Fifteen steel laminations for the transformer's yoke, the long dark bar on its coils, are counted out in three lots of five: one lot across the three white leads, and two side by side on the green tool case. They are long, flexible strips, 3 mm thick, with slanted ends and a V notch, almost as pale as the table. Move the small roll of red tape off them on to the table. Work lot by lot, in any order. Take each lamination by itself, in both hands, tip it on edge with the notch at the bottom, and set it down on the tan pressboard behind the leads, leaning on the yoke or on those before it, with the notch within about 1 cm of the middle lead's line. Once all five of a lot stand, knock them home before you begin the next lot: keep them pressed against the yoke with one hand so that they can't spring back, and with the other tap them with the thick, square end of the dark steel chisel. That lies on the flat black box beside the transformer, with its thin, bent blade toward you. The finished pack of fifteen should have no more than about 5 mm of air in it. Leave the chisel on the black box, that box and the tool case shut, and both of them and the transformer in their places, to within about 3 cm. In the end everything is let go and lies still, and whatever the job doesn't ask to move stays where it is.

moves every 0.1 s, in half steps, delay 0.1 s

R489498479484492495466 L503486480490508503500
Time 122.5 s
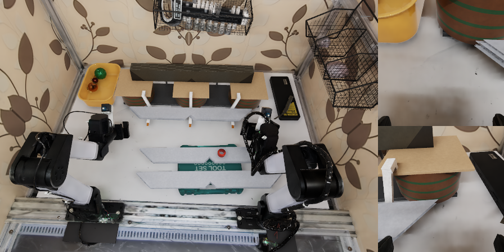C558 R569698382510531594599502489093 L421710385500558582600497502093

R479496458471482490466 L507472460479516509500
R466480442461470485483 L515434461477528512500
R452476435455460481500 L518406471479538517500
R441496428445450476500 L521414483477550520500
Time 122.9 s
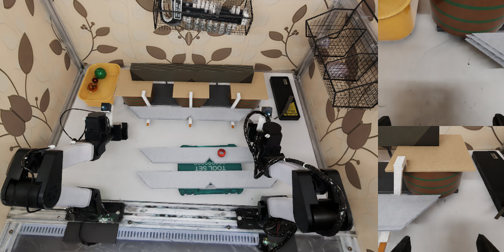C558 R567692377505537593600497495060 L422704382504562578600501495093

R433516419438444472500 L525438484470560526500
R434532415434440469500 L528474478466568530500
R434530415436440470500 L530492478466572532500
R436522415440440470500 L528502474466572532500
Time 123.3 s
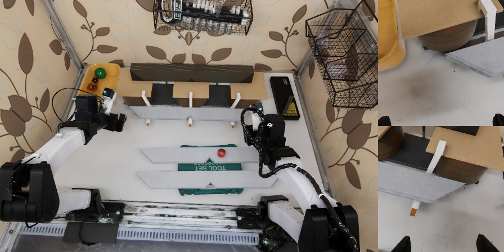C558 R558688369490558581597486522060 L425690383515570570594511469093

R437514418444440470500 L526500472466572532500
R439510418446440470500 L524492474470572530500
R443510418444442470500 L522486475470572530500
R443506418446442470500 L524488478470570528500
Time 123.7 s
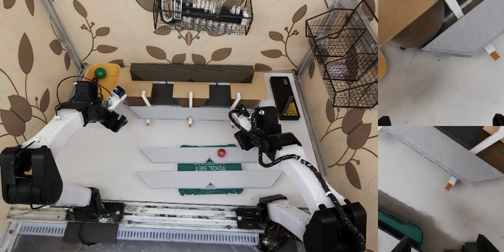C558 R547688359479580556581482556060 L428689382523584549573518434093

R447500420446442470500 L524488478470570528500
R447506426448444472500 L523490482472562524500
R449510430450444473500 L525490488477556520500
R452524439455450477500 L520492495483540515500
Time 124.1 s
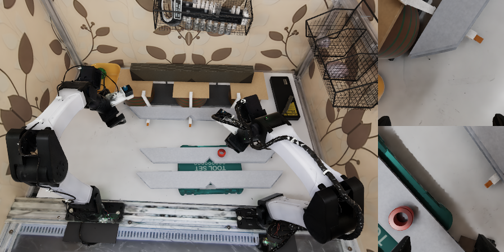C558 R537688352479593529559488580060 L431687383524592532548517414093

R457532447459456479500 L516494503487528511500
R471530460469468486500 L510496499492518505500
R476520470477476490500 L506496496494510504500
R487506479486486495500 L503496492496506502500
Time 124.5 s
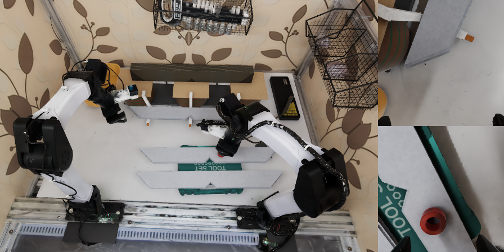C558 R531693348484598511543496590060 L432687385523594526539515409093

R491496485492490499500 L504494494
R495494488494494500500 L504494496
R497494490494496500500 L504494496
R497494490494496502500 L504494498
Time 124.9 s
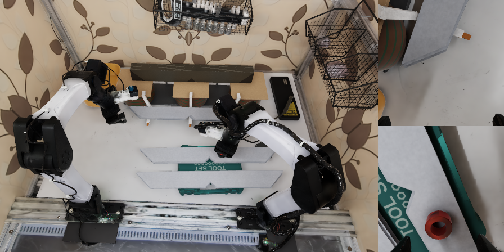C558 R530694347485599509540497592060 L432686384523594525538515408093

R497494490494496502500
R497496490494496502500
R499498492
R498500494
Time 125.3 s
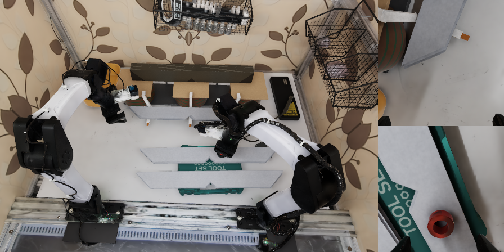C558 R530693346485599507539499592060 L432686384523594524537514408093

hold
hold
hold
hold
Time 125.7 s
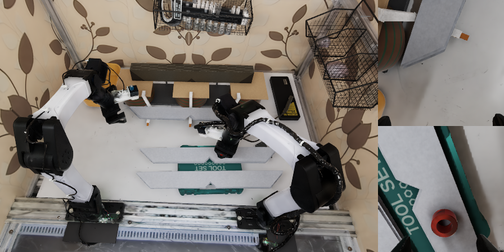C558 R529693345485599506538501592060 L432686384523594524537514408093

hold
hold
hold
hold
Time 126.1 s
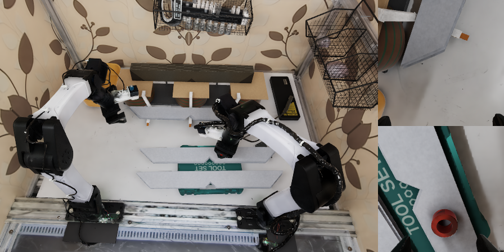C558 R529693345485599506538501592060 L432686384523594524537514408093

hold
R500510502502500500500
R498522504504500500500
R500532502
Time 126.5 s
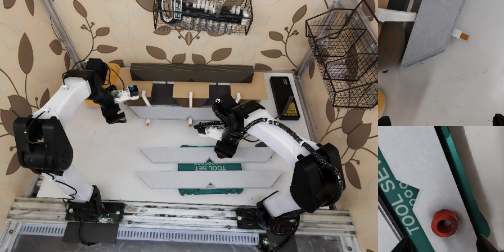C558 R529693346484599506538500592060 L432686384523594524537514408093

R502540498
R506538498
R506532498
R506530498
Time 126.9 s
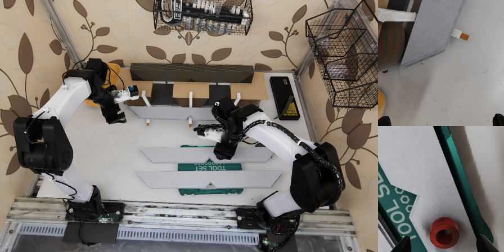C558 R529697346484598507538500593060 L432686384523594524537514408093

R508530497
R510530495496502498500
R511530493
R510524495
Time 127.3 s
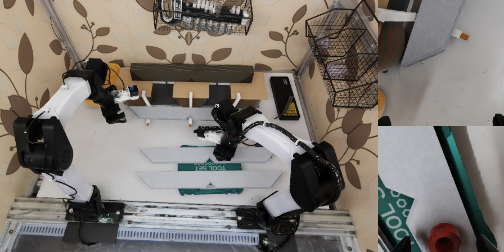C558 R529700346484598507538500593060 L432686384523594524537514408093

R509520493
R508514495
R508514495
R509514493
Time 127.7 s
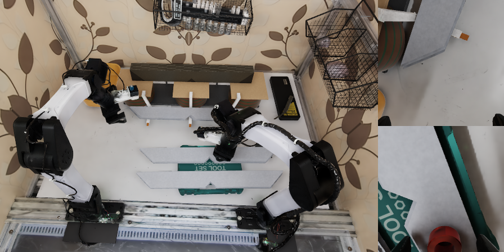C558 R529701346484598507538500593060 L432686384523594524537514408093

R509514493
R509512493
R504506496
R504502500
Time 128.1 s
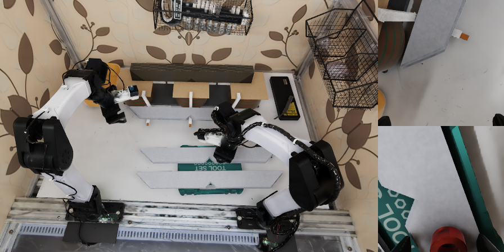C558 R529702345485599506538501593060 L432686384523594524537514408093

hold
hold
hold
hold
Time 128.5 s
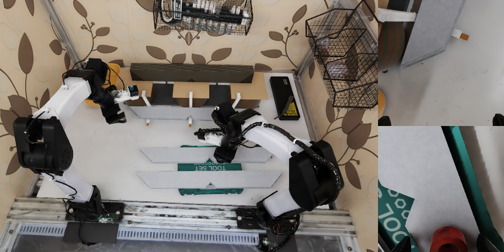C558 R529702345484599505538501593060 L432686384523594524537514408093

R502502500500500498495
R502502500500500498495
R502502498500500498492
R500502496498500498492
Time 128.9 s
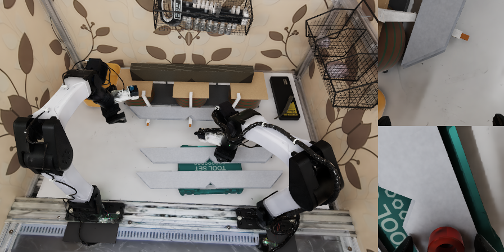C558 R530702345484599506538500592053 L432686384523594524537514408093

R500500496498500498492
R502502496498500498492
R502500498500500498492
R502500500500500498492
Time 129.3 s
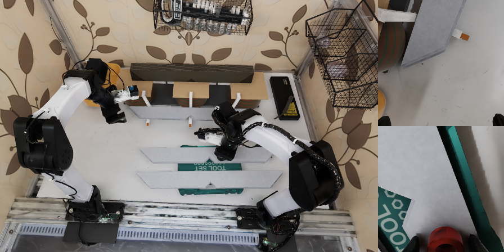C558 R530702345484599506538500592042 L432686384523594524537514408093

R500500500500500500492
R502500500500500500492
R502500500500500500492
R500500500500500500492
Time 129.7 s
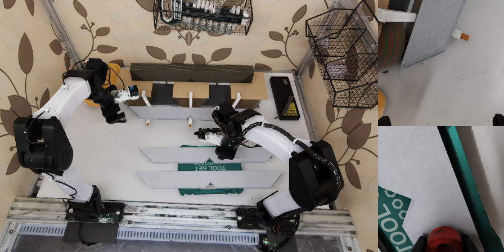C558 R530702345484599506538500592031 L432686384523594524537514408093

R500500500500500500492
R500500500500500500495
R500500500500500500495
R503482492498500498506
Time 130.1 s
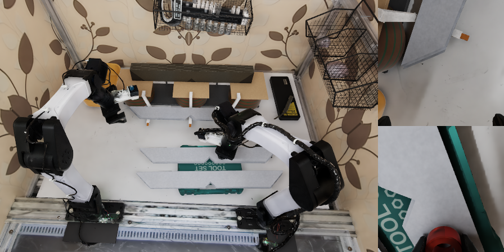C558 R530702345484599506538500592030 L432686384523594524537514408093

R505464486496498498500
R507452513
R503438546
R496444560506498504500
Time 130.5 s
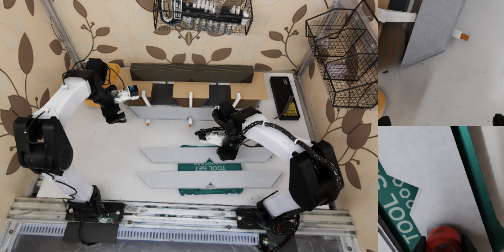C558 R531698346487599503538502593030 L432686384523594524537514408093

R497466570506498504500
R499482570504498502500
R498486586
R495484578506500504500
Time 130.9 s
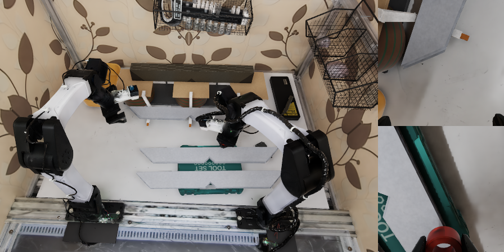C558 R532696357487599504539501592030 L432686384523594524537514408093

R495492578510500507500
R495502578510500507500
R494510590512502507500
R489532575514500507500
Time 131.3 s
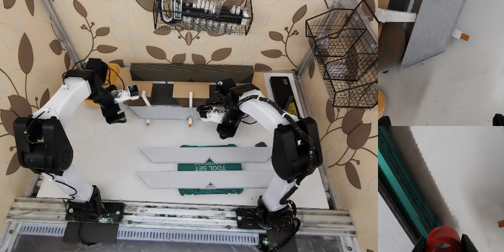C558 R533699367487599504541501591030 L432686384523594524537514408093

R486548553513500509500
R486556533513498509500
R488546523510498507500
R489540521508498507500
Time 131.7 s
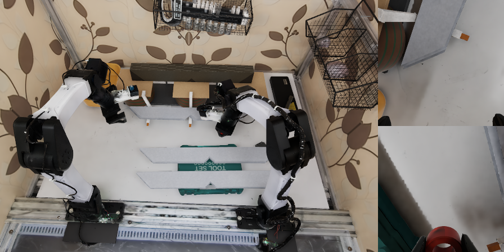C558 R532707371487599507541500591030 L432686384523594524537514408093

R488532523508500507500
R491532517506500506500
R493530514
R493524512
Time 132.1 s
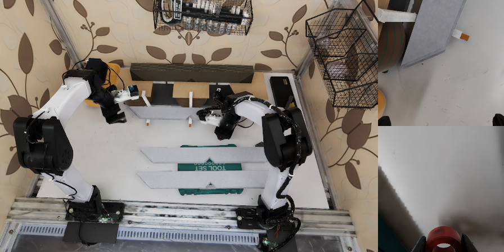C558 R532714372487599507541499591030 L432686384523594524537514408093

R493512514504500504500
R493508512
R493510510502498504500
R495514508500498504500
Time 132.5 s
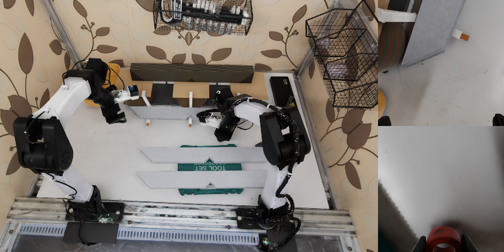C558 R532717372486599507541499591030 L432686384523594524537514408093

R496518506
R498516504498500504500
R496508506
R493502508
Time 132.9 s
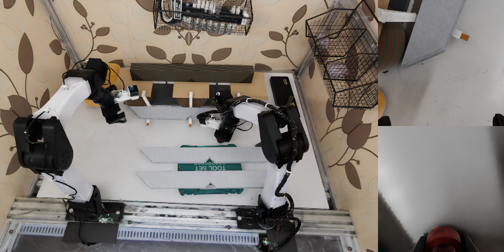C558 R533719372487599506541500591030 L432686384523594524537514408093

R493500508
R493500508
R493500508
R493500508
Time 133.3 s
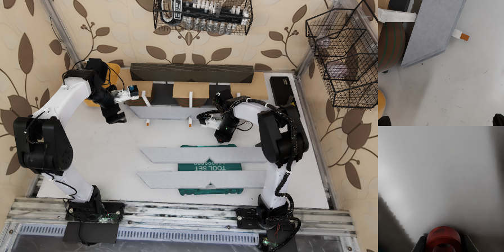C558 R533719372487599506541500591030 L432686384523594524537514408093

R494500506
R494500506
R494500504
R496498504
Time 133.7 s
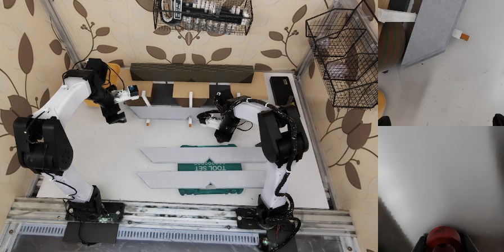C558 R532719372486599506542501591030 L432686384523594524537514408093

R496500502
R498500502
hold
hold
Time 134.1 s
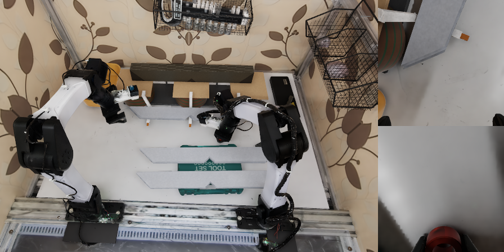C558 R532719372485599506542501591030 L432686384523594524537514408093

hold
hold
hold
hold
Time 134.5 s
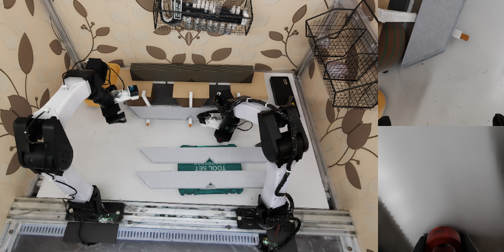C558 R532719372485599506541501591030 L432686384523594524537514408093

hold
hold
R500498496498500498516
R503498492498500498516
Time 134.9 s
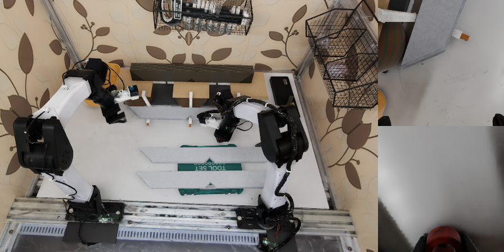C558 R532719373485599506541501591035 L432686384523594524537514408093

R505480484496500496510
R510462477494500496500
R509428481494500496500 L516510507496498502500
R509396487 L531518514494494502500
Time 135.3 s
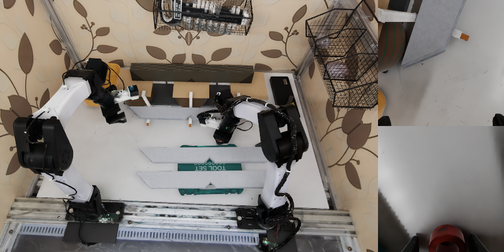C558 R532718371485599502541504591045 L433686384524594524537514408093

R505388538504498500500 L561534524488492503500
R507398581508498505500 L576544533486490505500
R509438603506498504500 L597554541483490509500
R515486597498500502500 L611562546481488511500
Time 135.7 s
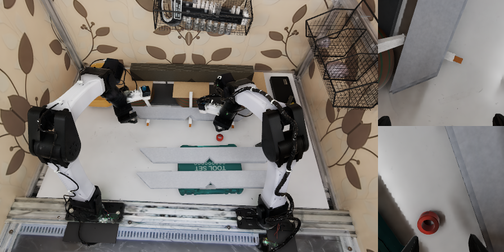C558 R530703383482598509540499591045 L444692387523596516535507407093

R516512561492500497500 L607560543481490511500
R509508539492500497500 L594556538481490511500
R507492515 L560542528485490509500
R504484502 L537530523489492507500
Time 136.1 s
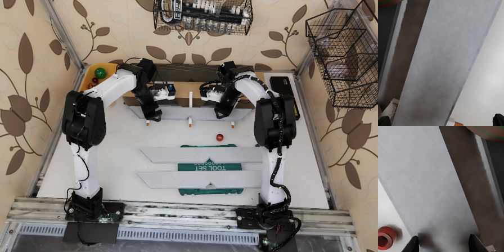C558 R532706397481598509542500591045 L465702395521597509534501406093

R505486490 L509516509491492507500
R505488488 L494508502493494508500
R505488490 L486506495495494508500
R505488492 L484506495495494508500
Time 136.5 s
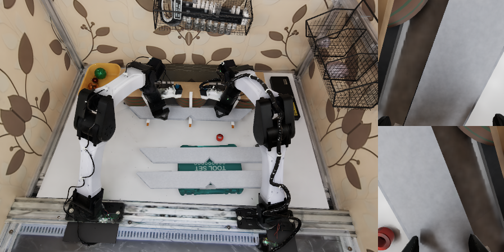C558 R532705397481598508541501591045 L470704398521598507535499406093

R504488494 L484508495495496508500
R504488498 L484508495495496508500
R502490500 L486506497498496506500
R502490502 L490504497
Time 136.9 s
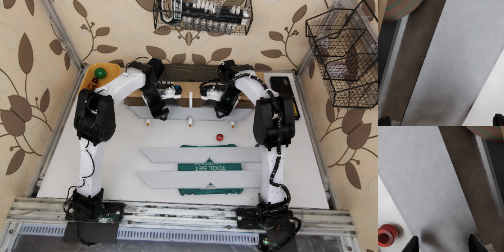C558 R532705396481598506541502591045 L469704397519598506536499407093

R502492502 L494504500
R502492502
R502492502
R502494502
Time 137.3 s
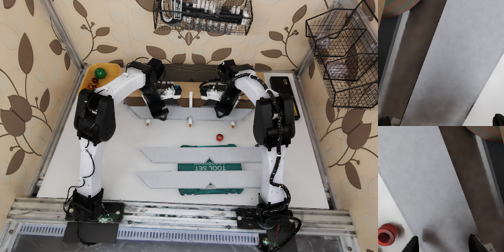C558 R532705396482598506541502591045 L468704397518598506537499407093

R502494502
R502494502
R502494502
R500494502
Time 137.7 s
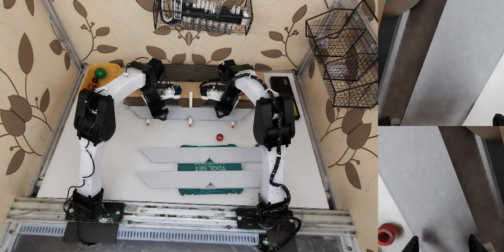C558 R533705396482598507541502591045 L468704397518598506537499407093

R500494500
hold
hold
hold
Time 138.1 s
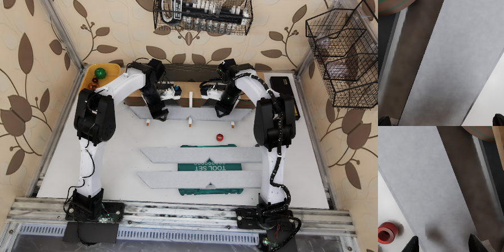C558 R533703396482598508541500591045 L468705397517598506537499407093

hold
hold
hold
hold
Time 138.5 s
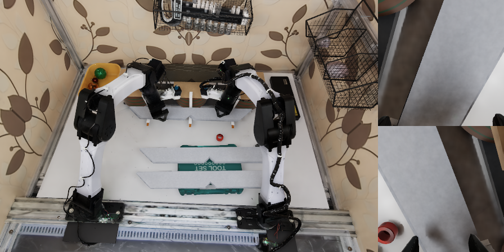C558 R533703396482598508541500591045 L468705397517598506537499407093

hold
hold
hold
hold
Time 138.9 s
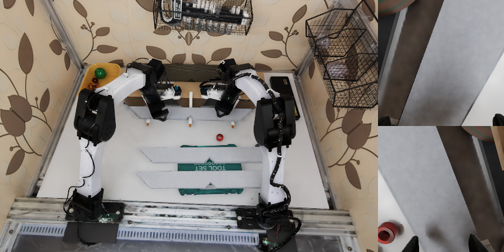C558 R533703396482598508541500591045 L468705397517598506537499407093

hold
hold
hold
hold
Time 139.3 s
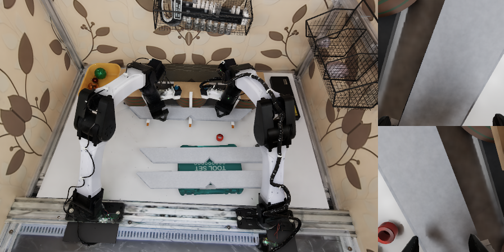C558 R533703396482598508541500591045 L468705397518598506537499407093

hold
hold
hold
hold
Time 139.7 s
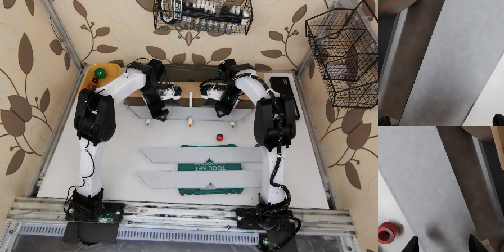C558 R533703396482598508541500591045 L468705397518598506537499407093

hold
hold
hold
hold
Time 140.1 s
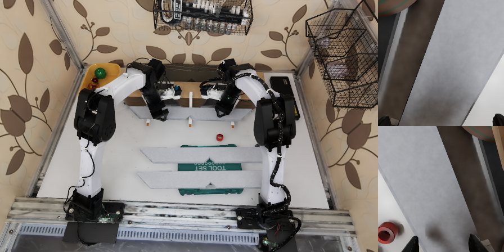C558 R533703396482598508541501591045 L468705397518598506537499407093

hold
hold
hold
hold
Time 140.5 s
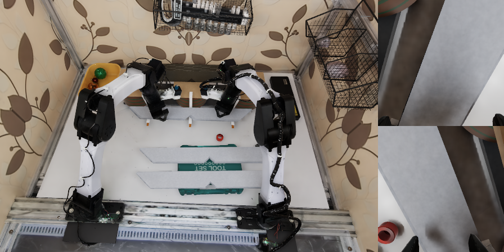C558 R533703396482598508541501591045 L468705397518598506537499407093

hold
hold
hold
hold
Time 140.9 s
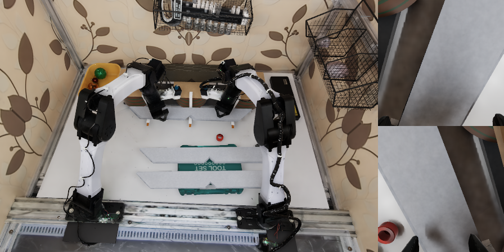C558 R533703396482598508541501591045 L468705397518598506537499407093

hold
hold
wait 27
R500502500500500500540 L500498500500500500495
R500502502500500500540 L500498500500500500495
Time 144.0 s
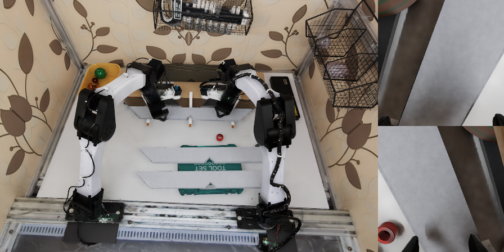C558 R533704396482598508541501591054 L468705397518598506537499407092

R500502500500500500523
hold
hold
hold
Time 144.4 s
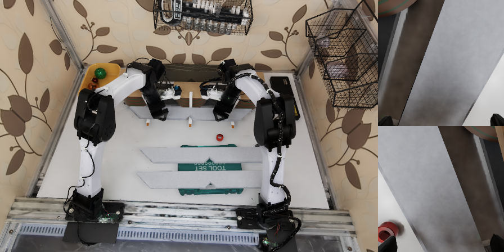C558 R533704396482598507541501591086 L468705397518598506537499407089

hold
hold
R500508500 L502506500
R500514502 L502512502
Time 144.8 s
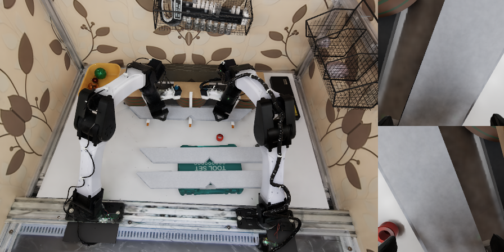C558 R533704396482598507541501591086 L468705397518598506537499407089

R498518504502500500500 L502516502502502500500
R500518504 L502522502
R500520502 L500526502500502500500
R500518502 L500522504
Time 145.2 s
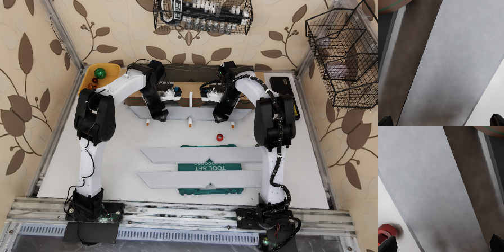C558 R533707395482598507541501591086 L468707396517598505537499407089

R500512504502502500500 L502518504
R500504506 L502516502
R500500506 L502514502
R500500506 L500512504
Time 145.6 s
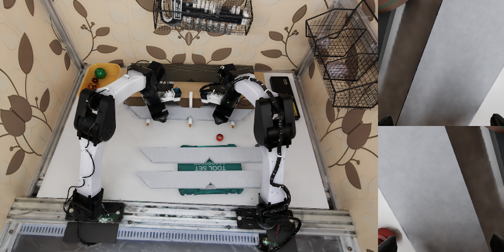C558 R533709395482598507541501591086 L468708397518598506537499407089

R500500504 L500512502
R500500504 L500512502
R500500504 L500510500
L500508500
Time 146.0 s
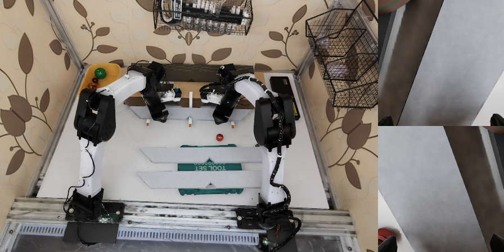C558 R533709395482598507542501591086 L468708397518598506536499407089

L500508500
L500508498
L500508498
L500506498
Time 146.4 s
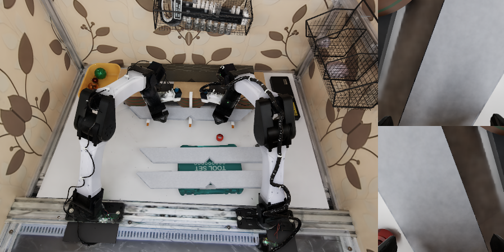C558 R533709395482598507542501591086 L468708397518598507536500407089

L500504500
hold
hold
hold
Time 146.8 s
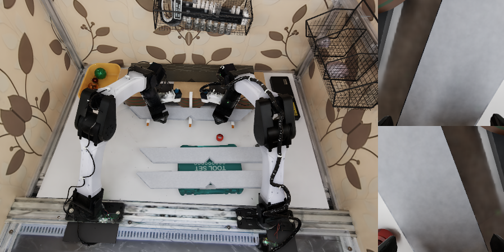C558 R533709395482598507542501591087 L468709397518598506536499407089

hold
hold
hold
hold
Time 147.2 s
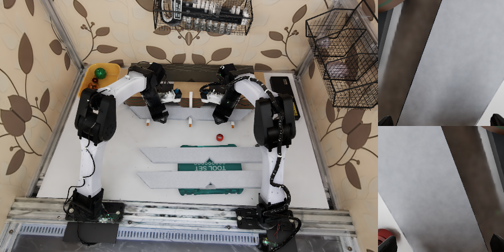C558 R533709395482598507542501591087 L468709397518598506536499407089

hold
hold
hold
hold
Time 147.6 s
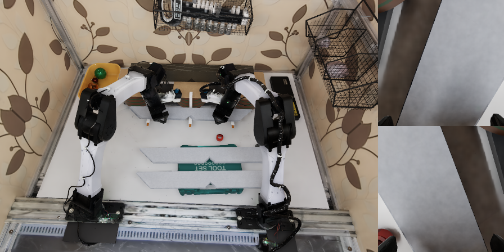C558 R533708395482598508542501591087 L468709397518598506536499407089

R500500500500498500495 L500498500500500500495
R500500500500498500495 L500498500498500500495
R500502500500498500494 L498500500498498502494
R500502498498500500494 L500500500498500500494
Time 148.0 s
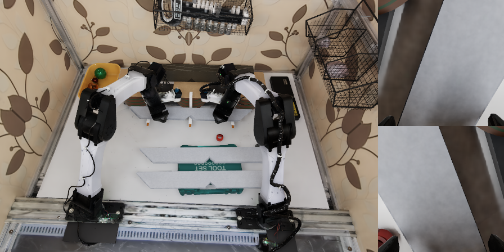C558 R533708396482598508542500591081 L469709397518598506536499407083

R500502498498500500494 L498504496498500502494
R500502498498500500494 L498504498500500502494
R500502498500498500494 L498504496498500500494
R500502498500500500494 L498504498498500500494
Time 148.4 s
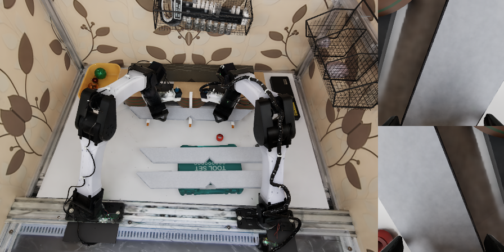C558 R533708396482598508542500591074 L468708397518598506536499407076

R500502498500500500494 L498504496498500500494
R500502496498500500495 L500504496498500500494
R500502496498500500495 L500504496498500500494
R500502496498500500507 L498504496498500500495
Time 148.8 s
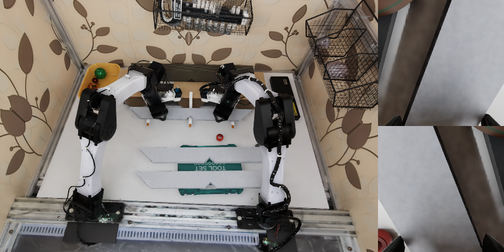C558 R533708396482598508542500591072 L468708398518598506536499407071

L500504496498500500495
R501490492 L499492490496500502507
R501476488496500500500 L497480486
R501464486 L497466486
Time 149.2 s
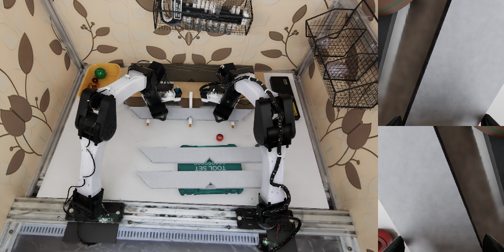C558 R533708396482598508542500591072 L468708397518598506536499407071

R501452486 L497454488
R501452486502500500500 L497450488
R499452488 L495448490506498500500
R499456492506502500500 L494456494508498501500
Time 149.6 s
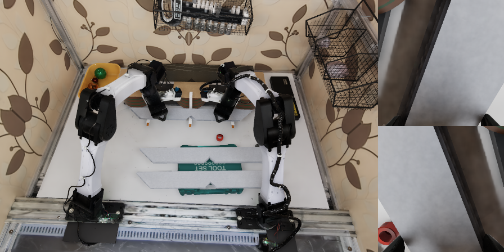C558 R533706394483598505541503591072 L469707395518598502536496407071

R500456496508502501500 L494458498510498501500
R500458498508502503500 L496458502510498501500
R500460498508502503500 L496460502510498501500
R500462500508502503500 L496462504510498501500
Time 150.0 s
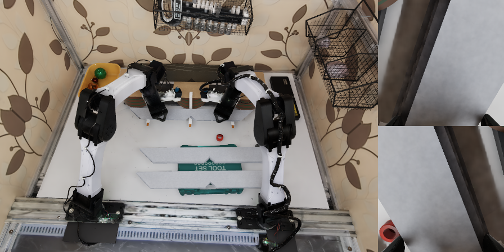C558 R533705393483598504541504591072 L469706395518598502536495407071

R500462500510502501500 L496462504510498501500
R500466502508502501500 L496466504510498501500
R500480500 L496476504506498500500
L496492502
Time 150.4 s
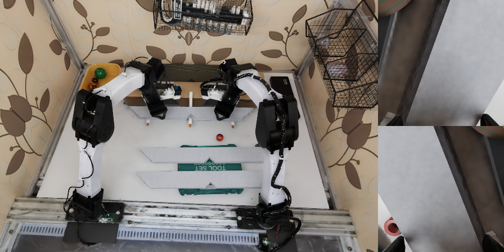C558 R533700393482598508542500591070 L468701394518598505536498407069

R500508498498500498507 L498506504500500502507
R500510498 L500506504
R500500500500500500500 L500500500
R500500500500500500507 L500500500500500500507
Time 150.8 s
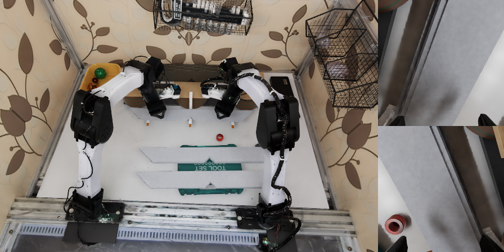C558 R533699394482598509543500590067 L467700394517598505537499407066

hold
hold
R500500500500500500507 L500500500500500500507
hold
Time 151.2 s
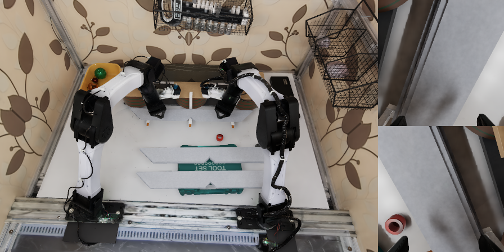C558 R533699394482598509543500590064 L467700394517598505537499407063

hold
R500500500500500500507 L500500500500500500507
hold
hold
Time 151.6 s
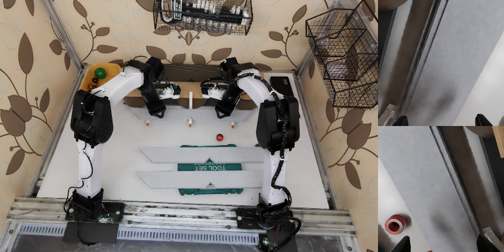C558 R533699394482598509543500590059 L467700394517598505537499407059

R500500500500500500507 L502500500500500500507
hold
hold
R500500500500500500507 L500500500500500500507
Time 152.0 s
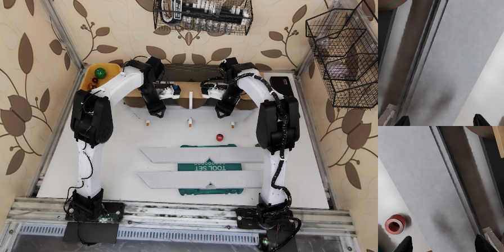C558 R533699394482598509543500590057 L467700394517598505537499407057

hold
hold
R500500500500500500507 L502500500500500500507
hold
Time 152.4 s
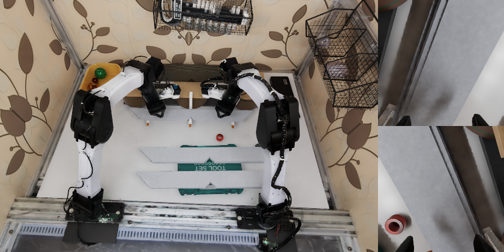C558 R533699394482598509543500590054 L467700394517598505537499407054

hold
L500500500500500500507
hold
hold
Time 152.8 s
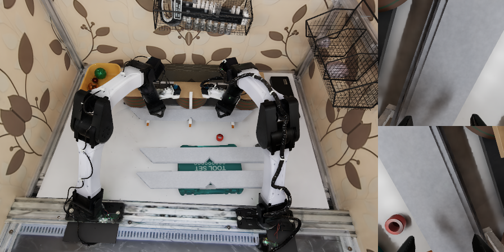C558 R533699394482598509543500590052 L467700394517598505537499407051

hold
hold
hold
hold
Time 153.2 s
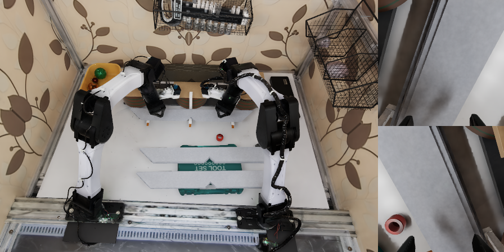C558 R533699394482598509543500590052 L467700394517598505537499407051

hold
hold
hold
hold
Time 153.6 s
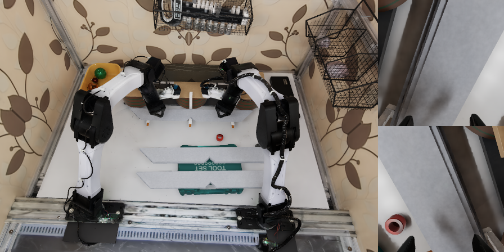C558 R533699394482598509543500590052 L467700394517598505537499407051

hold
hold
hold
hold
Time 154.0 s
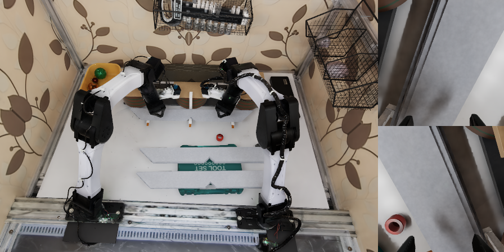C558 R533699394482598509543500590052 L467700394517598505537499407051

hold
hold
hold
hold
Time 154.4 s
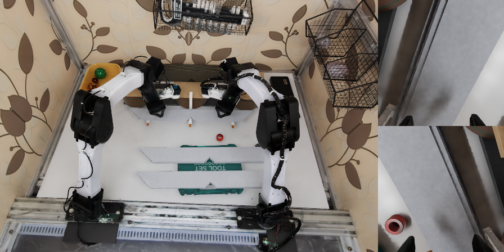C558 R533699394482598509543500590052 L467700394517598505537499407051

hold
hold
hold
hold
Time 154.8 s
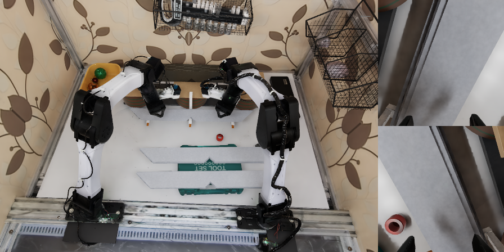C558 R533699394482598509543500590052 L467700394517598505537499407051

hold
hold
hold
hold
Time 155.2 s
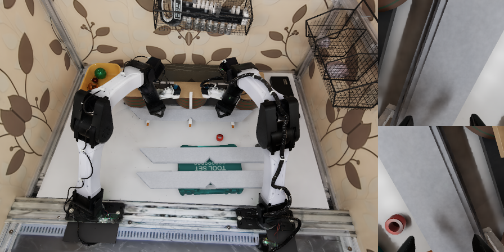C558 R533699394482598509543500590052 L467700394517598505537499407051

hold
hold
hold
hold
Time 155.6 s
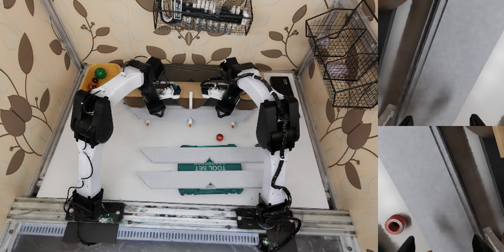C558 R533699394482598509543500590052 L467700394517598505537499407051

hold
hold
hold
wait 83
R500500500500500500536 L500500500500500500537
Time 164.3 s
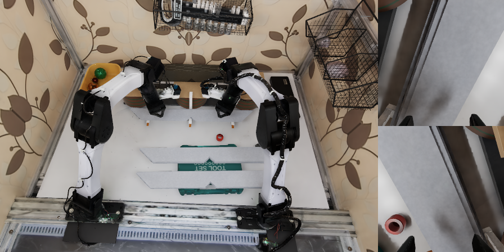C558 R533699394482598509543500590052 L467700394517598505537499407050

R500500500500500500536 L500500500500500500537
R500500500500500500519 L500500500500500500520
hold
hold
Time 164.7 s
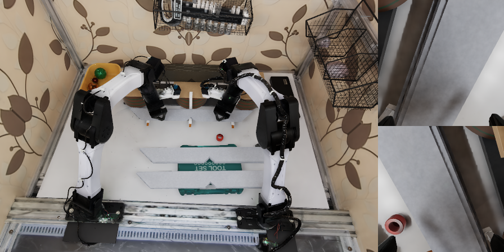C558 R533699394482598509543500590087 L467700394517598505537499407086

hold
R498510502 L502508502
R498518506502498500500 L504516506502500498500
R498528506 L503524508
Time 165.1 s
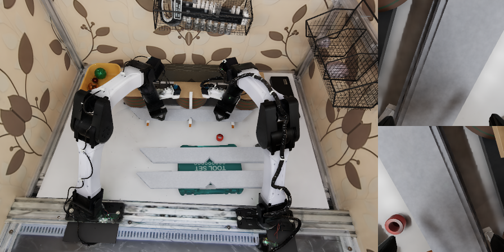C558 R533699394482598509543500590087 L467700394517598505537499407086

R498536504 L503532508
R498532502 L502528506
R498530504 L504530506
R498532504 L504532506
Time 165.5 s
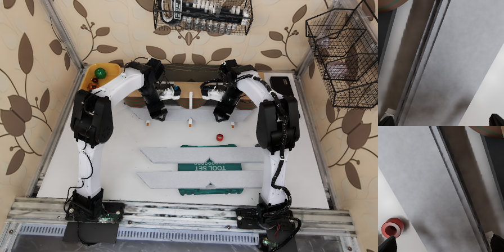C558 R533702394482598510543499590087 L468702395517598506537500407086

R498536504498496500500 L504536506
R498532502 L502534504
R500534502494496500500 L500536504
R500542498492496499500 L500540502
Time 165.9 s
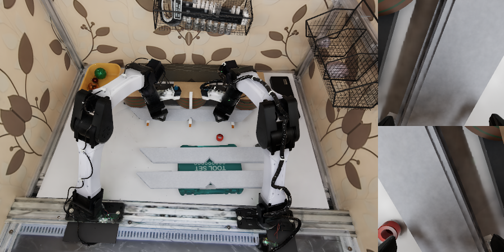C558 R533703395482598511543498590087 L468703395518598508537500407086

R500544498492498499500 L500542500
R500540498494498500500 L500538500
R500534498494498500500 L500534502
R500532498494498500500 L500532502
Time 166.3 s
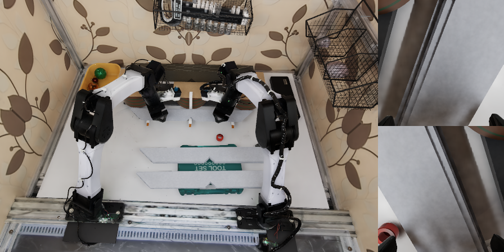C558 R533704395482598510542498591087 L468705395518598508537501407086

R500530498494498500500 L500532500
R500530498494498500500 L500532500494500502500
R500528496494498500500 L500532498494500502500
R500518496 L500528498
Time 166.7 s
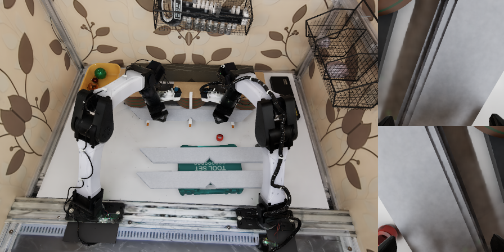C558 R533707395482598509542500591087 L468706396518598507537500407086

R500508498 L500514498
hold
hold
hold
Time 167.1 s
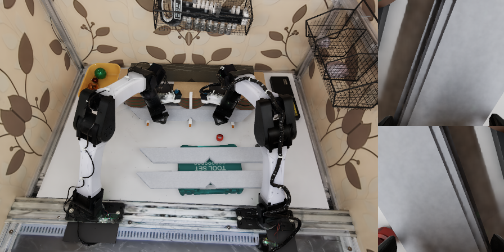C558 R533709394482598507541501591087 L468709395517598506537499407086

hold
hold
R500498500500500500495 L500498498500500500495
R500498500500500500495 L500498498500500500495
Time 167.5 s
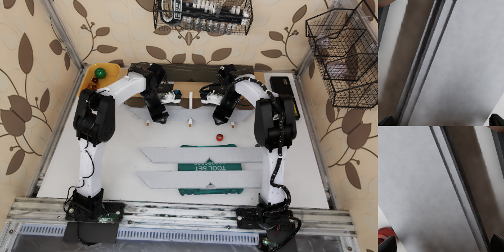C558 R533708394482598507541501591086 L468709395517598506537499407086

R500498500500500500494 L500498498500500500494
R500500500500500500494 L500498498498500500494
R500498500500500500494 L500498496498500500494
R500500500500500500494 L498498496498500500494
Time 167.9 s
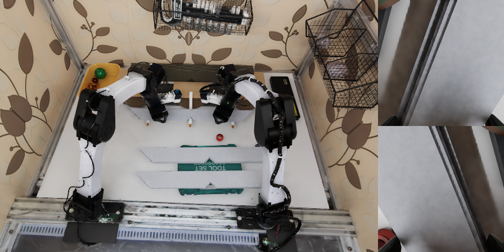C558 R533708395482598508541500591077 L468709396517598507537500407077

R500500498500500500494 L498498496498500500494
R500500498498500500494 L498498496498500500494
R500500498498500500494 L500498494498500500494
R500500498498500500495 L500498496498500500495
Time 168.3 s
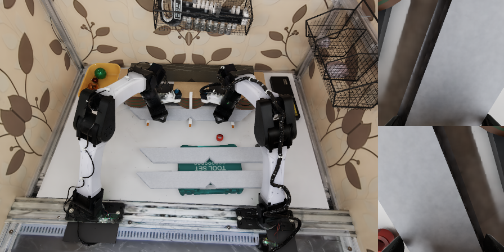C558 R533708395482598508541500591073 L468709396517598507537500407072

R500498498498500500495 L500498498498500500495
R503488492498502500507 L498486494498500500507
R503476486496502498500 L497474488
R501462486 L499462486
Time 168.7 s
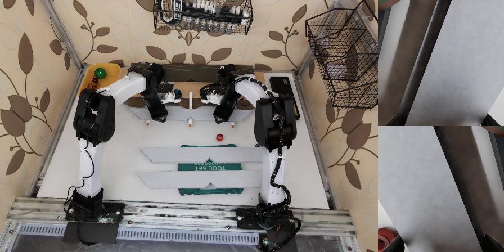C558 R533708395482598508541500591072 L468709396518598506537499407072

R501450486 L499450488
R501448490502502500500 L497444490
R501450492508502501500 L496442494506498500500
R500456498510502501500 L498450500510498501500
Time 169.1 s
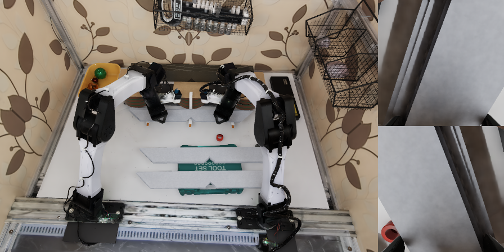C558 R533706392482598502540505591072 L468707393518598501536494407072

R502458502512502499500 L498454506512498501500
R504462506512502499500 L499460508512498501500
R504466506512504499500 L499466510510498501500
R504466506512504499500 L499466510512498501500
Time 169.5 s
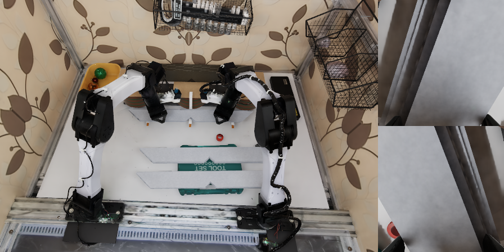C558 R533705391482598502540505591072 L468705392518598501536495407072

R501466508512502499500 L499466512512498501500
R501470508510502499500 L499468512510498501500
R504482506508504499500 L499478510508498501500
R502496504 L497492508
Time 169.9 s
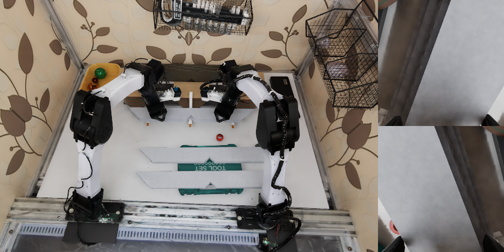C558 R533701391481598506540502592072 L468701392518598504536498407072

R502502502 L496502504
R502506502 L498504504
R502504502 L500504502
R502504502 L500504502
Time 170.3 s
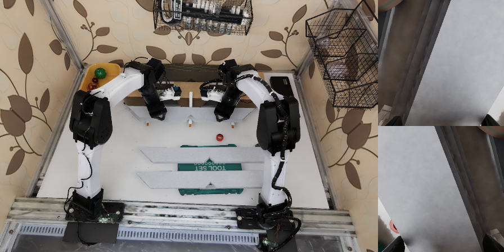C558 R533700391482598508540500592072 L468700392517598505536499407072

R502504502
R502504502
R502504500
hold
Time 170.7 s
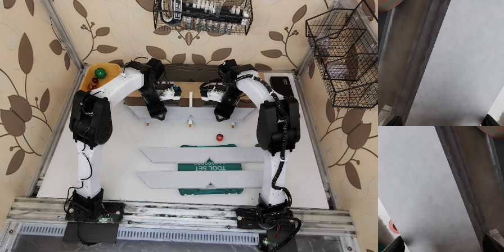C558 R533700392482598508540500592072 L468700393517598506536499407072

hold
hold
hold
hold
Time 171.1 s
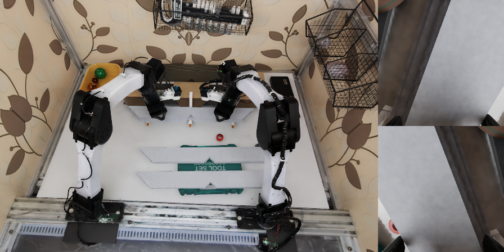C558 R533700391482598508540500591072 L468700393517598506536499407072

hold
hold
hold
hold
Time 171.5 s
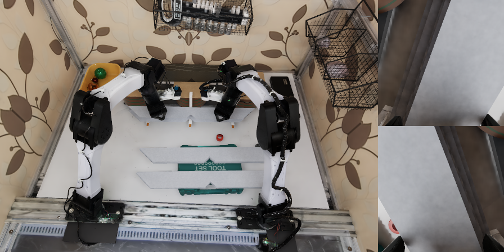C558 R533700391482598508540500591072 L468700393517598506536499407072

R498494504508502501490 L502496504510498499490
R497486510518502501490 L503488508520498497490
R497470512532502500490 L501470512534498496490
R499448520546502499490 L501446522546498495490
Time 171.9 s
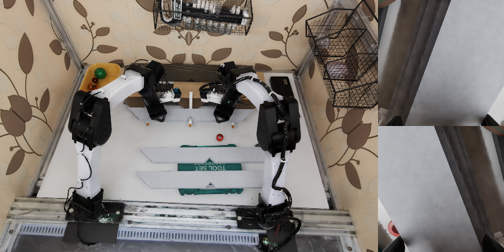C558 R532702390483598511540497591072 L468703391517598509536502407071

R498432526558502500490 L504428530558498496490
R498428532564502500490 L504426536564498496490
R498430534564502500490 L504430536564498496490
R498432536564502498490 L501432538564498496490
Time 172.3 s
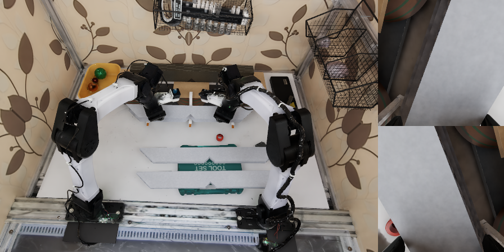C558 R532695389483593531541478588072 L468696391518594529535521409071

R495428540566502500490 L503428540567498494490
R495422542568502501490 L503424542569498495490
R495418550572502501490 L507420551571500495490
R494414560574500501490 L508414559575500495490
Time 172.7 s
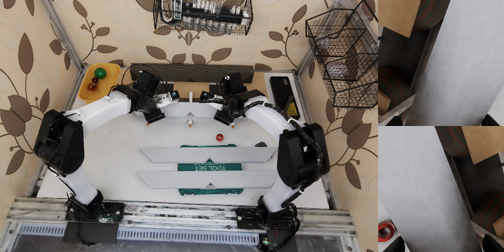C558 R532689389484581556541454579072 L467690391519582554535545418071

R497414576576500499490 L511414575575500493490
R496412588578498499490 L510416585577500493490
R498410592578498499490 L510414591579500493490
R496406592580498499490 L512410589579500491490
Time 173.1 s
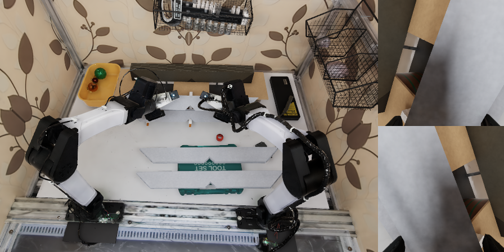C558 R532685395484566573541437566072 L467686397520567571535563431071

R496406592580498499490 L514408589579502491490
R496408592580498499490 L512412589579502491490
R496422588578496499490 L510428587575500493490
R494430584576496499490 L511436581573502493490
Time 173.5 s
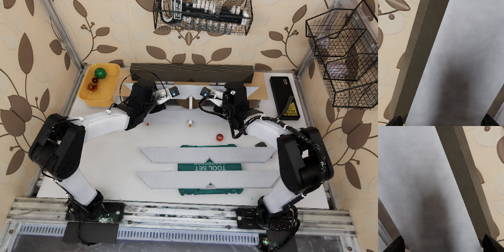C558 R533680406485541590540419543071 L468681408521541589535581454071

R494442588566496498490 L510450587565502494490
R494452594558496498490 L508462593557502494490
R492452582548496497490 L508462583547504493490
R495448578544496497490 L509456577540504495490
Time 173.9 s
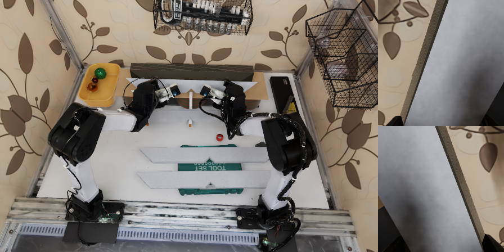C558 R533685417486526596539413529071 L468686420521526594536588468070

R495448568538496499490 L510454567536504494490
R496458562534496498490 L508464559530502496490
R494464552528496498490 L507472551526502496490
R491460538526496498490 L505468538522502496490
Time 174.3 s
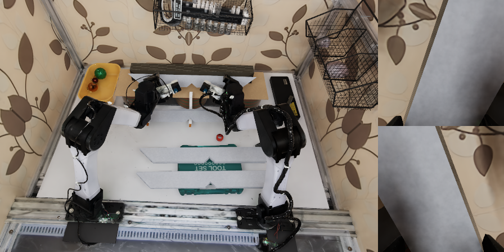C558 R534686424486519597539411523071 L469686426521520596535590474070

R492460528524496498490 L504468528520502495490
R492464524522496497490 L504470522520502495490
R493470522520496497490 L505478520518502497490
R493474522518496497490 L505482520516502497490
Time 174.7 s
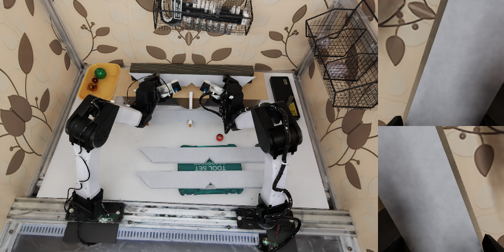C558 R534687426486518597539411522071 L469687428521518596535590475070

R493474520518496497490 L503484520516502497490
R493476520518496497490 L503484520516502497490
R493476520518496497490 L503482518514502497490
R493476518516496497490 L503482516514502497490
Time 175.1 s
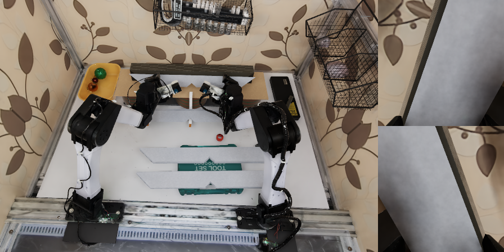C558 R534688427486517598539410521071 L469689429521517596535590476070

R493476518514496497490 L505482516512502497490
R495476516514496497490 L505482516512502497490
R495476516514498497490 L505482514512502497490
R493476516514498497490 L505482514512502499490
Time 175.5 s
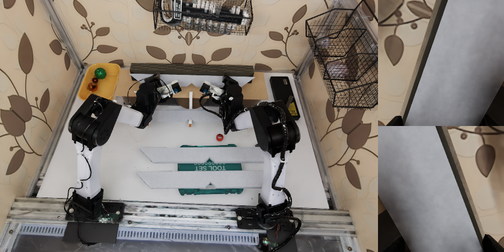C558 R534688427485516598539410520071 L469689429521516596536591477070

R493476514512498497490 L503482512510502499490
R495478508510498499490 L503482508508502499490
R496478504510498499490 L504484504506502498490
R496484502506498498490 L504488502
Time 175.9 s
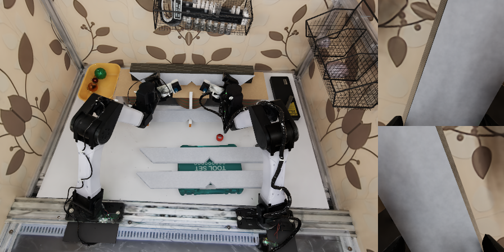C558 R534687429486513598538409517071 L469688431522513597536591480070

R496492502 L502494500
R498496500
hold
hold
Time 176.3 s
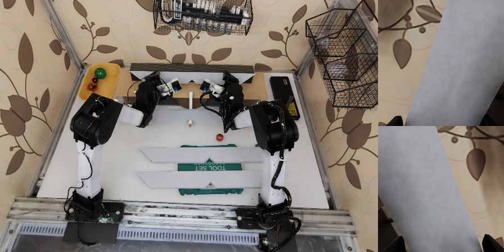C558 R534685429486510598538409515071 L469686431522511597536591482070

L502504498
hold
hold
hold
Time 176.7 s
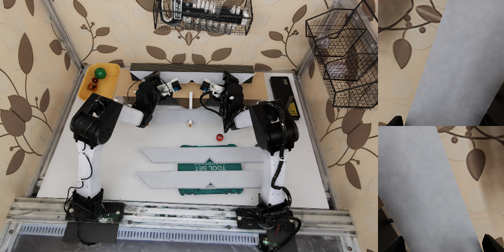C558 R534685429485510598538409515071 L469686431522511597536591482070

hold
hold
hold
hold
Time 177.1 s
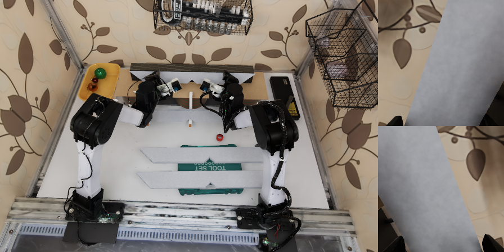C558 R534685429485510598538409515071 L469686431522511597536591482070

hold
hold
hold
hold
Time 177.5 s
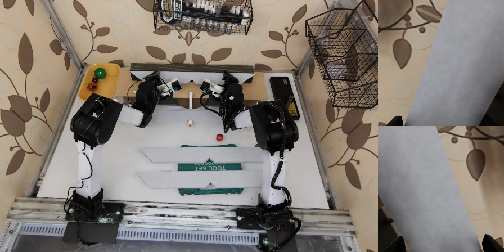C558 R534685429485510598538409515071 L469686431522511597536591481070

hold
hold
R498508500500500500508 L500508500500500502508
R498512500500500498500 L500512502
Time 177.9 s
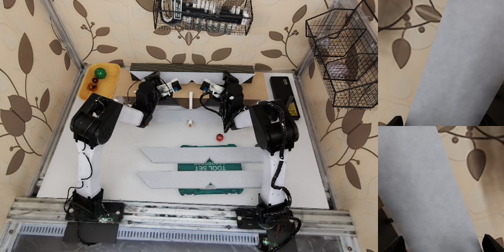C558 R534686429485511598538409515071 L469687431522511597536591481070

R498516500 L500516502500502504500
R500518502 L500518504
R500520504 L500518504
R499516508 L501512508
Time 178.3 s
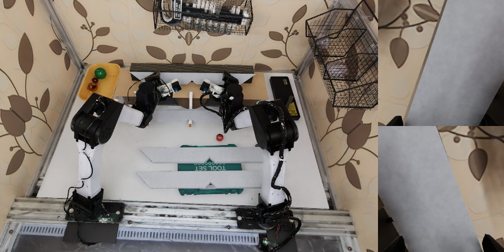C558 R534687429485512598537408516071 L469689432522512597537591480070

R499508512 L501504512
R499506510 L501504510
R499506510 L501504508
R500508506 L502504504
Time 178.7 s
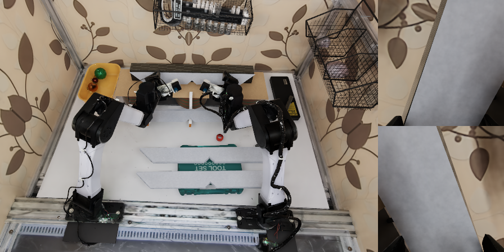C558 R534687430485511598537408516071 L469689432522512597537591480070

R500508506 L502504504
R500508506 L502504504
R500508506 L502504504
R500506504 L502504502
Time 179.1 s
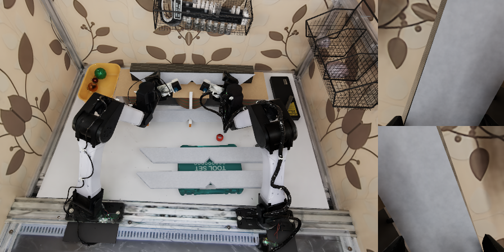C558 R534687430485511598537408515071 L469689433522512597536591480070

R500506502 L500504500
R498504502
hold
hold
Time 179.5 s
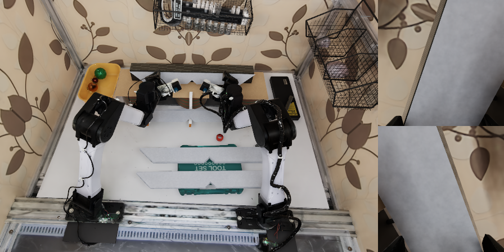C558 R534688431486510598537408515071 L469689433523512597536591481070

hold
hold
hold
hold
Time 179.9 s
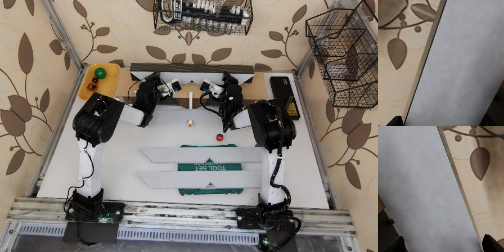C558 R534688431486510598537408515071 L469689433523512597536591481070

hold
hold
R500500500500500498522 L500502500500500502523
R500500498500500498522 L500502500500500500523
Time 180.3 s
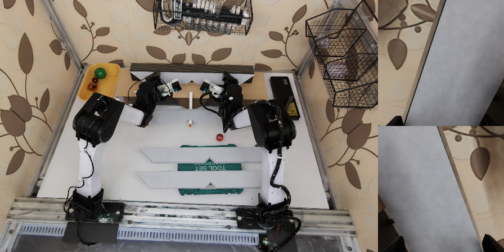C558 R534688431485510598537409515075 L469689433523512597535592481074

R500502498500500498513 L498502500500498500514
R504504498 L496498502
R506504498 L494496502
R506504498 L494496502
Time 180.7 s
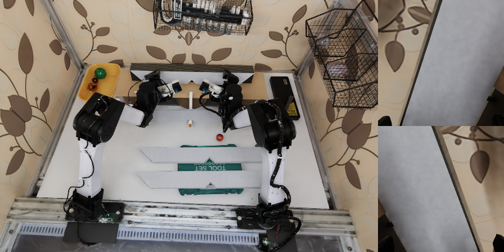C558 R533687431484510598537409515092 L470690433525512596535592480092

R506504496501502490500 L494496500503496508500
R506502496501502482500 L496494498505498516500
R505502492501500478500 L494494496507500520500
R505502488502500476500 L495494492507500520500
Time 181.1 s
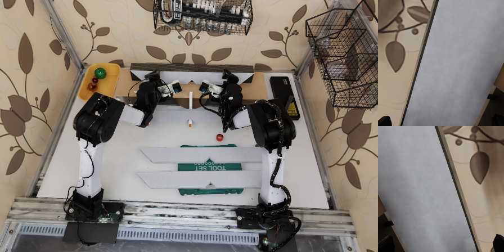C558 R533687431484510598534407515092 L470690433524512596531593481092

R503500482501500482500 L495492486505500514500
R503498478501500488500 L495490480503498510500
R502488470500502494500 L494482474
R504474466 L494468468
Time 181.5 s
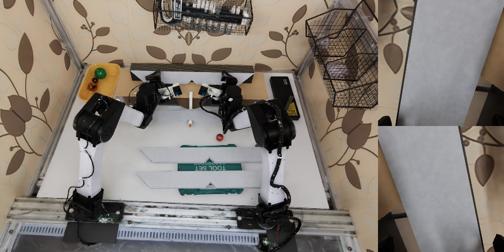C558 R533690429484512598526405516092 L469692432523514596523595480092

R505450458 L497444458506500498500
R505434454506502500500 L497424454508498497500
R508446440490504499500 L494432441494498500500
R509468428474504496500 L493452431478496503500
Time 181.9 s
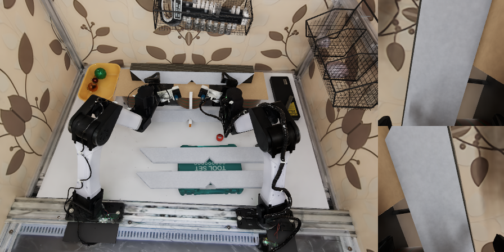C558 R532684423483511598525404515092 L469687425523514596522596481092

R509490396452504497500 L489476399458496505500
R509508368438504498500 L485496371441494506500
R509532360422508501500 L482522358426492503500
R513554363412510504500 L479542362414490500500
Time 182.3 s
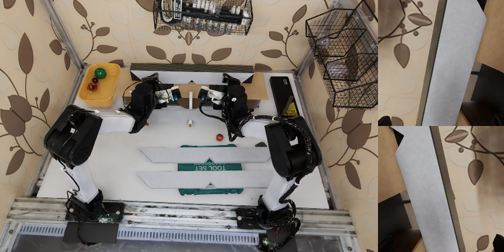C558 R531676409482525595525408529092 L469679412523528593522592467092

R518582387403514507500 L476568386408486500500
R521588403403516509500 L476576404404482497500
R518580413405516512500 L482570413406482496500
R516572413407514512500 L486564411408484492500
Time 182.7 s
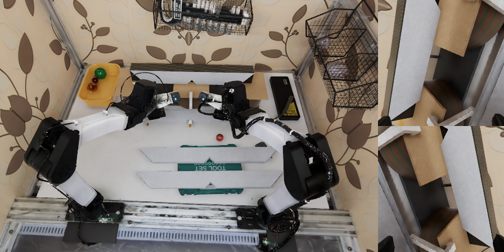C558 R531681395484561577531429563092 L468683398519563575528570434092

R514574417405514512500 L488570411406486494500
R514580417403512511500 L488578411404488496500
R517588431403510507500 L487582431404490499500
R516590445405506506500 L481582451406492502500
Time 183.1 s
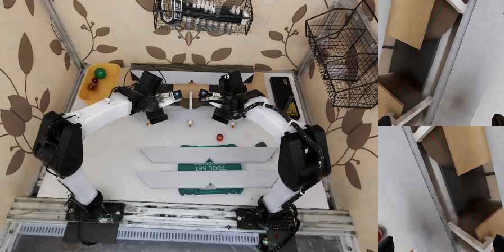C558 R531687391483583553537455581092 L470689392520584551532543416092

R512584465414504504500 L482576473416494502500
R510576475424504503500 L483570479426496503500
R509554485442502502500 L489550485444498500500
R507534492458502501500 L492530493460498499500
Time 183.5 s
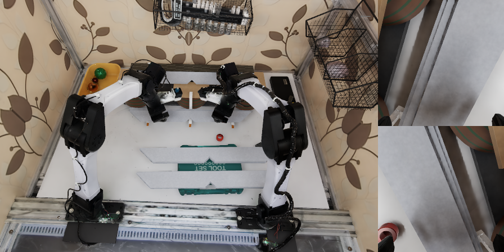C558 R531701395483596520540489591092 L469702395517597517536510407092

R507516480470502502500 L493512485472500500500
R508506472478500501500 L491500479480500501500
R510504465482500501500 L488498471484502501500
R510504467484500501500 L488498471486502501500
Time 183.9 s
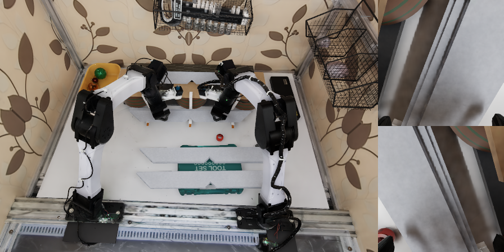C558 R531703396482598514541495591092 L470704397518598511537504407092

R508504472486500501500 L490500473486502501500
R510504473486500501500 L490500475488500501500
R508502474488500501500 L489498479490500501500
R505502480490500499500 L493498487492500501500
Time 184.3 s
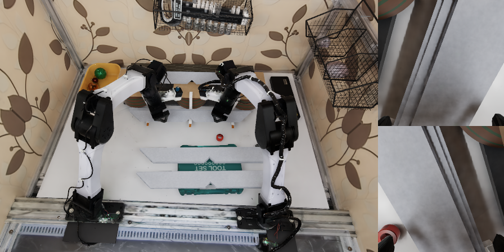C558 R532703394482598510541498591092 L469704394517598507537500407092

R503502488 L495496492
R500500494 L500496498
hold
hold
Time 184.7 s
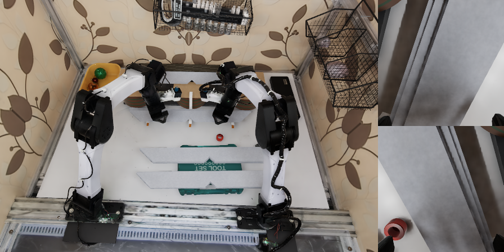C558 R532703392482598507541501591092 L468703393517598505537498407092

R498498504
R500500504
hold
hold
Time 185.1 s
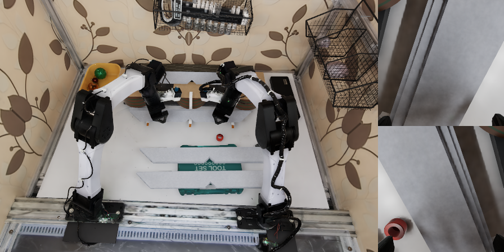C558 R532703392482598507541501591092 L468703393517598505537498407092

hold
hold
hold
hold
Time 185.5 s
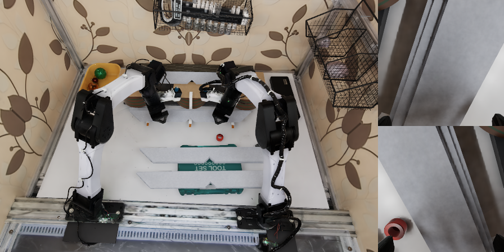C558 R532703392482598507541501591092 L468704393517598505537498407092

hold
hold
hold
hold
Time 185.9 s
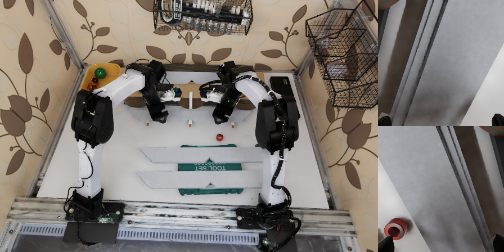C558 R532703392482598507541501591092 L468704393517598505537498407092

hold
hold
hold
hold
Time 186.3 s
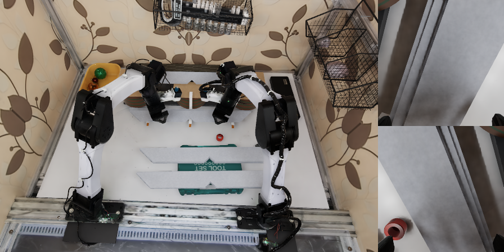C558 R532703392482598507541501591092 L468704393517598505537498407092

hold
hold
hold
hold
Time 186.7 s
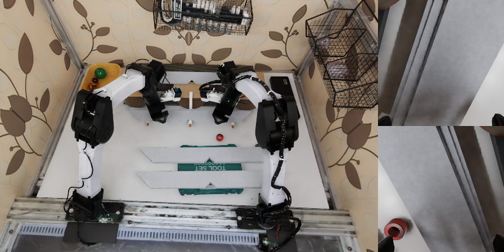C558 R532703392482598507541501591092 L468704393517598505537498407092

hold
hold
hold
hold
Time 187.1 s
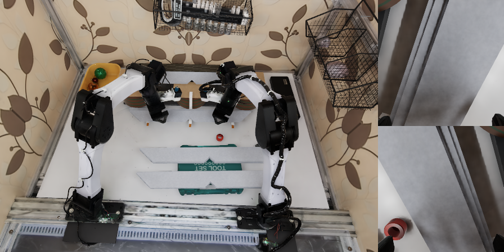C558 R532703392482598507541501591092 L468704393517598505537498407092

hold
hold
hold
hold
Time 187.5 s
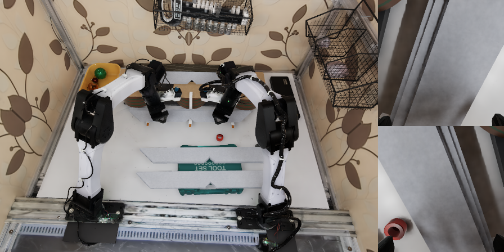C558 R532703392482598507541501591092 L468704393517598505537498407092

hold
hold
hold
hold
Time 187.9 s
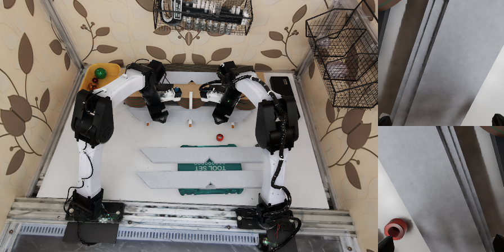C558 R532703392482598507541501591092 L468704393517598505537498407092

hold
hold
hold
hold
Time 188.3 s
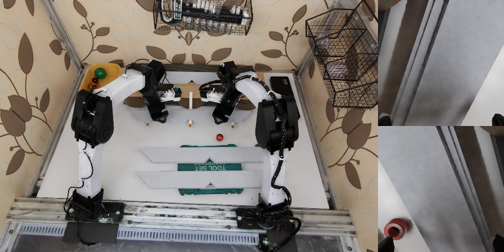C558 R532703392482598507541501591092 L468704394517598505537498407092

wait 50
R498508504 L500508502502498498500
R497514508502498500500 L502516504
R499514508 L500516502
R499516510 L498520500
R499516510 L498522498
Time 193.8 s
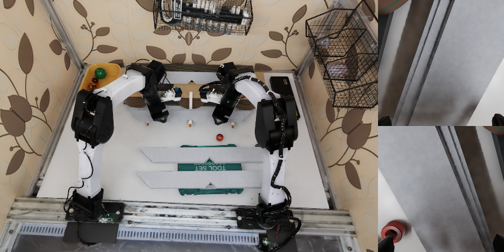C558 R532705393482598507541501591092 L469704395518598507536500407092

R499516510 L496526498
R499518508 L496530496
R501518508500498500500 L494532496496496502500
R501516508 L494530496496496502500
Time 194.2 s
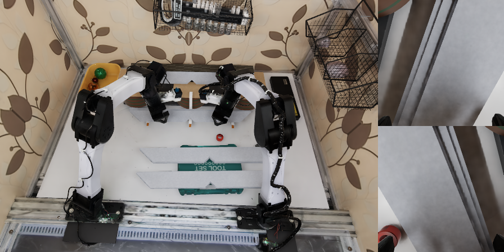C558 R532707393482598507540501591092 L469706395518598508537500407092

R501510508 L494524496
R502502506 L494518494
R500500506 L494514494
R500500506 L494514494
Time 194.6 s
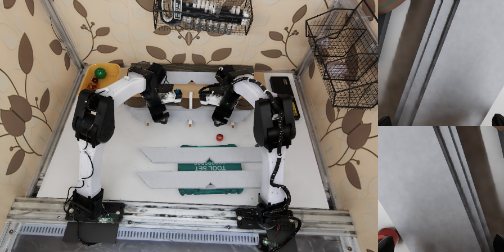C558 R532709394483598506540501592092 L469708395518598507537500407092

R500500506 L494514494
R502500506 L494514494
R500500506 L494512494
R500500504 L496508496
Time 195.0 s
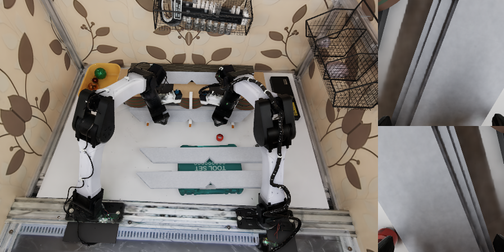C558 R532709394482598507540501592092 L469709395518598507537500407092

L496504500
R498496500
R498494500
R498496500
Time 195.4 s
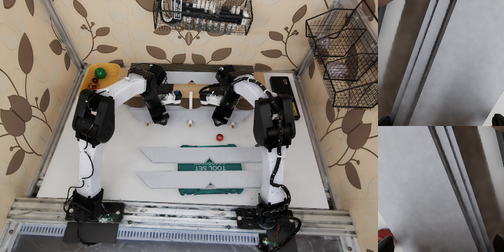C558 R533710394482598507540501592092 L469709394518598507538499407092

R498496500
R498496500
R500496500
R500496502
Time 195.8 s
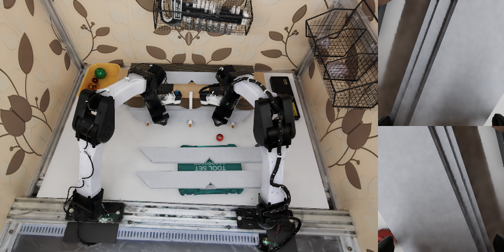C558 R533710394482598507540501592092 L468709395518598506538499408092

R500496502500500502495 L500500498498500500495
R498496502500500502495 L500500498498500500495
R498496502502500502494 L500500498498500500494
R498496502502500502494 L500500496498500500494
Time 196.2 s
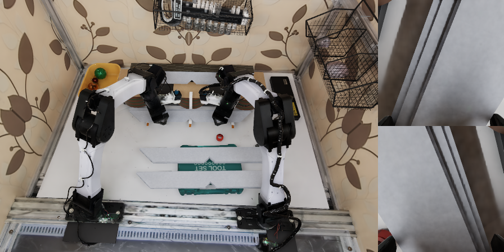C558 R533709395482598507540500592087 L468709395518598507538500408087

R498496500500500502494 L502500496498502500494
R498498498500500500494 L502500494498502500494
R498498498500500500494 L502498494498502500494
R498498496500500500494 L502498496498502500494
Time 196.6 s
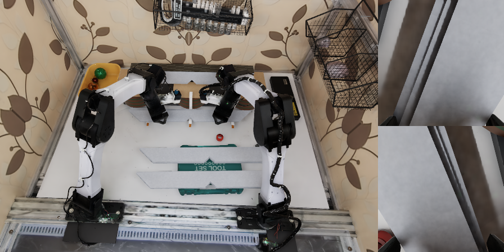C558 R533709395482598508540500592079 L468710395517598507539500408079

R500498496498500500494 L504498496498502500494
R500498496498500500494 L504498498500502500494
R500498496498500500494 L504498498500500500494
R500498496498500500495 L504498498500500500494
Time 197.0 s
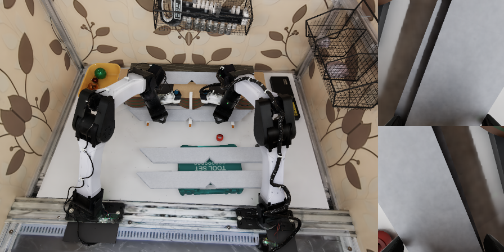C558 R533709395482598508540500592074 L468710395517598507539500408072

R500498496498500500495 L502498498500500500495
R500498496498500500507 L500498500500500500495
R501488490 L498486494498500500507
R503476486496500500500 L497474490
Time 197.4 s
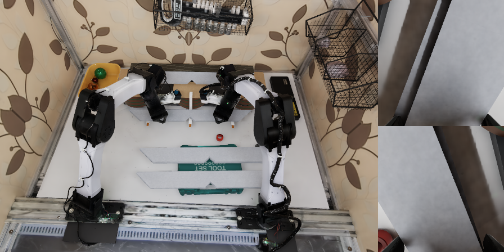C558 R533709395482598508540500592073 L468709395517598506538499408072

R503464486 L499462488
R503452488 L499452492
R501452492504502498500 L500448494
R500452494508502499500 L500448496508498499500
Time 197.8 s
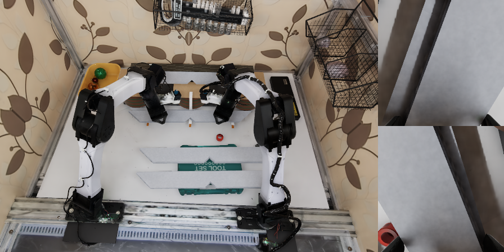C558 R533707393481598503539504592073 L468708393517598502538495408072

R500460498510502499500 L498454500510498499500
R500470502510502499500 L500456506512498499500
R502480506508502499500 L499458510514498497500
R502486506508502499500 L499460510514498497500
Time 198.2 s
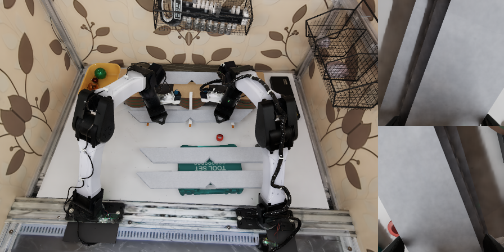C558 R532703391481598504539504592072 L468707391517599500538494408071

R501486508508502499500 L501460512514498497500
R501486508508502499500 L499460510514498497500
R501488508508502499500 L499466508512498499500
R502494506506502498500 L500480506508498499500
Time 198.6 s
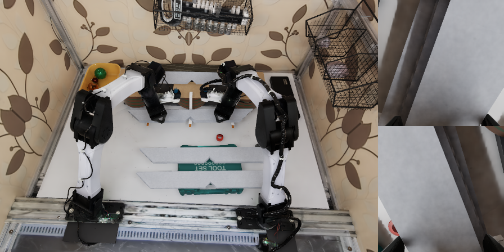C558 R532702392481598505539502592072 L468703391517598503538496407071

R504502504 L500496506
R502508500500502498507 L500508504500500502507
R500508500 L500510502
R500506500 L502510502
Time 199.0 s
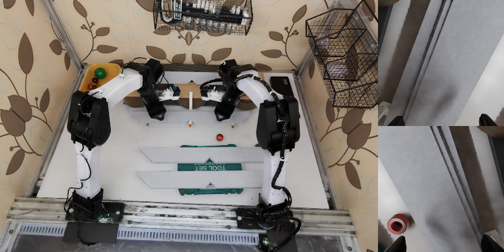C558 R533701392482598507540500591068 L467700392517598506539499408067

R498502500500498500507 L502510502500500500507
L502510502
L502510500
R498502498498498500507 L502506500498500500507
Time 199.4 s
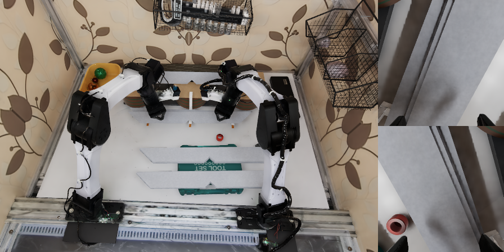C558 R533701392482598508541500591065 L467701392517598507539499408065

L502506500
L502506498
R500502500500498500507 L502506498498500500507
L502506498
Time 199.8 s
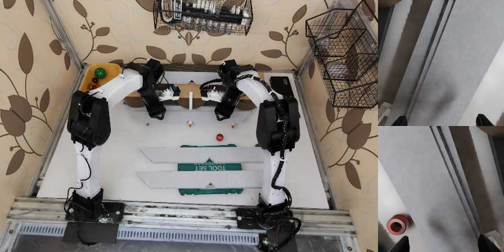C558 R533701392482598508541500591062 L467701392517598507539499408061

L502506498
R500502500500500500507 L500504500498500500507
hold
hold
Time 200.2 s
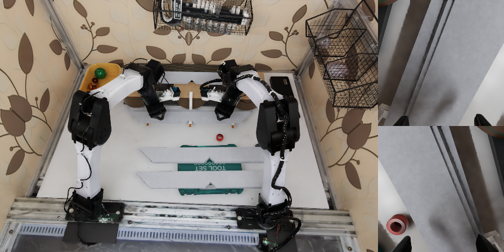C558 R533701392482598508540500592058 L467702392517598506539499408058

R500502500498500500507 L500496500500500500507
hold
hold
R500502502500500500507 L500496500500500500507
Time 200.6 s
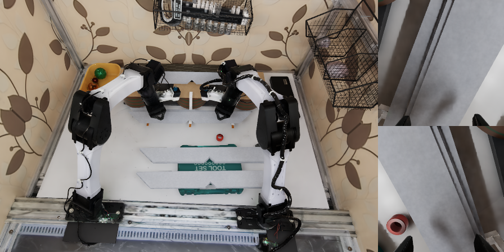C558 R533701392482598508540500592055 L467702392517598506539499408056

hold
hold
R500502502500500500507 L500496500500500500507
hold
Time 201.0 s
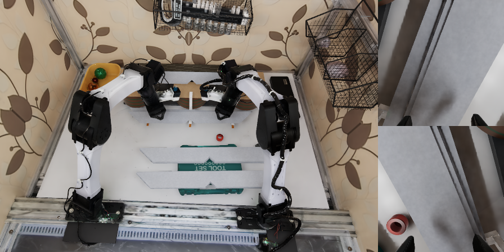C558 R533701392482598508540500592052 L467702392517598506539499408052

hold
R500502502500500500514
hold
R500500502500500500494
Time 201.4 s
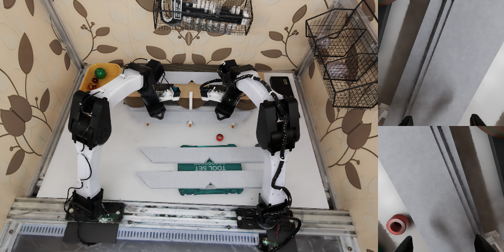C558 R533701392482598508540500592060 L467701392517598506539499408051

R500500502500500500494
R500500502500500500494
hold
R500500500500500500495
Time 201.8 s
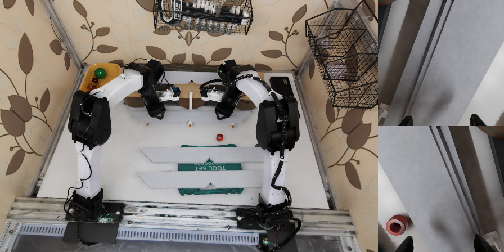C558 R533701392482598508540500592053 L467701392517598506539499408051

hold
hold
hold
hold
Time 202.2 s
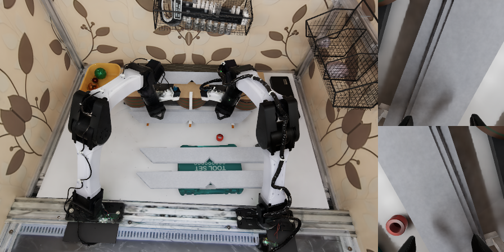C558 R533701392482598508540500592051 L467701392517598506539499408051

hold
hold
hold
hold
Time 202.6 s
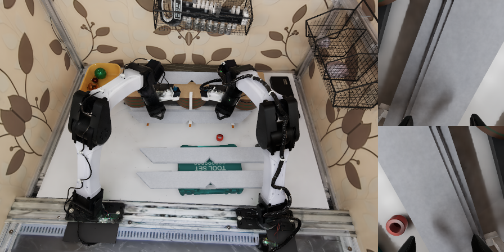C558 R533701392482598508540500592051 L467701392517598506539499408051

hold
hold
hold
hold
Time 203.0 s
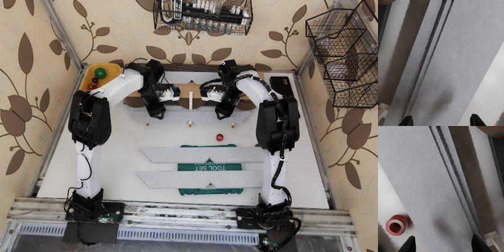C558 R533701392482598508540500592051 L467701392517598506539499408051

hold
hold
hold
hold
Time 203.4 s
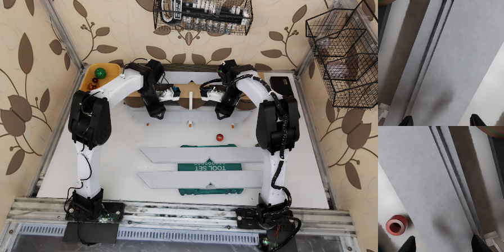C558 R533701392482598508540500592051 L467701392517598506539499408051

hold
hold
hold
hold
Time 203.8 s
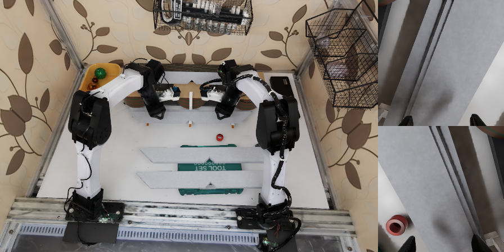C558 R533701392482598508540500592051 L467701392517598506539499408051

hold
hold
hold
hold
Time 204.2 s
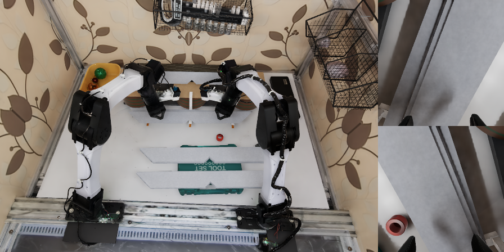C558 R533701392482598508540500592051 L467701392517598506539499408051

hold
hold
hold
hold
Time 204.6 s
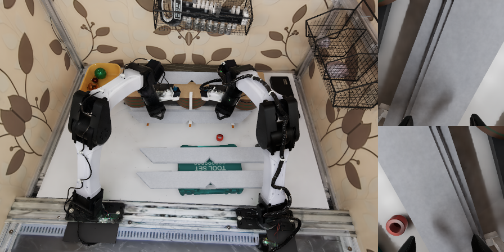C558 R533701392482598508540500592051 L467701392517598506539499408051

hold
hold
hold
hold
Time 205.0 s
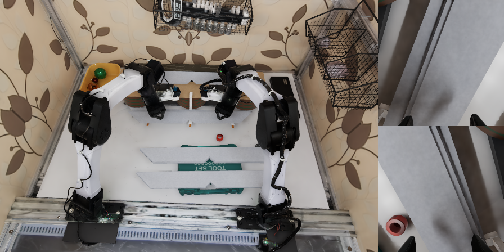C558 R533701392482598508540500592051 L467701392517598506539499408051

hold
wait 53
R500500500500500500540 L500500500500500500540
R500500500500500500540 L500500500500500500540
R500500500500500500523 L500500500500500500523
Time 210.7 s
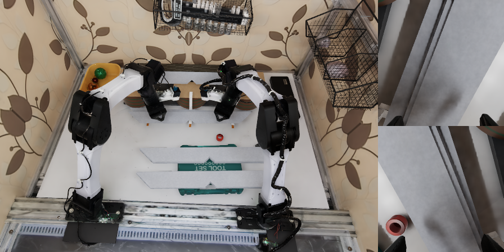C558 R533701392482598508540500592079 L467701392517598506539499408079

hold
hold
hold
hold
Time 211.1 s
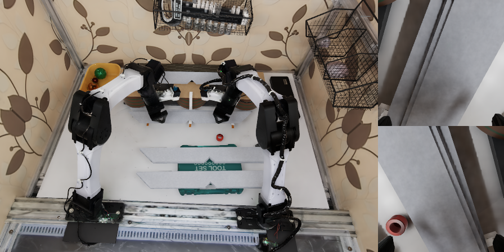C558 R533701392482598508540500592092 L467701392517598506539499408092

hold
R500510504 L502510504502500498500
R497520508502500502500 L504522506
R499528508 L504530506
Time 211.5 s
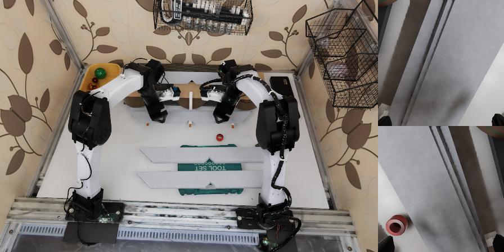C558 R533701392482598507540500592092 L468701392517598506539499408092

R499532508 L500538502
R499528512 L498540498
R497522512 L498536498
R499522510 L498536498
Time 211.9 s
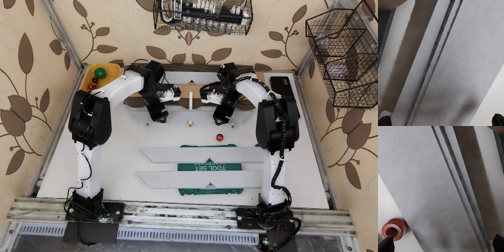C558 R533705392482598508540500592092 L468704394518598508539500408092

R499522508 L496536496
R502526506498500500500 L494538494
R500524506 L494538494494500504500
R500518504 L494530494494500502500
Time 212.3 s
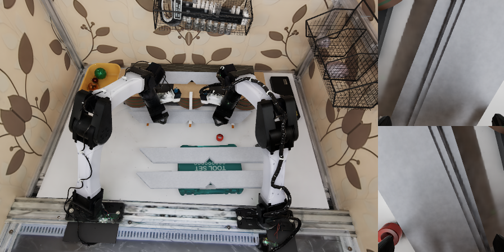C558 R533707393482598508540500592092 L468706394518598508539500408092

R502512504 L494524496
R502508504 L496518496
R502508504 L496518494
R502508504 L496518494
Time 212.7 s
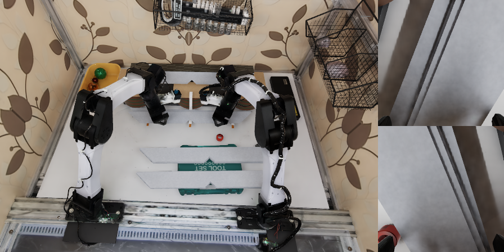C558 R533708393482598507540500592092 L468707394518598507539500408092

R502508502 L496516494
R500506502 L496514494
L498508496
hold
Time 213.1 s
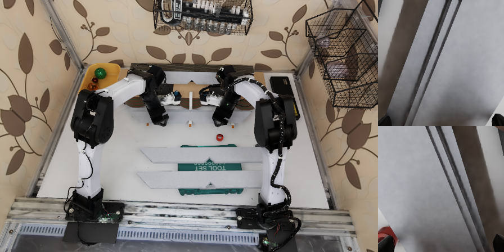C558 R532709393482598507540501592092 L468709393518598506539499408092

hold
hold
hold
R500500500500500500495 L500500498500500502495
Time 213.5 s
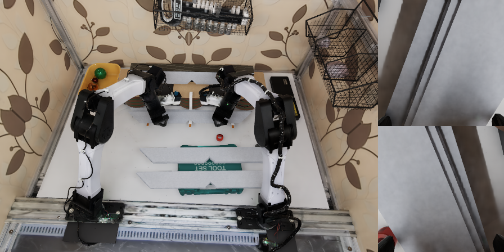C558 R532709393482598507539500592092 L468709393518598506539499408092

R500500500500500500495 L500500498500500502495
R500500500500500500493 L498500498500500502493
R500500500500500500493 L496500498500500502493
R500500500500500500493 L496500498500500502493
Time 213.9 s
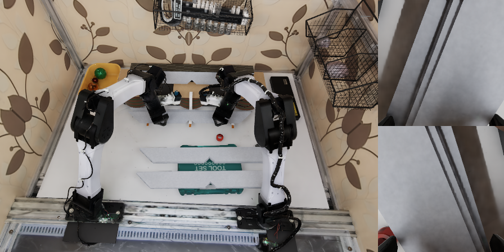C558 R532709393482598507539500592084 L468709393518598506539499408085

R500500500500500500493 L496500498498500502493
R500500500500500500493 L496500498498500502493
R500500500500500500493 L496500498498500502493
R500500498500500500493 L498500498498500502493
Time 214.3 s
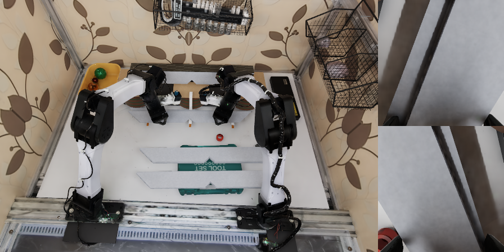C558 R532709394482598508539500592073 L468710393518598507539499408074

R500500498500500500493 L498500498500500500493
R500500498498500500495 L500498500500500500493
R500500498498500500495 L500498500500500500495
R500500498498500500506 L500498500500500500495
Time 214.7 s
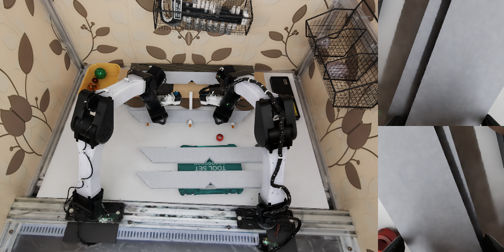C558 R532709394482598508539500592072 L468710393518598507538499408072

L500500500500498500506
hold
hold
hold
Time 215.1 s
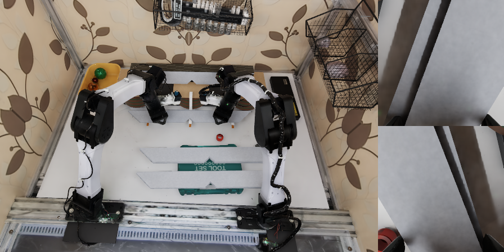C558 R532709394482598508539500592072 L468710393518598507538499408071

hold
hold
hold
hold
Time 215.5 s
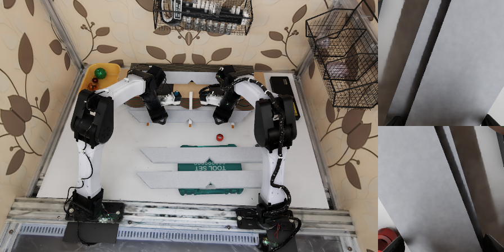C558 R532709394482598508539500592072 L468710393518598507538499408071

hold
hold
hold
hold
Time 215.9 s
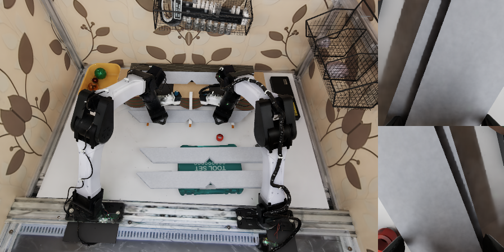C558 R532709394482598508539500592072 L468710393518598507538499408071

hold
hold
hold
hold
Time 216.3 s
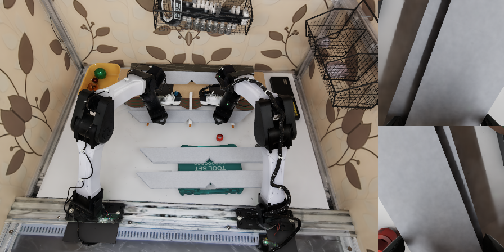C558 R532709394482598508539500592072 L468710393518598507538499408071

hold
hold
hold
hold
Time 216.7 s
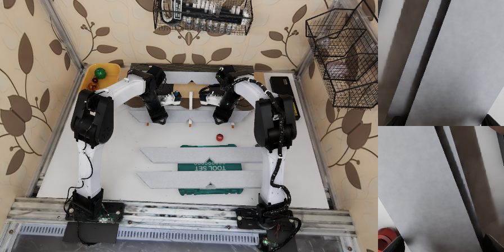C558 R532709394482598507539500592072 L468710393518598507538499408071

hold
hold
hold
hold
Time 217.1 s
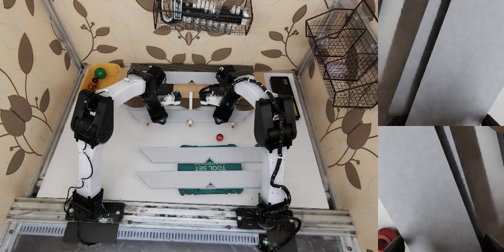C558 R532709394482598507539500592072 L468710393518598507538499408071

hold
hold
hold
hold
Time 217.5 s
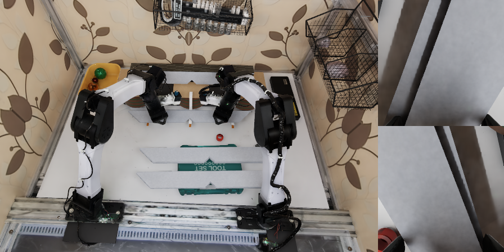C558 R532709394482598507538500592072 L468710393518598507538499408071

hold
hold
hold
hold
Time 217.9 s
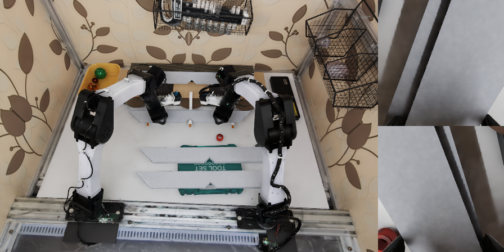C558 R532709394482598507538500592072 L468710393518598507538499408071

hold
hold
hold
hold
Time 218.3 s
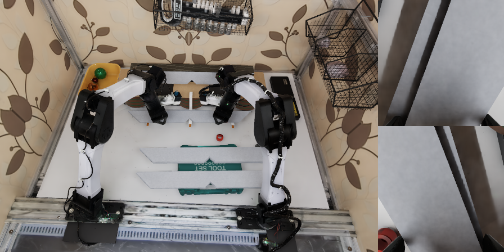C558 R532709394482598507538500592072 L468710393518598507538499408071

hold
R500496498 L500494500
R500492498 L500492500
R500486498 L500484500
R500478500 L500476500
R500470500 L502468502
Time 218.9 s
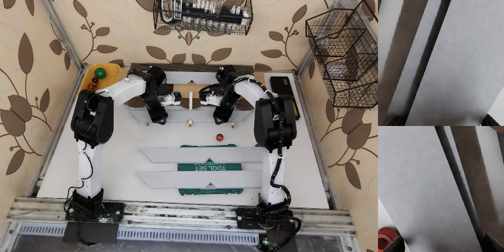C558 R532708393482598507538501592072 L468710393517598506538499408071

R500466502 L502460504
R500464504 L502454506
R501462510508502501500 L501450510506502498500
R501462514510502501500 L501450514508502497500
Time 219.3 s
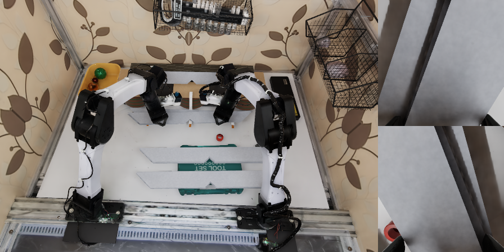C558 R532706391482598502538505592072 L468708390516599501539495408071

R499462514512502501500 L501450516510502497500
R499464518514502501500 L501456520512502497500
R501466520516502499500 L501458522514502497500
R501466522516504499500 L502458524514502495500
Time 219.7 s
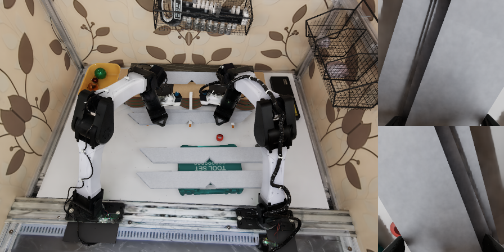C558 R532705390482598500538507592072 L468707389515599499539493408071

R500466524516504499500 L502458526516502495500
R502466524516504499500 L502458526516502495500
R502466524516504499500 L502458526516502495500
R502468524516504501500 L502460524514502495500
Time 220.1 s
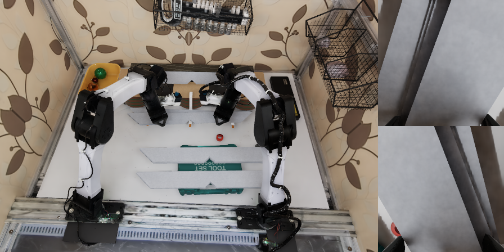C558 R532705390482598501537506593072 L468706389516599500539494408071

R501474520514504501500 L503470522512502497500
R501482516510504501500 L501484516508502497500
R499494510506502500500 L501496510
R499502508 L502502506
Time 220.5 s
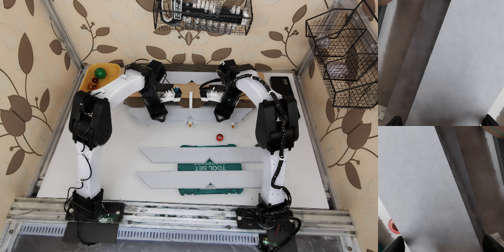C558 R532701392482598506538501592072 L468701391516599505539499408071

R500502504 L502504504
L502504502
hold
L502504498
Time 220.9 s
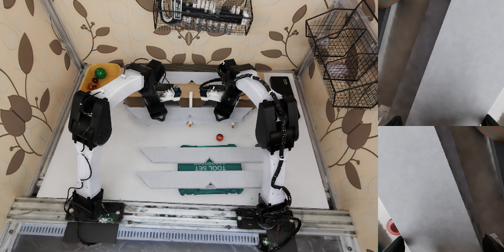C558 R532701392482598507538500592072 L468701392517598506538499408071

L502504498
L502504498
L500504498
L500504498
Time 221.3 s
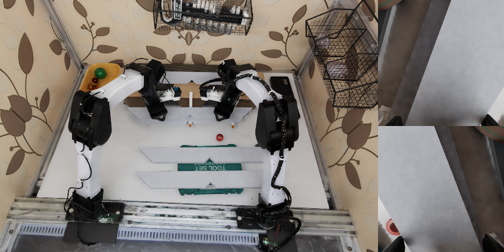C558 R532701392482598507538500592072 L468701392517598506538499408071

L500504498
L500504498
L500504498
L500504498
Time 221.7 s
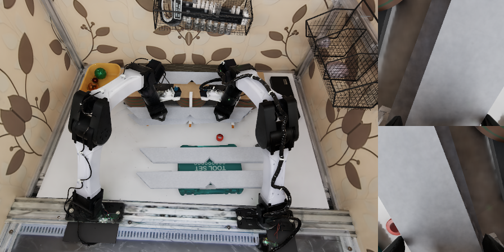C558 R532701392482598507538500592072 L468701392518598506538499408071

L500504498
L500504498
L500504498
L500504498
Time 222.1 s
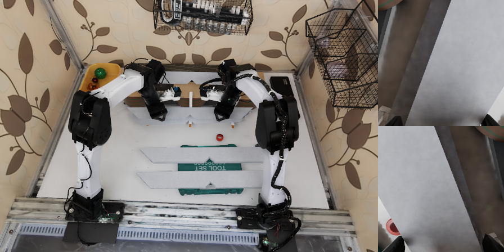C558 R532701392482598507538500592072 L468701392518598506538499408071

hold
L500504498
hold
hold
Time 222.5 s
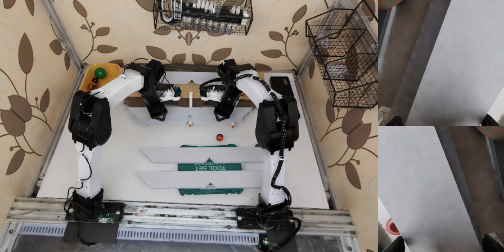C558 R532701392482598507538500592072 L468701392518598506538499408071

hold
hold
hold
hold
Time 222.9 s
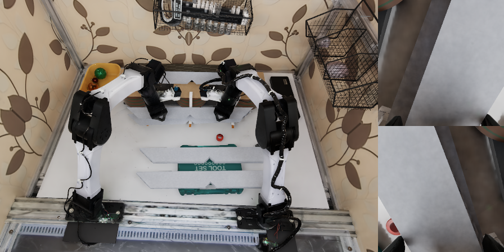C558 R532701392482598507538500592072 L468701392518598506538499408071

hold
hold
hold
hold
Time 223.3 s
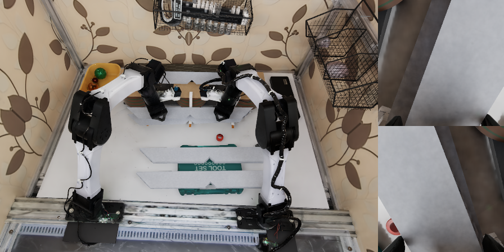C558 R532701392482598507538500592072 L468701392518598506538499408071

hold
hold
hold
hold
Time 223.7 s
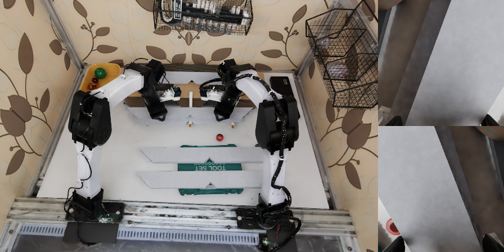C558 R532701392482598507538500592072 L468701392518598506538499408071

hold
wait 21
R500494504510502501490 L502492504510500501490
R497486510520502501490 L503484510520500499490
R499470512534502500490 L503468514534500500490
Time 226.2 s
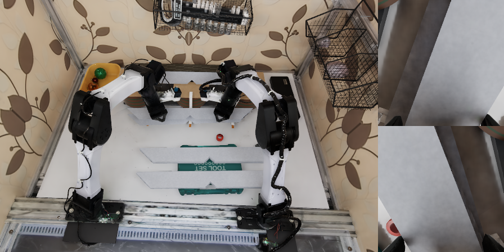C558 R532702391482598507539501592071 L468703391518598506538499407071

R498444524548502499490 L504438522548500497490
R500426532562502500490 L504412528562500496490
R499418540568502501490 L504402534568498497490
R501420540570502499490 L504406536570498497490
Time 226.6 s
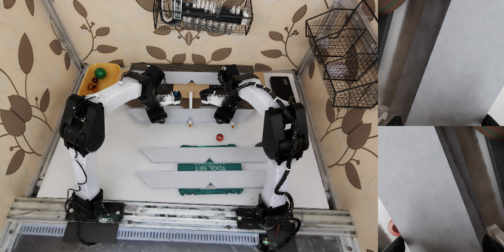C558 R533699389483596522541487590071 L468701390519596520536512408071

R501424544570502499490 L505410538570498499490
R499422544570502499490 L505410538570500497490
R499416546572502499490 L505404540572500497490
R498410554574502499490 L507398549577500495490
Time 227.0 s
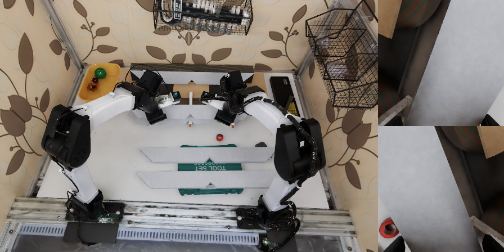C558 R533692388483587545541465584071 L469695390520588543536534413071

R500406562578502499490 L508394557578500495490
R499406578580500499490 L509394571580500495490
R498406590580500497490 L511394581580500495490
R497402598582500498490 L510394587582500496490
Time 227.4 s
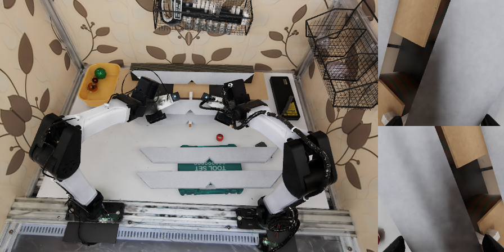C558 R533688391483573566541444572071 L469690394521574564535555424071

R497398598584500498490 L510390587585500494490
R497398596584500500490 L508390585585500494490
R498400594584500500490 L508394583582500496490
R498408592582500500490 L511402581580502495490
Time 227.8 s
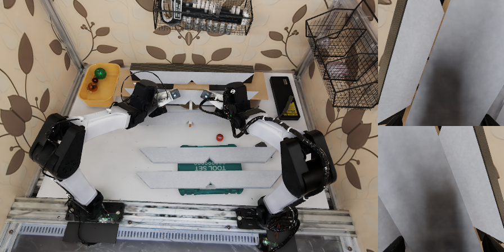C558 R533683400485552584540426554071 L469684404522553582536574443071

R498410588582500500490 L511408577580502495490
R500424594574498499490 L510424583573502495490
R499436598568498499490 L512434589566502496490
R499434580558498498490 L511434571554502498490
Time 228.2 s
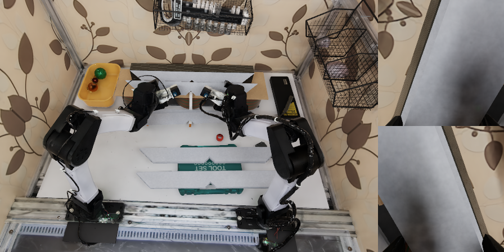C558 R533684411485532593540415536071 L469685415522532592536585462071

R499434574552498498490 L510434565546502497490
R498444562542498499490 L506448555536502496490
R498454560536498498490 L509458551532500498490
R498452554534500496490 L507456545530500498490
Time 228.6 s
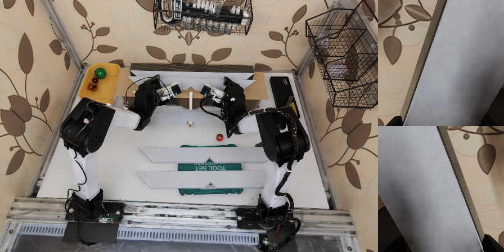C558 R533687421485522596539412527071 L470688424523522595536589471071

R499442542532500498490 L508444533528500498490
R498444532530500498490 L506446524526500498490
R498452526526500498490 L507454518522500499490
R498458524526500498490 L507460517520500499490
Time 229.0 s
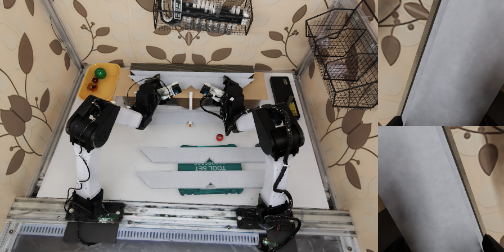C558 R534688423485520597539411524071 L470689427523519596536589474071

R498464524522500497490 L505464516518500499490
R499468522520500497490 L505470514516500499490
R499474520518500497490 L505476514514500499490
R499476520518500497490 L505480514514500501490
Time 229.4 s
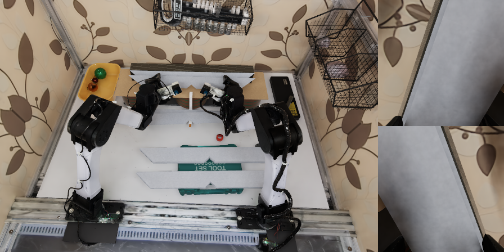C558 R534688424485517597539411522071 L470689428523516596536590476070

R499476518516500497490 L503478512512500501490
R497476518516500497490 L503480512510500501490
R497476516514500497490 L503480510510498501490
R497476516514500497490 L503480510510498501490
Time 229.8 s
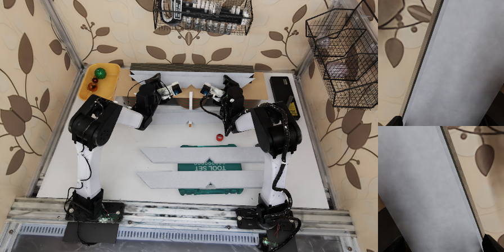C558 R534688425485516598539410521071 L470689428523515596536590477070

R497476516514500497490 L503480510510498501490
R497476514514500497490 L503480510510498501490
R499476510512500497490 L504480506508500501490
R500478506510500497490 L504480502506500500490
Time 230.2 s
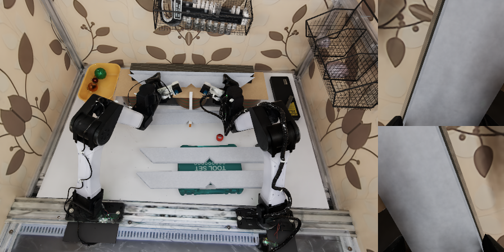C558 R534688426485514598539410519071 L470689429522514597536591479070

R500478504508500499490 L506482502506502500490
R500480502508500499490 L504482502
R500484502 L504484500
R500488500 L504488498
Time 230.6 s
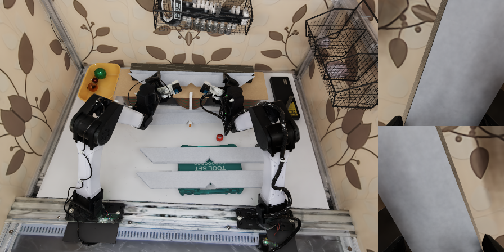C558 R534687427485511598538409516071 L470688429522512597536591480070

R500492500 L504494498
R500496500 L504494498
L502496498
L502496498
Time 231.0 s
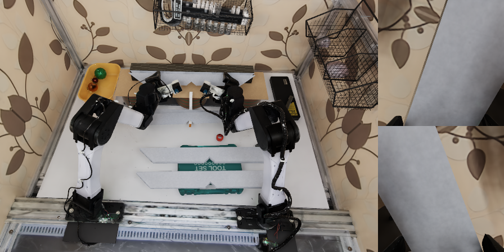C558 R534686427485510598538409515071 L470687430522512597536591481070

L502496498
L502498498
hold
hold
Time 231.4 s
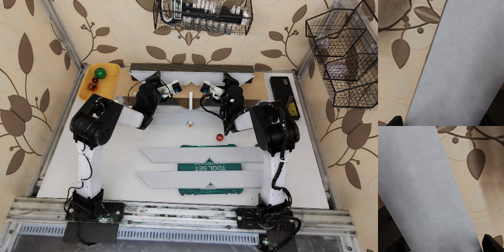C558 R534686427485510598538409515071 L470687430522512597536591481070

hold
hold
hold
hold
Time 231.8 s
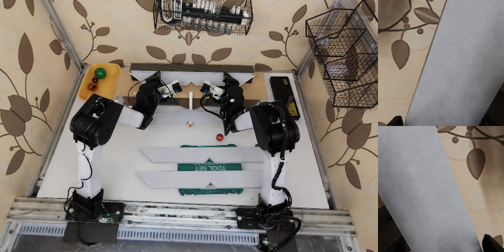C558 R534686427485510598538409515071 L470687429523512597536591481070

hold
hold
hold
hold
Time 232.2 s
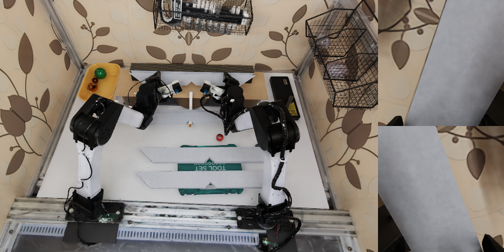C558 R534686427485510598538409515071 L470687429523511597536591481070

hold
hold
hold
R500506500498500498508 L498506502500500502508
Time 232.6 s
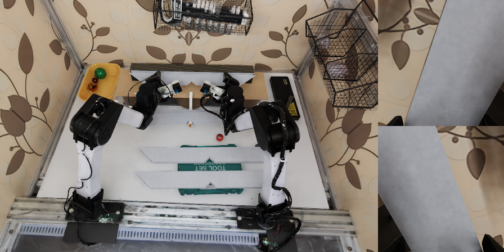C558 R534686427485510598538409515071 L470687429523511597536591481070

R498512502 L498514502
R498514502 L498514502
R498518504 L498518506
R497520508 L497522508
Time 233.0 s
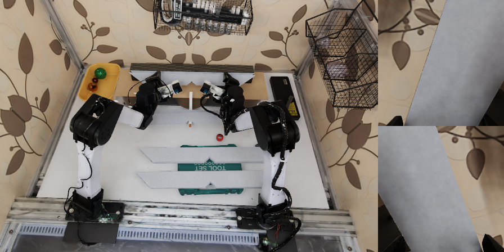C558 R534686427485510598538409515071 L470687430523511597535592481070

R497520512 L499522514
R499520516 L499520520
R501518516 L501520522
R499522510 L503524518
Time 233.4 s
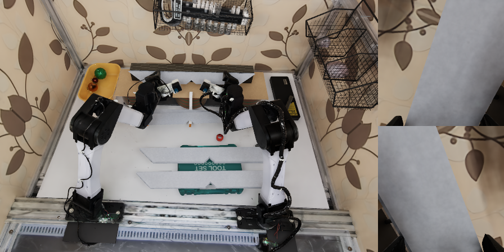C558 R534685429485508599538409514071 L470686431523510597535592482070

R500526504494500496500 L503530512
R498532500492498495500 L503536508494500502500
R500532500492498495500 L504536506494500502500
R498532500492498495500 L504536506494500502500
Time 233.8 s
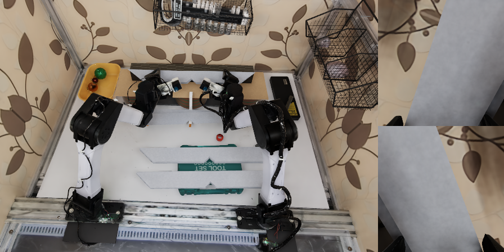C558 R534684430486508599538408513071 L470685432523509597535592483070

R496530500492498495500 L502534504494500502500
R496524498494498496500 L500526502
R498514498 L498514500
R498504498
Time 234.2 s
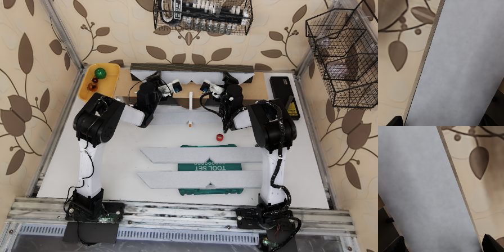C558 R534688430486510598538409515071 L470689433523511597535592481070

R498504498
R498504498
R500504498
R500504498
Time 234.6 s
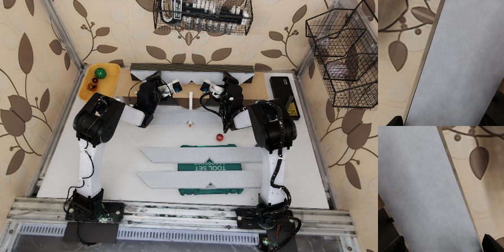C558 R534688430486510598537409515071 L470689433523511597535592481070

R500504498
R500504498
R500504498
R500504498
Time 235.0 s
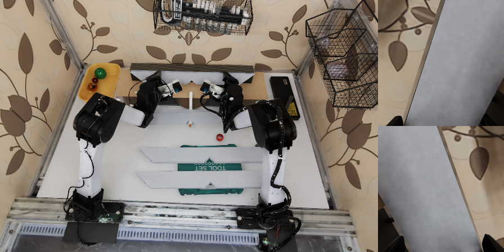C558 R534688430486510598537408515071 L470689433523511597535592481070

R500504498
R500504498
R500504498
R500504498
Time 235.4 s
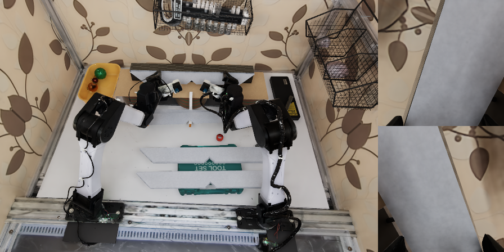C558 R534688430485510598536408515071 L470689433523511597535592481070

R500504498
R500504498
R500504498
R500504500498500500522 L498502500498500500523
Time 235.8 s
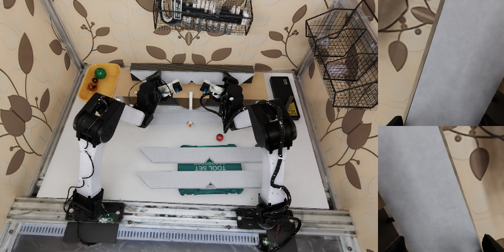C558 R534688430485510598536408515071 L470689433523511597535592481070

R500504500498500500522 L498502500498500500523
R500504498498500500513 L500500500500500500514
R502504500 L500494500
R502504500 L500492502
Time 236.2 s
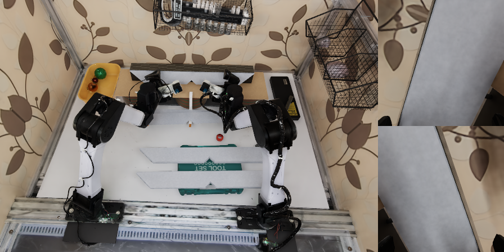C558 R534687430485510598536408515092 L470690432523513596534592479092

R502504500 L500492502
R502502498501500492500 L500490500506500506500
R500502496501500484500 L500490498507502513500
R501500492501500480500 L500490494509502519500
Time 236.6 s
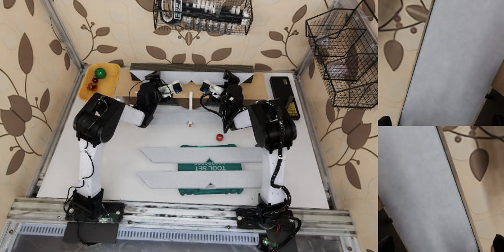C558 R534688430485510598534407515092 L470690432523513596532593480092

R501500490501500478500 L499488492509502521500
R501496486501500484500 L499484488507502515500
R499488484503500488500 L501478484508500507500
R498478476504500494500 L501466478508500503500
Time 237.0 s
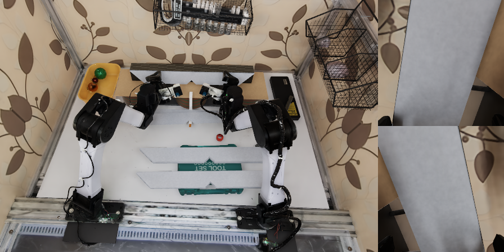C558 R534690429485512598527405516092 L469693431523516596523595479092

R496464470506500496500 L502452472510500499500
R495440462508500499500 L500428464512500497500
R497424458510502501500 L499410458514498495500
R500436446494502500500 L500416446500498498500
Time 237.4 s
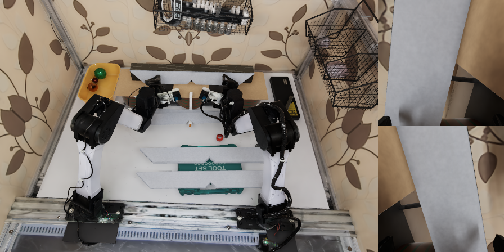C558 R533688423484513598525405517092 L468693426523518596521595477092

R502462436476504498500 L500434434484496501500
R503486404454504497500 L497454404462496501500
R502504376438504498500 L490474375446494502500
R503528366424506501500 L487502365432490501500
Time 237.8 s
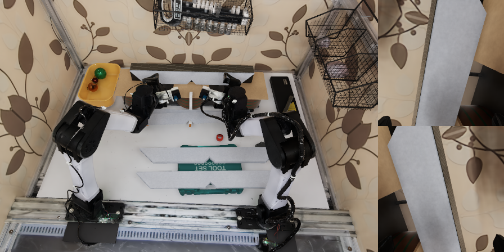C558 R532678411483524596524407528092 L469682414523527593521592468092

R507548370414508504500 L485526367420486499500
R511574393407512508500 L482554386412482496500
R512580409405512508500 L481562402410480496500
R510570416409512510500 L484552411414480492500
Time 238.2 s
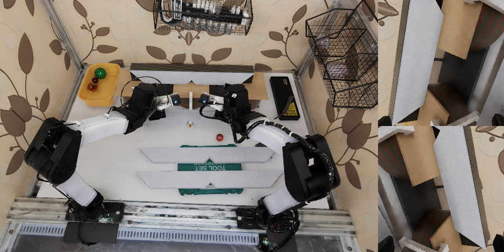C558 R532680397484552584528421554092 L468684399520555581524578442092

R506560416411512512500 L490542409416482490500
R503564420409510512500 L496544414414484490500
R505572420407510512500 L496550418412486492500
R508582438407508508500 L496566438412490494500
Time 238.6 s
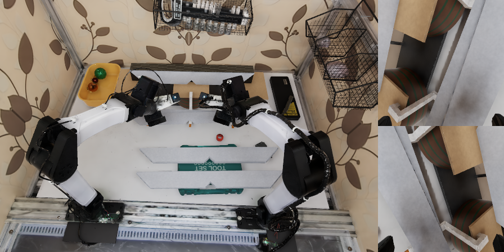C558 R531687389482581556535452580092 L469689389518583554533546418092

R507584454408506504500 L491574455412492498500
R504578476418504502500 L491568479422494499500
R505570484428502501500 L497558492432496499500
R505550490446502502500 L500538498450498499500
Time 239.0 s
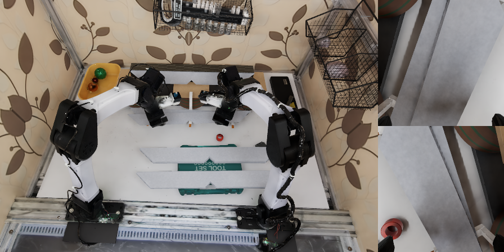C558 R532700391483596523538485591092 L468702390516597520538513408092

R504532500462502501500 L502520506466500498500
R503514490474500502500 L498504496478502499500
R501504484482498501500 L499494488486502499500
R504500476484498501500 L497490482490502499500
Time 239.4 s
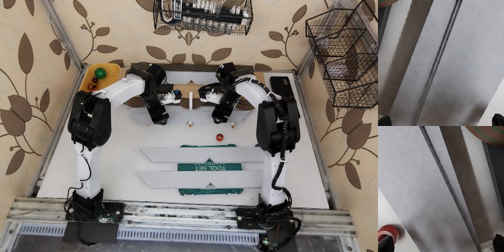C558 R532704394482597513540495592092 L468706393517598509540502408092

R503500478486498501500 L499490484492502499500
R501500480488498501500 L499490486494502500500
R503502482488498501500 L499490488494502500500
R503502484490498499500 L499490490
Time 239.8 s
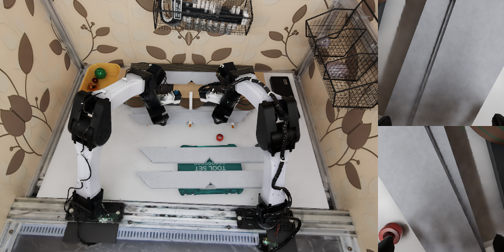C558 R532703393482598511540497592092 L468706391517598507539500408092

R503502488492498499500 L500490496
R501502492 L500494498
hold
hold
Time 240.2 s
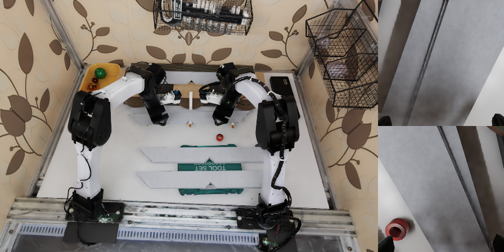C558 R532704391482598507539501592092 L468704391517598506539499408092

hold
hold
hold
hold
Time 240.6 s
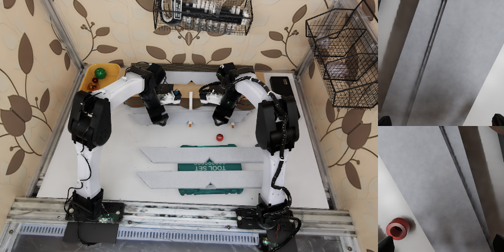C558 R532704391482598507539501592092 L468704390517598505539498408092

hold
hold
hold
hold
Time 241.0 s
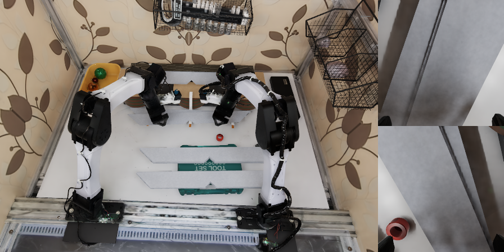C558 R532704391482598507539501592092 L468704390517598505539498408092

hold
hold
hold
hold
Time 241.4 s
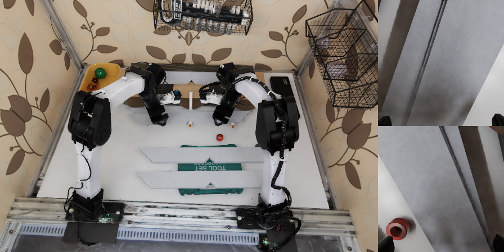C558 R532704391482598507539501592092 L468704390517598505539498408092

hold
hold
hold
hold
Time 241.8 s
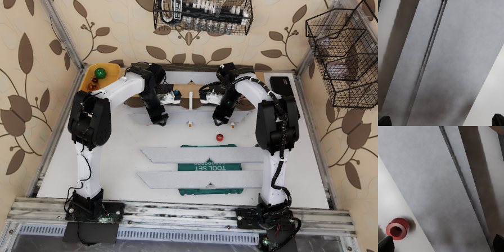C558 R532704391482598507539501592092 L468704390517598505539498408092

hold
hold
hold
hold
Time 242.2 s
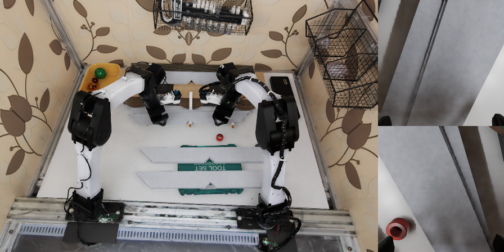C558 R532704391482598507539501592092 L468704390517598506539499408092

hold
hold
hold
hold
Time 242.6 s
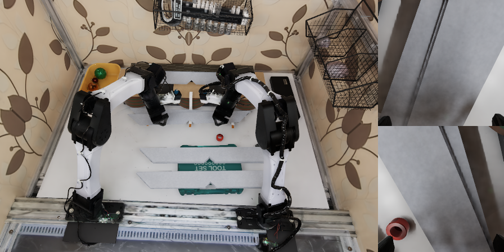C558 R532704391482598507539501592092 L468704391517598506539499408092

hold
hold
hold
hold
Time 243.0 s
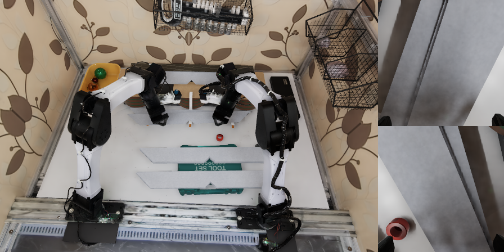C558 R532704391482598507539501592092 L468704391517598506539499408092

hold
hold
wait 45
R500508504502500500495 L500508502
R499514510502498500495 L502516506502498498500
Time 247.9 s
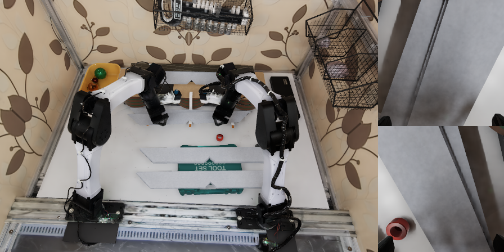C558 R532704391482598507539501592091 L468704391517598506539499408092

R499514508 L502514506
R501520508 L500520504
R501520508 L500522502498496500500
R501518510500496500500 L500526500
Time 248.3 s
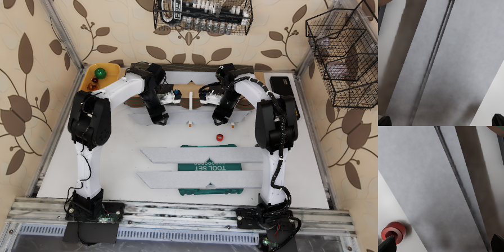C558 R532706392482598507539501592088 L468705392518598508539500408092

R501514508 L498526498
R503514508 L496532496496496502500
R503512510 L496534496494496504500
R501510510 L496534496494496504500
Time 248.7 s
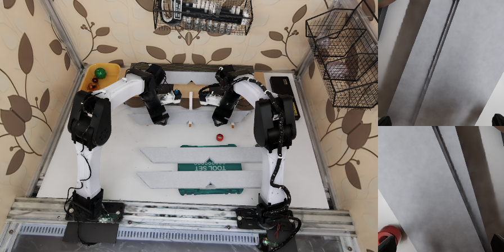C558 R532709393482598506538501593088 L469706392518598508540500408092

R501508508 L496530498494498504500
R500504506 L496526498
R500500504 L496522498
R500500504 L496520498
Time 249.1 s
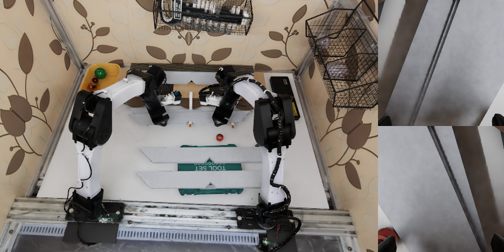C558 R532710394482598506538501593088 L468708392518598508540500408092

L498520498
L498516498
L498510498
L498504498
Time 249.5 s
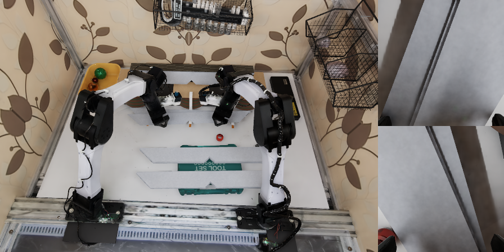C558 R532709394482598507537501593088 L468710392517598506540499408092

L498506498
L498504498
L498504498
L498504498
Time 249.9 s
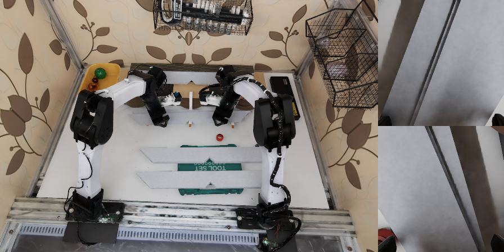C558 R532710394482598507537501593088 L468710392517598506540499409092

L498504498
L498504498
L498504498
L498504498
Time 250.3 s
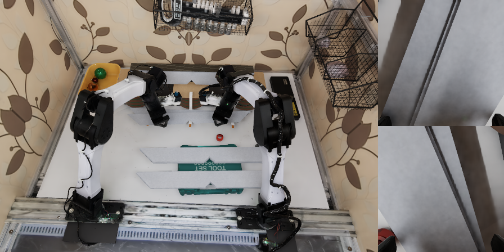C558 R532710394482598507537501593088 L468710392517598506541499409092

L498504498
L498504498
L498504498
L498504498
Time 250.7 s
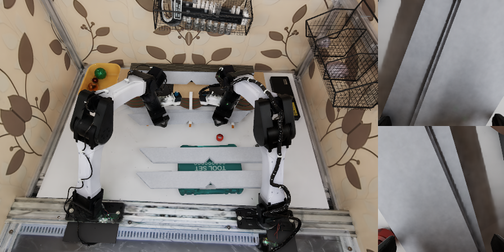C558 R532710394482598507537501593088 L468710392517598507541499409092

L498504498
L498504498
L498504498
L500504498
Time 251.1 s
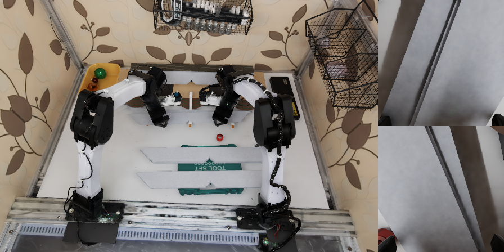C558 R532710394482598507537501593088 L468710392517598507541499409092

L500504498
L498504498
L498504498
L500504498
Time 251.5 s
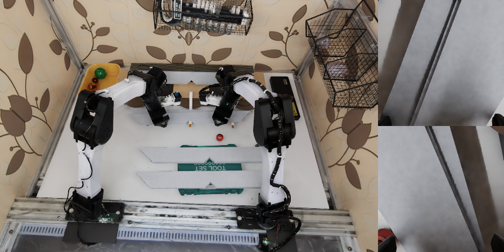C558 R532710394482598507537501593088 L468710392517598507541499409092

L500504498
L500504498
hold
hold
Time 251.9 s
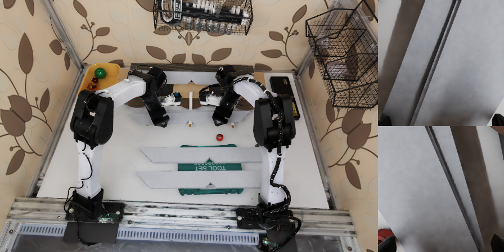C558 R532710394482598507537501593088 L468710392517598507541499409092

hold
hold
hold
hold
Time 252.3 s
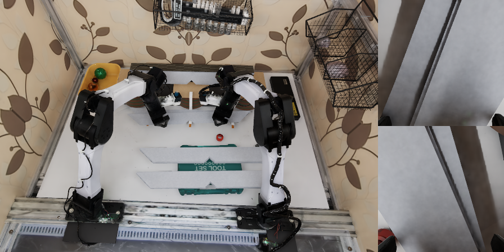C558 R532710394482598507537501593088 L468710392517598507541499409092

hold
R502500500500498500495 L500502498500500500495
R500500500500498500495 L500502498500500500495
R500500500500498500493 L498502498500500500493
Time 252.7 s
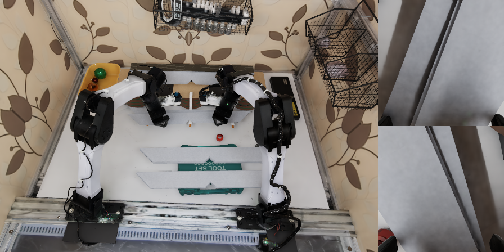C558 R532710394482598507537501593085 L468710392517598507541500409089

R500500500500500500493 L500500494498500498493
R500500500500500500493 L500500494498500498493
R502500500500500500493 L503500490496500498493
R502500500500500500493 L503500488496500498493
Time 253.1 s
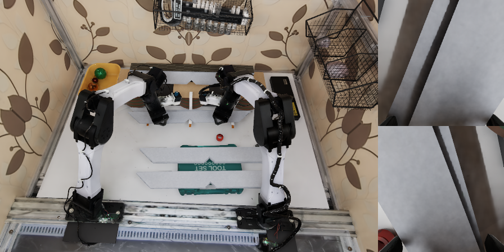C558 R532709395481598507537500593074 L468710394516598509541502409079

R500502498500500500493 L503498488494500498493
R500502498498500500493 L505498486494500496493
R500502496498500500493 L505498486494502496493
R500502496498500500495 L507498486494502496495
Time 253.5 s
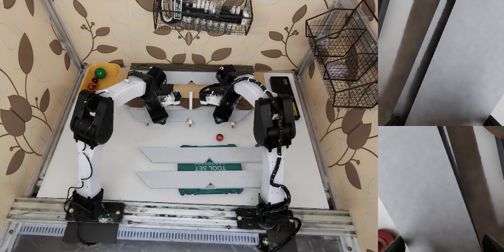C558 R532709395481598507536500593071 L468710394516598510541503409073

R500502496498500500506 L505498486494502496495
L505498486494502496506
L505498486494502496500
L505498486494502496500
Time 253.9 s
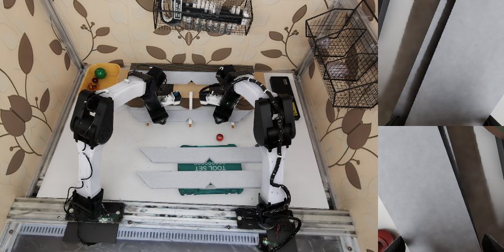C558 R532709395481598507536500593071 L468710394516598510541503409073

L505498486494502496500
L505498486494502496500
L505498486494502496500
L505498486494502496500
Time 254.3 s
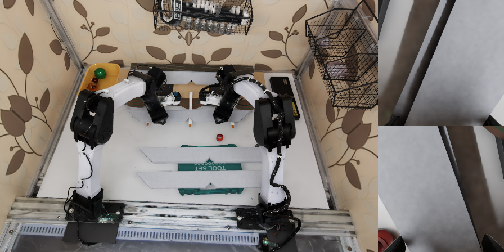C558 R532709395481598507536500593071 L468711394516598510541503409073

L505498486494502496500
L505498486494502496500
L505498486494500496500
L507498486494502496500
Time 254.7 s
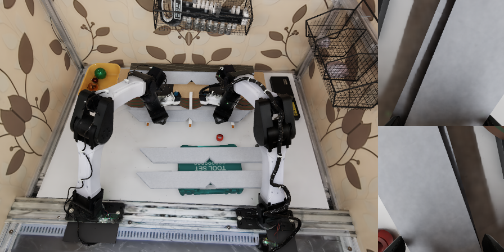C558 R532709395481598507536500593071 L468711394516598510541503409073

L505498486494502496500
L505498486494500496500
L505498486494500496500
L505498486494500496500
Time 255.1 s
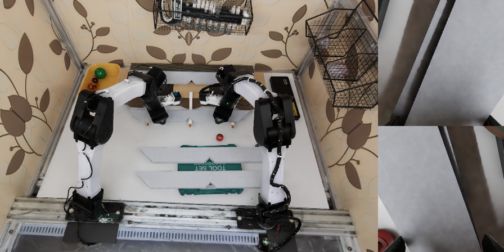C558 R532709395481598507536500593071 L468711394516598510541503409073

R500494498500500500500 L507492486494500496500
R500488500502500500500 L507486488496500496500
R502480500504500500500 L507478488498500494500
R502472502506502500500 L507470490500502494500
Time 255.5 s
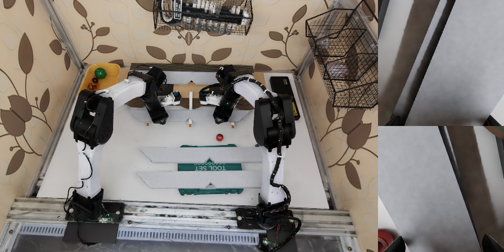C558 R532709395481598507536500593071 L468711394516598510541503409073

R502466502508502501500 L507464490503500492500
R502460504510500503500 L507456490505500492500
R502454500512502503500 L507450488505500490500
R500446498512502503500 L507446486505500492500
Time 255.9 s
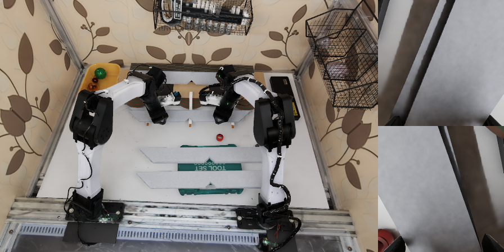C558 R532709394481598507536500593071 L468710394517598510541503409073

R500444496514502503500 L505442484507500492500
R500446496514502503500 L505440484507500492500
R500454500514502501500 L505442488508500495500
R501460508514502501500 L504444496510500497500
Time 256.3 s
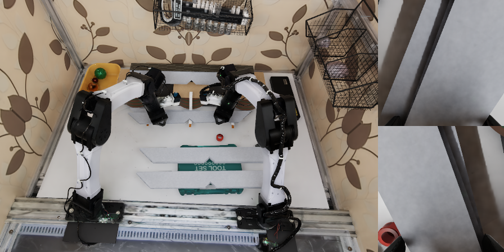C558 R532707392480598506536502593071 L468710391518598508541500409073

R503464512516502499500 L504444502510500497500
R505464514516504499500 L502444504512498497500
R505464514516504499500 L500444504512498497500
R505464516516504499500 L502444506512498497500
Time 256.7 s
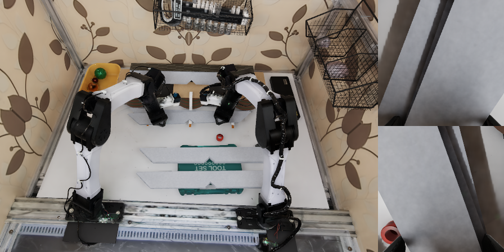C558 R532706391480598505536502593071 L468709391519598508541499409073

R505466516516504499500 L501448508512498497500
R503478516512504499500 L503458512512498497500
R503492516508504499500 L503474512508498499500
R503502514 L503486512
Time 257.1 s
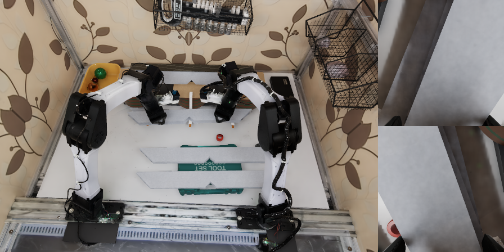C558 R532701391479597510535498594071 L467704390520597511541502409072

R501504512 L503494510
R501504508 L503496508
R502504506 L502500504
R502504504 L502500504
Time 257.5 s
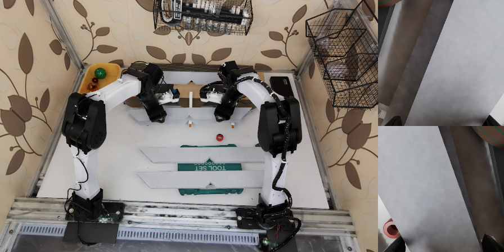C558 R532701392480597512535496594070 L467702391519597512541503409072

R500504504 L502502502
R500504504
R500504502
R500504502
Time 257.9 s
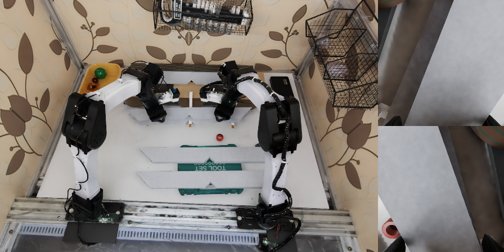C558 R532701392480597512535496594070 L468702391519597513541504409072

R500504502
R500504502
R500504502
R500504502
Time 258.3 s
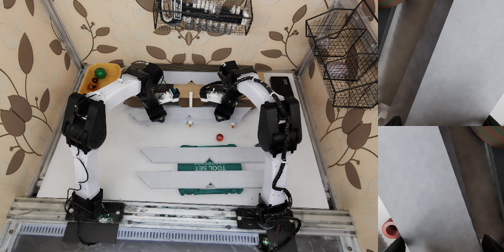C558 R532701392480597512535496594070 L468702391519597513541504409072

R500504502
R500504502
hold
hold
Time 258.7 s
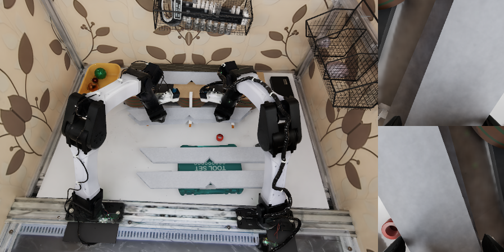C558 R532702392480597511535496594070 L468702391519597513541504409072

hold
hold
hold
hold
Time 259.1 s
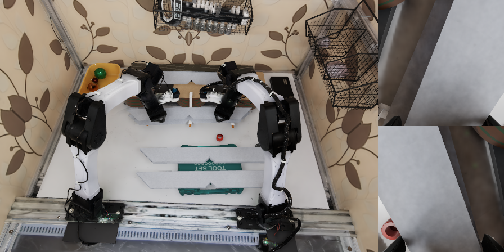C558 R532702392480597511535496594070 L468702391519597513541504409072

hold
hold
hold
hold
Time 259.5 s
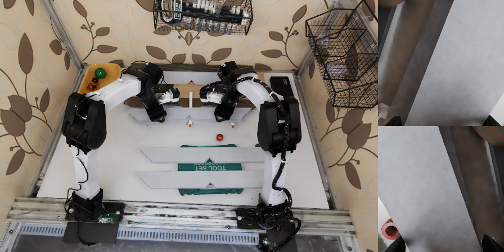C558 R532702392480597511535496594070 L468702391519597513541504409072

hold
hold
hold
hold
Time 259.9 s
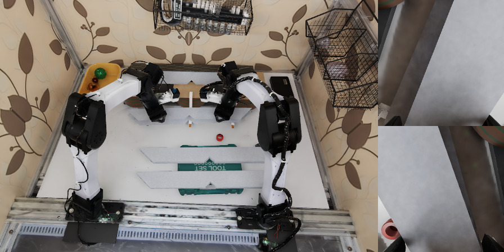C558 R532702392480597511535496594070 L468702391519597513541504409072

hold
hold
hold
hold
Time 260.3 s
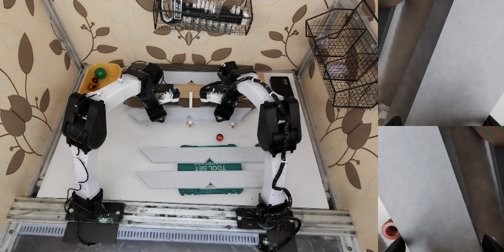C558 R532702392480597511535496594070 L468702391519597513541504409072

hold
hold
hold
hold
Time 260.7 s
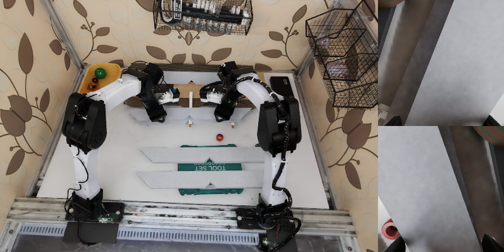C558 R532702392480597511535496594070 L468702391519597513541504409072

hold
hold
hold
hold
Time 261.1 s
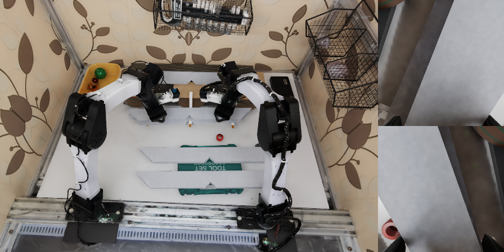C558 R532702392480597511535496593070 L468702391519597513541504409072

hold
hold
hold
hold
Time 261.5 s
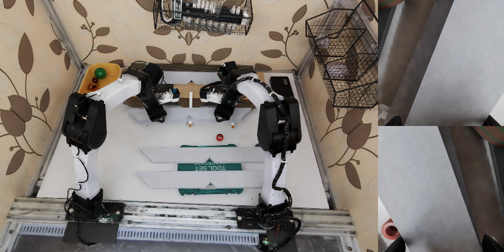C558 R532702392480597511535496593070 L468702391519597513541504409072

hold
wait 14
R500490506510500501490 L502492506510500501490
R499482510520502499490 L503482510520500499490
R501468510534504500490 L501470512532502500490
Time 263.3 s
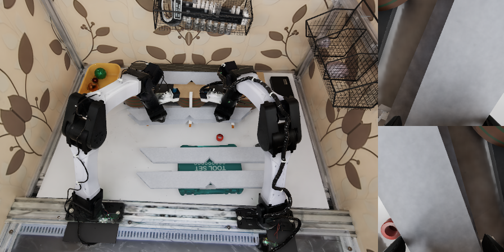C558 R532702393481597513536495593070 L468704392520597514541505409072

R499450508544506501490 L503446514542502501490
R499426512556506502490 L503420520554502502490
R499414522564506502490 L502408528562502502490
R498416526566506502490 L500412530564502502490
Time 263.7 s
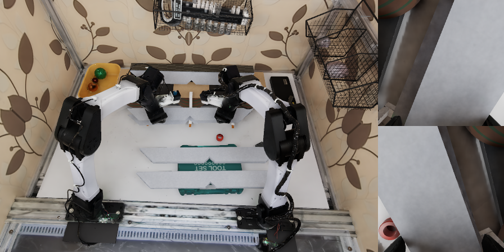C558 R533698390482594529538479590070 L469699391520593530539520410072

R498418526566506500490 L500416532564502502490
R498418528566506500490 L502416536566502502490
R500412530568506501490 L503410538568504503490
R499408540572504501490 L505406548570502501490
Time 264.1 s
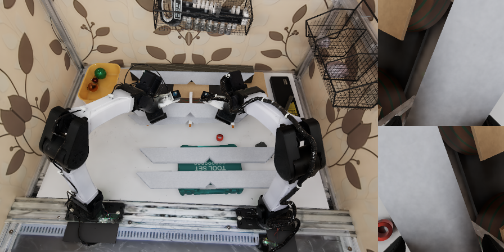C558 R533692390484585551539459582070 L469692392520584550537541417072

R499406550574502501490 L506404557574504499490
R498408566576502501490 L505408569576502499490
R497408576578500501490 L505410577576502497490
R499404580580500499490 L507406581578500497490
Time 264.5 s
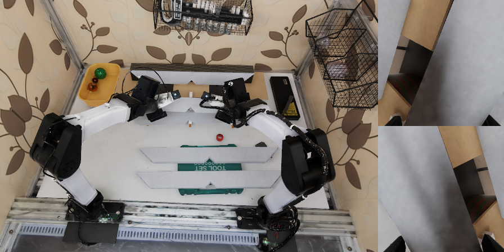C558 R533688394485571569540441570070 L469688397521570568536559428072

R498398582582498500490 L507402581580500497490
R496394582584498500490 L504400582580500495490
R495398580584496500490 L505404580580500497490
R493406576582496500490 L505416578578500497490
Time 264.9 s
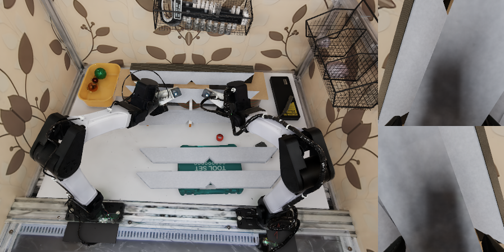C558 R535683404486550586540424551070 L470682406523549584536576446072

R491406570580494499490 L503422574576500497490
R491418576574494499490 L502434582572500497490
R490428582570494497490 L504444588566498498490
R488428561558494498490 L503446568554498498490
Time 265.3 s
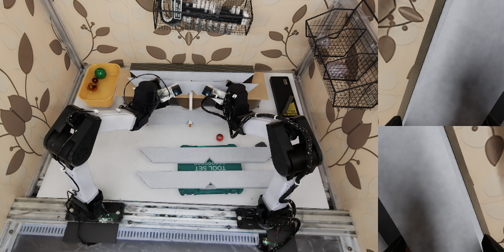C558 R535685415487530594540414533070 L471684417524529593537586464072

R486432555550494497490 L500448560546498499490
R487446545538494499490 L499456548536500500490
R487452545534494498490 L499464548532498500490
R485448537532494496490 L497464546530496500490
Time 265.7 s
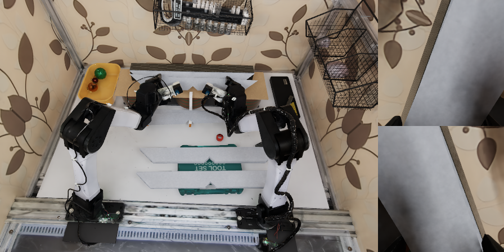C558 R536688422487522597540412526070 L472686424525521594537588470072

R484436525532494496490 L498454534528496500490
R485446515528494498490 L497460522524496502490
R483452509524494498490 L495466516522496501490
R483458507522494496490 L493474514520496501490
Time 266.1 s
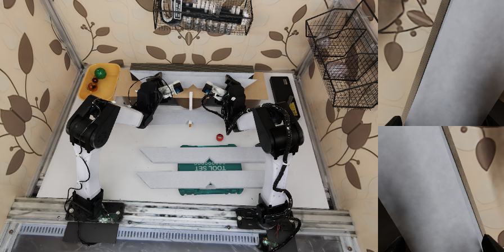C558 R536688425487518598540411521070 L472687427525517595536590474072

R483464507518494495490 L493480514516496501490
R483470507516494495490 L493486512514496503490
R483476507514494497490 L493490512514496503490
R486480505514494497490 L493492512512496503490
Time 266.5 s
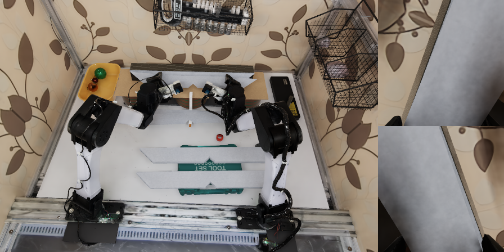C558 R536688426487516598539410520070 L472688428525515596537590476072

R486480503512494497490 L493490510512496505490
R486480501512494497490 L493490508510496505490
R486480501510496497490 L493490508510496505490
R486480501510496497490 L493490508510496505490
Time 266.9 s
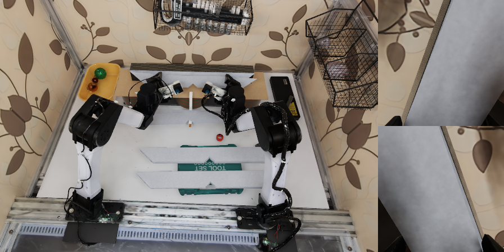C558 R536688426487515598539410519070 L472688428525514596537590477072

R486480501510494497490 L493490508508496505490
R484480501510494497490 L493490508508496505490
R486480501510494497490 L494490506508496505490
R486480499508496497490 L494490506508496505490
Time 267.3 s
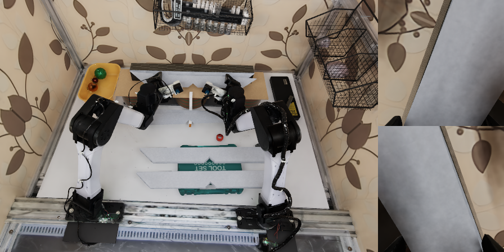C558 R536688426487514598539410518070 L472688429525513596537590478072

R488480499506496496490 L494490504506496504490
R492482499506496496490 L496490504504496504490
R494482500506498498490 L496492502504496504490
R496484500506498496490 L498492502
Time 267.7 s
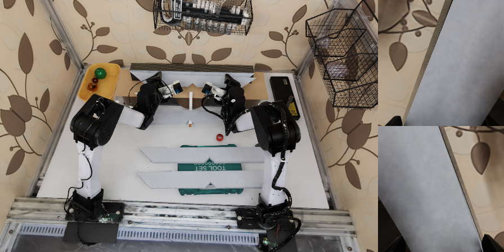C558 R535688426486513598539410517070 L471687429524512596537591480072

R498486500 L500494500
R500488500
R500490500
R500492500
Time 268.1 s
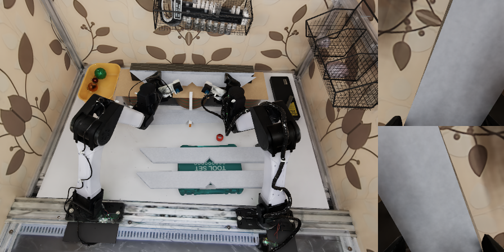C558 R535687426485511598539409516070 L471686429523511597537591481072

R500492500
R500494500
R500494500
R500496500
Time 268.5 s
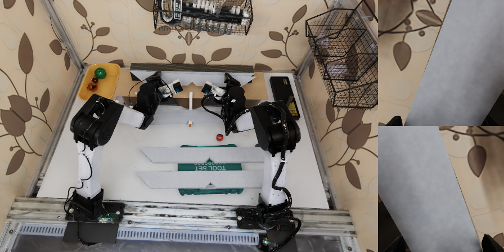C558 R535687427485511598539409516070 L471686429523511597537591481071

hold
hold
hold
hold
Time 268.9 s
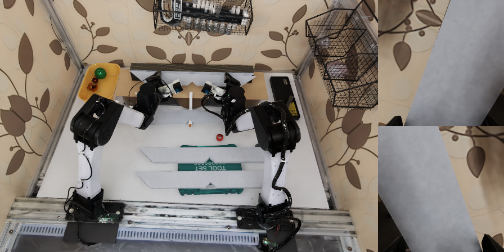C558 R535686427485510598538409515070 L471686429523511597537591481071

hold
hold
hold
hold
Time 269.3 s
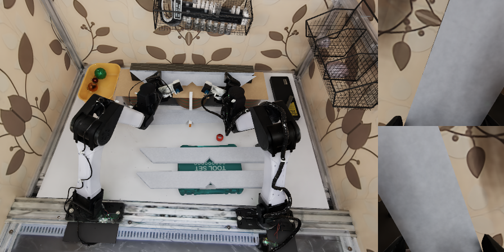C558 R535686427485510598538409515070 L471687429523511597536591481071

hold
R496506500498500498508 L496508500500500502508
R494512502 L494514502
R494516502 L494516500
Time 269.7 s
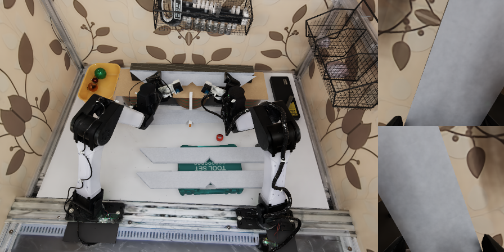C558 R535686427485510598537409515070 L471687429522511597536591481071

R496518506 L498518502
R495522508 L498522506
R497522514 L499520510
R497524518 L499520516
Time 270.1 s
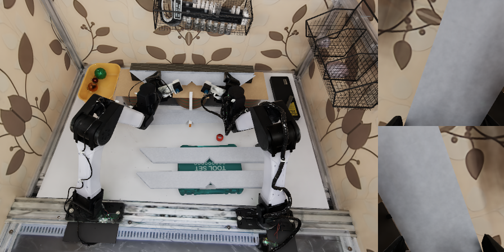C558 R535685427485509598536408514070 L470686430522510597537591482071

R499526518 L501520516
R499528514 L503522510498504504500
R501534508494500502500 L504526504496504506500
R502536506492500501500 L504528500496504506500
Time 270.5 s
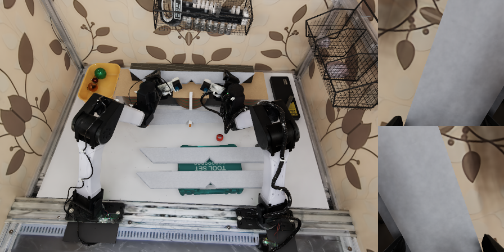C558 R534684429485508599536408513070 L470685432521509597537591484071

R502538506492500501500 L504528500496504506500
R504536506492500501500 L504530500496504506500
R504536506492500501500 L504526500496504504500
R504530504494500502500 L504520500496504504500
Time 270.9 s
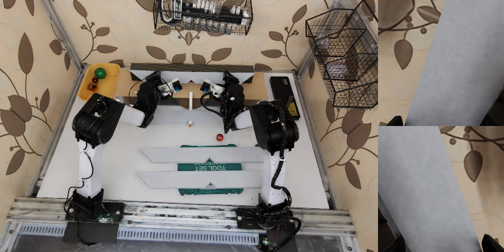C558 R534685429485509598535407514070 L470687432521510597536592483070

R500518502 L504506498
R500510500 L504502498
R500508498 L504502498
R500508498 L504502498
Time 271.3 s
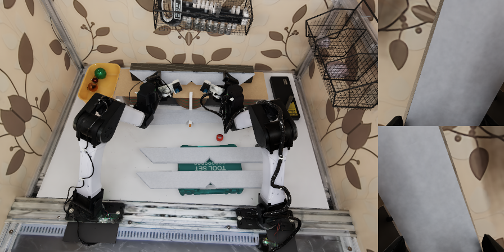C558 R534688430485510598536408515070 L470689432522511597535592482070

R498506498
R498506498
R500506498
R500504498
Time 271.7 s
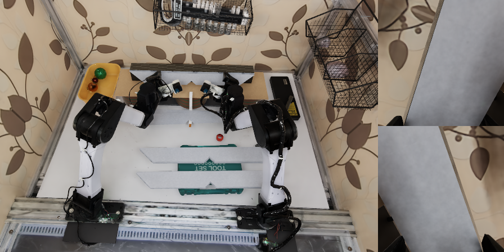C558 R534688430485510598536408515070 L470689432522511597534592482070

R500504498
R500504498
R502504498
R500504498
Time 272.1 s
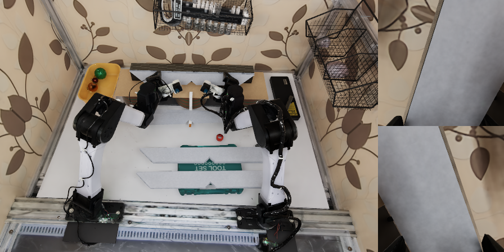C558 R534688430485511598537408515070 L470689432522511597534592482070

hold
R500504498
hold
R502504498
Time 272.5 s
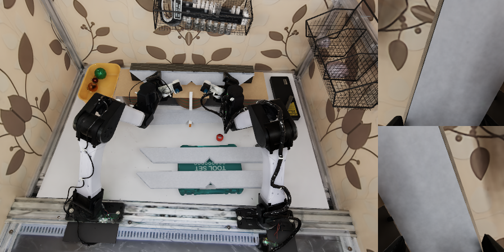C558 R534688430485511598537408515070 L470689432522511597534592482070

hold
hold
hold
hold
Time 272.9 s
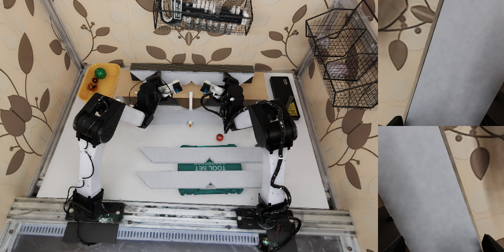C558 R534688430485511598537408515070 L470689432522511597534592482070

hold
hold
R500502500500500500523 L498500500500500498523
R500504500498500500523 L500500500500500498523
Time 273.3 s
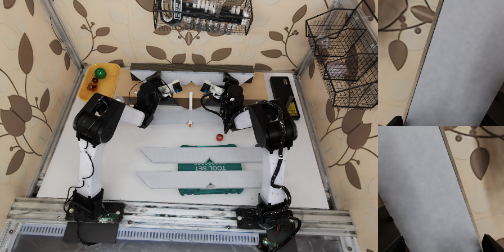C558 R534688430485510598537408515075 L470689432523512597534592481074

R500508500496500496513 L498494500502498500513
R500520498493500491500 L496480502508496499500
R500522498491500491500 L494482504510496501500
R500522498493500491500 L494482504508496501500
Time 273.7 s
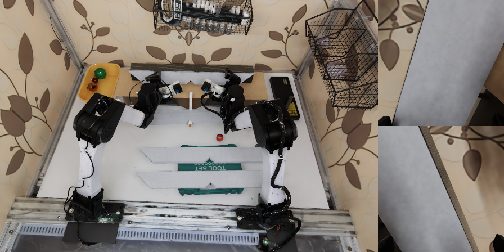C558 R534686430485507599540409512092 L471691432524515596535591477092

R502520498493500483500 L494480502511498509500
R502514496496500478500 L496480500513500515500
R501510492498500474500 L496480496513500519500
R501506490500500474500 L498478494513500521500
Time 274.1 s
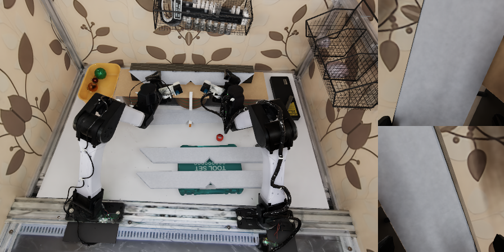C558 R534687430485509598533407514092 L470692431524515596530593478092

R501502484499500482500 L499474490513500515500
R499500480499500488500 L497472486511500509500
R498488472500500494500 L497466478510500505500
R496474468 L498462470506500502500
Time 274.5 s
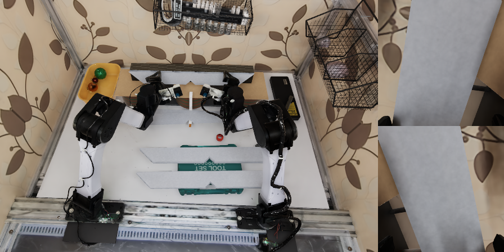C558 R535690428485512598526405516092 L470692430523514596524595480092

R495452460 L499450460
R495440454 L499436456506498500500
R498452440488502497500 L498438446494498502500
R501472430470502496500 L494440437482496503500
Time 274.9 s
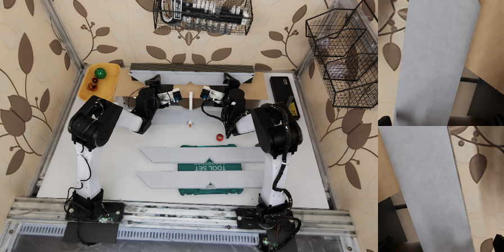C558 R534685422484512598526405516092 L469691424523517596522595477092

R501490400450502495500 L490446407464494504500
R501508372436504498500 L488458381450494503500
R501536366422504501500 L485486373436490500500
R503558374412506504500 L480514376426484497500
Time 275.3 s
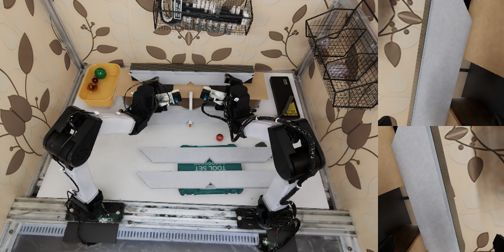C558 R533676408482527595525408531092 L470682410523533592521590463092

R507584396405508506500 L477546394418480494500
R506586412405508508500 L480550410416476492500
R502574418407506510500 L483538419419476488500
R499566420409506510500 L489526419423476487500
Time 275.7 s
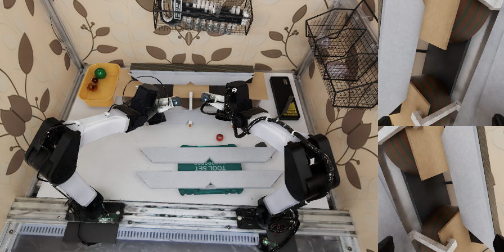C558 R533682395483563576530430565092 L467688394515568572529567431092

R499572424409506510500 L495530422421480487500
R503580424407506508500 L497542426419484488500
R506590438406504504500 L498560446416490490500
R505592454408504502500 L496568466418494492500
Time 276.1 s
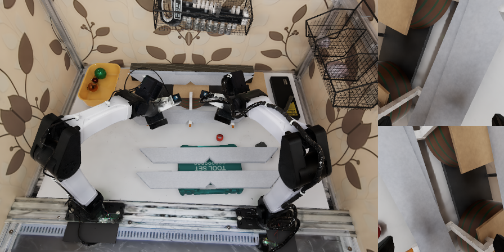C558 R532689390481586547533461586092 L468693386515589544538536415092

R504586474418502500500 L495564492428494493500
R503580480426502499500 L498554502436498494500
R503558488444500500500 L503532512456500493500
R500540498460500501500 L505514520470500494500
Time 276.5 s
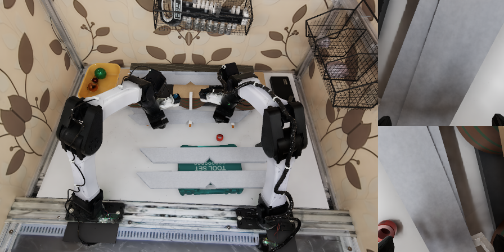C558 R532701394482596521535487593092 L467704388514598516543509410092

R501520486472500500500 L503496508484502495500
R501510478480498501500 L502488500492504495500
R502506472484498501500 L500484494494504496500
R502506472484498501500 L500484496496504496500
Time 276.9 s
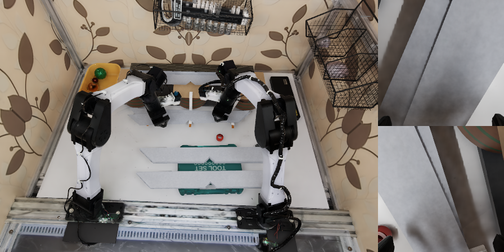C558 R532704396482597512536495593092 L468707390515599508544500410092

R502506476486498499500 L500484498
R501506478488498499500 L500484502
R501506482490498499500 L500486504
R501506488492498499500 L500488502
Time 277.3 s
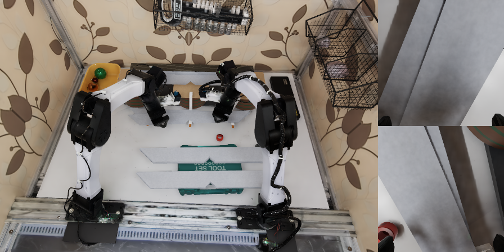C558 R532704395482598509536498593092 L468706390516598507543499410092

R501506492 L500494500
hold
hold
hold
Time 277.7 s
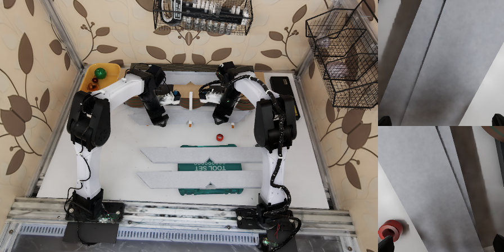C558 R532705393482598506535501594092 L468706390517598506542498409092

hold
hold
hold
hold
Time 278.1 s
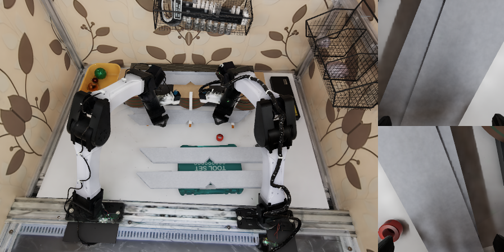C558 R532705393482598506535501594092 L468706390517598506542498409092

hold
hold
hold
hold
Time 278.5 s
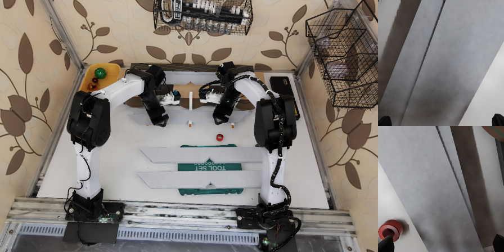C558 R532705393482598506535501594092 L468706390517598506542498409092

hold
hold
hold
hold
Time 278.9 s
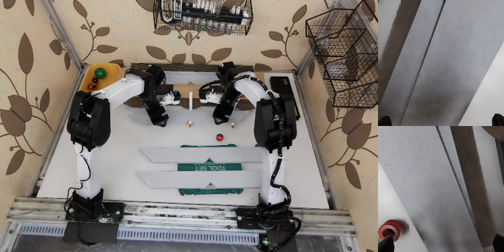C558 R532705393482598506535501594092 L468706390517598506542498409092

hold
hold
hold
hold
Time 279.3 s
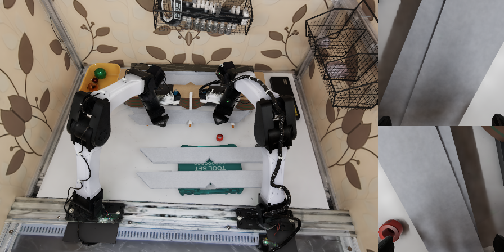C558 R532705393482598506535501594092 L468705390517598506542498409092

hold
hold
hold
hold
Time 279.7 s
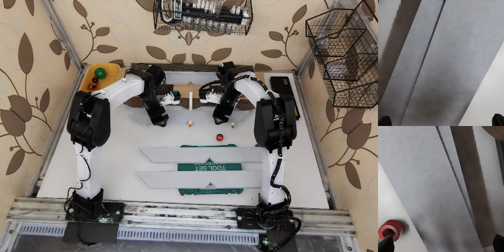C558 R532705393482598506535501594092 L468705390517598506542498409092

hold
hold
hold
hold
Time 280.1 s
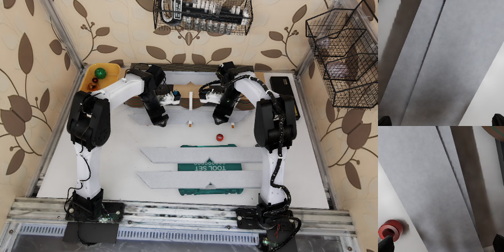C558 R532705393482598506535501594092 L468705390517598506542498409092

hold
hold
hold
hold
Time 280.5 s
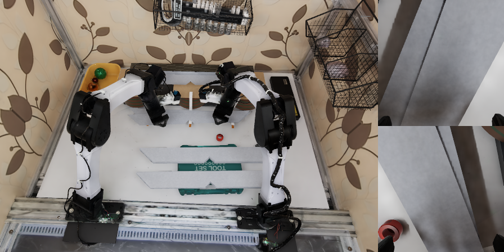C558 R532705393482598506535501594092 L468705390517598506542498409092

hold
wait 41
R500504506502506500495 L502500506508504501500
R497510512502514502495 L503500510516506499500
R499518512502514500500 L503506512522508499500
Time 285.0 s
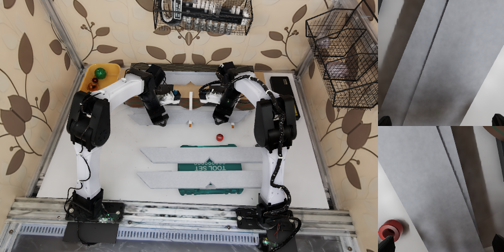C558 R532705393482598506536501593089 L468705391517598508542500409092

R499524514502514500500 L502514506520510501500
R499530508500508500500 L501520508520510501500
R500534504 L503524510520510501500
R500528504 L502532506516508503500
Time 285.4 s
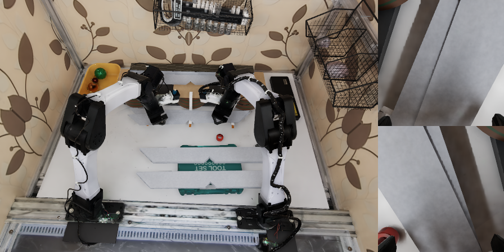C558 R532708394482598508540500592088 L467705393518596519540511409092

R500522504 L502534504512508503500
R500516506 L504532500508506503500
R500516504 L504528498500506502500
R500516502 L504524498492504501500
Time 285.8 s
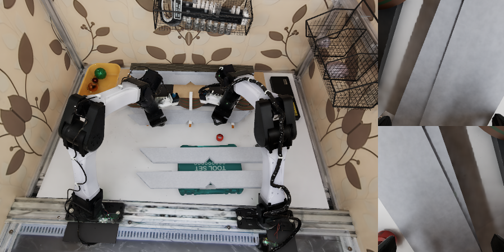C558 R532708394481598509540499592088 L466708394518596523538515409092

R500516500 L504522498486504503500
R500516500 L504524498482504503500
R500514500 L505534490476504502500
R502512498 L499546480468504504500
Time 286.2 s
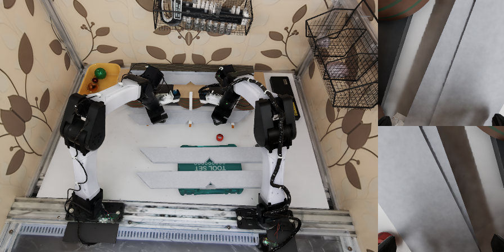C558 R532709395481598509541500591088 L468705396519595524537516409092

R502506500 L496548476466502504500
L496546478466502504500
L495544482470502502500
L499542486474502502500
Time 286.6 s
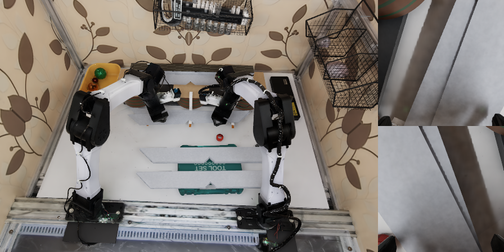C558 R532710395482598508541500591088 L468706397518597516537509408092

L499542490478502503500
L499542486480502503500
L499542484482502503500
L497542480482502503500
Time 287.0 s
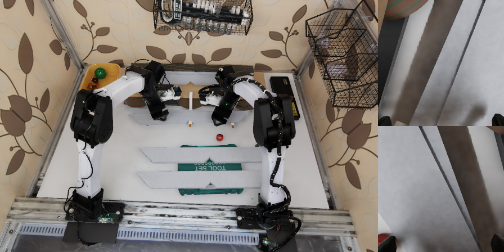C558 R532710395482598508541500591088 L468706398518597513537505407092

L497540482484502501500
L497540482484502501500
L499540484484502501500
L499536486486502501500
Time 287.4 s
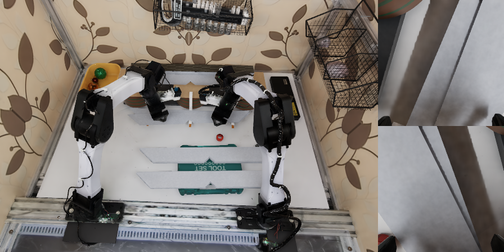C558 R532710395482598508541500591088 L468708397518598509537502407092

L499522488492502501500
L498508494
L498504498
L498504498
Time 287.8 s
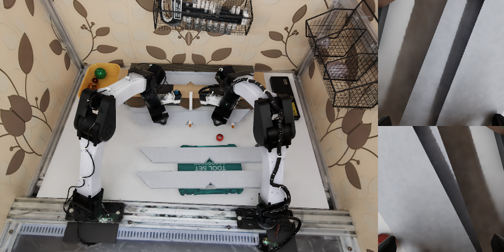C558 R532710395482598508541500591088 L468711396518598506536499407092

L498502498
L498502498
L498502498
L498504498
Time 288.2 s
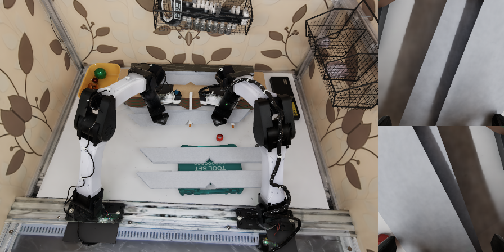C558 R532710395482598508541500591088 L468711396518598506536499407092

L498502498
L498502498
L498502498
L498502498
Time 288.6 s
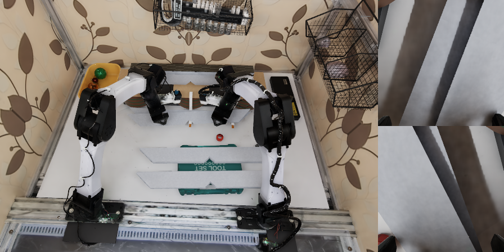C558 R532710395482598508541500591088 L468711396518598506536499407092

L498502498
L498502498
hold
hold
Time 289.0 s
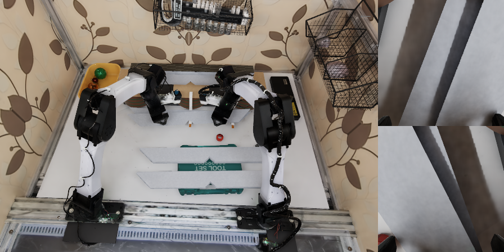C558 R532710395482598508541500591088 L468711396518598506536499407092

hold
hold
hold
hold
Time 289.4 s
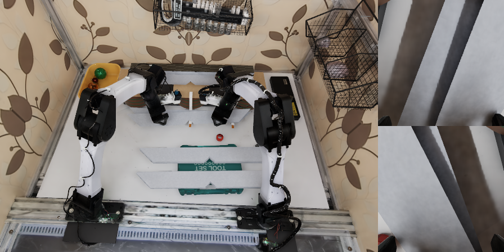C558 R532710395482598508541500591088 L468711396518598505536499407092

hold
hold
hold
hold
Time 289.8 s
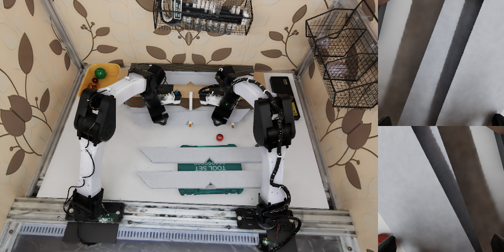C558 R532710395482598508541500591088 L468711396518598505536499407092

hold
hold
hold
hold
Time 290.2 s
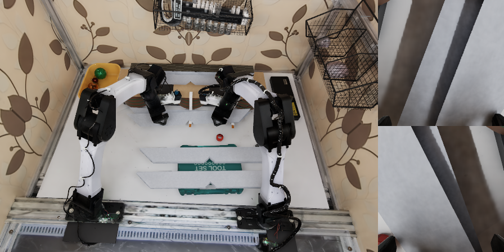C558 R532710395482598508541500591088 L468711396518598505536499407092

hold
hold
hold
hold
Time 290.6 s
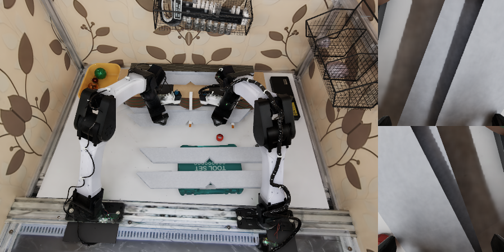C558 R532710395482598508541500591088 L468711396518598505536499407092

hold
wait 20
L500490502508500499500
L502478502516500499500
L502468500522498497500
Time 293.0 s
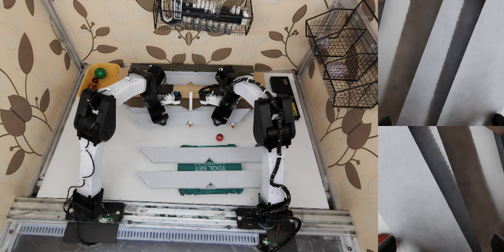C558 R532710395482598508541500591088 L468712395518598505536499407092

L504454504528498498500
L506454502530498496500
L510458501530498494500
L512470503528498494500
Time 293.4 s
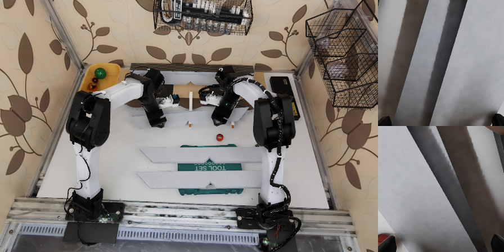C558 R532710395482598508541500591088 L465710391515598514536507407092

L515478509527498492500
L519478519523498490500
L520478523519498489500
L519484521515500491500
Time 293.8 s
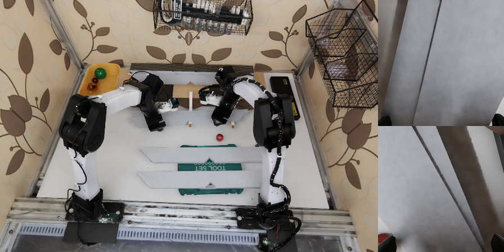C558 R532710395482598508541500591088 L465711389514597519536513408092

L517488517513500491500
L515494515511500493500
L515492515509500493500
L515492515507500492500
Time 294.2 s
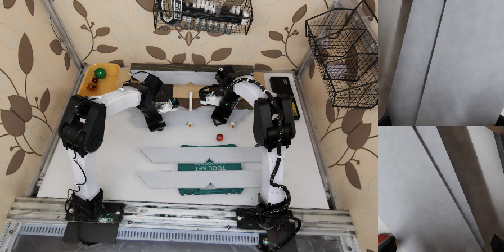C558 R532710395482598508541500591088 L465711390515597521536515408092

L515492513507500492500
L515492513507500492500
L515492513507500492500
L515492513507500492500
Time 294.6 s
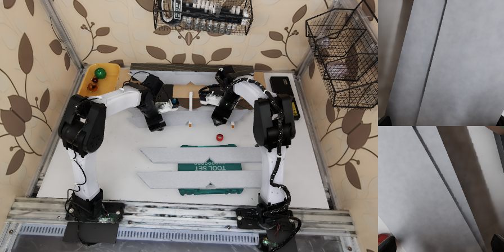C558 R532710395482598508541500591088 L465711390515596522536515408092

L513492511504500494500
L512492507504500494500
L510494505
L510494503
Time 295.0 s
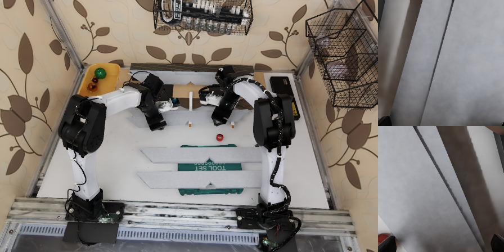C558 R532710395482598508541500591088 L466711391516596524536517408092

L506494500
L502496500
hold
hold
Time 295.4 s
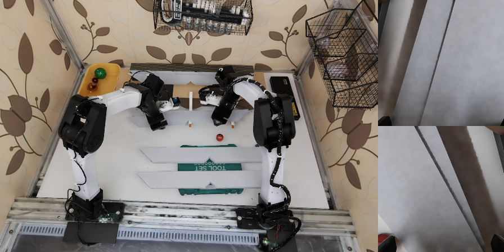C558 R532710395482598508541500591088 L467711392518595524537517408092

hold
hold
hold
hold
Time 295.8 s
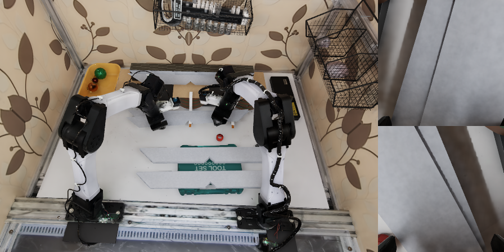C558 R532710395482598508541500591088 L467711392518595524537517408092

hold
hold
hold
hold
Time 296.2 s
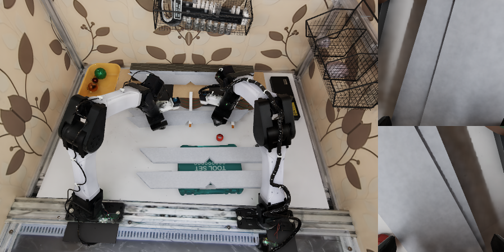C558 R532710395482598508541500591088 L467711392518595524537517408092

hold
hold
hold
hold
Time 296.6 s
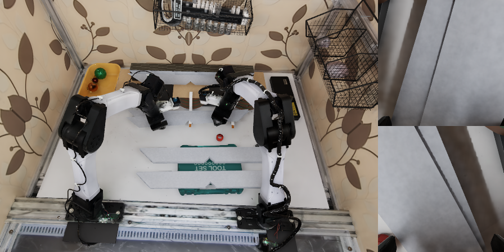C558 R532710395482598508541500591088 L467711392518595524537517408092

hold
hold
hold
hold
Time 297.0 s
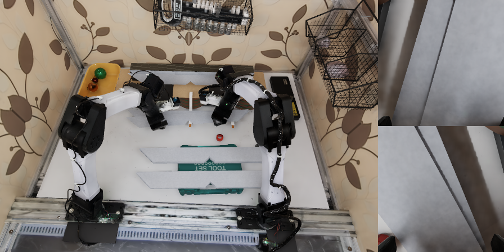C558 R532710395482598508541500591088 L467711392518595525537517408092

hold
hold
hold
hold
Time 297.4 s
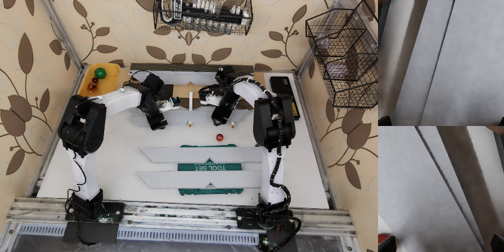C558 R532710395482598508541500591088 L467711392518595525537517408092

hold
hold
hold
hold
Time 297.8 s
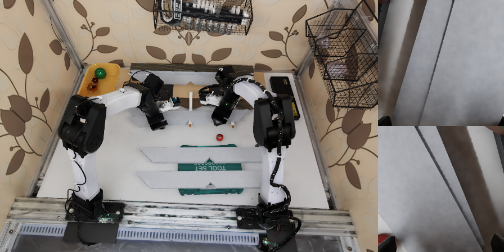C558 R532710395482598508541500591088 L467711392518595524537517408092

hold
hold
hold
hold
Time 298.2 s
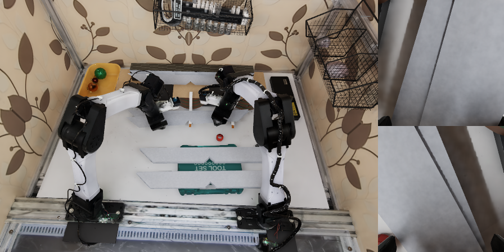C558 R532710395482598508541500591088 L467711392518595524537517408092

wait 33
L500500500496500500500
L500502500492500501500
L502502504490500501500
L505502512490502499500
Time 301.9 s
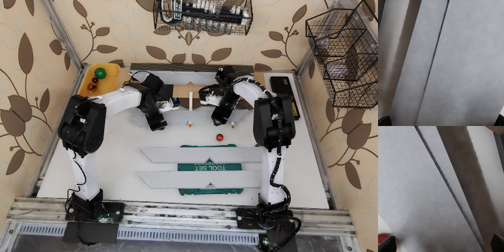C558 R532710395482598508541500591088 L467710391517596523536515408092

L507510517488502499500
L503520512484502499500
L499522510482500501500
L497520508482500501500
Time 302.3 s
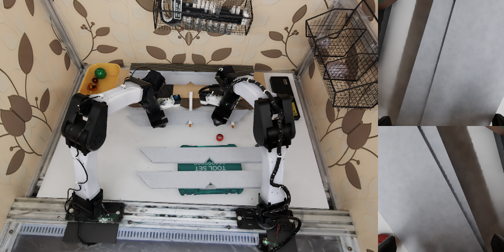C558 R532710395482598508541500591088 L468709393517597520536512407092

L498516506482500501500
L498518504482500499500
L498518502480500499500
L498518502480500499500
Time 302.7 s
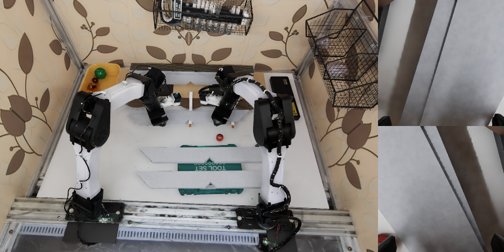C558 R532710395482598508541500591088 L468709394517598513536506407092

L500518506484500499500
L501518510486500499500
L499520510488500499500
L499520508490500499500
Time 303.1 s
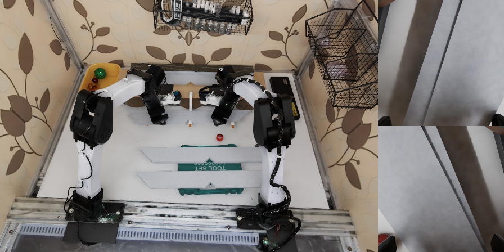C558 R532710395482598508541500591088 L468709395517598510536503407092

L498520502490500499500
L498520500492500499500
L500520502492500499500
L500520504494498500500
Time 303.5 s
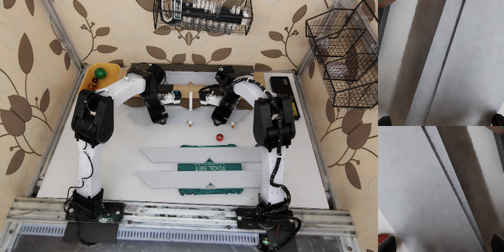C558 R532710395482598508541500591088 L468709395517598508536501407092

L500518504
L498512502
L500506502
hold
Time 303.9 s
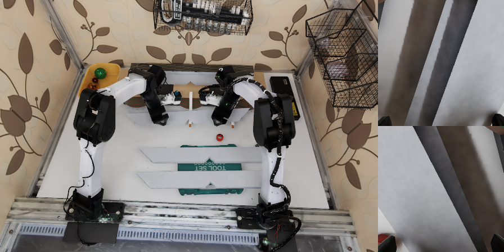C558 R532710395482598508541500591088 L468711395518598505536499407092

hold
hold
hold
hold
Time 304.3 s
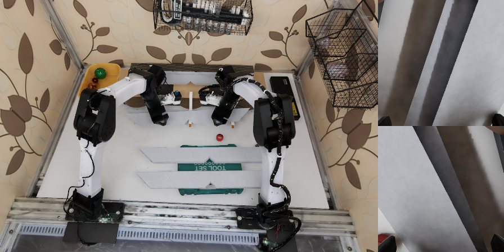C558 R532710395482598508541500591088 L468711395518598505536499407092

hold
hold
hold
hold
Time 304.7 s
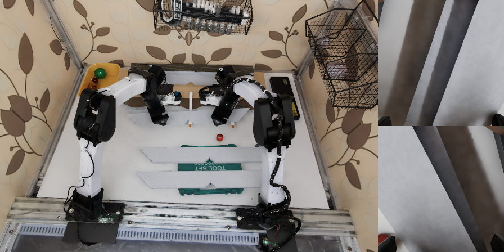C558 R532710395482598508541500591088 L468711395518598505536499407092

hold
hold
hold
hold
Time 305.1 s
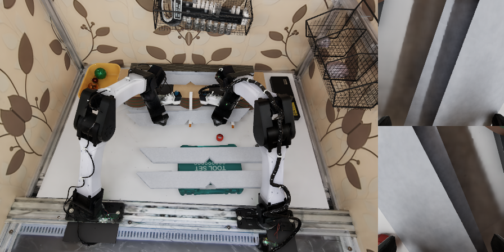C558 R532710395482598508541500591088 L468711395517598505536498407092

hold
hold
hold
hold
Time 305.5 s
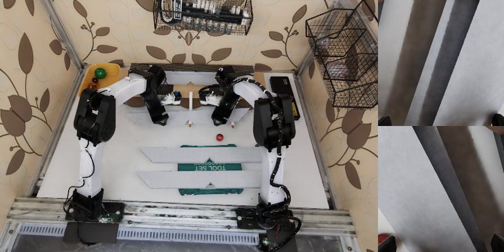C558 R532710395482598508541500591088 L468711395517598505536498407092

hold
hold
hold
hold
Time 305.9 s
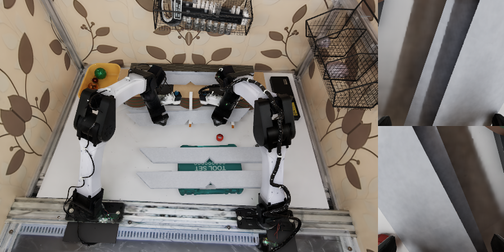C558 R532710395482598508541500591088 L468711395517598505536498407092

hold
hold
hold
hold
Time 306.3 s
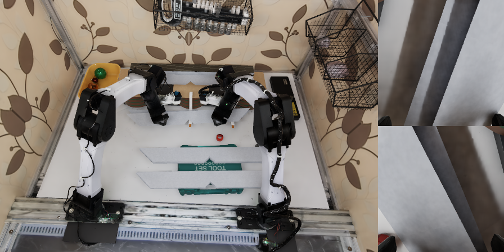C558 R532710395482598508541500591088 L468711395517598505536498407092

hold
hold
hold
hold
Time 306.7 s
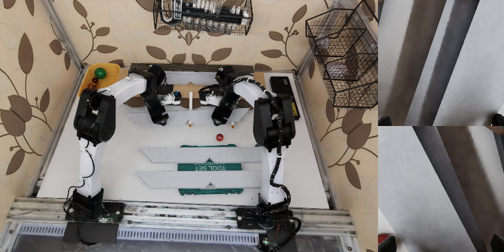C558 R532710395482598508541500591088 L468711395517598505536498407092

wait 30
L500492502500502498500
L500484502502502498500
L500476504504500496500
L500470504506500496500
L500470504506500496500
L500470504506500496500
L500470504506500496500
L500470504506500496500
L500472504506500496500
L500476502
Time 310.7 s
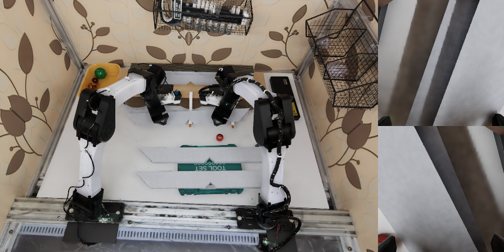C558 R532710395482598508541500591088 L468710396518598507536500407092

L498486498
L496498494
L497502492
L499504492
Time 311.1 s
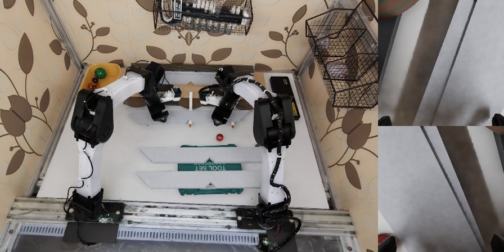C558 R532710395482598508541500591088 L468707397519598510537503407092

L499502492
L499502492
L499502492
L500502494
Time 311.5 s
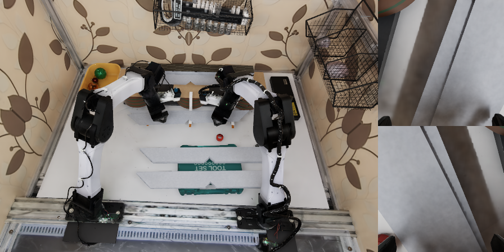C558 R532710395482598508541500591088 L468707397519598509537502407092

hold
hold
hold
hold
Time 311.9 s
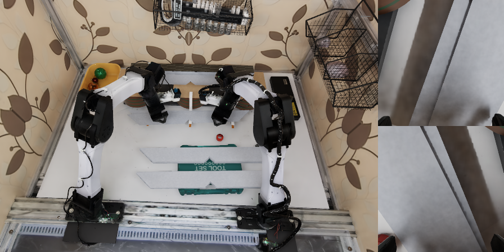C558 R532710395482598508541500591088 L468707396519598509537501407092

hold
hold
hold
hold
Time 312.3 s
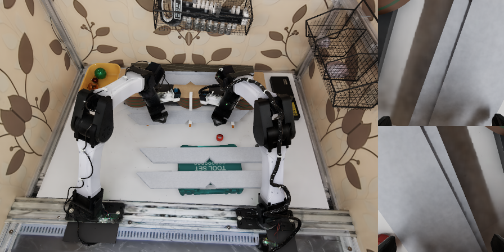C558 R532710395482598508541500591088 L468707396519598509537501407092

hold
hold
hold
hold
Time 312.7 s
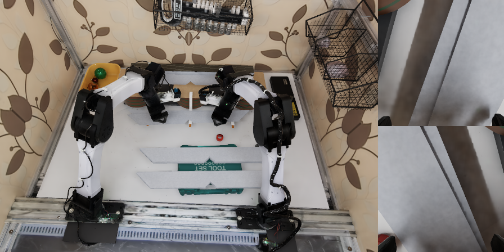C558 R532710395482598508541500591088 L468707396519598509537501407092

hold
hold
hold
hold
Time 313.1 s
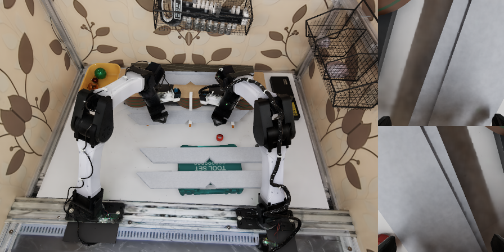C558 R532710395482598508541500591088 L468707396519598509537501407092

hold
hold
hold
hold
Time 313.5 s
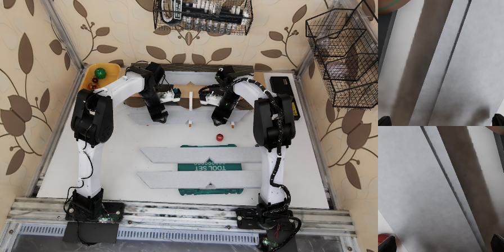C558 R532710395482598508541500591088 L468707396519598509537501407092

hold
hold
hold
hold
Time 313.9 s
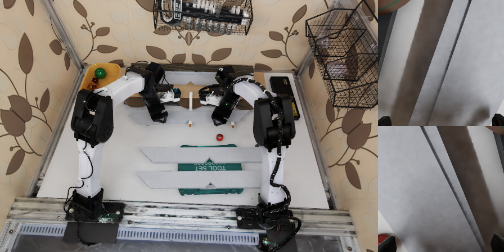C558 R532710395482598508541500591088 L468707396519598509537501407092

hold
hold
hold
hold
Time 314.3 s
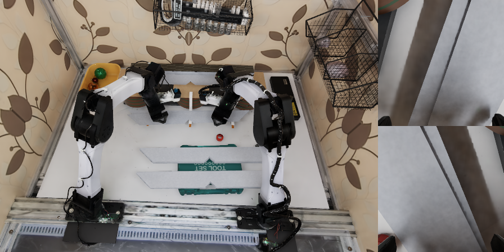C558 R532710395482598508541500591088 L468707396519598508537501407092

hold
hold
hold
hold
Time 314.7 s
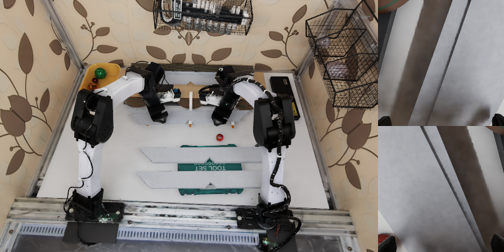C558 R532710395482598508541500591088 L468707396519598508537501407092

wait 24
L500502498500504502500
R500500500498498500500 L498502496500508502500
L499502492500512504500
R498500500500496500500 L497502490500514504500
R498502500500494500500 L497504488500514504500
R500502500500494500500 L495504486500514506500
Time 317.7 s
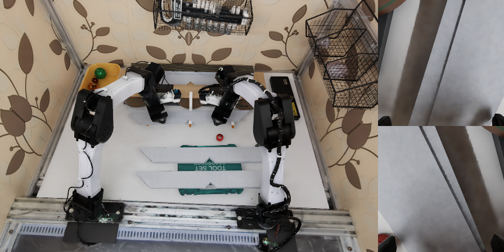C558 R532710395482598508541500591088 L468708396519598508533501405092

R500502500500494500500 L495500488500514504500
R500502500 L497496490502514504500
L497494490502510504500
L499494492500508504500
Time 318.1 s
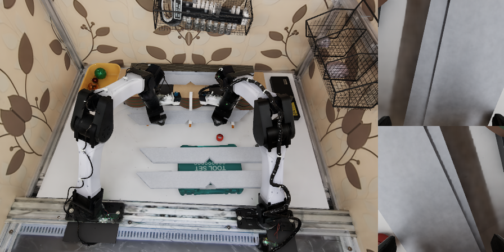C558 R532711395482598508538500592088 L467709394518598506527501404092

L498494494
L498496496
L498496496
L498494496
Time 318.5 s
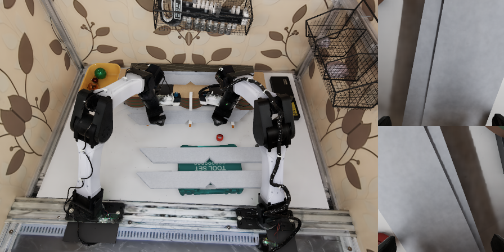C558 R532710395482598508538500592088 L467709394518598506525501403092

L500494498
L500494500
L500494504
L500496506
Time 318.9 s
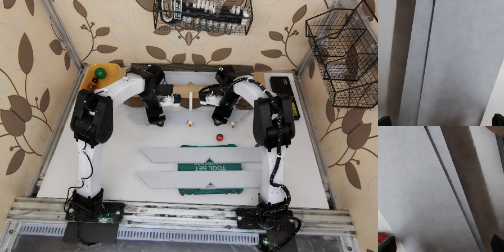C558 R532710395482598508538500592088 L467708393517598505524501403092

L500498504
hold
hold
hold
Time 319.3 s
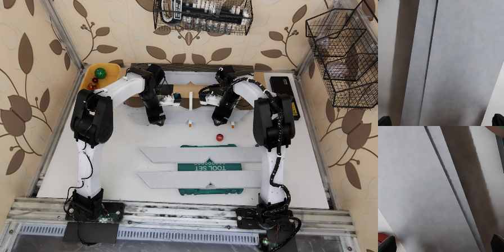C558 R532710395482598508538500592088 L467708393517598506524501403092

L502504502
L502506502
L500510502
L500512502
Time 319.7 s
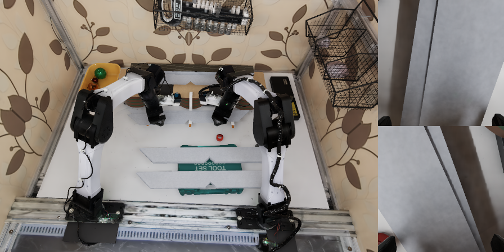C558 R532710395482598508538500592088 L467708393517598506524501403092

L500516500
L500518500
L500522500
L498526498
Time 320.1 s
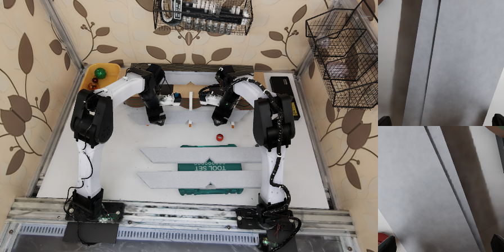C558 R532710395482598508538500592088 L467708394517598507524502403092

L498526496
L498524496
L498522496
L498522494
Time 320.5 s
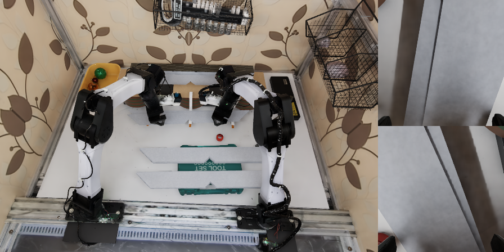C558 R532710395482598508538500592088 L467708394517598507524503403092

L498522494
L496522494
L498520494
L498514498
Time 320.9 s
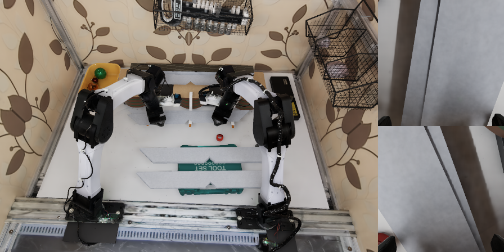C558 R532710395482598508538500592088 L467710394517598507524502403092

L500510500
L500508500
L500508498
L498508498
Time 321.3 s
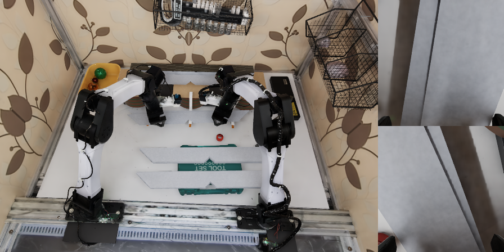C558 R532710395482598508538500592088 L467710394517598507524503403092

L498508496
L498508496
L498506498
hold
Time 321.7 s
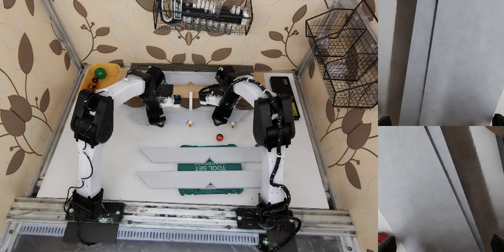C558 R532710395482598508538500592088 L467711394517598506524502403092

hold
hold
hold
hold
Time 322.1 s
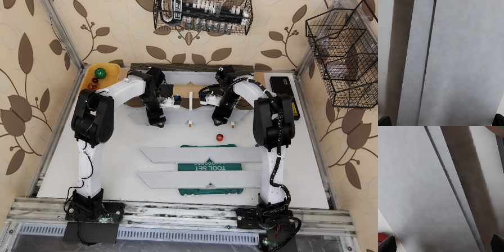C558 R532710395482598508538500592088 L467711393517598506524502403092

hold
hold
hold
hold
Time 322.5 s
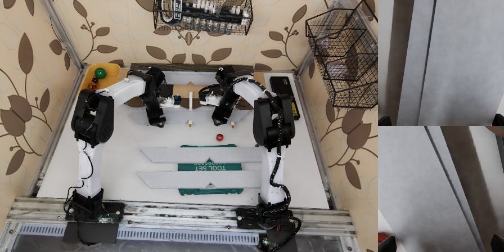C558 R532710395482598508538500592088 L467711393517598506524502403092

hold
hold
hold
hold
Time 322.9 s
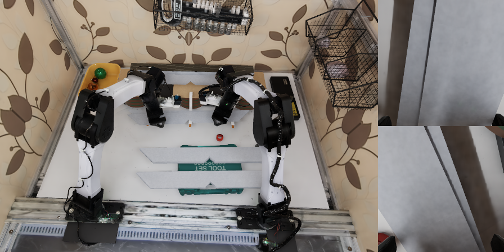C558 R532710395482598508538500592088 L467711393517598506524502403092

hold
hold
hold
hold
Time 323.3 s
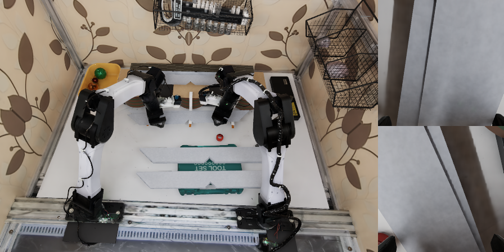C558 R532710395482598508538500592088 L467711393517598506524502403092

hold
hold
hold
hold
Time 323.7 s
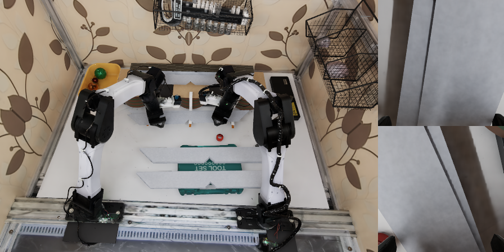C558 R532710395482598508538500592088 L467711393517598506524502403092

hold
hold
hold
hold
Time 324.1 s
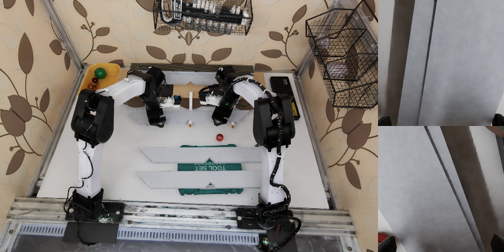C558 R532710395482598508538500592088 L467711393517598506524502403092

hold
hold
hold
hold
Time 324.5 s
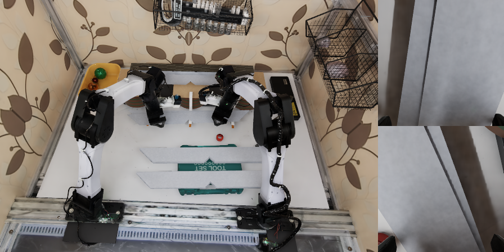C558 R532710395482598508538500592088 L467711393517598506524502403092

hold
hold
hold
hold
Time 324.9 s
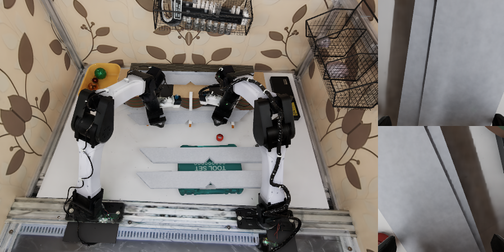C558 R532710395482598508538500592088 L467711393517598506524502403092

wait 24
L502500500498490498495
L502500500496480498495
L500500500496472498495
L500500500494466496495
L500500500496474498495
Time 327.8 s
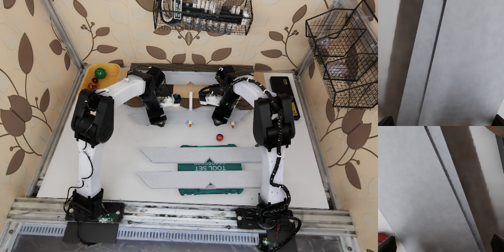C558 R532710395482598508538500592088 L467711394517598506533500406085

L500500500498482498495
L500500498498490498495
L500500498498494500500
hold
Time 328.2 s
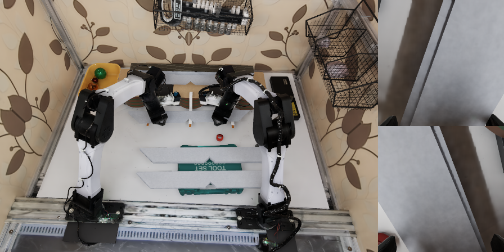C558 R532710395482598508538500592088 L467711394517598507539499408079

hold
hold
hold
hold
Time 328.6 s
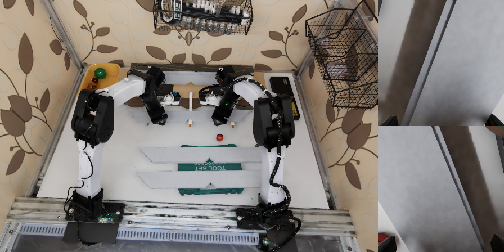C558 R532710395482598508538500592088 L467711394517598507540499408079

hold
hold
hold
hold
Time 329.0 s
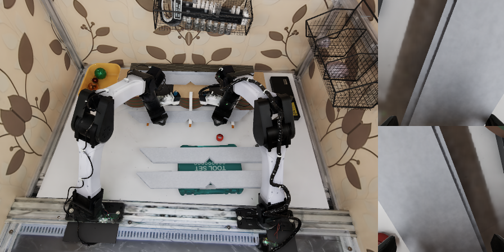C558 R532710395482598508538500592088 L467711394517598507541499409079

hold
R500500500500498500495 L498502498500500500495
R500500500500498500495 L500500498500500500495
R500500500498498500493 L500500498500500500493
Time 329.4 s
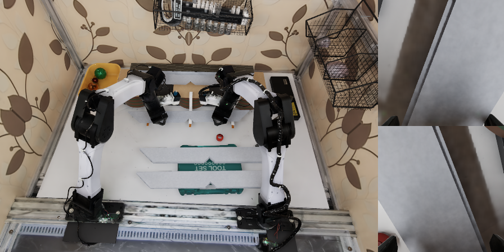C558 R532710395482598508538500592085 L467711394517598506541499409076

R500500500498498500493 L498502498500500500493
R500500500500498500493 L500502498500500500493
R500500498500500500493 L500502498500500500493
R500500496500500500493 L500502498500500500495
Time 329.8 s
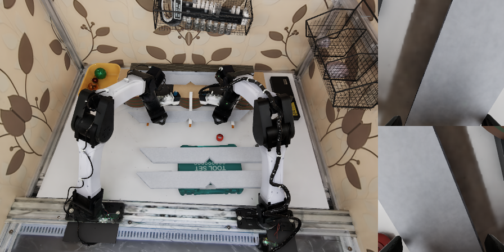C558 R532710395482598508538500593075 L467711394517598506541499409072

R498500496498500500493 L500500498500500500506
R500502496498500500495
R500502496498500500495
R500502496498502500506
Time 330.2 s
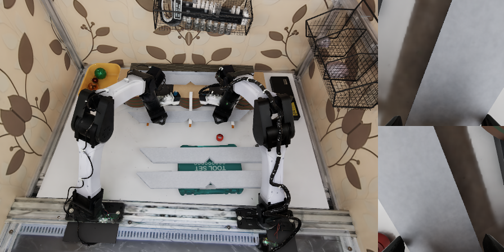C558 R532710396481598508537500593072 L467711394517598506541499409072

R500500496
R500500496
hold
hold
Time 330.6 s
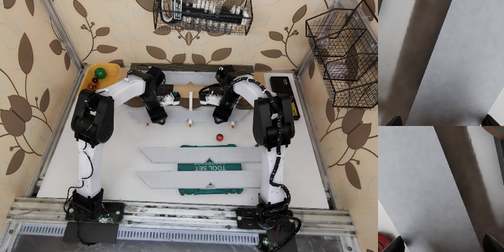C558 R532710396481598508537500593072 L467711394517598507541499409072

hold
hold
hold
hold
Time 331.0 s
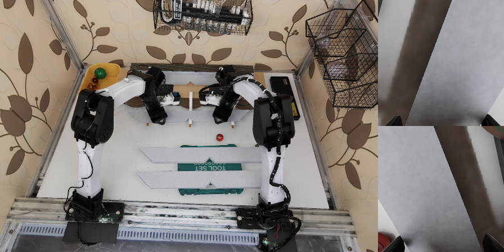C558 R532710396481598508537500593072 L467711394517598507541499409072

hold
hold
hold
hold
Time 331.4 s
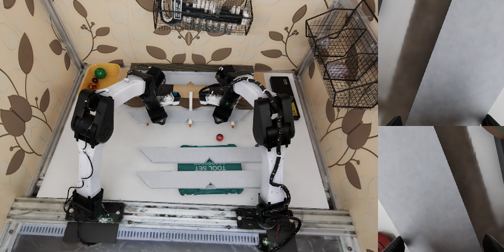C558 R532710396482598508537500593072 L467711394517598507541499409072

hold
R500494498 L498496500
R500488500502502500500 L500488500502500498500
R500480502504502500500 L500480502504500496500
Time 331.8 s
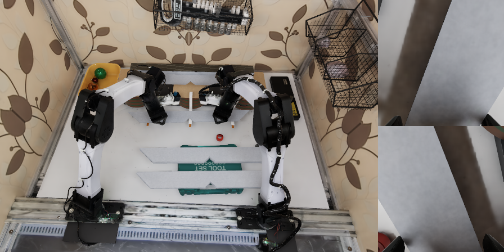C558 R532710395482598507537500593072 L467711394517598507540499409072

R502474502506502502500 L500474504506500496500
R502466504508502503500 L501466508508500495500
R501460508512502503500 L501462510510500495500
R499456508514500503500 L501458508510500495500
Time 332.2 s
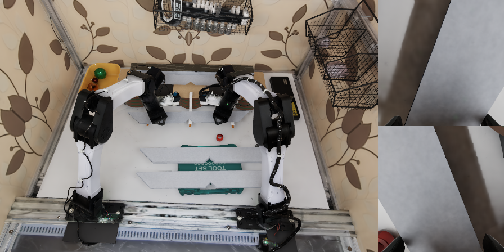C558 R532710394481598506537502593072 L467710392517598506540499408071

R500450506516500503500 L500456506512498495500
R498452502516500501500 L500458502510498495500
R498456500516500501500 L500462500510498497500
R499464508516502501500 L499468508510498497500
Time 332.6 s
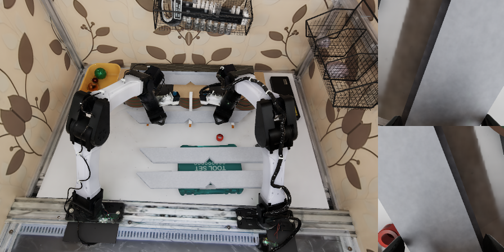C558 R532707392480598506537502593072 L467707391518598508540500408071

R501470514514502501500 L499476512508498497500
R501476520514500499500 L497480516508498499500
R501476520514500499500 L497482516508498499500
R501476520514500499500 L497482516508496499500
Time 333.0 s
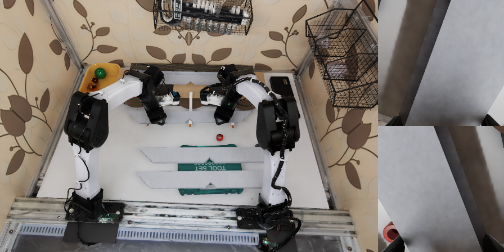C558 R532706391480598507537501593072 L467705390519598508539500408071

R501476520514500501500 L497482516508496499500
R501476520514500501500 L499482516508498499500
R501480518512500499500 L499484514506498498500
R501486516510500499500 L501490512
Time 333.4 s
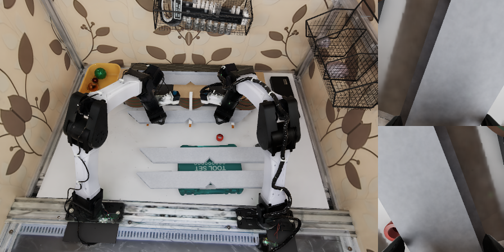C558 R532704391480598508538500593072 L467704390519598509539501408071

R501494514508500499500 L501494510
R499498512506500500500 L501494508
R499498510 L502496506
R500498506
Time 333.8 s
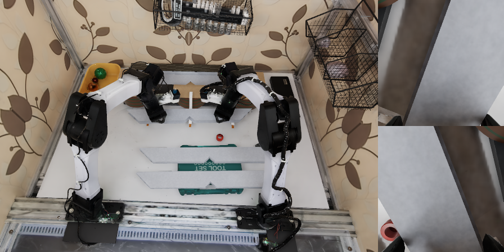C558 R532703393481597511537497593072 L468703391519597512539503408071

hold
hold
L500504498
L500504498
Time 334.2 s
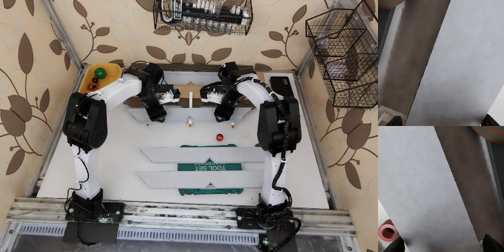C558 R532703393481597512537496593072 L468703392519597512539504408071

L500504498
L500504498
L500504498
L500504498
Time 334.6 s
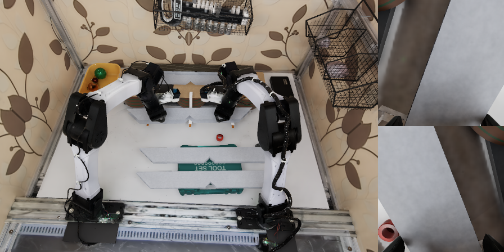C558 R532703393481597512537496593072 L468703392519597512539504408071

L500504498
L500504498
L500504498
L502504498
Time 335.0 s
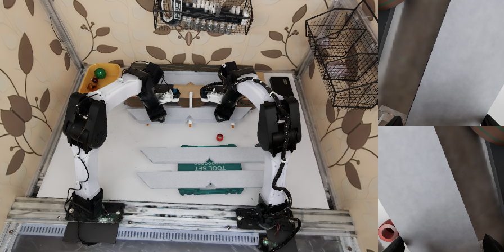C558 R532703393481597512537496593072 L468703392519597512539504408071

L502504498
L502504498
L502504498
hold
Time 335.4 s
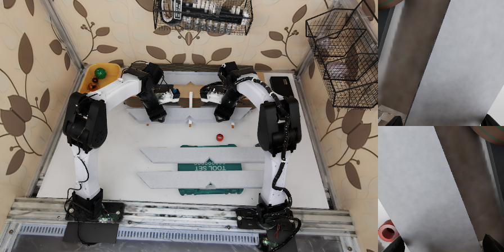C558 R532703393480597512537496593072 L468703392519597512540503408071

hold
hold
hold
hold
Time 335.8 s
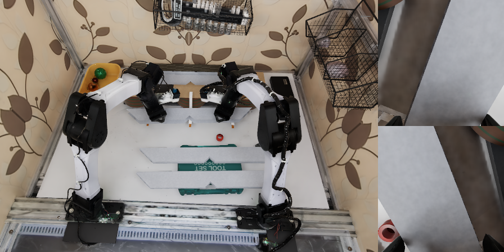C558 R532703393480597512537496593072 L468703392519597512540503408071

hold
hold
hold
hold
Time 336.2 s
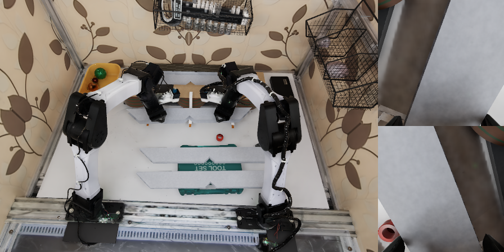C558 R532703393480597512537496593072 L468703391519597512540503408071

hold
hold
hold
hold
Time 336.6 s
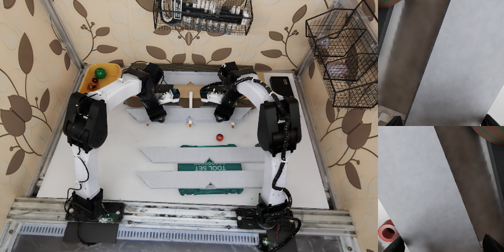C558 R532703393480597512537496593072 L468703391519597511540503408071

hold
hold
hold
hold
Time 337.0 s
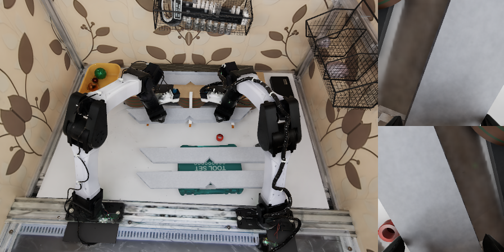C558 R532703393480597512537496593072 L468703391519598511540503408071

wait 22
R498490504510502499490 L502490506512500499490
R499480508522504499490 L501480512522500499490
R501464512536506498490 L501460516536500500490
R503446518548506497490 L498428524550498501490
R502434526556508496490 L498406530562498502490
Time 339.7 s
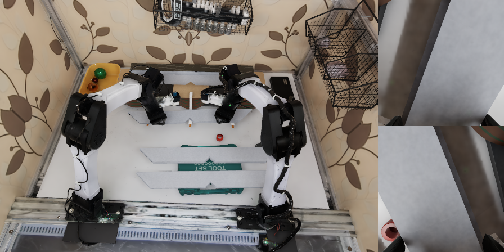C558 R533700390479596521538488592071 L468705390520596518538509408071

R504430532563508494490 L498400536568498503490
R504432534565510494490 L497402538570498503490
R506432536565510494490 L499404540572498505490
R503428540567510494490 L501402544574498503490
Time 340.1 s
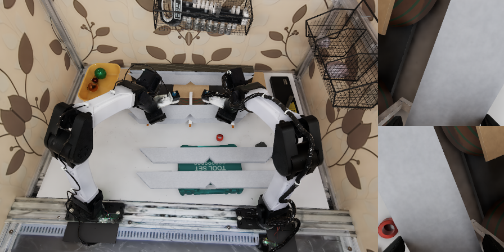C558 R533692389480588542539468586071 L468696391521590538537529412071

R503422546569510495490 L501394548576498503490
R504422560573510495490 L502394560578500501490
R503422574574510497490 L505394571580500499490
R504424588576508497490 L505398580582498500490
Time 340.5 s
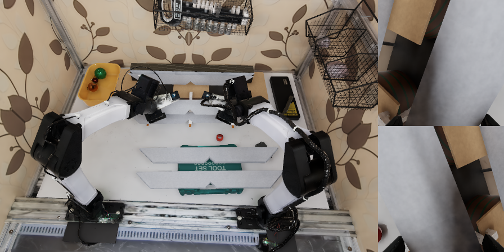C558 R533686390481575563540447575071 L468690394522577560536551422071

R504422594576508497490 L504398584582498498490
R503416596578508497490 L504394584582496498490
R503412596580506499490 L504392584584496498490
R503418596580506499490 L504398582582496498490
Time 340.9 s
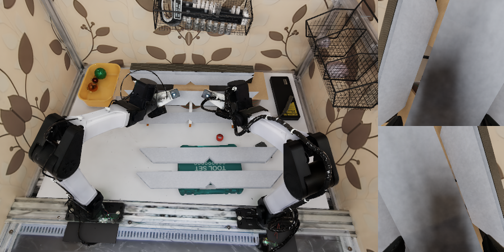C558 R533681399483556581539428557071 L469685403523557579537570439071

R502426590578506501490 L505408580580496497490
R502436590576506501490 L502424582576496497490
R502442590574506501490 L500430582574498497490
R502460586562506500490 L501450576562498498490
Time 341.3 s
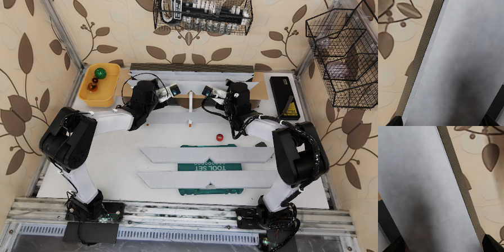C558 R534679410483532593538415536071 L469682414523533591537584460070

R501472574550504501490 L502462566550498499490
R502472564540504501490 L502464556540496501490
R502464558536504500490 L501458550534496500490
R499466544530504500490 L500460536528496500490
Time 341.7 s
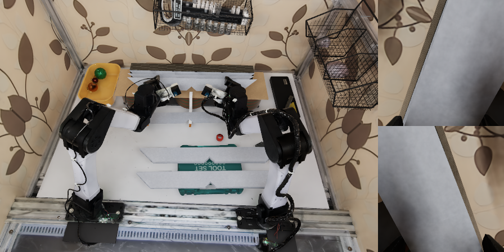C558 R534685419484520597538411525071 L470687423524520595537588472070

R500470532526504502490 L498464526524496502490
R500476524522504501490 L497468518520496501490
R501480522520506501490 L497472516516494503490
R501482522518506501490 L497474516516494503490
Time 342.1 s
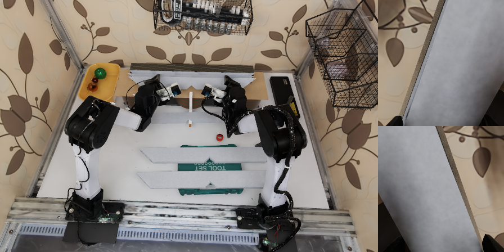C558 R534686422483517597538410522071 L470688425524516596537589475070

R501484520516506501490 L497478516514494503490
R501486520514506499490 L495480516514494503490
R501488520514506499490 L495482514512494503490
R501488518512506499490 L495482514510494503490
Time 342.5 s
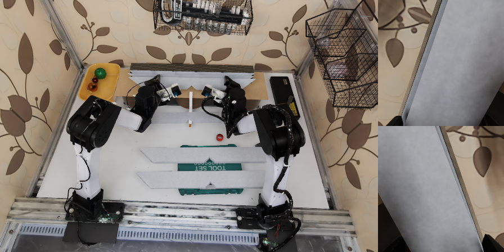C558 R535687422483516597538410521071 L470689425525515596537590476070

R501486518512506499490 L495482512510494503490
R499486516512506499490 L495482512508494503490
R501486516512506499490 L495482512508494503490
R501486516512506499490 L495482512508494503490
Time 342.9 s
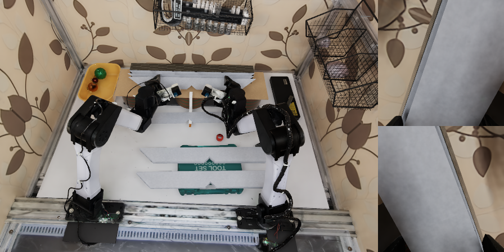C558 R535687422483515597538410521071 L470689426525515596537590477070

R501486516512506499490 L495482512508494503490
R499484514510504499490 L495482510508494503490
R499482508510504499490 L495482508506494500490
R500482504508502499490 L496484506506496500490
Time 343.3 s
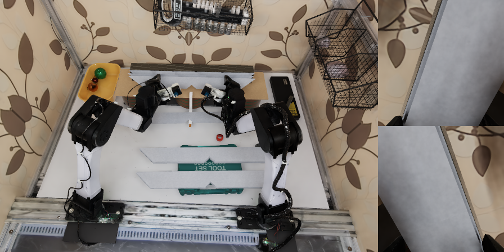C558 R535688424484514598538410519071 L470689427524514596536591478070

R500486502506502498490 L496488504
R502492502 L496492500
L498496500
hold
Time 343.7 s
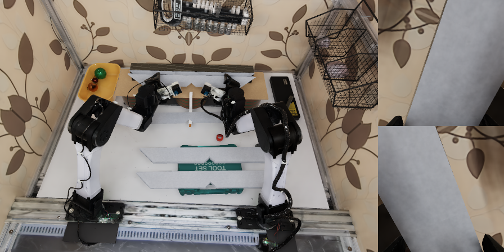C558 R534686424485511598538409516071 L470687427523511597536591481070

hold
hold
hold
hold
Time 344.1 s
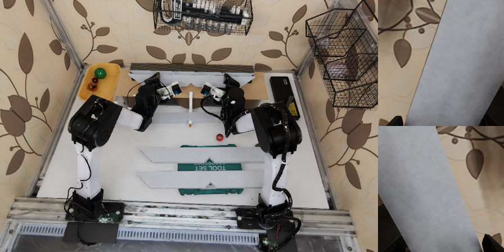C558 R534685424485510598538409515071 L469687427522511597536591481070

hold
hold
hold
hold
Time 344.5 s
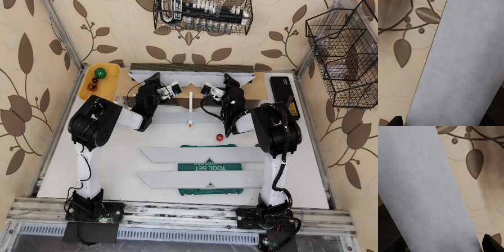C558 R534685424485510598538409515071 L469687427522511597536591481070

hold
R502510500500500498508 L500510500500500502508
R502518502500500496500 L500518502
R501520508 L500520506
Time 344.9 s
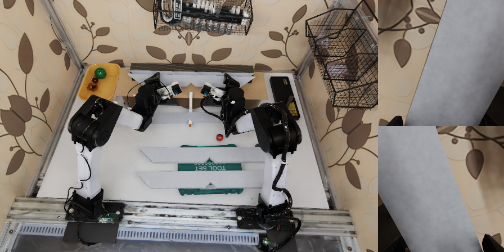C558 R534686425485510598538409515071 L469687427522511597536591481070

R501522510 L499522510
R503514514 L501516516
R503506516 L503506520
R503506510 L503506516
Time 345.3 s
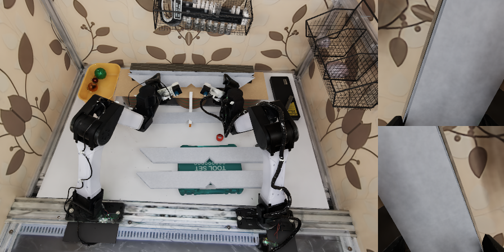C558 R534688426486509599538408514071 L470689428522512597536591481070

R501506510 L503506514
R499510510494496498500 L501508514
R499512508494496498500 L501510512
R498514504494496500500 L503512508
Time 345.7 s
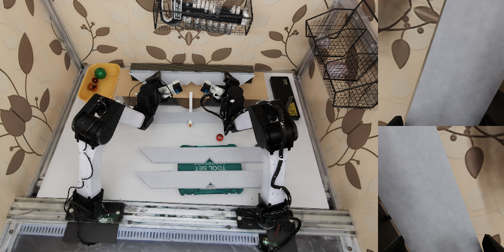C558 R535686429487508599537408512071 L470687430521510597536592483070

R498520500492496499500 L502516504
R498520498492496499500 L502516504
R498520498492496499500 L502516504
R498520498492496499500 L502518502
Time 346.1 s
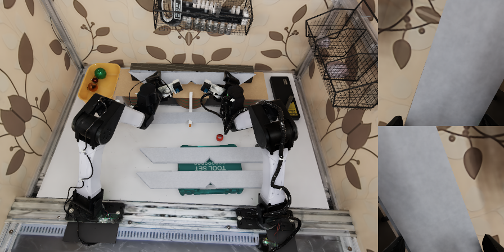C558 R535686429487507599537408512071 L470687431521510597536592483070

R498520498492496499500 L502516502
R498518498494498500500 L502514500
R500512498 L502506500
R500510498 L502504498
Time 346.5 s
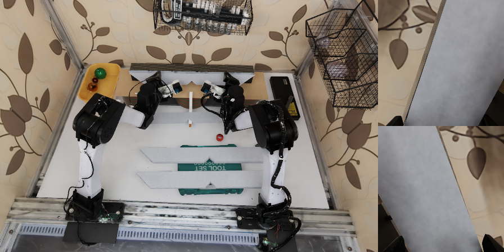C558 R535687429485509599537408514071 L470689431522511597536591481070

R500508498 L502504498
R498508498 L502504498
R498506498 L502504498
R500506498 L502504498
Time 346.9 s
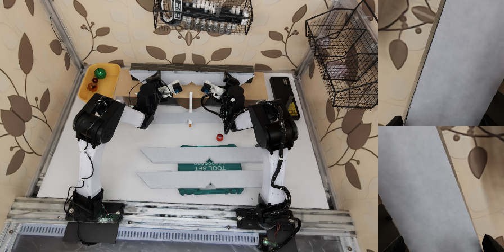C558 R535687429485510598537408515071 L470689431522511597536591481070

R500506498
R500504498
R498504498
R500504500
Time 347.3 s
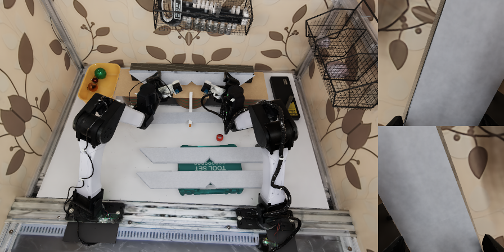C558 R535687429485510598537408515071 L470689431523511597536592482070

R500504498
R500504498
hold
R500504498
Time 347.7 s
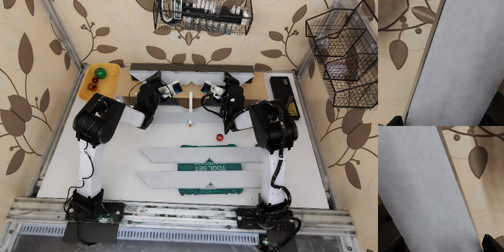C558 R535688429485510598537408515071 L470689431523511597536592482070

hold
hold
hold
R500504500
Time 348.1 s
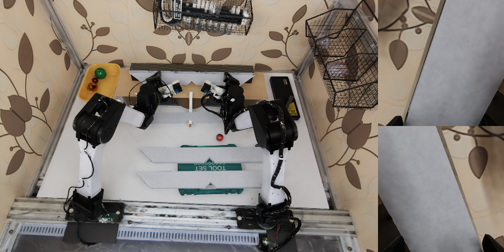C558 R535688429485510598537408515071 L470689431523511597536592482070

hold
hold
hold
R500502500498500498522 L498502500498500502523
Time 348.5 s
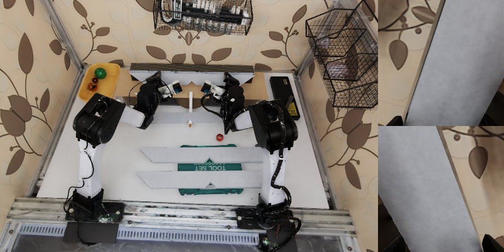C558 R535688429485510598537408515071 L470689431523511597536592482070

R500502500498500498522 L498502500498500502523
R500502500500500498513 L498500500500498502514
L496494500
L494492502
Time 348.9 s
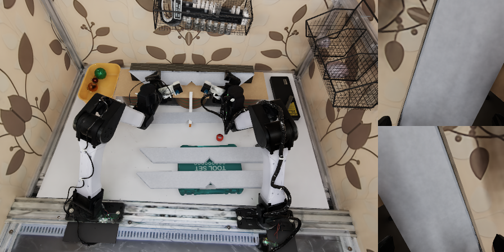C558 R534688429484510598537408515092 L471690431524512596535591480092

L494492502
R502500498501500490500 L494492500503498508500
R502498496503500484500 L496490498507500517500
R502498494503500480500 L496490496507500520500
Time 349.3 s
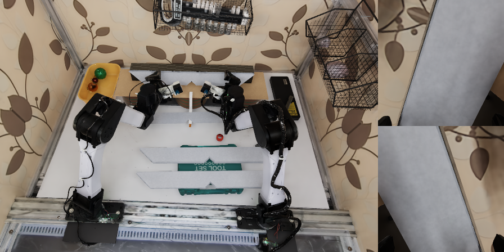C558 R534688429484510598535408515092 L471690431524512596534592480092

R501498490503500478500 L497488492508500523500
R501494486503500484500 L497484488507500517500
R501488482503500490500 L495480486507498511500
R502476476504500494500 L496466478508498505500
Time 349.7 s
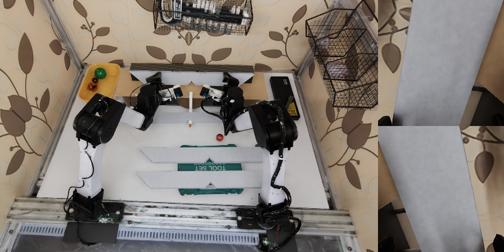C558 R534690427484513598526405517092 L470693430523515596525595479092

R502462472506502498500 L498452472510498503500
R500436464510502501500 L502428464512500499500
R501414460512502503500 L503406460514500497500
R501424450498504500500 L501414452500498498500
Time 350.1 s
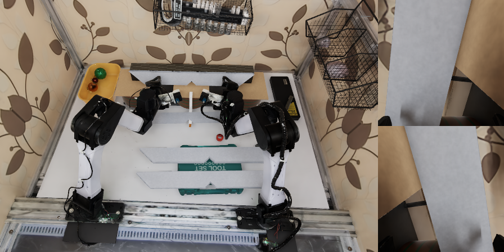C558 R533690422483515597524405519092 L469692424523517596522595478092

R504446442482506499500 L500436444484496503500
R498468418462504497500 L502460418466496506500
R495486395448504496500 L503478396453498507500
R494506383436498494500 L500500382439500512500
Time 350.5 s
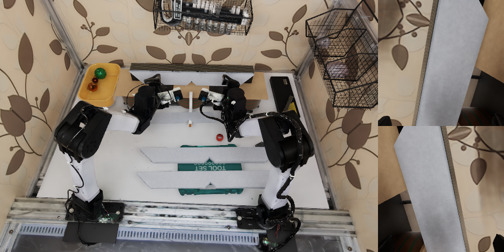C558 R531680411482525595523407528092 L471682413523526594521593469092

R496524381428494491500 L496516381431504515500
R505548400421490487500 L487536399425504519500
R506554418421486485500 L484540415425506519500
R505546430423484487500 L485538425427508517500
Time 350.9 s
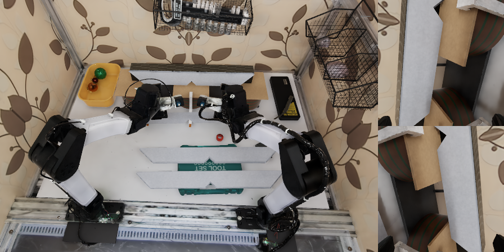C558 R530682399481551584516417554092 L471684400522552582514582444092

R507542430425482487500 L485536423427512515500
R507544430423482487500 L487532423427512515500
R509552430421482485500 L489534425425512515500
R508558434419482486500 L486548435423510513500
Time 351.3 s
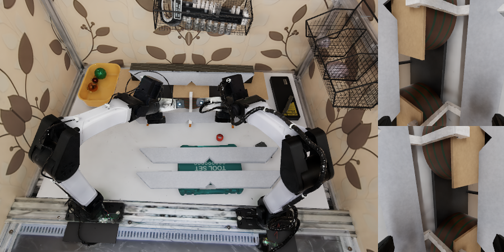C558 R528686392479579558505442581092 L472687391521579557504558418092

R510558439421484489500 L484556441421508511500
R511564457420490495500 L487566459421506507500
R510570469422494497500 L490568473422504501500
R507564482432498499500 L493560487432502497500
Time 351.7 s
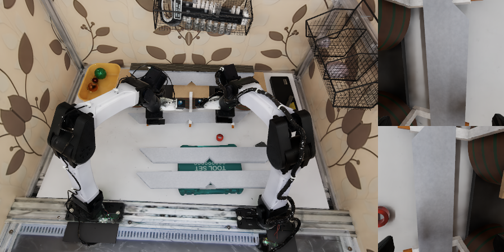C558 R528695391480593530498469595092 L471696389518594529501530405092

R507554486440498500500 L493550491440502498500
R507532490456498503500 L498530498458504497500
R506516500468498504500 L502514504470504496500
R507502490478500503500 L498500494480504497500
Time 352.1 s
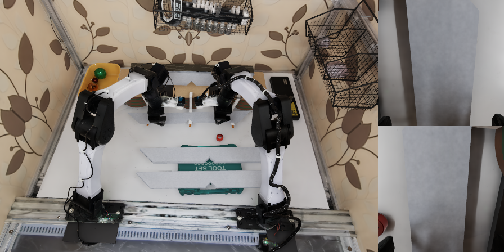C558 R528705395481598507498493600092 L471706393517598506503505400092

R505494482484500503500 L497492488486504497500
R506492474486500501500 L495488482490504497500
R505490478488500501500 L497488486492504497500
R505490480490500501500 L497488488492502497500
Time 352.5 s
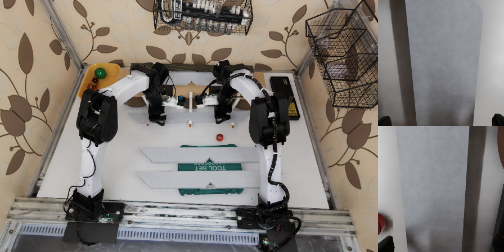C558 R529706396481598503498497600092 L471707393517598501502501400092

R505490484492500503500 L497488490492502497500
R503494484492500501500 L499490492494502498500
R503496490 L498496494
R502496494 L498500494
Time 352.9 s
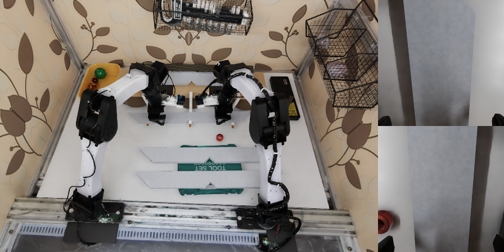C558 R529705394481598500498500600092 L471706393519598500502499400092

hold
hold
hold
hold
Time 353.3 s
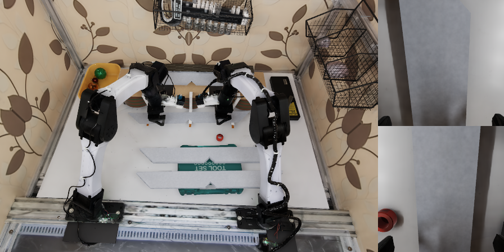C558 R529705393480598498498501600092 L471705392519598498501498400092

hold
hold
hold
hold
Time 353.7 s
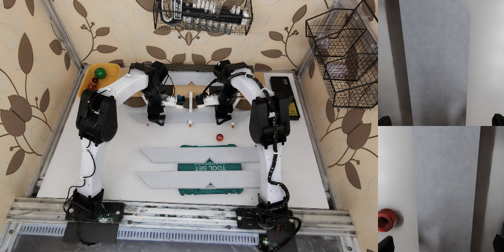C558 R529705393480598498498501600092 L471705392519598498501498400092

hold
hold
hold
hold
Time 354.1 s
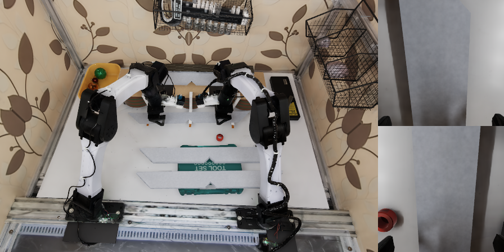C558 R529705393480598498498501600092 L471705392519598498501498400092

hold
hold
hold
hold
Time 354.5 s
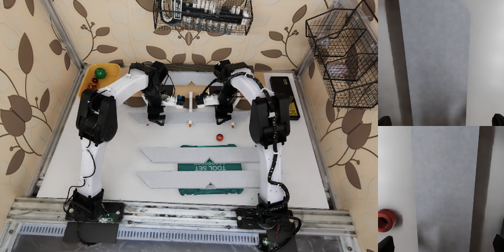C558 R529705394480598499498501600092 L471705392519598498501498400092

hold
hold
hold
hold
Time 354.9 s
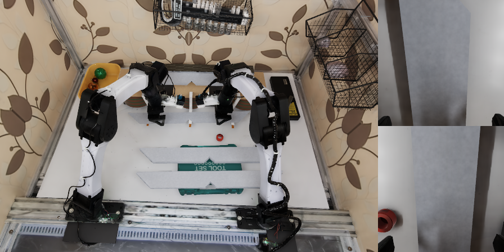C558 R529705393480598499498501600092 L471705392519598498501498400092

hold
hold
hold
hold
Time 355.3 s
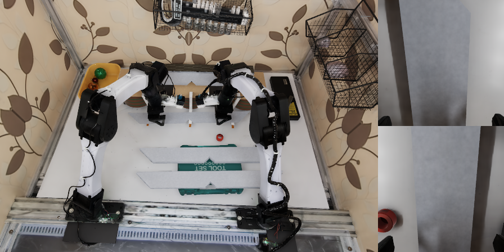C558 R529705393480598499498501600092 L471705392519598498501498400092

hold
hold
hold
hold
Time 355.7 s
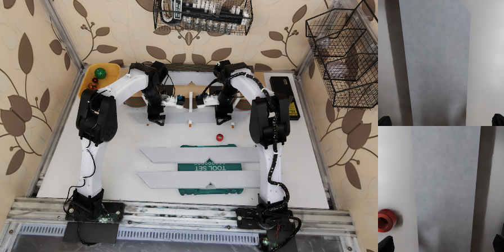C558 R529705393480598499498501600092 L471705392519598498501498400092

hold
hold
hold
hold
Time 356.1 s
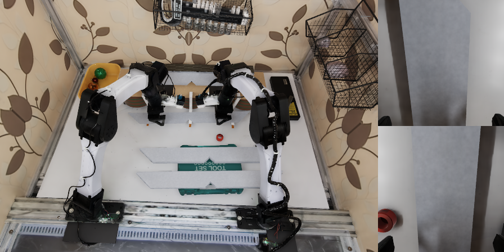C558 R529705393480598499498501600092 L471705392519598498501498400092

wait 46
R498508502502500500495 L500510502502500498496
R498516504504500502495 L502516504
R498514504 L502516502
R497510508 L502516506
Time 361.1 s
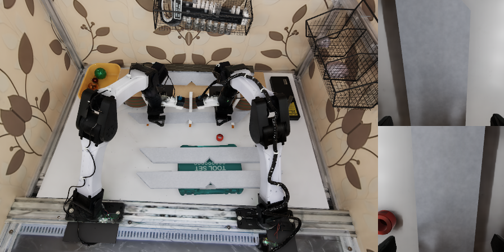C558 R529707393481598498498502600088 L471707392519598498501498400089

R497506512 L502518506
R497508510 L502524504
R498512504502500500500 L500526504
R500514504 L500526504500500500500
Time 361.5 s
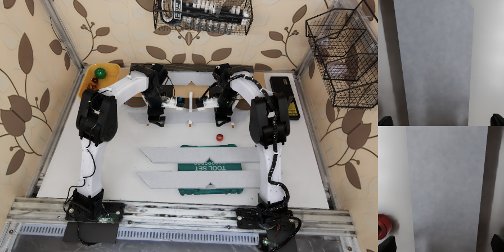C558 R529709393480598499498501600088 L471709392519598499501498400089

R500512504 L500522504
R500510502 L500516504
R498506504 L500510502
R498504504 L500508502
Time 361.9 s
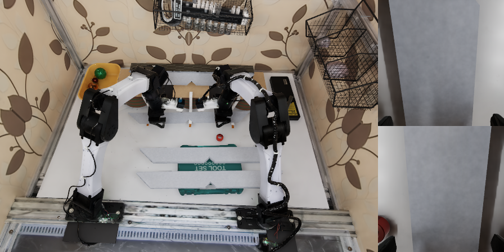C558 R529711393480598499498500600088 L471710392519598498501498400089

R498504502 L500508502
R500504502 L500506502
R500504502 L500504502
hold
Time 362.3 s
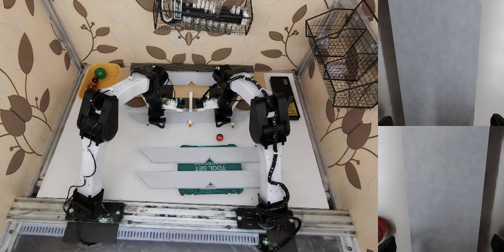C558 R529711394480598500498500600088 L471711392519598499501498400089

hold
hold
hold
R500502500498500500495 L500500500498502500495
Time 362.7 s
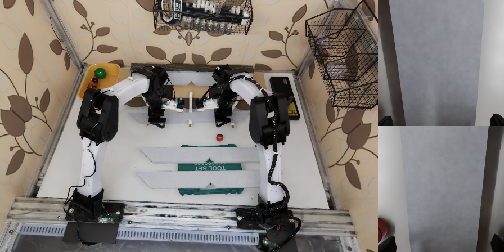C558 R529711394480598500498500600088 L471711392519598499501498400089

R500502500498500500495 L500500500498502500495
R500502500498500500493 L500500500500500500493
R500502500498500500493 L502494500500500500493
R500502500498500500493 L502492500500500498493
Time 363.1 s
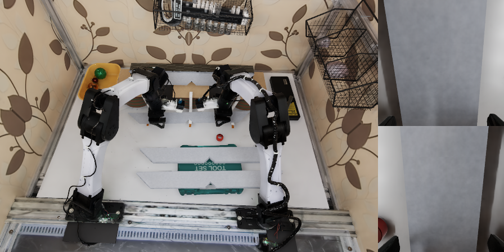C558 R529711394480598500498500600078 L470713392518598498501498400079

R500502500498500500493 L502492500500500498493
R500500500498500500493 L502492500502500498493
R498500502500500500493 L502492500502500498493
R498498502500500500493 L502492500502500498493
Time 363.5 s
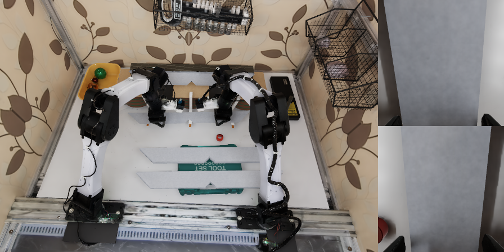C558 R529711394480598499498501600070 L470713392518598498501498400071

R500500500500500500493 L502492500500500500493
R500500500500500500493 L502492500500500500493
R500500500500500500493 L502492500502500498493
R500500500500500500493 L502494502502500498493
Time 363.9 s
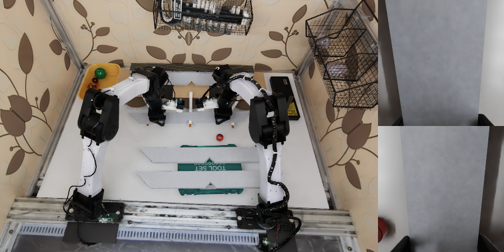C558 R529711394480598499498501600059 L470712392519598498501498400060

R500500500500500500493 L502494502502500498493
R500500500500500500495 L500494498500500500493
R500500500500500500495 L500494498500500500495
R500500500500500500506 L500496500500500500495
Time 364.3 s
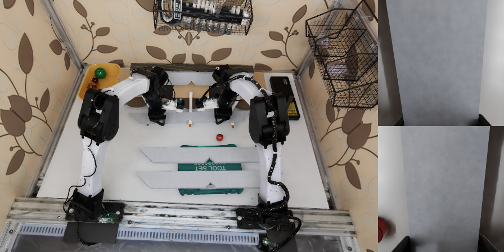C558 R529711394480598499498501600059 L470712392519598498501498400059

R500494502 L502490502502500498506
R500488502504500502500 L502482504504500498500
R500482504 L502476504506500496500
R500476504508500503500 L504468506508500497500
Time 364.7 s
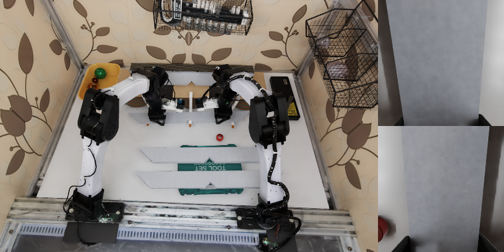C558 R529711394480598499498501600059 L470712392519598498501498400059

R500468504508500503500 L504464506508500495500
R500462506510502505500 L502464506508502497500
R500456502510502505500 L502466504510502497500
R500448498512502505500 L502464502510502497500
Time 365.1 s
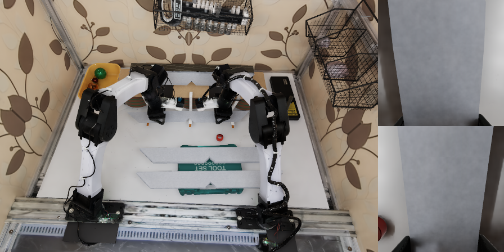C558 R529710394480598500497500600059 L470709392520598499502499400059

R500448494510502505500 L500466498510502497500
R501452490508502503500 L500472494508502499500
R501466488506502502500 L500486494
R501476488 L502494494
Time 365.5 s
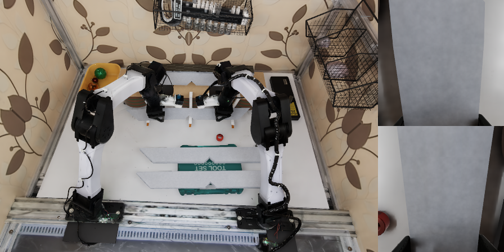C558 R529706395479598503497496600059 L470704392522598503503503400059

R503480490 L502500494
R503480490 L502500496
R503478490 L500498496
R503480492
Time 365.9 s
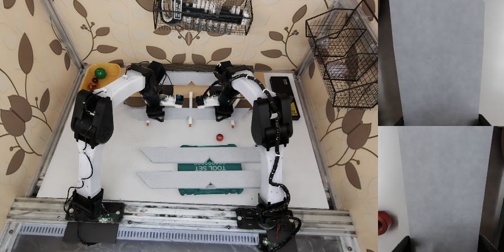C558 R529705394479598504498496600059 L470704392522598503502503400059

R502486498
R502494502
R500498502
L498504500
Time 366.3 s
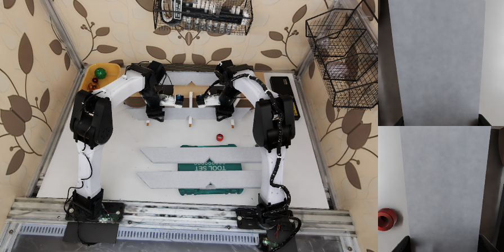C558 R529703393478598504498495600059 L471703392522598504501504400059

hold
hold
hold
hold
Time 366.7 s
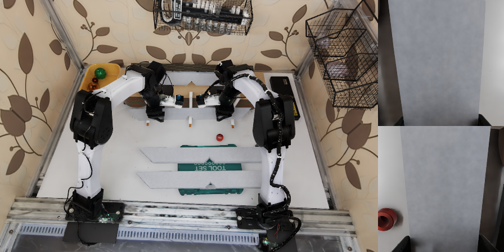C558 R529703393478598505498495600059 L471704392522598504501504400059

hold
hold
hold
hold
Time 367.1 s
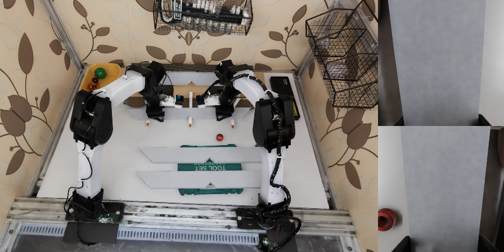C558 R529703393478598505498495600059 L470704392522598504501504400059

hold
hold
hold
hold
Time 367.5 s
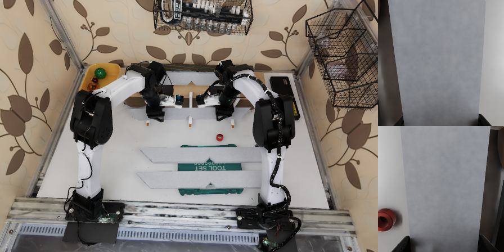C558 R529703393478598505498495600059 L470704392521598504501504400059

hold
hold
hold
R502492504510502499490 L502492504510500501490
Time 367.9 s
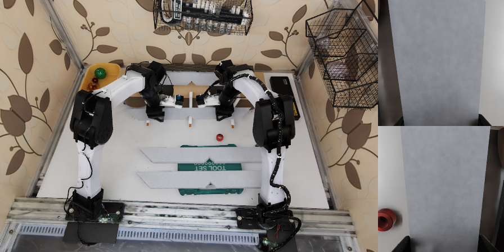C558 R529703393478598505498495600059 L470704392521598504501504400059

R501482508520504499490 L503482510520500499490
R503466510536506498490 L503464514534500500490
R503450518546506499490 L504446522546502499490
R504438524556508498490 L506436528554502500490
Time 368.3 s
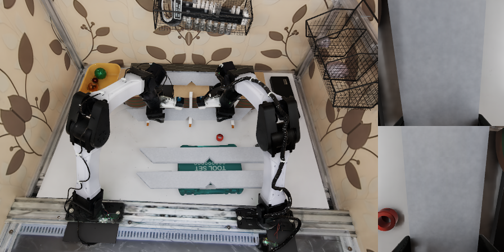C558 R529701391478597512499487599059 L471702390521597511500512401058

R504436530560508498490 L506432534560502500490
R504438532560508498490 L508434537562502500490
R504436532560508496490 L507434539562502500490
R503434538562508496490 L507430543564502500490
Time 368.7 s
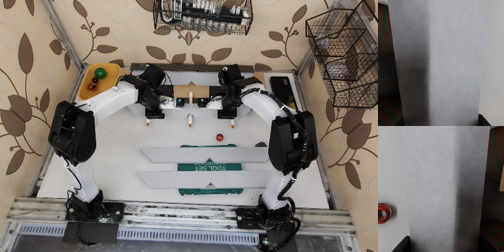C558 R530692390479591537501463593059 L472693390522591535499536407058

R503430540564508498490 L509426547566502500490
R502432554566506498490 L510428559568502499490
R501434568568506499490 L511430571570502499490
R500438582570504499490 L512434583570502497490
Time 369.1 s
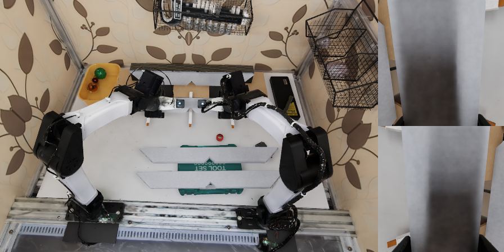C558 R530684391481578559502440580059 L472686393522579557498559419058

R500438588570504499490 L512434587572502497490
R500434590572502499490 L512430589572502497490
R498426590574502499490 L512424589574502497490
R496426590576500501490 L512424589576502497490
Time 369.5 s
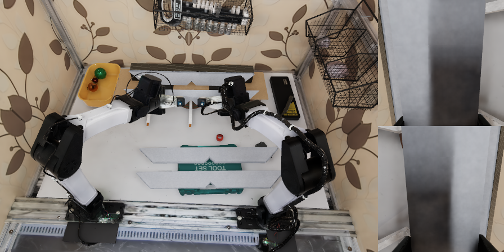C558 R531681399482560578501421561059 L472682401523561576498578438058

R496432588574500501490 L512430587575504495490
R496454592568498501490 L512454593568504497490
R496466596566498500490 L511468597564504496490
R496484592554498500490 L512486593554504498490
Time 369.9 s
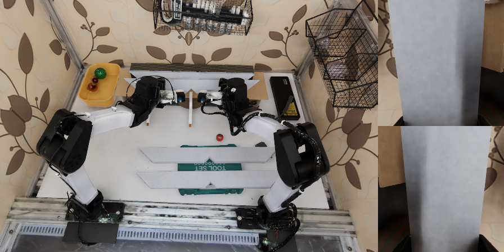C558 R531677412483534593500406534059 L473678414524535591499594465058

R495494578542498501490 L511496579542504499490
R496492564534498500490 L508496567534502498490
R496482558530498500490 L508484559530504498490
R497468546526498500490 L509470547528504500490
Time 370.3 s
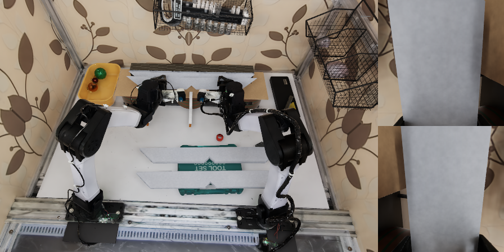C558 R531683420483526595500403526059 L473684422523527594499596473058

R498474534522498501490 L508476535522504499490
R496484526516498501490 L506486526518504501490
R496496524514498501490 L506498524514502501490
R497504522510498501490 L504504524512502501490
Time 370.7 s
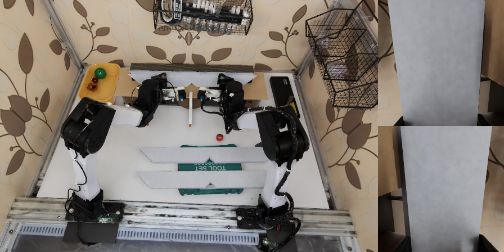C558 R532683422484522596500402522059 L473684424523523595499597477058

R497504520510498501490 L504504522512502501490
R497502520510498501490 L504504522510502503490
R497504520510498501490 L503504522510502503490
R497502518510498501490 L503504520510502503490
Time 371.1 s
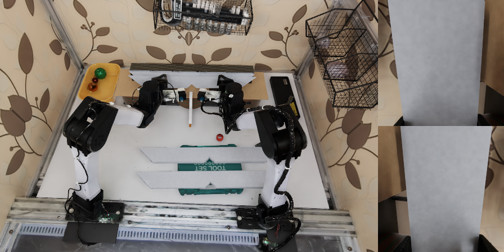C558 R532686423484522596500403522059 L473687425523523594499597476058

R495498518510498501490 L503500520512502503490
R495494518510498501490 L503496520512502501490
R497492516510498501490 L503492520512502501490
R497492516510498501490 L503492518512502503490
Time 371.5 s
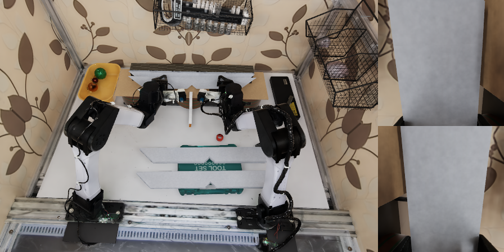C558 R532687423484522596500403523059 L473688425523524594499597476058

R497492516510498501490 L503492518512502503490
R495490516510498501490 L503492518512502503490
R497490514510498501490 L503490516510502501490
R497486512508500501490 L503486510510502501490
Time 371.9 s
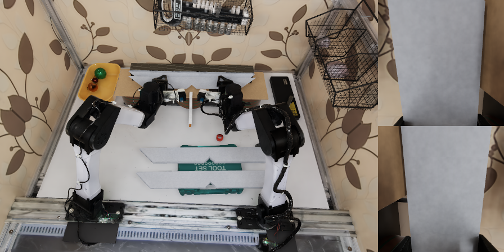C558 R532688424483521596500402521059 L473689426523522595499597477058

R498486506506500500490 L504486506508502503490
R498490504 L504492502
L504500500
R498504500 L504504498
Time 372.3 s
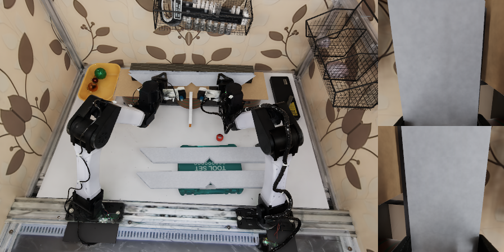C558 R532685425483517597500401517059 L473686428523518596499598481058

R498506498 L504506498
R498506498 L504506498
R500506498 L504506498
R500506500 L504506498
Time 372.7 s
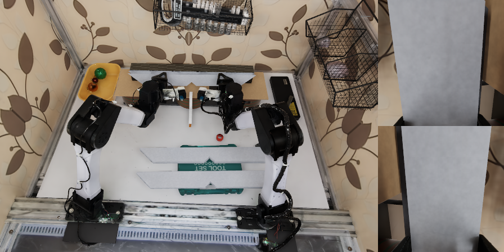C558 R532685425483517597500401517059 L473686428523518596499598482058

R500506500 L502506498
R500506500 L502504498
R500504500 L500504498
R500504500 L500504498
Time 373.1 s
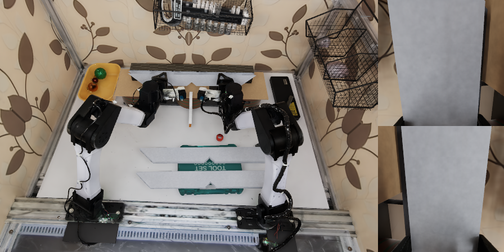C558 R532685425484517597500402517059 L473686428523518596499598482058

R500504500
L500504498
R500504498 L498504498
R500504498
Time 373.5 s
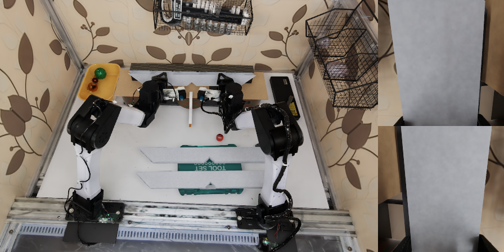C558 R532685425484517597500402517059 L473686428523518596499598482058

L498504500
hold
hold
hold
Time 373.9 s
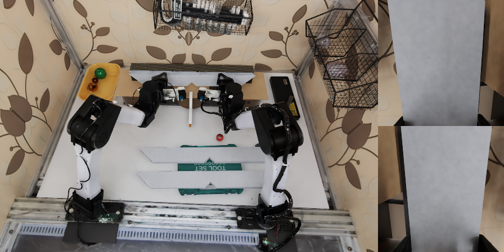C558 R532685425484518597500402518059 L473687428523518595499598481058

hold
hold
hold
hold
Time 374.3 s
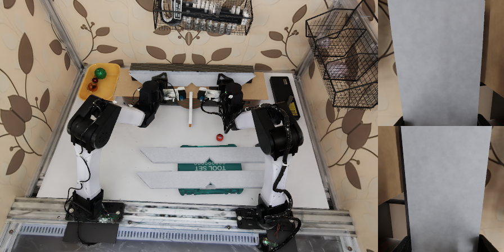C558 R532686425484518597500402518059 L473687428523519595499598481058

hold
hold
hold
hold
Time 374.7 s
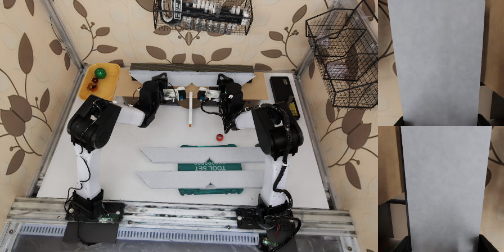C558 R532686425484518597500402518059 L473687428523519595499598481058

R498506500500500500508 L498508500500500500508
R496512500 L498514500
R496514502 L498516500
R500512506 L498518502498500496508
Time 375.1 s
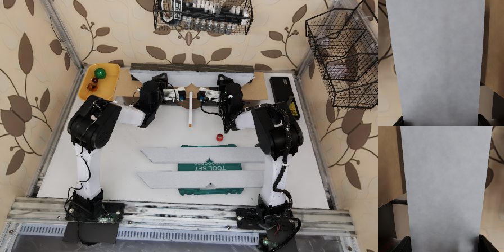C558 R532687425484519597501402520059 L473687428524518595497598482059

R499510508504500496500 L500518504
R499500514506498494500 L499512510498500494500
R499500518506498494500 L499510514496500494500
R499498518506498496500 L499508514494500494500
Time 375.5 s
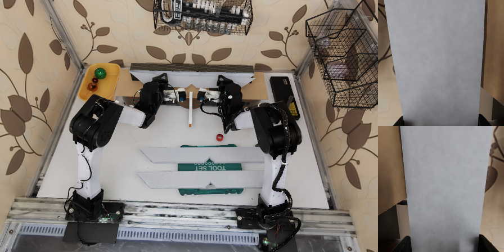C558 R532688426484520597502402520059 L473688429523517596496598483059

R497500514504498496500 L501508510494500494500
R497500510504498494500 L502510506492502493500
R495500508504498494500 L502510504493502491500
R496498506504498494500 L502510502493502491500
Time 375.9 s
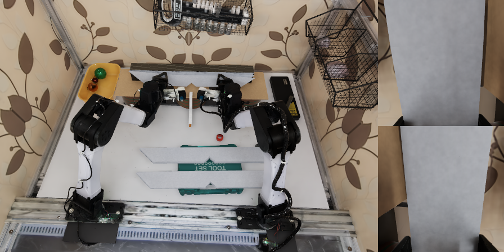C558 R532688427484519597502402520059 L473688430523517596495599484059

R498500506504498494500 L502510502493500491500
R498498506504498494500 L502510502493500491500
R498498506504498494500 L502510502493500491500
R498500504504498494508 L502510500495500492500
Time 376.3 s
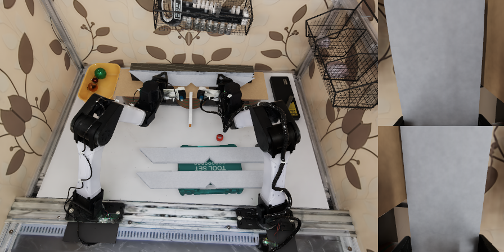C558 R532688428484519597502402520059 L473688430523517596495599484059

R498500502504498496500 L502510498494500494500
L502506498496500494500
L502504498
hold
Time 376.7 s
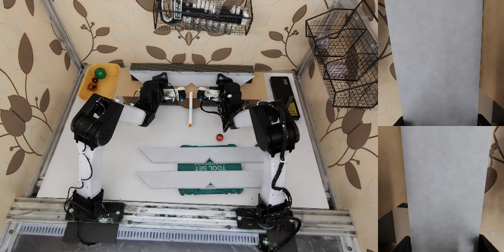C558 R532688428484518597501402519059 L473689430524518595496598482059

hold
hold
hold
hold
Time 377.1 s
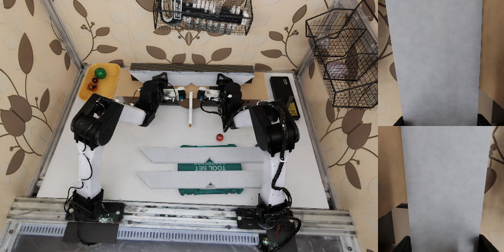C558 R532688428484518597500402518059 L473689430524518595497598482059

hold
hold
hold
R502498498500500500534 L500502498500500500534
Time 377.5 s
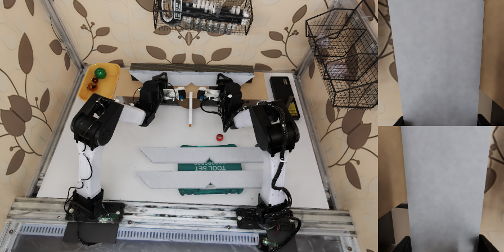C558 R532688428484518597500402518059 L473689430524518595498598482059

R502500498500500500534 L498502500500500502534
R502500498498500502518 L496496500502498502519
L496482502506498500500
L496478502508498499500
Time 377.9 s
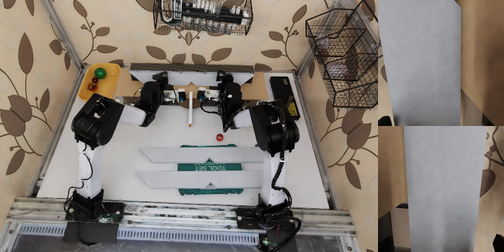C558 R531688428483518597499402518092 L474692430525522594497597478092

L496478502508498499500
R500500496 L496478502508498499500
R500500494 L496478498506498498500
R501498492 L496480496506498500500
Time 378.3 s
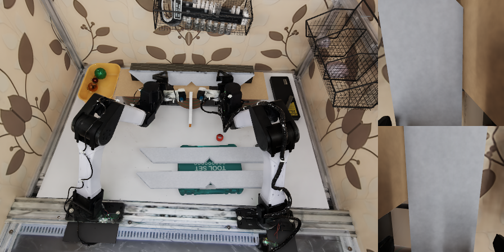C558 R531689428483518597499402518092 L474692430525521594498598479092

R501494490 L499480492
R501486488 L497476488
R501480484 L497470486506498498500
R499470478 L495464480506498498500
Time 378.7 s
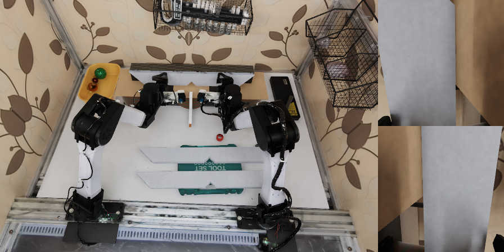C558 R532691426483521596499402521092 L473693428525522594497598478092

R498460472506502502500 L498458472506498498500
R496448464506502502500 L501456478506498496500
R493438459506502502500 L503456488508500497500
R503442462505510510500 L502462498508500497500
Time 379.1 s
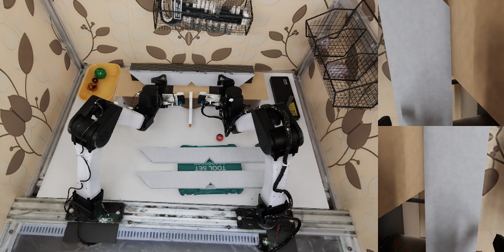C558 R532689422482521596499402521092 L472692425524522594496597478092

R514452469503518520500 L500468498506498496500
R527466464498528532500 L498470498506498496500
R535470456493536542500 L498470498506498496500
R540460441492542552500 L500472498506500496500
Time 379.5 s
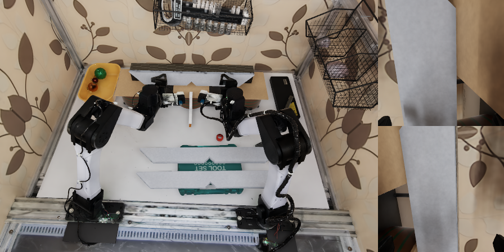C558 R534683415489520597512403521092 L472691425524521595497598479092

R543450429494548560500 L502478500
R551452431496550564500 L502488500
R556464436494550566500
R571484455492550566500
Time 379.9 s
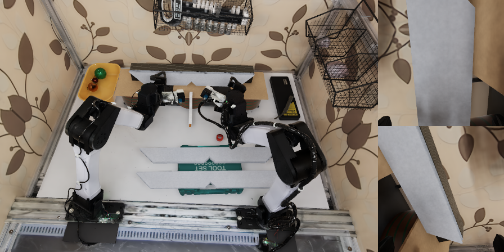C558 R538675406501520598540410518092 L472687425524519595498598481092

R582502467490550565500
R592512478488550565500
R599516483487552567500
R599508487489552567500
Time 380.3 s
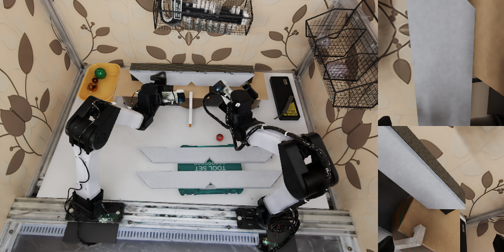C558 R551676401517530594572431509092 L472687425524519595498598481092

R591496490493550568500
R592488498497548568500
R594488502499546568500
R612502510500540564500
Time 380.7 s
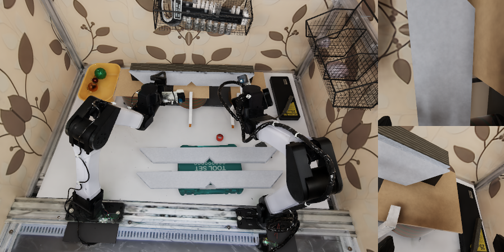C558 R567678400530542586590457490092 L472687425524519595498598481092

R625512517500536562500
R639522523500534558500
R640532530498530554500
R630546533501528546500
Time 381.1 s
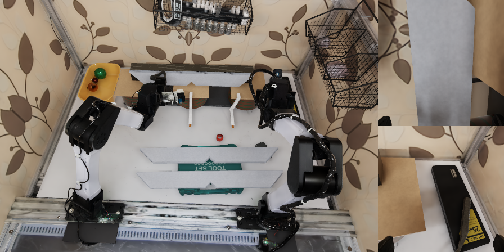C558 R590680402535550579594481470092 L472687425524519595498598481092

R622554534503528540500
R588568532504522526500
R560574532507518515500
R528566530506510506500
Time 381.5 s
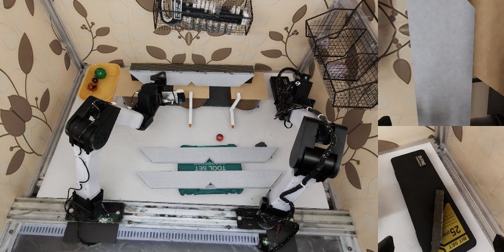C558 R611695404539560570588498453092 L472687425524519595498598481092

R514556527504506502500
R511530517
R507508513506502498500
R505496508506502496500
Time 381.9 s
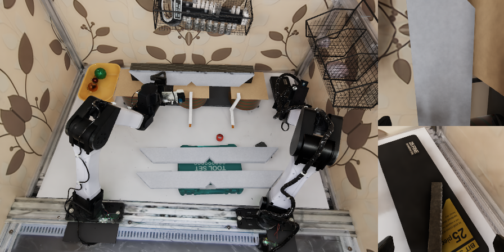C558 R612702407539561569587499451092 L472687425524519595498598481092

R504496506
R504500504
R504500502
R504502502
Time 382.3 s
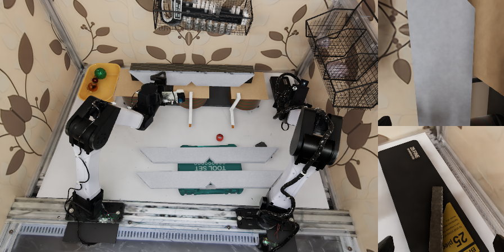C558 R612702407539559570587500451092 L472687425524519595498598481092

R504504500
R504504500
R502504498
hold
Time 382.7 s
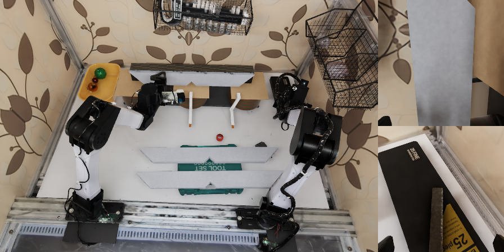C558 R613702408540559571587500451092 L472687425524519595498598481092

hold
hold
hold
hold
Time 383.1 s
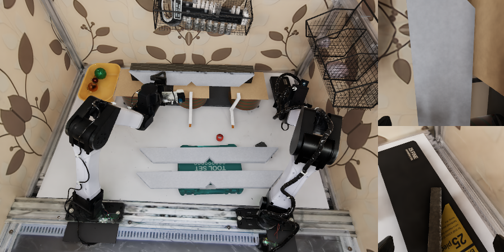C558 R613702407540559570587499451092 L472687425524519595498598481092

hold
hold
hold
hold
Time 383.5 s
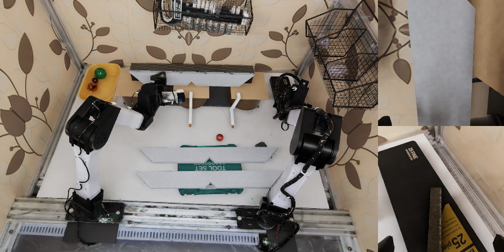C558 R613702407540559570587499451092 L472687425524519595498598481092

hold
hold
hold
hold
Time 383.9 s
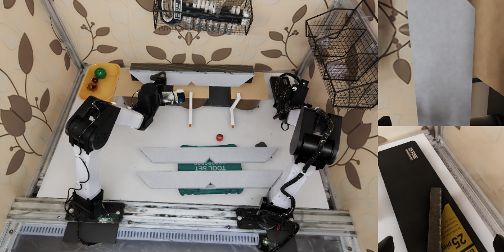C558 R613702407540559570587499451092 L472687425524519595498598481092

hold
hold
hold
hold
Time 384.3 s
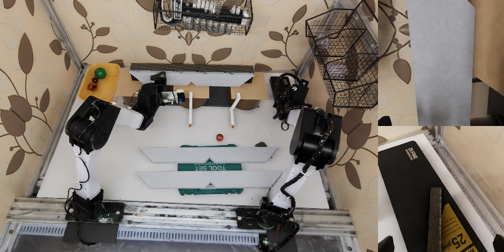C558 R613702407540559570587499451092 L472687425524519595498598481092

hold
hold
hold
hold
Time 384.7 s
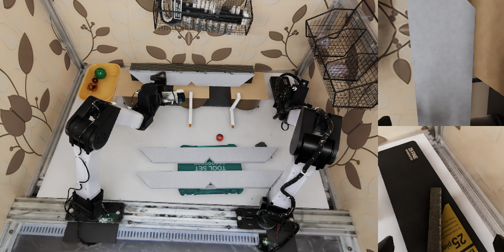C558 R613702407540559570587499451092 L472687425524519595498598481092

hold
hold
hold
hold
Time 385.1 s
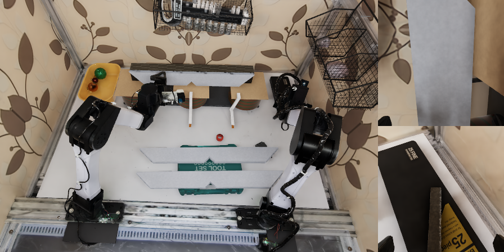C558 R613702407540559570587499451092 L472687425524519595498598481092

hold
hold
hold
hold
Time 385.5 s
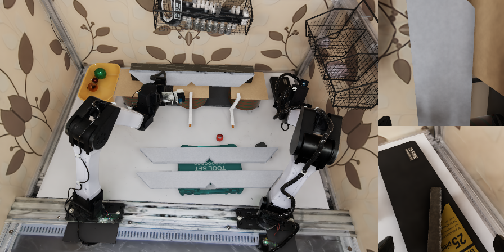C558 R613702407540559570587499451092 L472687425524519595498598481092

hold
hold
hold
hold
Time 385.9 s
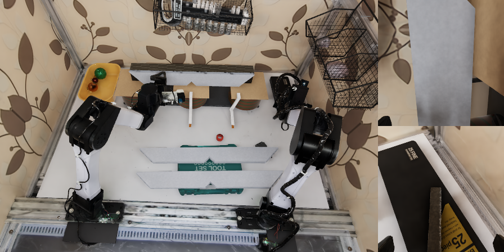C558 R613702407540559570587499451092 L472687425524519595498598481092

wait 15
R501508510502500500495 L496498504504500500495
R503518518502500500495 L489496507508500499495
R504528524502500500495 L485508509508498499495
R504530528502500500495 L485518509508498501495
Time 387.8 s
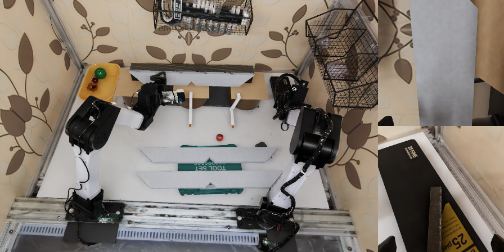C558 R613704408540559570587499451088 L472687425524517596499599483088

R504518532506500498495 L485532507504498502495
R504498534510500497495 L484530505502498504495
R504490536512500497495 L484520505502498504495
R506490534510500497495 L484510505502498502495
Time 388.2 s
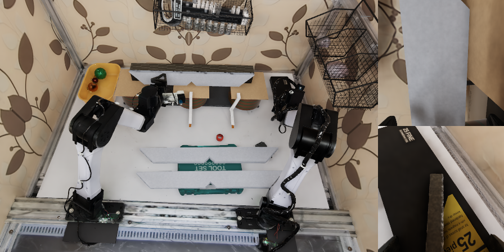C558 R613711409539562568587499451079 L473690426524516596499599484080

R506494532508500499495 L484508505502498502495
R504498528506500498495 L484510505502498502495
R504500526506500498495 L486512503502498502495
R504498524506500498495 L488512503500500502495
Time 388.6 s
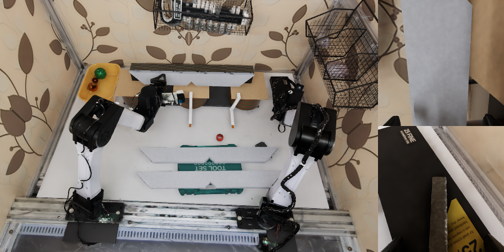C558 R613712410539561569587499451073 L472689426524515596499599485074

R502494524506500498495 L494510500500500502495
R503494520506500498495 L500502500500502502495
R501494518504500498495 L502500500500502500495
R503494516504502498495 L502500500500502500495
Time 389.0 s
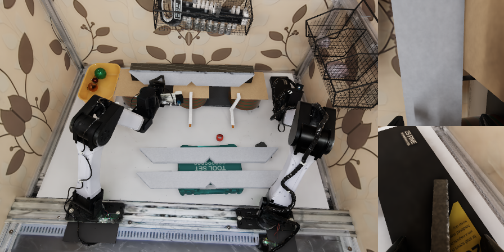C558 R613712411539561569587499451066 L470691426523515596498599485067

R503494516504502498495 L502500500500500500495
R503494512504502498495 L500500500500500500495
R501494508504502500495 L500500500500500500495
R502494504502502500495 L500500500500500500495
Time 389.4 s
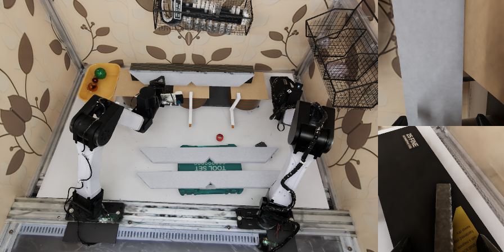C558 R613712413540560570587499451059 L471691426524515596498599485061

R502494504502500500495 L500500500500500500495
R502496502502500500495 L500500500500500500495
R500500500500500500495 L500500500500500500495
L500500500500500500495
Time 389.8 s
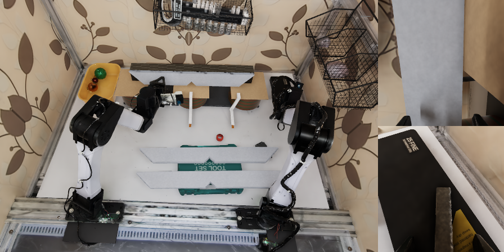C558 R613712413540559570587499451051 L471691426524515596498599485053

L500500500500500500495
L500500500500500500495
L500500500500500500495
L500500500500500500495
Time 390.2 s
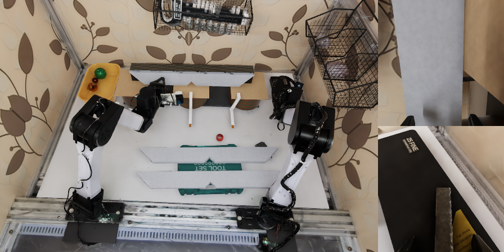C558 R613712413540559570587499451050 L471691426524515596498599485046

L500500500500500500495
L500500500500500500495
L500500500500500500495
L500500500500500500495
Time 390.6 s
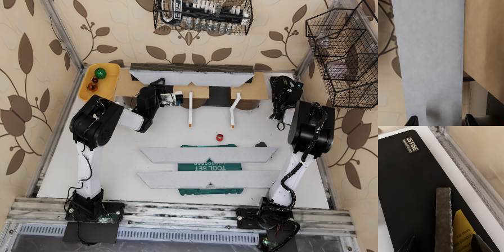C558 R613712413540559570587499451050 L471691426524515596498599485040

L500500500500500500495
L500500500500500500495
L500500500500500500495
L500500500500500500495
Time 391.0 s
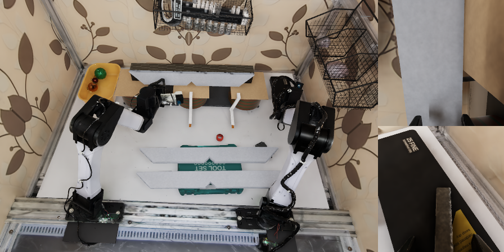C558 R613712413540559570587499451050 L471691426524515596498599485034

L500500500500500500495
L500500500500500500495
L500500500500500500495
hold
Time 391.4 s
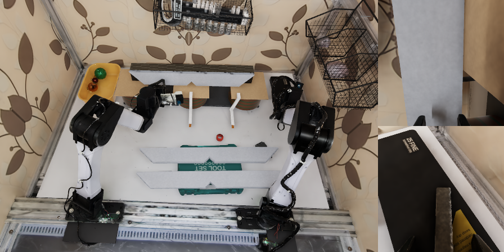C558 R613712413540559570587499451050 L471691426524515596498599485026

hold
hold
hold
hold
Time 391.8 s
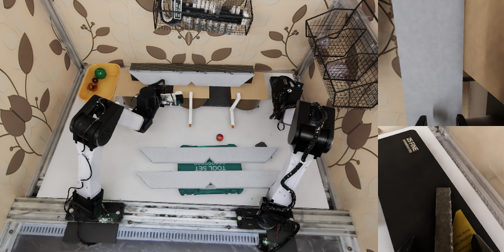C558 R613712413540559570587499451050 L471691426524515596498599485025

hold
R500502500500500500460
R500502500500500500460
R500500500500500500470
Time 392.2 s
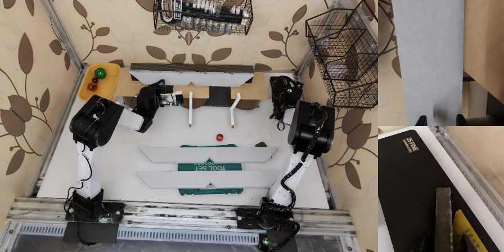C558 R613712413540559570587499451023 L471691426524515596498599485025

R500502500500500500485
R500500500500500500485
R500502500500500500485
R499484492498500502490
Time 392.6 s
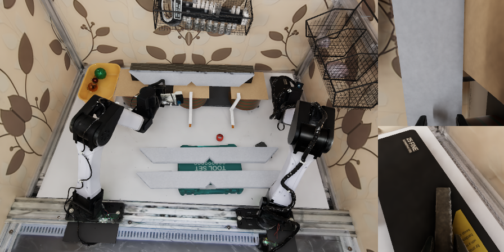C558 R613712413540559570587499451016 L471691426524515596498599485025

R497468486494498502490
R492440477494496504490
R486414469492494503490
R486408473498494502490
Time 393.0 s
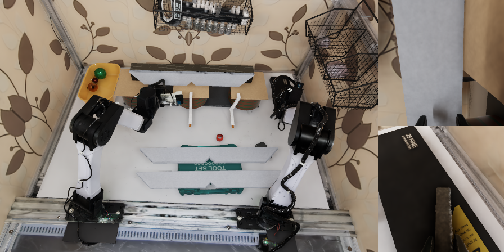C558 R612710410539564566587498451016 L471691426524515596498599485025

R483388481506492498490
R481378483510490497490
R475374480510488497490
R453382485512486497490 L500500504
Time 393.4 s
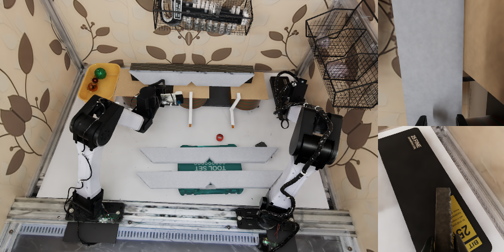C558 R610699406537566566588498453016 L471691426524515596498599485025

R433394489514484495490 L500500506
R424410495514484495490 L499498508
R418430492512486497490 L499496512
R421446489510488497490 L501492516
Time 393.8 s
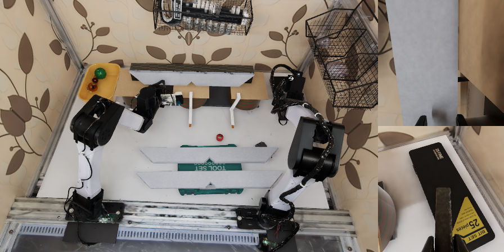C558 R600689405531563571592499460016 L470692426524516596498599484025

R423454487510492497490 L503490518
R421454489512492499490 L505486520
R422450491512492499490 L505486520
R422446493514492499490 L503488520
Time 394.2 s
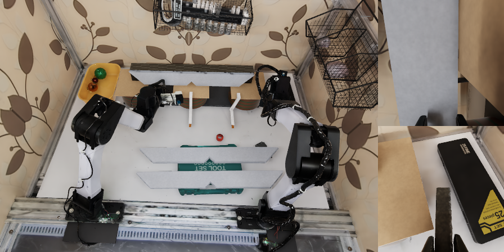C558 R585688404525564572595498469016 L470692428524515596498599485025

R452448495514496499490 L501490516
R452450497514496499490 L501492516
R448452498514494501490 L501492518
R430452499514492501490 L501494520
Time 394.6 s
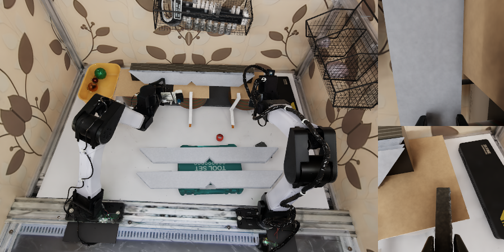C558 R574687404521564574597498475016 L471691429524514596499599486025

R444450500514492501490 L501494518
R446446504516492501490 L501494514
R445444508516494501490 L501494512
R431440511518492501490 L499494512
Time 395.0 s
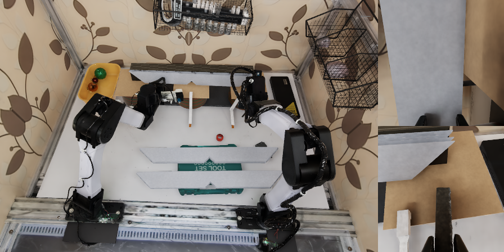C558 R561687403515564575598497482016 L471691430524514596499599486025

R443440514518494503490 L501494512
R442448522520494503490 L499494512
R444460526518496503490 L499496510
R434470530518494503490 L499496510
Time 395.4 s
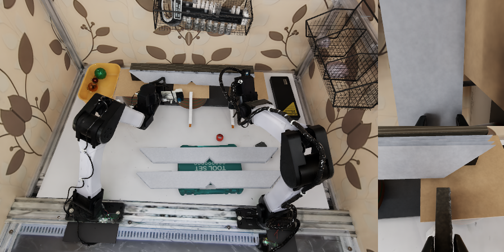C558 R551686403510563577599497489016 L471691430524514596498599486025

R444468528518494505490 L499494510
R454468531520496505490 L499494510
R466468534520500505490 L499494510
R466470536520500505490 L499496510
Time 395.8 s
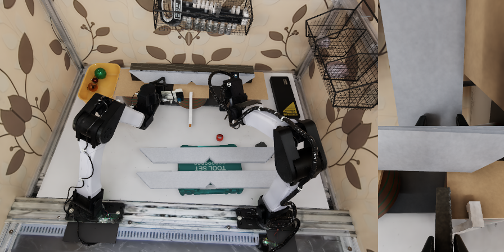C558 R542690404507564576600497494016 L471691430524514596498599486025

R464472534520500505490 L499496510
R470466532520500507490 L499496510
R482456531520502507490 L499494510
R486454529520502507490 L499494510
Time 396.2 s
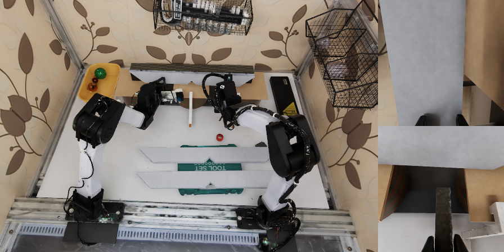C558 R537694405505565576600496497016 L471691430524514596498599486025

R486456529520502505490 L499496510
R482462527518502505490 L499496510
R482466527516500505490 L499496510
R482466525516500505490 L499494510
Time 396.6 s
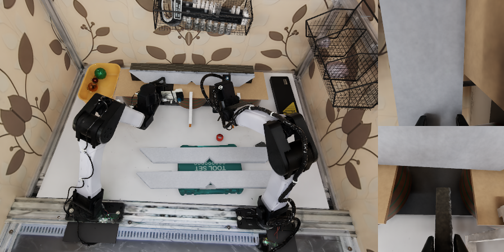C558 R536695405504564577600497497016 L471691430524514596498599486025

R486462525516502505490 L499496510
R488456525518502505490 L499496510
R490454525518502505490 L499494510
R494452526518502505490 L499494510
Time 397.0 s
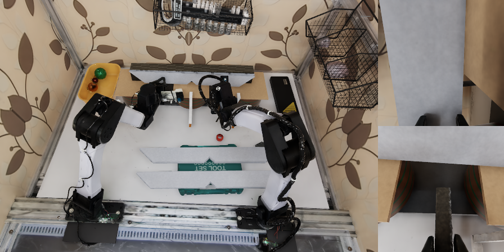C558 R534697406504565576600496498016 L471691430524514596498599486025

R494452524518504505490 L499494510
R494454524518504505490 L499496510
R494454524518504505490 L499494510
R495458522516502505490 L499494510
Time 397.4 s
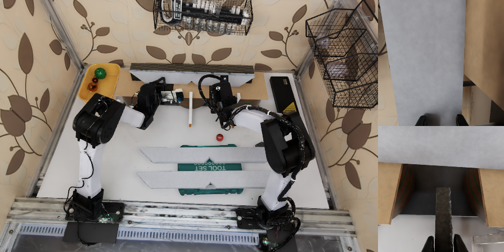C558 R534695407504563578600497498016 L471691430524514596498599486025

R497468514510502505490 L499494510
R500480506506500502490 L499496510
R502490500 L499494510
R502494498 L499494510
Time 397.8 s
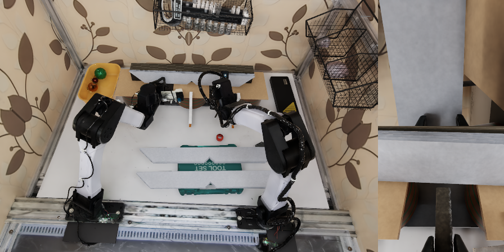C558 R533692409503559581600499497016 L471691430524514596498599486025

R502494498 L499496510
R502496496 L499496510
R502496496 L499494510
R502496496 L499494510
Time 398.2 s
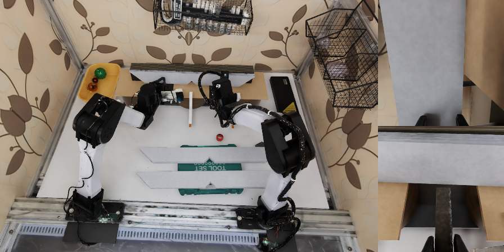C558 R533691409503559581600499497016 L471691430524514596498599486025

R502496498 L499496510
R502498498 L499494510
L499494510
R502504496 L499494510
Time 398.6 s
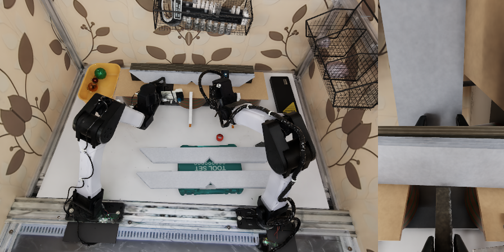C558 R533690409503558581600499497016 L471691430524514596498599486025

R500504496 L499494510
R500504496 L499494510
R500506498 L499496510
R502506498 L499494510
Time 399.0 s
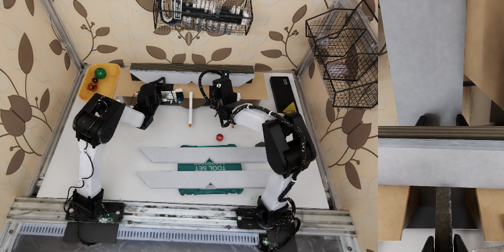C558 R533690409503558581600499497016 L471691430524514596498599486025

R500508498 L499494510
R500508496 L499496510
R500506496 L499496510
R500504498 L499494510
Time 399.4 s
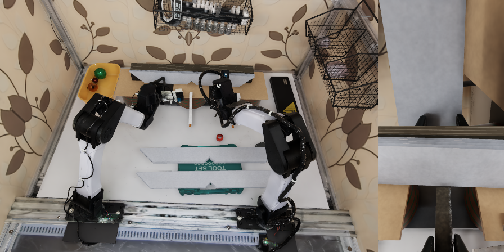C558 R533690409503558581600499497016 L471691430524514596498599486025

L499494510
L499496510
L499496510
L499494510
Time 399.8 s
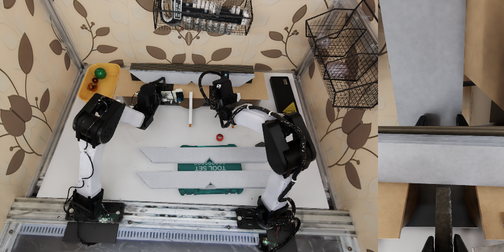C558 R533691409503559581600499497016 L471691430524514596498599486025

L499496510
L499494510
R502500534 L499494510
R502498566 L499494510
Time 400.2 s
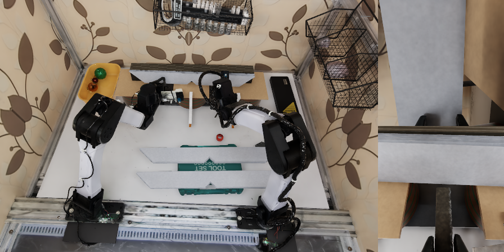C558 R533691409503559581600499497016 L471691430524514596498599486025

R499498568 L499494510
R498508552 L499496510
R497518488 L499494510
R495520454 L499494510
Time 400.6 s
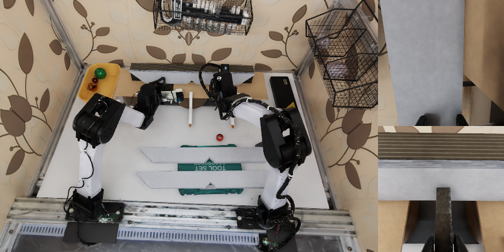C558 R533688416503558582600499497016 L471691430524514596498599485025

R497520484 L499494510
R500508526 L499494510
R496486552506502502490 L499494510
R493492548 L499494510
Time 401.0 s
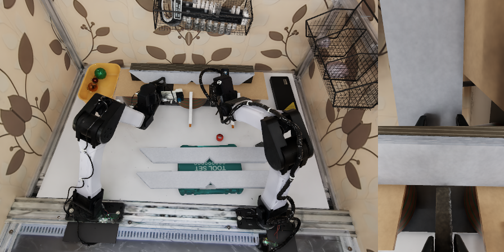C558 R533689415502559581600499498016 L471691430524514596498599485025

R496510494 L499494510
R497518454 L499494510
R499518484 L499496510
R500504526 L499494510
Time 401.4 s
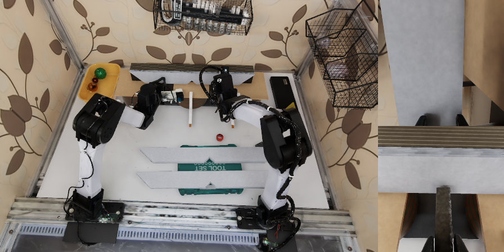C558 R534691412503560580600498498016 L471691430524514596498599485025

R498486552506504502490 L499494510
R497492548506502502490 L499494510
R500512494 L499496510
R499518454 L499494510
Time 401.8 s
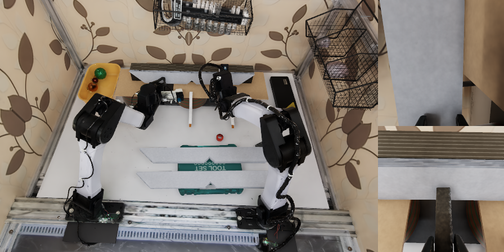C558 R533688416502558581600499498016 L471691430524515596498599485025

R499518482 L499494510
R502504526 L499496510
R496484552506504502490 L499494510
R495490546506502502490 L499494510
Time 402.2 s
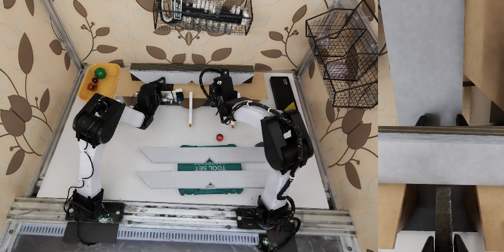C558 R533690413502560580600499498016 L471691430524514596498599485025

R499510522 L499494510
R501518514 L499494510
R501518514 L499494510
R501518514 L499496510
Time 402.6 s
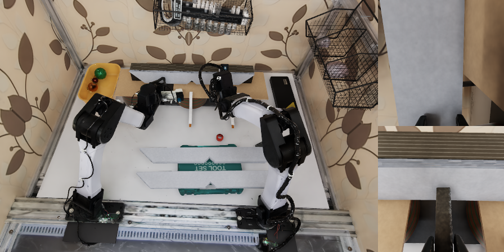C558 R533688416502558581600499498016 L471691430524515596498599485025

R501518514 L499494510
R501518514 L499494510
R501518514 L499494510
R501518514 L499494510
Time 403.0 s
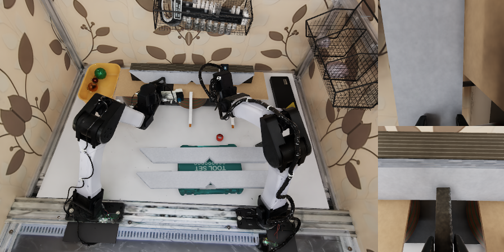C558 R533688416502558581600499498016 L471691430524515596498599485025

R501518514 L499494510
R501518514 L499494510
R501518514 L499496510
R501518514 L499494510
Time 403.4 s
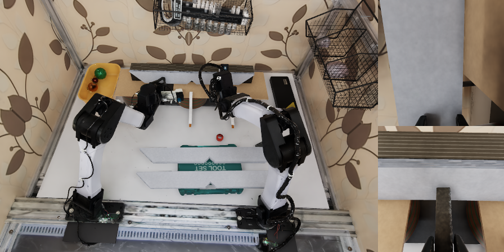C558 R533688416502558581600499498016 L471691430524515596498599485025

R501518514 L499494510
R501518514 L499494510
R501518514 L499494510
R501518514 L499494510
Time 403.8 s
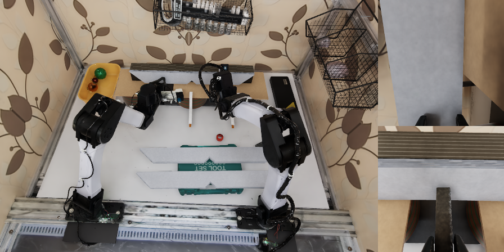C558 R533688416502558581600499498016 L471691430524515596498599485025

R501518514 L499494510
R501518514 L499494510
R501518514 L499494510
R501518514 L499496510
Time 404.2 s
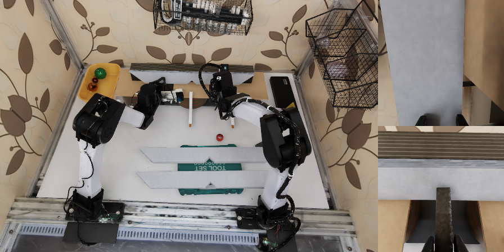C558 R533688416502558581600499498016 L471691430524515596498599485025

R501518514 L499494510
R501518514 L499494510
R501518514 L499494510
R501518514 L499494510
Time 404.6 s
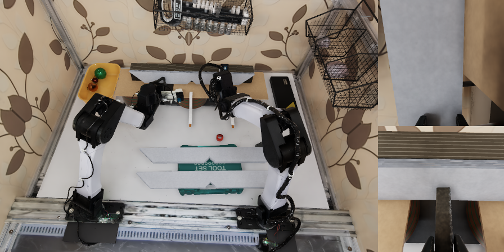C558 R533688416502558581600499498016 L471691430524515596498599485025

R502510494496502500490 L494494494498496500500
R502500476 L490494475496492500500
R511484455494504498490 L481492457488484499500
R524466436496504498490 L472488436478476497500
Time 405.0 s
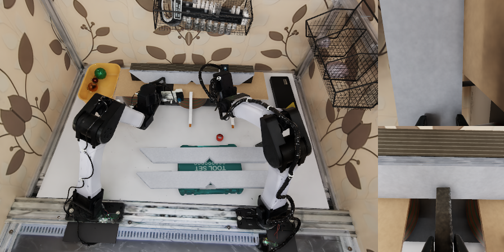C558 R534689413503560580600498498016 L470693429523517596498599483025

R524458443 L474476440480476495500
R543462461502508500490 L470466440482472495500
R564480478500512500490 L470474436480470493500
R581496481496514500490 L469488426474470494500
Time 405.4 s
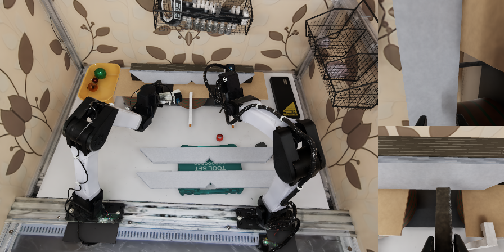C558 R537680407503558581600500497016 L467689423514524596501597476025

R595504486496516500490 L469490422472470494500
R593502490498514500490 L467488420474470494500
R587500492500514500490 L466490417474468496500
R554502496500508500490 L472500436480476497500
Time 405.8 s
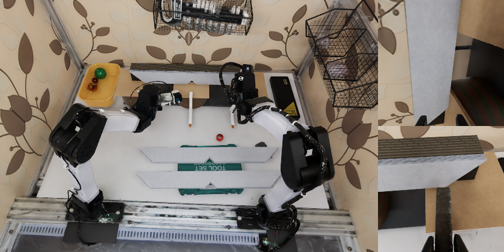C558 R555679405512559580599500486016 L464685412502535593508593465025

R554506496500508500490 L476504434476478498500
R562508498500510500490 L479504432474478498500
R576508497502512500490 L483496423472478498500
R560502500504510500490 L488480441482484495500
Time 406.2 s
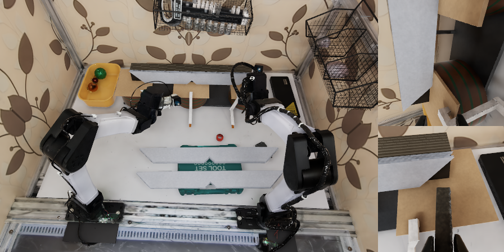C558 R564681404516560579598499481016 L461688405494546588510588454025

R560500504504508500490 L494478445482484495500
R562498506506508500490 L498486442480486495500
R576500509506510500490 L504490434474486496500
R560500508506508500490 L504486444482490497500
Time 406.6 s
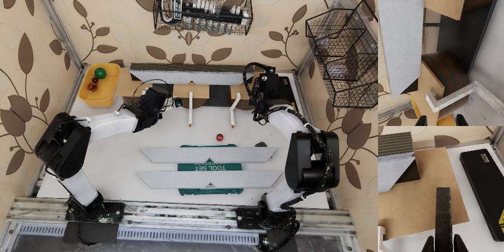C558 R575681403521560577597499474016 L462688399491556582515583446025

R557504510504508500490 L500484446480490497500
R561508512504506500490 L498486444478488497500
R575512515502508500490 L504486436474488494500
R561514516502506500490 L506486446480492495500
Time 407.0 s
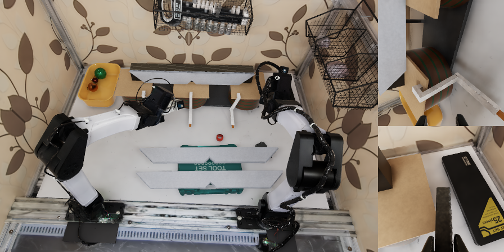C558 R588681403527559576594500467016 L464687392488566574519575437025

R561516522502508500490 L504494442478492497500
R562512528506508498490 L504500440474492496500
R576506533508510499490 L510498435472492496500
R564498532508508499490 L508498446478494497500
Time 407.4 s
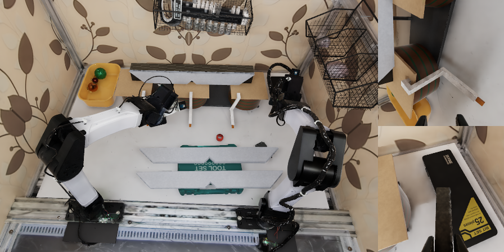C558 R597684403531560574593499462016 L466686387488573568522568431025

R558512538510508499490 L506508442474492500500
R551528546510508497490 L504514436468492500500
R551546550510510497490 L510512435466492500500
R543564551508510499490 L511510429464492500500
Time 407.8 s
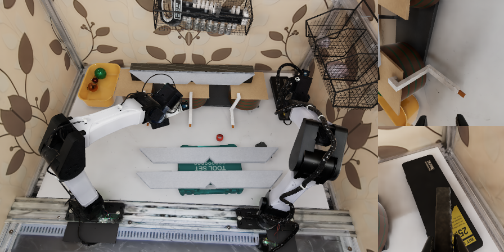C558 R607688406536559573590499456016 L469686381488580559527560424025

R537566549508510499490 L509512426464492500500
R531564550510510499490 L507514424462492501500
R523562544508510499490 L510514416458490501500
R520560537508508499490 L512514411452490501500
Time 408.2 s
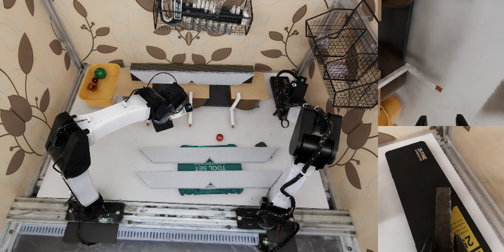C558 R611702410537561570589499454016 L472687374489588545531547417025

R514550527508508499490 L517514403448490498500
R513546521506506498490 L515514399446488500500
R511528517506506498490 L513516397446488500500
R509518513506506500490 L515518399448490500500
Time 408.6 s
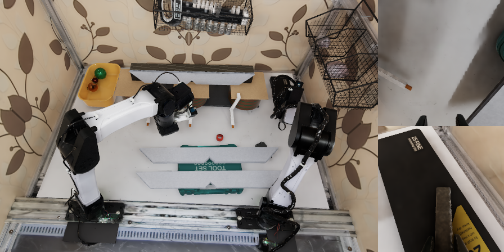C558 R612710412538561570588498453016 L477688365491596525536527411025

R509514509504506500490 L504514418460492501500
R509512509504504500490 L497516426468494504500
R508514507 L494518433474496504500
R506516506 L494522437478500504500
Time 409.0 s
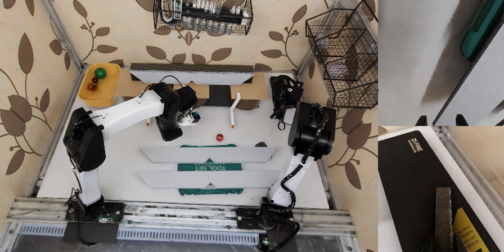C558 R612710413539559571588499453016 L481691356494600508541510409025

R504514504 L490526439480500507500
R504510502 L486524445481500509500
R504502502 L485516455485500509500
L485514459487500509500
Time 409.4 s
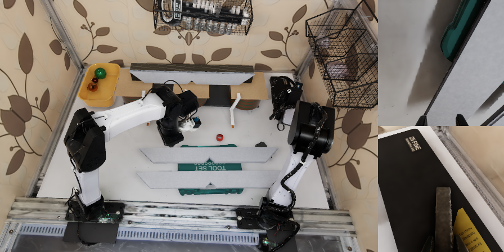C558 R613712413540559571587499452016 L482693352495600502541504409025

L481518459487502511500
L479520456489502511500
L479520458489504511500
L480516463491502509500
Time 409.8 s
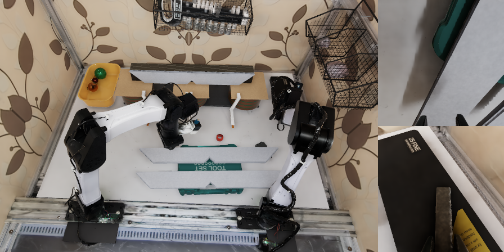C558 R613712413540559571587500451016 L481695350494600499541502409025

L484508469493502508500
L486504473493502508500
L486502473493502508500
L486502475493502508500
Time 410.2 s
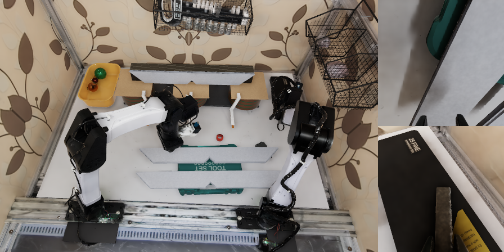C558 R613712414540558571587500451016 L481697348493600498541501409025

L484502475495502508500
L486502477495502508500
L487500483496500506500
L491494491
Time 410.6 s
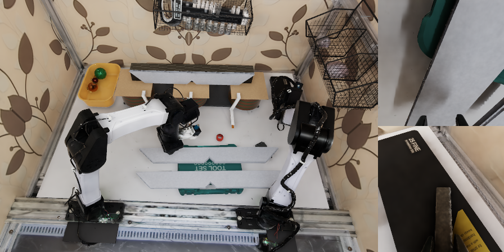C558 R613712414540558571587500451016 L480698346491600496540500408025

L492492495
L494494498
L496494500
L498494502
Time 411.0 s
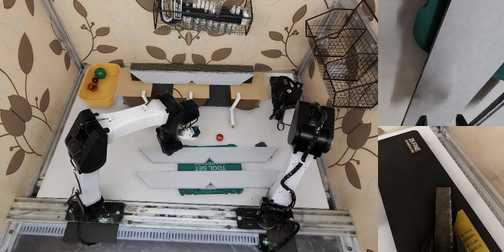C558 R613712414540558571587500451016 L479698345489599495540500408025

L500494502
L500496502
L502498500
hold
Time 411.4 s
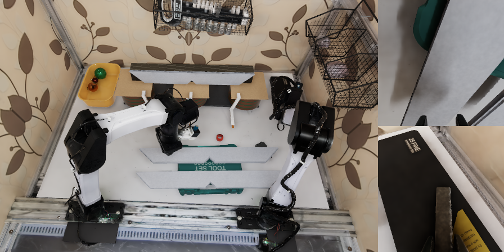C558 R613712414540558571587500451016 L479697345490599495540500408025

hold
hold
hold
R498502498498500500540 L502512502502500500540
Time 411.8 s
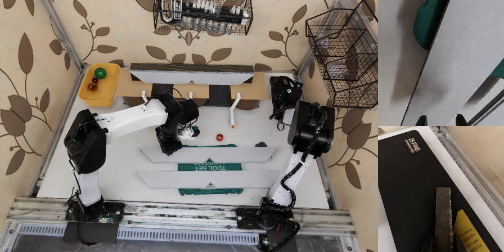C558 R613712414540559571587500451016 L479697345490599495540500408025

R498500496496500502540 L502522502502500500540
R495484484494500502540 L502522502502500498540
R490470469492502501539 L504514504502500498529
R479436454490498501534 L508506507502500496520
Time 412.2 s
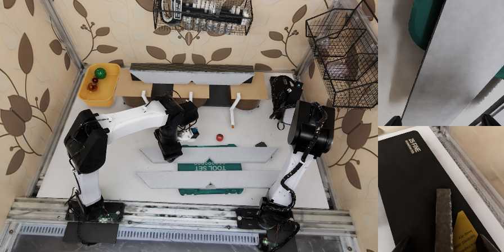C558 R613712413539560570587499451068 L478699345489599495540500408080

R474400444490494499515 L508502507502500496506
R451400425478474495500 L508502507
R426424409465456490500 L506502504
R409468396451440487500 L506502504
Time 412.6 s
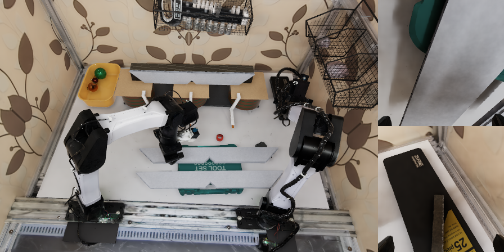C558 R610691407538560571590494456092 L479700345490599495540500408092

R399498391443432486500 L504502502
R405498391443430486500
R403502389441430486500
R401502391441428486500
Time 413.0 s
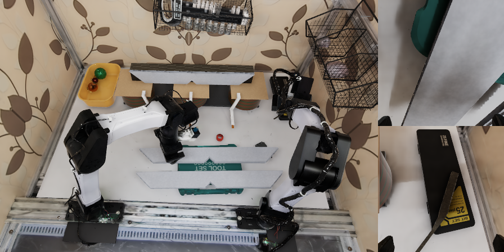C558 R600688395525571565597481484092 L479700345491599496540500408092

R405492395445428486500
R413492396449430487500
R419498392449430487500
R423512387447432488500
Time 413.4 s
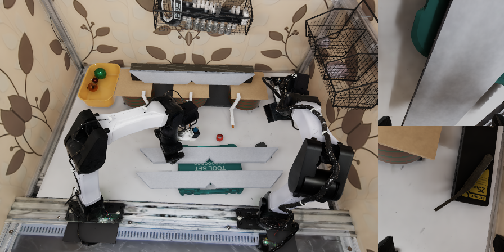C558 R587685382512586550593472525092 L480700345491599496540500408092

R426518383445432488500
R428520381445434490500
R432518381445434490500
R436516381445436488500
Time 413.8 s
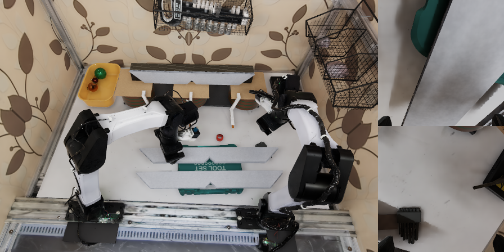C558 R576688369505595530577477559092 L479700345491599496540500408092

R440514380445436486500
R443514388447440486500
R447514396449442487500
R446532408459454489500
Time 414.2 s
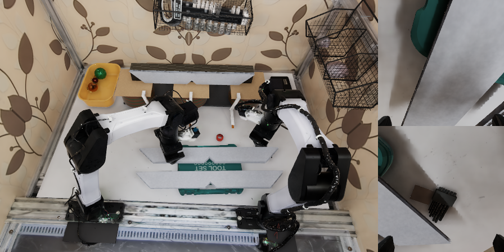C558 R566690358506599512553487583092 L479700345491599496540500408092

R441552418464464492500
R455560425470478494500
R470558434474488496500
R487538451482498497500
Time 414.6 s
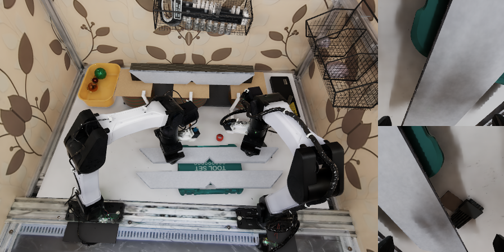C558 R557697351508600502538495592092 L479700345491599496540500408092

R496524464486502499500
R500516466486502499500
R502514464486502499500
R503514462484502499500
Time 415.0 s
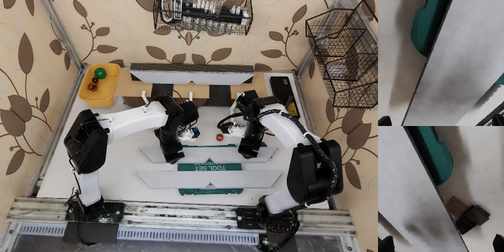C558 R557698351508600503538494592092 L479700345491599496540500408092

R503514462484502499500
R502510466486500499500
R502506472490500499500
R499502482494500500500
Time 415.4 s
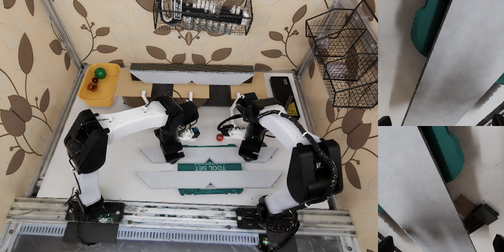C558 R557700347509600498538498592092 L479700345491599496540500408092

R499500490
R498498498
R498498500
hold
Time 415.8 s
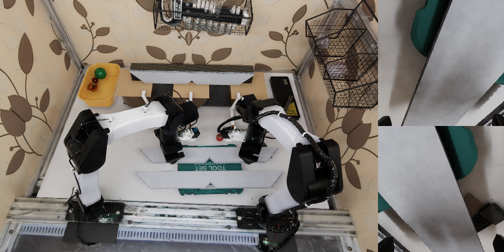C558 R557700346509599496538500592092 L479700345491599496540500408092

hold
hold
hold
hold
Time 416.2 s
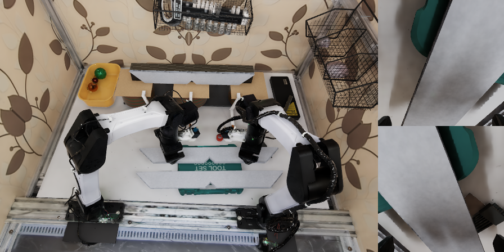C558 R557700346509599496538500592092 L479700345491599496540500408092

hold
hold
hold
hold
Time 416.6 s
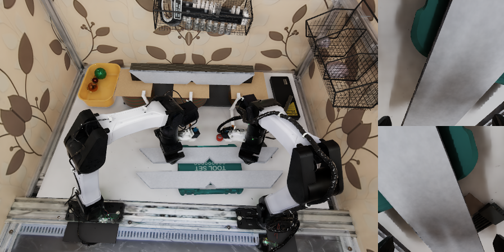C558 R557700346509600496538500592092 L479700345491599496540500408092

hold
hold
hold
hold
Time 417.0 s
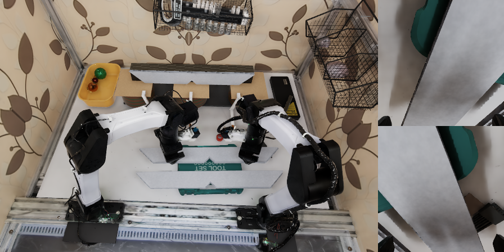C558 R557700346509600496538500592092 L479700345491599496540500408092

hold
hold
hold
hold
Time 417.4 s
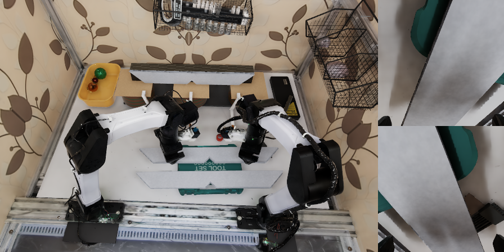C558 R557700346509600496538500592092 L479700345491599496540500408092

hold
hold
hold
hold
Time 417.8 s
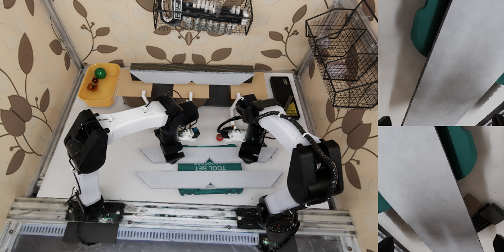C558 R557700346509600497538500592092 L479700345491599496540500408092

hold
hold
hold
hold
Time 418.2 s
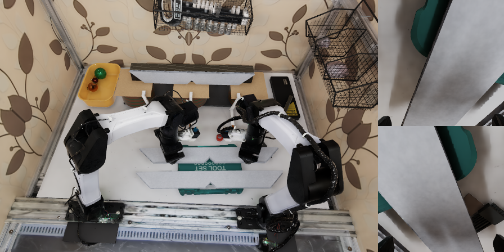C558 R557700346509600497538500592092 L479700345491599496540500408092

hold
hold
hold
hold
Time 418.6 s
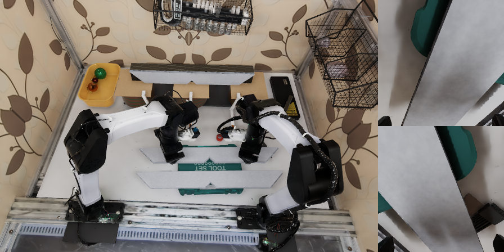C558 R557700346509600497538500592092 L479700345491599496540500408092

hold
hold
hold
hold
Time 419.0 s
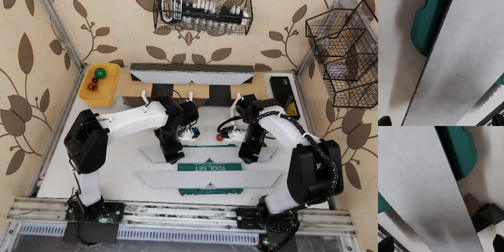C558 R557700346509600497538500592092 L479700345491599496540500408092

hold
hold
hold
hold
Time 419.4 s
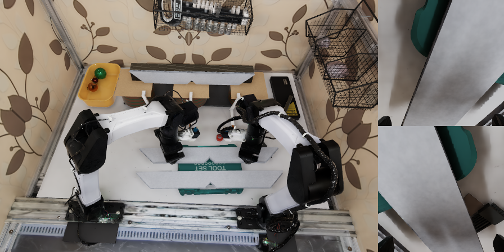C558 R557700346509600497538500592092 L479700345491599496540500408092

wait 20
R500506502500500500495 L502508500502500500496
R500514502502500500495 L506516500
R500514504 L506516502
R500516504 L510516505
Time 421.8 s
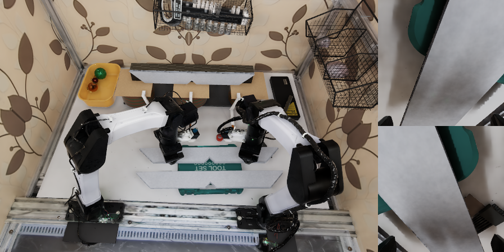C558 R557701346509600496538500592088 L479701345490599495540500408089

R498514506 L510520505
R500516506 L510524503
R500518504500498500500 L508526503
R500518504 L508526503
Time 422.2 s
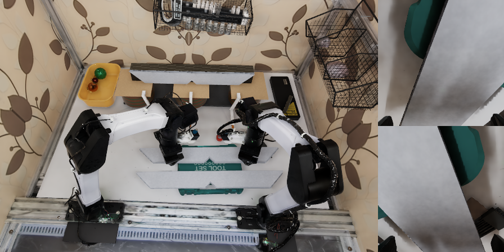C558 R557703346509600497538499592088 L479703344490599495540500408089

R502516502 L508520505
R502512502 L510514505
R500508504 L512508507
R500506504 L510508505
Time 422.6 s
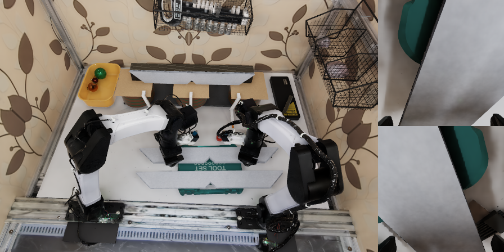C558 R557704346509600497538499592088 L479704344490599495540500408089

R500506502 L508508505
R502506502 L508508505
R502506500 L506508504
R502504500 L504506502
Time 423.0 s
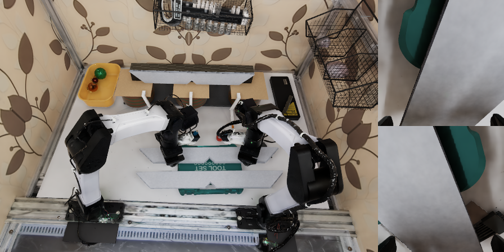C558 R557705346509600498538499592088 L480705345491599496540500408089

hold
hold
hold
hold
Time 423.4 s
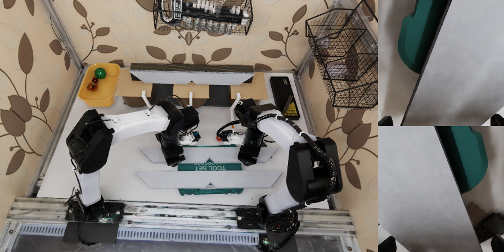C558 R557705346509600497537499593088 L480705345491600496540500408089

R500500500498500500495 L498500500498500502495
R500500500498500500495 L498500500498500502495
R500500500498500500493 L498498500498500500493
R500496500500500500493 L500496500500500500493
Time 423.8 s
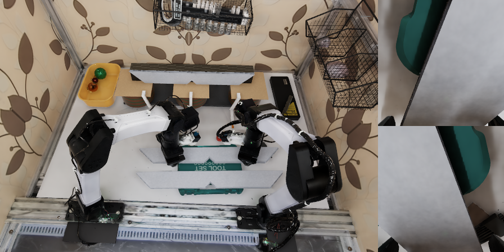C558 R557706346509600496537500593082 L480706345490599496540500408084

R500496500500500500493 L500494500500500500493
R500496502502500500493 L498494502500500500493
R500496504502500500493 L500494500500500500493
R500496504502502500493 L500494502500500500493
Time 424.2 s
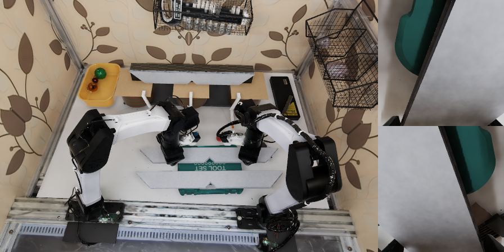C558 R557706345509599495537501593073 L480706344490599495540500408074

R500496506502502500493 L502494502500500498493
R500496506502502500495 L502496502500500498495
R500496506502502500495 L502496502500500498495
R500490506506502500506 L502490502502498498506
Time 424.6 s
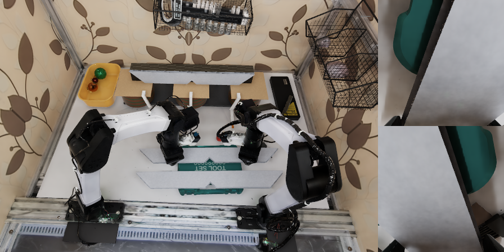C558 R557706345509599495537501593072 L480706344490599495540500408073

R499484508510502503500 L502484502504498496500
R499478508512502503500 L504478502506500494500
R499470510516502503500 L504472504507498490500
R499468508512502503500 L504464504509498489500
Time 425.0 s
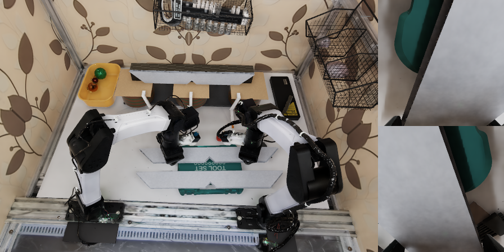C558 R557704346508600498536499593072 L480705345490599496539500408072

R502470506508502503500 L504460504509498489500
R500478506506502500500 L504470502507498490500
R502486502 L504480502505498492500
R502490502504504500500 L506486502502498494500
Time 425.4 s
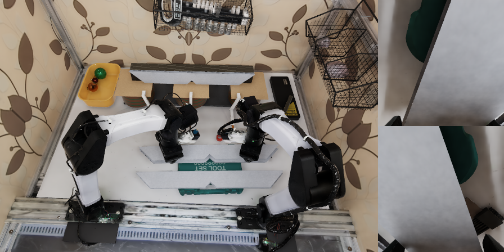C558 R557701346508600500536497593072 L480702345492600498539502408072

R502490502504504500500 L506486500502498494500
R502492502504504500500 L506486500502498494500
R502492502504504500500 L506486500502498494500
R500492502 L504488502502498494500
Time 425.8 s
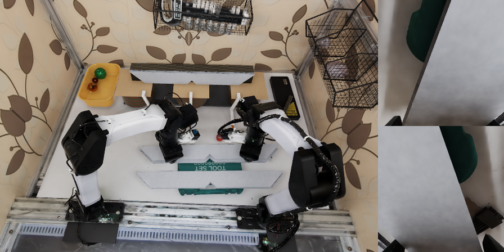C558 R557701346508600501536497593072 L480702345492600499539502408072

R500494502 L504490500
L504494500
L504498500
hold
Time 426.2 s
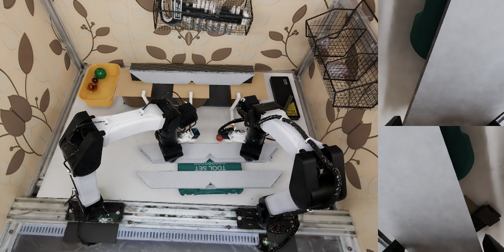C558 R557700347508600502536495593072 L480700345494600500539502408072

hold
L504502500
L504502498
hold
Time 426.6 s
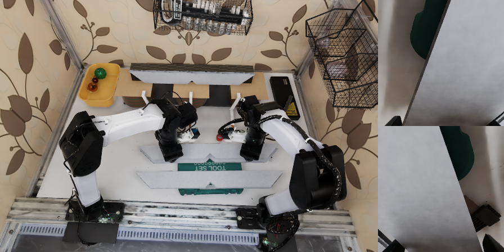C558 R557700347508600502536495593072 L480700345494600500539502408072

hold
hold
hold
hold
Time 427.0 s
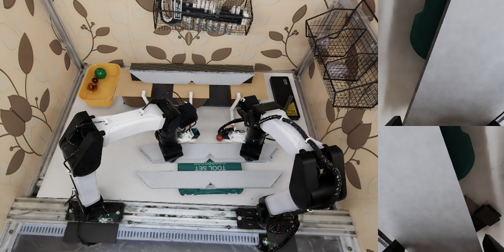C558 R557700346508600502536495593072 L480700345494600500539502408072

hold
hold
hold
hold
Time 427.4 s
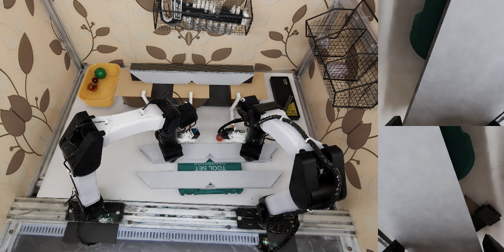C558 R557700346508600502536495593072 L480700345494600500539502408072

hold
R497488514504502500490 L497488512506498504490
R496474526508502501490 L494474526511500509490
R494452552518502499490 L494448556523498510490
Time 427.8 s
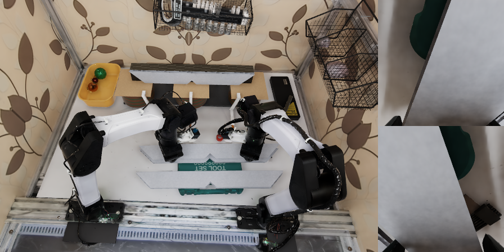C558 R557698347509600503536495593072 L480699346494600501539503408072

R495436574528502500490 L493434576533500512490
R490436590538504501490 L490438592541500511490
R488442595546504503490 L489448600548500507490
R480458591550504503490 L485466597552500506490
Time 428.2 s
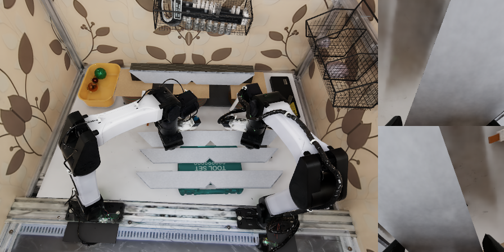C558 R557688358510598518535479591072 L479688356491598517539519410072

R476464591554506504490 L485470597556502502490
R472464590558506504490 L485468599560504500490
R472464590560506506490 L485466597562504498490
R472466588562506506490 L487464597562506498490
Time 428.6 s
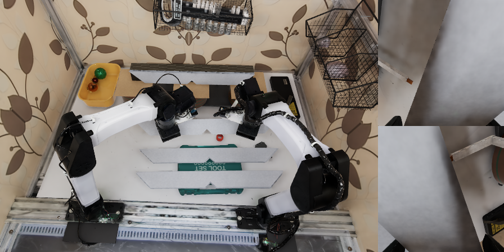C558 R554684366511593536536462586072 L476685365490593535539537416072

R472464590564506504490 L489464600562506496490
R472458592566504504490 L489460601564506496490
R471450596568504505490 L489454603566504496490
R471444596570504505490 L489448603566504496490
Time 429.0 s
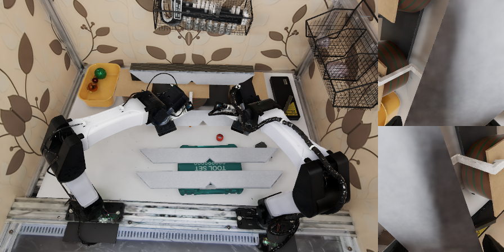C558 R550683375512583555537445575072 L473684375492583555538554425072

R471438596570504505490 L487444603568502497490
R470436594572502505490 L487440601568502497490
R470432594572502505490 L487436599570502497490
R469432596572502505490 L487432597571502495490
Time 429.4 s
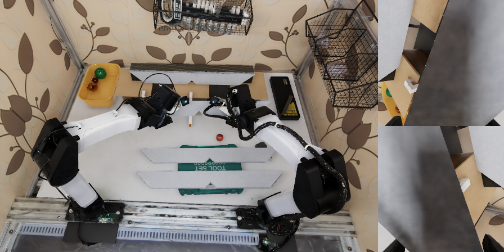C558 R546680386512565575538427557072 L469681388494565576536572441071

R467428596574502505490 L486428595571502495490
R466428594574500505490 L484428591571500495490
R466426590574500505490 L482428589571500495490
R468440594566498502490 L486446595562500496490
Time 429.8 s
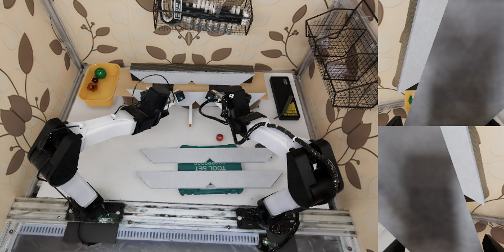C558 R543679396513549586539417541072 L466679397497548588535583456071

R472454594558496502490 L489468603554498496490
R479462577548496499490 L494478588544498495490
R485466579538496497490 L503486580535500492490
R488462583534496496490 L507482579529500492490
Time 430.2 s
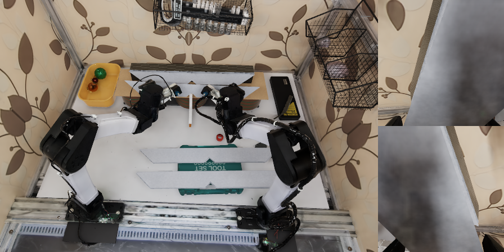C558 R540682407513535593540413527071 L463681410495533594534589470071

R488464581528494496490 L507484579524500494490
R489466573526494498490 L505486577522498494490
R490466561526494498490 L504486564520498493490
R488466557526494498490 L502484556520498495490
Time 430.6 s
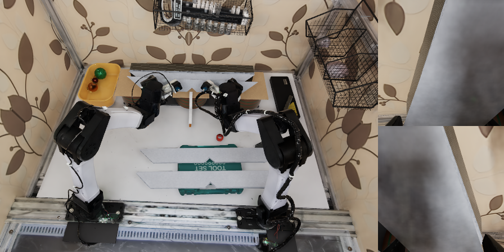C558 R541685417514531594540411523071 L464684420496530595534590473071

R489468549524494498490 L503486550520498495490
R487462537522494497490 L501482538518498495490
R488464527522494497490 L500484528516496495490
R489466521520494497490 L501486520516496495490
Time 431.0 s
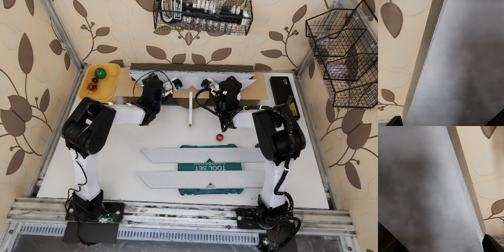C558 R541687422514529595540411522071 L464686425496528596534591475071

R489472519518494497490 L499492520514496495490
R489478517518494495490 L499496520514496495490
R487478517518494495490 L497498518514496497490
R489480517516494495490 L497498518514496497490
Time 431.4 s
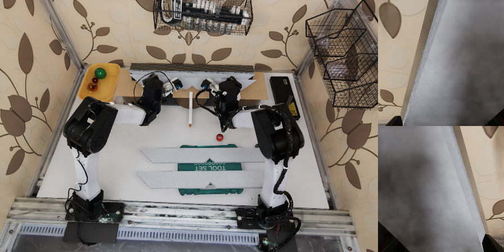C558 R541688423514529595540411521071 L464687425496528596534591475071

R489478515516494495490 L497494516512496497490
R489478513516494497490 L497492514512496497490
R489476513514494497490 L497492514512496499490
R489478511514494497490 L497492514512496499490
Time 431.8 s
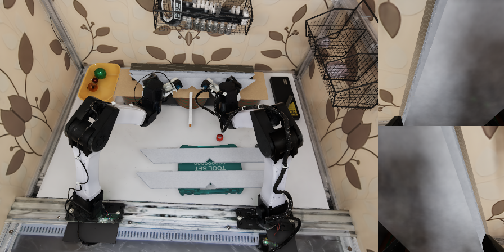C558 R541689423514528595539410520071 L464688426496527596535591476071

R489478511514494497490 L497492514510496497490
R487476511514494497490 L497492512510496499490
R489476511512494497490 L497490510510496499490
R491478509512496499490 L497488508508496499490
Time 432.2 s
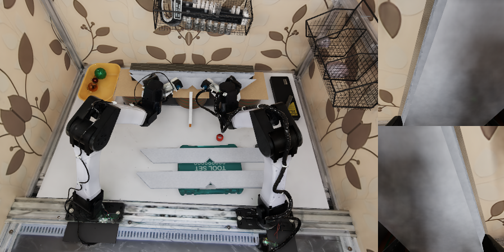C558 R541689424514526596538410519071 L464689427496526597535591477071

R494478506510498499490 L498486506508498499490
R494480504508498499490 L498488504
R496484502 L500492502
R496490502
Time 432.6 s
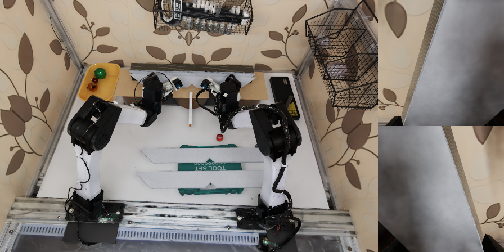C558 R541687425513522597538409516071 L464687428495522597536591481071

R498494500
hold
hold
hold
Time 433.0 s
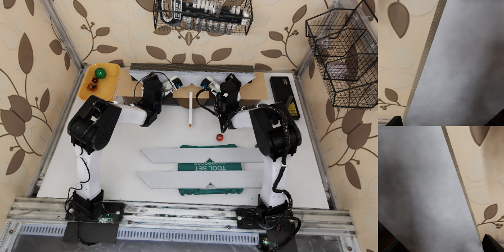C558 R541686425513521597537409515071 L463687428495521598536591482071

hold
hold
hold
hold
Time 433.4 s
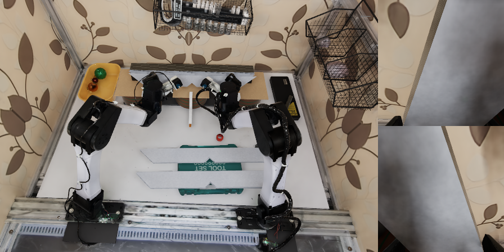C558 R541686425513521597537408515071 L463687428495521598536591482071

hold
hold
hold
hold
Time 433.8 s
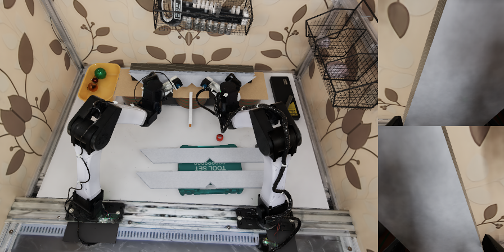C558 R541686425513521597537408515071 L463687428495521598536591482071

hold
hold
hold
hold
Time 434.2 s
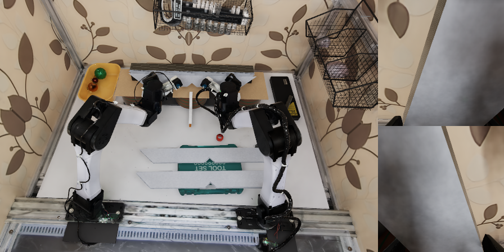C558 R541686425513521597537408515071 L463687428495522598536591482071

R496506500500500500508 L498508500498500502508
R494512500 L494514500
R492514501500500498500 L494516502500500504500
R494518504 L496518502
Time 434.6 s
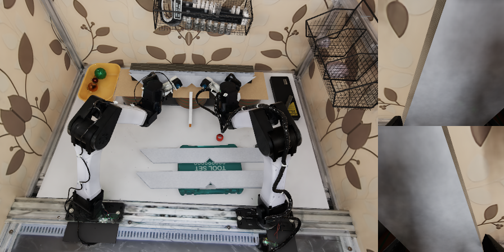C558 R540686425512522597537408516071 L463687428495522597536591482071

R498520506 L498518504
R501518512 L500514506
R503514518 L499508512498502506500
R503510516 L501502510500502506500
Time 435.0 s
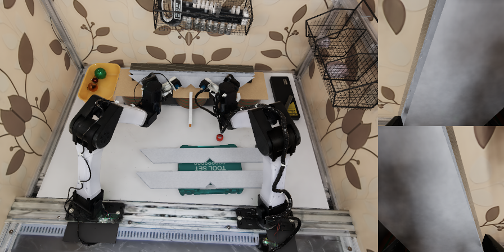C558 R539687425512522597536408517071 L462689429494522597537591482071

R503510512 L504504506498504506500
R505514508 L504504502498504506500
R506514506 L504506500498504506500
R506516506 L504506500498502506500
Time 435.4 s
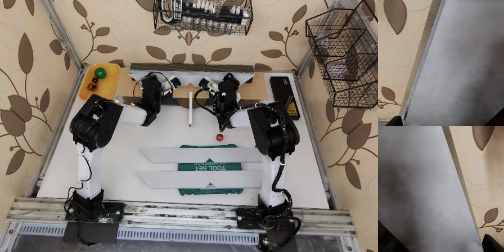C558 R539687426512522597535408516071 L462689430494521598537591483071

R506514506 L504506500498502506500
R506514504 L502504500498502506500
R506510502 L502502500498502506500
R506506500
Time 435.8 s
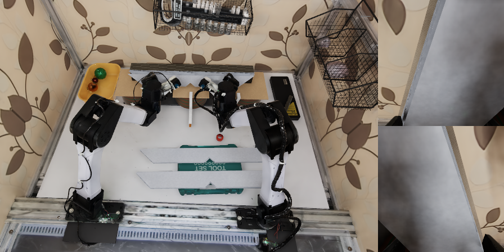C558 R539688427512521597536408516071 L462689430494521597536591482071

R504502500
hold
hold
hold
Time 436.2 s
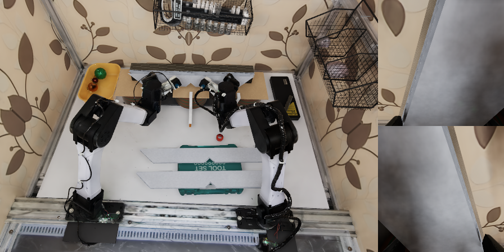C558 R539688427512521597537408515071 L462689430495522597536592482071

hold
hold
hold
hold
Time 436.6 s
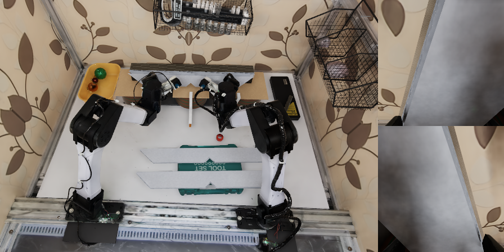C558 R539688427512521597537408515071 L462689430495522597536592481071

hold
hold
hold
hold
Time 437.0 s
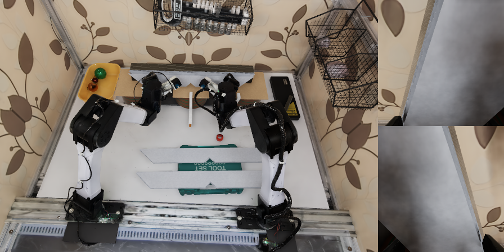C558 R539688427512521597537408515071 L462689430495522597535592481071

hold
R502502500500500498522 L498502500500500500522
R502502500500500498522 L498502500500500500522
R502504498498500498513 L498500500500498500513
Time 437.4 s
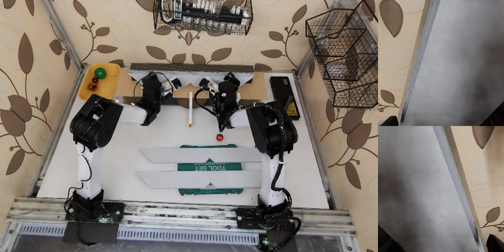C558 R539687428512519597538408514086 L462690430495523597534592480085

R502514496492500493500 L496496500
R502518496492500493500 L494496500
R502516496492500493500 L496494502
R500514494491498487500 L498494500504500506500
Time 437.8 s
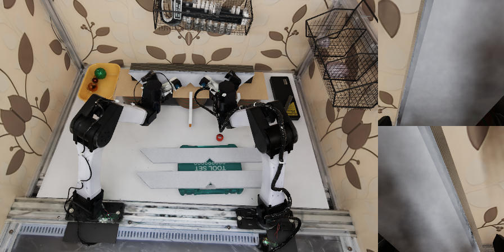C558 R539686428512518598539409512092 L463690430496524597534592479092

R498514494491496479500 L500494498503502514500
R497508492492496475500 L502492494503502520500
R495504488494496476500 L505492490503502520500
R493502483495496482500 L505490486503502516500
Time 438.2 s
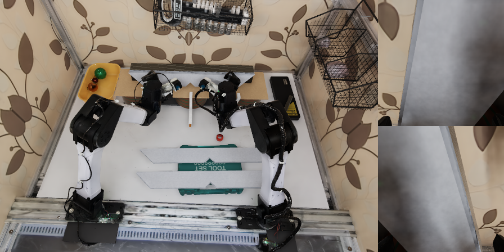C558 R539688427512520597532406516092 L463690430496524597528594479092

R491498479497498488500 L503490482503500510500
R496494470497498492500 L498484474
R499484462498500494500 L494476466
R501462454 L493454457
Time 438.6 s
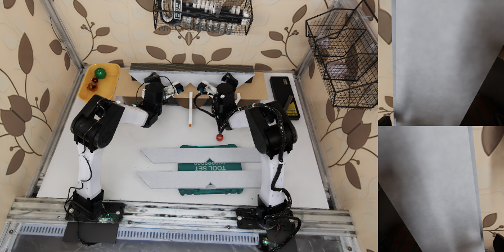C558 R538690425511522597526405519092 L464692427496525597522595476092

R501444450 L493430453508498497500
R504452438490502495500 L488432441496496498500
R511472427474504494500 L483452429480494503500
R515492399456504493500 L477476400462492505500
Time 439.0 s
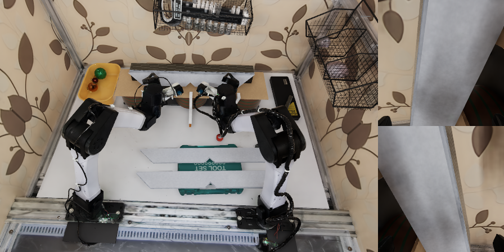C558 R537683419510523597525405520092 L464685421496525597521595476092

R518506375442506494500 L470496376447490506500
R528526354430506497500 L474518352433486506500
R537542342422508499500 L481532340425484505500
R547558345416508500500 L492544345420480503500
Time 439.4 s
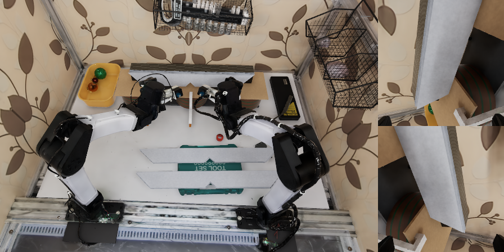C558 R539677400511546588526413542092 L464680401494549587522586453092

R546560351414508502500 L500542352420478501500
R544552357416506504500 L502538356422476499500
R544544357417508506500 L504542354420478499500
R548540357417508508500 L508550354416478500500
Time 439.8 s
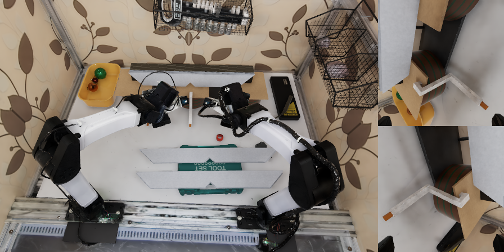C558 R543682385512572568528432568092 L469681386492572569527568432092

R546534357417508508500 L508554354414480502500
R546530361419506509500 L512548356416480500500
R541528362421506509500 L516538359418480498500
R537538370423506509500 L521540365422482497500
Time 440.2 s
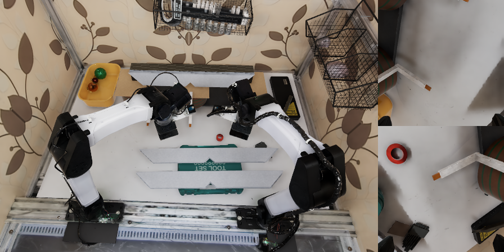C558 R551686367511593535534463586092 L476687367491594534535535413092

R532548376425504507500 L525546371426486497500
R522562389437502506500 L514558387440490500500
R515566399450498503500 L505562402452494503500
R508560410462496501500 L491554421466496506500
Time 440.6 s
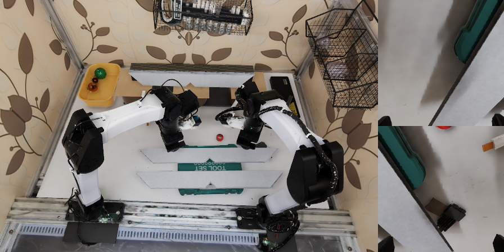C558 R555694355509599510539487591092 L482694352493600507539509408092

R507550422468496500500 L480548435473498508500
R506528444478498501500 L483532457483498509500
R503514458484498501500 L486518471489498507500
R502508468486498501500 L489510481492498505500
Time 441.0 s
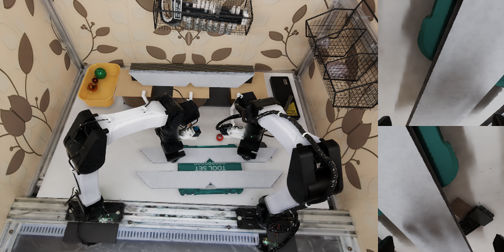C558 R556699349509600502539495592092 L481699346492600499539502408092

R502506470488498501500 L487508483492498505500
R504506468488498499500 L485508483492498505500
R504506468488498499500 L483508483491498507500
R504504470488498499500 L485508485493498508500
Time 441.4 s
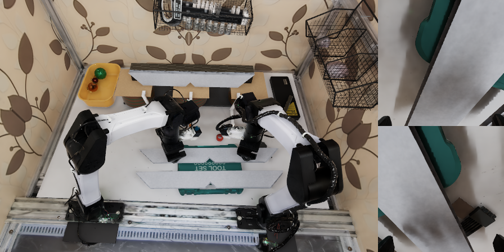C558 R556700349509600501539496592092 L481699346493600498540502408092

R503500478492498499500 L489506489496498506500
R501498486 L491504491496500504500
R501498492 L493502491
R502498496 L494500496
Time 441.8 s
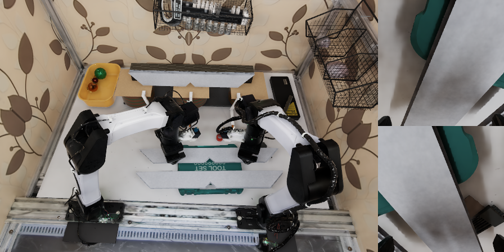C558 R556700346509600496538500593092 L480700345491600497541501409092

hold
hold
hold
hold
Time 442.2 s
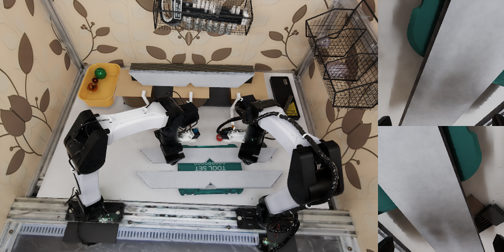C558 R556700345509600496538500593092 L480700345490599496541500409092

hold
hold
hold
hold
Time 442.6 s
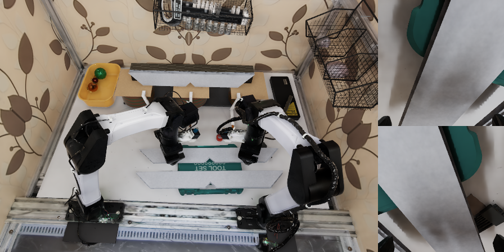C558 R556700345509600496538500593092 L480700345490599496541500409092

hold
hold
hold
hold
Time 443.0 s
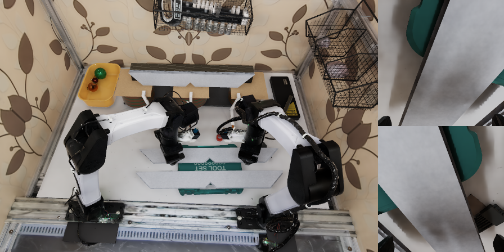C558 R556700345509600496538500593092 L479700344490599496540500408092

hold
hold
hold
hold
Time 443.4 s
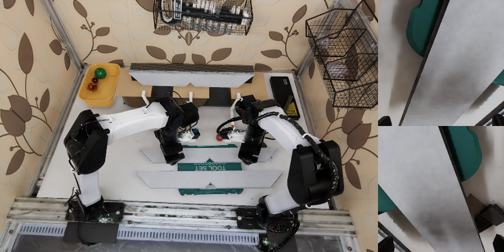C558 R556700345509600496538500593092 L479700344490599496540500408092

hold
hold
hold
hold
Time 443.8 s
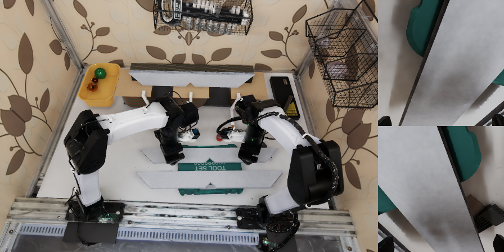C558 R556700346509600497538500593092 L479700344490599496540500408092

hold
hold
hold
hold
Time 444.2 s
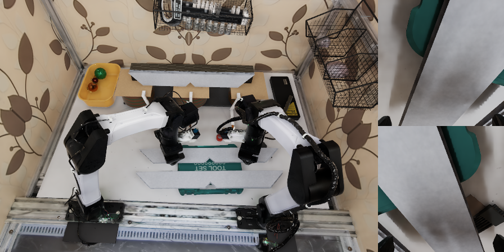C558 R556700346509600497538500593092 L479700344490599496540500408092

hold
hold
hold
hold
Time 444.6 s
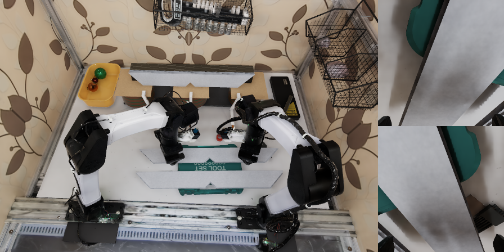C558 R556700346509600497538500593092 L479700344490599496540500408092

hold
hold
hold
hold
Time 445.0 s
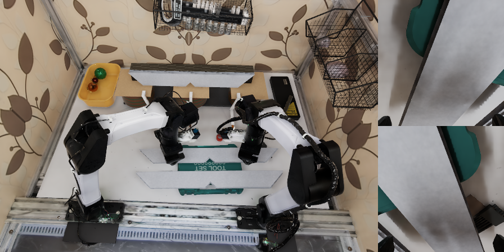C558 R556700346509600497538500593092 L479700344490599496540500408092

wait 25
R498508502500500500495 L504508500502500500496
R498516504502500500495 L506516500
R498516502 L506516502
R498518502 L504518502
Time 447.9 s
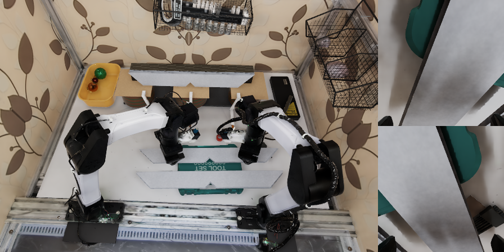C558 R556701345509600497538500593088 L480701344491599496540500408089

R498516504 L504520502
R498518504 L502524500
R500520502 L502524500
R500522502498500500500 L502526500
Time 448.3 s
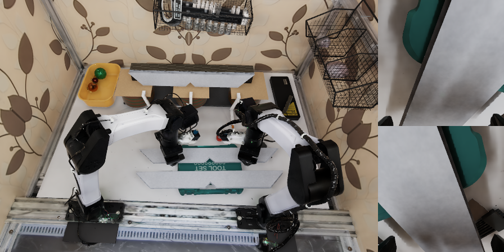C558 R556704345509600498538499593088 L480703345491600496540500408089

R500518502 L500522500
R500512502 L500518500
R500510502 L502512502
R500510500 L504508502
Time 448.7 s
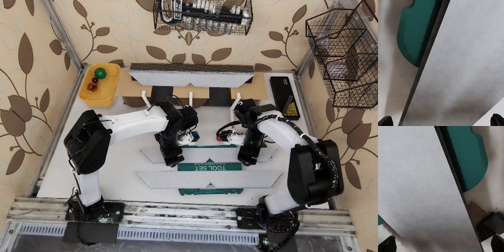C558 R556704346509600498538498593088 L479705344491600496540500408089

R500510498 L502508500
R500510498 L502508500
R500508498 L502508500
R500506498 L500508500
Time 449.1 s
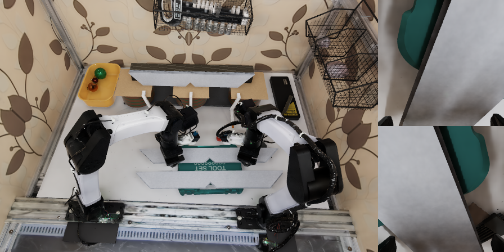C558 R557705346509600497538499593088 L480705344492600497540500408089

R500502500 L500508500
L500506500
hold
hold
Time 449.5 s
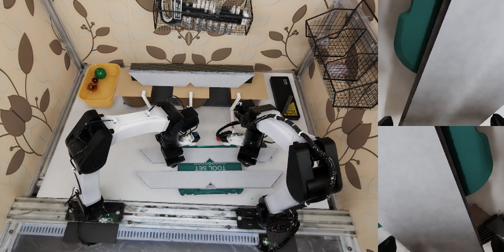C558 R557706346509600497538500593088 L480706344491599496540500408089

hold
hold
R498500500500500500495 L500500500498500500495
R498500500500500500495 L500500500498500500495
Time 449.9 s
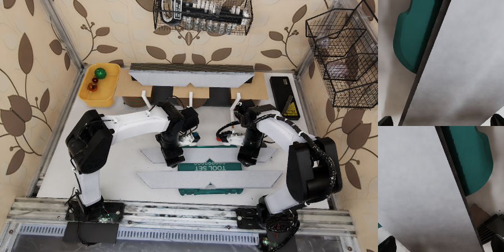C558 R557706346509600497538500593086 L480706344491599496540500408087

R498500500500500500493 L500500500498500500493
R498500500500500500493 L500498502500500500493
R500498500500500500493 L500496502500500500493
R500500500500500500493 L500496502500500500493
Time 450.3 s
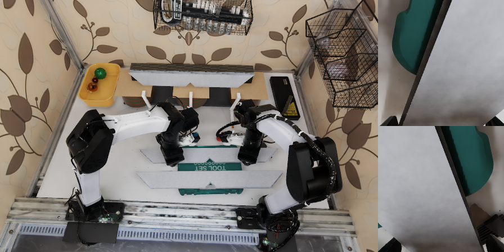C558 R557706346509600497538500593076 L480706344490599496540501408077

R500500500500500500493 L500496502500500500493
R500500500500500500493 L502496500500500500493
R500500502500500500493 L502498500500500500493
R500498502500500500495 L500498500500500500495
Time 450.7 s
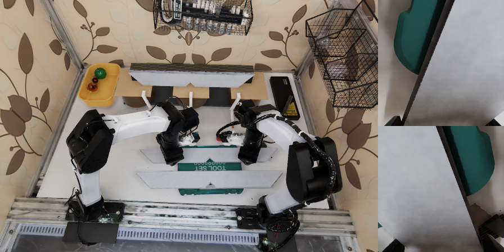C558 R557706345509600496537500593072 L480706344490599496540501408073

R500498502500500500506 L500498500500500500495
R500492502504500500500 L502492502500500498506
R500488504506500502500 L502486502502500496500
R500480506510500503500 L502480502505500492500
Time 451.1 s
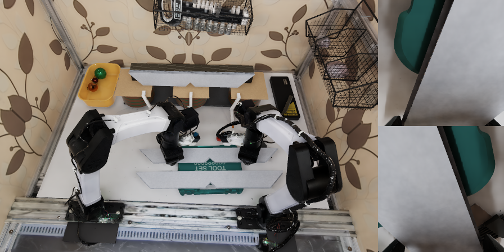C558 R557706345509600496537500593072 L480706344490599496540500408072

R499472508514500503500 L504474502507500490500
R499466508514502503500 L504468502507500490500
R500464506510502503500 L504462502509500489500
R500470506508502503500 L504466500507500488500
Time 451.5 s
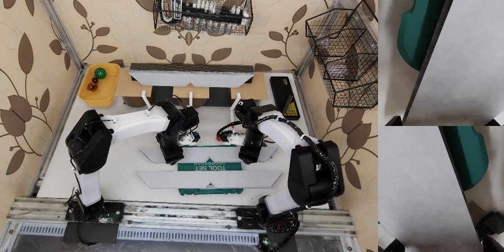C558 R557704346508600499537498593072 L480705345490599497540501408072

R500476506506502502500 L504472500505498490500
R500480506506502502500 L504478502505498492500
R500480506506502502500 L504482500505498492500
R500480506506502502500 L504482500505500492500
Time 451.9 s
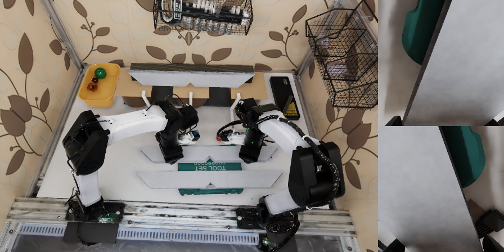C558 R557703346508600500536497593072 L480703345492600498539501408072

R500480506506502502500 L504482500505498492500
R500484504506502502500 L504484500502498494500
R500490504 L502492500
R498496504
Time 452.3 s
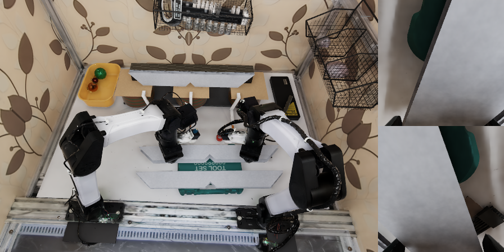C558 R557701346508600501536496593072 L480701345494600500539502408072

R498500504
R498500504
hold
R498500504
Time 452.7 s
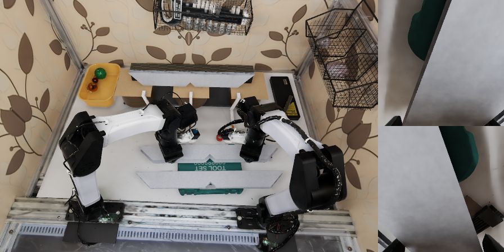C558 R557701346508600501536496593072 L480701345494600500539502408072

hold
hold
hold
hold
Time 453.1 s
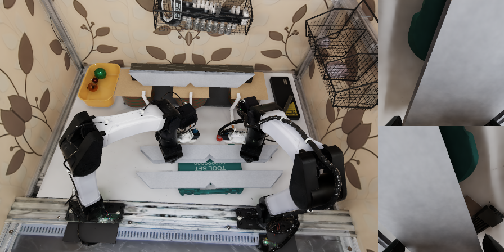C558 R557701346508600501536496593072 L480701345494600500539502408072

hold
hold
hold
hold
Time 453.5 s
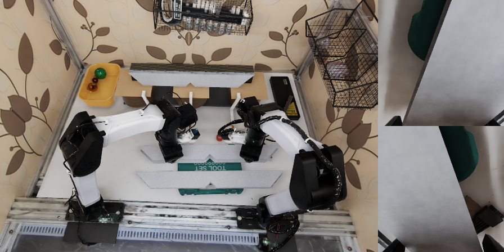C558 R557701346508600501536496593072 L480701345494600500539502408072

hold
hold
hold
hold
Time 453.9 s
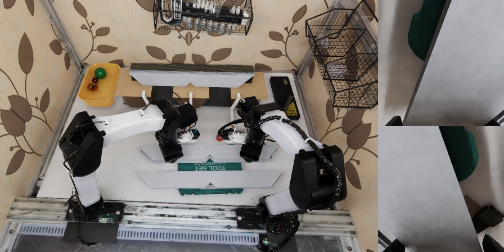C558 R557701346508600501536496593072 L480701345494600500539502408072

hold
hold
hold
R497486512504502500490 L499486512506500504490
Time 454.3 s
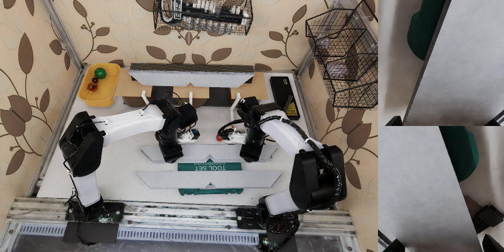C558 R557701346508600501536496593072 L480701345494600499539502408072

R494472524508502499490 L496472526511500509490
R494448552518502497490 L496446554523500510490
R495434574528502496490 L495432576533500512490
R494434588538504497490 L494434592543502509490
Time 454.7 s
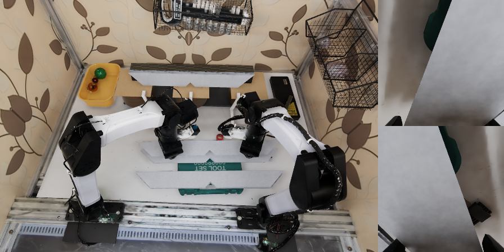C558 R556693352508599509535489593071 L479693350492599507540510409072

R492442592544506499490 L491442598548502507490
R486460587546508499490 L490460594552504504490
R482464587552508500490 L492464596556504502490
R480466587556510500490 L488462595560506498490
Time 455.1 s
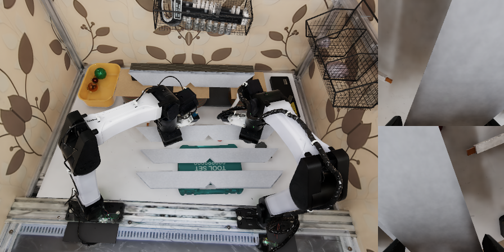C558 R555686363509596527535472589071 L478687361489596525540528413071

R478466585560510500490 L488460595562506498490
R478470585560510502490 L488458595562508498490
R478470587560510502490 L489458598562508498490
R478464589562510502490 L489456598564508498490
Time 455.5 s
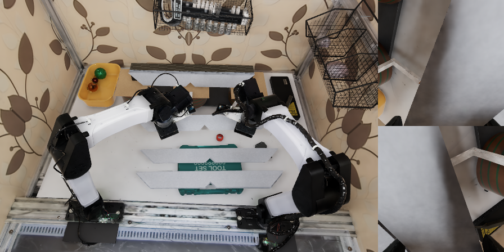C558 R552683371509589546536455582071 L475685370490589544540544419071

R476458591564510502490 L491452598566506498490
R476452591566510502490 L491444598566506498490
R476446591568510503490 L491440598568506499490
R476444591568508505490 L491436598568506499490
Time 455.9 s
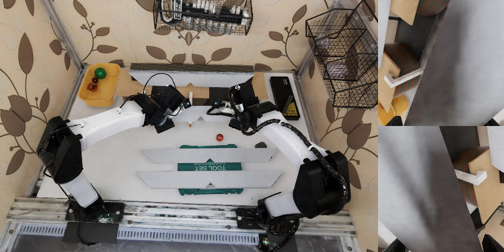C558 R548682380510576564537438569071 L471684380492577563539561431071

R474442590570508505490 L492434596568506499490
R474440590570508505490 L492430594568504499490
R472438590570508505490 L488428591568502499490
R472436588570506505490 L486424587568502499490
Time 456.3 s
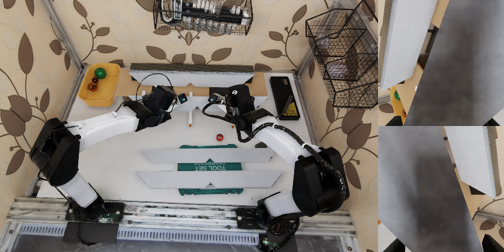C558 R545679389510560580537423552071 L468681391495560580538575446071

R470432584572506505490 L486422583570502497490
R472444588568504505490 L488438589566502498490
R472458592564504504490 L487456597562502498490
R480476593550502503490 L493480602548500499490
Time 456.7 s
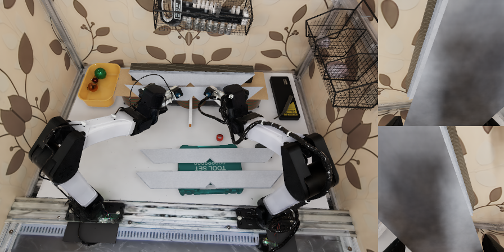C558 R541677403511537592538413531071 L464678405496537593537587467071

R488488589540502501490 L501492596536500498490
R495478580532502500490 L511486581530502498490
R495470574530500500490 L511474575528500498490
R494466564528500500490 L510472565526500498490
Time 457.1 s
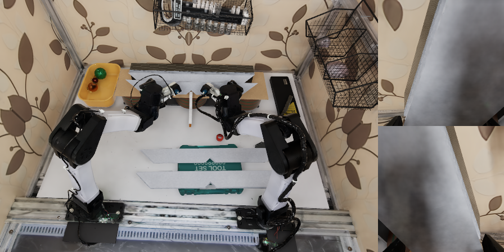C558 R540684413512531594538411525071 L463684416496531595536589472071

R492472554524500500490 L506478557522498499490
R493478546522500501490 L503482548520498499490
R494474532520500501490 L502480534518498499490
R493478522518500501490 L500484524516498499490
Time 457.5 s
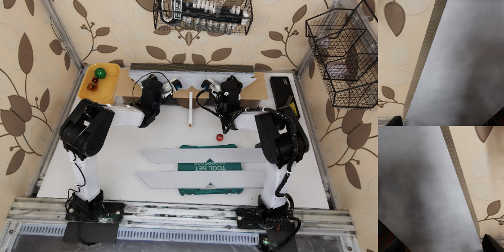C558 R541685421512528595538410522071 L464685423497528596536590475071

R493480516516500499490 L501486518514496501490
R495486514516502499490 L501490518514496501490
R495488514514502499490 L501494516512496501490
R495490512514502499490 L499496516512496501490
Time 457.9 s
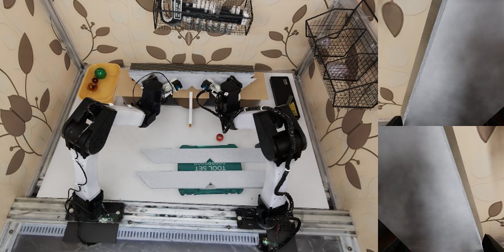C558 R541687422512527595538410521071 L464687424497527596536590476071

R495490512514502499490 L499496516512496501490
R495488512514502499490 L499492514512496501490
R495484510514502499490 L499488512512496501490
R495480510514502499490 L499484512512496501490
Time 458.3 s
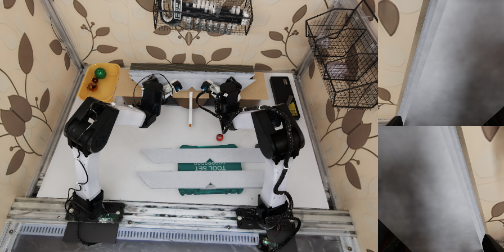C558 R541689422512528595538410521071 L464689424496528596536590475071

R495476508514500499490 L499482512512496501490
R495476508514502499490 L499482512512496501490
R495478508514502499490 L499482512512496501490
R495478508514502499490 L499482510512496501490
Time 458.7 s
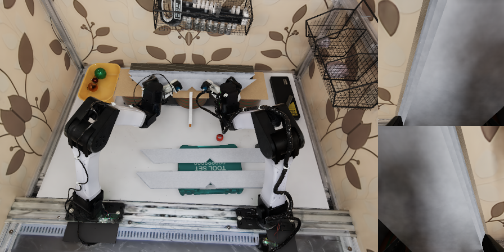C558 R541688422512527596538410521071 L464689425496527596536590476071

R496480506512500501490 L497484508510496501490
R496482504508500501490 L498486504506498500490
R496488502 L498490502
R496492500
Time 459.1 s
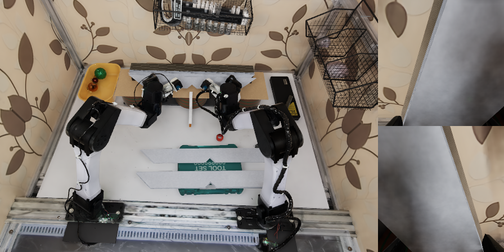C558 R541687423513523597538409516071 L464687426495523597536591481071

R496496500
R498496500
hold
hold
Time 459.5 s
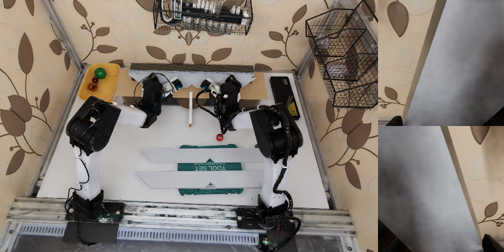C558 R541686423513522597538409516071 L463687426495522597536591481071

hold
hold
hold
hold
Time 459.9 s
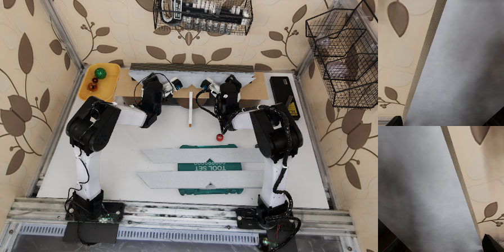C558 R541686423513522597538409516071 L463687426495522597536591481071

hold
hold
hold
hold
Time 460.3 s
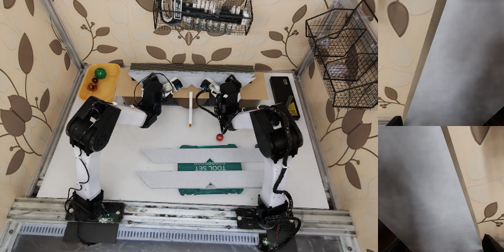C558 R541686423513522597537409516071 L463687426495522597536591481071

hold
R498506500502500498508 L500510500500500502508
R500514502 L502516502500500504500
R500514502502498496500 L502516502
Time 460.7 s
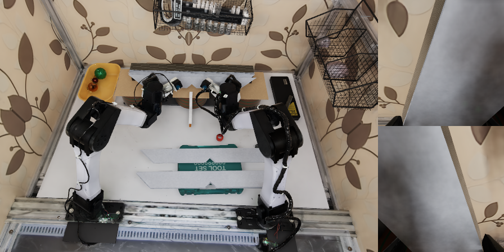C558 R540686423513522597537409516071 L463687426495522597536591481071

R500516506 L500518506
R499520508 L499520510
R499518512 L501518514
R501514518 L503514518
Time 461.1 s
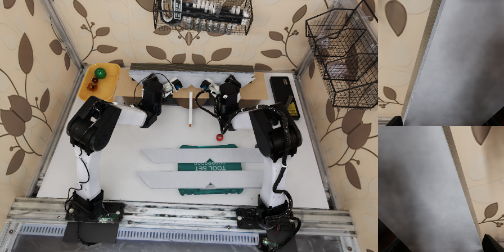C558 R540687424513522597537408516071 L463688427494523597536591481071

R501510520 L503510520
R503510516 L503510514
R505514508 L505514508
R506518504 L504516504
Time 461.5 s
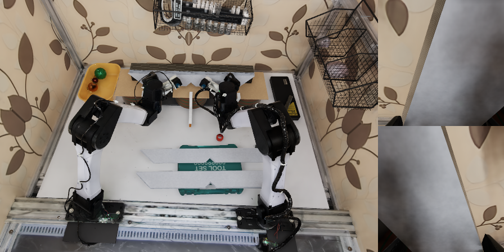C558 R540686426513520597537408514071 L463687429493522597536591482071

R506520504 L504516504
R506518504 L504516502
R506520504 L506516502
R506518502 L504516502
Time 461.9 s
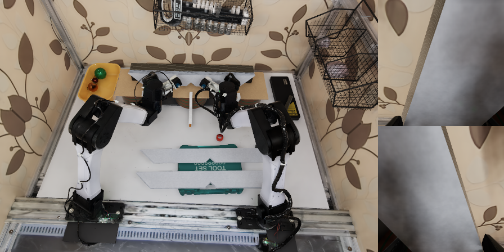C558 R540687426512520597537408515071 L463688429493522597536591482071

R504512500 L502510502
R502506500
R502504498
R502504498
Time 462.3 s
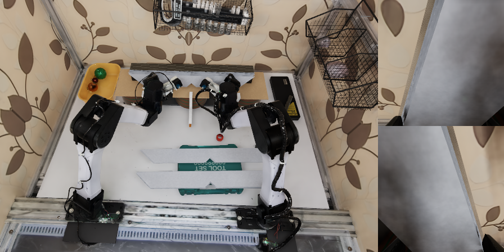C558 R540688427512521597537408515071 L463689429494522597536592481071

R502502498
R502502498
R502504498
R500504498
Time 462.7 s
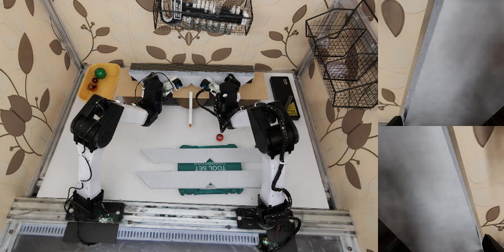C558 R540688427512521597537408515071 L463689429494522597536592481071

R502504498
R502504498
R500504498
R500504498
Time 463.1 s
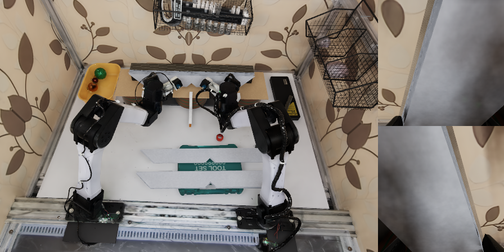C558 R540688427512520597537408515071 L463689429494522597535592481070

R500504498
R500504498
R500504498
R500504498
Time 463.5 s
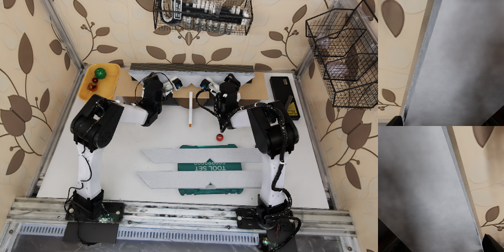C558 R540688427512520597536408515071 L463689429494522597535592481070

R500504498
R500504498498502500522 L500502498500500500523
R500504498498502500522 L500502498500500500523
R502504498498502500513 L498500500500500500513
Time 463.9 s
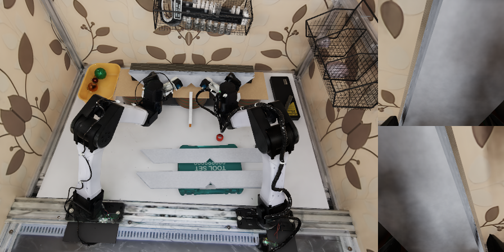C558 R540688427512520597537408514086 L464690429495522597535592481085

R502508498 L492498499
R502508498 L492496499
R502508498 L494496498
R500506496495498492500 L496496496501498508500
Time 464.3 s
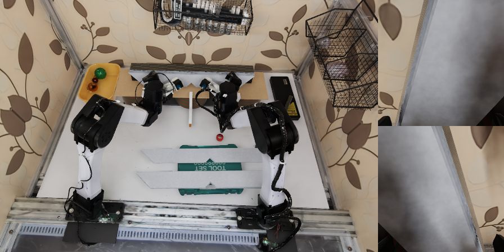C558 R540687427512520597537408514092 L464690429496523597535592480092

R500504496495498484500 L498496496501500516500
R499504492494496478500 L499494492501502520500
R495502490494496476500 L499494490501502522500
R497500484495498480500 L499492484501500516500
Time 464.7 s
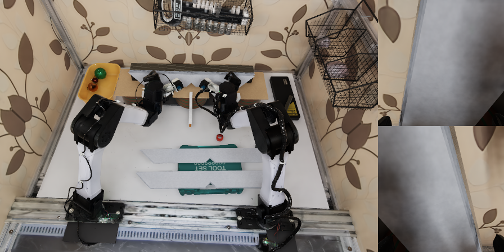C558 R539688427511520597532407516092 L464690429496523597528594479092

R499498480495500486500 L501488480501500510500
R504492472497500490500 L500480474
R506480466498502494500 L498466468
R507458458 L495444462506496498500
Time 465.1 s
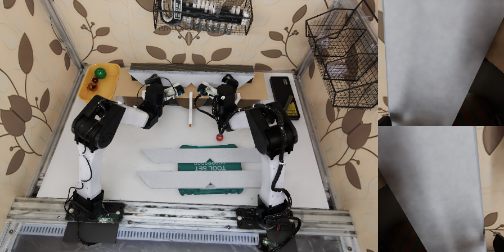C558 R538690424511523597526405520092 L464694426496526596521595475092

R505442452 L495424456508496497500
R510452441488502495500 L490430443496494500500
R515470429472504494500 L483452429480494503500
R521488403454504493500 L475472402460490505500
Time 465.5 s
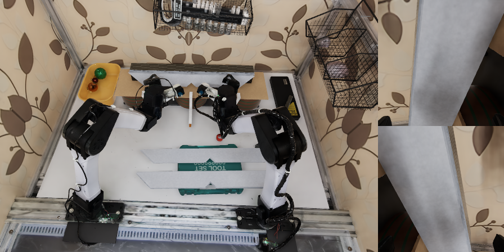C558 R537683417510523597525405520092 L465686420496526597521595476092

R522504379442506494500 L470486380448488504500
R532524358430506495500 L476504358436486504500
R540542346420508497500 L482520346428482503500
R550558349414508498500 L496530349424480501500
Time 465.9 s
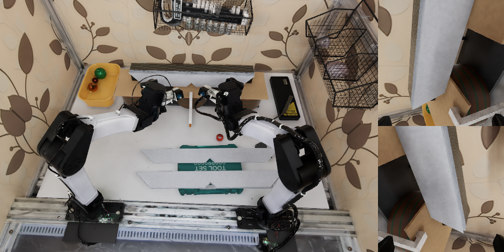C558 R539677402510543590526412539092 L465681403495546589521587456092

R550558355414508502500 L502530354422476499500
R548548359416506504500 L504530356422476499500
R548542359417506506500 L504532356422476497500
R552534359417508506500 L508542358418478498500
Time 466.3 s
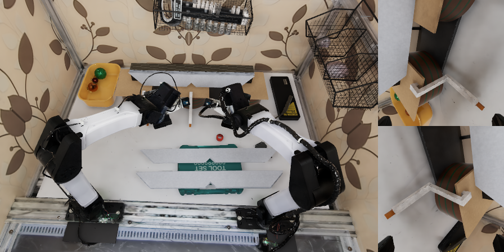C558 R545684382512576564528436571092 L471682383492575565528564429092

R548530359419506509500 L510546354416478500500
R545526363419506509500 L516538359418480500500
R543524365421506509500 L521528361420480499500
R539534374425506509500 L523534369424482497500
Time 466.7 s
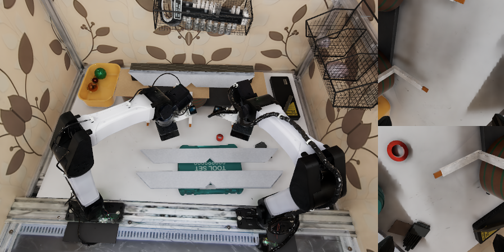C558 R551686369511592538534460585092 L477687368491592537534538414092

R534546380427504507500 L522542375428484497500
R525562391437502506500 L511554391442488500500
R515568401450498505500 L504558404454492501500
R510562410462496501500 L493550423468496504500
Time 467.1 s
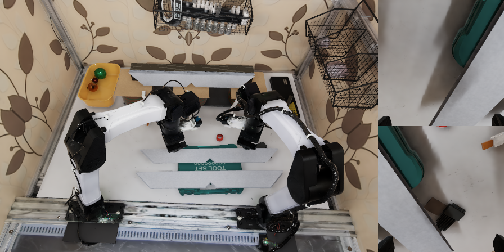C558 R556693357509599512539485591092 L482694354493599508539510409092

R507550422468496500500 L484544439477498508500
R506526448478496501500 L487524461485498507500
R504512464484498501500 L490510475492498505500
R504504472488498501500 L489504483494498504500
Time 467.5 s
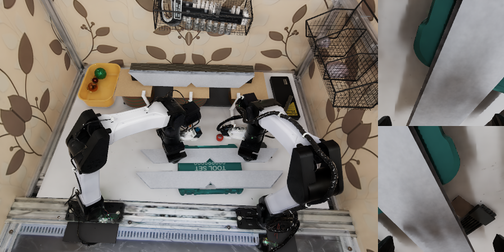C558 R557700349510600502539495592092 L482700346492600498539502408092

R504504472488498501500 L487504485494498506500
R504504470488498501500 L485504483494498506500
R504504470486498501500 L485502485494498506500
R504504470488498501500 L487502485494498506500
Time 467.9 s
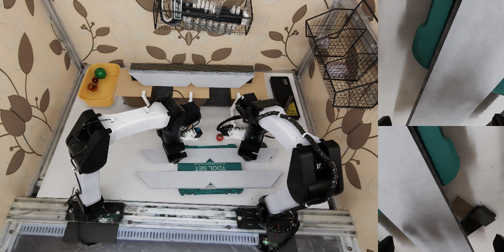C558 R557700349509600501539496592092 L482701346492600498540501408092

R503502478490498501500 L491498489
R503500484494498500500 L493498491
R503498492 L492498493
L496498496
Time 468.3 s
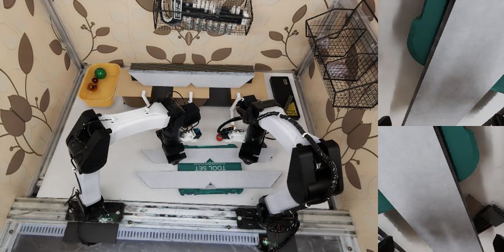C558 R557701346509600496538500593092 L481701345491600496540500409092

hold
hold
hold
hold
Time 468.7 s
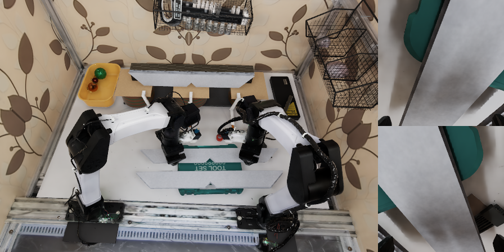C558 R557701345509600496537501593092 L480701344490599495540500409092

hold
hold
hold
hold
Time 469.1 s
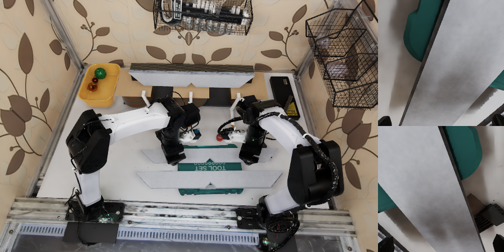C558 R557700345509600496537500593092 L480701344490599495540500409092

hold
hold
hold
hold
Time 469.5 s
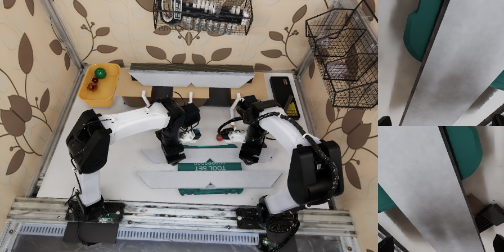C558 R557700345509600496537500593092 L480701344490599495540500409092

hold
hold
hold
hold
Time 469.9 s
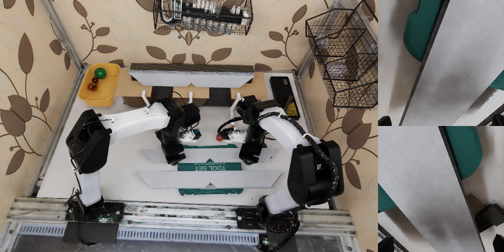C558 R557700345509600496537500593092 L480701344490599495540500409092

hold
hold
hold
hold
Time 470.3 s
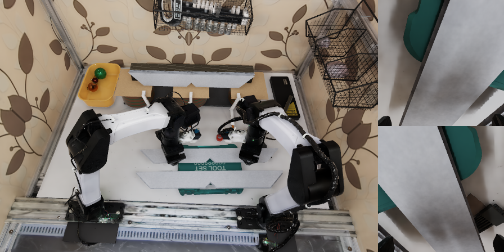C558 R557700346509600496537500593092 L480701344490599495540500409092

R500508502500500500495 L504508502502500498496
R500516504502500500495 L504516502
R500516504 L504516502
R498516504 L500522500
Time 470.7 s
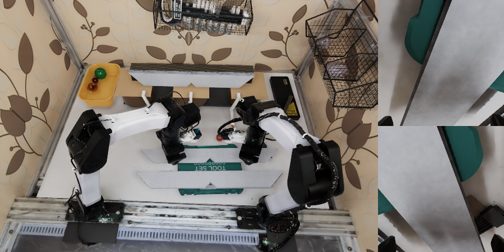C558 R557702345509600497537500593088 L482701345492600497540500408089

R498516506 L496528498
R500518504 L494532496
R500520502 L492532495
R500522500498500500500 L490534495
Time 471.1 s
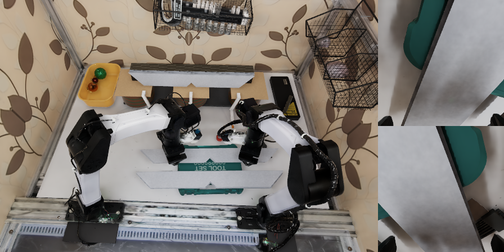C558 R557704346509600498537499593088 L481702345492600497540500408089

R500518500 L490530495
R500512502 L492524495
R500508502 L494516498
R500508502 L494514498
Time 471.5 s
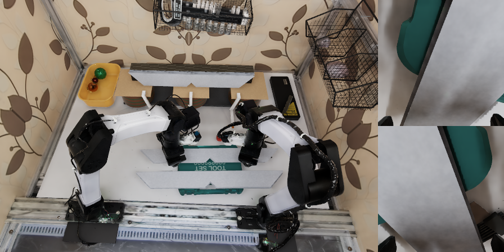C558 R557705345509600498537498593088 L481705344492600497540500408089

R500508500 L492514497
R500508500 L492514495
R500506500 L494512498
R500504500 L496508500
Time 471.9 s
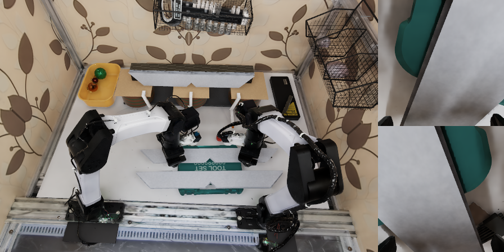C558 R557706346509600498537499593088 L481706344491600497540500408089

L498504500
hold
hold
hold
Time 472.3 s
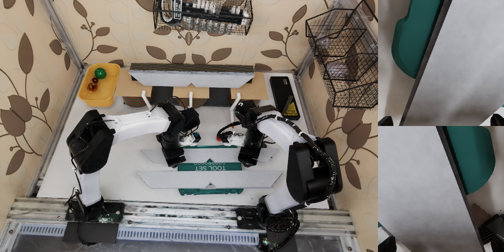C558 R557706345509600497537500593088 L481706344491600496540500408089

R500500500500500500495 L498502500500500502495
R500500500498500500495 L500502500500500502495
R500500500500500500493 L500500500500500502493
R500498500500500500493 L500498500500500500493
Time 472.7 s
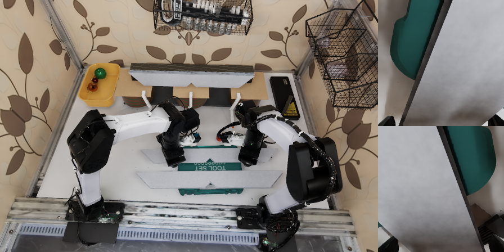C558 R557707345509600496537500593082 L481707344491599496540500409084

R500496502500500500493 L500496500500500500493
R500496502500500500493 L500496500500500500493
R500498500500500500493 L500496500500500500493
R498498500500500500493 L502496500500500500493
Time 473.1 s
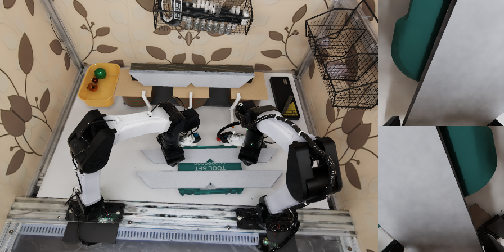C558 R557707345509600496537500593073 L480707344490599496540501409074

R498498500500500500493 L502496500498500500493
R498498500500500500495 L502496498498500500495
R500498500500500500506 L502496500498500500495
R500492502504502502500 L502490500500500498506
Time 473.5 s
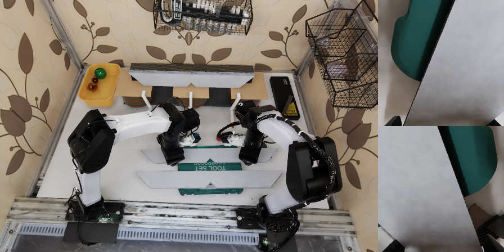C558 R557707345509600496537500593072 L480707344490599496540501409073

R500486504506502502500 L502486500502500496500
R500478506510502503500 L504480502505500492500
R499470508514502503500 L504474502505500490500
R499466508514502503500 L504466504507500488500
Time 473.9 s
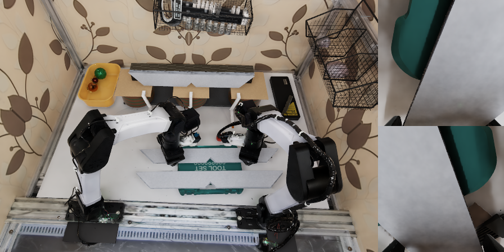C558 R557706345509600497537499593072 L480707344490599496540501408073

R499466508510502503500 L504460504507498488500
R499476508508502503500 L504464504507498488500
R500484506506502502500 L504472502505498490500
R500490506506502502500 L506478502505498492500
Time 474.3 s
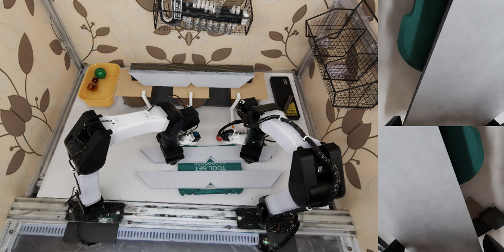C558 R557702346508600499536497593072 L480704344491600498540501408072

R500490506506502502500 L506480504505498492500
R500490506506502502500 L504480504505498492500
R500490506506502502500 L504480504505498492500
R500492506506502502500 L504482504505498492500
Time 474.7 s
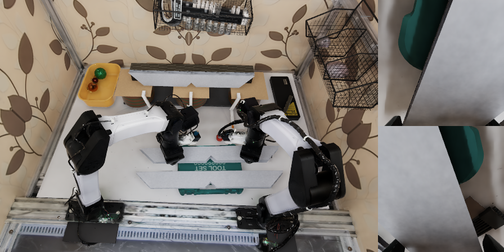C558 R558702346508600500536497593072 L480703344493600498540501408072

R500496504 L504488502502498494500
R498498504 L504496500
R498500504
R498502504
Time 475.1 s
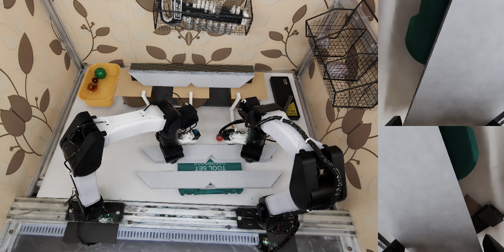C558 R558701346508600502536496593072 L481701344494600500540502408072

hold
hold
hold
hold
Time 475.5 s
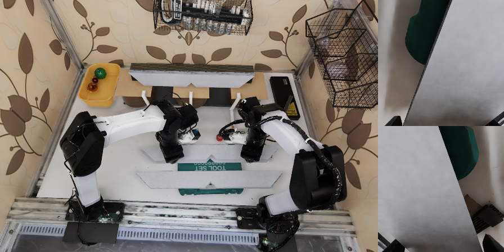C558 R558701346508600502536496593072 L481701344494600500540502408072

hold
hold
hold
hold
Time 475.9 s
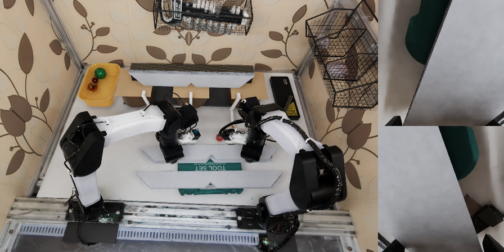C558 R558701346508600502536496593072 L481701344494600500540502408072

hold
hold
hold
hold
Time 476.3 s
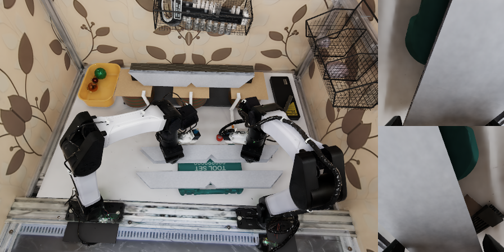C558 R558701346508600502536496593072 L481701344494600500540502408072

hold
hold
R497486510504502500490 L497486512506500504490
R495472522508502499490 L494472526509500511490
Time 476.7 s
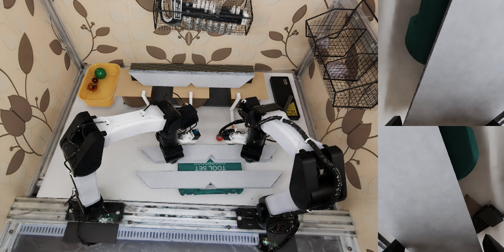C558 R558701346508600502536496593072 L481701344494600500540502408072

R495446550518502497490 L494446552521500511490
R495424574526502498490 L495428576533500512490
R492420590538504499490 L492432592543500509490
R490428594544506499490 L491438600548502507490
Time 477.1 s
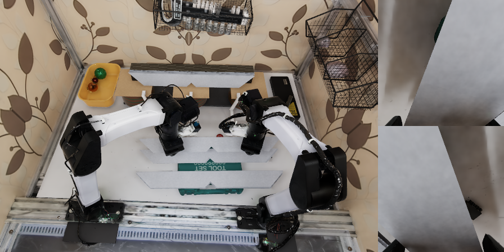C558 R557693353508599511535487593072 L480692350491599509541512409072

R484448587548508499490 L491454598552504504490
R480454587554510500490 L491460600556506502490
R478456587558510500490 L487460599560506498490
R474456586560510502490 L485458597562506498490
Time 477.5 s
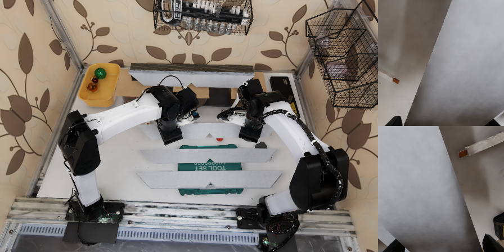C558 R555687364509595529535470589072 L478687362489595528540530413072

R474460586560510502490 L487458597562508496490
R476458589562510502490 L489458600564508498490
R476454589564510502490 L489456601564508498490
R474446588566510502490 L491450602566506498490
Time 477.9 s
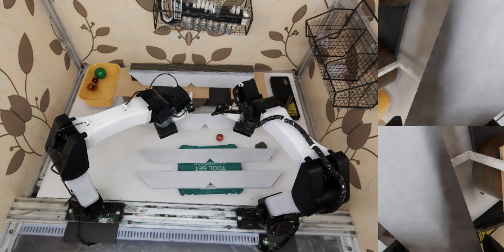C558 R551685373509587549536451580072 L474685371491587548539548421071

R474440590568510503490 L491442604566506498490
R472434590570508503490 L489438603568506497490
R472432590570508503490 L489434601568506497490
R470430590570506503490 L489430600568504497490
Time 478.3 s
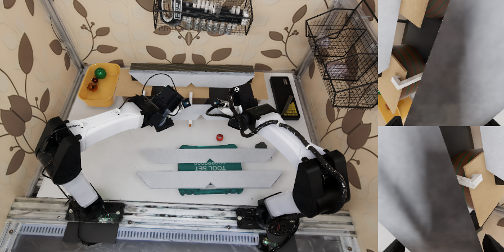C558 R547682383510571569538433564072 L470683384493572569537566435071

R470428592572506503490 L489426598570504497490
R470428592572506503490 L490424596570502497490
R468426588572506503490 L486424591570502497490
R466422586572506505490 L484418589570502497490
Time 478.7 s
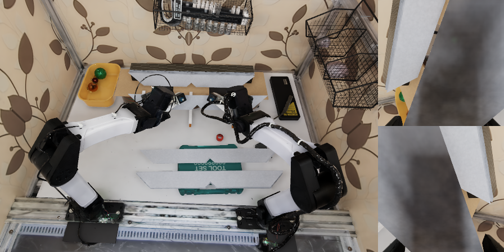C558 R544680393511553584538420546072 L467680395495553584537580452071

R468432588568504503490 L484432595566502496490
R468446592564502502490 L485448601562500498490
R478466593552502502490 L493474604550500497490
R486478589540502501490 L501490598538500497490
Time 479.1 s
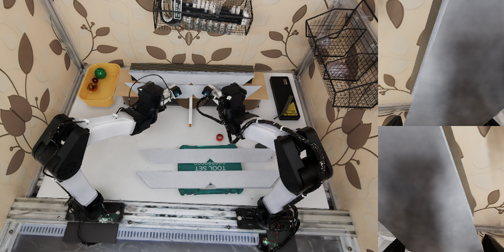C558 R540680406511534593539412528071 L462680408495535594535588469071

R493472580532500500490 L508486583530502496490
R491462576530500500490 L511474577528500496490
R492456566530500500490 L507466571528500496490
R490462557526500500490 L506472563524498498490
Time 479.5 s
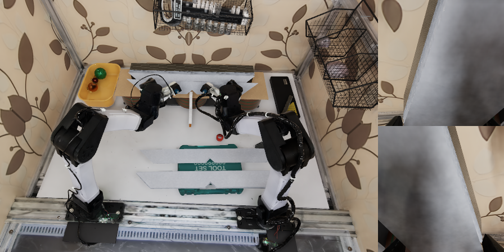C558 R540685415512530595538411524071 L463685417496531595535589473071

R491468547522500501490 L502478552522498497490
R492464536520500501490 L501476540520496497490
R490468525520500501490 L500478528518496497490
R491470519518500501490 L499480522516496499490
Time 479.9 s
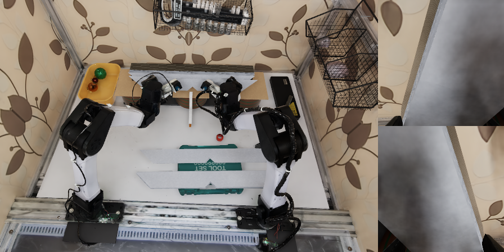C558 R541686421512528595538410521071 L463687423497528596536590475071

R491476517516500501490 L499484520516496499490
R491478515516500499490 L497488520514496499490
R491480515514500499490 L497490520514496499490
R491482515514500499490 L497492520514496499490
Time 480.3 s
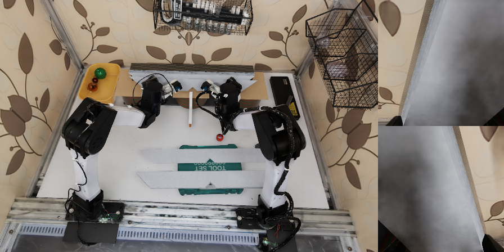C558 R541688421512528595538410521071 L463688423497528596535590475071

R491480513514502499490 L497490518514496499490
R491476513514502499490 L497486516514496499490
R491476511514502501490 L497484514512496501490
R491476511514502501490 L497482514512496501490
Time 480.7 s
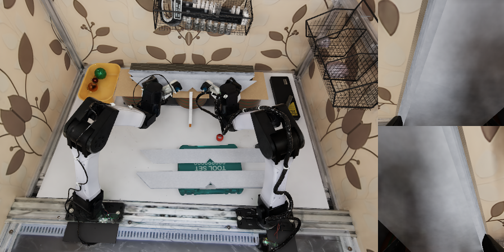C558 R541689422512527596538410521071 L463689424497527596536590476071

R493476512512502501490 L497484514512496501490
R493476512512502501490 L497484514512496501490
R493476510512500501490 L497484512510496501490
R494476506510500501490 L497482510510496501490
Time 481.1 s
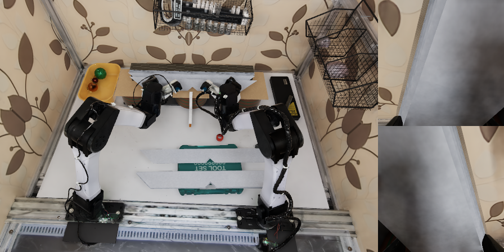C558 R541689422513525596537409519071 L463689425496526597536591477071

R494478504508500501490 L498484506508496501490
R494482502506500500490 L498488504
R494488502 L498496502
R496494500
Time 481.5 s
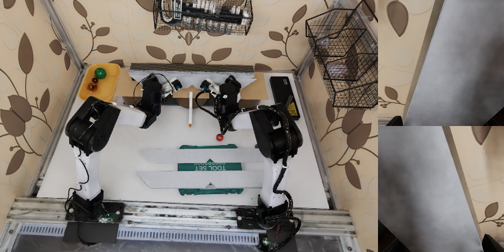C558 R540686423513522597537409516071 L463687426494522597535592482071

R498498500
hold
hold
hold
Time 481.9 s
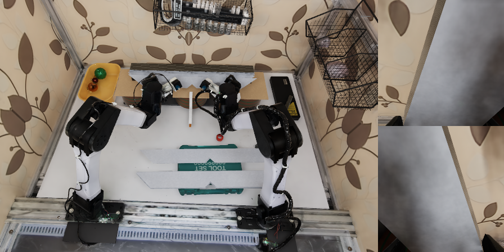C558 R540686423513522597537408515071 L463687426494521598536592482071

hold
hold
hold
hold
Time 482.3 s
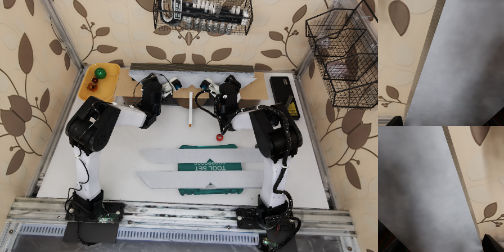C558 R540686423513522597537408515071 L463687426494521598535592482071

hold
hold
hold
hold
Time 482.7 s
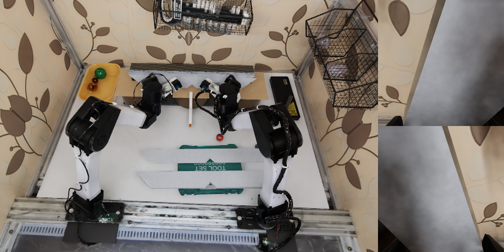C558 R540686423513522597537408516071 L463687426494521598535592482071

hold
hold
hold
R496506500500500500508 L500510500498502500508
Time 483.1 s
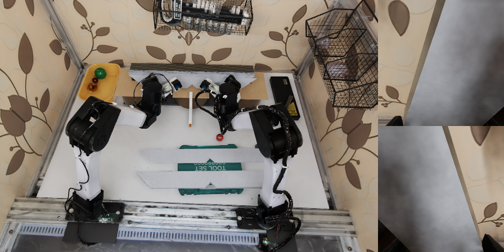C558 R540686423513522597537408516071 L463687426494522597535592482071

R494512502500500498500 L498516500498502502500
R494514502 L498516500
R498516506 L502518502
R501516508 L502516504
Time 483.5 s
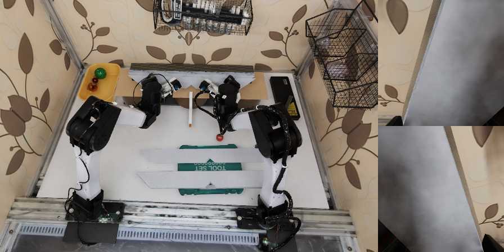C558 R539687423512522597537408516071 L462688426494522597536592482071

R503510514 L501510510
R503504520 L503504514
R503500520 L507500515
R505502516 L507502509
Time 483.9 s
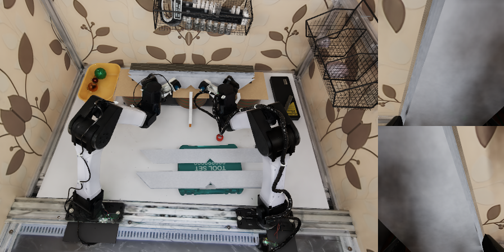C558 R538688425512522597537408516071 L461689428493522597536592482071

R507504511 L506504502
R507506509 L506504498
R508506507 L506504498
R508506507 L506504498
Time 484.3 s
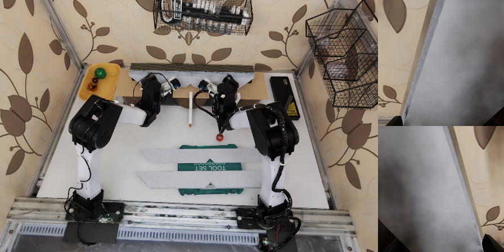C558 R538688425512522597537408516071 L461689429493521597536592482071

R508506507 L506504498
R506504504 L504504498
R504502502
hold
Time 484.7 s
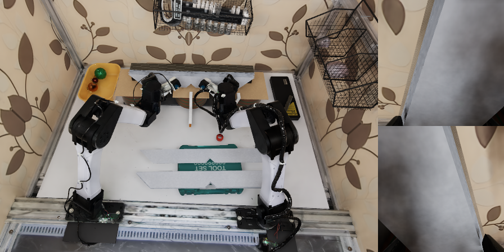C558 R539688426513522597537408516071 L462689429494522597535592481071

hold
hold
hold
hold
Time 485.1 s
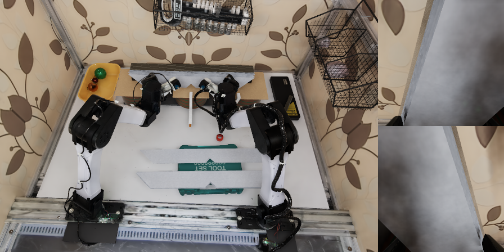C558 R539689426513522597537408516071 L462689429495522597535592481071

hold
hold
R502500498500500498522 L500502500500500502522
R502500498500500498522 L500502500500500502522
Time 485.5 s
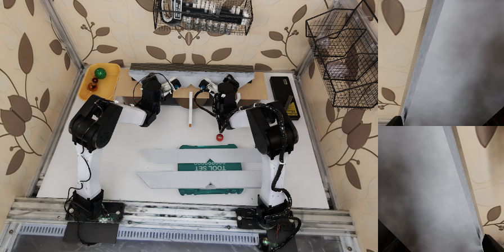C558 R539688426513521597537408515075 L462689429495522597535592481075

R502506498496500496513 L498500500500498502513
R506518494491500491500 L494498502
R506520494491500491500 L492496501
R506518494491500491500 L492496501
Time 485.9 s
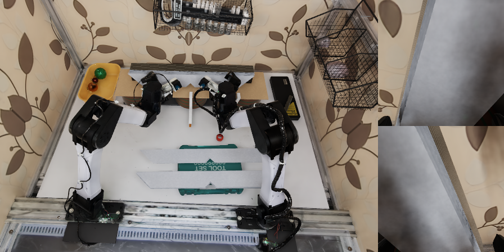C558 R538686427511518598540409512092 L463690429496523597535591480091

R503516492491498483500 L496494500501500510500
R501514492492498477500 L496494498501500516500
R499510490492498473500 L498494496503502522500
R499508486492498473500 L501492492502502524500
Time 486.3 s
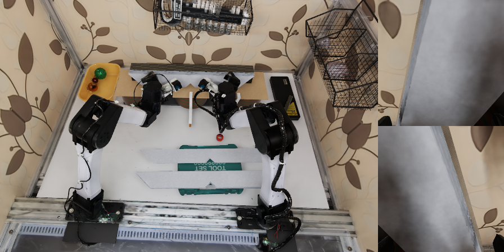C558 R538687426511520597534407515092 L463690428496523597532593479091

R495506482493498480500 L501492486501502518500
R496502476495498486500 L501490482501500512500
R498496468497500492500 L496486474502500506500
R503490460496502494500 L490482465
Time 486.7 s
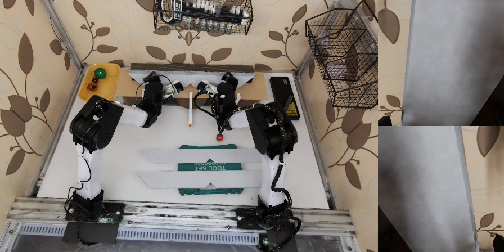C558 R537688425511521597526405518092 L464691427496524597524595478091

R503472452 L489464455
R502460446 L489436451506498500500
R507470432484504495500 L486434437494496502500
R511486421468504494500 L479452424478494506500
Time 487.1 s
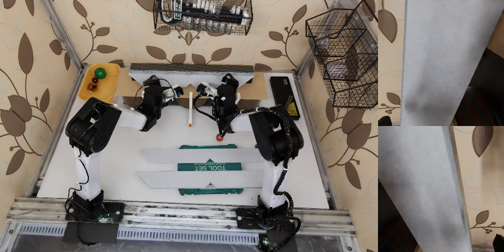C558 R537683419510521597525405518092 L464687421497525597522595477091

R517502397452504495500 L471474400459490507500
R520518375438506494500 L464496377445490508500
R530540356426506495500 L472518356433486508500
R538558346416508496500 L478530344425484507500
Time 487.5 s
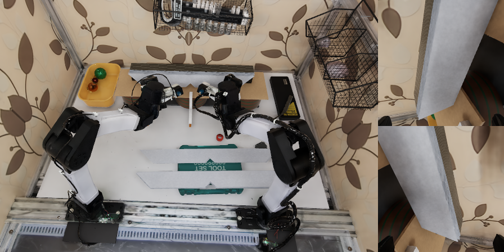C558 R537675405510539592525410535092 L464680406495542590522589460091

R548568347412508498500 L492538347422480505500
R546564351412508502500 L496536349422478501500
R548560353414508504500 L498538352422476501500
R548556353413508506500 L500540352420478499500
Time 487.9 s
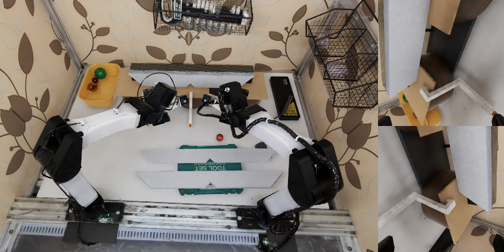C558 R542680386511569572527429565092 L469681387492570571527570434091

R552550355415508506500 L506546354416478500500
R548544355415506506500 L508550354414480502500
R544538359417506506500 L512546356416482500500
R541534362419506507500 L514538359418482498500
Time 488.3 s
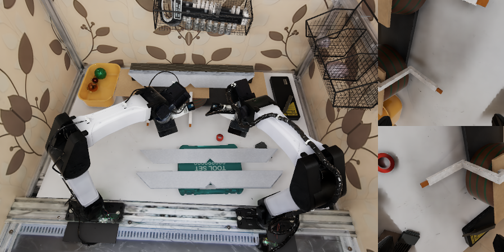C558 R550685371511590543533456584092 L476686370491591541534542416091

R537546370423506507500 L517542365422484499500
R534562376423504505500 L521550373428486497500
R524576385436502504500 L510564388442492500500
R515582395448500500500 L501570404454496501500
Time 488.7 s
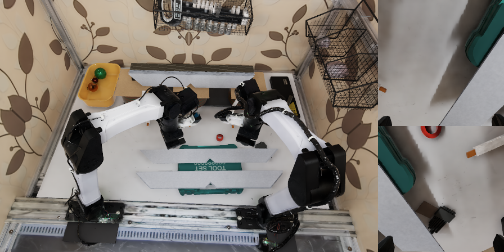C558 R555689360509598518538480590092 L481691357493599514540515409091

R510574406460498499500 L485560423468498506500
R507560420466496498500 L480552439475498508500
R506534446478498499500 L485530461485500507500
R503520460482498499500 L486518473490500505500
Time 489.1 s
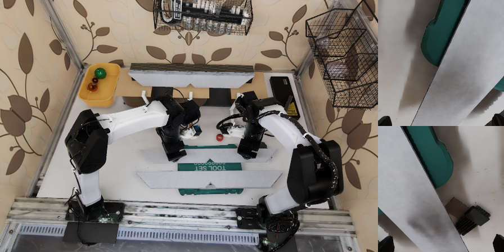C558 R556699350509600503539494592092 L481699347492600500540503409091

R504514466484498499500 L485512481492500505500
R504514466484498499500 L483510483492500505500
R504514464484498499500 L481510481491500507500
R504512464484498499500 L479510481491500507500
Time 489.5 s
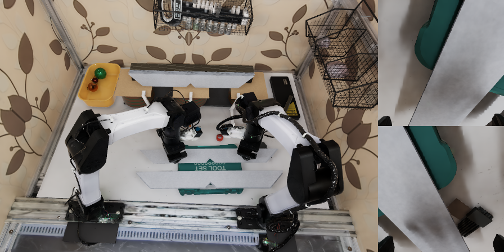C558 R556700350508600503539494592092 L482700346493600499540502409091

R506512466486498499500 L481508485494500506500
R506506474488498499500 L487504489496500504500
R503504482492498499500 L492498493
R501500492 L494496498
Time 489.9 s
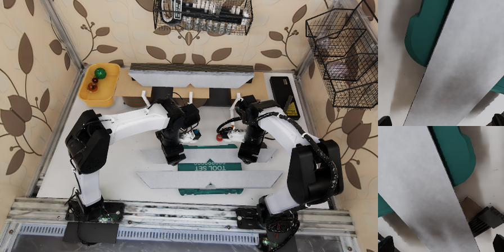C558 R557701346509600498538499593092 L480702345491600497540501409091

L496496498
L496496498
L498496500
L498496500
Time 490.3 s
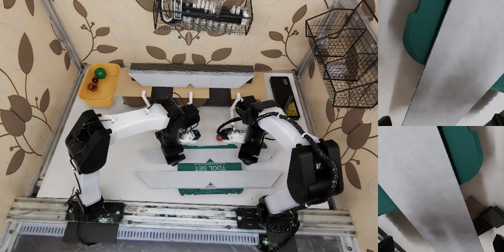C558 R557701346509600496537500593092 L480702344490599496540500409091

L500496500
L500496500
L500496500
L500496502
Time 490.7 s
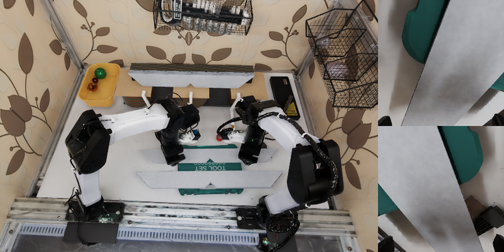C558 R557701346509600496537500593092 L480702344490599496540500409091

hold
hold
hold
hold
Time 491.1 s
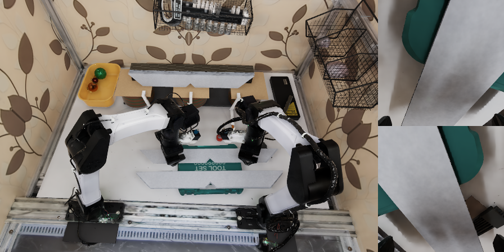C558 R557701346509600496537500593092 L480702344490599496540500409091

hold
hold
hold
hold
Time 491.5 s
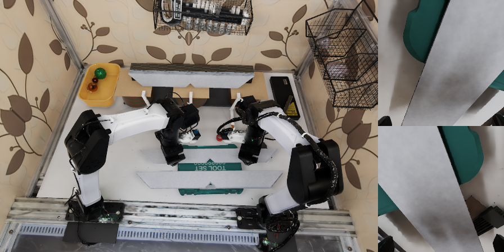C558 R557701346509600496537500593092 L480701344490599496540500409091

hold
hold
hold
hold
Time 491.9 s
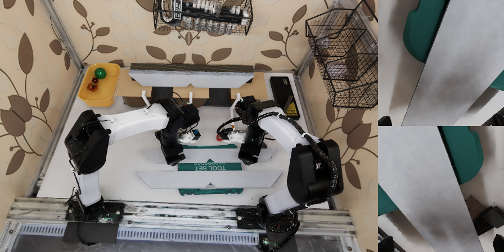C558 R557701346509600496537500593092 L480701344490599496540500409091

hold
hold
hold
hold
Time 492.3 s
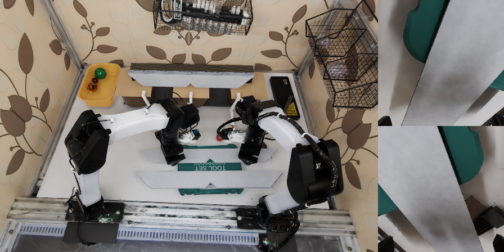C558 R557701346509600496537500593092 L480701344490599496540500409091

hold
hold
hold
hold
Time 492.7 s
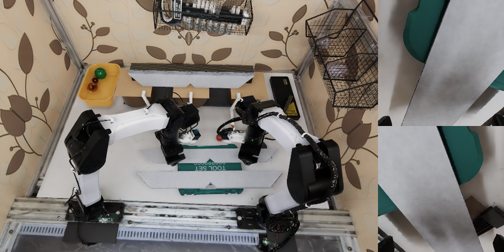C558 R557701346509600496537500593092 L480701344490599496540500409091

R500508502502500500495 L502508500500500500496
R500516502502500500495 L504516502
R500516502 L504516502
R500520498 L506520504
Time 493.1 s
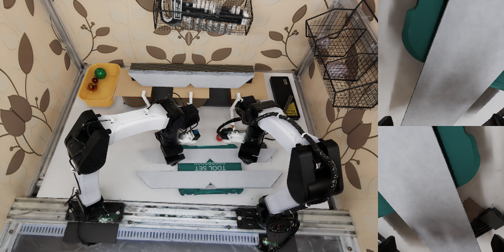C558 R556702346508600497537499593088 L480702344490599496540500409089

R500520498 L508524505
R500522496 L506528504
R502522496 L504530504
R502520496498502500500 L504530506
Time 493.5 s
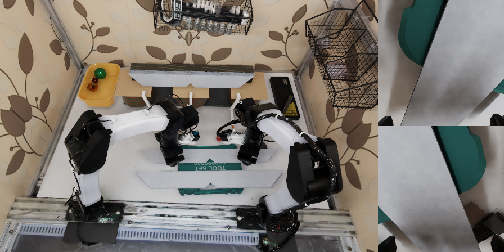C558 R556705346508600497537499593088 L479704344490599496540500409089

R502516496 L504526506
R500512496 L506520506
R500508496 L508518505
R500506496 L508514505
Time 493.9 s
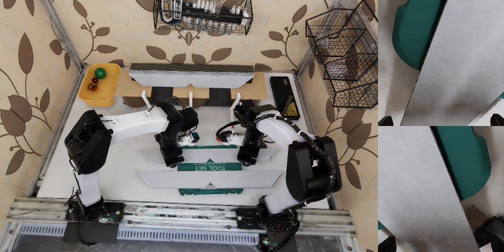C558 R556706346509600497537499593088 L479705344490599496540500409089

R500504494 L506514504
R502504494 L504514504
R500504494 L504514504
L504514502
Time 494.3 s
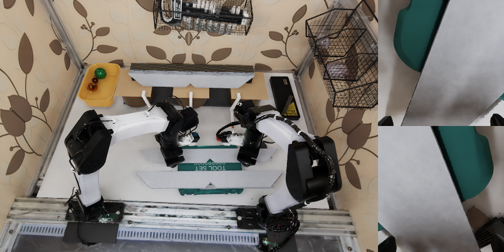C558 R557707346509600497537500593088 L480706344491600497540500409089

L502514502
L500512500
L498506500
hold
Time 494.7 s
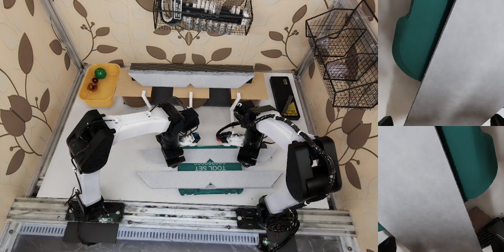C558 R557707346509600496537500593088 L480707344491599496540500409089

hold
hold
hold
R500498500500500500495 L500500500500500502495
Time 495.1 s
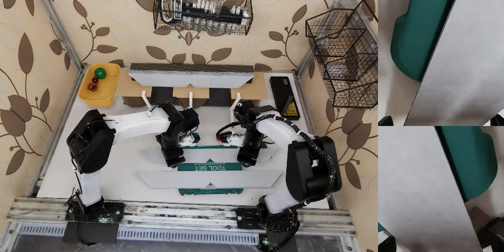C558 R557707346509600496538500593088 L480707344491599496540500408089

R502500500500500500495 L500500500500500502495
R502500500500500500493 L500500500500500502493
R500498500500500500493 L500498500500500500493
R500500500500500500493 L500496500500500500493
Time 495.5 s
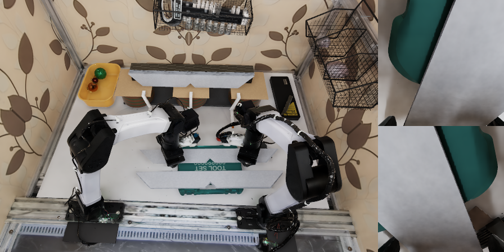C558 R557707346509600496538500593078 L480708344490599496540500408079

R500498500500500500493 L500496500500500500493
R500500500500500500493 L500496500500500500493
R500500500500500500493 L500496500500500500493
R500500500500500500493 L500496500500500500493
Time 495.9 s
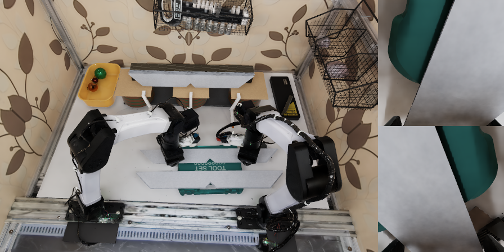C558 R557707346508600496538500593073 L480708344490599496540500408073

R500498500500500500495 L500496500500500500495
R500498500500500500506 L500496502500498500495
R502494502504500500500 L502490502502498498506
R502488504506500500500 L502486502502498496500
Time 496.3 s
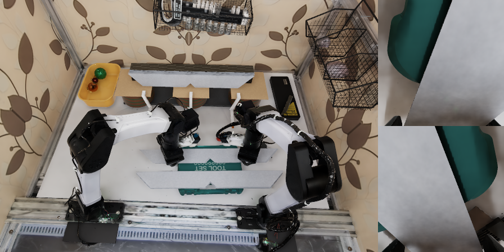C558 R557707346508600496538500593072 L480707344490599496539500408072

R502480506510500501500 L504480502505500492500
R501472508514500503500 L504472504507498490500
R502466506512500503500 L504466502507500490500
R502466506510500501500 L504460502509500489500
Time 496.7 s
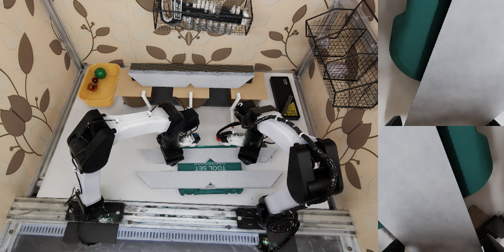C558 R557705346508600500537497593072 L480706344491600497539501408072

R502476506 L504466502507498490500
R502480506 L504474502505498492500
R502482506 L504480502505498492500
R502482506 L504482502504498494500
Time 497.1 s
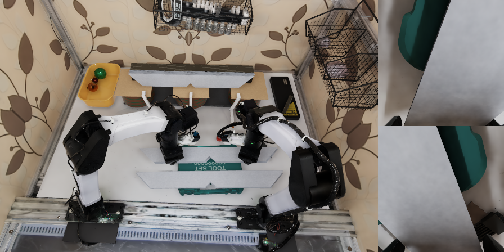C558 R556704346507600500537497593072 L480704344492600498539501408072

R502482506 L506482502504498494500
R502482506 L504482502504498494500
R502484506 L504484502504498494500
R502490506 L504488502504498494500
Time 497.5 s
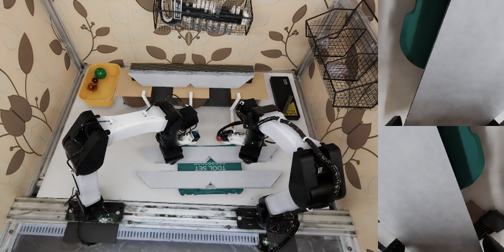C558 R557702346507600501537496593072 L480703344493600499539501408072

R502496506 L504496502
R502498504 L504502502
R502500504 L502504502
R502500504 L502504500
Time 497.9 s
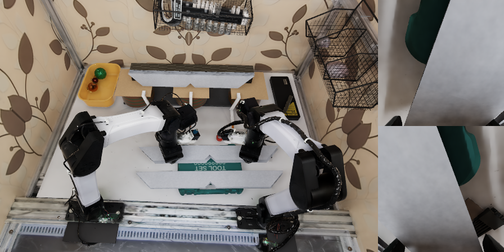C558 R557702346507600502537496593072 L480702345495600500539502408072

R500500504 L500504500
L500504500
L500504500
L500504500
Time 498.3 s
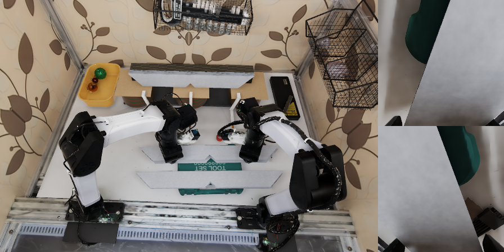C558 R557702346507600502537496593072 L480702345495600500539502408072

L500504500
L498504500
L498504498
L498504498
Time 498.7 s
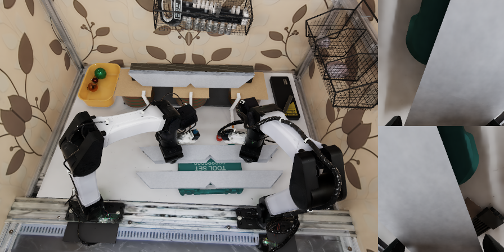C558 R557702346508600502537495593072 L480702345495600500539502408072

L498504498
hold
hold
hold
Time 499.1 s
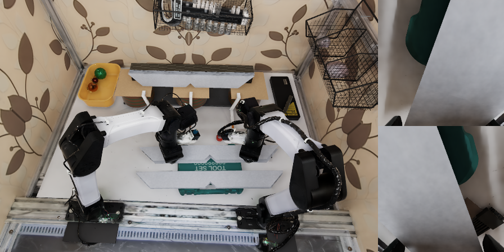C558 R557702346508600502537495593072 L480702345495600500539502408072

hold
hold
hold
hold
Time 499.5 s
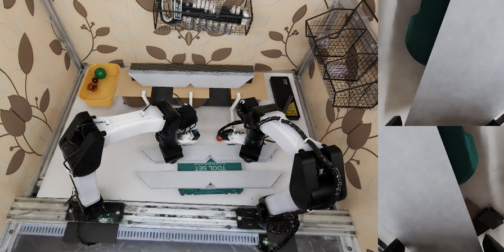C558 R557702346508600502537495593072 L480702345495600500539502408072

hold
R497486510502502500490 L497486510504500506490
R495472520506502498490 L494470524509500511490
R497446544516502497490 L497444550519500511490
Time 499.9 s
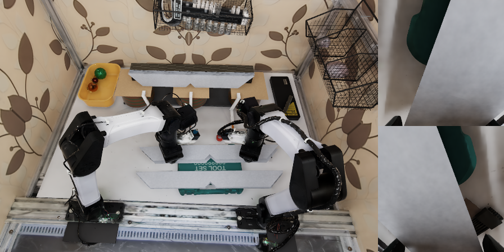C558 R556700348508600504536493593072 L480701346493600502540504408072

R498432562520502497490 L497426570527502510490
R497430576530504498490 L494424584536502508490
R494432584538506501490 L494428592544504505490
R487454577542506503490 L492446592548504503490
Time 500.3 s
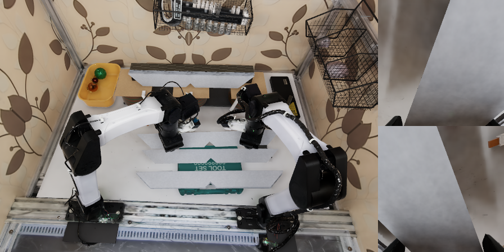C558 R556688358510598519535479591072 L479690356490598517541520411071

R481464577548508503490 L490456590550506499490
R477466579554508504490 L488456591554508498490
R477466579556510504490 L486454591556508496490
R477468579558510506490 L488454591556508496490
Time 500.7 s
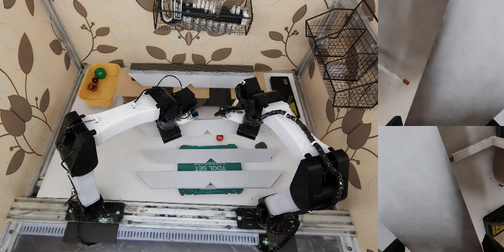C558 R553684368510592538535461585072 L476686366489592537540538417071

R476468583558508506490 L492454594558508496490
R476464583560508506490 L492454596560508496490
R476458585562508506490 L491448598560508496490
R476452585564508506490 L493442598562508496490
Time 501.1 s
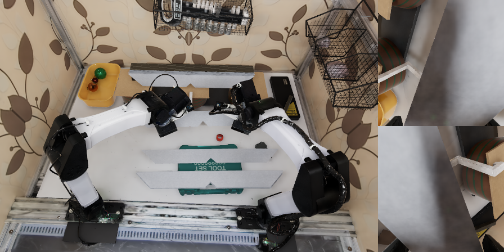C558 R550683377510582557536444575072 L473685376490582556539555426071

R476446587566508506490 L493436598564508496490
R476442587566506506490 L493432598564508496490
R474438586568506507490 L493428598566508496490
R474436588568506507490 L494424596567508494490
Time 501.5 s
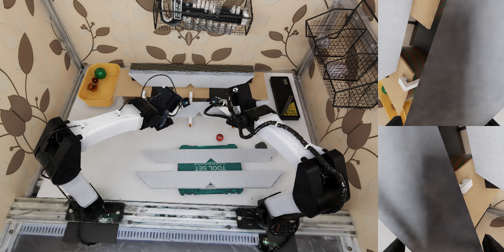C558 R546680385510567574537428559071 L470683386492567574538571440071

R474438588570506507490 L492422594566506496490
R474436586570506507490 L490420590566506496490
R474432584572504507490 L490416590568506497490
R472438588568502507490 L490428596564506496490
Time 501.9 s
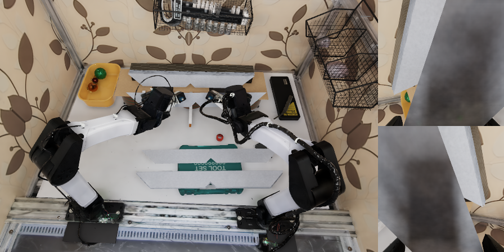C558 R543678395511551585537418544071 L467680396494550586537581455071

R472448590566502506490 L489442601562504496490
R480468591552502504490 L497468604548504497490
R490482590542500503490 L505482601538504497490
R495478578534500502490 L512480587530506496490
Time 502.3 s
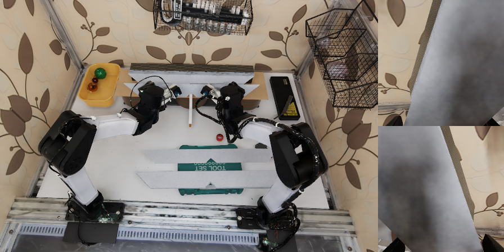C558 R539682408511533594538412527071 L462683410493533594536589471071

R499468574530498502490 L517470581528506496490
R498462566530498502490 L515464575528504496490
R496466558526498502490 L511466567524504496490
R495472550524498502490 L510472557522504497490
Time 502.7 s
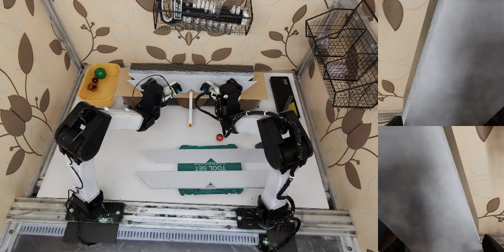C558 R540684416513529595538410522071 L463685418494529595536590475070

R494472534520498503490 L509472543518504497490
R494476524518498501490 L508478533516502497490
R497476518516498503490 L508476527516502497490
R497480516516498501490 L508478525516502499490
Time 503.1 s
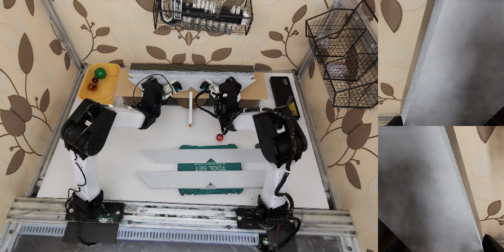C558 R540686420513527595537410521071 L463688421494528596536590476070

R497484516516498501490 L506482524514502499490
R495486516516498501490 L506482524514502499490
R495488514514498501490 L504484524514502499490
R495484514514498501490 L504482522514502499490
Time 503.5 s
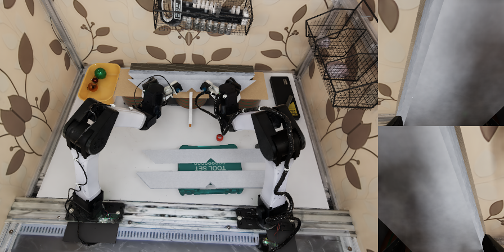C558 R540688421513527595537410521071 L463689422494528596536590476070

R495480512514498501490 L504480522514502499490
R495480510512498501490 L505480520512502499490
R495480510512498501490 L505480520512502499490
R495480510512498501490 L505480520512502499490
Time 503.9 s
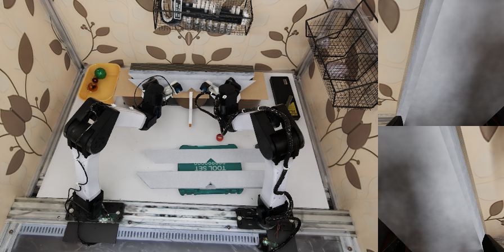C558 R540688421513526596537409520071 L463689422494527596536591477070

R495480510512498501490 L505480520512502499490
R497480508510498501490 L507480517510502499490
R498482506510498501490 L505480510508502499490
R498484506508498501490 L506482506506502498490
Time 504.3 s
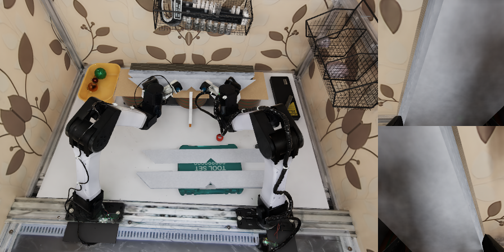C558 R540688422513524596537409518071 L463689424494525597536591479070

R496488504 L506486504
R496494502 L504490502
R496498500 L502496500
hold
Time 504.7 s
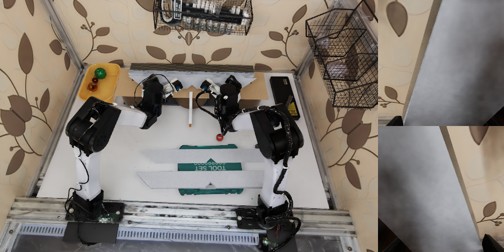C558 R541686422513521597537408515071 L464687425495522597535592481070

hold
hold
hold
hold
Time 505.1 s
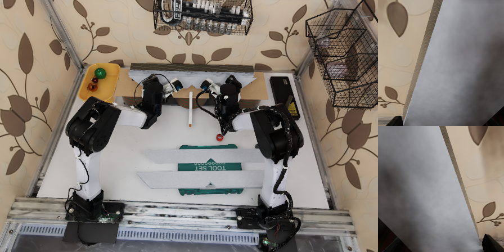C558 R541686422513521597537408515071 L464687425495522597535592481070

hold
hold
hold
hold
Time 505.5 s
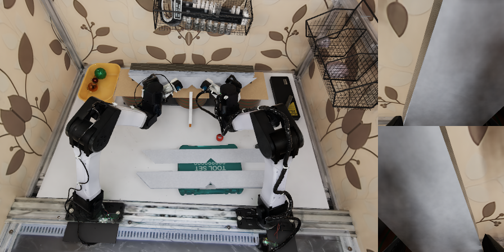C558 R541686422513521597537408515071 L464687425495522597535592481070

R498510500498500500508 L500508500500500502508
R496516500 L498514500
R496518502498500498500 L498516502
R496518504 L500518504
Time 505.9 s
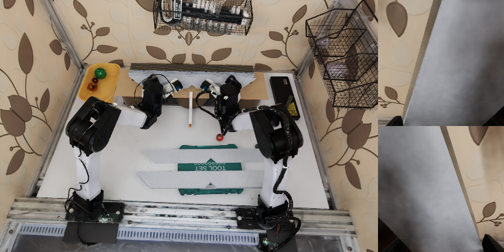C558 R540686423513521597537408515071 L464688425495523597535592481070

R498516506 L500516506
R497510510 L499510512
R499504516 L501502516
R499500516 L501502518
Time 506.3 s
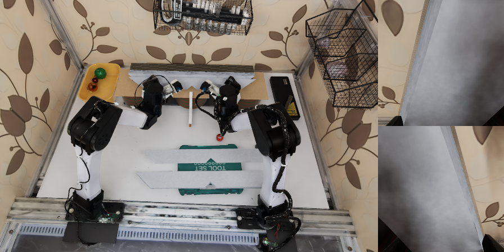C558 R540688424513521597537408515071 L463689426494523597535592480070

R501502510 L503502514
R502502506 L503502508
R502504504 L504502504
R502504504 L504502504
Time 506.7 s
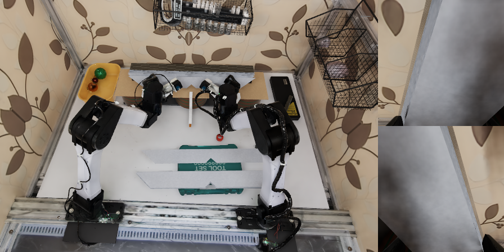C558 R540688425513520597537408514071 L463689427494523597535592481070

R502504504 L504502504
R502504502 L504502504
R502504502 L504502504
R502504500 L504502502
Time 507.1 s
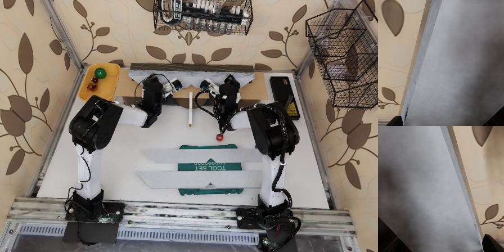C558 R540688425513520597537408514071 L463689428494522597535592481070

R500504500 L504504500
R500504500
R500504498
R500504498
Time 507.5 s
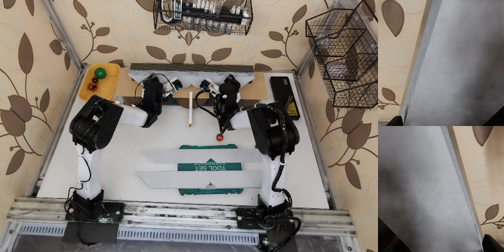C558 R540688425513521597537408515071 L463689428494522597535592481070

R500504498
R500504498
R500504498
R500504498
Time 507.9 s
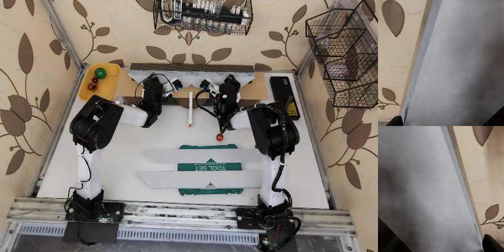C558 R540688425513521597537408515071 L463689428494522597535592481070

R500504498
R500504498
hold
hold
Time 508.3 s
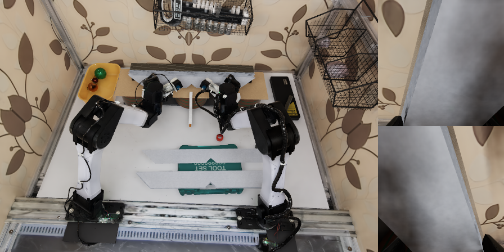C558 R540688425513521597537408515071 L463689428494522597535592481070

R500504498498500500522 L498502500500502502523
R500502498500500500522 L498502500500502502523
R500502498500500498513 L496500498500500504514
L492500497500496506500
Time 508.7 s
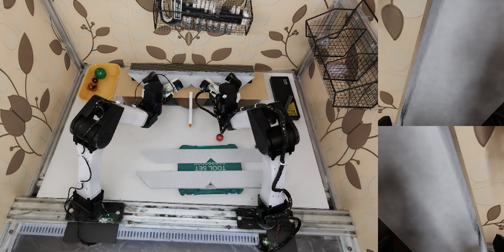C558 R540688425512521597538409516092 L465689428498522598536591480092

L490500497500496506500
L490500497500496506500
R502500496499500490500 L494500496499498512500
R500498496497498482500 L494500494499500520500
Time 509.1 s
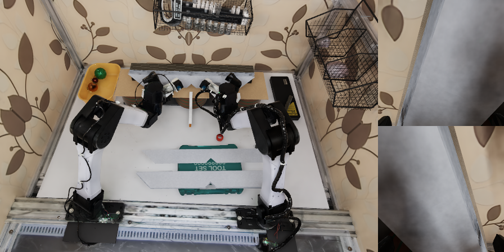C558 R540688425512521597537408516092 L465689428497522598535592480092

R497498492497496478500 L497498492498500524500
R495496490498496476500 L499498488498502524500
R495496484497498482500 L497496484499500518500
R499494480499500488500 L497496480499500512500
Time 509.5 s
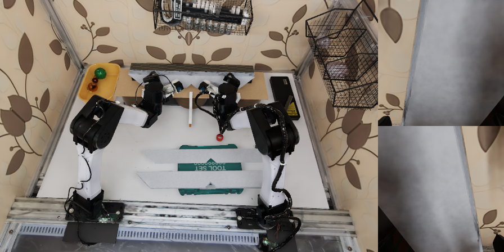C558 R539689425511522597529406518092 L464690428496522597527594480092

R502486472501502492500 L498488472499500508500
R504472468 L498476466
R505450460506502498500 L497452458
R505434456506502500500 L497432452
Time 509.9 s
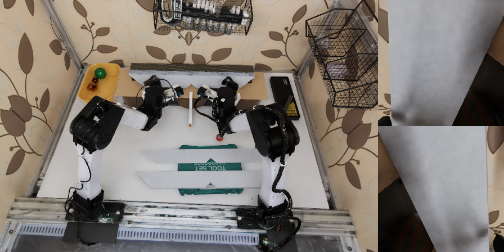C558 R538691421511524596525405521092 L464692424496525597522595477092

R506446440490506497500 L496440438490494501500
R505466430472508494500 L491462425474492506500
R500486406454508493500 L493484401453490511500
R500504386441506490500 L492502379441490514500
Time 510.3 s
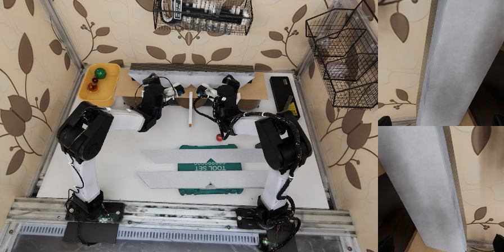C558 R536681413511527596524406523092 L465682416496527596522594475092

R513518371431500489500 L497516363431494517500
R523526363425496489500 L502520356425496517500
R539532362421492489500 L504528354421498517500
R544538361419488488500 L502536352419500519500
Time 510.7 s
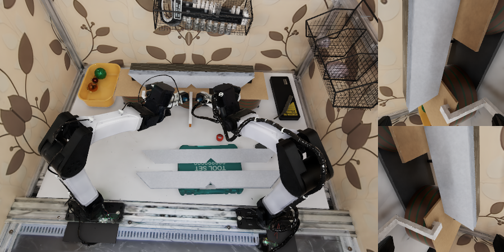C558 R536680397511552585520416550092 L470681399495552585518584449092

R546542361417486488500 L502542350417502518500
R548542361417484488500 L500540348417504518500
R550538361419484488500 L504542350415504518500
R550530361419482488500 L504548350414506520500
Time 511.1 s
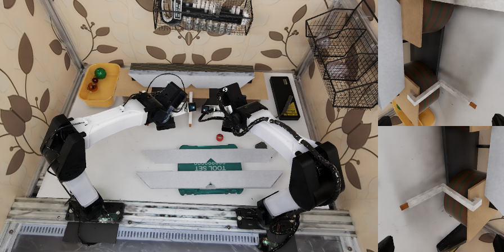C558 R542685378509581558511441580092 L477682380496580560511560421092

R547524363420480491500 L506548352412506520500
R545520369422480491500 L508540352414506520500
R541532374426482493500 L513542361421506517500
R536546380428484493500 L515550365425506515500
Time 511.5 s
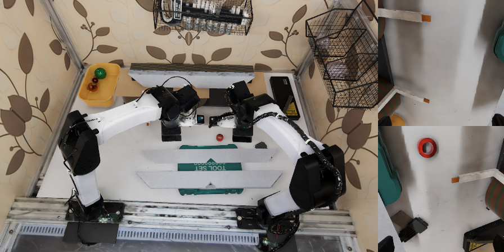C558 R548687365509594533505466594092 L483688365494594533505533406092

R525564393440488496500 L502564380439504512500
R519576403452492497500 L493570399451502511500
R514568415462494497500 L479558418465500512500
R511554429470496498500 L472548434473500512500
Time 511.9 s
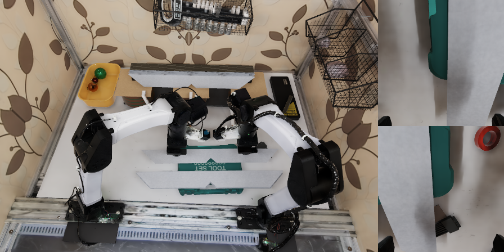C558 R551697353511599511500489599092 L487697352492599509501509400092

R505526454480496499500 L477530454481500511500
R504514466486498499500 L480516467487500509500
R506508472488498499500 L482506475489498507500
R506508472486498499500 L480506475489498509500
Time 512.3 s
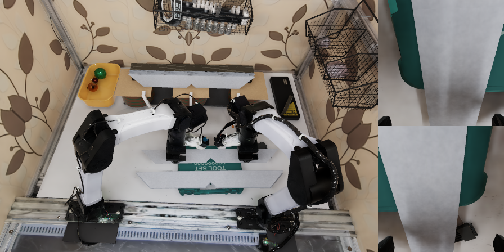C558 R552701349511599506500494600092 L486701348491600504501504400092

R506506470486498499500 L478506472489500511500
R506506470486498499500 L476506474489500511500
R508506472486498499500 L480504477491500509500
R508504476490498497500 L481502483491500509500
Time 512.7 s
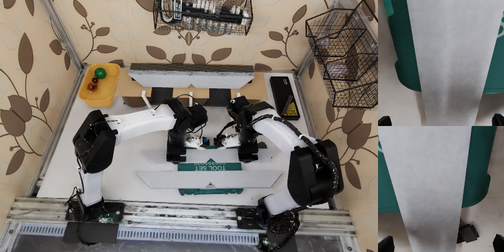C558 R552701348510599504499496600092 L486702347491600502501503400092

R505502484492498497500 L485500487496500506500
R503500492 L492500493
L496500498
hold
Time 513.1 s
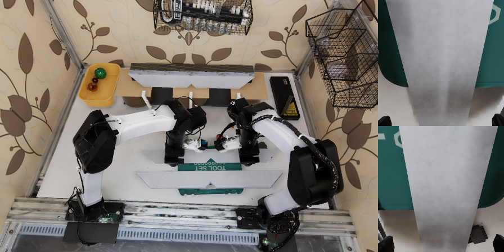C558 R553702345511599499498501600092 L484702345488599499501500400092

R500500504
R498500504
R498498504
R500498504
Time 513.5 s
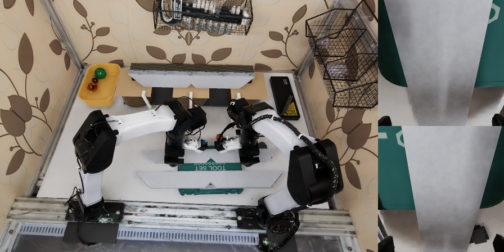C558 R553702345512599499498501600092 L484702345487599499501499400092

R500498506
R500498506 L502496502
R498498504 L502496502
R500498504 L502496502
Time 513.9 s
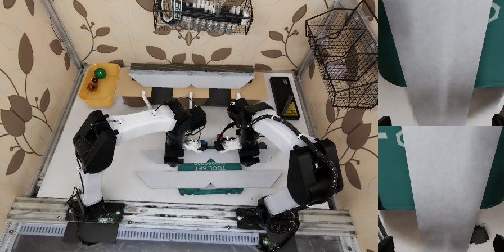C558 R553702345512599499498502600092 L484702345487599499501499400092

R500498504 L502496502
R500498504 L502496502
R500498504 L502496502
R500498504 L502496502
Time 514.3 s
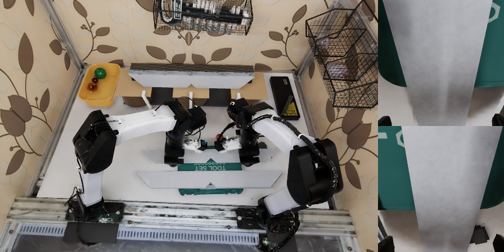C558 R553702345512599499498502600092 L484702345487599499501499400092

R500498504
R500498504
R500498504
hold
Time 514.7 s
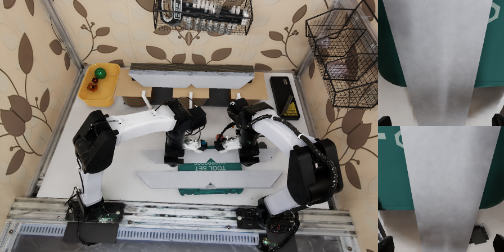C558 R553702345512599499498501600092 L484702345487599499501499400092

hold
hold
hold
hold
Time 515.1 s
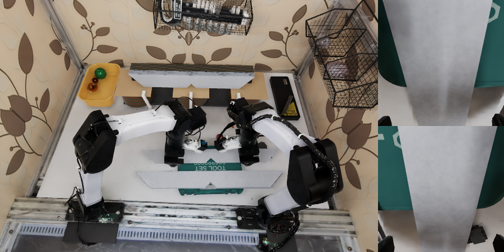C558 R552702345511599500498501600092 L484702345487599499501499400092

hold
hold
hold
hold
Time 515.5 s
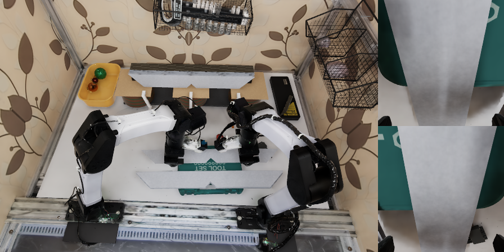C558 R552702345511599500498501600092 L484702345488599499501500400092

R500508502502500500495 L504508502500500500496
R498516502504502502495 L506516504500500498500
R498516502 L506516504
R500522496 L504522502
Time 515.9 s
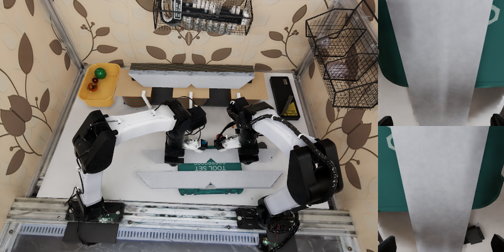C558 R552702347511599502498498600088 L485702345489599500501500400089

R503524492 L498528500
R503528490 L496532498
R503530488494500498500 L492534497
R503530488492500497500 L492536497
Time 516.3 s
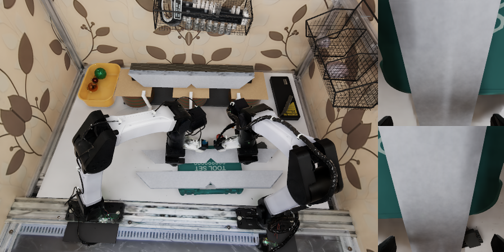C558 R552704347510599503498497600088 L485703345490599501501501400089

R505528486492500497500 L492532497496500506500
R505522486494502498500 L492526495496500506500
R505516486 L494522498496500506500
R505514486 L494522498496500506500
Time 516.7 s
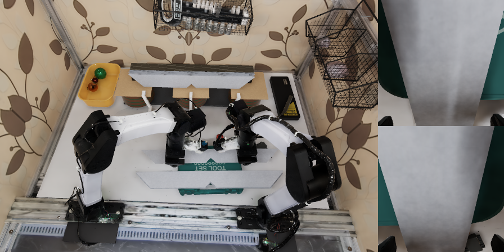C558 R552706347511599502498498600088 L485705345490599501501501400089

R505514486 L494522498496500506500
R505514484 L494522498496500506500
R505512486 L494522498498500506500
R503506492 L496520496
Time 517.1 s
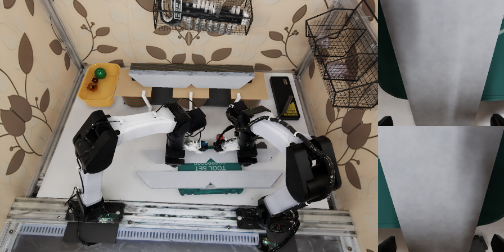C558 R552707346511599500499500600088 L485706345489599501501501400089

L496514496
L496508500
hold
hold
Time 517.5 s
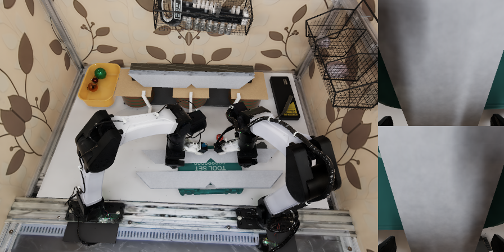C558 R552707346511599500499500600088 L484708345488599500501500400089

hold
hold
hold
R500500500500498500495 L500500498498500500495
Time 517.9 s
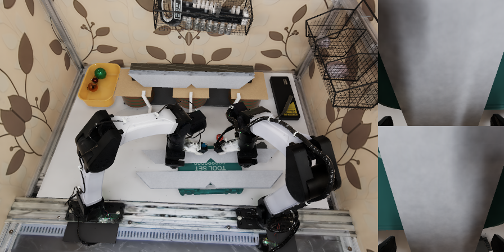C558 R552707346511599500499500600088 L484708345488599500501500400089

R500500500500498500495 L500500498498500500495
R500500500500498500493 L500500500500500500493
R500500500500500500493 L500498500500500500493
R500500500500500500493 L500498500500500500493
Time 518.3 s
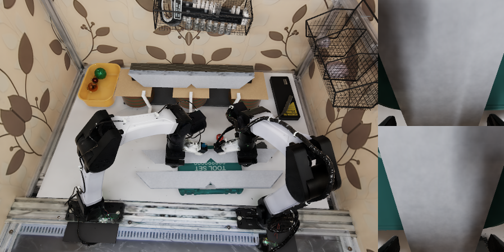C558 R552707346511599500499500600078 L484708345488599499501500400079

R500500500500500500493 L500498500500500500493
R500500500500500500493 L500498500500500500493
R502500500500500500493 L500498500500500500493
R500500500500500500493 L500498500500500500493
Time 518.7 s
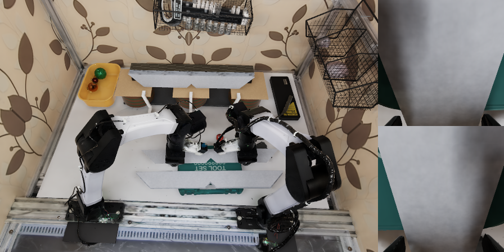C558 R552707346511599500499500600069 L484708345488599499501500400071

R500500500500500500493 L500498500500500500493
R500500500500498500493 L500498500500500500493
R500500500500500500493 L500498500500500500493
R500500500500500500493 L500498500500500500493
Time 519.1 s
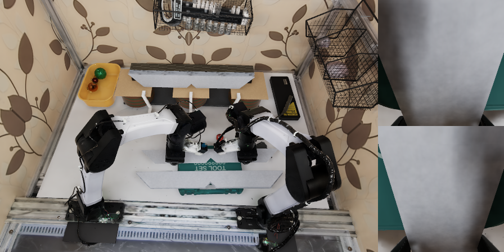C558 R552707346511599500499500600060 L484708345488599499501500400061

R500500500500500500493 L500498500500500500493
R500500500500500500495 L500498500500500500493
R500500498500498500495 L500498500500500500495
R500500498500500500506 L500498500500500500495
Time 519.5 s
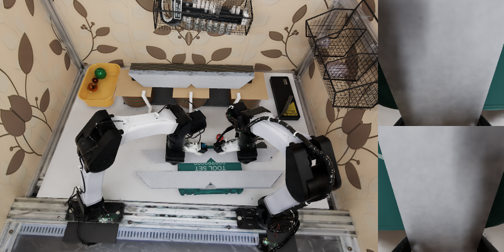C558 R552707346511599500499500600059 L484708345488599499501499400058

R500494500502500502500 L500492500502500498506
R502488502506500502500 L500486502502500496500
R500480504510500505500 L502480502504500494500
R500472506512498505500 L502472502505500490500
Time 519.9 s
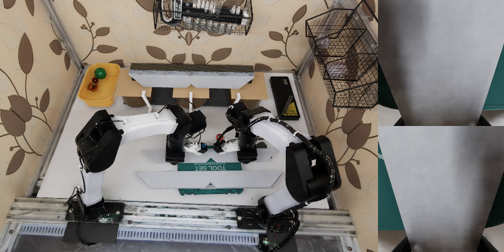C558 R552707346511599500500500600059 L484708345488599500501500400058

R500468506512498505500 L502466502507500490500
R500466506510498503500 L502460502507500488500
R498470506508496503500 L502466500505500490500
R497474508506496502500 L500474498503500492500
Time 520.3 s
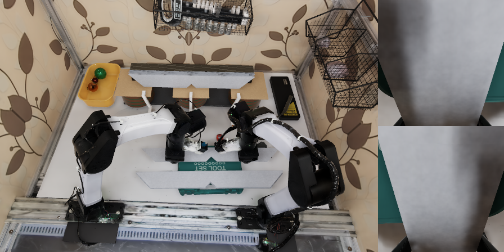C558 R553705346510599503500497600059 L485705345489599502500502400058

R499478508506498502500 L500480498502500494500
R499478508506498502500 L500482500502500494500
R497478508506496502500 L500482500502500494500
R497478508506496502500 L500482500502500494500
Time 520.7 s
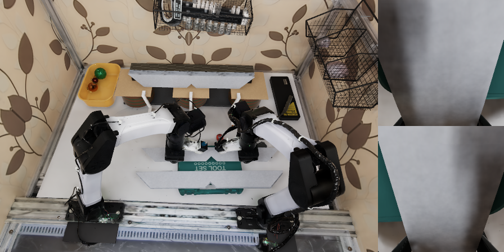C558 R553705346510599503500497600059 L485705345490599502500502400058

R497482508506496500500 L500484500500498494500
R498488506 L500490500
R498494506
R500498504
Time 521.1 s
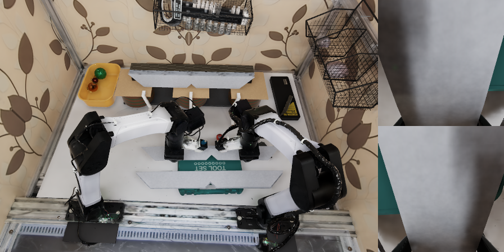C558 R553702346509599505500495600059 L485702345492600504500504400058

R500498504
R500500504
R498500504
R498500504
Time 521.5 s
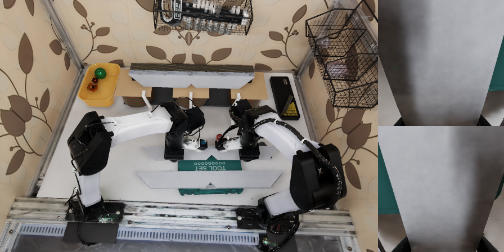C558 R553702346509599505500495600059 L485702345492600504501504400058

R498500504
R498500504
hold
hold
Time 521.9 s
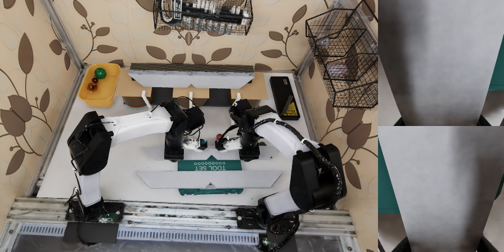C558 R553702346509599505499495600059 L485702345493600503501503400058

hold
hold
hold
hold
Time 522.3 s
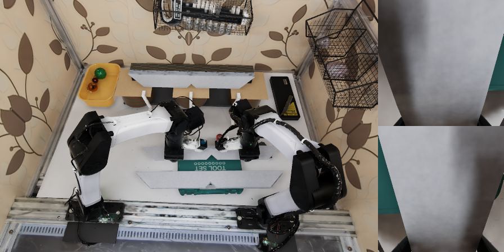C558 R553702346509599505499495600059 L485702345493600503501503400058

hold
hold
hold
hold
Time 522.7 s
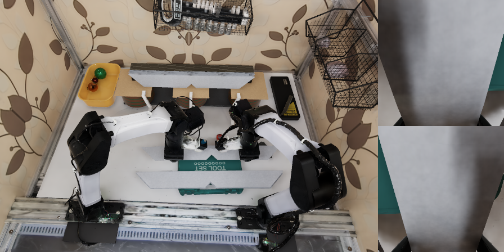C558 R553702346509599505499495600059 L485702345493600503501503400058

hold
hold
hold
hold
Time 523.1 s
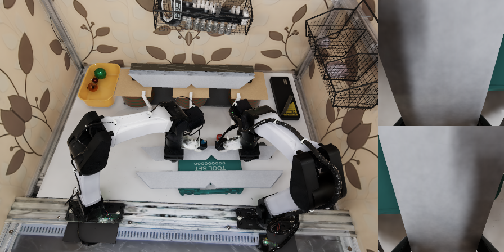C558 R553702346509599505499495600059 L485702345493600503501503400058

hold
hold
hold
R499484508502500500490 L499486510506502504490
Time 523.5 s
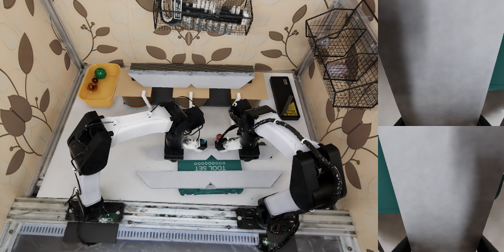C558 R553702346509599505499495600059 L485702345493600503501503400058

R497470518506500498490 L497470522511502509490
R495444544514500497490 L495442548521500511490
R498426566522502497490 L495420570531502514490
R496422582534502498490 L492414586541502511490
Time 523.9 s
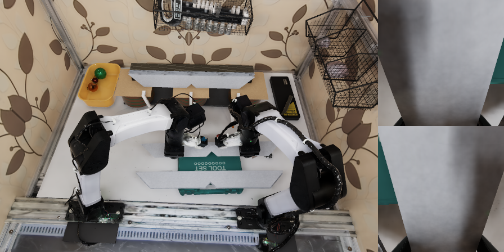C558 R553697350511599510498490600059 L485698349490599507501508400058

R494428588540504501490 L490420592548502507490
R486448585544504501490 L486438587550504503490
R478456585550506501490 L486446589556504502490
R474462584554506502490 L484446587558506500490
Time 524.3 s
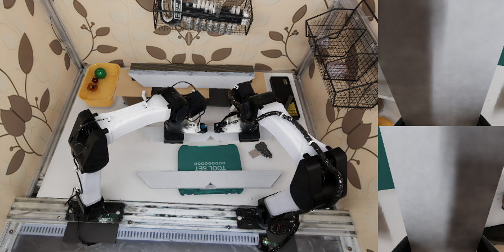C558 R551687361512595527498473596059 L483689360487596525502525403058

R472466586556506504490 L482446587560506498490
R472472586556506504490 L484446585560508498490
R474472586556506504490 L486448585560508498490
R474470586558506504490 L486444585562508498490
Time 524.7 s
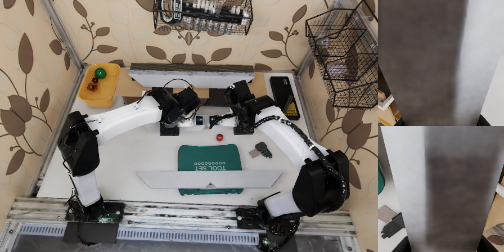C558 R547682371512585551498449586059 L479686372488587549501549413058

R474464586558506504490 L488440587564508498490
R472460588560506504490 L488436585564508500490
R472456588562506504490 L488430585564508500490
R474456588562506506490 L488428585566506500490
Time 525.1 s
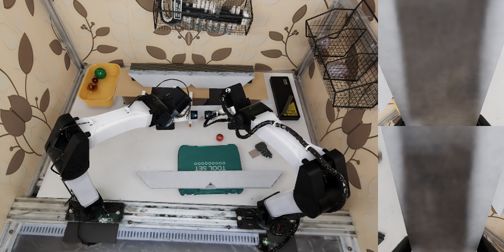C558 R543680379513573567498433574059 L475684381491575565501566425058

R474456590562506506490 L488426581566506502490
R472456590562506506490 L487424579566506502490
R470456590562506506490 L485422577566504504490
R470454588562506508490 L485420575566504504490
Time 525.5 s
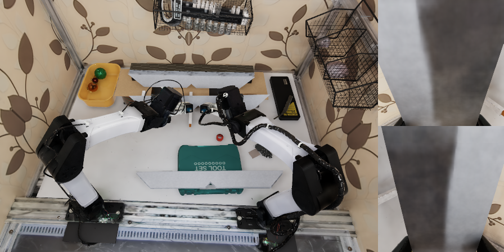C558 R540677389514555582498417556059 L472681392494558581502582442058

R470452584564504508490 L485418573566502504490
R472462586560504508490 L483430577564502506490
R472472586558502508490 L483444579562500506490
R478492589546500507490 L492472584548500505490
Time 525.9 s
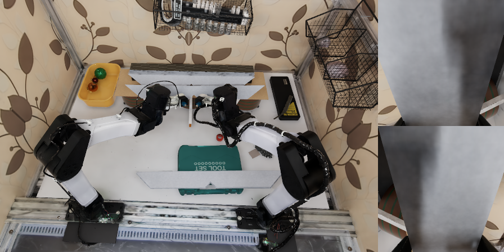C558 R536674400515534593498406534059 L468677403495536593501593464058

R486508589534498506490 L500490584536500506490
R494508582524498506490 L509492573528502506490
R499500576522498505490 L514486565524502506490
R499494568520498505490 L512480557522500505490
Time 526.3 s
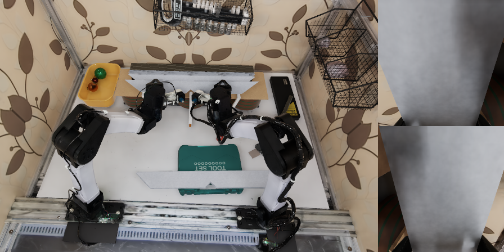C558 R533680412516523596498403524059 L465683416495526597502597474058

R498498558516496505490 L511482549520498507490
R498502552514496507490 L509486539516498507490
R497500538512496507490 L508482527514498507490
R498502528510496507490 L507484518511498509490
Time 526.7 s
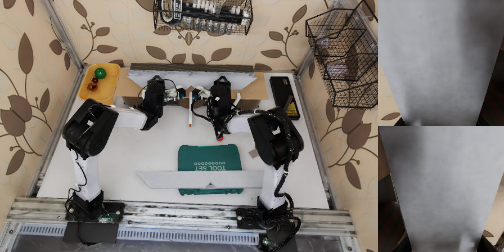C558 R534682419516520597498402521059 L466685422495523597502597477058

R499504522508496507490 L505488512511496509490
R501508520508498507490 L503492510509496509490
R501514520506498506490 L503498510509496509490
R501516520506498504490 L503500508509496509490
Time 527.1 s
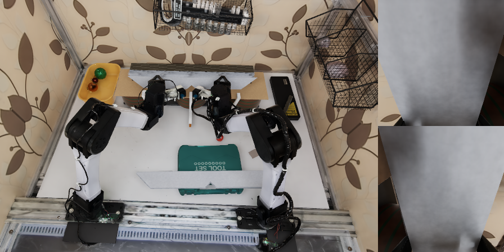C558 R534683419516520597498402520059 L466686423495522597502597478058

R501516520506498504490 L501500508507496509490
R501512518506498504490 L501496508507496509490
R501506516506498506490 L502490506507496509490
R501504516506498504490 L502486506507496509490
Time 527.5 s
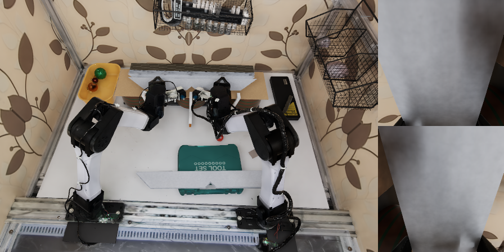C558 R534686420516520597498402521059 L466688423495522597502597478058

R501502516506498504490 L502486504507496509490
R501502516506498504490 L502486504509496509490
R501502516506498506490 L502486504507496509490
R499502512504498504490 L502488504507496509490
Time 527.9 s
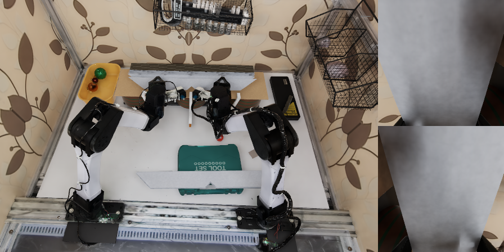C558 R534686421516519597498402520059 L466688424495521598501598479058

R497498508 L500488504506496506490
R500496504 L498490504504496506490
L498496500
hold
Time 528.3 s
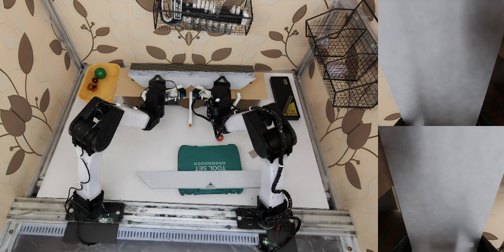C558 R534685422515517597500402517059 L466686425493519598500598481058

R500506498 L500504498
R500506498 L500504498
R502506498 L502504498
R502506498 L502504498
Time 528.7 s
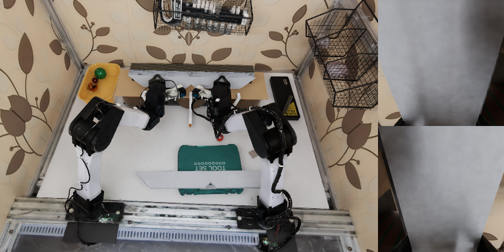C558 R534685422515517597500401517059 L465686425493519598499598481058

R502506498 L502504498
R502506498 L502504498
R502506498 L502504498
R502504498
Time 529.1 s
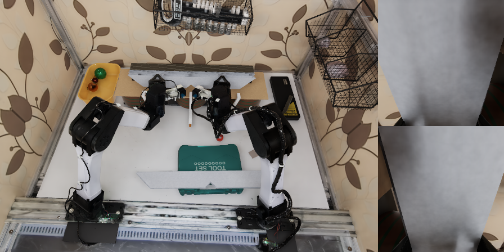C558 R534685422515517597500402517059 L465686425493519598499598481058

hold
hold
hold
hold
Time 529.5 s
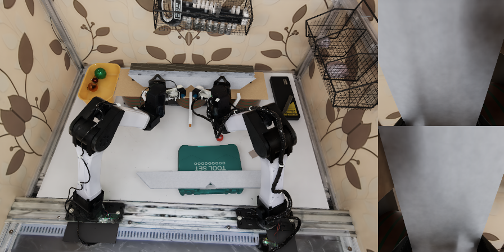C558 R534686422515518597500402518059 L466686425492519598499598481058

hold
hold
hold
hold
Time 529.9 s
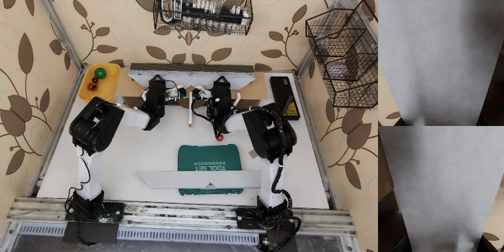C558 R534686422515518597500402518059 L466686425492519598499598481058

hold
hold
hold
hold
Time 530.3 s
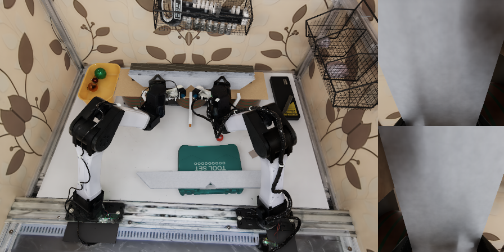C558 R534686422515518597501402518059 L466686425492519598499598481058

hold
hold
hold
hold
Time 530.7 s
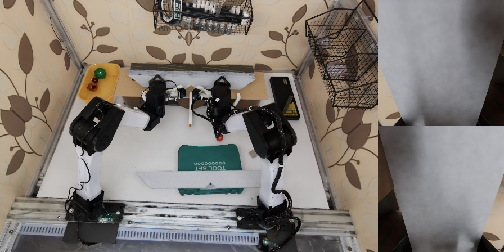C558 R534686422515518597501402518059 L466686425492519598498598481058

hold
R502508500500498498508 L502510500500502500508
R504514502 L504514502
R504514502 L504516502
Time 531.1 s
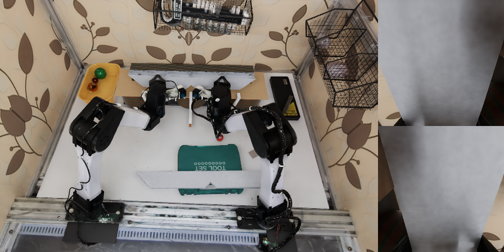C558 R534686422515519597500402519059 L466687425492518598498598481059

R500516504 L502516504500500498508
R500518506 L502514506
R497514512 L501510510
R497508518504500502508 L501504516
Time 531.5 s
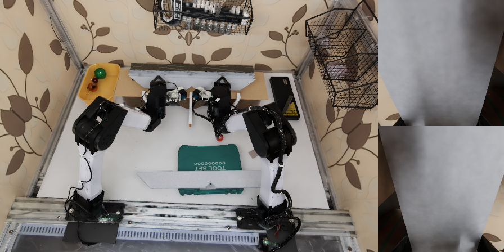C558 R534687422515519597499402520059 L466689425492518598497598482059

R497506520 L501502518
R497506514 L499502514
R497504508 L495502510
R498502506 L496502506496500494500
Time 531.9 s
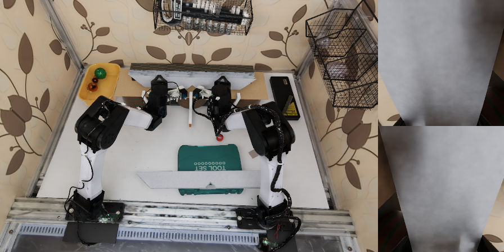C558 R535688424516520597499402520059 L467689427492517598496598482059

R496502506 L496502506496500494500
R496502506 L494502506496500494500
R496500506 L494502506496500494500
R498498504 L496500506498500494500
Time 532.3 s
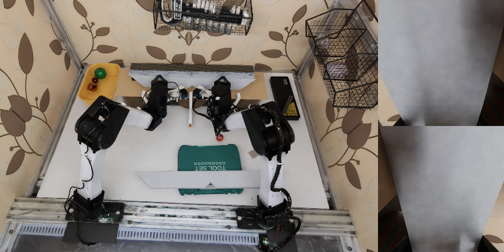C558 R535689424516520597499402520059 L467689427492517598495598482059

L500502504498502494500
L500502502499502492500
L500500502499502492500
L500500500498500494500
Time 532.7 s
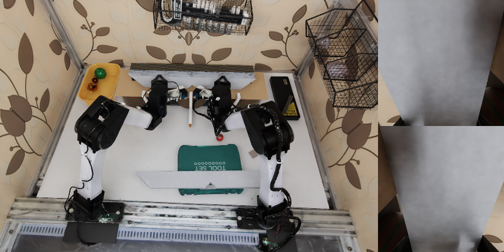C558 R535689425516519597499402519059 L467689427492518598495598482059

L500500500500500494500
hold
hold
R498500500502498502534 L500500498500500494534
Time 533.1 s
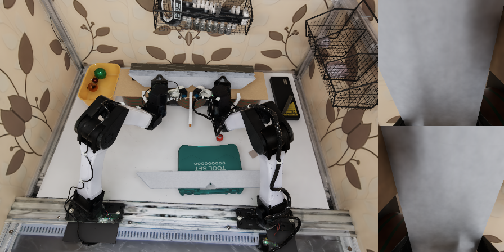C558 R535689425516518597499402519059 L467689427492518598495598481059

R498500500502498502534 L500500498500500494534
R500502498500500502518 L498494500502498494519
R502508498 L494484502508496495500
R504508496 L494482502508496497500
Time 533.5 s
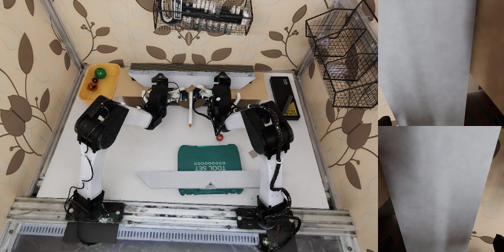C558 R534687425514516598499401517092 L468692427495522597496597478092

R504508496 L494482502508496497500
R504508496 L496482502508496497500
R502508494 L496482500506496498500
R503506490 L496486496
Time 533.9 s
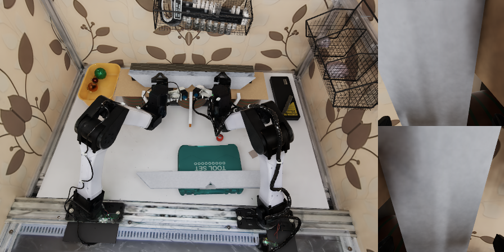C558 R534687425514517598499401517092 L468690427494520598497598480092

R501504488 L497490492
R501500482 L499490486
R499494480 L501486482
R500484472 L502474476
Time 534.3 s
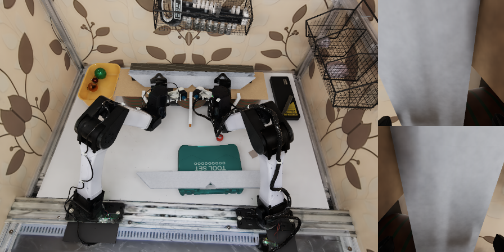C558 R535690424514519597499402519092 L466692426493521598497598479092

R498470468 L502462472
R499446460506502502500 L505456478506502496500
R499428454508502503500 L509458487506502494500
R507430456507508513500 L509470493506502496500
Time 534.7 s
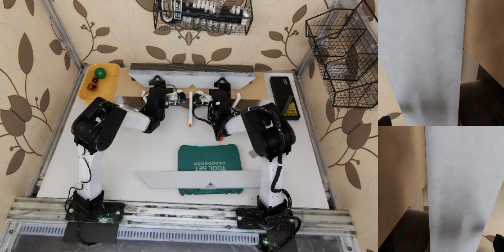C558 R534690419514521597498402521092 L465691423492521597496598479092

R515444461506516522500 L509478493
R523458459504524534500 L508478495
R527468450501528540500 L508478495
R532460438501532550500 L506478496
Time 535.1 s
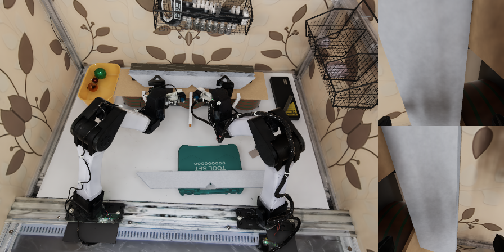C558 R535683414518520596510402519092 L465690423492520598497598479092

R535450432504538558500 L504480496
R543450435506540567500 L502490498
R548462441505540569500
R567482456503540568500 L500504500
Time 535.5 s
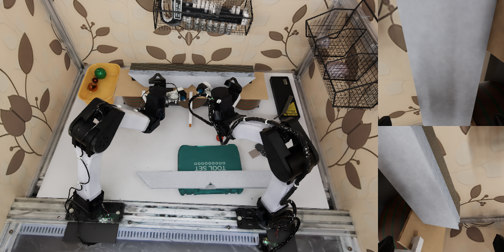C558 R540675405527525593543411512092 L466687422493518598498598482092

R580496469503538568500 L500504500
R592500480503540568500 L500506500
R597498485503540570500 L500504500
R587496486505536573500 L500504500
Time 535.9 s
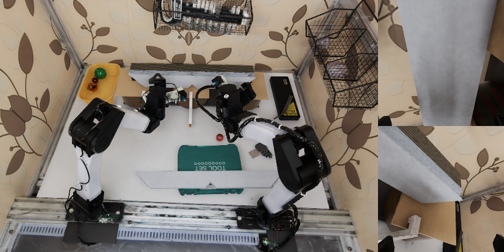C558 R553677402536536586570429500092 L466687422493518598498598482092

R579488491509532573500 L500504500
R584484500511530573500 L500504500
R592486508513530573500 L500504500
R609494515513526567500 L500504500
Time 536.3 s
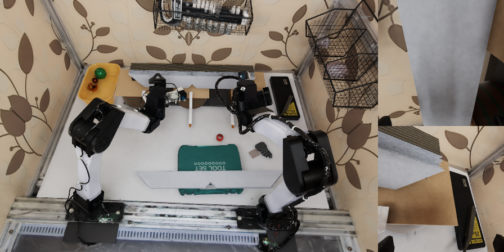C558 R567679401539546580587453485092 L466687422493518598498598482092

R619502520514522561500 L500504500
R629508525512520555500 L500504500
R628512533512518553500
R620530538513518545500 L500504500
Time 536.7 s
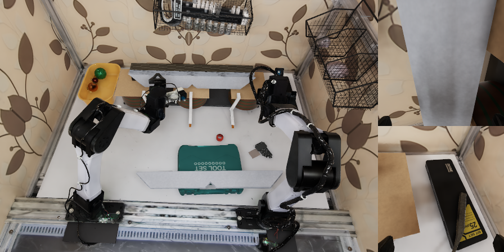C558 R592681403539554575592481466092 L466687422493518598498598482092

R612542538514518537500 L500504500
R578560533510516523500
R550564533511512511500
R520552531510506503500
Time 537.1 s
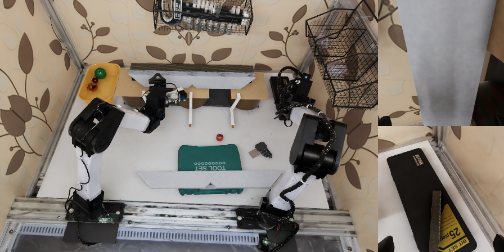C558 R611694405539561569588497453092 L466687422493518598498598482092

R512544525508504501500
R509520515506502498500
R505504508506500498500
R504492504506500498500
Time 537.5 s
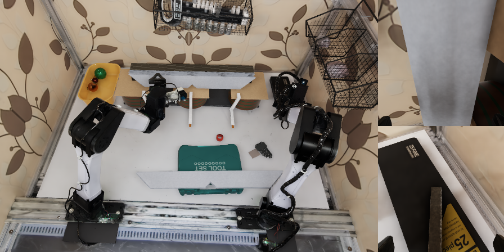C558 R613703409539561569587499451092 L466687422493518598498598482092

R502492504
R502494502
R502496500
hold
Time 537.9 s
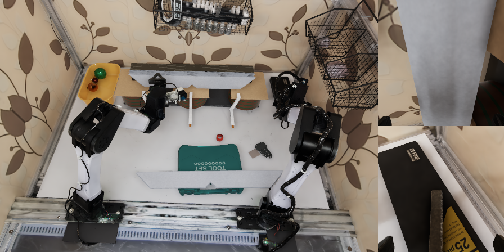C558 R613702409540559570587499451092 L466687422493518598498598482092

hold
hold
R500496500
hold
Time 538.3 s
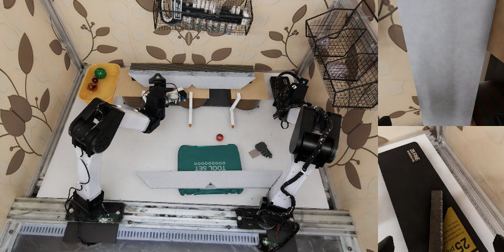C558 R613702409540559570587499451092 L466687422493518598498598482092

hold
hold
hold
hold
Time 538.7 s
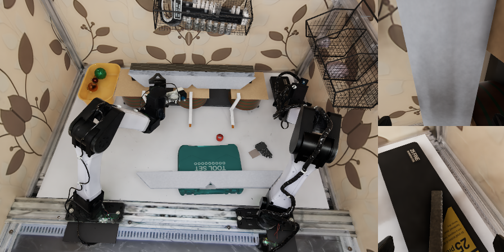C558 R613702409540559570587499451092 L466687422493518598498598482092

hold
hold
hold
hold
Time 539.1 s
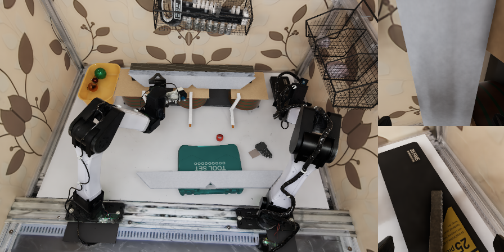C558 R613702409540559570587499451092 L466687422493518598498598482092

hold
hold
hold
hold
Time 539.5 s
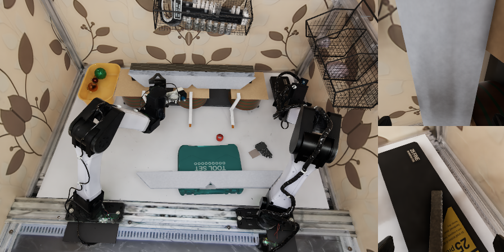C558 R613702409540559570587499451092 L466687422493518598498598482092

hold
hold
hold
hold
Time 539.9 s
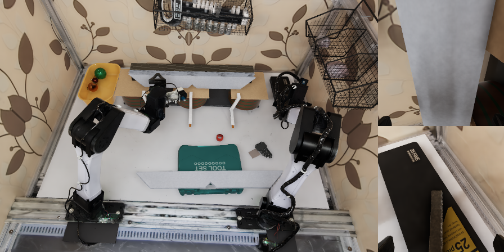C558 R613702409540559570587499451092 L466687422493518598498598482092

hold
hold
hold
hold
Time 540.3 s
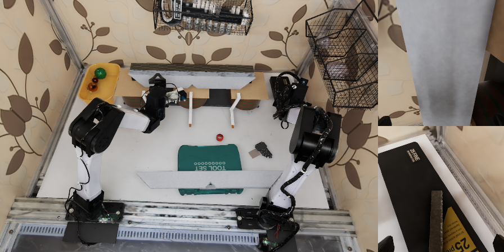C558 R613702409540559570587499451092 L466687422493518598498598482092

hold
hold
hold
hold
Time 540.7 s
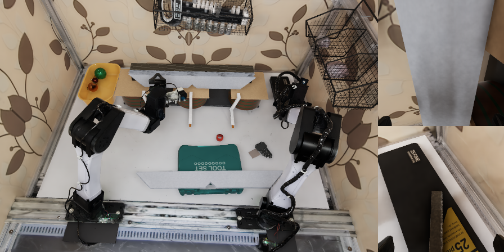C558 R613702409540559570587499451092 L466687422493518598498598481092

hold
hold
hold
hold
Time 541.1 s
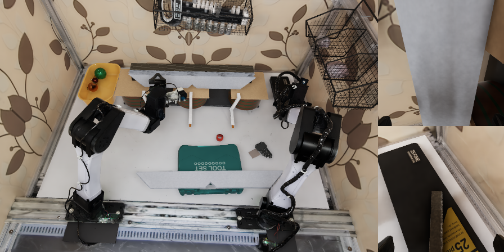C558 R613702409540559570587499451092 L466687422493518598498598481092

hold
hold
hold
hold
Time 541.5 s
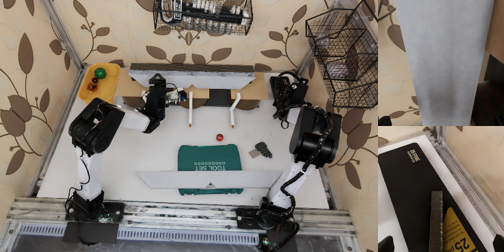C558 R613702409540559570587499451092 L466687422493518598498598481092

hold
hold
hold
hold
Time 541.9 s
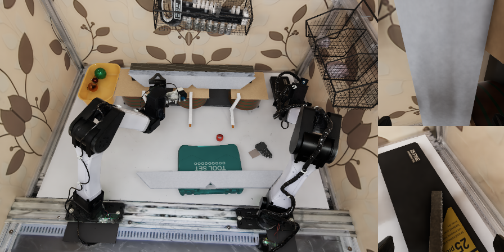C558 R613702409540559570587499451092 L466687422493518598498598481092

hold
hold
hold
hold
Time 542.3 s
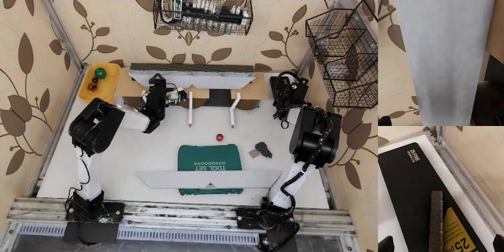C558 R613702409540559570587499451092 L466687422493518598498598481092

hold
hold
hold
hold
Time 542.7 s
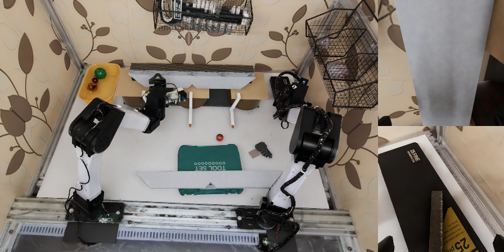C558 R613702409540559570587499451092 L466687422493518598498598481092

hold
hold
hold
hold
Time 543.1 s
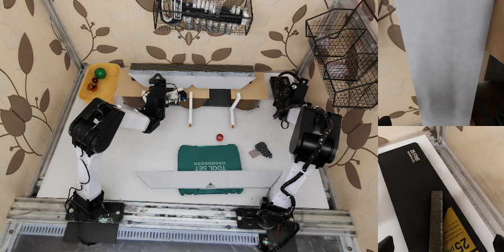C558 R613702409540559570587499451092 L466687422493518598498598481092

hold
hold
R499508508502500500495 L506498502502504498495
R501516514504500498495 L512498503504510498495
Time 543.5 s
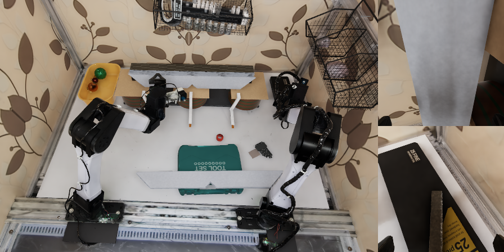C558 R613702409540559570587499451091 L466687422493518598498598481091

R501532520504500498495 L514500503504512496495
R502546524502500500495 L514498503506514496495
R503552520498500500495 L512494503506512496495
R501550518498500502495 L512492505506510496495
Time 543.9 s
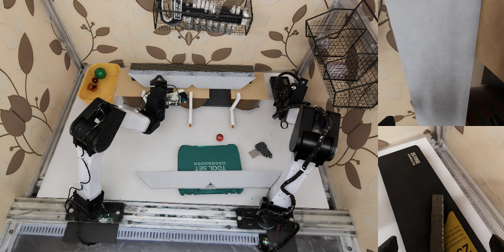C558 R613704411540558571587500451084 L468689422497519598497598481084

R501536520500500500495 L512492505506510494495
R501530522502500500495 L510492505508510495495
R501530520502500500495 L508492505508510495495
R501522520502500500495 L508494505508510497495
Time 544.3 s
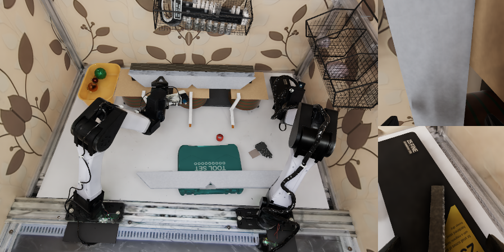C558 R613710411540560570587499451076 L470690422502518598497598482077

R501514518502500500495 L508494507508510497495
R501508518502500500495 L504496506508510497495
R501506518502500498495 L500500506506510496495
R501508518502500498495 L496498506506506496495
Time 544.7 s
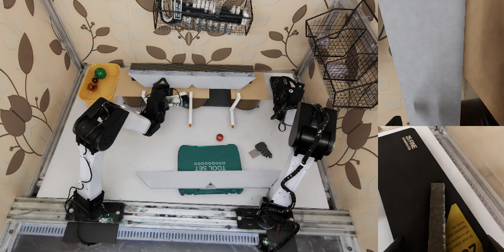C558 R613710411540560570587499451069 L472691422506517598496598483070

R501508518502500500495 L495492508506504496495
R499508514502500500495 L495488508506502496495
R497504508502500500495 L494486506506502496495
R498500506502500500495 L494486506506502496495
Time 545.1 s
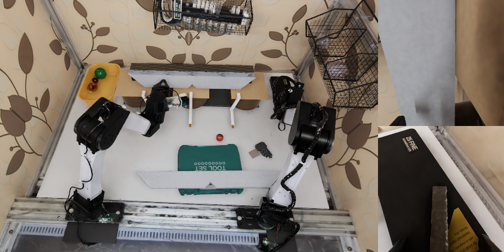C558 R613711413539560570587499451062 L472692422507517598496598483063

R500498504502500500495 L494486506506502496495
R502500500500502500495 L494490506504500496495
R502502498500502500495 L496494504502500498495
R500502498500502500495 L500496500500500498495
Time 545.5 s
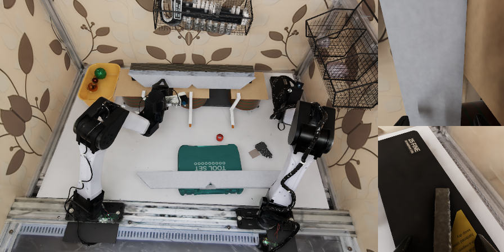C558 R613711413539559571587499452055 L471691423508515599498599485057

R500502498500502500495 L500498500500500500495
L500500500500500500495
L500498500500500500495
L500500500500500500495
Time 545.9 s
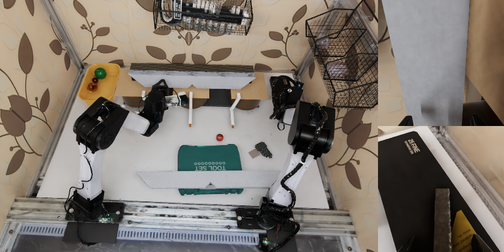C558 R613711413540559571587500451050 L471691423508515599498599485050

L500500500500500500495
L500500500500500500495
L500500500500500500495
L500500500500500500495
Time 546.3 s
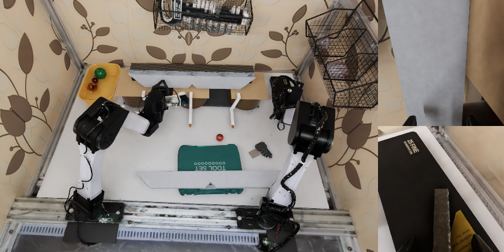C558 R613711413540559570587500451050 L471691423508515599498599485044

L500500500500500500495
L500500500500500500495
L500500500500500500495
L500500500500500500495
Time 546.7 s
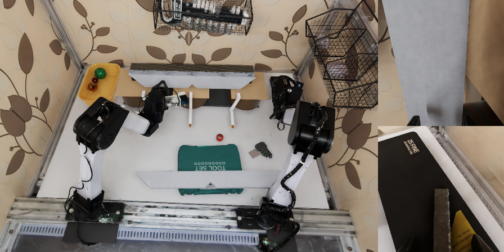C558 R613711413540558570587500451050 L471691423508515599498599485037

L500500500500500500495
L500500500500500500495
L500500500500500500495
L500500500500500500495
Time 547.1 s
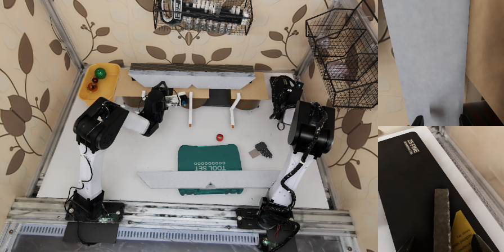C558 R613711413540559570587500451050 L471691423508515599498599485029

L500500500500500500495
hold
hold
hold
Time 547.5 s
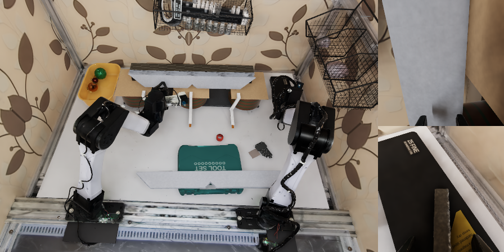C558 R613711413540559570587500451050 L471691423508515599498599485025

hold
hold
hold
R500500500500498500460
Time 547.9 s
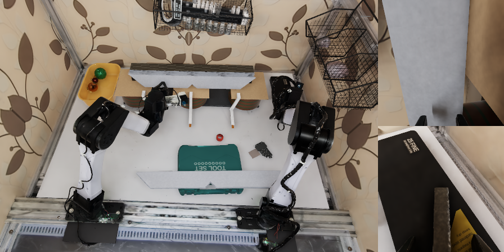C558 R613711413540559570587499451050 L471691423508515599498599485025

R500500500500500500460
R500500500500498500469
R502500500500500500485
R502500500500500500485
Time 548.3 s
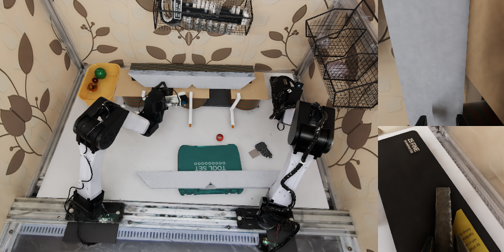C558 R613711413540559570587500451016 L471691423508515599498599485025

R502500500500500500485
R498482494496498502490
R497466486492498501490
R492440477492496501490
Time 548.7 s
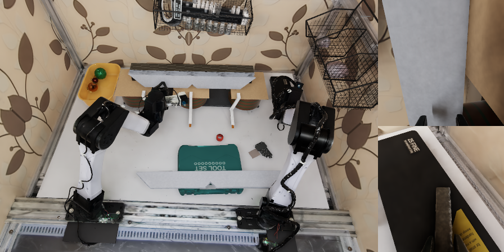C558 R613711413540559570587500451016 L471691423508515599498599485025

R488412471492494503490
R490406477496492502490
R485386481506492498490
R483376485510490497490
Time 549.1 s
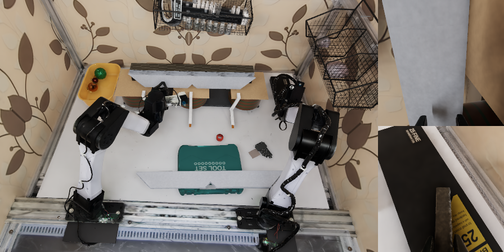C558 R610706407536566566588498453016 L471691423508515599498599485025

R479368483512490497490
R459376483514488495490 L500500502
R439392484514486495490 L500500506
R427410487512486495490 L499500508
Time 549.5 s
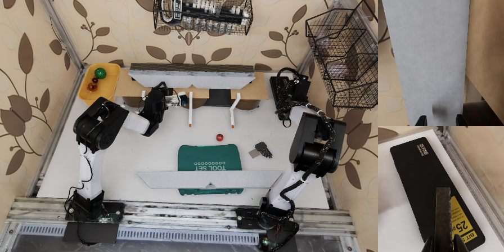C558 R606692404534563570590499457016 L471691423508515599498599485025

R419432484510486497490 L501500512
R421444485510490497490 L503498514
R423446483510492497490 L505496516
R423444487512492499490 L505492520
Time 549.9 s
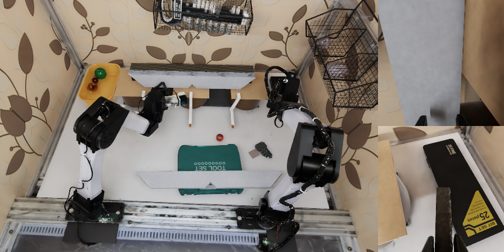C558 R591689402527564572594498466016 L470691424508515599498599485025

R422440491514492499490 L504492522
R422440491514494499490 L504494522
R422442495514492499490 L505498520
R422444499514492499490 L505498520
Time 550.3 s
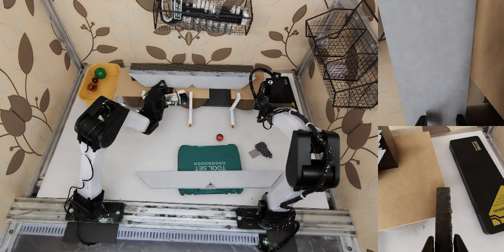C558 R576687401521564574597498475016 L471690426508514599499599486025

R424446501514492499490 L505500520
R452448501514496501490 L505500518
R452444505514496501490 L503502514
R445440510516496501490 L503502510
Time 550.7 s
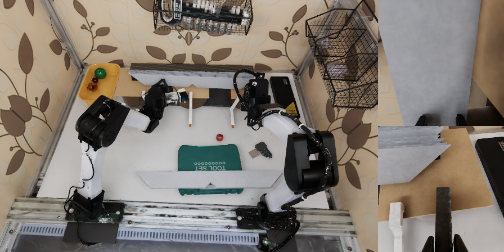C558 R564687400515564575598498482016 L471690427508514599499599486025

R429436513518494501490 L503502510
R441436516518494503490 L503502510
R444442524520496505490 L503502510
R442454528518496505490 L503502510
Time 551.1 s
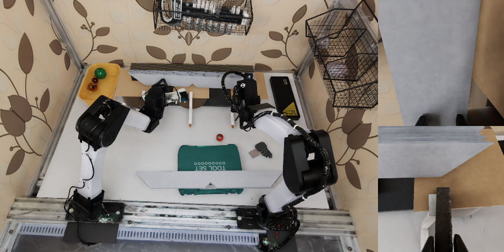C558 R552686399510563577599498489016 L471690427508514599499599486025

R432464531518496503490 L503502508
R442460530520496505490 L503502508
R452462533520498505490 L503502508
R466460536522502505490 L503502508
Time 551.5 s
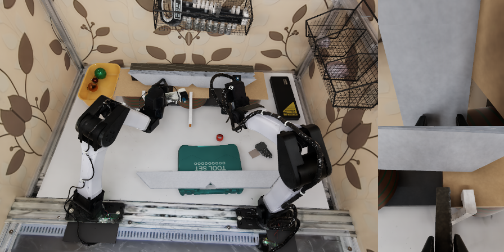C558 R543690400506565576600497495016 L471690427508514599499599486025

R465466538522502505490 L503502508
R462466535520500505490 L501502508
R466460534520500507490 L503502508
R476456532520502507490 L503502508
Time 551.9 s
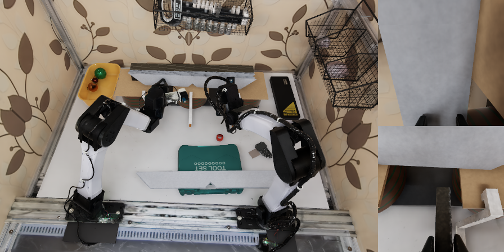C558 R538694401505565576600496497016 L471690427508514599499599486025

R480452533520502507490 L501502508
R482452531520502505490 L503502508
R482454531518502505490 L503502508
R480456529518502505490 L503502508
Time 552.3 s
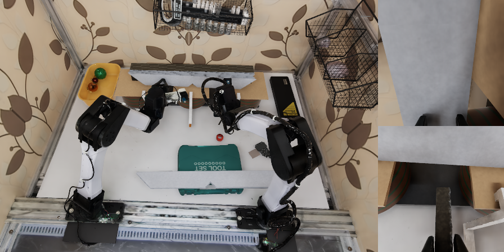C558 R536696401504565576600497498016 L471690427508514599499599486025

R482456529518502505490 L503502508
R486452529518504505490 L503502508
R490450529518504505490 L503502508
R492446528518504505490 L501502508
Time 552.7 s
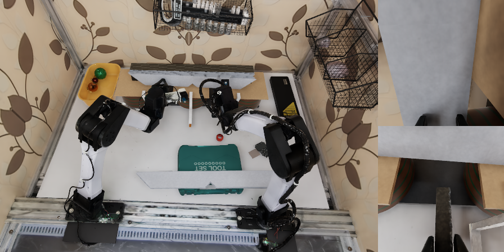C558 R535697402503565576600496499016 L471690427508514599499599486025

R494444528518504505490 L503502508
R494444528518504505490 L503502508
R494444528518504505490 L501502508
R494450524516504505490 L503502508
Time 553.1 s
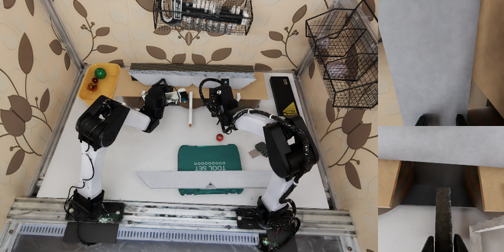C558 R534695403503563578600497498016 L471690427508514599499599486025

R497466514512504505490 L503502508
R498482504506502502490 L503502508
R500490500 L503502508
R500492498 L501502508
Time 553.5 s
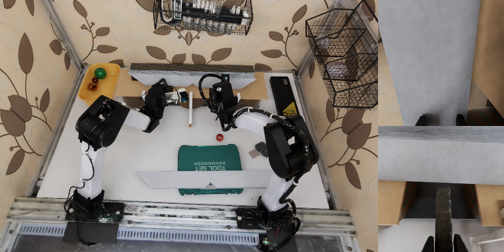C558 R534692405504560580600498497016 L471690427508514599499599486025

R500492500 L503502508
R500492500 L503502508
R500492500 L503502508
R500492500 L501502508
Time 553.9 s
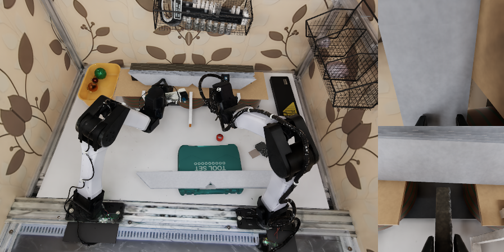C558 R534692405504560580600498497016 L471690427508514599499599486025

R500494500 L501502508
R500496500 L503502508
L503502508
L503502508
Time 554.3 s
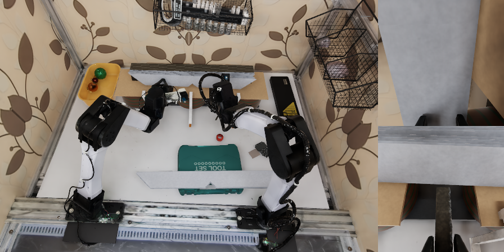C558 R534691405503559581600499497016 L471690427508514599499599486025

L503502508
L501502508
L501502508
L503502508
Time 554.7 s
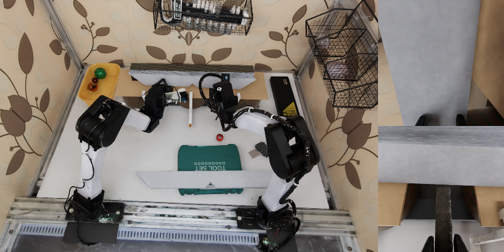C558 R534691405503559581600499497016 L471690427508514599499599486025

L503502508
L503502508
L501502508
L501502508
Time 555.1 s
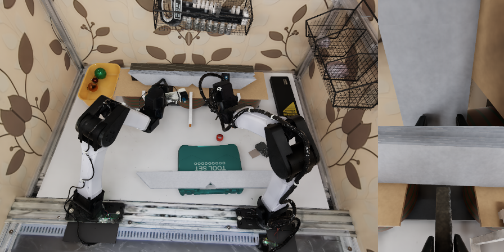C558 R534691405503559581600499497016 L471690427508514599499599486025

L503502508
L503502508
L501502508
L503502508
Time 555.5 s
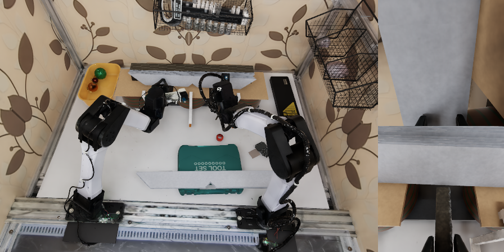C558 R534691405503559581600499497016 L471690427508514599499599486025

L503502508
L503502508
R502500528 L501502508
R502500560 L503502508
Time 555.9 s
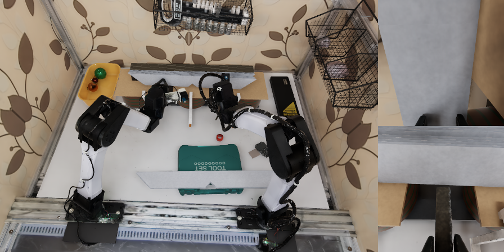C558 R534690406503559581600499497016 L471690427508514599499599486025

R500502560 L503502508
R503526540 L501502508
R503544478490498495490 L501502508
R502544446492498497490 L501502508
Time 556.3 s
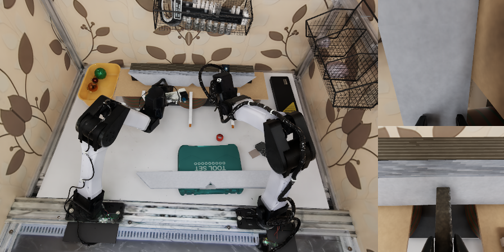C558 R533685412503556583600501496016 L471690427508514599499599486025

R504544476492498497490 L501502508
R507532517494500498490 L501502508
R501512542 L501502508
R497516538 L501502508
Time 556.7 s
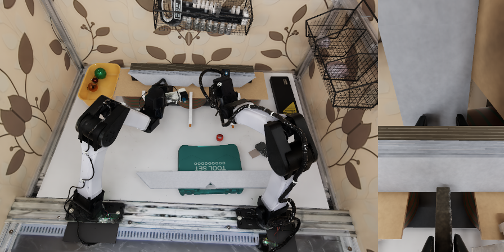C558 R533687410503558582600500497016 L471690427508514599499599486025

R501530484494498498490 L501502508
R502534448494498498490 L501502508
R504534476494498498490 L501502508
R505526518 L501502508
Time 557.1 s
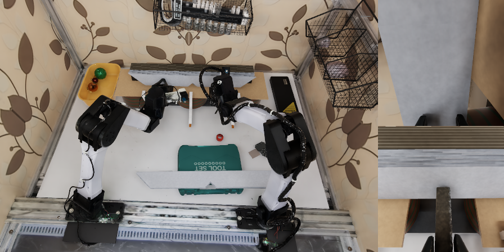C558 R534688409503558581600500497016 L471690427508514599499599486025

R501512540 L501502508
R497516538 L501502508
R501532484494498496490 L501502508
R502534448494498496490 L501502508
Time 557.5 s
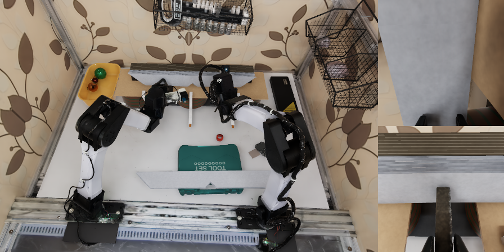C558 R533686412502557582600501497016 L471690427508514599498599486025

R504534476494498496490 L501502508
R507526518 L501502508
R503510540 L501502508
R500516534 L501502508
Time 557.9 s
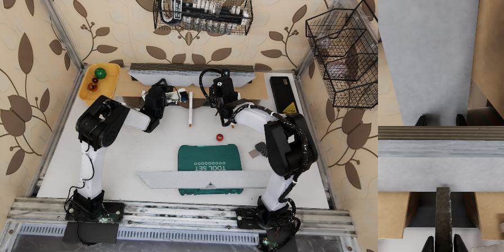C558 R533687410502558581600500497016 L471690427508514599498599486025

R503532512 L501502508
R503534508 L501502508
R503534508 L501502508
R503534508 L501502508
R503534508 L501502508
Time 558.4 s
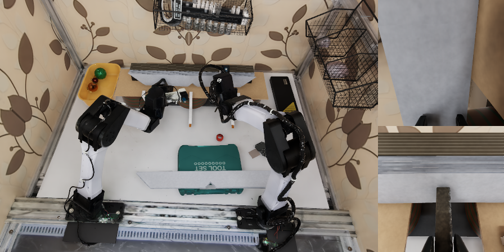C558 R533686412502557582600500497016 L471690427508514599498599486025

R503534508 L501502508
R503534508 L501502508
R503534508 L501502508
R503534508 L501502508
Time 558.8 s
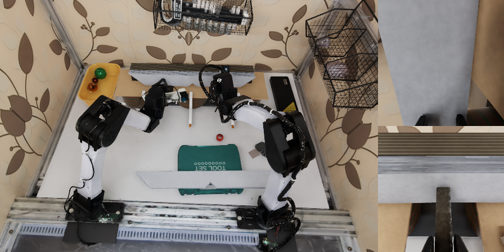C558 R533686412502557582600500497016 L471690427508514599498599486025

R503534508 L501502508
R503534508 L501502508
R503534508 L501502508
R503534508 L501502508
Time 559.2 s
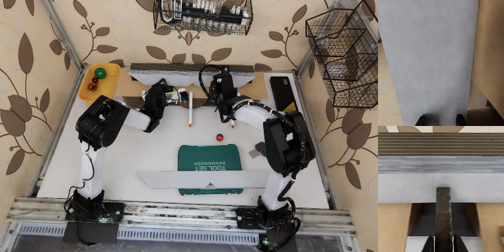C558 R533686412502557582600500497016 L471690427508514599498599486025

R503534508 L501502508
R501534508 L501502508
R501534508 L501502508
R503534508 L501502508
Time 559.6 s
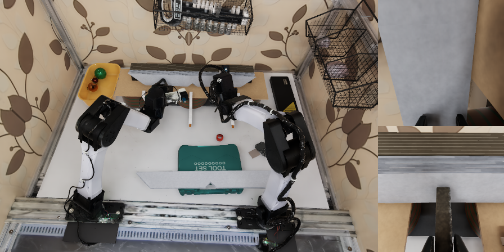C558 R533686412502557582600500497016 L471690427508514599498599486025

R503532508 L501502508
R501532508 L501502508
R501532508 L501502508
R501532508 L501502508
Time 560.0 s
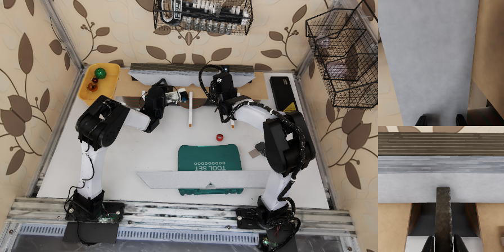C558 R533686412502557582600500497016 L471690427508514599498599486025

R502532506 L501502508
R502532506 L501502508
R503524488494500498490 L499500490496498500500
R504514470492500497490 L496500474494496500500
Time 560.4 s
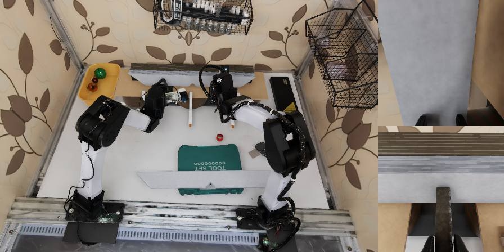C558 R533686412502557582600500497016 L471690427508514599498599486025

R515496449492502497490 L483498449482490497500
R527480428492502497490 L475494426472484494500
R531472430494502498490 L475478432476484492500
R552464449498506500490 L479462430479482489500
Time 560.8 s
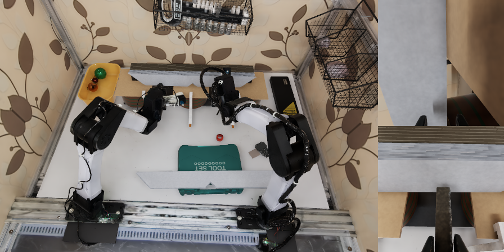C558 R535686407503560580600499497016 L468692422504523597498597477025

R570472467500510500490 L473474424475480488500
R586490472496512498490 L466490415466478492500
R594502472494512498490 L466492409466478492500
R588504474496510498490 L468494408466478492500
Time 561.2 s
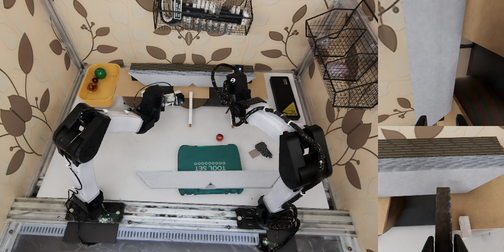C558 R546679405508558581600500491016 L465686413499533594506594467025

R586504476498510500490 L468498406464476494500
R554504478498506500490 L473506426472482496500
R551504481498506500490 L481508425472484498500
R559504482500508500490 L491502421474484498500
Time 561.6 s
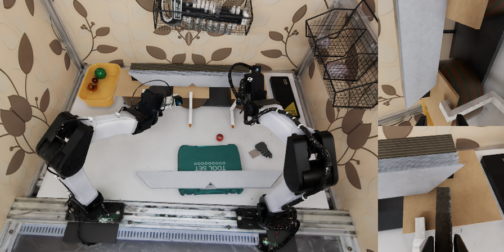C558 R560679404515558580598499482016 L462686402493547588512588454025

R575506481500510500490 L500492410472484496500
R559504482500508500490 L501480432482488495500
R557500488502506500490 L497480432482486495500
R557500492504506500490 L495488425478486497500
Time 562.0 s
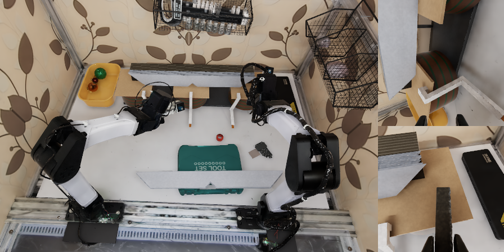C558 R573681403521560577597499475016 L464687392490560580516580442025

R571502493504508500490 L500490414474486496500
R555502492504506500490 L501484430482488497500
R552508496502506500490 L497486430480488497500
R554512502500504500490 L497488426478488497500
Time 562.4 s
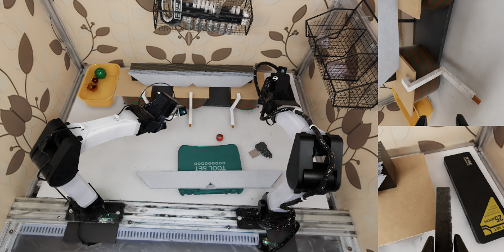C558 R584680403526558577595499469016 L466688383488568572519573435025

R568516507500506500490 L504488414474488496500
R554516508 L503488430480492497500
R553510516502506500490 L501490428478490497500
R557498524506506498490 L497494424474490498500
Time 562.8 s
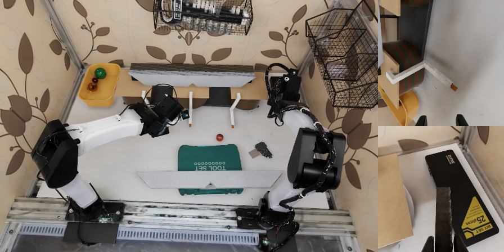C558 R595684402530560574593499463016 L468687375487576564524565428025

R570494531510508499490 L504494414470490496500
R557494522508506499490 L503494430476492498500
R549516523508508499490 L499502424474492500500
R540534531508508499490 L500506418470490502500
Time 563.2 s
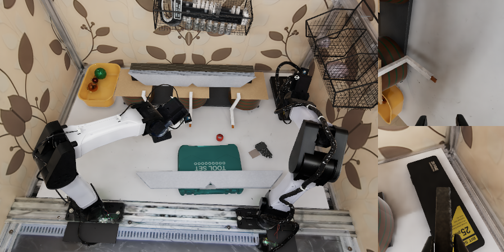C558 R607685405535558573590499457016 L470686365488584554529555421025

R539546539508508499490 L506506412468492502500
R533558538506508500490 L508506408464490500500
R528560536506510498490 L504508406464490502500
R520556535508510499490 L501508404464490502500
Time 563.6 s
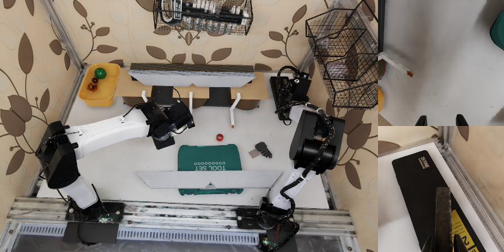C558 R611695409537560571589499455016 L474687356489590542533543416025

R514552529508508499490 L503508396460490501500
R509550521508506501490 L505506392458490501500
R505532516508504499490 L504504406464490502500
R501528510506504500490 L504508404464490502500
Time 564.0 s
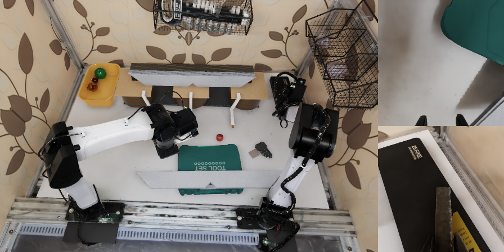C558 R613707413539560570588499453016 L478688342492597523537525411025

R500528502 L503510404464492504500
R498528498502504502490 L502510412466492504500
R498524496 L499514422470496504500
R497520492 L492516433476496504500
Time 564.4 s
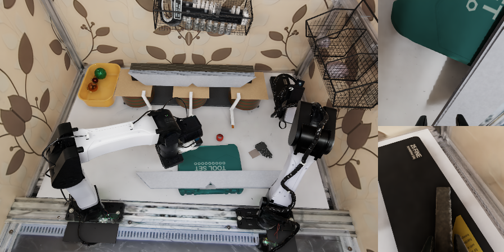C558 R614709414539559571588499452016 L482690332494599510541511409025

R497516492 L488518441482498507500
R497514492 L482522447483500509500
R497516492 L479522452485500511500
R497516490 L479518460489500509500
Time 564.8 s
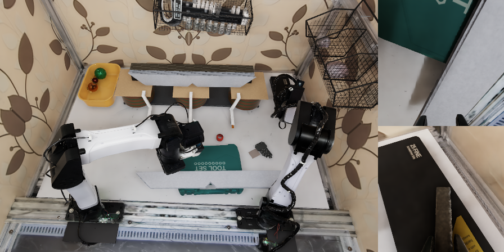C558 R614709414539558571588499452016 L483692326495600502542504409025

R497516490 L480516467491502509500
R495516490 L476518468493502512500
R496510494 L474518470493504512500
R496504498 L474520470495504512500
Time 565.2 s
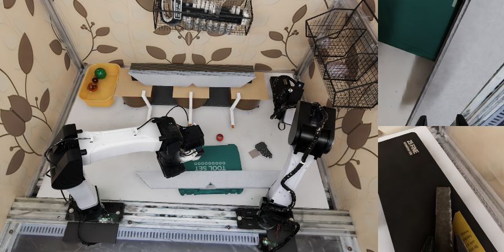C558 R614711413540559570587500451016 L483694323494600498542501409025

L474516474495504512500
L477510478497502510500
L479506483497502510500
L477504482497502510500
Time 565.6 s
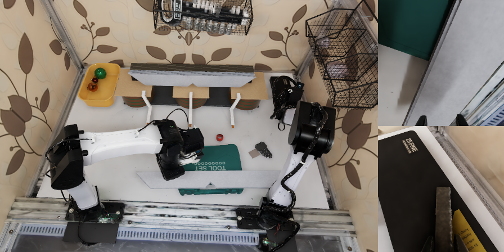C558 R614711413540559570587500451016 L482696322494600497541500409025

L477504482497502510500
L477504482497502510500
L479504485497502508500
L483500491500500506500
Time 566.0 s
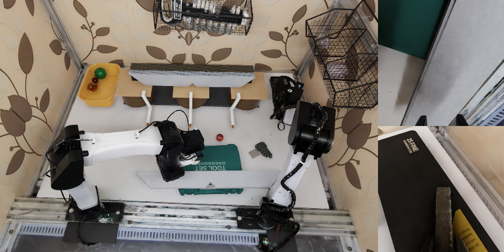C558 R613711413540559570587500451016 L482697321492600497540500408025

L486498495
L492494497
L496494500
L498494500
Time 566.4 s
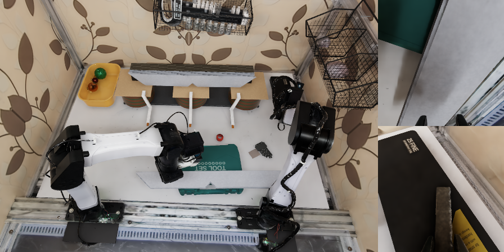C558 R613711413540559570587500451016 L480697320490599496541500409025

L498496500
L500496500
hold
hold
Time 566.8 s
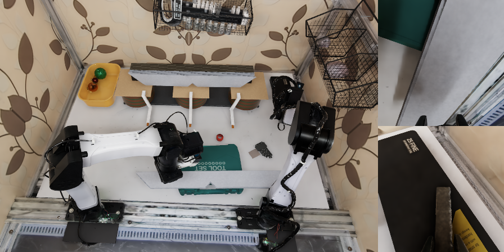C558 R613711413540559570587500451016 L480696320490599496541500409025

hold
hold
hold
R498500498498500500540 L502512502500500500540
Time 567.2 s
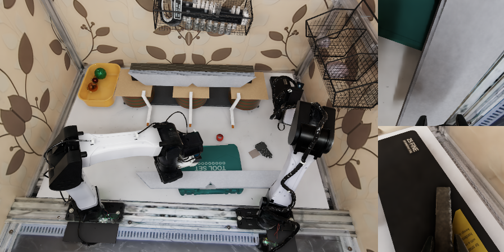C558 R613711413540559570587500451016 L480696320490599496541500409025

R498500496498500500540 L502524502500500500540
R495484484494500500540 L502522502500500500540
R492468471492500501539 L506514502500500498529
R483436455488496501533 L512506505500500496519
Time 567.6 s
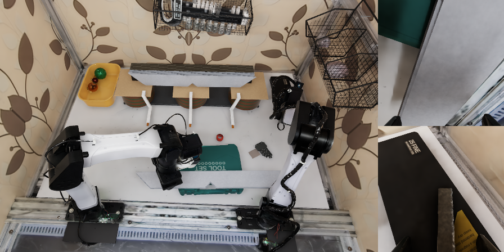C558 R613711413540559571587500451069 L479698319489599496541500409080

R476408444486494499515 L510506505500500496506
R453410419474474494500 L510506505
R433434393461456489500 L508506505
R419474370445442486500 L506504504
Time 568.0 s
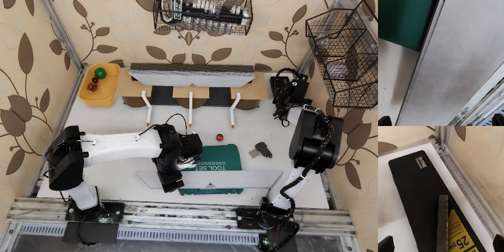C558 R609693407538558572589496455092 L479699319490599496541500409092

R411502362437434486500 L504504502
R407514357435432486500 L502504500
R408516353435430488500
R410514352435430488500
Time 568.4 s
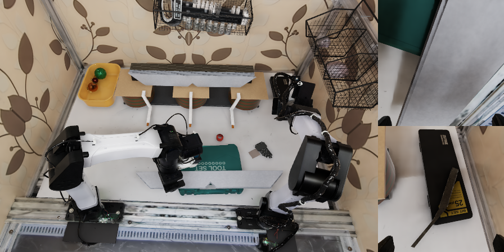C558 R597685388524571567597479488092 L480699320491600496541500409092

R412512352435430488500
R416520350435430488500
R420520350437432488500
R428518351439432488500
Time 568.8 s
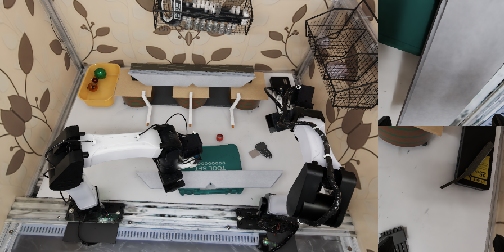C558 R587685372513583554594472521092 L480699320491600496541500409092

R432518349441434490500
R436522347439436490500
R438522343439438490500
R441524342437440488500
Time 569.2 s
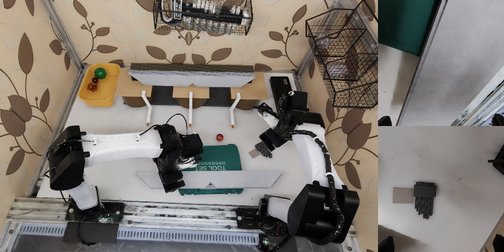C558 R576686353505594535576474559092 L480699320491600496541500409092

R447526336435442488500
R449530342435446486500
R452528348435450486500
R451542370447460488500
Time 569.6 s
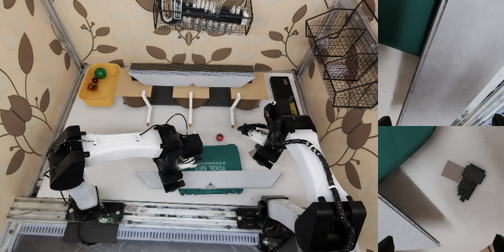C558 R566689338504598517555483582092 L480699320491600496541500409092

R452554386457472489500
R468554408466486492500
R483544429476496492500
R499522454484504495500
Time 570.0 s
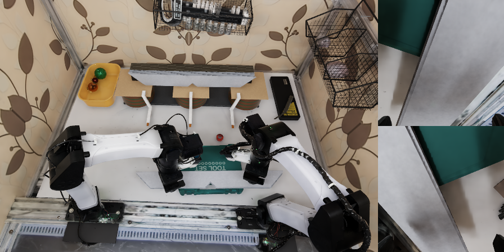C558 R557697326507600503536495593092 L480699320491600496541500409092

R504510466486506497500
R508500470488506497500
R510500471486504497500
R510500467486504497500
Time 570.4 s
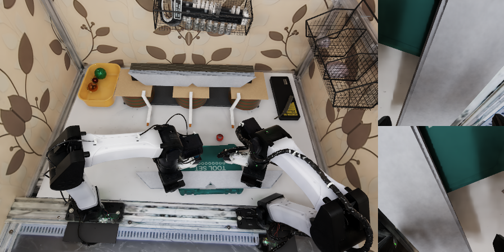C558 R555699325507600503537495593092 L480699320491600496541500409092

R512500467484502497500
R512500467484502495500
R510500471486502497500
R506500476490502497500
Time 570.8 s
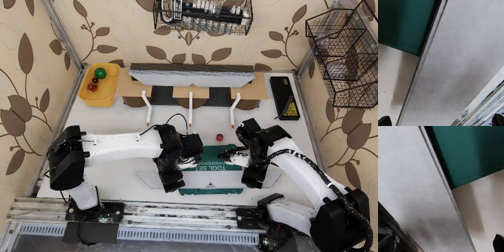C558 R556699323508600500537497593092 L480699320491600496541500409092

R503500484494502500500
R501500492
hold
hold
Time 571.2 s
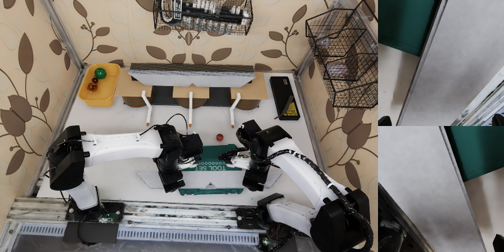C558 R557699321509600497538500593092 L480699320491600496541500409092

hold
hold
hold
hold
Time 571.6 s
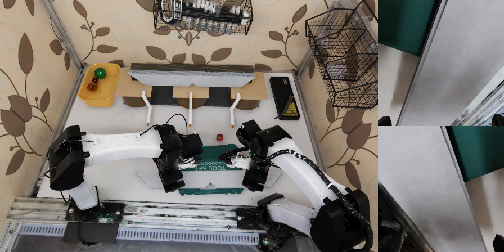C558 R557699320509600496538500593092 L480699320491600496541500409092

hold
hold
hold
hold
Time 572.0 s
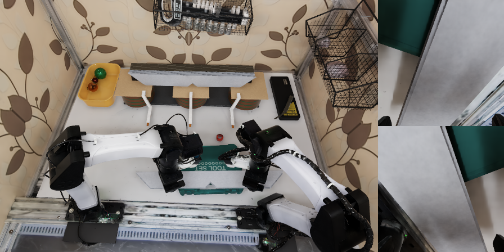C558 R557699320509600496538500593092 L480699320491600496541500409092

hold
hold
hold
hold
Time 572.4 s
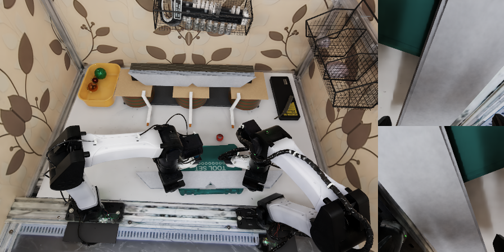C558 R557699321509600497538500593092 L480699320491600496541500409092

hold
hold
hold
hold
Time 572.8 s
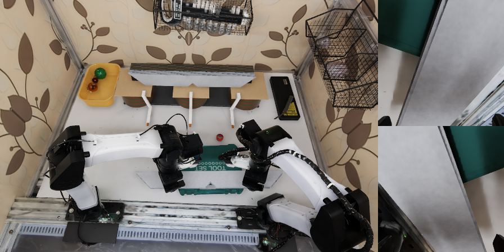C558 R557699321509600497538500593092 L480699320491600496541500409092

hold
hold
hold
hold
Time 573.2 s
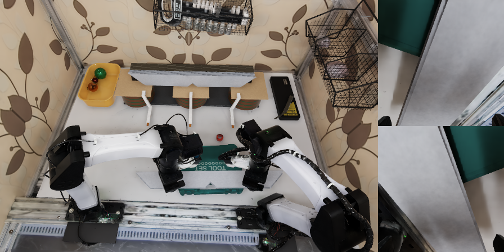C558 R557699321509600497538500593092 L480699320491600496541500409092

hold
hold
hold
hold
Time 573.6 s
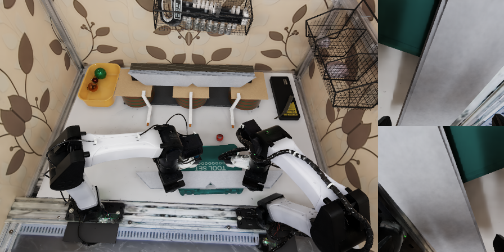C558 R557699321509600497538500593092 L480699320491600496541500409092

hold
hold
hold
hold
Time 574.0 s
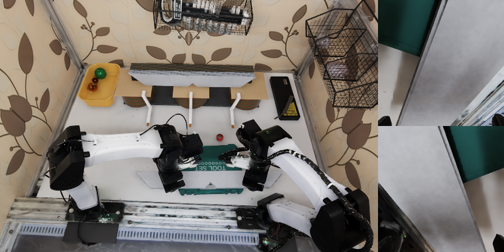C558 R557699321509600497538500593092 L480699320491600496541500409092

hold
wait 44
R500508502500500500495 L502508502502502500496
R498516504502500500495 L506516504
R498516504 L506518504
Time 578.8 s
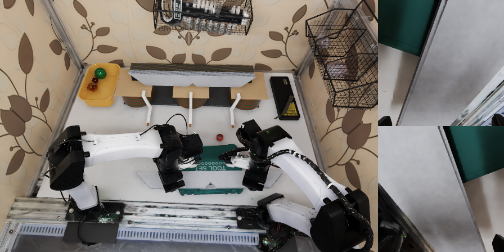C558 R557699321508600497538499593089 L480699320490599496540500409090

R500520502 L508520505
R500520502 L508520507
R500524500 L508520507
R500524500 L506522506
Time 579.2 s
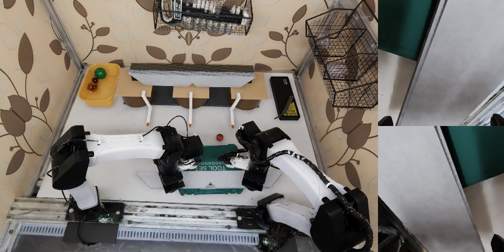C558 R557701321508600498538499593088 L480702319489599496540500408089

R502522500498502500500 L504522506
R502520500 L504518506
R502516500 L506512504
R502512500 L510506507
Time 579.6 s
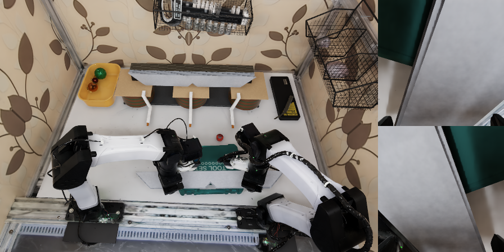C558 R557704321508600498538499593088 L479705319489599495540500408089

R500508500 L510504507
R500508498 L508502505
R500508498 L506502504
R500508498 L504502504
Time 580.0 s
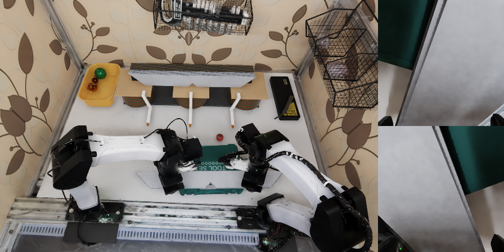C558 R557704321508600498538499592088 L480705319490599496540500408089

R500506498 L502502504
R500504498
hold
hold
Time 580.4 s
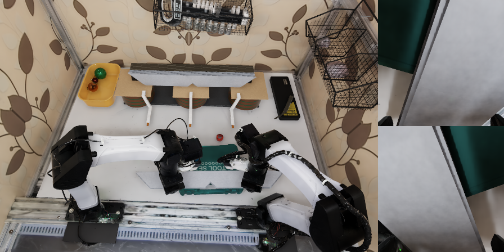C558 R557705321508600497538500592088 L480705320491600496539500408089

hold
R500500498500500500495 L500500500498500502495
R500500498500500500495 L500500500498500502495
R500500498500500500493 L500500500498500500493
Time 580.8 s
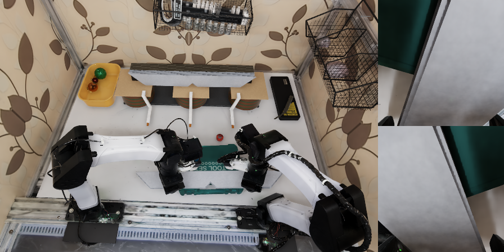C558 R557705321509600497538500592083 L480706320490599496539500408085

R500500500500500500493 L500498500500500500493
R500500500500500500493 L500496500500500500493
R500500500500500500493 L502496498498500500493
R500500500500500500493 L502496498498500500493
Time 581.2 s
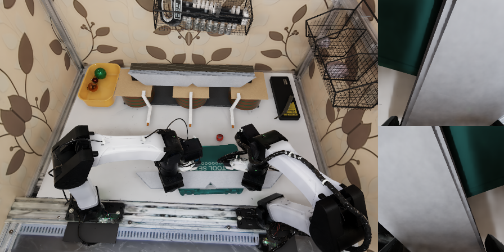C558 R557705321508600497538500592075 L480706320490599497539501408076

R500500500500500500493 L502496498498500500493
R500500500500500500493 L502496498498498500493
R500500500500500500495 L502496498498498498495
R500500500500500500495 L502498498500498498495
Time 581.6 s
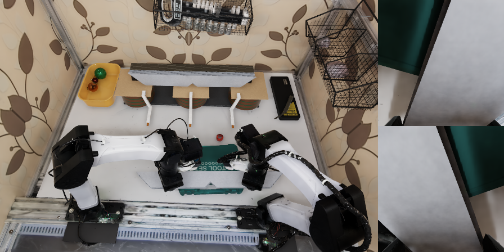C558 R557705321508600496538500592072 L480706320490599497538501408072

R500494504506500502506 L504492498500498496506
R500488506512500503500 L504486500500498494500
R500480506512500505500 L504478500503498490500
R502474506510500503500 L506470500505498488500
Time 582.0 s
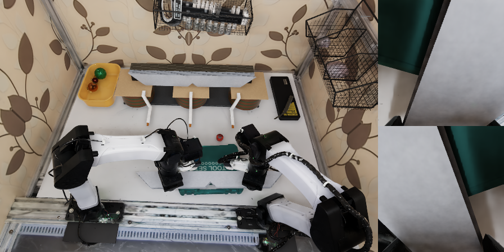C558 R557704321507600499537498593072 L480706320490599497538501408072

R502472506506502502500 L506464500505498486500
R502470506 L504462500505498488500
R502472506 L504470502503498490500
R500478506 L504478502502498494500
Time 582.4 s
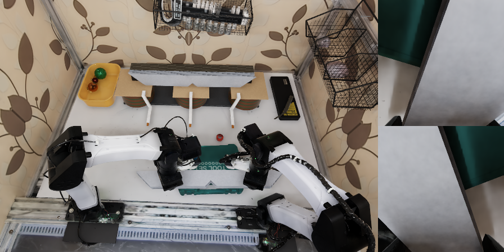C558 R557702321507600501537497593071 L480703320493600498538501408072

R500484504 L502484502502498494500
R500484506 L502486502502498494500
R500486506 L502488502502498494500
R500486506 L502488502502498494500
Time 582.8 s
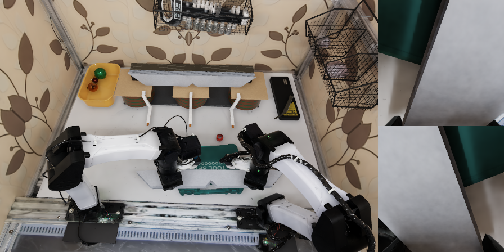C558 R557701321507600501537497593071 L480702320493600498538500407072

R498488506 L502488502502498494500
R498492506 L502492502
R498496506
R498498504
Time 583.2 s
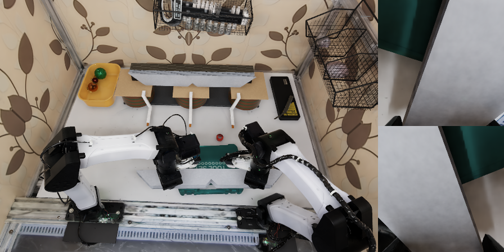C558 R557700321506600501537496593071 L480700320496600498538500408072

R498500504
R500500504
R498500504
R498500504
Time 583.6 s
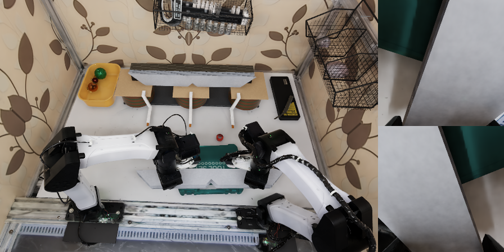C558 R557700321506600501537496593071 L480700320496600498538500408072

R500500504
R500500504
hold
hold
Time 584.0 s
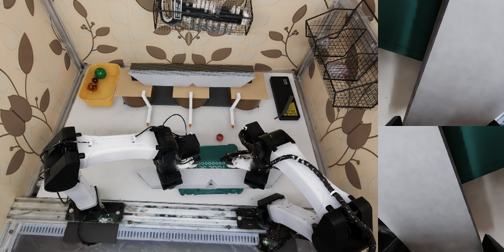C558 R557700321506600501537496593071 L480700320496600498538500408072

hold
hold
hold
hold
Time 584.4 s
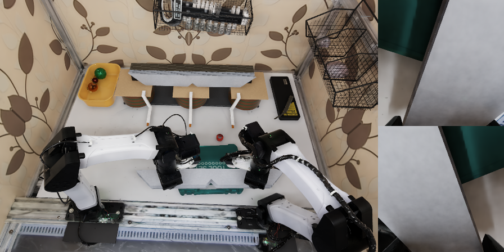C558 R557700321506600501537496593071 L480700320496600498538500408072

hold
hold
hold
hold
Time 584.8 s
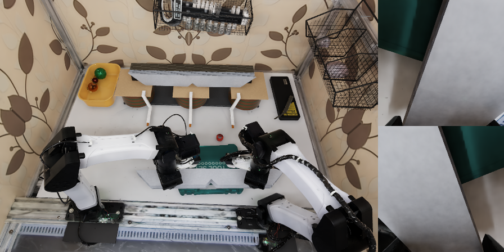C558 R557700321506600501537496593071 L480700320496600499538500408072

hold
R497486514504502496490 L495488514508500507490
R494472528510500495490 L492474530515500511490
R494450554520500495490 L494448556527500512490
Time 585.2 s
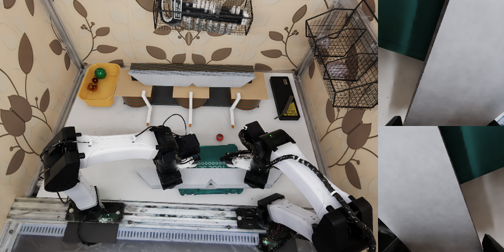C558 R557698323506600504537494593071 L480699322494600501538503408071

R497436572526502494490 L499428574535500512490
R498440582530502494490 L498434584539502511490
R496448584534504496490 L496448588542502507490
R495464574530504498490 L497464578536504504490
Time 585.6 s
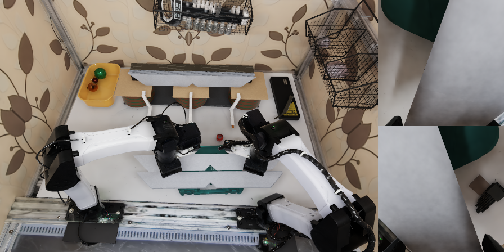C558 R556689333508598518536480591071 L479690331491598515539518410071

R490472582534504500490 L498470584540504503490
R486474591540506499490 L502468594544506499490
R488480581536506498490 L505472580540506497490
R484476587540506499490 L502470584542506497490
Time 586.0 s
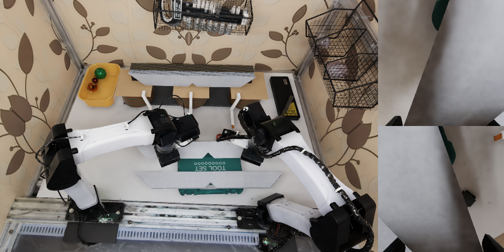C558 R554685343508594532537467587071 L477687342489595530538532413071

R478476593544504501490 L498470590546506495490
R478480583538504501490 L499472578540506497490
R478478589542504501490 L498470584542506495490
R480478595544504501490 L500466588546506495490
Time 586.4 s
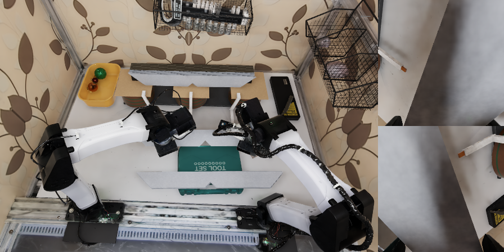C558 R552682352508588547537454580071 L475685353490589545538546419071

R482482583540504501490 L503470576540506495490
R480478589544504501490 L502464582544506497490
R479472597548504501490 L502460590548506497490
R480472587544504503490 L503462578542506497490
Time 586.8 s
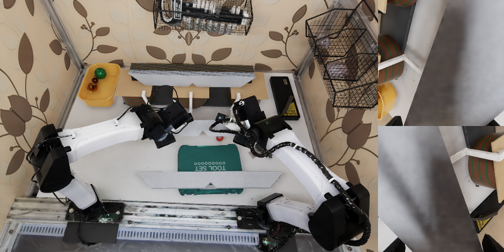C558 R550680362509580559538442572071 L473683364492581559537557427071

R478466593548504501490 L500456584546506495490
R477460599552504502490 L500452592550506495490
R478462587546504503490 L503456578544504495490
R478458591550504503490 L502450584548504497490
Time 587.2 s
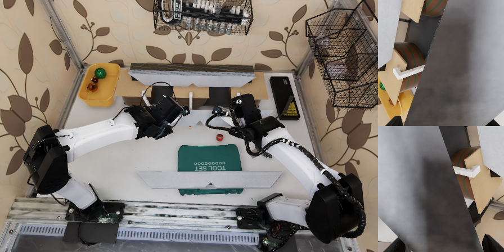C558 R547679372509570571538432563071 L470682375494570571537568436071

R477452597554504502490 L502444590552504496490
R478456585550504503490 L505448578546504495490
R478450589554504504490 L502442584550504495490
R478444593558504504490 L504436590554504496490
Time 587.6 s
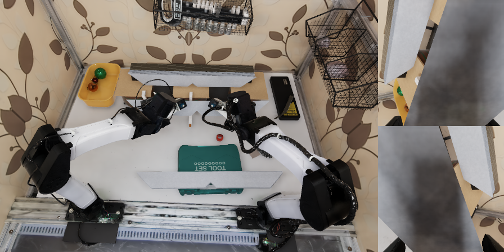C558 R545678383510558581538423551071 L468680385495558581536577447071

R478448581552502504490 L505444578548504495490
R478450585552502504490 L504448584548502495490
R478450587554502502490 L506454591553504494490
R481456573548502501490 L509460577545504493490
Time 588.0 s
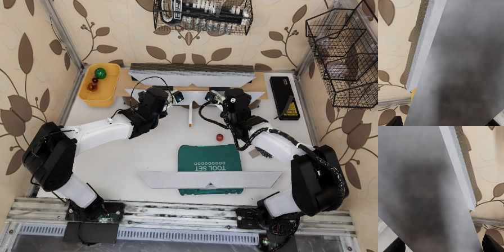C558 R542676395510542590539415535071 L465676398495541591535586463071

R483466573542502501490 L511472577538504495490
R489470577540502501490 L515474581536506494490
R489474579536500498490 L515480581532506494490
R490476588532500498490 L514486587528504494490
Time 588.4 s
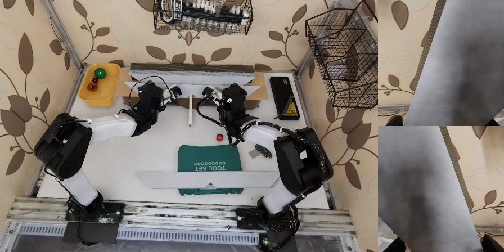C558 R540679404511534593539412527071 L463679407495533594535589470071

R492466586530498498490 L516476587526502494490
R494462582528500498490 L518472583524502496490
R494474566524498500490 L517482567522502496490
R493482550522498499490 L514490553520500495490
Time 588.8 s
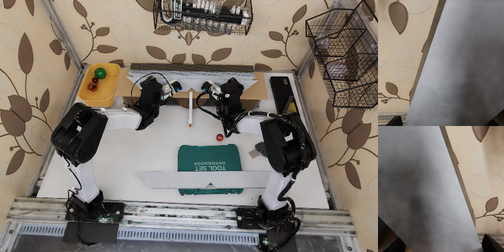C558 R540682417512529595539411522071 L463683419496529596535590475071

R493488540522498499490 L513494543518500495490
R494480530520500499490 L512488533518500497490
R492478524520500499490 L512484525516500497490
R493474518518500499490 L511482519516500497490
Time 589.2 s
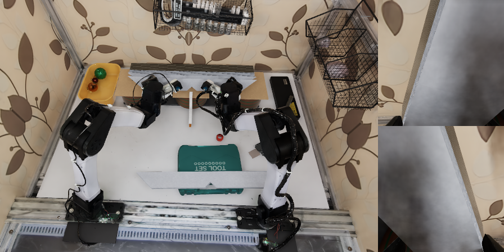C558 R541686420511528595539410522071 L463686422496528596535590475071

R493478516516500499490 L511486517514500497490
R493484514516500497490 L511492515512500497490
R493488512514500497490 L511494515512500497490
R493490512514500497490 L509498513512500499490
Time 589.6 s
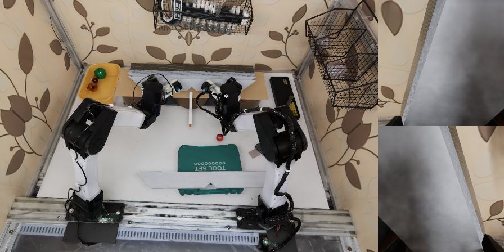C558 R541688420512527595539410521071 L463688423496527596535591476071

R493488510514500497490 L509496513512500499490
R495486510514500497490 L509492511512500497490
R495482508512500497490 L511490509510500497490
R493480508512500497490 L511488509510500497490
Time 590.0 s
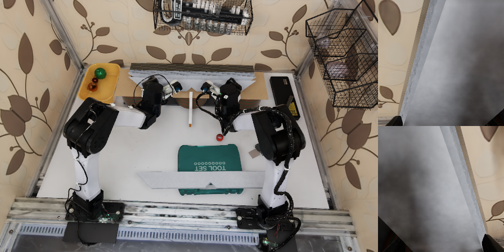C558 R540688421512527596539410521071 L463689423495527596535591476071

R493480508512500497490 L511488509510500497490
R495480508512500497490 L509488509510500497490
R496482506512500499490 L509488509510500499490
R494482506510498499490 L510486507508500499490
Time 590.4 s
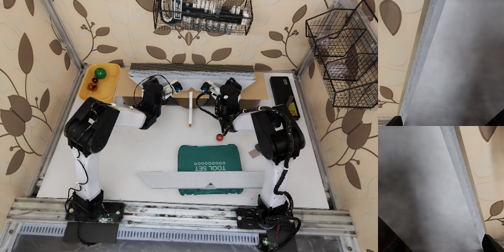C558 R541688421512525596538409519071 L464689424495525597536591478071

R494484504508498501490 L508486505506500498490
R494488502506498500490 L508488503
R496494500 L506492502
L506498500
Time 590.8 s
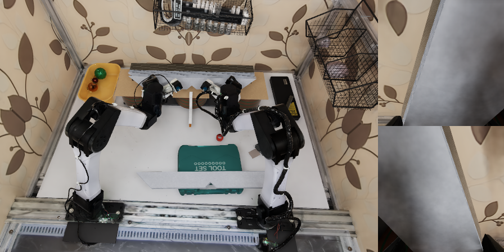C558 R541686422512522597537409516071 L463687424494523597536591481071

hold
hold
R498504498
R500504498
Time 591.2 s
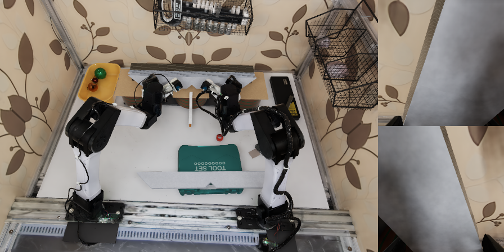C558 R541686422512521597537408515071 L463687425494522597536591482071

R500504498
R500504498
R498504498
R498504498
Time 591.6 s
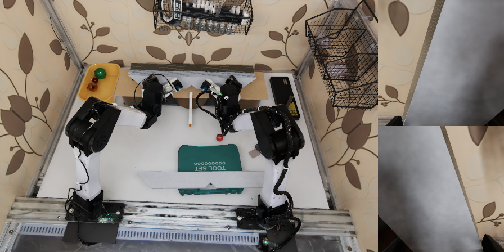C558 R541686422512521597537408515071 L463687425494522597536591482071

R500504498
R500504498
hold
hold
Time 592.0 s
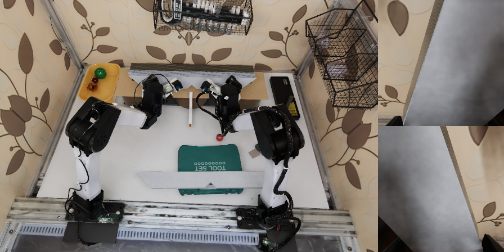C558 R541686422512521597537408515071 L463687425494522597536591481071

hold
hold
hold
hold
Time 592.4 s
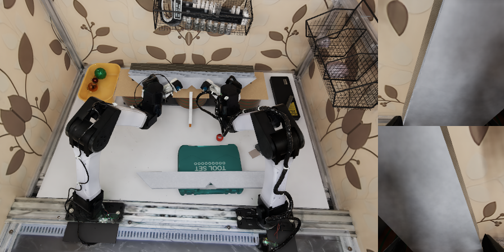C558 R541686422512521597537408515071 L463687425494522597536591481071

hold
hold
R500508502500500500508 L500504500500502502508
R500514502500500498500 L500510500
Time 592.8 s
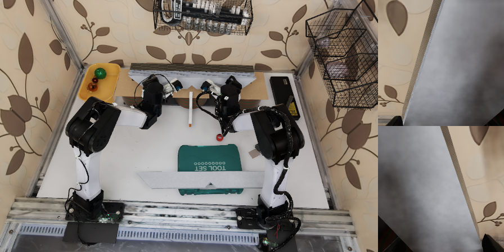C558 R541686422512521597537408516071 L463687425494523597536591481071

R500516502 L498514502502502504500
R500516504 L500514504
R500512506 L500512506
R499504512 L499502510
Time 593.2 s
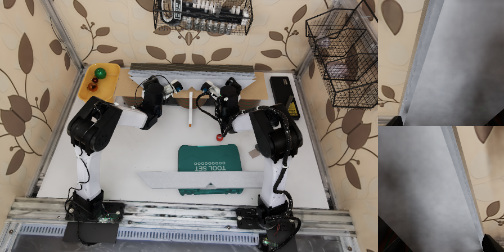C558 R541688422512522597537409516071 L464689425494523597535592480071

R499500516 L499502514
R497500514 L501502512
R495500514 L503502508
R493500512 L502502504
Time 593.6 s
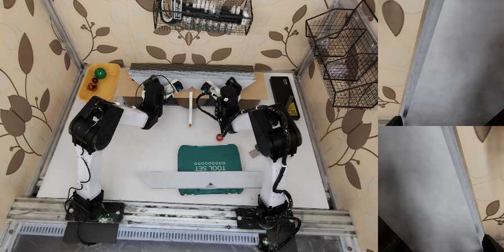C558 R541689422513521597538409515071 L464689426494522597535592481071

R493500510 L502502504
R493500510 L502502504
R493500510 L502502504
R493500510
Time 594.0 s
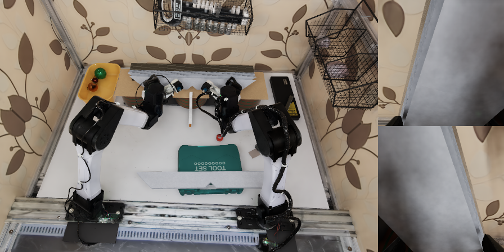C558 R541689423513521597538409515071 L464689426494522597535592482071

R496500506
R498500502
R498500500
hold
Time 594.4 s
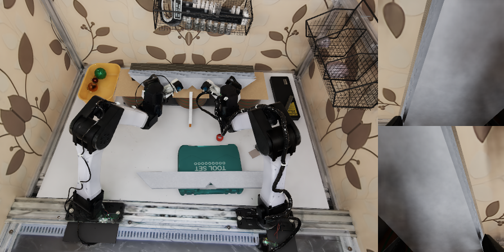C558 R541689424513521597537408514071 L464689427495521598535592482071

hold
hold
hold
hold
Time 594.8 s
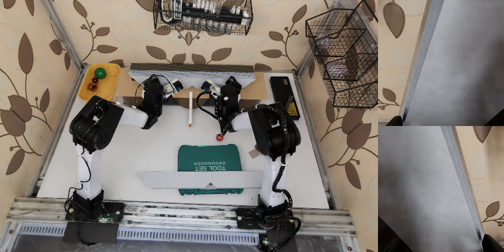C558 R541689424513521597537408515071 L464689427495521598535592482071

hold
R498500500498500498522 L500502498498500502522
R498500500498500498522 L500502498498500502522
R500502498498500496513 L496500498498498502513
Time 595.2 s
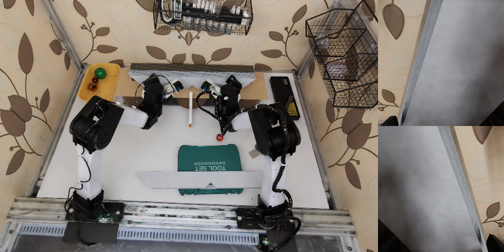C558 R541688424512520597538409514086 L465689427497522598535592481085

R504506494496502494500 L492500499
R504508494496502494500 L492500499
R504508494496502494500 L494498500
R502506494497500488500 L496494498501498510500
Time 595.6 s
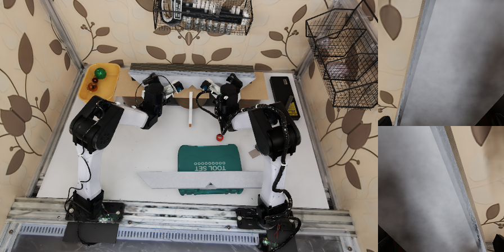C558 R540688424511520597538409515092 L465690426497523597535592480091

R501504492495498480500 L498492498501500516500
R499502490496498476500 L500492494501502522500
R499500486496498476500 L501490492500502524500
R499498482497500482500 L501490486501500518500
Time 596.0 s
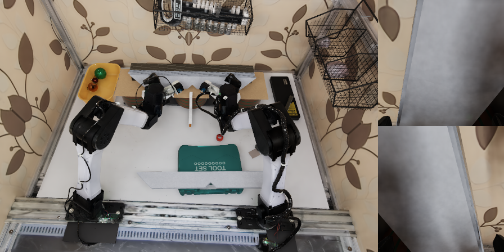C558 R539688424511521597530406517092 L464691426496523597528594479091

R501496478499500488500 L501488482501500512500
R504488470500502494500 L500482472501500508500
R506476466 L496476466
R507460458 L491460453
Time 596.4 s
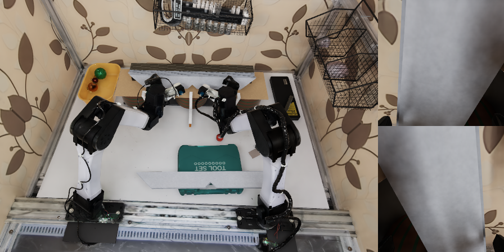C558 R538689421511523597525405520092 L465692424496524597523595477091

R505450454 L491442449
R510462441486504497500 L486446437492496503500
R515480431470504496500 L481464429476496506500
R520494407452506495500 L475482402457492509500
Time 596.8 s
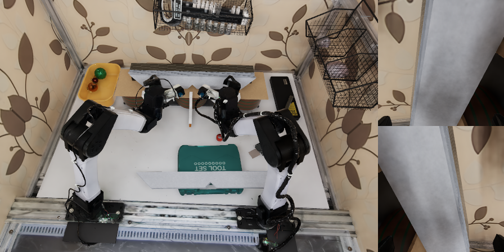C558 R538681413510525596524405522092 L465684417496527596522594475091

R526510385438508496500 L468498380443490510500
R532532352426508499500 L474518346431486507500
R542544330420510501500 L482528324425482505500
R546550319418512502500 L493534313424480503500
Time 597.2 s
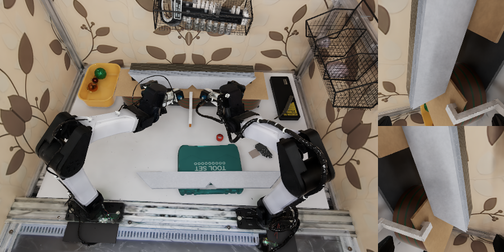C558 R541678395512549586525415546092 L466681398494551586523584451091

R547552313418512504500 L495538309424478503500
R545554313417512506500 L493540309424476503500
R545552311417510506500 L493538311422476501500
R543546312417510506500 L497534313422476499500
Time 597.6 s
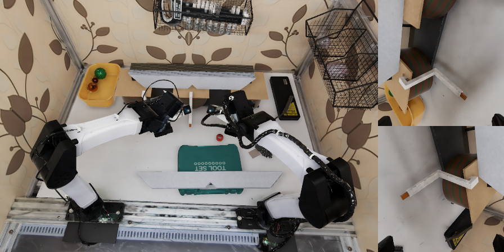C558 R546682374513573567529433568092 L471683376492574567527566430092

R541538314419510509500 L503534314422478499500
R540534318421510509500 L506540316420480501500
R540530320421510509500 L512538318420480503500
R539534334427510509500 L514540329426482501500
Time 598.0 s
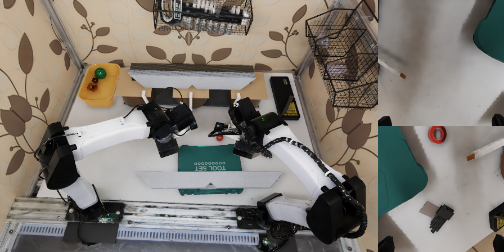C558 R552687347511594533533465588092 L478687348492594533535533412092

R534540346431510507500 L517542339430486499500
R523554369443508506500 L505554364444490502500
R516570385452504503500 L495564389454494505500
R512562409462502499500 L479564418467498510500
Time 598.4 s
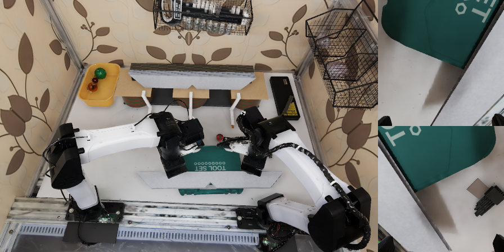C558 R556694330508599509537489592092 L483693328494600506539507408092

R509548428472502500500 L476554440477500510500
R505526452482504501500 L480532465487500507500
R504514466488504501500 L484518477492500505500
R504506474490502499500 L485512485494500506500
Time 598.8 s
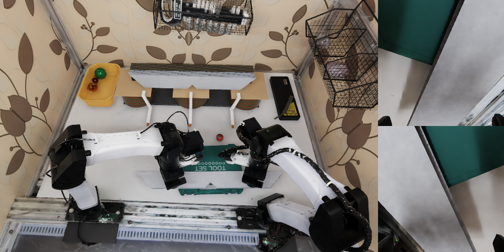C558 R557699324509600501538496592092 L482699322492600499540502408092

R504506476490502499500 L483510487495500508500
R504506476490502499500 L479510487495502510500
R504506476490502499500 L479510487495502510500
R505506478490502499500 L481508489495502508500
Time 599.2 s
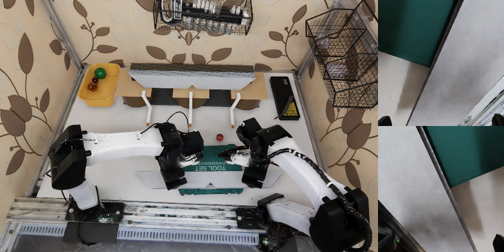C558 R557699324508600500538496592092 L482699322493600498540501408092

R505504482492500497500 L487506491496502506500
R503502488 L490502493
R503500492 L492500495
L494500498
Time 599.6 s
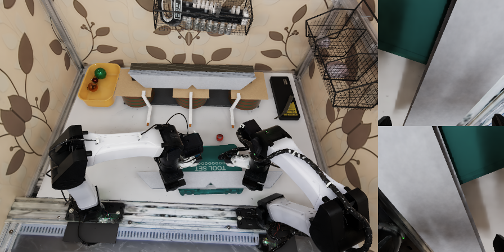C558 R557700321509600497539499592092 L481700321491600497540501408092

L496500498
hold
hold
hold
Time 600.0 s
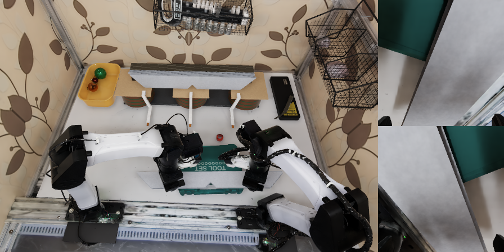C558 R557700321509600496539500592092 L480700321490599496540501408092

hold
hold
hold
hold
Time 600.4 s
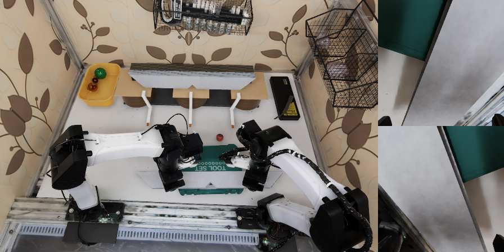C558 R557700321509600496539500592092 L480700321490599496540501408092

hold
hold
hold
hold
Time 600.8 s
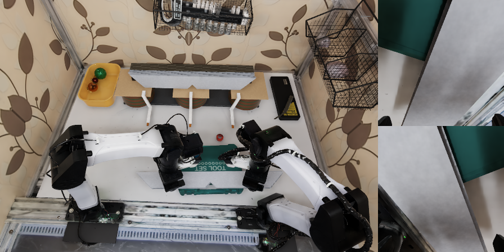C558 R557700321509600496539500592092 L480700321490599496540501408092

hold
hold
hold
hold
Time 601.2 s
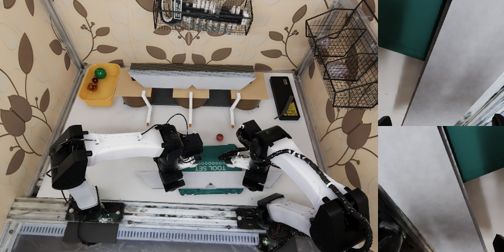C558 R557700321509600496539500592092 L480700321490599496540501408092

hold
hold
hold
hold
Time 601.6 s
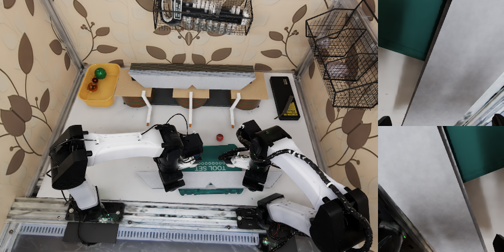C558 R557700321509600496538500592092 L480700321490599496540501408092

hold
hold
hold
hold
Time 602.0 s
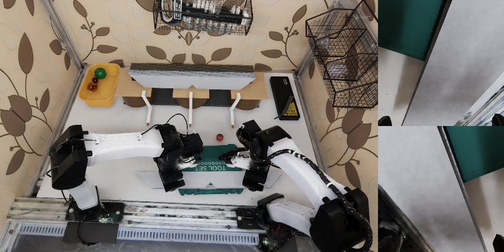C558 R557700321509600496538500592092 L480700321490599496540501408092

hold
hold
hold
hold
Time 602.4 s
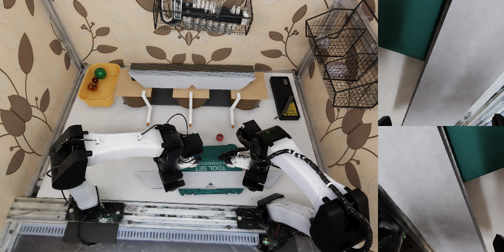C558 R557700321509600496538500592092 L480700321490599496540501408092

hold
hold
hold
hold
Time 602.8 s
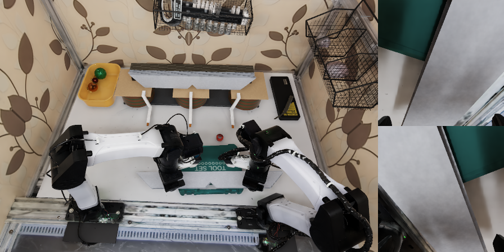C558 R557700321509600497538500592092 L480700321490599496540501408092

hold
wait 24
R498510502502500502495 L502508502500500498496
R498518504502500502495 L504516502
R498516504 L504516502
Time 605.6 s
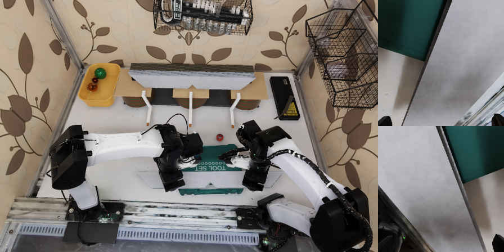C558 R557701321509600497539500592088 L481701321491600497540500408089

R498514506 L500520500
R498514506 L500522500
R498518502 L498522500
R500520500 L496524500
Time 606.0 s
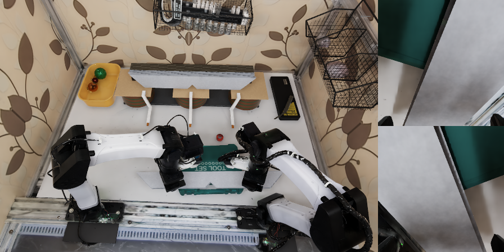C558 R557703321509600497539499592088 L481703321491600497540500408089

R500518500498502500500 L496522500
R500516500 L494520500500500502500
R500510502 L498514500
R500506502 L498510500
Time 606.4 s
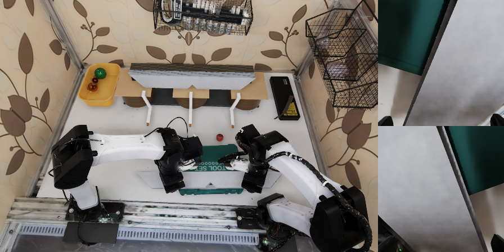C558 R557705321509600497539499592088 L480705321491599496540500408089

L496506500
L496504500
L496504500
L496504500
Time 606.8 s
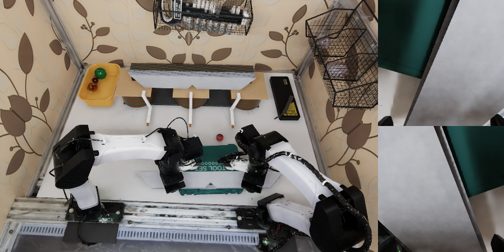C558 R557706321509600497539499592088 L480706321491599496540500408089

L496504500
L496504500
hold
hold
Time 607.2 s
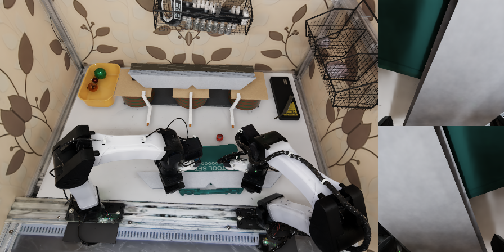C558 R557706321509600497538500592088 L480706321490599496540500408089

hold
hold
R500500500500500500495 L500498500500500500495
R500500500500500500495 L500498500500500500495
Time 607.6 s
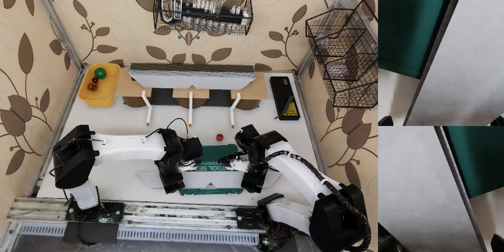C558 R557706321509600497538500592087 L480706321490599496540500408088

R500500500500500500493 L500498500500500500493
R500500500500500500493 L500498500500500500493
R500500500500500500493 L500498500500500500493
R500500500500500500493 L500498500500500500493
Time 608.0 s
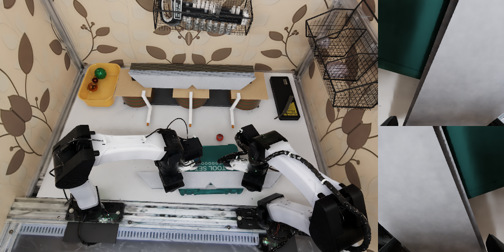C558 R557706321509600497538499592077 L480706321490599496540500408078

R500500498500500500493 L500498500500500500493
R500500498500500500493 L500498500500500500493
R500500500500500500493 L500498502500500500493
R500500500500500500495 L500500502500500500495
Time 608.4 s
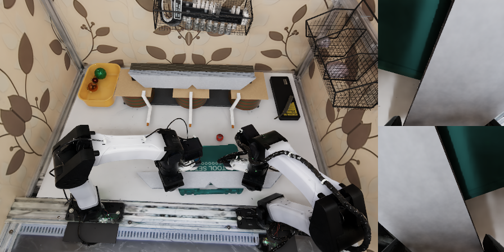C558 R557706321509600497538500592072 L480706320490599496539500408073

R500500500500500500495 L500498502500500500495
R500494502506500502506 L500492502502500498506
R500488506512500505500 L500488502502500494500
R500480506512500505500 L502480502505500492500
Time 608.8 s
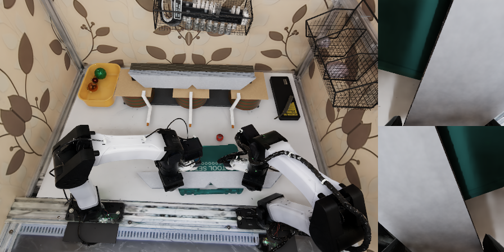C558 R557706321509600497538499592072 L480706320490599496539500408072

R500476506510500505500 L502472502505498488500
R500474504 L502466502505498488500
R500470506 L502466502503498490500
R500472504 L500476500503498492500
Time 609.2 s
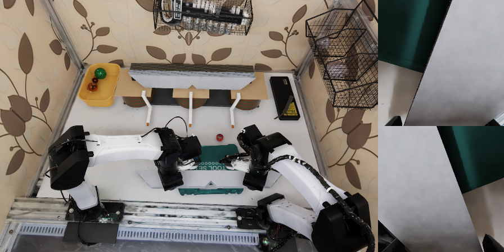C558 R557704321507600501538496592072 L480704321493600497538500408072

R500480504 L502482500
R500486504 L502482500
R500486504 L502484500
R500486504 L502484500
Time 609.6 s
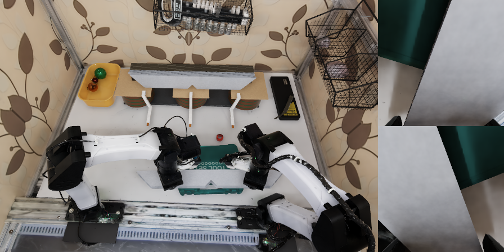C558 R557702321507600501538496592072 L480703321494600498538500408072

R500486504 L502484500
R500488504 L500486500
R498494504 L500492500
R498498504
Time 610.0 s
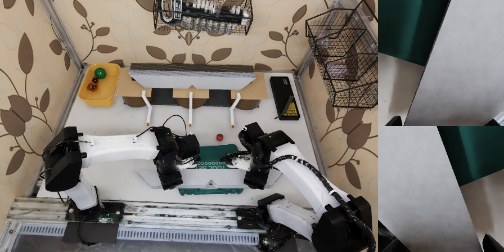C558 R557701321506600502538496593072 L480701321496600498538500408072

R500500504
R500500504
R500500504
hold
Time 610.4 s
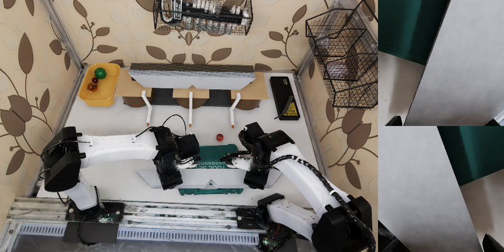C558 R557701321506600502538496593072 L480701321496600499538500408072

hold
hold
hold
hold
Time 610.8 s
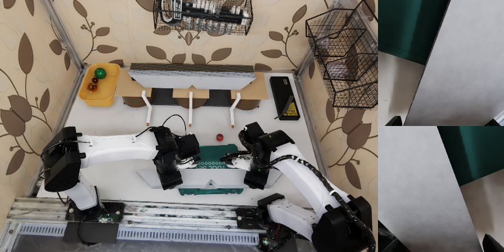C558 R557701321506600502538496593072 L480701321496600499538500408072

hold
hold
hold
R497484514506500498490 L497484516508500507490
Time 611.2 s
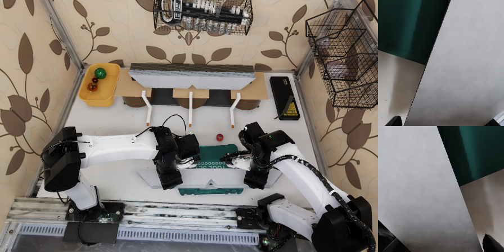C558 R557701322506600502538496593072 L480701321496600499539500408072

R494470528510500495490 L496470532515500511490
R494446556520500493490 L496446558527500514490
R497432574526502494490 L495436576535500514490
R496436582534504496490 L492446588539502511490
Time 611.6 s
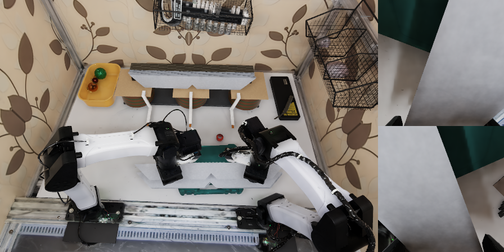C558 R557695327508599509537489592071 L480694325492599507539510408071

R492446584538504501490 L492458594540502507490
R491460578536506500490 L494472588538504503490
R486468587540506501490 L496476594540504501490
R481470597544506501490 L497476602544506497490
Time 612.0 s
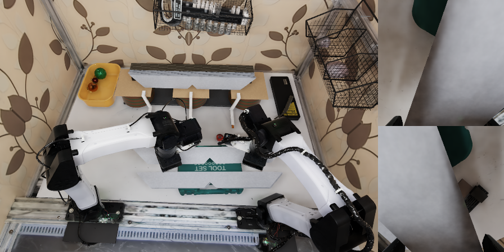C558 R555686339508596527537472589071 L478687338489596526538528412071

R480476587540506501490 L498478592540506495490
R478474593544504501490 L496476594544506495490
R475470597548504503490 L491478598546506495490
R478474587544504503490 L494484590542504495490
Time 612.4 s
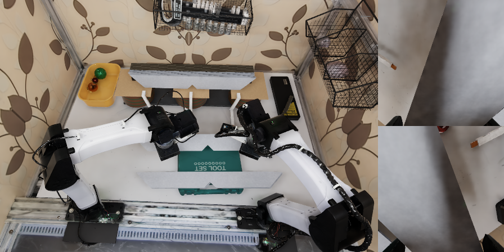C558 R553683351509590544538456582071 L476683350490590543537543418071

R476474591546504503490 L494480594544506495490
R475476597548504503490 L495476598546506495490
R478478587544504503490 L498478588542506495490
R478474593546506503490 L496472594544506497490
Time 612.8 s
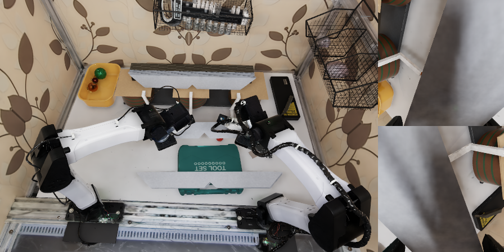C558 R551680360509582557538445574071 L474682360492582556537555425071

R475468597550504503490 L495468600548506495490
R476470589546504503490 L496470590544504495490
R474464592550504503490 L494464592548504495490
R476458595554504504490 L495458598550504495490
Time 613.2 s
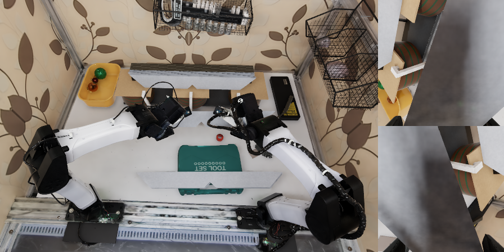C558 R549678372510570570538432563071 L472680373493571570537567436071

R476460587550504505490 L496460590546504495490
R474456588554504506490 L496454594550504495490
R474452594556504504490 L493450598555504494490
R474454582552502506490 L496454588549504493490
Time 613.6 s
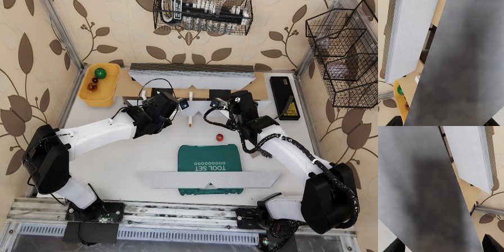C558 R546677382511559580538423551071 L469678383494559580536576447071

R472452586554502506490 L494452592553504494490
R474450586556502504490 L495450598555504494490
R475456574550502503490 L498460586549504493490
R477468577546500503490 L500472588544504495490
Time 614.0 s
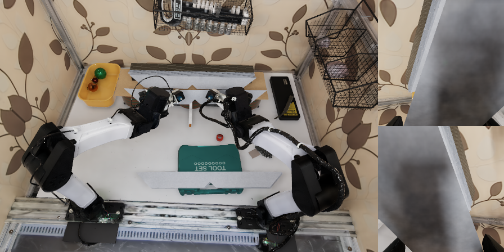C558 R542675396511541590539414534071 L465675397494542591536586463071

R479474579544500503490 L504478590542506495490
R479480575540498503490 L504484586540506495490
R483486579534498502490 L506494587535506492490
R484480581530498502490 L506492587531504492490
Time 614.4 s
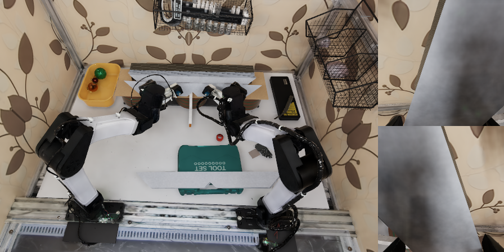C558 R541678405512532594538411525071 L464678407494533594534589471070

R486478581528496502490 L508488583527504492490
R487484567524496504490 L509492573524504494490
R489486549522496503490 L508494557522504494490
R489488539520498503490 L505496546520502493490
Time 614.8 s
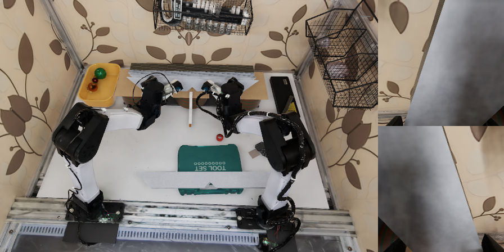C558 R541683416513527595537410521070 L464683418494528596535590475070

R488484529520498503490 L504490536518502495490
R489484521518498503490 L504490528518502495490
R489484513516498503490 L503488520516502497490
R489488511514498503490 L503492518514502497490
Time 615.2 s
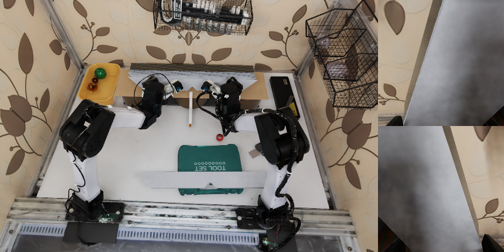C558 R541685419513526596537409520070 L464686421494527596535591476070

R489492509514498503490 L503496516514502497490
R489496507512496503490 L503500514512502497490
R490498505512496503490 L501502512512502497490
R490496503512496503490 L501500512512502497490
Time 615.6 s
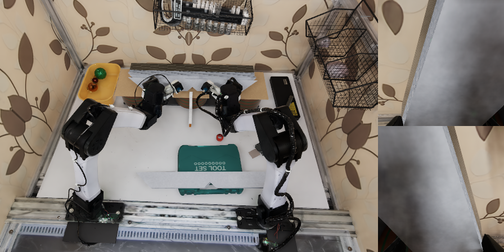C558 R541687420513526596537409519070 L464687421494527596535591477070

R490494503510498503490 L501498510512502497490
R490494501510498503490 L501498510510502497490
R490492501510498503490 L499496510510502499490
R488492501510498503490 L499496510510502499490
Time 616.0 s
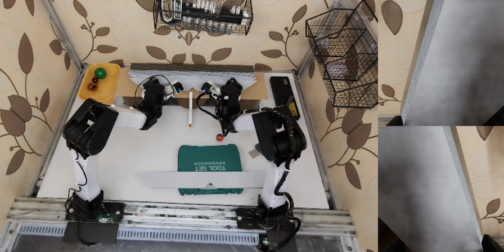C558 R541687420513525596537409519070 L464688422494527596535591477070

R488492501510496503490 L501494510510502497490
R488492501510496503490 L499494508510502497490
R492492501510498503490 L501494508510502497490
R494490500508498503490 L502492504508502499490
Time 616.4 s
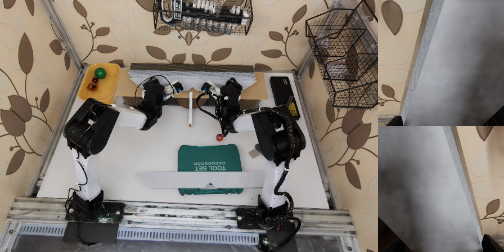C558 R541687420513524596537409518070 L464688422495525597535591478070

R496490500506500502490 L502492502508500499490
R496492500 L500494500
R496496500
hold
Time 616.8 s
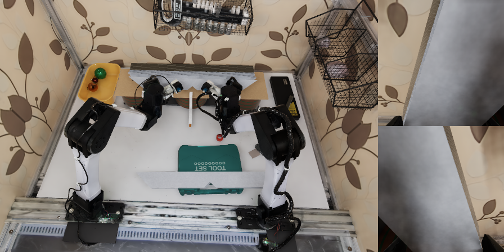C558 R541686420513521597536408515070 L464687423495522597535592481070

hold
hold
hold
hold
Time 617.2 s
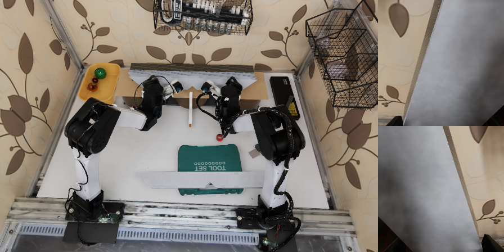C558 R541686420513521597536408515070 L464687423495522598535592481070

hold
hold
hold
hold
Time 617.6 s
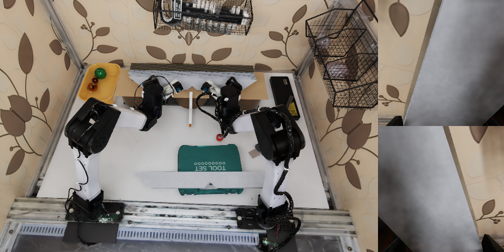C558 R541686420513521597536408515070 L464687423495522597535592482070

hold
hold
hold
hold
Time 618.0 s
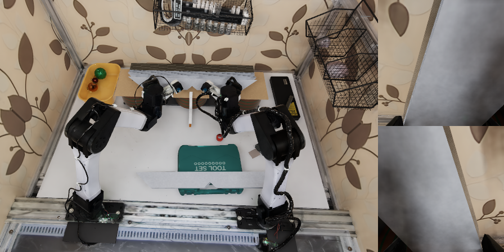C558 R541686420513521597536408515070 L464687423494522597535592482070

R496506500500498502508 L498508500498502500508
R492512501500498500500 L494514502
R492514501 L494516502500502502500
R494510506 L498514506
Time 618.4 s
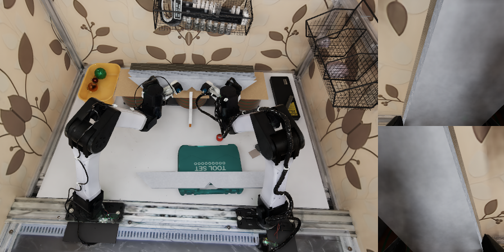C558 R540688420513523596537408517070 L463688423494522597534592481070

R497504510 L501508510
R499500514 L501502514
R499500520 L503502518
R499500522 L503502520
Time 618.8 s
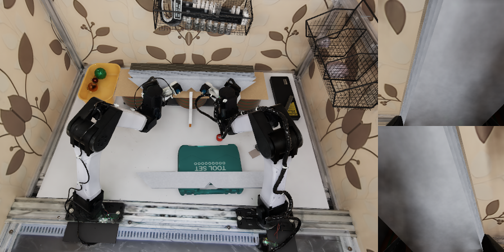C558 R540689420513522597536408516070 L463689423494521598535592482070

R499500520 L503500518
R501500514 L505502512
R501500512 L505502508
R501500512 L505502508
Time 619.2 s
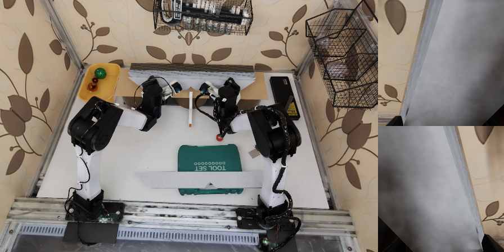C558 R540689422513521597536408515070 L463689425494521598535592483070

R501500510 L505502508
R500500506 L506502506
R498500504 L506502504
L506502502
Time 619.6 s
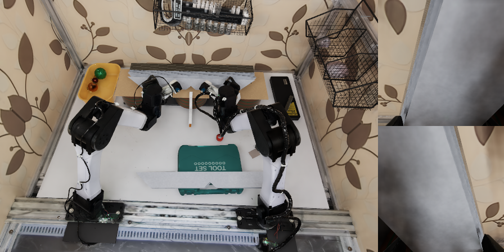C558 R540689423513521597536408516070 L462689426494521598535592483070

L506502500
L506502500
L504502498
hold
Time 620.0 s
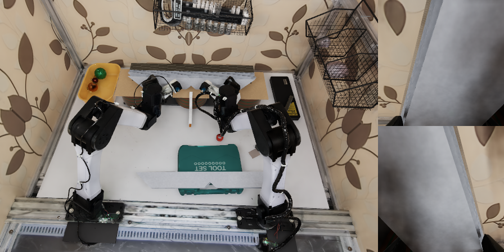C558 R540689423512522597537408516070 L463689426494521598535592482070

hold
hold
hold
hold
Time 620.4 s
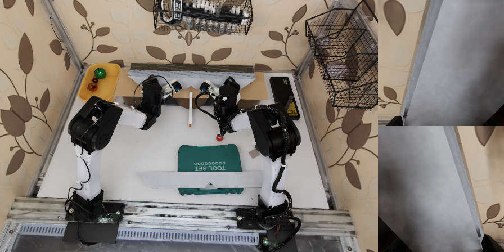C558 R540689423512522597537408516070 L463689426495521598535592482070

hold
hold
hold
R500500498500502498523 L498502500498500500523
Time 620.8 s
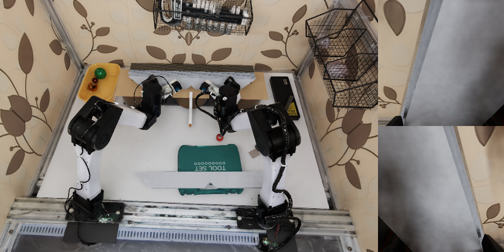C558 R540689423512522597537408516070 L463689426495521598535592482070

R500500498500502498523 L498502500498500500523
R504500498500502494513 L496498500500498502513
R504502498499502488500 L496492500
R504504496499500488500 L494490502504496504500
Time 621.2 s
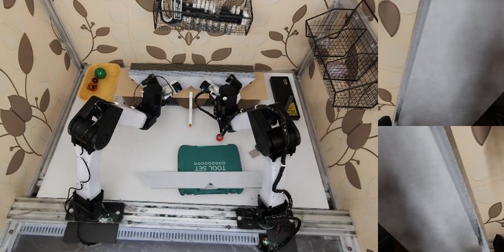C558 R539688423511521597541410515092 L463691426497524597536591479092

R504506496497500488500 L494490502504496504500
R502504496497498482500 L496490500503498510500
R500504494496498478500 L498490500503500518500
R499504490496498476500 L500488496503502522500
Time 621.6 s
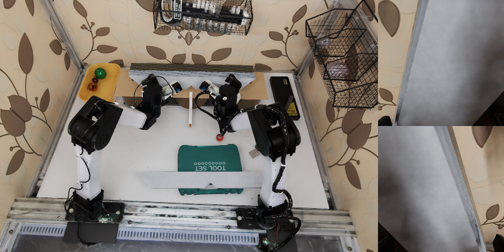C558 R539688423511521597536408515092 L463691426496524597533592479092

R495504488496498476500 L505488492503504522500
R495502482495498482500 L505488486503502516500
R497500478497500488500 L505486482503502510500
R502496470497500492500 L502480472
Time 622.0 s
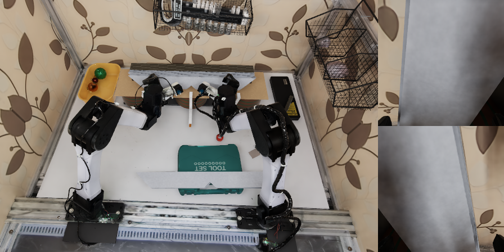C558 R538688423511521597527405517092 L464691425496524597524594478092

R505488462 L498476466
R505464454 L495456456
R504442448 L495434452506498498500
R506448436488504499500 L490442441492496501500
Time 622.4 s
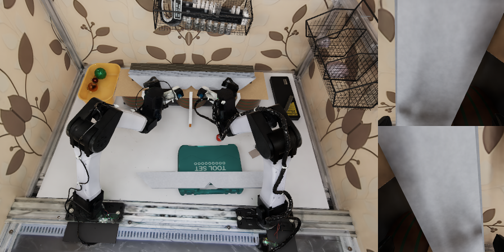C558 R537687418511522597524405519092 L464689420496524597522595477092

R511470427470504496500 L483462431474496504500
R521492403450506497500 L474484406455492507500
R526510381436506496500 L468504382441490508500
R536528348424508499500 L478522348429486507500
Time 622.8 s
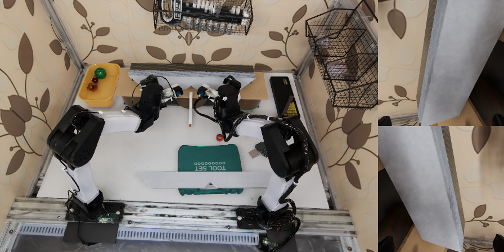C558 R537679409511531595524407528092 L463681411495533594522592469092

R542538324418510500500 L488532327423482505500
R549546311416512502500 L498536315422480503500
R549550303416510504500 L497540309422476501500
R552554301413510506500 L493542309422474501500
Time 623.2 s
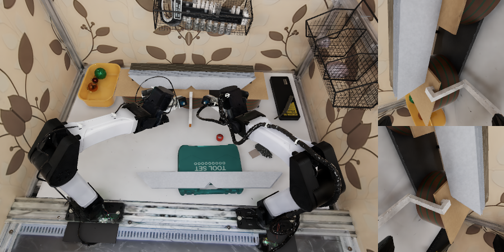C558 R542679388513559580527421555092 L468681389493561579524578441092

R550550299413510506500 L495540309422476501500
R548544301415510508500 L499534311422476499500
R548538301417510508500 L505536314420476499500
R547534303417510508500 L510538316420478501500
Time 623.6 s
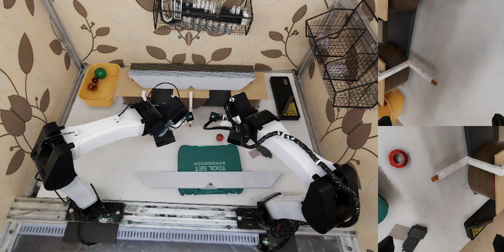C558 R548685360511586549531450581092 L475684360492586550532549419092

R547530309419510509500 L514538319420480501500
R544534323425510507500 L514542327424482501500
R537540332429510507500 L517544339428484499500
R528556356441506506500 L507556366442488502500
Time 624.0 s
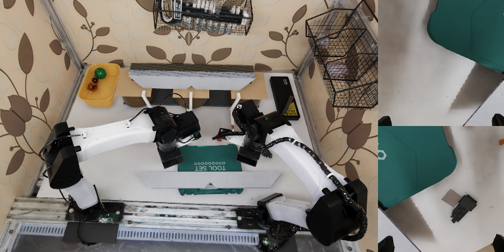C558 R553688342510597524536475590092 L480689339494598521537522410092

R523572371450506503500 L497566390456492505500
R517564395462504499500 L482564417467496510500
R512548417470502500500 L474554440477498512500
R508524440480502501500 L480532465485498509500
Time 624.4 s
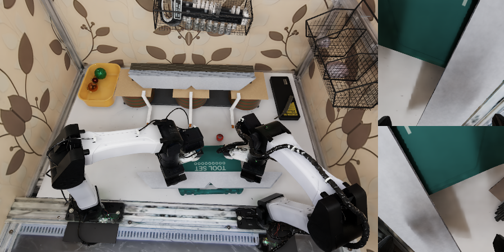C558 R556698328509600504538493592092 L482698325493600501539504408092

R507512456486502501500 L484518477491498507500
R507504462488502499500 L483512483493500508500
R506504464488502499500 L481510483493500508500
R507504462488502499500 L477510484493500510500
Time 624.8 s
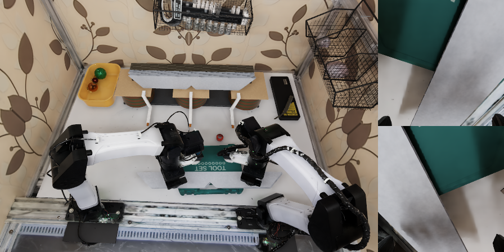C558 R556700326508600502538495592092 L482700323494600499539502408092

R509504462488502499500 L477510484493500510500
R508504464488502499500 L481508487495500510500
R508502472490500497500 L485504489496500506500
R505502482492500497500 L488502493498500506500
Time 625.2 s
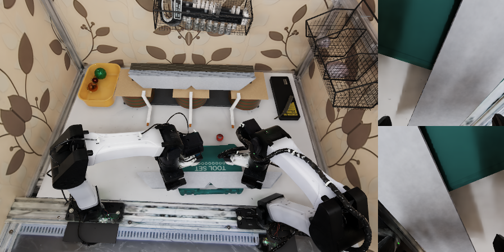C558 R557700323508600499539498592092 L481701322492600498539501408092

R503500492 L490500495
L494498500
hold
hold
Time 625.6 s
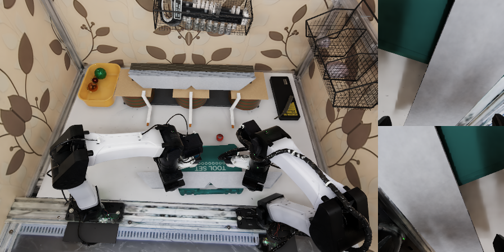C558 R557700321509600496539500592092 L480701321490599497539501408092

hold
hold
hold
hold
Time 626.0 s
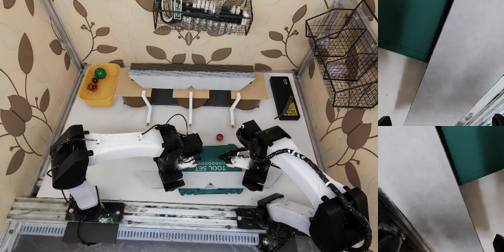C558 R557700321509600496539500592092 L480701321490599496539501408092

hold
hold
hold
hold
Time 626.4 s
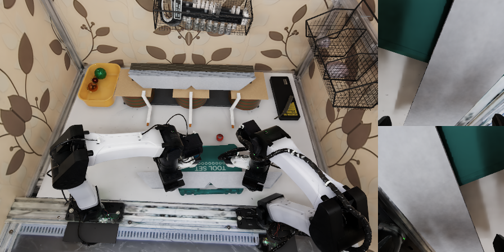C558 R557700321509600496539500592092 L480701321490599496539501408092

hold
hold
hold
hold
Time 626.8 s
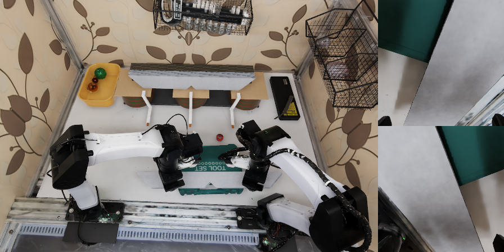C558 R557700321509600496539500592092 L480701321490599496539501408092

hold
hold
hold
hold
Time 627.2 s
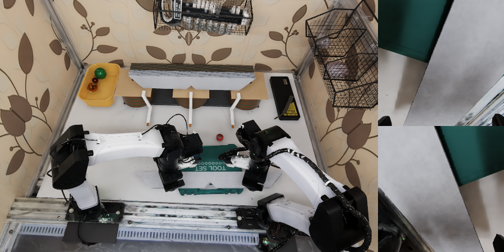C558 R557700321509600496539500592092 L480701321490599496539501408092

R498508502502500500495 L504508500500500498496
R498516502502500502495 L508516501
R498516500 L508516501
R500520498 L504520500
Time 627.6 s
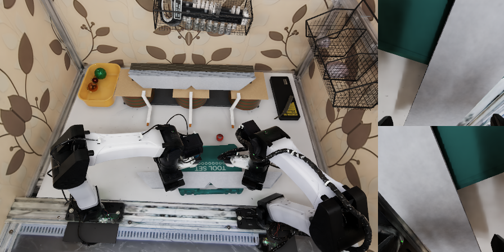C558 R557701322509600497538499592088 L480702321490599497539501408089

R500520498 L502522498
R500522496 L498524498
R502522494 L494528496
R502522494498502500500 L492528495
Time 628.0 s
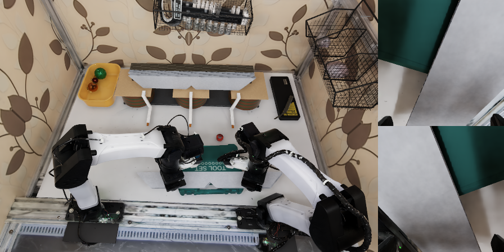C558 R557704321509600497538499592088 L481704321491600497539501408089

R502518494 L492526495
R500512496 L494518498
R500508498 L496514498
R502506496 L496512498
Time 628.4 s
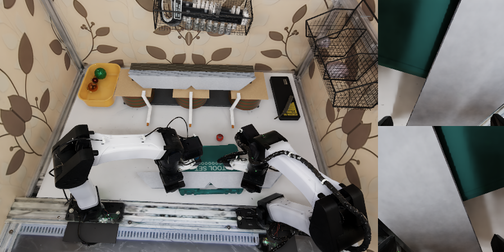C558 R557706321509600497538499592088 L480705321491600497539501408089

R502504496 L496512498
R502504494 L494510496
R502504496 L494508498
R500502496 L498504498
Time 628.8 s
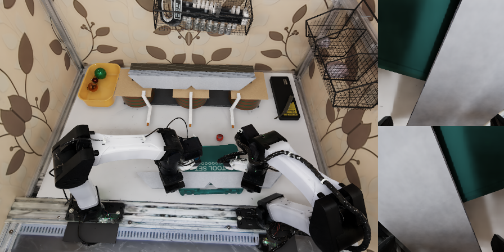C558 R557706321509600497538500592088 L480707321490599497539501408089

hold
hold
hold
hold
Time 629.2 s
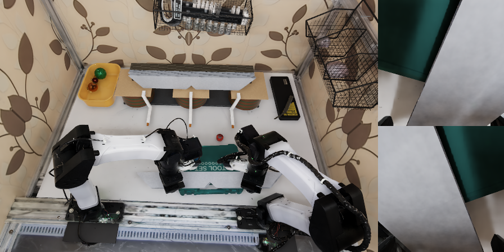C558 R557706321509600497539500592088 L480707321491600497540501408089

R500500500500500500495 L500500498500502500495
R500500500500500500495 L498500500500502500495
R500500500500500500493 L498500500500500502493
R500500500500500500493 L500500500500500500493
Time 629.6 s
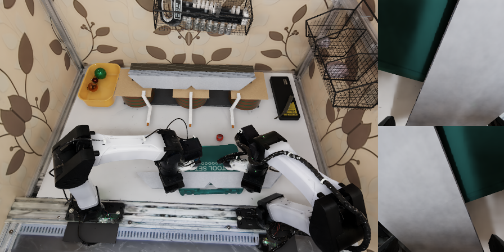C558 R557706321509600497539500592082 L480707321490599497539501408084

R500500500500500500493 L500498500500500500493
R500500500500500500493 L500500500500500500493
R500500500500500500493 L500500500500500500493
R500500500500500500493 L500500500500500500493
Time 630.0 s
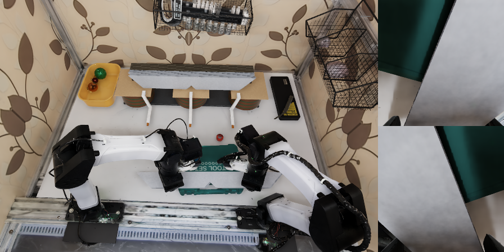C558 R557706321508600496539500592073 L480707321491599496539500408074

R502500500500500500493 L500500502500500500493
R502500500500500500495 L500500502500500500495
R500500500500500498506 L500500502500500500495
R500494504506500500500 L500492502500500498506
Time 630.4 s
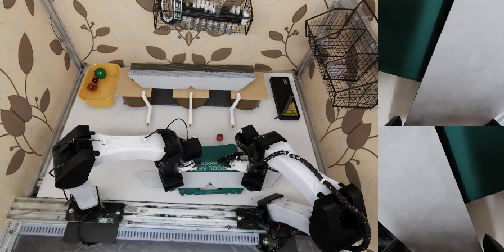C558 R557706321508600496539500592072 L480707320491599496539500408072

R502488506512500503500 L500486502502500496500
R502480506512500505500 L502480502503500492500
R502474506510500503500 L502472502505500490500
R502474506506500500500 L502466502505500488500
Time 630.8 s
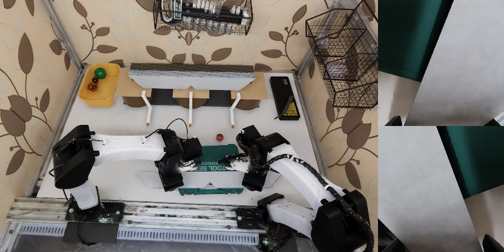C558 R557705321507600500538497592072 L480706321491600497539500408072

R501472508 L502462502505500490500
R501474508 L502470502503498492500
R502478506 L502478502502498494500
R502484506 L502480502
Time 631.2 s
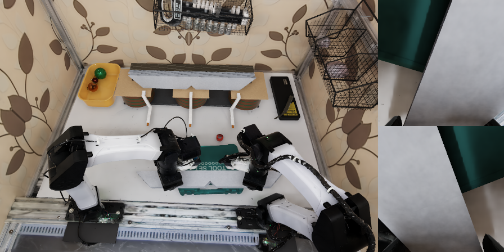C558 R557703321507600500538497592072 L480704321494600497538500408072

R502486506 L502480502
R502486506 L502480502
R502486506 L502480502
R502488506 L502482500
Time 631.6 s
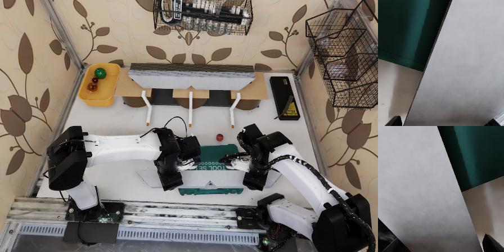C558 R557702321506600501538497592072 L480704321494600498538500408072

R502492506 L502486500
R502496506 L502492500
R502500504 L502496502
R500500504
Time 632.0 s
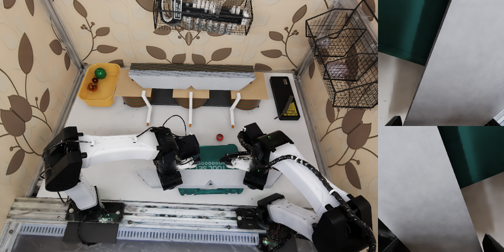C558 R557701321506600501538496593072 L480702321496600498538500408072

R500500504
hold
hold
hold
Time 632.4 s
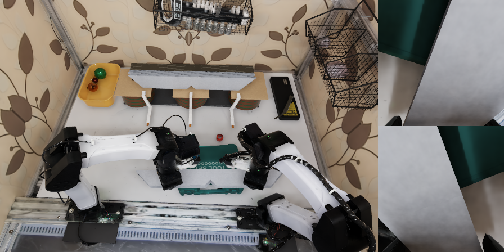C558 R557701321506600501538496593072 L480702321496600498538500408072

hold
hold
hold
hold
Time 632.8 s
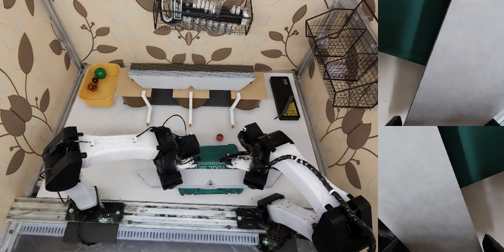C558 R557701321506600502538496593072 L480702321496600499538500408072

hold
hold
hold
hold
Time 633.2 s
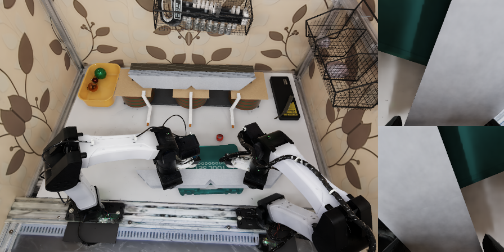C558 R557701321506600502538496593072 L480702321495600499538501408072

hold
hold
hold
R497486512504502498490 L499486514506500504490
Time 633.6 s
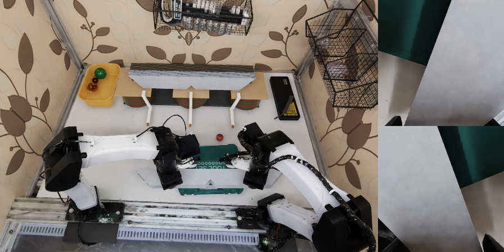C558 R557701321506600502538496593072 L480702321495600499538501408072

R494470526508500497490 L496470528513500511490
R494446552518500497490 L494444554525502512490
R495430570526502498490 L491432574533500514490
R493434580532502498490 L488444585537500513490
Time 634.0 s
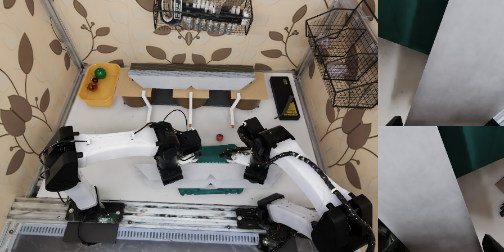C558 R557694328509599510537487592071 L480693327493599510538512408071

R490444582536504500490 L488456589540502509490
R489458577534504502490 L488472585536502506490
R484468585538504503490 L490478592540504505490
R480470595544504503490 L493476600544504501490
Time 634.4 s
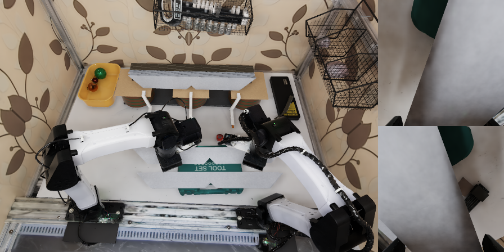C558 R556686338509597525537474589071 L479687337491597524538526411071

R480476585540504503490 L496480588540504499490
R476474591544504503490 L492480592542504497490
R473474596546504503490 L490480596544504497490
R474476586542502505490 L490484586540504497490
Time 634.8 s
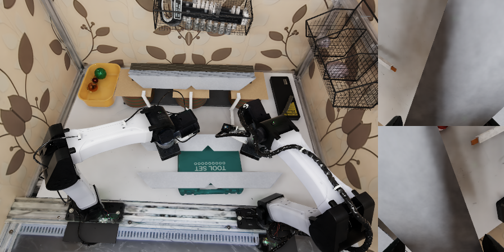C558 R554683350510590543538457582071 L477683350491590543537543418071

R474476590544504503490 L490480592542504497490
R474476594548502503490 L492478596546504497490
R474480586544502505490 L494480586540504497490
R476476593546502505490 L492476590544504497490
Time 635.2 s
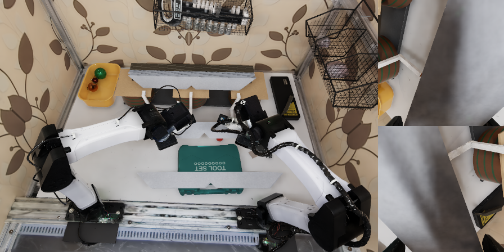C558 R552680360510582556538445574071 L475682360492583556537555425071

R473468596550502503490 L492470596546504495490
R474470588546500503490 L494472586544504495490
R472464592550502505490 L494466592546504497490
R471460596554502504490 L493462598550502495490
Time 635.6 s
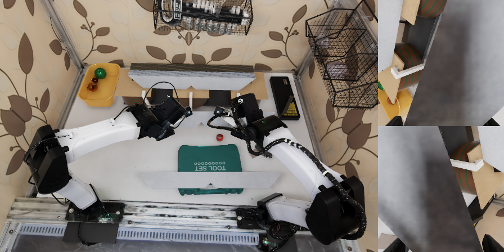C558 R549679370511572569538433564071 L473680372494572569536566434071

R472462586550500505490 L494464588544502495490
R472458590552500506490 L492458590548502495490
R472450592556502506490 L492452596553502494490
R472452584552500504490 L494454586549504493490
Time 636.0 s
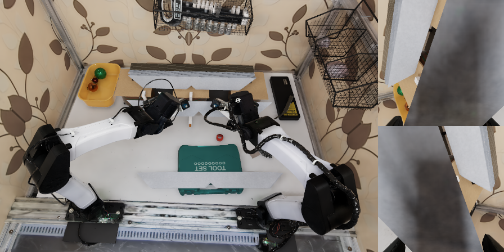C558 R547677383511557581538422550071 L470678385495557582536578448071

R470452586554500506490 L494452590551504493490
R470448588556500504490 L494452596553502494490
R473452576550498503490 L496460584547502493490
R475466576546498503490 L498474588545502493490
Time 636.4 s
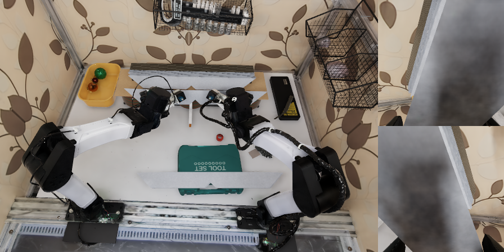C558 R544675394512544589539415536071 L467674395495544590535585461071

R477472579546498501490 L500482590543504493490
R477478575542498501490 L500488584539504493490
R481486577534496500490 L502498584533504492490
R485482579530496500490 L504496582529504492490
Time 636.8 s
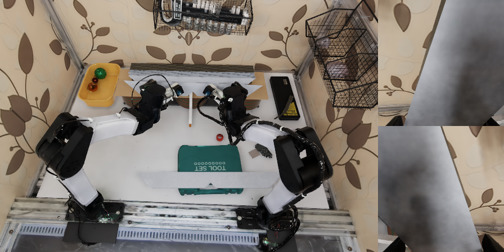C558 R542678405512532594539411525071 L465677407494533594534590471071

R487480579526496502490 L507494581527502492490
R488486565524496504490 L507498573522502494490
R487490549522496503490 L504500556520502493490
R487492539520496503490 L503500544518502493490
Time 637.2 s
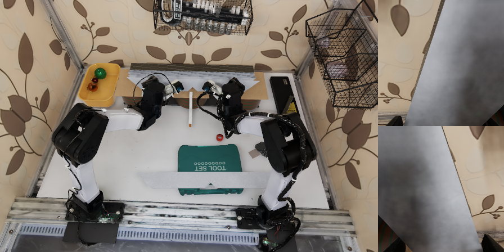C558 R542682415514528595538410521070 L465682417495528596535590475070

R486486529518496503490 L502496534518500493490
R487484521518496503490 L500494528516500495490
R487484513516496501490 L501492520514500495490
R487488511514496503490 L501494518514500495490
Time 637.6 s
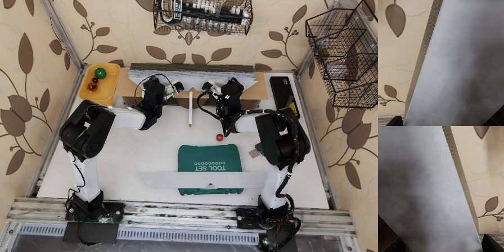C558 R542685418514526596538409519070 L465685420495527596535591476070

R487492509512496501490 L499500516512500497490
R487496507512496501490 L499504514512500497490
R488498505510496501490 L499506512510500497490
R488498505510496501490 L499506512510500497490
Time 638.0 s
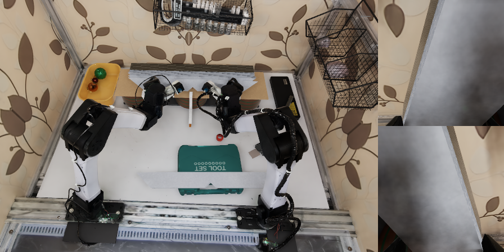C558 R542687419514526596538409519070 L465687421495526596534591477070

R488496503510494501490 L497502510510500497490
R488494503510494501490 L497500510510500497490
R488490501510494501490 L497498508510500497490
R488492501510496501490 L497498508508500497490
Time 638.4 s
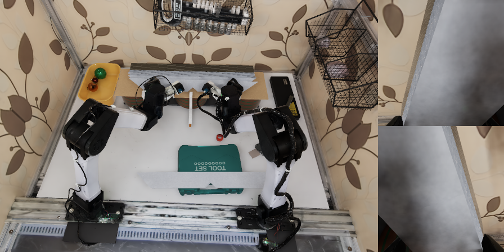C558 R542687419514525596537409518070 L465687421495526596534591477070

R488492501510496501490 L497500508508500497490
R488492499508496501490 L497500508508500497490
R488492499508496503490 L497498508508500497490
R490492499506496502490 L498496504506500496490
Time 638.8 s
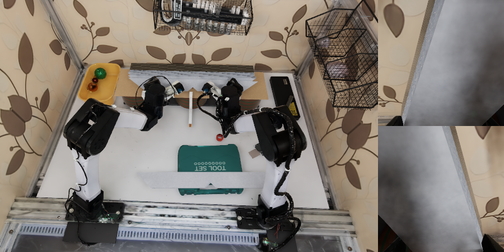C558 R542687419514524596537409517070 L465688421495525597535591478070

R494492500506498502490 L498496502
R496496500
hold
hold
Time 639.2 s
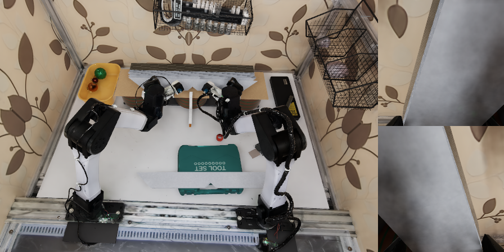C558 R542686419513522597537408516070 L465687422495522597535592481070

hold
hold
hold
hold
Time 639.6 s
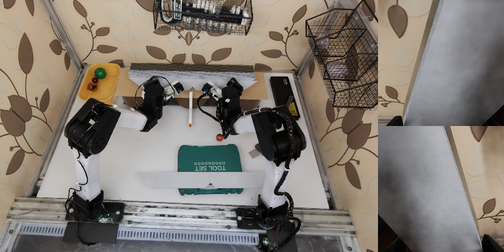C558 R542686419513521597537408515070 L465687422495522597535592481070

hold
hold
hold
hold
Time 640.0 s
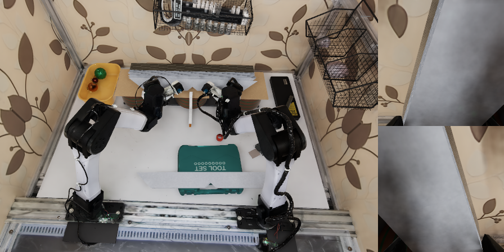C558 R542686419513521597537408515070 L465687422495522597535592481070

R496506502500500500508 L498506502500500500508
R494512502 L496512502500500502500
R494512502 L496514502
R496510506 L498510504
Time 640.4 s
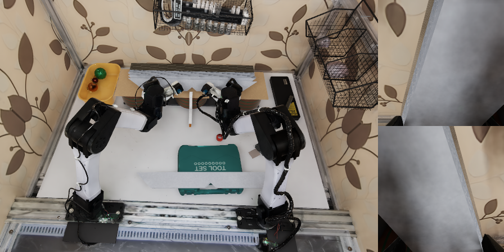C558 R541688419512522597537408516070 L464688422495523597535592480070

R499506508 L502506506
R501504514 L503504512
R501502518 L505502516
R503500520 L505500518
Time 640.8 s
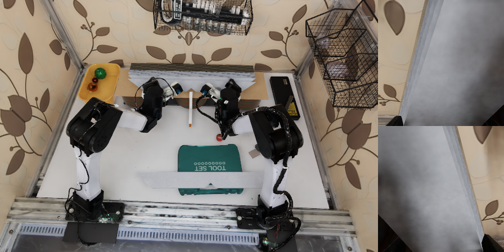C558 R540689420512520597537408515070 L464689423494522597535592482070

R503500518 L505502516
R505502512 L507502511
R505502510 L508502507
R505502510 L508502507
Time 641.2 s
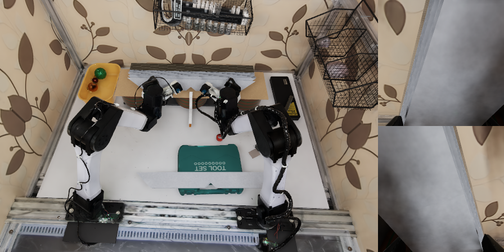C558 R540689421512520597537408515070 L463689424494521598535592482070

R503502510 L508502507
R503502510 L508502507
R502502506 L508502505
R502502504 L508502501
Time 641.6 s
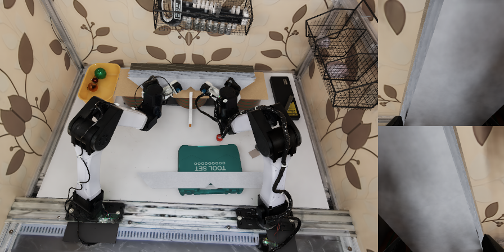C558 R540689422512520597537408515070 L463689425494521597535592482070

L508502499
L508502499
L506502498
L506502498
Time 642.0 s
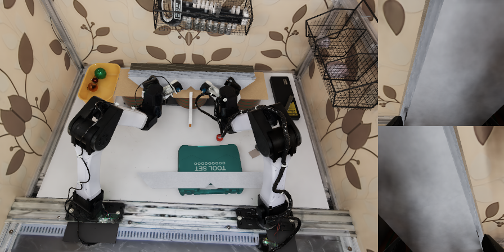C558 R540689422512521597537408515070 L463689425494522597535592481070

L504502498
hold
hold
hold
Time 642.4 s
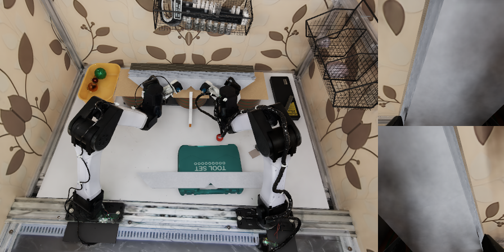C558 R540689422512521597537408515070 L463689425494522597535592481070

hold
hold
hold
hold
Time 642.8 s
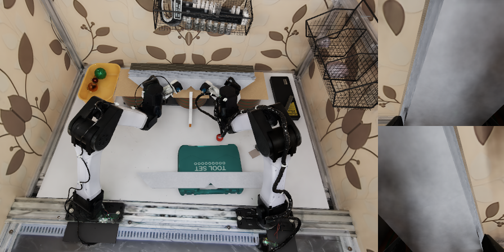C558 R540689422512521597537408515070 L463689425494522597535592481070

hold
R500502498500500498523 L500502500500500502523
R500502498500500498523 L500502500500500502523
R502500498498500494513 L496500500500498504513
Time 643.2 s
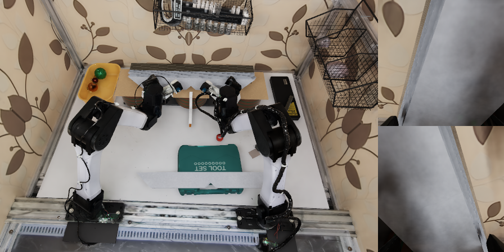C558 R540689422512521597540409515086 L464690425496522597537591480085

R502502498499500488500 L490498499501496508500
R504500498499500488500 L490496499501496508500
R504500498499500488500 L490496499502496506500
R502500498497498482500 L494496500501498514500
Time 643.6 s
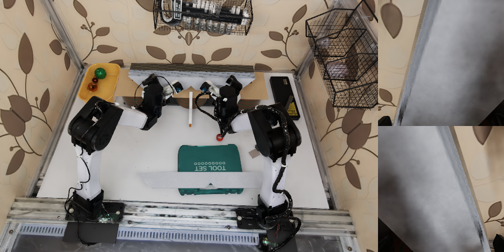C558 R540689422511521597540409515092 L465690425497523597536591480092

R498500496497496478500 L496496498501500520500
R497498492498496476500 L498496494501500522500
R497498490498496476500 L501494490500502524500
R499496486497498484500 L503494484501502518500
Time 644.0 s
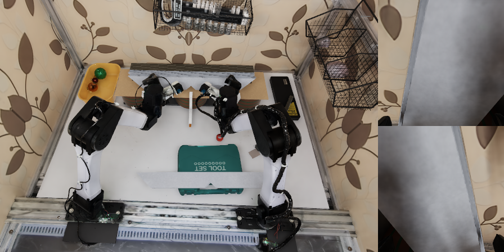C558 R540689422511521597529406517092 L464690425496523597528594479092

R497496480499500490500 L503492480501500512500
R498490470498500494500 L500488472
R497482462 L494480466
R499460454 L493460455
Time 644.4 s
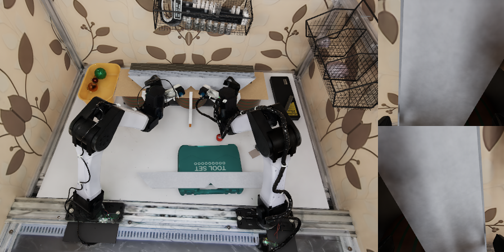C558 R539690420511523597525405520092 L465692422496524597522595477092

R499444450 L491436451506498498500
R504456438486504497500 L488438441492498499500
R509476428468504496500 L483456433476496504500
R514494405450506495500 L474478408456492505500
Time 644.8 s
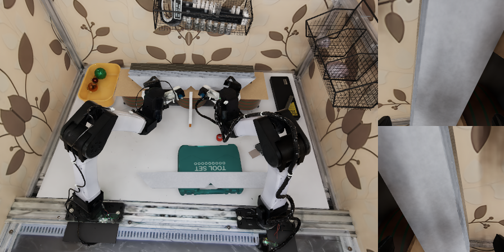C558 R538681413511524596524405521092 L465684415496526596521595475092

R522510383436506496500 L470496386441488506500
R530526352426508499500 L478512354431484505500
R538536328420510501500 L485518331428482503500
R543544312418510504500 L494528315424480501500
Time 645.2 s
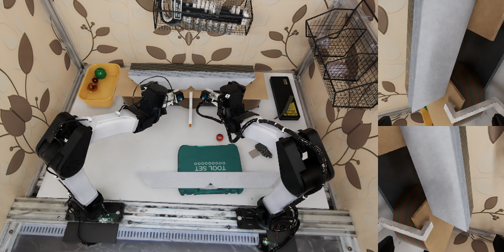C558 R541678396512549586525414545092 L466681398494551586522585451092

R543550304416510504500 L493536307422476499500
R545554303413510506500 L493538309422474499500
R544552300413510506500 L495536309422474499500
R544546300415510506500 L499532309422476499500
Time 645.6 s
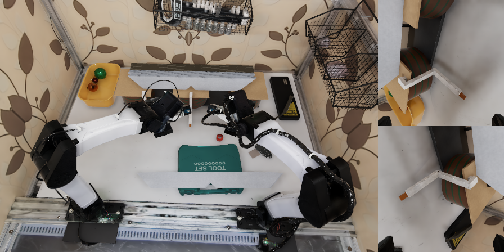C558 R547682371513576563530436571092 L472684372491577563527563427092

R542538300417508508500 L503532312422476499500
R541532306419508509500 L508536316420478499500
R541528310419508509500 L510534318420478501500
R540536326425510507500 L513538331426480499500
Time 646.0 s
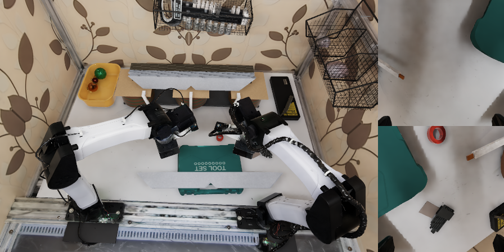C558 R551687350511592537534462586092 L478687350492593536533537413092

R535544338431510507500 L517544339430484497500
R523560361443508506500 L507556366444488500500
R516574377452504503500 L495568391456492503500
R511564400464502500500 L479566420469494510500
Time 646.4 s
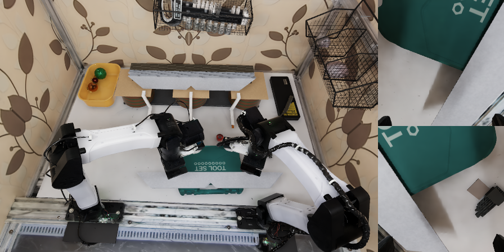C558 R556695330508599508538489592092 L483695327494600505538507408092

R509548422472502498500 L476554442479498511500
R508526446482502499500 L482530465487498507500
R505514460486502499500 L484516477492498505500
R504506468490500499500 L485508485494498506500
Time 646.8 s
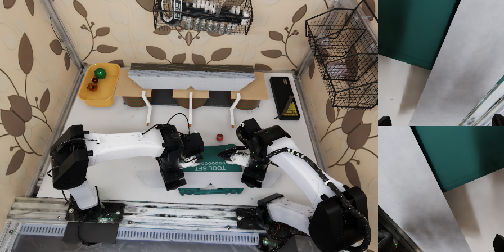C558 R557700324509600501539496592092 L482701322492600499538502408092

R504504468490500499500 L481506487493498508500
R506504468490500499500 L479506487493498508500
R506504466488500499500 L479508487493498510500
R506504470488500499500 L481506489495498508500
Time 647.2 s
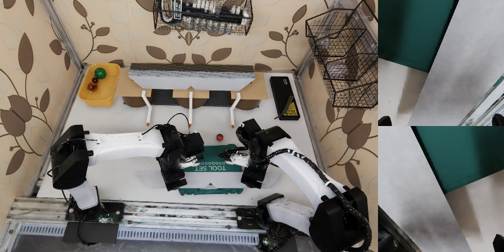C558 R557701324508600501539496592092 L482701322493600498539501408092

R506502476490500497500 L487504491498500506500
R503502484494500498500 L486502493
R503500492 L490500495
L494498498
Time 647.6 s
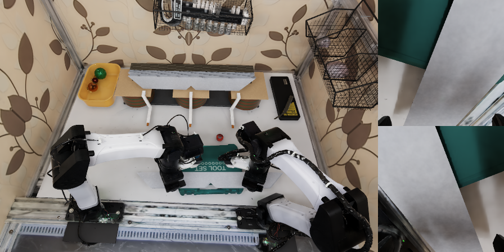C558 R557701321509600497539500592092 L481702321491600497539501408092

hold
hold
hold
hold
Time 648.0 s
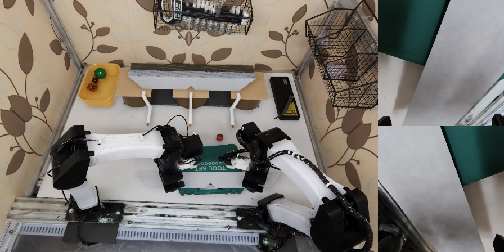C558 R557701320509600496539500592092 L480702321490599496539501408092

hold
hold
hold
hold
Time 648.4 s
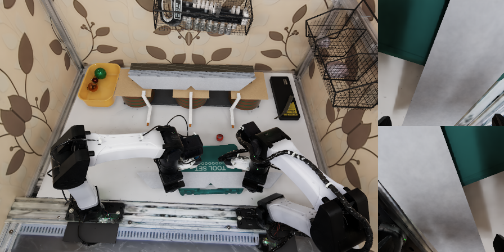C558 R557701320509600496539500592092 L480702320490599496539501408092

hold
hold
hold
hold
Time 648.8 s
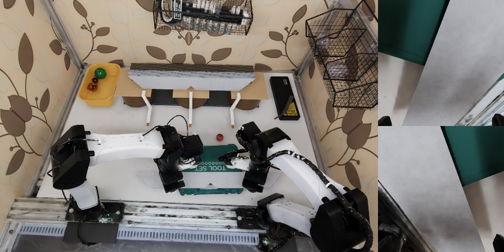C558 R557701320509600496539500592092 L480702320490599496539501408092

hold
hold
hold
hold
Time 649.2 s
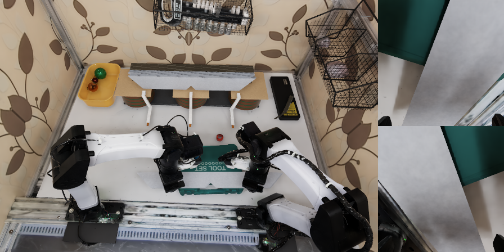C558 R557701320509600496539500592092 L480702320490599496539501408092

hold
hold
hold
hold
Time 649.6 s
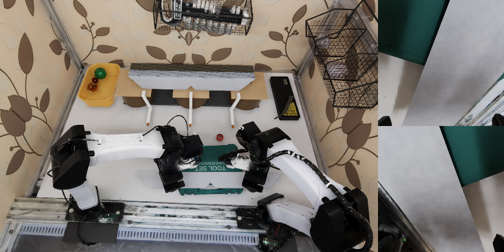C558 R557701320509600496539500592092 L480702320490599496539501408092

hold
hold
hold
hold
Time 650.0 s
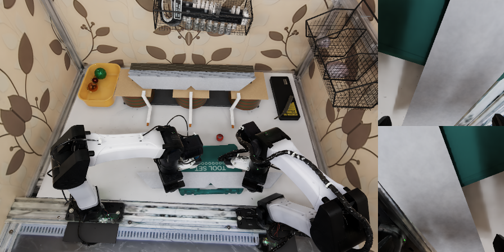C558 R557701320509600496539500592092 L480702320490599496539501408092

hold
hold
hold
hold
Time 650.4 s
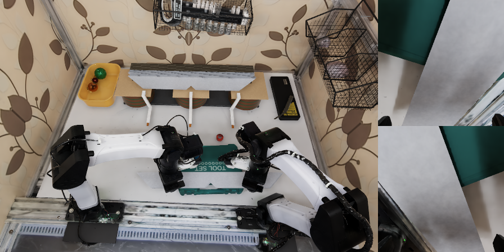C558 R557701320509600496539500592092 L480702321490599497539501408092

L502500502
R500500502 L502500504
hold
hold
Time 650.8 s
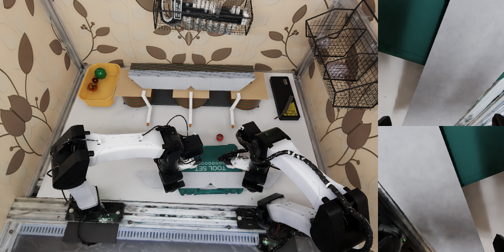C558 R557701320509600497539500592092 L480702321490599497539501408092

hold
hold
hold
hold
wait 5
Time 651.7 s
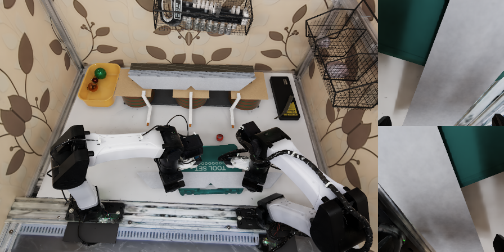C558 R557701321509600497539500592092 L480702321490599497538501408092

hold
hold
hold
hold
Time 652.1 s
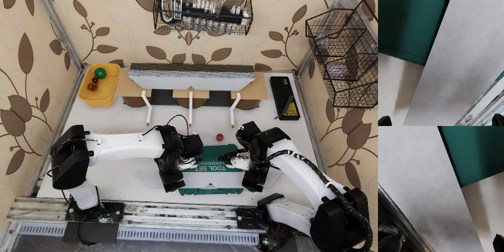C558 R557701321509600497539500592092 L480702321490599497538501408092

hold
hold
hold
hold
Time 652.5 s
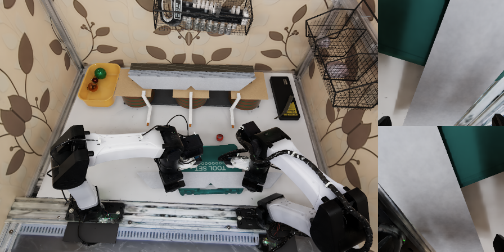C558 R557701321509600497539500592092 L480702321490599497538501408092

hold
hold
hold
hold
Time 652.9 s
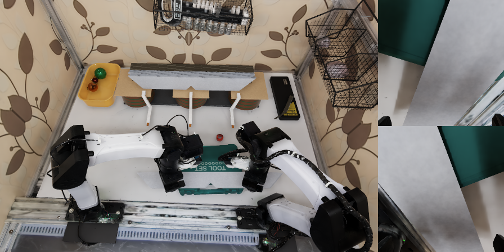C558 R557701321509600497539500592092 L480702321490599497538501408092

hold
hold
hold
hold
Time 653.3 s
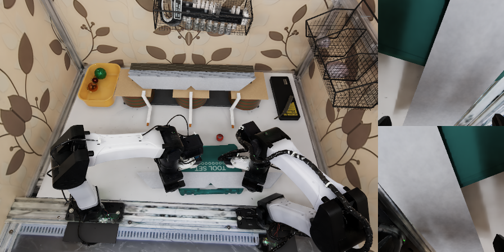C558 R557701321509600497539500592092 L480702321490599497538501408092

hold
L500500498
R500500498
hold
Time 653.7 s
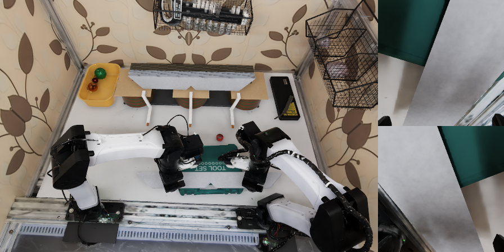C558 R557701321509600497539500592092 L480702321490599497538501408092

hold
hold
hold
hold
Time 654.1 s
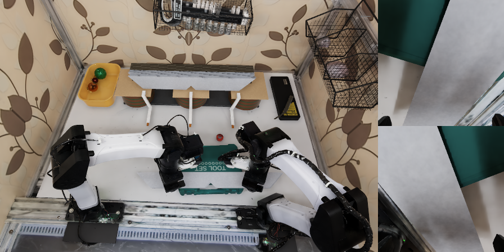C558 R557701321509600497539500592092 L480702321490599497538501408092

hold
hold
hold
hold
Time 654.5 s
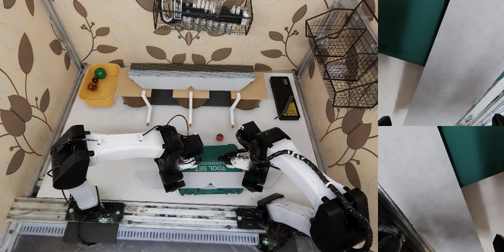C558 R557701321509600497539500592092 L480702321490599497538501408092

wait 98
R500508502502500502495 L502508500500500500496
R498516504502500502495 L504516500500500498500
R498516504 L504516500
R495516508 L504522502
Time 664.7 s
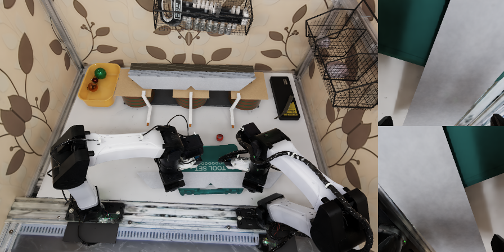C558 R557703320509600496539500592088 L481702321491600497539501408089

R495516510 L500528500
R495518510 L496532500
R497520508 L494534500
R497520508500500500500 L494536500
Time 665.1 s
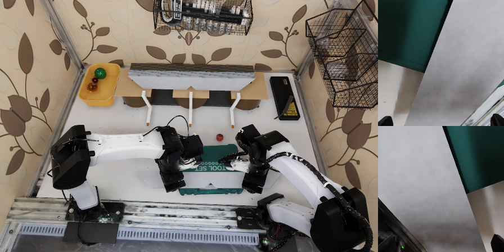C558 R557705320509600497539500592088 L481703321492600497539501408089

R498516506 L494532500498500504500
R498510506 L496526500
R498506506 L496522498
R498504506 L496520498
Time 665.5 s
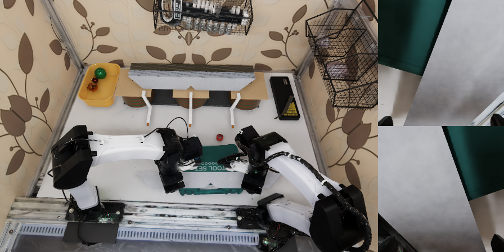C558 R557707320509600496539500592088 L481705321491600497539501408089

R498504506 L496520498
R498504504 L496520498
R500504504 L496516498
L498510498
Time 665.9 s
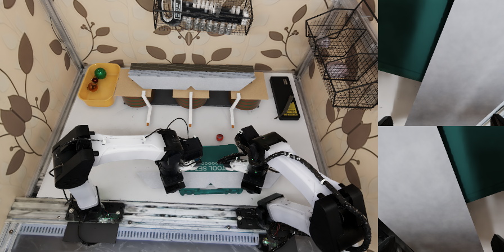C558 R557707321509600497539500592088 L480707321491600497539501408089

hold
hold
hold
hold
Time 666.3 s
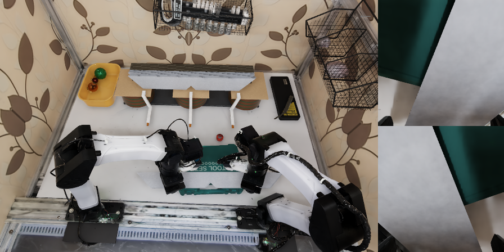C558 R557707321509600497539499592088 L480707321490599497539501408089

R500500498500500500495 L498500500500500500495
R500500498500500500495 L498500500500500500495
R500500500500500500493 L498500500500500500493
R500498500500500500493 L500498500500500500493
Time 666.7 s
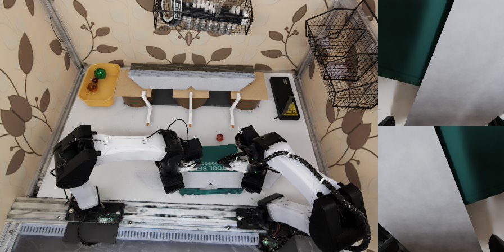C558 R557707321509600497539500592082 L480708321490599496539501408083

R500498500500500500493 L500498500500500500493
R500498500500500500493 L500498500500500500493
R500498500500500500493 L500498500500500500493
R500498500500500500493 L500498500500500500493
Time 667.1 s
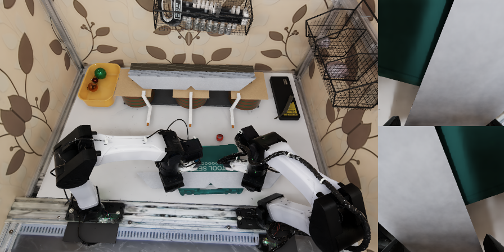C558 R557707321509600497539500592073 L480708321490599496539501408074

R500498500500500500493 L500498500500500500493
R500498500500500500495 L500498500500500500495
R500498500500502500506 L500498500500500500495
R500492504506502502500 L500492502502500498506
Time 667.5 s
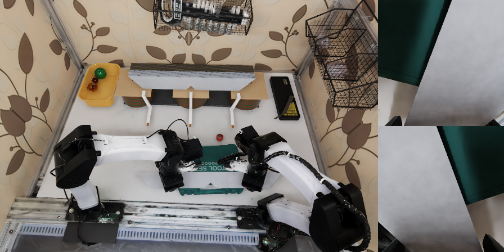C558 R557707321509600497538500592072 L480708320490599496538500408072

R500486506512502505500 L502486502502500496500
R499478508512502505500 L502480502505500492500
R499474508510502505500 L502472502505500488500
R500474506506502502500 L502466502505498488500
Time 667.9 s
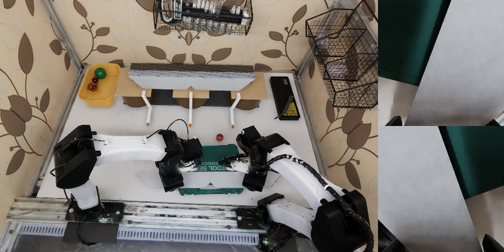C558 R557706321507600500538497593072 L480707321491600497538500407072

R499472508 L502464502505498490500
R498476506 L500474502502498494500
R498482506 L500480502
R498488506 L500482502
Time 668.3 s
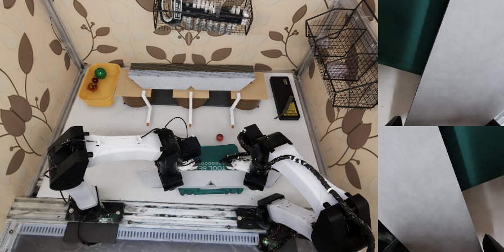C558 R557703321507600501538497593072 L481705321494600498537500407072

R498490506 L500482502
R498490506 L500482502
R498492506 L500484502
R498494506 L500488502
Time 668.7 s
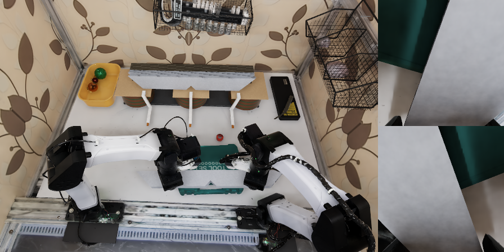C558 R557702321507600501537496593072 L481703321495600498537500407072

R498498506 L500494502
R498498506
R498500506
R498500506
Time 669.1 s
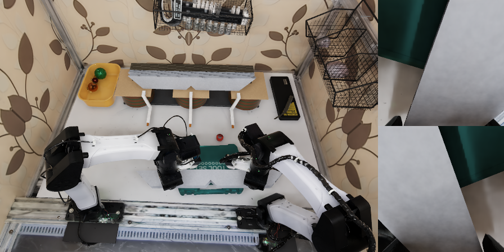C558 R557702321507600501537496593072 L481702321496600498537500407072

R498500506
R498500504
R500500504
hold
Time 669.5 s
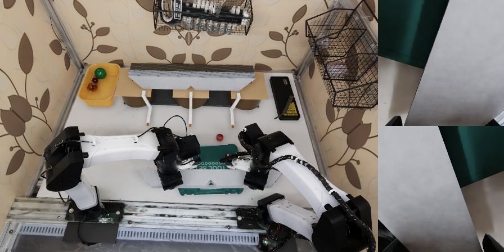C558 R557702321507600501537496593072 L481702321496600498537500407072

hold
hold
hold
hold
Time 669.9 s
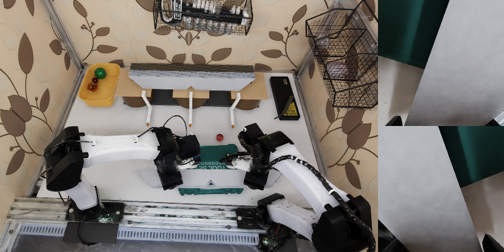C558 R557702321507600502537496593072 L480702321496600499537500407072

hold
hold
hold
hold
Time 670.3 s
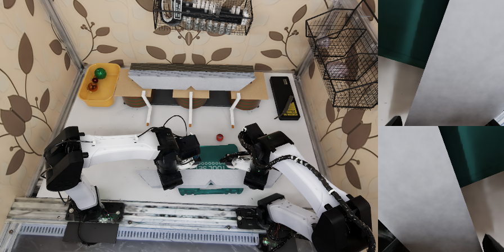C558 R557702321507600502537496593072 L481702321496600499537500407072

hold
R497486512504502498490 L499486512508498505490
R495472522508502497490 L496470526513500509490
R495446546516502495490 L495446550523500512490
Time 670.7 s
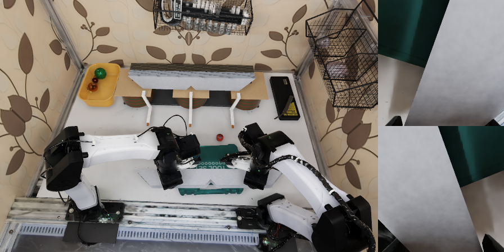C558 R557701322507600503537495593071 L480701322495600500538502407071

R496432564522502496490 L496434566531500512490
R496428582530502496490 L494434586539500511490
R496432594538504497490 L493440598546502507490
R492450596542506499490 L495460604548504503490
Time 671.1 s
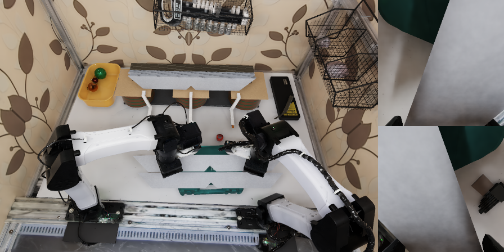C558 R556690332508598517537481591071 L479689331491599514539517409071

R485464599544506499490 L495474604550504501490
R487478579536506498490 L500482582540504499490
R482478585538506499490 L500480586542506497490
R478476593542506499490 L496482592546506495490
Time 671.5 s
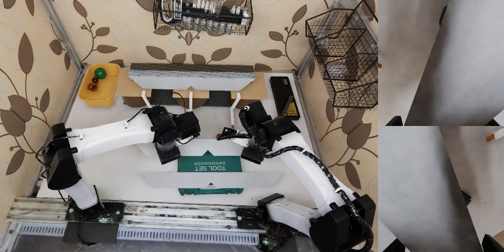C558 R555684344508594534538465586071 L478685344490594532537533414071

R479480579536504500490 L499486580540504497490
R478478585540504501490 L498484584542504497490
R480476591544506501490 L500478592546506495490
R481480579538504501490 L501484578540506495490
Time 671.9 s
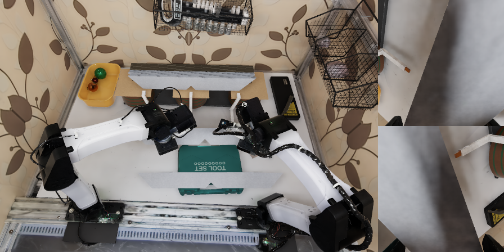C558 R552681354509587549538452579071 L475683355491588547537547420071

R480480587542504501490 L500478582544506495490
R482476593546506501490 L502472590548506495490
R482478583540504501490 L503476580542504497490
R478472589544504501490 L500472586546504497490
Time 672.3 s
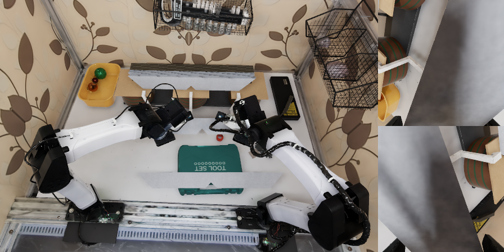C558 R550680364509578561538440571071 L473681365493580560537558427071

R478466595550504501490 L500466594550504497490
R478470583544504503490 L501470578544504497490
R478464587548504503490 L500462584548504495490
R476458593552504502490 L500456590552504496490
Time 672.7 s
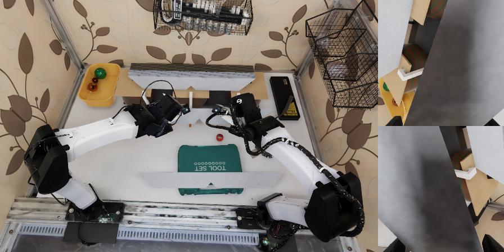C558 R548678374509568572538430561071 L471680376494569572536569437071

R478460581546504503490 L501460578546504495490
R476456587550504503490 L500454584548502495490
R476450591554504504490 L500450590554502496490
R477456577548504503490 L503456576546502495490
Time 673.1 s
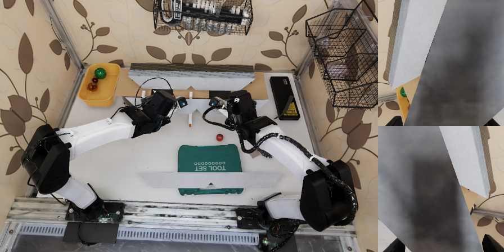C558 R545676386510554584538420547071 L468677388495555584536579450071

R476458581550502503490 L502460582549502493490
R476454585554502502490 L502460592553502494490
R477460569546502501490 L505468577547502493490
R479470573544502501490 L507478579543504493490
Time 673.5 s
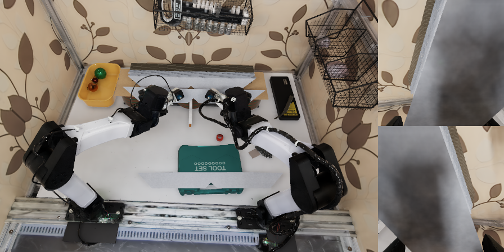C558 R541675397510540591539414533071 L465675399494541591535586464071

R485474577542502501490 L508482583541506493490
R485478573538500501490 L509486577537506492490
R487484577532500498490 L511498579533504492490
R489476577528498498490 L513492577529502492490
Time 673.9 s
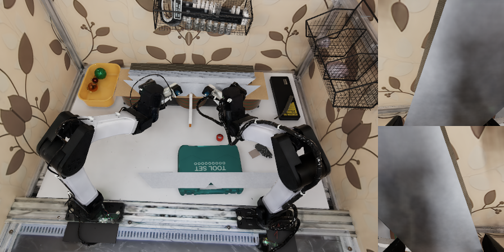C558 R541679406511531594540411524071 L464679409495532595534589471071

R491476578526498498490 L513490575527502492490
R492486564524498500490 L512494563524502494490
R491490547522498499490 L511498547522502496490
R492494536520498499490 L509502539520500495490
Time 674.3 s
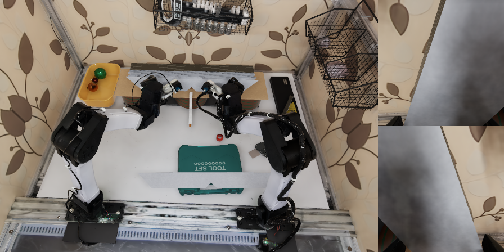C558 R541682415512528595538410521071 L464682418496529596535590474071

R490486527518498499490 L510494531518500495490
R491484519516500499490 L508492523516500495490
R489482515516500499490 L507490515516500495490
R491488513514500499490 L507494513514500497490
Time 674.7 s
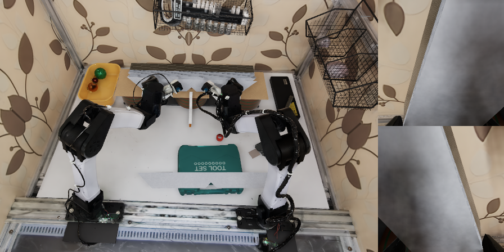C558 R541685418512526596539410520071 L464685420496528596535591476071

R491492511512500499490 L507500513514500497490
R491496509512500499490 L507504511512500497490
R491498507510500499490 L507506509512500497490
R491496507510500499490 L508504507512500497490
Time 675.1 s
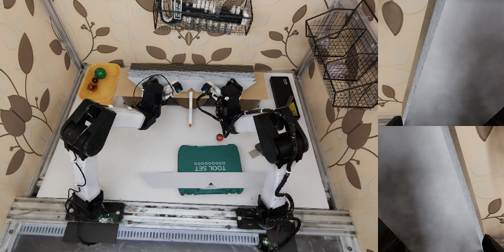C558 R541687418512526596539410520071 L464687421495527596535591476071

R492492505510500499490 L508500507512500497490
R492490505510498499490 L508496505512500497490
R492488505510498499490 L506496504512500497490
R492488505512498499490 L506494504512500497490
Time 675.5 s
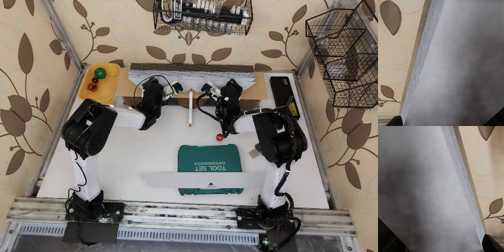C558 R541688418512526596539410520071 L464688421495527596535591476071

R492488505510498499490 L506496504512500497490
R492490503510498499490 L506494504510500497490
R492488501508498499490 L506494502510500497490
R494490500506500500490 L506492500508502499490
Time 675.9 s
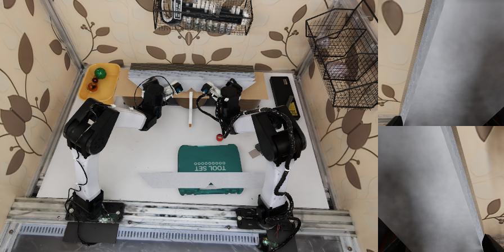C558 R541687419512524596538409518071 L464688422495525597535591478071

R496494500 L506492498
L506496498
L504500498
R498504498
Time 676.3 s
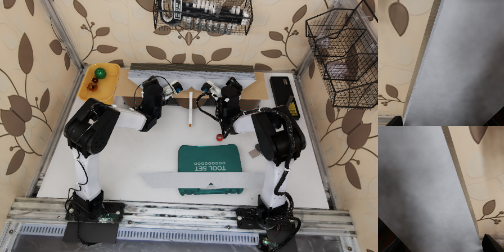C558 R541686420512521597537408515071 L464687422495522598536592481070

R498504498
R498504498
R498504498
R498504498
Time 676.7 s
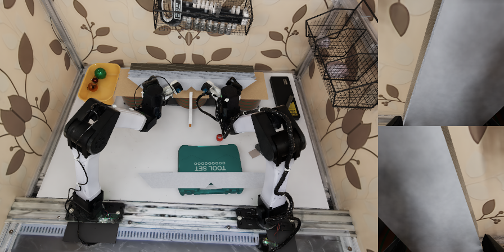C558 R541686420513521597537408515071 L464687422495521598536592482070

R498504498
hold
hold
hold
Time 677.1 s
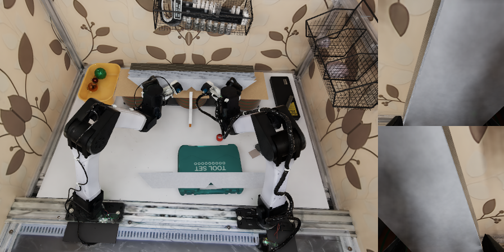C558 R541686419513521597537408515071 L464687422495522598535592481070

hold
hold
hold
hold
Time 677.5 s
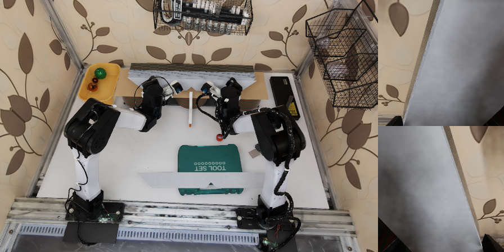C558 R541686419513522597537409516071 L464687422495522597535592481070

hold
hold
hold
R500504502502498498508 L500506502500500500508
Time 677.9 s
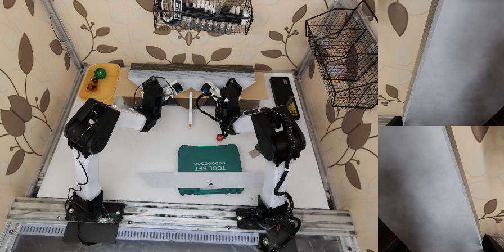C558 R541687419513522597537409516071 L464687422495522597535592481070

R500510502 L500512502
R500512502 L500512502
R500508506 L500510504
R499502508 L502506506
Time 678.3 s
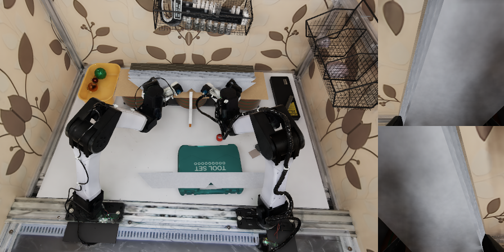C558 R541689419513523597537409516071 L464689422495523597535592480071

R501502514 L503504510
R501500518 L503500516
R501500518 L503500514
R501500516 L503502512
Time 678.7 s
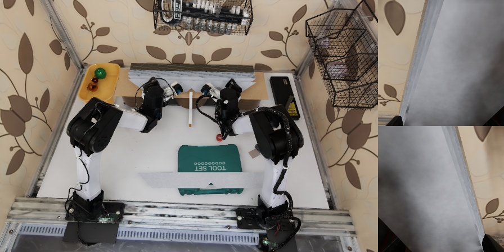C558 R541689420513521597537408515071 L464689423494521598535592482071

R501500514 L505500510
R501500514 L505502508
R501500514 L505500508
R501500514 L505500508
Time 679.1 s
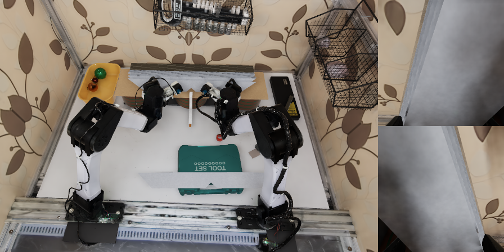C558 R541689420513521597537408515071 L464689423494521598535592482071

R499500510 L506502506
R496500506 L506502504
R496500502 L506502502
L506500500
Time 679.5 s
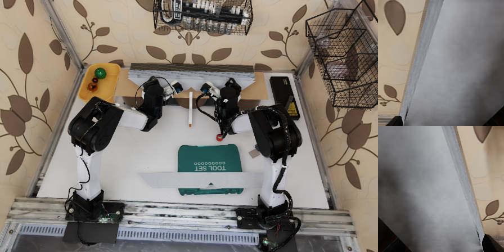C558 R541689421513521597537408515071 L464689424494521598535592482071

L504502498
L504502498
L504502498
L504502498
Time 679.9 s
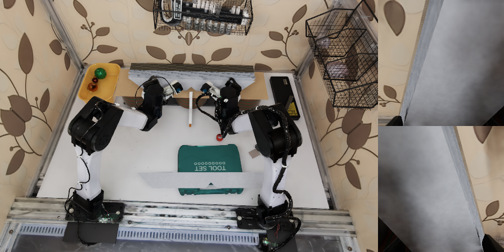C558 R541689421512521597537408515071 L464689424494521598535592482071

hold
hold
hold
hold
hold
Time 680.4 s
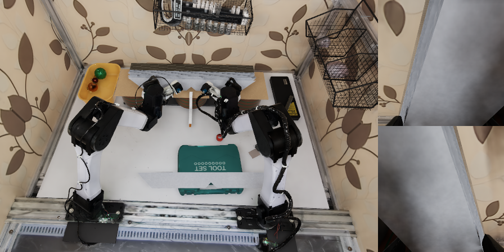C558 R541689422512521597537408515071 L464689424494521598535592482071

hold
hold
R502502500498502498522 L500502500500500502522
R502502500498500498522 L500500500500500502522
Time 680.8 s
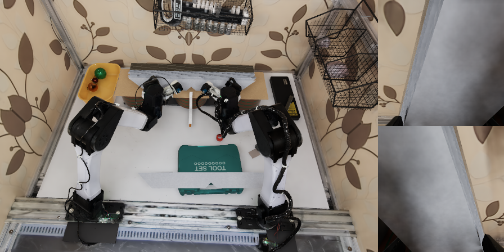C558 R541689422512521597538409515075 L464690424495522597536592481075

R504502500498502496513 L496498500500498506514
R504506496497502492500 L488494501503494510500
R504508496497502492500 L488492501503494510500
R504508496497502492500 L488490501503494508500
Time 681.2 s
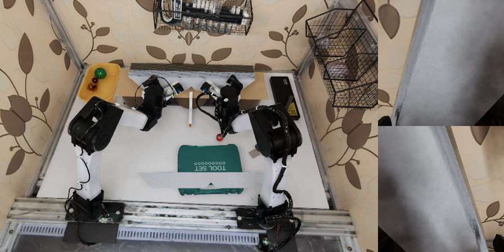C558 R540688422511520597540409514092 L465691424498524597537590478092

R502506496495500484500 L492490499503496514500
R500506494496498478500 L494490498503498520500
R499504492496496476500 L498488494503502522500
R495504488496496476500 L501488492503502522500
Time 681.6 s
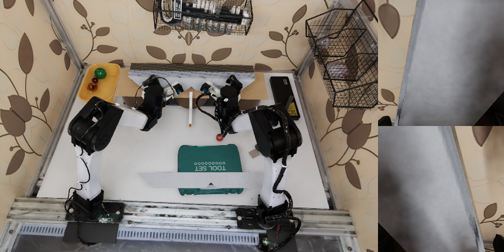C558 R540688422512520597534407515092 L464691424496524597531593479092

R495502482495498482500 L503488486503502516500
R494502478497500488500 L503486482503502510500
R498496468497500492500 L502482472
R501488462 L498474466
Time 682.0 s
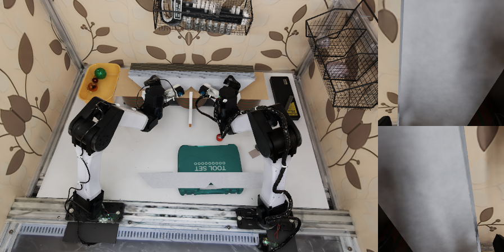C558 R539689421511522597526405518092 L465692423495525597522595477092

R503466452 L497452458
R502446448 L497428454508498497500
R500452438486504497500 L496434444492496499500
R501470430470506494500 L492456433476492504500
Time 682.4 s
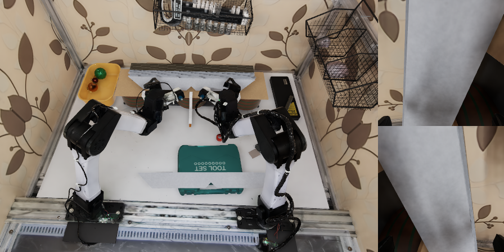C558 R539686415511522597525405519092 L465688418496524597521595477092

R500490410450506493500 L494480411455490509500
R499504394438506492500 L495494395443490510500
R511514364428500491500 L501504366433492511500
R523522337422496491500 L501510340429494513500
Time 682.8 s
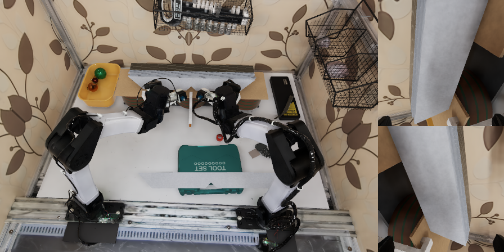C558 R536680404512539591523409536092 L468683406494541591519590461092

R541538314417492488500 L500524320425498515500
R545548305415488488500 L499536309423500517500
R545552303413486488500 L497538309421500515500
R546550301413486488500 L499534309421500515500
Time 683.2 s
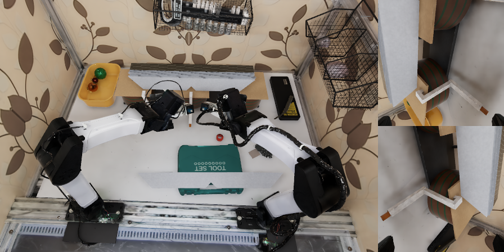C558 R541681381510566574517425564092 L474683382494567574512574434092

R546544301414486490500 L501526312421500513500
R546538299416486490500 L503524312421500513500
R545534303418484490500 L506532316419502515500
R543530308418484492500 L508536316419502517500
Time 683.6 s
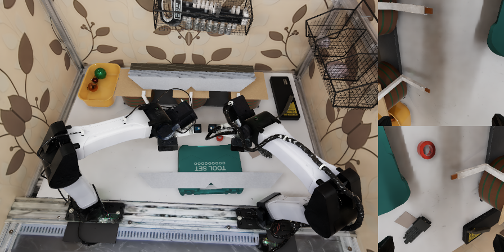C558 R547686354510590543508456590092 L481686354495590543505544410092

R538536324424486495500 L512544328425502515500
R533544338430488495500 L513548339429502513500
R525560361444492496500 L503558368443500510500
R520576377452494497500 L497566394457498507500
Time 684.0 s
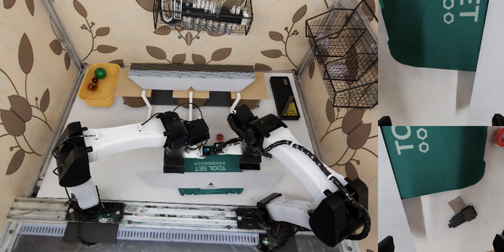C558 R551692335509598517503483598092 L487694332492599513499513401092

R517566401464494496500 L481558423469498508500
R513550421472496498500 L474552442477498510500
R510526447482498499500 L480530465485498509500
R509514460488500499500 L484516477491498507500
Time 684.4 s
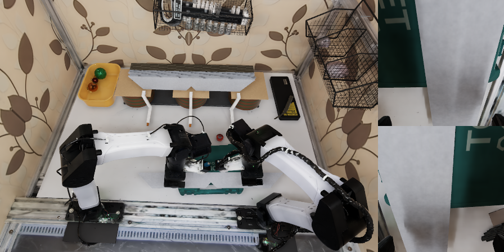C558 R552700326511599505500495600092 L486701324490599503499503400092

R508506468490500499500 L483508481494498506500
R508506468490500499500 L481506483493498508500
R510506467488500499500 L479506483493498508500
R510506465488500497500 L479504483493498508500
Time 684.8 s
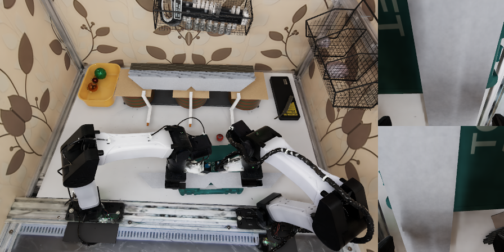C558 R552701325510599505500495600092 L487702323491600503499503400092

R510504469490500497500 L481504485493498508500
R510502477492500497500 L485500489496500506500
R507500484494502498500 L488498493
R505500492 L490498495
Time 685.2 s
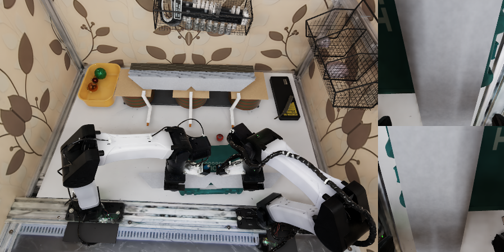C558 R553701322511599501500499600092 L485702322489599501500501400092

L494498498
hold
hold
hold
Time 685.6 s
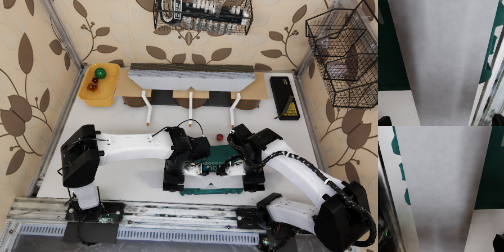C558 R553701321511599500500500600092 L484702321487599500500500400092

hold
hold
hold
hold
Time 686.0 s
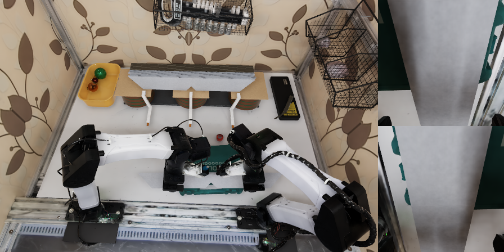C558 R553701321511599500501500600092 L484702321487599500500500400092

hold
hold
hold
hold
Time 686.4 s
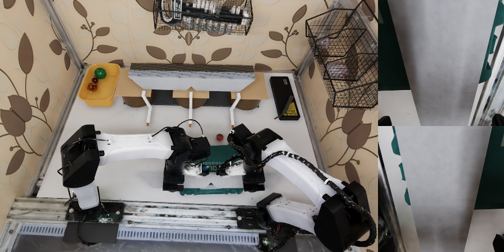C558 R553701321511599500501500600092 L484702321487599500500500400092

hold
hold
hold
hold
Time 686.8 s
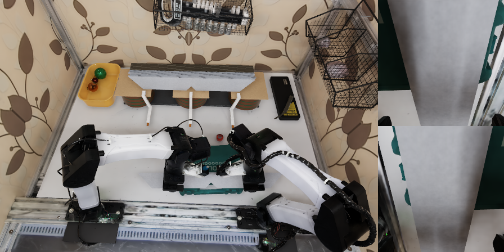C558 R553701321511599500501500600092 L484702321487599500500500400092

hold
hold
R498508502502498502496 L504508500500500498496
R496516504 L506516500502498496500
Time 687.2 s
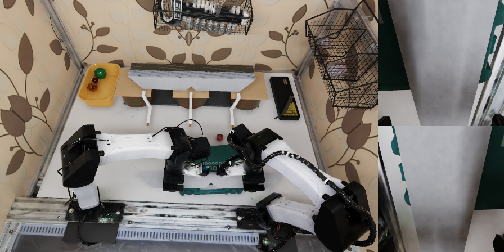C558 R553702321511599500501500600091 L484702321487599500500500400091

R496516502 L506516500
R498516502 L506518500
R498516502 L508516503
R498518500 L506518502
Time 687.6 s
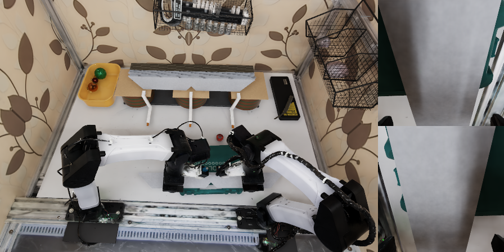C558 R553704321511599500501499600089 L484704321488599500499500400089

R498520498 L504520500500498498500
R500518498 L502522500
R500516498500498500500 L502520500500498500500
R498508500 L502516500
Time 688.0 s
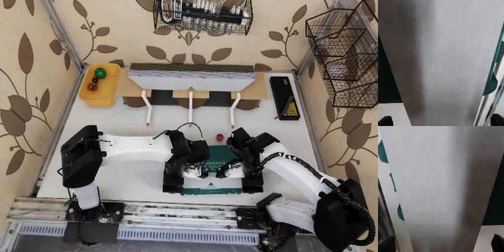C558 R553707321511599500501500600089 L484707321488599500500500400089

R498504500 L504510502
L504510500
L504510500
L504510500
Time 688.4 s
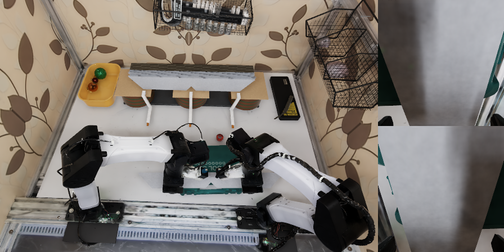C558 R553707321511599500501499600089 L484707321488599500500500400089

L502510500
L500510500
L498508500
L498506500
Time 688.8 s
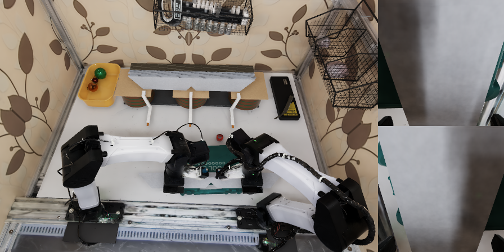C558 R553708321511599500500500600089 L484707321489599500500500400089

L498504500
hold
hold
hold
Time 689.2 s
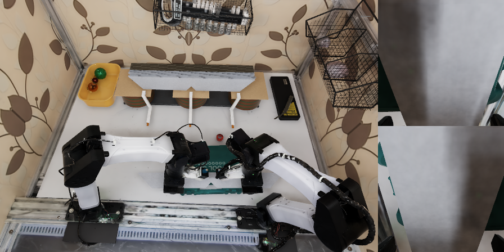C558 R553708321511599500500500600089 L484708321488599500500500400089

R500500500500500500495 L500500500500500500495
R500500500500500500495 L500500500500500500495
R500500500500500500493 L500500500500500500493
R500500502500500500493 L500500500500500500493
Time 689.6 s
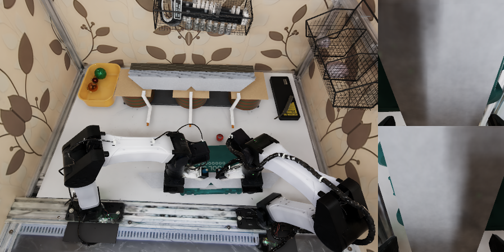C558 R553708321511599500500500600083 L484708321488599500500500400084

R500500500500500500493 L500500500500500500493
R500500500500500500493 L500500500500500500493
R500500500500500500493 L500500500500500500493
R500500500500500500493 L500500500500500500493
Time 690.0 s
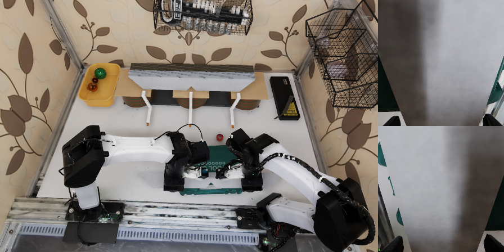C558 R553708321511599500500500600073 L484708321488599500500500400073

R500500500500500500493 L500500500500500500493
R500500500500500500493 L500500500500500500493
R500500500500500500493 L500500500500500500493
R500500500500500500493 L500500500500500500493
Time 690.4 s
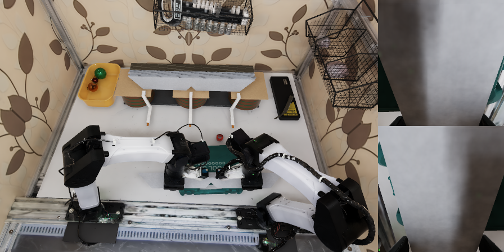C558 R553708321511599500500500600063 L484708321488599500500500400064

R500500500500500500493 L500500500500500500493
R500500500500500500493 L500500500500500500493
R500500500500500500495 L500500502500500500493
R500500500500500500495 L500500502500500500495
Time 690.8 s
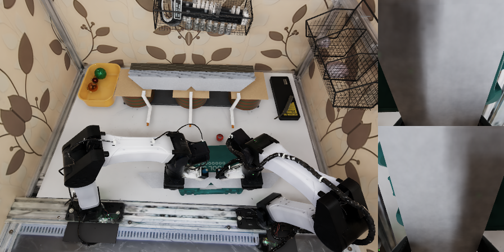C558 R553708321511599500500500600059 L484708321488599500500500400058

R500500500500500500506 L500500500500500500495
R500494504504500502500 L500494502502500498506
R500488506510500507500 L500488502502500496500
R500480506510500507500 L500480502503500492500
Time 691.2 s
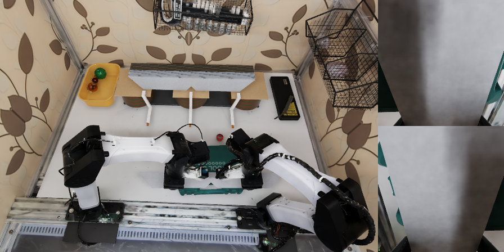C558 R553707321511599501500499600059 L484708321488599500500500400058

R499474508510500505500 L502474502503500490500
R499472510508498503500 L502468498501500488500
R499470512506498500500 L504462498501500488500
R499472512506498500500 L502466498501500490500
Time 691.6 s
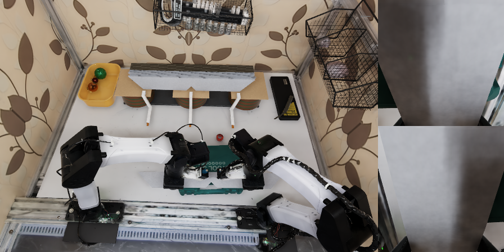C558 R553706320508600502501497600059 L484707321490599502499502400058

R499478512506498500500 L502472498501500492500
R499484510 L502476498498500494500
R499484510 L502476498498500494500
R499484510 L502476498498500494500
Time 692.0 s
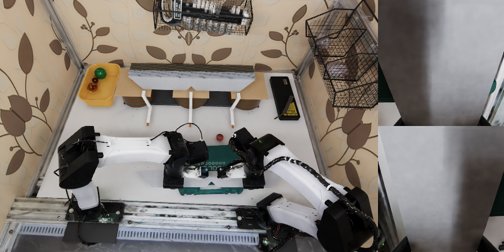C558 R553704320509600503501497600059 L485706321491600503499502400058

R499484512 L502476498498500494500
R499486510 L502478498
R499492510 L502484498
R499496508 L502490498
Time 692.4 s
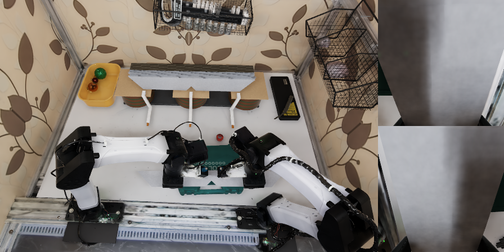C558 R553703320508600504501496600059 L484703321492600503500503400058

R497498508 L502496498
R498498506
R498500506
R500500506
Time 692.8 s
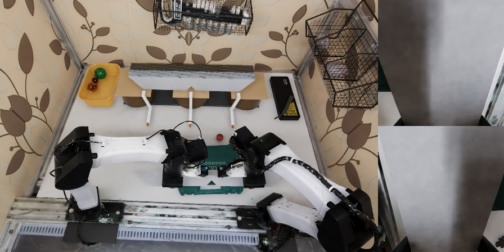C558 R553702321508600504501496600059 L484703321493600503500503400058

R500500506
R500500504
hold
R500500504
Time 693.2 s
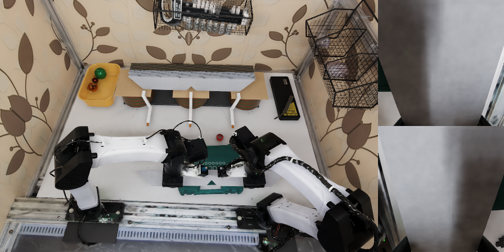C558 R553702321508600504501496600059 L485703321493600503500503400058

hold
hold
hold
hold
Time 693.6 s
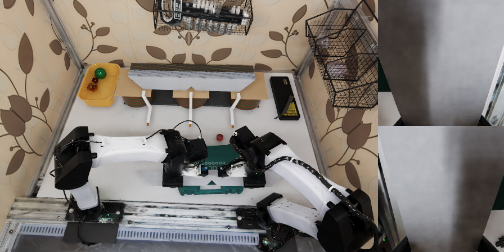C558 R553702321508600504501496600059 L485703321493600503500503400059

hold
hold
hold
hold
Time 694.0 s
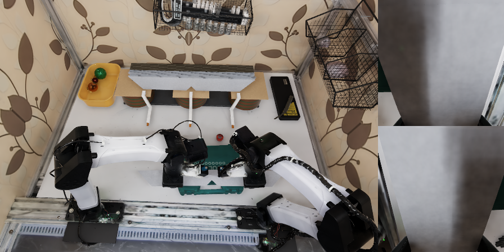C558 R553702321508600504500496600059 L485703321493600503500503400059

hold
hold
hold
hold
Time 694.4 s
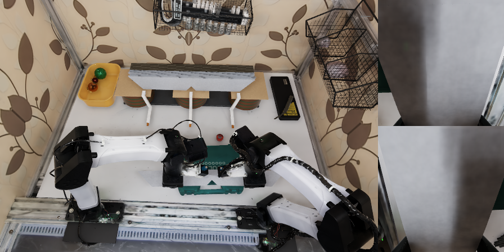C558 R553702321508600504500496600059 L485703321494600501500501400059

hold
hold
hold
hold
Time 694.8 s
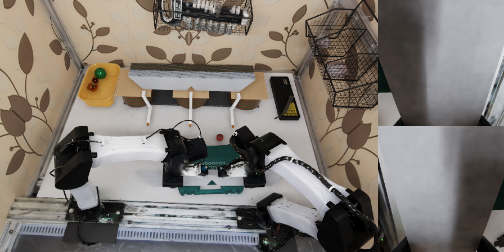C558 R553702321508600504500496600059 L485703321494600501500501400059

hold
hold
hold
hold
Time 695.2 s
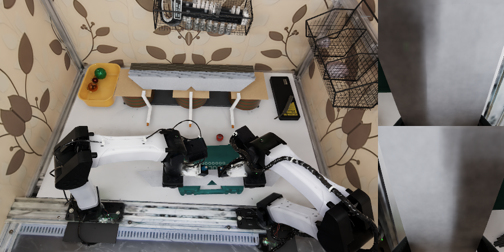C558 R553702321508600504500496600059 L485703321494600501500501400059

hold
hold
R497486512504500498490 L497486516510500507490
R495470522508500497490 L494470528515500511490
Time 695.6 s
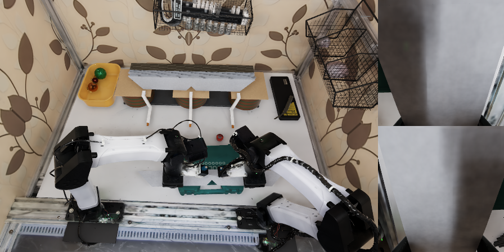C558 R553702321508600504499496600059 L485703321494600502501502400059

R495444546516500495490 L492444552525500514490
R496426560520500493490 L493428568531502514490
R495422578530502496490 L492428588539502511490
R494426590536502498490 L491434600545504509490
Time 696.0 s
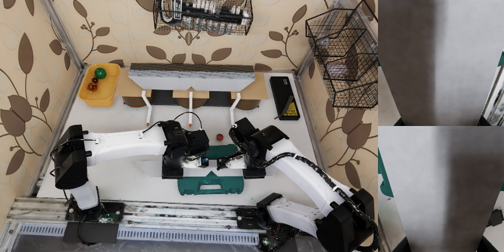C558 R552693329511598516498484599059 L484693328490599513502513401058

R488446591538502501490 L491456604548506505490
R482462595540502501490 L493466604548506503490
R481478577532502502490 L496478582540508501490
R478480581536502502490 L494478584542508501490
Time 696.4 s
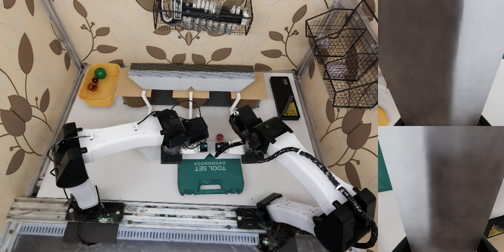C558 R551684343512592537499463593059 L482685343488593534501534406058

R476478587538502503490 L490478592546506499490
R479482573532502502490 L491484578538506501490
R477484579534502502490 L490482582542506501490
R474482584538502503490 L490480588544506501490
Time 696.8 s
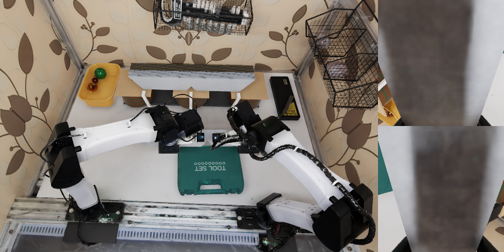C558 R549681353512585551499448586059 L480683354490587549501549413058

R477488573532502502490 L491484574538504503490
R477488579536502504490 L491480580540504503490
R476484585540502505490 L490478586544504503490
R477488573534502504490 L491480574538504503490
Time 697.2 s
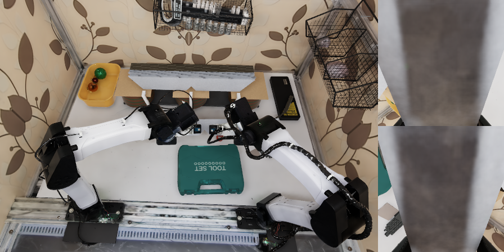C558 R547679362513577563499437577059 L478681363491579561501561421058

R474482580538502505490 L493474578542506503490
R474478586542502505490 L490470588546504503490
R477482573536500504490 L491476574540504503490
R475478578538500507490 L491470578542504503490
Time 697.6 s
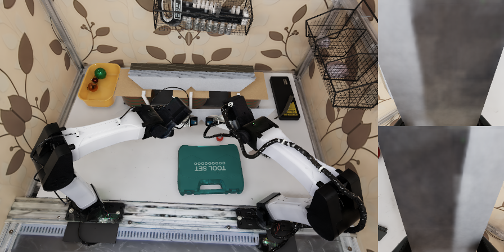C558 R544677374514564576499423564059 L475679376493566574500575433058

R474474584542500505490 L490466586546502501490
R477478573536500504490 L493468572540502503490
R473476576540498507490 L493466576544502503490
R474472580544498505490 L492460584548502501490
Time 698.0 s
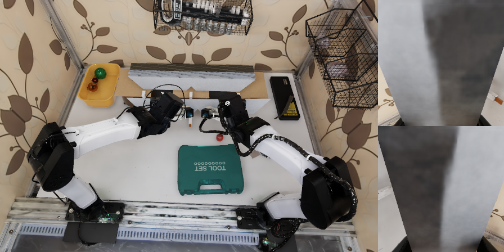C558 R541674384515551585500414551059 L473676386494553584500584446058

R473478570536498504490 L493468570540502501490
R471478574538496505490 L493470576544502501490
R473476578542496505490 L492472584546500501490
R476482564534496502490 L495482572538498501490
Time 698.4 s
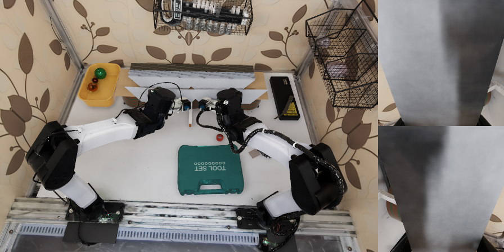C558 R539672393516537592500407537059 L470672395495540592499592460058

R475496566530494504490 L495496574534498500490
R477502573528494502490 L495502578534500500490
R477506571524492500490 L495508572530500500490
R477512577518492499490 L499518574524500500490
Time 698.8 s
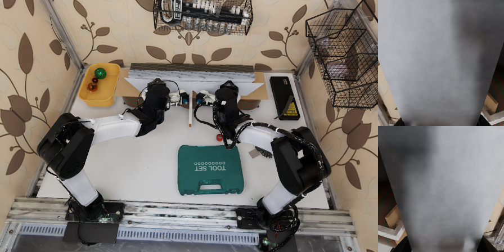C558 R537675405518524595502403524059 L469674408495526596498596474058

R483508575516490499490 L497516574520498499490
R483508573512490499490 L499514572516498499490
R486518561510490501490 L502520560514498501490
R485522545508490501490 L501524544512498501490
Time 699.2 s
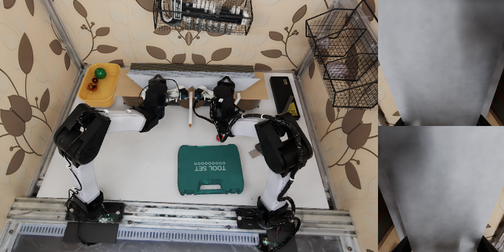C558 R537678415519519596500402519059 L468678418495522598499598478058

R486524535506490500490 L500526534510496501490
R486518527504490500490 L498522526508496501490
R487514519504490500490 L497516518508496501490
R485512515502490500490 L495514514508496503490
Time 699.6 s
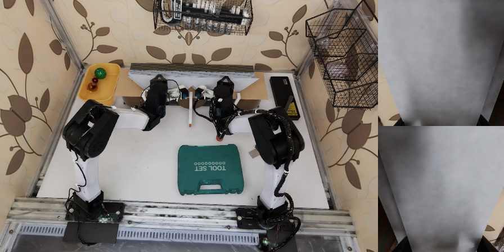C558 R537682418519518597500402518059 L468682420495521598499598479058

R485518511502490500490 L495518512506496502490
R485524509500492500490 L493526510504494502490
R485528509498492500490 L493528508504494502490
R487528507498492500490 L494530506502494504490
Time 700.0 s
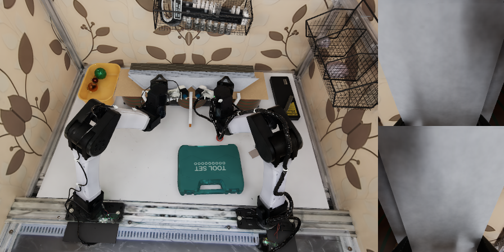C558 R537683419519517597500401517059 L469683421496520598499598480058

R488526505498492500490 L494528506502494504490
R488522505498492500490 L492524505502494504490
R488520505498492500490 L492522503502494504490
R488518503498492500490 L492520503502494502490
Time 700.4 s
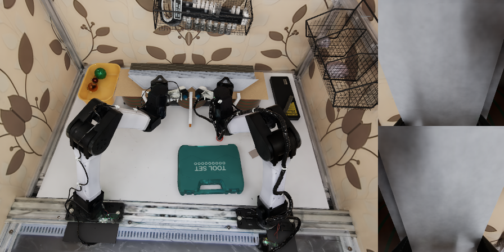C558 R537684419519517597500401517059 L469685422495520598499598480058

R488518503498492500490 L492518503502494504490
R488518503498492500490 L492520503502494504490
R490516503498492500490 L492516503502496504490
R490510501496492500490 L494512502
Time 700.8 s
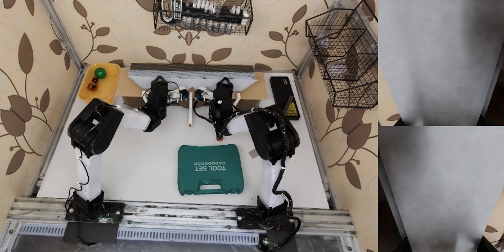C558 R537685419518517597500401517059 L468686422494520598499598480058

R494506500496494500490 L496506500
R496504500 L498504498
R500506498
R500506498 L500504498
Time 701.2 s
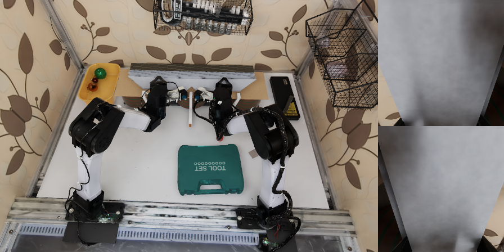C558 R536686420516516597500401517059 L467687423493519598500598481058

R500506498 L500504498
R500506498
R500504498
R500504498
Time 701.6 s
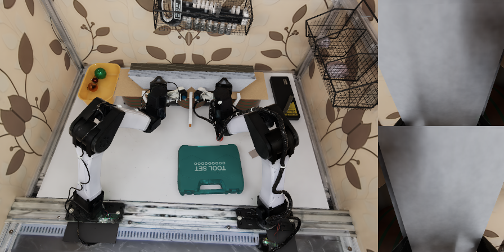C558 R536686420515517597500402518059 L467687423493519598499598481058

hold
hold
hold
hold
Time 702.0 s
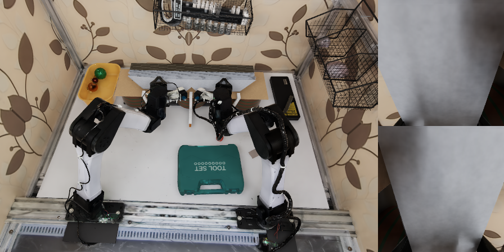C558 R536687420515518597501402518059 L467687422493519598498598481058

hold
hold
hold
R502496498
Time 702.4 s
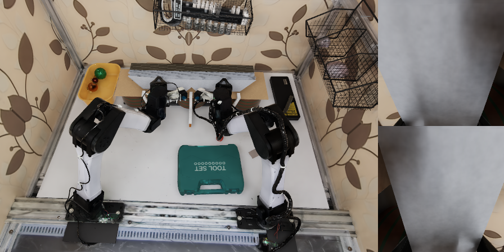C558 R536687420515518597501402518059 L467687422493519598498598481058

R502496500
R502496498
R502496500
R502496500
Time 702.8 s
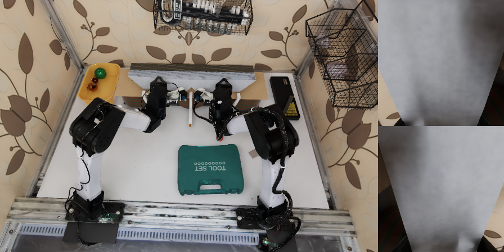C558 R536687420515519597501402519059 L467687422493519598498598481058

hold
hold
hold
hold
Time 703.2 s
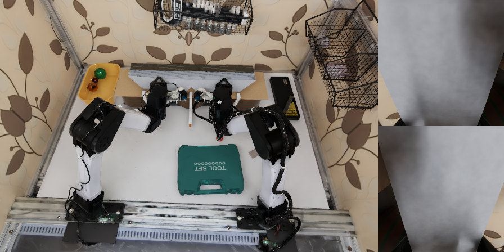C558 R536687420515519597501402519059 L467687422493519598498598481058

hold
hold
hold
R498504500502500498508 L498506500500500500508
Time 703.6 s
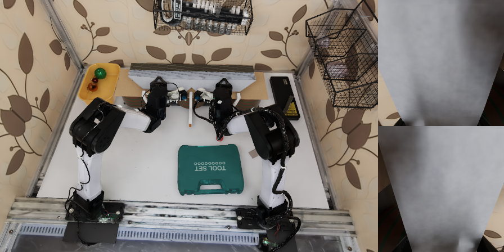C558 R536687419515519597501402519059 L467687422493519598498598481058

R498510502 L498510500
R496514502 L496514502
R496516504 L498518502
R498520504 L498522504
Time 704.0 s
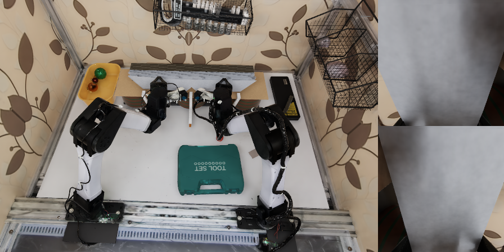C558 R536687419515519597500402519059 L467687422493517598498598483059

R497518508 L497520508
R497518512 L497518510
R497518512 L497518510
R497518512 L497518510494500500500
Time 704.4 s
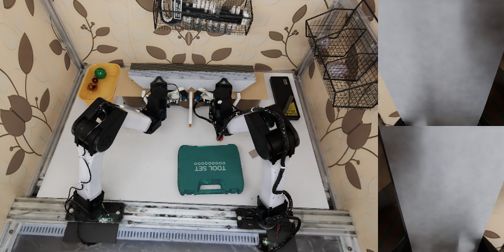C558 R536686420515519597500402519059 L467687423492516598498599484059

R497518510 L497518510494500500500
R497520510 L497518508494500500500
R497520510 L497518508492502499500
R497520510 L497518508492502499508
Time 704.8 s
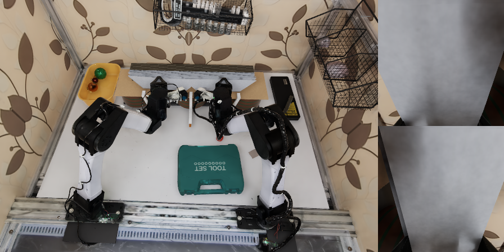C558 R536686420515518597499402519059 L467687423492515598498599485059

R500518506 L497516508494502500500
R500512504 L502510504494502500500
L504502502
hold
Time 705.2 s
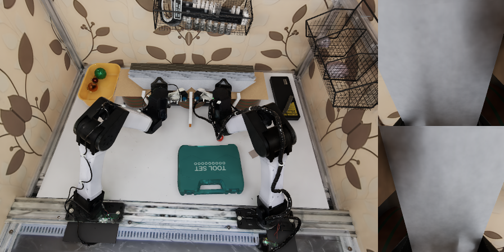C558 R536689421516518597500402519059 L467689423492517598497598483059

hold
hold
hold
hold
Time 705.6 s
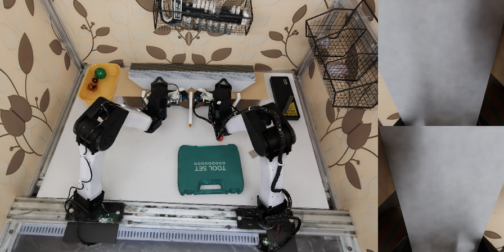C558 R536689421516518597499402518059 L467689424492518598496598482059

hold
hold
hold
R498502498500498502534 L500502498498500496534
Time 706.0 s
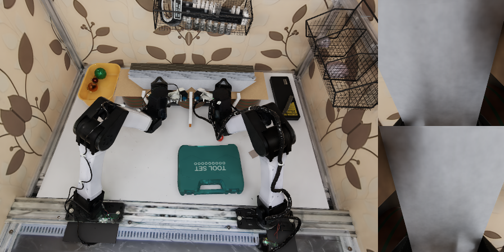C558 R536689421516517597499402518059 L467689424492518598496598482059

R498502498500498502534 L498502498498500496534
R500502498500500504519 L496492500504498494519
R504502498 L494474504513496491500
R506500498 L496474504513496491500
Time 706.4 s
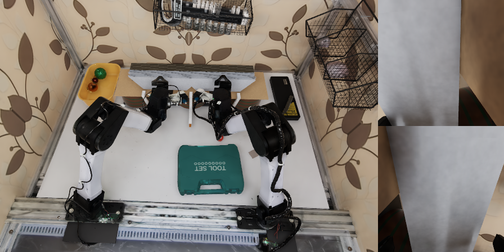C558 R535689421514518597498402518092 L468693423494523597494597476092

R506502498 L496474504511496493500
R504500496 L496474502511496493500
R504500494 L498474500511496493500
R505498492 L498476498508496495500
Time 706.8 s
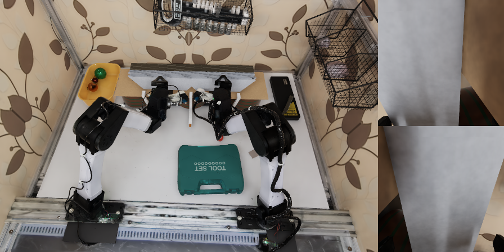C558 R535689421514518597499402518092 L468692423494522597495597478092

R503498488 L498476494508496497500
R503496482 L495478490506496496500
R501490478 L495476484506498498500
R500478470 L498466476506498496500
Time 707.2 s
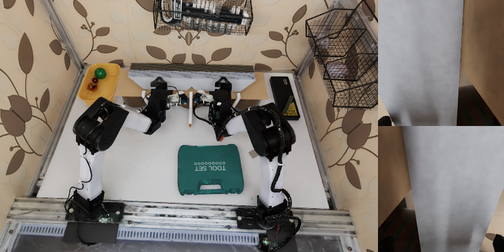C558 R535692420514520597499402521092 L467693422494522597496598478092

R498462466 L498460472506498496500
R499440460508502503500 L499460480508498497500
R499426456508504503500 L501464490506496496500
R507436460505510512500 L498472498506496498500
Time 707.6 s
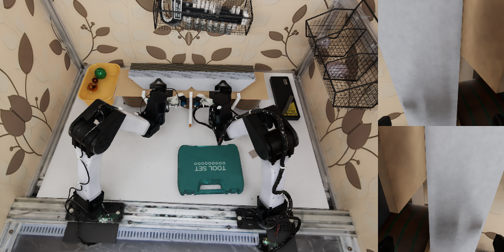C558 R534690415513520597498402520092 L467691418495521598496598479092

R516454465503516520500 L498476500504496498500
R526468466498524532500 L500478500
R531476460495530538500 L500478500
R531466450499534550500 L500480500
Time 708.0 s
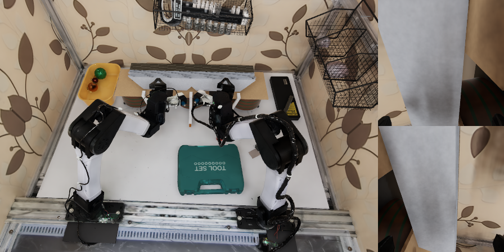C558 R535683411517520597510402518092 L466690418494521598497598479092

R534456444502538558500 L502482500
R544456449504540564500 L502490500
R551462453504540566500 L502496502
R566478468501540568500
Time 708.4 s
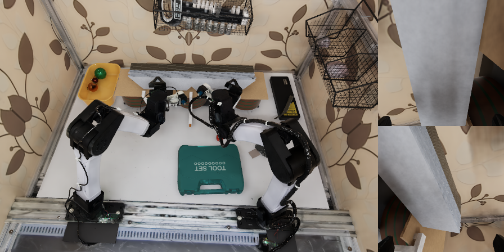C558 R539677404525525594539409513092 L466688418493519598498598481092

R578484479503540570500
R591486488503542570500
R595488488505540573500
R587486490507536573500
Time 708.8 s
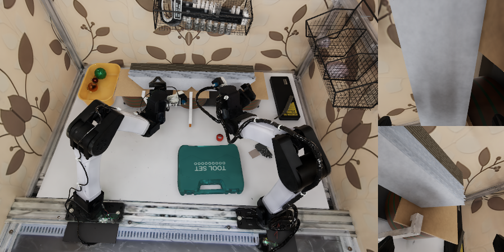C558 R551677402534534587568426502092 L467688418493519598498598481092

R581484491507534573500
R586488498509532573500
R594490504509530573500
R614502510510526567500
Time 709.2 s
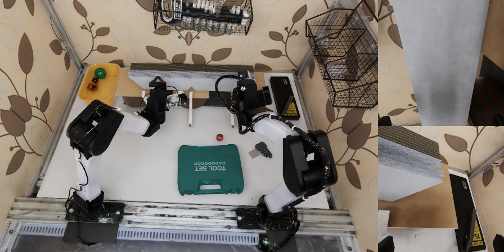C558 R567678402538545581587453485092 L467687418493519598498598481092

R623506516510522561500
R629510523510520555500
R628514529510520553500
R620534532509518545500
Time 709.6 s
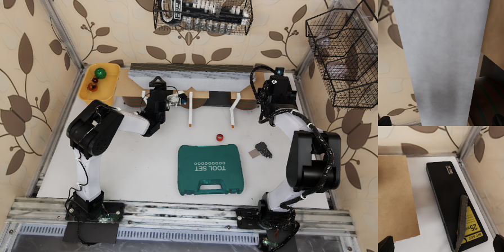C558 R592681404538552576592481466092 L467687418493519598498598481092

R614548532510520537500
R578566529508516523500
R552570530507514513500
R520558525506508504500
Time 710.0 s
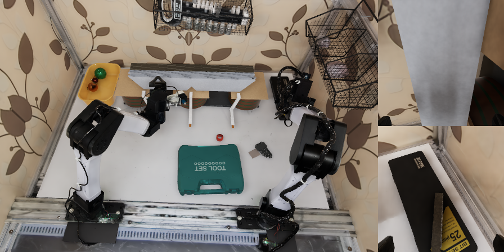C558 R612695406540560570588497452092 L467687418493519598498598481092

R511548519504504502500
R509522511
R506506506
R504498502
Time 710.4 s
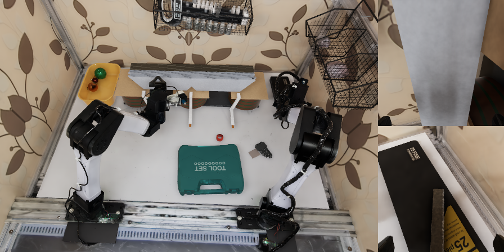C558 R613702409540560570587499451092 L467687418493519598498598481092

hold
hold
R500502496
R500502496
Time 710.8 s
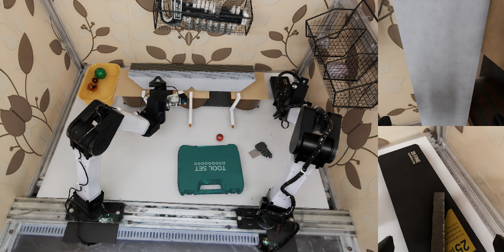C558 R613701409540559571587499451092 L467687418493519598498598481092

R500504496
hold
hold
hold
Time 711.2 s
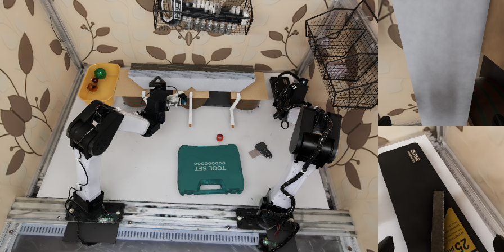C558 R613702409540559570587499451092 L467687418493519598498598481092

hold
hold
hold
hold
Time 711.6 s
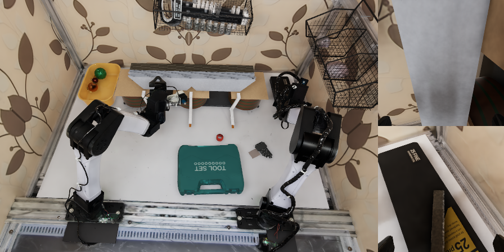C558 R613702409540559570587499451092 L467687418493519598498598481092

hold
hold
hold
hold
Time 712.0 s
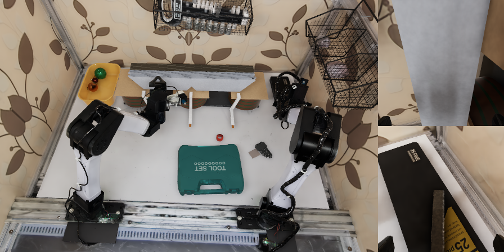C558 R613702409540559570587499451092 L467687418493519598498598481092

hold
hold
hold
hold
hold
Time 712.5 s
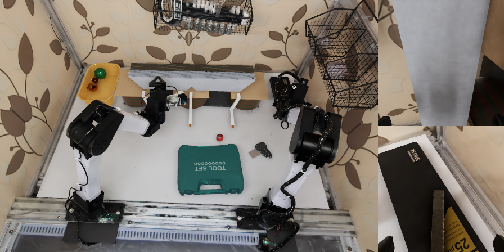C558 R613702409540559570587499451092 L467687418493519598498598481092

hold
hold
hold
hold
hold
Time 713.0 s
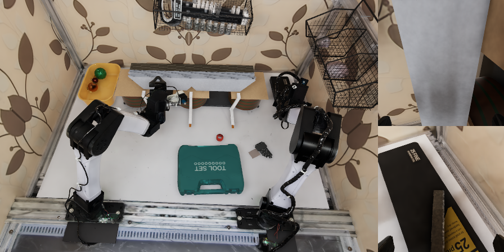C558 R613702409540559570587499451092 L467687418493519598498598481092

hold
hold
hold
hold
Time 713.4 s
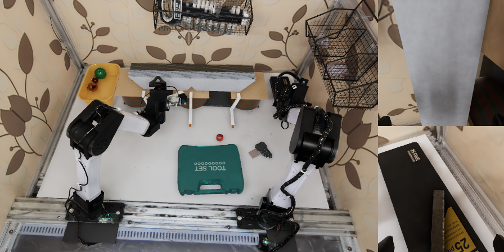C558 R613702409540559570587499451092 L467687418493519598498598481092

hold
hold
hold
hold
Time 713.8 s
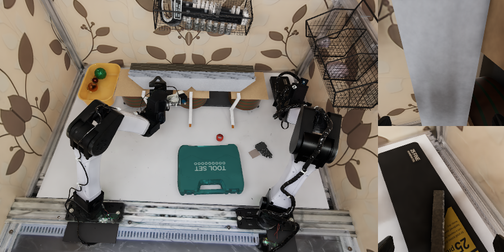C558 R613702409540559570587499451092 L467687418493519598498598481092

hold
hold
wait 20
R501506508502500500495 L504500500502506498495
R503514514504502498495 L510498503504510498495
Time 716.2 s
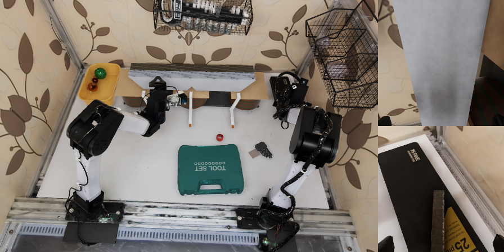C558 R613702409540559570587499451091 L467687418493519598498598481091

R503530518502502498495 L514500503506512498495
R505546520500502500495 L514504503506514498495
R505546514498502500495 L508508501504510500495
R505536514500502500495 L506510500502510500495
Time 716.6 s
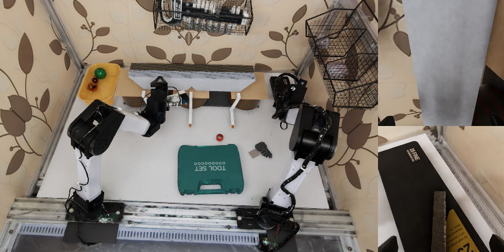C558 R613707411540559570587499451083 L470687419499517599499599483083

R505522516502502500495 L500512500502508502495
R505522516502502500495 L498514500502506502495
R503524514500502500495 L494518500502506502495
R503516512500502500495 L496520500502506502495
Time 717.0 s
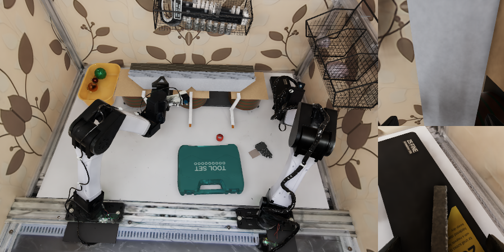C558 R613710411540559570587499451077 L471686419503515599500599485078

R503508512502502500495 L496520500502508502495
R503500512502502500495 L494524502500508504495
R503502512502502500495 L492526499500508504495
R503502512502502500495 L492524499500506504495
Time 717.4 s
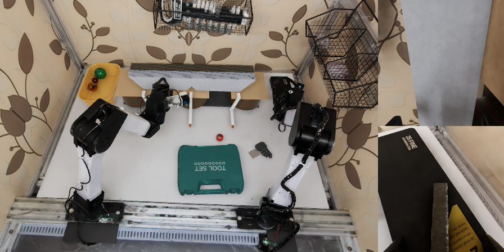C558 R613711411540559570587499451070 L472688420506514599500599486071

R503502512502502500495 L492520497500504504495
R503502510500502500495 L492516495500502504495
R502500506500502500495 L490512495500500504495
R500500502500502500495 L488514495500500504495
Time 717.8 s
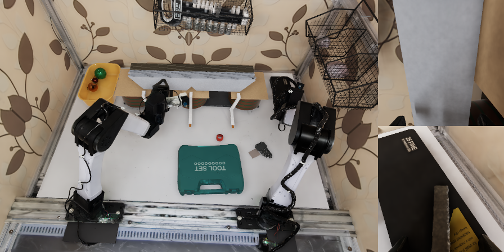C558 R614711413540559570587500451063 L472689420508514599499599486064

R500502498498502500495 L490512497498500504495
R498502498498500500495 L492508499500500502495
R498504498498500500495 L498502500500500500495
R498504498498500500495 L500502500500500500495
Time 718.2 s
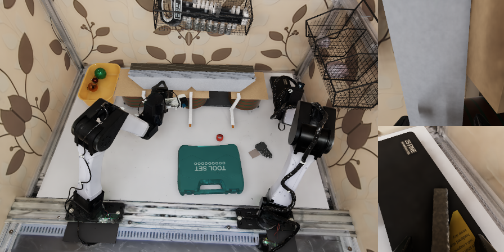C558 R614711413540558570587500450055 L471690420508514599498599486057

R498504498498500500495 L500502500500500500495
L500500500500500500495
L500500500500500500495
L500500500500500500495
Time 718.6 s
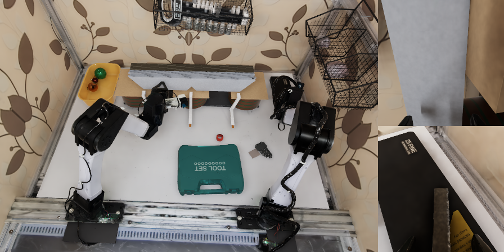C558 R614711413541559570587500450050 L471691420508514599498599486051

L500500500500500500495
L500500500500500500495
L500500500500500500495
L500500500500500500495
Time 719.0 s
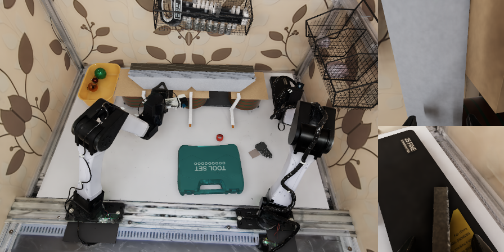C558 R614711413541559570587499450050 L471691420508514599498599486043

L500500500500500500495
L500500500500500500495
L500500500500500500495
L500500500500500500495
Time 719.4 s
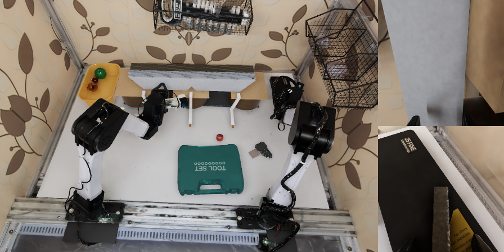C558 R614711413541559570587499450050 L471691420508514599498599486037

L502500500500500500495
L500500500500500500495
L500500500500500500495
L500500500500500500495
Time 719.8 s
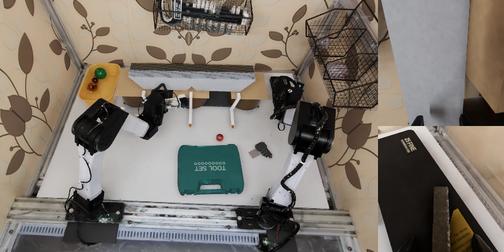C558 R614711413541559570587499450050 L471691420508514599498599486030

L500500500498500500495
hold
hold
hold
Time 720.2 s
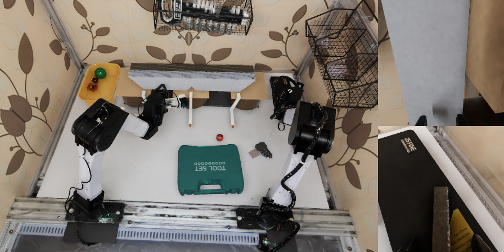C558 R614711413541559570587499450050 L471691420508514599498599486025

hold
hold
hold
hold
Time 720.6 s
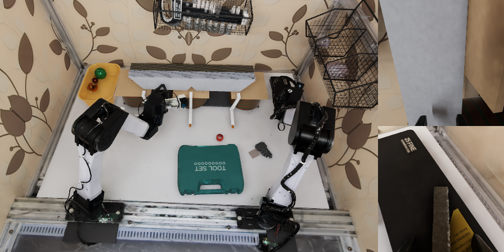C558 R614711413541559570587499450050 L471691420508515599497599485025

R500500500500500500460
R500500500500500500460 L500494500
R500500500500500500469 L500494500
R502500500500500500485 L502492500
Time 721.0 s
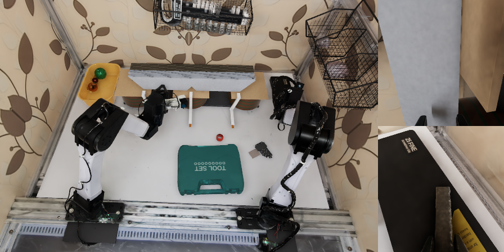C558 R614711413540559570587499450016 L471692419508516598497599484025

R502500500500500500485 L502492500
R500500500500500500485 L502492500
R499482492498500502490 L500492500
R497466486494498502490 L500492500
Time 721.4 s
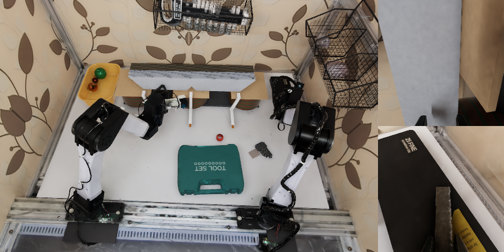C558 R614711413540559570587499450016 L471692419508516598497599484025

R492438477492496501490 L500492500
R486412469494494502490 L502494500
R488406475498492502490 L500494500
R483388481506490498490 L500494500
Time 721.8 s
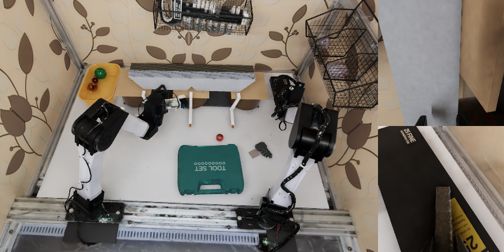C558 R612707408538565565587497451016 L471692419508516598497599484025

R479380483510490499490 L500494500
R475372480514488497490 L500494500
R455378481516486497490 L502494504
R435392482516486497490 L502494506
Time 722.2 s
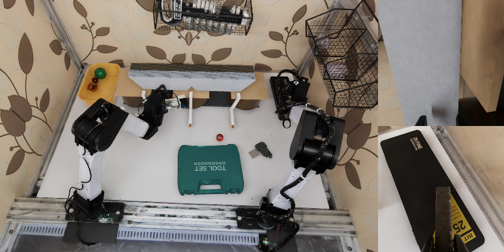C558 R609695404536565567589498454016 L471692419508516598497599484025

R423416481514486497490 L501494508
R415442476512486499490 L501494512
R420456473510488499490 L501496516
R422456473512492499490 L501500518
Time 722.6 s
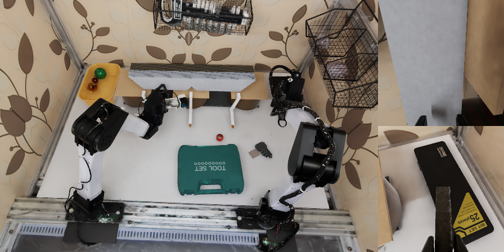C558 R597688402530564571593498462016 L471690420508515599498599485025

R421450479514492499490 L499506518
R421446483516492499490 L499512518
R421448485516492499490 L501518518
R451454489514498501490 L501522514
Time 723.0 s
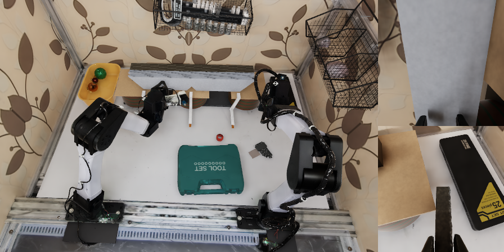C558 R581687398524564573596497471016 L471687422508513599499599487025

R448456492514496501490 L501526514
R444456496514496501490 L501530514494500504500
R426454499514492501490 L501530518496500504500
R442454500514492503490 L499530516496500504500
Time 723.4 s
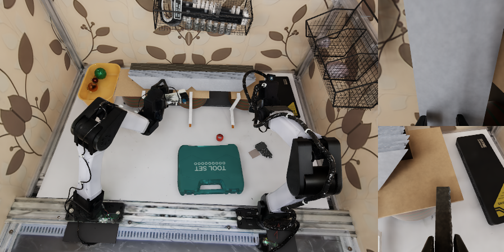C558 R572686397521564574597496476016 L471687423508513599500599487025

R446452504516494503490 L499532514496500504500
R443446510518494503490 L499532512496500504500
R427442513520492503490 L499532512496500504500
R437442516520492505490 L499532512496500504500
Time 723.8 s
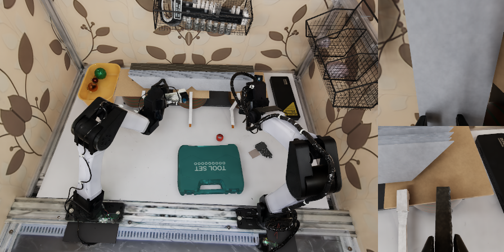C558 R561687396516564575598496483016 L471687423508512599500599488025

R440448522520494505490 L499532512496500504500
R440460526520496505490 L497532510494500504500
R428470529520494505490 L498530506494500506500
R440468528520496507490 L498530506494500506500
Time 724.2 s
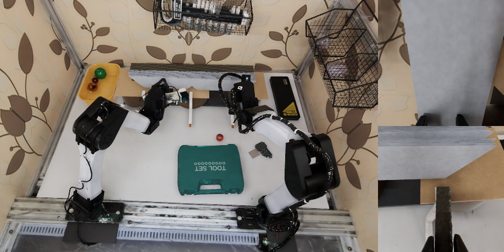C558 R550686396510564576599496490016 L472687424508511599500599489025

R450468531520498507490 L498530506494500506500
R462466535522500507490 L498530506494500506500
R461468537522500507490 L498530506494500506500
R460470533521500509490 L498530506494500506500
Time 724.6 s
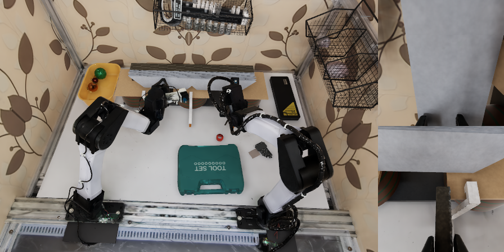C558 R541691397506564576600495495016 L472687424508511599500599489025

R466466530521500509490 L498530506494500506500
R474462530521502509490 L498530506494500506500
R478462529520502507490 L498530506494500506500
R482466527518502507490 L498530506494500506500
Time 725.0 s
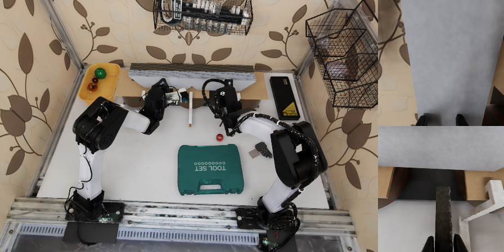C558 R537694398505564577600496497016 L472687424508511599500599489025

R482466525516502507490 L498530506494500506500
R482464525518502507490 L498530506494500506500
R480462525518502507490 L498530506494500506500
R484460525518502507490 L498530506494500506500
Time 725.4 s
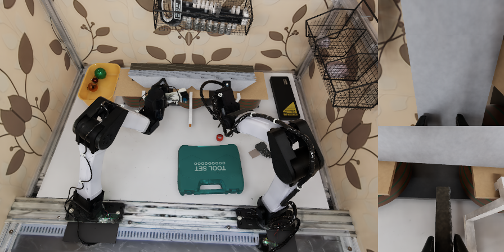C558 R535696398504565576600495498016 L472687424508511599500599489025

R488456525518502507490 L496530506494500506500
R490454525517504509490 L498530506494500506500
R490452525517504509490 L498530506494500506500
R492452526517504509490 L498530506494500506500
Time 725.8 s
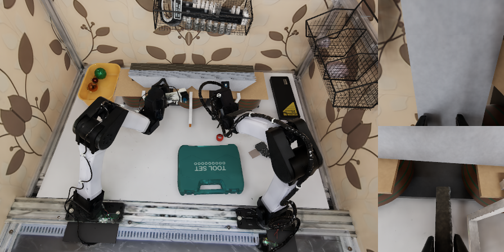C558 R535696398504565576600495498016 L472687424508511599500599489025

R492452524518502507490 L498530506494500506500
R493458520516502507490 L498530506494500506500
R497468514512502505490 L496530506494500506500
R498478506508502503490 L498530506494500506500
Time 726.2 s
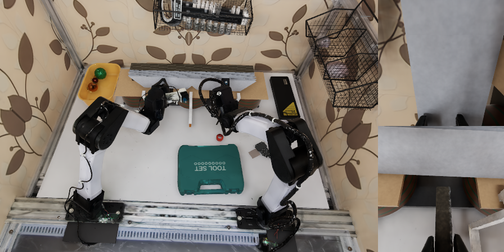C558 R534693401503561579600498498016 L472687424508511599500599489025

R500486502 L498530506494500506500
R500490500 L498530506494500506500
R500490500 L498530506494500506500
R500492498 L498530506494500506500
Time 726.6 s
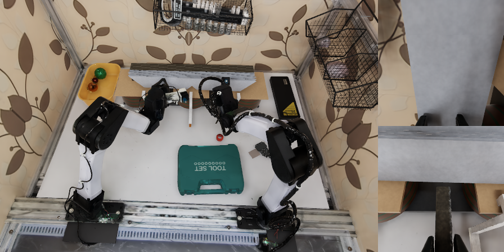C558 R534692402504559580600498497016 L472687424508511599500599489025

R500492498 L498530506494500506500
R500494498 L498530506494500506500
L498530506494500506500
L498530506494500506500
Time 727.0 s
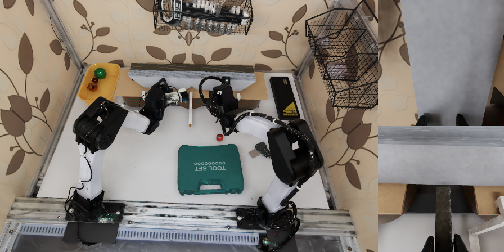C558 R534690402503559581600499497016 L472687424508511599500599489025

R500504498 L498530506494500506500
R500504498 L498530506494500506500
R500504498 L498530506494500506500
R500504498 L498530506494500506500
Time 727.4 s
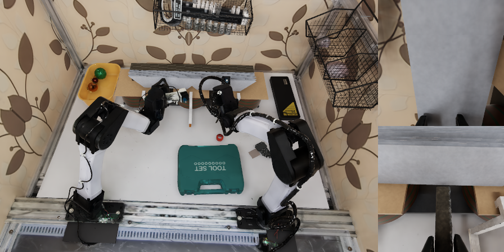C558 R534690402503558581600499497016 L472687424508511599500599489025

R500504498 L498530506494500506500
R502504498 L498530506494500506500
R502504498 L498530506494500506500
L498530506494500506500
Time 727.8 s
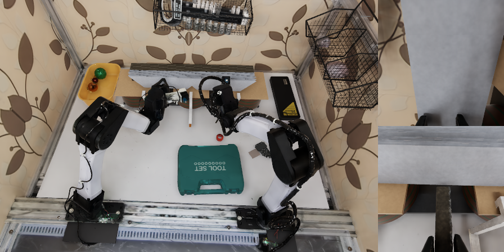C558 R534690402503558581600499497016 L472687424508511599500599489025

R502504498 L498530506494500506500
L498530506494500506500
L498530506494500506500
L496530506494500506500
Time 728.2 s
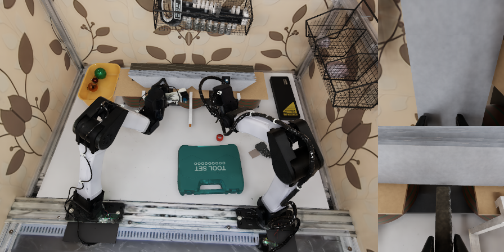C558 R534690402503558581600499497016 L472687424508511599500599489025

L498530506494500506500
L498530506494500506500
L498530506494500506500
L498530506494500506500
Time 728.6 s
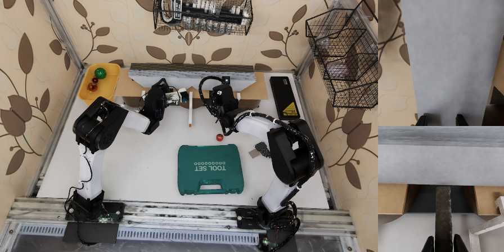C558 R534690402503558581600499497016 L472687424508511599500599489025

L498530506494500506500
L496530506494500506500
L498530506494500506500
L498530506494500506500
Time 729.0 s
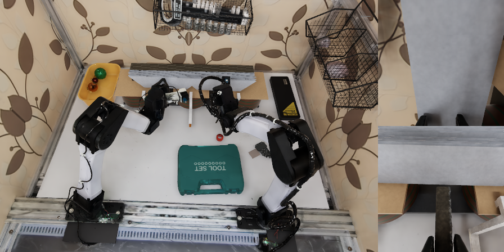C558 R534690402503559581600499497016 L472687424508511599500599489025

L498530506494500506500
L498530506494500506500
R502502530 L498530506494500506500
R502500562 L498530506494500506500
R498500564 L498530506494500506500
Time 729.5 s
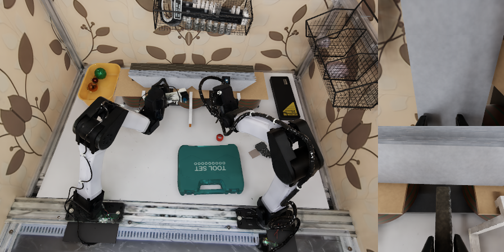C558 R534690404504559581600499496016 L472687424508511599500599489025

R494504552 L498530506494500506500
R491512491 L496530506494500506500
R489512453 L496530506492500505500
R491512483 L496530506492500505500
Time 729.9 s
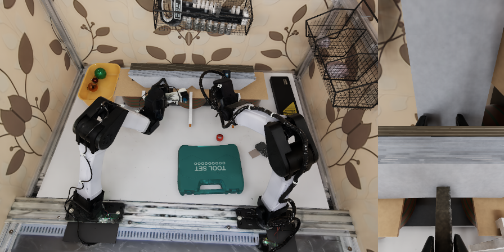C558 R535690406505559581600498496016 L472687424508511599500599489025

R494502526 L498530506494500506500
R492488552506498504490 L498530506494500506500
R491492547 L496530506492500505500
R492506495 L496530506492500505500
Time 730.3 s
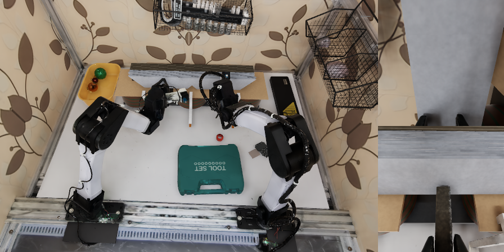C558 R534689408504558581600499496016 L472687424508511599500599489025

R489510455 L498530506492500505500
R491510483 L496530506492500505500
R494500528 L498530506492500505500
R492486554 L498530506494500506500
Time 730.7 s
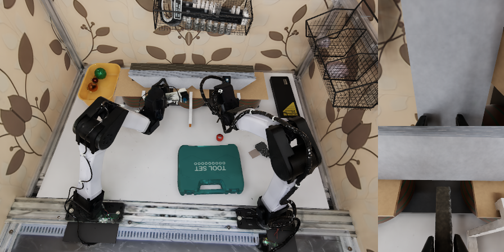C558 R535692404504560580600498497016 L472687424508511599500599489025

R489490549 L498530506492500505500
R492504495 L496530506492500505500
R489508453 L496530506492500505500
R491508483 L498530506492500505500
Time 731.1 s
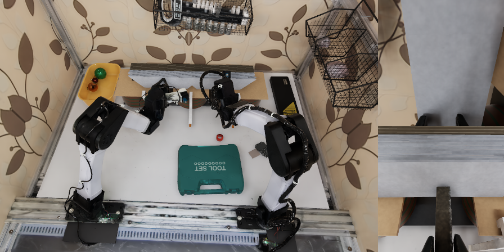C558 R535690407504559581600499496016 L472687424508511599500599489025

R494498528 L498530506494500506500
R492486552 L498530506492500505500
R491492545 L498530506492500505500
R492506524 L496530506492500505500
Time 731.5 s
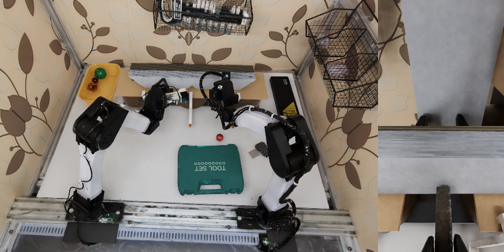C558 R534689408504558581600499496016 L472687424508511599500599489025

R491510515 L496530506494500506500
R491510515 L496530506494500506500
R491510515 L496530506492500505500
R491510515 L498530504492500505500
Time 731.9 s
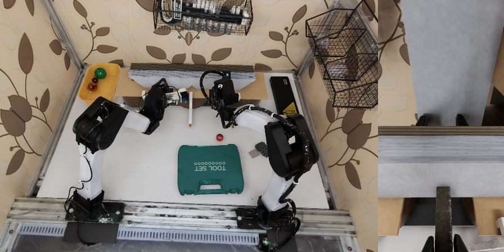C558 R534689408504558581600499496016 L472687424508511599500599489025

R491510513 L498530506492500505500
R491508513 L496530506492500505500
R491508511 L498530506494500506500
R491508511 L496530506492500505500
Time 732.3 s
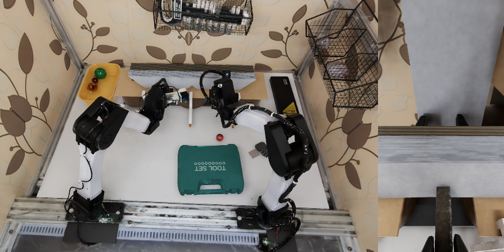C558 R534689408504559581600499496016 L472687424508511599500599489025

R491510511 L496530506492500505500
R491508511 L498530506492500505500
R491508511 L496530506492500505500
R491510511 L496530506494500506500
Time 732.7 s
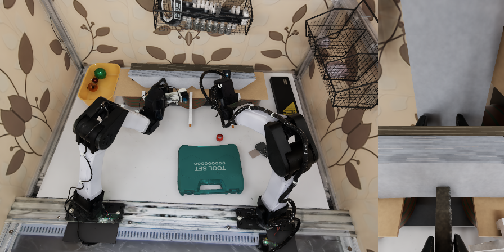C558 R534689408504559581600499496016 L472687424508511599500599489025

R491508511 L496530506492500505500
R491508511 L498530506492500505500
R491510511 L498530506492500505500
R491510511 L498530506494500506500
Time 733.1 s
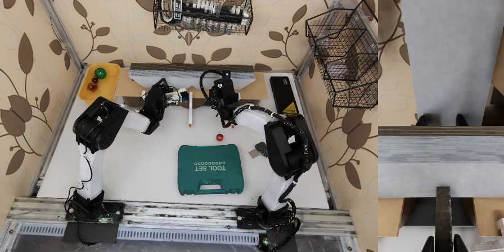C558 R534689408504559581600499496016 L472687424508511599500599489025

R491510511 L496530506492500505500
R491508511 L496530506492500505500
R491510511 L496530506492500505500
R491510511 L498530506494500506500
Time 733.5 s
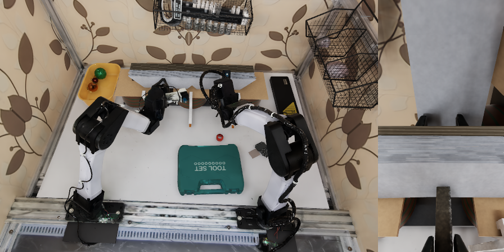C558 R534689408504559581600499496016 L472687424508511599500599489025

R492500493498498500490 L495528490492500505500
R494490472496500498490 L492528475492498505500
R505472452 L485522451485498507500
R521456431 L479518428481496509500
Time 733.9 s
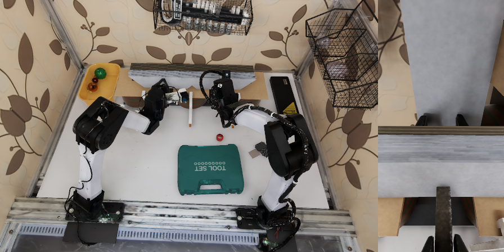C558 R534690407504560580600498497016 L471689423508514599499599486025

R525448434 L485498433486496505500
R548452449500506500490 L485468431490494501500
R568470467500510500490 L487466421488494501500
R586488470496512500490 L480478408484492503500
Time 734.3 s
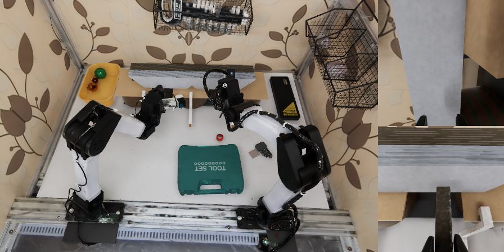C558 R538680401504557582600500496016 L468687414506520598497598480025

R600498473496514498490 L480484412484494503500
R594496474498512500490 L479492422486494505500
R586494478500512500490 L477498426486494505500
R555494480500506500490 L482506445488494505500
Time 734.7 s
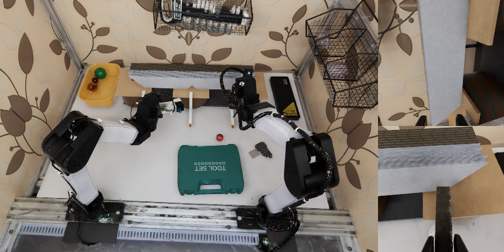C558 R554680400511559580599499486016 L466682404505524597498597476025

R555496482500508500490 L487506457492496503500
R563498482502508500490 L492506465494496502500
R579500481502512500490 L492504463
R563496482502510500490 L494500468
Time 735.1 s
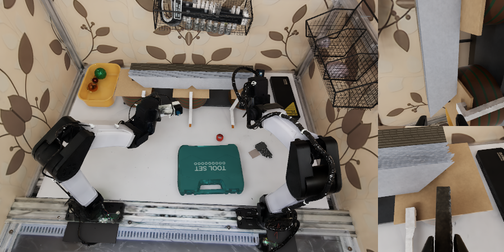C558 R567682399517560578598499479016 L465682399504528596497596472025

R559492490504508500490 L494498476
R559490494506508500490 L491504481
R572492499506510500490 L493506482
R558492496506508500490 L493506482
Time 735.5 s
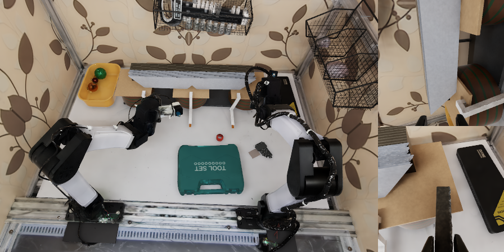C558 R576682399522560577596499473016 L465681398504528596498596472025

R556498504504506500490 L493506482
R557502512504506500490 L495502486
R569506521502508500490 L499500492
R555500518502506498490
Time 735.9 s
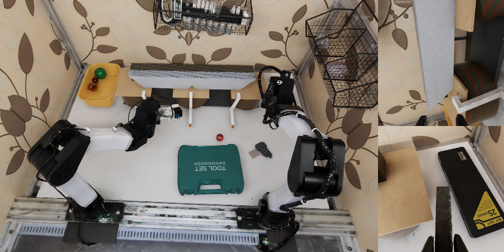C558 R588683400526560576594500467016 L464681396503529596497596472025

R557488524506506498490
R560482528510508499490
R572484537512510499490
R558486528510508499490
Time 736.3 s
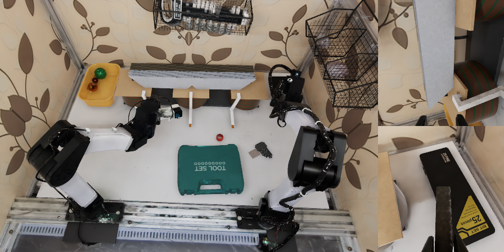C558 R601685403532560574592499461016 L464681396502528596497596472025

R550506527508508497490
R544520533510508497490
R547532541510510497490
R539546541508510499490
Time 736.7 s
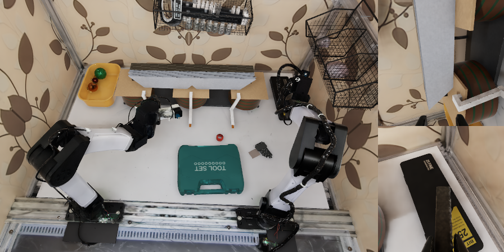C558 R608690406536559572590499456016 L464681396502528596497596472025

R532548536508510499490
R522542536510510497490
R516522527512510497490
R513514521512508499490
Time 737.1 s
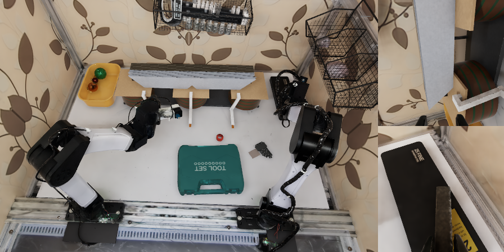C558 R612702410538561570588498453016 L464681396502528596497596472025

R511508517510506499490
R507512515508506499490
R505518510506506500490
R506510506506506500490
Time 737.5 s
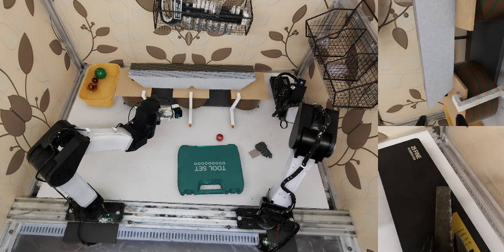C558 R613707412539559570588499452016 L464681396502528596497596472025

R504504504506506500490
R504502502504504498490
R502508500
R500516498
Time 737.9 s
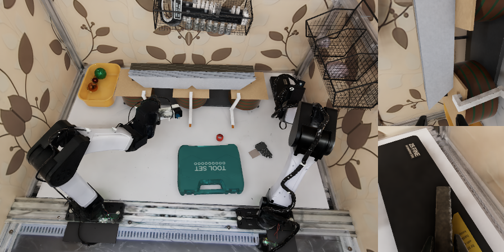C558 R614709413539559571588499452016 L464681396502528596497596472025

R500518496500504500490
R500516496
R498510494
R498506494
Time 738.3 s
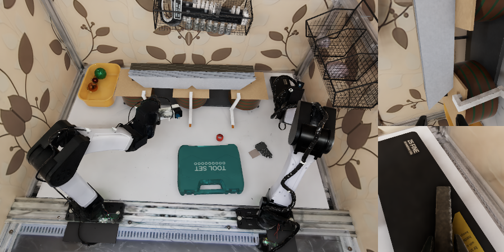C558 R614711414539559570588499452016 L464681396502528596497596472025

R498502494
R498502494
R498504494
R498504494
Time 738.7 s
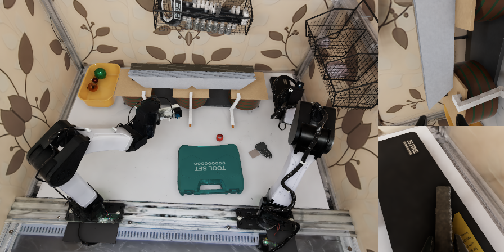C558 R614711414540559571587499451016 L464681396502528596497596472025

R496506494
R496506496
R496502498
R496500500
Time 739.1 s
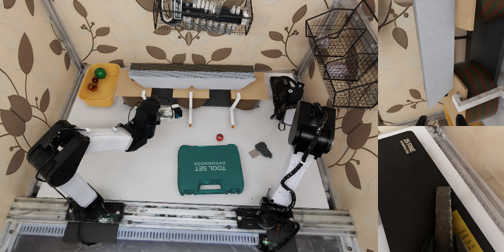C558 R614711413541559570587499450016 L464681396502528596497596472025

hold
hold
hold
hold
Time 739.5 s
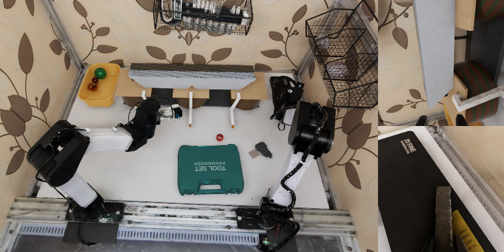C558 R614711413541558570587499450016 L464681396502528596497596472025

hold
R498500496498500502540 L500500500502502500540
R498500494496500502540 L500500500502502500540
R493484483494500502540 L500498500502500500536
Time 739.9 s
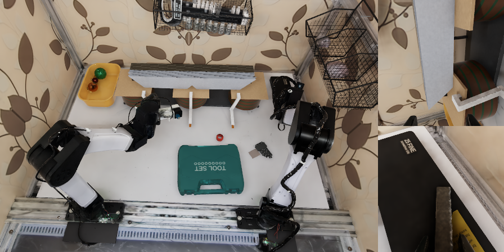C558 R614711413541558570587499450054 L464682395502529596497596471064

R490466473492500503526 L500494502502500500516
R486450467494500504520 L500492504502500500508
R488444467494500502508 L502494502
R488456469494500502500 L500494502
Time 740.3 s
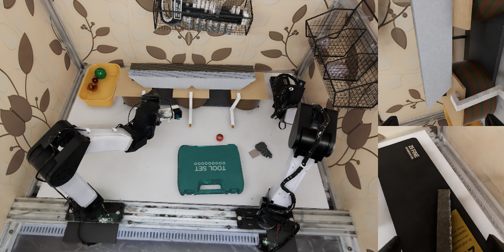C558 R613703411541557571587500450079 L464682395503529596497596471079

R490476469490500503500 L500494502
R490490469488500503500 L500496502
R494502474488502503500 L500496502
R494500478490500503500 L500496502
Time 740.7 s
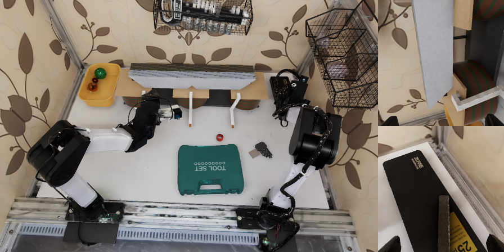C558 R612698410541557571587500451079 L464682396503528596496596472079

R495496482492500501500 L500496502
R497490484494500502500 L500496502
R497484488 L500496502
R495482488496500502500 L502496502
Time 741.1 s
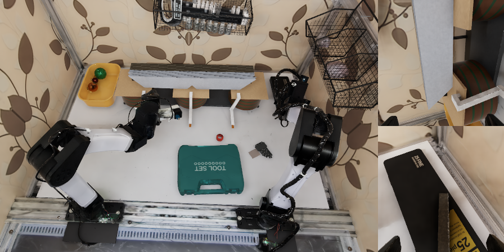C558 R611697409540558571587500451079 L464682396503528596496596472079

R497484490
R497486492 L502496502
R499490492
R500490494
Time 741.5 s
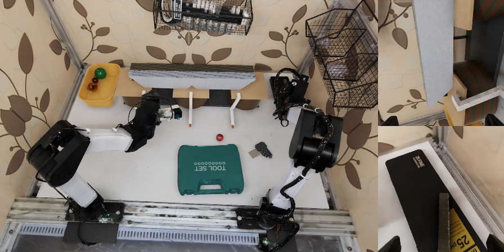C558 R611696408540558571587500451079 L464681396503528596497596472079

R500490494
R500490494
R502488496
R502488498
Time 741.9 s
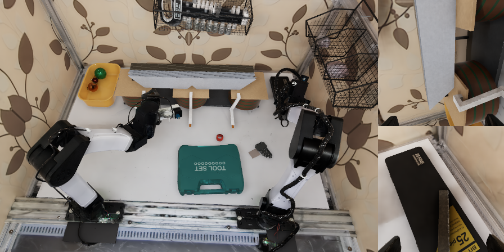C558 R610696407540560570587499451079 L464681396503528596497596472079

R502490500
R502496500
hold
hold
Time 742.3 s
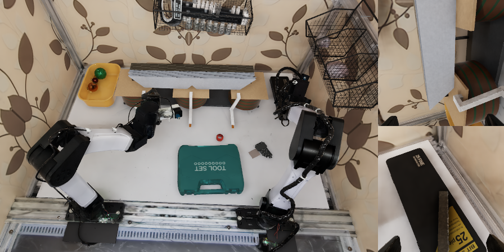C558 R610695407540560570587499451079 L464681396503528596497596472079

hold
hold
hold
hold
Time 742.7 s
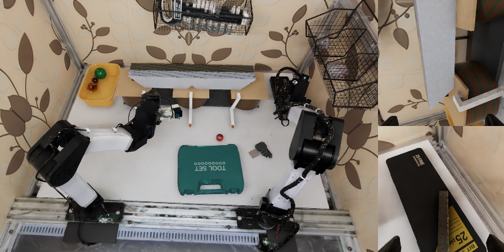C558 R610695407540560570587499451079 L464681396503528596497596472079

hold
hold
hold
hold
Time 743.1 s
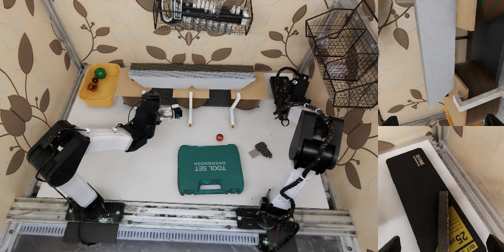C558 R610695407540560570587499451079 L464681396503528596497596472079

hold
hold
hold
hold
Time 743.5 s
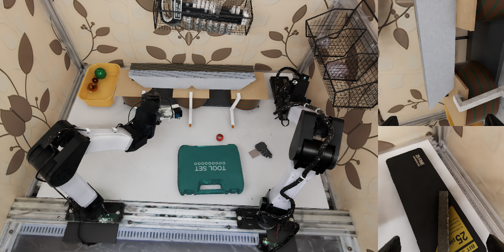C558 R610695407540560570587499451079 L464681396503528596497596472079

hold
hold
hold
hold
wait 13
done
